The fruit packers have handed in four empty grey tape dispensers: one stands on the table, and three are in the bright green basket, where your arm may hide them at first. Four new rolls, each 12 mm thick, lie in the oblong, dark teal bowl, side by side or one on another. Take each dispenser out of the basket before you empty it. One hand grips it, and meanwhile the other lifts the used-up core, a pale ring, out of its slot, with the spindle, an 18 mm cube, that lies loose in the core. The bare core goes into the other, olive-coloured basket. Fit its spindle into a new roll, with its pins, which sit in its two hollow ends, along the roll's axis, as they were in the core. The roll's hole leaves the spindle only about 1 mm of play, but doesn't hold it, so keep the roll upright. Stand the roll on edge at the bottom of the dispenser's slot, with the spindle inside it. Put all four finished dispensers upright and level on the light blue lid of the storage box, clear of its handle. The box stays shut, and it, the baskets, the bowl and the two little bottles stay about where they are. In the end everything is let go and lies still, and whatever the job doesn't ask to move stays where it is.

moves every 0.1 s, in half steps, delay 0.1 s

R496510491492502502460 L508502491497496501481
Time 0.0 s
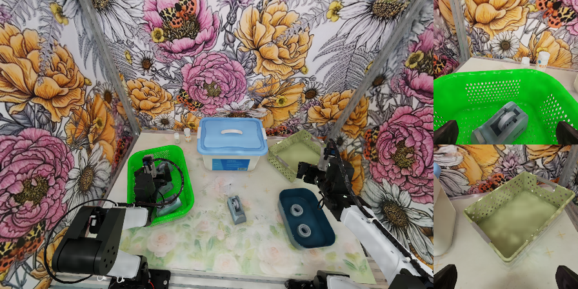C547 R597652364511546588598511482092 L434669375489520597599496512092

R492520482484506507460 L516504481494490503481
R488524470475510511460 L541496471492488502489
R484518465471514513469 L555486463492486502500
R480508463471516513479 L559480458490482501500
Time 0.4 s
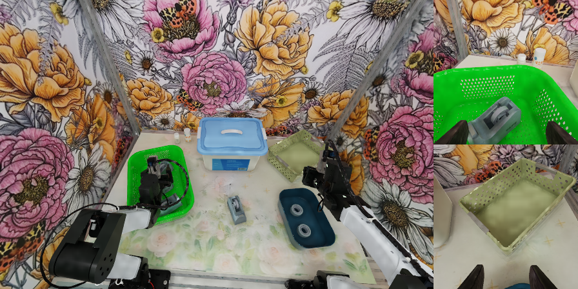C547 R596657361512555583597512479036 L440669373488522597599497513073

R482500464473518514494 L553486457490480501500
R481502461471518513500 L549486457490478501500
R482504459471518513500 L548484459492478502500
R489504468478514510500 L525486470496480502500
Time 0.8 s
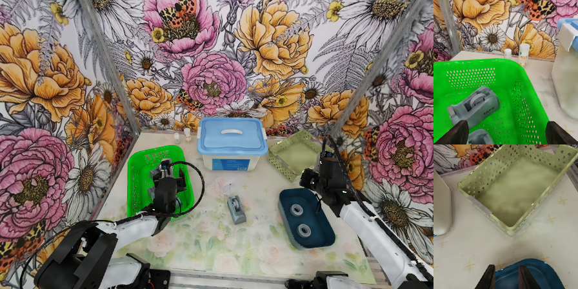C547 R592658357512566574595515472023 L454666366487526596599499514073

R489508468476514509500 L525484470497480501500
R487510467473516510500 L532484466497480501500
R481506465472516511500 L556476461498484499500
R487502474479514508500 L536478470500486500500
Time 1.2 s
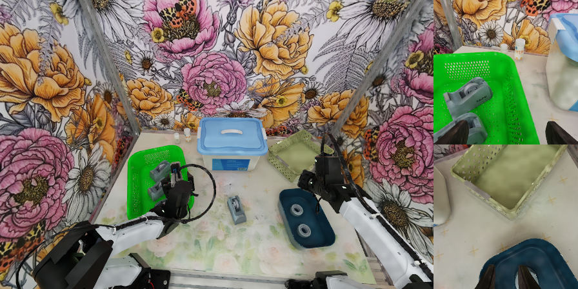C547 R590659352512575565592516465023 L463665361483528595598500517073

R488504470477514507500 L529488471497484501500
R487506467474514508500 L535498465495484504500
R481504465473516510500 L557496459495486504500
R487502471480514507500 L539496470496488502500
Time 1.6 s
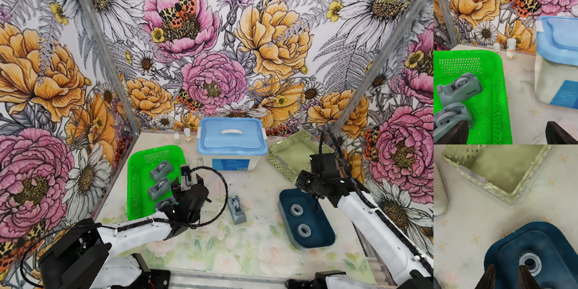C547 R587660349511582556589517458023 L473662356482529594598499519073

R486504469477514507500 L530500469496484502500
R485506466474514508500 L533506464497484505500
R479504464472514509500 L554504455497488505500
R483502469477510507500 L535504465497490505500
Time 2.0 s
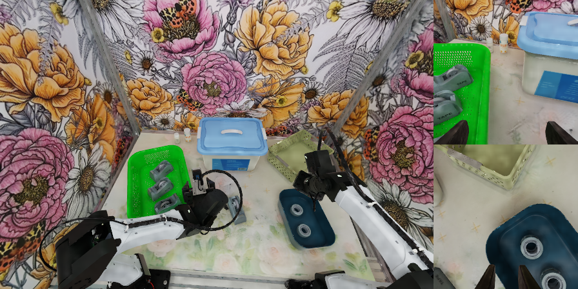C547 R584661346511588547586516451023 L484663351481531593598498520073

R481504465476510509500 L525506466499486506500
R477506463474512513500 L529510463498486508500
R472506460470512515500 L549514460498488508500
R477504468477508512500 L529510466499490509500
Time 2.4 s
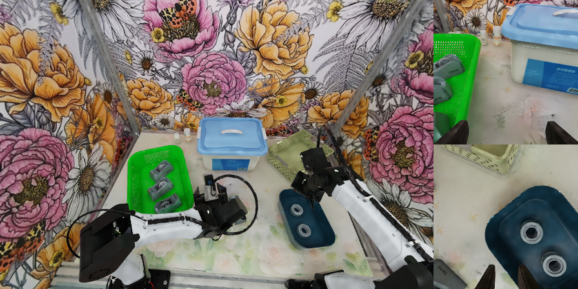C547 R582663342509593537582514445023 L494664346480534592598497522073

R476504465475510511500 L521512468501488510500
R474504461472510511500 L525512466503488511500
R468506460469512514500 L546516462503488511500
R476504465475508511500 L528512468503492511500
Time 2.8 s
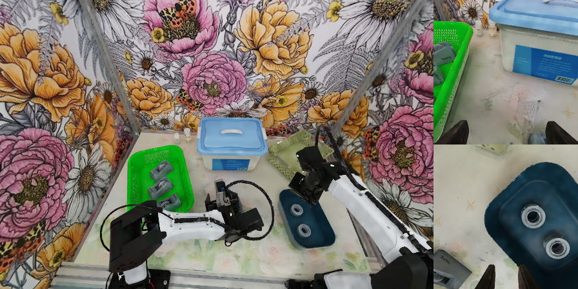C547 R578664339505596527579513440023 L504668341478537590597496525073

R477504461472510511500 L518514466504492514500
R474504457471510513500 L517514464504492514500
R470504457469512514500 L534518462501494514500
R469506454466512515500 L541526459501496514500
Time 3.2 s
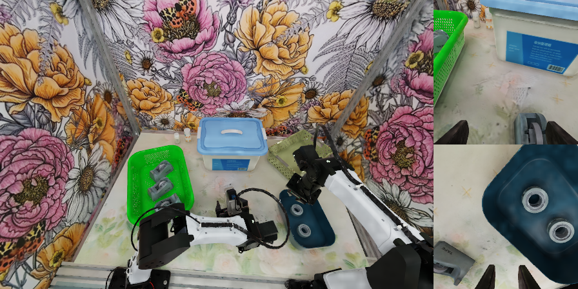C547 R576665337501598518576511436023 L511672337476537590596495528073

R471504455467510513500 L533524464498496515500
R474502457470510512500 L526520471498496515500
R477500461473508510500 L519516476497496517500
R481498465479506508500 L507510481497498517500
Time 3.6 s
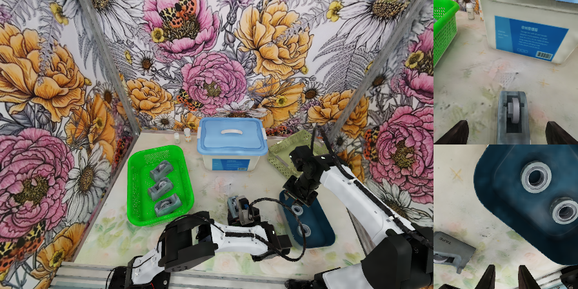C547 R572667332494600505571508430023 L523677331476538589596495528073

R483498466477506507500 L503508483497498517500
R483498466477506507500 L501508487497500517500
R483500466477506507500 L503508488499500518500
R484498468478506506500 L502508489499502518500
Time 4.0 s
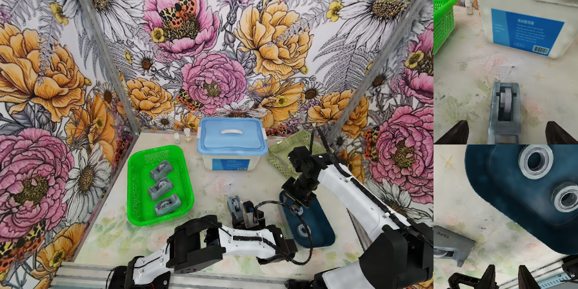C547 R570668330490600499569506428023 L526679329475539589595494529073

R483496469479504504500 L500508488499502518500
R487496471481504505500 L497504489499502518500
R488498470479504504500 L493502491499502518500
R489498468479506504500 L490500494499500518500
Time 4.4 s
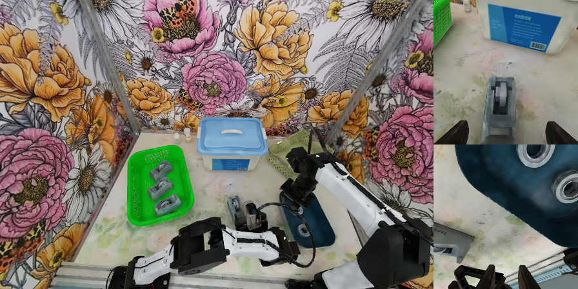C547 R568669329487599494567504426023 L529681328476540588595494529073

R491498469480504502500 L487500495499500518500
R493496473483502501500 L486500496500500519500
R495494476486502501500 L486500496500502519500
R497492477487500499500 L486500496500502519500
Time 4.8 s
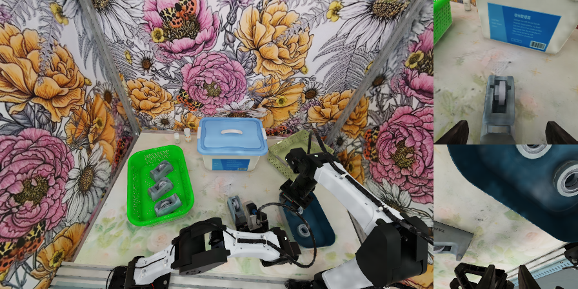C547 R567669327486598490566502425023 L529681328475540588595494530073

R499492478488500500500 L488498497500502516500
R499492478488500500500 L489494498502502513500
R498494480491500499500 L494492499501502510500
R499496486492500498500 L496494500
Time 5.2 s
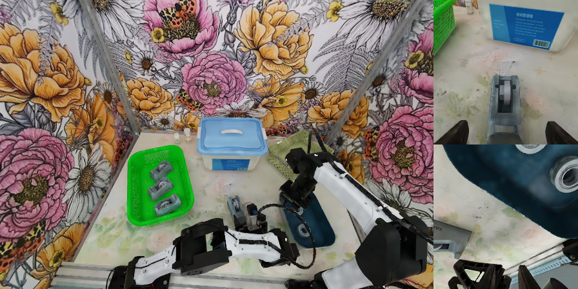C547 R567669326485598488566500425023 L527681327473539588596500529073

R498498492 L499496502
hold
hold
hold
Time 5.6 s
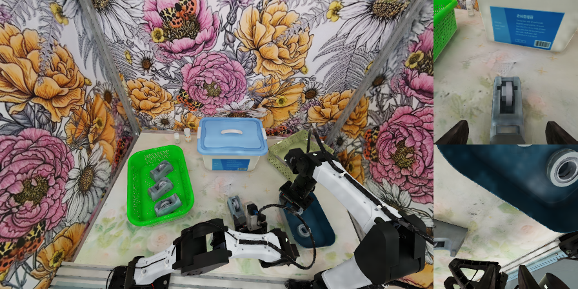C547 R566668325486598485566498425023 L527681327473539588596502529073

hold
hold
hold
L499506502
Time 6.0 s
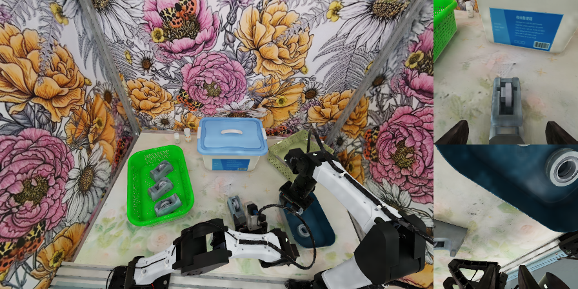C547 R566668325486598484565497424023 L527680327473538588596501529073

L499510502
L500522504499498497500
L501534510
L501550514500498496500
L500558516
L497564524
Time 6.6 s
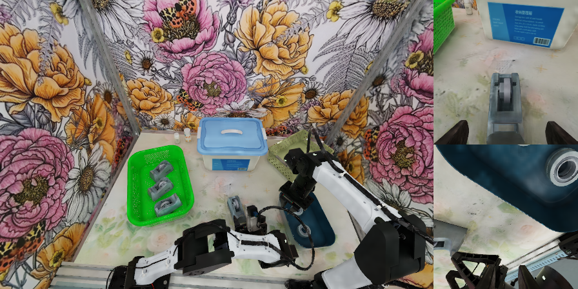C547 R566668325486598484566497425023 L527685327473538589596501528073

L494566529501496494500
L494560529500496496500
L493554524
L497538517499500497500
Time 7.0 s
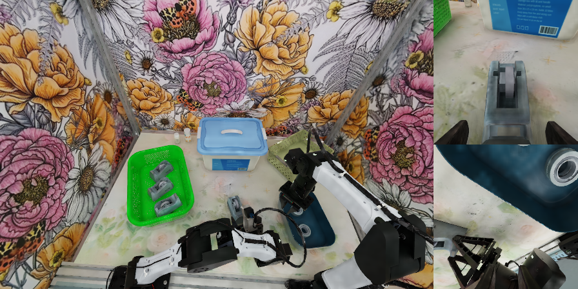C547 R566668325486598484566497425023 L526694330472538588596502529073

L498526511
L502516508
L499510509
L498508508501498498495
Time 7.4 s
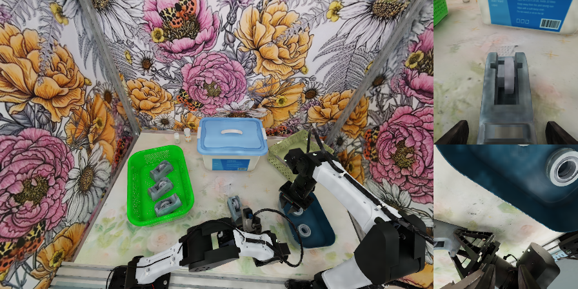C547 R566668325486598484566497425023 L526697331473538588596502529073

L496508507501498498495
L495508509501498498494
L495506509
L496504507
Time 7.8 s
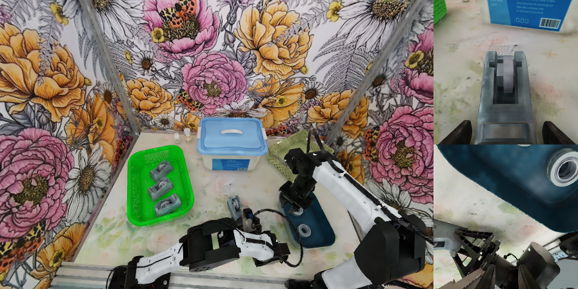C547 R566668325486598485566498425023 L526698331473538589596501529066

L497502505
hold
hold
hold
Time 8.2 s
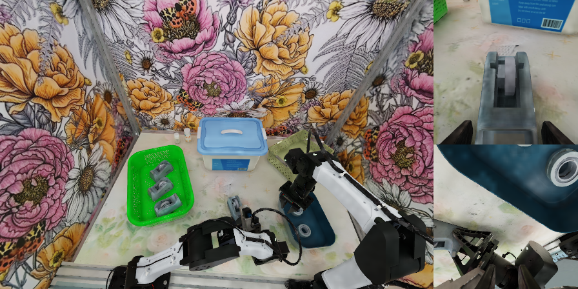C547 R566668325486598485566498425023 L526699332473538588596500529065

hold
L500500500499500502494
L500500500499500502494
L500500500500500500477
L500500500500500500480
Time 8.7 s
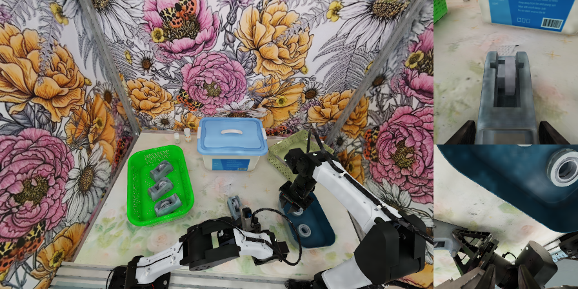C547 R566668325486598485566498425023 L526699332473538588596501529060

L500500500500500500490
L500500500500500500494
L500494500500500500494
L500488500500500500494
L500474500500500500504
L500460500
L502448501500504500500
L506438501498508499500
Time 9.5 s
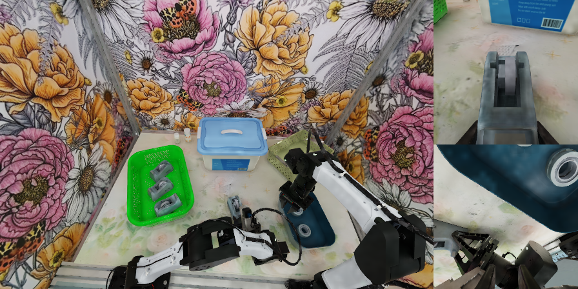C547 R566668325486598485566498425023 L526699332473538588596501529046

L510434503500516496500
L515430506503524490500
L518430508505528487500
L528432512507530483500
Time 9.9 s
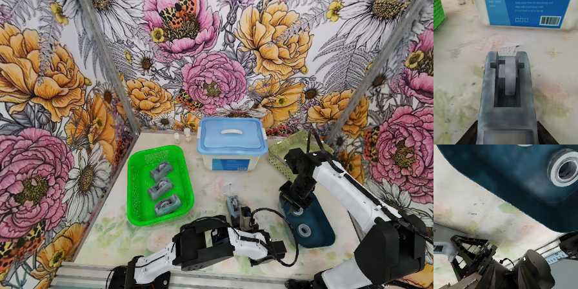C547 R566668325486598485566498425023 L523696331477540589597507522046

R490500506500502500500 L532436512508530482500
R478500510501504498500 L532440512509530480500
R452502523504504498500 L532442512509528480500
R433504535505506496500 L535442511511528478500
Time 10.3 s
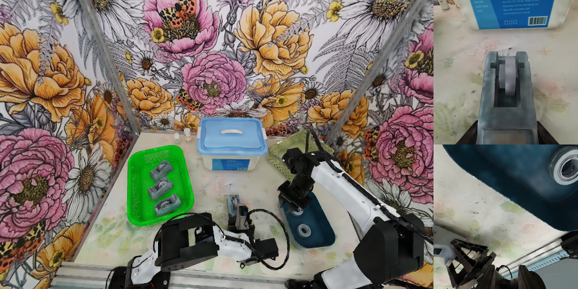C547 R564668325486598485566498425023 L521695332490541591599510507046

R442504531505506496500 L540440512510522476500
R442504535506508494500 L538438511509522473500
R442504535505508491500 L539436509509524473500
R444504536505506491500 L534436509509524473500
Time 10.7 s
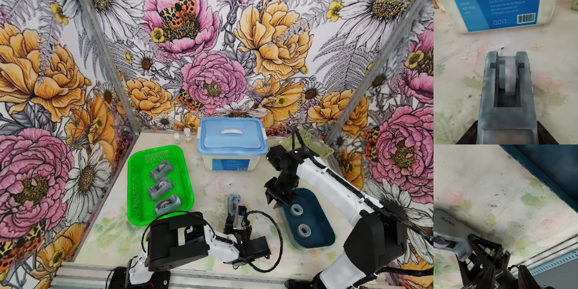C547 R553668330487598487566499425023 L521695332500542591599512495046

R438506538506506490500 L536434510507526472500
R440506539506506490500 L539432509508530470500
R446506536506506490500 L539430509508528467500
R446508533504504489500 L542430508508534467500
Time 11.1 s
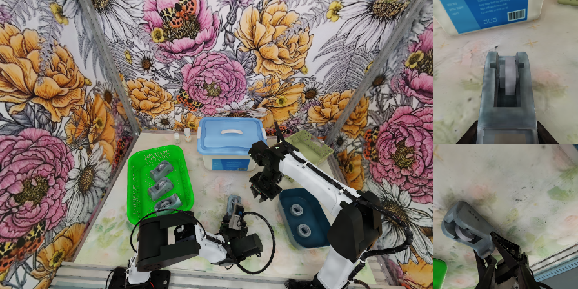C547 R540669336489599490566500425023 L519696332510544589597513482046

R452508530504504489500 L544428508507538465500
R456506527504504489500 L545426506507536465500
R468508518503504488500 L546428501506544466500
R478506513500504488500 L547430500506550466500
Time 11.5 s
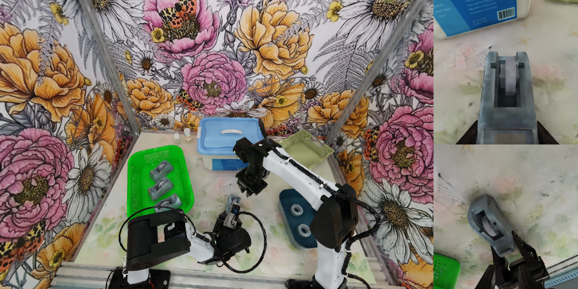C547 R530669341491599494567502426023 L517696333523545586594513469046

R493508508498504487500 L550432497506544466500
R505508503497504489500 L551434493505550468500
R514508496497502489500 L550436490504556470500
R515508498498502492500 L546436490502562469500
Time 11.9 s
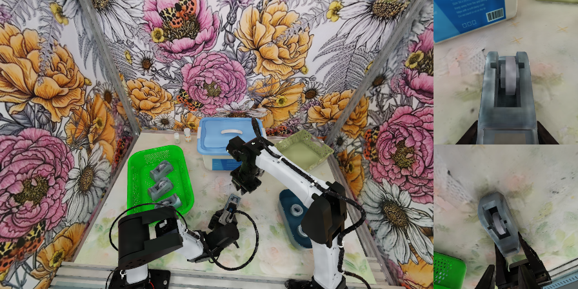C547 R526669343492600495566501425023 L515696334535546581589511455046

R513506498498502492500 L546440485503562472500
R513508498498502492500 L551440481505554473500
R513506498497502494500 L553442478505550473500
R507506500 L547442479505546473500
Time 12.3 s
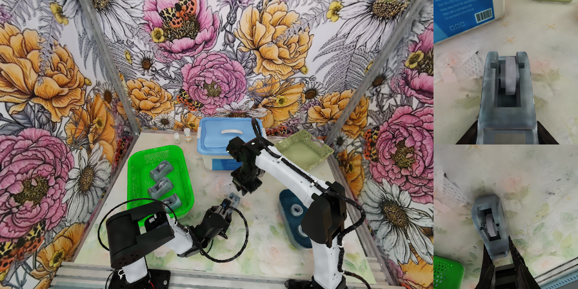C547 R527669343495600495566500425023 L512696336548548573581508441046

R504504500 L548442477505542473500
L548442477505540475500
L547442479507536476500
L547442479505532475500
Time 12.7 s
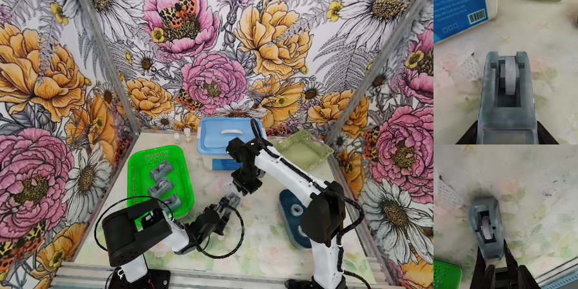C547 R528670342496600494566498425023 L511696337555548568576506435046

L548442477506528474500
L548442477506526474500
L548442477508526475500
L547442479508524475500
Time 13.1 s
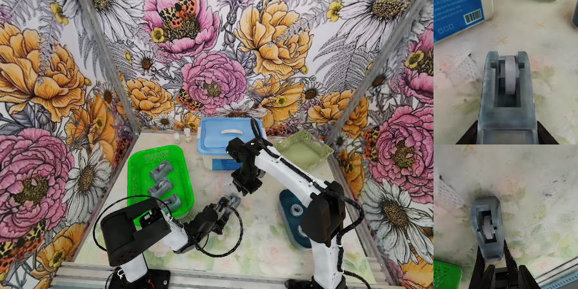C547 R528670342496600494566498425023 L512696337557549567574506433046

L546442481507522476500
L541442485507518476500
L535444493509514477500
L526450504509506480500
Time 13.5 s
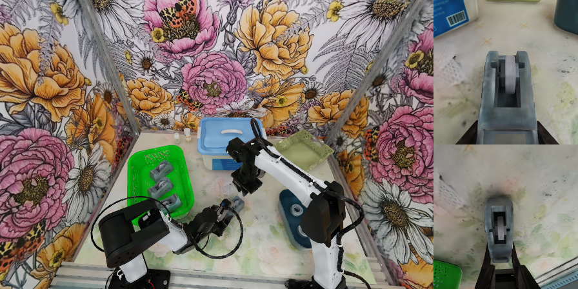C547 R528670342496600494566498425023 L515695333564548560567502426046

L516458512510500483500
L511466513510496487500
L506470513509496489500
L503480511507496492500
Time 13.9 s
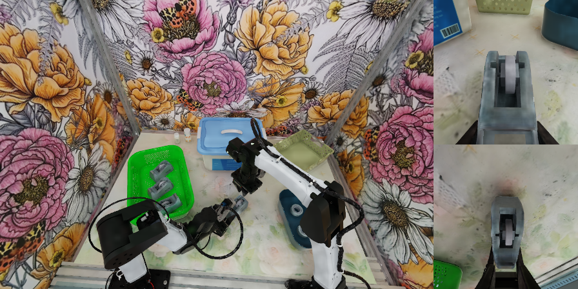C547 R528670342496600494566498425023 L517691333569543559565500424046

L499488509505496496500
L498494508
L497500505
L496502502
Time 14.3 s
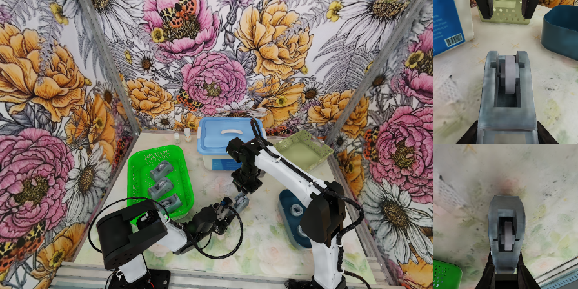C547 R528670342496600494566498425023 L518689334569539560566500425046

hold
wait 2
R498508503502500501500 L500506500
R495518504 L500508500
R497536505 L503516499
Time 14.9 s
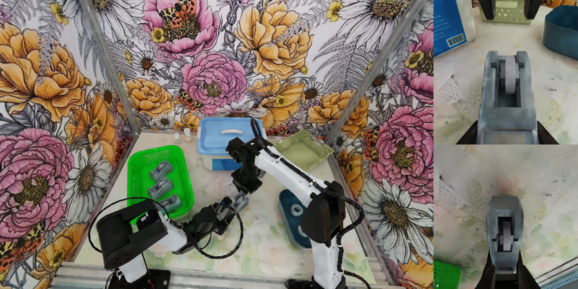C547 R528670343496600494566498425023 L518689334569539561566500425046

R499552502 L503520499500500500500
R499550502 L502524501
R498538503 L500536500
R498530503 L498540499
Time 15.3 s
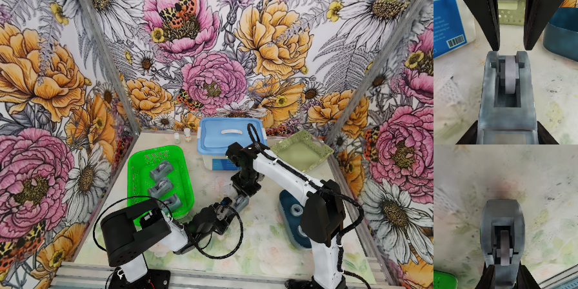C547 R528676342497600493566496425023 L518689335569538561566500425046

R499522502 L497536498
R500512500 L495534497
L496530495
L496532495
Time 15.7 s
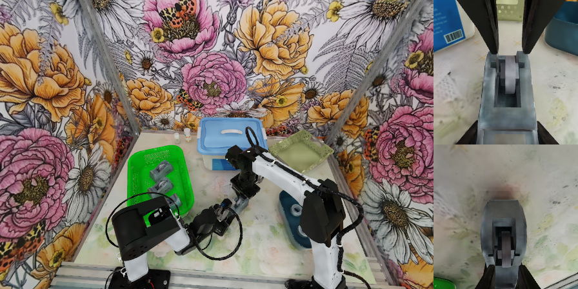C547 R528680342497600493566497425023 L518692335569538562566500425046

L493534496
R501496498 L494534494495500504500
R501494498 L494534494495500504500
R500490500 L494530494495500504500
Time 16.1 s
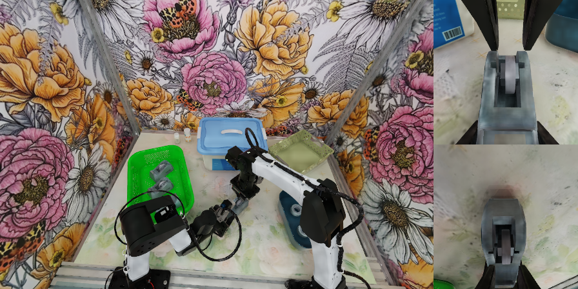C547 R528681342497600493566497425023 L518694335569538562567500425046

R500488500 L494528494495500504500
R500488500 L494524494
R500492500 L494522494
L494524494495500504500
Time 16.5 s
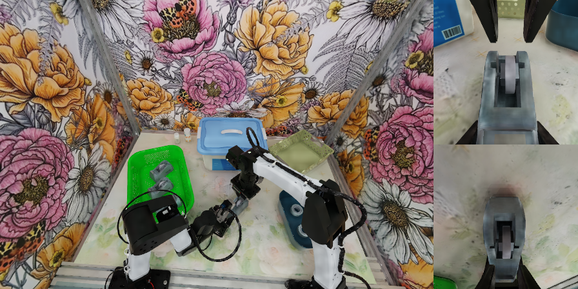C547 R528680342496600494565499424023 L518695335569538562567500425046

L494522494495500504500
L494516494
L497506498
hold
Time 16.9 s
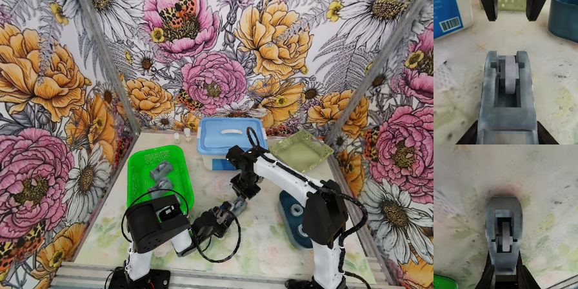C547 R528680342495600495565499424023 L517698334568540561567501425046

hold
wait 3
R498508499
R498514496
R493526496
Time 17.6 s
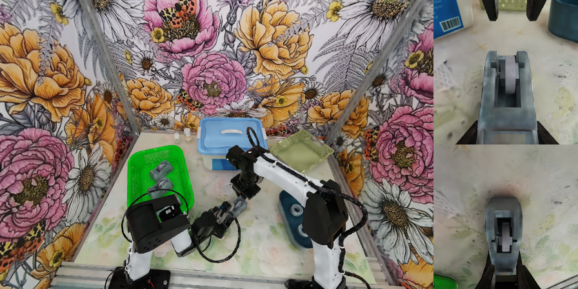C547 R528680342495600495565499424023 L517698334568540561567500425046

R490534494
R488530497
R488528497
R488526500
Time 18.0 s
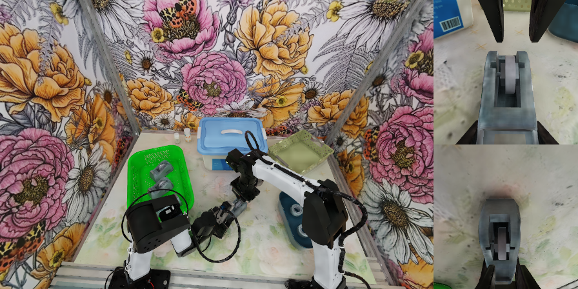C547 R528684341496600494565498424023 L517698334568540561567500425046

R491526499
R491526499
R491524499500498500500
R491522499
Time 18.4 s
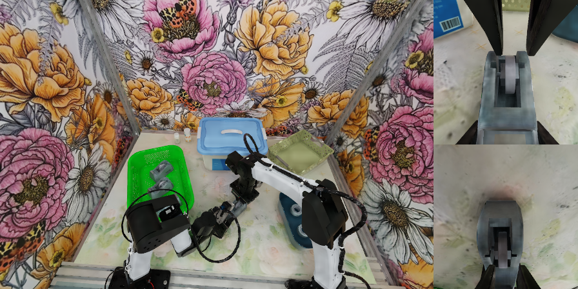C547 R528686341496600494565498424023 L517698334568540561567500425046

R491524499
R492522498
R495520497
R495516497
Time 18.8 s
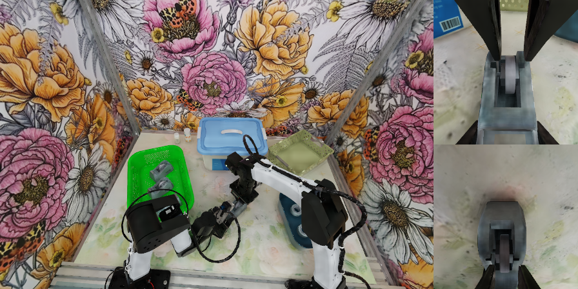C547 R527688341495600495565499424023 L517698334568540561567500425046

R495516497
R496516495
R496516495
R498516496
R499514497
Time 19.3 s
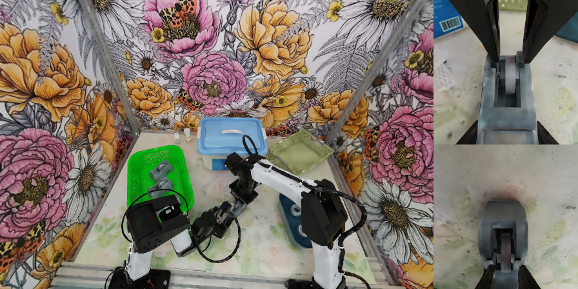C547 R527688341495600495565500424023 L517698334568540561567500425046

R501512498
R501508498
hold
hold
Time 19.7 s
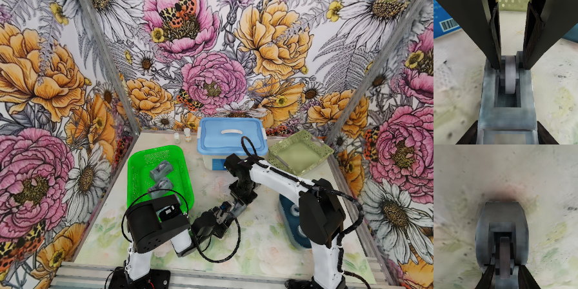C547 R527690341496600494565498424023 L517698334568540561567500425046

hold
R500500500498500499478
R500500500498500499478
R500500500498500499492
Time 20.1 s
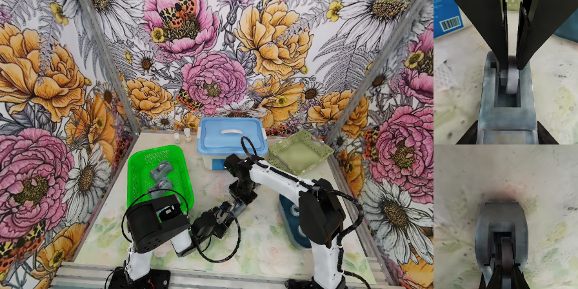C547 R527690341496600494565498424009 L517698334568540561567500425046

R499498502500500500492
R499498502500500500492
hold
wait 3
R500496500
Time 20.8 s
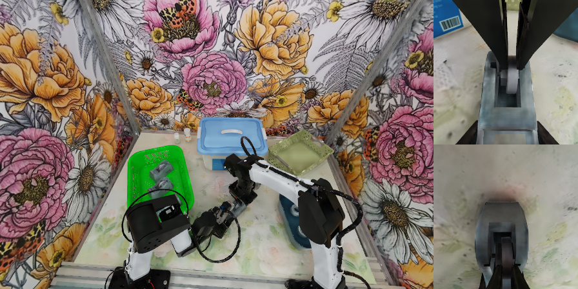C547 R527690341496600494565498424009 L517698334568540561567500425046

R499494502
R501492498
R502490497
R506490494
R508490491
R508490491
R507490492
R506486494
R505482496
R503470495
R503458495498500499492
R501440498
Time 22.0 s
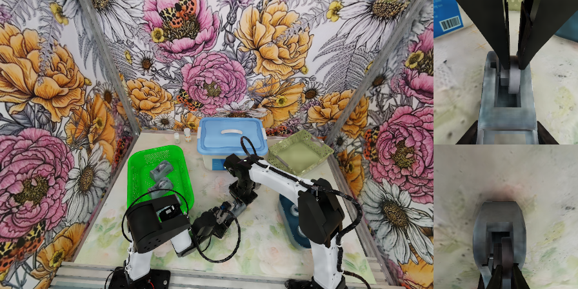C547 R527689340497600493565496424009 L517698334568540561566500425046

R500430500
R502440497
R507452492500500500492
R506452490502488501492
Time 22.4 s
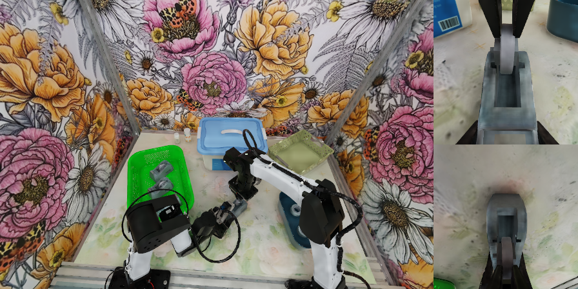C547 R526681342496600493565497424009 L518698334569540561566500425046

R503446490506478501492
R501438491511462504492
R500434488515452506492
R502434485518446506492 L500498500500500500521
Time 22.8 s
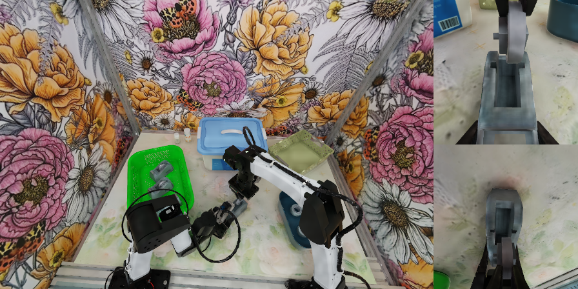C547 R526678340497600493572497431009 L518698334569540561566500425046

R504432486519444507492 L498498499500500500521
R502436485520442505492 L489502491498500503513
R504440486519442504492 L478510482494500510500
R506446482519442504492 L458504466491500515500
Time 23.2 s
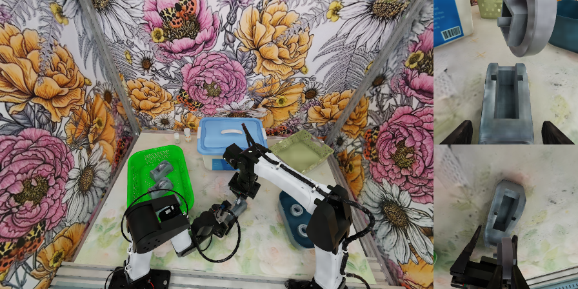C547 R525672338496600497585502448009 L519695335570536562566499425066

R504448481519442504492 L438506452487500522500
R506450482518446506492 L431498443485500526467
R504456481516448505492 L433496444483502525467
R505464484514456504492 L439510450482502527483
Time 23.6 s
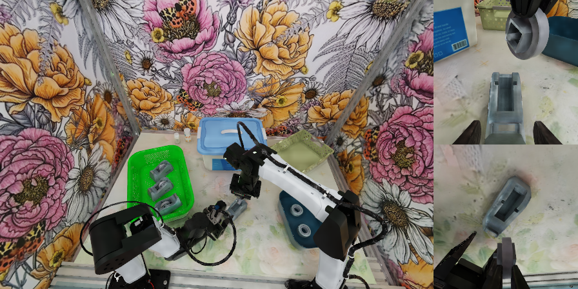C547 R525665335494600503597507475009 L513683330572532562565499424042

R505466484512458503492 L448516451485508521500
R505466484514460504492 L460520451489514519500
R505464484514460504492 L468514451493518512500
R504460481516458505492 L486496461496530507500
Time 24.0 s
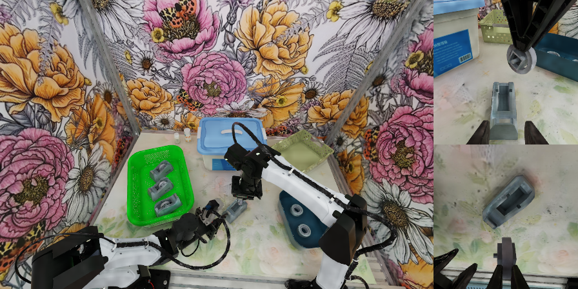C547 R525662333492600504599508494009 L508672325575527561564498423034

R501458482518456506492 L498486471499540506500
R502462485515464506492 L513488489500548507500
R502468489513472505492 L529486494500550504500
R501474494511480504492 L537490492500548504500
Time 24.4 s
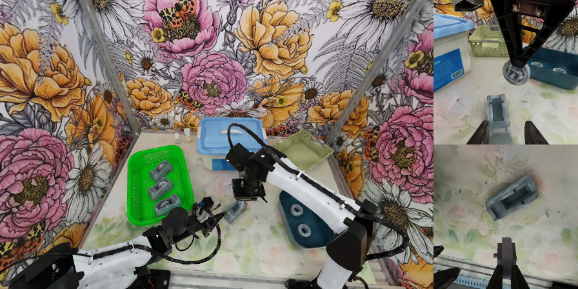C547 R525659330490599507599509511009 L508663325584520551552498415034

R503480495507486504492 L537498489499546502500
R502482497507490504492 L531500491500540500500
R504482498507494504492 L525500496501534498500
R503482499507496504492 L522500494501530498500
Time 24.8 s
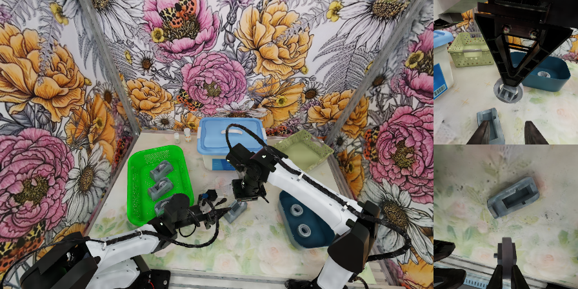C547 R525658330490599508598509516009 L513660326592517535536498407034

R503482499507496504492 L519500495501526498500
R501484498507496504492 L513504494499520502500
R500490500505498503492 L510508499498516503500
R499496502 L508512502498512503500
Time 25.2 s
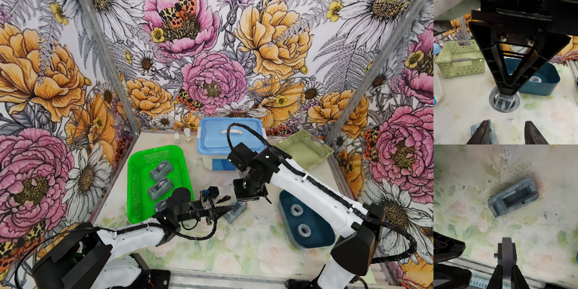C547 R525656329488599509598510518009 L516657327596513526526499404034

R495502504 L508516510497512505500
R496504502 L508520507495510504500
R497504501 L504518505494508506500
R499502502 L503520499494506506500
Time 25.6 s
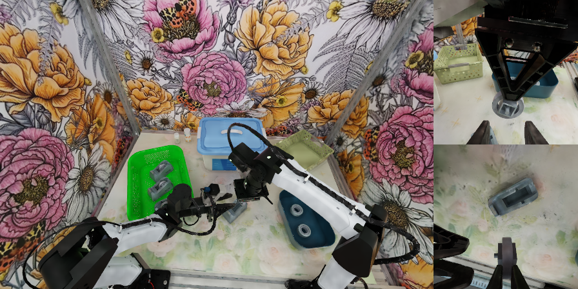C547 R525655329488599510598510518009 L517656328597511523523500403034

R498502503 L501520498493504508500
L500522500493504508500
L500524500493502508500
L500526500493502508500
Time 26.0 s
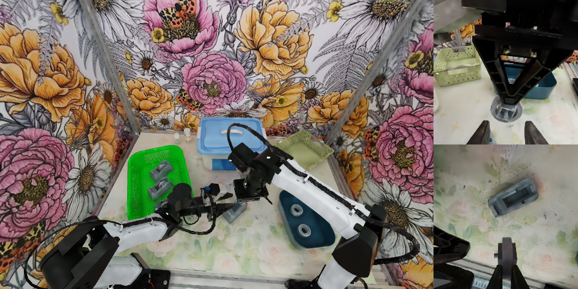C547 R525656329488599510598510519009 L517655328597510521521501402034

L500524500493502508500
L498516499494500506500
L498508499
hold
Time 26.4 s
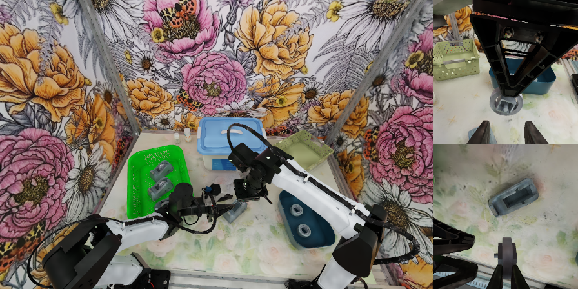C547 R525656329488599510598510519009 L517659328597514520520498402034

hold
L500496500
L500494500
L500494500
L500494500
L500494500
L500494500
L500496500
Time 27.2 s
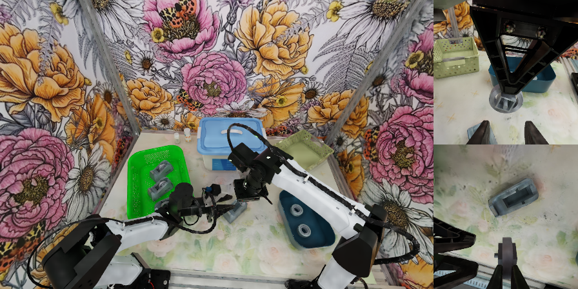C547 R525656329488599510598510519009 L517659328597515520520498402034

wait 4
L502498501507502500500
L503500502516502500500
L508500502530506501500
L512504503541506501500
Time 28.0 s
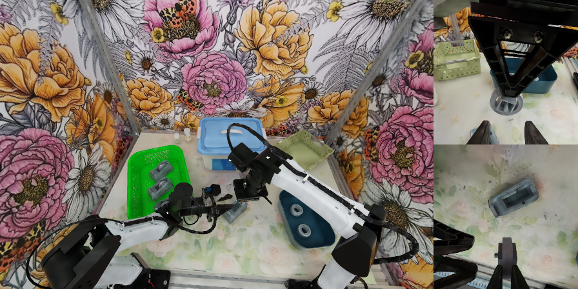C547 R525656329488599510598510519009 L517658328597514521521502402034

L514512504545508503500
L514514504549508503500
L516514500545508503500
L520514498537508504500
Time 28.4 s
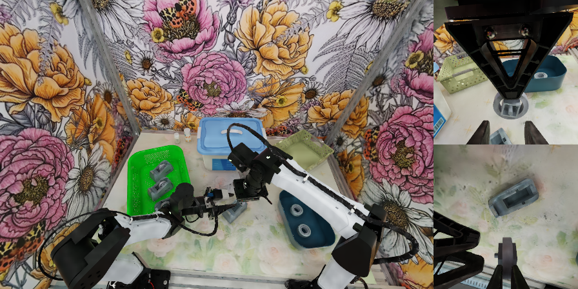C547 R525656329488599510598510519009 L518659330597511521518522404034

L521512496524508503500
L522508499515506502500
L518504501507504500500
L518504501
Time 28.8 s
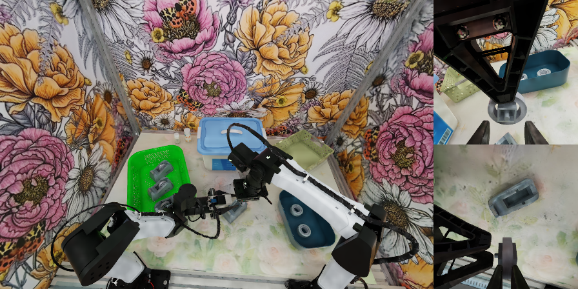C547 R525656329488599510598510519009 L521660330598510519515534407034

L518506501
L516508500
L513508501
L509510501
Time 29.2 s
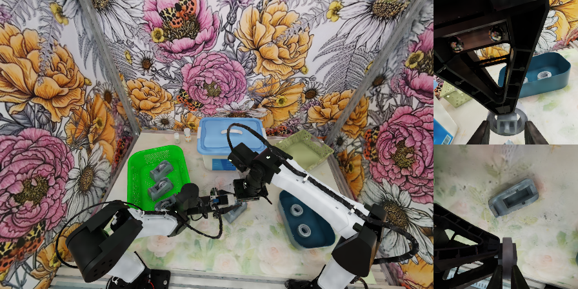C547 R525656329488599510598510519009 L523659330598508518514535408034

L507512500
L507512500
L507512500
L507512500
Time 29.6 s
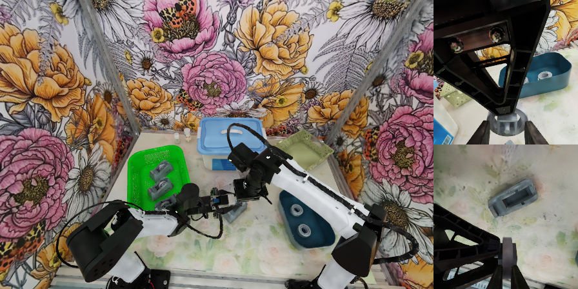C547 R525656329489599510598509519009 L523659330598508519514536408034

L504510500
L503508499
R496498500 L501506498
R496498500 L501504498
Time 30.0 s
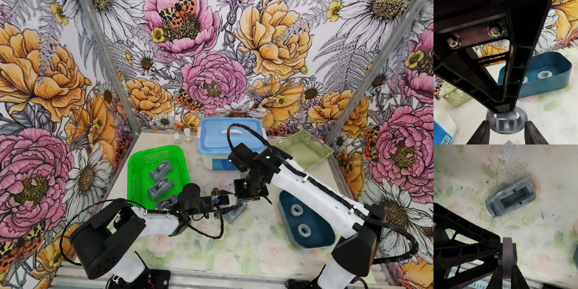C547 R526656329490599510598508518009 L524660330598509518514535408034

R496498500 L501504498
R496498500 L501504498
R496498500
R496498500
R496498500
R496498500
R496498500
R496498500
R496498500
R497498498 L502504501
R496498500 L503504502
R496498500 L502504501499500502475
R495498497 L502504501499500502475
R494498499 L500500500500500500488
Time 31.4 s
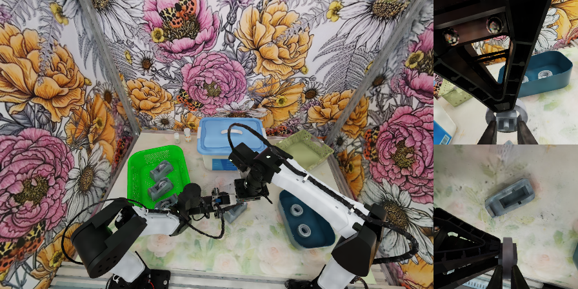C547 R526656330490599510598508518009 L524661330598509518514535407019

R494498499 L500498500501500498492
R494498499 L500498500501500498492
R494498499 L500498500501500498492
R494498499
R494498499
R494498499
R494498499
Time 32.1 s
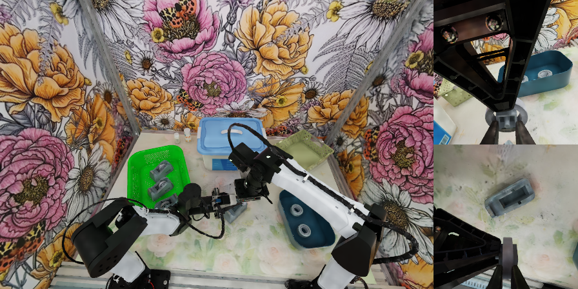C547 R526656330490599510598508518009 L524661330598509518514535407017

R494498499 L498498499
R494498499 L495498497
R494498499 L484496495
R494498499 L476496493
R496498500 L467496492
L467494490
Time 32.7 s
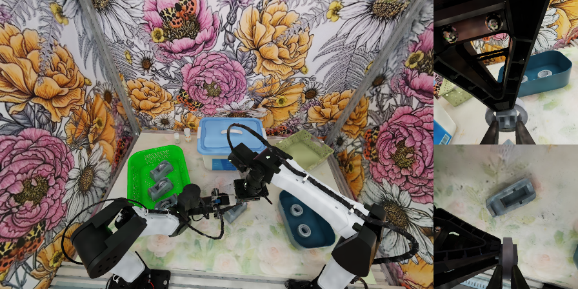C547 R525656329489599510598509519009 L523661330598509519514535408017

R505500503 L468494491
R512500503 L471494490
R517502503501502494492 L478496489
R521502503501502491492 L477496488
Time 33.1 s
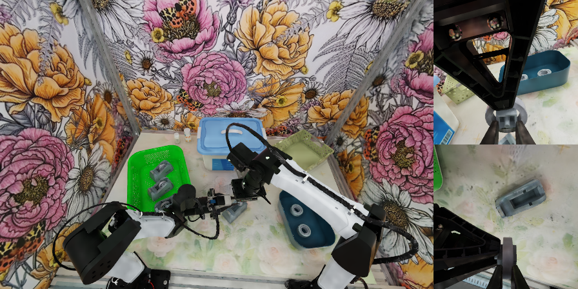C547 R523656329484598509597514520009 L520660330598509519515535408017

R526504504502502489492 L474496489
R524504503502502489492 L474496489
R526504504502504489492 L478498489
R526504504502504489492 L483498490
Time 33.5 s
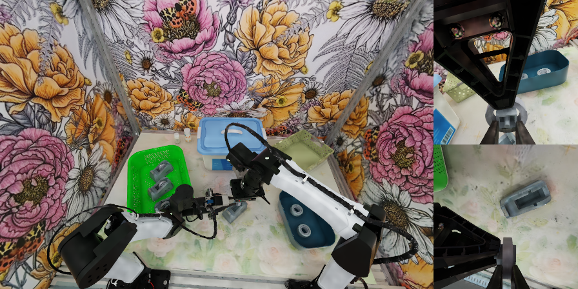C547 R521655329482598509597516521009 L518660329598509519515535407017

R526504504502504489492 L485498491
R524504503502504489492 L485498491
R524504503502504489492 L485498491
R521504503501502491492 L486498492
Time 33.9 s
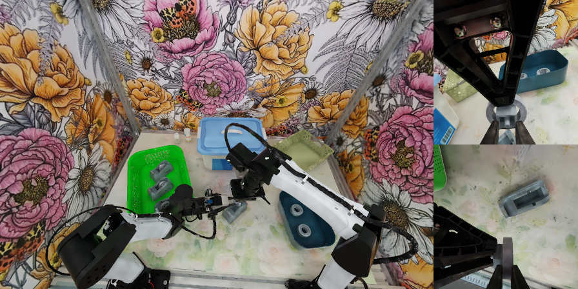C547 R523655329485598510597513520009 L517660329598509519515535407017

L496498495
R486500492496496507492
R483500490496496507492 L500502504
R483500490496496507492 L500502504
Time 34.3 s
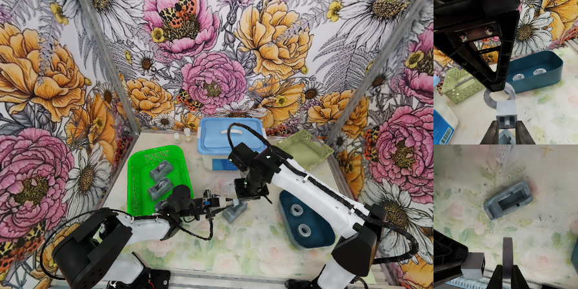C547 R526656330491599512598507518009 L516659327598509517513535407017

R486500492496496507492 L499500506
R489500496497498505492 L500500504
R492500498 L500500504
R494500499 L500500504
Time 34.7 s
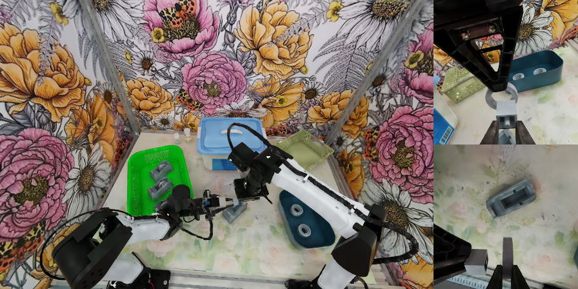C547 R526656330489599510598509518009 L516659328598509517513535407017

hold
hold
hold
R510498511
R522494522503500499492
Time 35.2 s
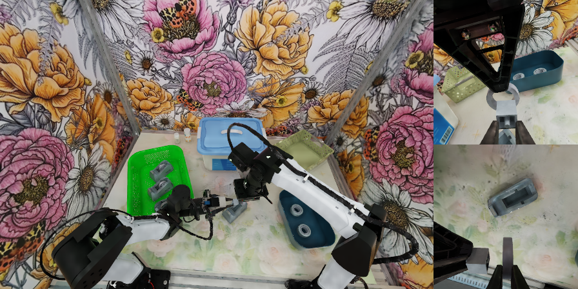C547 R525656329488599510598510519009 L516660328598509517513535407017

R540488542505502499492
R556484559508504498492
R557480561508504498492
R557478561511502497492
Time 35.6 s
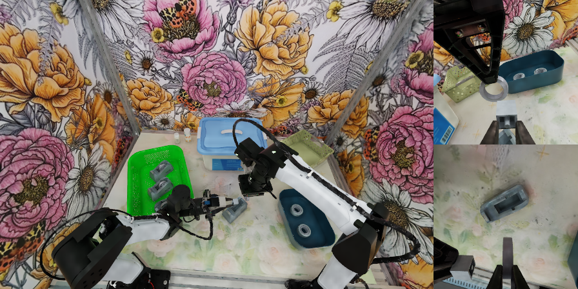C547 R531655335488599512598510517009 L516660328598509517513535407017

R558480562509502496492
R563484563508504495492
R567488568507504492492
R566496569505504491492
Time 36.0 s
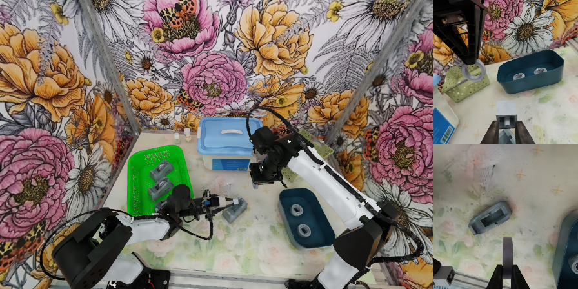C547 R540650344487597518598511515009 L516660328598509518513535407017

R566502569502504489492
R569506569502506489492
R570506570503506490492
R570506567503504490492
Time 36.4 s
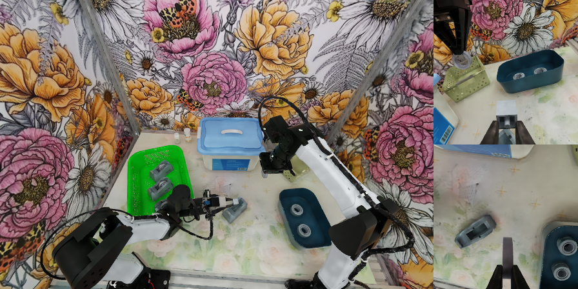C547 R550648354489597521599509511009 L516660328598509517513535407017

R570508567503504490492
R570512570502506492492
R569516569502506492492
R569522569502506492492
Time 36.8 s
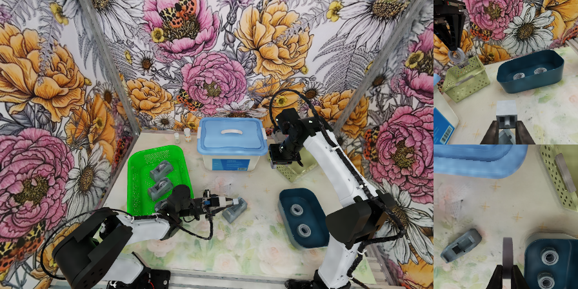C547 R560647364491596525599507508009 L516660328598509518513535407017

R568526570504506493492
R567530572506506494492
R565536578509506493492
R564540580510506494492
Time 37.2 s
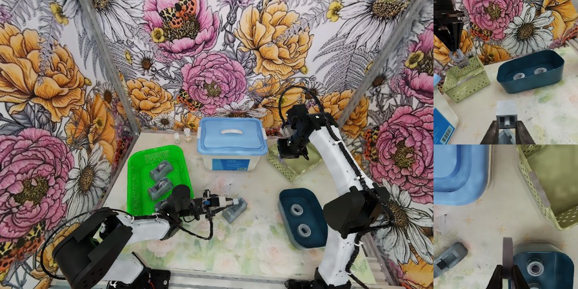C547 R569649372494596527600505504009 L516660328598509518513535407017

R562542581510508494492
R562546583510508494492
R562550583512508495492
R563552579513508494492
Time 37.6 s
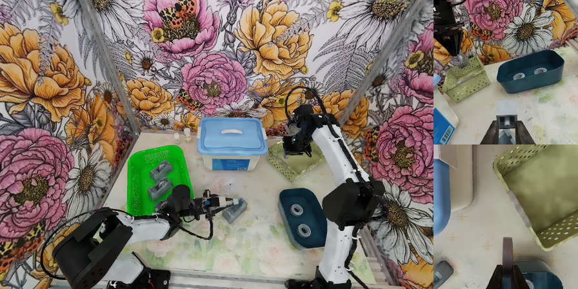C547 R579655383496595531600504500009 L516660328598509518513535407017

R564556577513508494492
R563566574510508494492
R563576570506508494492
R564584568504508493492
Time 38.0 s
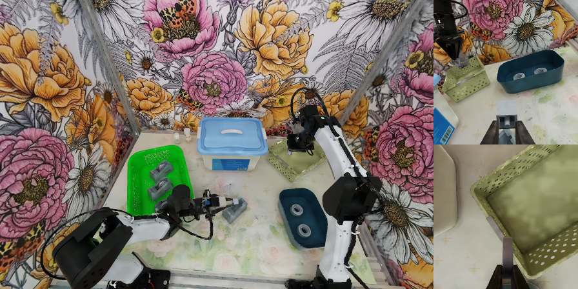C547 R587660392499593538600503497009 L516660328598509518513535407017

R562584567506508494492
R561574566509508493492
R557578561509508493492
R552586557508508495492
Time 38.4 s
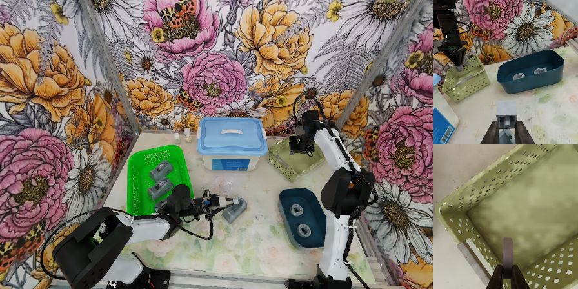C547 R595670400501592539600502493009 L516660328598509518513535407017

R540576542505506496492
R529586526
R521592515
R515592509498502496492
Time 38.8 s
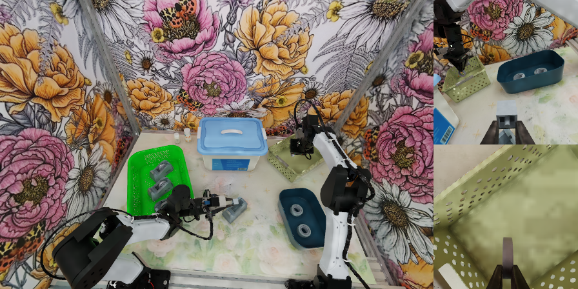C547 R599680404502591541600501492009 L516660328598509518513535407017

R515578509
R515554514
R516548512501504498492
R515538509
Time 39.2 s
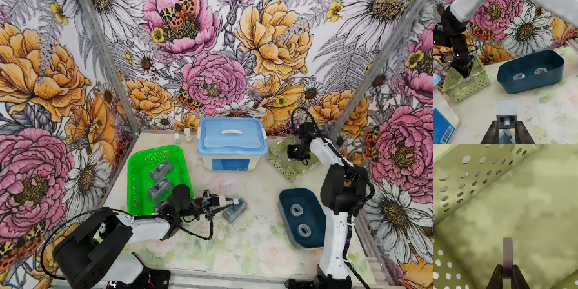C547 R599688404502592540600501492009 L516660328598509518513535407017

R515532509
R515532506497504498526
R514534504497504498526
R515532502497504498519
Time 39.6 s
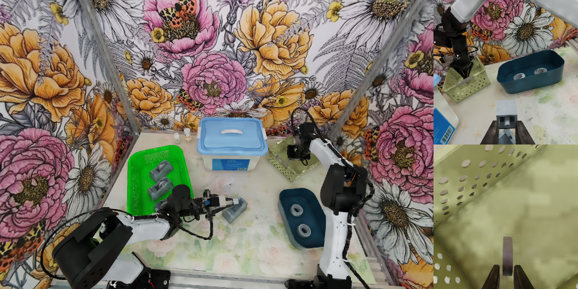C547 R599689405503591541600501492024 L516659328598509518513535407017

R513526501
R510502494497504498500
R504478489496502500500
R500438484
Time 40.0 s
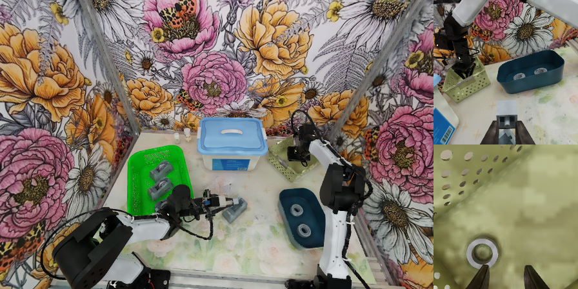C547 R601692405504592540600500491033 L516659328598509518513535407017

R498400480
R496384456503500499534
R491386425503500499534
R488406398502500501518
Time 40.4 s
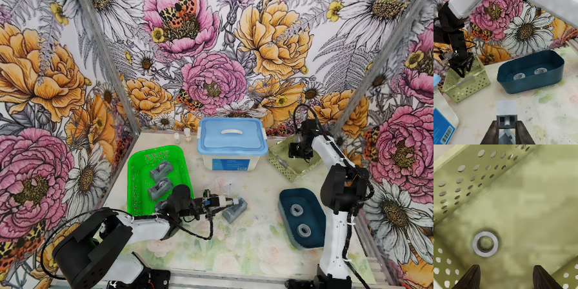C547 R601684402504592538600500491058 L516659328598509518513535407017

R487416400
R488430407507500500500
R491448441507500500500
R491456444507498500500
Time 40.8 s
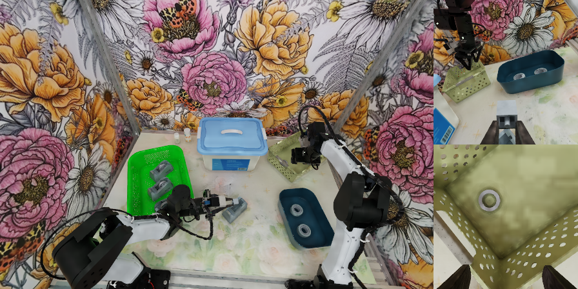C547 R599675386504593536600500491067 L516659328598509518513535407017

R491458437507498500500
R488458414504496498500
R491450437508496498500
R490452438504488498500
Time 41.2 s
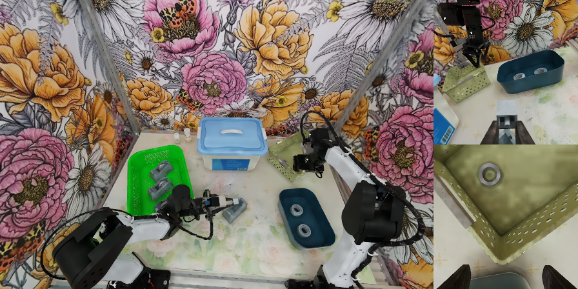C547 R598674375504594535600499491067 L516659328598509518513535407017

R489464428495480497500
R488476407486474496500
R487478416488478497500
R486480410487476499500
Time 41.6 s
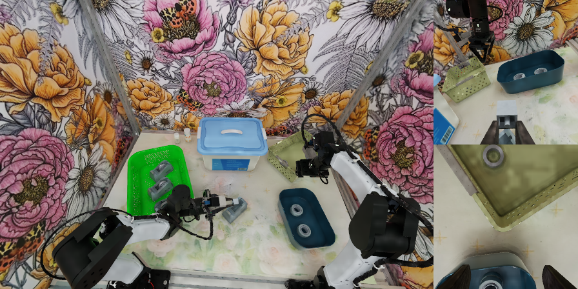C547 R598671367504594533600497497067 L516659328598509518513535407017

R483486406485474498500
R482492397482470499500
R480500393482470499500
R480508393481468500500
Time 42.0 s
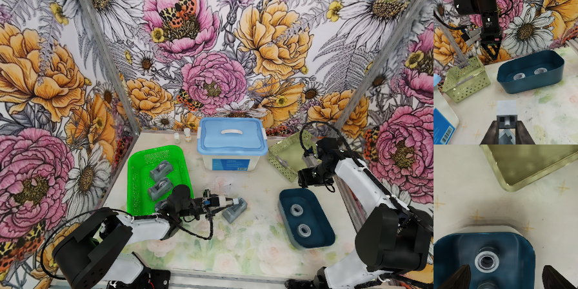C547 R597671353503597525599495510067 L516659328598509518513535407017

R481512396481470500500
R480518400481470500500
R482524401483470501500
R482528401481470500500
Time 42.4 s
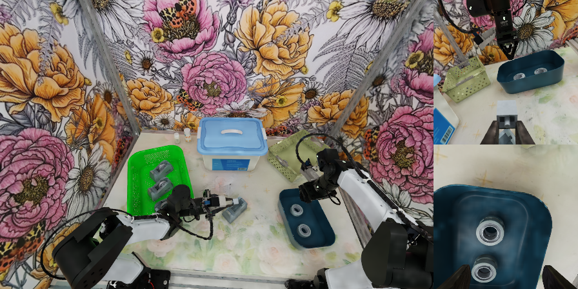C547 R596676340502599516597494523067 L516659328598509518513535407017

R483516427487478502500
R485512435487480502500
R485512442490482501500
R486514438487482502500
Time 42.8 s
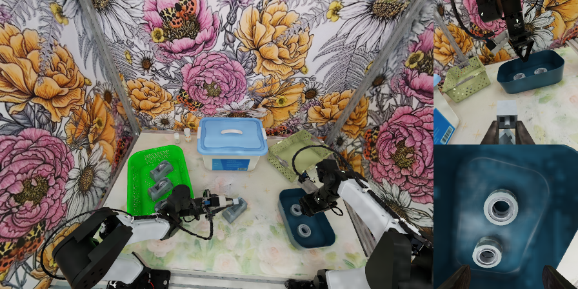C547 R595680330501600509595496532067 L516659328598509518513535407017

R488512442490484501500
R489506452493486500500
R489502459493488500500
R491500464495490501500
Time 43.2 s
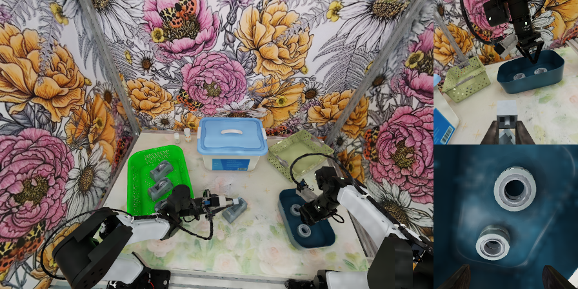C547 R594684323501600503592498538067 L516659328598509518513535407017

R490500466495490501500
R489502463495492501500
R490500466496492500500
R490500466496492500500
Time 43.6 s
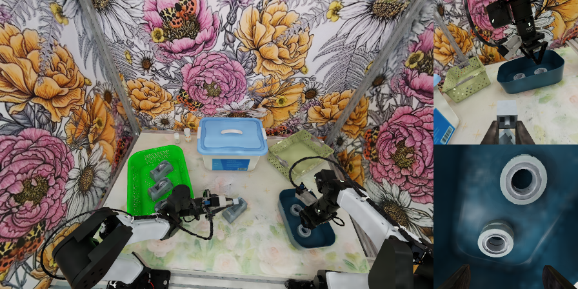C547 R594686321501600501592499540067 L516659328598509518513535407017

R490498471496492500500
R490494478497492501500
R491492483497494501500
R491492483499494502500
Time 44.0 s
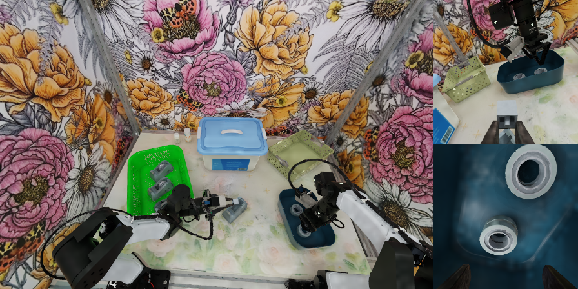C547 R594687318501600500591499542067 L516659328598509518513535407017

R491492483
R491492483
R491492483
R493496484
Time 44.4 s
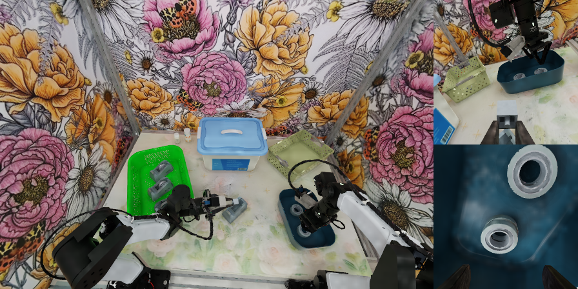C547 R594686318501600501590498543067 L516659328598509518513535407017

R495500488
R497500494
hold
hold
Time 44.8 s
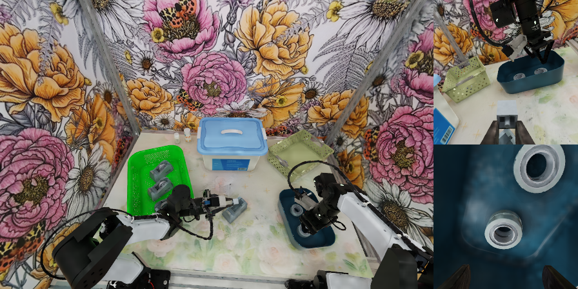C547 R593686316501600499590499544067 L516659328598509518513535407017

hold
hold
hold
R499504502
R497508501
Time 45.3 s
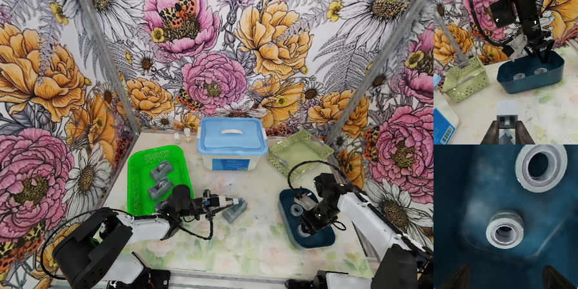C547 R593686316501600499590500544067 L516659328598509518513535407017

R496520502
R495530504
R496540507
R498548511505502499500
R498552511
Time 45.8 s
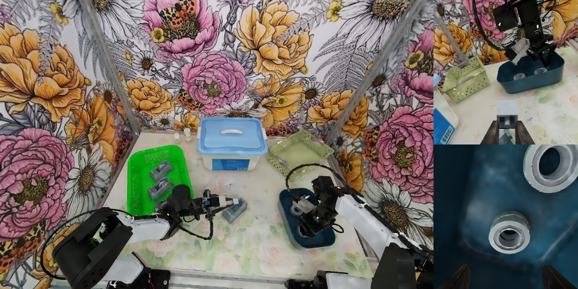C547 R592690315500600498589501545067 L516659328598509518513535407017

R500552512
R501542514503504499500
R504536514503504499500
R504526514503504499500
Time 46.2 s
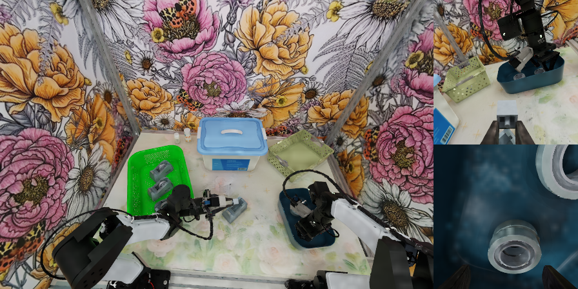C547 R592697314500600497589501546067 L516659328598509518513535407017

R503520511503504499500
R503512511503504499500
R503510511
R502510508503504499495
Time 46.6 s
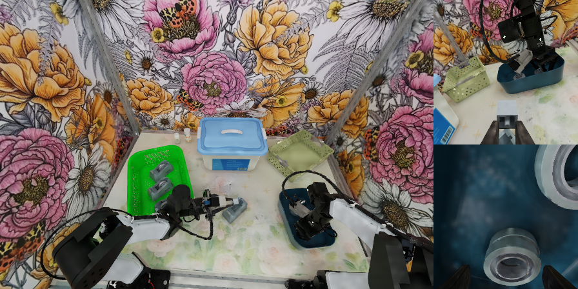C547 R592699315500600498589500546067 L516659328598509518513535407017

R502510508501504498495
R502508508500504500494
R501508505
R501506505501506498495
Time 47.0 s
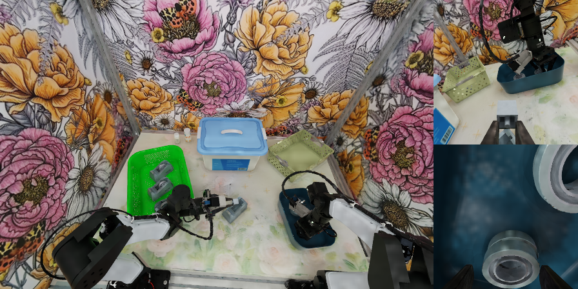C547 R592699315500600499589500546061 L516659328598509518513535407017

R503506506
R503506506
R501506505
R501504503
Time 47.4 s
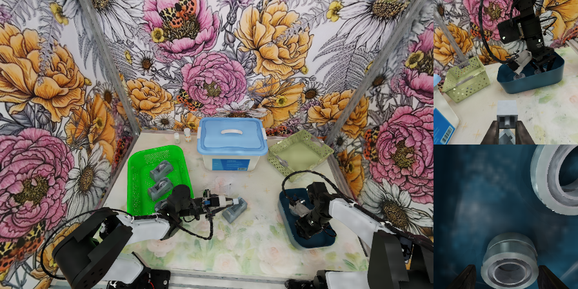C547 R592699316501600499589500545058 L516659328598509518513535407017

hold
hold
hold
hold
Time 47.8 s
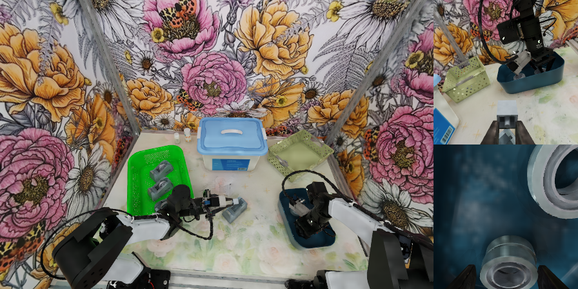C547 R592700316501600500590500543058 L516659328598509518513535407017

hold
hold
R503500499500498500482
R503502499500498500482
R501500498500498500490
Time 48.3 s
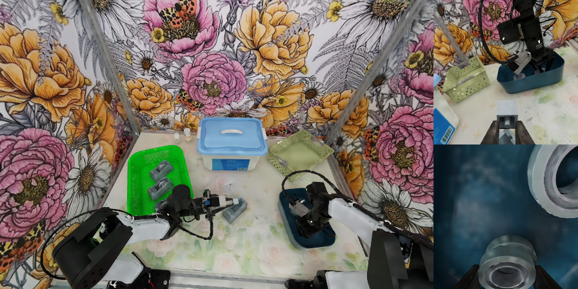C547 R592700316501600499590499543049 L516659328598509518513535407017

R501500498500498500491
R501490494497500501492
R501480491496500500492
R499456490495498501490
R498432492
R491408504508490514490
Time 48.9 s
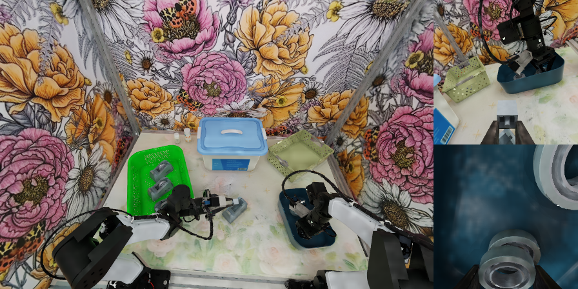C547 R592698315501600496590501543048 L516659328598509518513535407017

R484398507517484526490
R474400501523480537490
R466402498525478545490
R455404501527476549490
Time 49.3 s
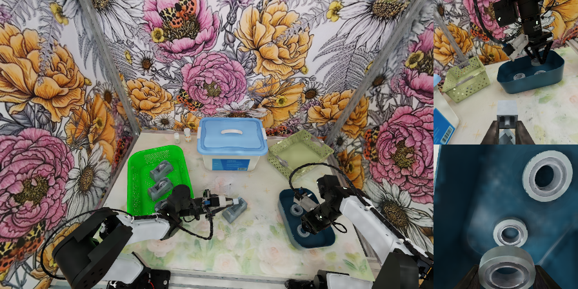C547 R591686317494600504588503547048 L516659328598509518513535407017

R449404504529474550490
R436408506532476549490
R429410507533476550490
R420416506535476551490
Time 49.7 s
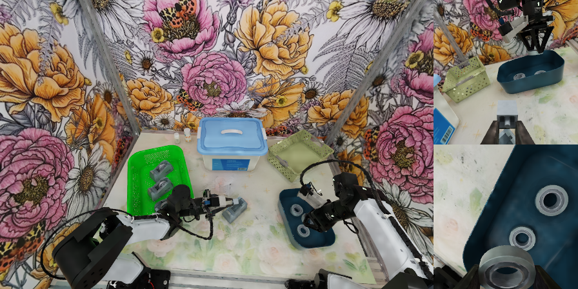C547 R586674317471594516581515557048 L516659328598509518514535407017

R416418508535478551490
R411420513537476552490
R408422513538476550490
R405424516539476551490 L500504500499500502490
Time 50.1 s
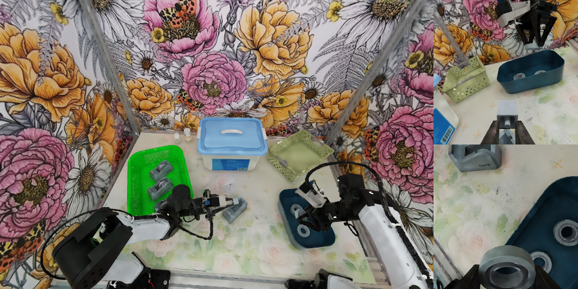C547 R576666318451584524571523566048 L516659328598509518514535407017

R404428517541478552490 L501508498498500503490
R404432517539480551490 L491510492487504511490
R406430521538482553490 L483512485476508516490
R410428523539482551490 L465484481469512521490
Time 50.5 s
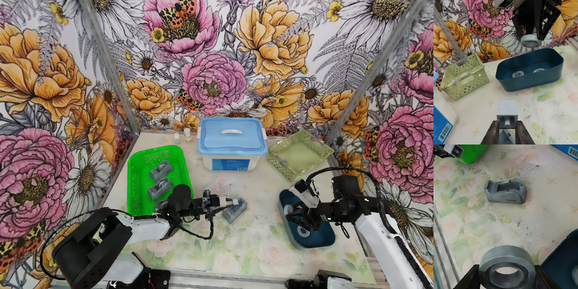C547 R565660319435570529560525576048 L516661328598511518513533407017

R414426524539484551490 L453456474463520523490
R432432520533486543490 L457462470467520520490
R436430518531486542490 L453472458464522521490
R436426518534486541490 L450490447460524525490
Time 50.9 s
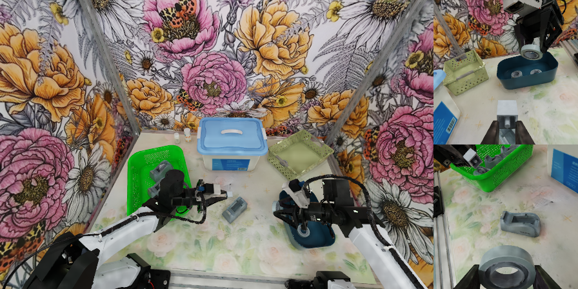C547 R553656320421552532549524584048 L510650330597518515510527404017

R439432513533486538490 L448486451464522521490
R438426507533484538490 L448462451466522517490
R438418507533482538490 L447456448465524516490
R441420502533480538490 L448454451465522516490
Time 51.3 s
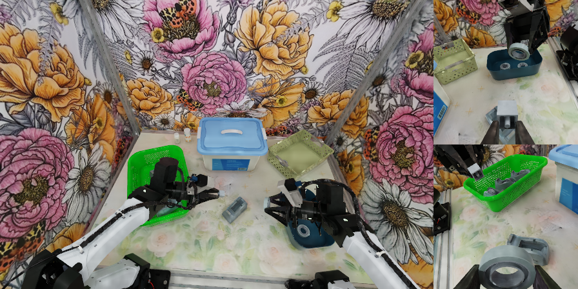C547 R543652322412534532541522589048 L502644328595530505501513401017

R436416499535480539490 L458452461466520515490
R429416495536478542490 L465456465464520514490
R423414492538476546490 L487472471473516507490
R425412493542478551490 L504484470484512500490
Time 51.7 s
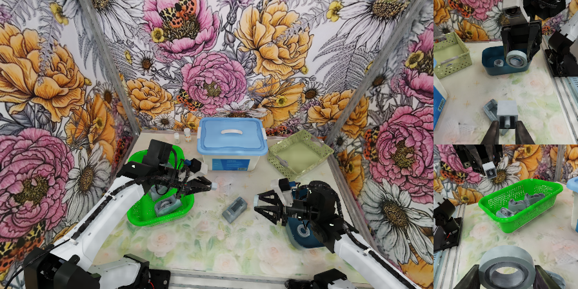C547 R533648322405517525528519594048 L496634329593537498496505400017

R429416498547482554490 L512502463488510497490
R439418501548486552490 L514502469490508497490
R456416500547490546490 L512502472491506495490
R467420497539496537490 L507500476491504495490
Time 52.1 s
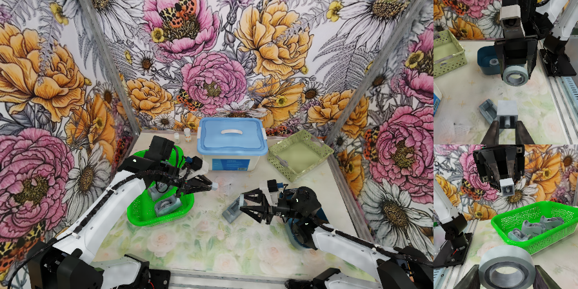C547 R520647322401498515514514598048 L497633328592538494493502400017

R477424496532498528490 L504498477493504496490
R478438498524500521490 L503494479493504496490
R478452506516500516490 L504496477493504496490
R481458509511502513490 L504496477493504496490
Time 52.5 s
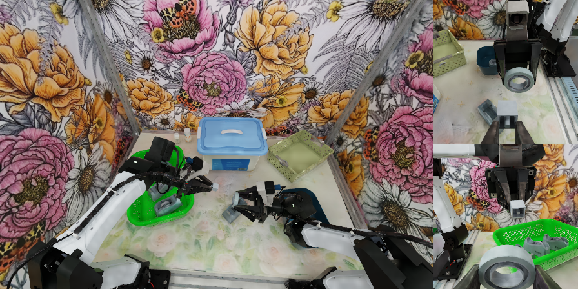C547 R516643321401488511510506599048 L497634328592538494493501400017

R483460509511502513490 L502496480495504497490
R484460507510502511490 L501494487497504498490
R484460507510502511490 L501498491
R484460507510502511490 L501498494
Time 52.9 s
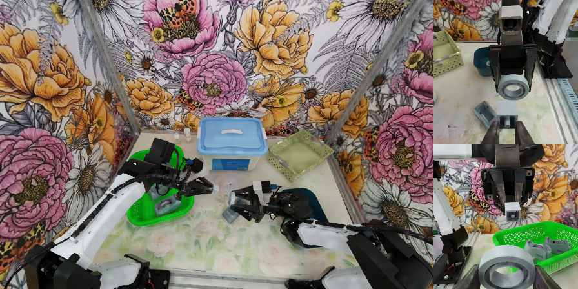C547 R513643322401487510510506599048 L498633326593537493492500400017

R488464509509502508490
R492468509509502508490
R496466507509504508490
R496470507508504507490
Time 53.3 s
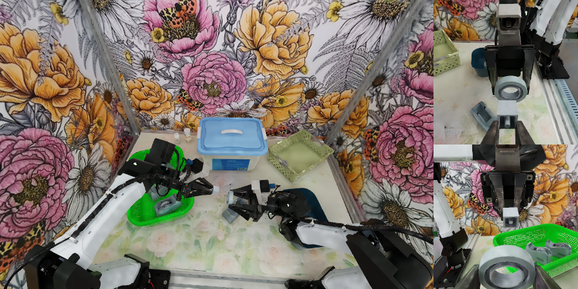C547 R512641322402486510509506599048 L498633325593537491492498400017

R496470507508502507490
R497470505508502507490
R498472503508502507490
R499480502506502506490
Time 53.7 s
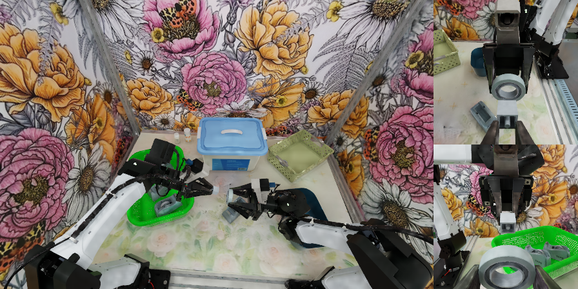C547 R511640323402484511510505599048 L498633325593537491492498400017

R501486498505500503490
R501488498
R501492498
R501494498
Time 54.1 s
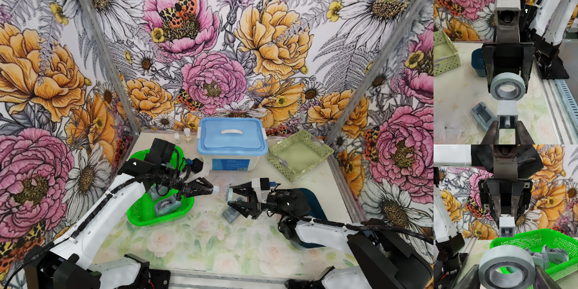C547 R511638323402483511510503599048 L498633325593537491491498400017

R501496498
R501496498
R501496498
hold
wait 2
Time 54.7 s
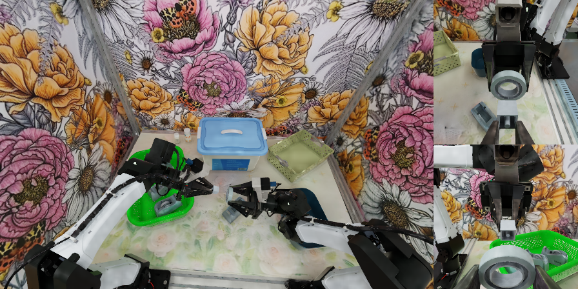C547 R511637323402482511510502599048 L498633325593537491491498400017

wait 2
L503504502
L508506502501500498490
L515512502502500497490
L518518501
L513522501
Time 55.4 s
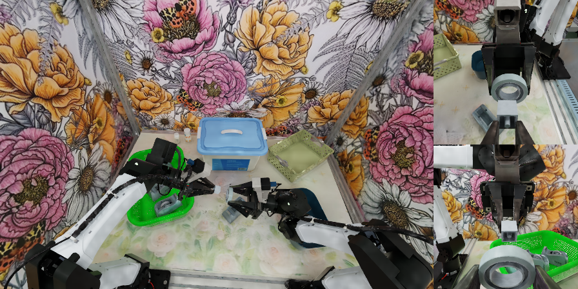C547 R511637323402482510510502599048 L499633325593536491490500401017

L512516500498498499490
L511514502
L511518497
L505518499
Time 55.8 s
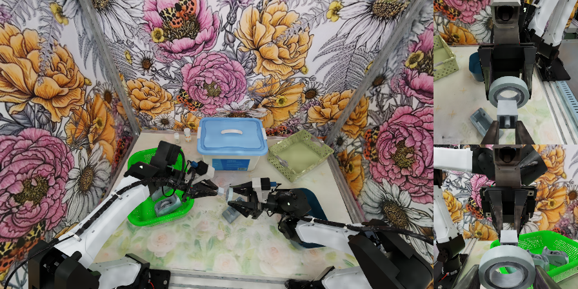C547 R511637322402482510510502599048 L502635324593535489488500401017

L504516500497496501490
L507512500
L507512500
L505512499498494503490
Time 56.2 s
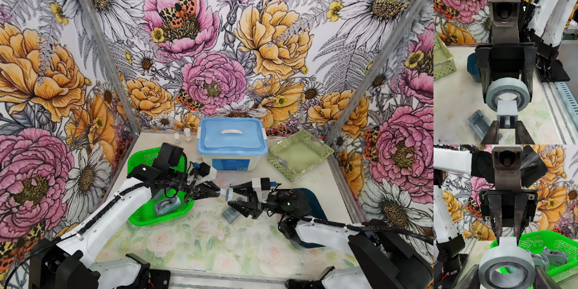C547 R511637323402483510510502599048 L504636324593534488487499401017

L501510503498494503490
L498510503498494503490
L496510502498494503490
L496510502501494503490
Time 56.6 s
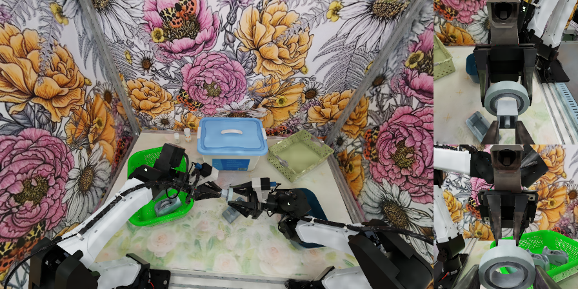C547 R511637323402483510510502599048 L505636324593534488487499401017

L496510502501494503490
L496508500
hold
hold
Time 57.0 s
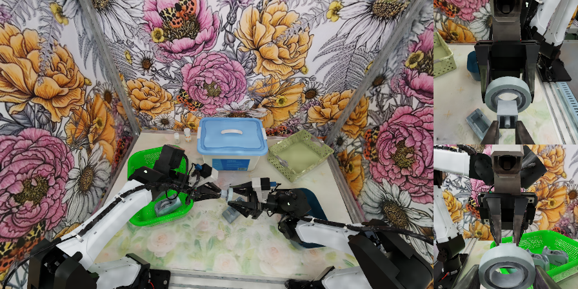C547 R511637323402483510510502599048 L504638324593535489489498401017

hold
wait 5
L503500499
hold
L505500499
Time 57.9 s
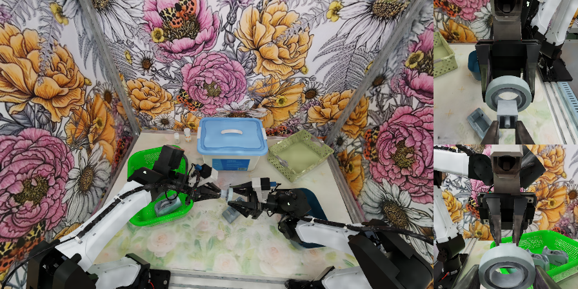C547 R511637323402483510510502599048 L504638324593535491490499400017

L508500498
L511500497
L512500500
L509496501
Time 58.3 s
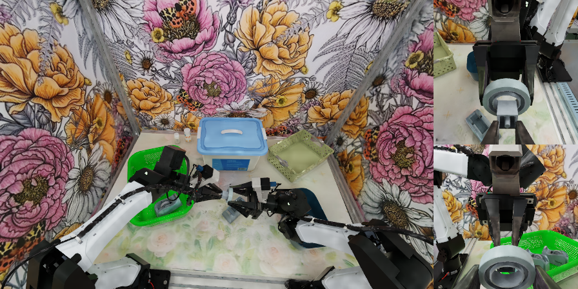C547 R511637323402483510510502599048 L505638323593535490490499401017

L508492502
L507488500
L509484501
L509480501
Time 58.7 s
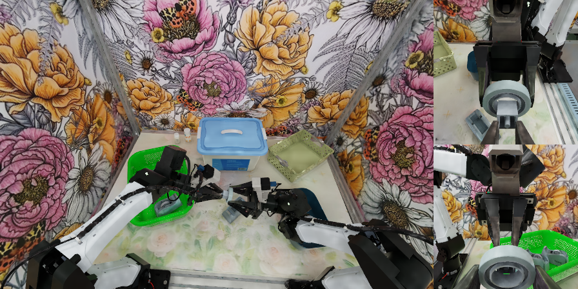C547 R511638323402483510510503599048 L506638323593535491491498400017

L509478501
L510478499
L510482499
L509486501
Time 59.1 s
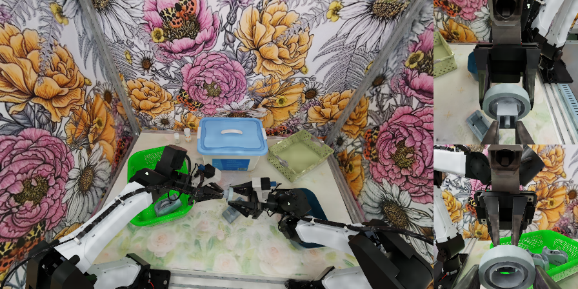C547 R511637323402483510510502599048 L506637323593536491491498400017

L509486501
L511488502
L511488502504502493490
L512490503503502490490
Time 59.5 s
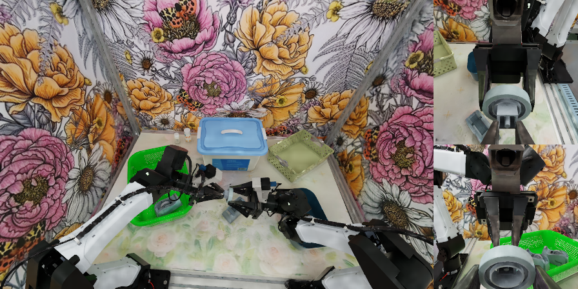C547 R511637323402483510510502599048 L507637323593536491491498400017

L512490503504502486490
L512490503501502482490
L510490503503502479490
L508492502502502478490
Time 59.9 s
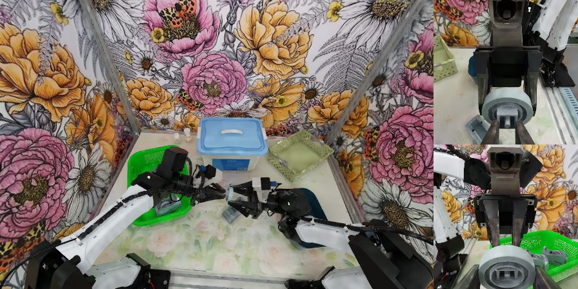C547 R511637323402483511510502599048 L508638323595531492491499400017

L506492501502502478490
L504496500499504478490
L503498499497504482490
L502500497496504486490
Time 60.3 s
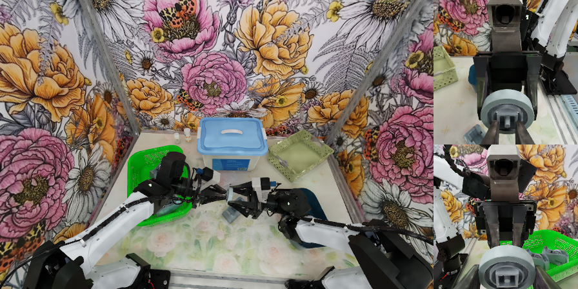C547 R511638323402483510510503599048 L509638323597523492491500400017

L499502497493504491490
L499502497496502495490
L499502497495502497490
hold
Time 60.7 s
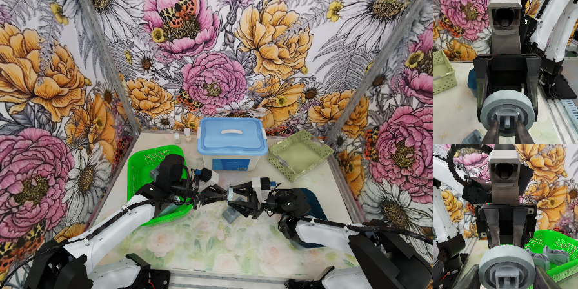C547 R511638323402483510510503599048 L509639323598518491491500400017

hold
hold
hold
L499504497
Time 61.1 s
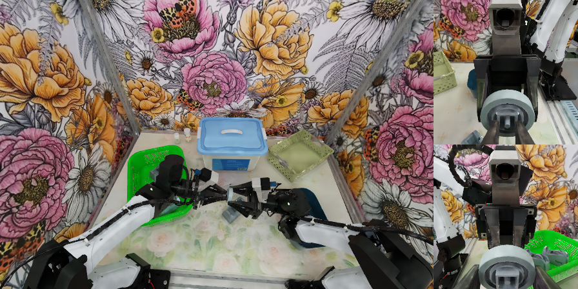C547 R511637322402483510510502600048 L509638323598517491491500400017

L499504497
L499504497
L498504499497502501525
L498504499497502501525
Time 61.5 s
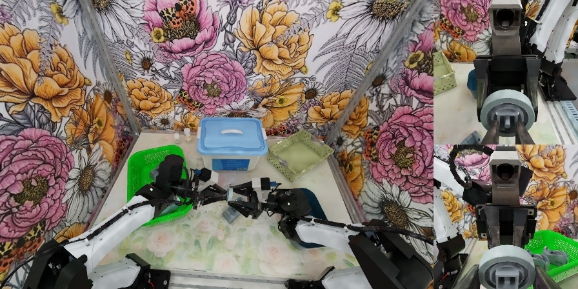C547 R511637322402483510510502600048 L509638323598517491491500400017

L500504500499502502518
R499504497 L501504505
R499506497 L501504505
R499504497 L501500505
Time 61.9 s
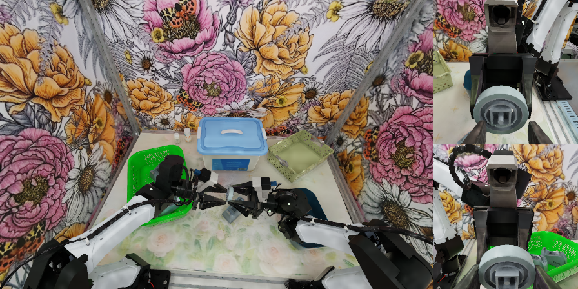C547 R511637323402482511511502599048 L509639322598517489489497401040

R499506497 L501498505
R499506497 L501498505
R499504497 L501496505
R499504497 L501494503
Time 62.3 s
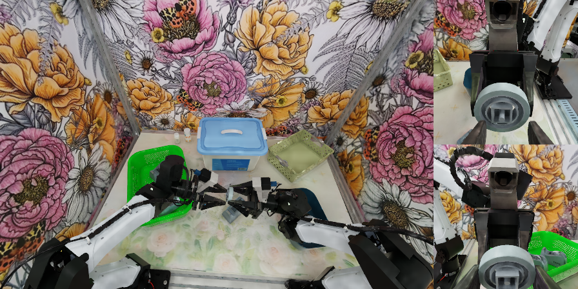C547 R511637323402482511511502599048 L509640322598517489489497401040

R499504497 L494492503
R499504497 L486492504
R499504497 L478492506
R501504498 L473490503
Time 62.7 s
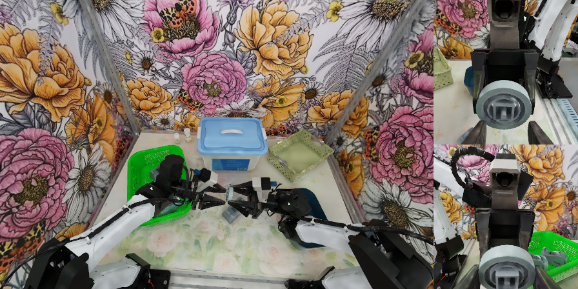C547 R511637323402482511511502599048 L509640323598518489489497401040

R501504498 L473486498501502498500
R500504500 L475484492
R503510506497510498490 L475484492498496503490
R506516513496518495490 L474486496498486511490
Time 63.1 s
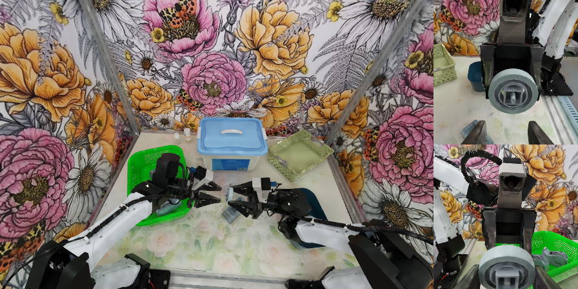C547 R511637323402482510510502599048 L505641325598520491492495400040

R513526522495534492490 L483486497496476519495
R517526526497544489490 L494488503495466525500
R523528528498554487490 L502494504491460532500
R526532531496560486490 L506498501486456536500
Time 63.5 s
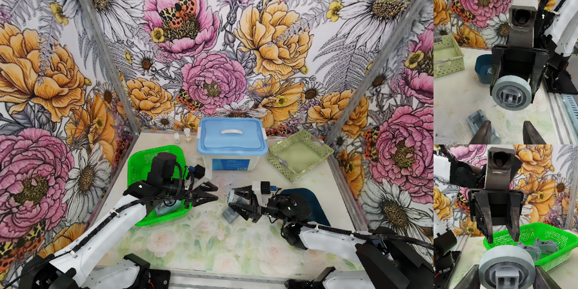C547 R513641323403487523522504597048 L503639324596528501503493400031

R526536531496560486490 L505500503483452536500
R527536530498560485490 L501502505483448536500
R521528527498548487490 L499502506483446536500
R518518520500538488490 L497500510485444537500
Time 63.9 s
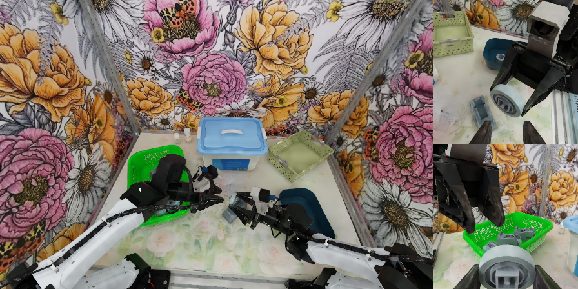C547 R514646323410493542542504591048 L506638323589544512518490402031

R517510519501526494490 L494498510485444537500
R512504514502516497490 L493502512485442537500
R510500511502510497490 L491508511482442538500
R508496507503508499490 L490510508484442539500
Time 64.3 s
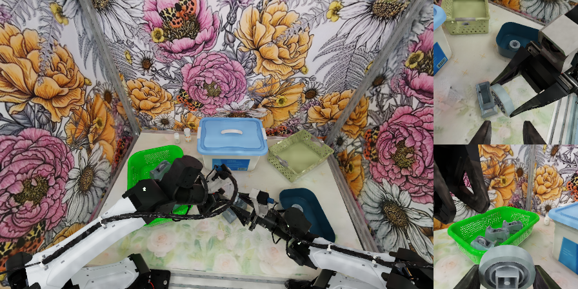C547 R516649325416497554554503584048 L509637321573562527541490409031

R506494506503506499490 L489506507485442537500
R504490505504504500490 L487504506486442536500
R503490502 L484502504488442537500
R502492501 L483502501488442537500
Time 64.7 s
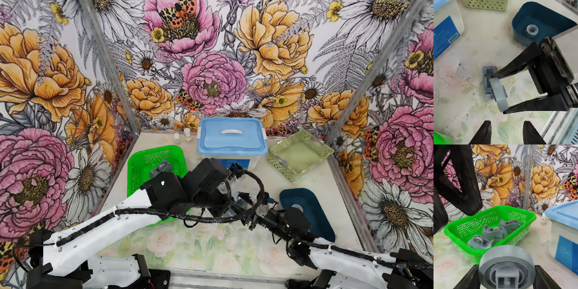C547 R517649326417498555555502583048 L512637320556576534558493419031

R500494500 L489500503488444537500
L491502504489448535500
L485504505493456528500
L479510504497468521500
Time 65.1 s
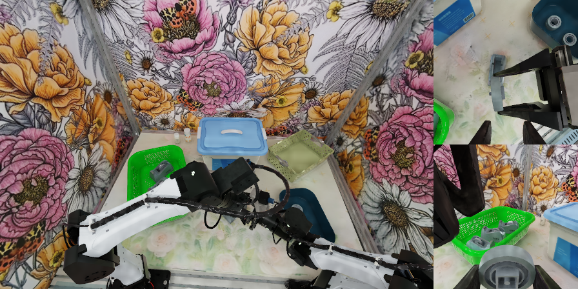C547 R517648326417497556556501583048 L515635319534586538575499434031

L478512506501478514500
L488508509502484508500
L496506511504488505500
L500508512505490503500
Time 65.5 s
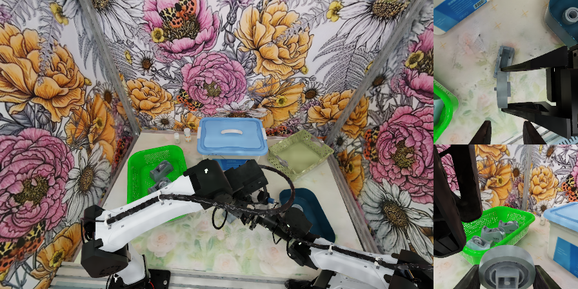C547 R517648326417497556556501583048 L514637320523590538581504442031

L499510513504492500500
L500506512504492500500
L498506511504494500500
L499506509504494500500
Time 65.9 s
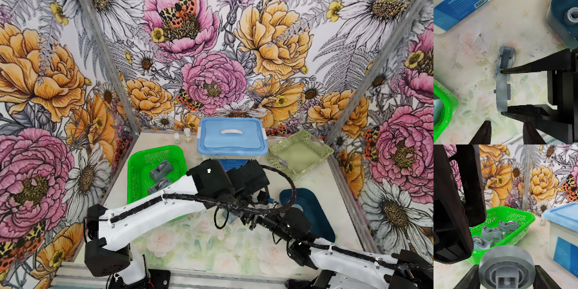C547 R517648326417497556556501583048 L515638320521590538582505442031

L498506511504494500500
L499506509504494500500
L498506508504494500500
L498506508504494500500
L499502506
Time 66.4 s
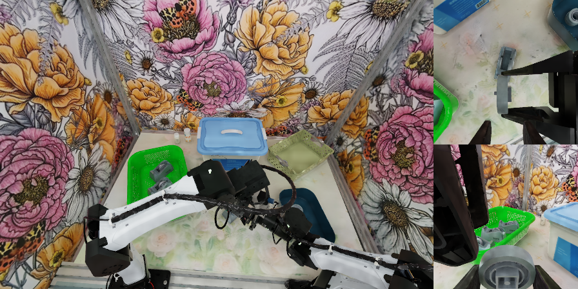C547 R517648326417497556556501583048 L515639321521590539582506443031

L498498503
L499496502
hold
hold
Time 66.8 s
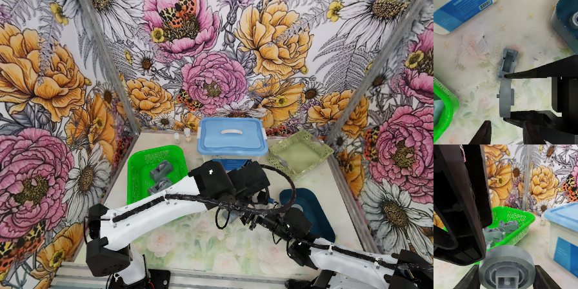C547 R517648326417497556556501583048 L515639322520589541583506445031

hold
L498502499
L497504501
L498512503
L500512504
L501512505
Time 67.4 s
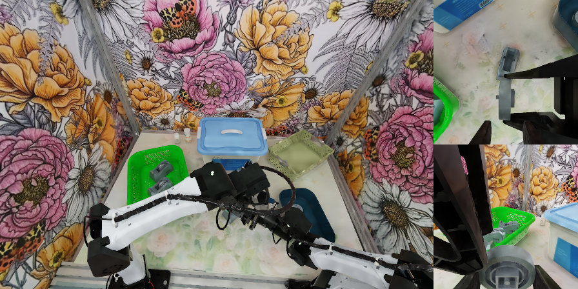C547 R517648326417497556556501583048 L515642322519590540583507445031

L502506508
L502504508501502494500
R500496500 L502502508500502496500
R500494500 L502502508
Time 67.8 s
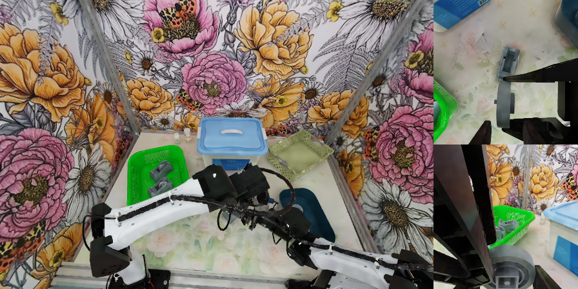C547 R517649326417499556556501583048 L515644322519589541584507446031

R500494500 L502504508
R500494500 L502504508
R498492499 L501504505
R499492497 L502502504
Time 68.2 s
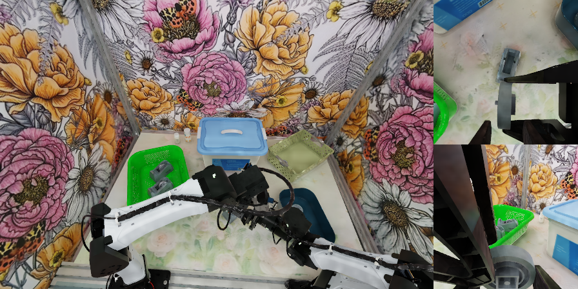C547 R517649326418499557557502582048 L515645323519589541584507446031

R499492497 L501502503
R499492497 L501502503
R499492497
R499492497
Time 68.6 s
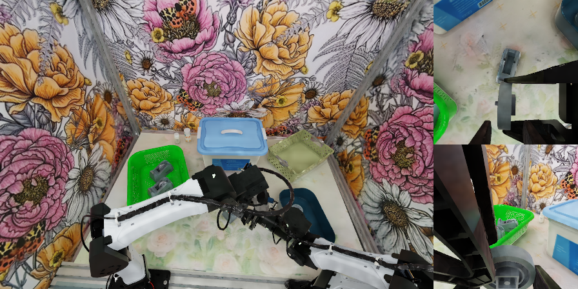C547 R517649326418499557557502582048 L515645323520589541583507445031

R499492497
R499492497
R499494497
R499494497
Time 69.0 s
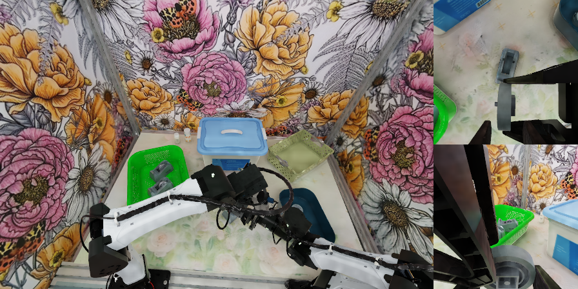C547 R517649326418499557557502582048 L516645323520589540583506444031

R499494497
R499494497
R498494499
R502506504 L500502496
R503514506495506497490 L500502493
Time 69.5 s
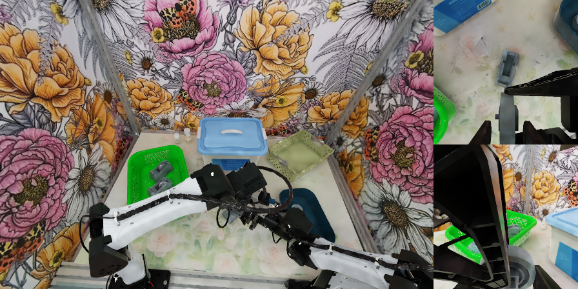C547 R516647325416495554554500584048 L516645324521589541583506445031

R505514508494506499490 L500502493
R503514506495506497490 L499502495
R503514506495504497490 L498502496
R503514506495504497490 L498502496
R503514506495504497490 L498500496499500502491
R503514506495504497490 L498498496499500502491
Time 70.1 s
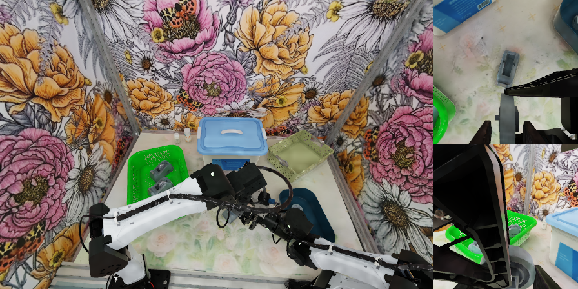C547 R516647325416495554555500584048 L516645324521589541584506445029

R503512506495504497490 L498498496499502502495
R502510504 L498494496
R502510504 L500494496
R502506501 L502494497
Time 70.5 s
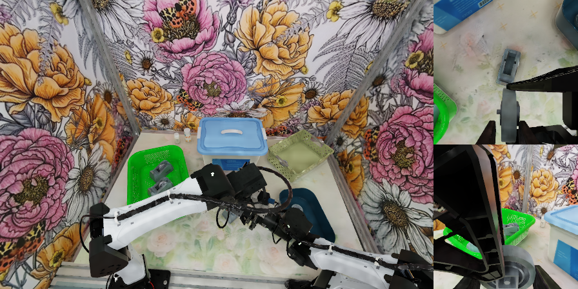C547 R517648325417496556556500583048 L515645324520589541584506445023

L502492497
L504492498
L504492498
L505494499
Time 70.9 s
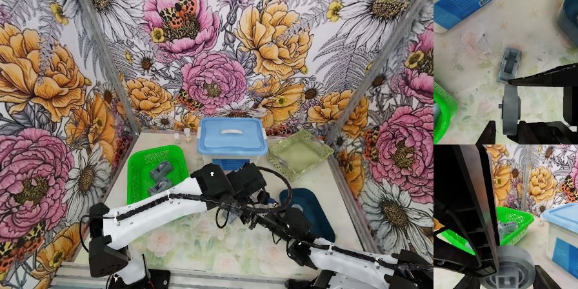C547 R517648326418497557557501582048 L514645324519589540584507445023

L505496499
L504498500
R498500496 L503498502
L503498502
L503498502
L503498502
L503498502
L503498502
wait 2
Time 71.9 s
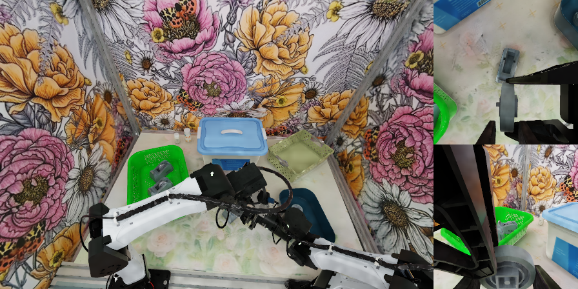C547 R517648326418497557557501582048 L515645323520589540583506445023

hold
hold
hold
L499500502500498500485
L499500502500498500485
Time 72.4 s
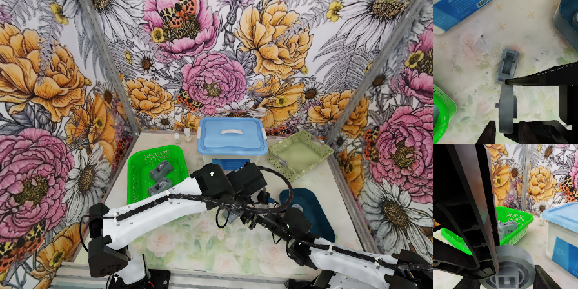C547 R517648326418497557557501582048 L515645324521589540583506445018

L499502502500498500493
L501504503
L501504503
L501504503
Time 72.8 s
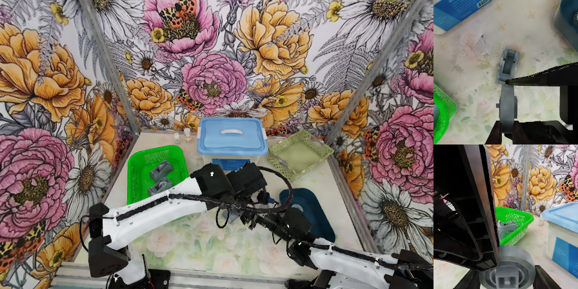C547 R517648326418497557557501582048 L515645324520589540583506445011

R500500500500498500519 L501504503
R500500500500498500519 L501504503
R501500498500500500513 L499504502
L497506501
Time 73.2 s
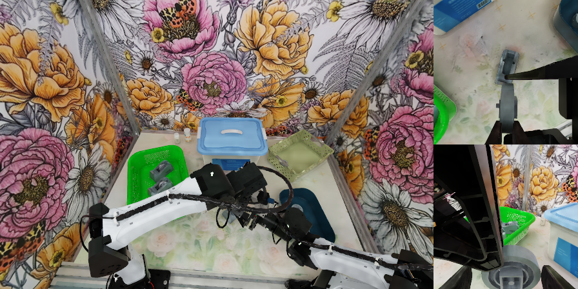C547 R517648325417497556556501583065 L515644324521589540583506445011

R511502497 L497506501
R518504492 L497506498
R536514482497502498500 L497506498
R550528474492502493500 L497504498
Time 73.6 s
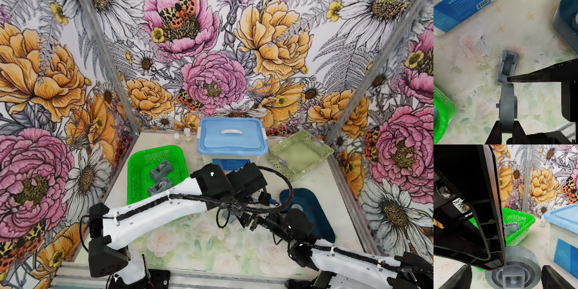C547 R517647325417496556556501583065 L516644324521589541583505445011

R555538477478508489460
R555548486465516489460
R545554499453524489476 L494508499500504500490
R543568509444532485500 L489516498498506499490
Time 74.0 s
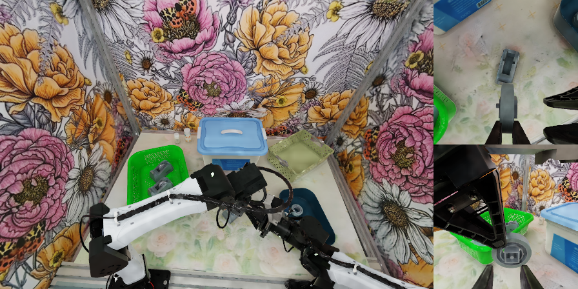C547 R525646319418497557557504582025 L515645324520589540583506445011

R542572516439536485500 L486534501496512500490
R540556515441536486500 L482534508496518495490
R540538515445536491500 L493532524496522495490
R541534513447536492500 L510532538496524495490
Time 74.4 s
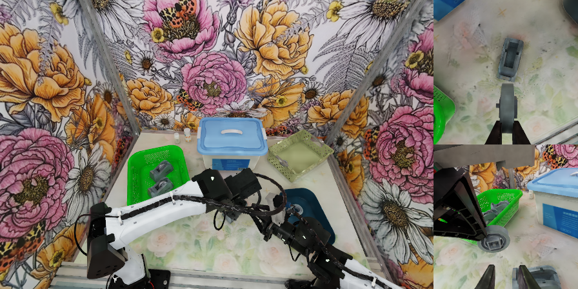C547 R530652319427516566568521570023 L512655324518592535581507441011

R542536508445536491500 L538532550496526495490
R543538507445536491500 L552544554494526499490
R544534505447536492500 L561556550491526499490
R545534503450536491500 L566548549492526498490
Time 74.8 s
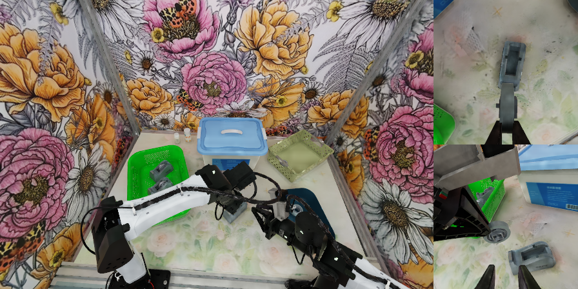C547 R535654320437533570577535553023 L514663331519594529575505434011

R534530502461526491500 L553518536498520492490
R536528503463528492500 L551514532501518491490
R538526502460530493500 L546522532498516492490
R542522504456534492500 L537532531499512495490
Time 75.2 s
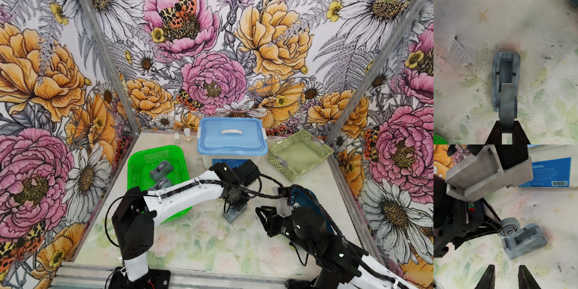C547 R538656320446548569583542536023 L521671335521595523570502428011

R544518505454534491500 L525540529500508496490
R548522505452536490500 L512528519500506496490
R549524499452534490500 L506522513502506497490
R545526494450532491500 L506514510
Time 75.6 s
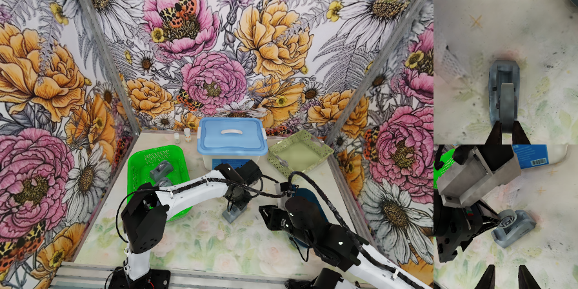C547 R542658321456562565588545517023 L524676338522595522568501426011

R543528490449530493500 L505510508
R541526489449530493500 L503506506
R540526487449530493500 L501506505
R540524484449530493500 L500506504
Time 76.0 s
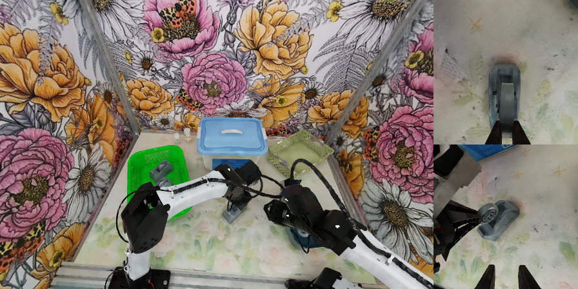C547 R547660322468578553589544490023 L525677339523595522567501426011

R540522484449530493500 L501506503
R541522482447528492500 L499504502
R541522482447528492500
R542522481446528493500
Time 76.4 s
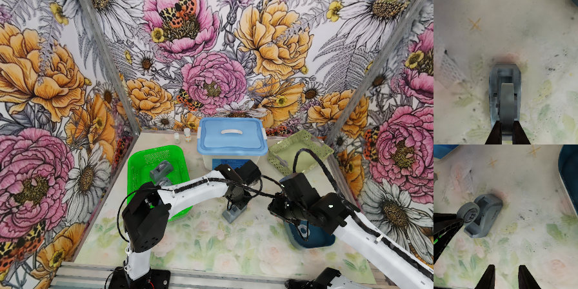C547 R552662323476589538587537467023 L525678339523595522566501425011

R541522478446528493500
R539520477446528493500
R538518476446528493500
R537516473446528493500
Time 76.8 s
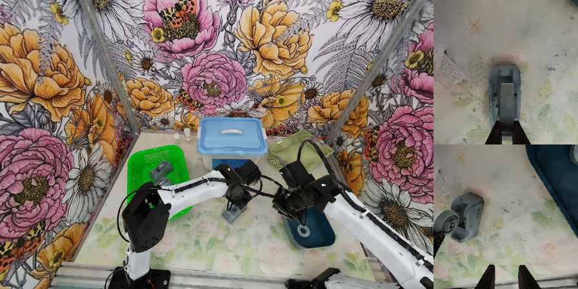C547 R556665324481596520581527448023 L525678339523595522566501425011

R537514473449526493500
R531510472457520493500
R528510472460518493500
R525508473462518494500
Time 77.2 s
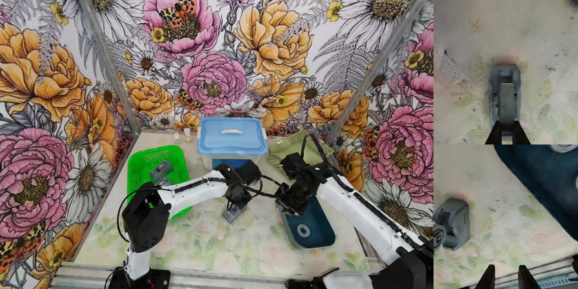C547 R560666325484599506574516435023 L525678339523595522566501425011

R525508478462518494500
R524506479465516496500
R522504478468514495500
R519502476475510495500
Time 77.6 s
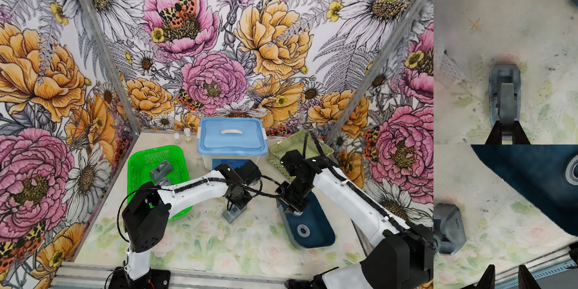C547 R562668325484599494569506427023 L525678339523595522566501425011

R515500474480506495500
R514500473484504495500
R513500475484502495500
R512500477484502495500
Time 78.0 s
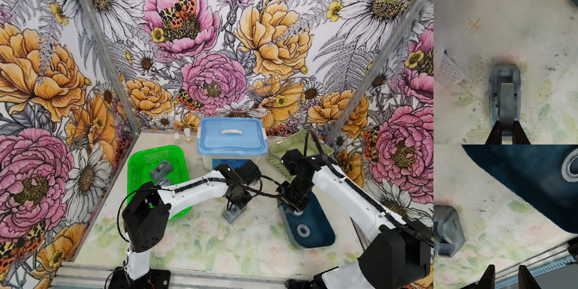C547 R563668325484598491567504426023 L525678339523595522566501425011

R513500478484502495500
R512500479486502496500
R507500483490502497500
R504498489494500499500
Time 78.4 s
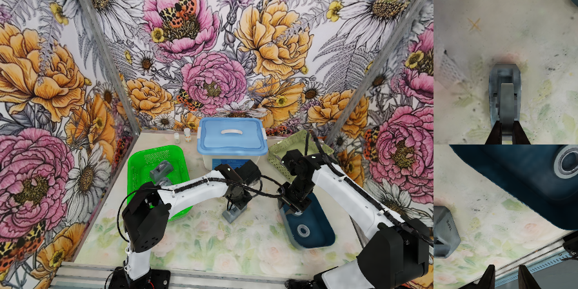C547 R564668323485598487566500425023 L525678339523595522566501425011

R501498494
hold
hold
hold
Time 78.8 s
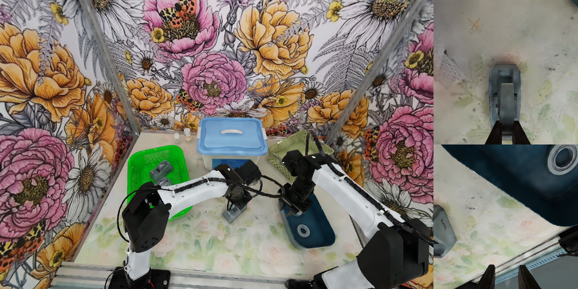C547 R564668322486598484566498425023 L525678339523595522566501425011

hold
L497502498
L494504499
L489510498498502499490
L489510498
L496504500
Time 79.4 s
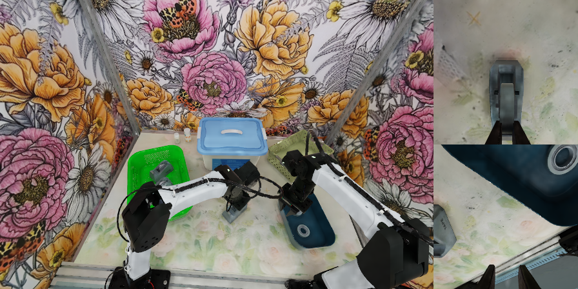C547 R564668322486598484566498425023 L523681339521596520566501425011

L502500501503504495490
L508496502506504494490
L506498501506504494490
L506498501506504494490
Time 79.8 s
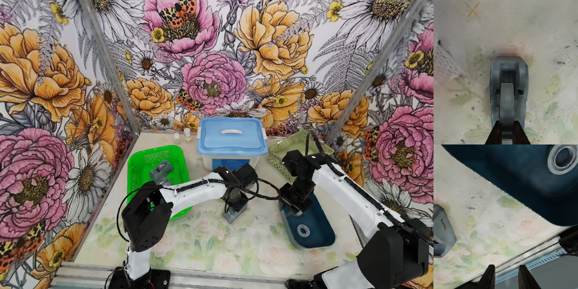C547 R564668322486598484566498425023 L522684339521596519566501425011

L506498501506504494490
L508490502506504494490
L507486504506504494490
L508482502506504494490
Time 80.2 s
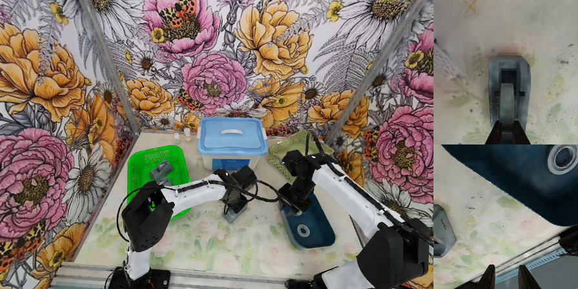C547 R564668322486598484566498425023 L522686338521596519566501425011

L506484501503502495490
L504484500503502495490
L504484500503502495490
L504484500503502495490
L503486502
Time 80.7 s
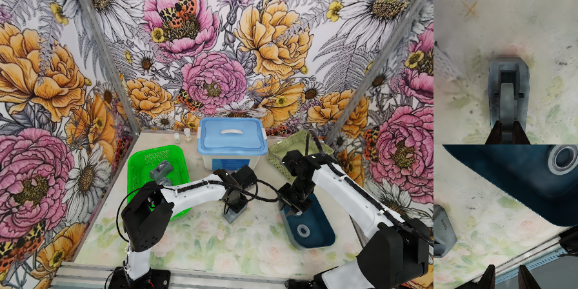C547 R564668322486598485566498425023 L522685339522595520566500425011

L502492501
hold
hold
hold
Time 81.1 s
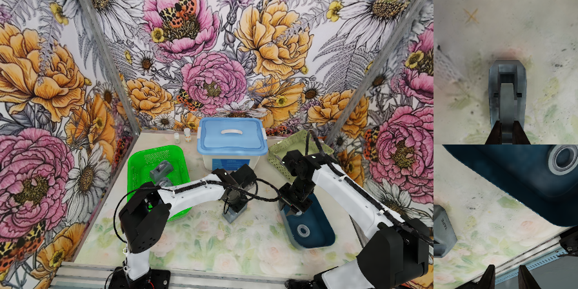C547 R564668322486598485566498425023 L523683339524595521565500424011

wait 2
L500504500
L500508500
L500514500
L500518500
L502516501
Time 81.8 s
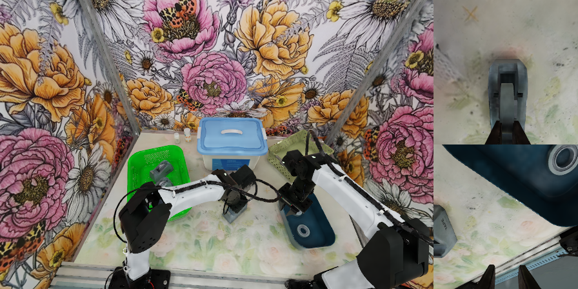C547 R564668322486598485566498425023 L522685339524595521565500424011

L504518500
L507520500
L505518499
L504518498
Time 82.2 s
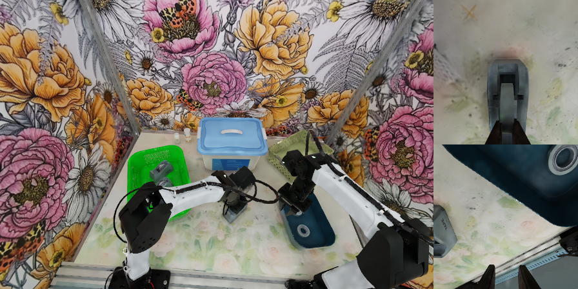C547 R564668322486598485566498425023 L522686339525595521565500424011

L504518498
L504518498
L504516498
L504514498
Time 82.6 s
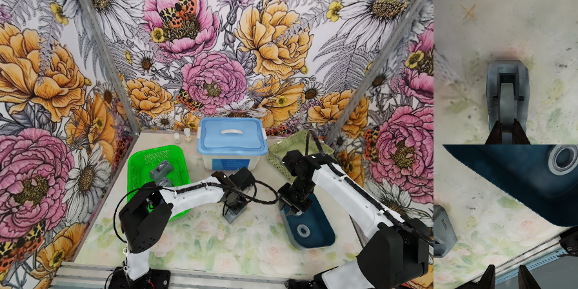C547 R564668322486598485566498425023 L522687339525594522565500424011

L502514497
L502514497
L502514497
L502514497
L501512498
L501508498
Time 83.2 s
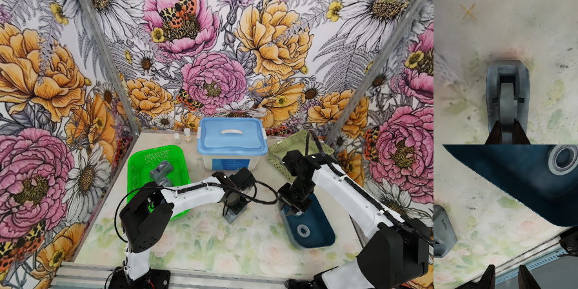C547 R564668322486598485566498425023 L523687339525594521565500424011

hold
hold
hold
L501498498500500500540
L501498498500500500540
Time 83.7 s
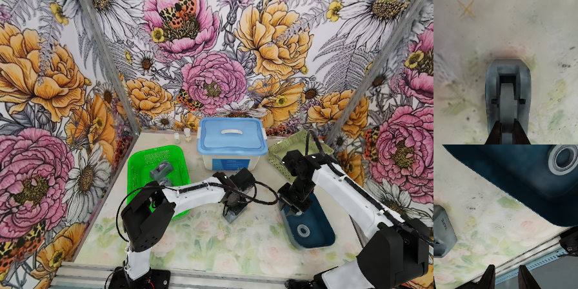C547 R564668322486598485566498425023 L522689339524595521565500424017

L501498498500500500540
L501498498500500500524
L501496498500500500517
L500494500500500500505
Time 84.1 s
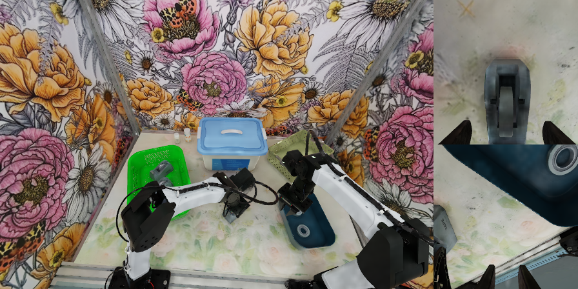C547 R564668322486598485566498425023 L523689339524595521565500424067

L502492504504500498500
L508490507507500492500
L513486510516500481500
L514482511526500471500
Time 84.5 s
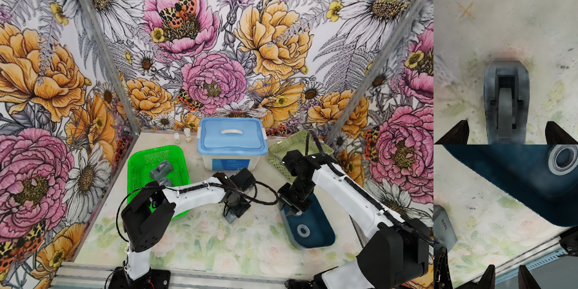C547 R564668322486598485566498425023 L523689339525594522565500424072

L508478507534500462500
L512462512541498454500
L517454519547498449500
L520452521550498443500
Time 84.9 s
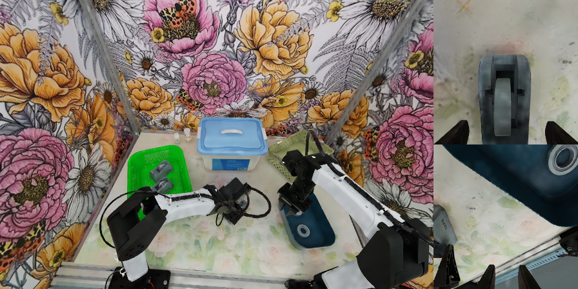C547 R564668322486598485566498425023 L521693336536588530565500424072

L518452520549498445500
L518448520549496445500
L518442520550496443500
L515440518553496441500
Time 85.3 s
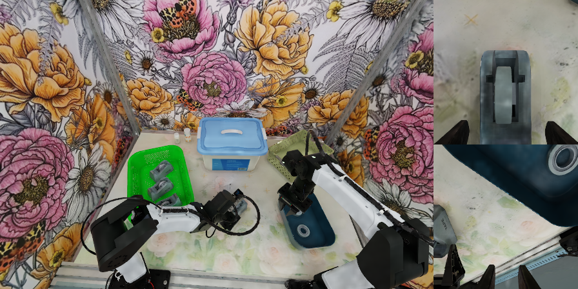C547 R564668322486598485566498425023 L519695335551574544565500424072

L510454515553496438500
L508464514554496437500
L507478516542498453500
L508478514530498469500
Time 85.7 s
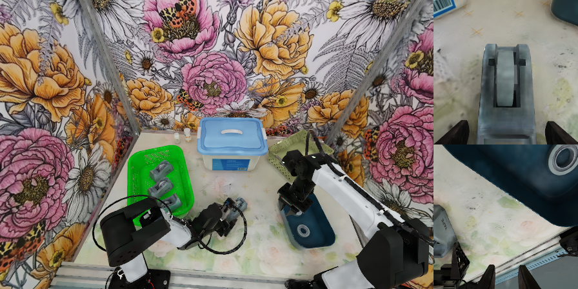C547 R564668322486598485566498425023 L516700333563555555566499425072

L518452520525498473500
L513458517521498480500
L506476510514500488500
L500484507511500493500
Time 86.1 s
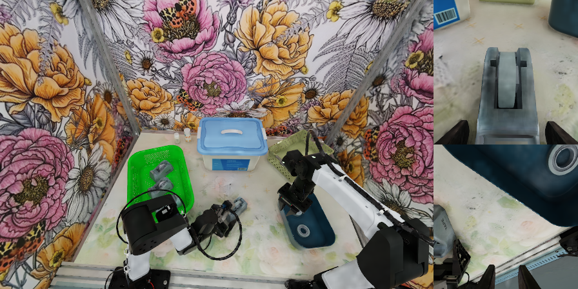C547 R564668322486598485566498425023 L518699334568545559566499425072

L500484504509500496500
L500484504509500496500
L498486503508500498463
L498486503508500498463
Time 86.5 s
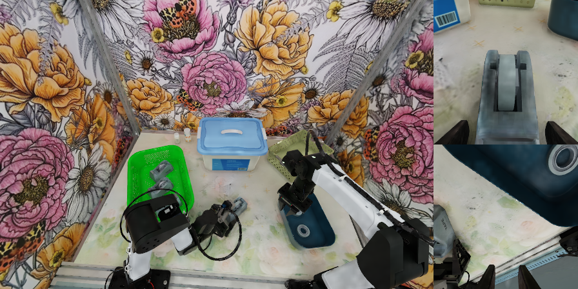C547 R564668322486598485566498425023 L518699335568543559566498425072

L497488505508500498481
L498488503506500497490
L500490504506500497490
L500490504504498498490
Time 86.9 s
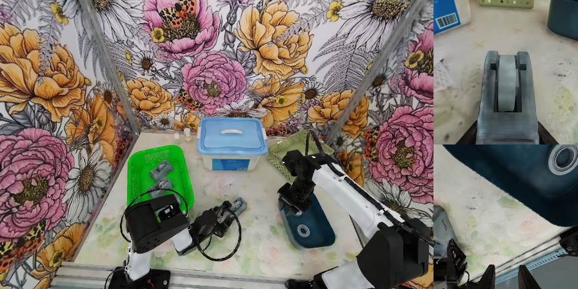C547 R564668322486598485566498425023 L518699334569542560566499425046

L498488503502498501490
L496484502500498504490
L494454503496498507490
L493424508496498507490
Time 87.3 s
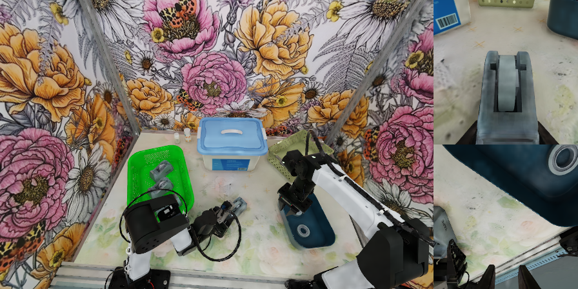C547 R564668322486598485566498425023 L518699334568542560566500425046

L491388520496500502490
L494364534497502498490
L485358549498504496490
L478360550496506495490
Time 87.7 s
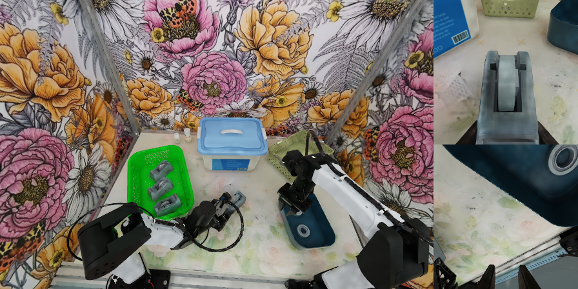C547 R564668322486598485566498425023 L515686336566546559566502425046

L474368545495508497490
L474370540495510497490
L476364541499512495490
L475358543502512489490
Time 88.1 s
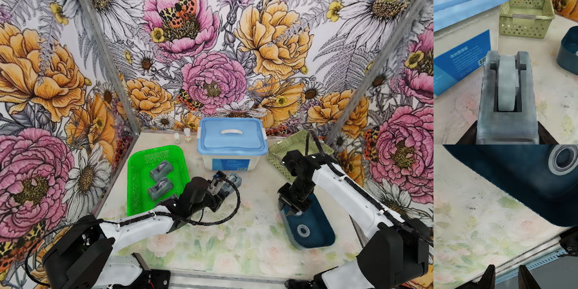C547 R564668322486598485566498425023 L510668346565546560568501426046

L474358552504512489490
L475360557507514488490
L479376562510514487490
L487402565509514489490
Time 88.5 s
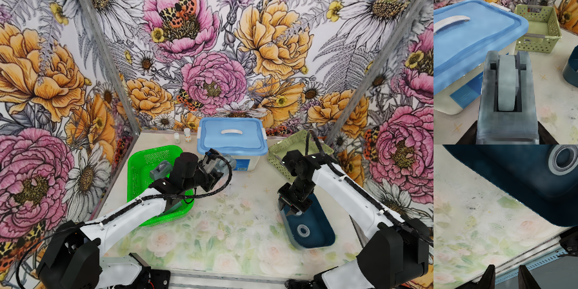C547 R564668322486598485566498425023 L502650359566545560568500426046

L491426562506514490490
L499442537503514490490
L498438543506512490490
L499432553509512489490
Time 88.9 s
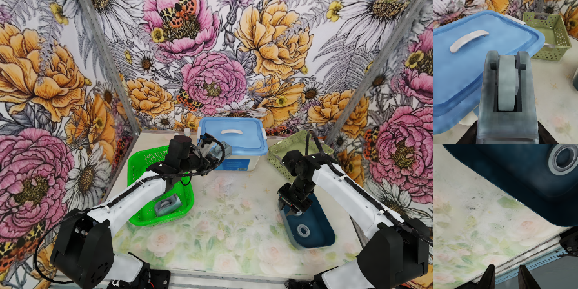C547 R564668322486598485566498425023 L499646370566546559567499426046

L495428576512510488490
L497432556513508489490
L499438553511508490490
L503440558511510490490
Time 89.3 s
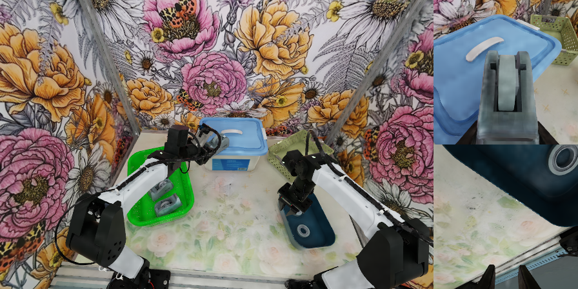C547 R564668322486598485566498425023 L496645381566546559567498426046

L503438578512510488490
L499442557512508488490
L498446555509508489490
L504444556508510491490
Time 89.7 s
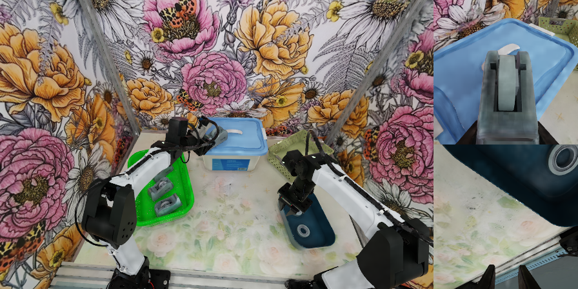C547 R564668322486598485566498425023 L495646392566546559567498426046

L506438576511512490490
L501442584511510490490
L499448581508508491490
L501450577505510491490
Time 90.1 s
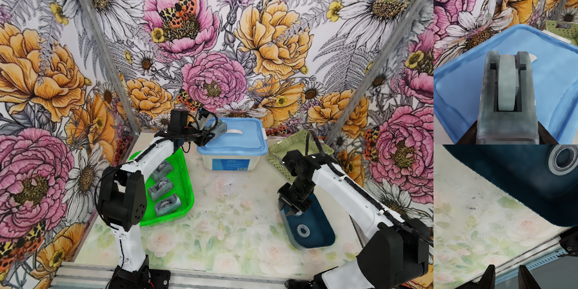C547 R564668322486598485566498425023 L495645403567545559567498425046

L507450571505510491490
L510448562508510491490
L509450547506510490490
L508452533505510491490
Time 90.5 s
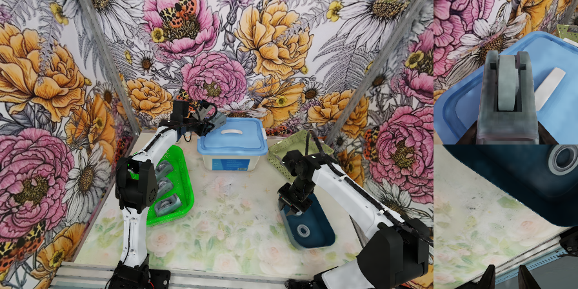C547 R564668322486598485566498425023 L494645419567545559567498425046

L512452523506510490490
L514452515508510491490
L516452512508510491490
L517452510508508491490
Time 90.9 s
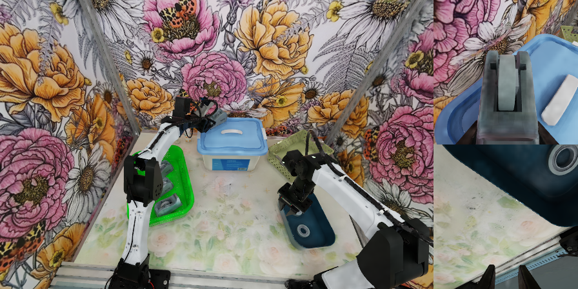C547 R564668322486598485566498425023 L495646425567545558566498425046

L519450507508508491490
L518450501508508491490
L518450501508508491490
L518450501508508491490
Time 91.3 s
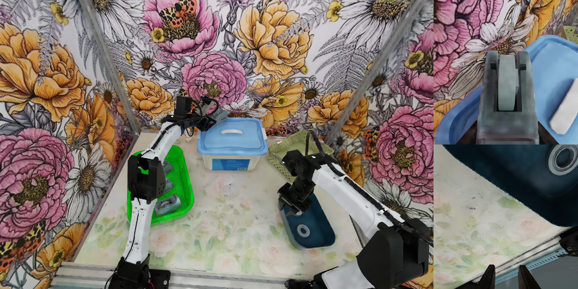C547 R564668322486598485566498425023 L496647428567545558566498425046

L519452500508508491490
L518450497508508491490
L517450491508508491490
L517446491510508492490
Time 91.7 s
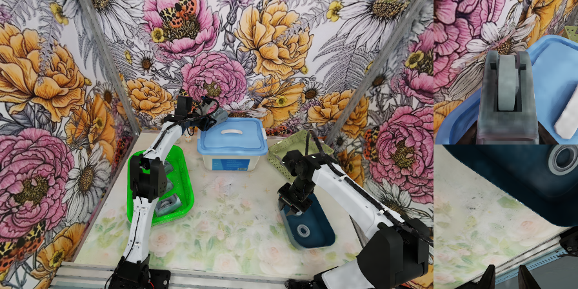C547 R564668322486598485566498425023 L496648429567545558566498425046

L517444491511508490490
L517444491511508490490
L517444491511508490490
L515446490510506492490
L514450492510506492490
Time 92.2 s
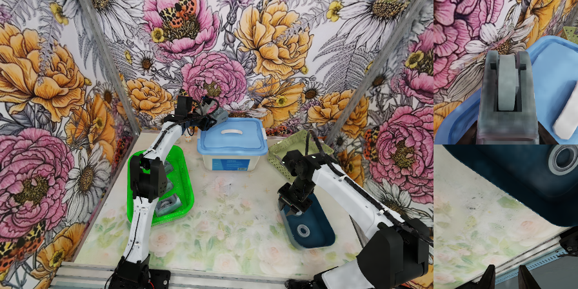C547 R564668322486598485566498425023 L497647429568544558565498424046

L509460493507504492490
L502468497505502496490
L497474498
L496478500
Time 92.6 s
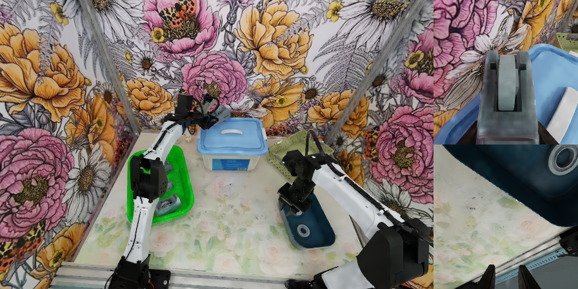C547 R564668322486598485566498425023 L499643429571541557563498422046

L495494497
L495500497
L495500497
L495500497
L495500497
L497500498
L497500498
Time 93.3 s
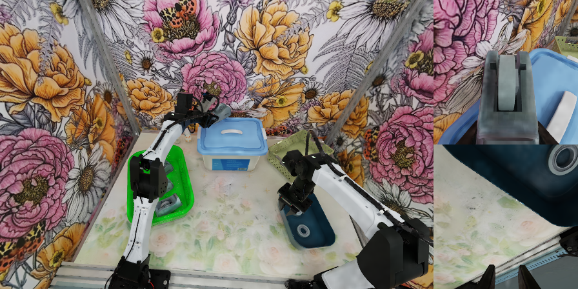C547 R564668322486598485566498425023 L499641429572540557563499422046

L497502498
L498504499
hold
L500504500
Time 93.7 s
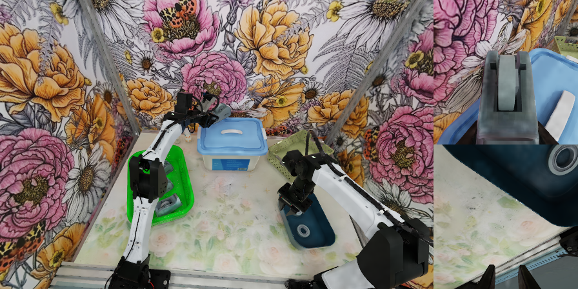C547 R564668322486598485566498425023 L499641428572540557563499422046

L497506501
L499506502
hold
hold
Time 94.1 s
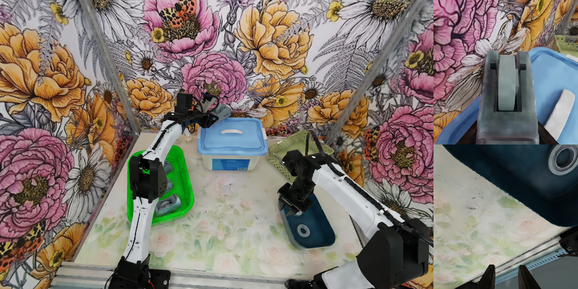C547 R564668322486598485566498425023 L499642428571541557563498422046

hold
L499502502
L501506503
L500514504
L501518505
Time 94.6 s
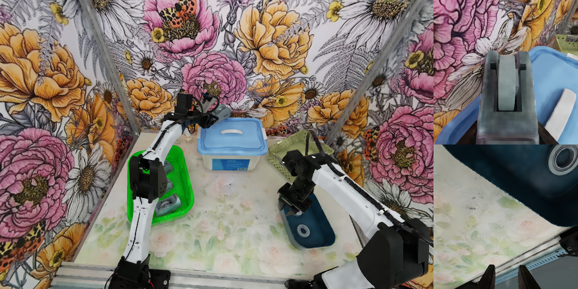C547 R564668322486598485566498425023 L499643428571541557563498423046

L501528505
L503532506505500499490
L501528505508500498490
L501518505508500498490
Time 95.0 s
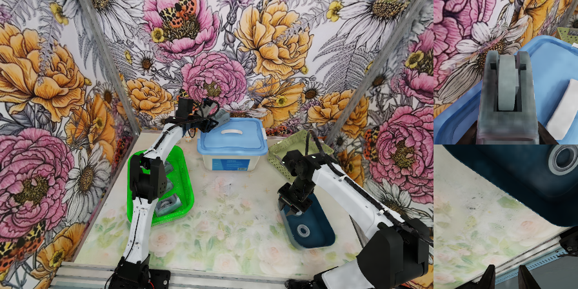C547 R564668322486598485566498425023 L499650428571544556563496423046

L502504508511500497490
L503502506508500498490
L501504505506500497490
L501508505
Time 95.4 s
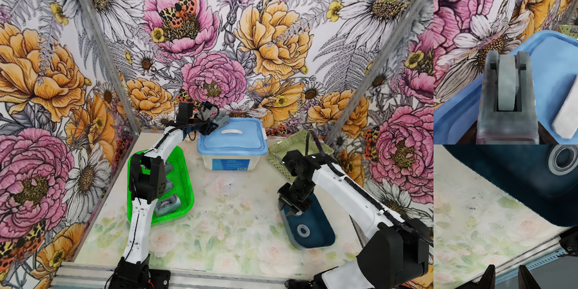C547 R564668322486598485566498425023 L499653428571542557563497423046

L501510503
L502512504
L502512501
L502512501
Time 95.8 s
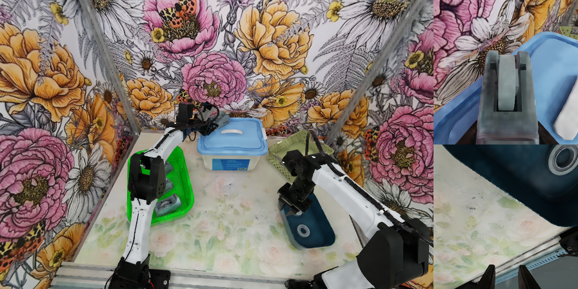C547 R564668322486598485566498425023 L499653428571540558563499423046

L502512501
L502512501
L502512501497502501518
L500512500497502501518
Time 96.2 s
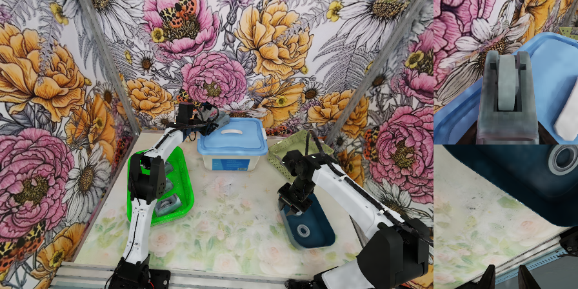C547 R564668322486598485566498425023 L499653428571540558563499423046

L500514500497502501513
L500520496495500501500
L499520495492500502500
L497516494492500502500
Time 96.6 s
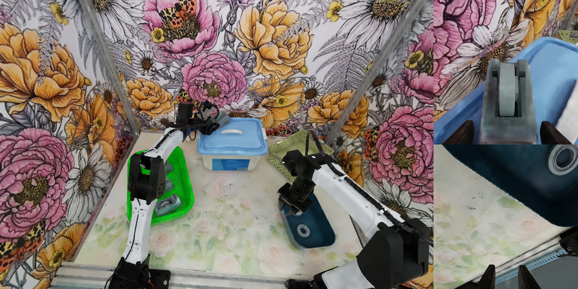C547 R564668322486598485566498425023 L499651429572537559563501422063

L492500490489500503500
L490486485486500504500
L486456480489500503500
L479436476490500501500
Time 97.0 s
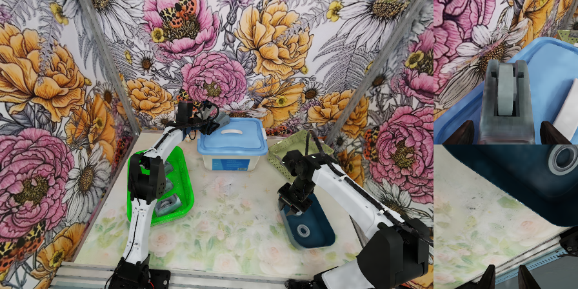C547 R564668322486598485566498425023 L499649428572539558563499422063

L462446461489500507510
L446464450486500512510
L434506438479500520505
L430542433474500524500
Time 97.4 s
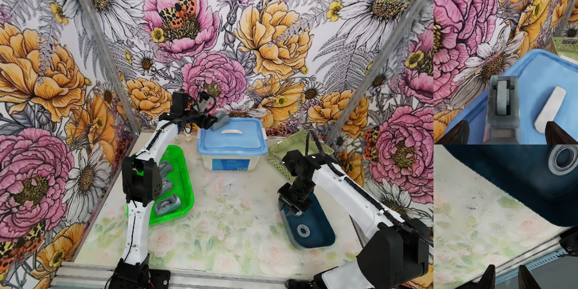C547 R564668322486598485566498425023 L495636423571539558563501422072

L432576427469500526500
L433592428468500527500
L432590430468500527500
L430578430472500528500
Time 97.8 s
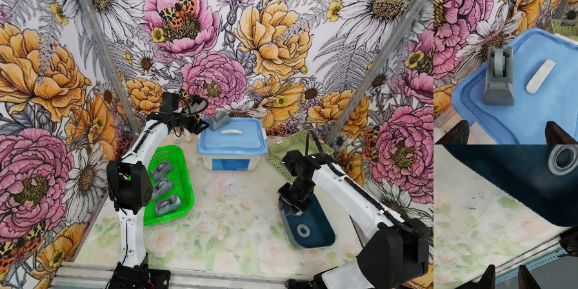C547 R564668322486598485566498425023 L485639413567551554563500422072

L445562447478500522500
L443562443478498522500
L441566439477498523500
L431574429471498525500
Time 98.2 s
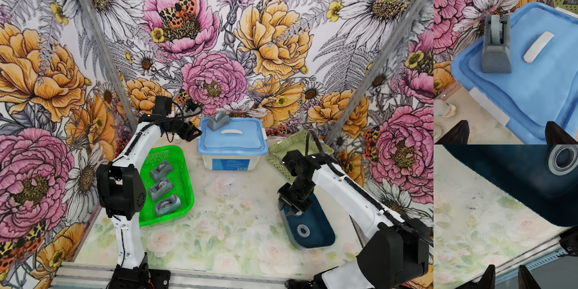C547 R564668322486598485566498425023 L478643405562560550563500422072

L442562445476498521500
L443562443475498522500
L443568436474500524500
L433576425470498527500
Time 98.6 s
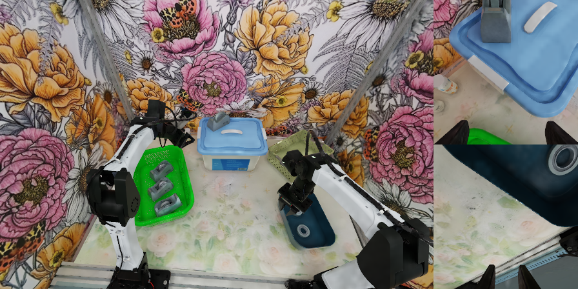C547 R564668322486598485566498425023 L470647398557567547563501423072

L443566439473498521500
L443564439475498522500
L441568435475500522500
L432576423471500525500
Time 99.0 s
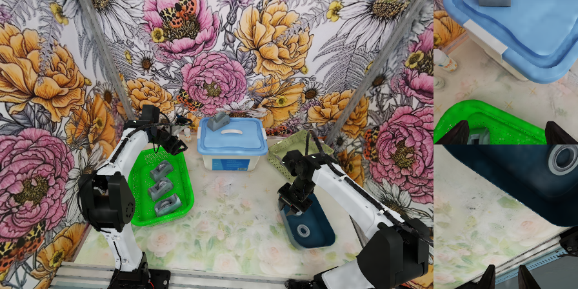C547 R564668322486598485566498425023 L463652391551574544564502423072

L443564439474500520500
L446564438474500520500
L446570433473500521500
L437580421470498524500
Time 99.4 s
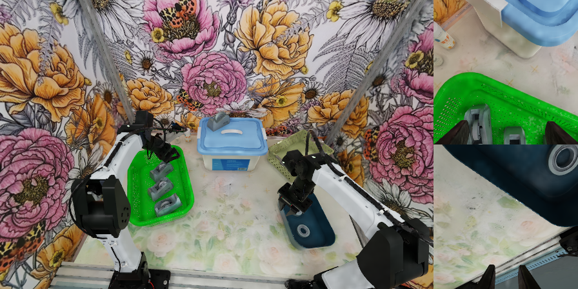C547 R564668322486598485566498425023 L455658383543581540565503424072

L448566434472498520500
L448564434472500520500
L447568432472500520500
L439580418468500523500
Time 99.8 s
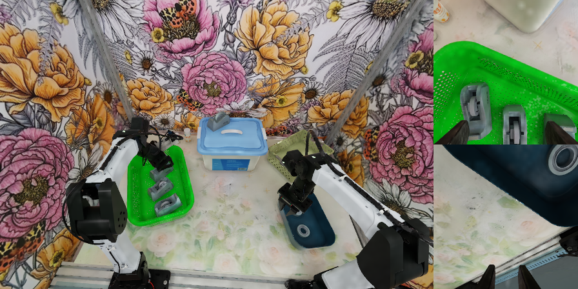C547 R564668322486598485566498425023 L447664377535587535565504425072

L451568429471500518500
L455562434471500518500
L461558437473500514500
L462560435473500514500
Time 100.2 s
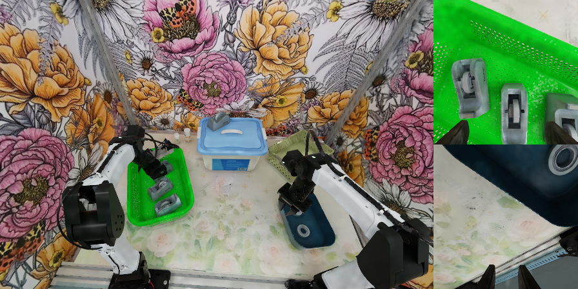C547 R564668322486598485566498425023 L441670371529591530566504425072

L465556437474500513500
L470548445475500511500
L476540453478500510500
L480538456479500508500
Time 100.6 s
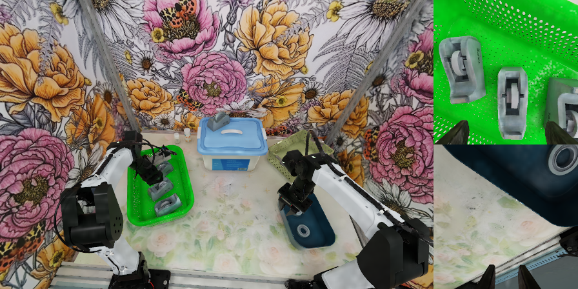C547 R564668322486598485566498425023 L437675365523594525566504425072

L483536455480502507500
L481536454478500506500
L482536457478500506500
L482536457478500506500
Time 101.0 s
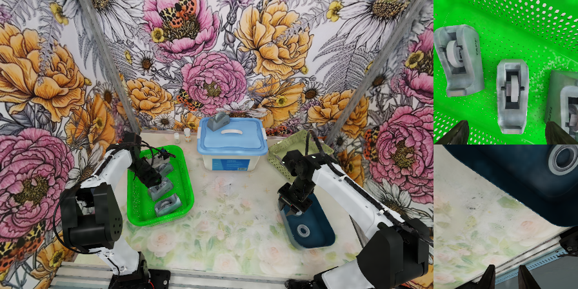C547 R564668322486598485566498425023 L435677363521595524566504425072

L486536457479500504500
L488532461482500503500
L491526464482502503500
L493524468483502501500
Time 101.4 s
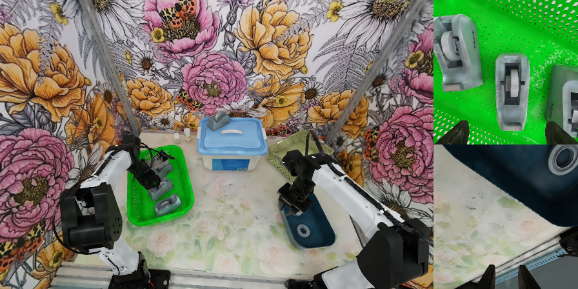C547 R564668322486598485566498425023 L433678362520596522567503426072

L493522468483500501500
L493522468483500501500
L495522469483500501500
L498520476486500501500
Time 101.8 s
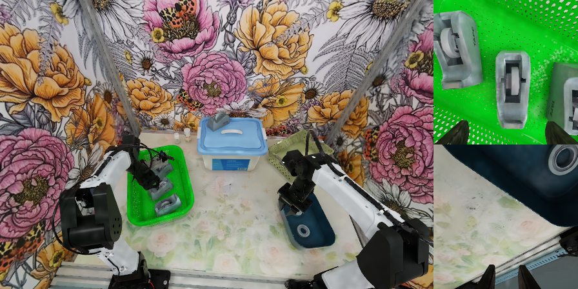C547 R564668322486598485566498425023 L433679361519596522567504425072

L500516484488500500500
L501512491494500499500
L500510496
L501508498
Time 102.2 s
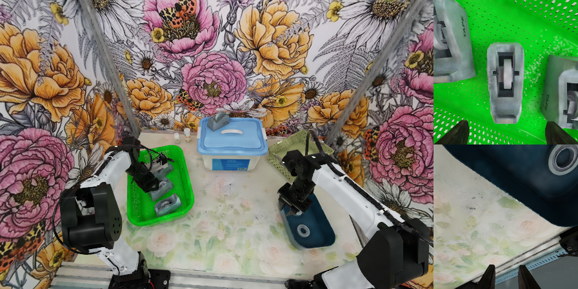C547 R564668322486598485566498425023 L432680358518597517566500425072

L502506501
hold
hold
L502498504
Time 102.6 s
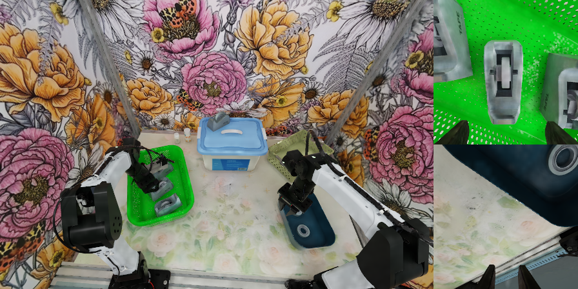C547 R564668322486598485566498425023 L432681358519597515566499425072

L501498505
L501498505
L501498503
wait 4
L501502503
L501508503
L500518504
L499530506502498501500
L499542506
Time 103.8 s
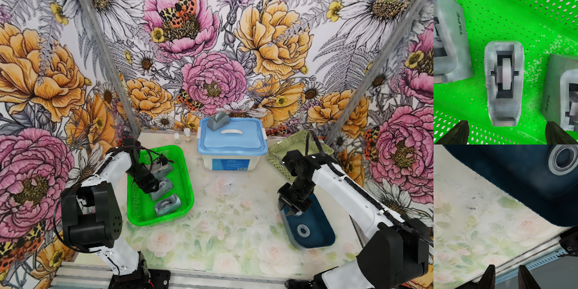C547 R564668322486598485566498425023 L432683358519597516566499425072

L498550511
L498556511
L498562511
L499556509
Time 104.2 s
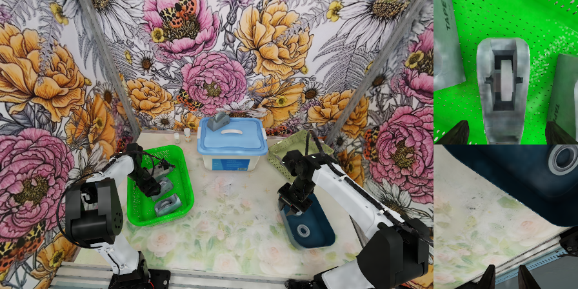C547 R564668322486598485566498425023 L432691358519597515566498425072

L499548509502498501500
L500532512
L498522511
L500512507
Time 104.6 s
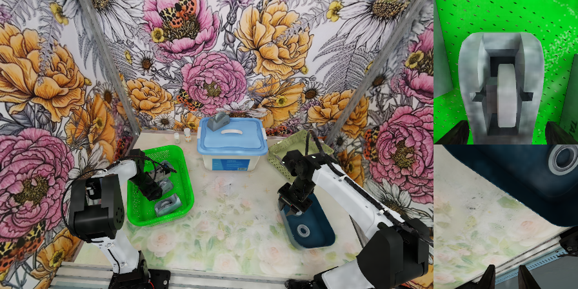C547 R564668322486598485566498425023 L432698358519597514566498425072

L501506505
L501506503500498500495
L501506503500498500495
L502506501498498499494
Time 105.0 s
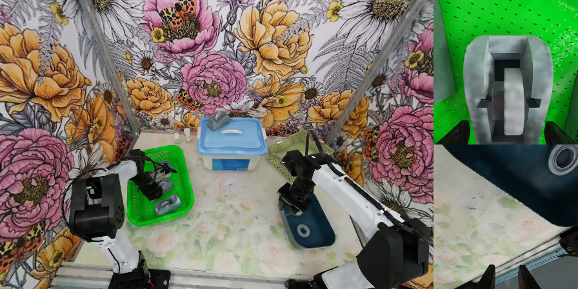C547 R564668322486598485566498425023 L432699359519597516566499425069

L502506501
L502504501
hold
L502500501500498500495
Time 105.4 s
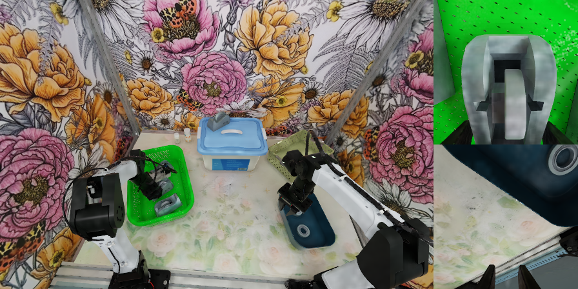C547 R564668322486598485566498425023 L432699359519597515566499425065

L502500501500498500495
L502500501500500500473
L502500501500500500475
L500500500500500500484
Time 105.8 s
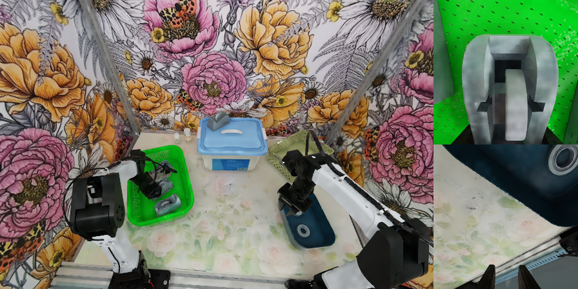C547 R564668322485598485566498425023 L432699359519597515567499426052

L499500502500500500484
L500488496497500501484
L502478492
L501448491496500500490
L500420488
L501386494497500501490
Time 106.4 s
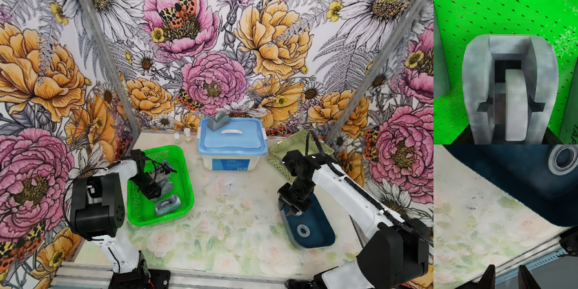C547 R564668322485598485566498425023 L433698357519597512567495426052

L504364498
L515346495506500501490
L527342486506498501490
L555356474
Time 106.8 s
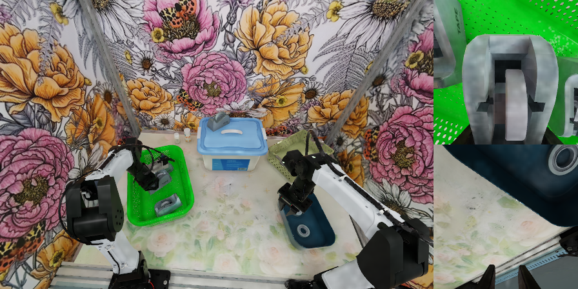C547 R564668322485598485566498425023 L433682359519597512568496427052

L574368469504496500490
L584398464504494500490
L584418464504492500490
L577432469506490501490
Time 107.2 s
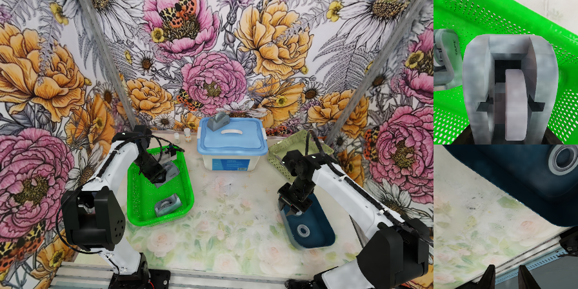C547 R564668322485598485566498425023 L445666357520597512567496426052

L574442474508490502490
L573446478511492502490
L576448478513492501490
L549452487514492499490
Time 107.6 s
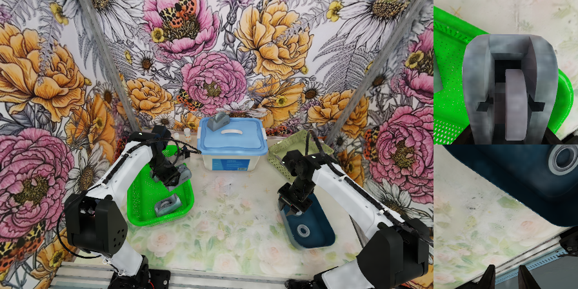C547 R564668322485598485566498425023 L459663351518598508567494426052

L551454488514492499490
L557456490516492500490
L573456487516492500490
L558456492517496499490
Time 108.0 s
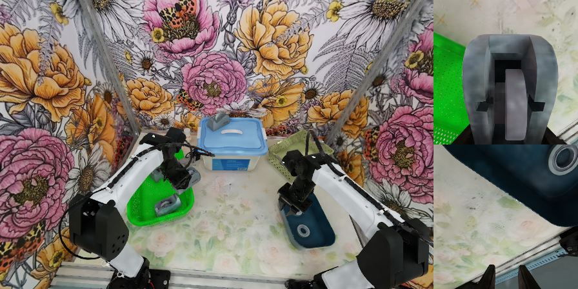C547 R564668322485598485566498425023 L469662347517598508568494427052

L556460496516492496490
L559464498516492496490
L575468495518494497490
L564468501516496496490
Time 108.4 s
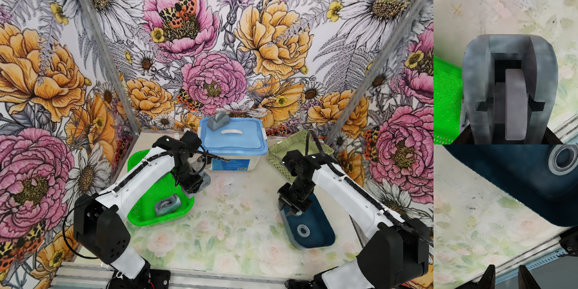C547 R564668322485598485566498425023 L480661343516598508568495427052

L563476507516494496490
L567482509515492495490
L580486506516494496490
L569480506516498493490
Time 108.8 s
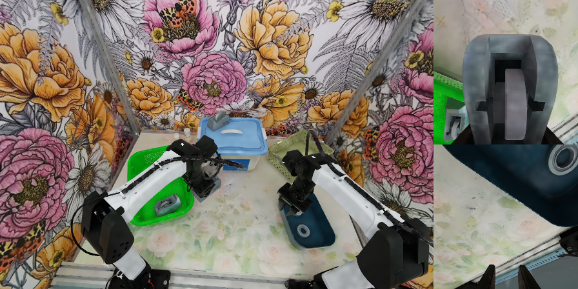C547 R564668322485598485566498425023 L490662339515598509568496426052

L568484510517496491490
L570490511518494492490
L584496510518496492490
L572492512517498491490
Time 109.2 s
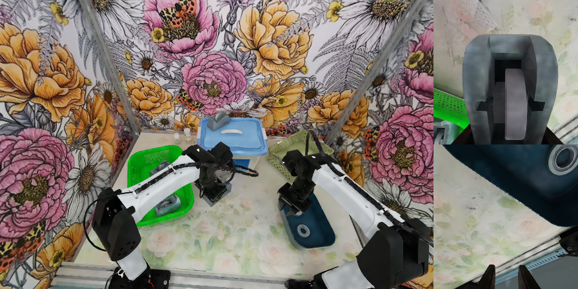C547 R564668322485598485566498425023 L500665336515598509567497426052

L567502516518498490490
L563510519519496488490
L570524518519498488490
L563548512518500490490
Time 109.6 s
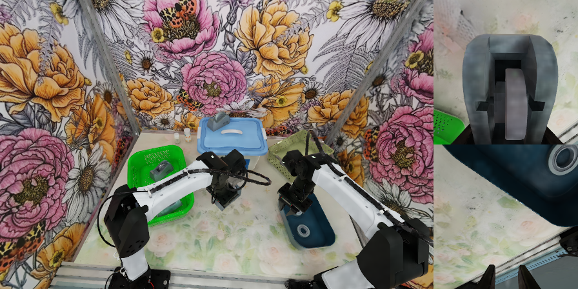C547 R564668322485598485566498425023 L509668335516598510567497426052

L552562510514500492490
L540562515516498493490
L537534524517496491490
L531524526518498490490
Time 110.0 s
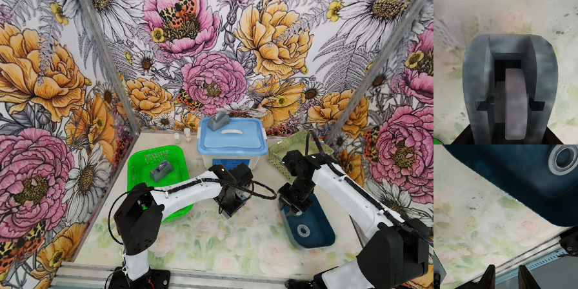C547 R564668322485598485566498425023 L515682332516598510566497425052

L525516524517498491490
L517520522516498493490
L515520518513498494490
L515514518512500495490
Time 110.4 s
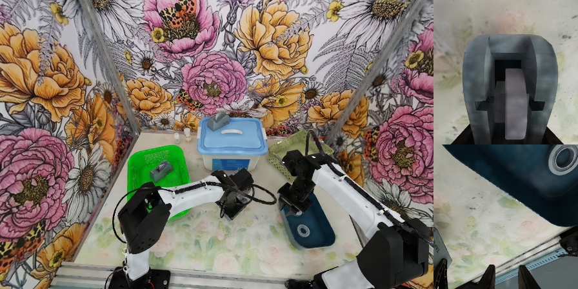C547 R564668322485598485566498425023 L517687333517598511566497425052

L517506519513500494490
L517498519513500494490
L514498515512500495490
L511500513511500497490
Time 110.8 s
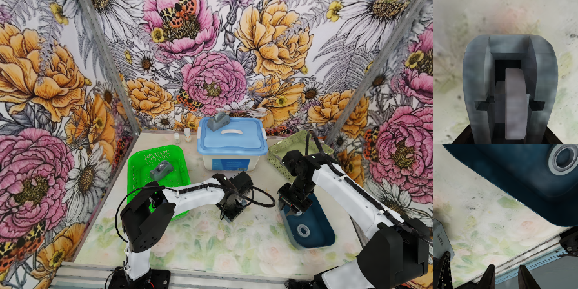C547 R564668322485598485566498425023 L517692333517598511566497425052

L509504512511500497490
L505504512510500499490
L506498513511500497490
L510492515511500497490
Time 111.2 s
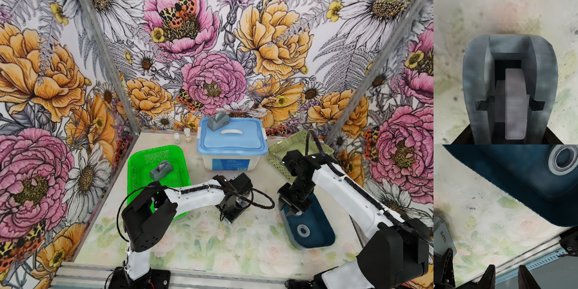C547 R564668322485598485566498425023 L517694332516598511566497425052

L511488516512500495490
L511488516512500495490
L511486516512500495490
L510488515511500497490
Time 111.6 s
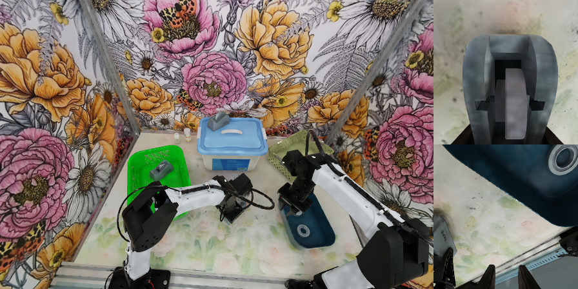C547 R564668322485598485566498425023 L517695332516598511566498425052

L508488514511500497490
L506488510508500498490
L504490509
L501490505
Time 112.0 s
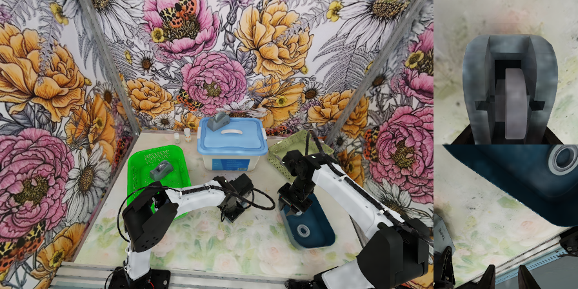C547 R564668322485598485566498425023 L518694334517598515566500425052

L501490503
L502492501
L502492501
L502492501
L502492501
L502492501
L502492501
L502492501
L502494501
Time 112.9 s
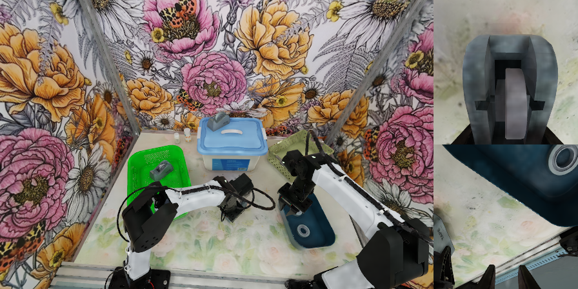C547 R564668322485598485566498425023 L518694334517597515566501425052

L502496501
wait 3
L500504500
L502510501
L502522501
L502532501
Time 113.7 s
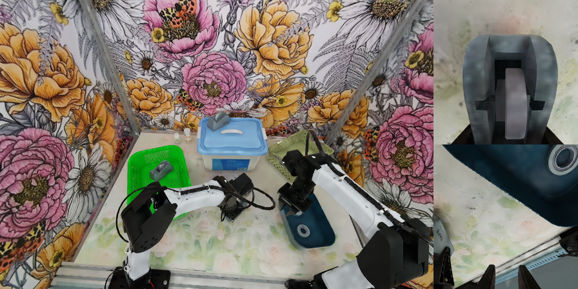C547 R564668322485598485566498425023 L518693334517597516566501425052

L498540499
L496544495
L494542494
L496538495
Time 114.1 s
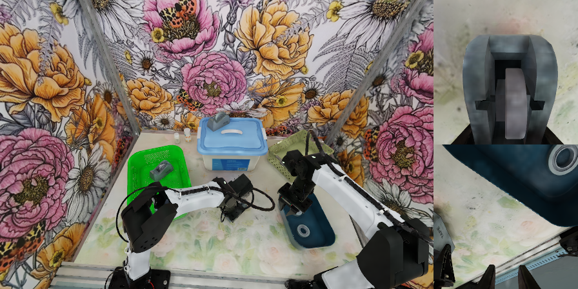C547 R564668322485598485566498425023 L518695335519597517566500425052

L496536495
L494534494495500504490
L494534494494500506522
L492534493494500506522
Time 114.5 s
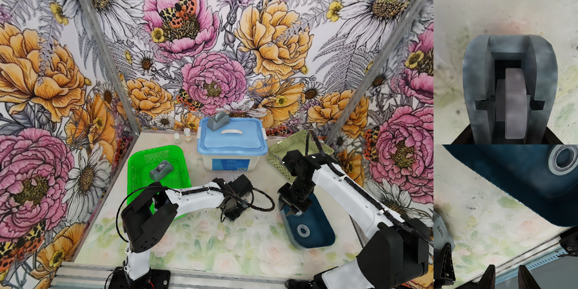C547 R564668322485598485566498425023 L519695335520596518566500425052

L491532492494500506516
L486532489493500508500
L484526488492500509500
L487512490494500506500
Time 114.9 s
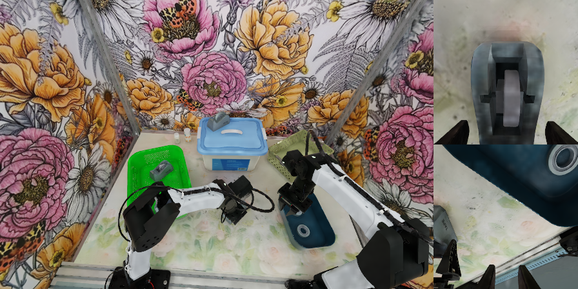C547 R564668322485598485566498425023 L519698335520596518566500425072

L492498493
L494490494
L498484499501500498500
L505478503506500494500
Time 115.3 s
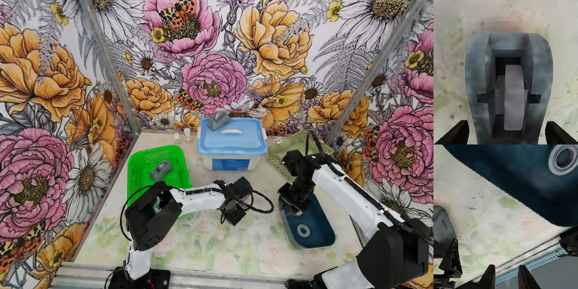C547 R564668322485598485566498425023 L518699334518597517566500425072

L511470509516500481500
L516462512525500470500
L517454510532500461500
L525444517542500453500
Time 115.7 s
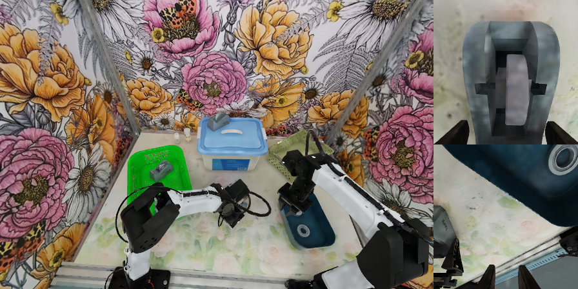C547 R564668322485598485566498425023 L517700333522595520566500425072

R487504506501502498500 L530444520547500449500
R476508514 L531444523547498449500
R451514527505504496500 L533442527547498449500
R430518540508504495500 L535436528545498448500
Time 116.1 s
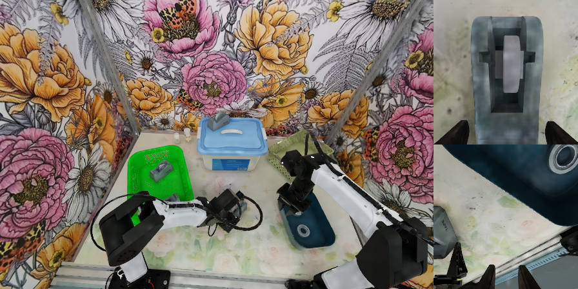C547 R564668322486598484565497424023 L516700332537588532566500425072

R435514543510506494500 L535434528539498453500
R434514549510506494500 L533430527539498453500
R433514551511508493500 L531428526541498454500
R435514547511504493500 L527432521537498457500
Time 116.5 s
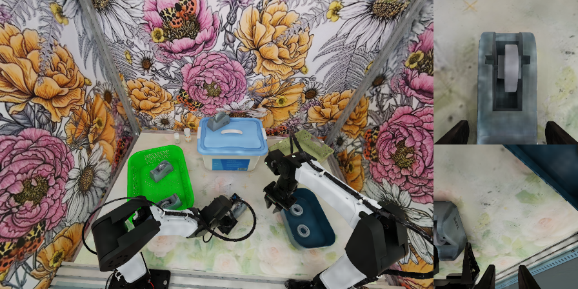C547 R554671326488598484566496425023 L517699333550575543566499425072

R430516547511504493500 L524432519539498458500
R430516547512504491500 L524432519540498456500
R432516548511504493500 L520438517538500460500
R435518543511504493500 L515454514534500462500
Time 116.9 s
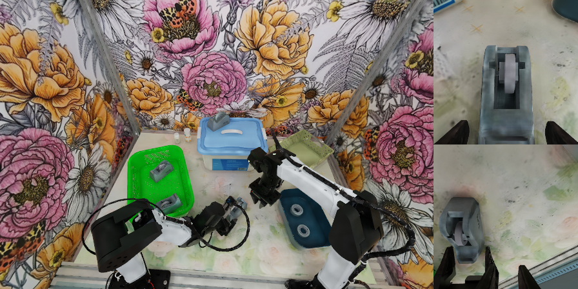C547 R541675333491599487566496425023 L517696333561559553566499425072

R444516539511504493500 L513462513532500466500
R450512538511504493500 L511466509530498469500
R456510532510502494500 L513460510526498471500
R465508528508502495500 L514460511520498477500
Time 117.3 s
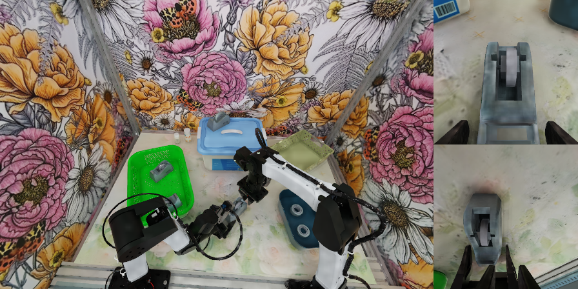C547 R533677337493599490566497425023 L516699332565550557566499425072

R472508523508502495500 L512466512516498484500
R476506521508502495500 L507478509512500491500
R480506514506500494500 L504486505508500495500
R484504511505500496500 L502490504506500497500
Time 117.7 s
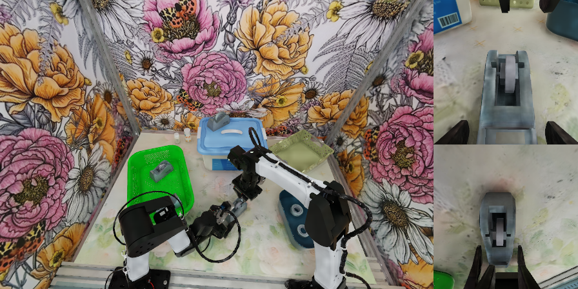C547 R528678340494600492566498425023 L517698333568543560566499425072

R490504508 L504490505508500495500
R496504507 L504492505508500495500
R497504505 L504492505508500495500
R497504505 L504486505508500495500
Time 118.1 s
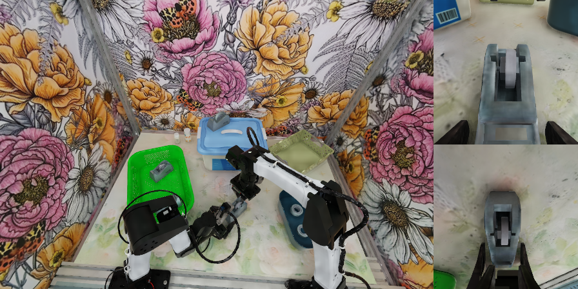C547 R527678341494600493566498425023 L516700333568544559566499425072

R497504505 L506482506509500493500
R497502505 L506482506509500493500
R495500504 L504484505508500495500
L504484505508500495495
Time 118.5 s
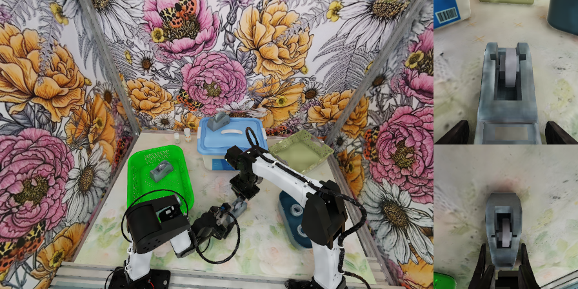C547 R527679341496600493566498425023 L517700333568543560566499425072

L504484505508500495495
L504486505506500494494
L502492504
L501496503
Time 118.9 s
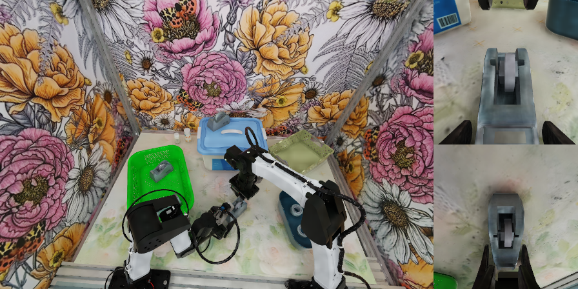C547 R526679341496600494566498425023 L517699333569541560566500425066

L501496503
L501496503
hold
hold
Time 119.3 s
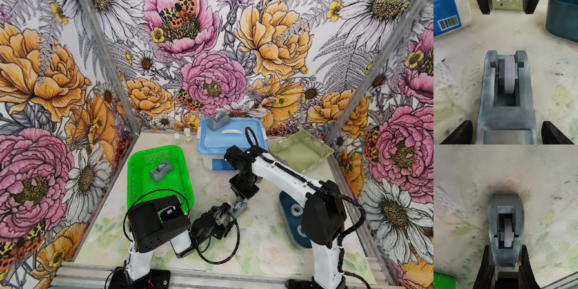C547 R526679341496600494566498425023 L517698333569540560566500425065

hold
L500500500499498502494
L500502500499498502495
L500502500499498502473
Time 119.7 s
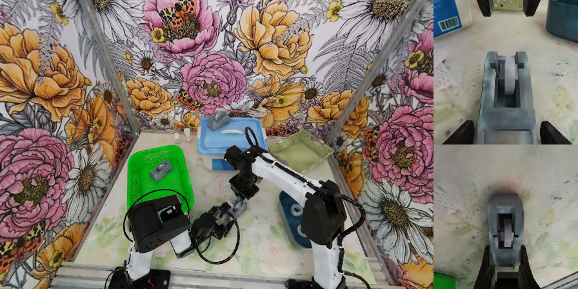C547 R527679341496600494566498425023 L517698334569539561566500425061

L500502500499500502475
L501502498499500502487
L501502498499500502490
L500502500499500502490
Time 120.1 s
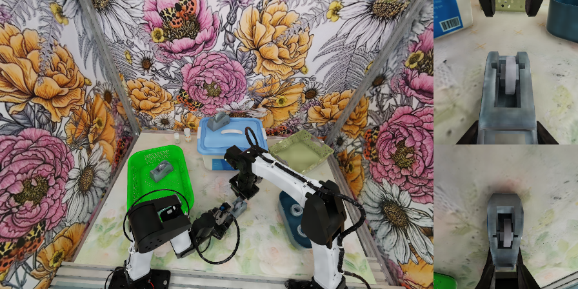C547 R527679341496600494566498425023 L517698334569539561566500425046

L500502500499500502490
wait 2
R498508499
R498516499
R498530496
R496542495502500501500
R498542496
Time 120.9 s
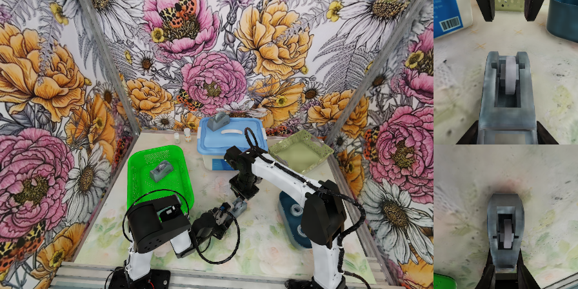C547 R527680341497600494566498425023 L517698334569540561566500425046

R496536500
R495526504
R496526502
R497524501
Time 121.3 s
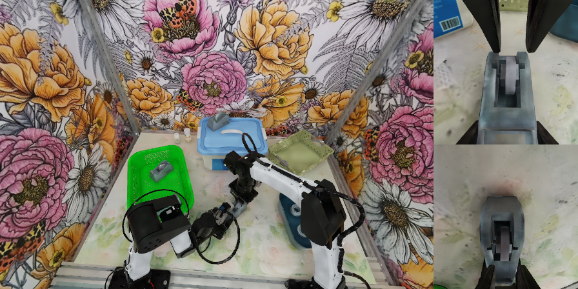C547 R527685340497600493566497425023 L517698334569540561566500425046

R498522499
R498522499502502501500
R498520499
R497516501
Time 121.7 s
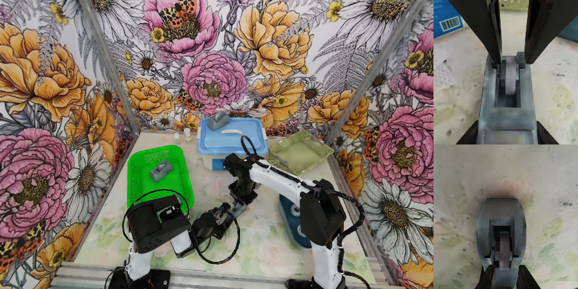C547 R526688340496600494566498425023 L517698334569540561566500425046

R500514500
R501512498
R501512498
R502512497
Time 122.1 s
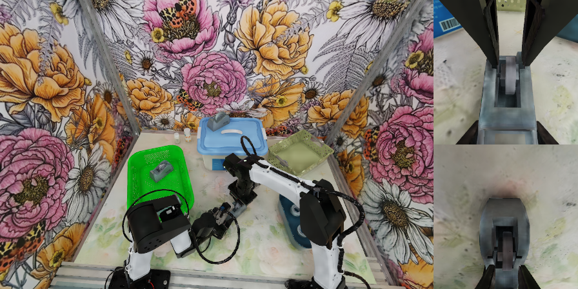C547 R526688340496600494566499425023 L517698334568540561567500425046

R502512497
R501510498
R500504500
hold
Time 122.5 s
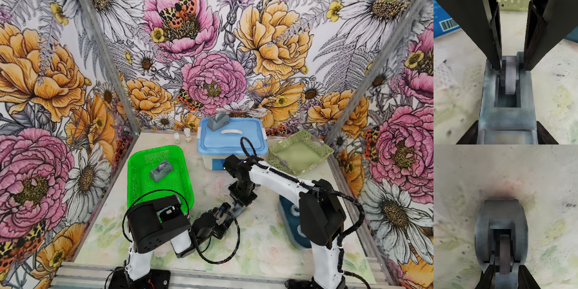C547 R526690340496600494565498424023 L517698334568540561567500425046

hold
hold
hold
hold
R500500500498500499478
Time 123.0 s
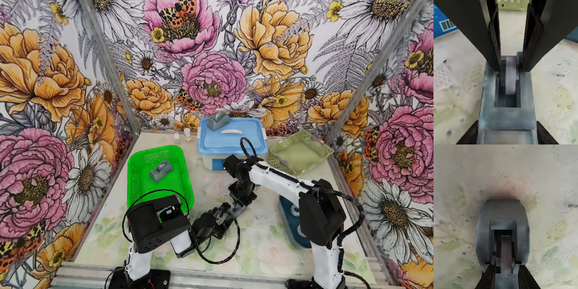C547 R526690340496600494565498424023 L517698334568540561567500425046

R500500500498500499478
R500500500498500499492
R500500500500500500492
R500498500500500500492
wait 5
R500496500
R503492499
R504490498
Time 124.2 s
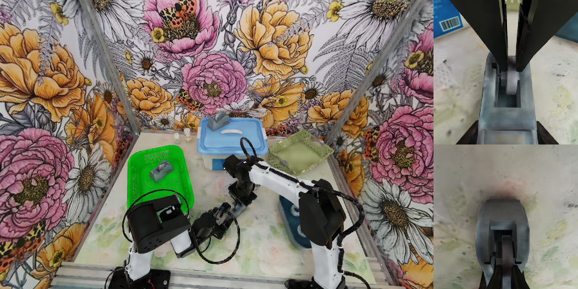C547 R526690340496600494565498424009 L517698334568540561567500425046

R505492496
R506490494
R505490496
R505490496
R504486498
R503482499
R503470499500500500492
R503458499
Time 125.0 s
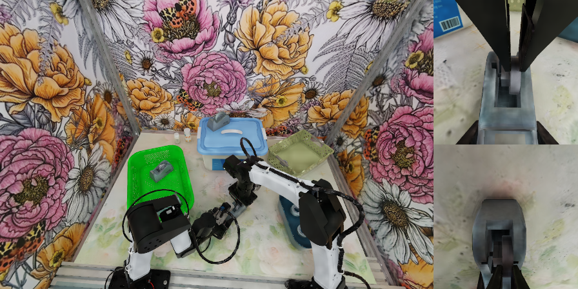C547 R526690339497600493565497424009 L517698334568540561567500425046

R503444499
R504440498
R505446496
R505452496
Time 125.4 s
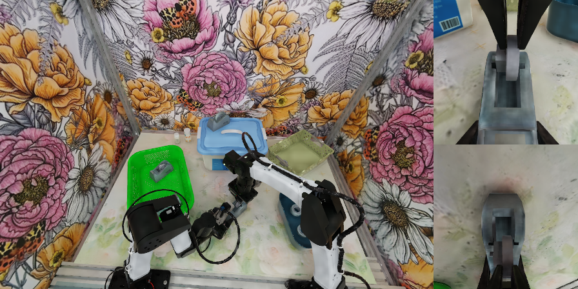C547 R526683340497600494565497424009 L517698334568540561566500425046

R504452493502488501492
R502446492505478503492
R502446489510462503492
R502446485511452504492
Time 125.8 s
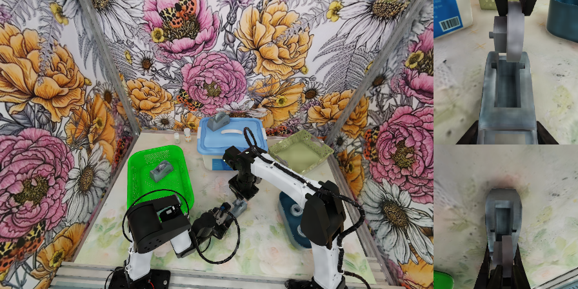C547 R526678340497600493568497427009 L517698334568540561566500425046

R502442485516446505492 L498500499500500500521
R501434487519444507492 L499500497500500500521
R501432487521442508492 L492490493501500498515
R502434485520442509492 L492474490504500493500
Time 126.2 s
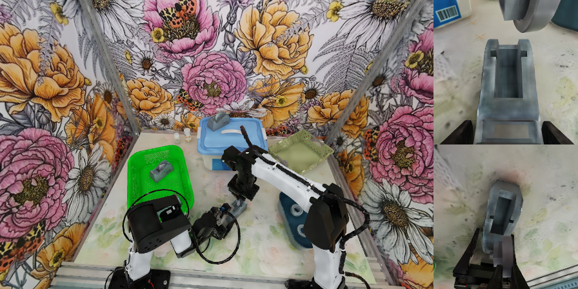C547 R525673337498600495584499445009 L516701333567544560566501425065

R502440485518442508492 L473458475502500497500
R503444483519442507492 L459442464501500498500
R502452480518444506492 L454420459502500497467
R503456479516448505492 L455418462501502494467
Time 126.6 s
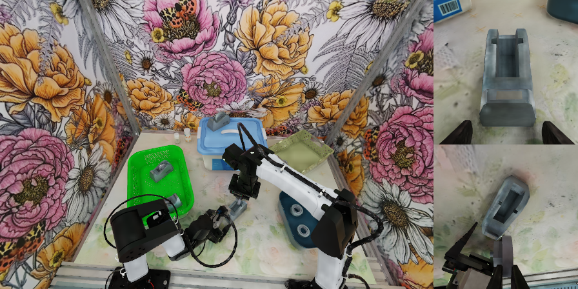C547 R524667335495600501595505469009 L511698328566547559566502425058

R504462481513456505492 L459434467499502497482
R505464484513458505492 L470438468502508492500
R505464484515460506492 L481438465505514487500
R503464483515460506492 L488436465509518480500
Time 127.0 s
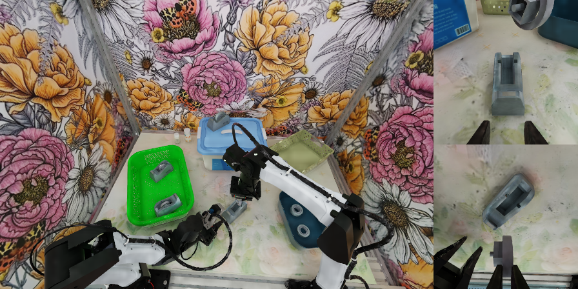C547 R524663333493600503599507489009 L506685324569543559565501424033

R501460482517458507492 L504420474510530476500
R499458483517456507492 L516408484511540474500
R500466488514466508492 L519426491511534478500
R501470491512474507492 L537420496512540477500
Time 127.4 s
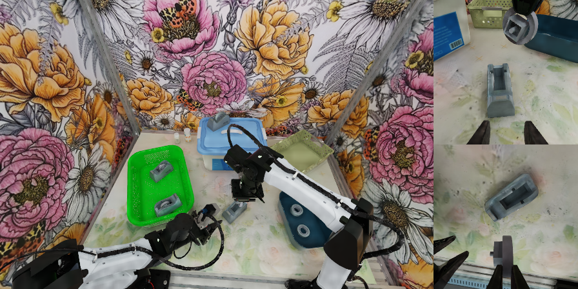C547 R524660330491599506599508507009 L504677321577536552556498417033

R502474492510482506492 L546418501514542476500
R501476494510484506492 L544414512515538474500
R501478494508488507492 L543414509517538471500
R502478497508492507492 L541416506520538470500
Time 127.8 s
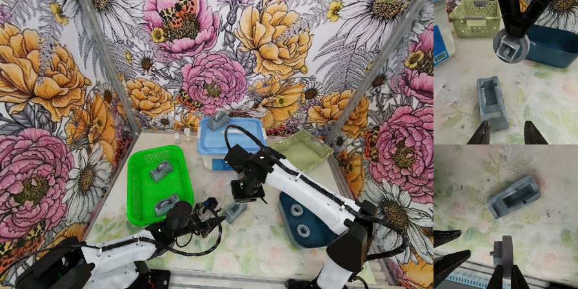C547 R524659329490599507599509515009 L508673323585534541545495411033

R502480497508494507492 L537420508520534470500
R502480497508494507492 L533420508523530469500
R502480497508494507492 L527422505522526471500
R500482500508496507492 L520428502522520474500
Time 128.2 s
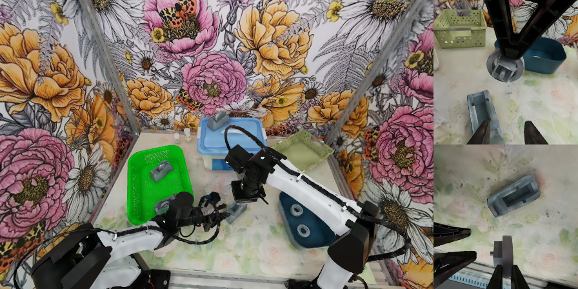C547 R524658328490599507598509517009 L513669325592528527531492405033

R496488502506498506492 L518430506521516476500
R495498504 L516434512520512477500
R495504504 L516436516519512479500
R496504502 L514438515518510481500
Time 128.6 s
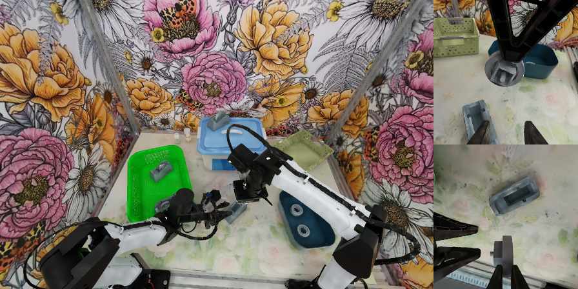C547 R525656328488599510598510519009 L515667326595524522524493403033

R499504502 L510440511518508481500
L506446506517506482500
L504450505516504484500
L504452505516504484500
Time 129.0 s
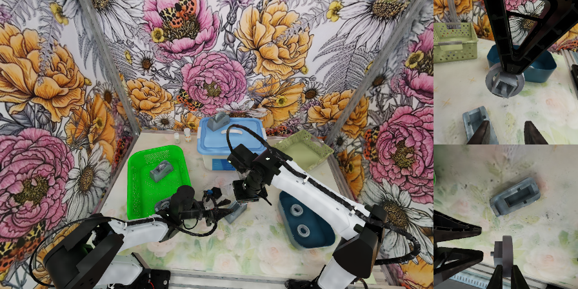C547 R524656328487599510598511519009 L516666327595522520522493403033

L504452505515504486500
L504452505515504486500
L503456506514502488500
L502464504513502489500
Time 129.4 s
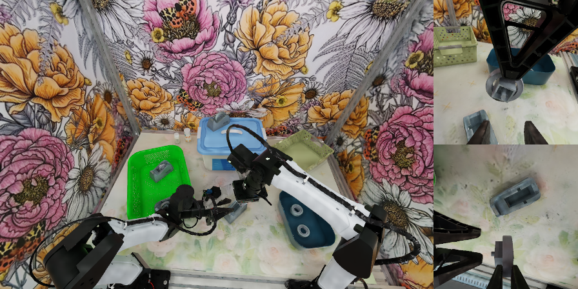C547 R524656328487599510598511519009 L516664327596520519521494402033

L502474501510500492500
L500482500508500495500
L500490500
L498496499
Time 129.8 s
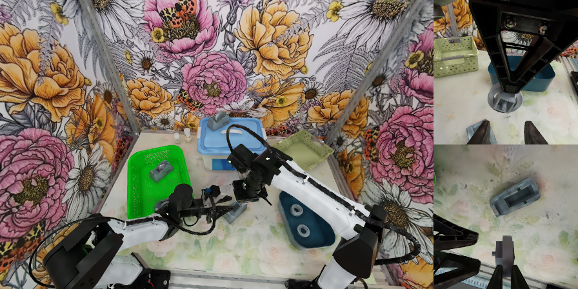C547 R524656328487599510598511519009 L517660327597515520520498402033

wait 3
L500504500
L500504500
L500504500
L500504500
L500504500
L500504500
L500506500505500503500
L502506501512502503500
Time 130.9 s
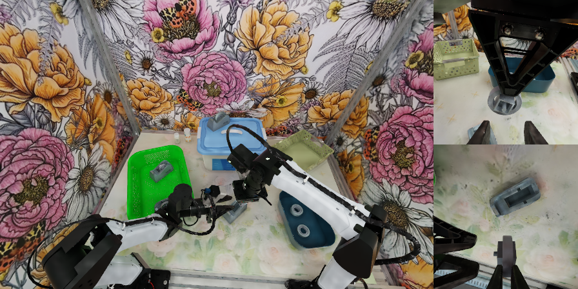C547 R524656328487599510598511519009 L516659327597514520520499402033

L505506503526502506500
L509508505537504508500
L512510507545504510500
L513510510549506511500
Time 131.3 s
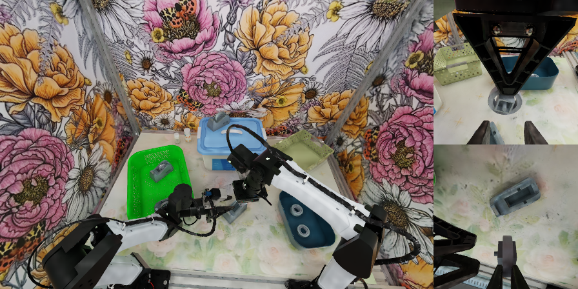C547 R524656328487599510598511519009 L517660328597514520518512402033

L517506510546506509500
L519504507543506507500
L522504506528504503500
L523504504518502501500
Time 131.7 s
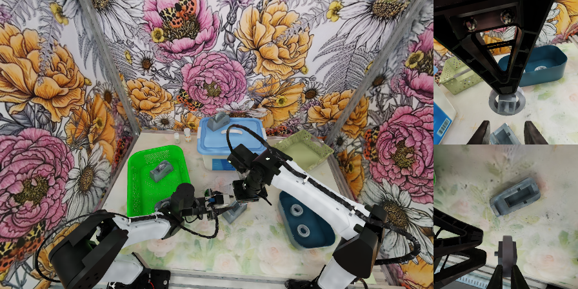C547 R524656328487599510598511519009 L518661329597515520515532406033

L520500505509500501500
L519498507
L519498507
L519504504
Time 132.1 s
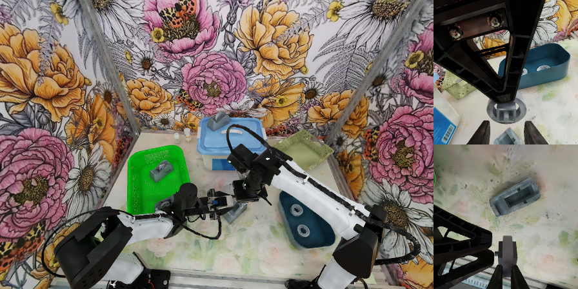C547 R524656328487599510598511519009 L520661329597514520514537408033

L517506503
L512506503
L510504503
L508502502
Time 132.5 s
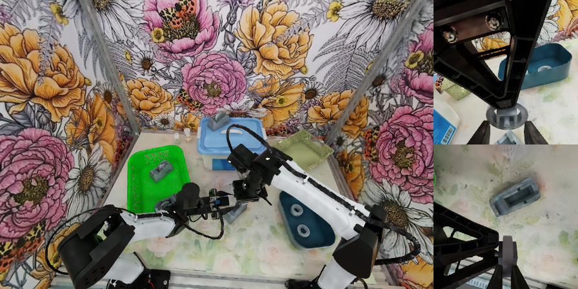C547 R524656328487599510598511519009 L522661330597515521514537408033

L508504502
L506502501
L504502500
hold
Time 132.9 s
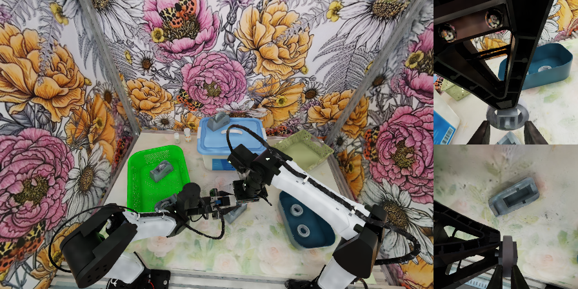C547 R525656328488599510598510519009 L522661330597515521514537408033

hold
R497498501
R496498502
R496498502
R496498502
R495498501
R496498500 L500500500500500500475
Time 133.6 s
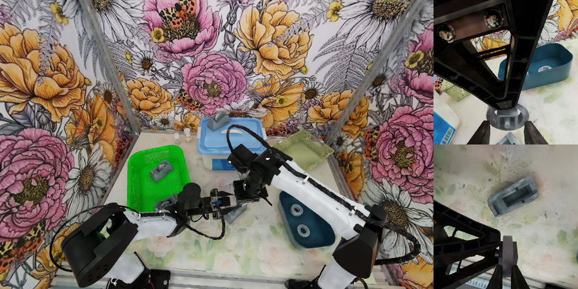C547 R525656328488599510598510518009 L523661330597515521514538408033

R496498502 L500500500500500500475
R496498502 L500500500500500500489
R496498502 L500500500500500500492
R497498501 L500500500500500500492
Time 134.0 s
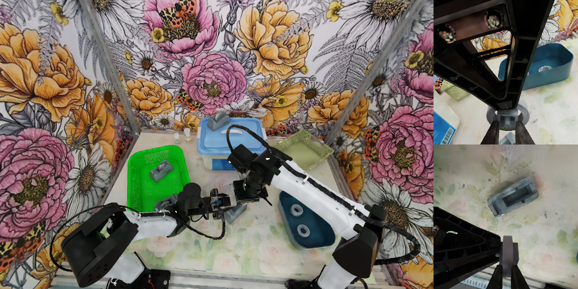C547 R525656328489599510598509518009 L523661330597515521514538408017

R497498501 L500498500500500500492
R497498501
R497498501
R497498501
R497498501
R497498501 L496498500
R497498501 L494498499
R497498501 L484498495
R497498501 L475496495
R497498501 L468496491
L465498489
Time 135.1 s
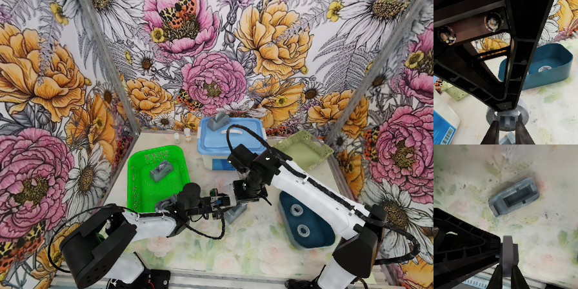C547 R524656328487599510598511519009 L522661330597515521514538408017

R505502499 L466500487
R510504499500500493492 L469500486
R513504498500500493492 L475500487
R513504498500500493492 L476502486
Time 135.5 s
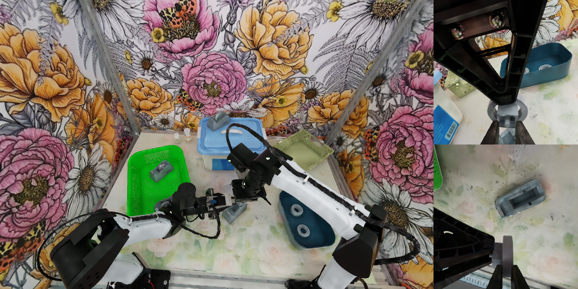C547 R523656329484598510597514519009 L518660330596515522515537408017

R510504499500500493492 L474502485
R510504499500500493492 L474502485
R507504500 L480502486
R504502500 L486508489
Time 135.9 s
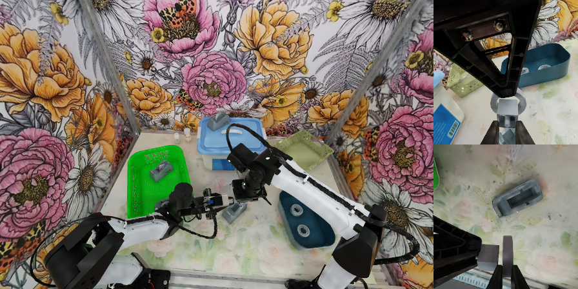C547 R524656329486598510597512519009 L517659329597514522515537408017

L487514490
L486516492
R498496499 L486516492
L490512494
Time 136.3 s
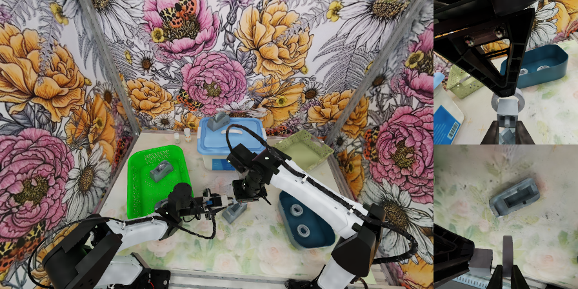C547 R524656329488599510598510519009 L516659328597513521514538409017

L493504496
hold
hold
hold
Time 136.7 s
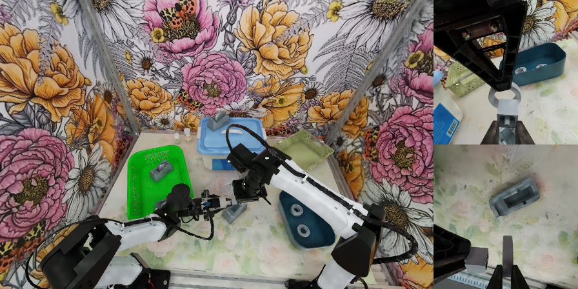C547 R524656329488599510598510519009 L515660328597514520514538408017

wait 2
R509500512
R521500524502496501492
R539500544
R553500559
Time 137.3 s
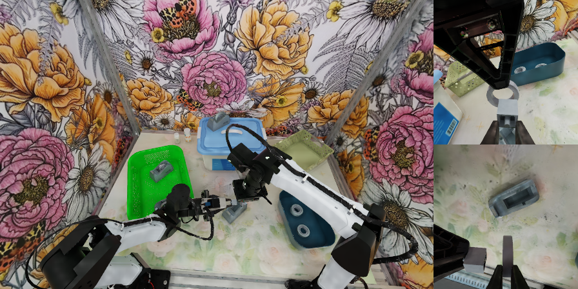C547 R526656330488599510597510521009 L515660328597514520513537408017

R556500563499496502492
R553502564499494502492
R552506561497492501492
R557508561497494501492
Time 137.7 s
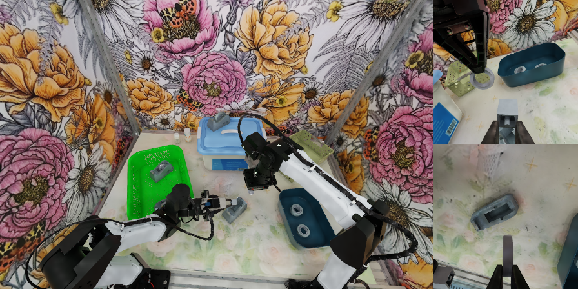C547 R535655341488599512598509520009 L515660328597514520513537408017

R541506541495494501492
R541506541496496502492
R543506544496496502492
R552506557
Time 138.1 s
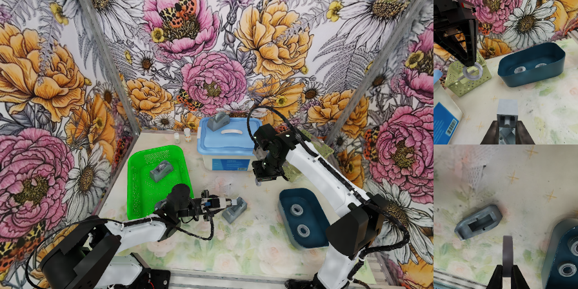C547 R543655349488599512597509520009 L515660328597514520513537408017

R542508546
R543508544497500501492
R545508545500502500492
R552506557503506502492
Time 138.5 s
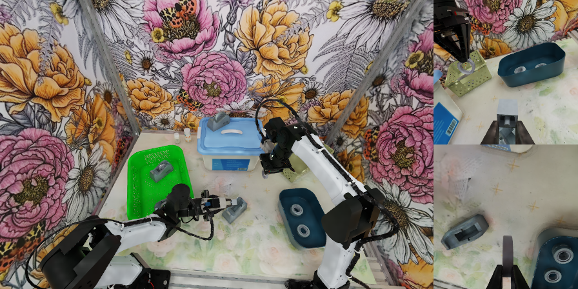C547 R551655358489599513598509519009 L515660328597514520513537408017

R543508544503506502492
R545512550506508501492
R543510558511508502492
R552510573514508499492
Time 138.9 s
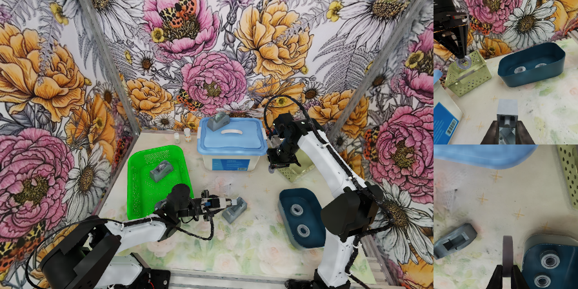C547 R559656364489598515598508516009 L515660328597514520513537408017

R544510563514508499492
R549512566514510499492
R552512570515510498492
R559514581518510497492
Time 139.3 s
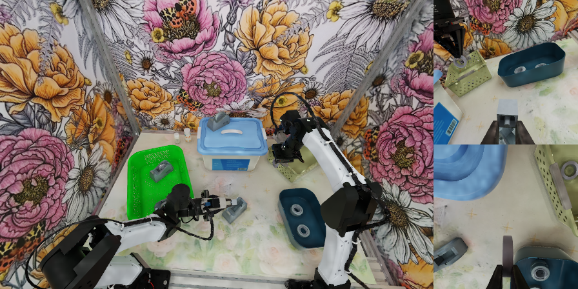C547 R566657373490597521599507512009 L515660328597514520513537408017

R551514567515508498492
R552516566515508498492
R553516568518508497492
R559518581520510498492
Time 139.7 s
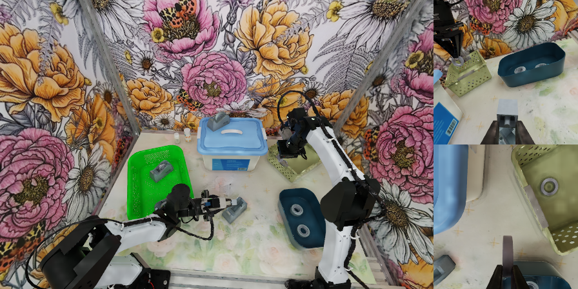C547 R573659381492596528600506508009 L515660328597514520513537408017

R553516568517510499492
R553520571518510497492
R553520571520510498492
R561524582523512497492
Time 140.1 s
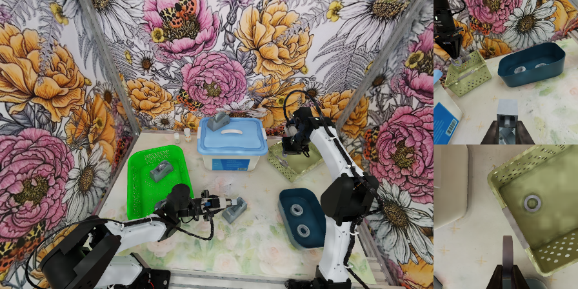C547 R581661390495594534600504504009 L515660328597514520513537408017

R553520568518510497492
R554524569518510497492
R555524572521510496492
R562528581524512495492
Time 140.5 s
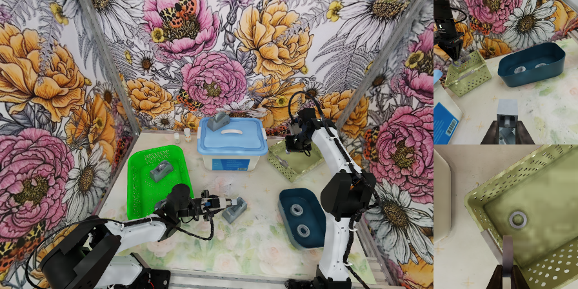C547 R588665398498592540600503500009 L515660328597514520513537408017

R554524567521510496492
R555528568521512496492
R558528571521512496492
R564538580523512497492
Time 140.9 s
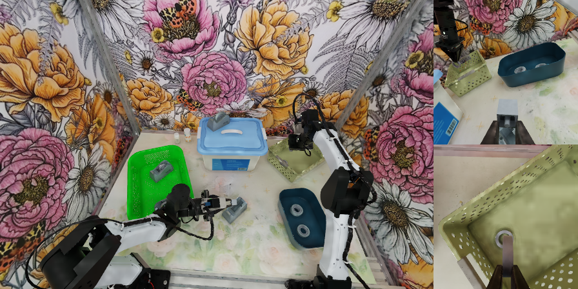C547 R595669405501588547600501495009 L515660328597514520514537408017

R554532562518510497492
R552540557518510497492
R548542556518510497492
R540542549515508498492
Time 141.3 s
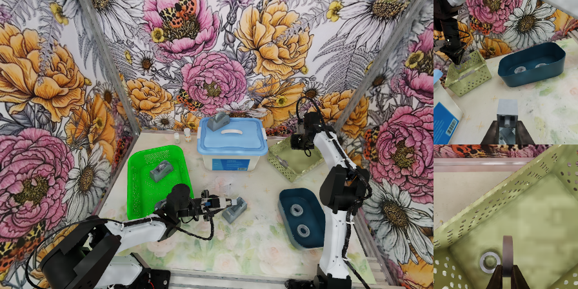C547 R601675412504586551600501491009 L515660328597514520514537408017

R535572535508508498492
R527588521503506499492
R521588512
R517584507
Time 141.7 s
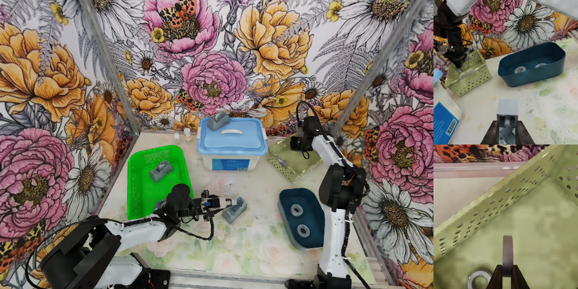C547 R605683416506584554599500489009 L515660328597514520514537408017

R517562507503504499492
R516540512504504500492
R518520517507504500492
R517516515507504500492
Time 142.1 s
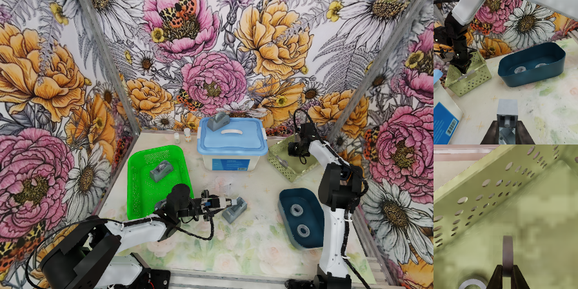C547 R605691416506585553599500489009 L515660328597514520514537408017

R515516509504504500526
R515518506503504499526
R517520503502504501519
R517520503
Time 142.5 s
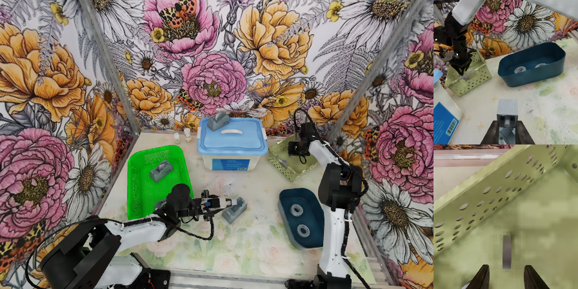C547 R605690417506584554599500489033 L515660328597514520514537408017

R514506496499504502500
R510490492497504501500
R505456480
R503420472496502500500
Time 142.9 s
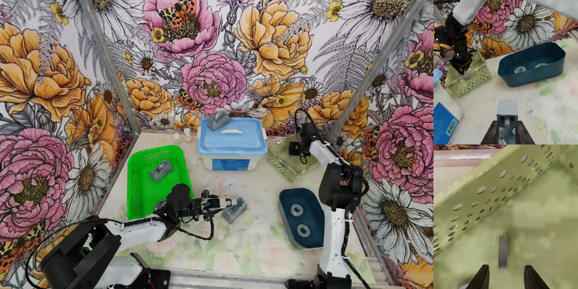C547 R606691416506584554599500488033 L515660328597514520514537408017

R498394448494496499534
R495370430495490497534
R491378413496484495518
R491410402493484496500
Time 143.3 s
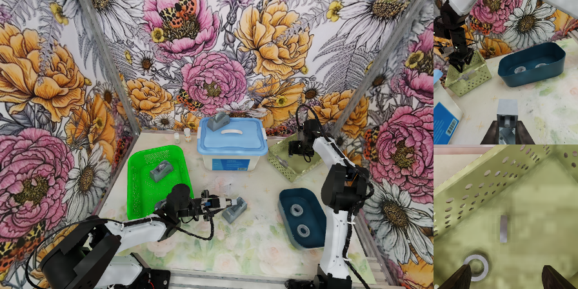C547 R605682409506587549600498491067 L515660328597514520514537408017

R489452396485482498500
R493482426487488499500
R492486428486488501500
R489478421487486502500
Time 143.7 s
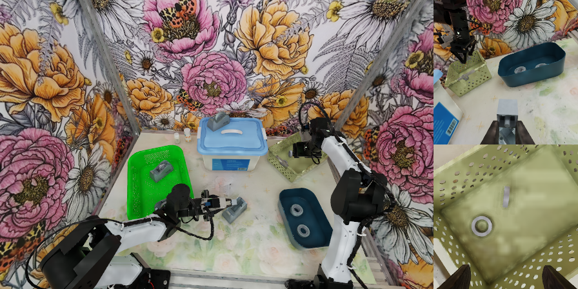C547 R604674397505589545600495498067 L515660328597514520514537408017

R485468403487484502500
R488460426495488501500
R487460427495488501500
R486470422492486502500
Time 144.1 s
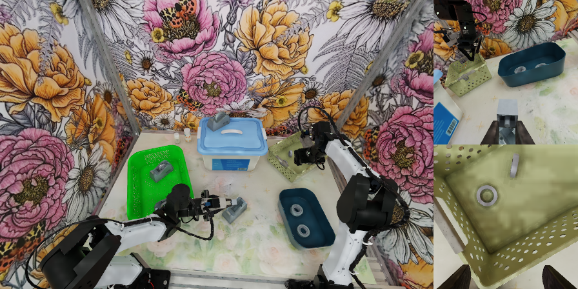C547 R602672385503593537600494505067 L515660328597514520514537408017

R483482404486484501500
R485482424489488503500
R487480425490488501500
R483484418490486501500
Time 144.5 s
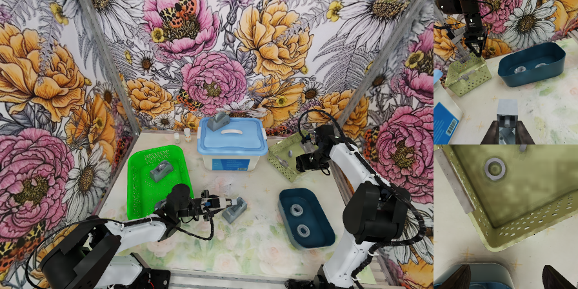C547 R601671374502595532599494511067 L515660328597514520514537408017

R480490400486484501500
R479494394486482501500
R479496397486482501500
R479504397485484502500
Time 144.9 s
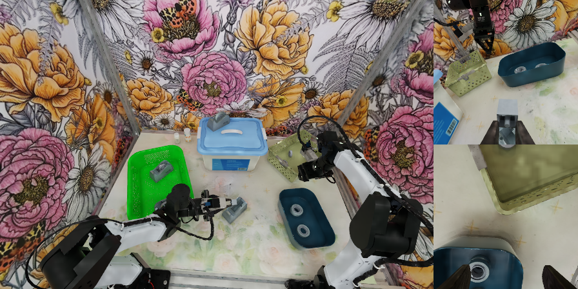C547 R599670363502597526598494517067 L515660328597514520514537408017

R480512400485484502500
R480518400483484501500
R480522400483482501500
R482514429488486500500
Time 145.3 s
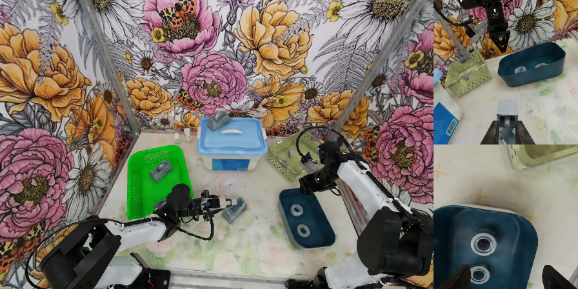C547 R597673349501598519597494525067 L515660328597514520514537408017

R482518429488486500500
R481522426488486500500
R483532411484484500500
R487520432489488498500
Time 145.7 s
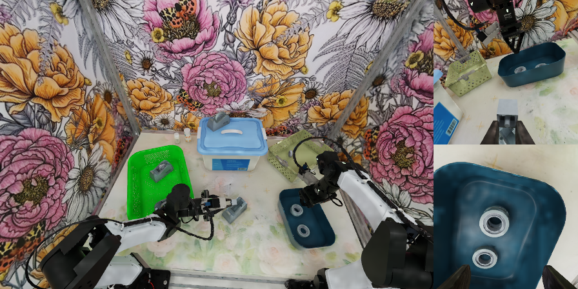C547 R595677336500599511595497532067 L515660328597514520514537408017

R487518439491488499500
R487518443491490499500
R489520440491490499500
R489518447491490499500
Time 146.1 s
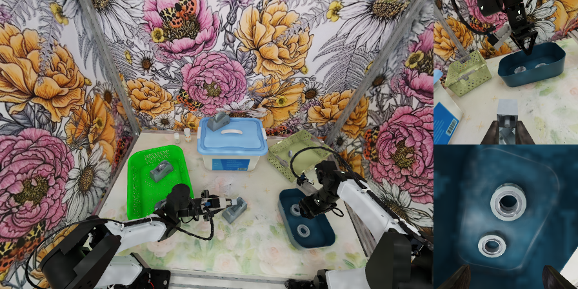C547 R594681327500600505593498537067 L515660328597514520514537408017

R491514455494492499500
R491510464494494499500
R493508468496494500500
R494506471496494500500
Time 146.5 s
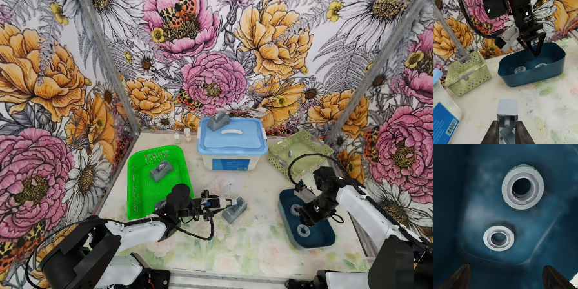C547 R593684322500600502591499541067 L515660328597514520514537408017

R493506468496496500500
R492506470496496500500
R493508468496496500500
R494506471496496500500
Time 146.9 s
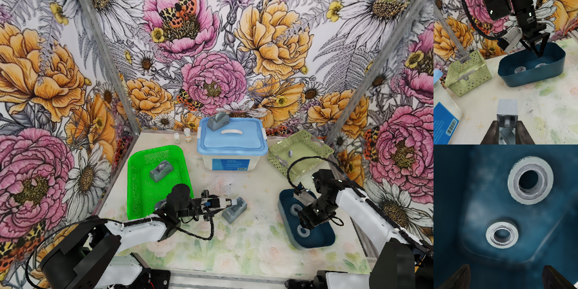C547 R592685320501600501591499542067 L515660328597514520514537408017

R495504476
R496500484
R496500484
R496500484
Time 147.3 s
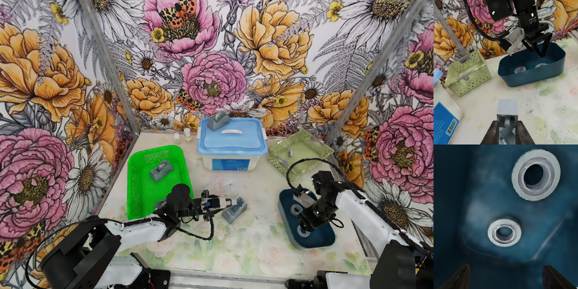C547 R592685318501600500590499543067 L515660328597514520514537408017

R496500486
R497500489
R498500492
R500502493
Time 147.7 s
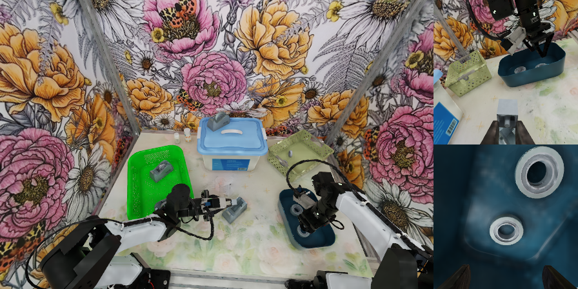C547 R592685317501600500590499544067 L515660328597514520514537408017

R500500496
hold
hold
hold
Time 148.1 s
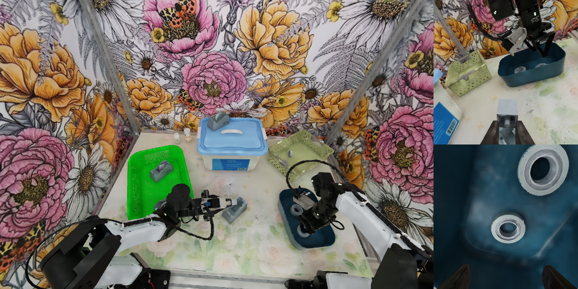C547 R592685316501600499590499544067 L515660328597514520514537408017

hold
R501508503
R500516504502500501500
R502534508
R504548514506500501500
R504558516506500501500
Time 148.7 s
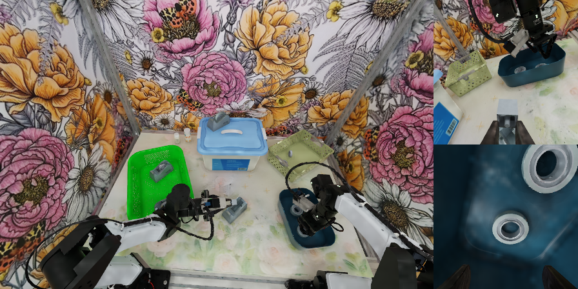C547 R592688315501600498590500544067 L515660328597514520514537408017

R501562517506500501500
R500558519506502501500
R500554519506502501500
R500544519
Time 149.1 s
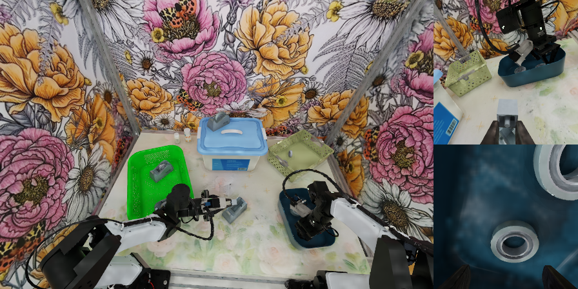C547 R592697314501600497589500545067 L515660328597514520514537408017

R501536517504502500500
R501526517
R500520516
R501514514
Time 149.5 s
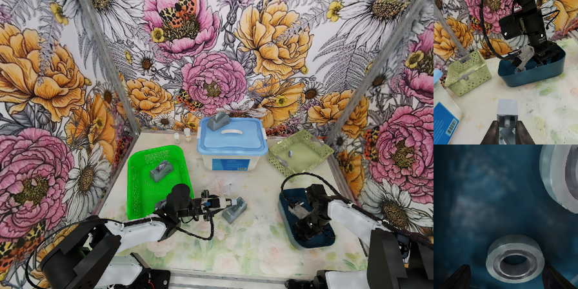C547 R592702315501600498589500545067 L515660328597514520514537408017

R502510513
R502508513502502501495
R500508512502502501495
R501508510500502500494
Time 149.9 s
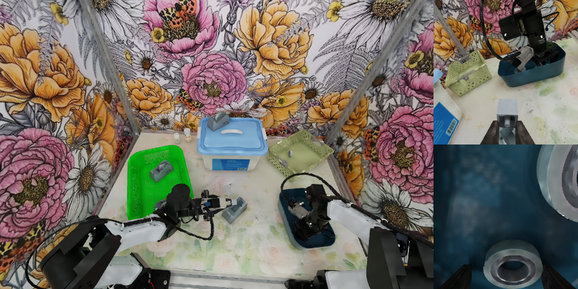C547 R592702315501600499589499545065 L515660328597514520514537408017

R501508510
R501506510
R501506510
R501504510
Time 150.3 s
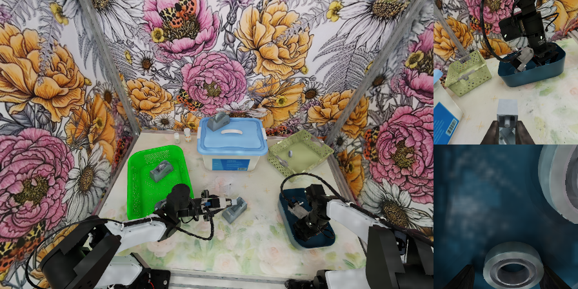C547 R592703315501600498589500545061 L515660328597514520514537408017

R501502510
R501502510
R501502510
R500502507502500501494
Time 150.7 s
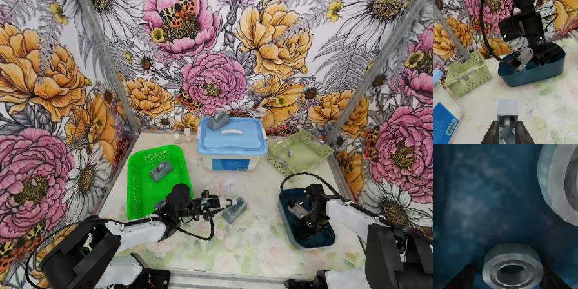C547 R592703315501600498589500545060 L515660328597514520514537408017

R499502506502500501494
R497502505503500502481
R497502505503500502484
R499502502501500503491
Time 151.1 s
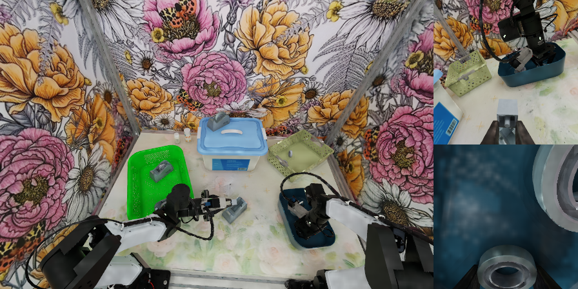C547 R592703316502600498589499545049 L515660328597514520514537408017

R498502499499500502492
R499492495497500501492
R499482490496500502490
R495458492
R492434490
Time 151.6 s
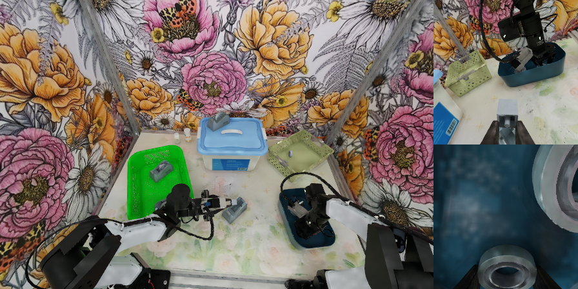C547 R592703316501600498590500544048 L515660328597514520514537408017

R478416489506494513490
R466408482513488526490
R453414470516482535490
R445418463518478541490
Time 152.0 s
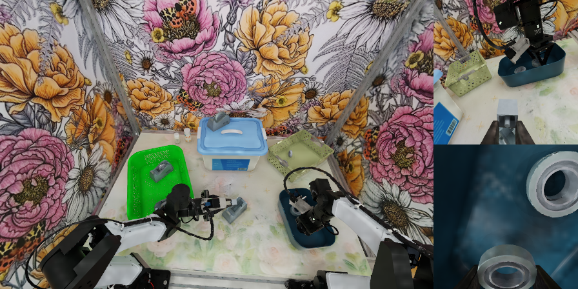C547 R589693318494600505589502546048 L515660328597514520514537408017

R439420462521476543490
R436420462522476545490
R434422463522474545490
R430422465524474547490
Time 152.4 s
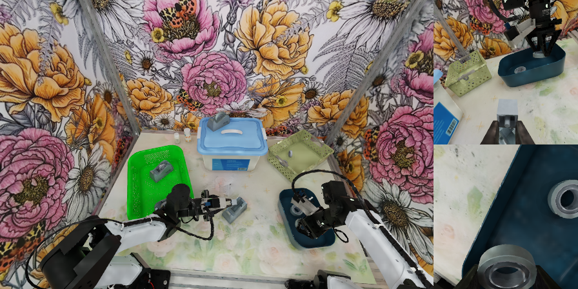C547 R582682314475595517583512555048 L515660328597514520514537408017

R425422470526474546490
R424422471528476547490
R421424476528476547490
R419428480529476545490
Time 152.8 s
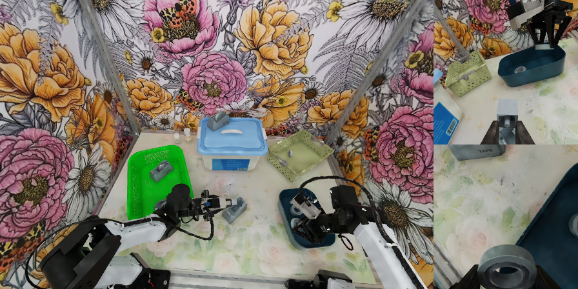C547 R573672311454585526573520565048 L515660328597514520514537408017

R417434488529476545490 L500504500
R414438493531478546490 L500508500496500502490
R410442498530478548490 L491510492486504508490
R411442505532480549490 L483512485475508515490
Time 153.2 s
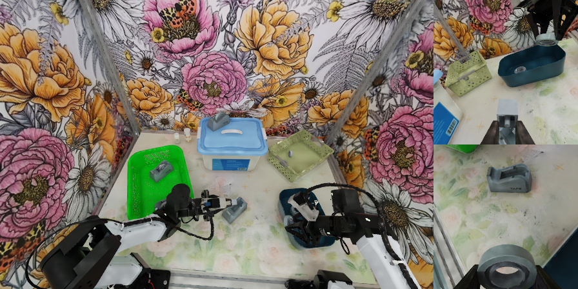C547 R563664311436570531562523575048 L515660328597515520513537408017

R414438512532482549490 L467484478467514520490
R416434516534482548490 L458450473462520521490
R440442515527488537490 L465454472468520518490
R443438517525486536490 L462468459463522520490
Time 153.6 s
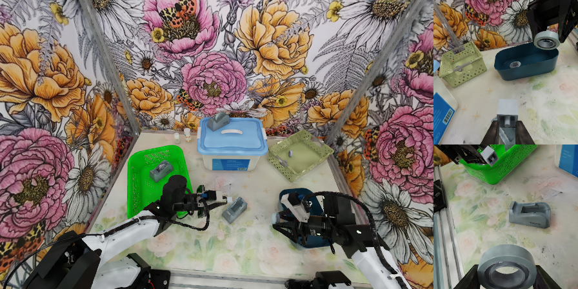C547 R550660312420551533549523584048 L510654328596523516509528404017

R441434516527486537490 L454486447458524524490
R446442510523484532490 L454482452463520520490
R447440508523484532490 L454454452468520516490
R446432512527484532490 L455446450466522515490
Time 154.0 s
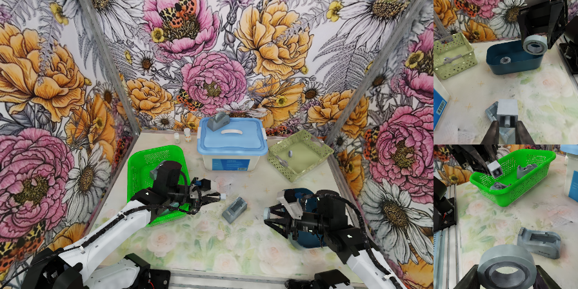C547 R542654314412536531540522589048 L503649327594533507502515401017

R449438507526486531490 L457446456466520515490
R445432507528484535490 L465446465467518513490
R441424509534482541490 L472452469467518513490
R435418508538480546490 L491466476475514506490
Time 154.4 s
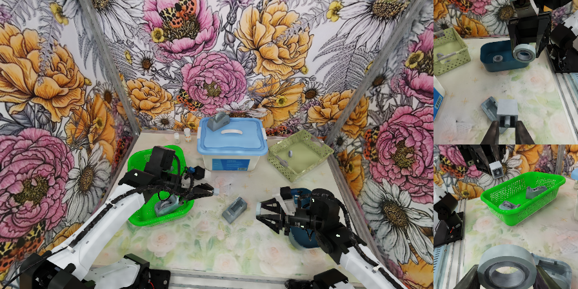C547 R534650316406521527531520593048 L498638326592540499496506400017

R436412506543480549490 L507478476486512501490
R438414507547482551490 L513496470489510498490
R445414507548484552490 L515496474492508498490
R462424501543490544490 L513498478492506498490
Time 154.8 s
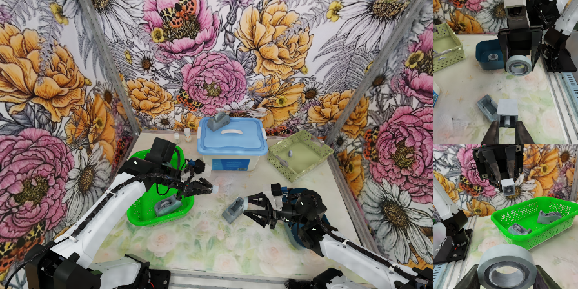C547 R523647319401501517517515597048 L497635326590543495493502400017

R472430497535496535490 L508498482492504498490
R478432494529498526490 L505498484492504498490
R478446501518500520490 L505498484492504498490
R481458509510504515490 L505498484492504498490
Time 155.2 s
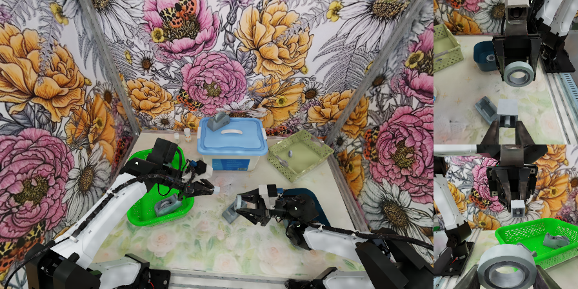C547 R517644319401488510509505599048 L498635326590542494493501400017

R481464512507506511490 L505498484492504498490
R484468511506506510490 L504498486495504497490
R483468513504506509490 L503498488495502497490
R481470512505506508490 L502496489
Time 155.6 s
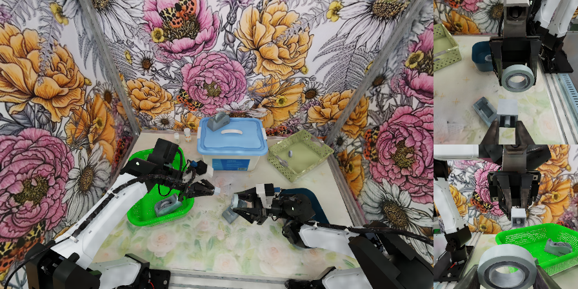C547 R515642319401485508508504600048 L499635325590542492492500400017

R482470510505506508490 L500494493
R487472511503506506490 L500492496
R493478512501506505490 L499496497
R496480511501508505490
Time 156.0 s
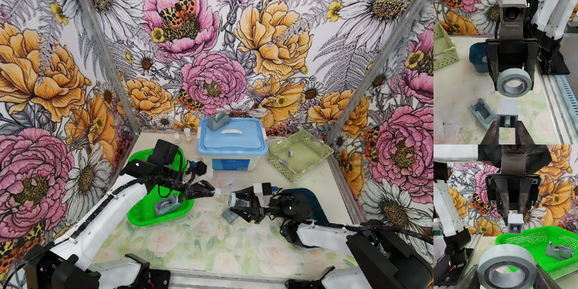C547 R513641320402484508507503600048 L499635324591541491491498400017

R496480511501506505490
R496480511502506504490
R495480509502506504490
R496482507502506504490
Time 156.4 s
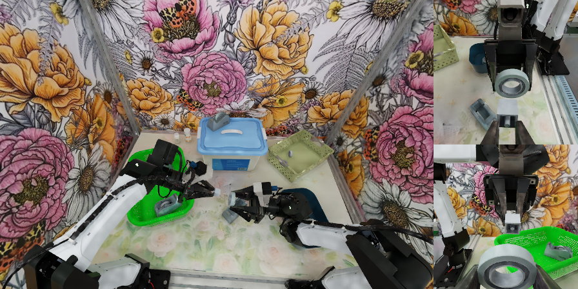C547 R512641320402484508508503600048 L499635324591541491491498400017

R498488503
R502490501
R503490499
R502490497
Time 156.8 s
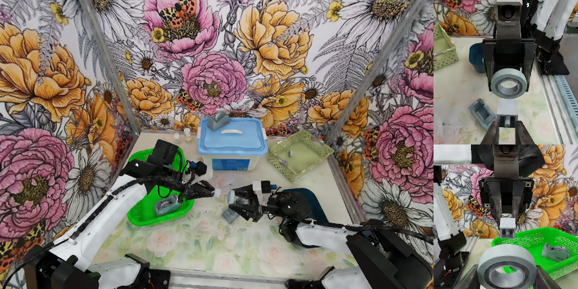C547 R512640321402483511511504599048 L499635324591541491491498400017

R501492498
hold
hold
hold
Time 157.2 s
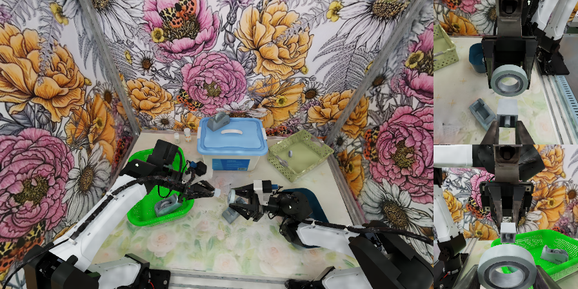C547 R512638321402482511511503599048 L499635324591541491491498400017

hold
L503502502
L508502502
L516508500500502500490
L522510499
L518510501
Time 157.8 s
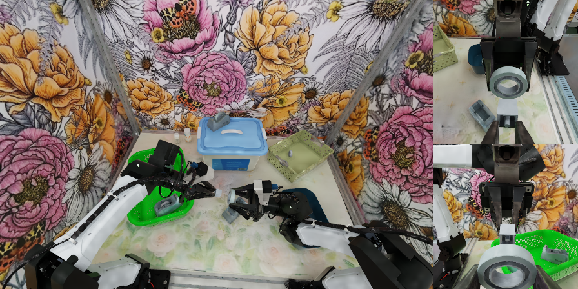C547 R512638321402482511511503599048 L500635323591540490490498401017

L517510503
L515508506
L516510505502498504490
L515508506
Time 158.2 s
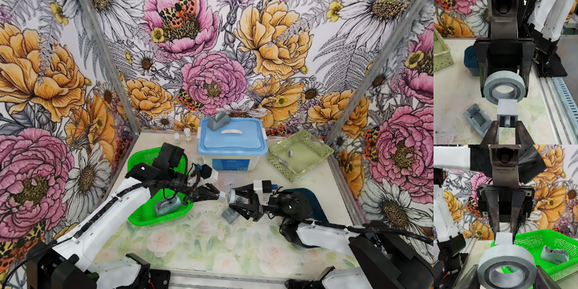C547 R512638321402482511511503599048 L503637322591540488489497401017

L515508506
L512510507
L509508508
L504506509
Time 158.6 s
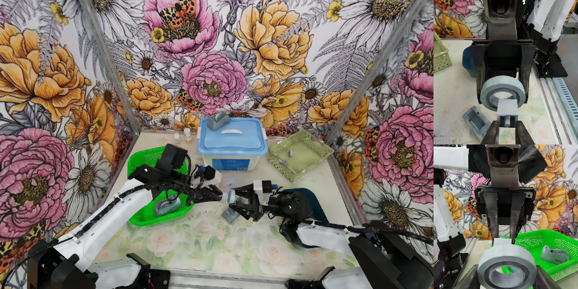C547 R512638321402482511511502599048 L505637321591540488488498401017

L501504510
L500504507
L500504507
L500504507
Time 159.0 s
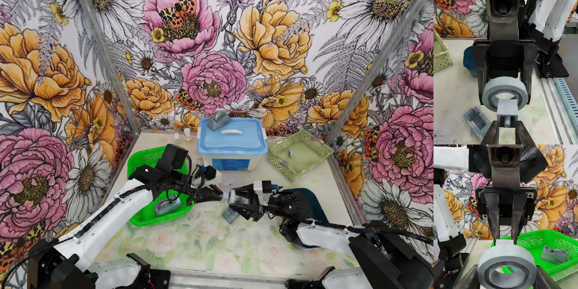C547 R512638321402482511510502599048 L505637322591540489489498401017

L501502505
L501502503
hold
hold
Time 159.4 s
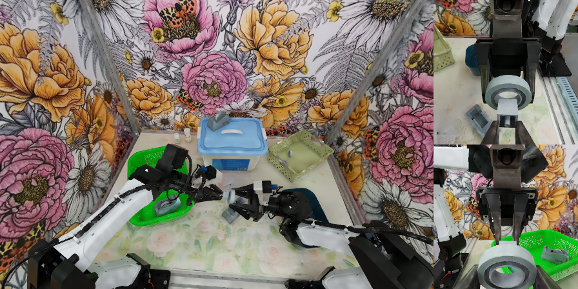C547 R512638321402482511510502599048 L505638322590541490490499401017

hold
L503500499
L504500498
L508502498
L508502498
L509504501
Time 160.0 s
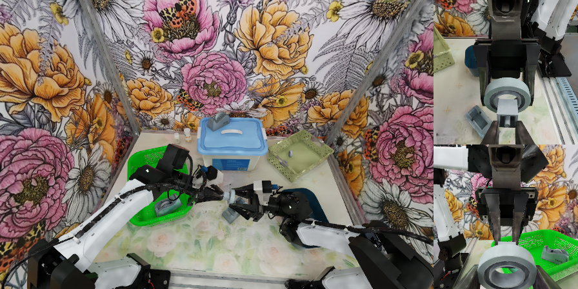C547 R512638321402482511510502599048 L506638322590541490489499401017

L509504501
L508500502
L506498501
L506492501
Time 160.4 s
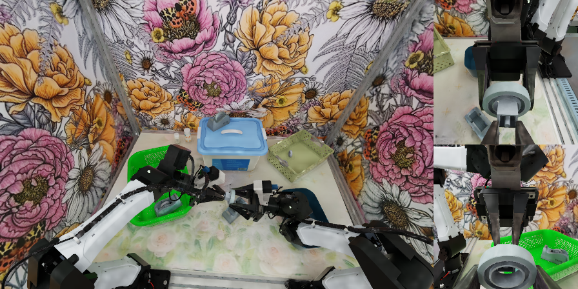C547 R512639321402482511510502599048 L507638322590541490490499401017

L507488500
L507484500
L509480501
L510480499
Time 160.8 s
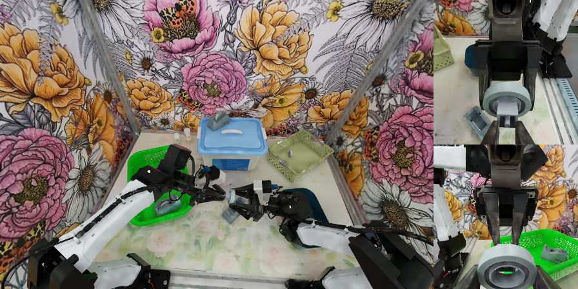C547 R512639321402483511511503599048 L507638322590542491491498400017

L508482498
L507486500
L507488500
L509488501501504494490
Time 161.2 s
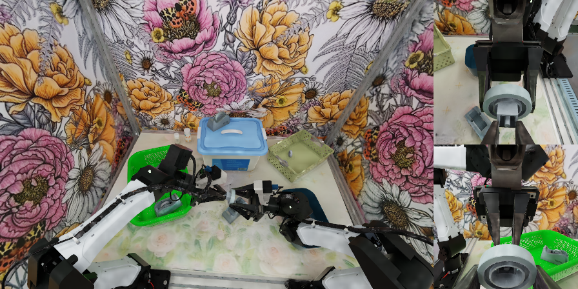C547 R512638321402482511510502599048 L508637322590543491491498400017

L511490502501504491490
L512490503503504488490
L513492501502504485490
L513492501502504480490
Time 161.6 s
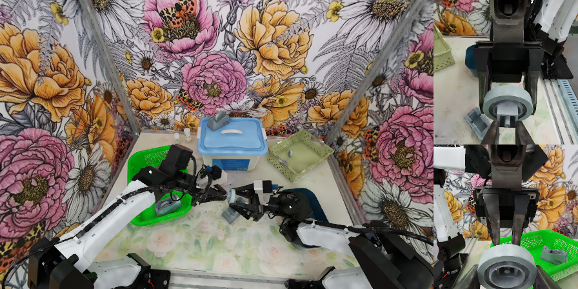C547 R512638321402482511511502599048 L509638322590542491491498400017

L511490502503502476490
L509490501504504474490
L507490500501504475490
L505492499502504478490
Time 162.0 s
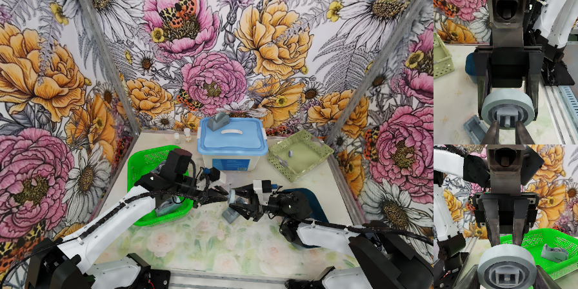C547 R512639321402483511511503599048 L510639322594534491491498400017

L502494497500502481490
L499496497499502486490
L500498496497502489490
L500498496498504492490
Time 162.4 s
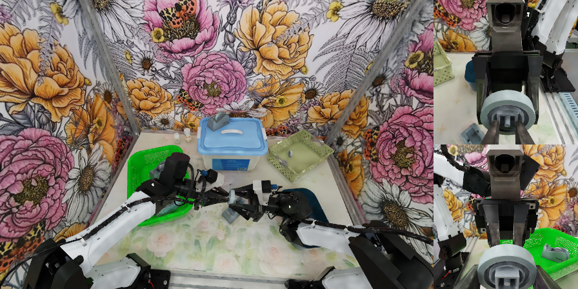C547 R512639321402483511510503599048 L511640322596526490490499400017

L499498497499502495490
hold
hold
hold
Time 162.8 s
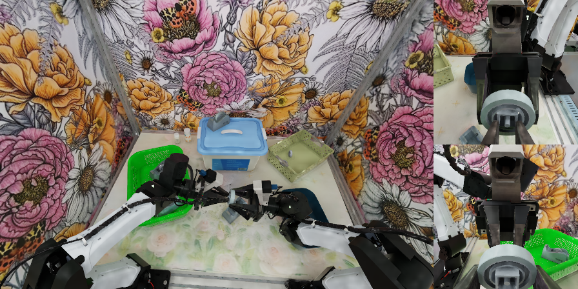C547 R512639321402483511510503599048 L511639322597524490490499401017

hold
hold
hold
hold
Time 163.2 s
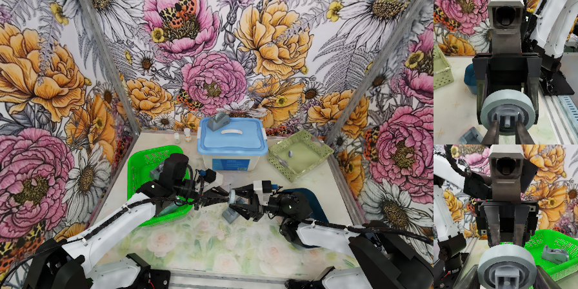C547 R512639321402482511510503599048 L511639322597523490490499401017

L498502499497500501525
L498502499497500501525
L498502499499500502518
hold
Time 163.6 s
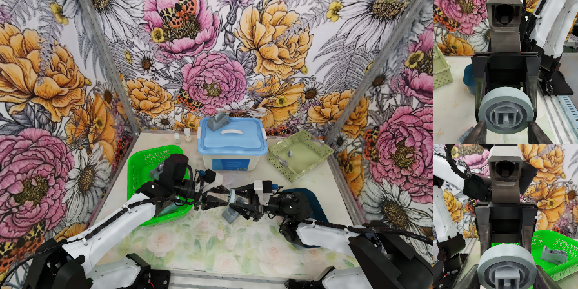C547 R512638321402482511511502599048 L511639321597523489489499401040

R500504500
R498504499
R498504499
R500504500
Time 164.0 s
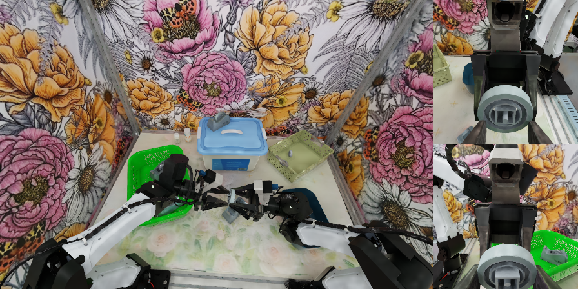C547 R512638321402482511511502599048 L511640321597524489489497401040

R500504500 L500496500
L501494503
L492494502
L485492502
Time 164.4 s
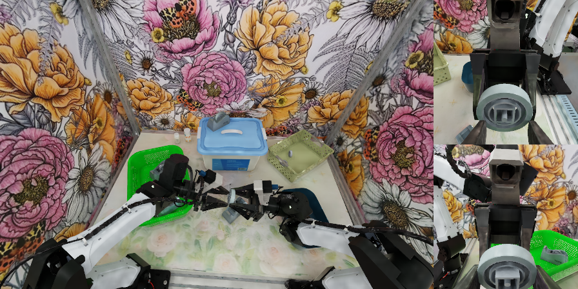C547 R512638321402482511511502599048 L510640321596524489489497401040

L479490504
L476484502
L475482499502502497500
L476480497
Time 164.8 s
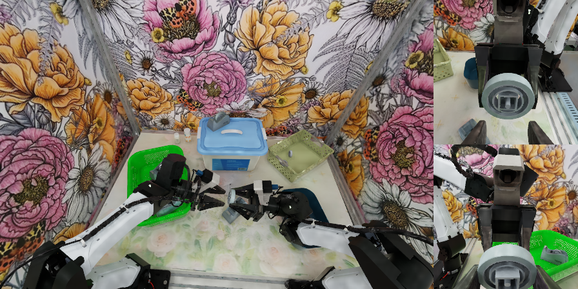C547 R512638321402482511511502599048 L507641322596525490491496400040

R501510505497508498490 L477482500499496502483
R504516514496516495490 L476484505497488510483
R510528522493532491490 L487486506496476519490
R516534528494544487490 L496490511495466525500
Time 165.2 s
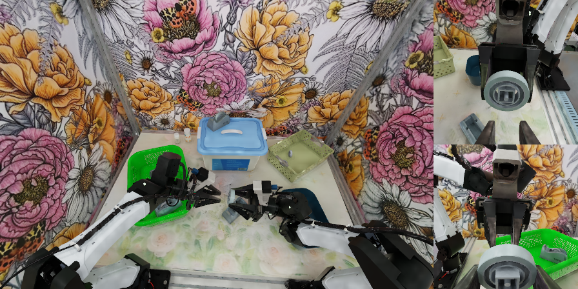C547 R512640322402483513513503599048 L504639322596528493494494400024

R522534529496554486490 L503498511489460531500
R526534534496560486490 L507500511485454533500
R526538534496562484490 L506502513484450535500
R527538532496562484490 L504502514484446535500
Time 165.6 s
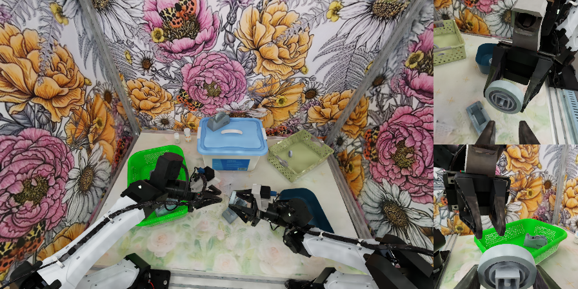C547 R513644323406489534533504594048 L505638321591541506510492401023

R522530525498548487490 L500502516484446535500
R521526519500538488490 L499502518486444536500
R518518517500526493490 L496502519486442536500
R516508512500516496490 L499508518485442537500
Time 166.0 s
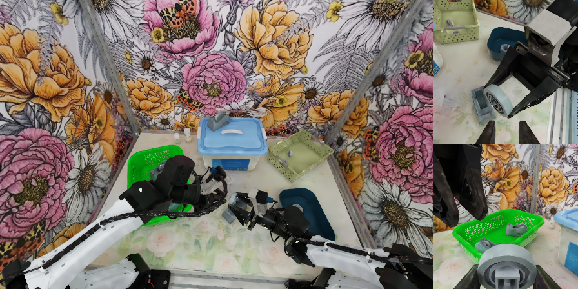C547 R514648325414496551551503586048 L508637320580556520530490405023

R514500508501510498490 L496512519484440539500
R511496504503508499490 L494512518485440537500
R511494502503506499490 L493508517485442537500
R511494502504506500490 L490508513486442536500
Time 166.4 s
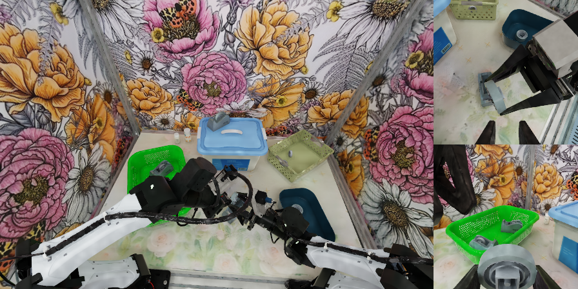C547 R515650326416498554554503584048 L510636319563572530551492414023

R507494500 L489506510488442537500
R504500500 L489508507489442538500
L492508509489444538500
L496508511490446536500
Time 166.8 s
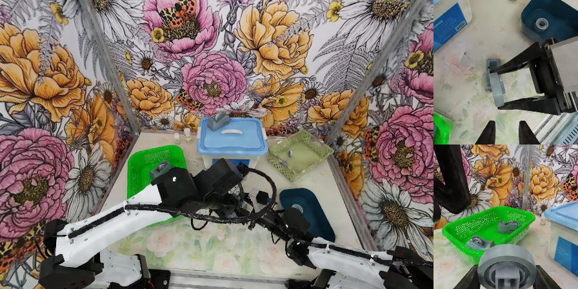C547 R516649326417497556556501583048 L513635318545582536567496426023

L491510511492456530500
L487516511497468521500
L484518511501478514500
L492516514504484509500
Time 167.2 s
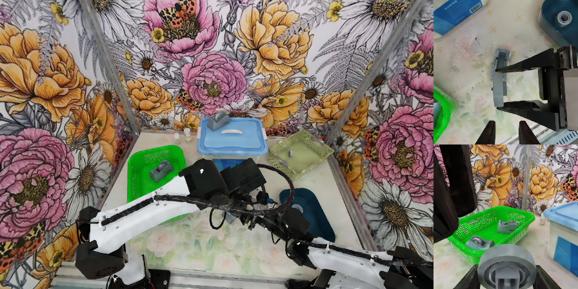C547 R516649326417497556556501583048 L514636319526589538580502440023

L502514515505488508500
L507516516503492506500
L509518517504492505500
L505512515505494503500
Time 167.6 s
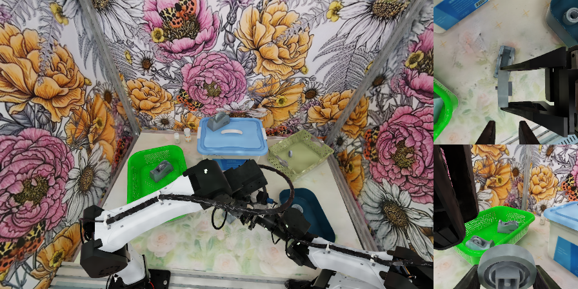C547 R516649326417497556556501583048 L514638319522590538582504443023

L505510515506494501500
L504510514506494501500
L504510514505494503500
L502510513505494503500
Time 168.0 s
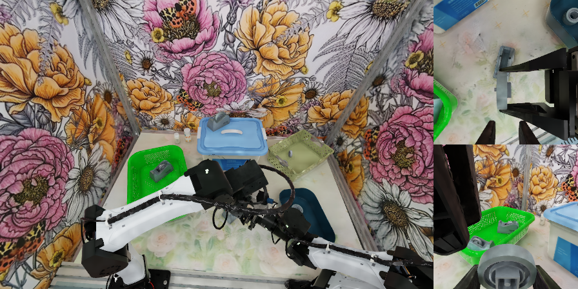C547 R516649326417497556556501583048 L514638320522590538582504443023

L502508513505494503500
L502508513503494502500
L502508508
L501508505
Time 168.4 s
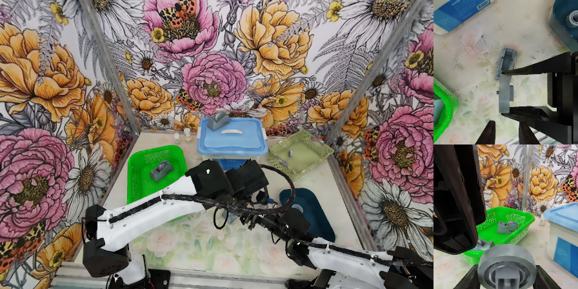C547 R516649326417497556556501583048 L515638321521589540583505444023

L501504503
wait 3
L500502500
L500506500
L500512504
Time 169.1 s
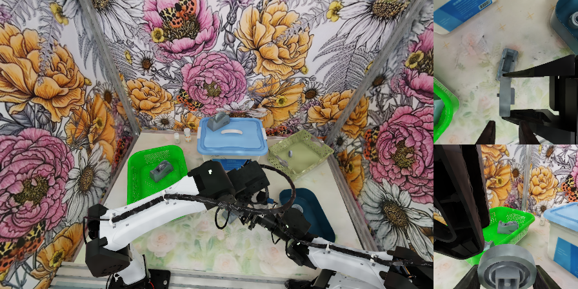C547 R516649326417497556556501583048 L515639321520589540583506445023

L500518504
L500516507
L501512510
L501506510
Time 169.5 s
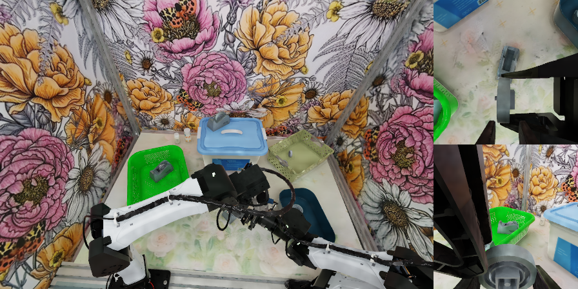C547 R516649326417497556556501583048 L515643322518590540583507445023

L500502507
L500502507
L500502507
L497498505
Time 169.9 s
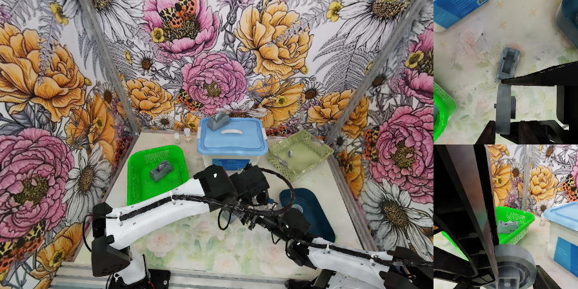C547 R516649326417497556556501583048 L516646323519590540584507446023

L496494502
L496492500
L496492500
L496492500
L496492500
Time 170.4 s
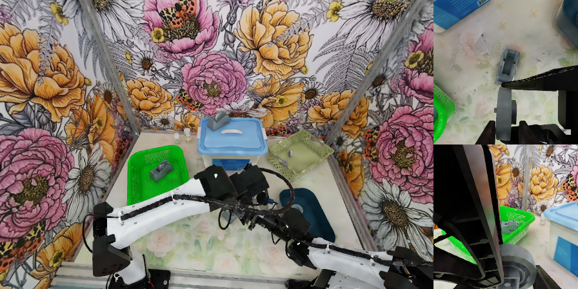C547 R516649326417497556556501583048 L516646324519589541584507446023

L497492498
L498492496
L498492496
L498492496
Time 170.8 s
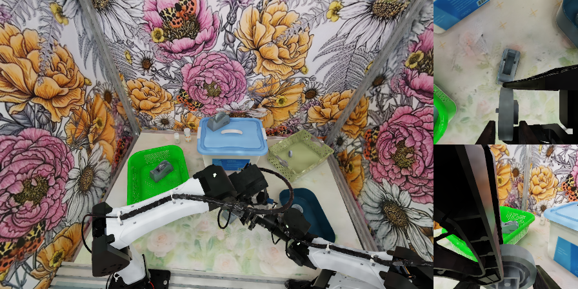C547 R516649326417497556556501583048 L516646324519589540583507445023

L498496499
hold
hold
hold
L500502500500500500484
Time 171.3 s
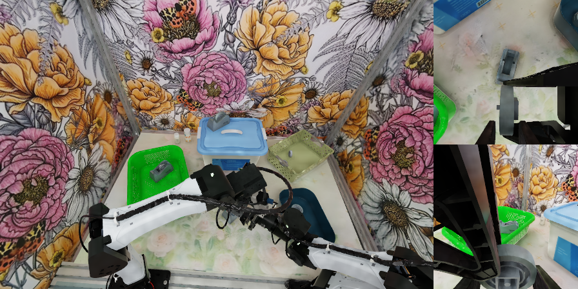C547 R516649326417497556556501583048 L515645323521589540583506445023

L500502500500500500484
L502502501500500500494
hold
hold
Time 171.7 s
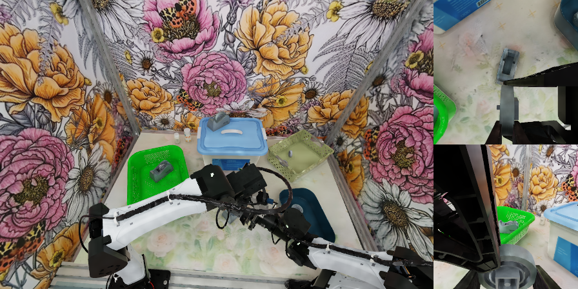C547 R516649326417497556556501583048 L515645323520589540583506445011

hold
R500498500500500500519
R500498500500500500519
R500498500500500500513
hold
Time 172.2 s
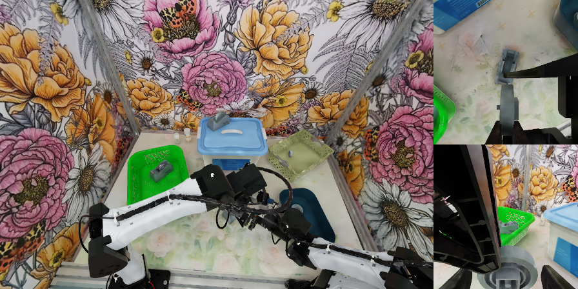C547 R516649326417497556556501583065 L515645323521589540583506445011

R508504495
R515506490
R534518478496500495500
R550538471489500491500
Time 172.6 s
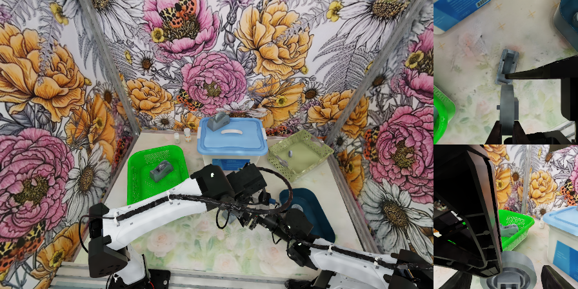C547 R517646325417494556556500583065 L515645323521589540583506445011

R556558473475506487460
R556570484461514484460
R547576495447522483476
R544584508438530482500
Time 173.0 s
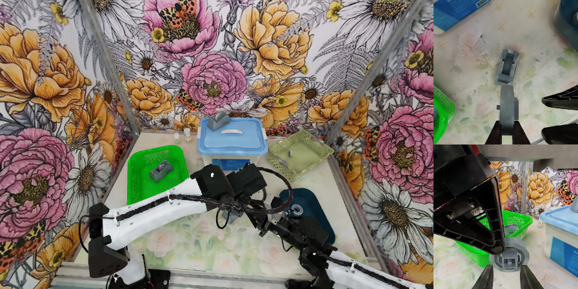C547 R525645320419495558558504582025 L515645323521589540583506445011

R540586515434534482500 L506510506499504502490
R537574512435534485500 L510518511497508501490
R540560512438534487500 L522540522495516501490
R542556508442534489500 L531560530492522502490
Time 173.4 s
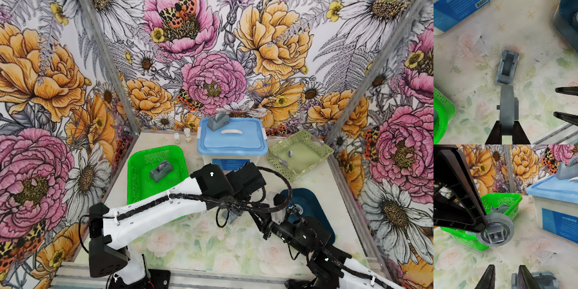C547 R530650320427513567568520570023 L516646325522589539582505444011

R543556507442534489500 L539576537491528504490
R543556502442534489500 L545580538488530505490
R534548502455526490500 L539552525493526500490
R535544500457526491500 L539550525493526500490
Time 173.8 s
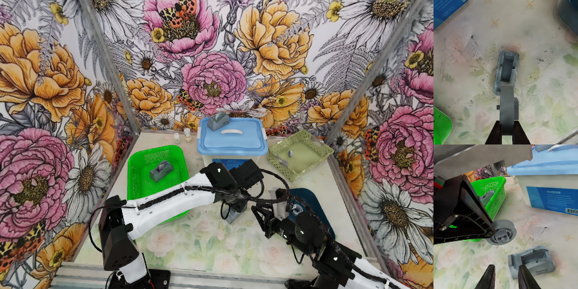C547 R534652321437531571577534554023 L519658331521592532577504436011

R537546501454526491500 L536554526493526500490
R531538499461522491500 L529546522493520500490
R532534500461524491500 L527556525492520502490
R537540501455528490500 L525556524493520500490
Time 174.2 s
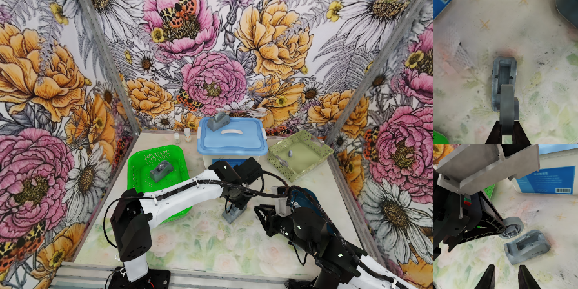C547 R537654321444543570582541540023 L522666335523594526571502430011

R543538502451532489500 L520560521496516500490
R547538502448534490500 L513564517496510500490
R549542499446536489500 L508550507497508501490
R550544495446534489500 L509534505498506499490
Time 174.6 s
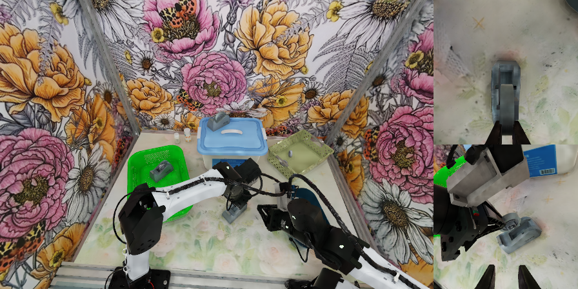C547 R541656322453558567587545521023 L523675338522595522567501426011

R547544491445532491500 L510518503
R547544488443532490500 L509512501
R544542484442530491500 L507510500
R542540481442528491500 L504510498
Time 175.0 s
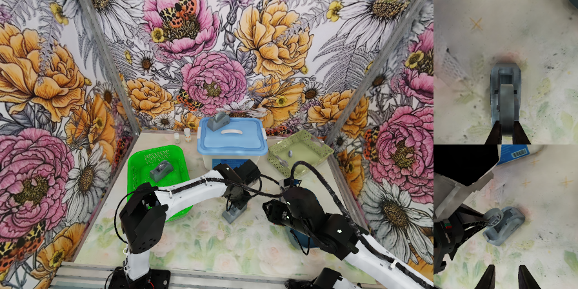C547 R546658323465573559589545497023 L524677339523595522567501425011

R543538479442528491500 L501510498
R542538476442528491500 L501508498
R542538476441530493500 L501504498
R543538474440530492500
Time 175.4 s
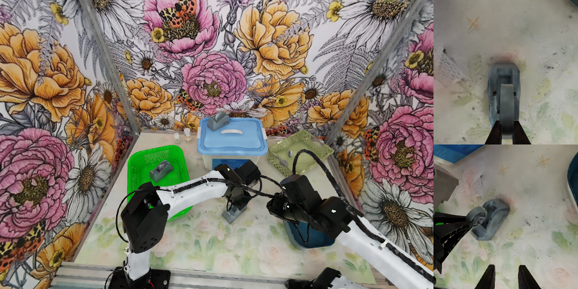C547 R550660324473585545588541474023 L524678339523595521566501425011

R542534472440530492500
R541532471440528492500
R542532469440528492500
R543530467439530494500
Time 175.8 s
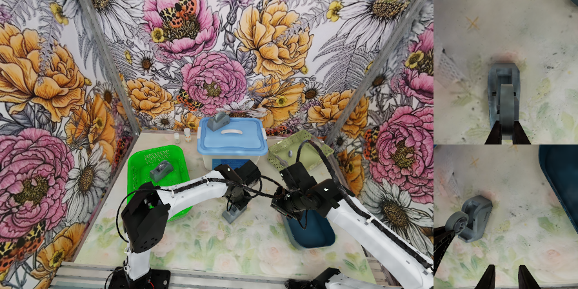C547 R555663325480594527583531453023 L524678339523595521566500425011

R541530466440530492500
R538526464443526494500
R531522463452520495500
R529518463455520494500
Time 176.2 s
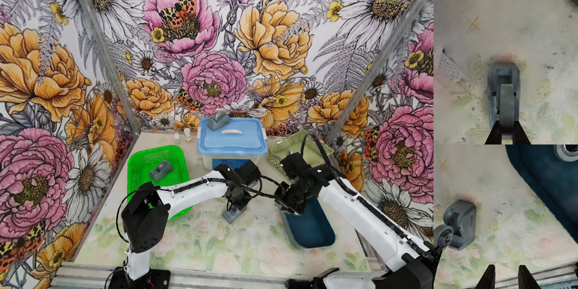C547 R559665326484598510576519437023 L524678339523595521566500425011

R525516466456520495500
R525516470456520495500
R525516470459518494500
R523514469463516496500
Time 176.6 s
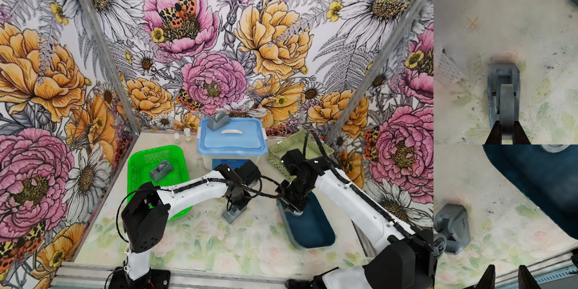C547 R562667327484599499570510430023 L524678339523595521566500425011

R518510466470510496500
R516508465474508496500
R511508465477506496500
R512508468477506496500
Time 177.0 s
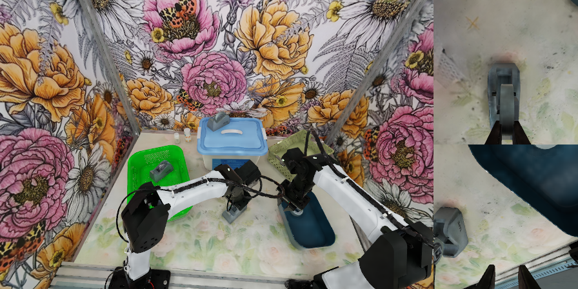C547 R563667327484599494568506427023 L524678339523595521566500425011

R512508468479504497500
R511508469479504497500
R510506471481504496500
R509504477486502496500
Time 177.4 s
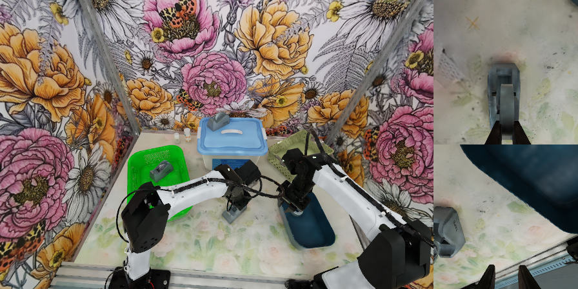C547 R563668325485598490567503426023 L524678339523595521566500425011

R506500485492502498500
R502500492
hold
hold
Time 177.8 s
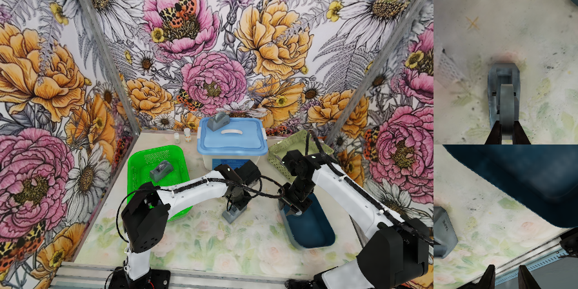C547 R564668323486598485566498425023 L524678339523595521566500425011

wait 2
L497502501
L493506500
L490514501
L486518504
L491508507
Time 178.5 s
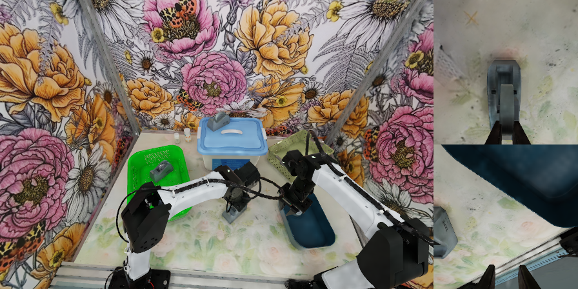C547 R564668323486598485566498425023 L523680338522596520566501425011

L497502510503500495490
L501500510506500494490
L500504507506500494490
L500500507503500495490
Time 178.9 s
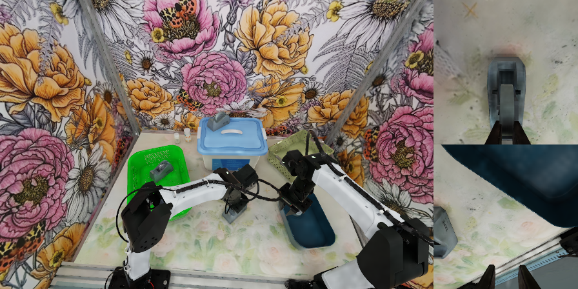C547 R564668323486598485566498425023 L522684338521596519566501425011

L502496508504500493490
L506494510504500493490
L502496508505500496490
L502492508505500496490
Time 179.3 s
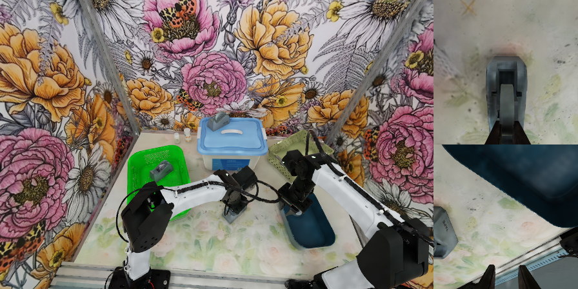C547 R564668323486598485566498425023 L522685338522596520566501425011

L500492507
L500492507
L500490507
L500490507
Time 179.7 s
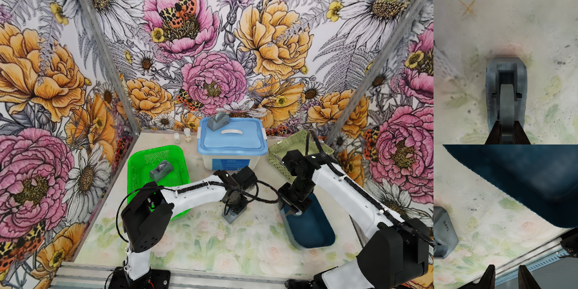C547 R564668323486598486566499425023 L522686338522595520566500425011

L500490504
L500490504
L499490502
L501490503
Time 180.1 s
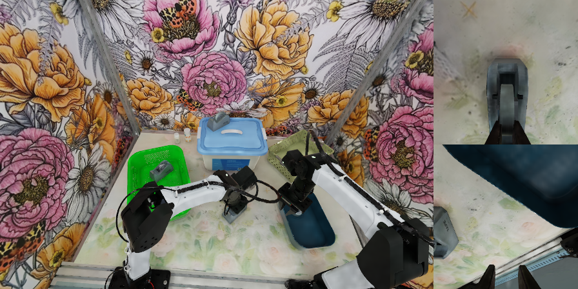C547 R564668323486598486566499425023 L522686338523595520566501425011

L499490502
L500496500
hold
hold
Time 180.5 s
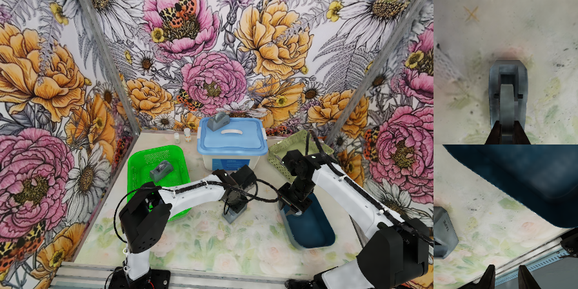C547 R564668323486598486566499425023 L522684339524595521566501425011

hold
L500504500
L500508500
L500516500
L500520500
L503520499
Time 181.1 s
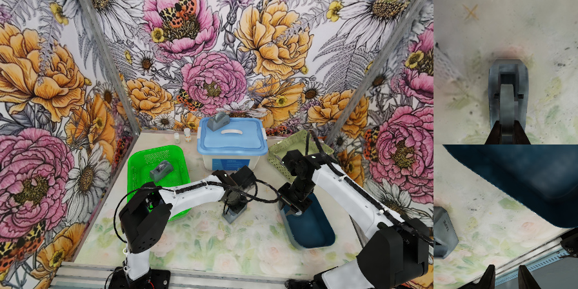C547 R564668323486598486566499425023 L522685338524595521566501425011

L505518499
L508520498
L506518497
L506520497
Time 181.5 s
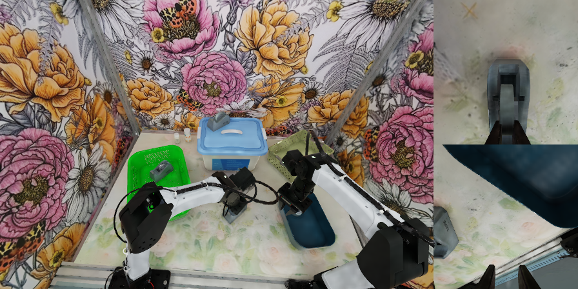C547 R564668323486598486566499425023 L522687339524595522566500425011

L505520496
L505520496
L503518495
L505516496
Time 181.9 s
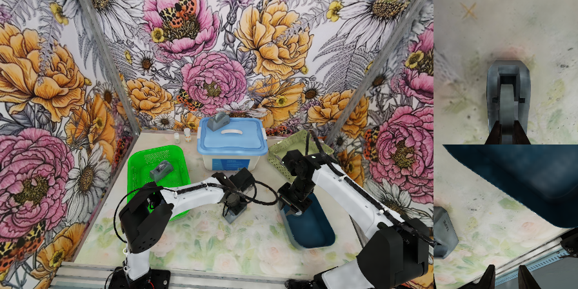C547 R564668323486598486566499425023 L522687339525594522566500425011

L502516497
L502516497
L502516497
L502516497
L500514496
L501508498
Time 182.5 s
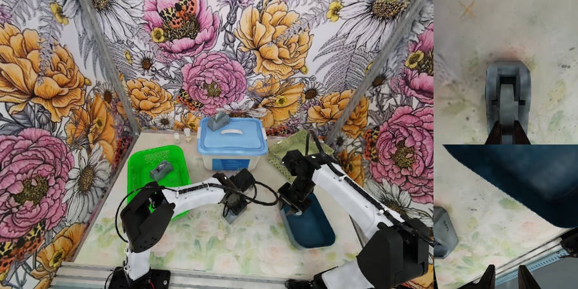C547 R564668323486598486566499425023 L523689339524595522566500425011

hold
hold
L500502500500500500540
L498502499499500502540
L498500499500500500540
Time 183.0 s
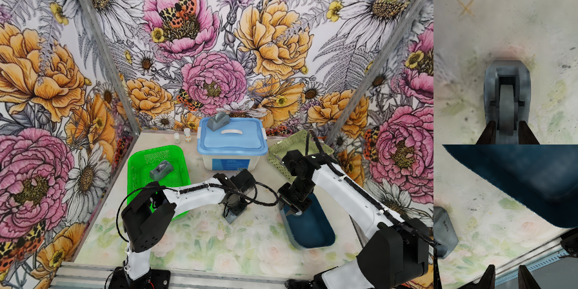C547 R564668323486598485566498425023 L523689338524595521566500425036

L498498499500500500523
L498494499500500500516
L498492499500500500506
L503490502502500497500
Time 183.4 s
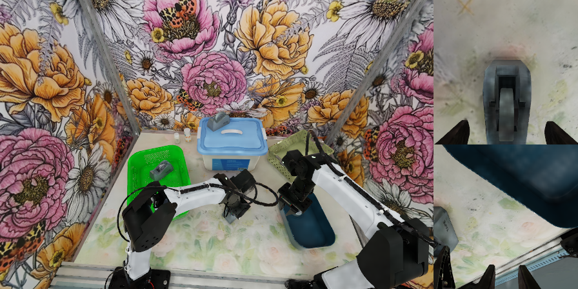C547 R564668323486598485566498425023 L523690338524595521566500425071

L509486505505500491500
L511482509517500480500
L514478511526500469500
L513470510533500459500
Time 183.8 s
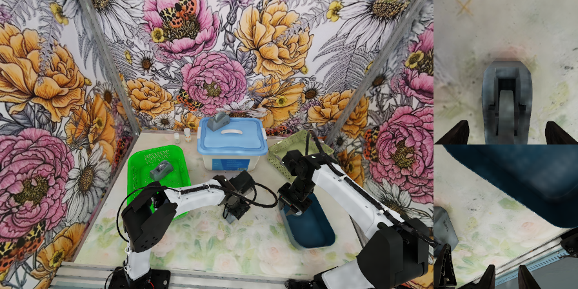C547 R564668323486598485566498425023 L522692338525594523566500425072

L521452515540500452500
L524446519546500446500
L526446520550498443500
L523446520550498443500
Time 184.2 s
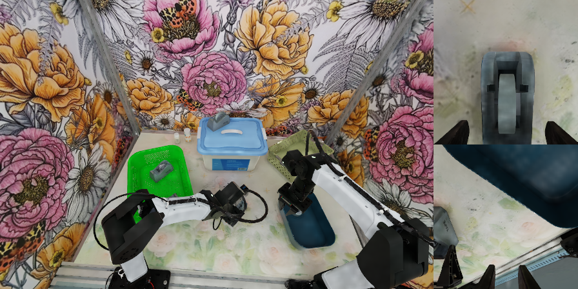C547 R564668323486598485566498425023 L519694335539585535566500425072

L524440521550498443500
L524434521551500442500
L523430520553500438500
L519444516554500437500
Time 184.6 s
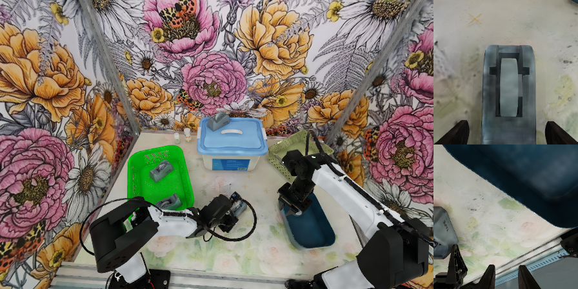C547 R564668323486598485566498425023 L517697334553570548566501425072

L517456515555500435500
L517472515542500453500
L515472514529502466500
L526446520526502471500
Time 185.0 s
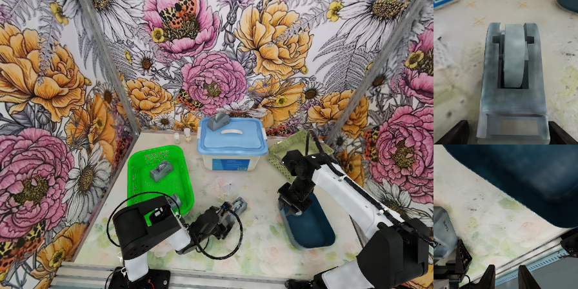C547 R564668323486598485566498425023 L515702333563553557567500426072

L519458516518502481500
L513472510514502488500
L509480508511502490500
L506482506509500493500
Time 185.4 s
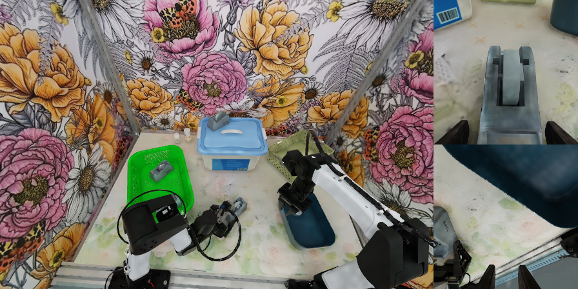C547 R564668323486598485566498425023 L517699334567544560567499426072

L504482505509500493500
L504482505508502495463
L504482505508502495463
L504484505508502495481
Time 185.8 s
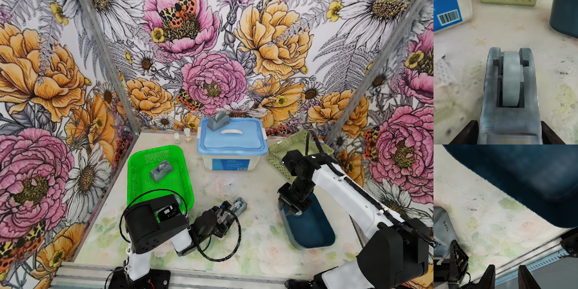C547 R564668323486598485566498425023 L517699334567543560567499426053

L504484505508500495486
L504486505506500497486
L504488505506500497486
L501484505503500499490
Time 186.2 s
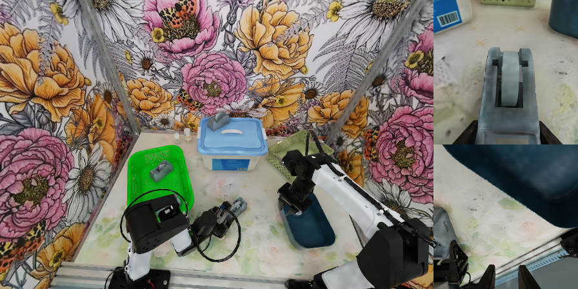C547 R564668323486598485566498425023 L517699334568542560566500425051

L498480503501500503490
L500448504497500505490
L504418505496500507490
L516376521
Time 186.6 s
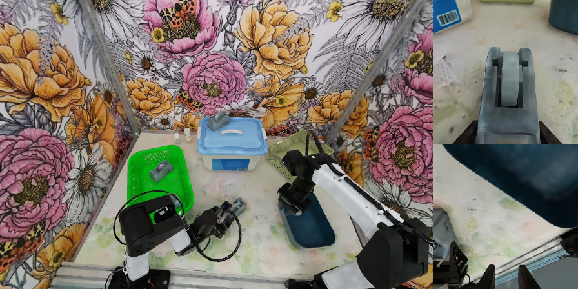C547 R564668323486598485566498425023 L516697333566546559566502425050

L529350538499500497488
L529350550498500496488
L520364549497500498488
L516374547495496501490
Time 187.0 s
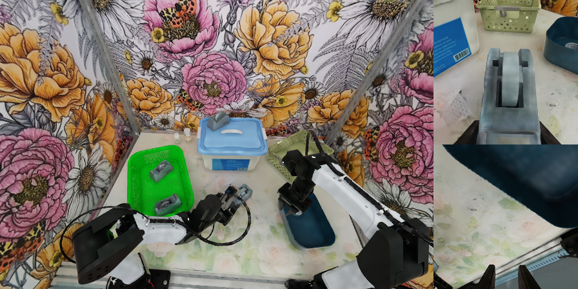C547 R564668323486598485566498425023 L520676340567543561567502425049

L517370545497494501490
L518358552501482498490
L514348562504470493490
L516354579506460490490
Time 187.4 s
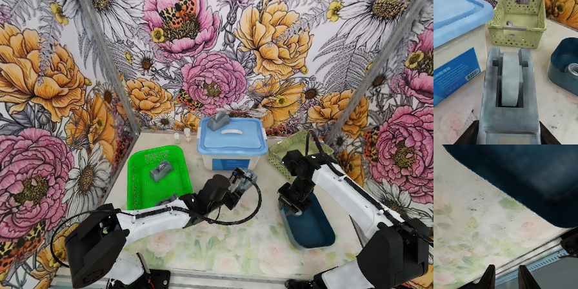C547 R564668323486598485566498425023 L524660348563546563570503428049

L520370591506456490490
L521410594502458492490
L520436588500462493490
L517446585500464493490
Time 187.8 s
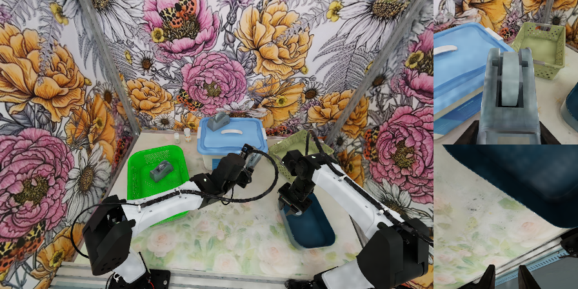C547 R564668323486598485566498425023 L530644361552543574581505441049

L515450588501464491490
L514448594504464489490
L513448596505464487490
L514450594505464487490
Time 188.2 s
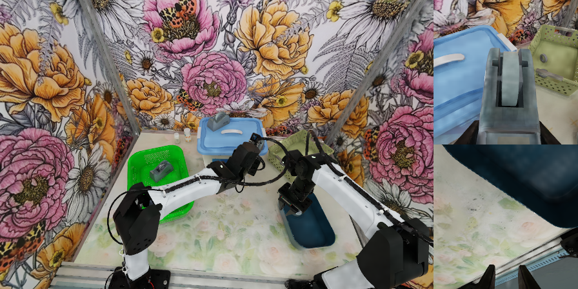C547 R564668323486598485566498425023 L536645374540545580588506452049

L513452584505468487490
L509452571507472488490
L501452554507476488490
L496452546507480488490
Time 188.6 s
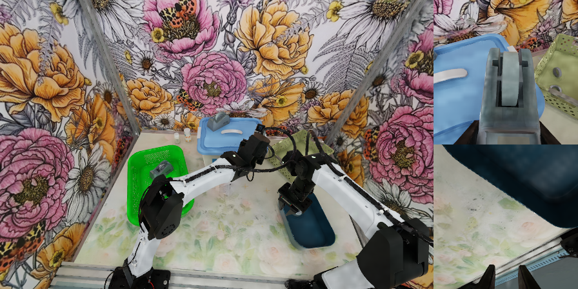C547 R564668323486598485566498425023 L541645385532545584592506462049

L493452543508484486490
L493452540508488486490
L491454534508488486490
L493452531508490486490
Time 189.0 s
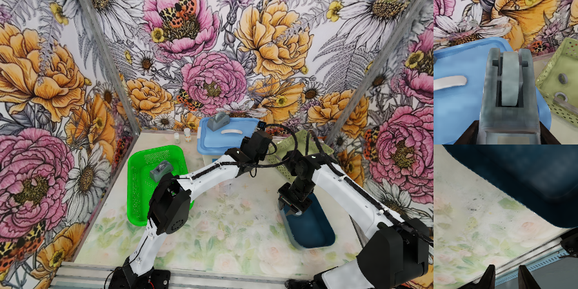C547 R564668323486598485566498425023 L543646391528544585594506466049

L495450527508492486490
L496450526508492486490
L495450527508492486490
L495452525507492488490
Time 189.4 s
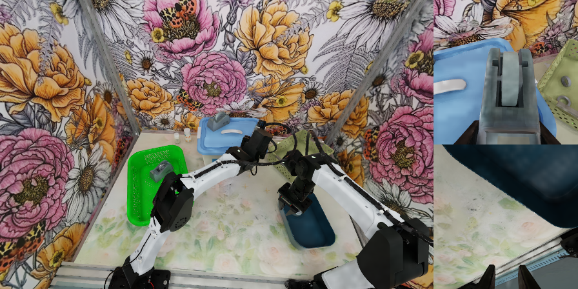C547 R564668323486598485566498425023 L543647394527544585594506467049

L493450519507494488490
L492450514505494487490
L491448511507494488490
L491446511508494486490
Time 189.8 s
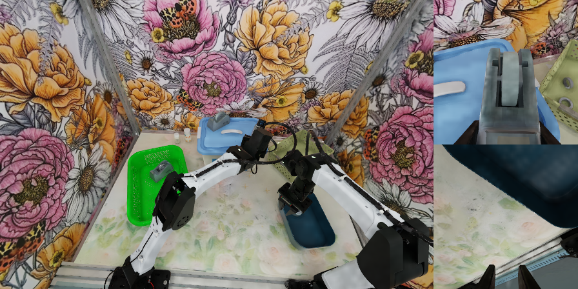C547 R564668323486598485566498425023 L544648395527544586594506467049

L493444512508494486490
L494450510507494488490
L493460508506496490490
L495480501503496495490
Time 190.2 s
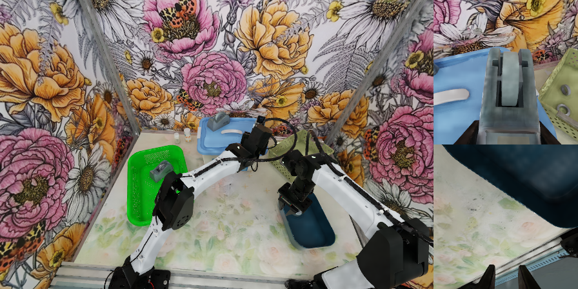C547 R564668323486598485566498425023 L543643397527541587595503469049

L497494498
L497494498
L499494497
L499496497
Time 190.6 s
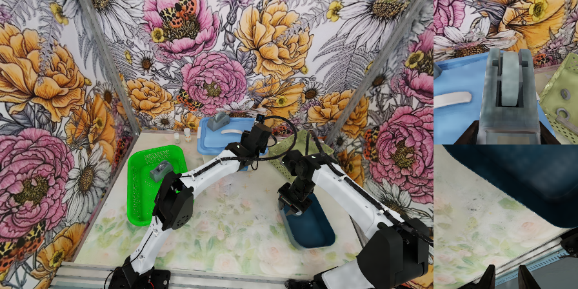C547 R564668323486598485566498425023 L543642397527540587595502470049

L499496497
L499496497
L500496496
L499496497
L499496497
L499496497
L499496497
L499496497
L501494498
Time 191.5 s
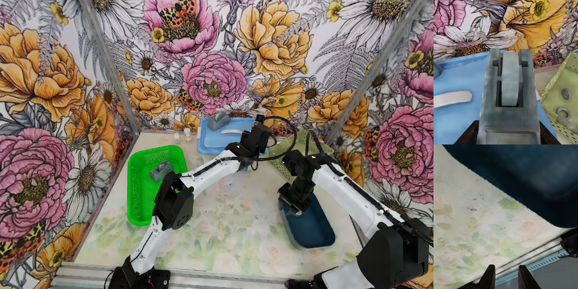C547 R564668323486598485566498425023 L543642397526541588596502470049

L501492498
L501490498
L500490500
L498494499
L497496498
L493502496501498498490
L494506494500496500490
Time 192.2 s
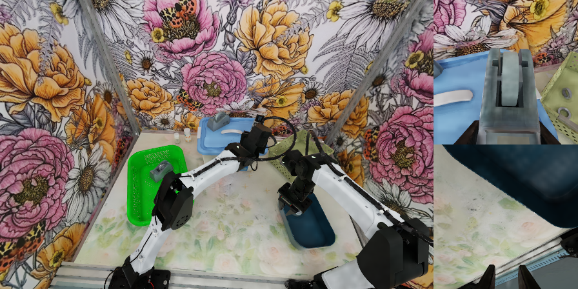C547 R564668323486598485566498425023 L542642397526541587596502470049

L495508497
L496508500
L496508500
L497504501
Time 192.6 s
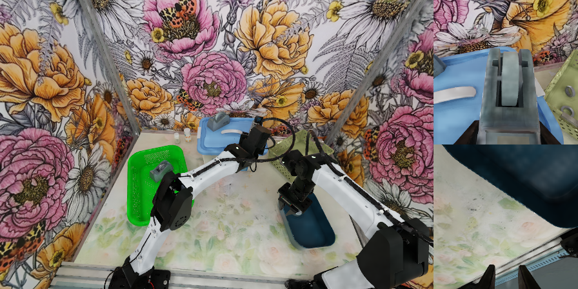C547 R564668323486598485566498425023 L541644396525541588596503472049

hold
L499496502
L500496500
hold
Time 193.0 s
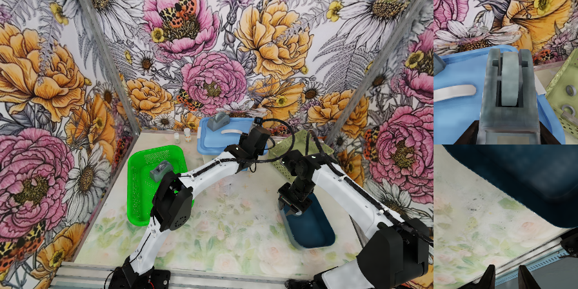C547 R564668323486598485566498425023 L541645396524542588596503472049

hold
hold
hold
hold
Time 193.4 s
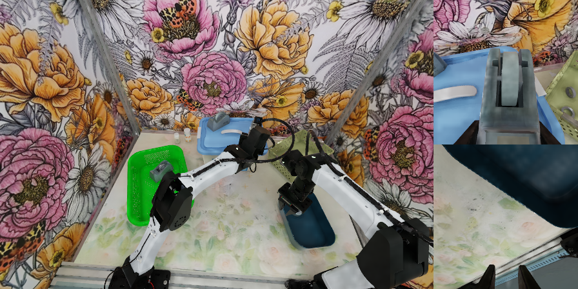C547 R564668323486598485566498425023 L541644397524541588596502472049

hold
L500504500
L500506500500498500490
L503516499
L503524499
L505534499
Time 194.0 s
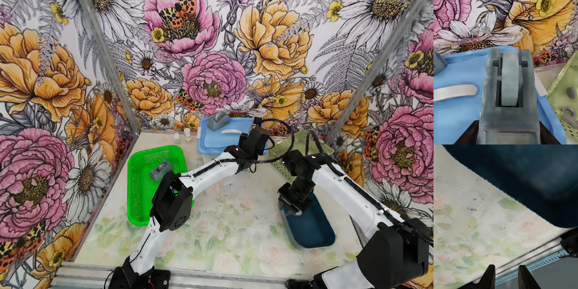C547 R564668323486598485566498425023 L540645397524541588596502473049

L505538499
L506530497
L508524498
L508518498
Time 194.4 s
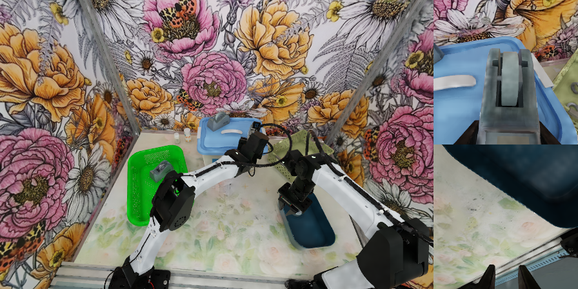C547 R564668323486598485566498425023 L540651396523542588596503474049

L507514500
L508512498
L508512498
L508510498
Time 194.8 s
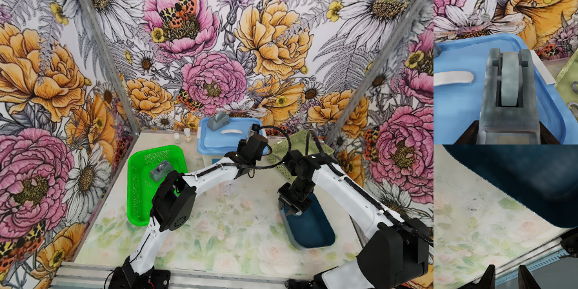C547 R564668323486598485566498425023 L540653397523541588597502474049

L506510497
L506510497
L506510497
L506508497499500502516
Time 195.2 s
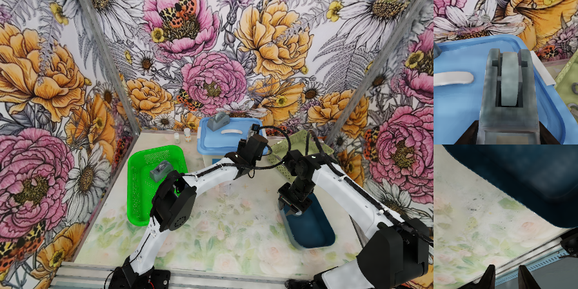C547 R564668323486598485566498425023 L540653397523540589597502474048

L506508497499500502516
L505512496496502502512
L502530492491502507500
L502536492489504510500
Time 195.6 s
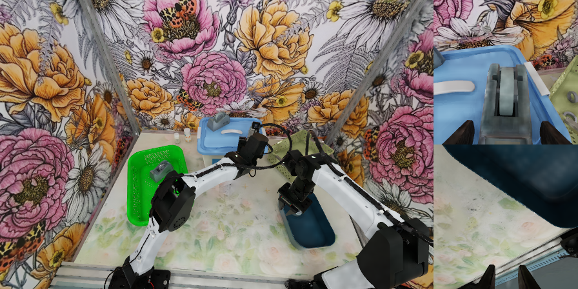C547 R564668323486598485566498425023 L541649397524535590597499475062

L501532491489504510500
L499516490488504512500
L496498486488502512500
L498468480492502509500
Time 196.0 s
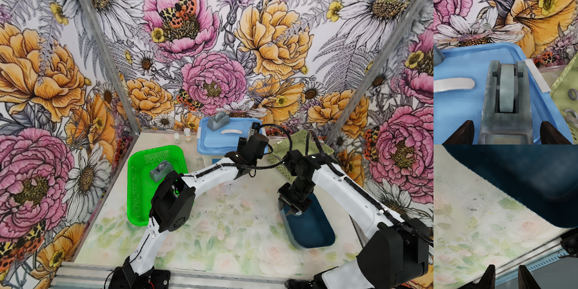C547 R564668323486598485566498425023 L540649396523537590597500475062

L495450474493502508500
L479448462493502508510
L463450453494502506510
L440480448494500506505
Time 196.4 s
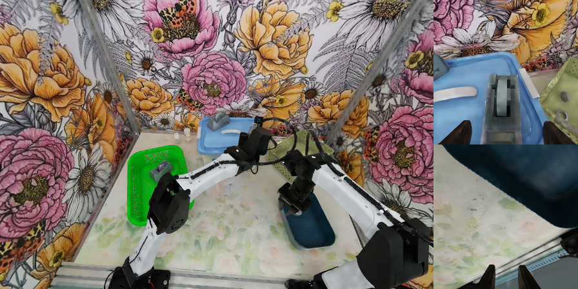C547 R564668323486598485566498425023 L540638393525537590596500474069

L425514446494500506500
L434542459493500508500
L436552471494500506500
L435552480495502504500
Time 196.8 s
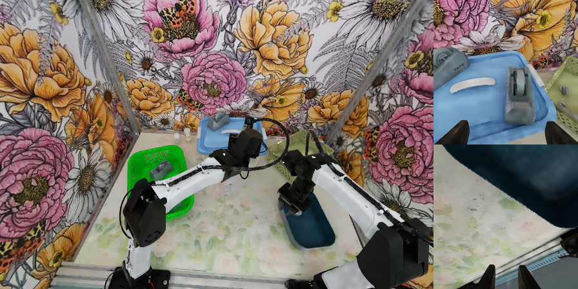C547 R564668323486598485566498425023 L530633383525537590596499474072

L424552483495502504500
L417548491495502504500
L420544494496504507500
L422550494495508509500
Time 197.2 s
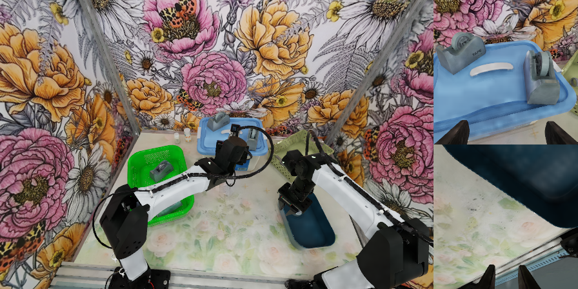C547 R564668323486598485566498425023 L517638380523538590597499475072

L449546496494508510500
L449552496489510519500
L445556495485512526500
L431566492480510530500
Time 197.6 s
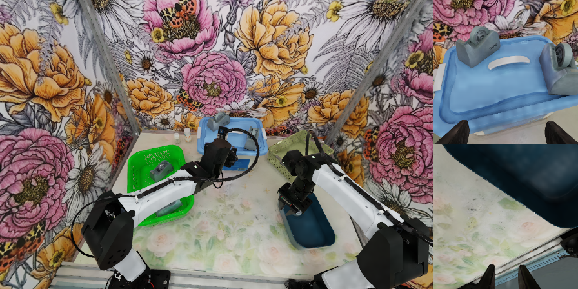C547 R564668323486598485566498425023 L507641379523538589597501475072

L418574489473510538500
L417578483470514543500
L429582483468514542500
L425588481464516541500
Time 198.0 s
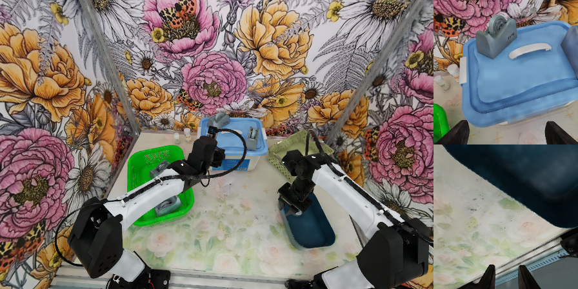C547 R564668323486598485566498425023 L494643379519545587596511473072

L423590480459518541500
L428584481460518537500
L424580479459520534500
L426574480457524530500
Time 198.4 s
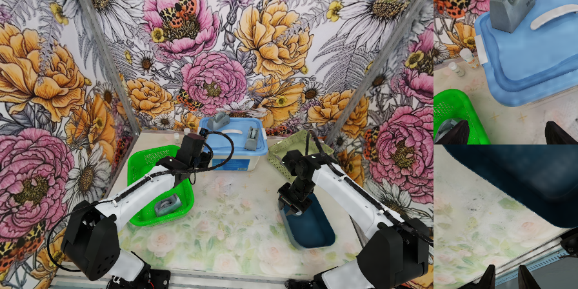C547 R564668323486598485566498425023 L483649379514557581593520469072

L430566482458524528500
L428562485459524522500
L431570487458526519500
L431580487455524517500
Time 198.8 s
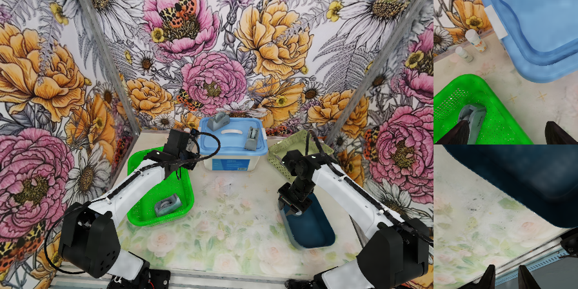C547 R564668323486598485566498425023 L469653379511569571588527460072

L432590490453524512500
L434594489453526509500
L436594490453524505500
L439592494454524499500
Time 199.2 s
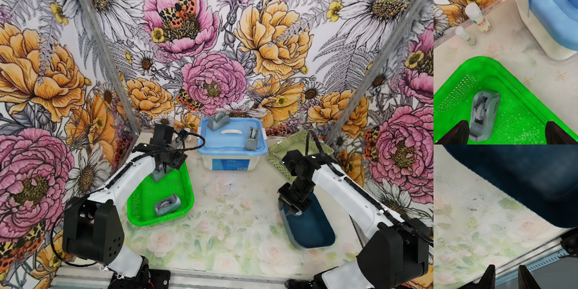C547 R564668323486598485566498425023 L456660381510579560584526452072

L442590496457524493500
L442590496459524490500
L449586493462522487500
L459578490465518484500
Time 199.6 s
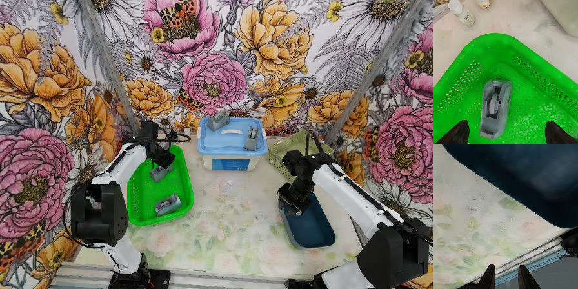C547 R564668323486598485566498425023 L443668385513586549582519445072

L470570487471516483500
L481564484472514484500
L486558485475514483500
L494552483478512487500
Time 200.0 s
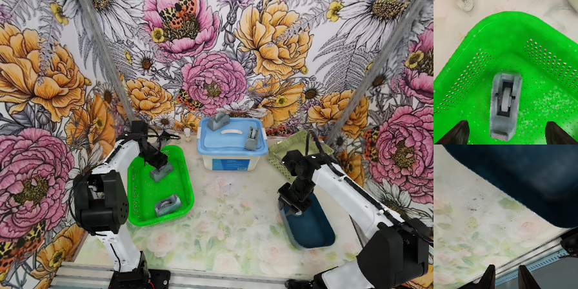C547 R564668323486598485566498425023 L436673387517589542580512442072

L496550479478510487500
L499550478478508487500
L497550482478506487500
L493552480478504487500
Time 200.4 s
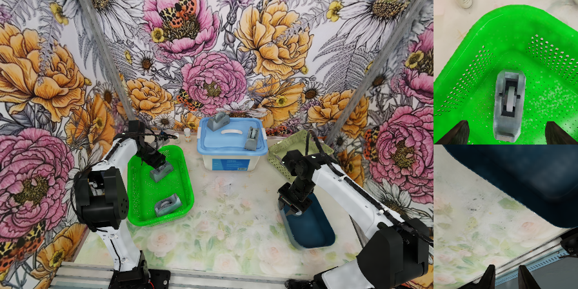C547 R564668323486598485566498425023 L434675388519589541579510440072

L493552480478504487500
L495550481478504487500
L501548479479506488500
L504544477479506488500
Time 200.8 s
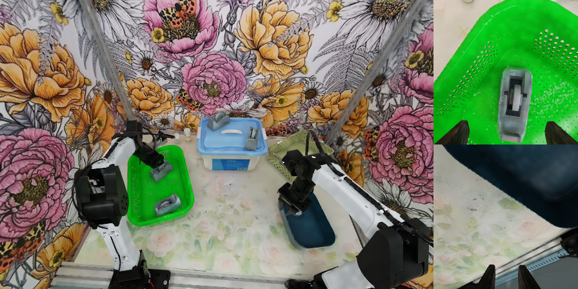C547 R564668323486598485566498425023 L431676388520590539580508440072

L508544475479506488500
L508542475482506487500
L508544475481504489500
L507544476481504489500
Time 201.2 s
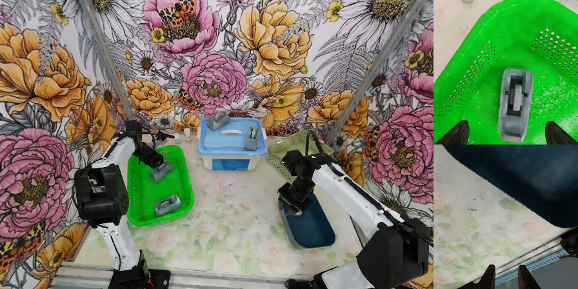C547 R564668323486598485566498425023 L431677389521590538579508439072

L507540476483504490500
L507526481488502493500
L504510489493502496500
L504502493
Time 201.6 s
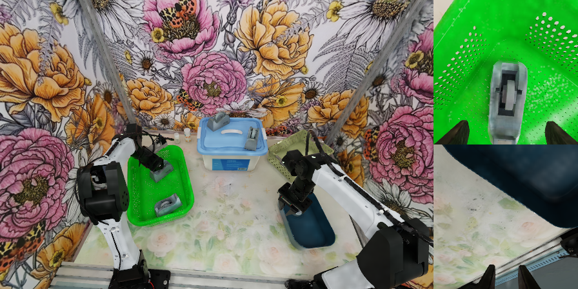C547 R564668323486598485566498425023 L431682386525591532579500438072

hold
hold
hold
hold
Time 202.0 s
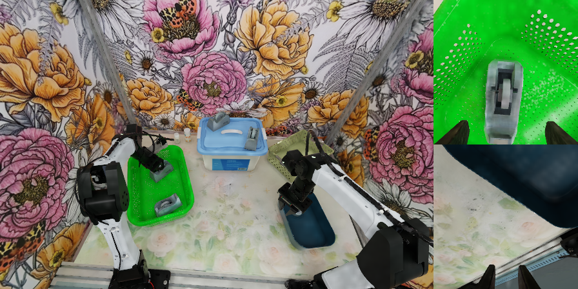C547 R564668323486598485566498425023 L432682385526592530578498438072

L499504502
L498508503502502501500
L498520503502508501500
L495530504502512501500
L494544506502512501500
L496554507503510499500
L498560508504508500500
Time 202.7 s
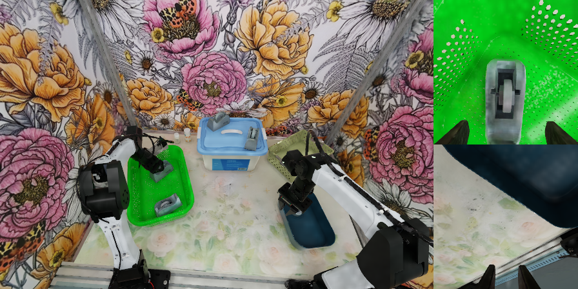C547 R564668323486598485566498425023 L431686385527592529575498434072

L501564510504504500500
L501558510
L501550510503502499500
L501534510
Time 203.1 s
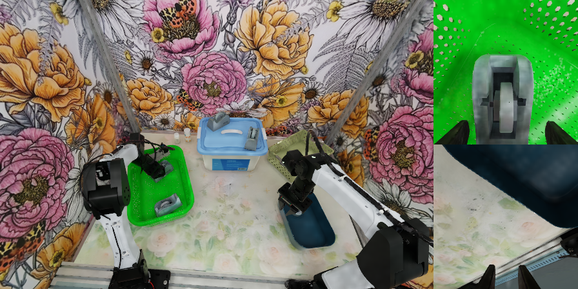C547 R564668323486598485566498425023 L431696385528592527574497432072

L500522512
L500512507
L501508505
L502508504502500501495
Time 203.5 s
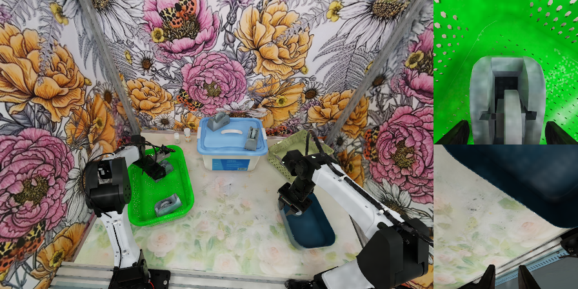C547 R564668323486598485566498425023 L431698386528592528573498432072

L501508503502500501495
L501508503500500500495
L502508501
L502508501500500500495
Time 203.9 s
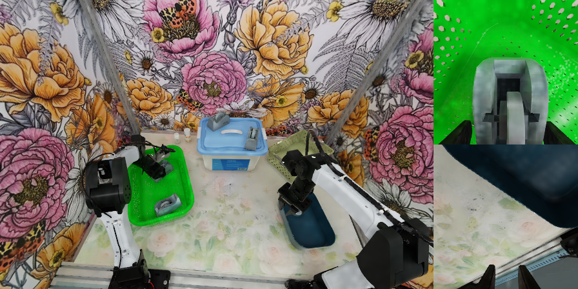C547 R564668323486598485566498425023 L431699387528592529573499432066

L502504501
hold
hold
hold
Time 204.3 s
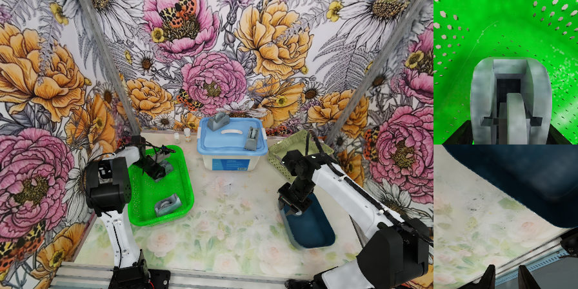C547 R564668323486598485566498425023 L431699387528592529573499432062

hold
hold
L501500498500500500473
L500500500500498500473
L500500500500498500484
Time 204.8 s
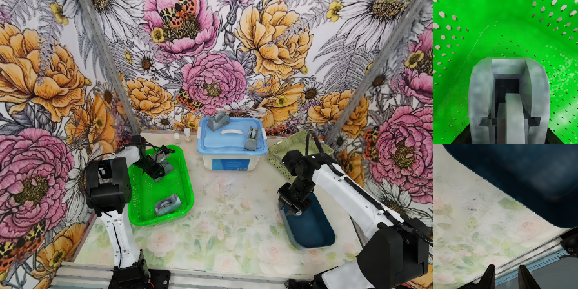C547 R564668323486598485566498425023 L431699387529591529573498432053

L498500499500498500484
L499490497500500500484
L500480493497500501490
L501452491
L502424489496500500490
L499390486
L500362488
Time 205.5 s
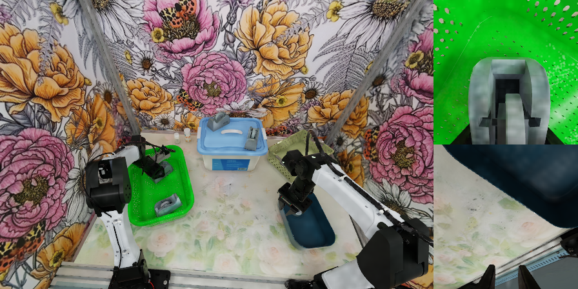C547 R564668323486598485566498425023 L432698385529593524573495432053

L500338481509500501490
L502324469512502503490
L502360473511502502490
L515372460511502502490
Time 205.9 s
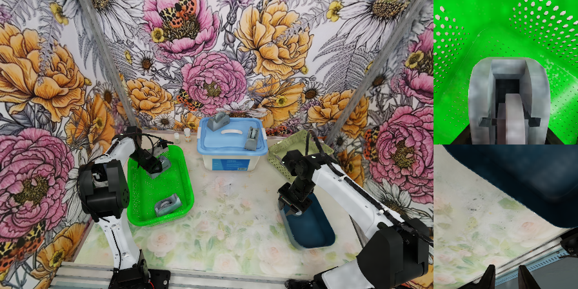C547 R564668323486598485566498425023 L432685382529593523573493432053

L526382448511502502490
L546388439511502502490
L558394437512500500490
L568412440510500499490
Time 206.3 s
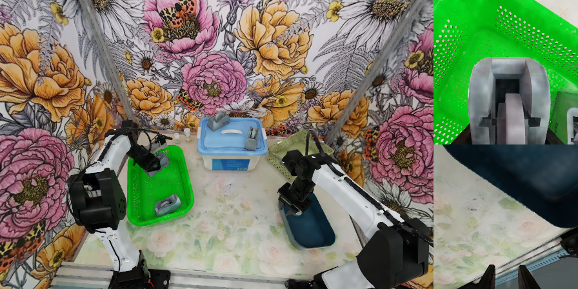C547 R564668323486598485566498425023 L435669375528593525573496432053

L569434443505498499490
L567448446505496499490
L567452449505494499490
L569450450509494501490
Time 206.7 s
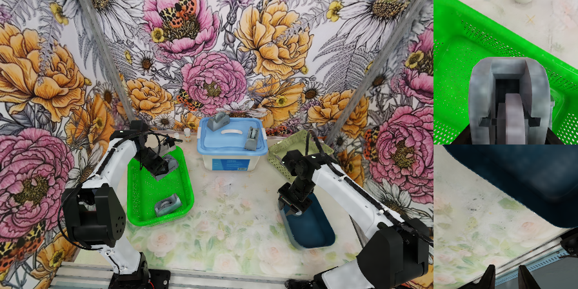C547 R564668323486598485566498425023 L447664365529593523571495430053

L570450456512494500490
L569452457512494500490
L569456462513492498490
L570460467513492498490
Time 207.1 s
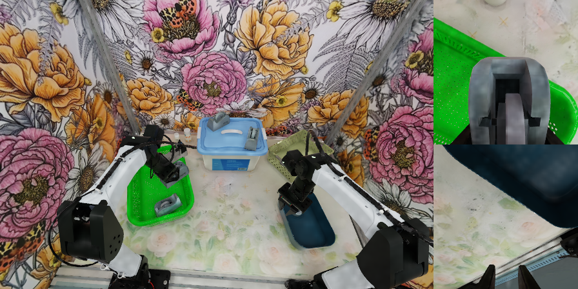C547 R564668323486598485566498425023 L458662357529593522570495429053

L569462469514492499490
L572462473515492498490
L572462473516490496490
L571462475516490496490
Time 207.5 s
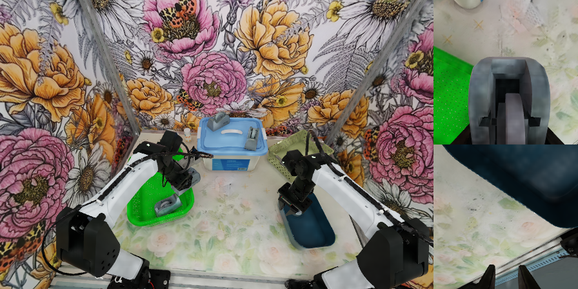C547 R564668323486598485566498425023 L472662348527594520569495428053

L573464478517490494490
L574466481517490494490
L574468481518490492490
L576470485518492492490
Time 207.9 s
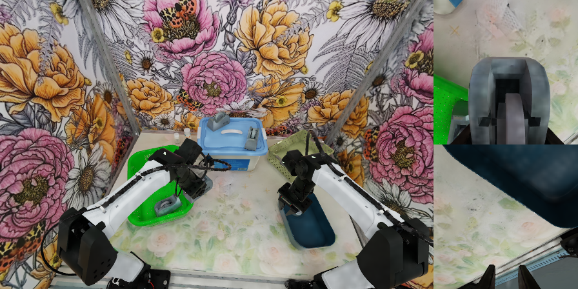C547 R564668323486598485566498425023 L485662341526594520569496427053

L580474487519492491490
L582478491518492490490
L558478504517490491490
L559490510514492492490
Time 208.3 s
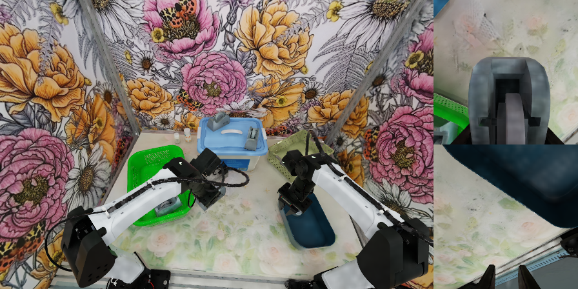C547 R564668323486598485566498425023 L497663334528594521567497426053

L566498511515492490490
L578504509518496490490
L585516509516498489490
L582524518517498487490
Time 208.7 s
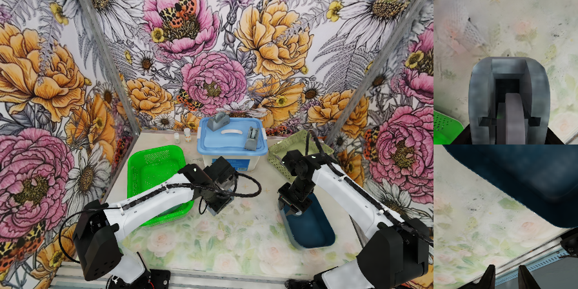C547 R564668323486598485566498425023 L504667332527594522567498426053

L573528529517496487490
L565534536517496487490
L563536539517496487490
L557534541517496487490
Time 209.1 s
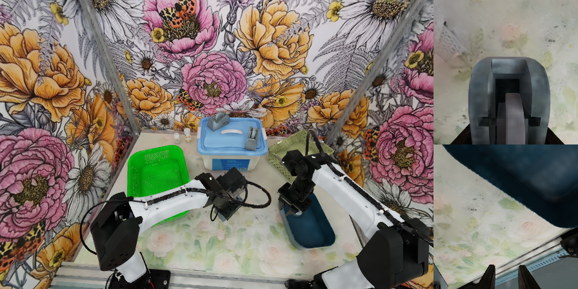C547 R564668323486598485566498425023 L514679331527594521565498424053

L548514537517496487490
L540506535517496487490
L533500534517496487490
L530502532516498489490
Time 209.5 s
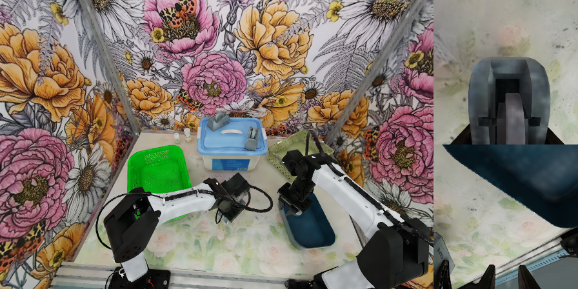C547 R564668323486598485566498425023 L517687333527594521566498425053

L525504529514498492490
L523500528512498491490
L523492528512498491490
L523484528514498492490
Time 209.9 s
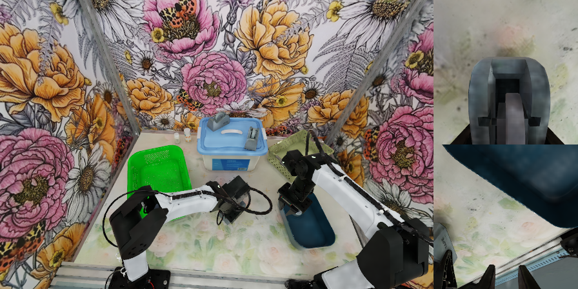C547 R564668323486598485566498425023 L519693334527594522566498425053

L521484524512498491490
L519486523511498493490
L515490523511498493490
L516492521510498494490
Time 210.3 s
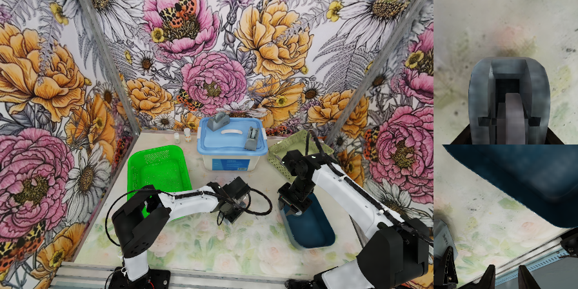C547 R564668323486598485566498425023 L519694334527594522566498425053

L516486521511498493490
L517480522511498493490
L517476522512498491490
L517474522514498492490
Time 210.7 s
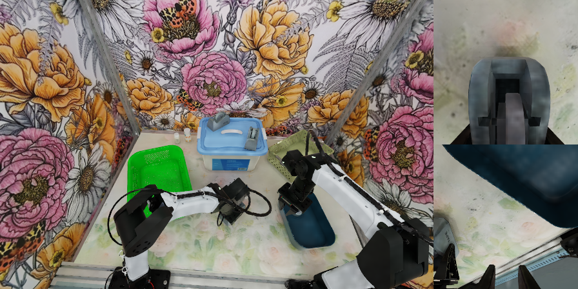C547 R564668323486598485566498425023 L519696334527594521566498425053

L517474522512498491490
L517474522511498493490
L516474521511498493490
L513476517510498494490
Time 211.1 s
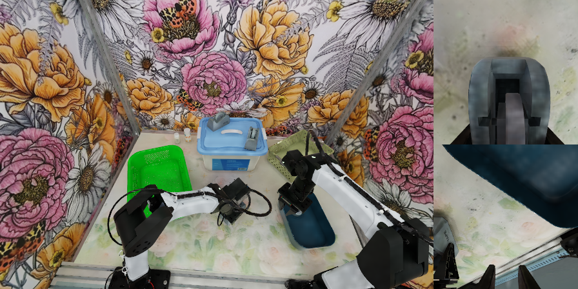C547 R564668323486598485566498425023 L519696335527593523566499425053

L512478514508498495490
L510480511506500494490
L510482506503500495490
L507486504
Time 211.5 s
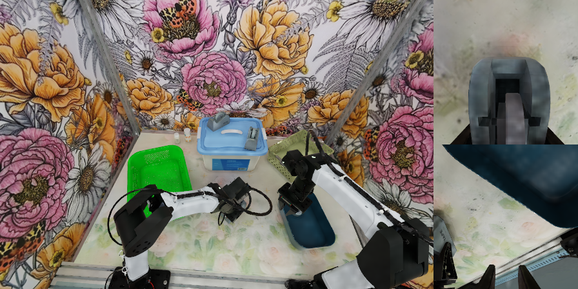C547 R564668323486598485566498425023 L520695336528592526566501425053

L503488502
L503490499
L499494497
L499494497
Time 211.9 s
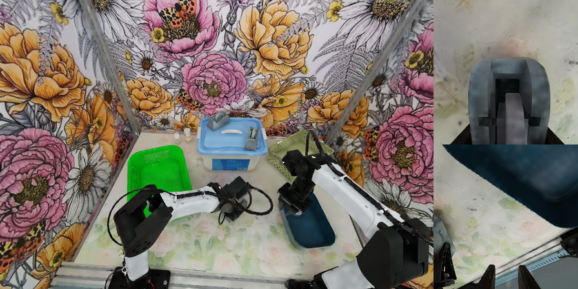C547 R564668323486598485566498425023 L521694337529592526566500425053

L499496497
hold
hold
L499504497
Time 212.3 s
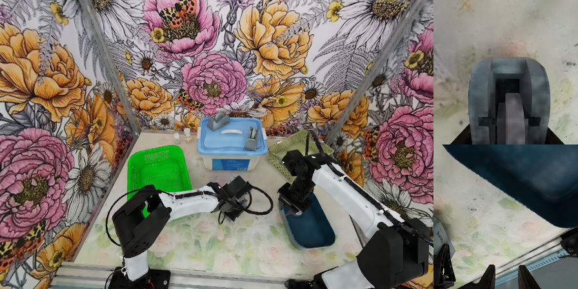C547 R564668323486598485566498425023 L521693337530592527566500425053

L499502497
L499502497
L499502497
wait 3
L500508500
L502512501
L502524501
L502536501
L500542500
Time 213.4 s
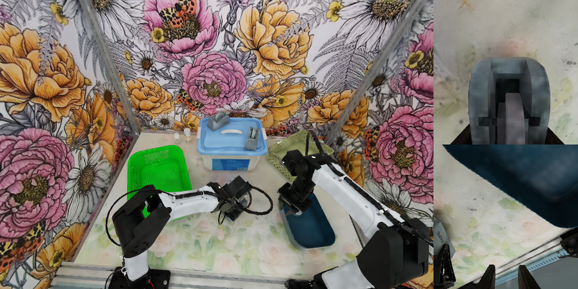C547 R564668323486598485566498425023 L521693337530592527566500425053

L495552497
L491554495
L490554494496500507490
L491548495497500505490
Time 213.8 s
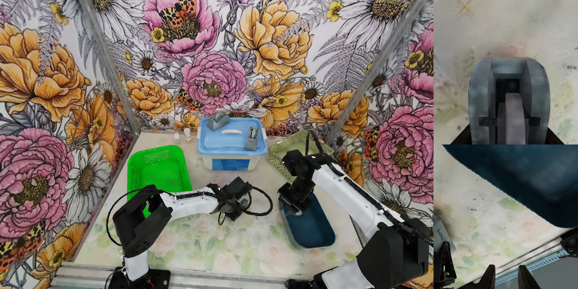C547 R564668323486598485566498425023 L522694338532591528566500425053

L491542495497500505490
L491540492497500505521
L491538492496500507521
L489540491496500507516
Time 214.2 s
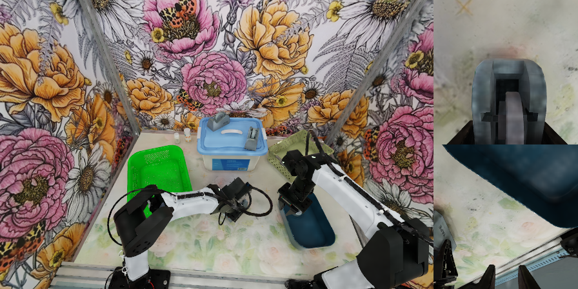C547 R564668323486598485566498425023 L523694338533590529566500425064

L482542487494500510500
L479538485491500511500
L484522488494500510500
L491504492497500505500
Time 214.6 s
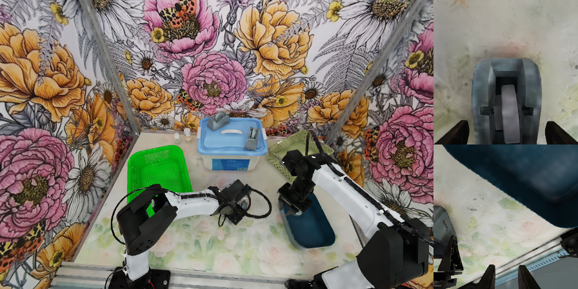C547 R564668323486598485566498425023 L522698338532591528566500425072

L491494492
L495486497501500498500
L500478500507500492500
L503468502517500480500
L509454508528500468500
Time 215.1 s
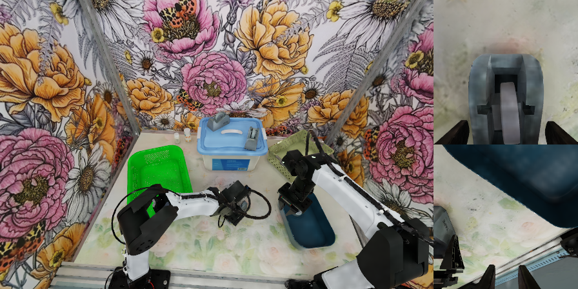C547 R564668323486598485566498425023 L521699337532591528566500425072

R488502505 L511444509537500457500
R477506512501502498500 L515440514546498450500
R452514525502504497500 L514440515545498452500
R431520538506504494500 L518438517544498454500
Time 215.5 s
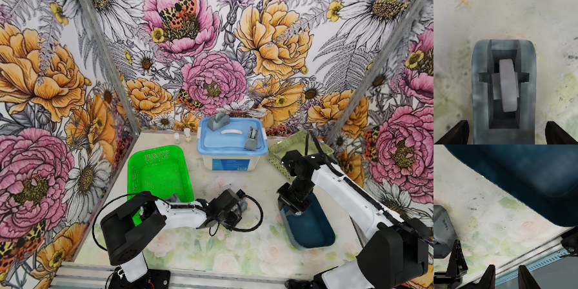C547 R563668323486598485566498425023 L519699334545581538566499425072

R433518542508506495500 L522434522538498460500
R433518546509508493500 L520432521538498460500
R432518548509508493500 L517434519539498458500
R433520546509506493500 L511440513537498461500
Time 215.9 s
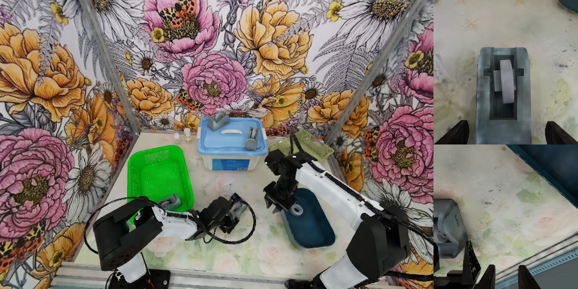C547 R552671326488598486566497425023 L519697334556567549566499425072

R429524546510504492500 L507450511538498460500
R429524546510506492500 L506460510539498458500
R432520548510504492500 L502474508536498463500
R437522544510504492500 L502482508527498474500
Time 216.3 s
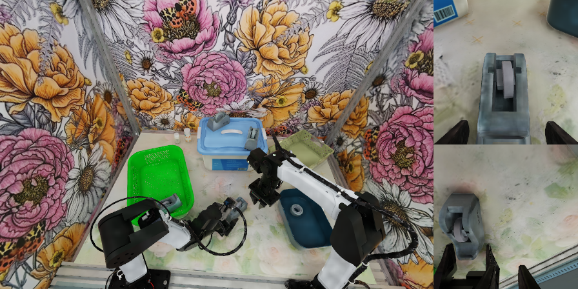C547 R540674332490599488566497425023 L517697333565551556566498425072

R446520540510504492500 L509468512523500481500
R454518535510504492500 L511464513518500485500
R461516530507502492500 L504480509514500492500
R471514525506502494500 L497494505508498498500
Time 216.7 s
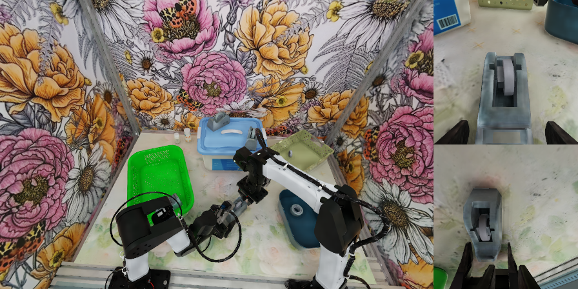C547 R532676336493599490566498425023 L517697333568543559566498425072

R476514521506502494500 L498500503507498500500
R481514517504502493500 L500496504507498500500
R480512518504502493500 L500496504507500500500
R480514518503502495500 L499496506
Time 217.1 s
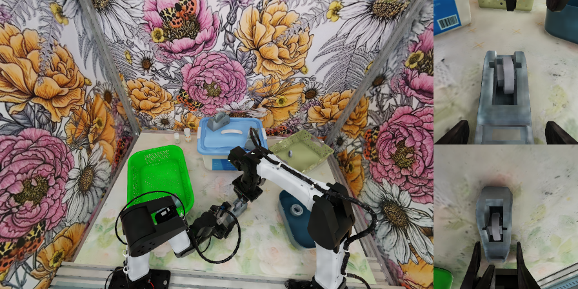C547 R528677338494600493566499425023 L517697333569541560566498425072

R487512513503502495500 L499496506
R493512508501500494500 L499498506
R496510507 L497500505
R496510507 L497500505
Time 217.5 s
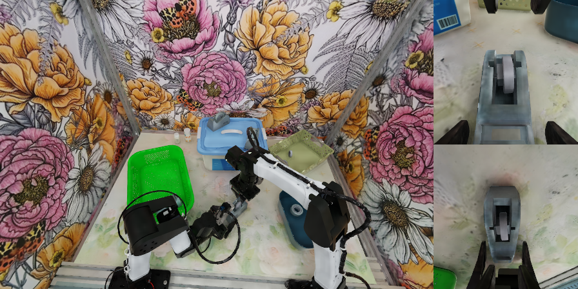C547 R526678340494600493566499425023 L517698333569541560566499425072

R497510505 L497500505
R497510505 L499498506
R498510503 L499496506
R502506501 L499496506504498500495
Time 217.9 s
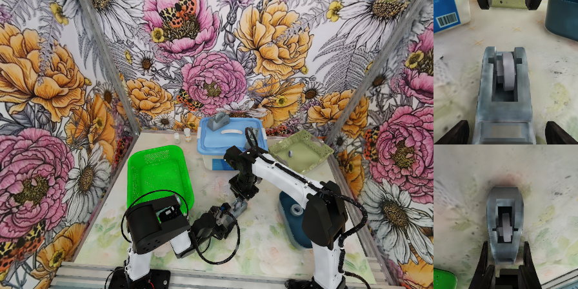C547 R525678340495600494566499425023 L517699333569541560566499425072

L499496506504498500495
L499498506504498500494
L499498506
L500498504
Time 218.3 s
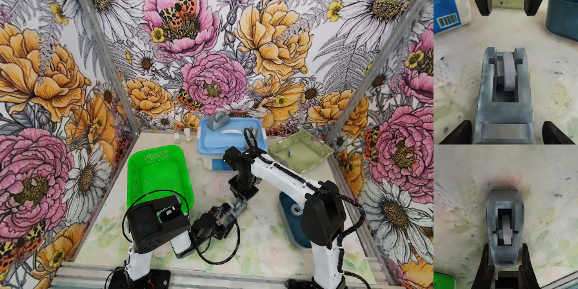C547 R526679340496600494566498425023 L517699333569541560566499425066

L500496504
L500496504
L501498503
hold
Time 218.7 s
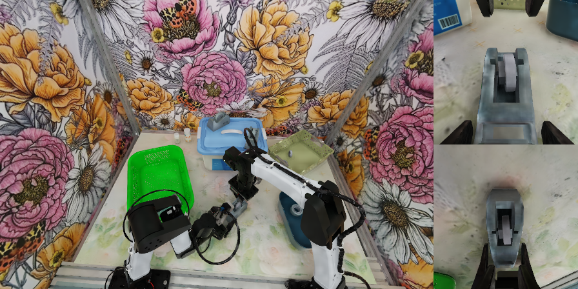C547 R526679340496600494566498425023 L517699333568540561566500425065

hold
L502500501500500500494
L502498501500502500494
L502498501500502500473
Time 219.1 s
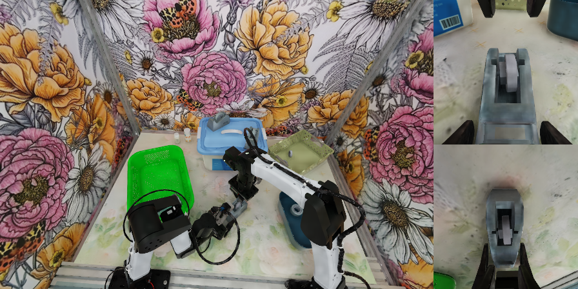C547 R526679340496600494566498425023 L517699333568540561567500426061

L502498501500502500476
L504500498500502500488
L503498499500502500490
L503500499500502500490
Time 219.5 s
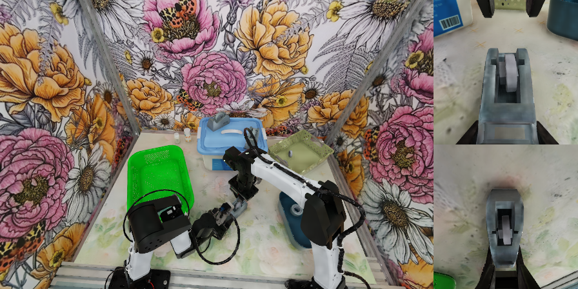C547 R526679340496600494566498425023 L517699333568540561567501425046

L502500501500500500490
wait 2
R500508500
R501516503502500501500
R501530503
R501536505
R497530510504500505500
R495524513506500506500
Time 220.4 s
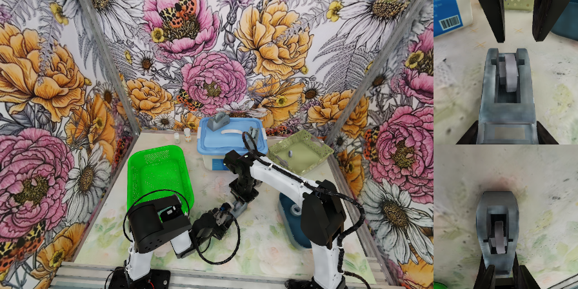C547 R527684339498600492566495425023 L517699333568540561567501425046

R491520511506500506500
R492518509504500505500
R493518508
R493516508
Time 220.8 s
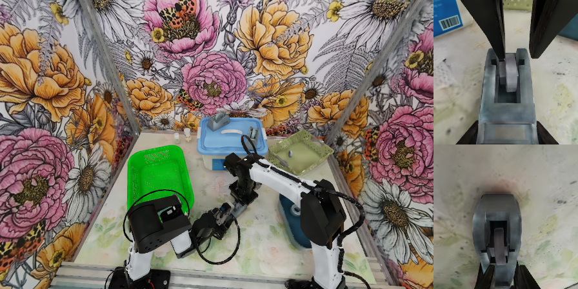C547 R527687339498600492566496425023 L517699333568540561567501425046

R494518506
R494518506
R494514506
R494510506
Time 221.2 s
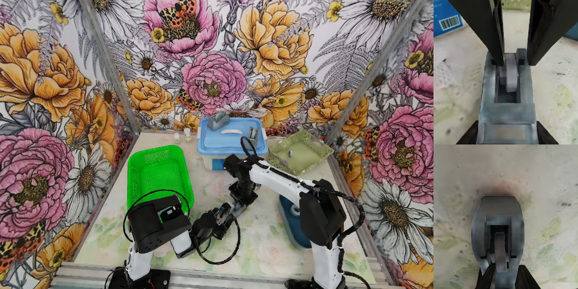C547 R527689339497600493566496425023 L517699333568540561567501425046

R493506508
R494506506
R495506504
R497506501
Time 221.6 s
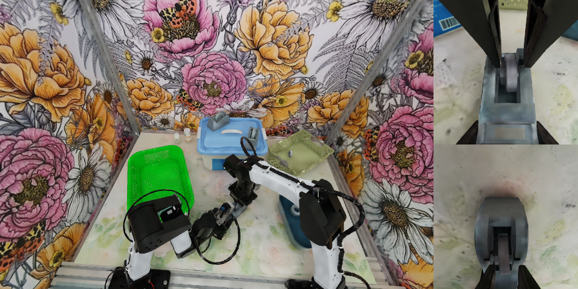C547 R526689340496600494566498425023 L517699333568540561567501425046

R498504499
hold
hold
hold
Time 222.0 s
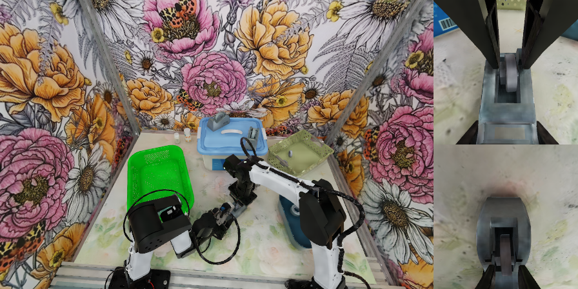C547 R526690340496600494566499425023 L517699333568540561567501425046

R501502498498500499478
R500502500498500499478
R500502500498500499492
R500502500500500500492
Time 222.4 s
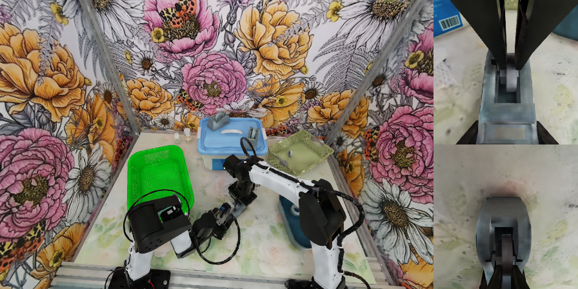C547 R526690340496600494566499425009 L517699333568540561567501425046

R500500500500500500492
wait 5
R500496500
R501494498
R503492495
R506492494
R508492491
R508492491
R508492491
R506488494
R503484495
R503472495498500499492
R504460493
R502442497
R500430500
R500432500
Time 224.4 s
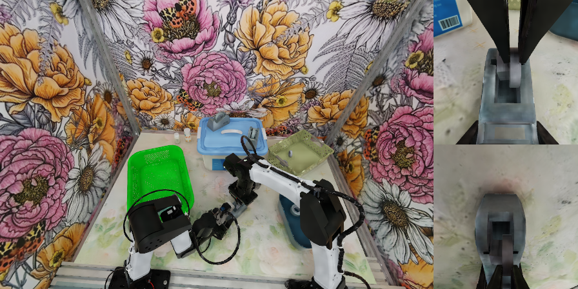C547 R526688339496600493566497425009 L517699333568540561566501425046

R501442498
R501442494504488500492
R500436493506478501492
R500434493511464504492
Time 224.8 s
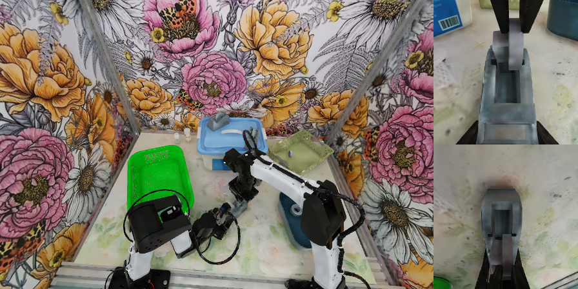C547 R526681340497600492566496425009 L517699333568540561566501425046

R501432491516452505492
R501432487518444506492 L498498499500500500521
R498428485520442505492 L499498497500500500521
R499428486522440506492 L491496492499500502515
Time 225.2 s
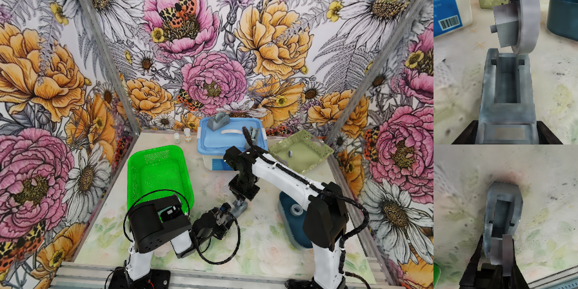C547 R526677338497600493577498437009 L517699333568540561566501425051

R499432486523440504492 L483492485
R501434487523440504492 L463484471496500507500
R500438484523442504492 L445474456493500512500
R503444483521446503492 L442458449493502512467
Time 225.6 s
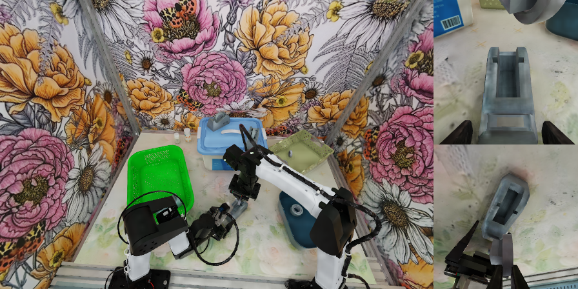C547 R525670336495600498591504459009 L516698332568540561566501425066

R503448483520448502492 L442454449491502511467
R504454486519456504492 L445472456490500513482
R503456488517458503492 L454480456492506509500
R502456485519458504492 L463482457497512505500
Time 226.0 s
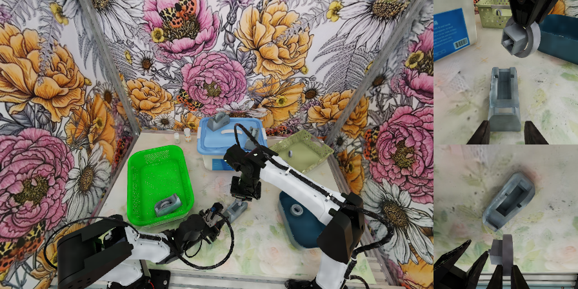C547 R525665333493600502598507482009 L510682326571536560565500424033

R498454487519458504492 L471478459500518500500
R500452484520456505492 L486460469503530495500
R499450486519456507492 L502450478507540492500
R502456489518466506492 L503474483504534498500
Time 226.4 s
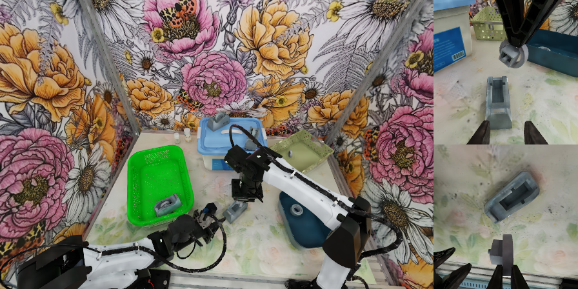C547 R524662330491600504600509502009 L507672322578529555558498419033

R500460493516474505492 L523468488505538496500
R499466495513480505492 L534460494507540492500
R499470495513484505492 L533454503508538491500
R499470497511488504492 L533454503510538487500
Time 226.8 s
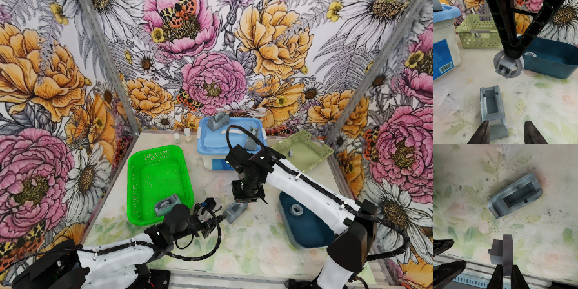C547 R524660329490599506599510513009 L509668323586527543546497411033

R499470497511490504492 L531458499511538486500
R498470499511492504492 L526464499510534487500
R497470501511492504492 L522464499512530488500
R499470502513494505492 L518462497512526488500
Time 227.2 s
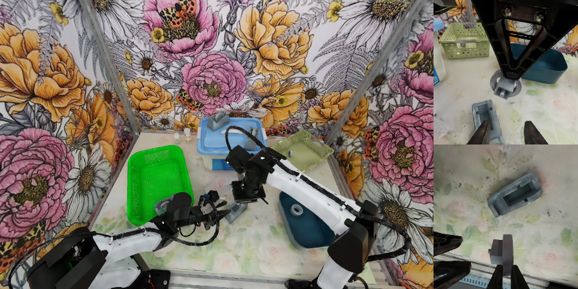C547 R524660329490599506598509515009 L513664326593522531533495406033

R499472502510496506492 L512470495511518490500
R498478503509498505492 L510476499510514492500
R497490505 L508480502509512493500
R497500505 L507480511509510493500
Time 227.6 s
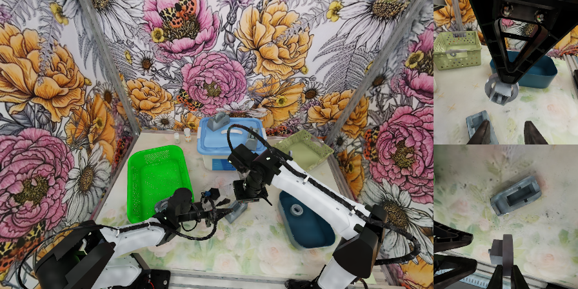C547 R525656328488599510598511518009 L515662326596518523524496403033

R495502504 L507480511508508495500
R495502504 L504482505508508495500
R496502502 L502486501505506496500
L500488500505504496500
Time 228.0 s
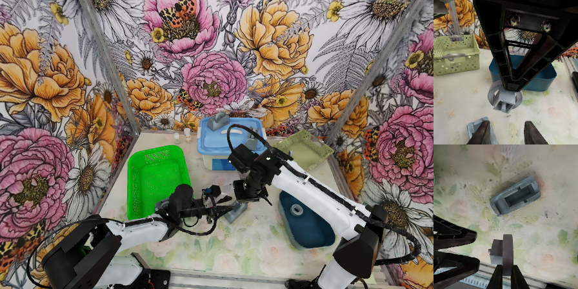C547 R525656328488599510598510518009 L517660328597516521521497402033

L500490500
L498492499
L498492499
L497494501
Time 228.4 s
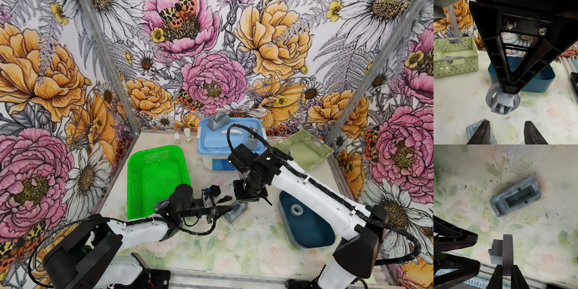C547 R525656328487599510598511518009 L517660327597515520520498402033

L497496501
L500496500
hold
hold
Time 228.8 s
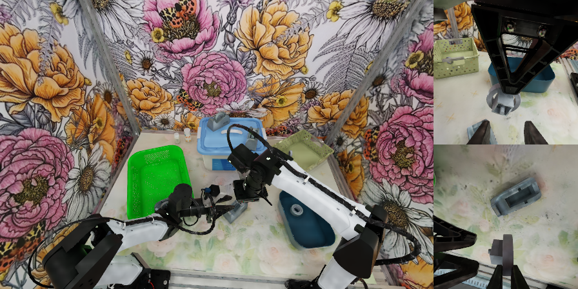C547 R525656328487599510598511518009 L516659328597514520520498402033

L500494500510500499500
L502492501518502497500
L502492504533504496500
L504498505543506495500
L503508506549506496500
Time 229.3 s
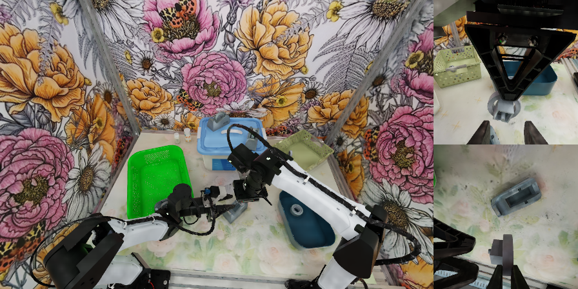C547 R525656328487599510598511518009 L517657328598510520519508402033

L501514505550506497500
L502518501546506497500
L503522499540506498500
L500518496528504500500
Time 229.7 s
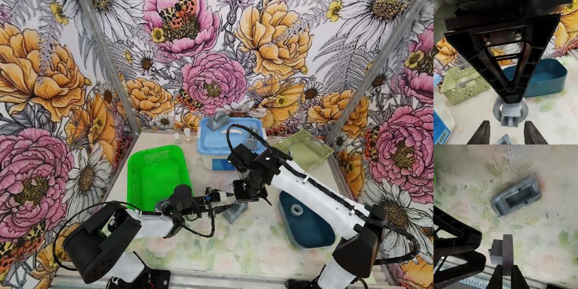C547 R525656329487599510598511518009 L518659330598504518516530406033

L502514497515502502500
L506512497
L506518497
L513518498
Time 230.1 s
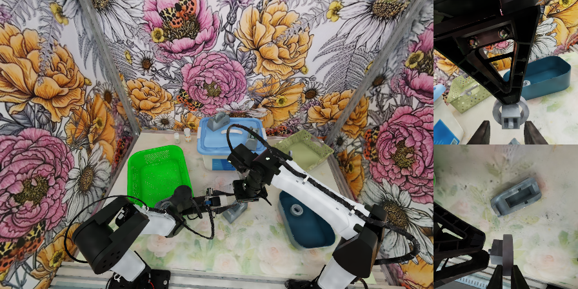C547 R525656329487599510598511518009 L519659330599501517515540409033

L515514502494500503500
L516512500
L513512501495500501500
L509516501494498503500
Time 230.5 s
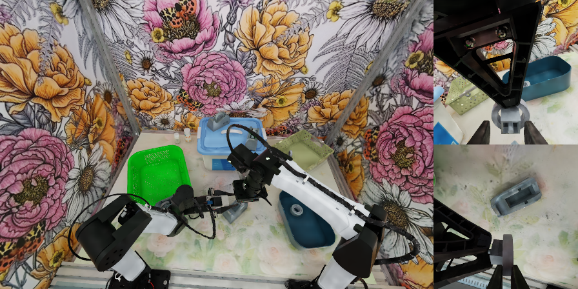C547 R525656329487599510598511518009 L520659330599501516514540410033

L507514500494498503500
L506512501494498503500
L504512500494498503500
L504514500494498503500
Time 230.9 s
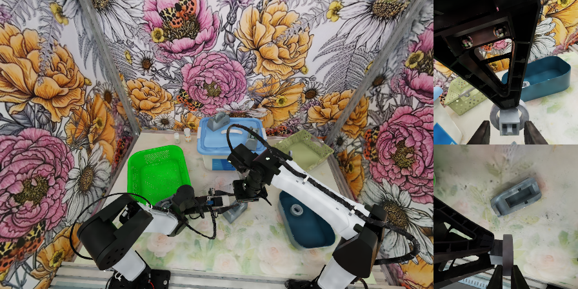C547 R525656329487599510598511518009 L521659330599501515514540410033

L504514500494498503500
L502514501494498503500
L499510502
L500506500
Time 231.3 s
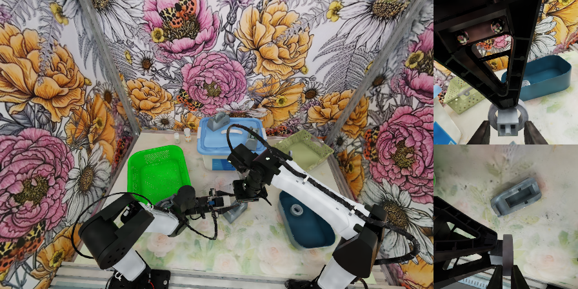C547 R525656329487599510598511518009 L521660330599502516514539409033

L500504500
hold
hold
hold
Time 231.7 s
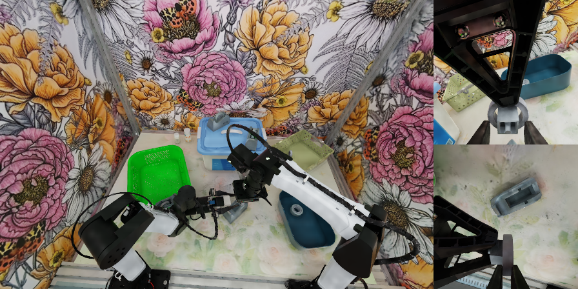C547 R525656329487599510598511518009 L521661330599503517514538409033

hold
L499500497500500500475
L498500499500500500475
L498500499500500500489
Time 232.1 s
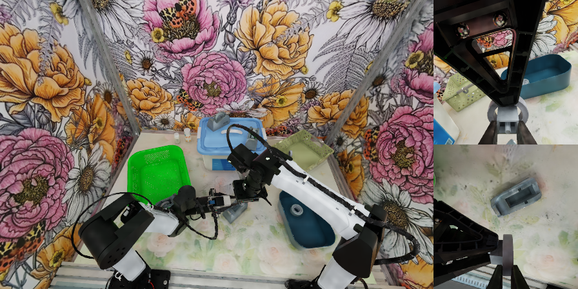C547 R525656329487599510598511518009 L521661330599503517514538409019

L498500499500500500492
L498500499500500500492
L498500499500500500492
L495500497
L492500498
L482500494
L474498494
L468498491
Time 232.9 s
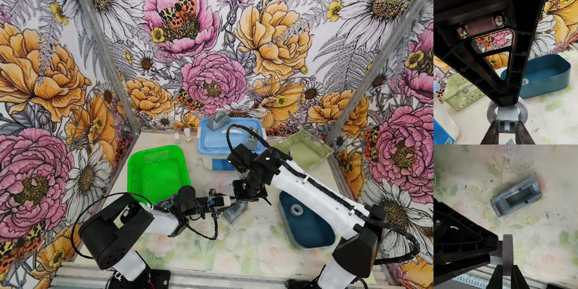C547 R524656328487599510598511518009 L521661330599503517514538408017

L468496491
L473496491
L476494490
L481494493
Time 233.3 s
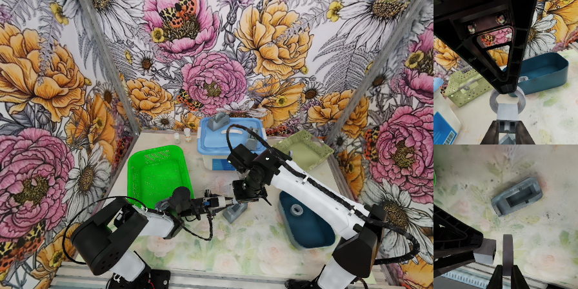C547 R524656328487599510598511518009 L517661329598503518515537408017

L481494493
L481494493
L481496493
L485494494
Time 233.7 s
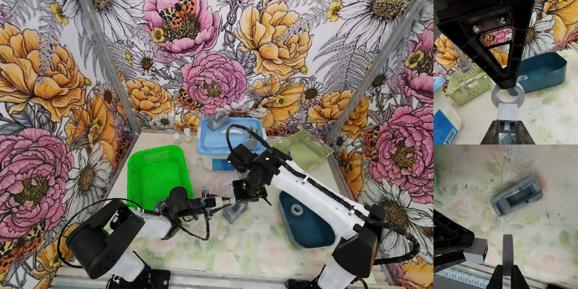C547 R524656328487599510598511518009 L515661329598503517515537408017

L491496495
L493496496
L493496496
L493496496
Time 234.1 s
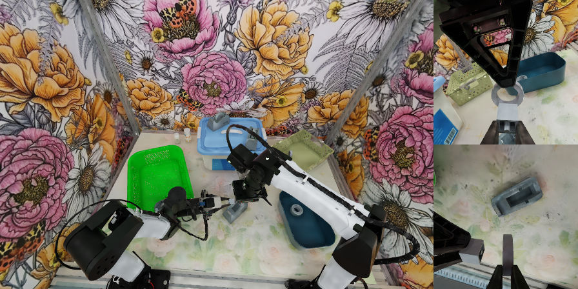C547 R524656328487599510598511518009 L514660329599503517515537408017

L495496497
L497498498
hold
hold
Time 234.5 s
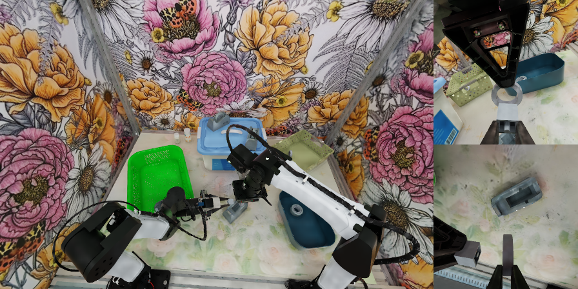C547 R524656328487599510598511518009 L513660328599503516514537408017

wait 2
R512500512
R523498523503500499492
R541498541505502499492
R556500554509502496492
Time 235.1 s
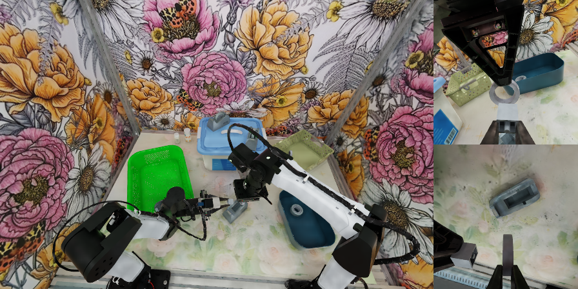C547 R526656330488599510598510517009 L513660328599503516514537408017

R557500557511500497492
R559500558511498497492
R560500556511498497492
R565502559511500497492
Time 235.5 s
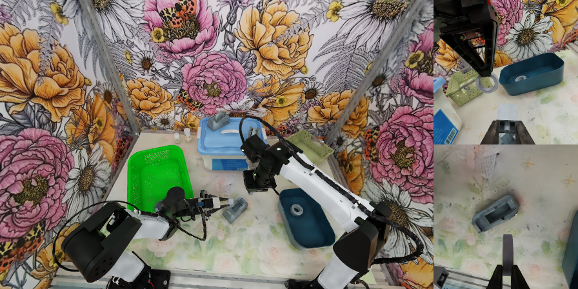C547 R535656340489598515599509513009 L513660328599503516514537408017

R564502561512500495492
R563504563512500495492
R563506563512500495492
R561506566511500497492
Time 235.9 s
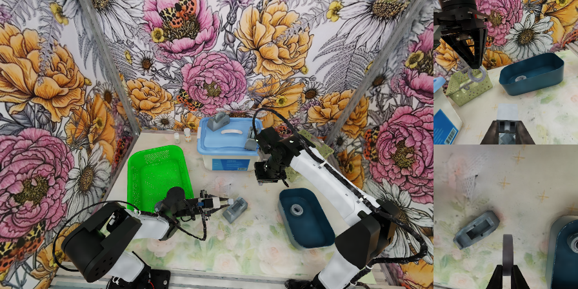C547 R546655349491597521599507509009 L513660328599503516514537408017

R561508569509500496492
R559510572509500496492
R536508554508496498492
R537506552508496498492
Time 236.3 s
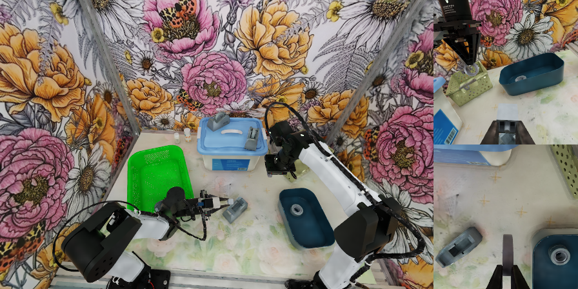C547 R557656359494596526600505504009 L513660328599503516514537408017

R541504557511498497492
R553506571513500498492
R564510577513504498492
R563512579511504497492
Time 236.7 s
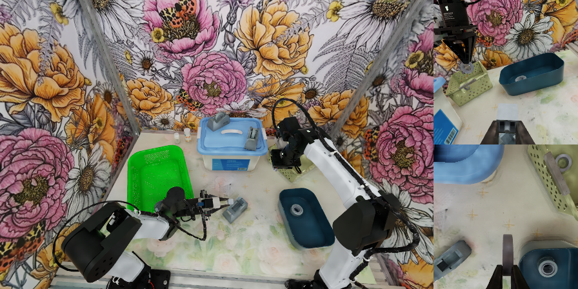C547 R563656366495595529600504503009 L513660328599503516514537408017

R556512578513502498492
R535508555511498497492
R538510553511498497492
R543512560511500497492
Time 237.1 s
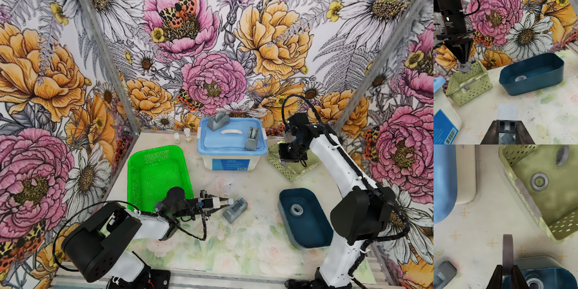C547 R574658376498594534600503498009 L513660328599503516514537408017

R554514574513502498492
R543516558508502498492
R542518555508500498492
R542518559510500499492
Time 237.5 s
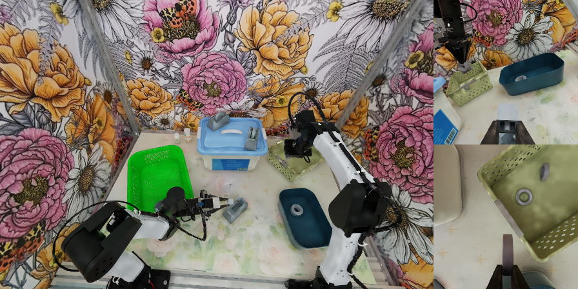C547 R583659384500592538600502494009 L513660328599503516514537408017

R553520571513502498492
R541520557510500499492
R544524556510500499492
R542526559512500500492
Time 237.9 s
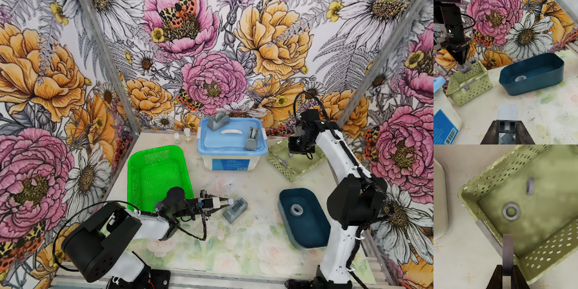C547 R589661391503591541600501491009 L513660328599503516514537408017

R551528572514500499492
R559536577514502499492
R562540576513504498492
R557540576513502498492
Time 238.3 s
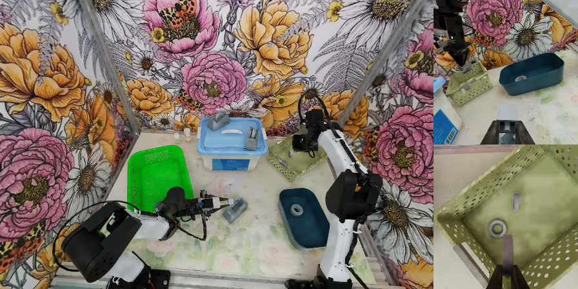C547 R599666400506589545599500487009 L513660328599503516514537408017

R554540574515502498492
R555540572515502498492
R555540572515502498492
R553548571515502498492
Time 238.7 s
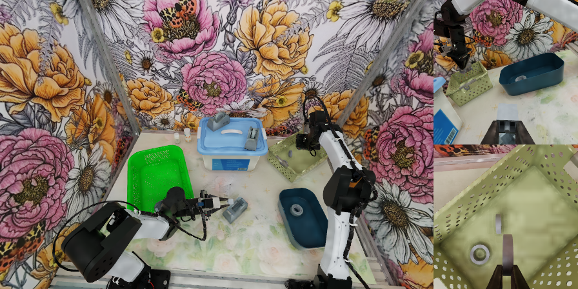C547 R608672410509587549599499483009 L513660328599503516514537408017

R546560567515502498492
R530550548513500498492
R516558535510496499492
R508562526507496500492
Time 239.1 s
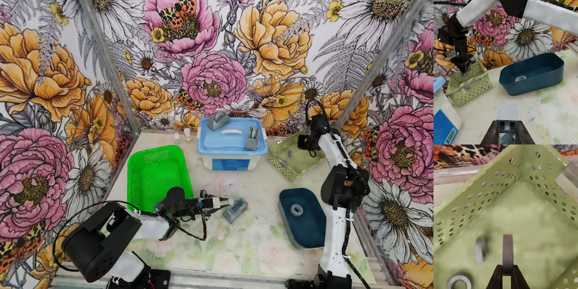C547 R615680417511584553598499480009 L513660328599503516514537408017

R504574514504496500492
R503578506500496500492
R501564505
R503542511
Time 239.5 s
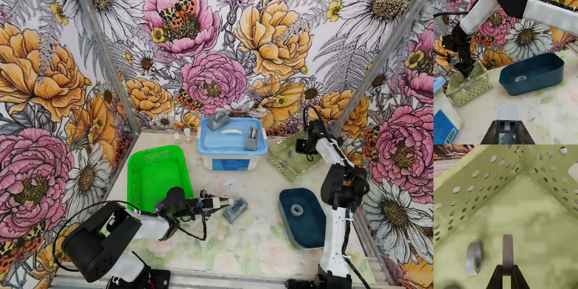C547 R615689417511584553598499480009 L513660328599503516514537408017

R503530511
R500528507
R501530503499496502526
R500530500499496502526
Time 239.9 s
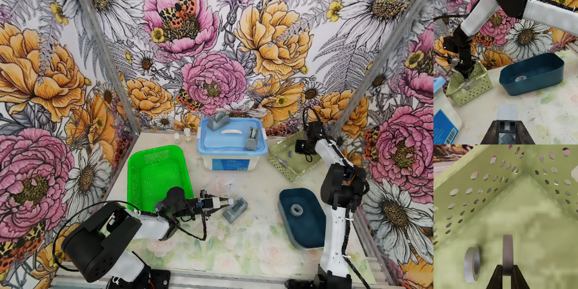C547 R615689418512583554598499480012 L513660328599503516514537408017

R500528500499496502519
R500528500
R500508496496496502500
R498488492
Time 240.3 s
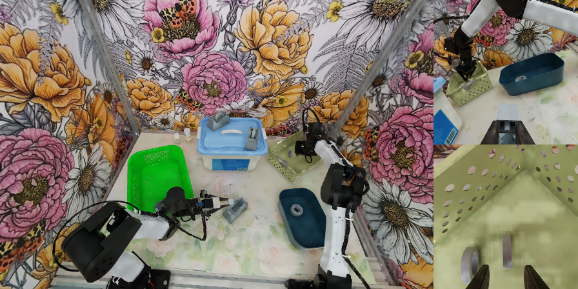C547 R615691418512583554598499481033 L513660328599503516514537408017

R496448484
R493410477
R484388456498484499533
R477368437500472496533
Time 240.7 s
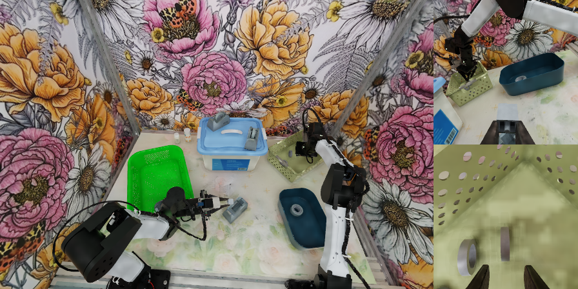C547 R616692416511585551598499481033 L513660328599503516514537408017

R473378416500464496517
R469402407498462496500
R468432404495462497500
R466456403492464498500
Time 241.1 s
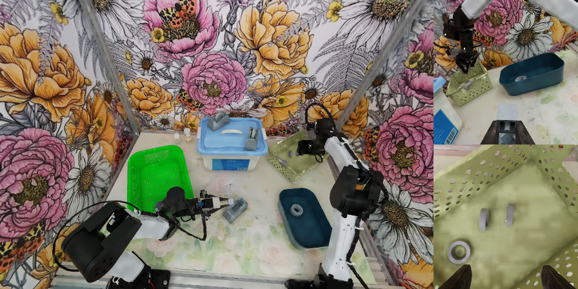C547 R613677404505586550600496496066 L513660328599503516514537408017

R465462402492464498500
R466456403492464498500
R474450434498472499500
R474450434498472499500
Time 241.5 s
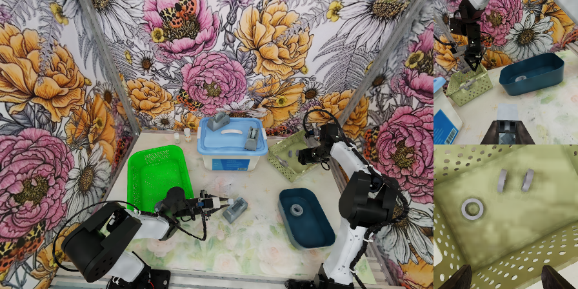C547 R609676390499590544599495513066 L513660328599503516514537408017

R471458423496472500500
R466466401491468499500
R471464423495476501500
R470464424496474502500
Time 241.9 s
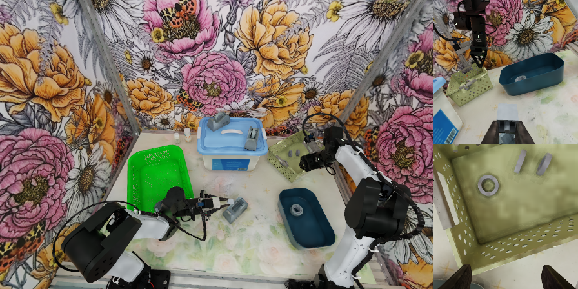C547 R607674381495591541597495524066 L513660328599503516514537408017

R469468419495472501500
R465476402493468500500
R461478398493466500500
R458484398493464500500
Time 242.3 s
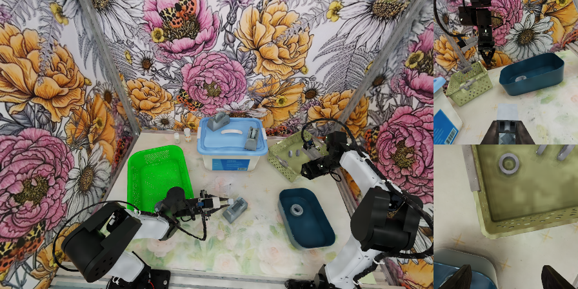C547 R603672369491593536593495537066 L513660328599503516514537408017

R459490404492466502500
R458506406490464501500
R456518409490464501500
R455524411490464501500
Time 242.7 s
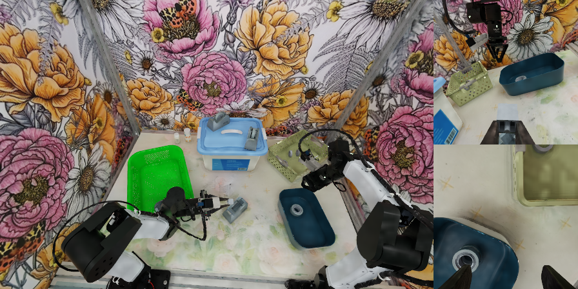C547 R599674356487595530586495551066 L513660328599503516514537408017

R458526422492468502500
R461520437495472504500
R464516451498476503500
R466510464500478504500
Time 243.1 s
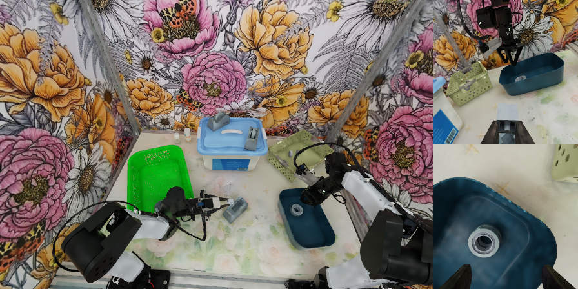C547 R596681344485596521578499562066 L513660328599503516514537408017

R471504471501482503500
R472498477502486504500
R476496479501488505500
R476496479501490505500
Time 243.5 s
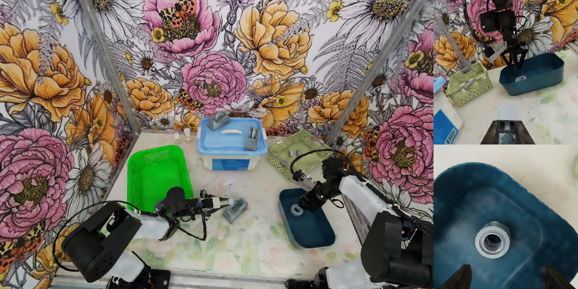C547 R594684341484597519574499567066 L513660328599503516514537408017

R476496479500490504500
R475496476500490504500
R477496477500490504500
R479494481500492504500
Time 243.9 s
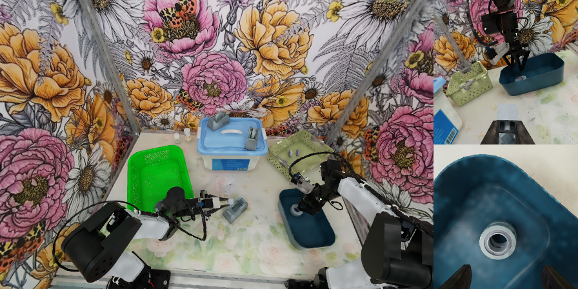C547 R593686339483597518572499569066 L513660328599503516514537408017

R480490483500494504500
R480488486501494505500
R482486487501494505500
R482486487501496505500
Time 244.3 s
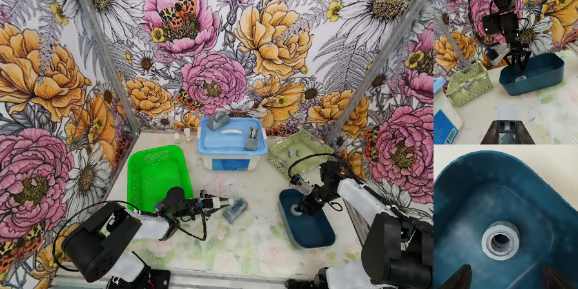C547 R593687339483597518571499570066 L513660328599503516514537408017

R482486487501496505500
R483488485
R487494487
R493500489
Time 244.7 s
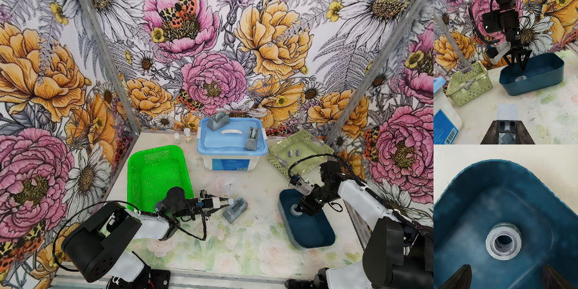C547 R591685338482596520570499571066 L513660328599503516514537408017

R497502494
R500502496
hold
hold
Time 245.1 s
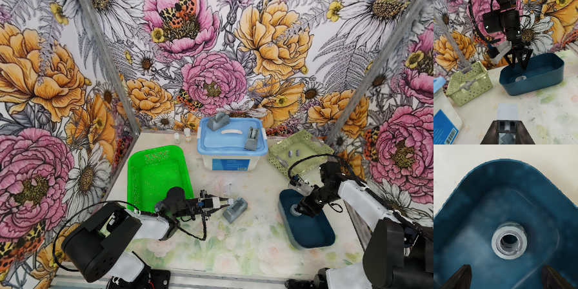C547 R591685337481596518570501572066 L513660328599503516514537408017

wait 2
R502506501
R502510501
R502520504
R505528512
R505540515
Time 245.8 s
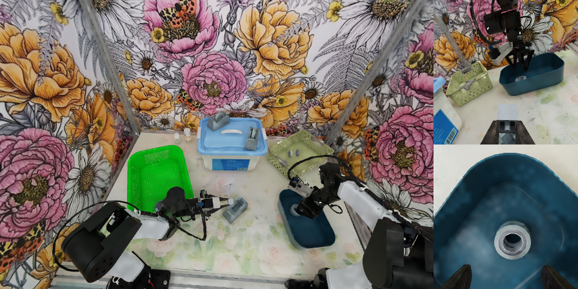C547 R590687336480597517570502572066 L513660328599503516514537408017

R504548516
R504552514
R505550515
R505542515
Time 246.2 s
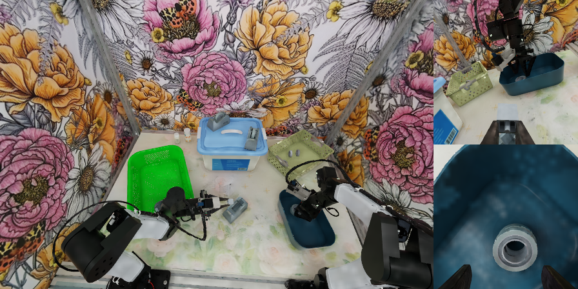C547 R590693336480597516570502572066 L513660328599503516514537408017

R504536514
R505524515
R505518515
R505514515
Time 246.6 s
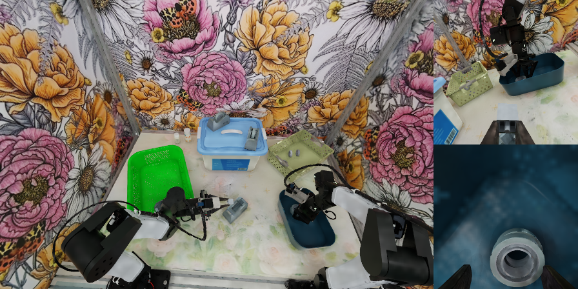C547 R590698335480597517570502572066 L513660328599503516514537408017

R504512514
R503510511
R503510511
R503508511500502500493
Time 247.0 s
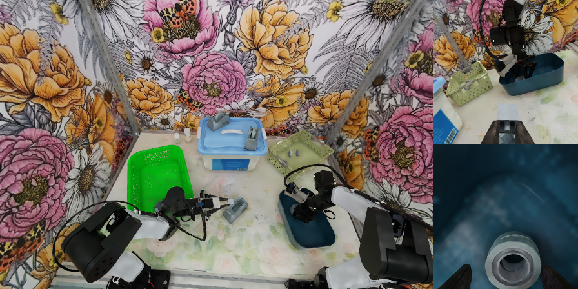C547 R591698337480596518569501572066 L513660328599503516514537408017

R503508511500502500493
R503506511500500500493
R503506511
R503506511
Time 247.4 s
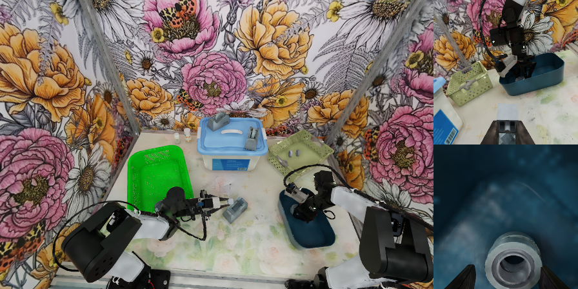C547 R591699336480596517569501572058 L513660328599503516514537408017

R503502511
R503500511503502499482
R502500508501502498482
R502500504501502498491
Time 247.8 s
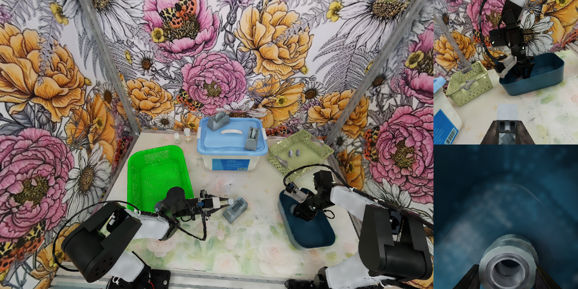C547 R591700337480596518569501572047 L513660328599503516514537408017

R502500501500502500493
R501490498498500499493
R500480493496500500493
R495456492
R490434489496500502490
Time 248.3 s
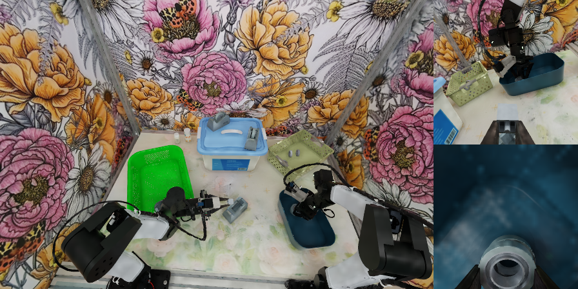C547 R591698338480596517569501572046 L513660328599503516514537408017

R470418487504496514490
R453408486513494526504
R452426483511492528500
R441430481512490535500
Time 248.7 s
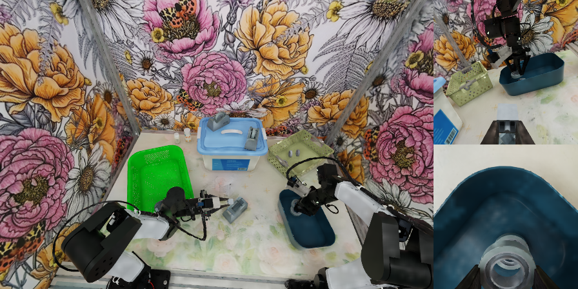C547 R588688339475595521568502573046 L513660328599503516514537408017

R434428482514488539490
R440432483515488534490
R436424483518486536504
R430422482519486539500
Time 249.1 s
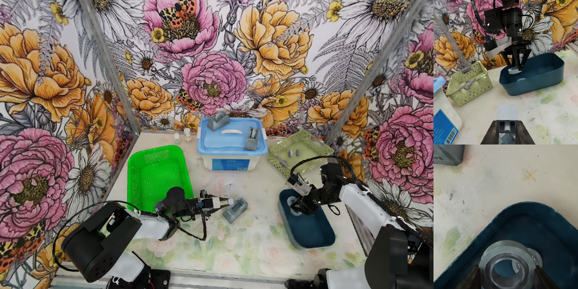C547 R581680337460588525565508576046 L513660328599503516514537408017

R438430482516486535500
R432426481517486538490 L500504500
R429424479517486542490 L500508500496500502490
R438432479515488537504 L500508500
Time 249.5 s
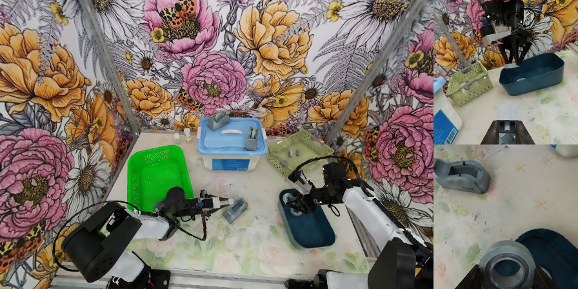C547 R573672337445578529559512580046 L513660328599503516514537408017

R435426480516488540500 L495500497488502509490
R432424481517488542500 L490492497477506515490
R438436482513490538490 L490486497477506515490
R434426482515488541490 L483454497473512519490
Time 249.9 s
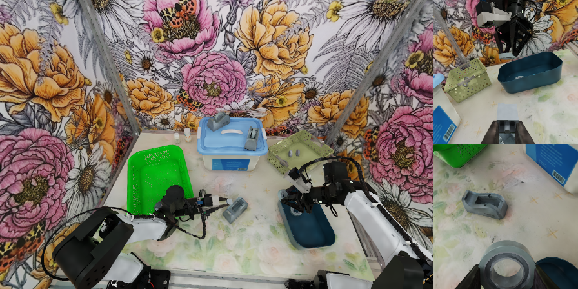C547 R565663335433567531553514584046 L512660328598506516514534407017

R430418484519488546504 L474436494462516524490
R421406484523486551500 L460408488460518525490
R417396483526486555500 L455402478457522526490
R419386484526484555490 L453422470451524532490
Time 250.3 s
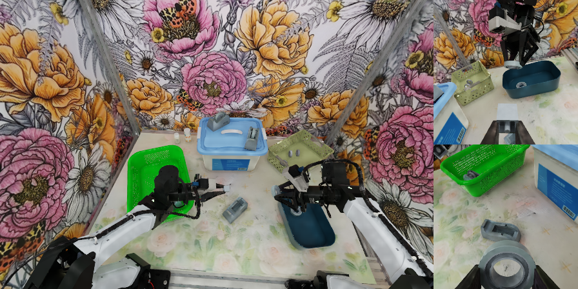C547 R554652334418548532544516588046 L507640331598511513509530405017

R420380485526484555490 L450430466447524531490
R422378479526482555504 L446434450447524531490
R424378471526482555500 L442438438445524530490
R428378469528484554500 L452436444447522527490
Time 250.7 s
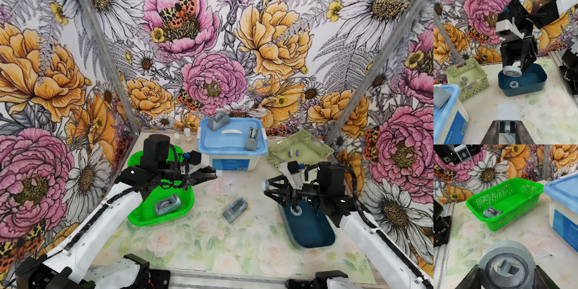C547 R541639332407522529533517593046 L500621332597524505501519402017

R432376469530486555490 L461424456449520523490
R437378472532488556490 L484440465462516513490
R441382479532492556504 L502468466474512505490
R465408489525498545500 L506498462477510500490
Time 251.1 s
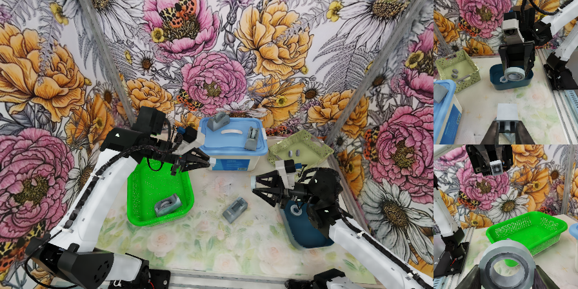C547 R530628327402500519519515597046 L496608333594534498495508400017

R469414489525502545500 L511498474485508498490
R471420490525502545490 L513498478488508497490
R467432490521502543490 L515498479490506497490
R473442495516504535504 L512498484490506497490
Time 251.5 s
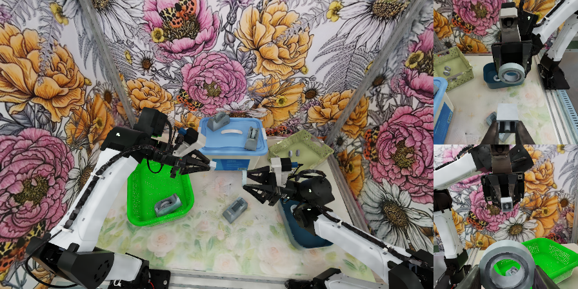C547 R521619326403481513511508599046 L496609330593535495493503400017

R482442499515508530500 L509498485490504497490
R487442499513508526500 L506496485492504498490
R489448503510508522500 L506496485492504498490
R491456504508508518490 L505496484492504498490
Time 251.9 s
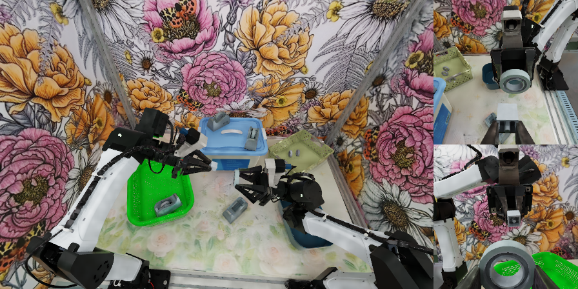C547 R515617325405470509508505600046 L497609330593535494493502400017

R494462506507508516504 L505496484492504498490
R494466506505508515500 L504496486494504499490
R492468505505508512500 L503496488495504497490
R491468504505508512490 L502496489495502497490
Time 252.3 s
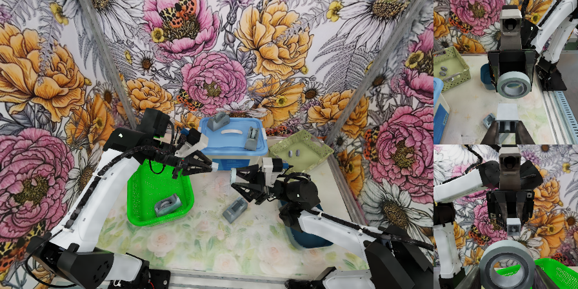C547 R512615325406468508507504600046 L498609329593535493492500400017

R497470505504508509490 L500496493
R502474508504508509504 L500498496
R506478510502510508500
R506478510502510508500
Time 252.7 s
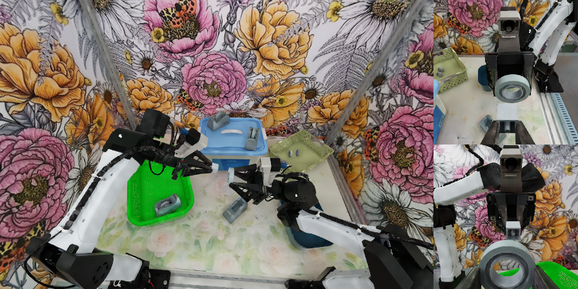C547 R510614325406466507506503600046 L498608328594534491491499400017

R507478509502510508500
R505478508502508508500
R504480505503508506500
R504482500504504505500
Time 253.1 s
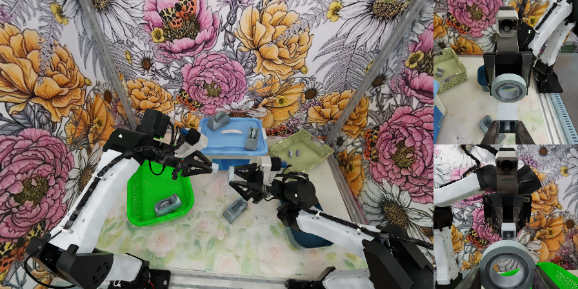C547 R511613326407465509508504600046 L498608328594534491491498400017

R504488498502502504490
R503490495503500502504
R503492495
R503492495
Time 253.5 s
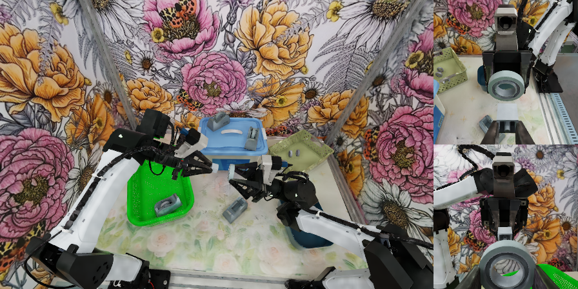C547 R511612327407464511511504599046 L498609328594534491491498400017

R503494495
R503496495
R500498496502500501490
R499500497500500500504
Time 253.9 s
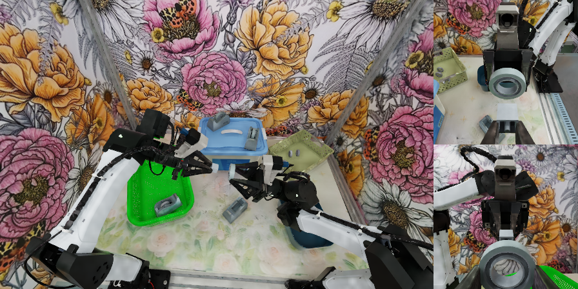C547 R511611326408463511511503599046 L498609328594534491491498400017

hold
hold
hold
R500504500498500499490
R500504500498500499504
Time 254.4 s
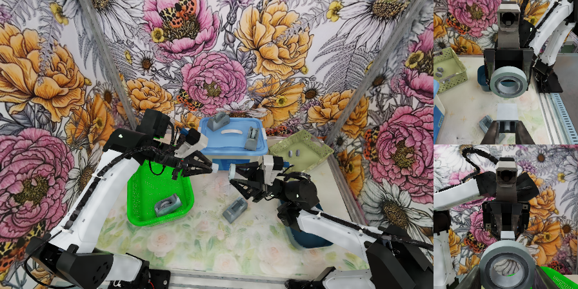C547 R511611326408463511510502599046 L498609328594534491491498400017

hold
R499504502
R499504502
R499504502 L504500500
R499504502 L509502501503502499490
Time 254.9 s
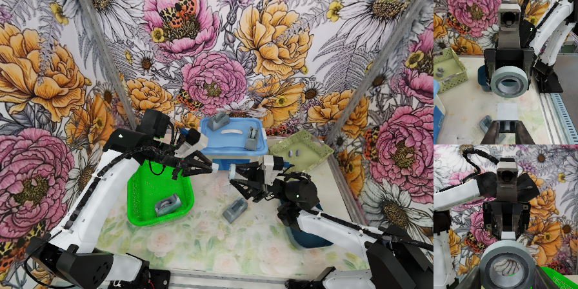C547 R511611326408463510510502599046 L498609328594534491491498400017

R499504502 L517506499
R500504500 L522508499
L518506501501500498490
R500502500500500500490 L516502505
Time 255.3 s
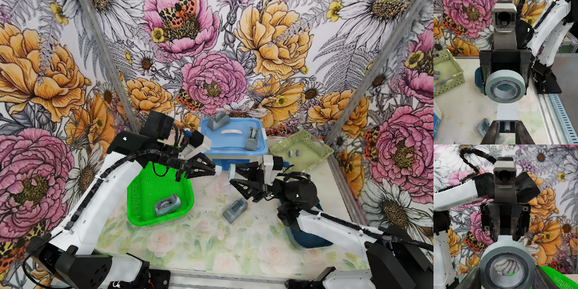C547 R511611326408463511510503599046 L500610327594533489489498401017

R500502500500500500504 L515504506502498501490
L516506505
L516506505
R500502500500500500490 L516508505
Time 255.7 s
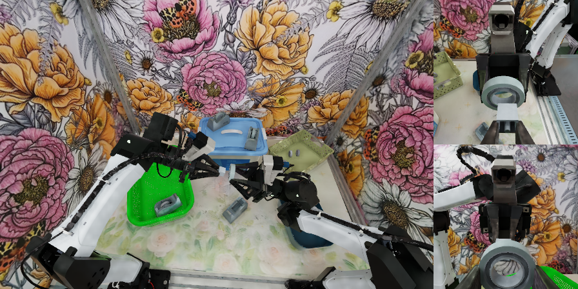C547 R511611326408463511510503599046 L503610326594532488488498401017

L510504506
R500502500500500500504 L508502507
L504502509
L502502508
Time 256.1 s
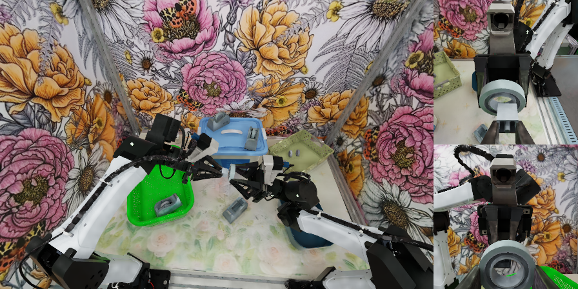C547 R511611326408463511510503599046 L505611326594532488488498401017

L502502508
L500502507
L500502507
L501502505
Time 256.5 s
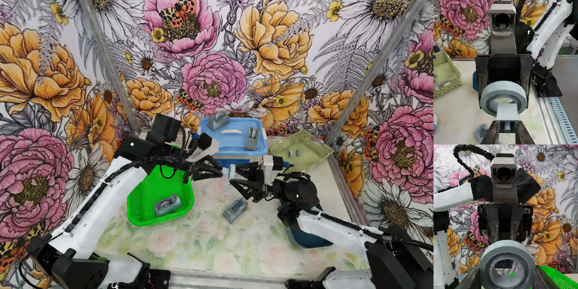C547 R511611326408463511510503599046 L505611326594532488488498401017

L500502504
hold
hold
hold
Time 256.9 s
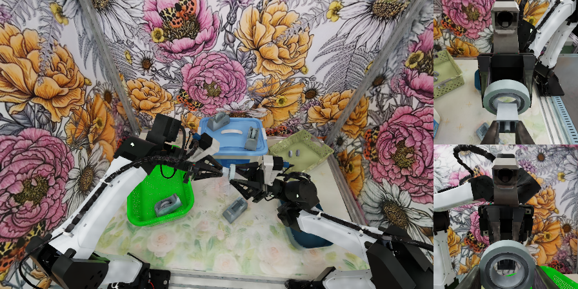C547 R511611326408463511510503599046 L505611327594533489489499401017

L502500501
L503500499
L505502499
L508502498
L510504499
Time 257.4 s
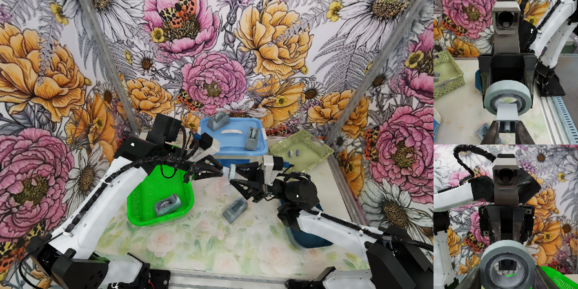C547 R511611326408463511510502599046 L505611327594533490489499401017

L510502499
L509498501
L507494500
L505490499
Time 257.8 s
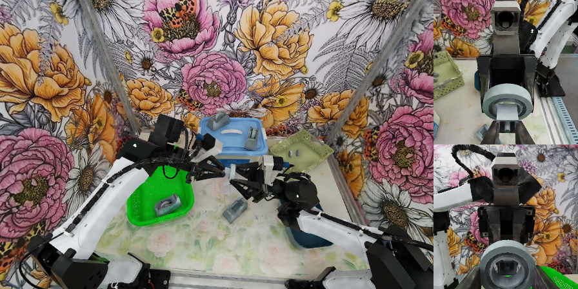C547 R511611326408463511511502599046 L507611327594533490489499401017

L505484499
L505480499
L505478499
L505484499
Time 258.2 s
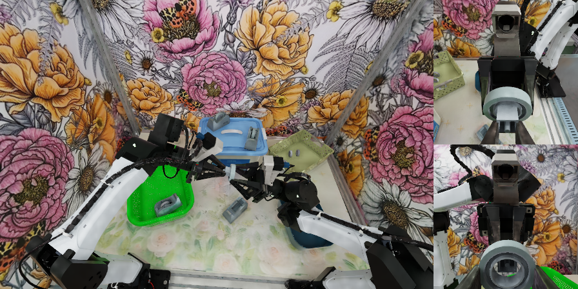C547 R511611326408463511511502599046 L507610327594533490490499401017

R499504502 L506488501
R498506503 L507490500
R498506503 L509492501
R498506503 L509492501
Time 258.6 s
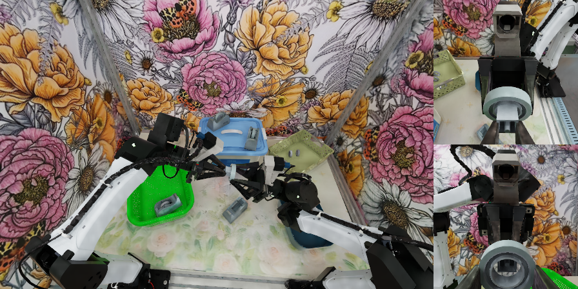C547 R511611325408462510511502599046 L507610326594534491491499400017

R498506503 L511494502500504496490
R498504503 L511494504502504492490
R498506503 L513494505503504488490
R499504502 L513492505504504481490
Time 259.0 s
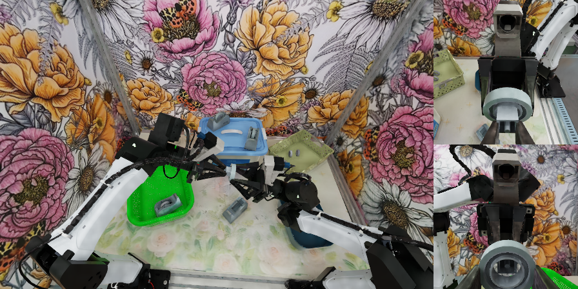C547 R511611326408462511511502599046 L508610327594534491491498400017

L510488503504504477490
R500496496 L507482500504504474490
R500494496 L507484500503504472490
R502494497 L505488499501506475490
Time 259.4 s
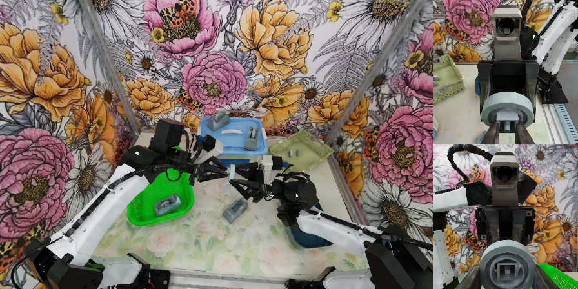C547 R511612326407464511511504599046 L509612327596527491491499400017

R502494497 L504490498502506478490
R503492499 L502492497500504484490
R503492499 L500496496498504487490
R503492499 L499496497498504492490
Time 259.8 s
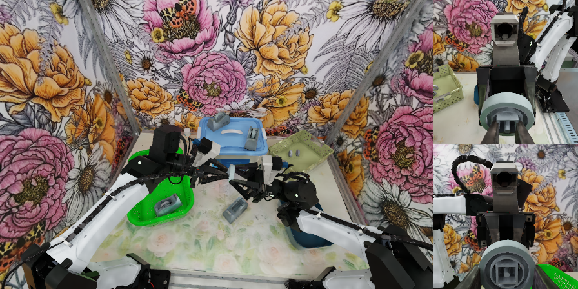C547 R511612326407464511510503599046 L509613326598518490490499400017

R503494499 L499496497499504495490
R502494501 L501496498498504496490
R502496501
hold
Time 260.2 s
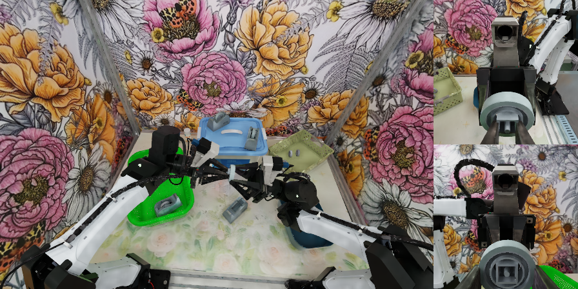C547 R511612326407464510510502599046 L509612326598516490490499401017

hold
hold
hold
L498502499498502499525
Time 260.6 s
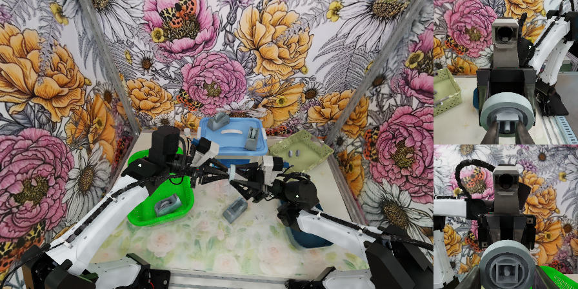C547 R511611325408463510510502599046 L510612326598515489489499401017

L498502499500502500525
L500502500500502500518
L501502503
L500504504
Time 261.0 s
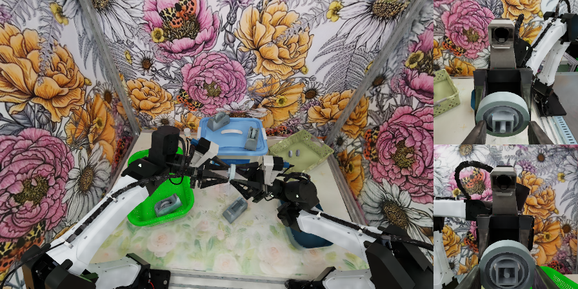C547 R511611326408463511511502599046 L509611325598514487487499401040

L500504504
L500504504
L500504504
L500504504
hold
L492500502
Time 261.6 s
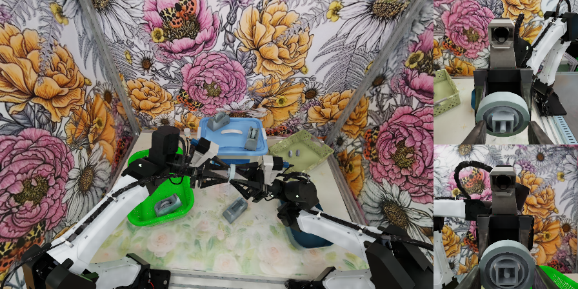C547 R511612326408463511511503599046 L509612326598514488488499401040

L485500502
L477496503
L476492497
L476488493500502500500
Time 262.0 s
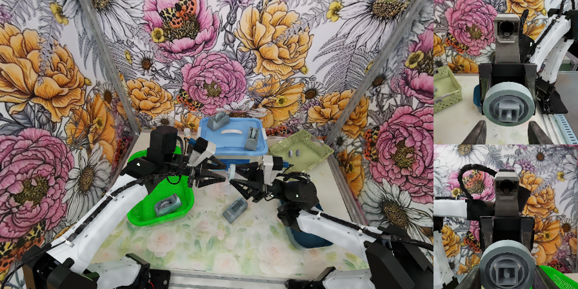C547 R511612326408463511511503599046 L507613327598515489490498401040

L477484491500504500500
R503504499502506501500 L477486491500498504482
R505508503502512501500 L478494494499490509482
R511524504500526500500 L489504496494478518491
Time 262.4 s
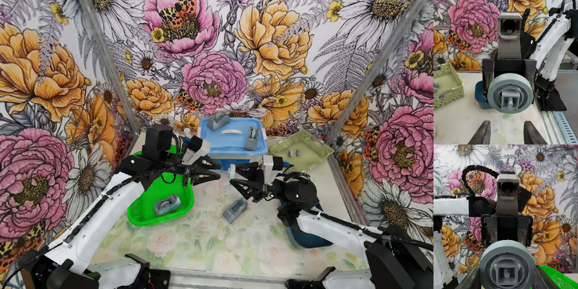C547 R511611326408463511511503599046 L504613328598517491491497400032

R515542506499536497500 L498506496494468526500
R518558508498544496500 L505502491495462532500
R521562515496548495500 L510500487494458534500
R523564516496550495500 L509504489491454534500
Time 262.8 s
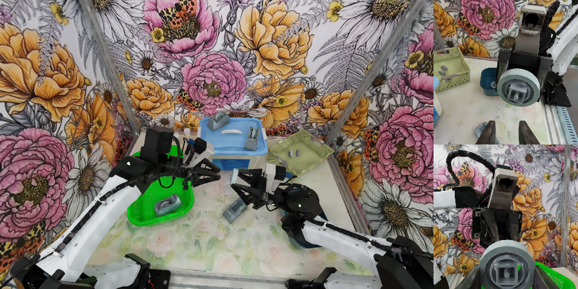C547 R513616324410463524525502597046 L504615327596530502504493400023

R525564517497552494500 L505508496489450535500
R528562516499552495500 L503508499489450535500
R529560515499554495500 L501508503489448535500
R528558512499550495500 L499510502489448535500
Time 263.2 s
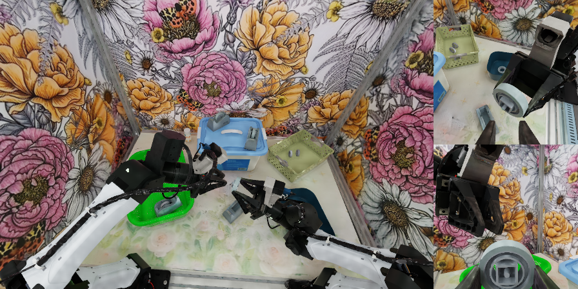C547 R516626324416467544545503589046 L507617324587547516522492403023

R529550506500546496500 L498512503489446535500
R526534504504536498500 L498518503488444537500
R522522502505528499500 L496518502488442537500
R518508501506518501500 L494516503488442537500
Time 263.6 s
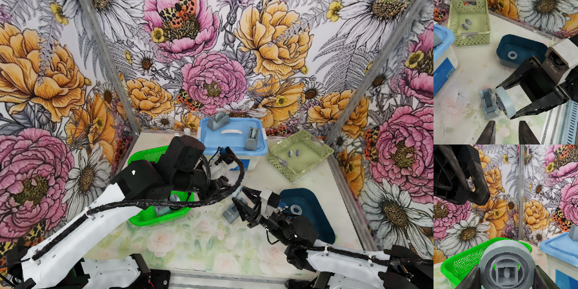C547 R517634323423472558560503580046 L510619321575561526539493408023

R513504501506510501500 L491514504490444536500
R509504501504506500500 L488514500490444536500
R505506499 L488514497490446536500
R504508498 L492512498492450533500
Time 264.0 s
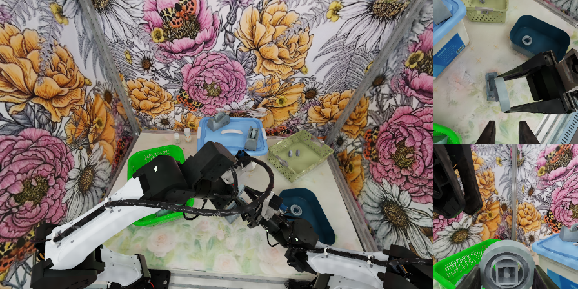C547 R519634324428470562565502576046 L514621318553577536559497419023

R502508497 L494510499495456527500
R501508498 L490508501498464522500
R499506497 L488506505501474514500
L489504507502480508500
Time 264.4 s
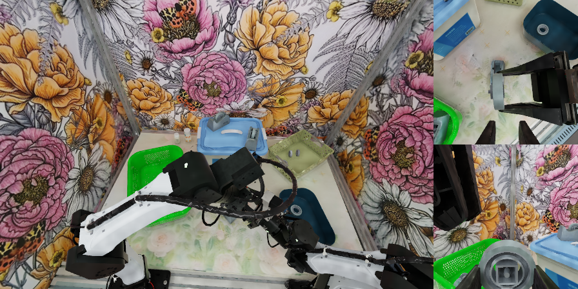C547 R520635324428470563566501575046 L516624317536585540571503430023

L493504508504486505500
L502502508506490501500
L507504509505492499500
L506506510505494499500
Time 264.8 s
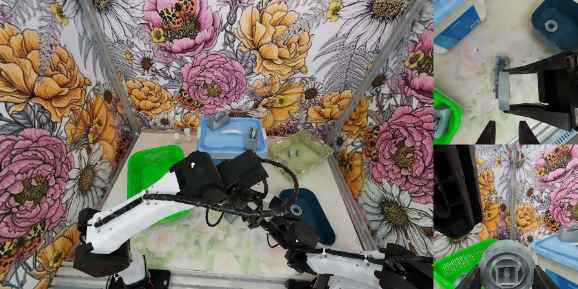C547 R520635324428470563566501575046 L516625318531586541574505433023

L506506510505494499500
L504502509505494499500
L505496508506494497500
L502494508506494497500
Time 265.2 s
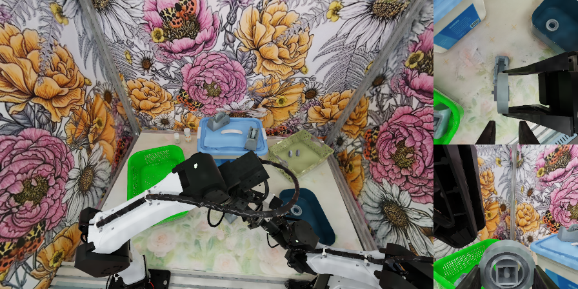C547 R520635324428470563566501575046 L516627318531586540574505433023

L502496508505494499500
L500496507505494499500
L501496505505494499500
L501498503
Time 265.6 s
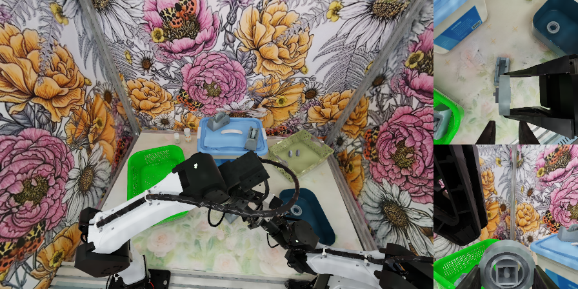C547 R520635324428470563566501575046 L516626319530585542575506434023

hold
hold
hold
hold
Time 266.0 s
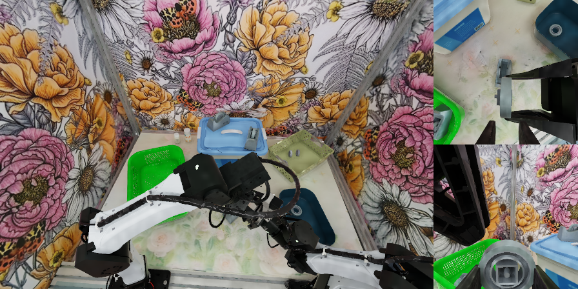C547 R520635324428470563566501575046 L516626319530585544576507436023

hold
L498500499
L499502502
L498508503498502499500
L500510504
L501510505
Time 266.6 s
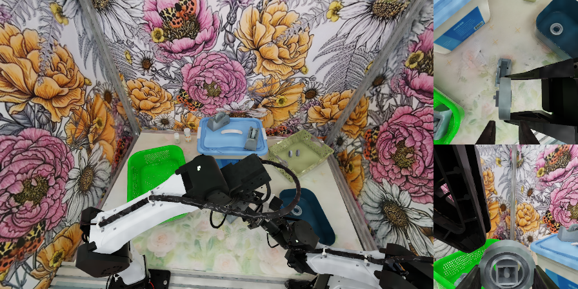C547 R520635324428470563566501575046 L517628319529585544576507435023

L503504506500504496500
L502502508501504494500
L500498507500504496500
L500498507500504496500
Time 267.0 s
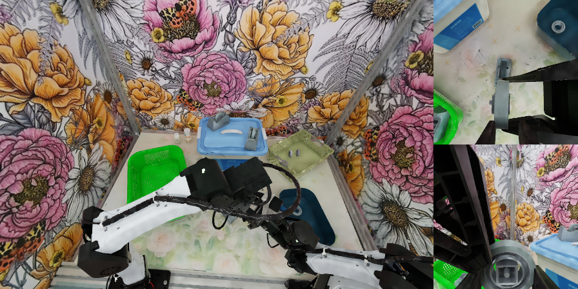C547 R520635324428470563566501575046 L518631320528585544576508435023

L502498508500504496500
L500500507
L498496503
L496492502
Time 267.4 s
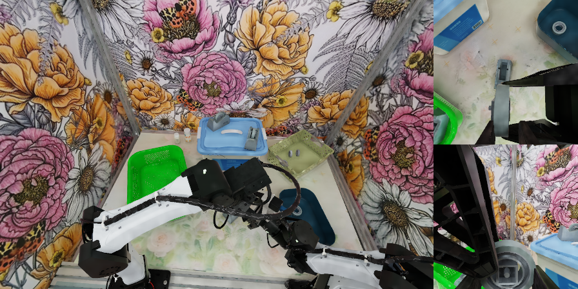C547 R520635324428470563566501575046 L518632321529585544576508435023

L495492501
L495492501
L495490501
L496492500
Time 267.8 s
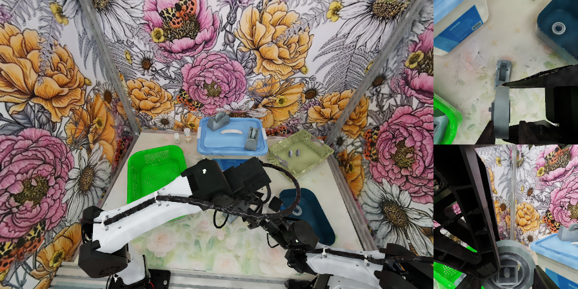C547 R520635324428470563566501575046 L518632321529585544576508435023

L498494499
hold
hold
hold
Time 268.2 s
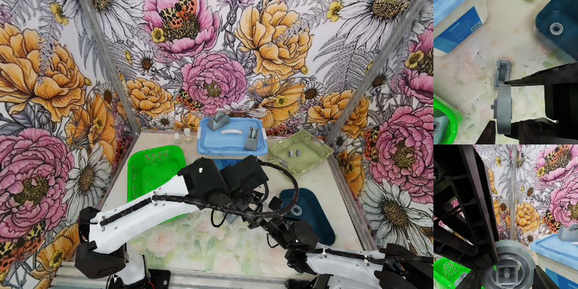C547 R520635324428470563566501575046 L518631321531585543575507434023

hold
L500500500500500500484
L499500502500498500484
L501500503498500499493
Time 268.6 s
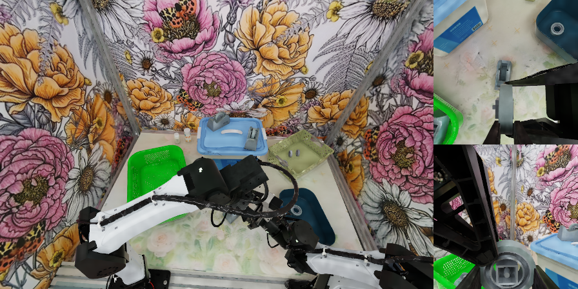C547 R520635324428470563566501575046 L517631321530585544575507434013

L502502501
hold
hold
R500498500502500501521
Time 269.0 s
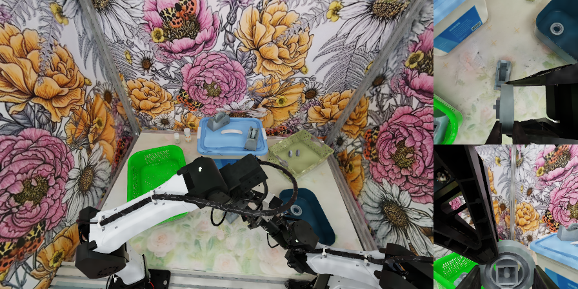C547 R520635324428470563566501575046 L517631322531585543575506434011

R500498500502500501521
R500498500500500500513
hold
R509498493
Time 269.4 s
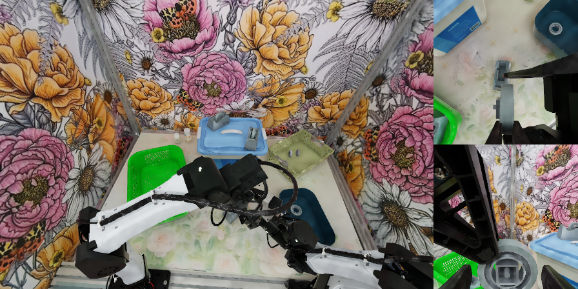C547 R520636324428471563566501575066 L518631321531585542575505434011

R515502486
R529520478497500498500
R538536471494500494500
R544542480479508492460 L501508505
R547544491466514491460 L505518512499500502490
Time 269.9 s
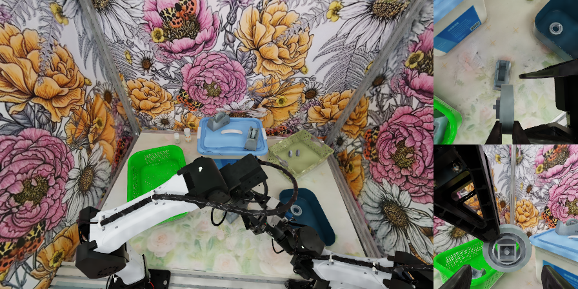C547 R523638321428472563566501575066 L518632322531585542575506434011

R547524502455520494476 L511538521496504502490
R546526513445524491495 L516552528494508503490
R539528521437526488500 L520570533491510504490
R538522522434526489500 L525576536488512505490
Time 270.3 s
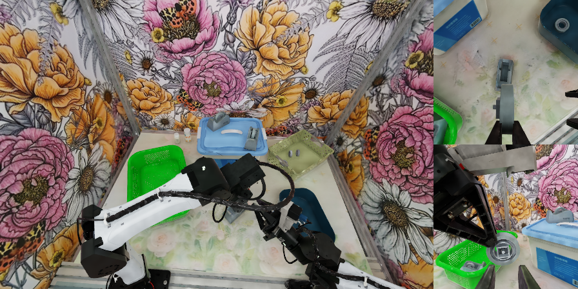C547 R531637317432478570570511571023 L517637324530586541575506434011

R542522520434526489500 L530584536488512505490
R546524516434526489500 L533590538487514506490
R550526513434526489500 L531594537486514508490
R555522509437528493500 L531592537486514508490
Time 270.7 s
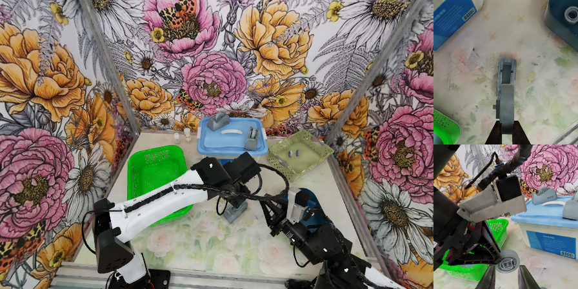C547 R537632319441501581577530556022 L519650331528590534572504431011

R558522509439528494500 L530590536486512508490
R560524508440530495500 L528592535486512508490
R558532509440530495500 L526590531487512506490
R554536504442528496500 L524588526487510506490
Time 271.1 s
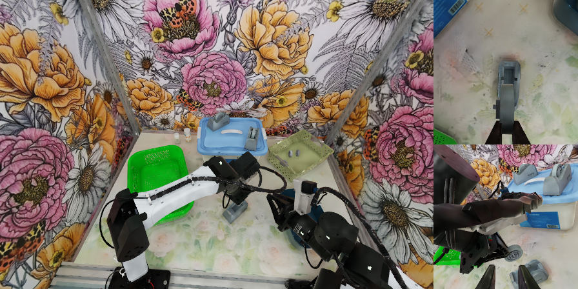C547 R543631320449521583582541540022 L521661337525593528569503428011

R548540501443526499500 L521580512489508503490
R543540498443524499500 L520572502492506502490
R538540495442524500500 L515558495495506501490
R533540492442522503500 L514546496
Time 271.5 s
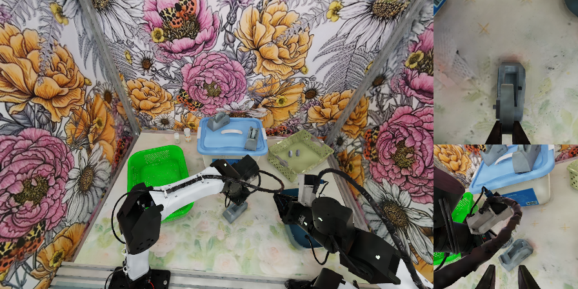C547 R550637322463547580587547513022 L523673340524594523567502426011

R530542488444522504500 L512534495
R529542487445522502500 L510526494
R525540485445522502500 L509522493
R524536486447522503500 L509522493495502504490
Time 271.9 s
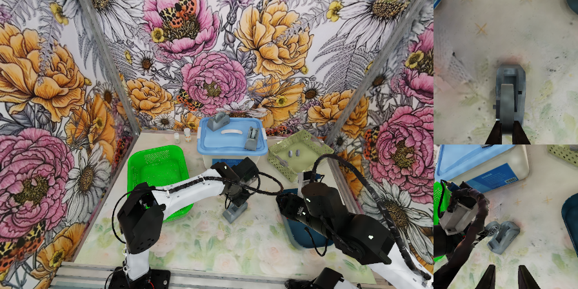C547 R554644323472568567588546490022 L523675341525594524566501425011

R523538485447522503500 L507522492495502504490
R524536484447524503500 L505522491492502505490
R521534484447522503500 L504518493495500504490
R521536484447524503500 L503510495
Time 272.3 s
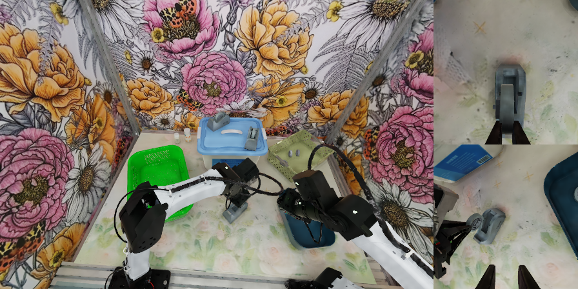C547 R557651324479584550586540468022 L524677341524594523566501425011

R520536482447524503500
R518534481448524502500 L501496498
R519532483448524502500 L501496498
R519532483446524501500 L501496498
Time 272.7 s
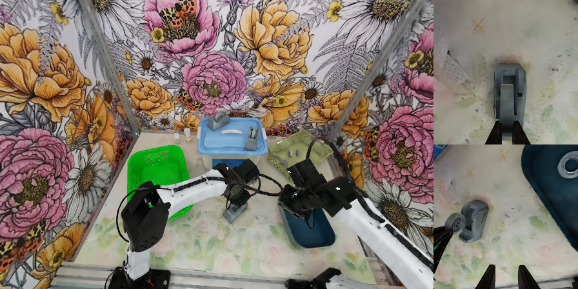C547 R559658324484595528581529449022 L524678340523595522566501425011

R520532482448524502500 L501496498
R518528481451522501500 L502496501
R516518477460518502500
R512510479467514501500
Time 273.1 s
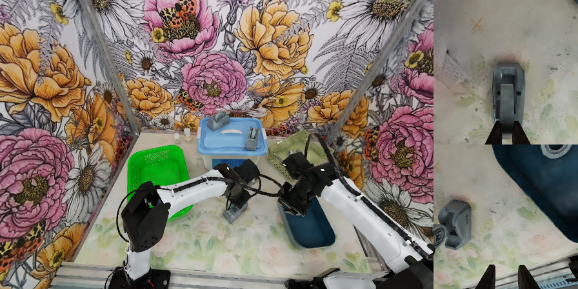C547 R562664325486599508574516435022 L524678340523595522566501425011

R511506481471514502500
R512506484472514500500
R514508485470514499500
R512504484477510500500
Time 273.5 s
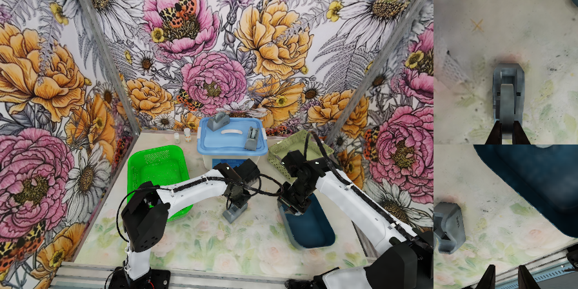C547 R563667325486599497570508429022 L524678340523595522566501425011

R510502483477510500500
R510500483477510500500
R510498483479508499500
R510496483485508498500
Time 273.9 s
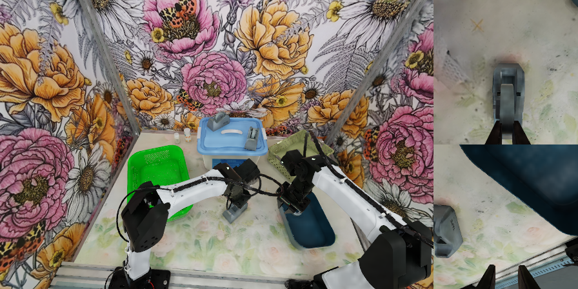C547 R563669325485598490568503427022 L524678340523595522566501425011

R508492482488506497500
R508490482489506498500
R508490482489504498500
R508490482489504498500
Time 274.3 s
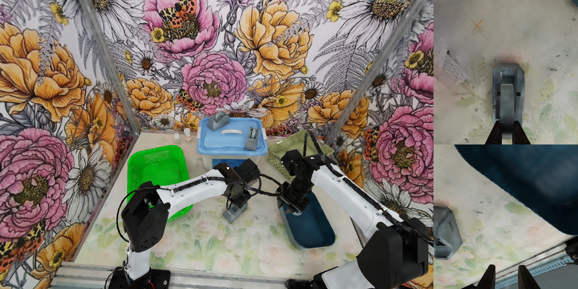C547 R563669325485598489567502426022 L524678340523595522566501425011

R507492483489504498500
R505496487491502499500
R502500492494502499500
R500500496
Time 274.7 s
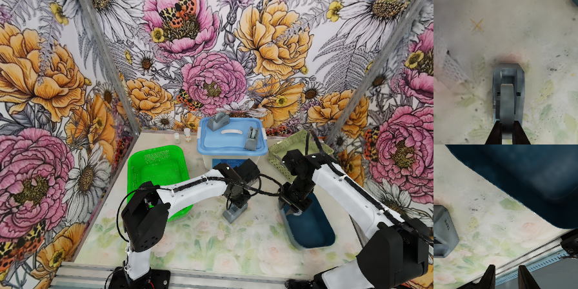C547 R564668323486598485566499425022 L524678340523595522566501425011

hold
hold
hold
hold
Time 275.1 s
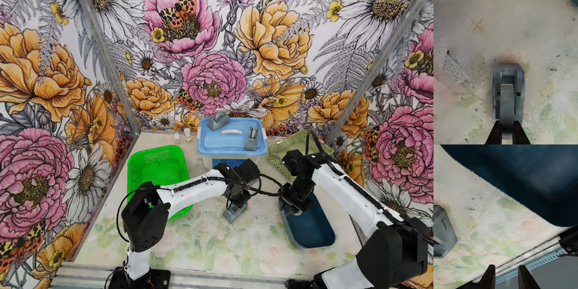C547 R564668322486598484566497425022 L524678340523595522566501425011

L500504496
L500508493
L499514490500496500490
L499520486
L498520487500496500490
L498516492
L499514497
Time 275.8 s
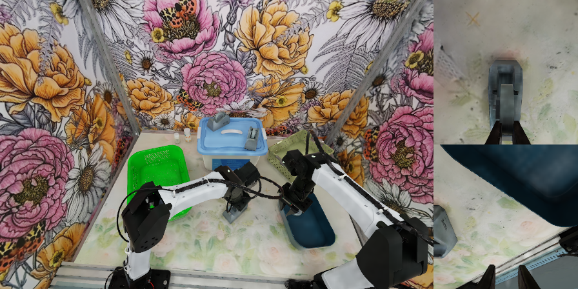C547 R564668323486598484566497425022 L524680339523595521567500426011

L499518497
L499518497
L499516497
L500512500
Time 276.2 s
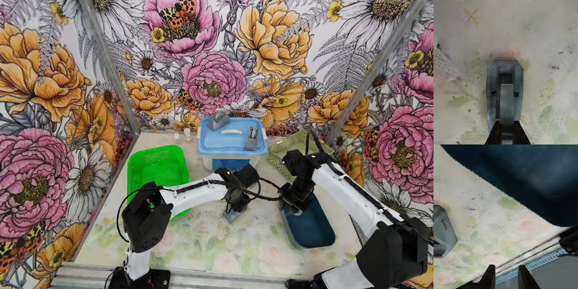C547 R564668323486598484566497425022 L524683338523595521568500427011

L498508499
L498506499
L497506498
L497506498
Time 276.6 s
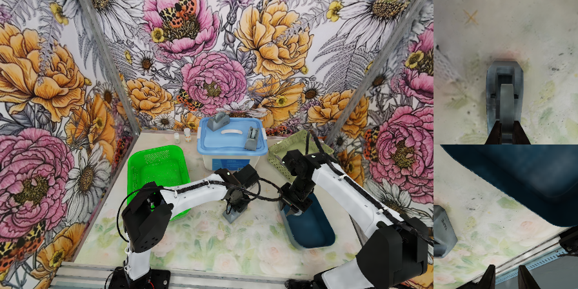C547 R564668323486598484566497425022 L524683339523595521568500427011

L497506498
L497504498
hold
hold
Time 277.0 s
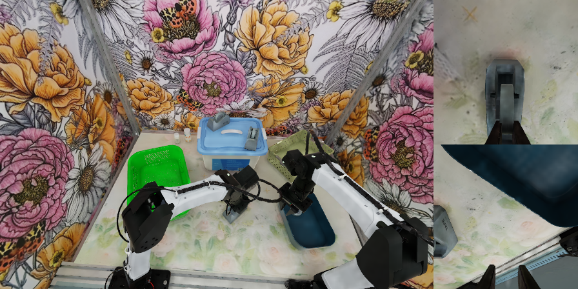C547 R564668323486598485566498425022 L524684338523595521568500426011

L500496500
L500496500
hold
L500496500
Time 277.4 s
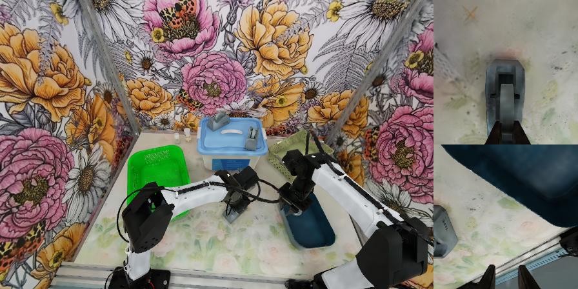C547 R564668323486598485566498425022 L524684338523595522568501427011

L500494500
L500496500
L500496500
L500500500
L500502500
L499508502
L499512502
L501512503
L500512504
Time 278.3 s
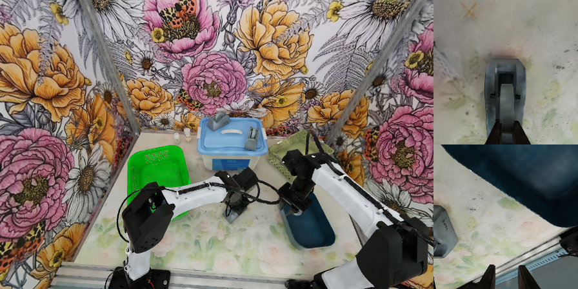C547 R564668323486598485566498425022 L523686338522595522568501427011

L500512507
L499514506
L499514506
L499510506
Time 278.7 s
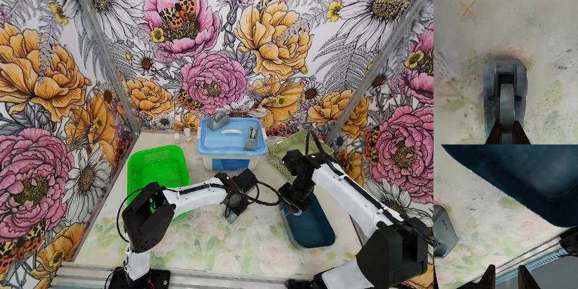C547 R564668323486598485566498425022 L523687338523595522568501427011

L500506504
L500506504
L498506503
L498506503
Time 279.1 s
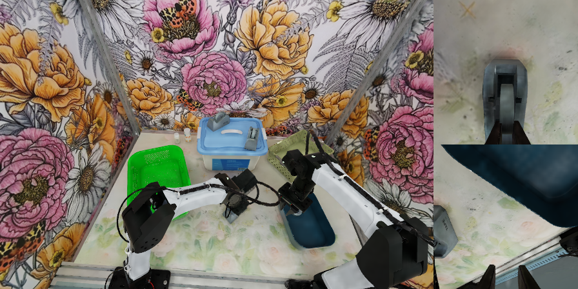C547 R564668323486598485566498425022 L524688338523595523568501427011

L499506502
L499506502
L499506502
L499506502
L499506502
L499506502
L500506500
L500506500
L500504500
hold
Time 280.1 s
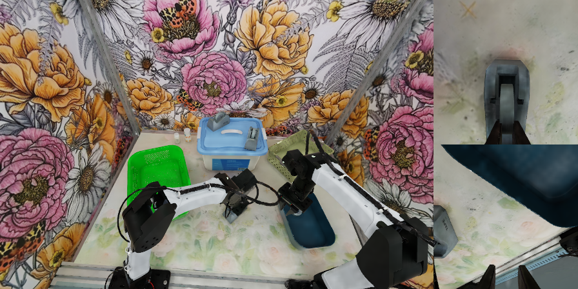C547 R564668323486598485566498425022 L523688338523595522568501426011

hold
hold
L500498500500500500540
L500498500500500500540
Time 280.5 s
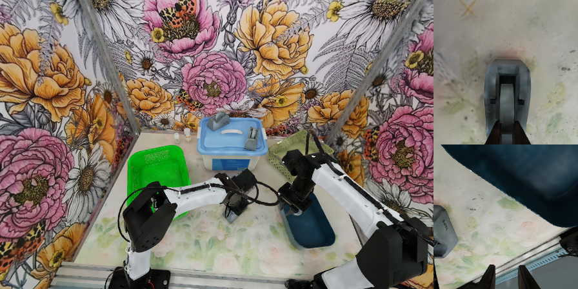C547 R564668323486598485566498425022 L523689339523595522568501426017

L500498500500500500540
L500496500498500499524
L500496500500500500517
L501494498500500500505
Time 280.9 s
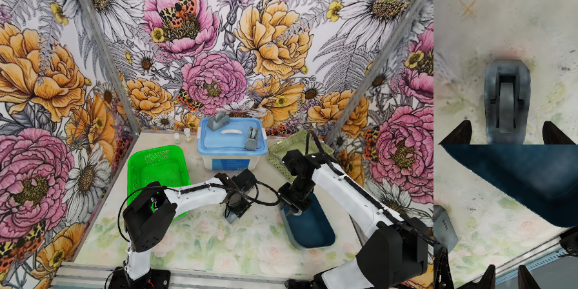C547 R564668323486598485566498425022 L523689339523595522568501426070

L504492500502500497500
L510488503505500491500
L515484506517500480500
L518480508527500470500
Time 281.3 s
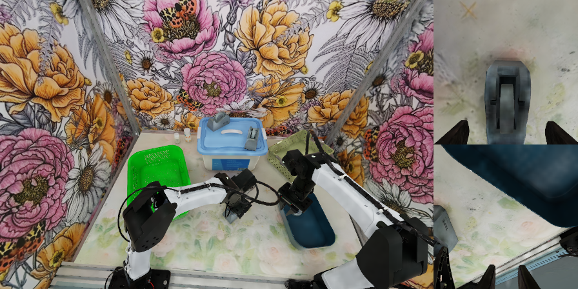C547 R564668323486598485566498425022 L524689339524594523568501427072

L512476503534500462500
L518460508541500454500
L522452511547500449500
L524452510550500446500
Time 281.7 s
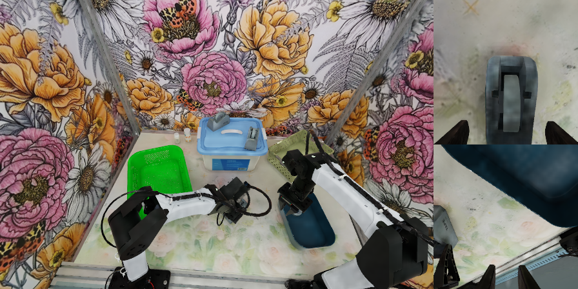C547 R564668323486598485566498425022 L520693337535588532568500427072

L527452509552502443500
L526446511553502441500
L525440513555500439500
L526434511556500438500
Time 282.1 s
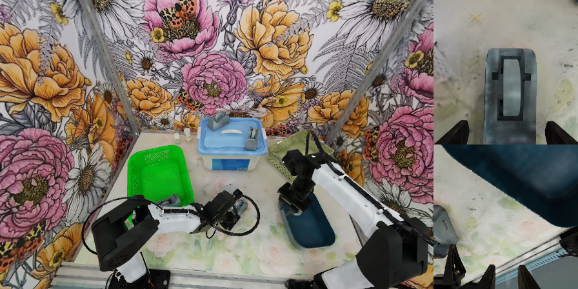C547 R564668323486598485566498425022 L518695335548576544567500426072

L523444509556500438500
L518458506554500437500
L513478505538500455500
L512480503526500471500
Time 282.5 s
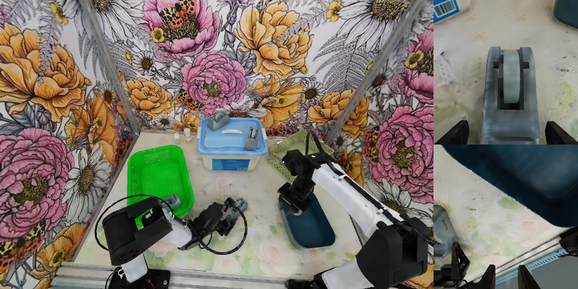C547 R564668323486598485566498425022 L517700334563554557567501426072

L523452509521500476500
L521456508517500480500
L512476503513500487500
L507488500508500491500
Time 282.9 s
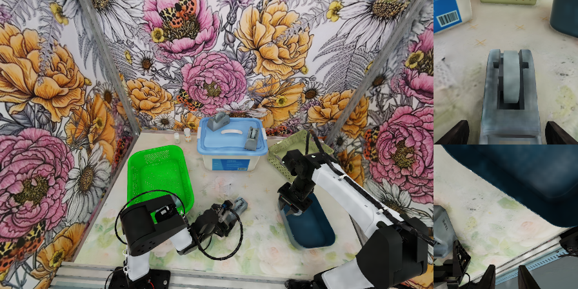C547 R564668323486598485566498425022 L518699335567544560567500426072

L505486499507500492500
L505482499507500492500
L505482499506500494463
L504484498506500494463
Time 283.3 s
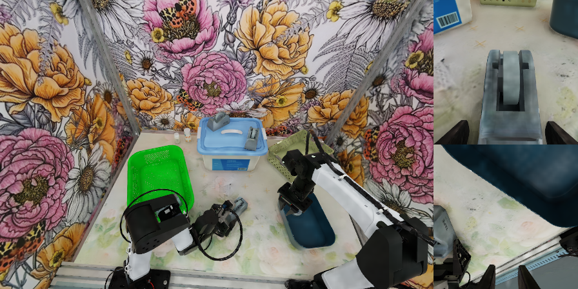C547 R564668323486598485566498425022 L518699335567543560567500426063

L504486498506500494481
L503486499506498494490
L503486499505498496490
L504488500503500495490
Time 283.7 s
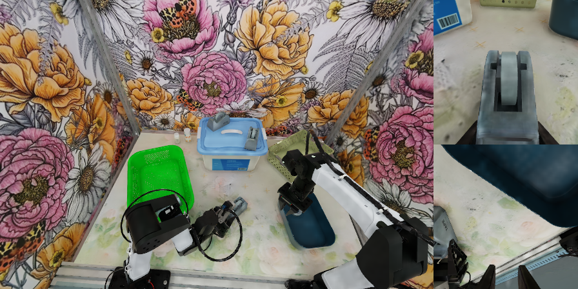C547 R564668323486598485566498425022 L518699335567542561567501426046

L501484498500500500490
L499480497498500503490
L498448499495502504490
L499418502495504504490
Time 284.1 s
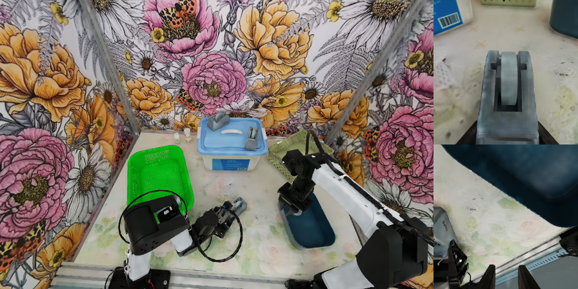C547 R564668323486598485566498425022 L518698334566544561567501426046

L492378518496516500490
L487354534495526497490
L472352551496530495490
L465360547496536495490
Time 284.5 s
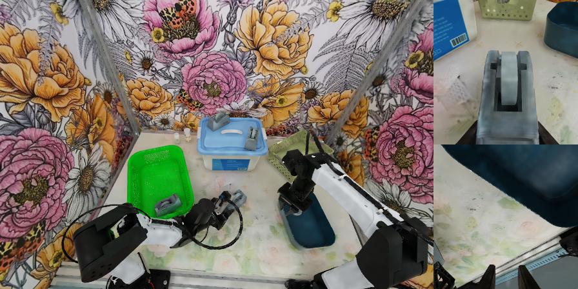C547 R564668323486598485566498425022 L514681338569545557564500423046

L466378538495542497490
L470384536495544497490
L476378544499544495490
L481368552502544489490
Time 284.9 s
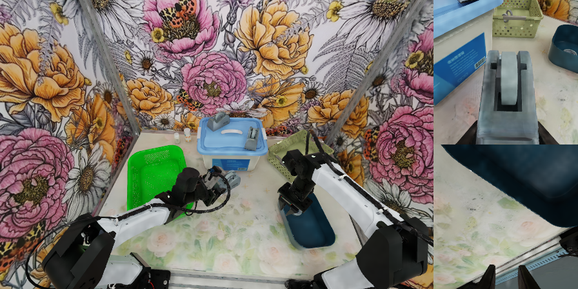C547 R564668323486598485566498425022 L506665351574546549556498417046

L485372561502542489490
L485388565501542491490
L485400568497534494490
L488402572497528494490
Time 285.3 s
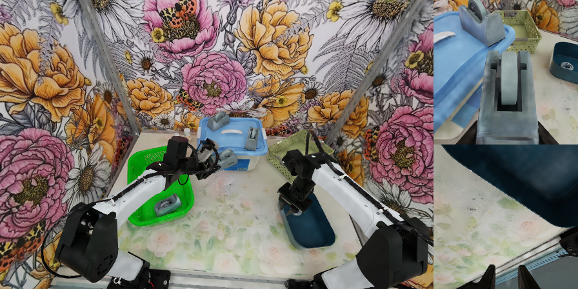C547 R564668323486598485566498425022 L501648367580544540546498411046

L496410562498522492490
L503418553501518491490
L507428546501516491490
L516434547501514491490
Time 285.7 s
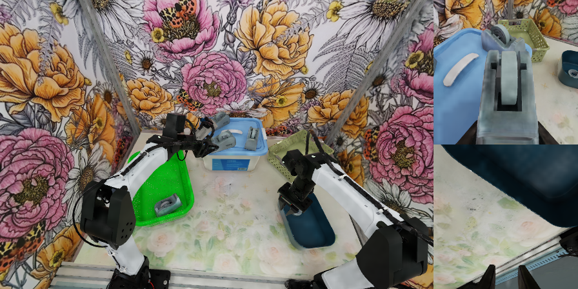C547 R564668323486598485566498425022 L500639382582544537541499409046

L522436545501512491490
L523442537503510490490
L521446524503510490490
L523454512502510489490
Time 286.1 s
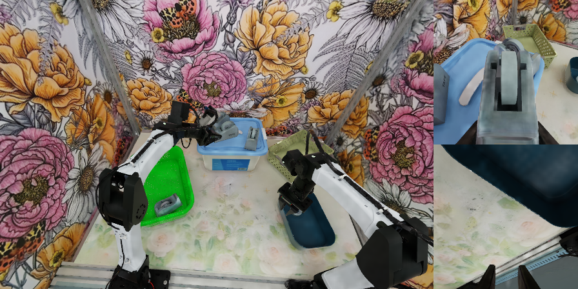C547 R564668323486598485566498425022 L503635392582544536540499409046

L524458507501510491490
L524462503501510491490
L525462496501510491490
L525462494502508489490
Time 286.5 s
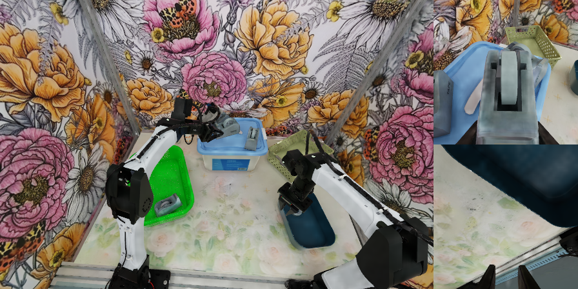C547 R564668323486598485566498425022 L506635397583543536540499408046

L520458493503508490490
L519458495503506490490
L520458498503506490490
L520458498503506490490
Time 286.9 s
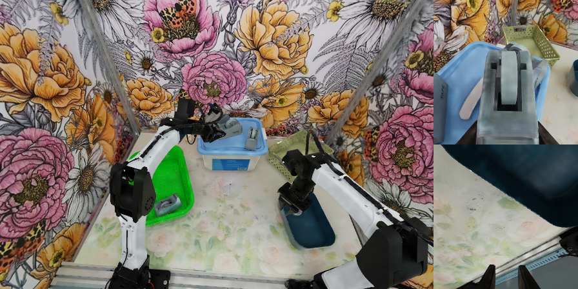C547 R564668323486598485566498425022 L508637397583544534539498408046

L515456498503506490490
L510454494505504491490
L507454492505504491490
L505452491505504491490
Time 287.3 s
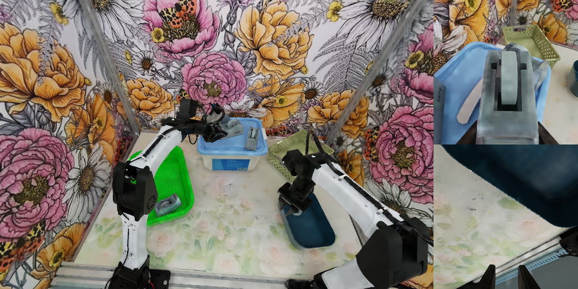C547 R564668323486598485566498425022 L509637398583544534538498408046

L505452491504504489490
L505454491505506491490
L506462490505506491490
L504470489504506493490
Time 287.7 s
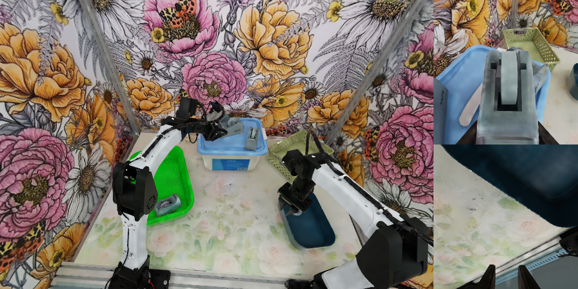C547 R564668323486598485566498425022 L510634398584542534539498408046

L503486490
L500490493
L499492495
L498492496
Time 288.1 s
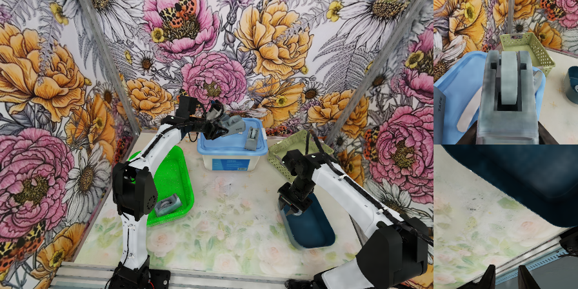C547 R564668323486598485566498425022 L511632397586540533536498407046

L497492498
L497494498
L497494498
L498494499
hold
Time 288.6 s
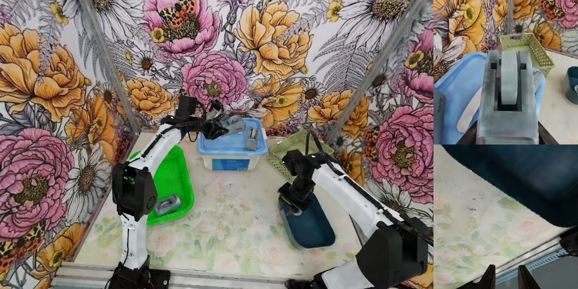C547 R564668323486598485566498425022 L511632397586540533536498407046

hold
L499506502
L499506502
L499506502
L499504502
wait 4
L500506500
L499508502
L499516502500498500490
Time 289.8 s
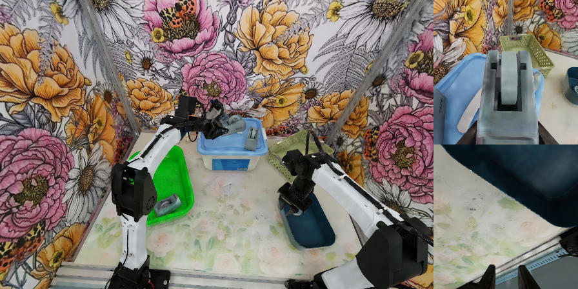C547 R564668323486598485566498425022 L510632397586539533536498407046

L498520503503496499490
L500530504
L499532506505496499490
L498532508508496498490
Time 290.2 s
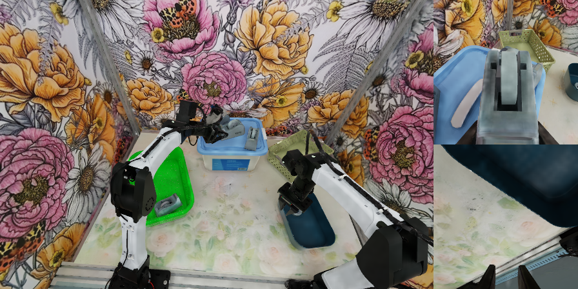C547 R564668323486598485566498425022 L510638396586540532536497407046

L498534508508496498490
L498534508508498498490
L499534509507498500490
L500528507507498500490
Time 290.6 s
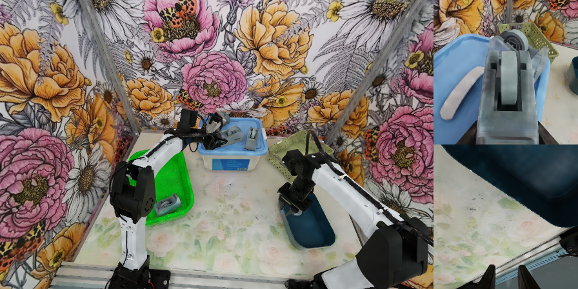C547 R564668323486598485566498425022 L510647396586541532536496407046

L500526507505498499490
L500522507
L499518509
L500514507
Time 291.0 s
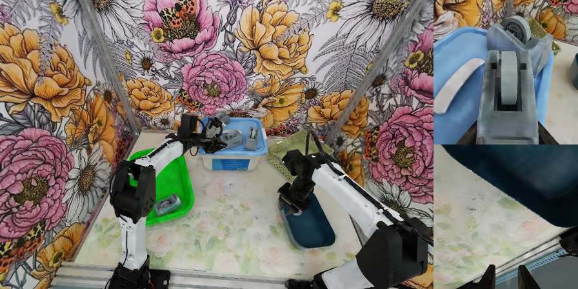C547 R564668323486598485566498425022 L510652396586540532536497407046

L499514509
L500514507
L500514507
L499512506
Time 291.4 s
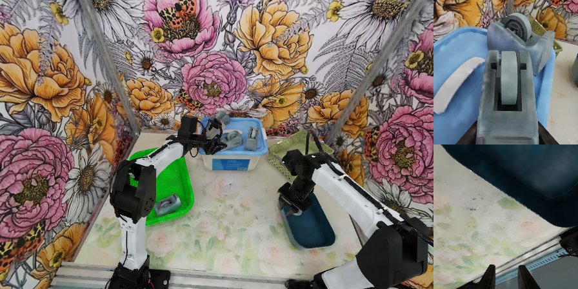C547 R564668323486598485566498425022 L510653396586539533536499407046

L499512506
L500512504
L500512504
L500512504499498502518
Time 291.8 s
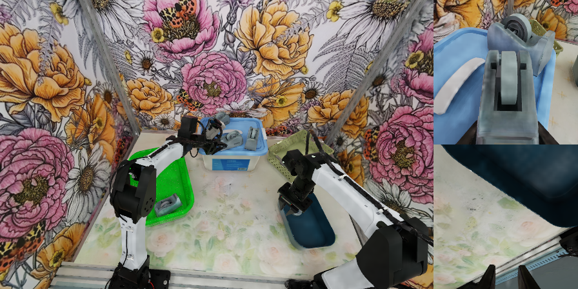C547 R564668323486598485566498425022 L510653396586538533536499407046

L498512503496498502518
L496514502496498502513
L495522497491498504500
L496518495491498504500
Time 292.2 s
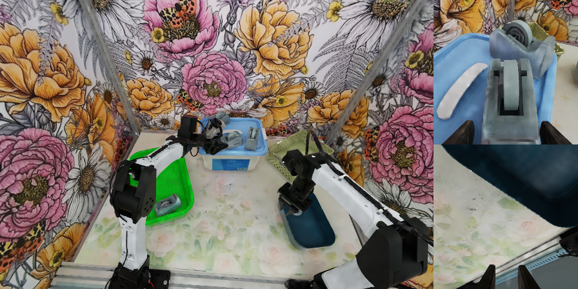C547 R564668323486598485566498425022 L511651397587536535536502407063

L496514495490498506500
L491498492488498505500
L487482490488498505500
L481452489491498504500
L476428486491498504500
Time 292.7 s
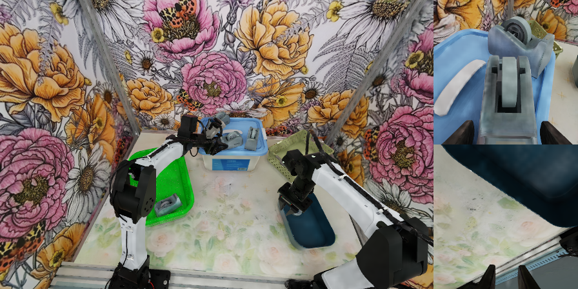C547 R564668323486598485566498425022 L510651396586539533536499407063

L458432473490496508510
L443452459487496513510
L430498445482494522505
L426532440478492529500
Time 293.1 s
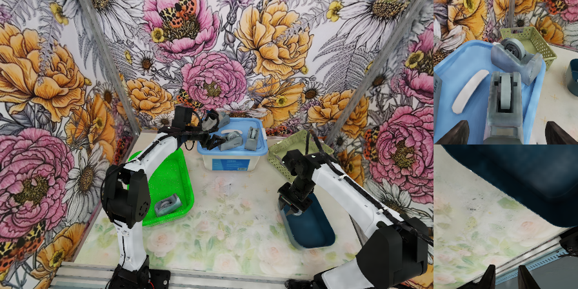C547 R564668323486598485566498425022 L505639393585540534538499408072

L429556439476490532500
L427574436474488536500
L424578436474488536500
L419576436474488536500
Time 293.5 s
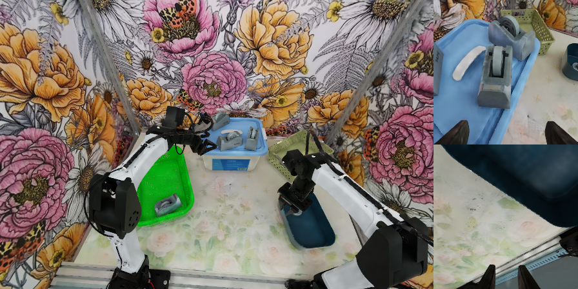C547 R564668323486598485566498425022 L497640385579550535542497409072

L438558452481490528500
L439556450481490528500
L437560446480490530500
L426566437476490532500
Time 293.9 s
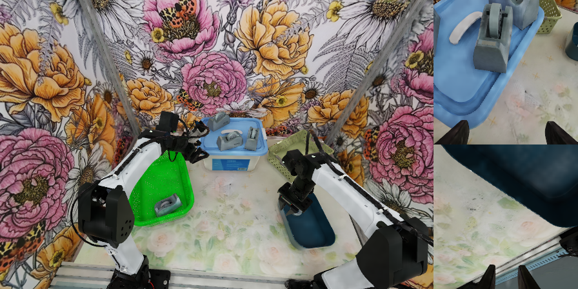C547 R564668323486598485566498425022 L488647377569563535547496412072

L419568433475488534500
L420570432475488534500
L421572430475490534500
L422574431475490534500
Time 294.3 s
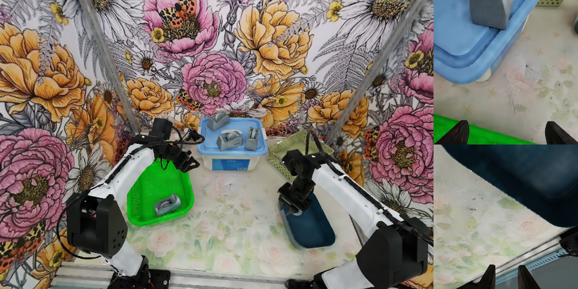C547 R564668323486598485566498425022 L479652370560573534552496415072

L421576433477490535500
L422576431477490535500
L424576432475490534500
L426576433475490534500
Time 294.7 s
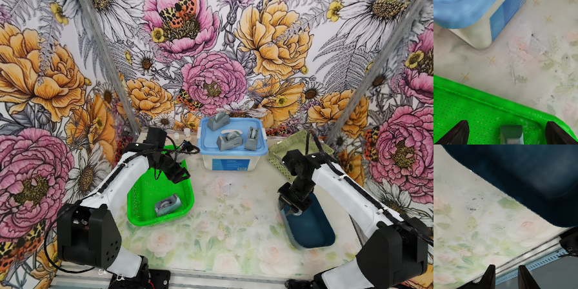C547 R564668323486598485566498425022 L468661361546583531558498419072

L427578431472490535500
L445562444477494528500
L449556449479494524500
L452550451481496521500
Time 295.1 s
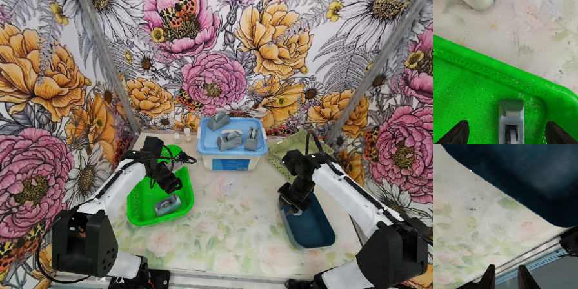C547 R564668323486598485566498425022 L460669354535590527562499422072

L453552449481496521500
L459546452482496519500
L464540458483496518500
L469534463482498515500
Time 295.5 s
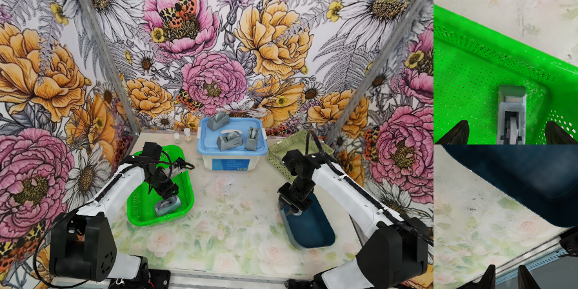C547 R564668323486598485566498425022 L455674350528593524564500423072

L472532465483498513500
L475532464484498511500
L474534461482498510500
L475530464484498511500
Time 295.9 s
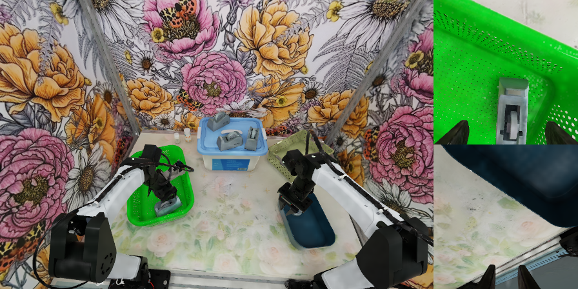C547 R564668323486598485566498425022 L453677348524595522565501424072

L475528467485498510500
L480524467485500510500
L482520471486500508500
L485518475489500507500
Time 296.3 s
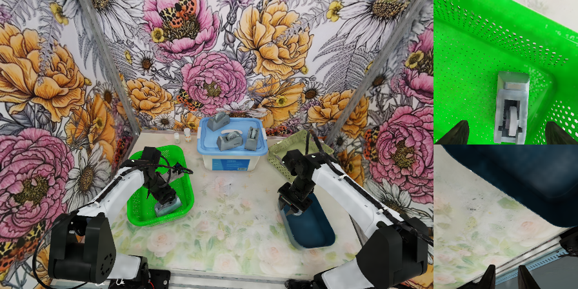C547 R564668323486598485566498425022 L451679347521596520566501425072

L486518473487502506500
L486516473487502506500
L486516476487502506500
L489516475488500505500
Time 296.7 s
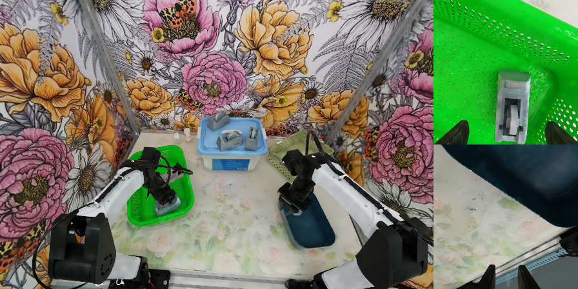C547 R564668323486598485566498425022 L451679346521596520566501425072

L493514480491500504500
L496510486494500503500
L499504495
hold
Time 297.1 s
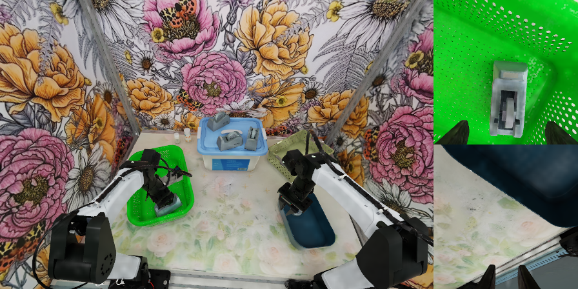C547 R564668323486598485566498425022 L450681343518597516566500425072

hold
hold
L502502501498502499493
L500506500496504500493
L498514496490506501500
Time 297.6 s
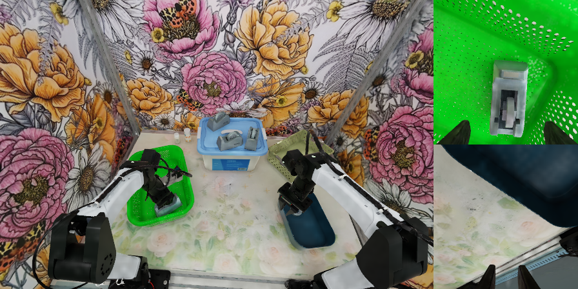C547 R564668323486598485566498425022 L449681343518597515566500425068

L497522494486508501500
L494526494483510501500
L495528497483510501500
L497532505491508499500
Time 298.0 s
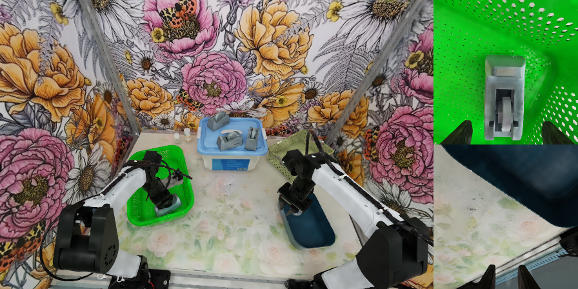C547 R564668323486598485566498425022 L449686341517598506563494423066

L498536511498504499500
L500542512
L500550507
L501550505
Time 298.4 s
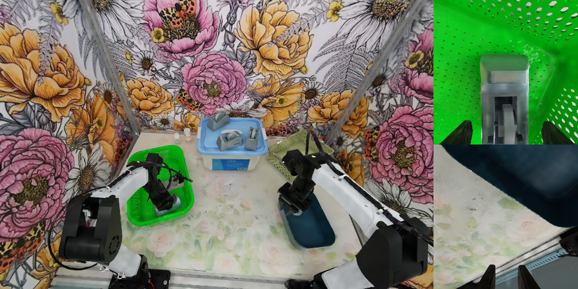C547 R564668323486598485566498425022 L449690341517598503561492421066

L500542507
L501530510
L501520510
L503512511
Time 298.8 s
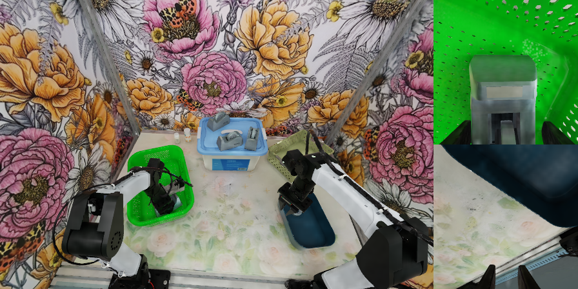C547 R564668323486598485566498425022 L448697340517599503561492421066

L502508508
L501508505
L501508505
L501506503497500498495
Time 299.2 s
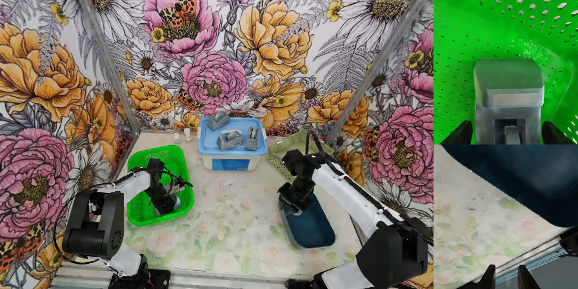C547 R564668323486598485566498425022 L449698342517598504561493421066

L501506503498500499495
L501502503498500499495
L502500504
L502500504
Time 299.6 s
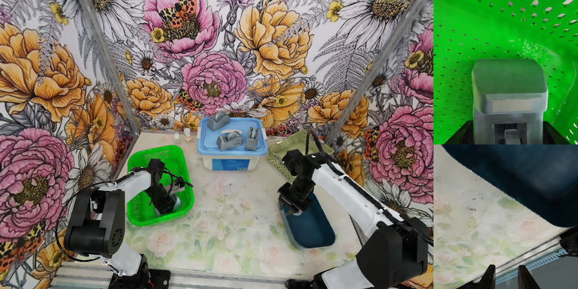C547 R564668323486598485566498425022 L449699341517598503561492421060

L501498505
L501496505501500498476
L501496505501500498476
L502496504501500498484
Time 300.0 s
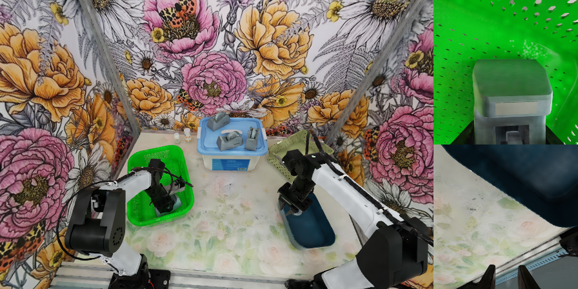C547 R564668323486598485566498425022 L448699342517599503561492421053

L502496504501500498484
L500486500500500500484
L499476497498500499490
L499452497
L498430496
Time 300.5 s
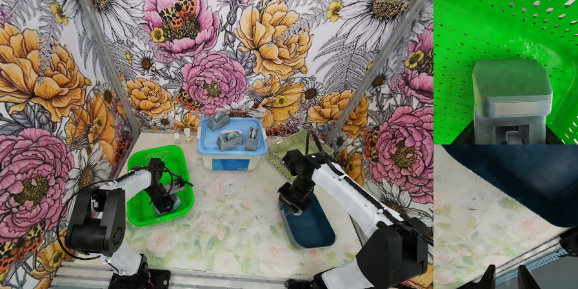C547 R564668323486598485566498425022 L448699342517599502561491421053

L498406496504500505490
L497390494511500509490
L503376488508500510490
L507372481504496509490
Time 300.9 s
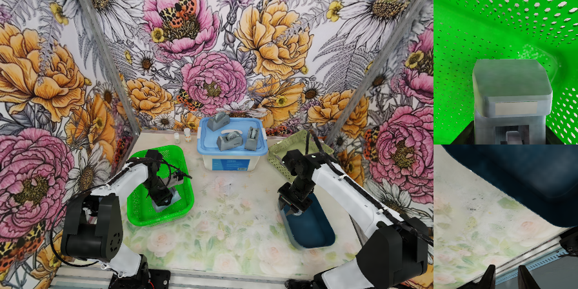C547 R564668323486598485566498425022 L448685344516599504561494421053

L526372480500494507490
L540374480500490504490
L567392477501488503490
L587408479501486503490
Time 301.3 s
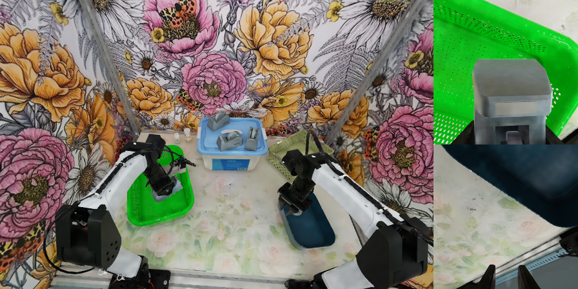C547 R564668323486598485566498425022 L452668345514599507561497421053

L592444478498486503490
L586470481498484503490
L575488487497482505490
L574496493500484504490
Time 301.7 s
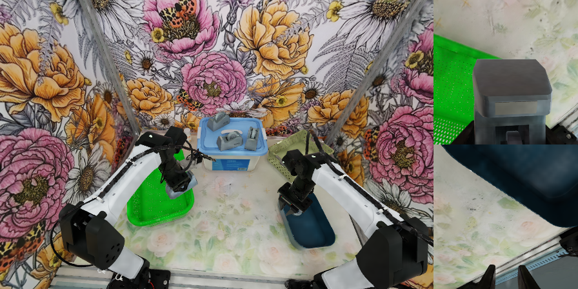C547 R564668323486598485566498425022 L469656342514599508561497421053

L579496500503486502490
L582500502506488501490
L585506506509488501490
L587512510512488500490
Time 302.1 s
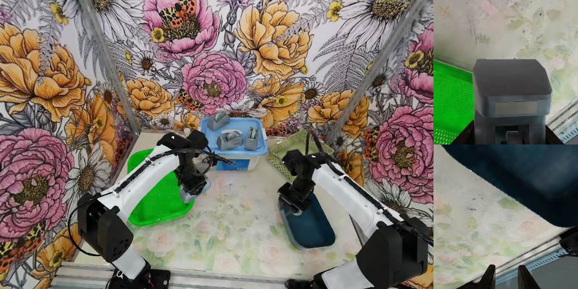C547 R564668323486598485566498425022 L483658340512599504562496422053

L588516513513488498490
L561506515513490498490
L559512519514490496490
L564518517515490495490
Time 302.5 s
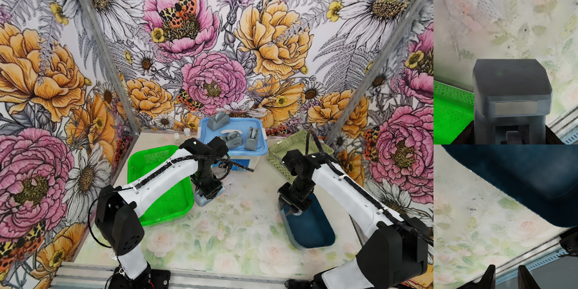C547 R564668323486598485566498425022 L495662338511599504563496422053

L576530517514492496490
L564522514512494495490
L559530514512494495490
L560532517513492494490
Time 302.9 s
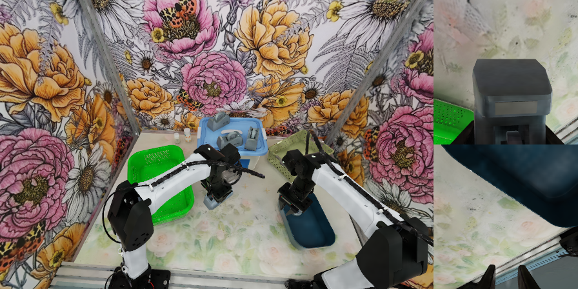C547 R564668323486598485566498425022 L504668338511599505563497423053

L568544515513492494490
L572562508511494497490
L567568505508494498490
L558562504508494498490
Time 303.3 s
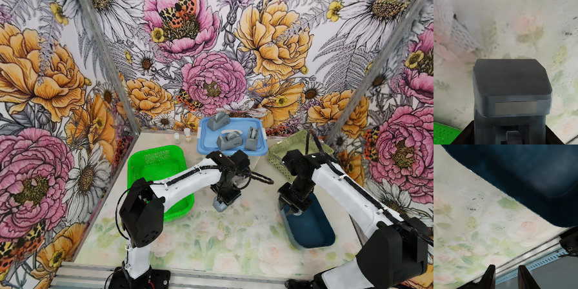C547 R564668323486598485566498425022 L512675339512599507564497423053

L542544508511494497490
L534536509511494497490
L527530509511494497490
L524532507510494499490
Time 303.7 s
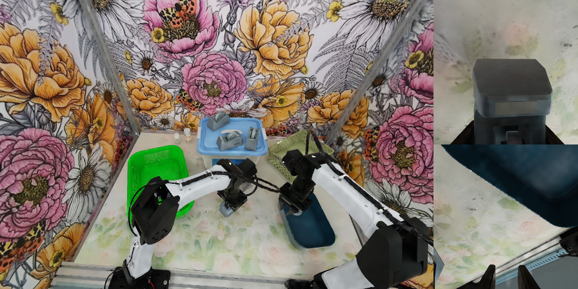C547 R564668323486598485566498425022 L519684338512599507565497424053

L519532504509496501490
L517528503508496502490
L514522504507496500490
L511514504507496500490
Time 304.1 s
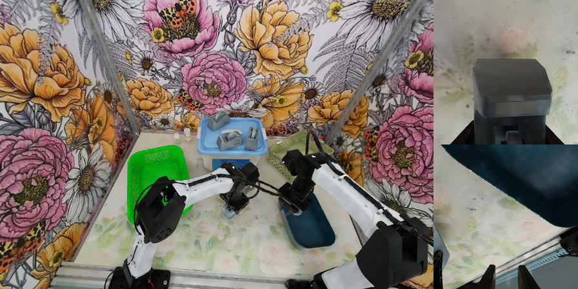C547 R564668323486598485566498425022 L521689338512599507565497424053

L509512505507496500490
L508516502506498501490
L506520501506498501490
L504518500506498501490
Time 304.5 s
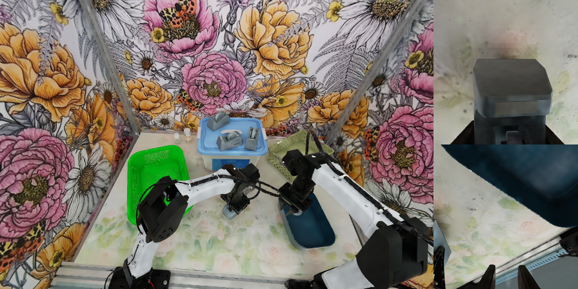C547 R564668323486598485566498425022 L522691338512599507565497424053

L503512499506498501490
L504506500508498502490
L506504501509498501490
L503504502507498500490
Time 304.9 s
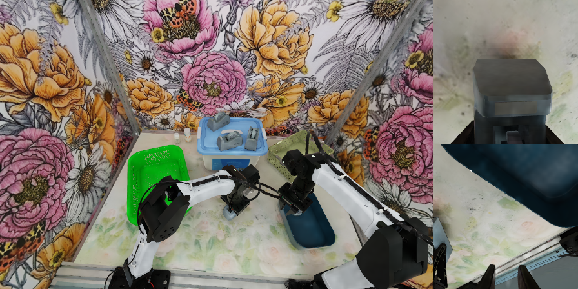C547 R564668323486598485566498425022 L522692338512599507565497424053

L502504504507496500490
L501500503506496501490
L502496504506498501490
L502494504
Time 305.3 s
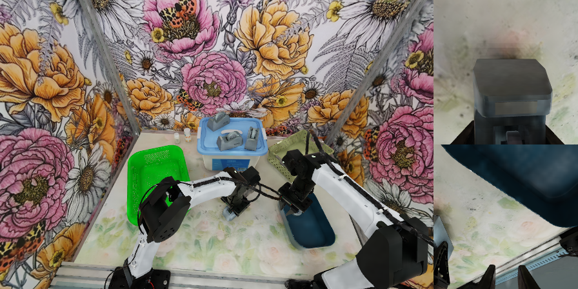C547 R564668323486598485566498425022 L522693338511599508566499425053

L501496503
L501496503
L499496502
L500496500
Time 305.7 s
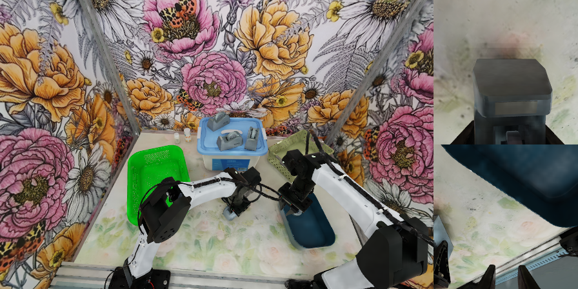C547 R564668323486598485566498425022 L522693338510599510566501425053

L500496500
L500502500
L500508500
L500520500
L500532500
L500534500
L500534500
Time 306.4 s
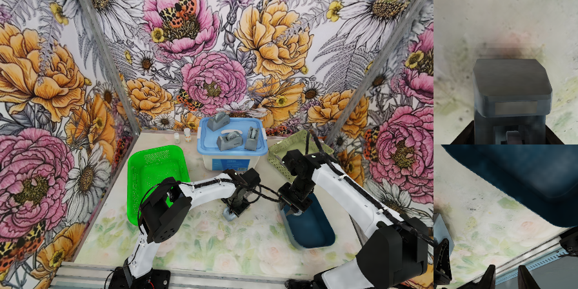C547 R564668323486598485566498425022 L522695338511599510566501425053

L502530501
L500528500
L500522500
L500520500
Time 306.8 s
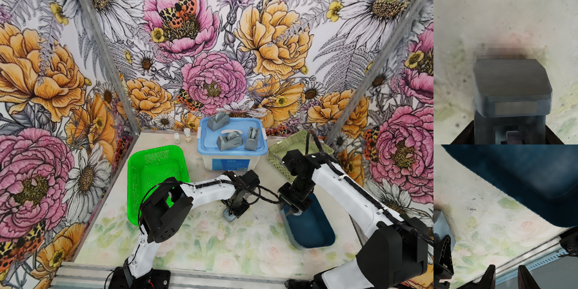C547 R564668323486598485566498425022 L522697338512599511566501425053

L498518499497500501521
L497516498496500502521
L497516498496500502516
L494516494495500504500
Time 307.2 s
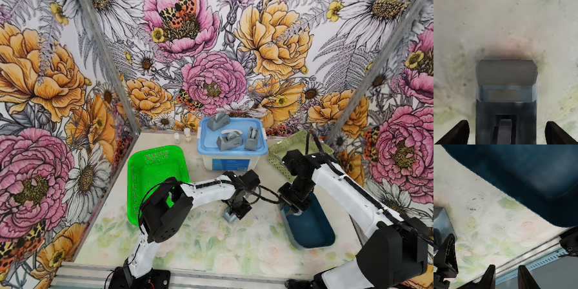C547 R564668323486598485566498425022 L523697339513598512566500425072

L492514493495500504500
L494510494
L494502494
L495494492
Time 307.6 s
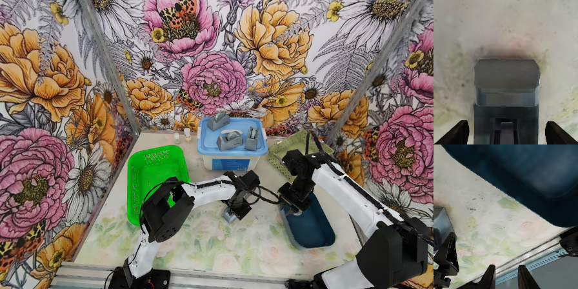C547 R564668323486598485566498425022 L523698338512599511566501425072

L499488497502500497500
L506482501506500490500
L509474505518500478500
L515460509528500465500
L517446510538500455500
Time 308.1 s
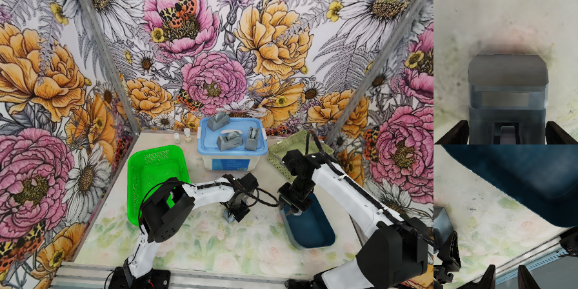C547 R564668323486598485566498425022 L522701338512599511566501425072

L526436515545500448500
L528440516549500445500
L528442519549500445500
R488504505 L530442520550498443500
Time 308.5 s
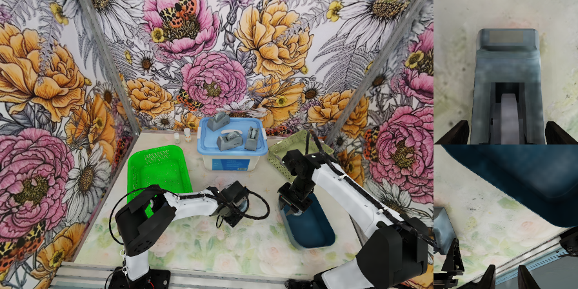C547 R564668323486598485566498425022 L518700335530592527566500425072

R475508511500502500500 L532436521552498440500
R450514522 L533428522550498439500
R429520534 L533422522549498441500
R431516538503504502500 L536418526543498447500
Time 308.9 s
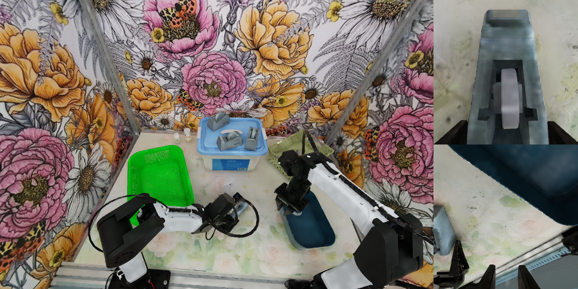C547 R561669323487598483566496425022 L517700333546578541566501425072

R427516541504506505500 L533418522542500448500
R423516540502508504500 L528418519541500450500
R422516538502506504500 L523424516539500453500
R418518537502504504500 L519436511541500454500
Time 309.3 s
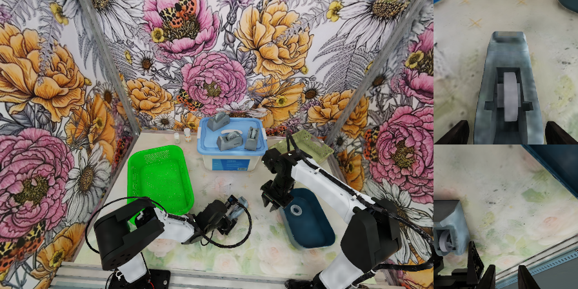C547 R550673328487598483566496425022 L517698334558563551566499425072

R418518537502504504500 L515450509541500454500
R422516538502504504500 L509466505538500460500
R426518535 L509468505529500471500
R434516529 L515452509523500477500
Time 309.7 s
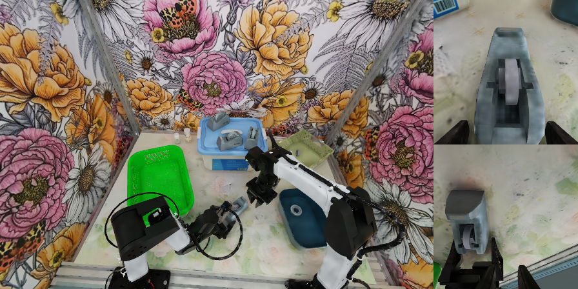C547 R538676333486598483567497425022 L515701332565550557566499425072

R443514526 L519448511518500481500
R450512522 L512466507513500489500
R463510515 L507478504510500494500
R469508514 L505486503508502495500
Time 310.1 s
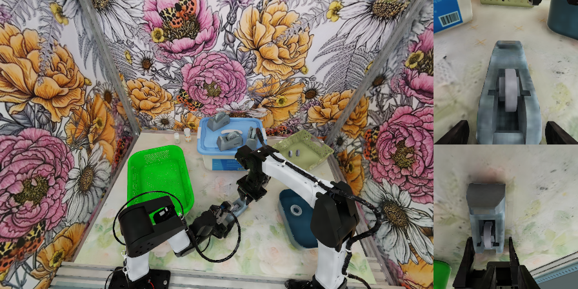C547 R530678337486598484566497425022 L516698333567543560567499426072

R470508512 L506486501508502495500
R471508510 L506486501508502495500
R472508509 L506486501508502495500
R478508506 L506484501509502493500
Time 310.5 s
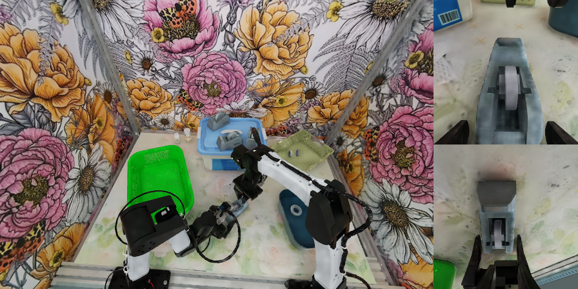C547 R527678338485598484565498424022 L516699333567544560567499426072

R483506506 L506486501508502495500
R489506503 L506486501509502493500
R489504503 L508484502509502493500
R490504501 L508484502509502493500
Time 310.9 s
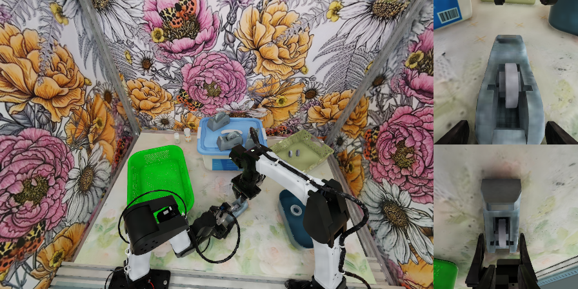C547 R526679339485598485565498424022 L516700333567544560567499426072

R490504501 L508482502509502493500
R491504499 L508480502509502493500
R495504501 L508482502508502495495
L506484501508502495495
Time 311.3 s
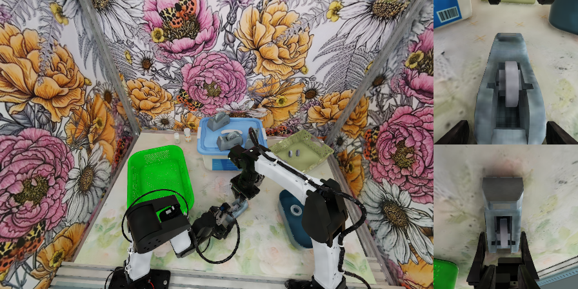C547 R525679339485598484565497424022 L516700333567543560567499426071

L506484501508502495494
L505486503508502495500
L504488500506502497500
L504488500506500497500
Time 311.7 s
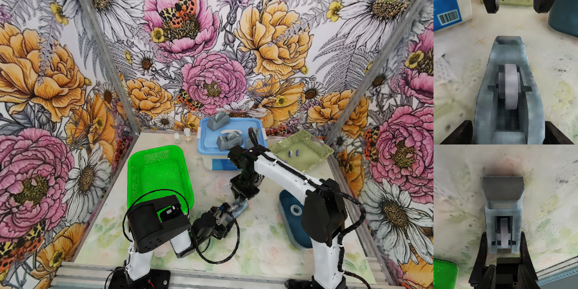C547 R525679339485598484565497424022 L517700333568542560567500425065

L504488500
L502492501
L501496503
hold
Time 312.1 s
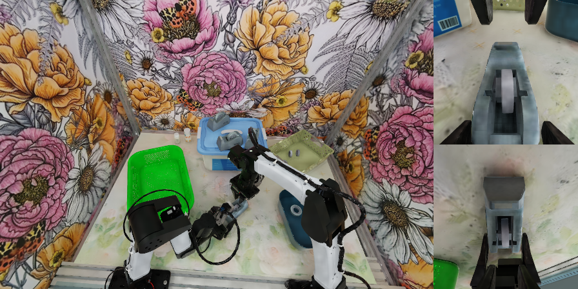C547 R524679339485598484565498424022 L517698333569540561566500425065

L499500502500500500494
L499502502499500502494
L499502502497500501473
L499502502497500501476
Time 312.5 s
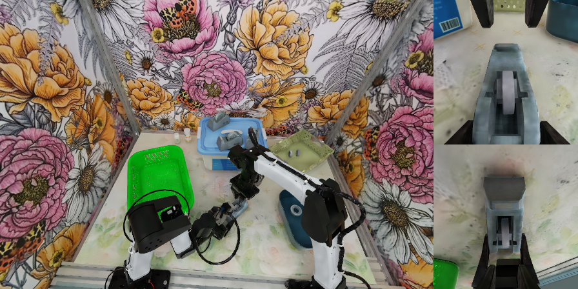C547 R524679339485598484565498424022 L517698333569539561566501425060

L500502500497500501484
L501502498497502501484
L501502498497502501484
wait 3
R498508499498498503500
R498516499
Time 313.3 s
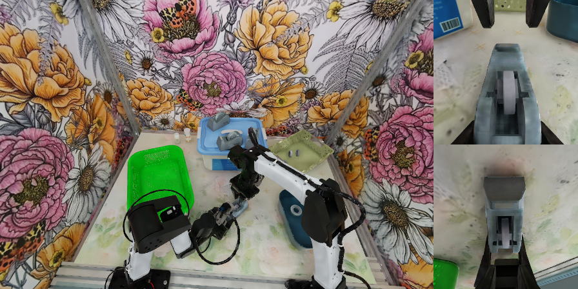C547 R524679339485598484565498424022 L517698333568539561566501425052

R497530498496498507500
R498540492493498508500
R499542490491498507500
R498536492495498504500
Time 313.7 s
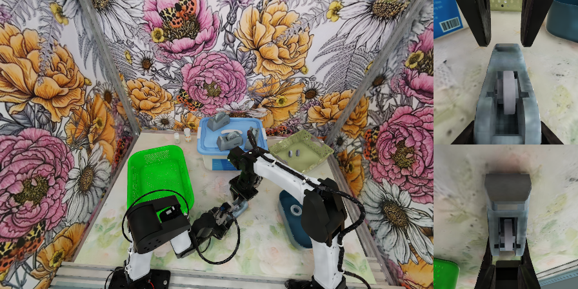C547 R523682339482597483565499424022 L517698333568540561566501425052

R499530495
R502528492
R502526492
R501524491
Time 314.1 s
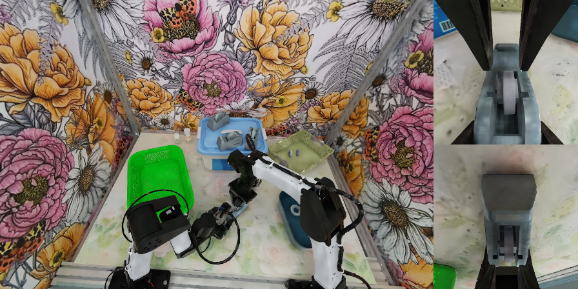C547 R522686338481596482565499424022 L517698333569540561566501425052

R501522491
R502522489496498500500
R503518490
R505516491
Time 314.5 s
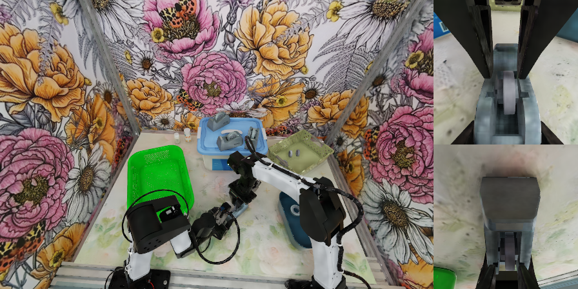C547 R522688338480596482565500424022 L517698333569540561566501425052

R505512491
R505510491
R506510490
R508510491
R507508492
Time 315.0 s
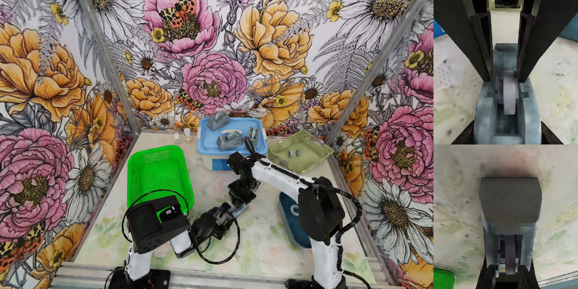C547 R522689338480596482565499424022 L517698333569540561566501425052

R503504495
hold
hold
R501500498501500498478
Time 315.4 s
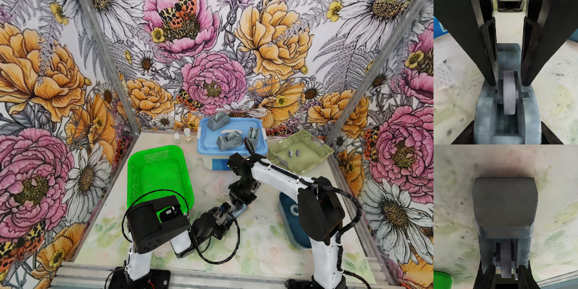C547 R523690337480596481566498424022 L517698333569540561566501425052

R501500498501500498478
R503500499501500498492
R502500501500500500492
R502500501500500500492
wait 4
R500498500
R500496500
R502494497
R505492496
R507492492
R509492489
R509490489
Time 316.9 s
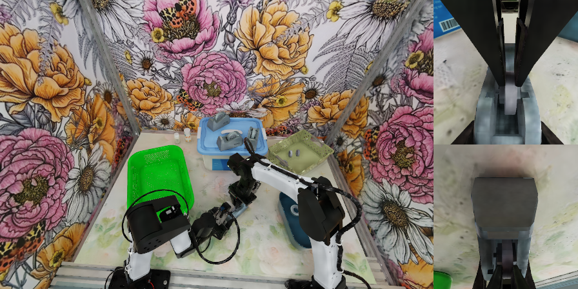C547 R523690337480596481566498425009 L517698333569540561566501425052

R508490491
R504486493
R502482497
R502470497
R503458495499500497492
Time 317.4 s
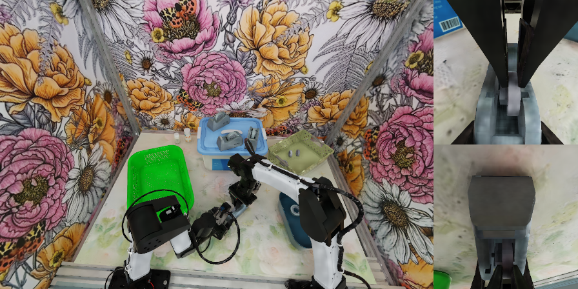C547 R523690337480596480566498425009 L517698333569540561566501425052

R501440498
R500428500
R502432501
R504442498
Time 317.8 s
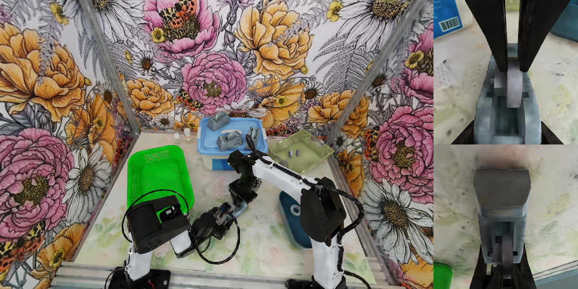C547 R523685337481596480566497425009 L517698333569540561566501425052

R510446492504490500492
R513444489508478502492
R518446485513464505492
R522444483518454506492
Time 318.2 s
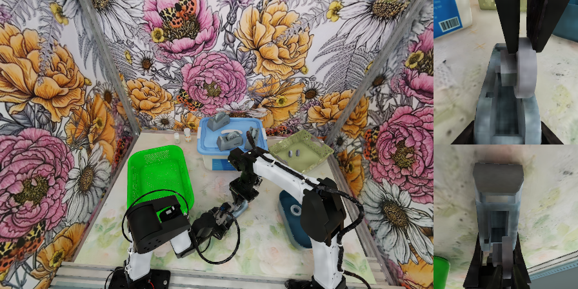C547 R524681336482596477570496429009 L517698333569540561566501425052

R524446479521448508492 L500500500500500500516
R528456472519444507492 L499500497500500500516
R530464469517444503492 L492496493500498500512
R527468470517442503492 L480480498505492499500
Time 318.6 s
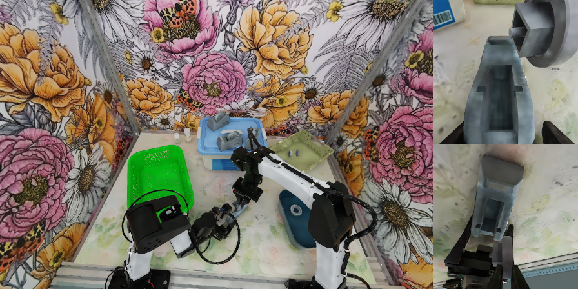C547 R527677333484597480585503447009 L518700332570543557564500423066

R527468470519442504492 L460466485503490502500
R527466470519442504492 L444452474503490502500
R524466475519446507492 L443428471506492497466
R519468479518450506492 L445424472509492496466
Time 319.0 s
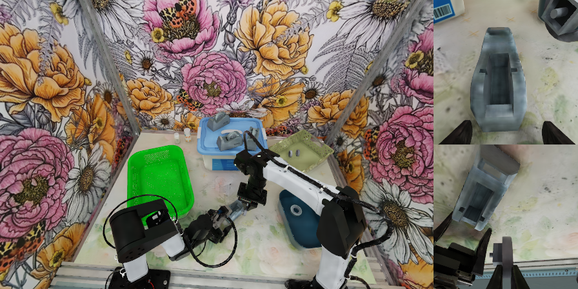C547 R531675328488597481596506471009 L513697327570545556563499422058

R517472482516458505492 L449438477508490498483
R513472487516458505492 L471438478511498493500
R509472489518456506492 L490440482513504489500
R507470492516462505492 L498446487514506488500
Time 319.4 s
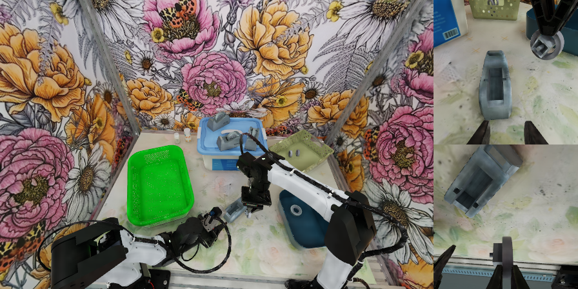C547 R534674325490598483599509492009 L509684322574539555560498420033

R499470497516460505492 L521444496516514484500
R495470504516462505492 L535444504518518481500
R491470507515462506492 L544440512519520479500
R488466512515466506492 L547432526522518474500
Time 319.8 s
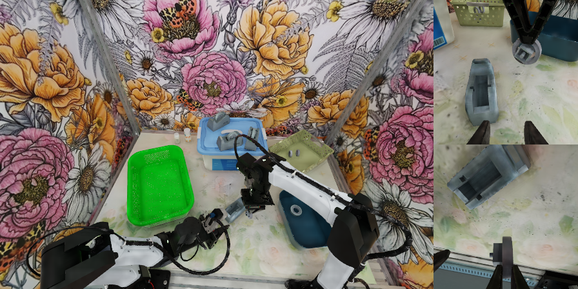C547 R534673325492599485599510511009 L512682318580537547551496414033

R486466515515472506492 L545426529526516469500
R485468517513476505492 L538432530525514470500
R486474512511480504492 L531434526525512473500
R487478511508482502492 L527430525525508473500
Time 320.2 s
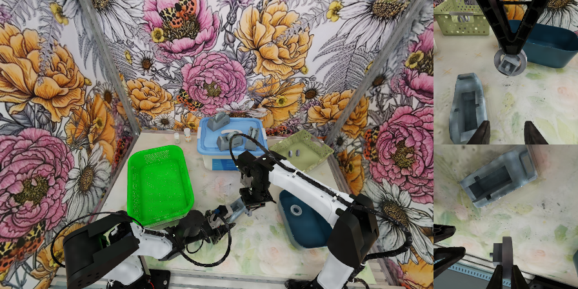C547 R533671326491599488596511524009 L518680320587531538541494409033

R489484507506486501492 L521436524524504475500
R490486508506488501492 L515446525522500478500
R490486508506490501492 L513450529521498480500
R489484510506490501492 L513450533520498482500
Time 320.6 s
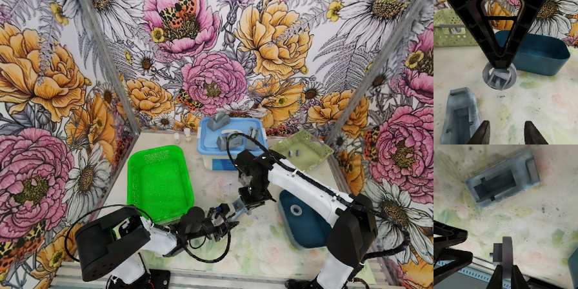C547 R532670327491599489595511530009 L521678321591525533535494407033

R487484511506492501492 L510450534520496482500
R488486509506494501492 L506454529521494484500
R490486506505496503492 L503458523520492486500
R492486505 L501458522519492488500
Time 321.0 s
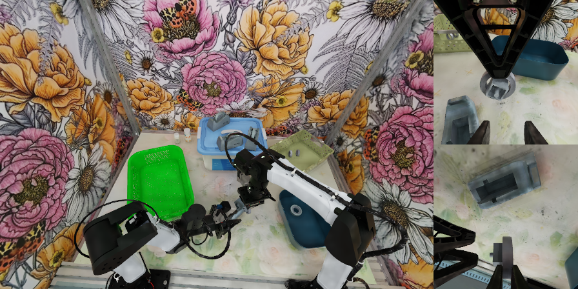C547 R532670328492599490594511533009 L523677322593522530532494406033

R492486505 L498460522517490487500
R492486505 L498460522516490489500
R492488505 L498462522516490489500
R494490503 L498466522515490490500
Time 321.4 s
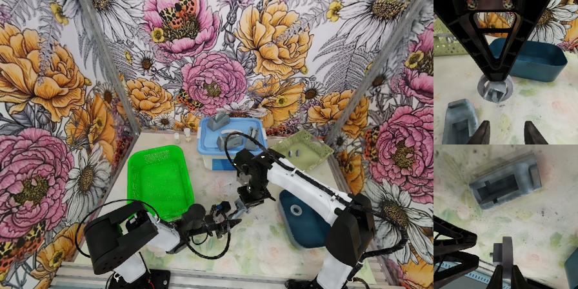C547 R531669328491599491593511534009 L524676322593520530532496405033

R497494501 L498470520512492491500
L498480515509494493500
L498490508504496498500
hold
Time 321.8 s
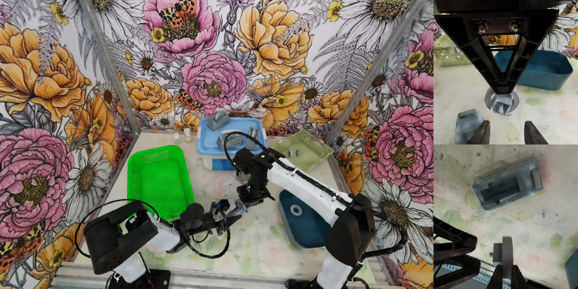C547 R531669328491599491593512534009 L523672325593515534535500406033

hold
hold
hold
hold
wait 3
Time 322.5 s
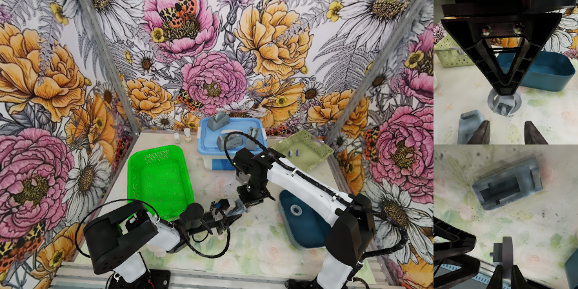C547 R531669328491599491593512534009 L523672325592514535536500407033

hold
hold
hold
hold
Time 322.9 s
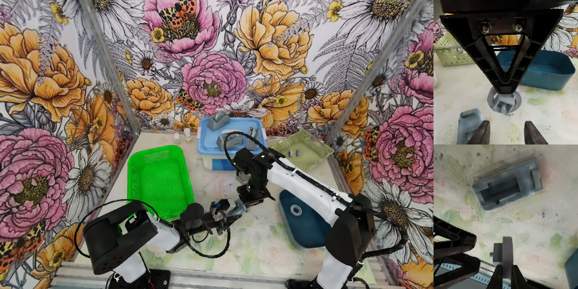C547 R531669328491599491593512534009 L523672325592515535536500407033

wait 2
L500500500506500501500
L502500501514502504500
L503502502527504509500
L505502503538506513500
L506506506545506518500
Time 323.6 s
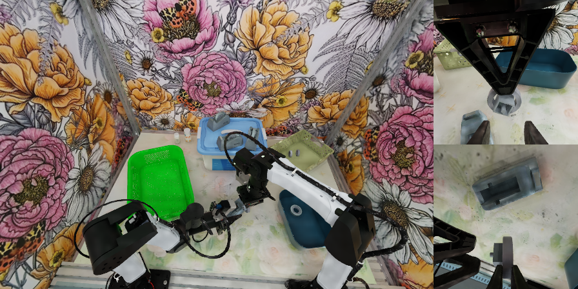C547 R531669328491599491593512534009 L523672325592515535535507406033

L508510507549506520500
L509514508547506519500
L509516508543506518500
L514512508530504513500
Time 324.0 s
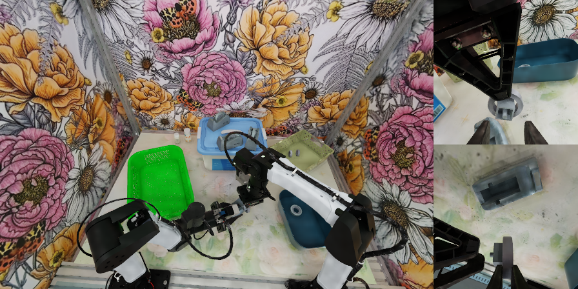C547 R531668328491599491593512534009 L525672326592515535530530409033

L515508509518502506500
L512510507508502502500
L511514504
L514512504
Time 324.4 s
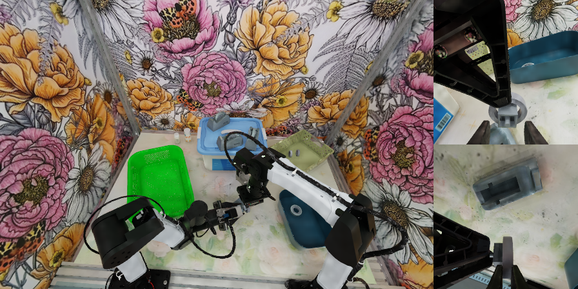C547 R531668328491599492593512534009 L526672328592514536528539412033

L514508504
L511508504
L506510501
L504512498
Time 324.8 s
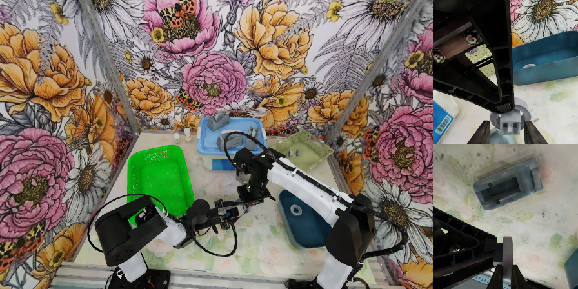C547 R531668328491599492593512534009 L528672329592514536528539412033

L504512498
L504512498
L504512498
L502510497
L501504498
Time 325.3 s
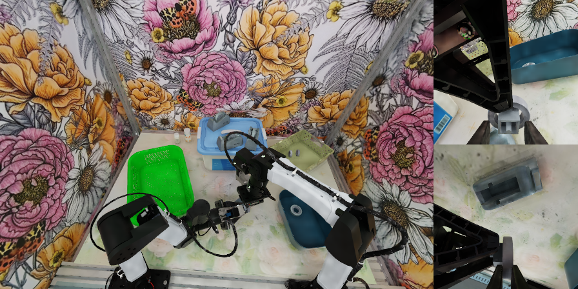C547 R531668328491599492593512534009 L528673329592515535527539412033

hold
hold
hold
hold
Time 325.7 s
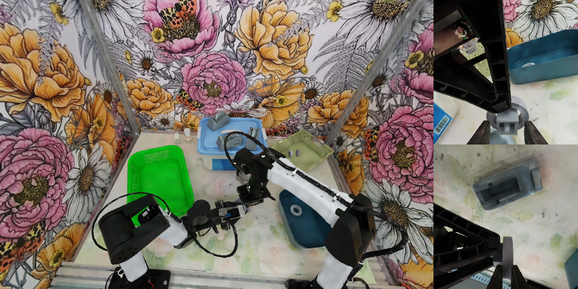C547 R531668328491599492593512534009 L528673329593514535527540412033

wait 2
L498502496
L497502498499498502475
L498502499499498502475
L497502498499500502488
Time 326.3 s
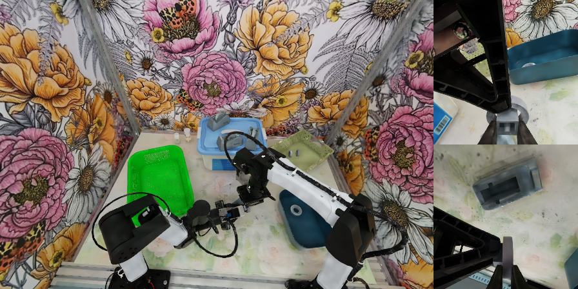C547 R531668328491599492593512534009 L528673329592514536528540413018

L497502498499500502492
L497502498499500502492
L497502498499500502492
L497502498
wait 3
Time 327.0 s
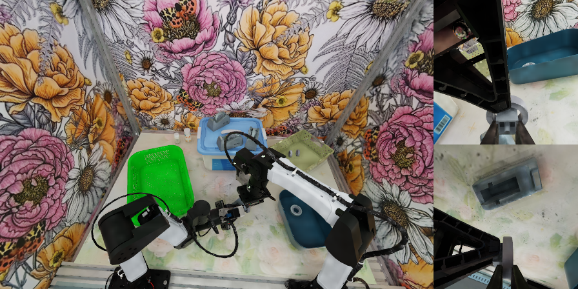C547 R531668328491599492593511534009 L528673328592514536528540413017

L497502498
L495502497
L485500494
L479500492
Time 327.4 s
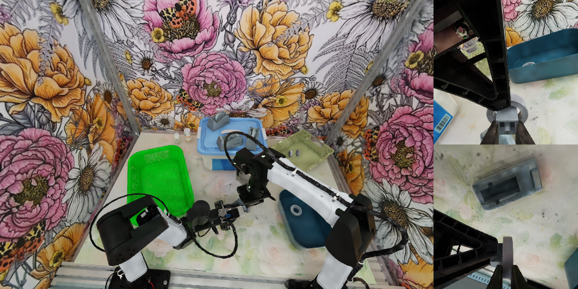C547 R531668328491599492593511534009 L528673328592514536528540413017

L476498490
L477500491
L480496495
L483492497
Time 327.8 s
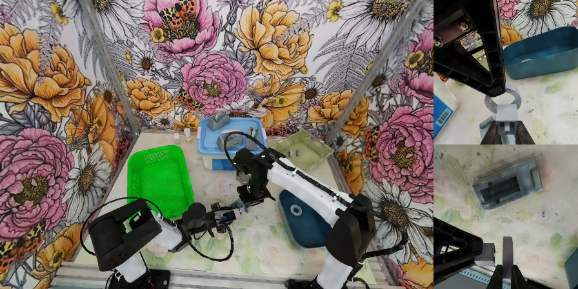C547 R531668328491599491593512534009 L524673326592516536527540412017

L488492497
L489492496
L488494497
L488492497
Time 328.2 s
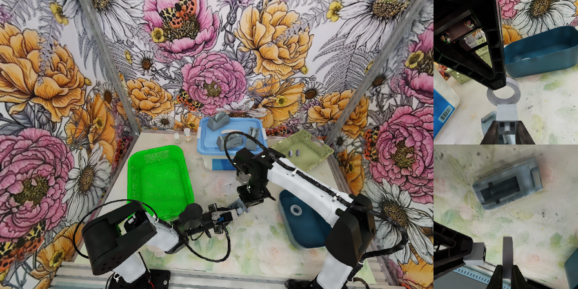C547 R531668328491599491593512534009 L522673325592516536527540412017

L493492500
L497494501
L501496503
L501496503
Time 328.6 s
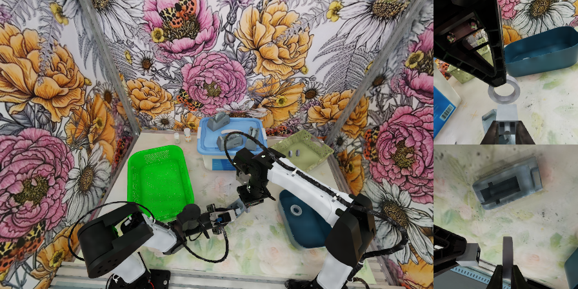C547 R531668328491599491593512534009 L520672325592516536527540412017

L501496503
L501496503
L501496503
L502496501
L502496501
L502496501
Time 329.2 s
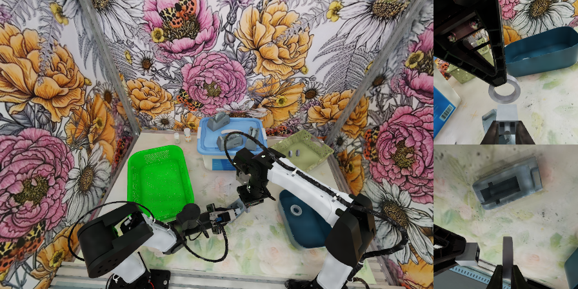C547 R531668328491599491593512534009 L520672325592516535527540412017

L502496501
L501496503
hold
hold
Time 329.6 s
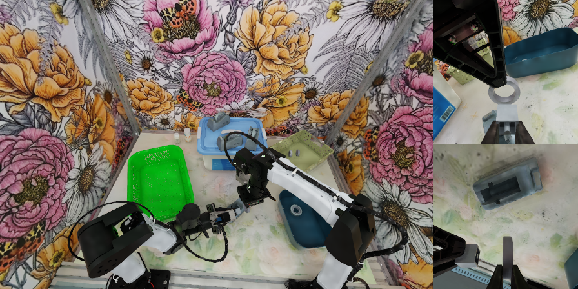C547 R531668328491599491593512534009 L520672325592515535527540412017

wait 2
R511498513503502499492
R522496525505504499492
R541490545510506499492
R557486561515508498492
R561484566517508499492
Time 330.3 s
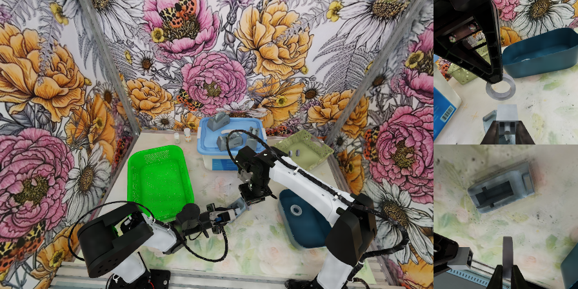C547 R534668331491599494594510532009 L520672325592515535527540412017

R561484569518506497492
R560484568517506499492
R562484572519506500492
R546490553514504499492
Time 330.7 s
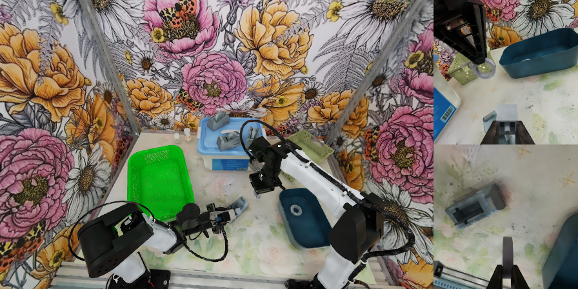C547 R543665342491600503596508527009 L520672325592515535527540412017

R545492554515504498492
R547490558515504498492
R556488570517506499492
R547494558513506498492
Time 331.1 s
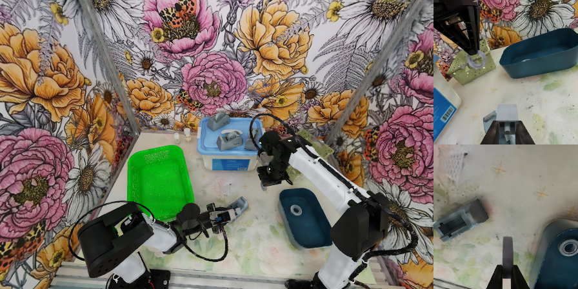C547 R551663350492599510597505524009 L520672325592515535527540412017

R549500559513506498492
R548508561511506497492
R555508572514508496492
R547512562511506497492
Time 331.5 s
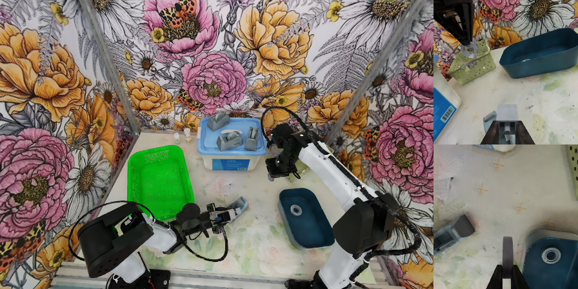C547 R559660358492598519598504519009 L520672325592515535527540412017

R547518565509506496492
R548520568509506496492
R557518580514508496492
R548520564511508497492
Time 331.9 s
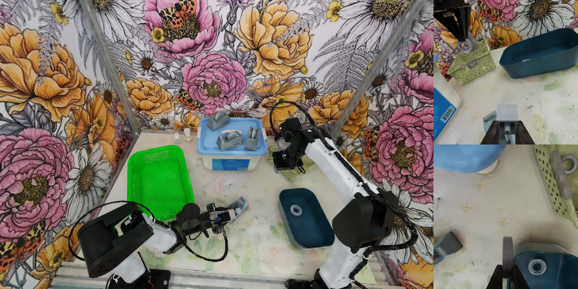C547 R567659367494596526599502514009 L520672325592515535527540412017

R548520564511508497492
R549520571511506497492
R558520583514508499492
R550522569511508497492
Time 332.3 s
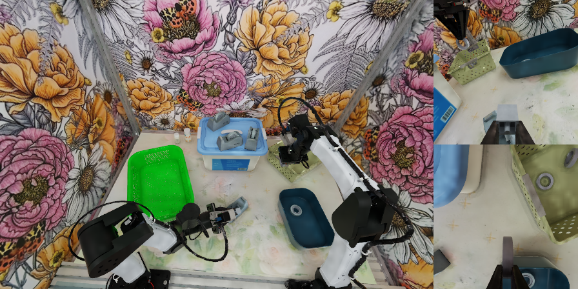C547 R575658375496594533600501509009 L520672325592515535527540412017

R549526566511508497492
R549526571513506498492
R558526583515508498492
R550528569513506498492
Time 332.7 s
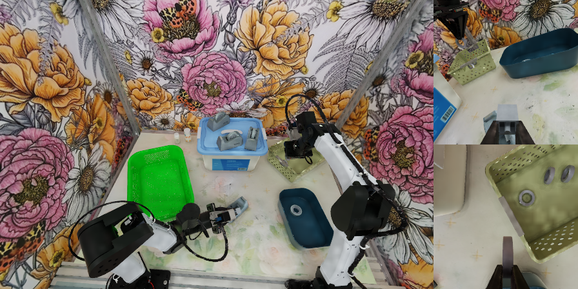C547 R581659382499592539600499505009 L520672325592515535527540412017

R552530570513508498492
R552532573514508499492
R560534584517508499492
R553534568513508498492
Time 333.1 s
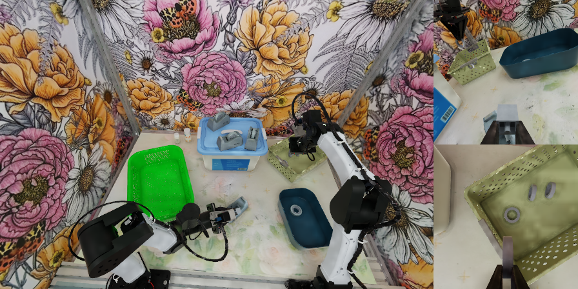C547 R589660391501589545600499500009 L520672325592515535527540412017

R553538568514508499492
R552538573514508499492
R561540582519508500492
R552536570514508499492
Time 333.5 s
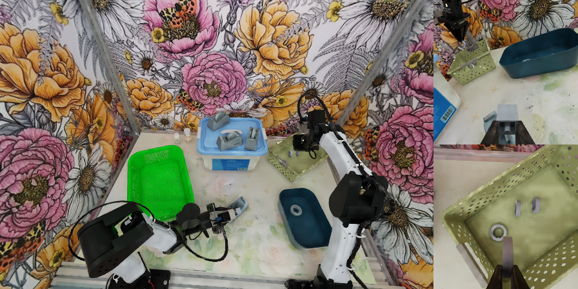C547 R598663401504585552600498494009 L520672325592515535527540412017

R552542566514508499492
R553540571514508499492
R559544581519508500492
R552544566514508499492
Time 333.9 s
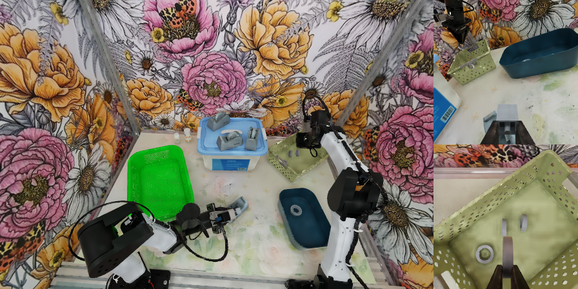C547 R605666409508582557599498490009 L520672325592515535527540412017

R554548562513508501492
R555546568514510499492
R562546581519512500492
R550546560514510499492
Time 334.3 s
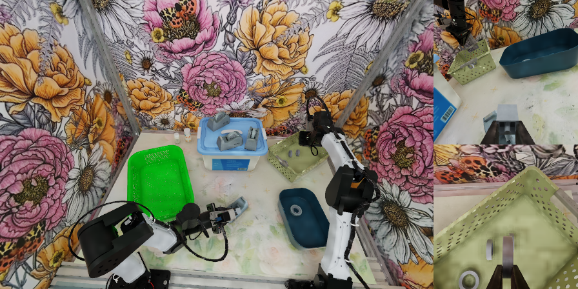C547 R613670418511578562599498485009 L520672325592515535527540412017

R550560553513510501492
R550568553513510501492
R544562552513510501492
R535580539510508503492
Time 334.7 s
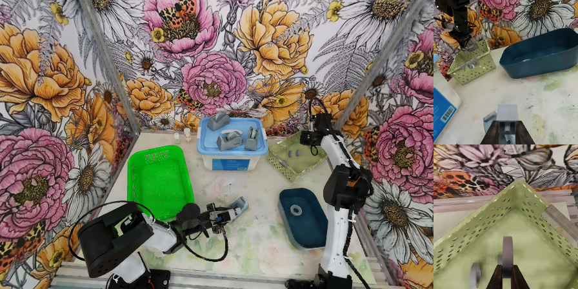C547 R619675425513574566598498482009 L520672325592515535527540412017

R524592526505506503492
R518594517503504502492
R513606510
R511598504496504502492
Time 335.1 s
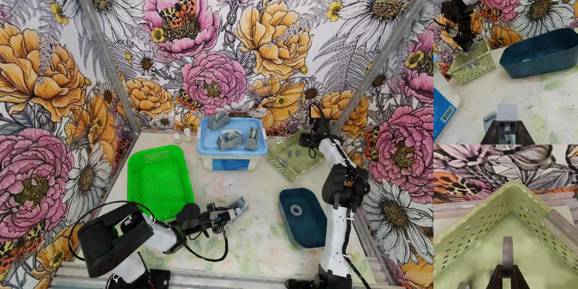C547 R621682428515572568598499481009 L520672325592515535527540412017

R511582504
R513560505
R511550504
R511550502498504503526
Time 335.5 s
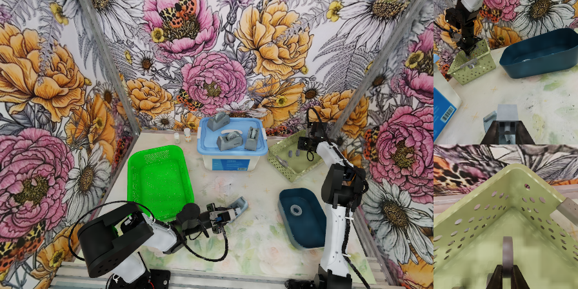C547 R622688428514572568598499481009 L520672325592515535527540412017

R510552499498504503526
R511552497496504502519
R511552497496504502500
R509530493495504504500
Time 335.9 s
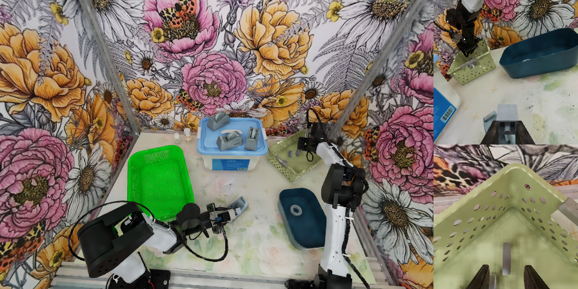C547 R622689428515572568598499480033 L520672325592515535527540412017

R506504490495502504500
R501456479
R494416471497500501500
R482394448495484497533
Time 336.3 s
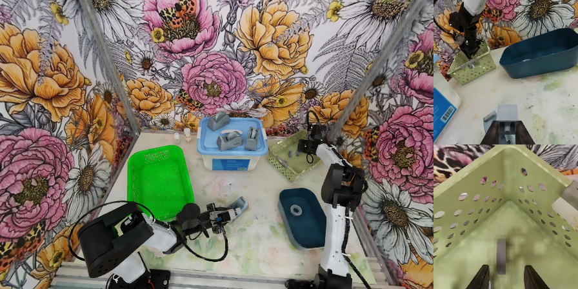C547 R623693426515574565598499479033 L520672325592515535527540412017

R471370427495470492533
R466378412496460491517
R465402410495456492500
R462434410491456492500
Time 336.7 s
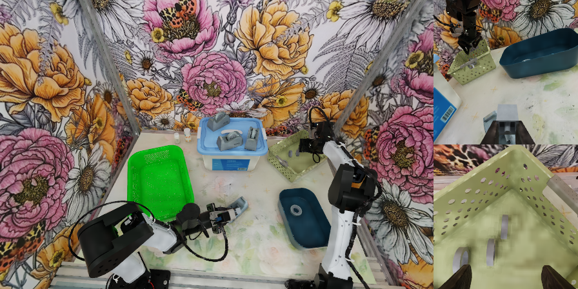C547 R621683418511577563599497486066 L520672325592515535527540412017

R459458408488456493500
R457466405485456494500
R456458402487456495500
R466452431495466497500
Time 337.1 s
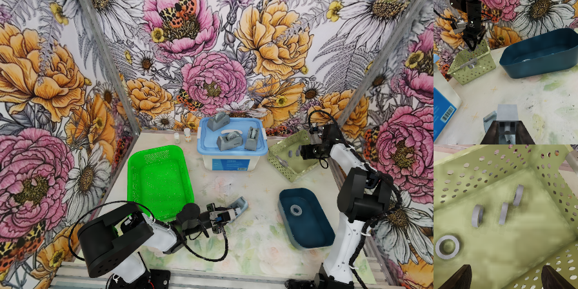C547 R616679402502582557600494506066 L520672325592515535527540412017

R467450430495468497500
R464456423493466496500
R458462406489462496500
R456460397488458497500
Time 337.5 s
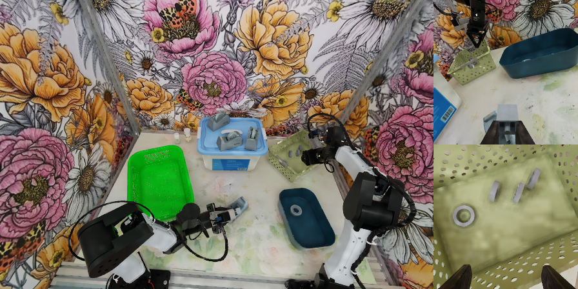C547 R613676392496585552598492520066 L520672325592515535527540412017

R456458397489458498500
R456462397489458498500
R453470395488456497500
R450476396488456497500
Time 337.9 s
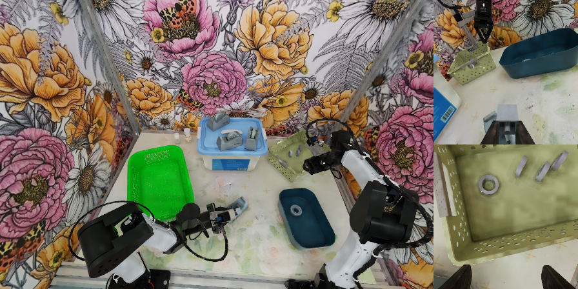C547 R609673379490588546593491536066 L520672325592515535527540412017

R451480399487456499500
R449486398488456500500
R446492398488456500500
R449498402488458500500
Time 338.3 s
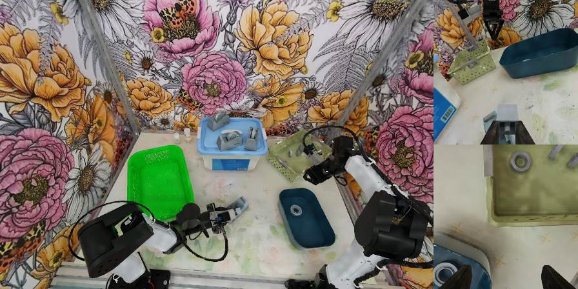C547 R604673365486592537585492552066 L520672325592515535527540412017

R447506408488458500500
R446514410488458500500
R445520409488458500500
R446520419488460500500
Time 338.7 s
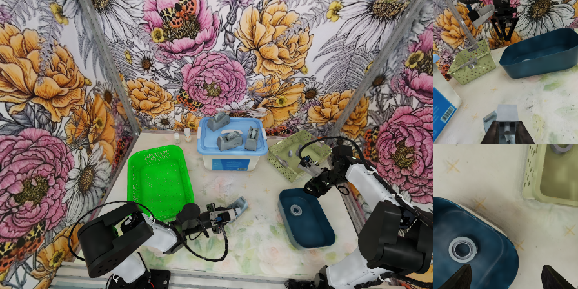C547 R600677353483594529576494565066 L520672325592515535527540412017

R452516432490466501500
R459512443492472502500
R465508449492476502500
R470502457495478501500
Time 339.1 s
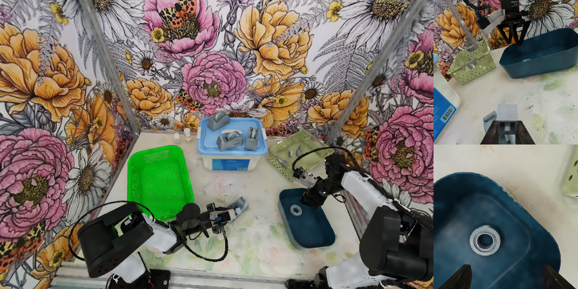C547 R595683345480596521566498575066 L520672325592515535527540412017

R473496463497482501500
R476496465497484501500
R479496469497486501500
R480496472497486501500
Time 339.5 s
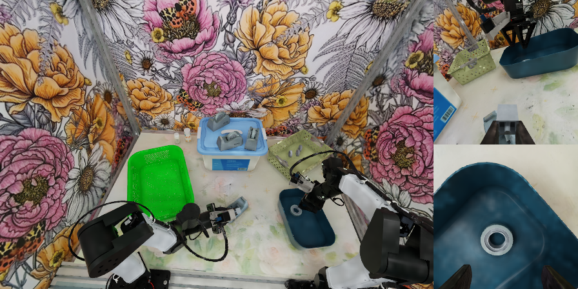C547 R593685341479596518562499578066 L520672325592515535527540412017

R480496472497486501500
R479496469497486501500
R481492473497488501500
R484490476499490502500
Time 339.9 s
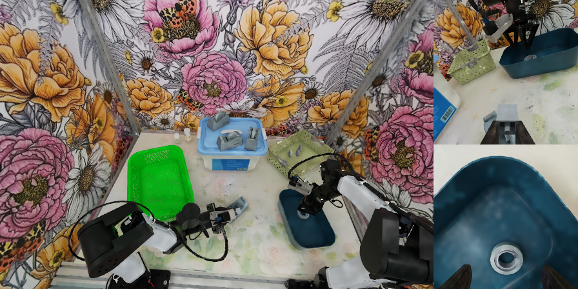C547 R592687339479597516560500580066 L520672325592515535527540412017

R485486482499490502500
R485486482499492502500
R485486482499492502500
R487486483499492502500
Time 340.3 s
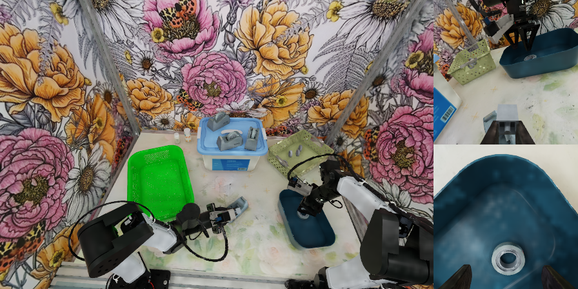C547 R592687339479597515559500581066 L520672325592515535527540412017

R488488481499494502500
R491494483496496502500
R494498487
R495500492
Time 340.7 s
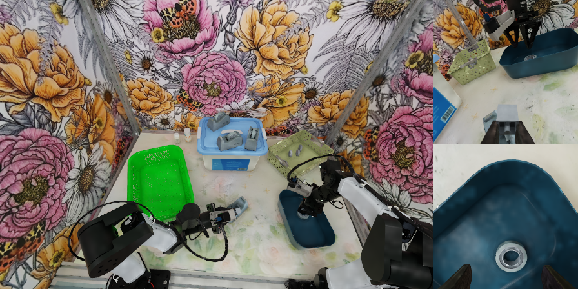C547 R591685337479597515557499582066 L520672325592515535527540412017

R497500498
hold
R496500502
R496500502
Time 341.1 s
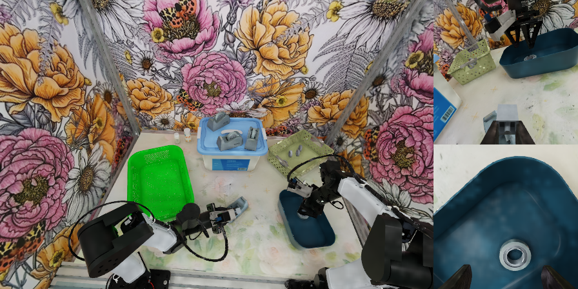C547 R590685336479597514556501583066 L520672325592515535527540412017

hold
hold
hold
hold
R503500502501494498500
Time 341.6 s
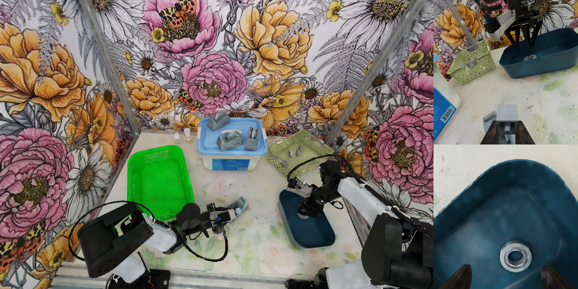C547 R590685336478597514556501583066 L520672325592515535527540412017

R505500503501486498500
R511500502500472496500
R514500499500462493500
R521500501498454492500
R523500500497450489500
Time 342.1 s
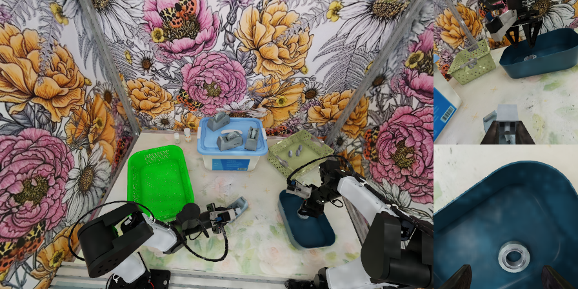C547 R590685336477597511544500590066 L520672325592515535527540412017

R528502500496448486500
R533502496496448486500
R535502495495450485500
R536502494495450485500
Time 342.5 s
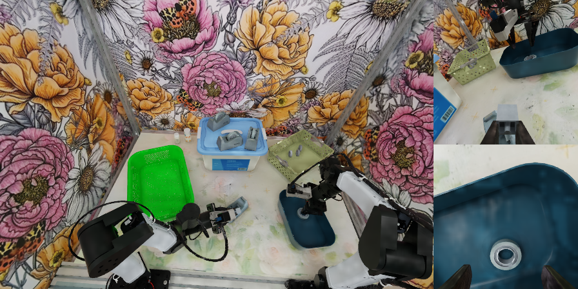C547 R591685337478597507521498598066 L520672325592515535527540412017

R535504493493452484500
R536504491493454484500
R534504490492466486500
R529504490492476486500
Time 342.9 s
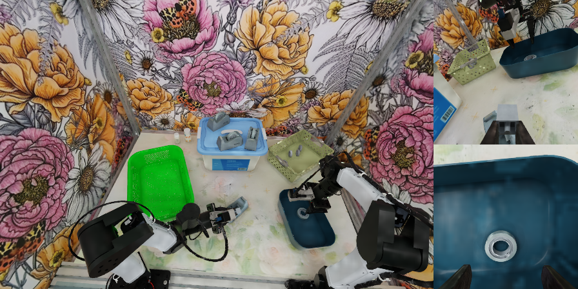C547 R594685337481598502498497600066 L520672325592515535527540412017

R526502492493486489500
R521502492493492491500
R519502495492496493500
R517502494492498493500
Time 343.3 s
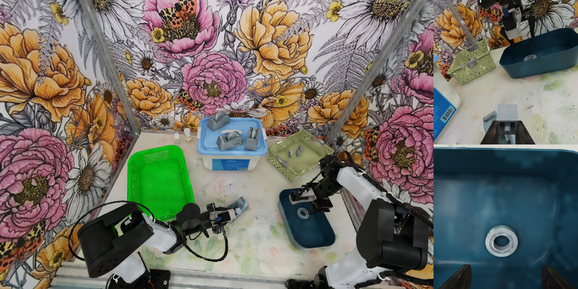C547 R595685337484599500490498599066 L520672325592515535527540412017

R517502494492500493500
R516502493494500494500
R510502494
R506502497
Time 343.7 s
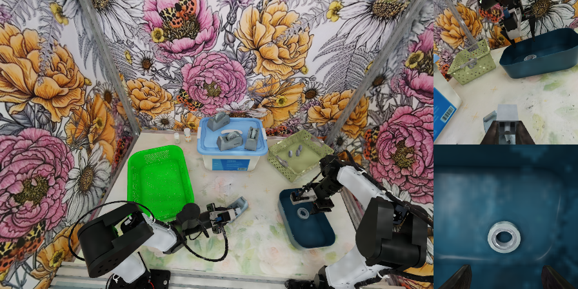C547 R597685336486599498489501599066 L520672325592515535527540412017

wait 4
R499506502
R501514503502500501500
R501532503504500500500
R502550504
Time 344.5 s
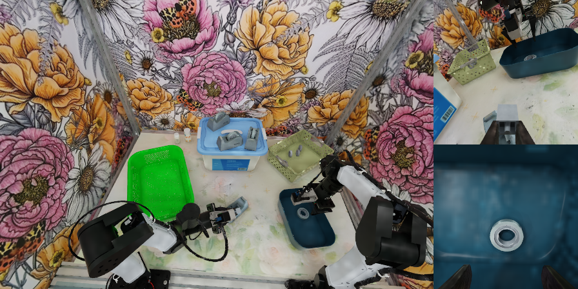C547 R598686336487599497489502599066 L520672325592515535527540412017

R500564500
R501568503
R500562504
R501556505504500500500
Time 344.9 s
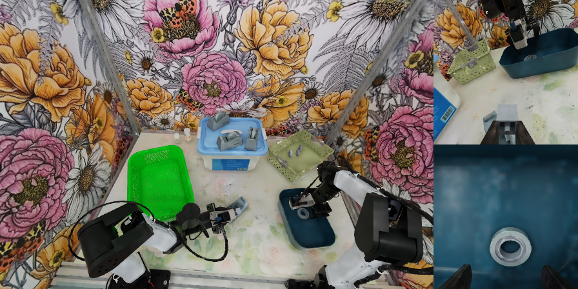C547 R598694334487599496489503599066 L520672325592515535527540412017

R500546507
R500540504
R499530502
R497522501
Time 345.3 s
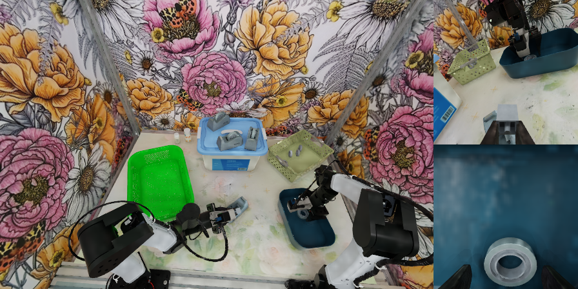C547 R598700335487599496489502599066 L520672325592515535527540412017

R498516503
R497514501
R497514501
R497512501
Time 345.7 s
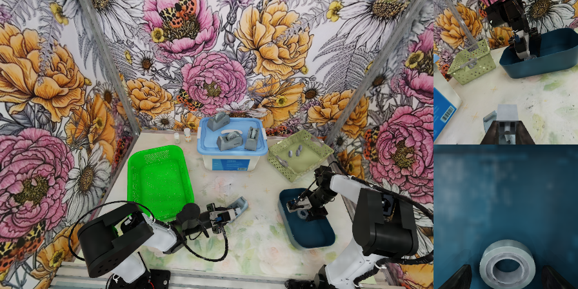C547 R598701335487599497489501599066 L520672325592515535527540412017

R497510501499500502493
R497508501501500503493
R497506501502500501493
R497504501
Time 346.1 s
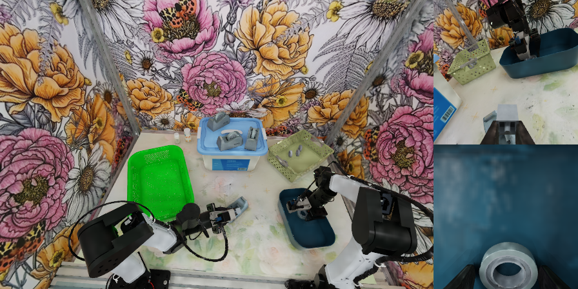C547 R598702335487599496489502599060 L520672325592515535527540412017

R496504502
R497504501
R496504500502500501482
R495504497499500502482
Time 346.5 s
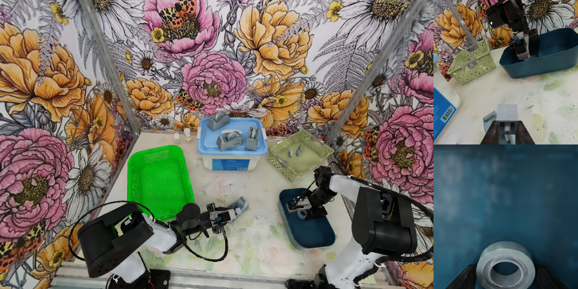C547 R598703336487599497489501599057 L520672325592515535527540412017

R495502497499500502491
R498502496499500502492
R497492494499500502492
R494482490496500502492
R489456487
R482430483494500506490
R467408485498502520490
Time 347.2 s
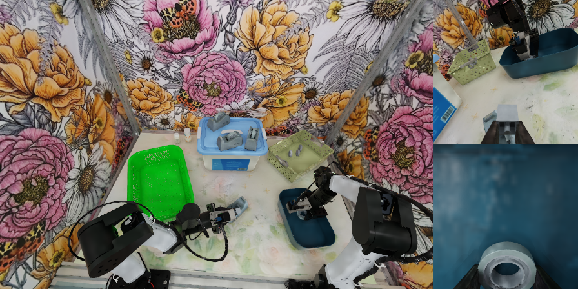C547 R598702334486599495489503599048 L520672325592515535527540412017

R454396491502506532490
R453416489501506533490
R442422480498504538490
R437422477498506543490
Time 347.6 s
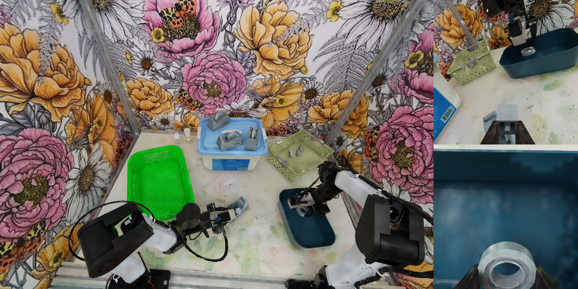C547 R594691334477597497490500599048 L520672325592515535527540412017

R444424481500506539490
R440416483503506541490
R436412483503506546490
R444420485503504541490
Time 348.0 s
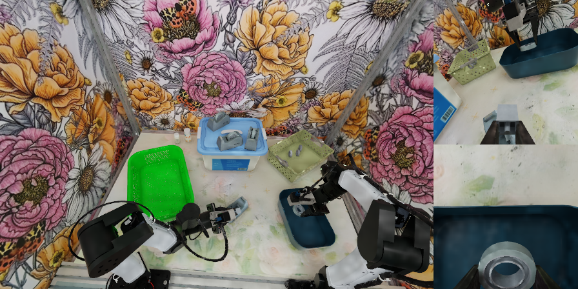C547 R585683331458591496492501600048 L520672325592515535527540412017

R437416484504504544490 L500504500
R434412482505504547490 L499510497498500503490
R442420484504504540490 L499510497
R436418483505506543490 L492500493489504510490
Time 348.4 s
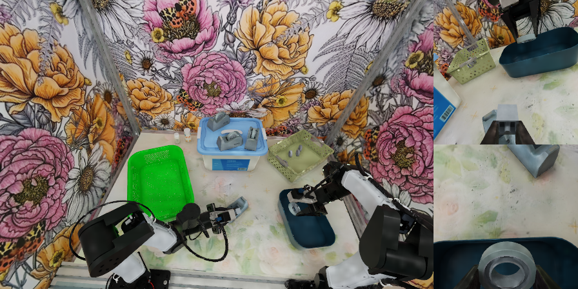C547 R577675328441581498495499600048 L520672325592515535527540412017

R428416481505506547490 L485492486482510515490
R437424481503506541490 L485484486482510515490
R435432476499504541490 L481462484478514513490
R436436474495504539490 L476460479472518516490
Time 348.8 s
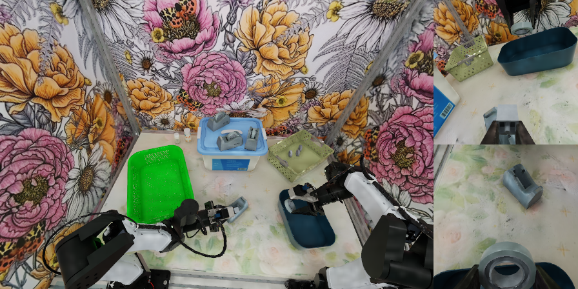C547 R571667327429571502498494600048 L518670325592520533524537410017

R435436473494506541490 L466448475468520518490
R446442477494506534490 L472458472472518516490
R444440481495508536490 L468472460468522518490
R440440483494510541490 L458482449465524519490
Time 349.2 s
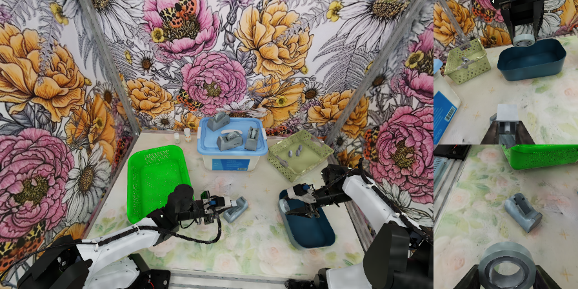C547 R563661324419559503499494600048 L515657325593524527519530407017

R436438483496510542490 L452470448466524517490
R435434492501510542490 L453446446471524510490
R436432499502508543490 L455440446473526510490
R436430502504508544490 L453440446472526511490
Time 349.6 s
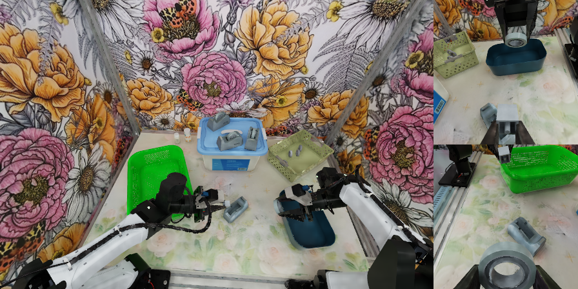C547 R553655321410544505504497600048 L508649321593534514509518402017

R453442505502506536490 L464460451476522509490
R454438499502506536490 L461464440477522507490
R450434491502504536490 L456468430476522509490
R441428479502500540490 L446452426477522507490
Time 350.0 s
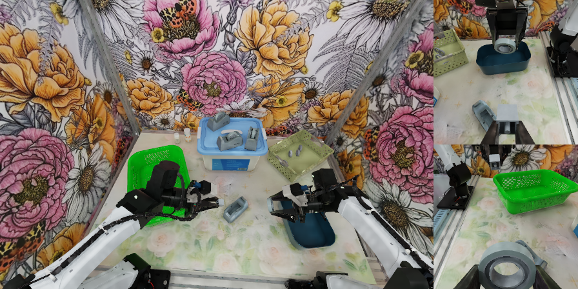C547 R546650319405530508508498600048 L502641317592539504501508400017

R454428491504500533490 L459454436484520504490
R447410494506502541490 L464442446482520503490
R433398491505504550490 L466428459478520506490
R422392475510504554490 L483432474485516502490
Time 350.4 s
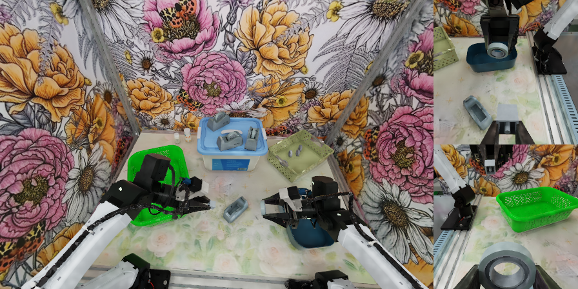C547 R538646315402516509509502600048 L496631313591542497495503400017

R416374473515508560490 L499454474492512498490
R430374477517510557490 L505492468489510498490
R430376477518514564490 L508494470495508497490
R437386484515516565490 L509496473495506497490
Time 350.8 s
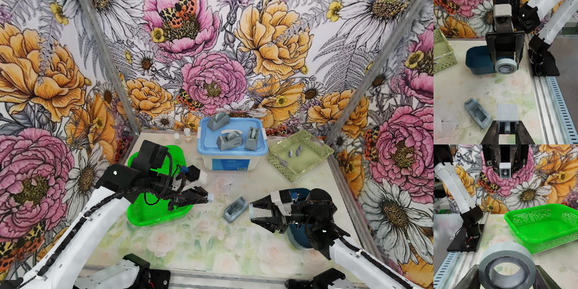C547 R526641310400501505505505600048 L495625313590543493492501400017

R454402496512520558490 L510496476495506497490
R469412505513522549490 L507498481495504497490
R479420508512520542490 L505500484
R482434508510518534490 L502502485
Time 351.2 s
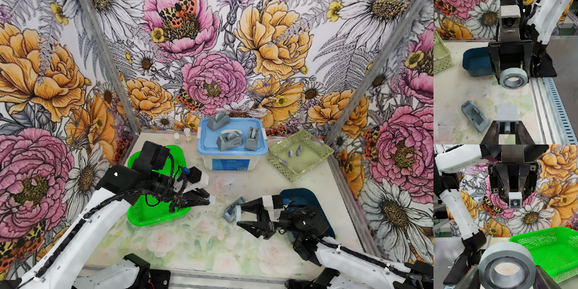C547 R516636306402483507506505600048 L496624312590542492491500400017

R484446507507516527490 L502500485
R489450507509514524490 L500500484
R491452507507512523490 L500498484
R491454507509510519490 L501498487
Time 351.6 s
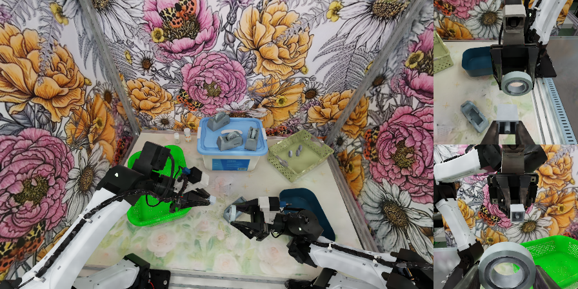C547 R512634306403477510509505599048 L496625312590542491491500400017

R491452504510508518490 L502498489
R490450506511506516490 L501500494
R492448505511506516490 L500500496
R496446507511506516490
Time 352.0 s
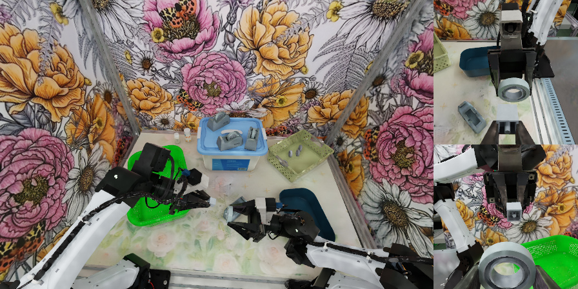C547 R510635306403477511509507599048 L496625310590541490490499401017

R500448507511506516490
R502450508511506516490
R503450506511506516490
R503450506511506516490
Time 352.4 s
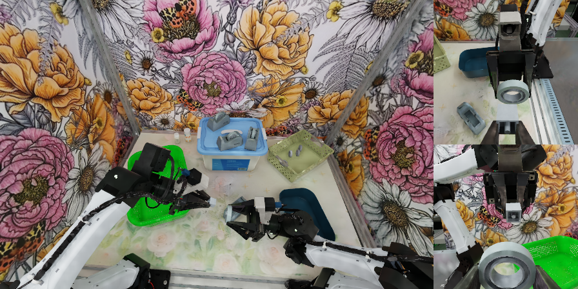C547 R509634306404476511509506599048 L496624310591541490489499401017

R502456504510506515490
R503470502506504510490
R502486501502502504490
R502494501
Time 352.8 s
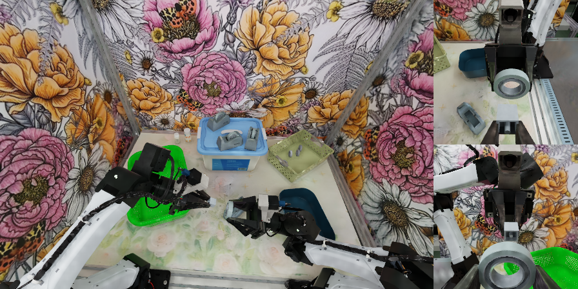C547 R509629307405470512511502599048 L496624310591541490489498401017

hold
hold
hold
hold
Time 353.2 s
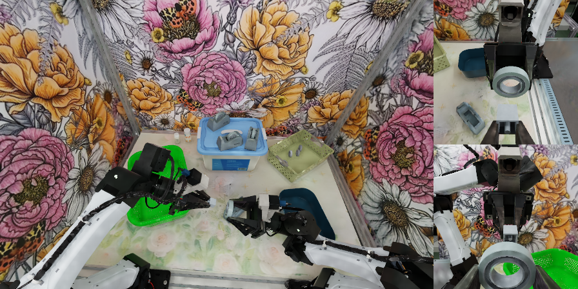C547 R510628307406469512512502599048 L496625310591541490489498401017

hold
R499504502
R499504502
hold
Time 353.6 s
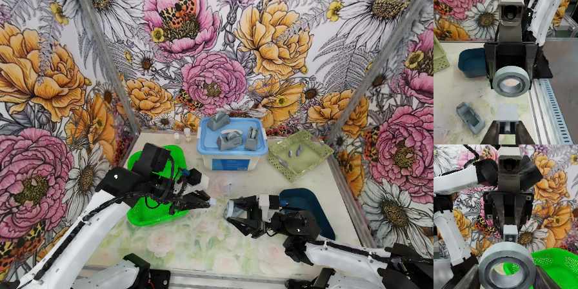C547 R510628307406469512512502599048 L496625310591541490489498401017

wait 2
L504500500
L509502501501500498490
L519506500502500497490
L524510498503502495490
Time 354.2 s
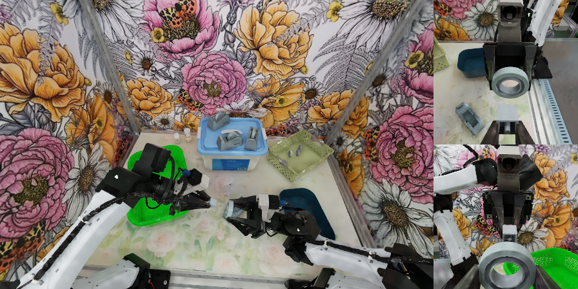C547 R509628307405470512512503599048 L497625309591541489489497401017

L522506502505500496490
L519504507505498496490
L518504508505498496490
L518506508
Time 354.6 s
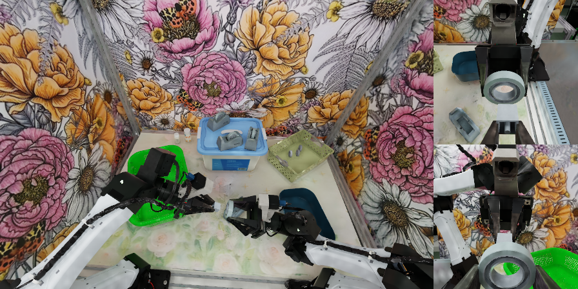C547 R509628307405470512512503599048 L500627308591538486486497401017

L514504508505496499490
L514504508504496500490
L515504506506496501490
L514504508506496501490
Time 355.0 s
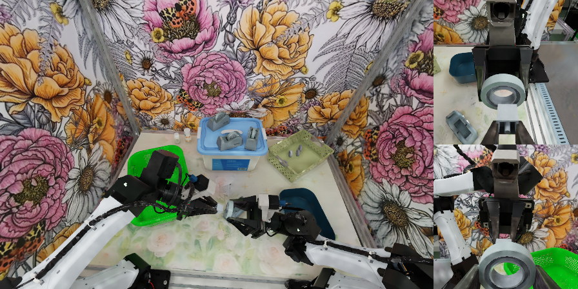C547 R509628307405470512511502599048 L502628307591538485486496401017

L513504510506494501490
L509500512504494500490
L505500512504494500490
L505500512504496500490
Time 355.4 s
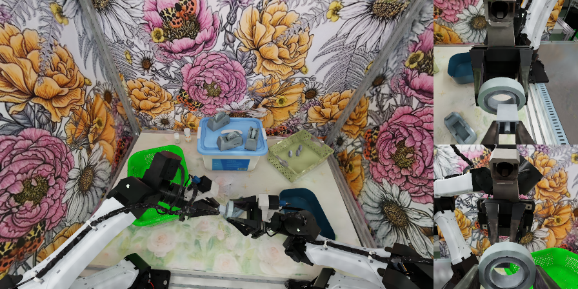C547 R509628307405470512511502599048 L503628306591538485485496401017

L503500511506496501490
L503500511506496501490
L504500509504496500490
L503500506
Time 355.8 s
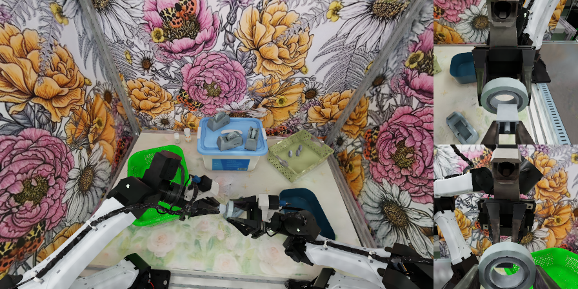C547 R509628307405470512511502599048 L503628307591538486486497401017

L502500504
hold
hold
hold
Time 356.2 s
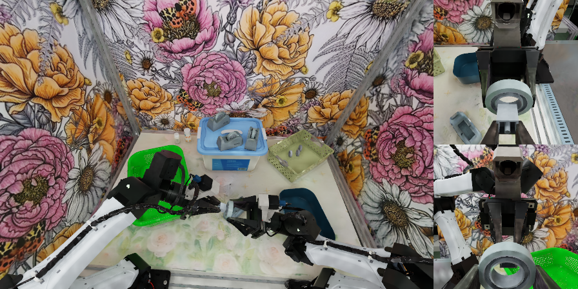C547 R509628307405470512511502599048 L504628308592538488488498401017

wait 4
L502500497
L505500496
L506500497
L507500500
L509500501
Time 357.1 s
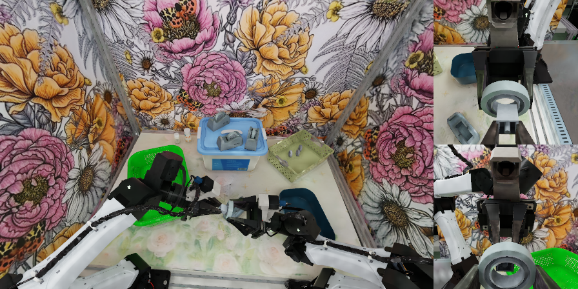C547 R509628307405470512511502599048 L504628307591538487487498401017

L508496502
L507492504
L505488503
L505484503
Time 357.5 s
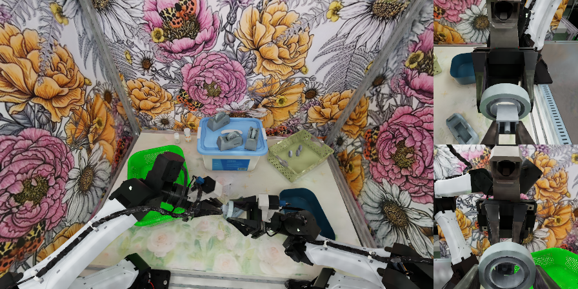C547 R509628306405470511511502599048 L505629307591539487487497401017

L507480504
L508476502
L508478502
L507484504
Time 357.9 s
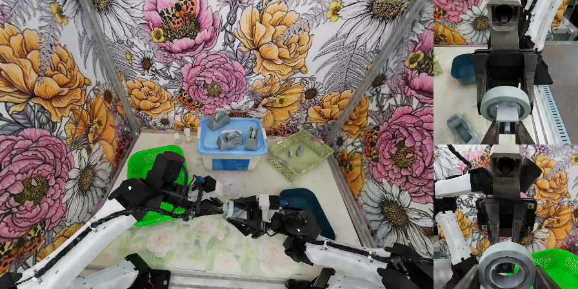C547 R510628306406469511511502599048 L506627307591539488488498401017

R499504502 L507488504
R499504502 L508488502
R499506502 L508490502
R499504502 L510492503
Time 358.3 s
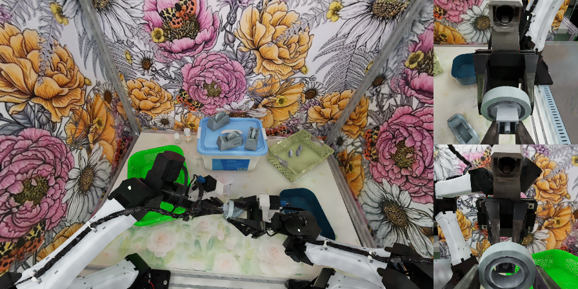C547 R510628306406469511511502599048 L506627307591539488488497401017

R499504502 L511492504504502493490
R499504502 L511492504503502490490
L513492505505502484490
R498504499 L514492504503504479490
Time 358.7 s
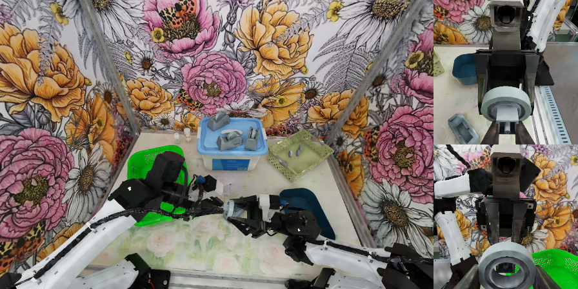C547 R510628307406469512512502599048 L506627307592539489489497401017

L514494504501504475490
L513496501499506474490
L514498499498508476490
R499498497 L511498497498508480490
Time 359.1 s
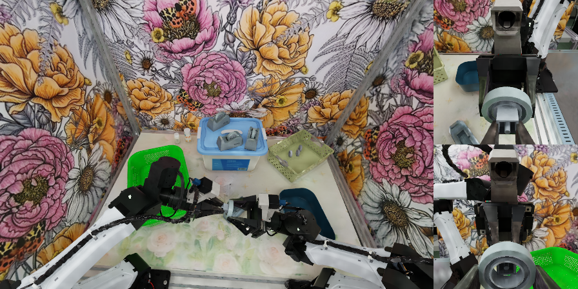C547 R510629307405470512512503599048 L506628308595531491491499400017

R502492497 L505496496498506485490
R502490497504502505490 L500496496498504487490
R502492497504502505490 L499494497498504492490
R503492499504502505490 L499494497499504495490
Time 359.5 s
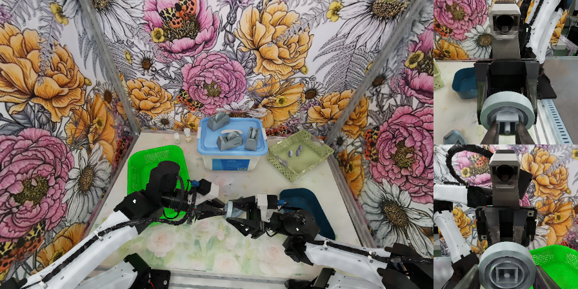C547 R509629307405471512511504599048 L508630307597523489489499401017

R503494502 L501496498
R503498502
hold
L499504497
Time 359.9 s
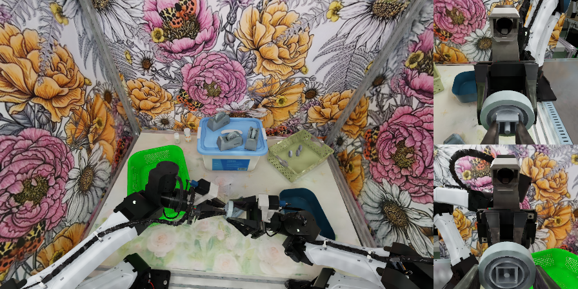C547 R509628306406469511511502599048 L508629307597521488488500401017

L498506499
L498506499
R501504503 L498506499
L498506499
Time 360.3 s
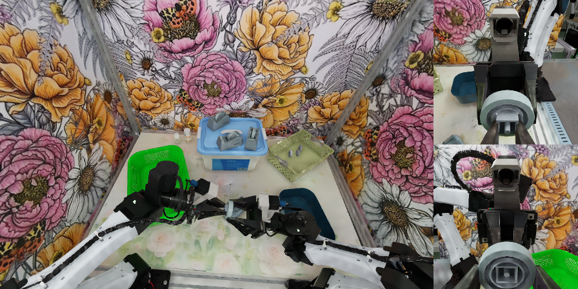C547 R509628306406469511511502599048 L508628307597520487487500401017

L498504499
L501504498
hold
hold
L500504500499498502525
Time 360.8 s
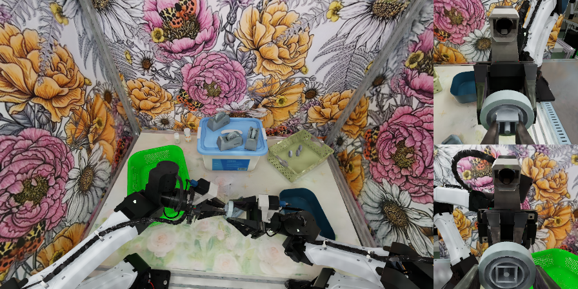C547 R509628306406469511511502599048 L508629307597520487487499401017

L500502500499498502525
L500500500500498500518
R498502496 L501492503
R499504495 L501490505
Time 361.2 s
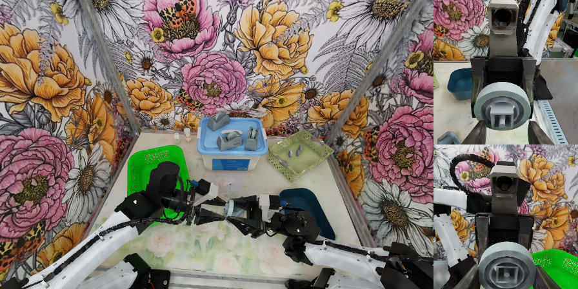C547 R510628307406468513513502599048 L507630307597521486487496401040

R499504495 L501490505
R499504497 L500490504505498499500
R498504496 L500492504
R498504496 L500492504
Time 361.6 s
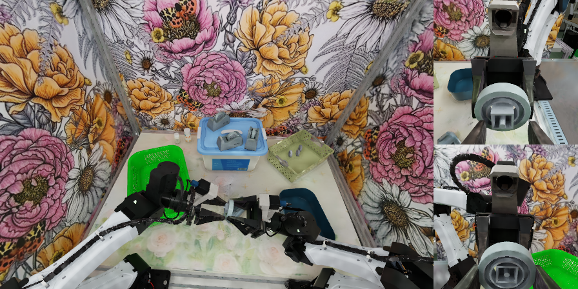C547 R510628307406468513513502599048 L507630307597521486487496401040

R499504495 L501492503
R499504497 L492492502
L485490502
L478488501
L475488499
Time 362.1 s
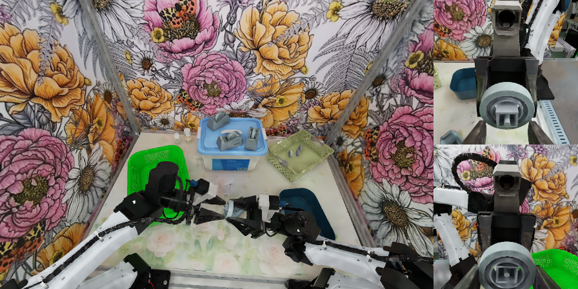C547 R509628307406469512512502599048 L507630308597522488488497401040

L474490494498504499500
L473494491496506500500
R503504506498504499490 L473496498494498506482
R505508512498508499490 L476498505495490513482
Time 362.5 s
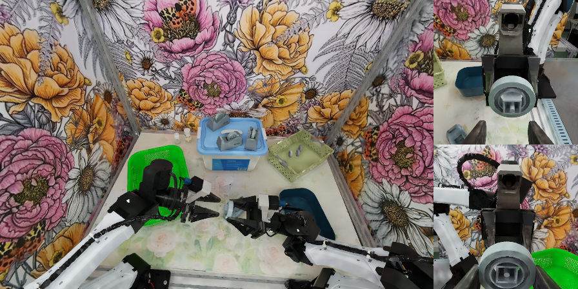C547 R509628307406469512512502599048 L503629309597522490491497400036

R509518524498518496490 L488502512492478521491
R512526535498526496490 L498510520488468528500
R517532545499534495490 L504516521485460533500
R519534551497538494490 L508520521481456535500
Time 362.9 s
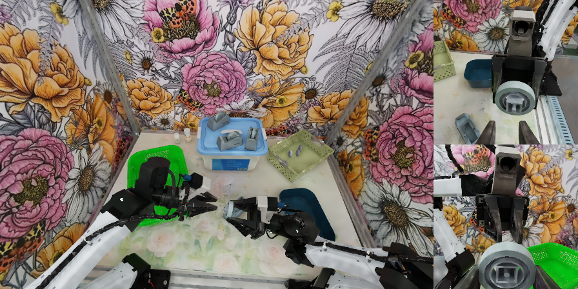C547 R510632308406472517517503598048 L502628311595530499501496400023

R520534556497540494490 L507520523480452537500
R521534559497540494490 L505522526481448540500
R523536560497540494490 L504524528480446542500
R523540560498542492490 L503528530480446542500
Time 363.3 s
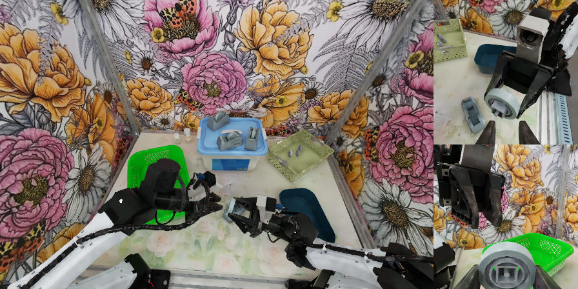C547 R512638314408477533533503594048 L505628311588545514519492402023

R522542557498540492490 L499530530480444542500
R521538552498538492490 L497530528481444540500
R517528542500530496490 L495528527481444540500
R514516531501524498490 L495526525483444541500
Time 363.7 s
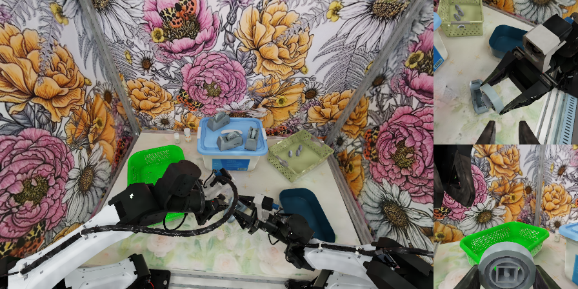C547 R515645321414483548548502587048 L508630313574562527541490409023

R511504521503516502490 L493526524483444541500
R509492512505510503490 L491526520484446542500
R507488509504506505490 L487526518483446544500
R506488506504506505490 L485526517485446545500
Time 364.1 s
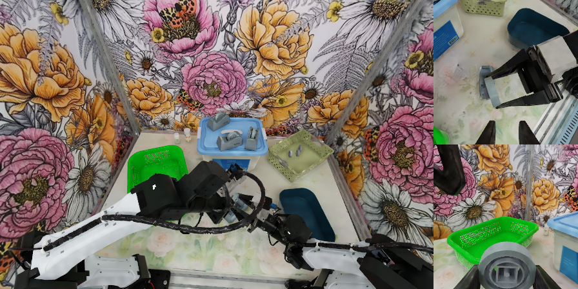C547 R516648324417486554554502584048 L512631315555575536561493421023

R504488505504504505490 L491526515485448545500
R504488505504504505490 L491526515486450543500
R502490504504504505490 L484524511489462535500
R501492503 L479526508494472526500
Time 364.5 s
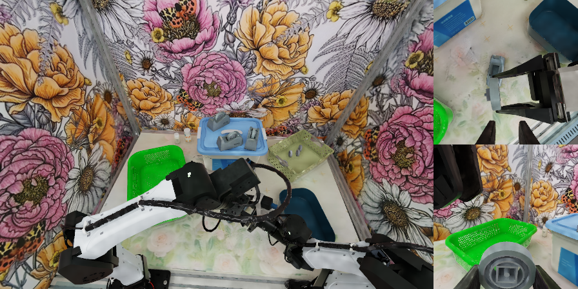C547 R516647324418484555555501583048 L516632318534585540577499436023

R501496503 L474526505497482521500
L484522507500488516500
L494522510499492513500
L497524512500494512500
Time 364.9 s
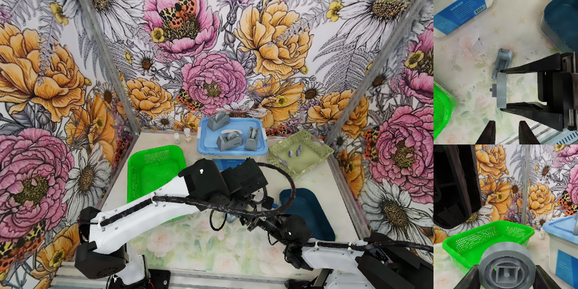C547 R517646325419483556557501582048 L515634319525588540582502443023

L496526511501494510500
L495522509502496508500
L495520509502496508500
L493516508501496510500
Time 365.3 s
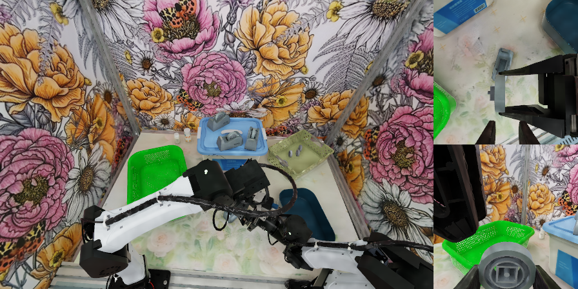C547 R517647325419483556557501582048 L516635319524588540582503443023

L491514507502496508500
L491514507502496508500
L491514507502496508500
L492514505499496509500
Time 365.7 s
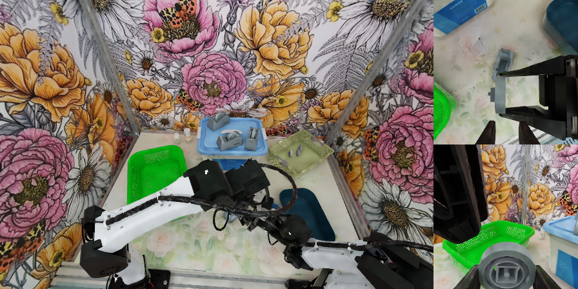C547 R517647325419483556556501583048 L516636319524588540583503444023

L494514503499498506500
L495512501499500506500
L494506499
L496500500
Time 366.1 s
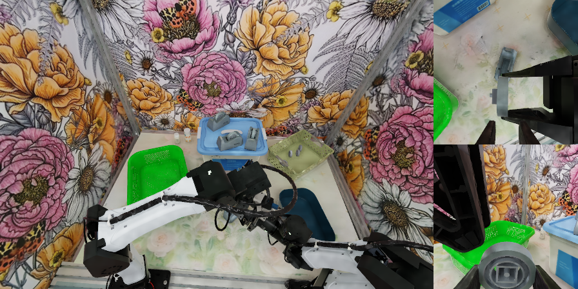C547 R517647325419483556556501583048 L515637320521589541583506444023

hold
hold
hold
hold
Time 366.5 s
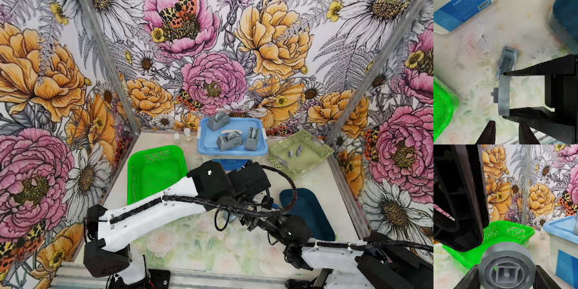C547 R517647325419483556556501583048 L515638320520589541583506444023

hold
L499502502
L500504504
L500510507
L501512510
L506514510
L508510510
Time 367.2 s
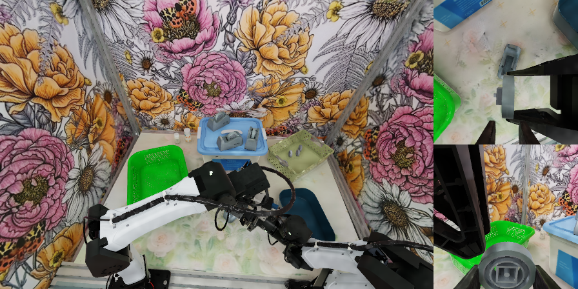C547 R517647325419483556556501583048 L514640321518590540583508445023

L511506509501502494500
L511502509502502492500
L511502509502502492500
L510504506501504494500
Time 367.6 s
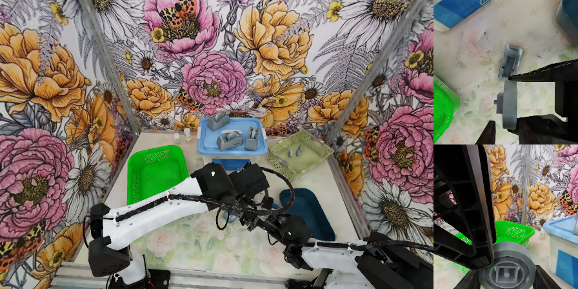C547 R517647325419483556556501583048 L514643322517590540583508445023

L509498505501504494500
L508494502501504494500
L507492500500502493500
L507492500500502493500
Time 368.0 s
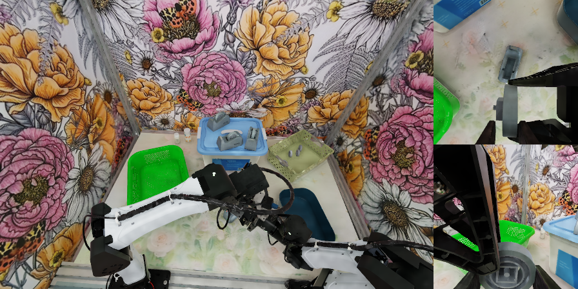C547 R517647325419483556556501583048 L515644323518590541583509445023

L505492499500502493500
L505492499500502493500
L505494499500502496500
L504492498
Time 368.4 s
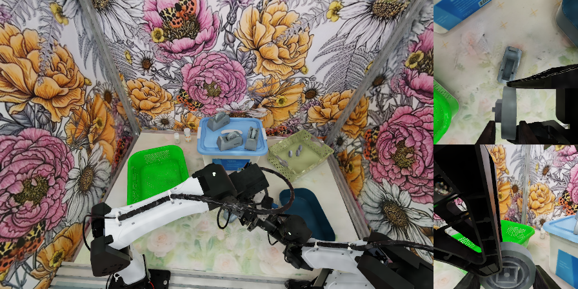C547 R517647325419483556556501583048 L515644323518590540583508445023

L501492498
L499492497
L499494497
hold
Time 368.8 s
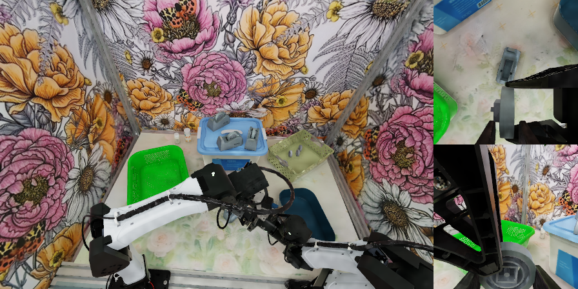C547 R517647325419483556556501583048 L515643323520589540583507444023

hold
hold
hold
L502502501500500500484
L502502501500500500484
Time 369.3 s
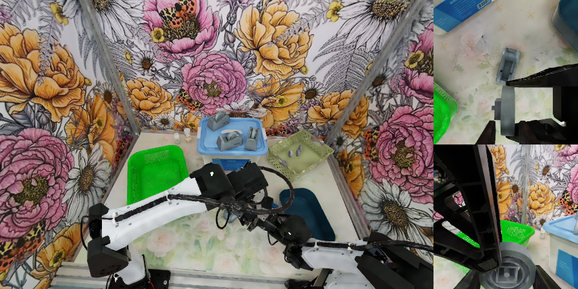C547 R517647325419483556556501583048 L515643323520589541583506444018

L502502501500500500493
hold
L502502501
hold
R500500500500500500519
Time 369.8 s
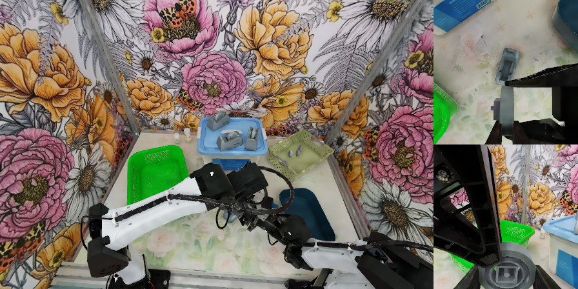C547 R517647325419483556556501583048 L515643323521589540583506444011

R501500498500500500519
R501500498500500500513
hold
R509502493
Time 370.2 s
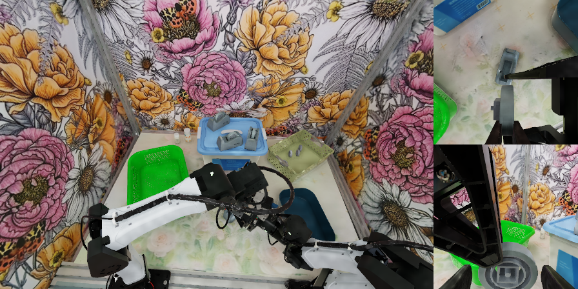C547 R517647325419483556556501583065 L516643323521589541583506444011

R518504490
R534516478497500498500
R551532470492500493500
R557548474479506492460 L503512506499504502490
R557558487467514490460 L507522511497508501490
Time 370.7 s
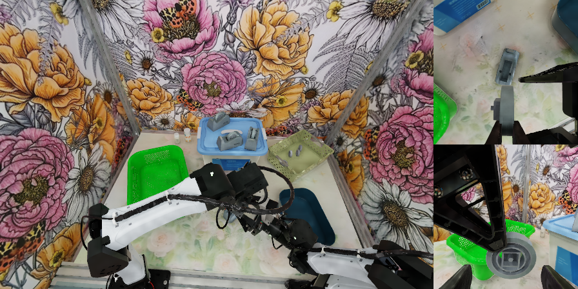C547 R521647321419483556556501583056 L516643323521589541583506444011

R550560497454522491476 L512542523495516501490
R547562507443528490500 L517558534491520499490
R546566513437532488500 L521570538488524500490
R540570512435532487500 L528576540487528499490
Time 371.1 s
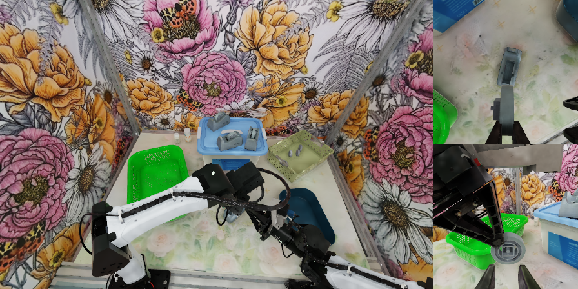C547 R528648319423491563562512577023 L515650327520591537580507440011

R529560515449526488500 L529554526490524497490
R531554514451526489500 L528554528490524497490
R534548513451526489500 L527556530490524497490
R530532508462522494500 L521548527492520498490
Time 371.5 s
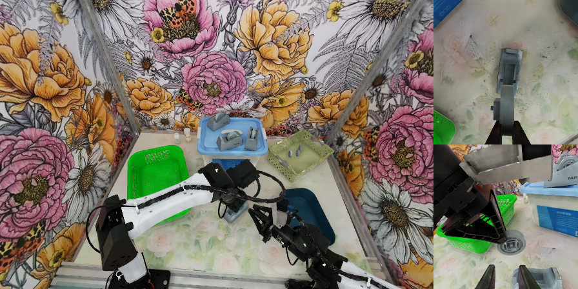C547 R532654320431510571571526565023 L517660332522593530574505432011

R530522504460524497500 L518558525488518500490
R533530503455526497500 L520560521489518498490
R537528504449528496500 L519562516492514498490
R542524504448532497500 L514564508492508498490
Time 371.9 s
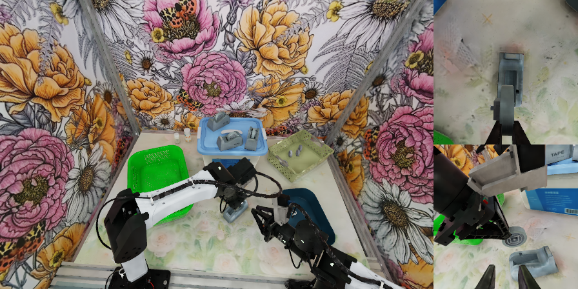C547 R535655320438525574577536553023 L518669336522594525569503427011

R545528503446532496500 L514548499495506497490
R547536502445534495500 L514530499496504495490
R548538501446534493500 L513516501498504496490
R550540502444536492500 L512510500
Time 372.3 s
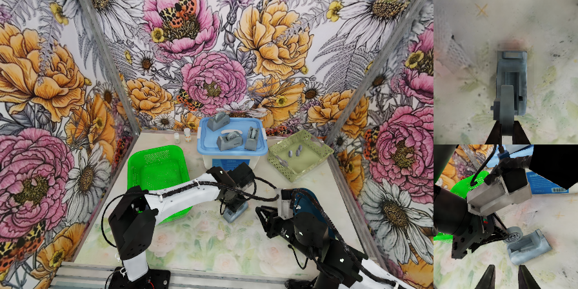C547 R538655320446542573582546534023 L519676336522595523567503426011

R548536501446536493500 L510508499
R549530499446534493500 L506508497
R547530495445532495500 L506508497
R545530491445530495500 L506506497
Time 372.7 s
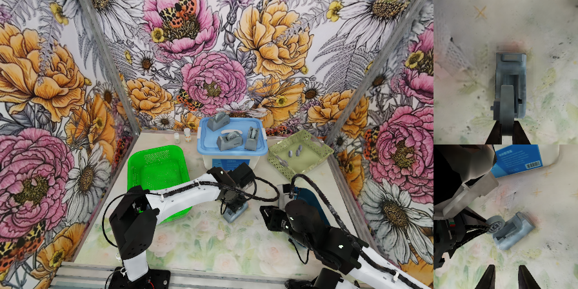C547 R543658322460562567588547508023 L519677336523595523567502426011

R540528487444530497500 L504502498
R537530485444528497500
R538528483444528497500
R539528481444528497500
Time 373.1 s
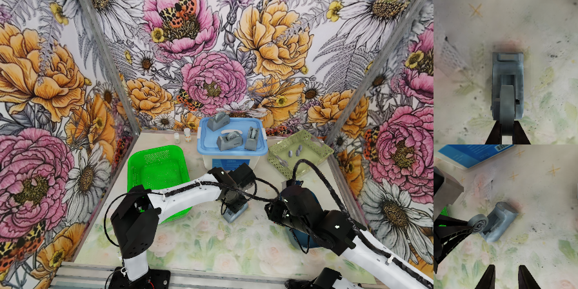C547 R548660323470579554588544484023 L520678336523595521566501425011

R539526481444528497500
R538524479444528497500
R538524479445528495500
R538522476445528495500
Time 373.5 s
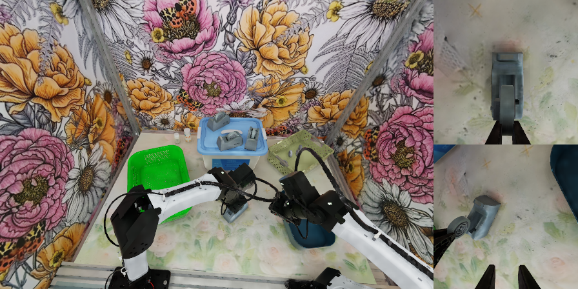C547 R553663323478590537585536462023 L520678336523595521566501425011

R538522476444528497500
R539520474442530496500
R537518473444528497500
R533516471446526496500
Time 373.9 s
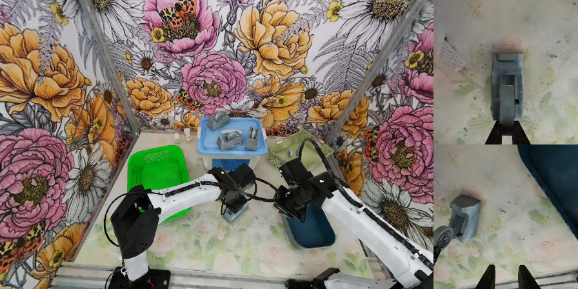C547 R557665325483597517579524443023 L520678336523595521566501425011

R530512469456520495500
R527510470461520495500
R525508473463520496500
R525508478463520496500
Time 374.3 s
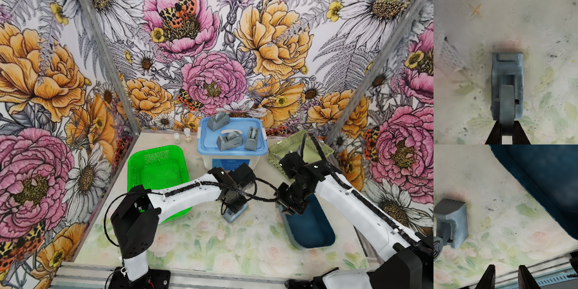C547 R560667325485599502573512433023 L520678336523595521566501425011

R522508478464518497500
R520508477469516498500
R517504475476512497500
R513502475480508498500
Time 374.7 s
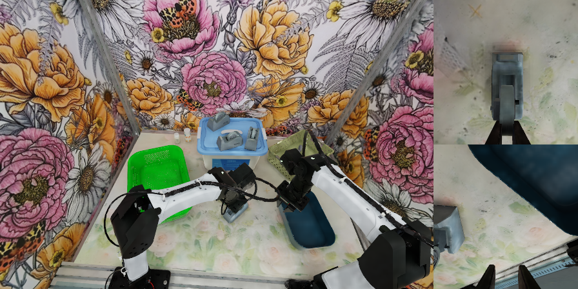C547 R562668326485599492569504428023 L520678336523595521566501425011

R511500474485506498500
R510500476485506498500
R512500477485506498500
R512500477486506496500
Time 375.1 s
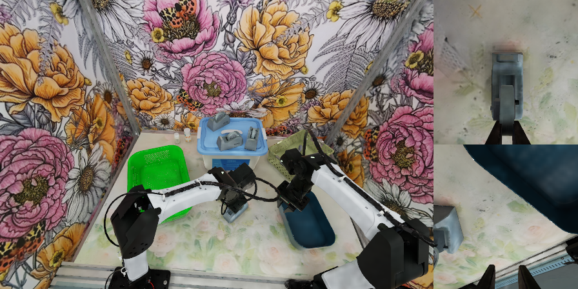C547 R562668325485598490568503427023 L520678336523595521566501425011

R509500480488506497500
R505500487492504498500
R502500492
hold
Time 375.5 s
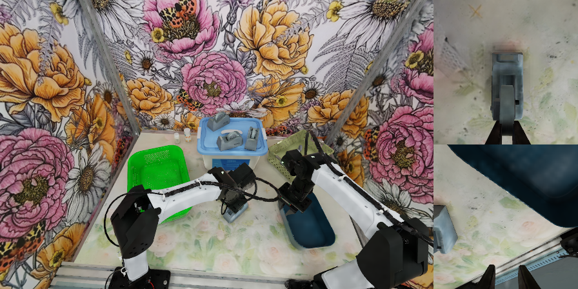C547 R564668323486598485567498425023 L520678336523595521566501425011

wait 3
L501502498
L500502496
L502508492
L503512490
L503518490
L502524492
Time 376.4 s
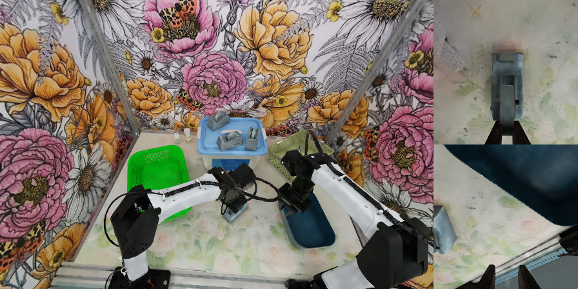C547 R564668322486598484566498425023 L520678336523595521566501425011

L501528491
L501528491
L501528491
L501524494
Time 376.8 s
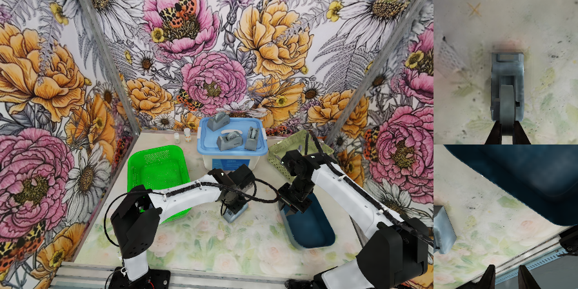C547 R564668322486598484566498425023 L520680336524595522566501425011

L501520494
L501516494
L501518491
L501518491
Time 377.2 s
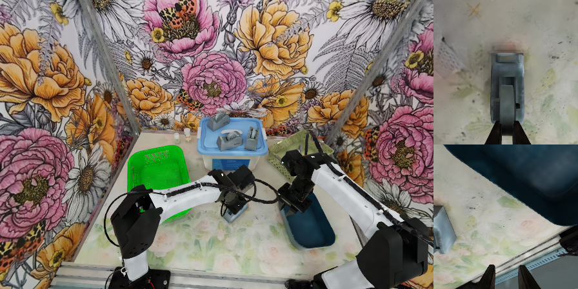C547 R564668322486598484566498425023 L520680336524595522566501425011

L500514493
L501508494
L502506497
L501506498
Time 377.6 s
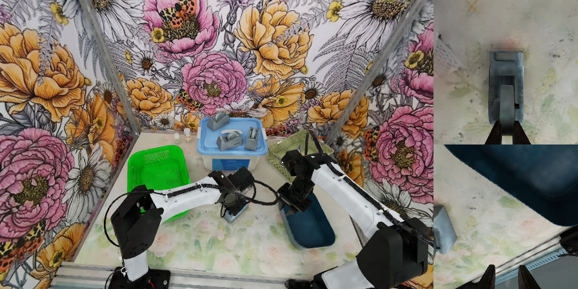C547 R564668322486598485566498425023 L520682335524595521566500425011

L498504499
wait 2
L498506499
L498508499
L499516502
L499520502
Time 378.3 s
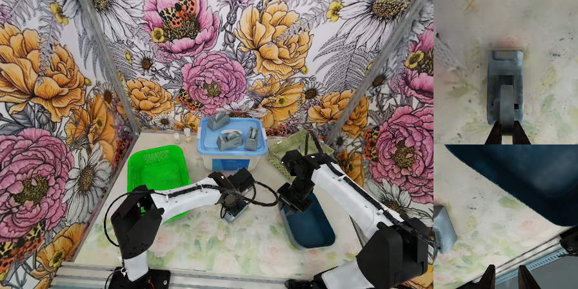C547 R564668322486598485566498425023 L520683335524595521566500425011

L501518503
L501518503
L501518505
L500516504
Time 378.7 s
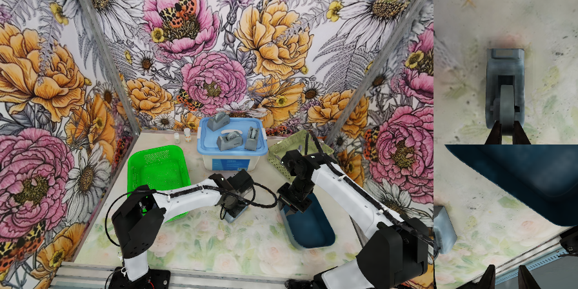C547 R564668322486598485566498425023 L520685335524595521566500425011

L496516507
L494514510
L494512510
L498512508
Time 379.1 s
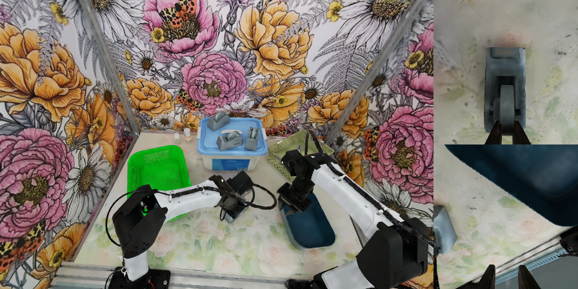C547 R564668322486598485566498425023 L520687335524595521566500425011

L498510508
L496508507
L496506507
L496506507
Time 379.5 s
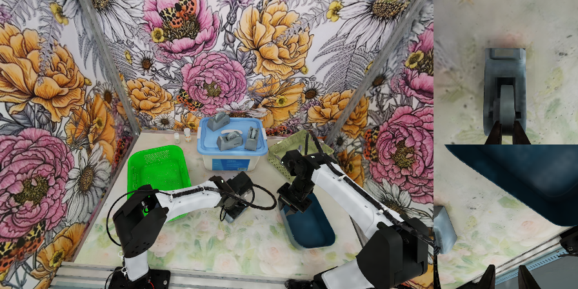C547 R564668322486598485566498425023 L520688335524595521566500425011

L496504507
L497502505
hold
hold
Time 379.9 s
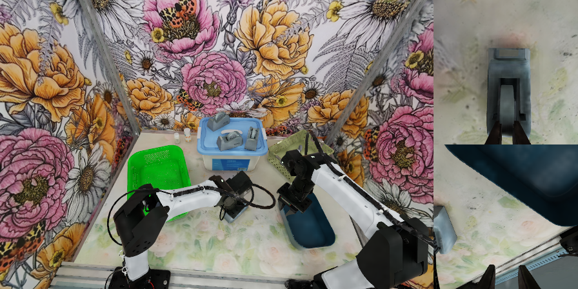C547 R564668322486598485566498425023 L519688336523595521566501425011

hold
L500498500499500497540
L500498500499500497540
L500498500500500500540
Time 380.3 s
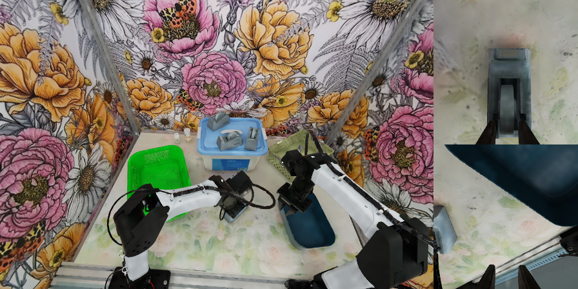C547 R564668322486598485566498425023 L519688336523595521566501425036

L499498497500500500523
L499496497500500500516
L499496497500500500506
L504492500502500497500
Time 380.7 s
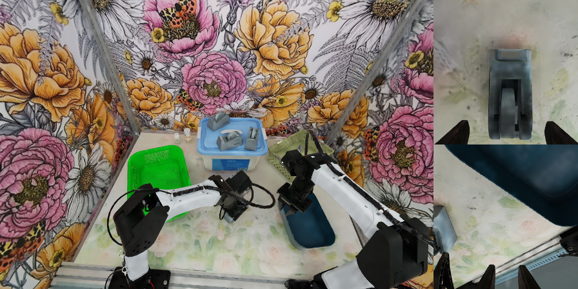C547 R564668322486598485566498425023 L519688336524595522566501425071

L510490503505500491500
L515486509516500481500
L521480512526500469500
L520472509533500459500
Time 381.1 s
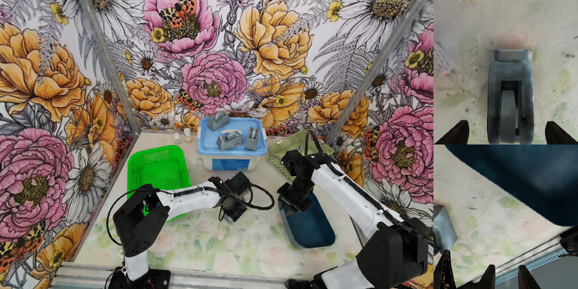C547 R564668322486598485566498425023 L519691336526594523566500425072

L526460515540500452500
L530456520545500448500
L532456521549500445500
L533454519550500446500
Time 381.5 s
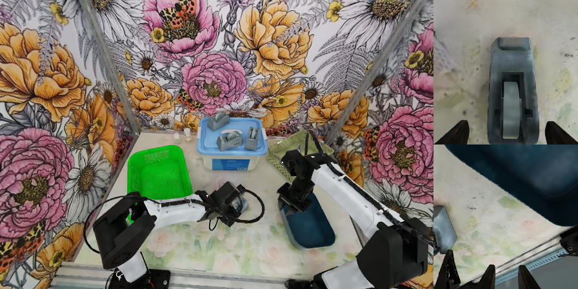C547 R564668322486598485566498425023 L517693335540585534566499425072

L534446520550502446500
L534440520551500444500
L530438520552500440500
L524452514553500438500
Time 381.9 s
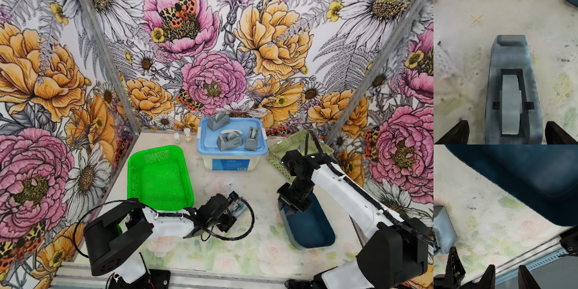C547 R564668322486598485566498425023 L516695334555569547565500424072

L522464513554500437500
L521480512539500453500
L521476512529500466500
L528450516525500470500
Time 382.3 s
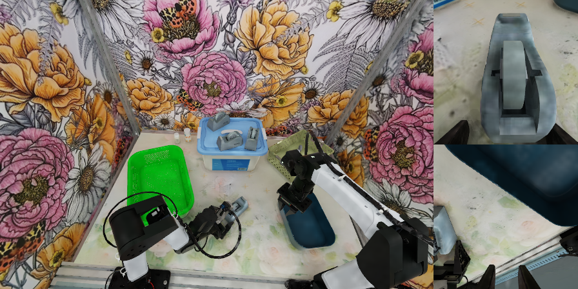C547 R564668322486598485566498425023 L514702332564553555565500424072

L524456514519500476500
L514472508514498485500
L510484503510498492500
L508486502507498492500
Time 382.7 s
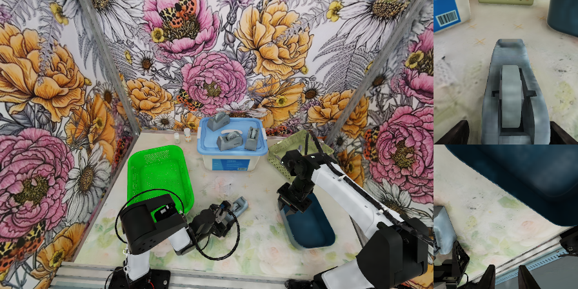C547 R564668322486598485566498425023 L516699334569544558565500424072

L508484502506500494500
L508486502506500494463
L506486501506500494463
L505488503506498494481
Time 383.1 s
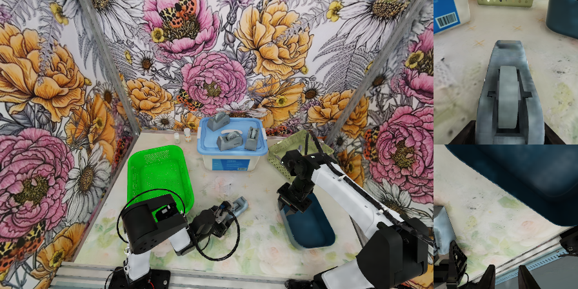C547 R564668322486598485566498425023 L517699334569543558565500424053

L504488505505498496484
L504488505505498496484
L504490505504498498484
L502486504502500501490
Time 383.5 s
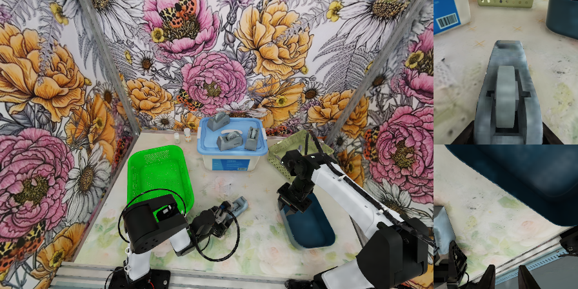C547 R564668322486598485566498425023 L517699334569542559565500424052

L499482502498500503490
L496452502497498505490
L495422504495498509490
L492382514499486506490
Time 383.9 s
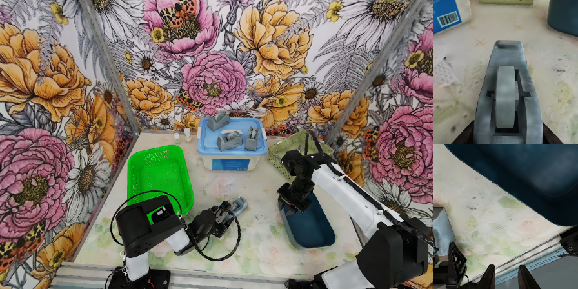C547 R564668322486598485566498425023 L515697333567546558565501424052

L491356523502472504490
L480348526503462502490
L467358525499458502490
L452366525499454502490
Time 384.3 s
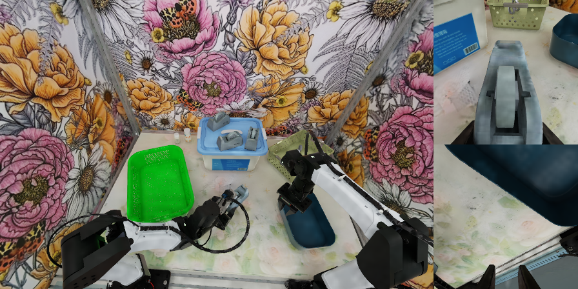C547 R564668322486598485566498425023 L515675336560544567573504431052

L445366526497452501490
L443360526501452498490
L440352527503452495490
L434350533504452493490
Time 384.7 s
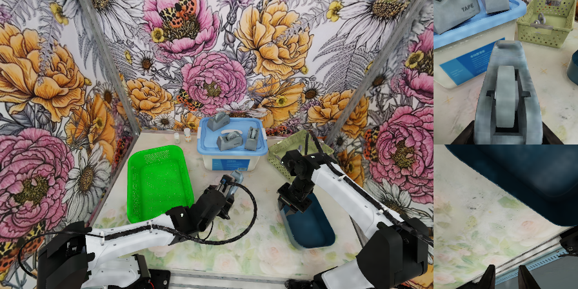C547 R564668322486598485566498425023 L510657340544545577585507447052

L429352537505454491490
L426354551504454489490
L423358564504452489490
L426384575504458489490
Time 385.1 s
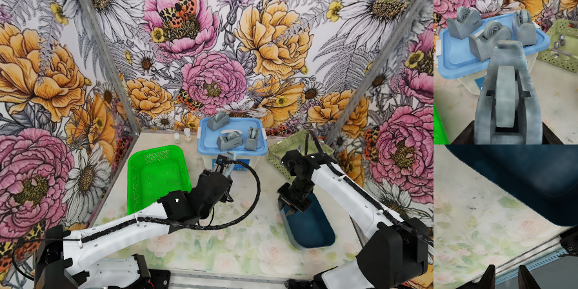C547 R564668322486598485566498425023 L504636346530543585593505464052

L435416575502466492490
L441444568501474494490
L451458571501484494490
L461456574505494491490
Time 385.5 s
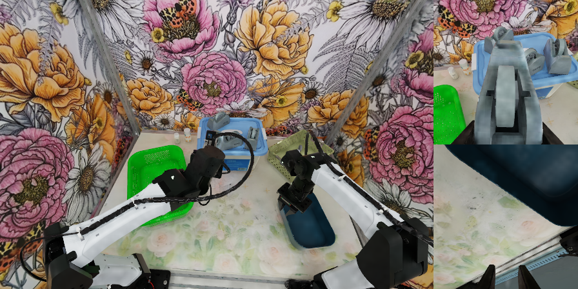C547 R564668322486598485566498425023 L496627358516542589598504480052

L468452578509500489490
L481452584512504488490
L493450586514504485490
L500450586516504484490
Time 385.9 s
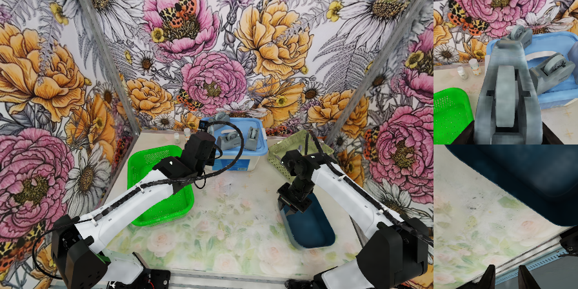C547 R564668322486598485566498425023 L488630372509546588599506486052

L508456584516504484490
L513458575518504485490
L518454568518504485490
L515446553520502486490
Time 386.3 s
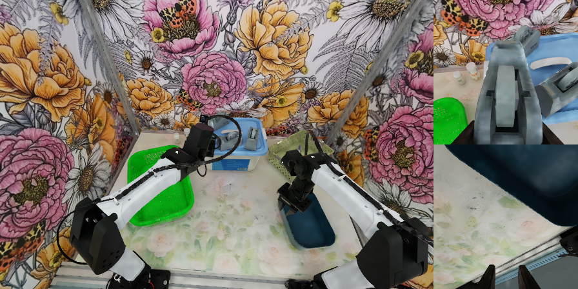C547 R564668322486598485566498425023 L489635384509548587599506486052

L513438545520502486490
L507434539520502486490
L505434538520502486490
L503436534518500485490
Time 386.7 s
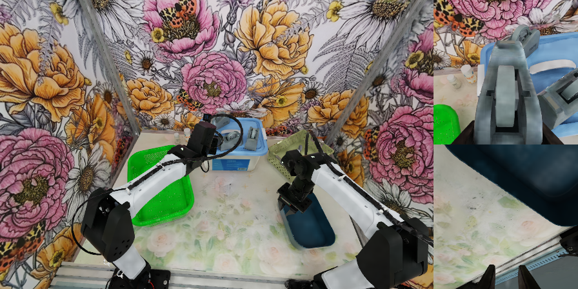C547 R564668322486598485566498425023 L491638389510548587599506485052

L505438531517500487490
L504438528517500487490
L504436528518500485490
L502436529518500485490
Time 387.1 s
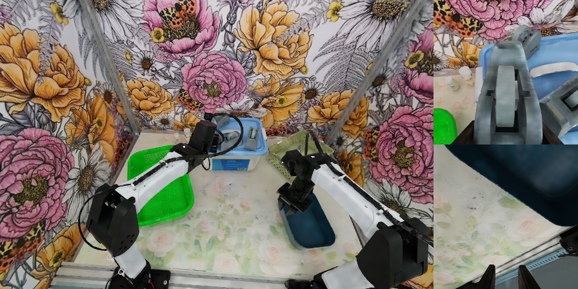C547 R564668322486598485566498425023 L491640392510548587599506485052

L500436528520500486490
L500432523520500486490
L500430519519500488490
L500430516517500487490
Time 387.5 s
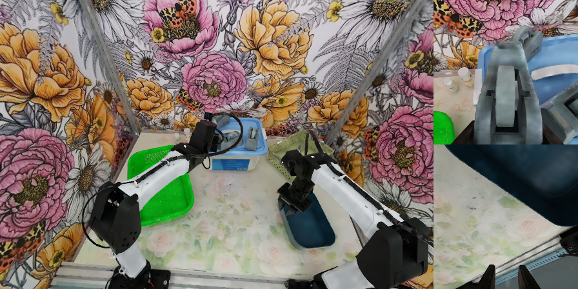C547 R564668322486598485566498425023 L491640394510547587599506486052

L500430516517500487490
L501432514517500487490
L499432513517500487490
L500440512516500489490
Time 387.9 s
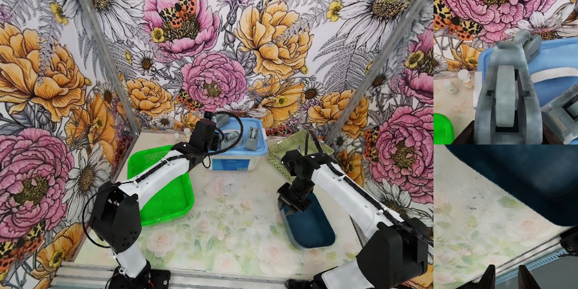C547 R564668322486598485566498425023 L492638395511546588599505486052

L499454506512500491490
L499472502508500495490
L499484497
L499488495
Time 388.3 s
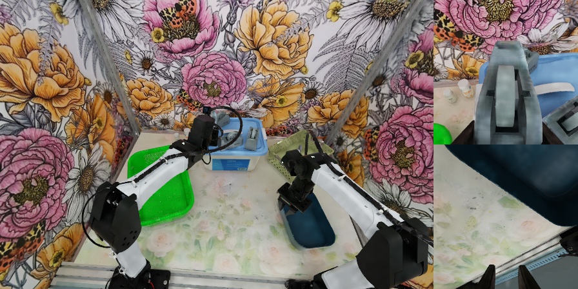C547 R564668322486598485566498425023 L492633397512541590599502486052

L499488495
L499488495
L498488496
L498490496
L499492497
hold
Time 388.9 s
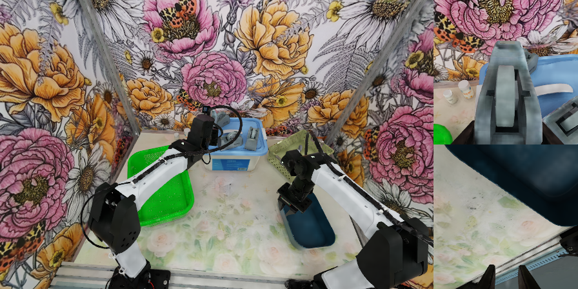C547 R564668322486598485566498425023 L492632396512540591599501486052

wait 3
L499506497
L498508496
L496518495
L495528492501500498490
L495550492
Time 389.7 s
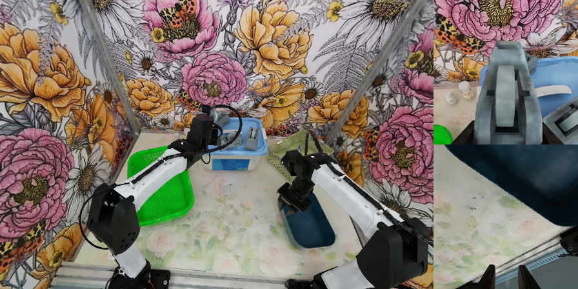C547 R564668322486598485566498425023 L491631396513539591599501486052

L494570494
L497582498
L498586499
L499580502
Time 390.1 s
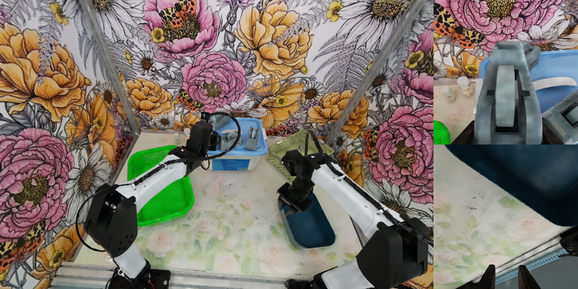C547 R564668322486598485566498425023 L491639395513539591599501486052

L499574502
L501566503
L501564503496500502490
L501562503494500503490
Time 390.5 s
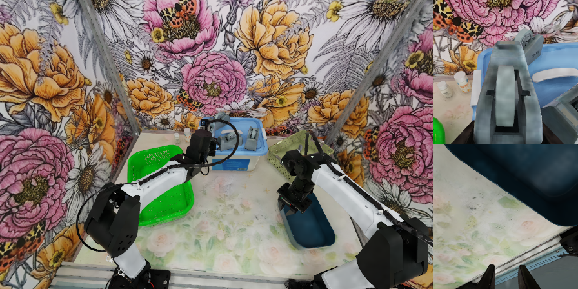C547 R564668322486598485566498425023 L490645394513537592599500486052

L501566503494500503490
L499570502492500505490
L499572502490500506490
L499568502489500507490
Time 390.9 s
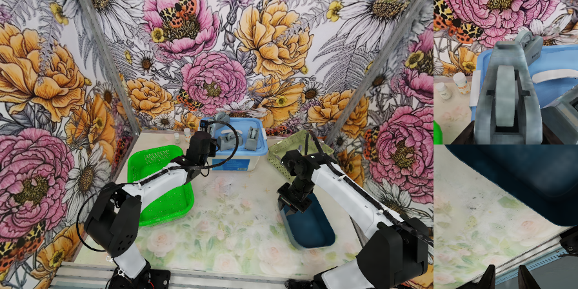C547 R564668322486598485566498425023 L490645394514535593599499486052

L501564503490500506490
L499564502490500506490
L499564502489500507490
L499566502489500507514
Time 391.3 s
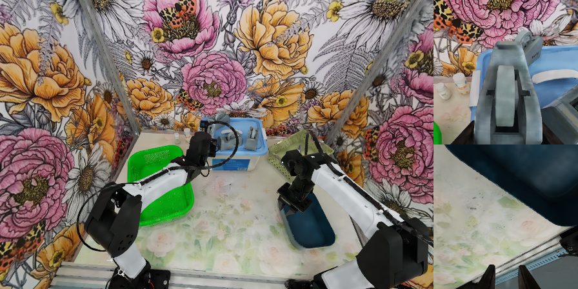C547 R564668322486598485566498425023 L491645394514534593599499486052

L498560499489500507512
L498542496490500506509
L495544492487500506500
L493544489485500510500
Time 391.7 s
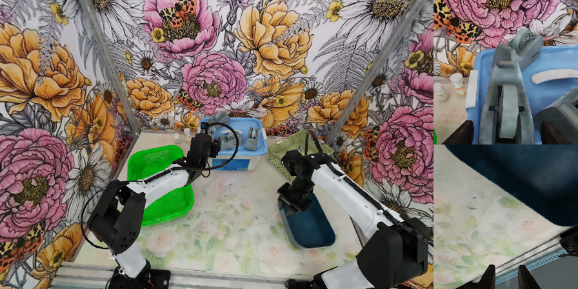C547 R564668322486598485566498425023 L491648395514533593599498486063

L493536489485500510500
L494512487486500508500
L493492484486500508500
L494460478490500506500
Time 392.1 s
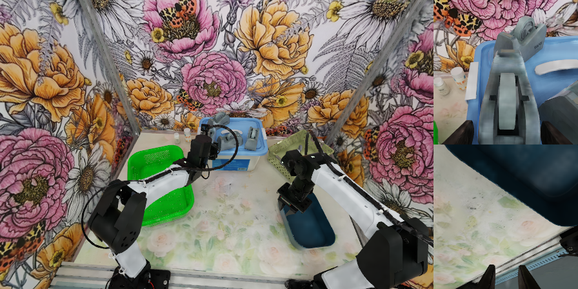C547 R564668322486598485566498425023 L490651394513538592599500486063

L495424474494500503500
L491402455
L489394436503498499500
L483418415
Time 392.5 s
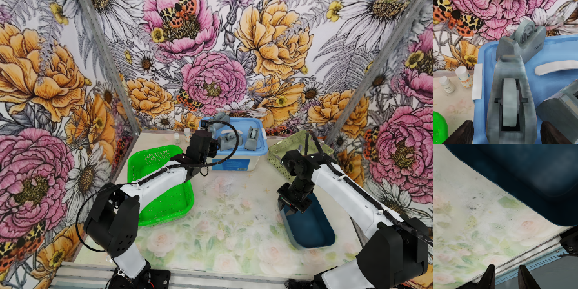C547 R564668322486598485566498425023 L490647393512541590599502486063

L486448401
L483478404
L480500412494496503500
L482504424494496503500
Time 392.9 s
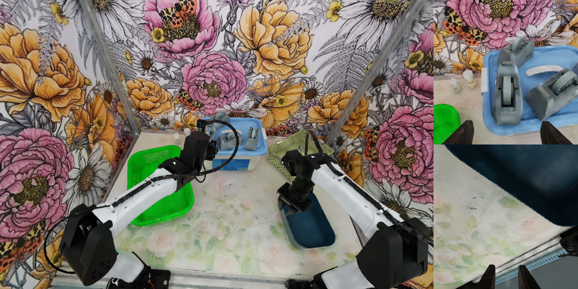C547 R564668322486598485566498425023 L488634380513537592599501485063

L484504433494496503500
L486498441495496501500
L487498448
L488500458
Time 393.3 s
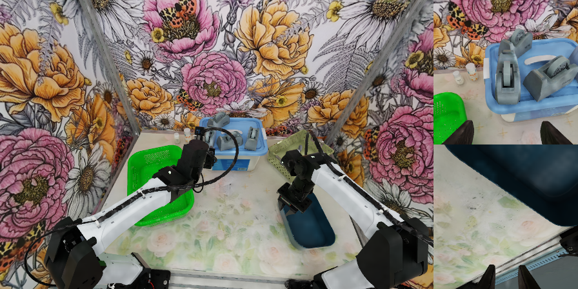C547 R564668322486598485566498425023 L487634371513538592599501486063

L487502462
L488500465
L491500464
L491498464
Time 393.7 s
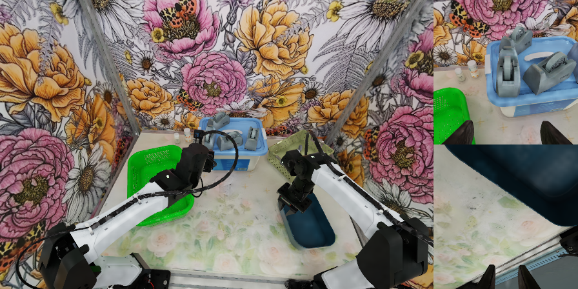C547 R564668322486598485566498425023 L487634368512538592599501486063

L491498464497500501500
L490500471
L489500475
L491500481
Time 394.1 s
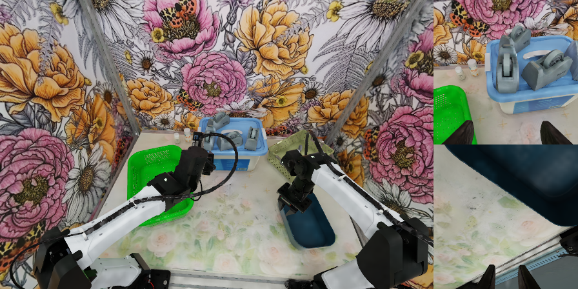C547 R564668322486598485566498425023 L486634365513538592599501486063

L492502482
L494502483
L494500483
L494500487
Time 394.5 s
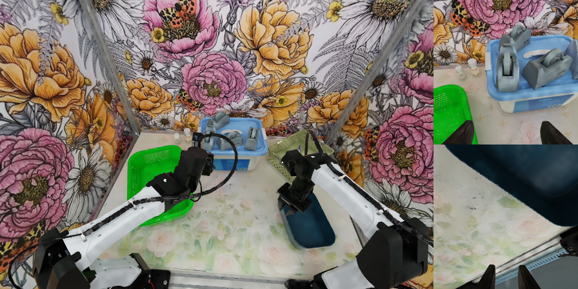C547 R564668322486598485566498425023 L486634364513538592599501486063

L493500491
L496502495
hold
hold
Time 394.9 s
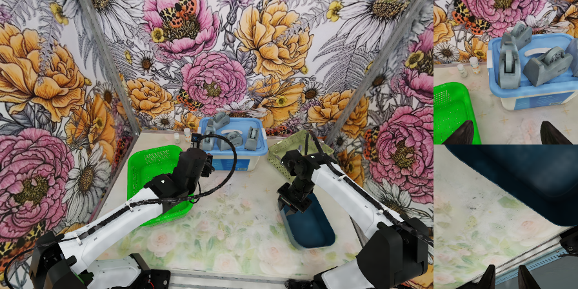C547 R564668322486598485566498425023 L485634363512539591599502486063

hold
hold
hold
hold
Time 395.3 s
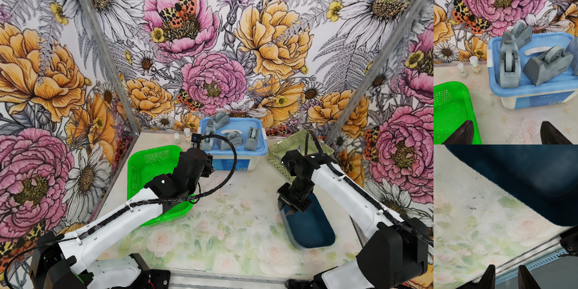C547 R564668322486598485566498425023 L485634363512539591599502486063

hold
hold
hold
hold
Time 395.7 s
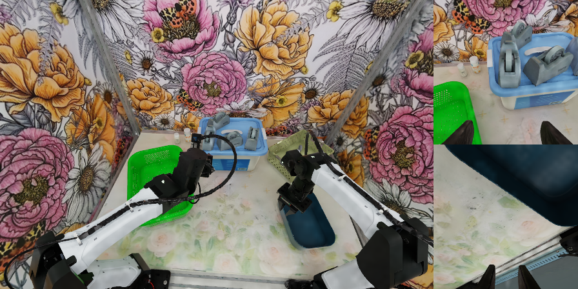C547 R564668322486598485566498425022 L485634363512539591599502486063

hold
hold
hold
hold
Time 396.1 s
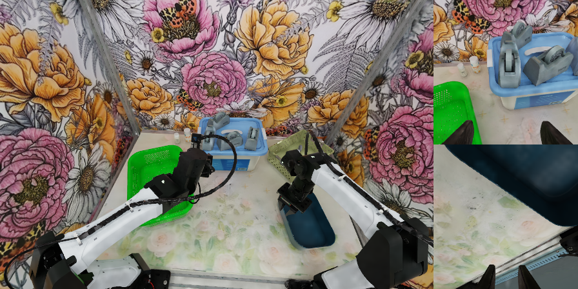C547 R564668322486598485566498425022 L485634363512539591599502486063

done
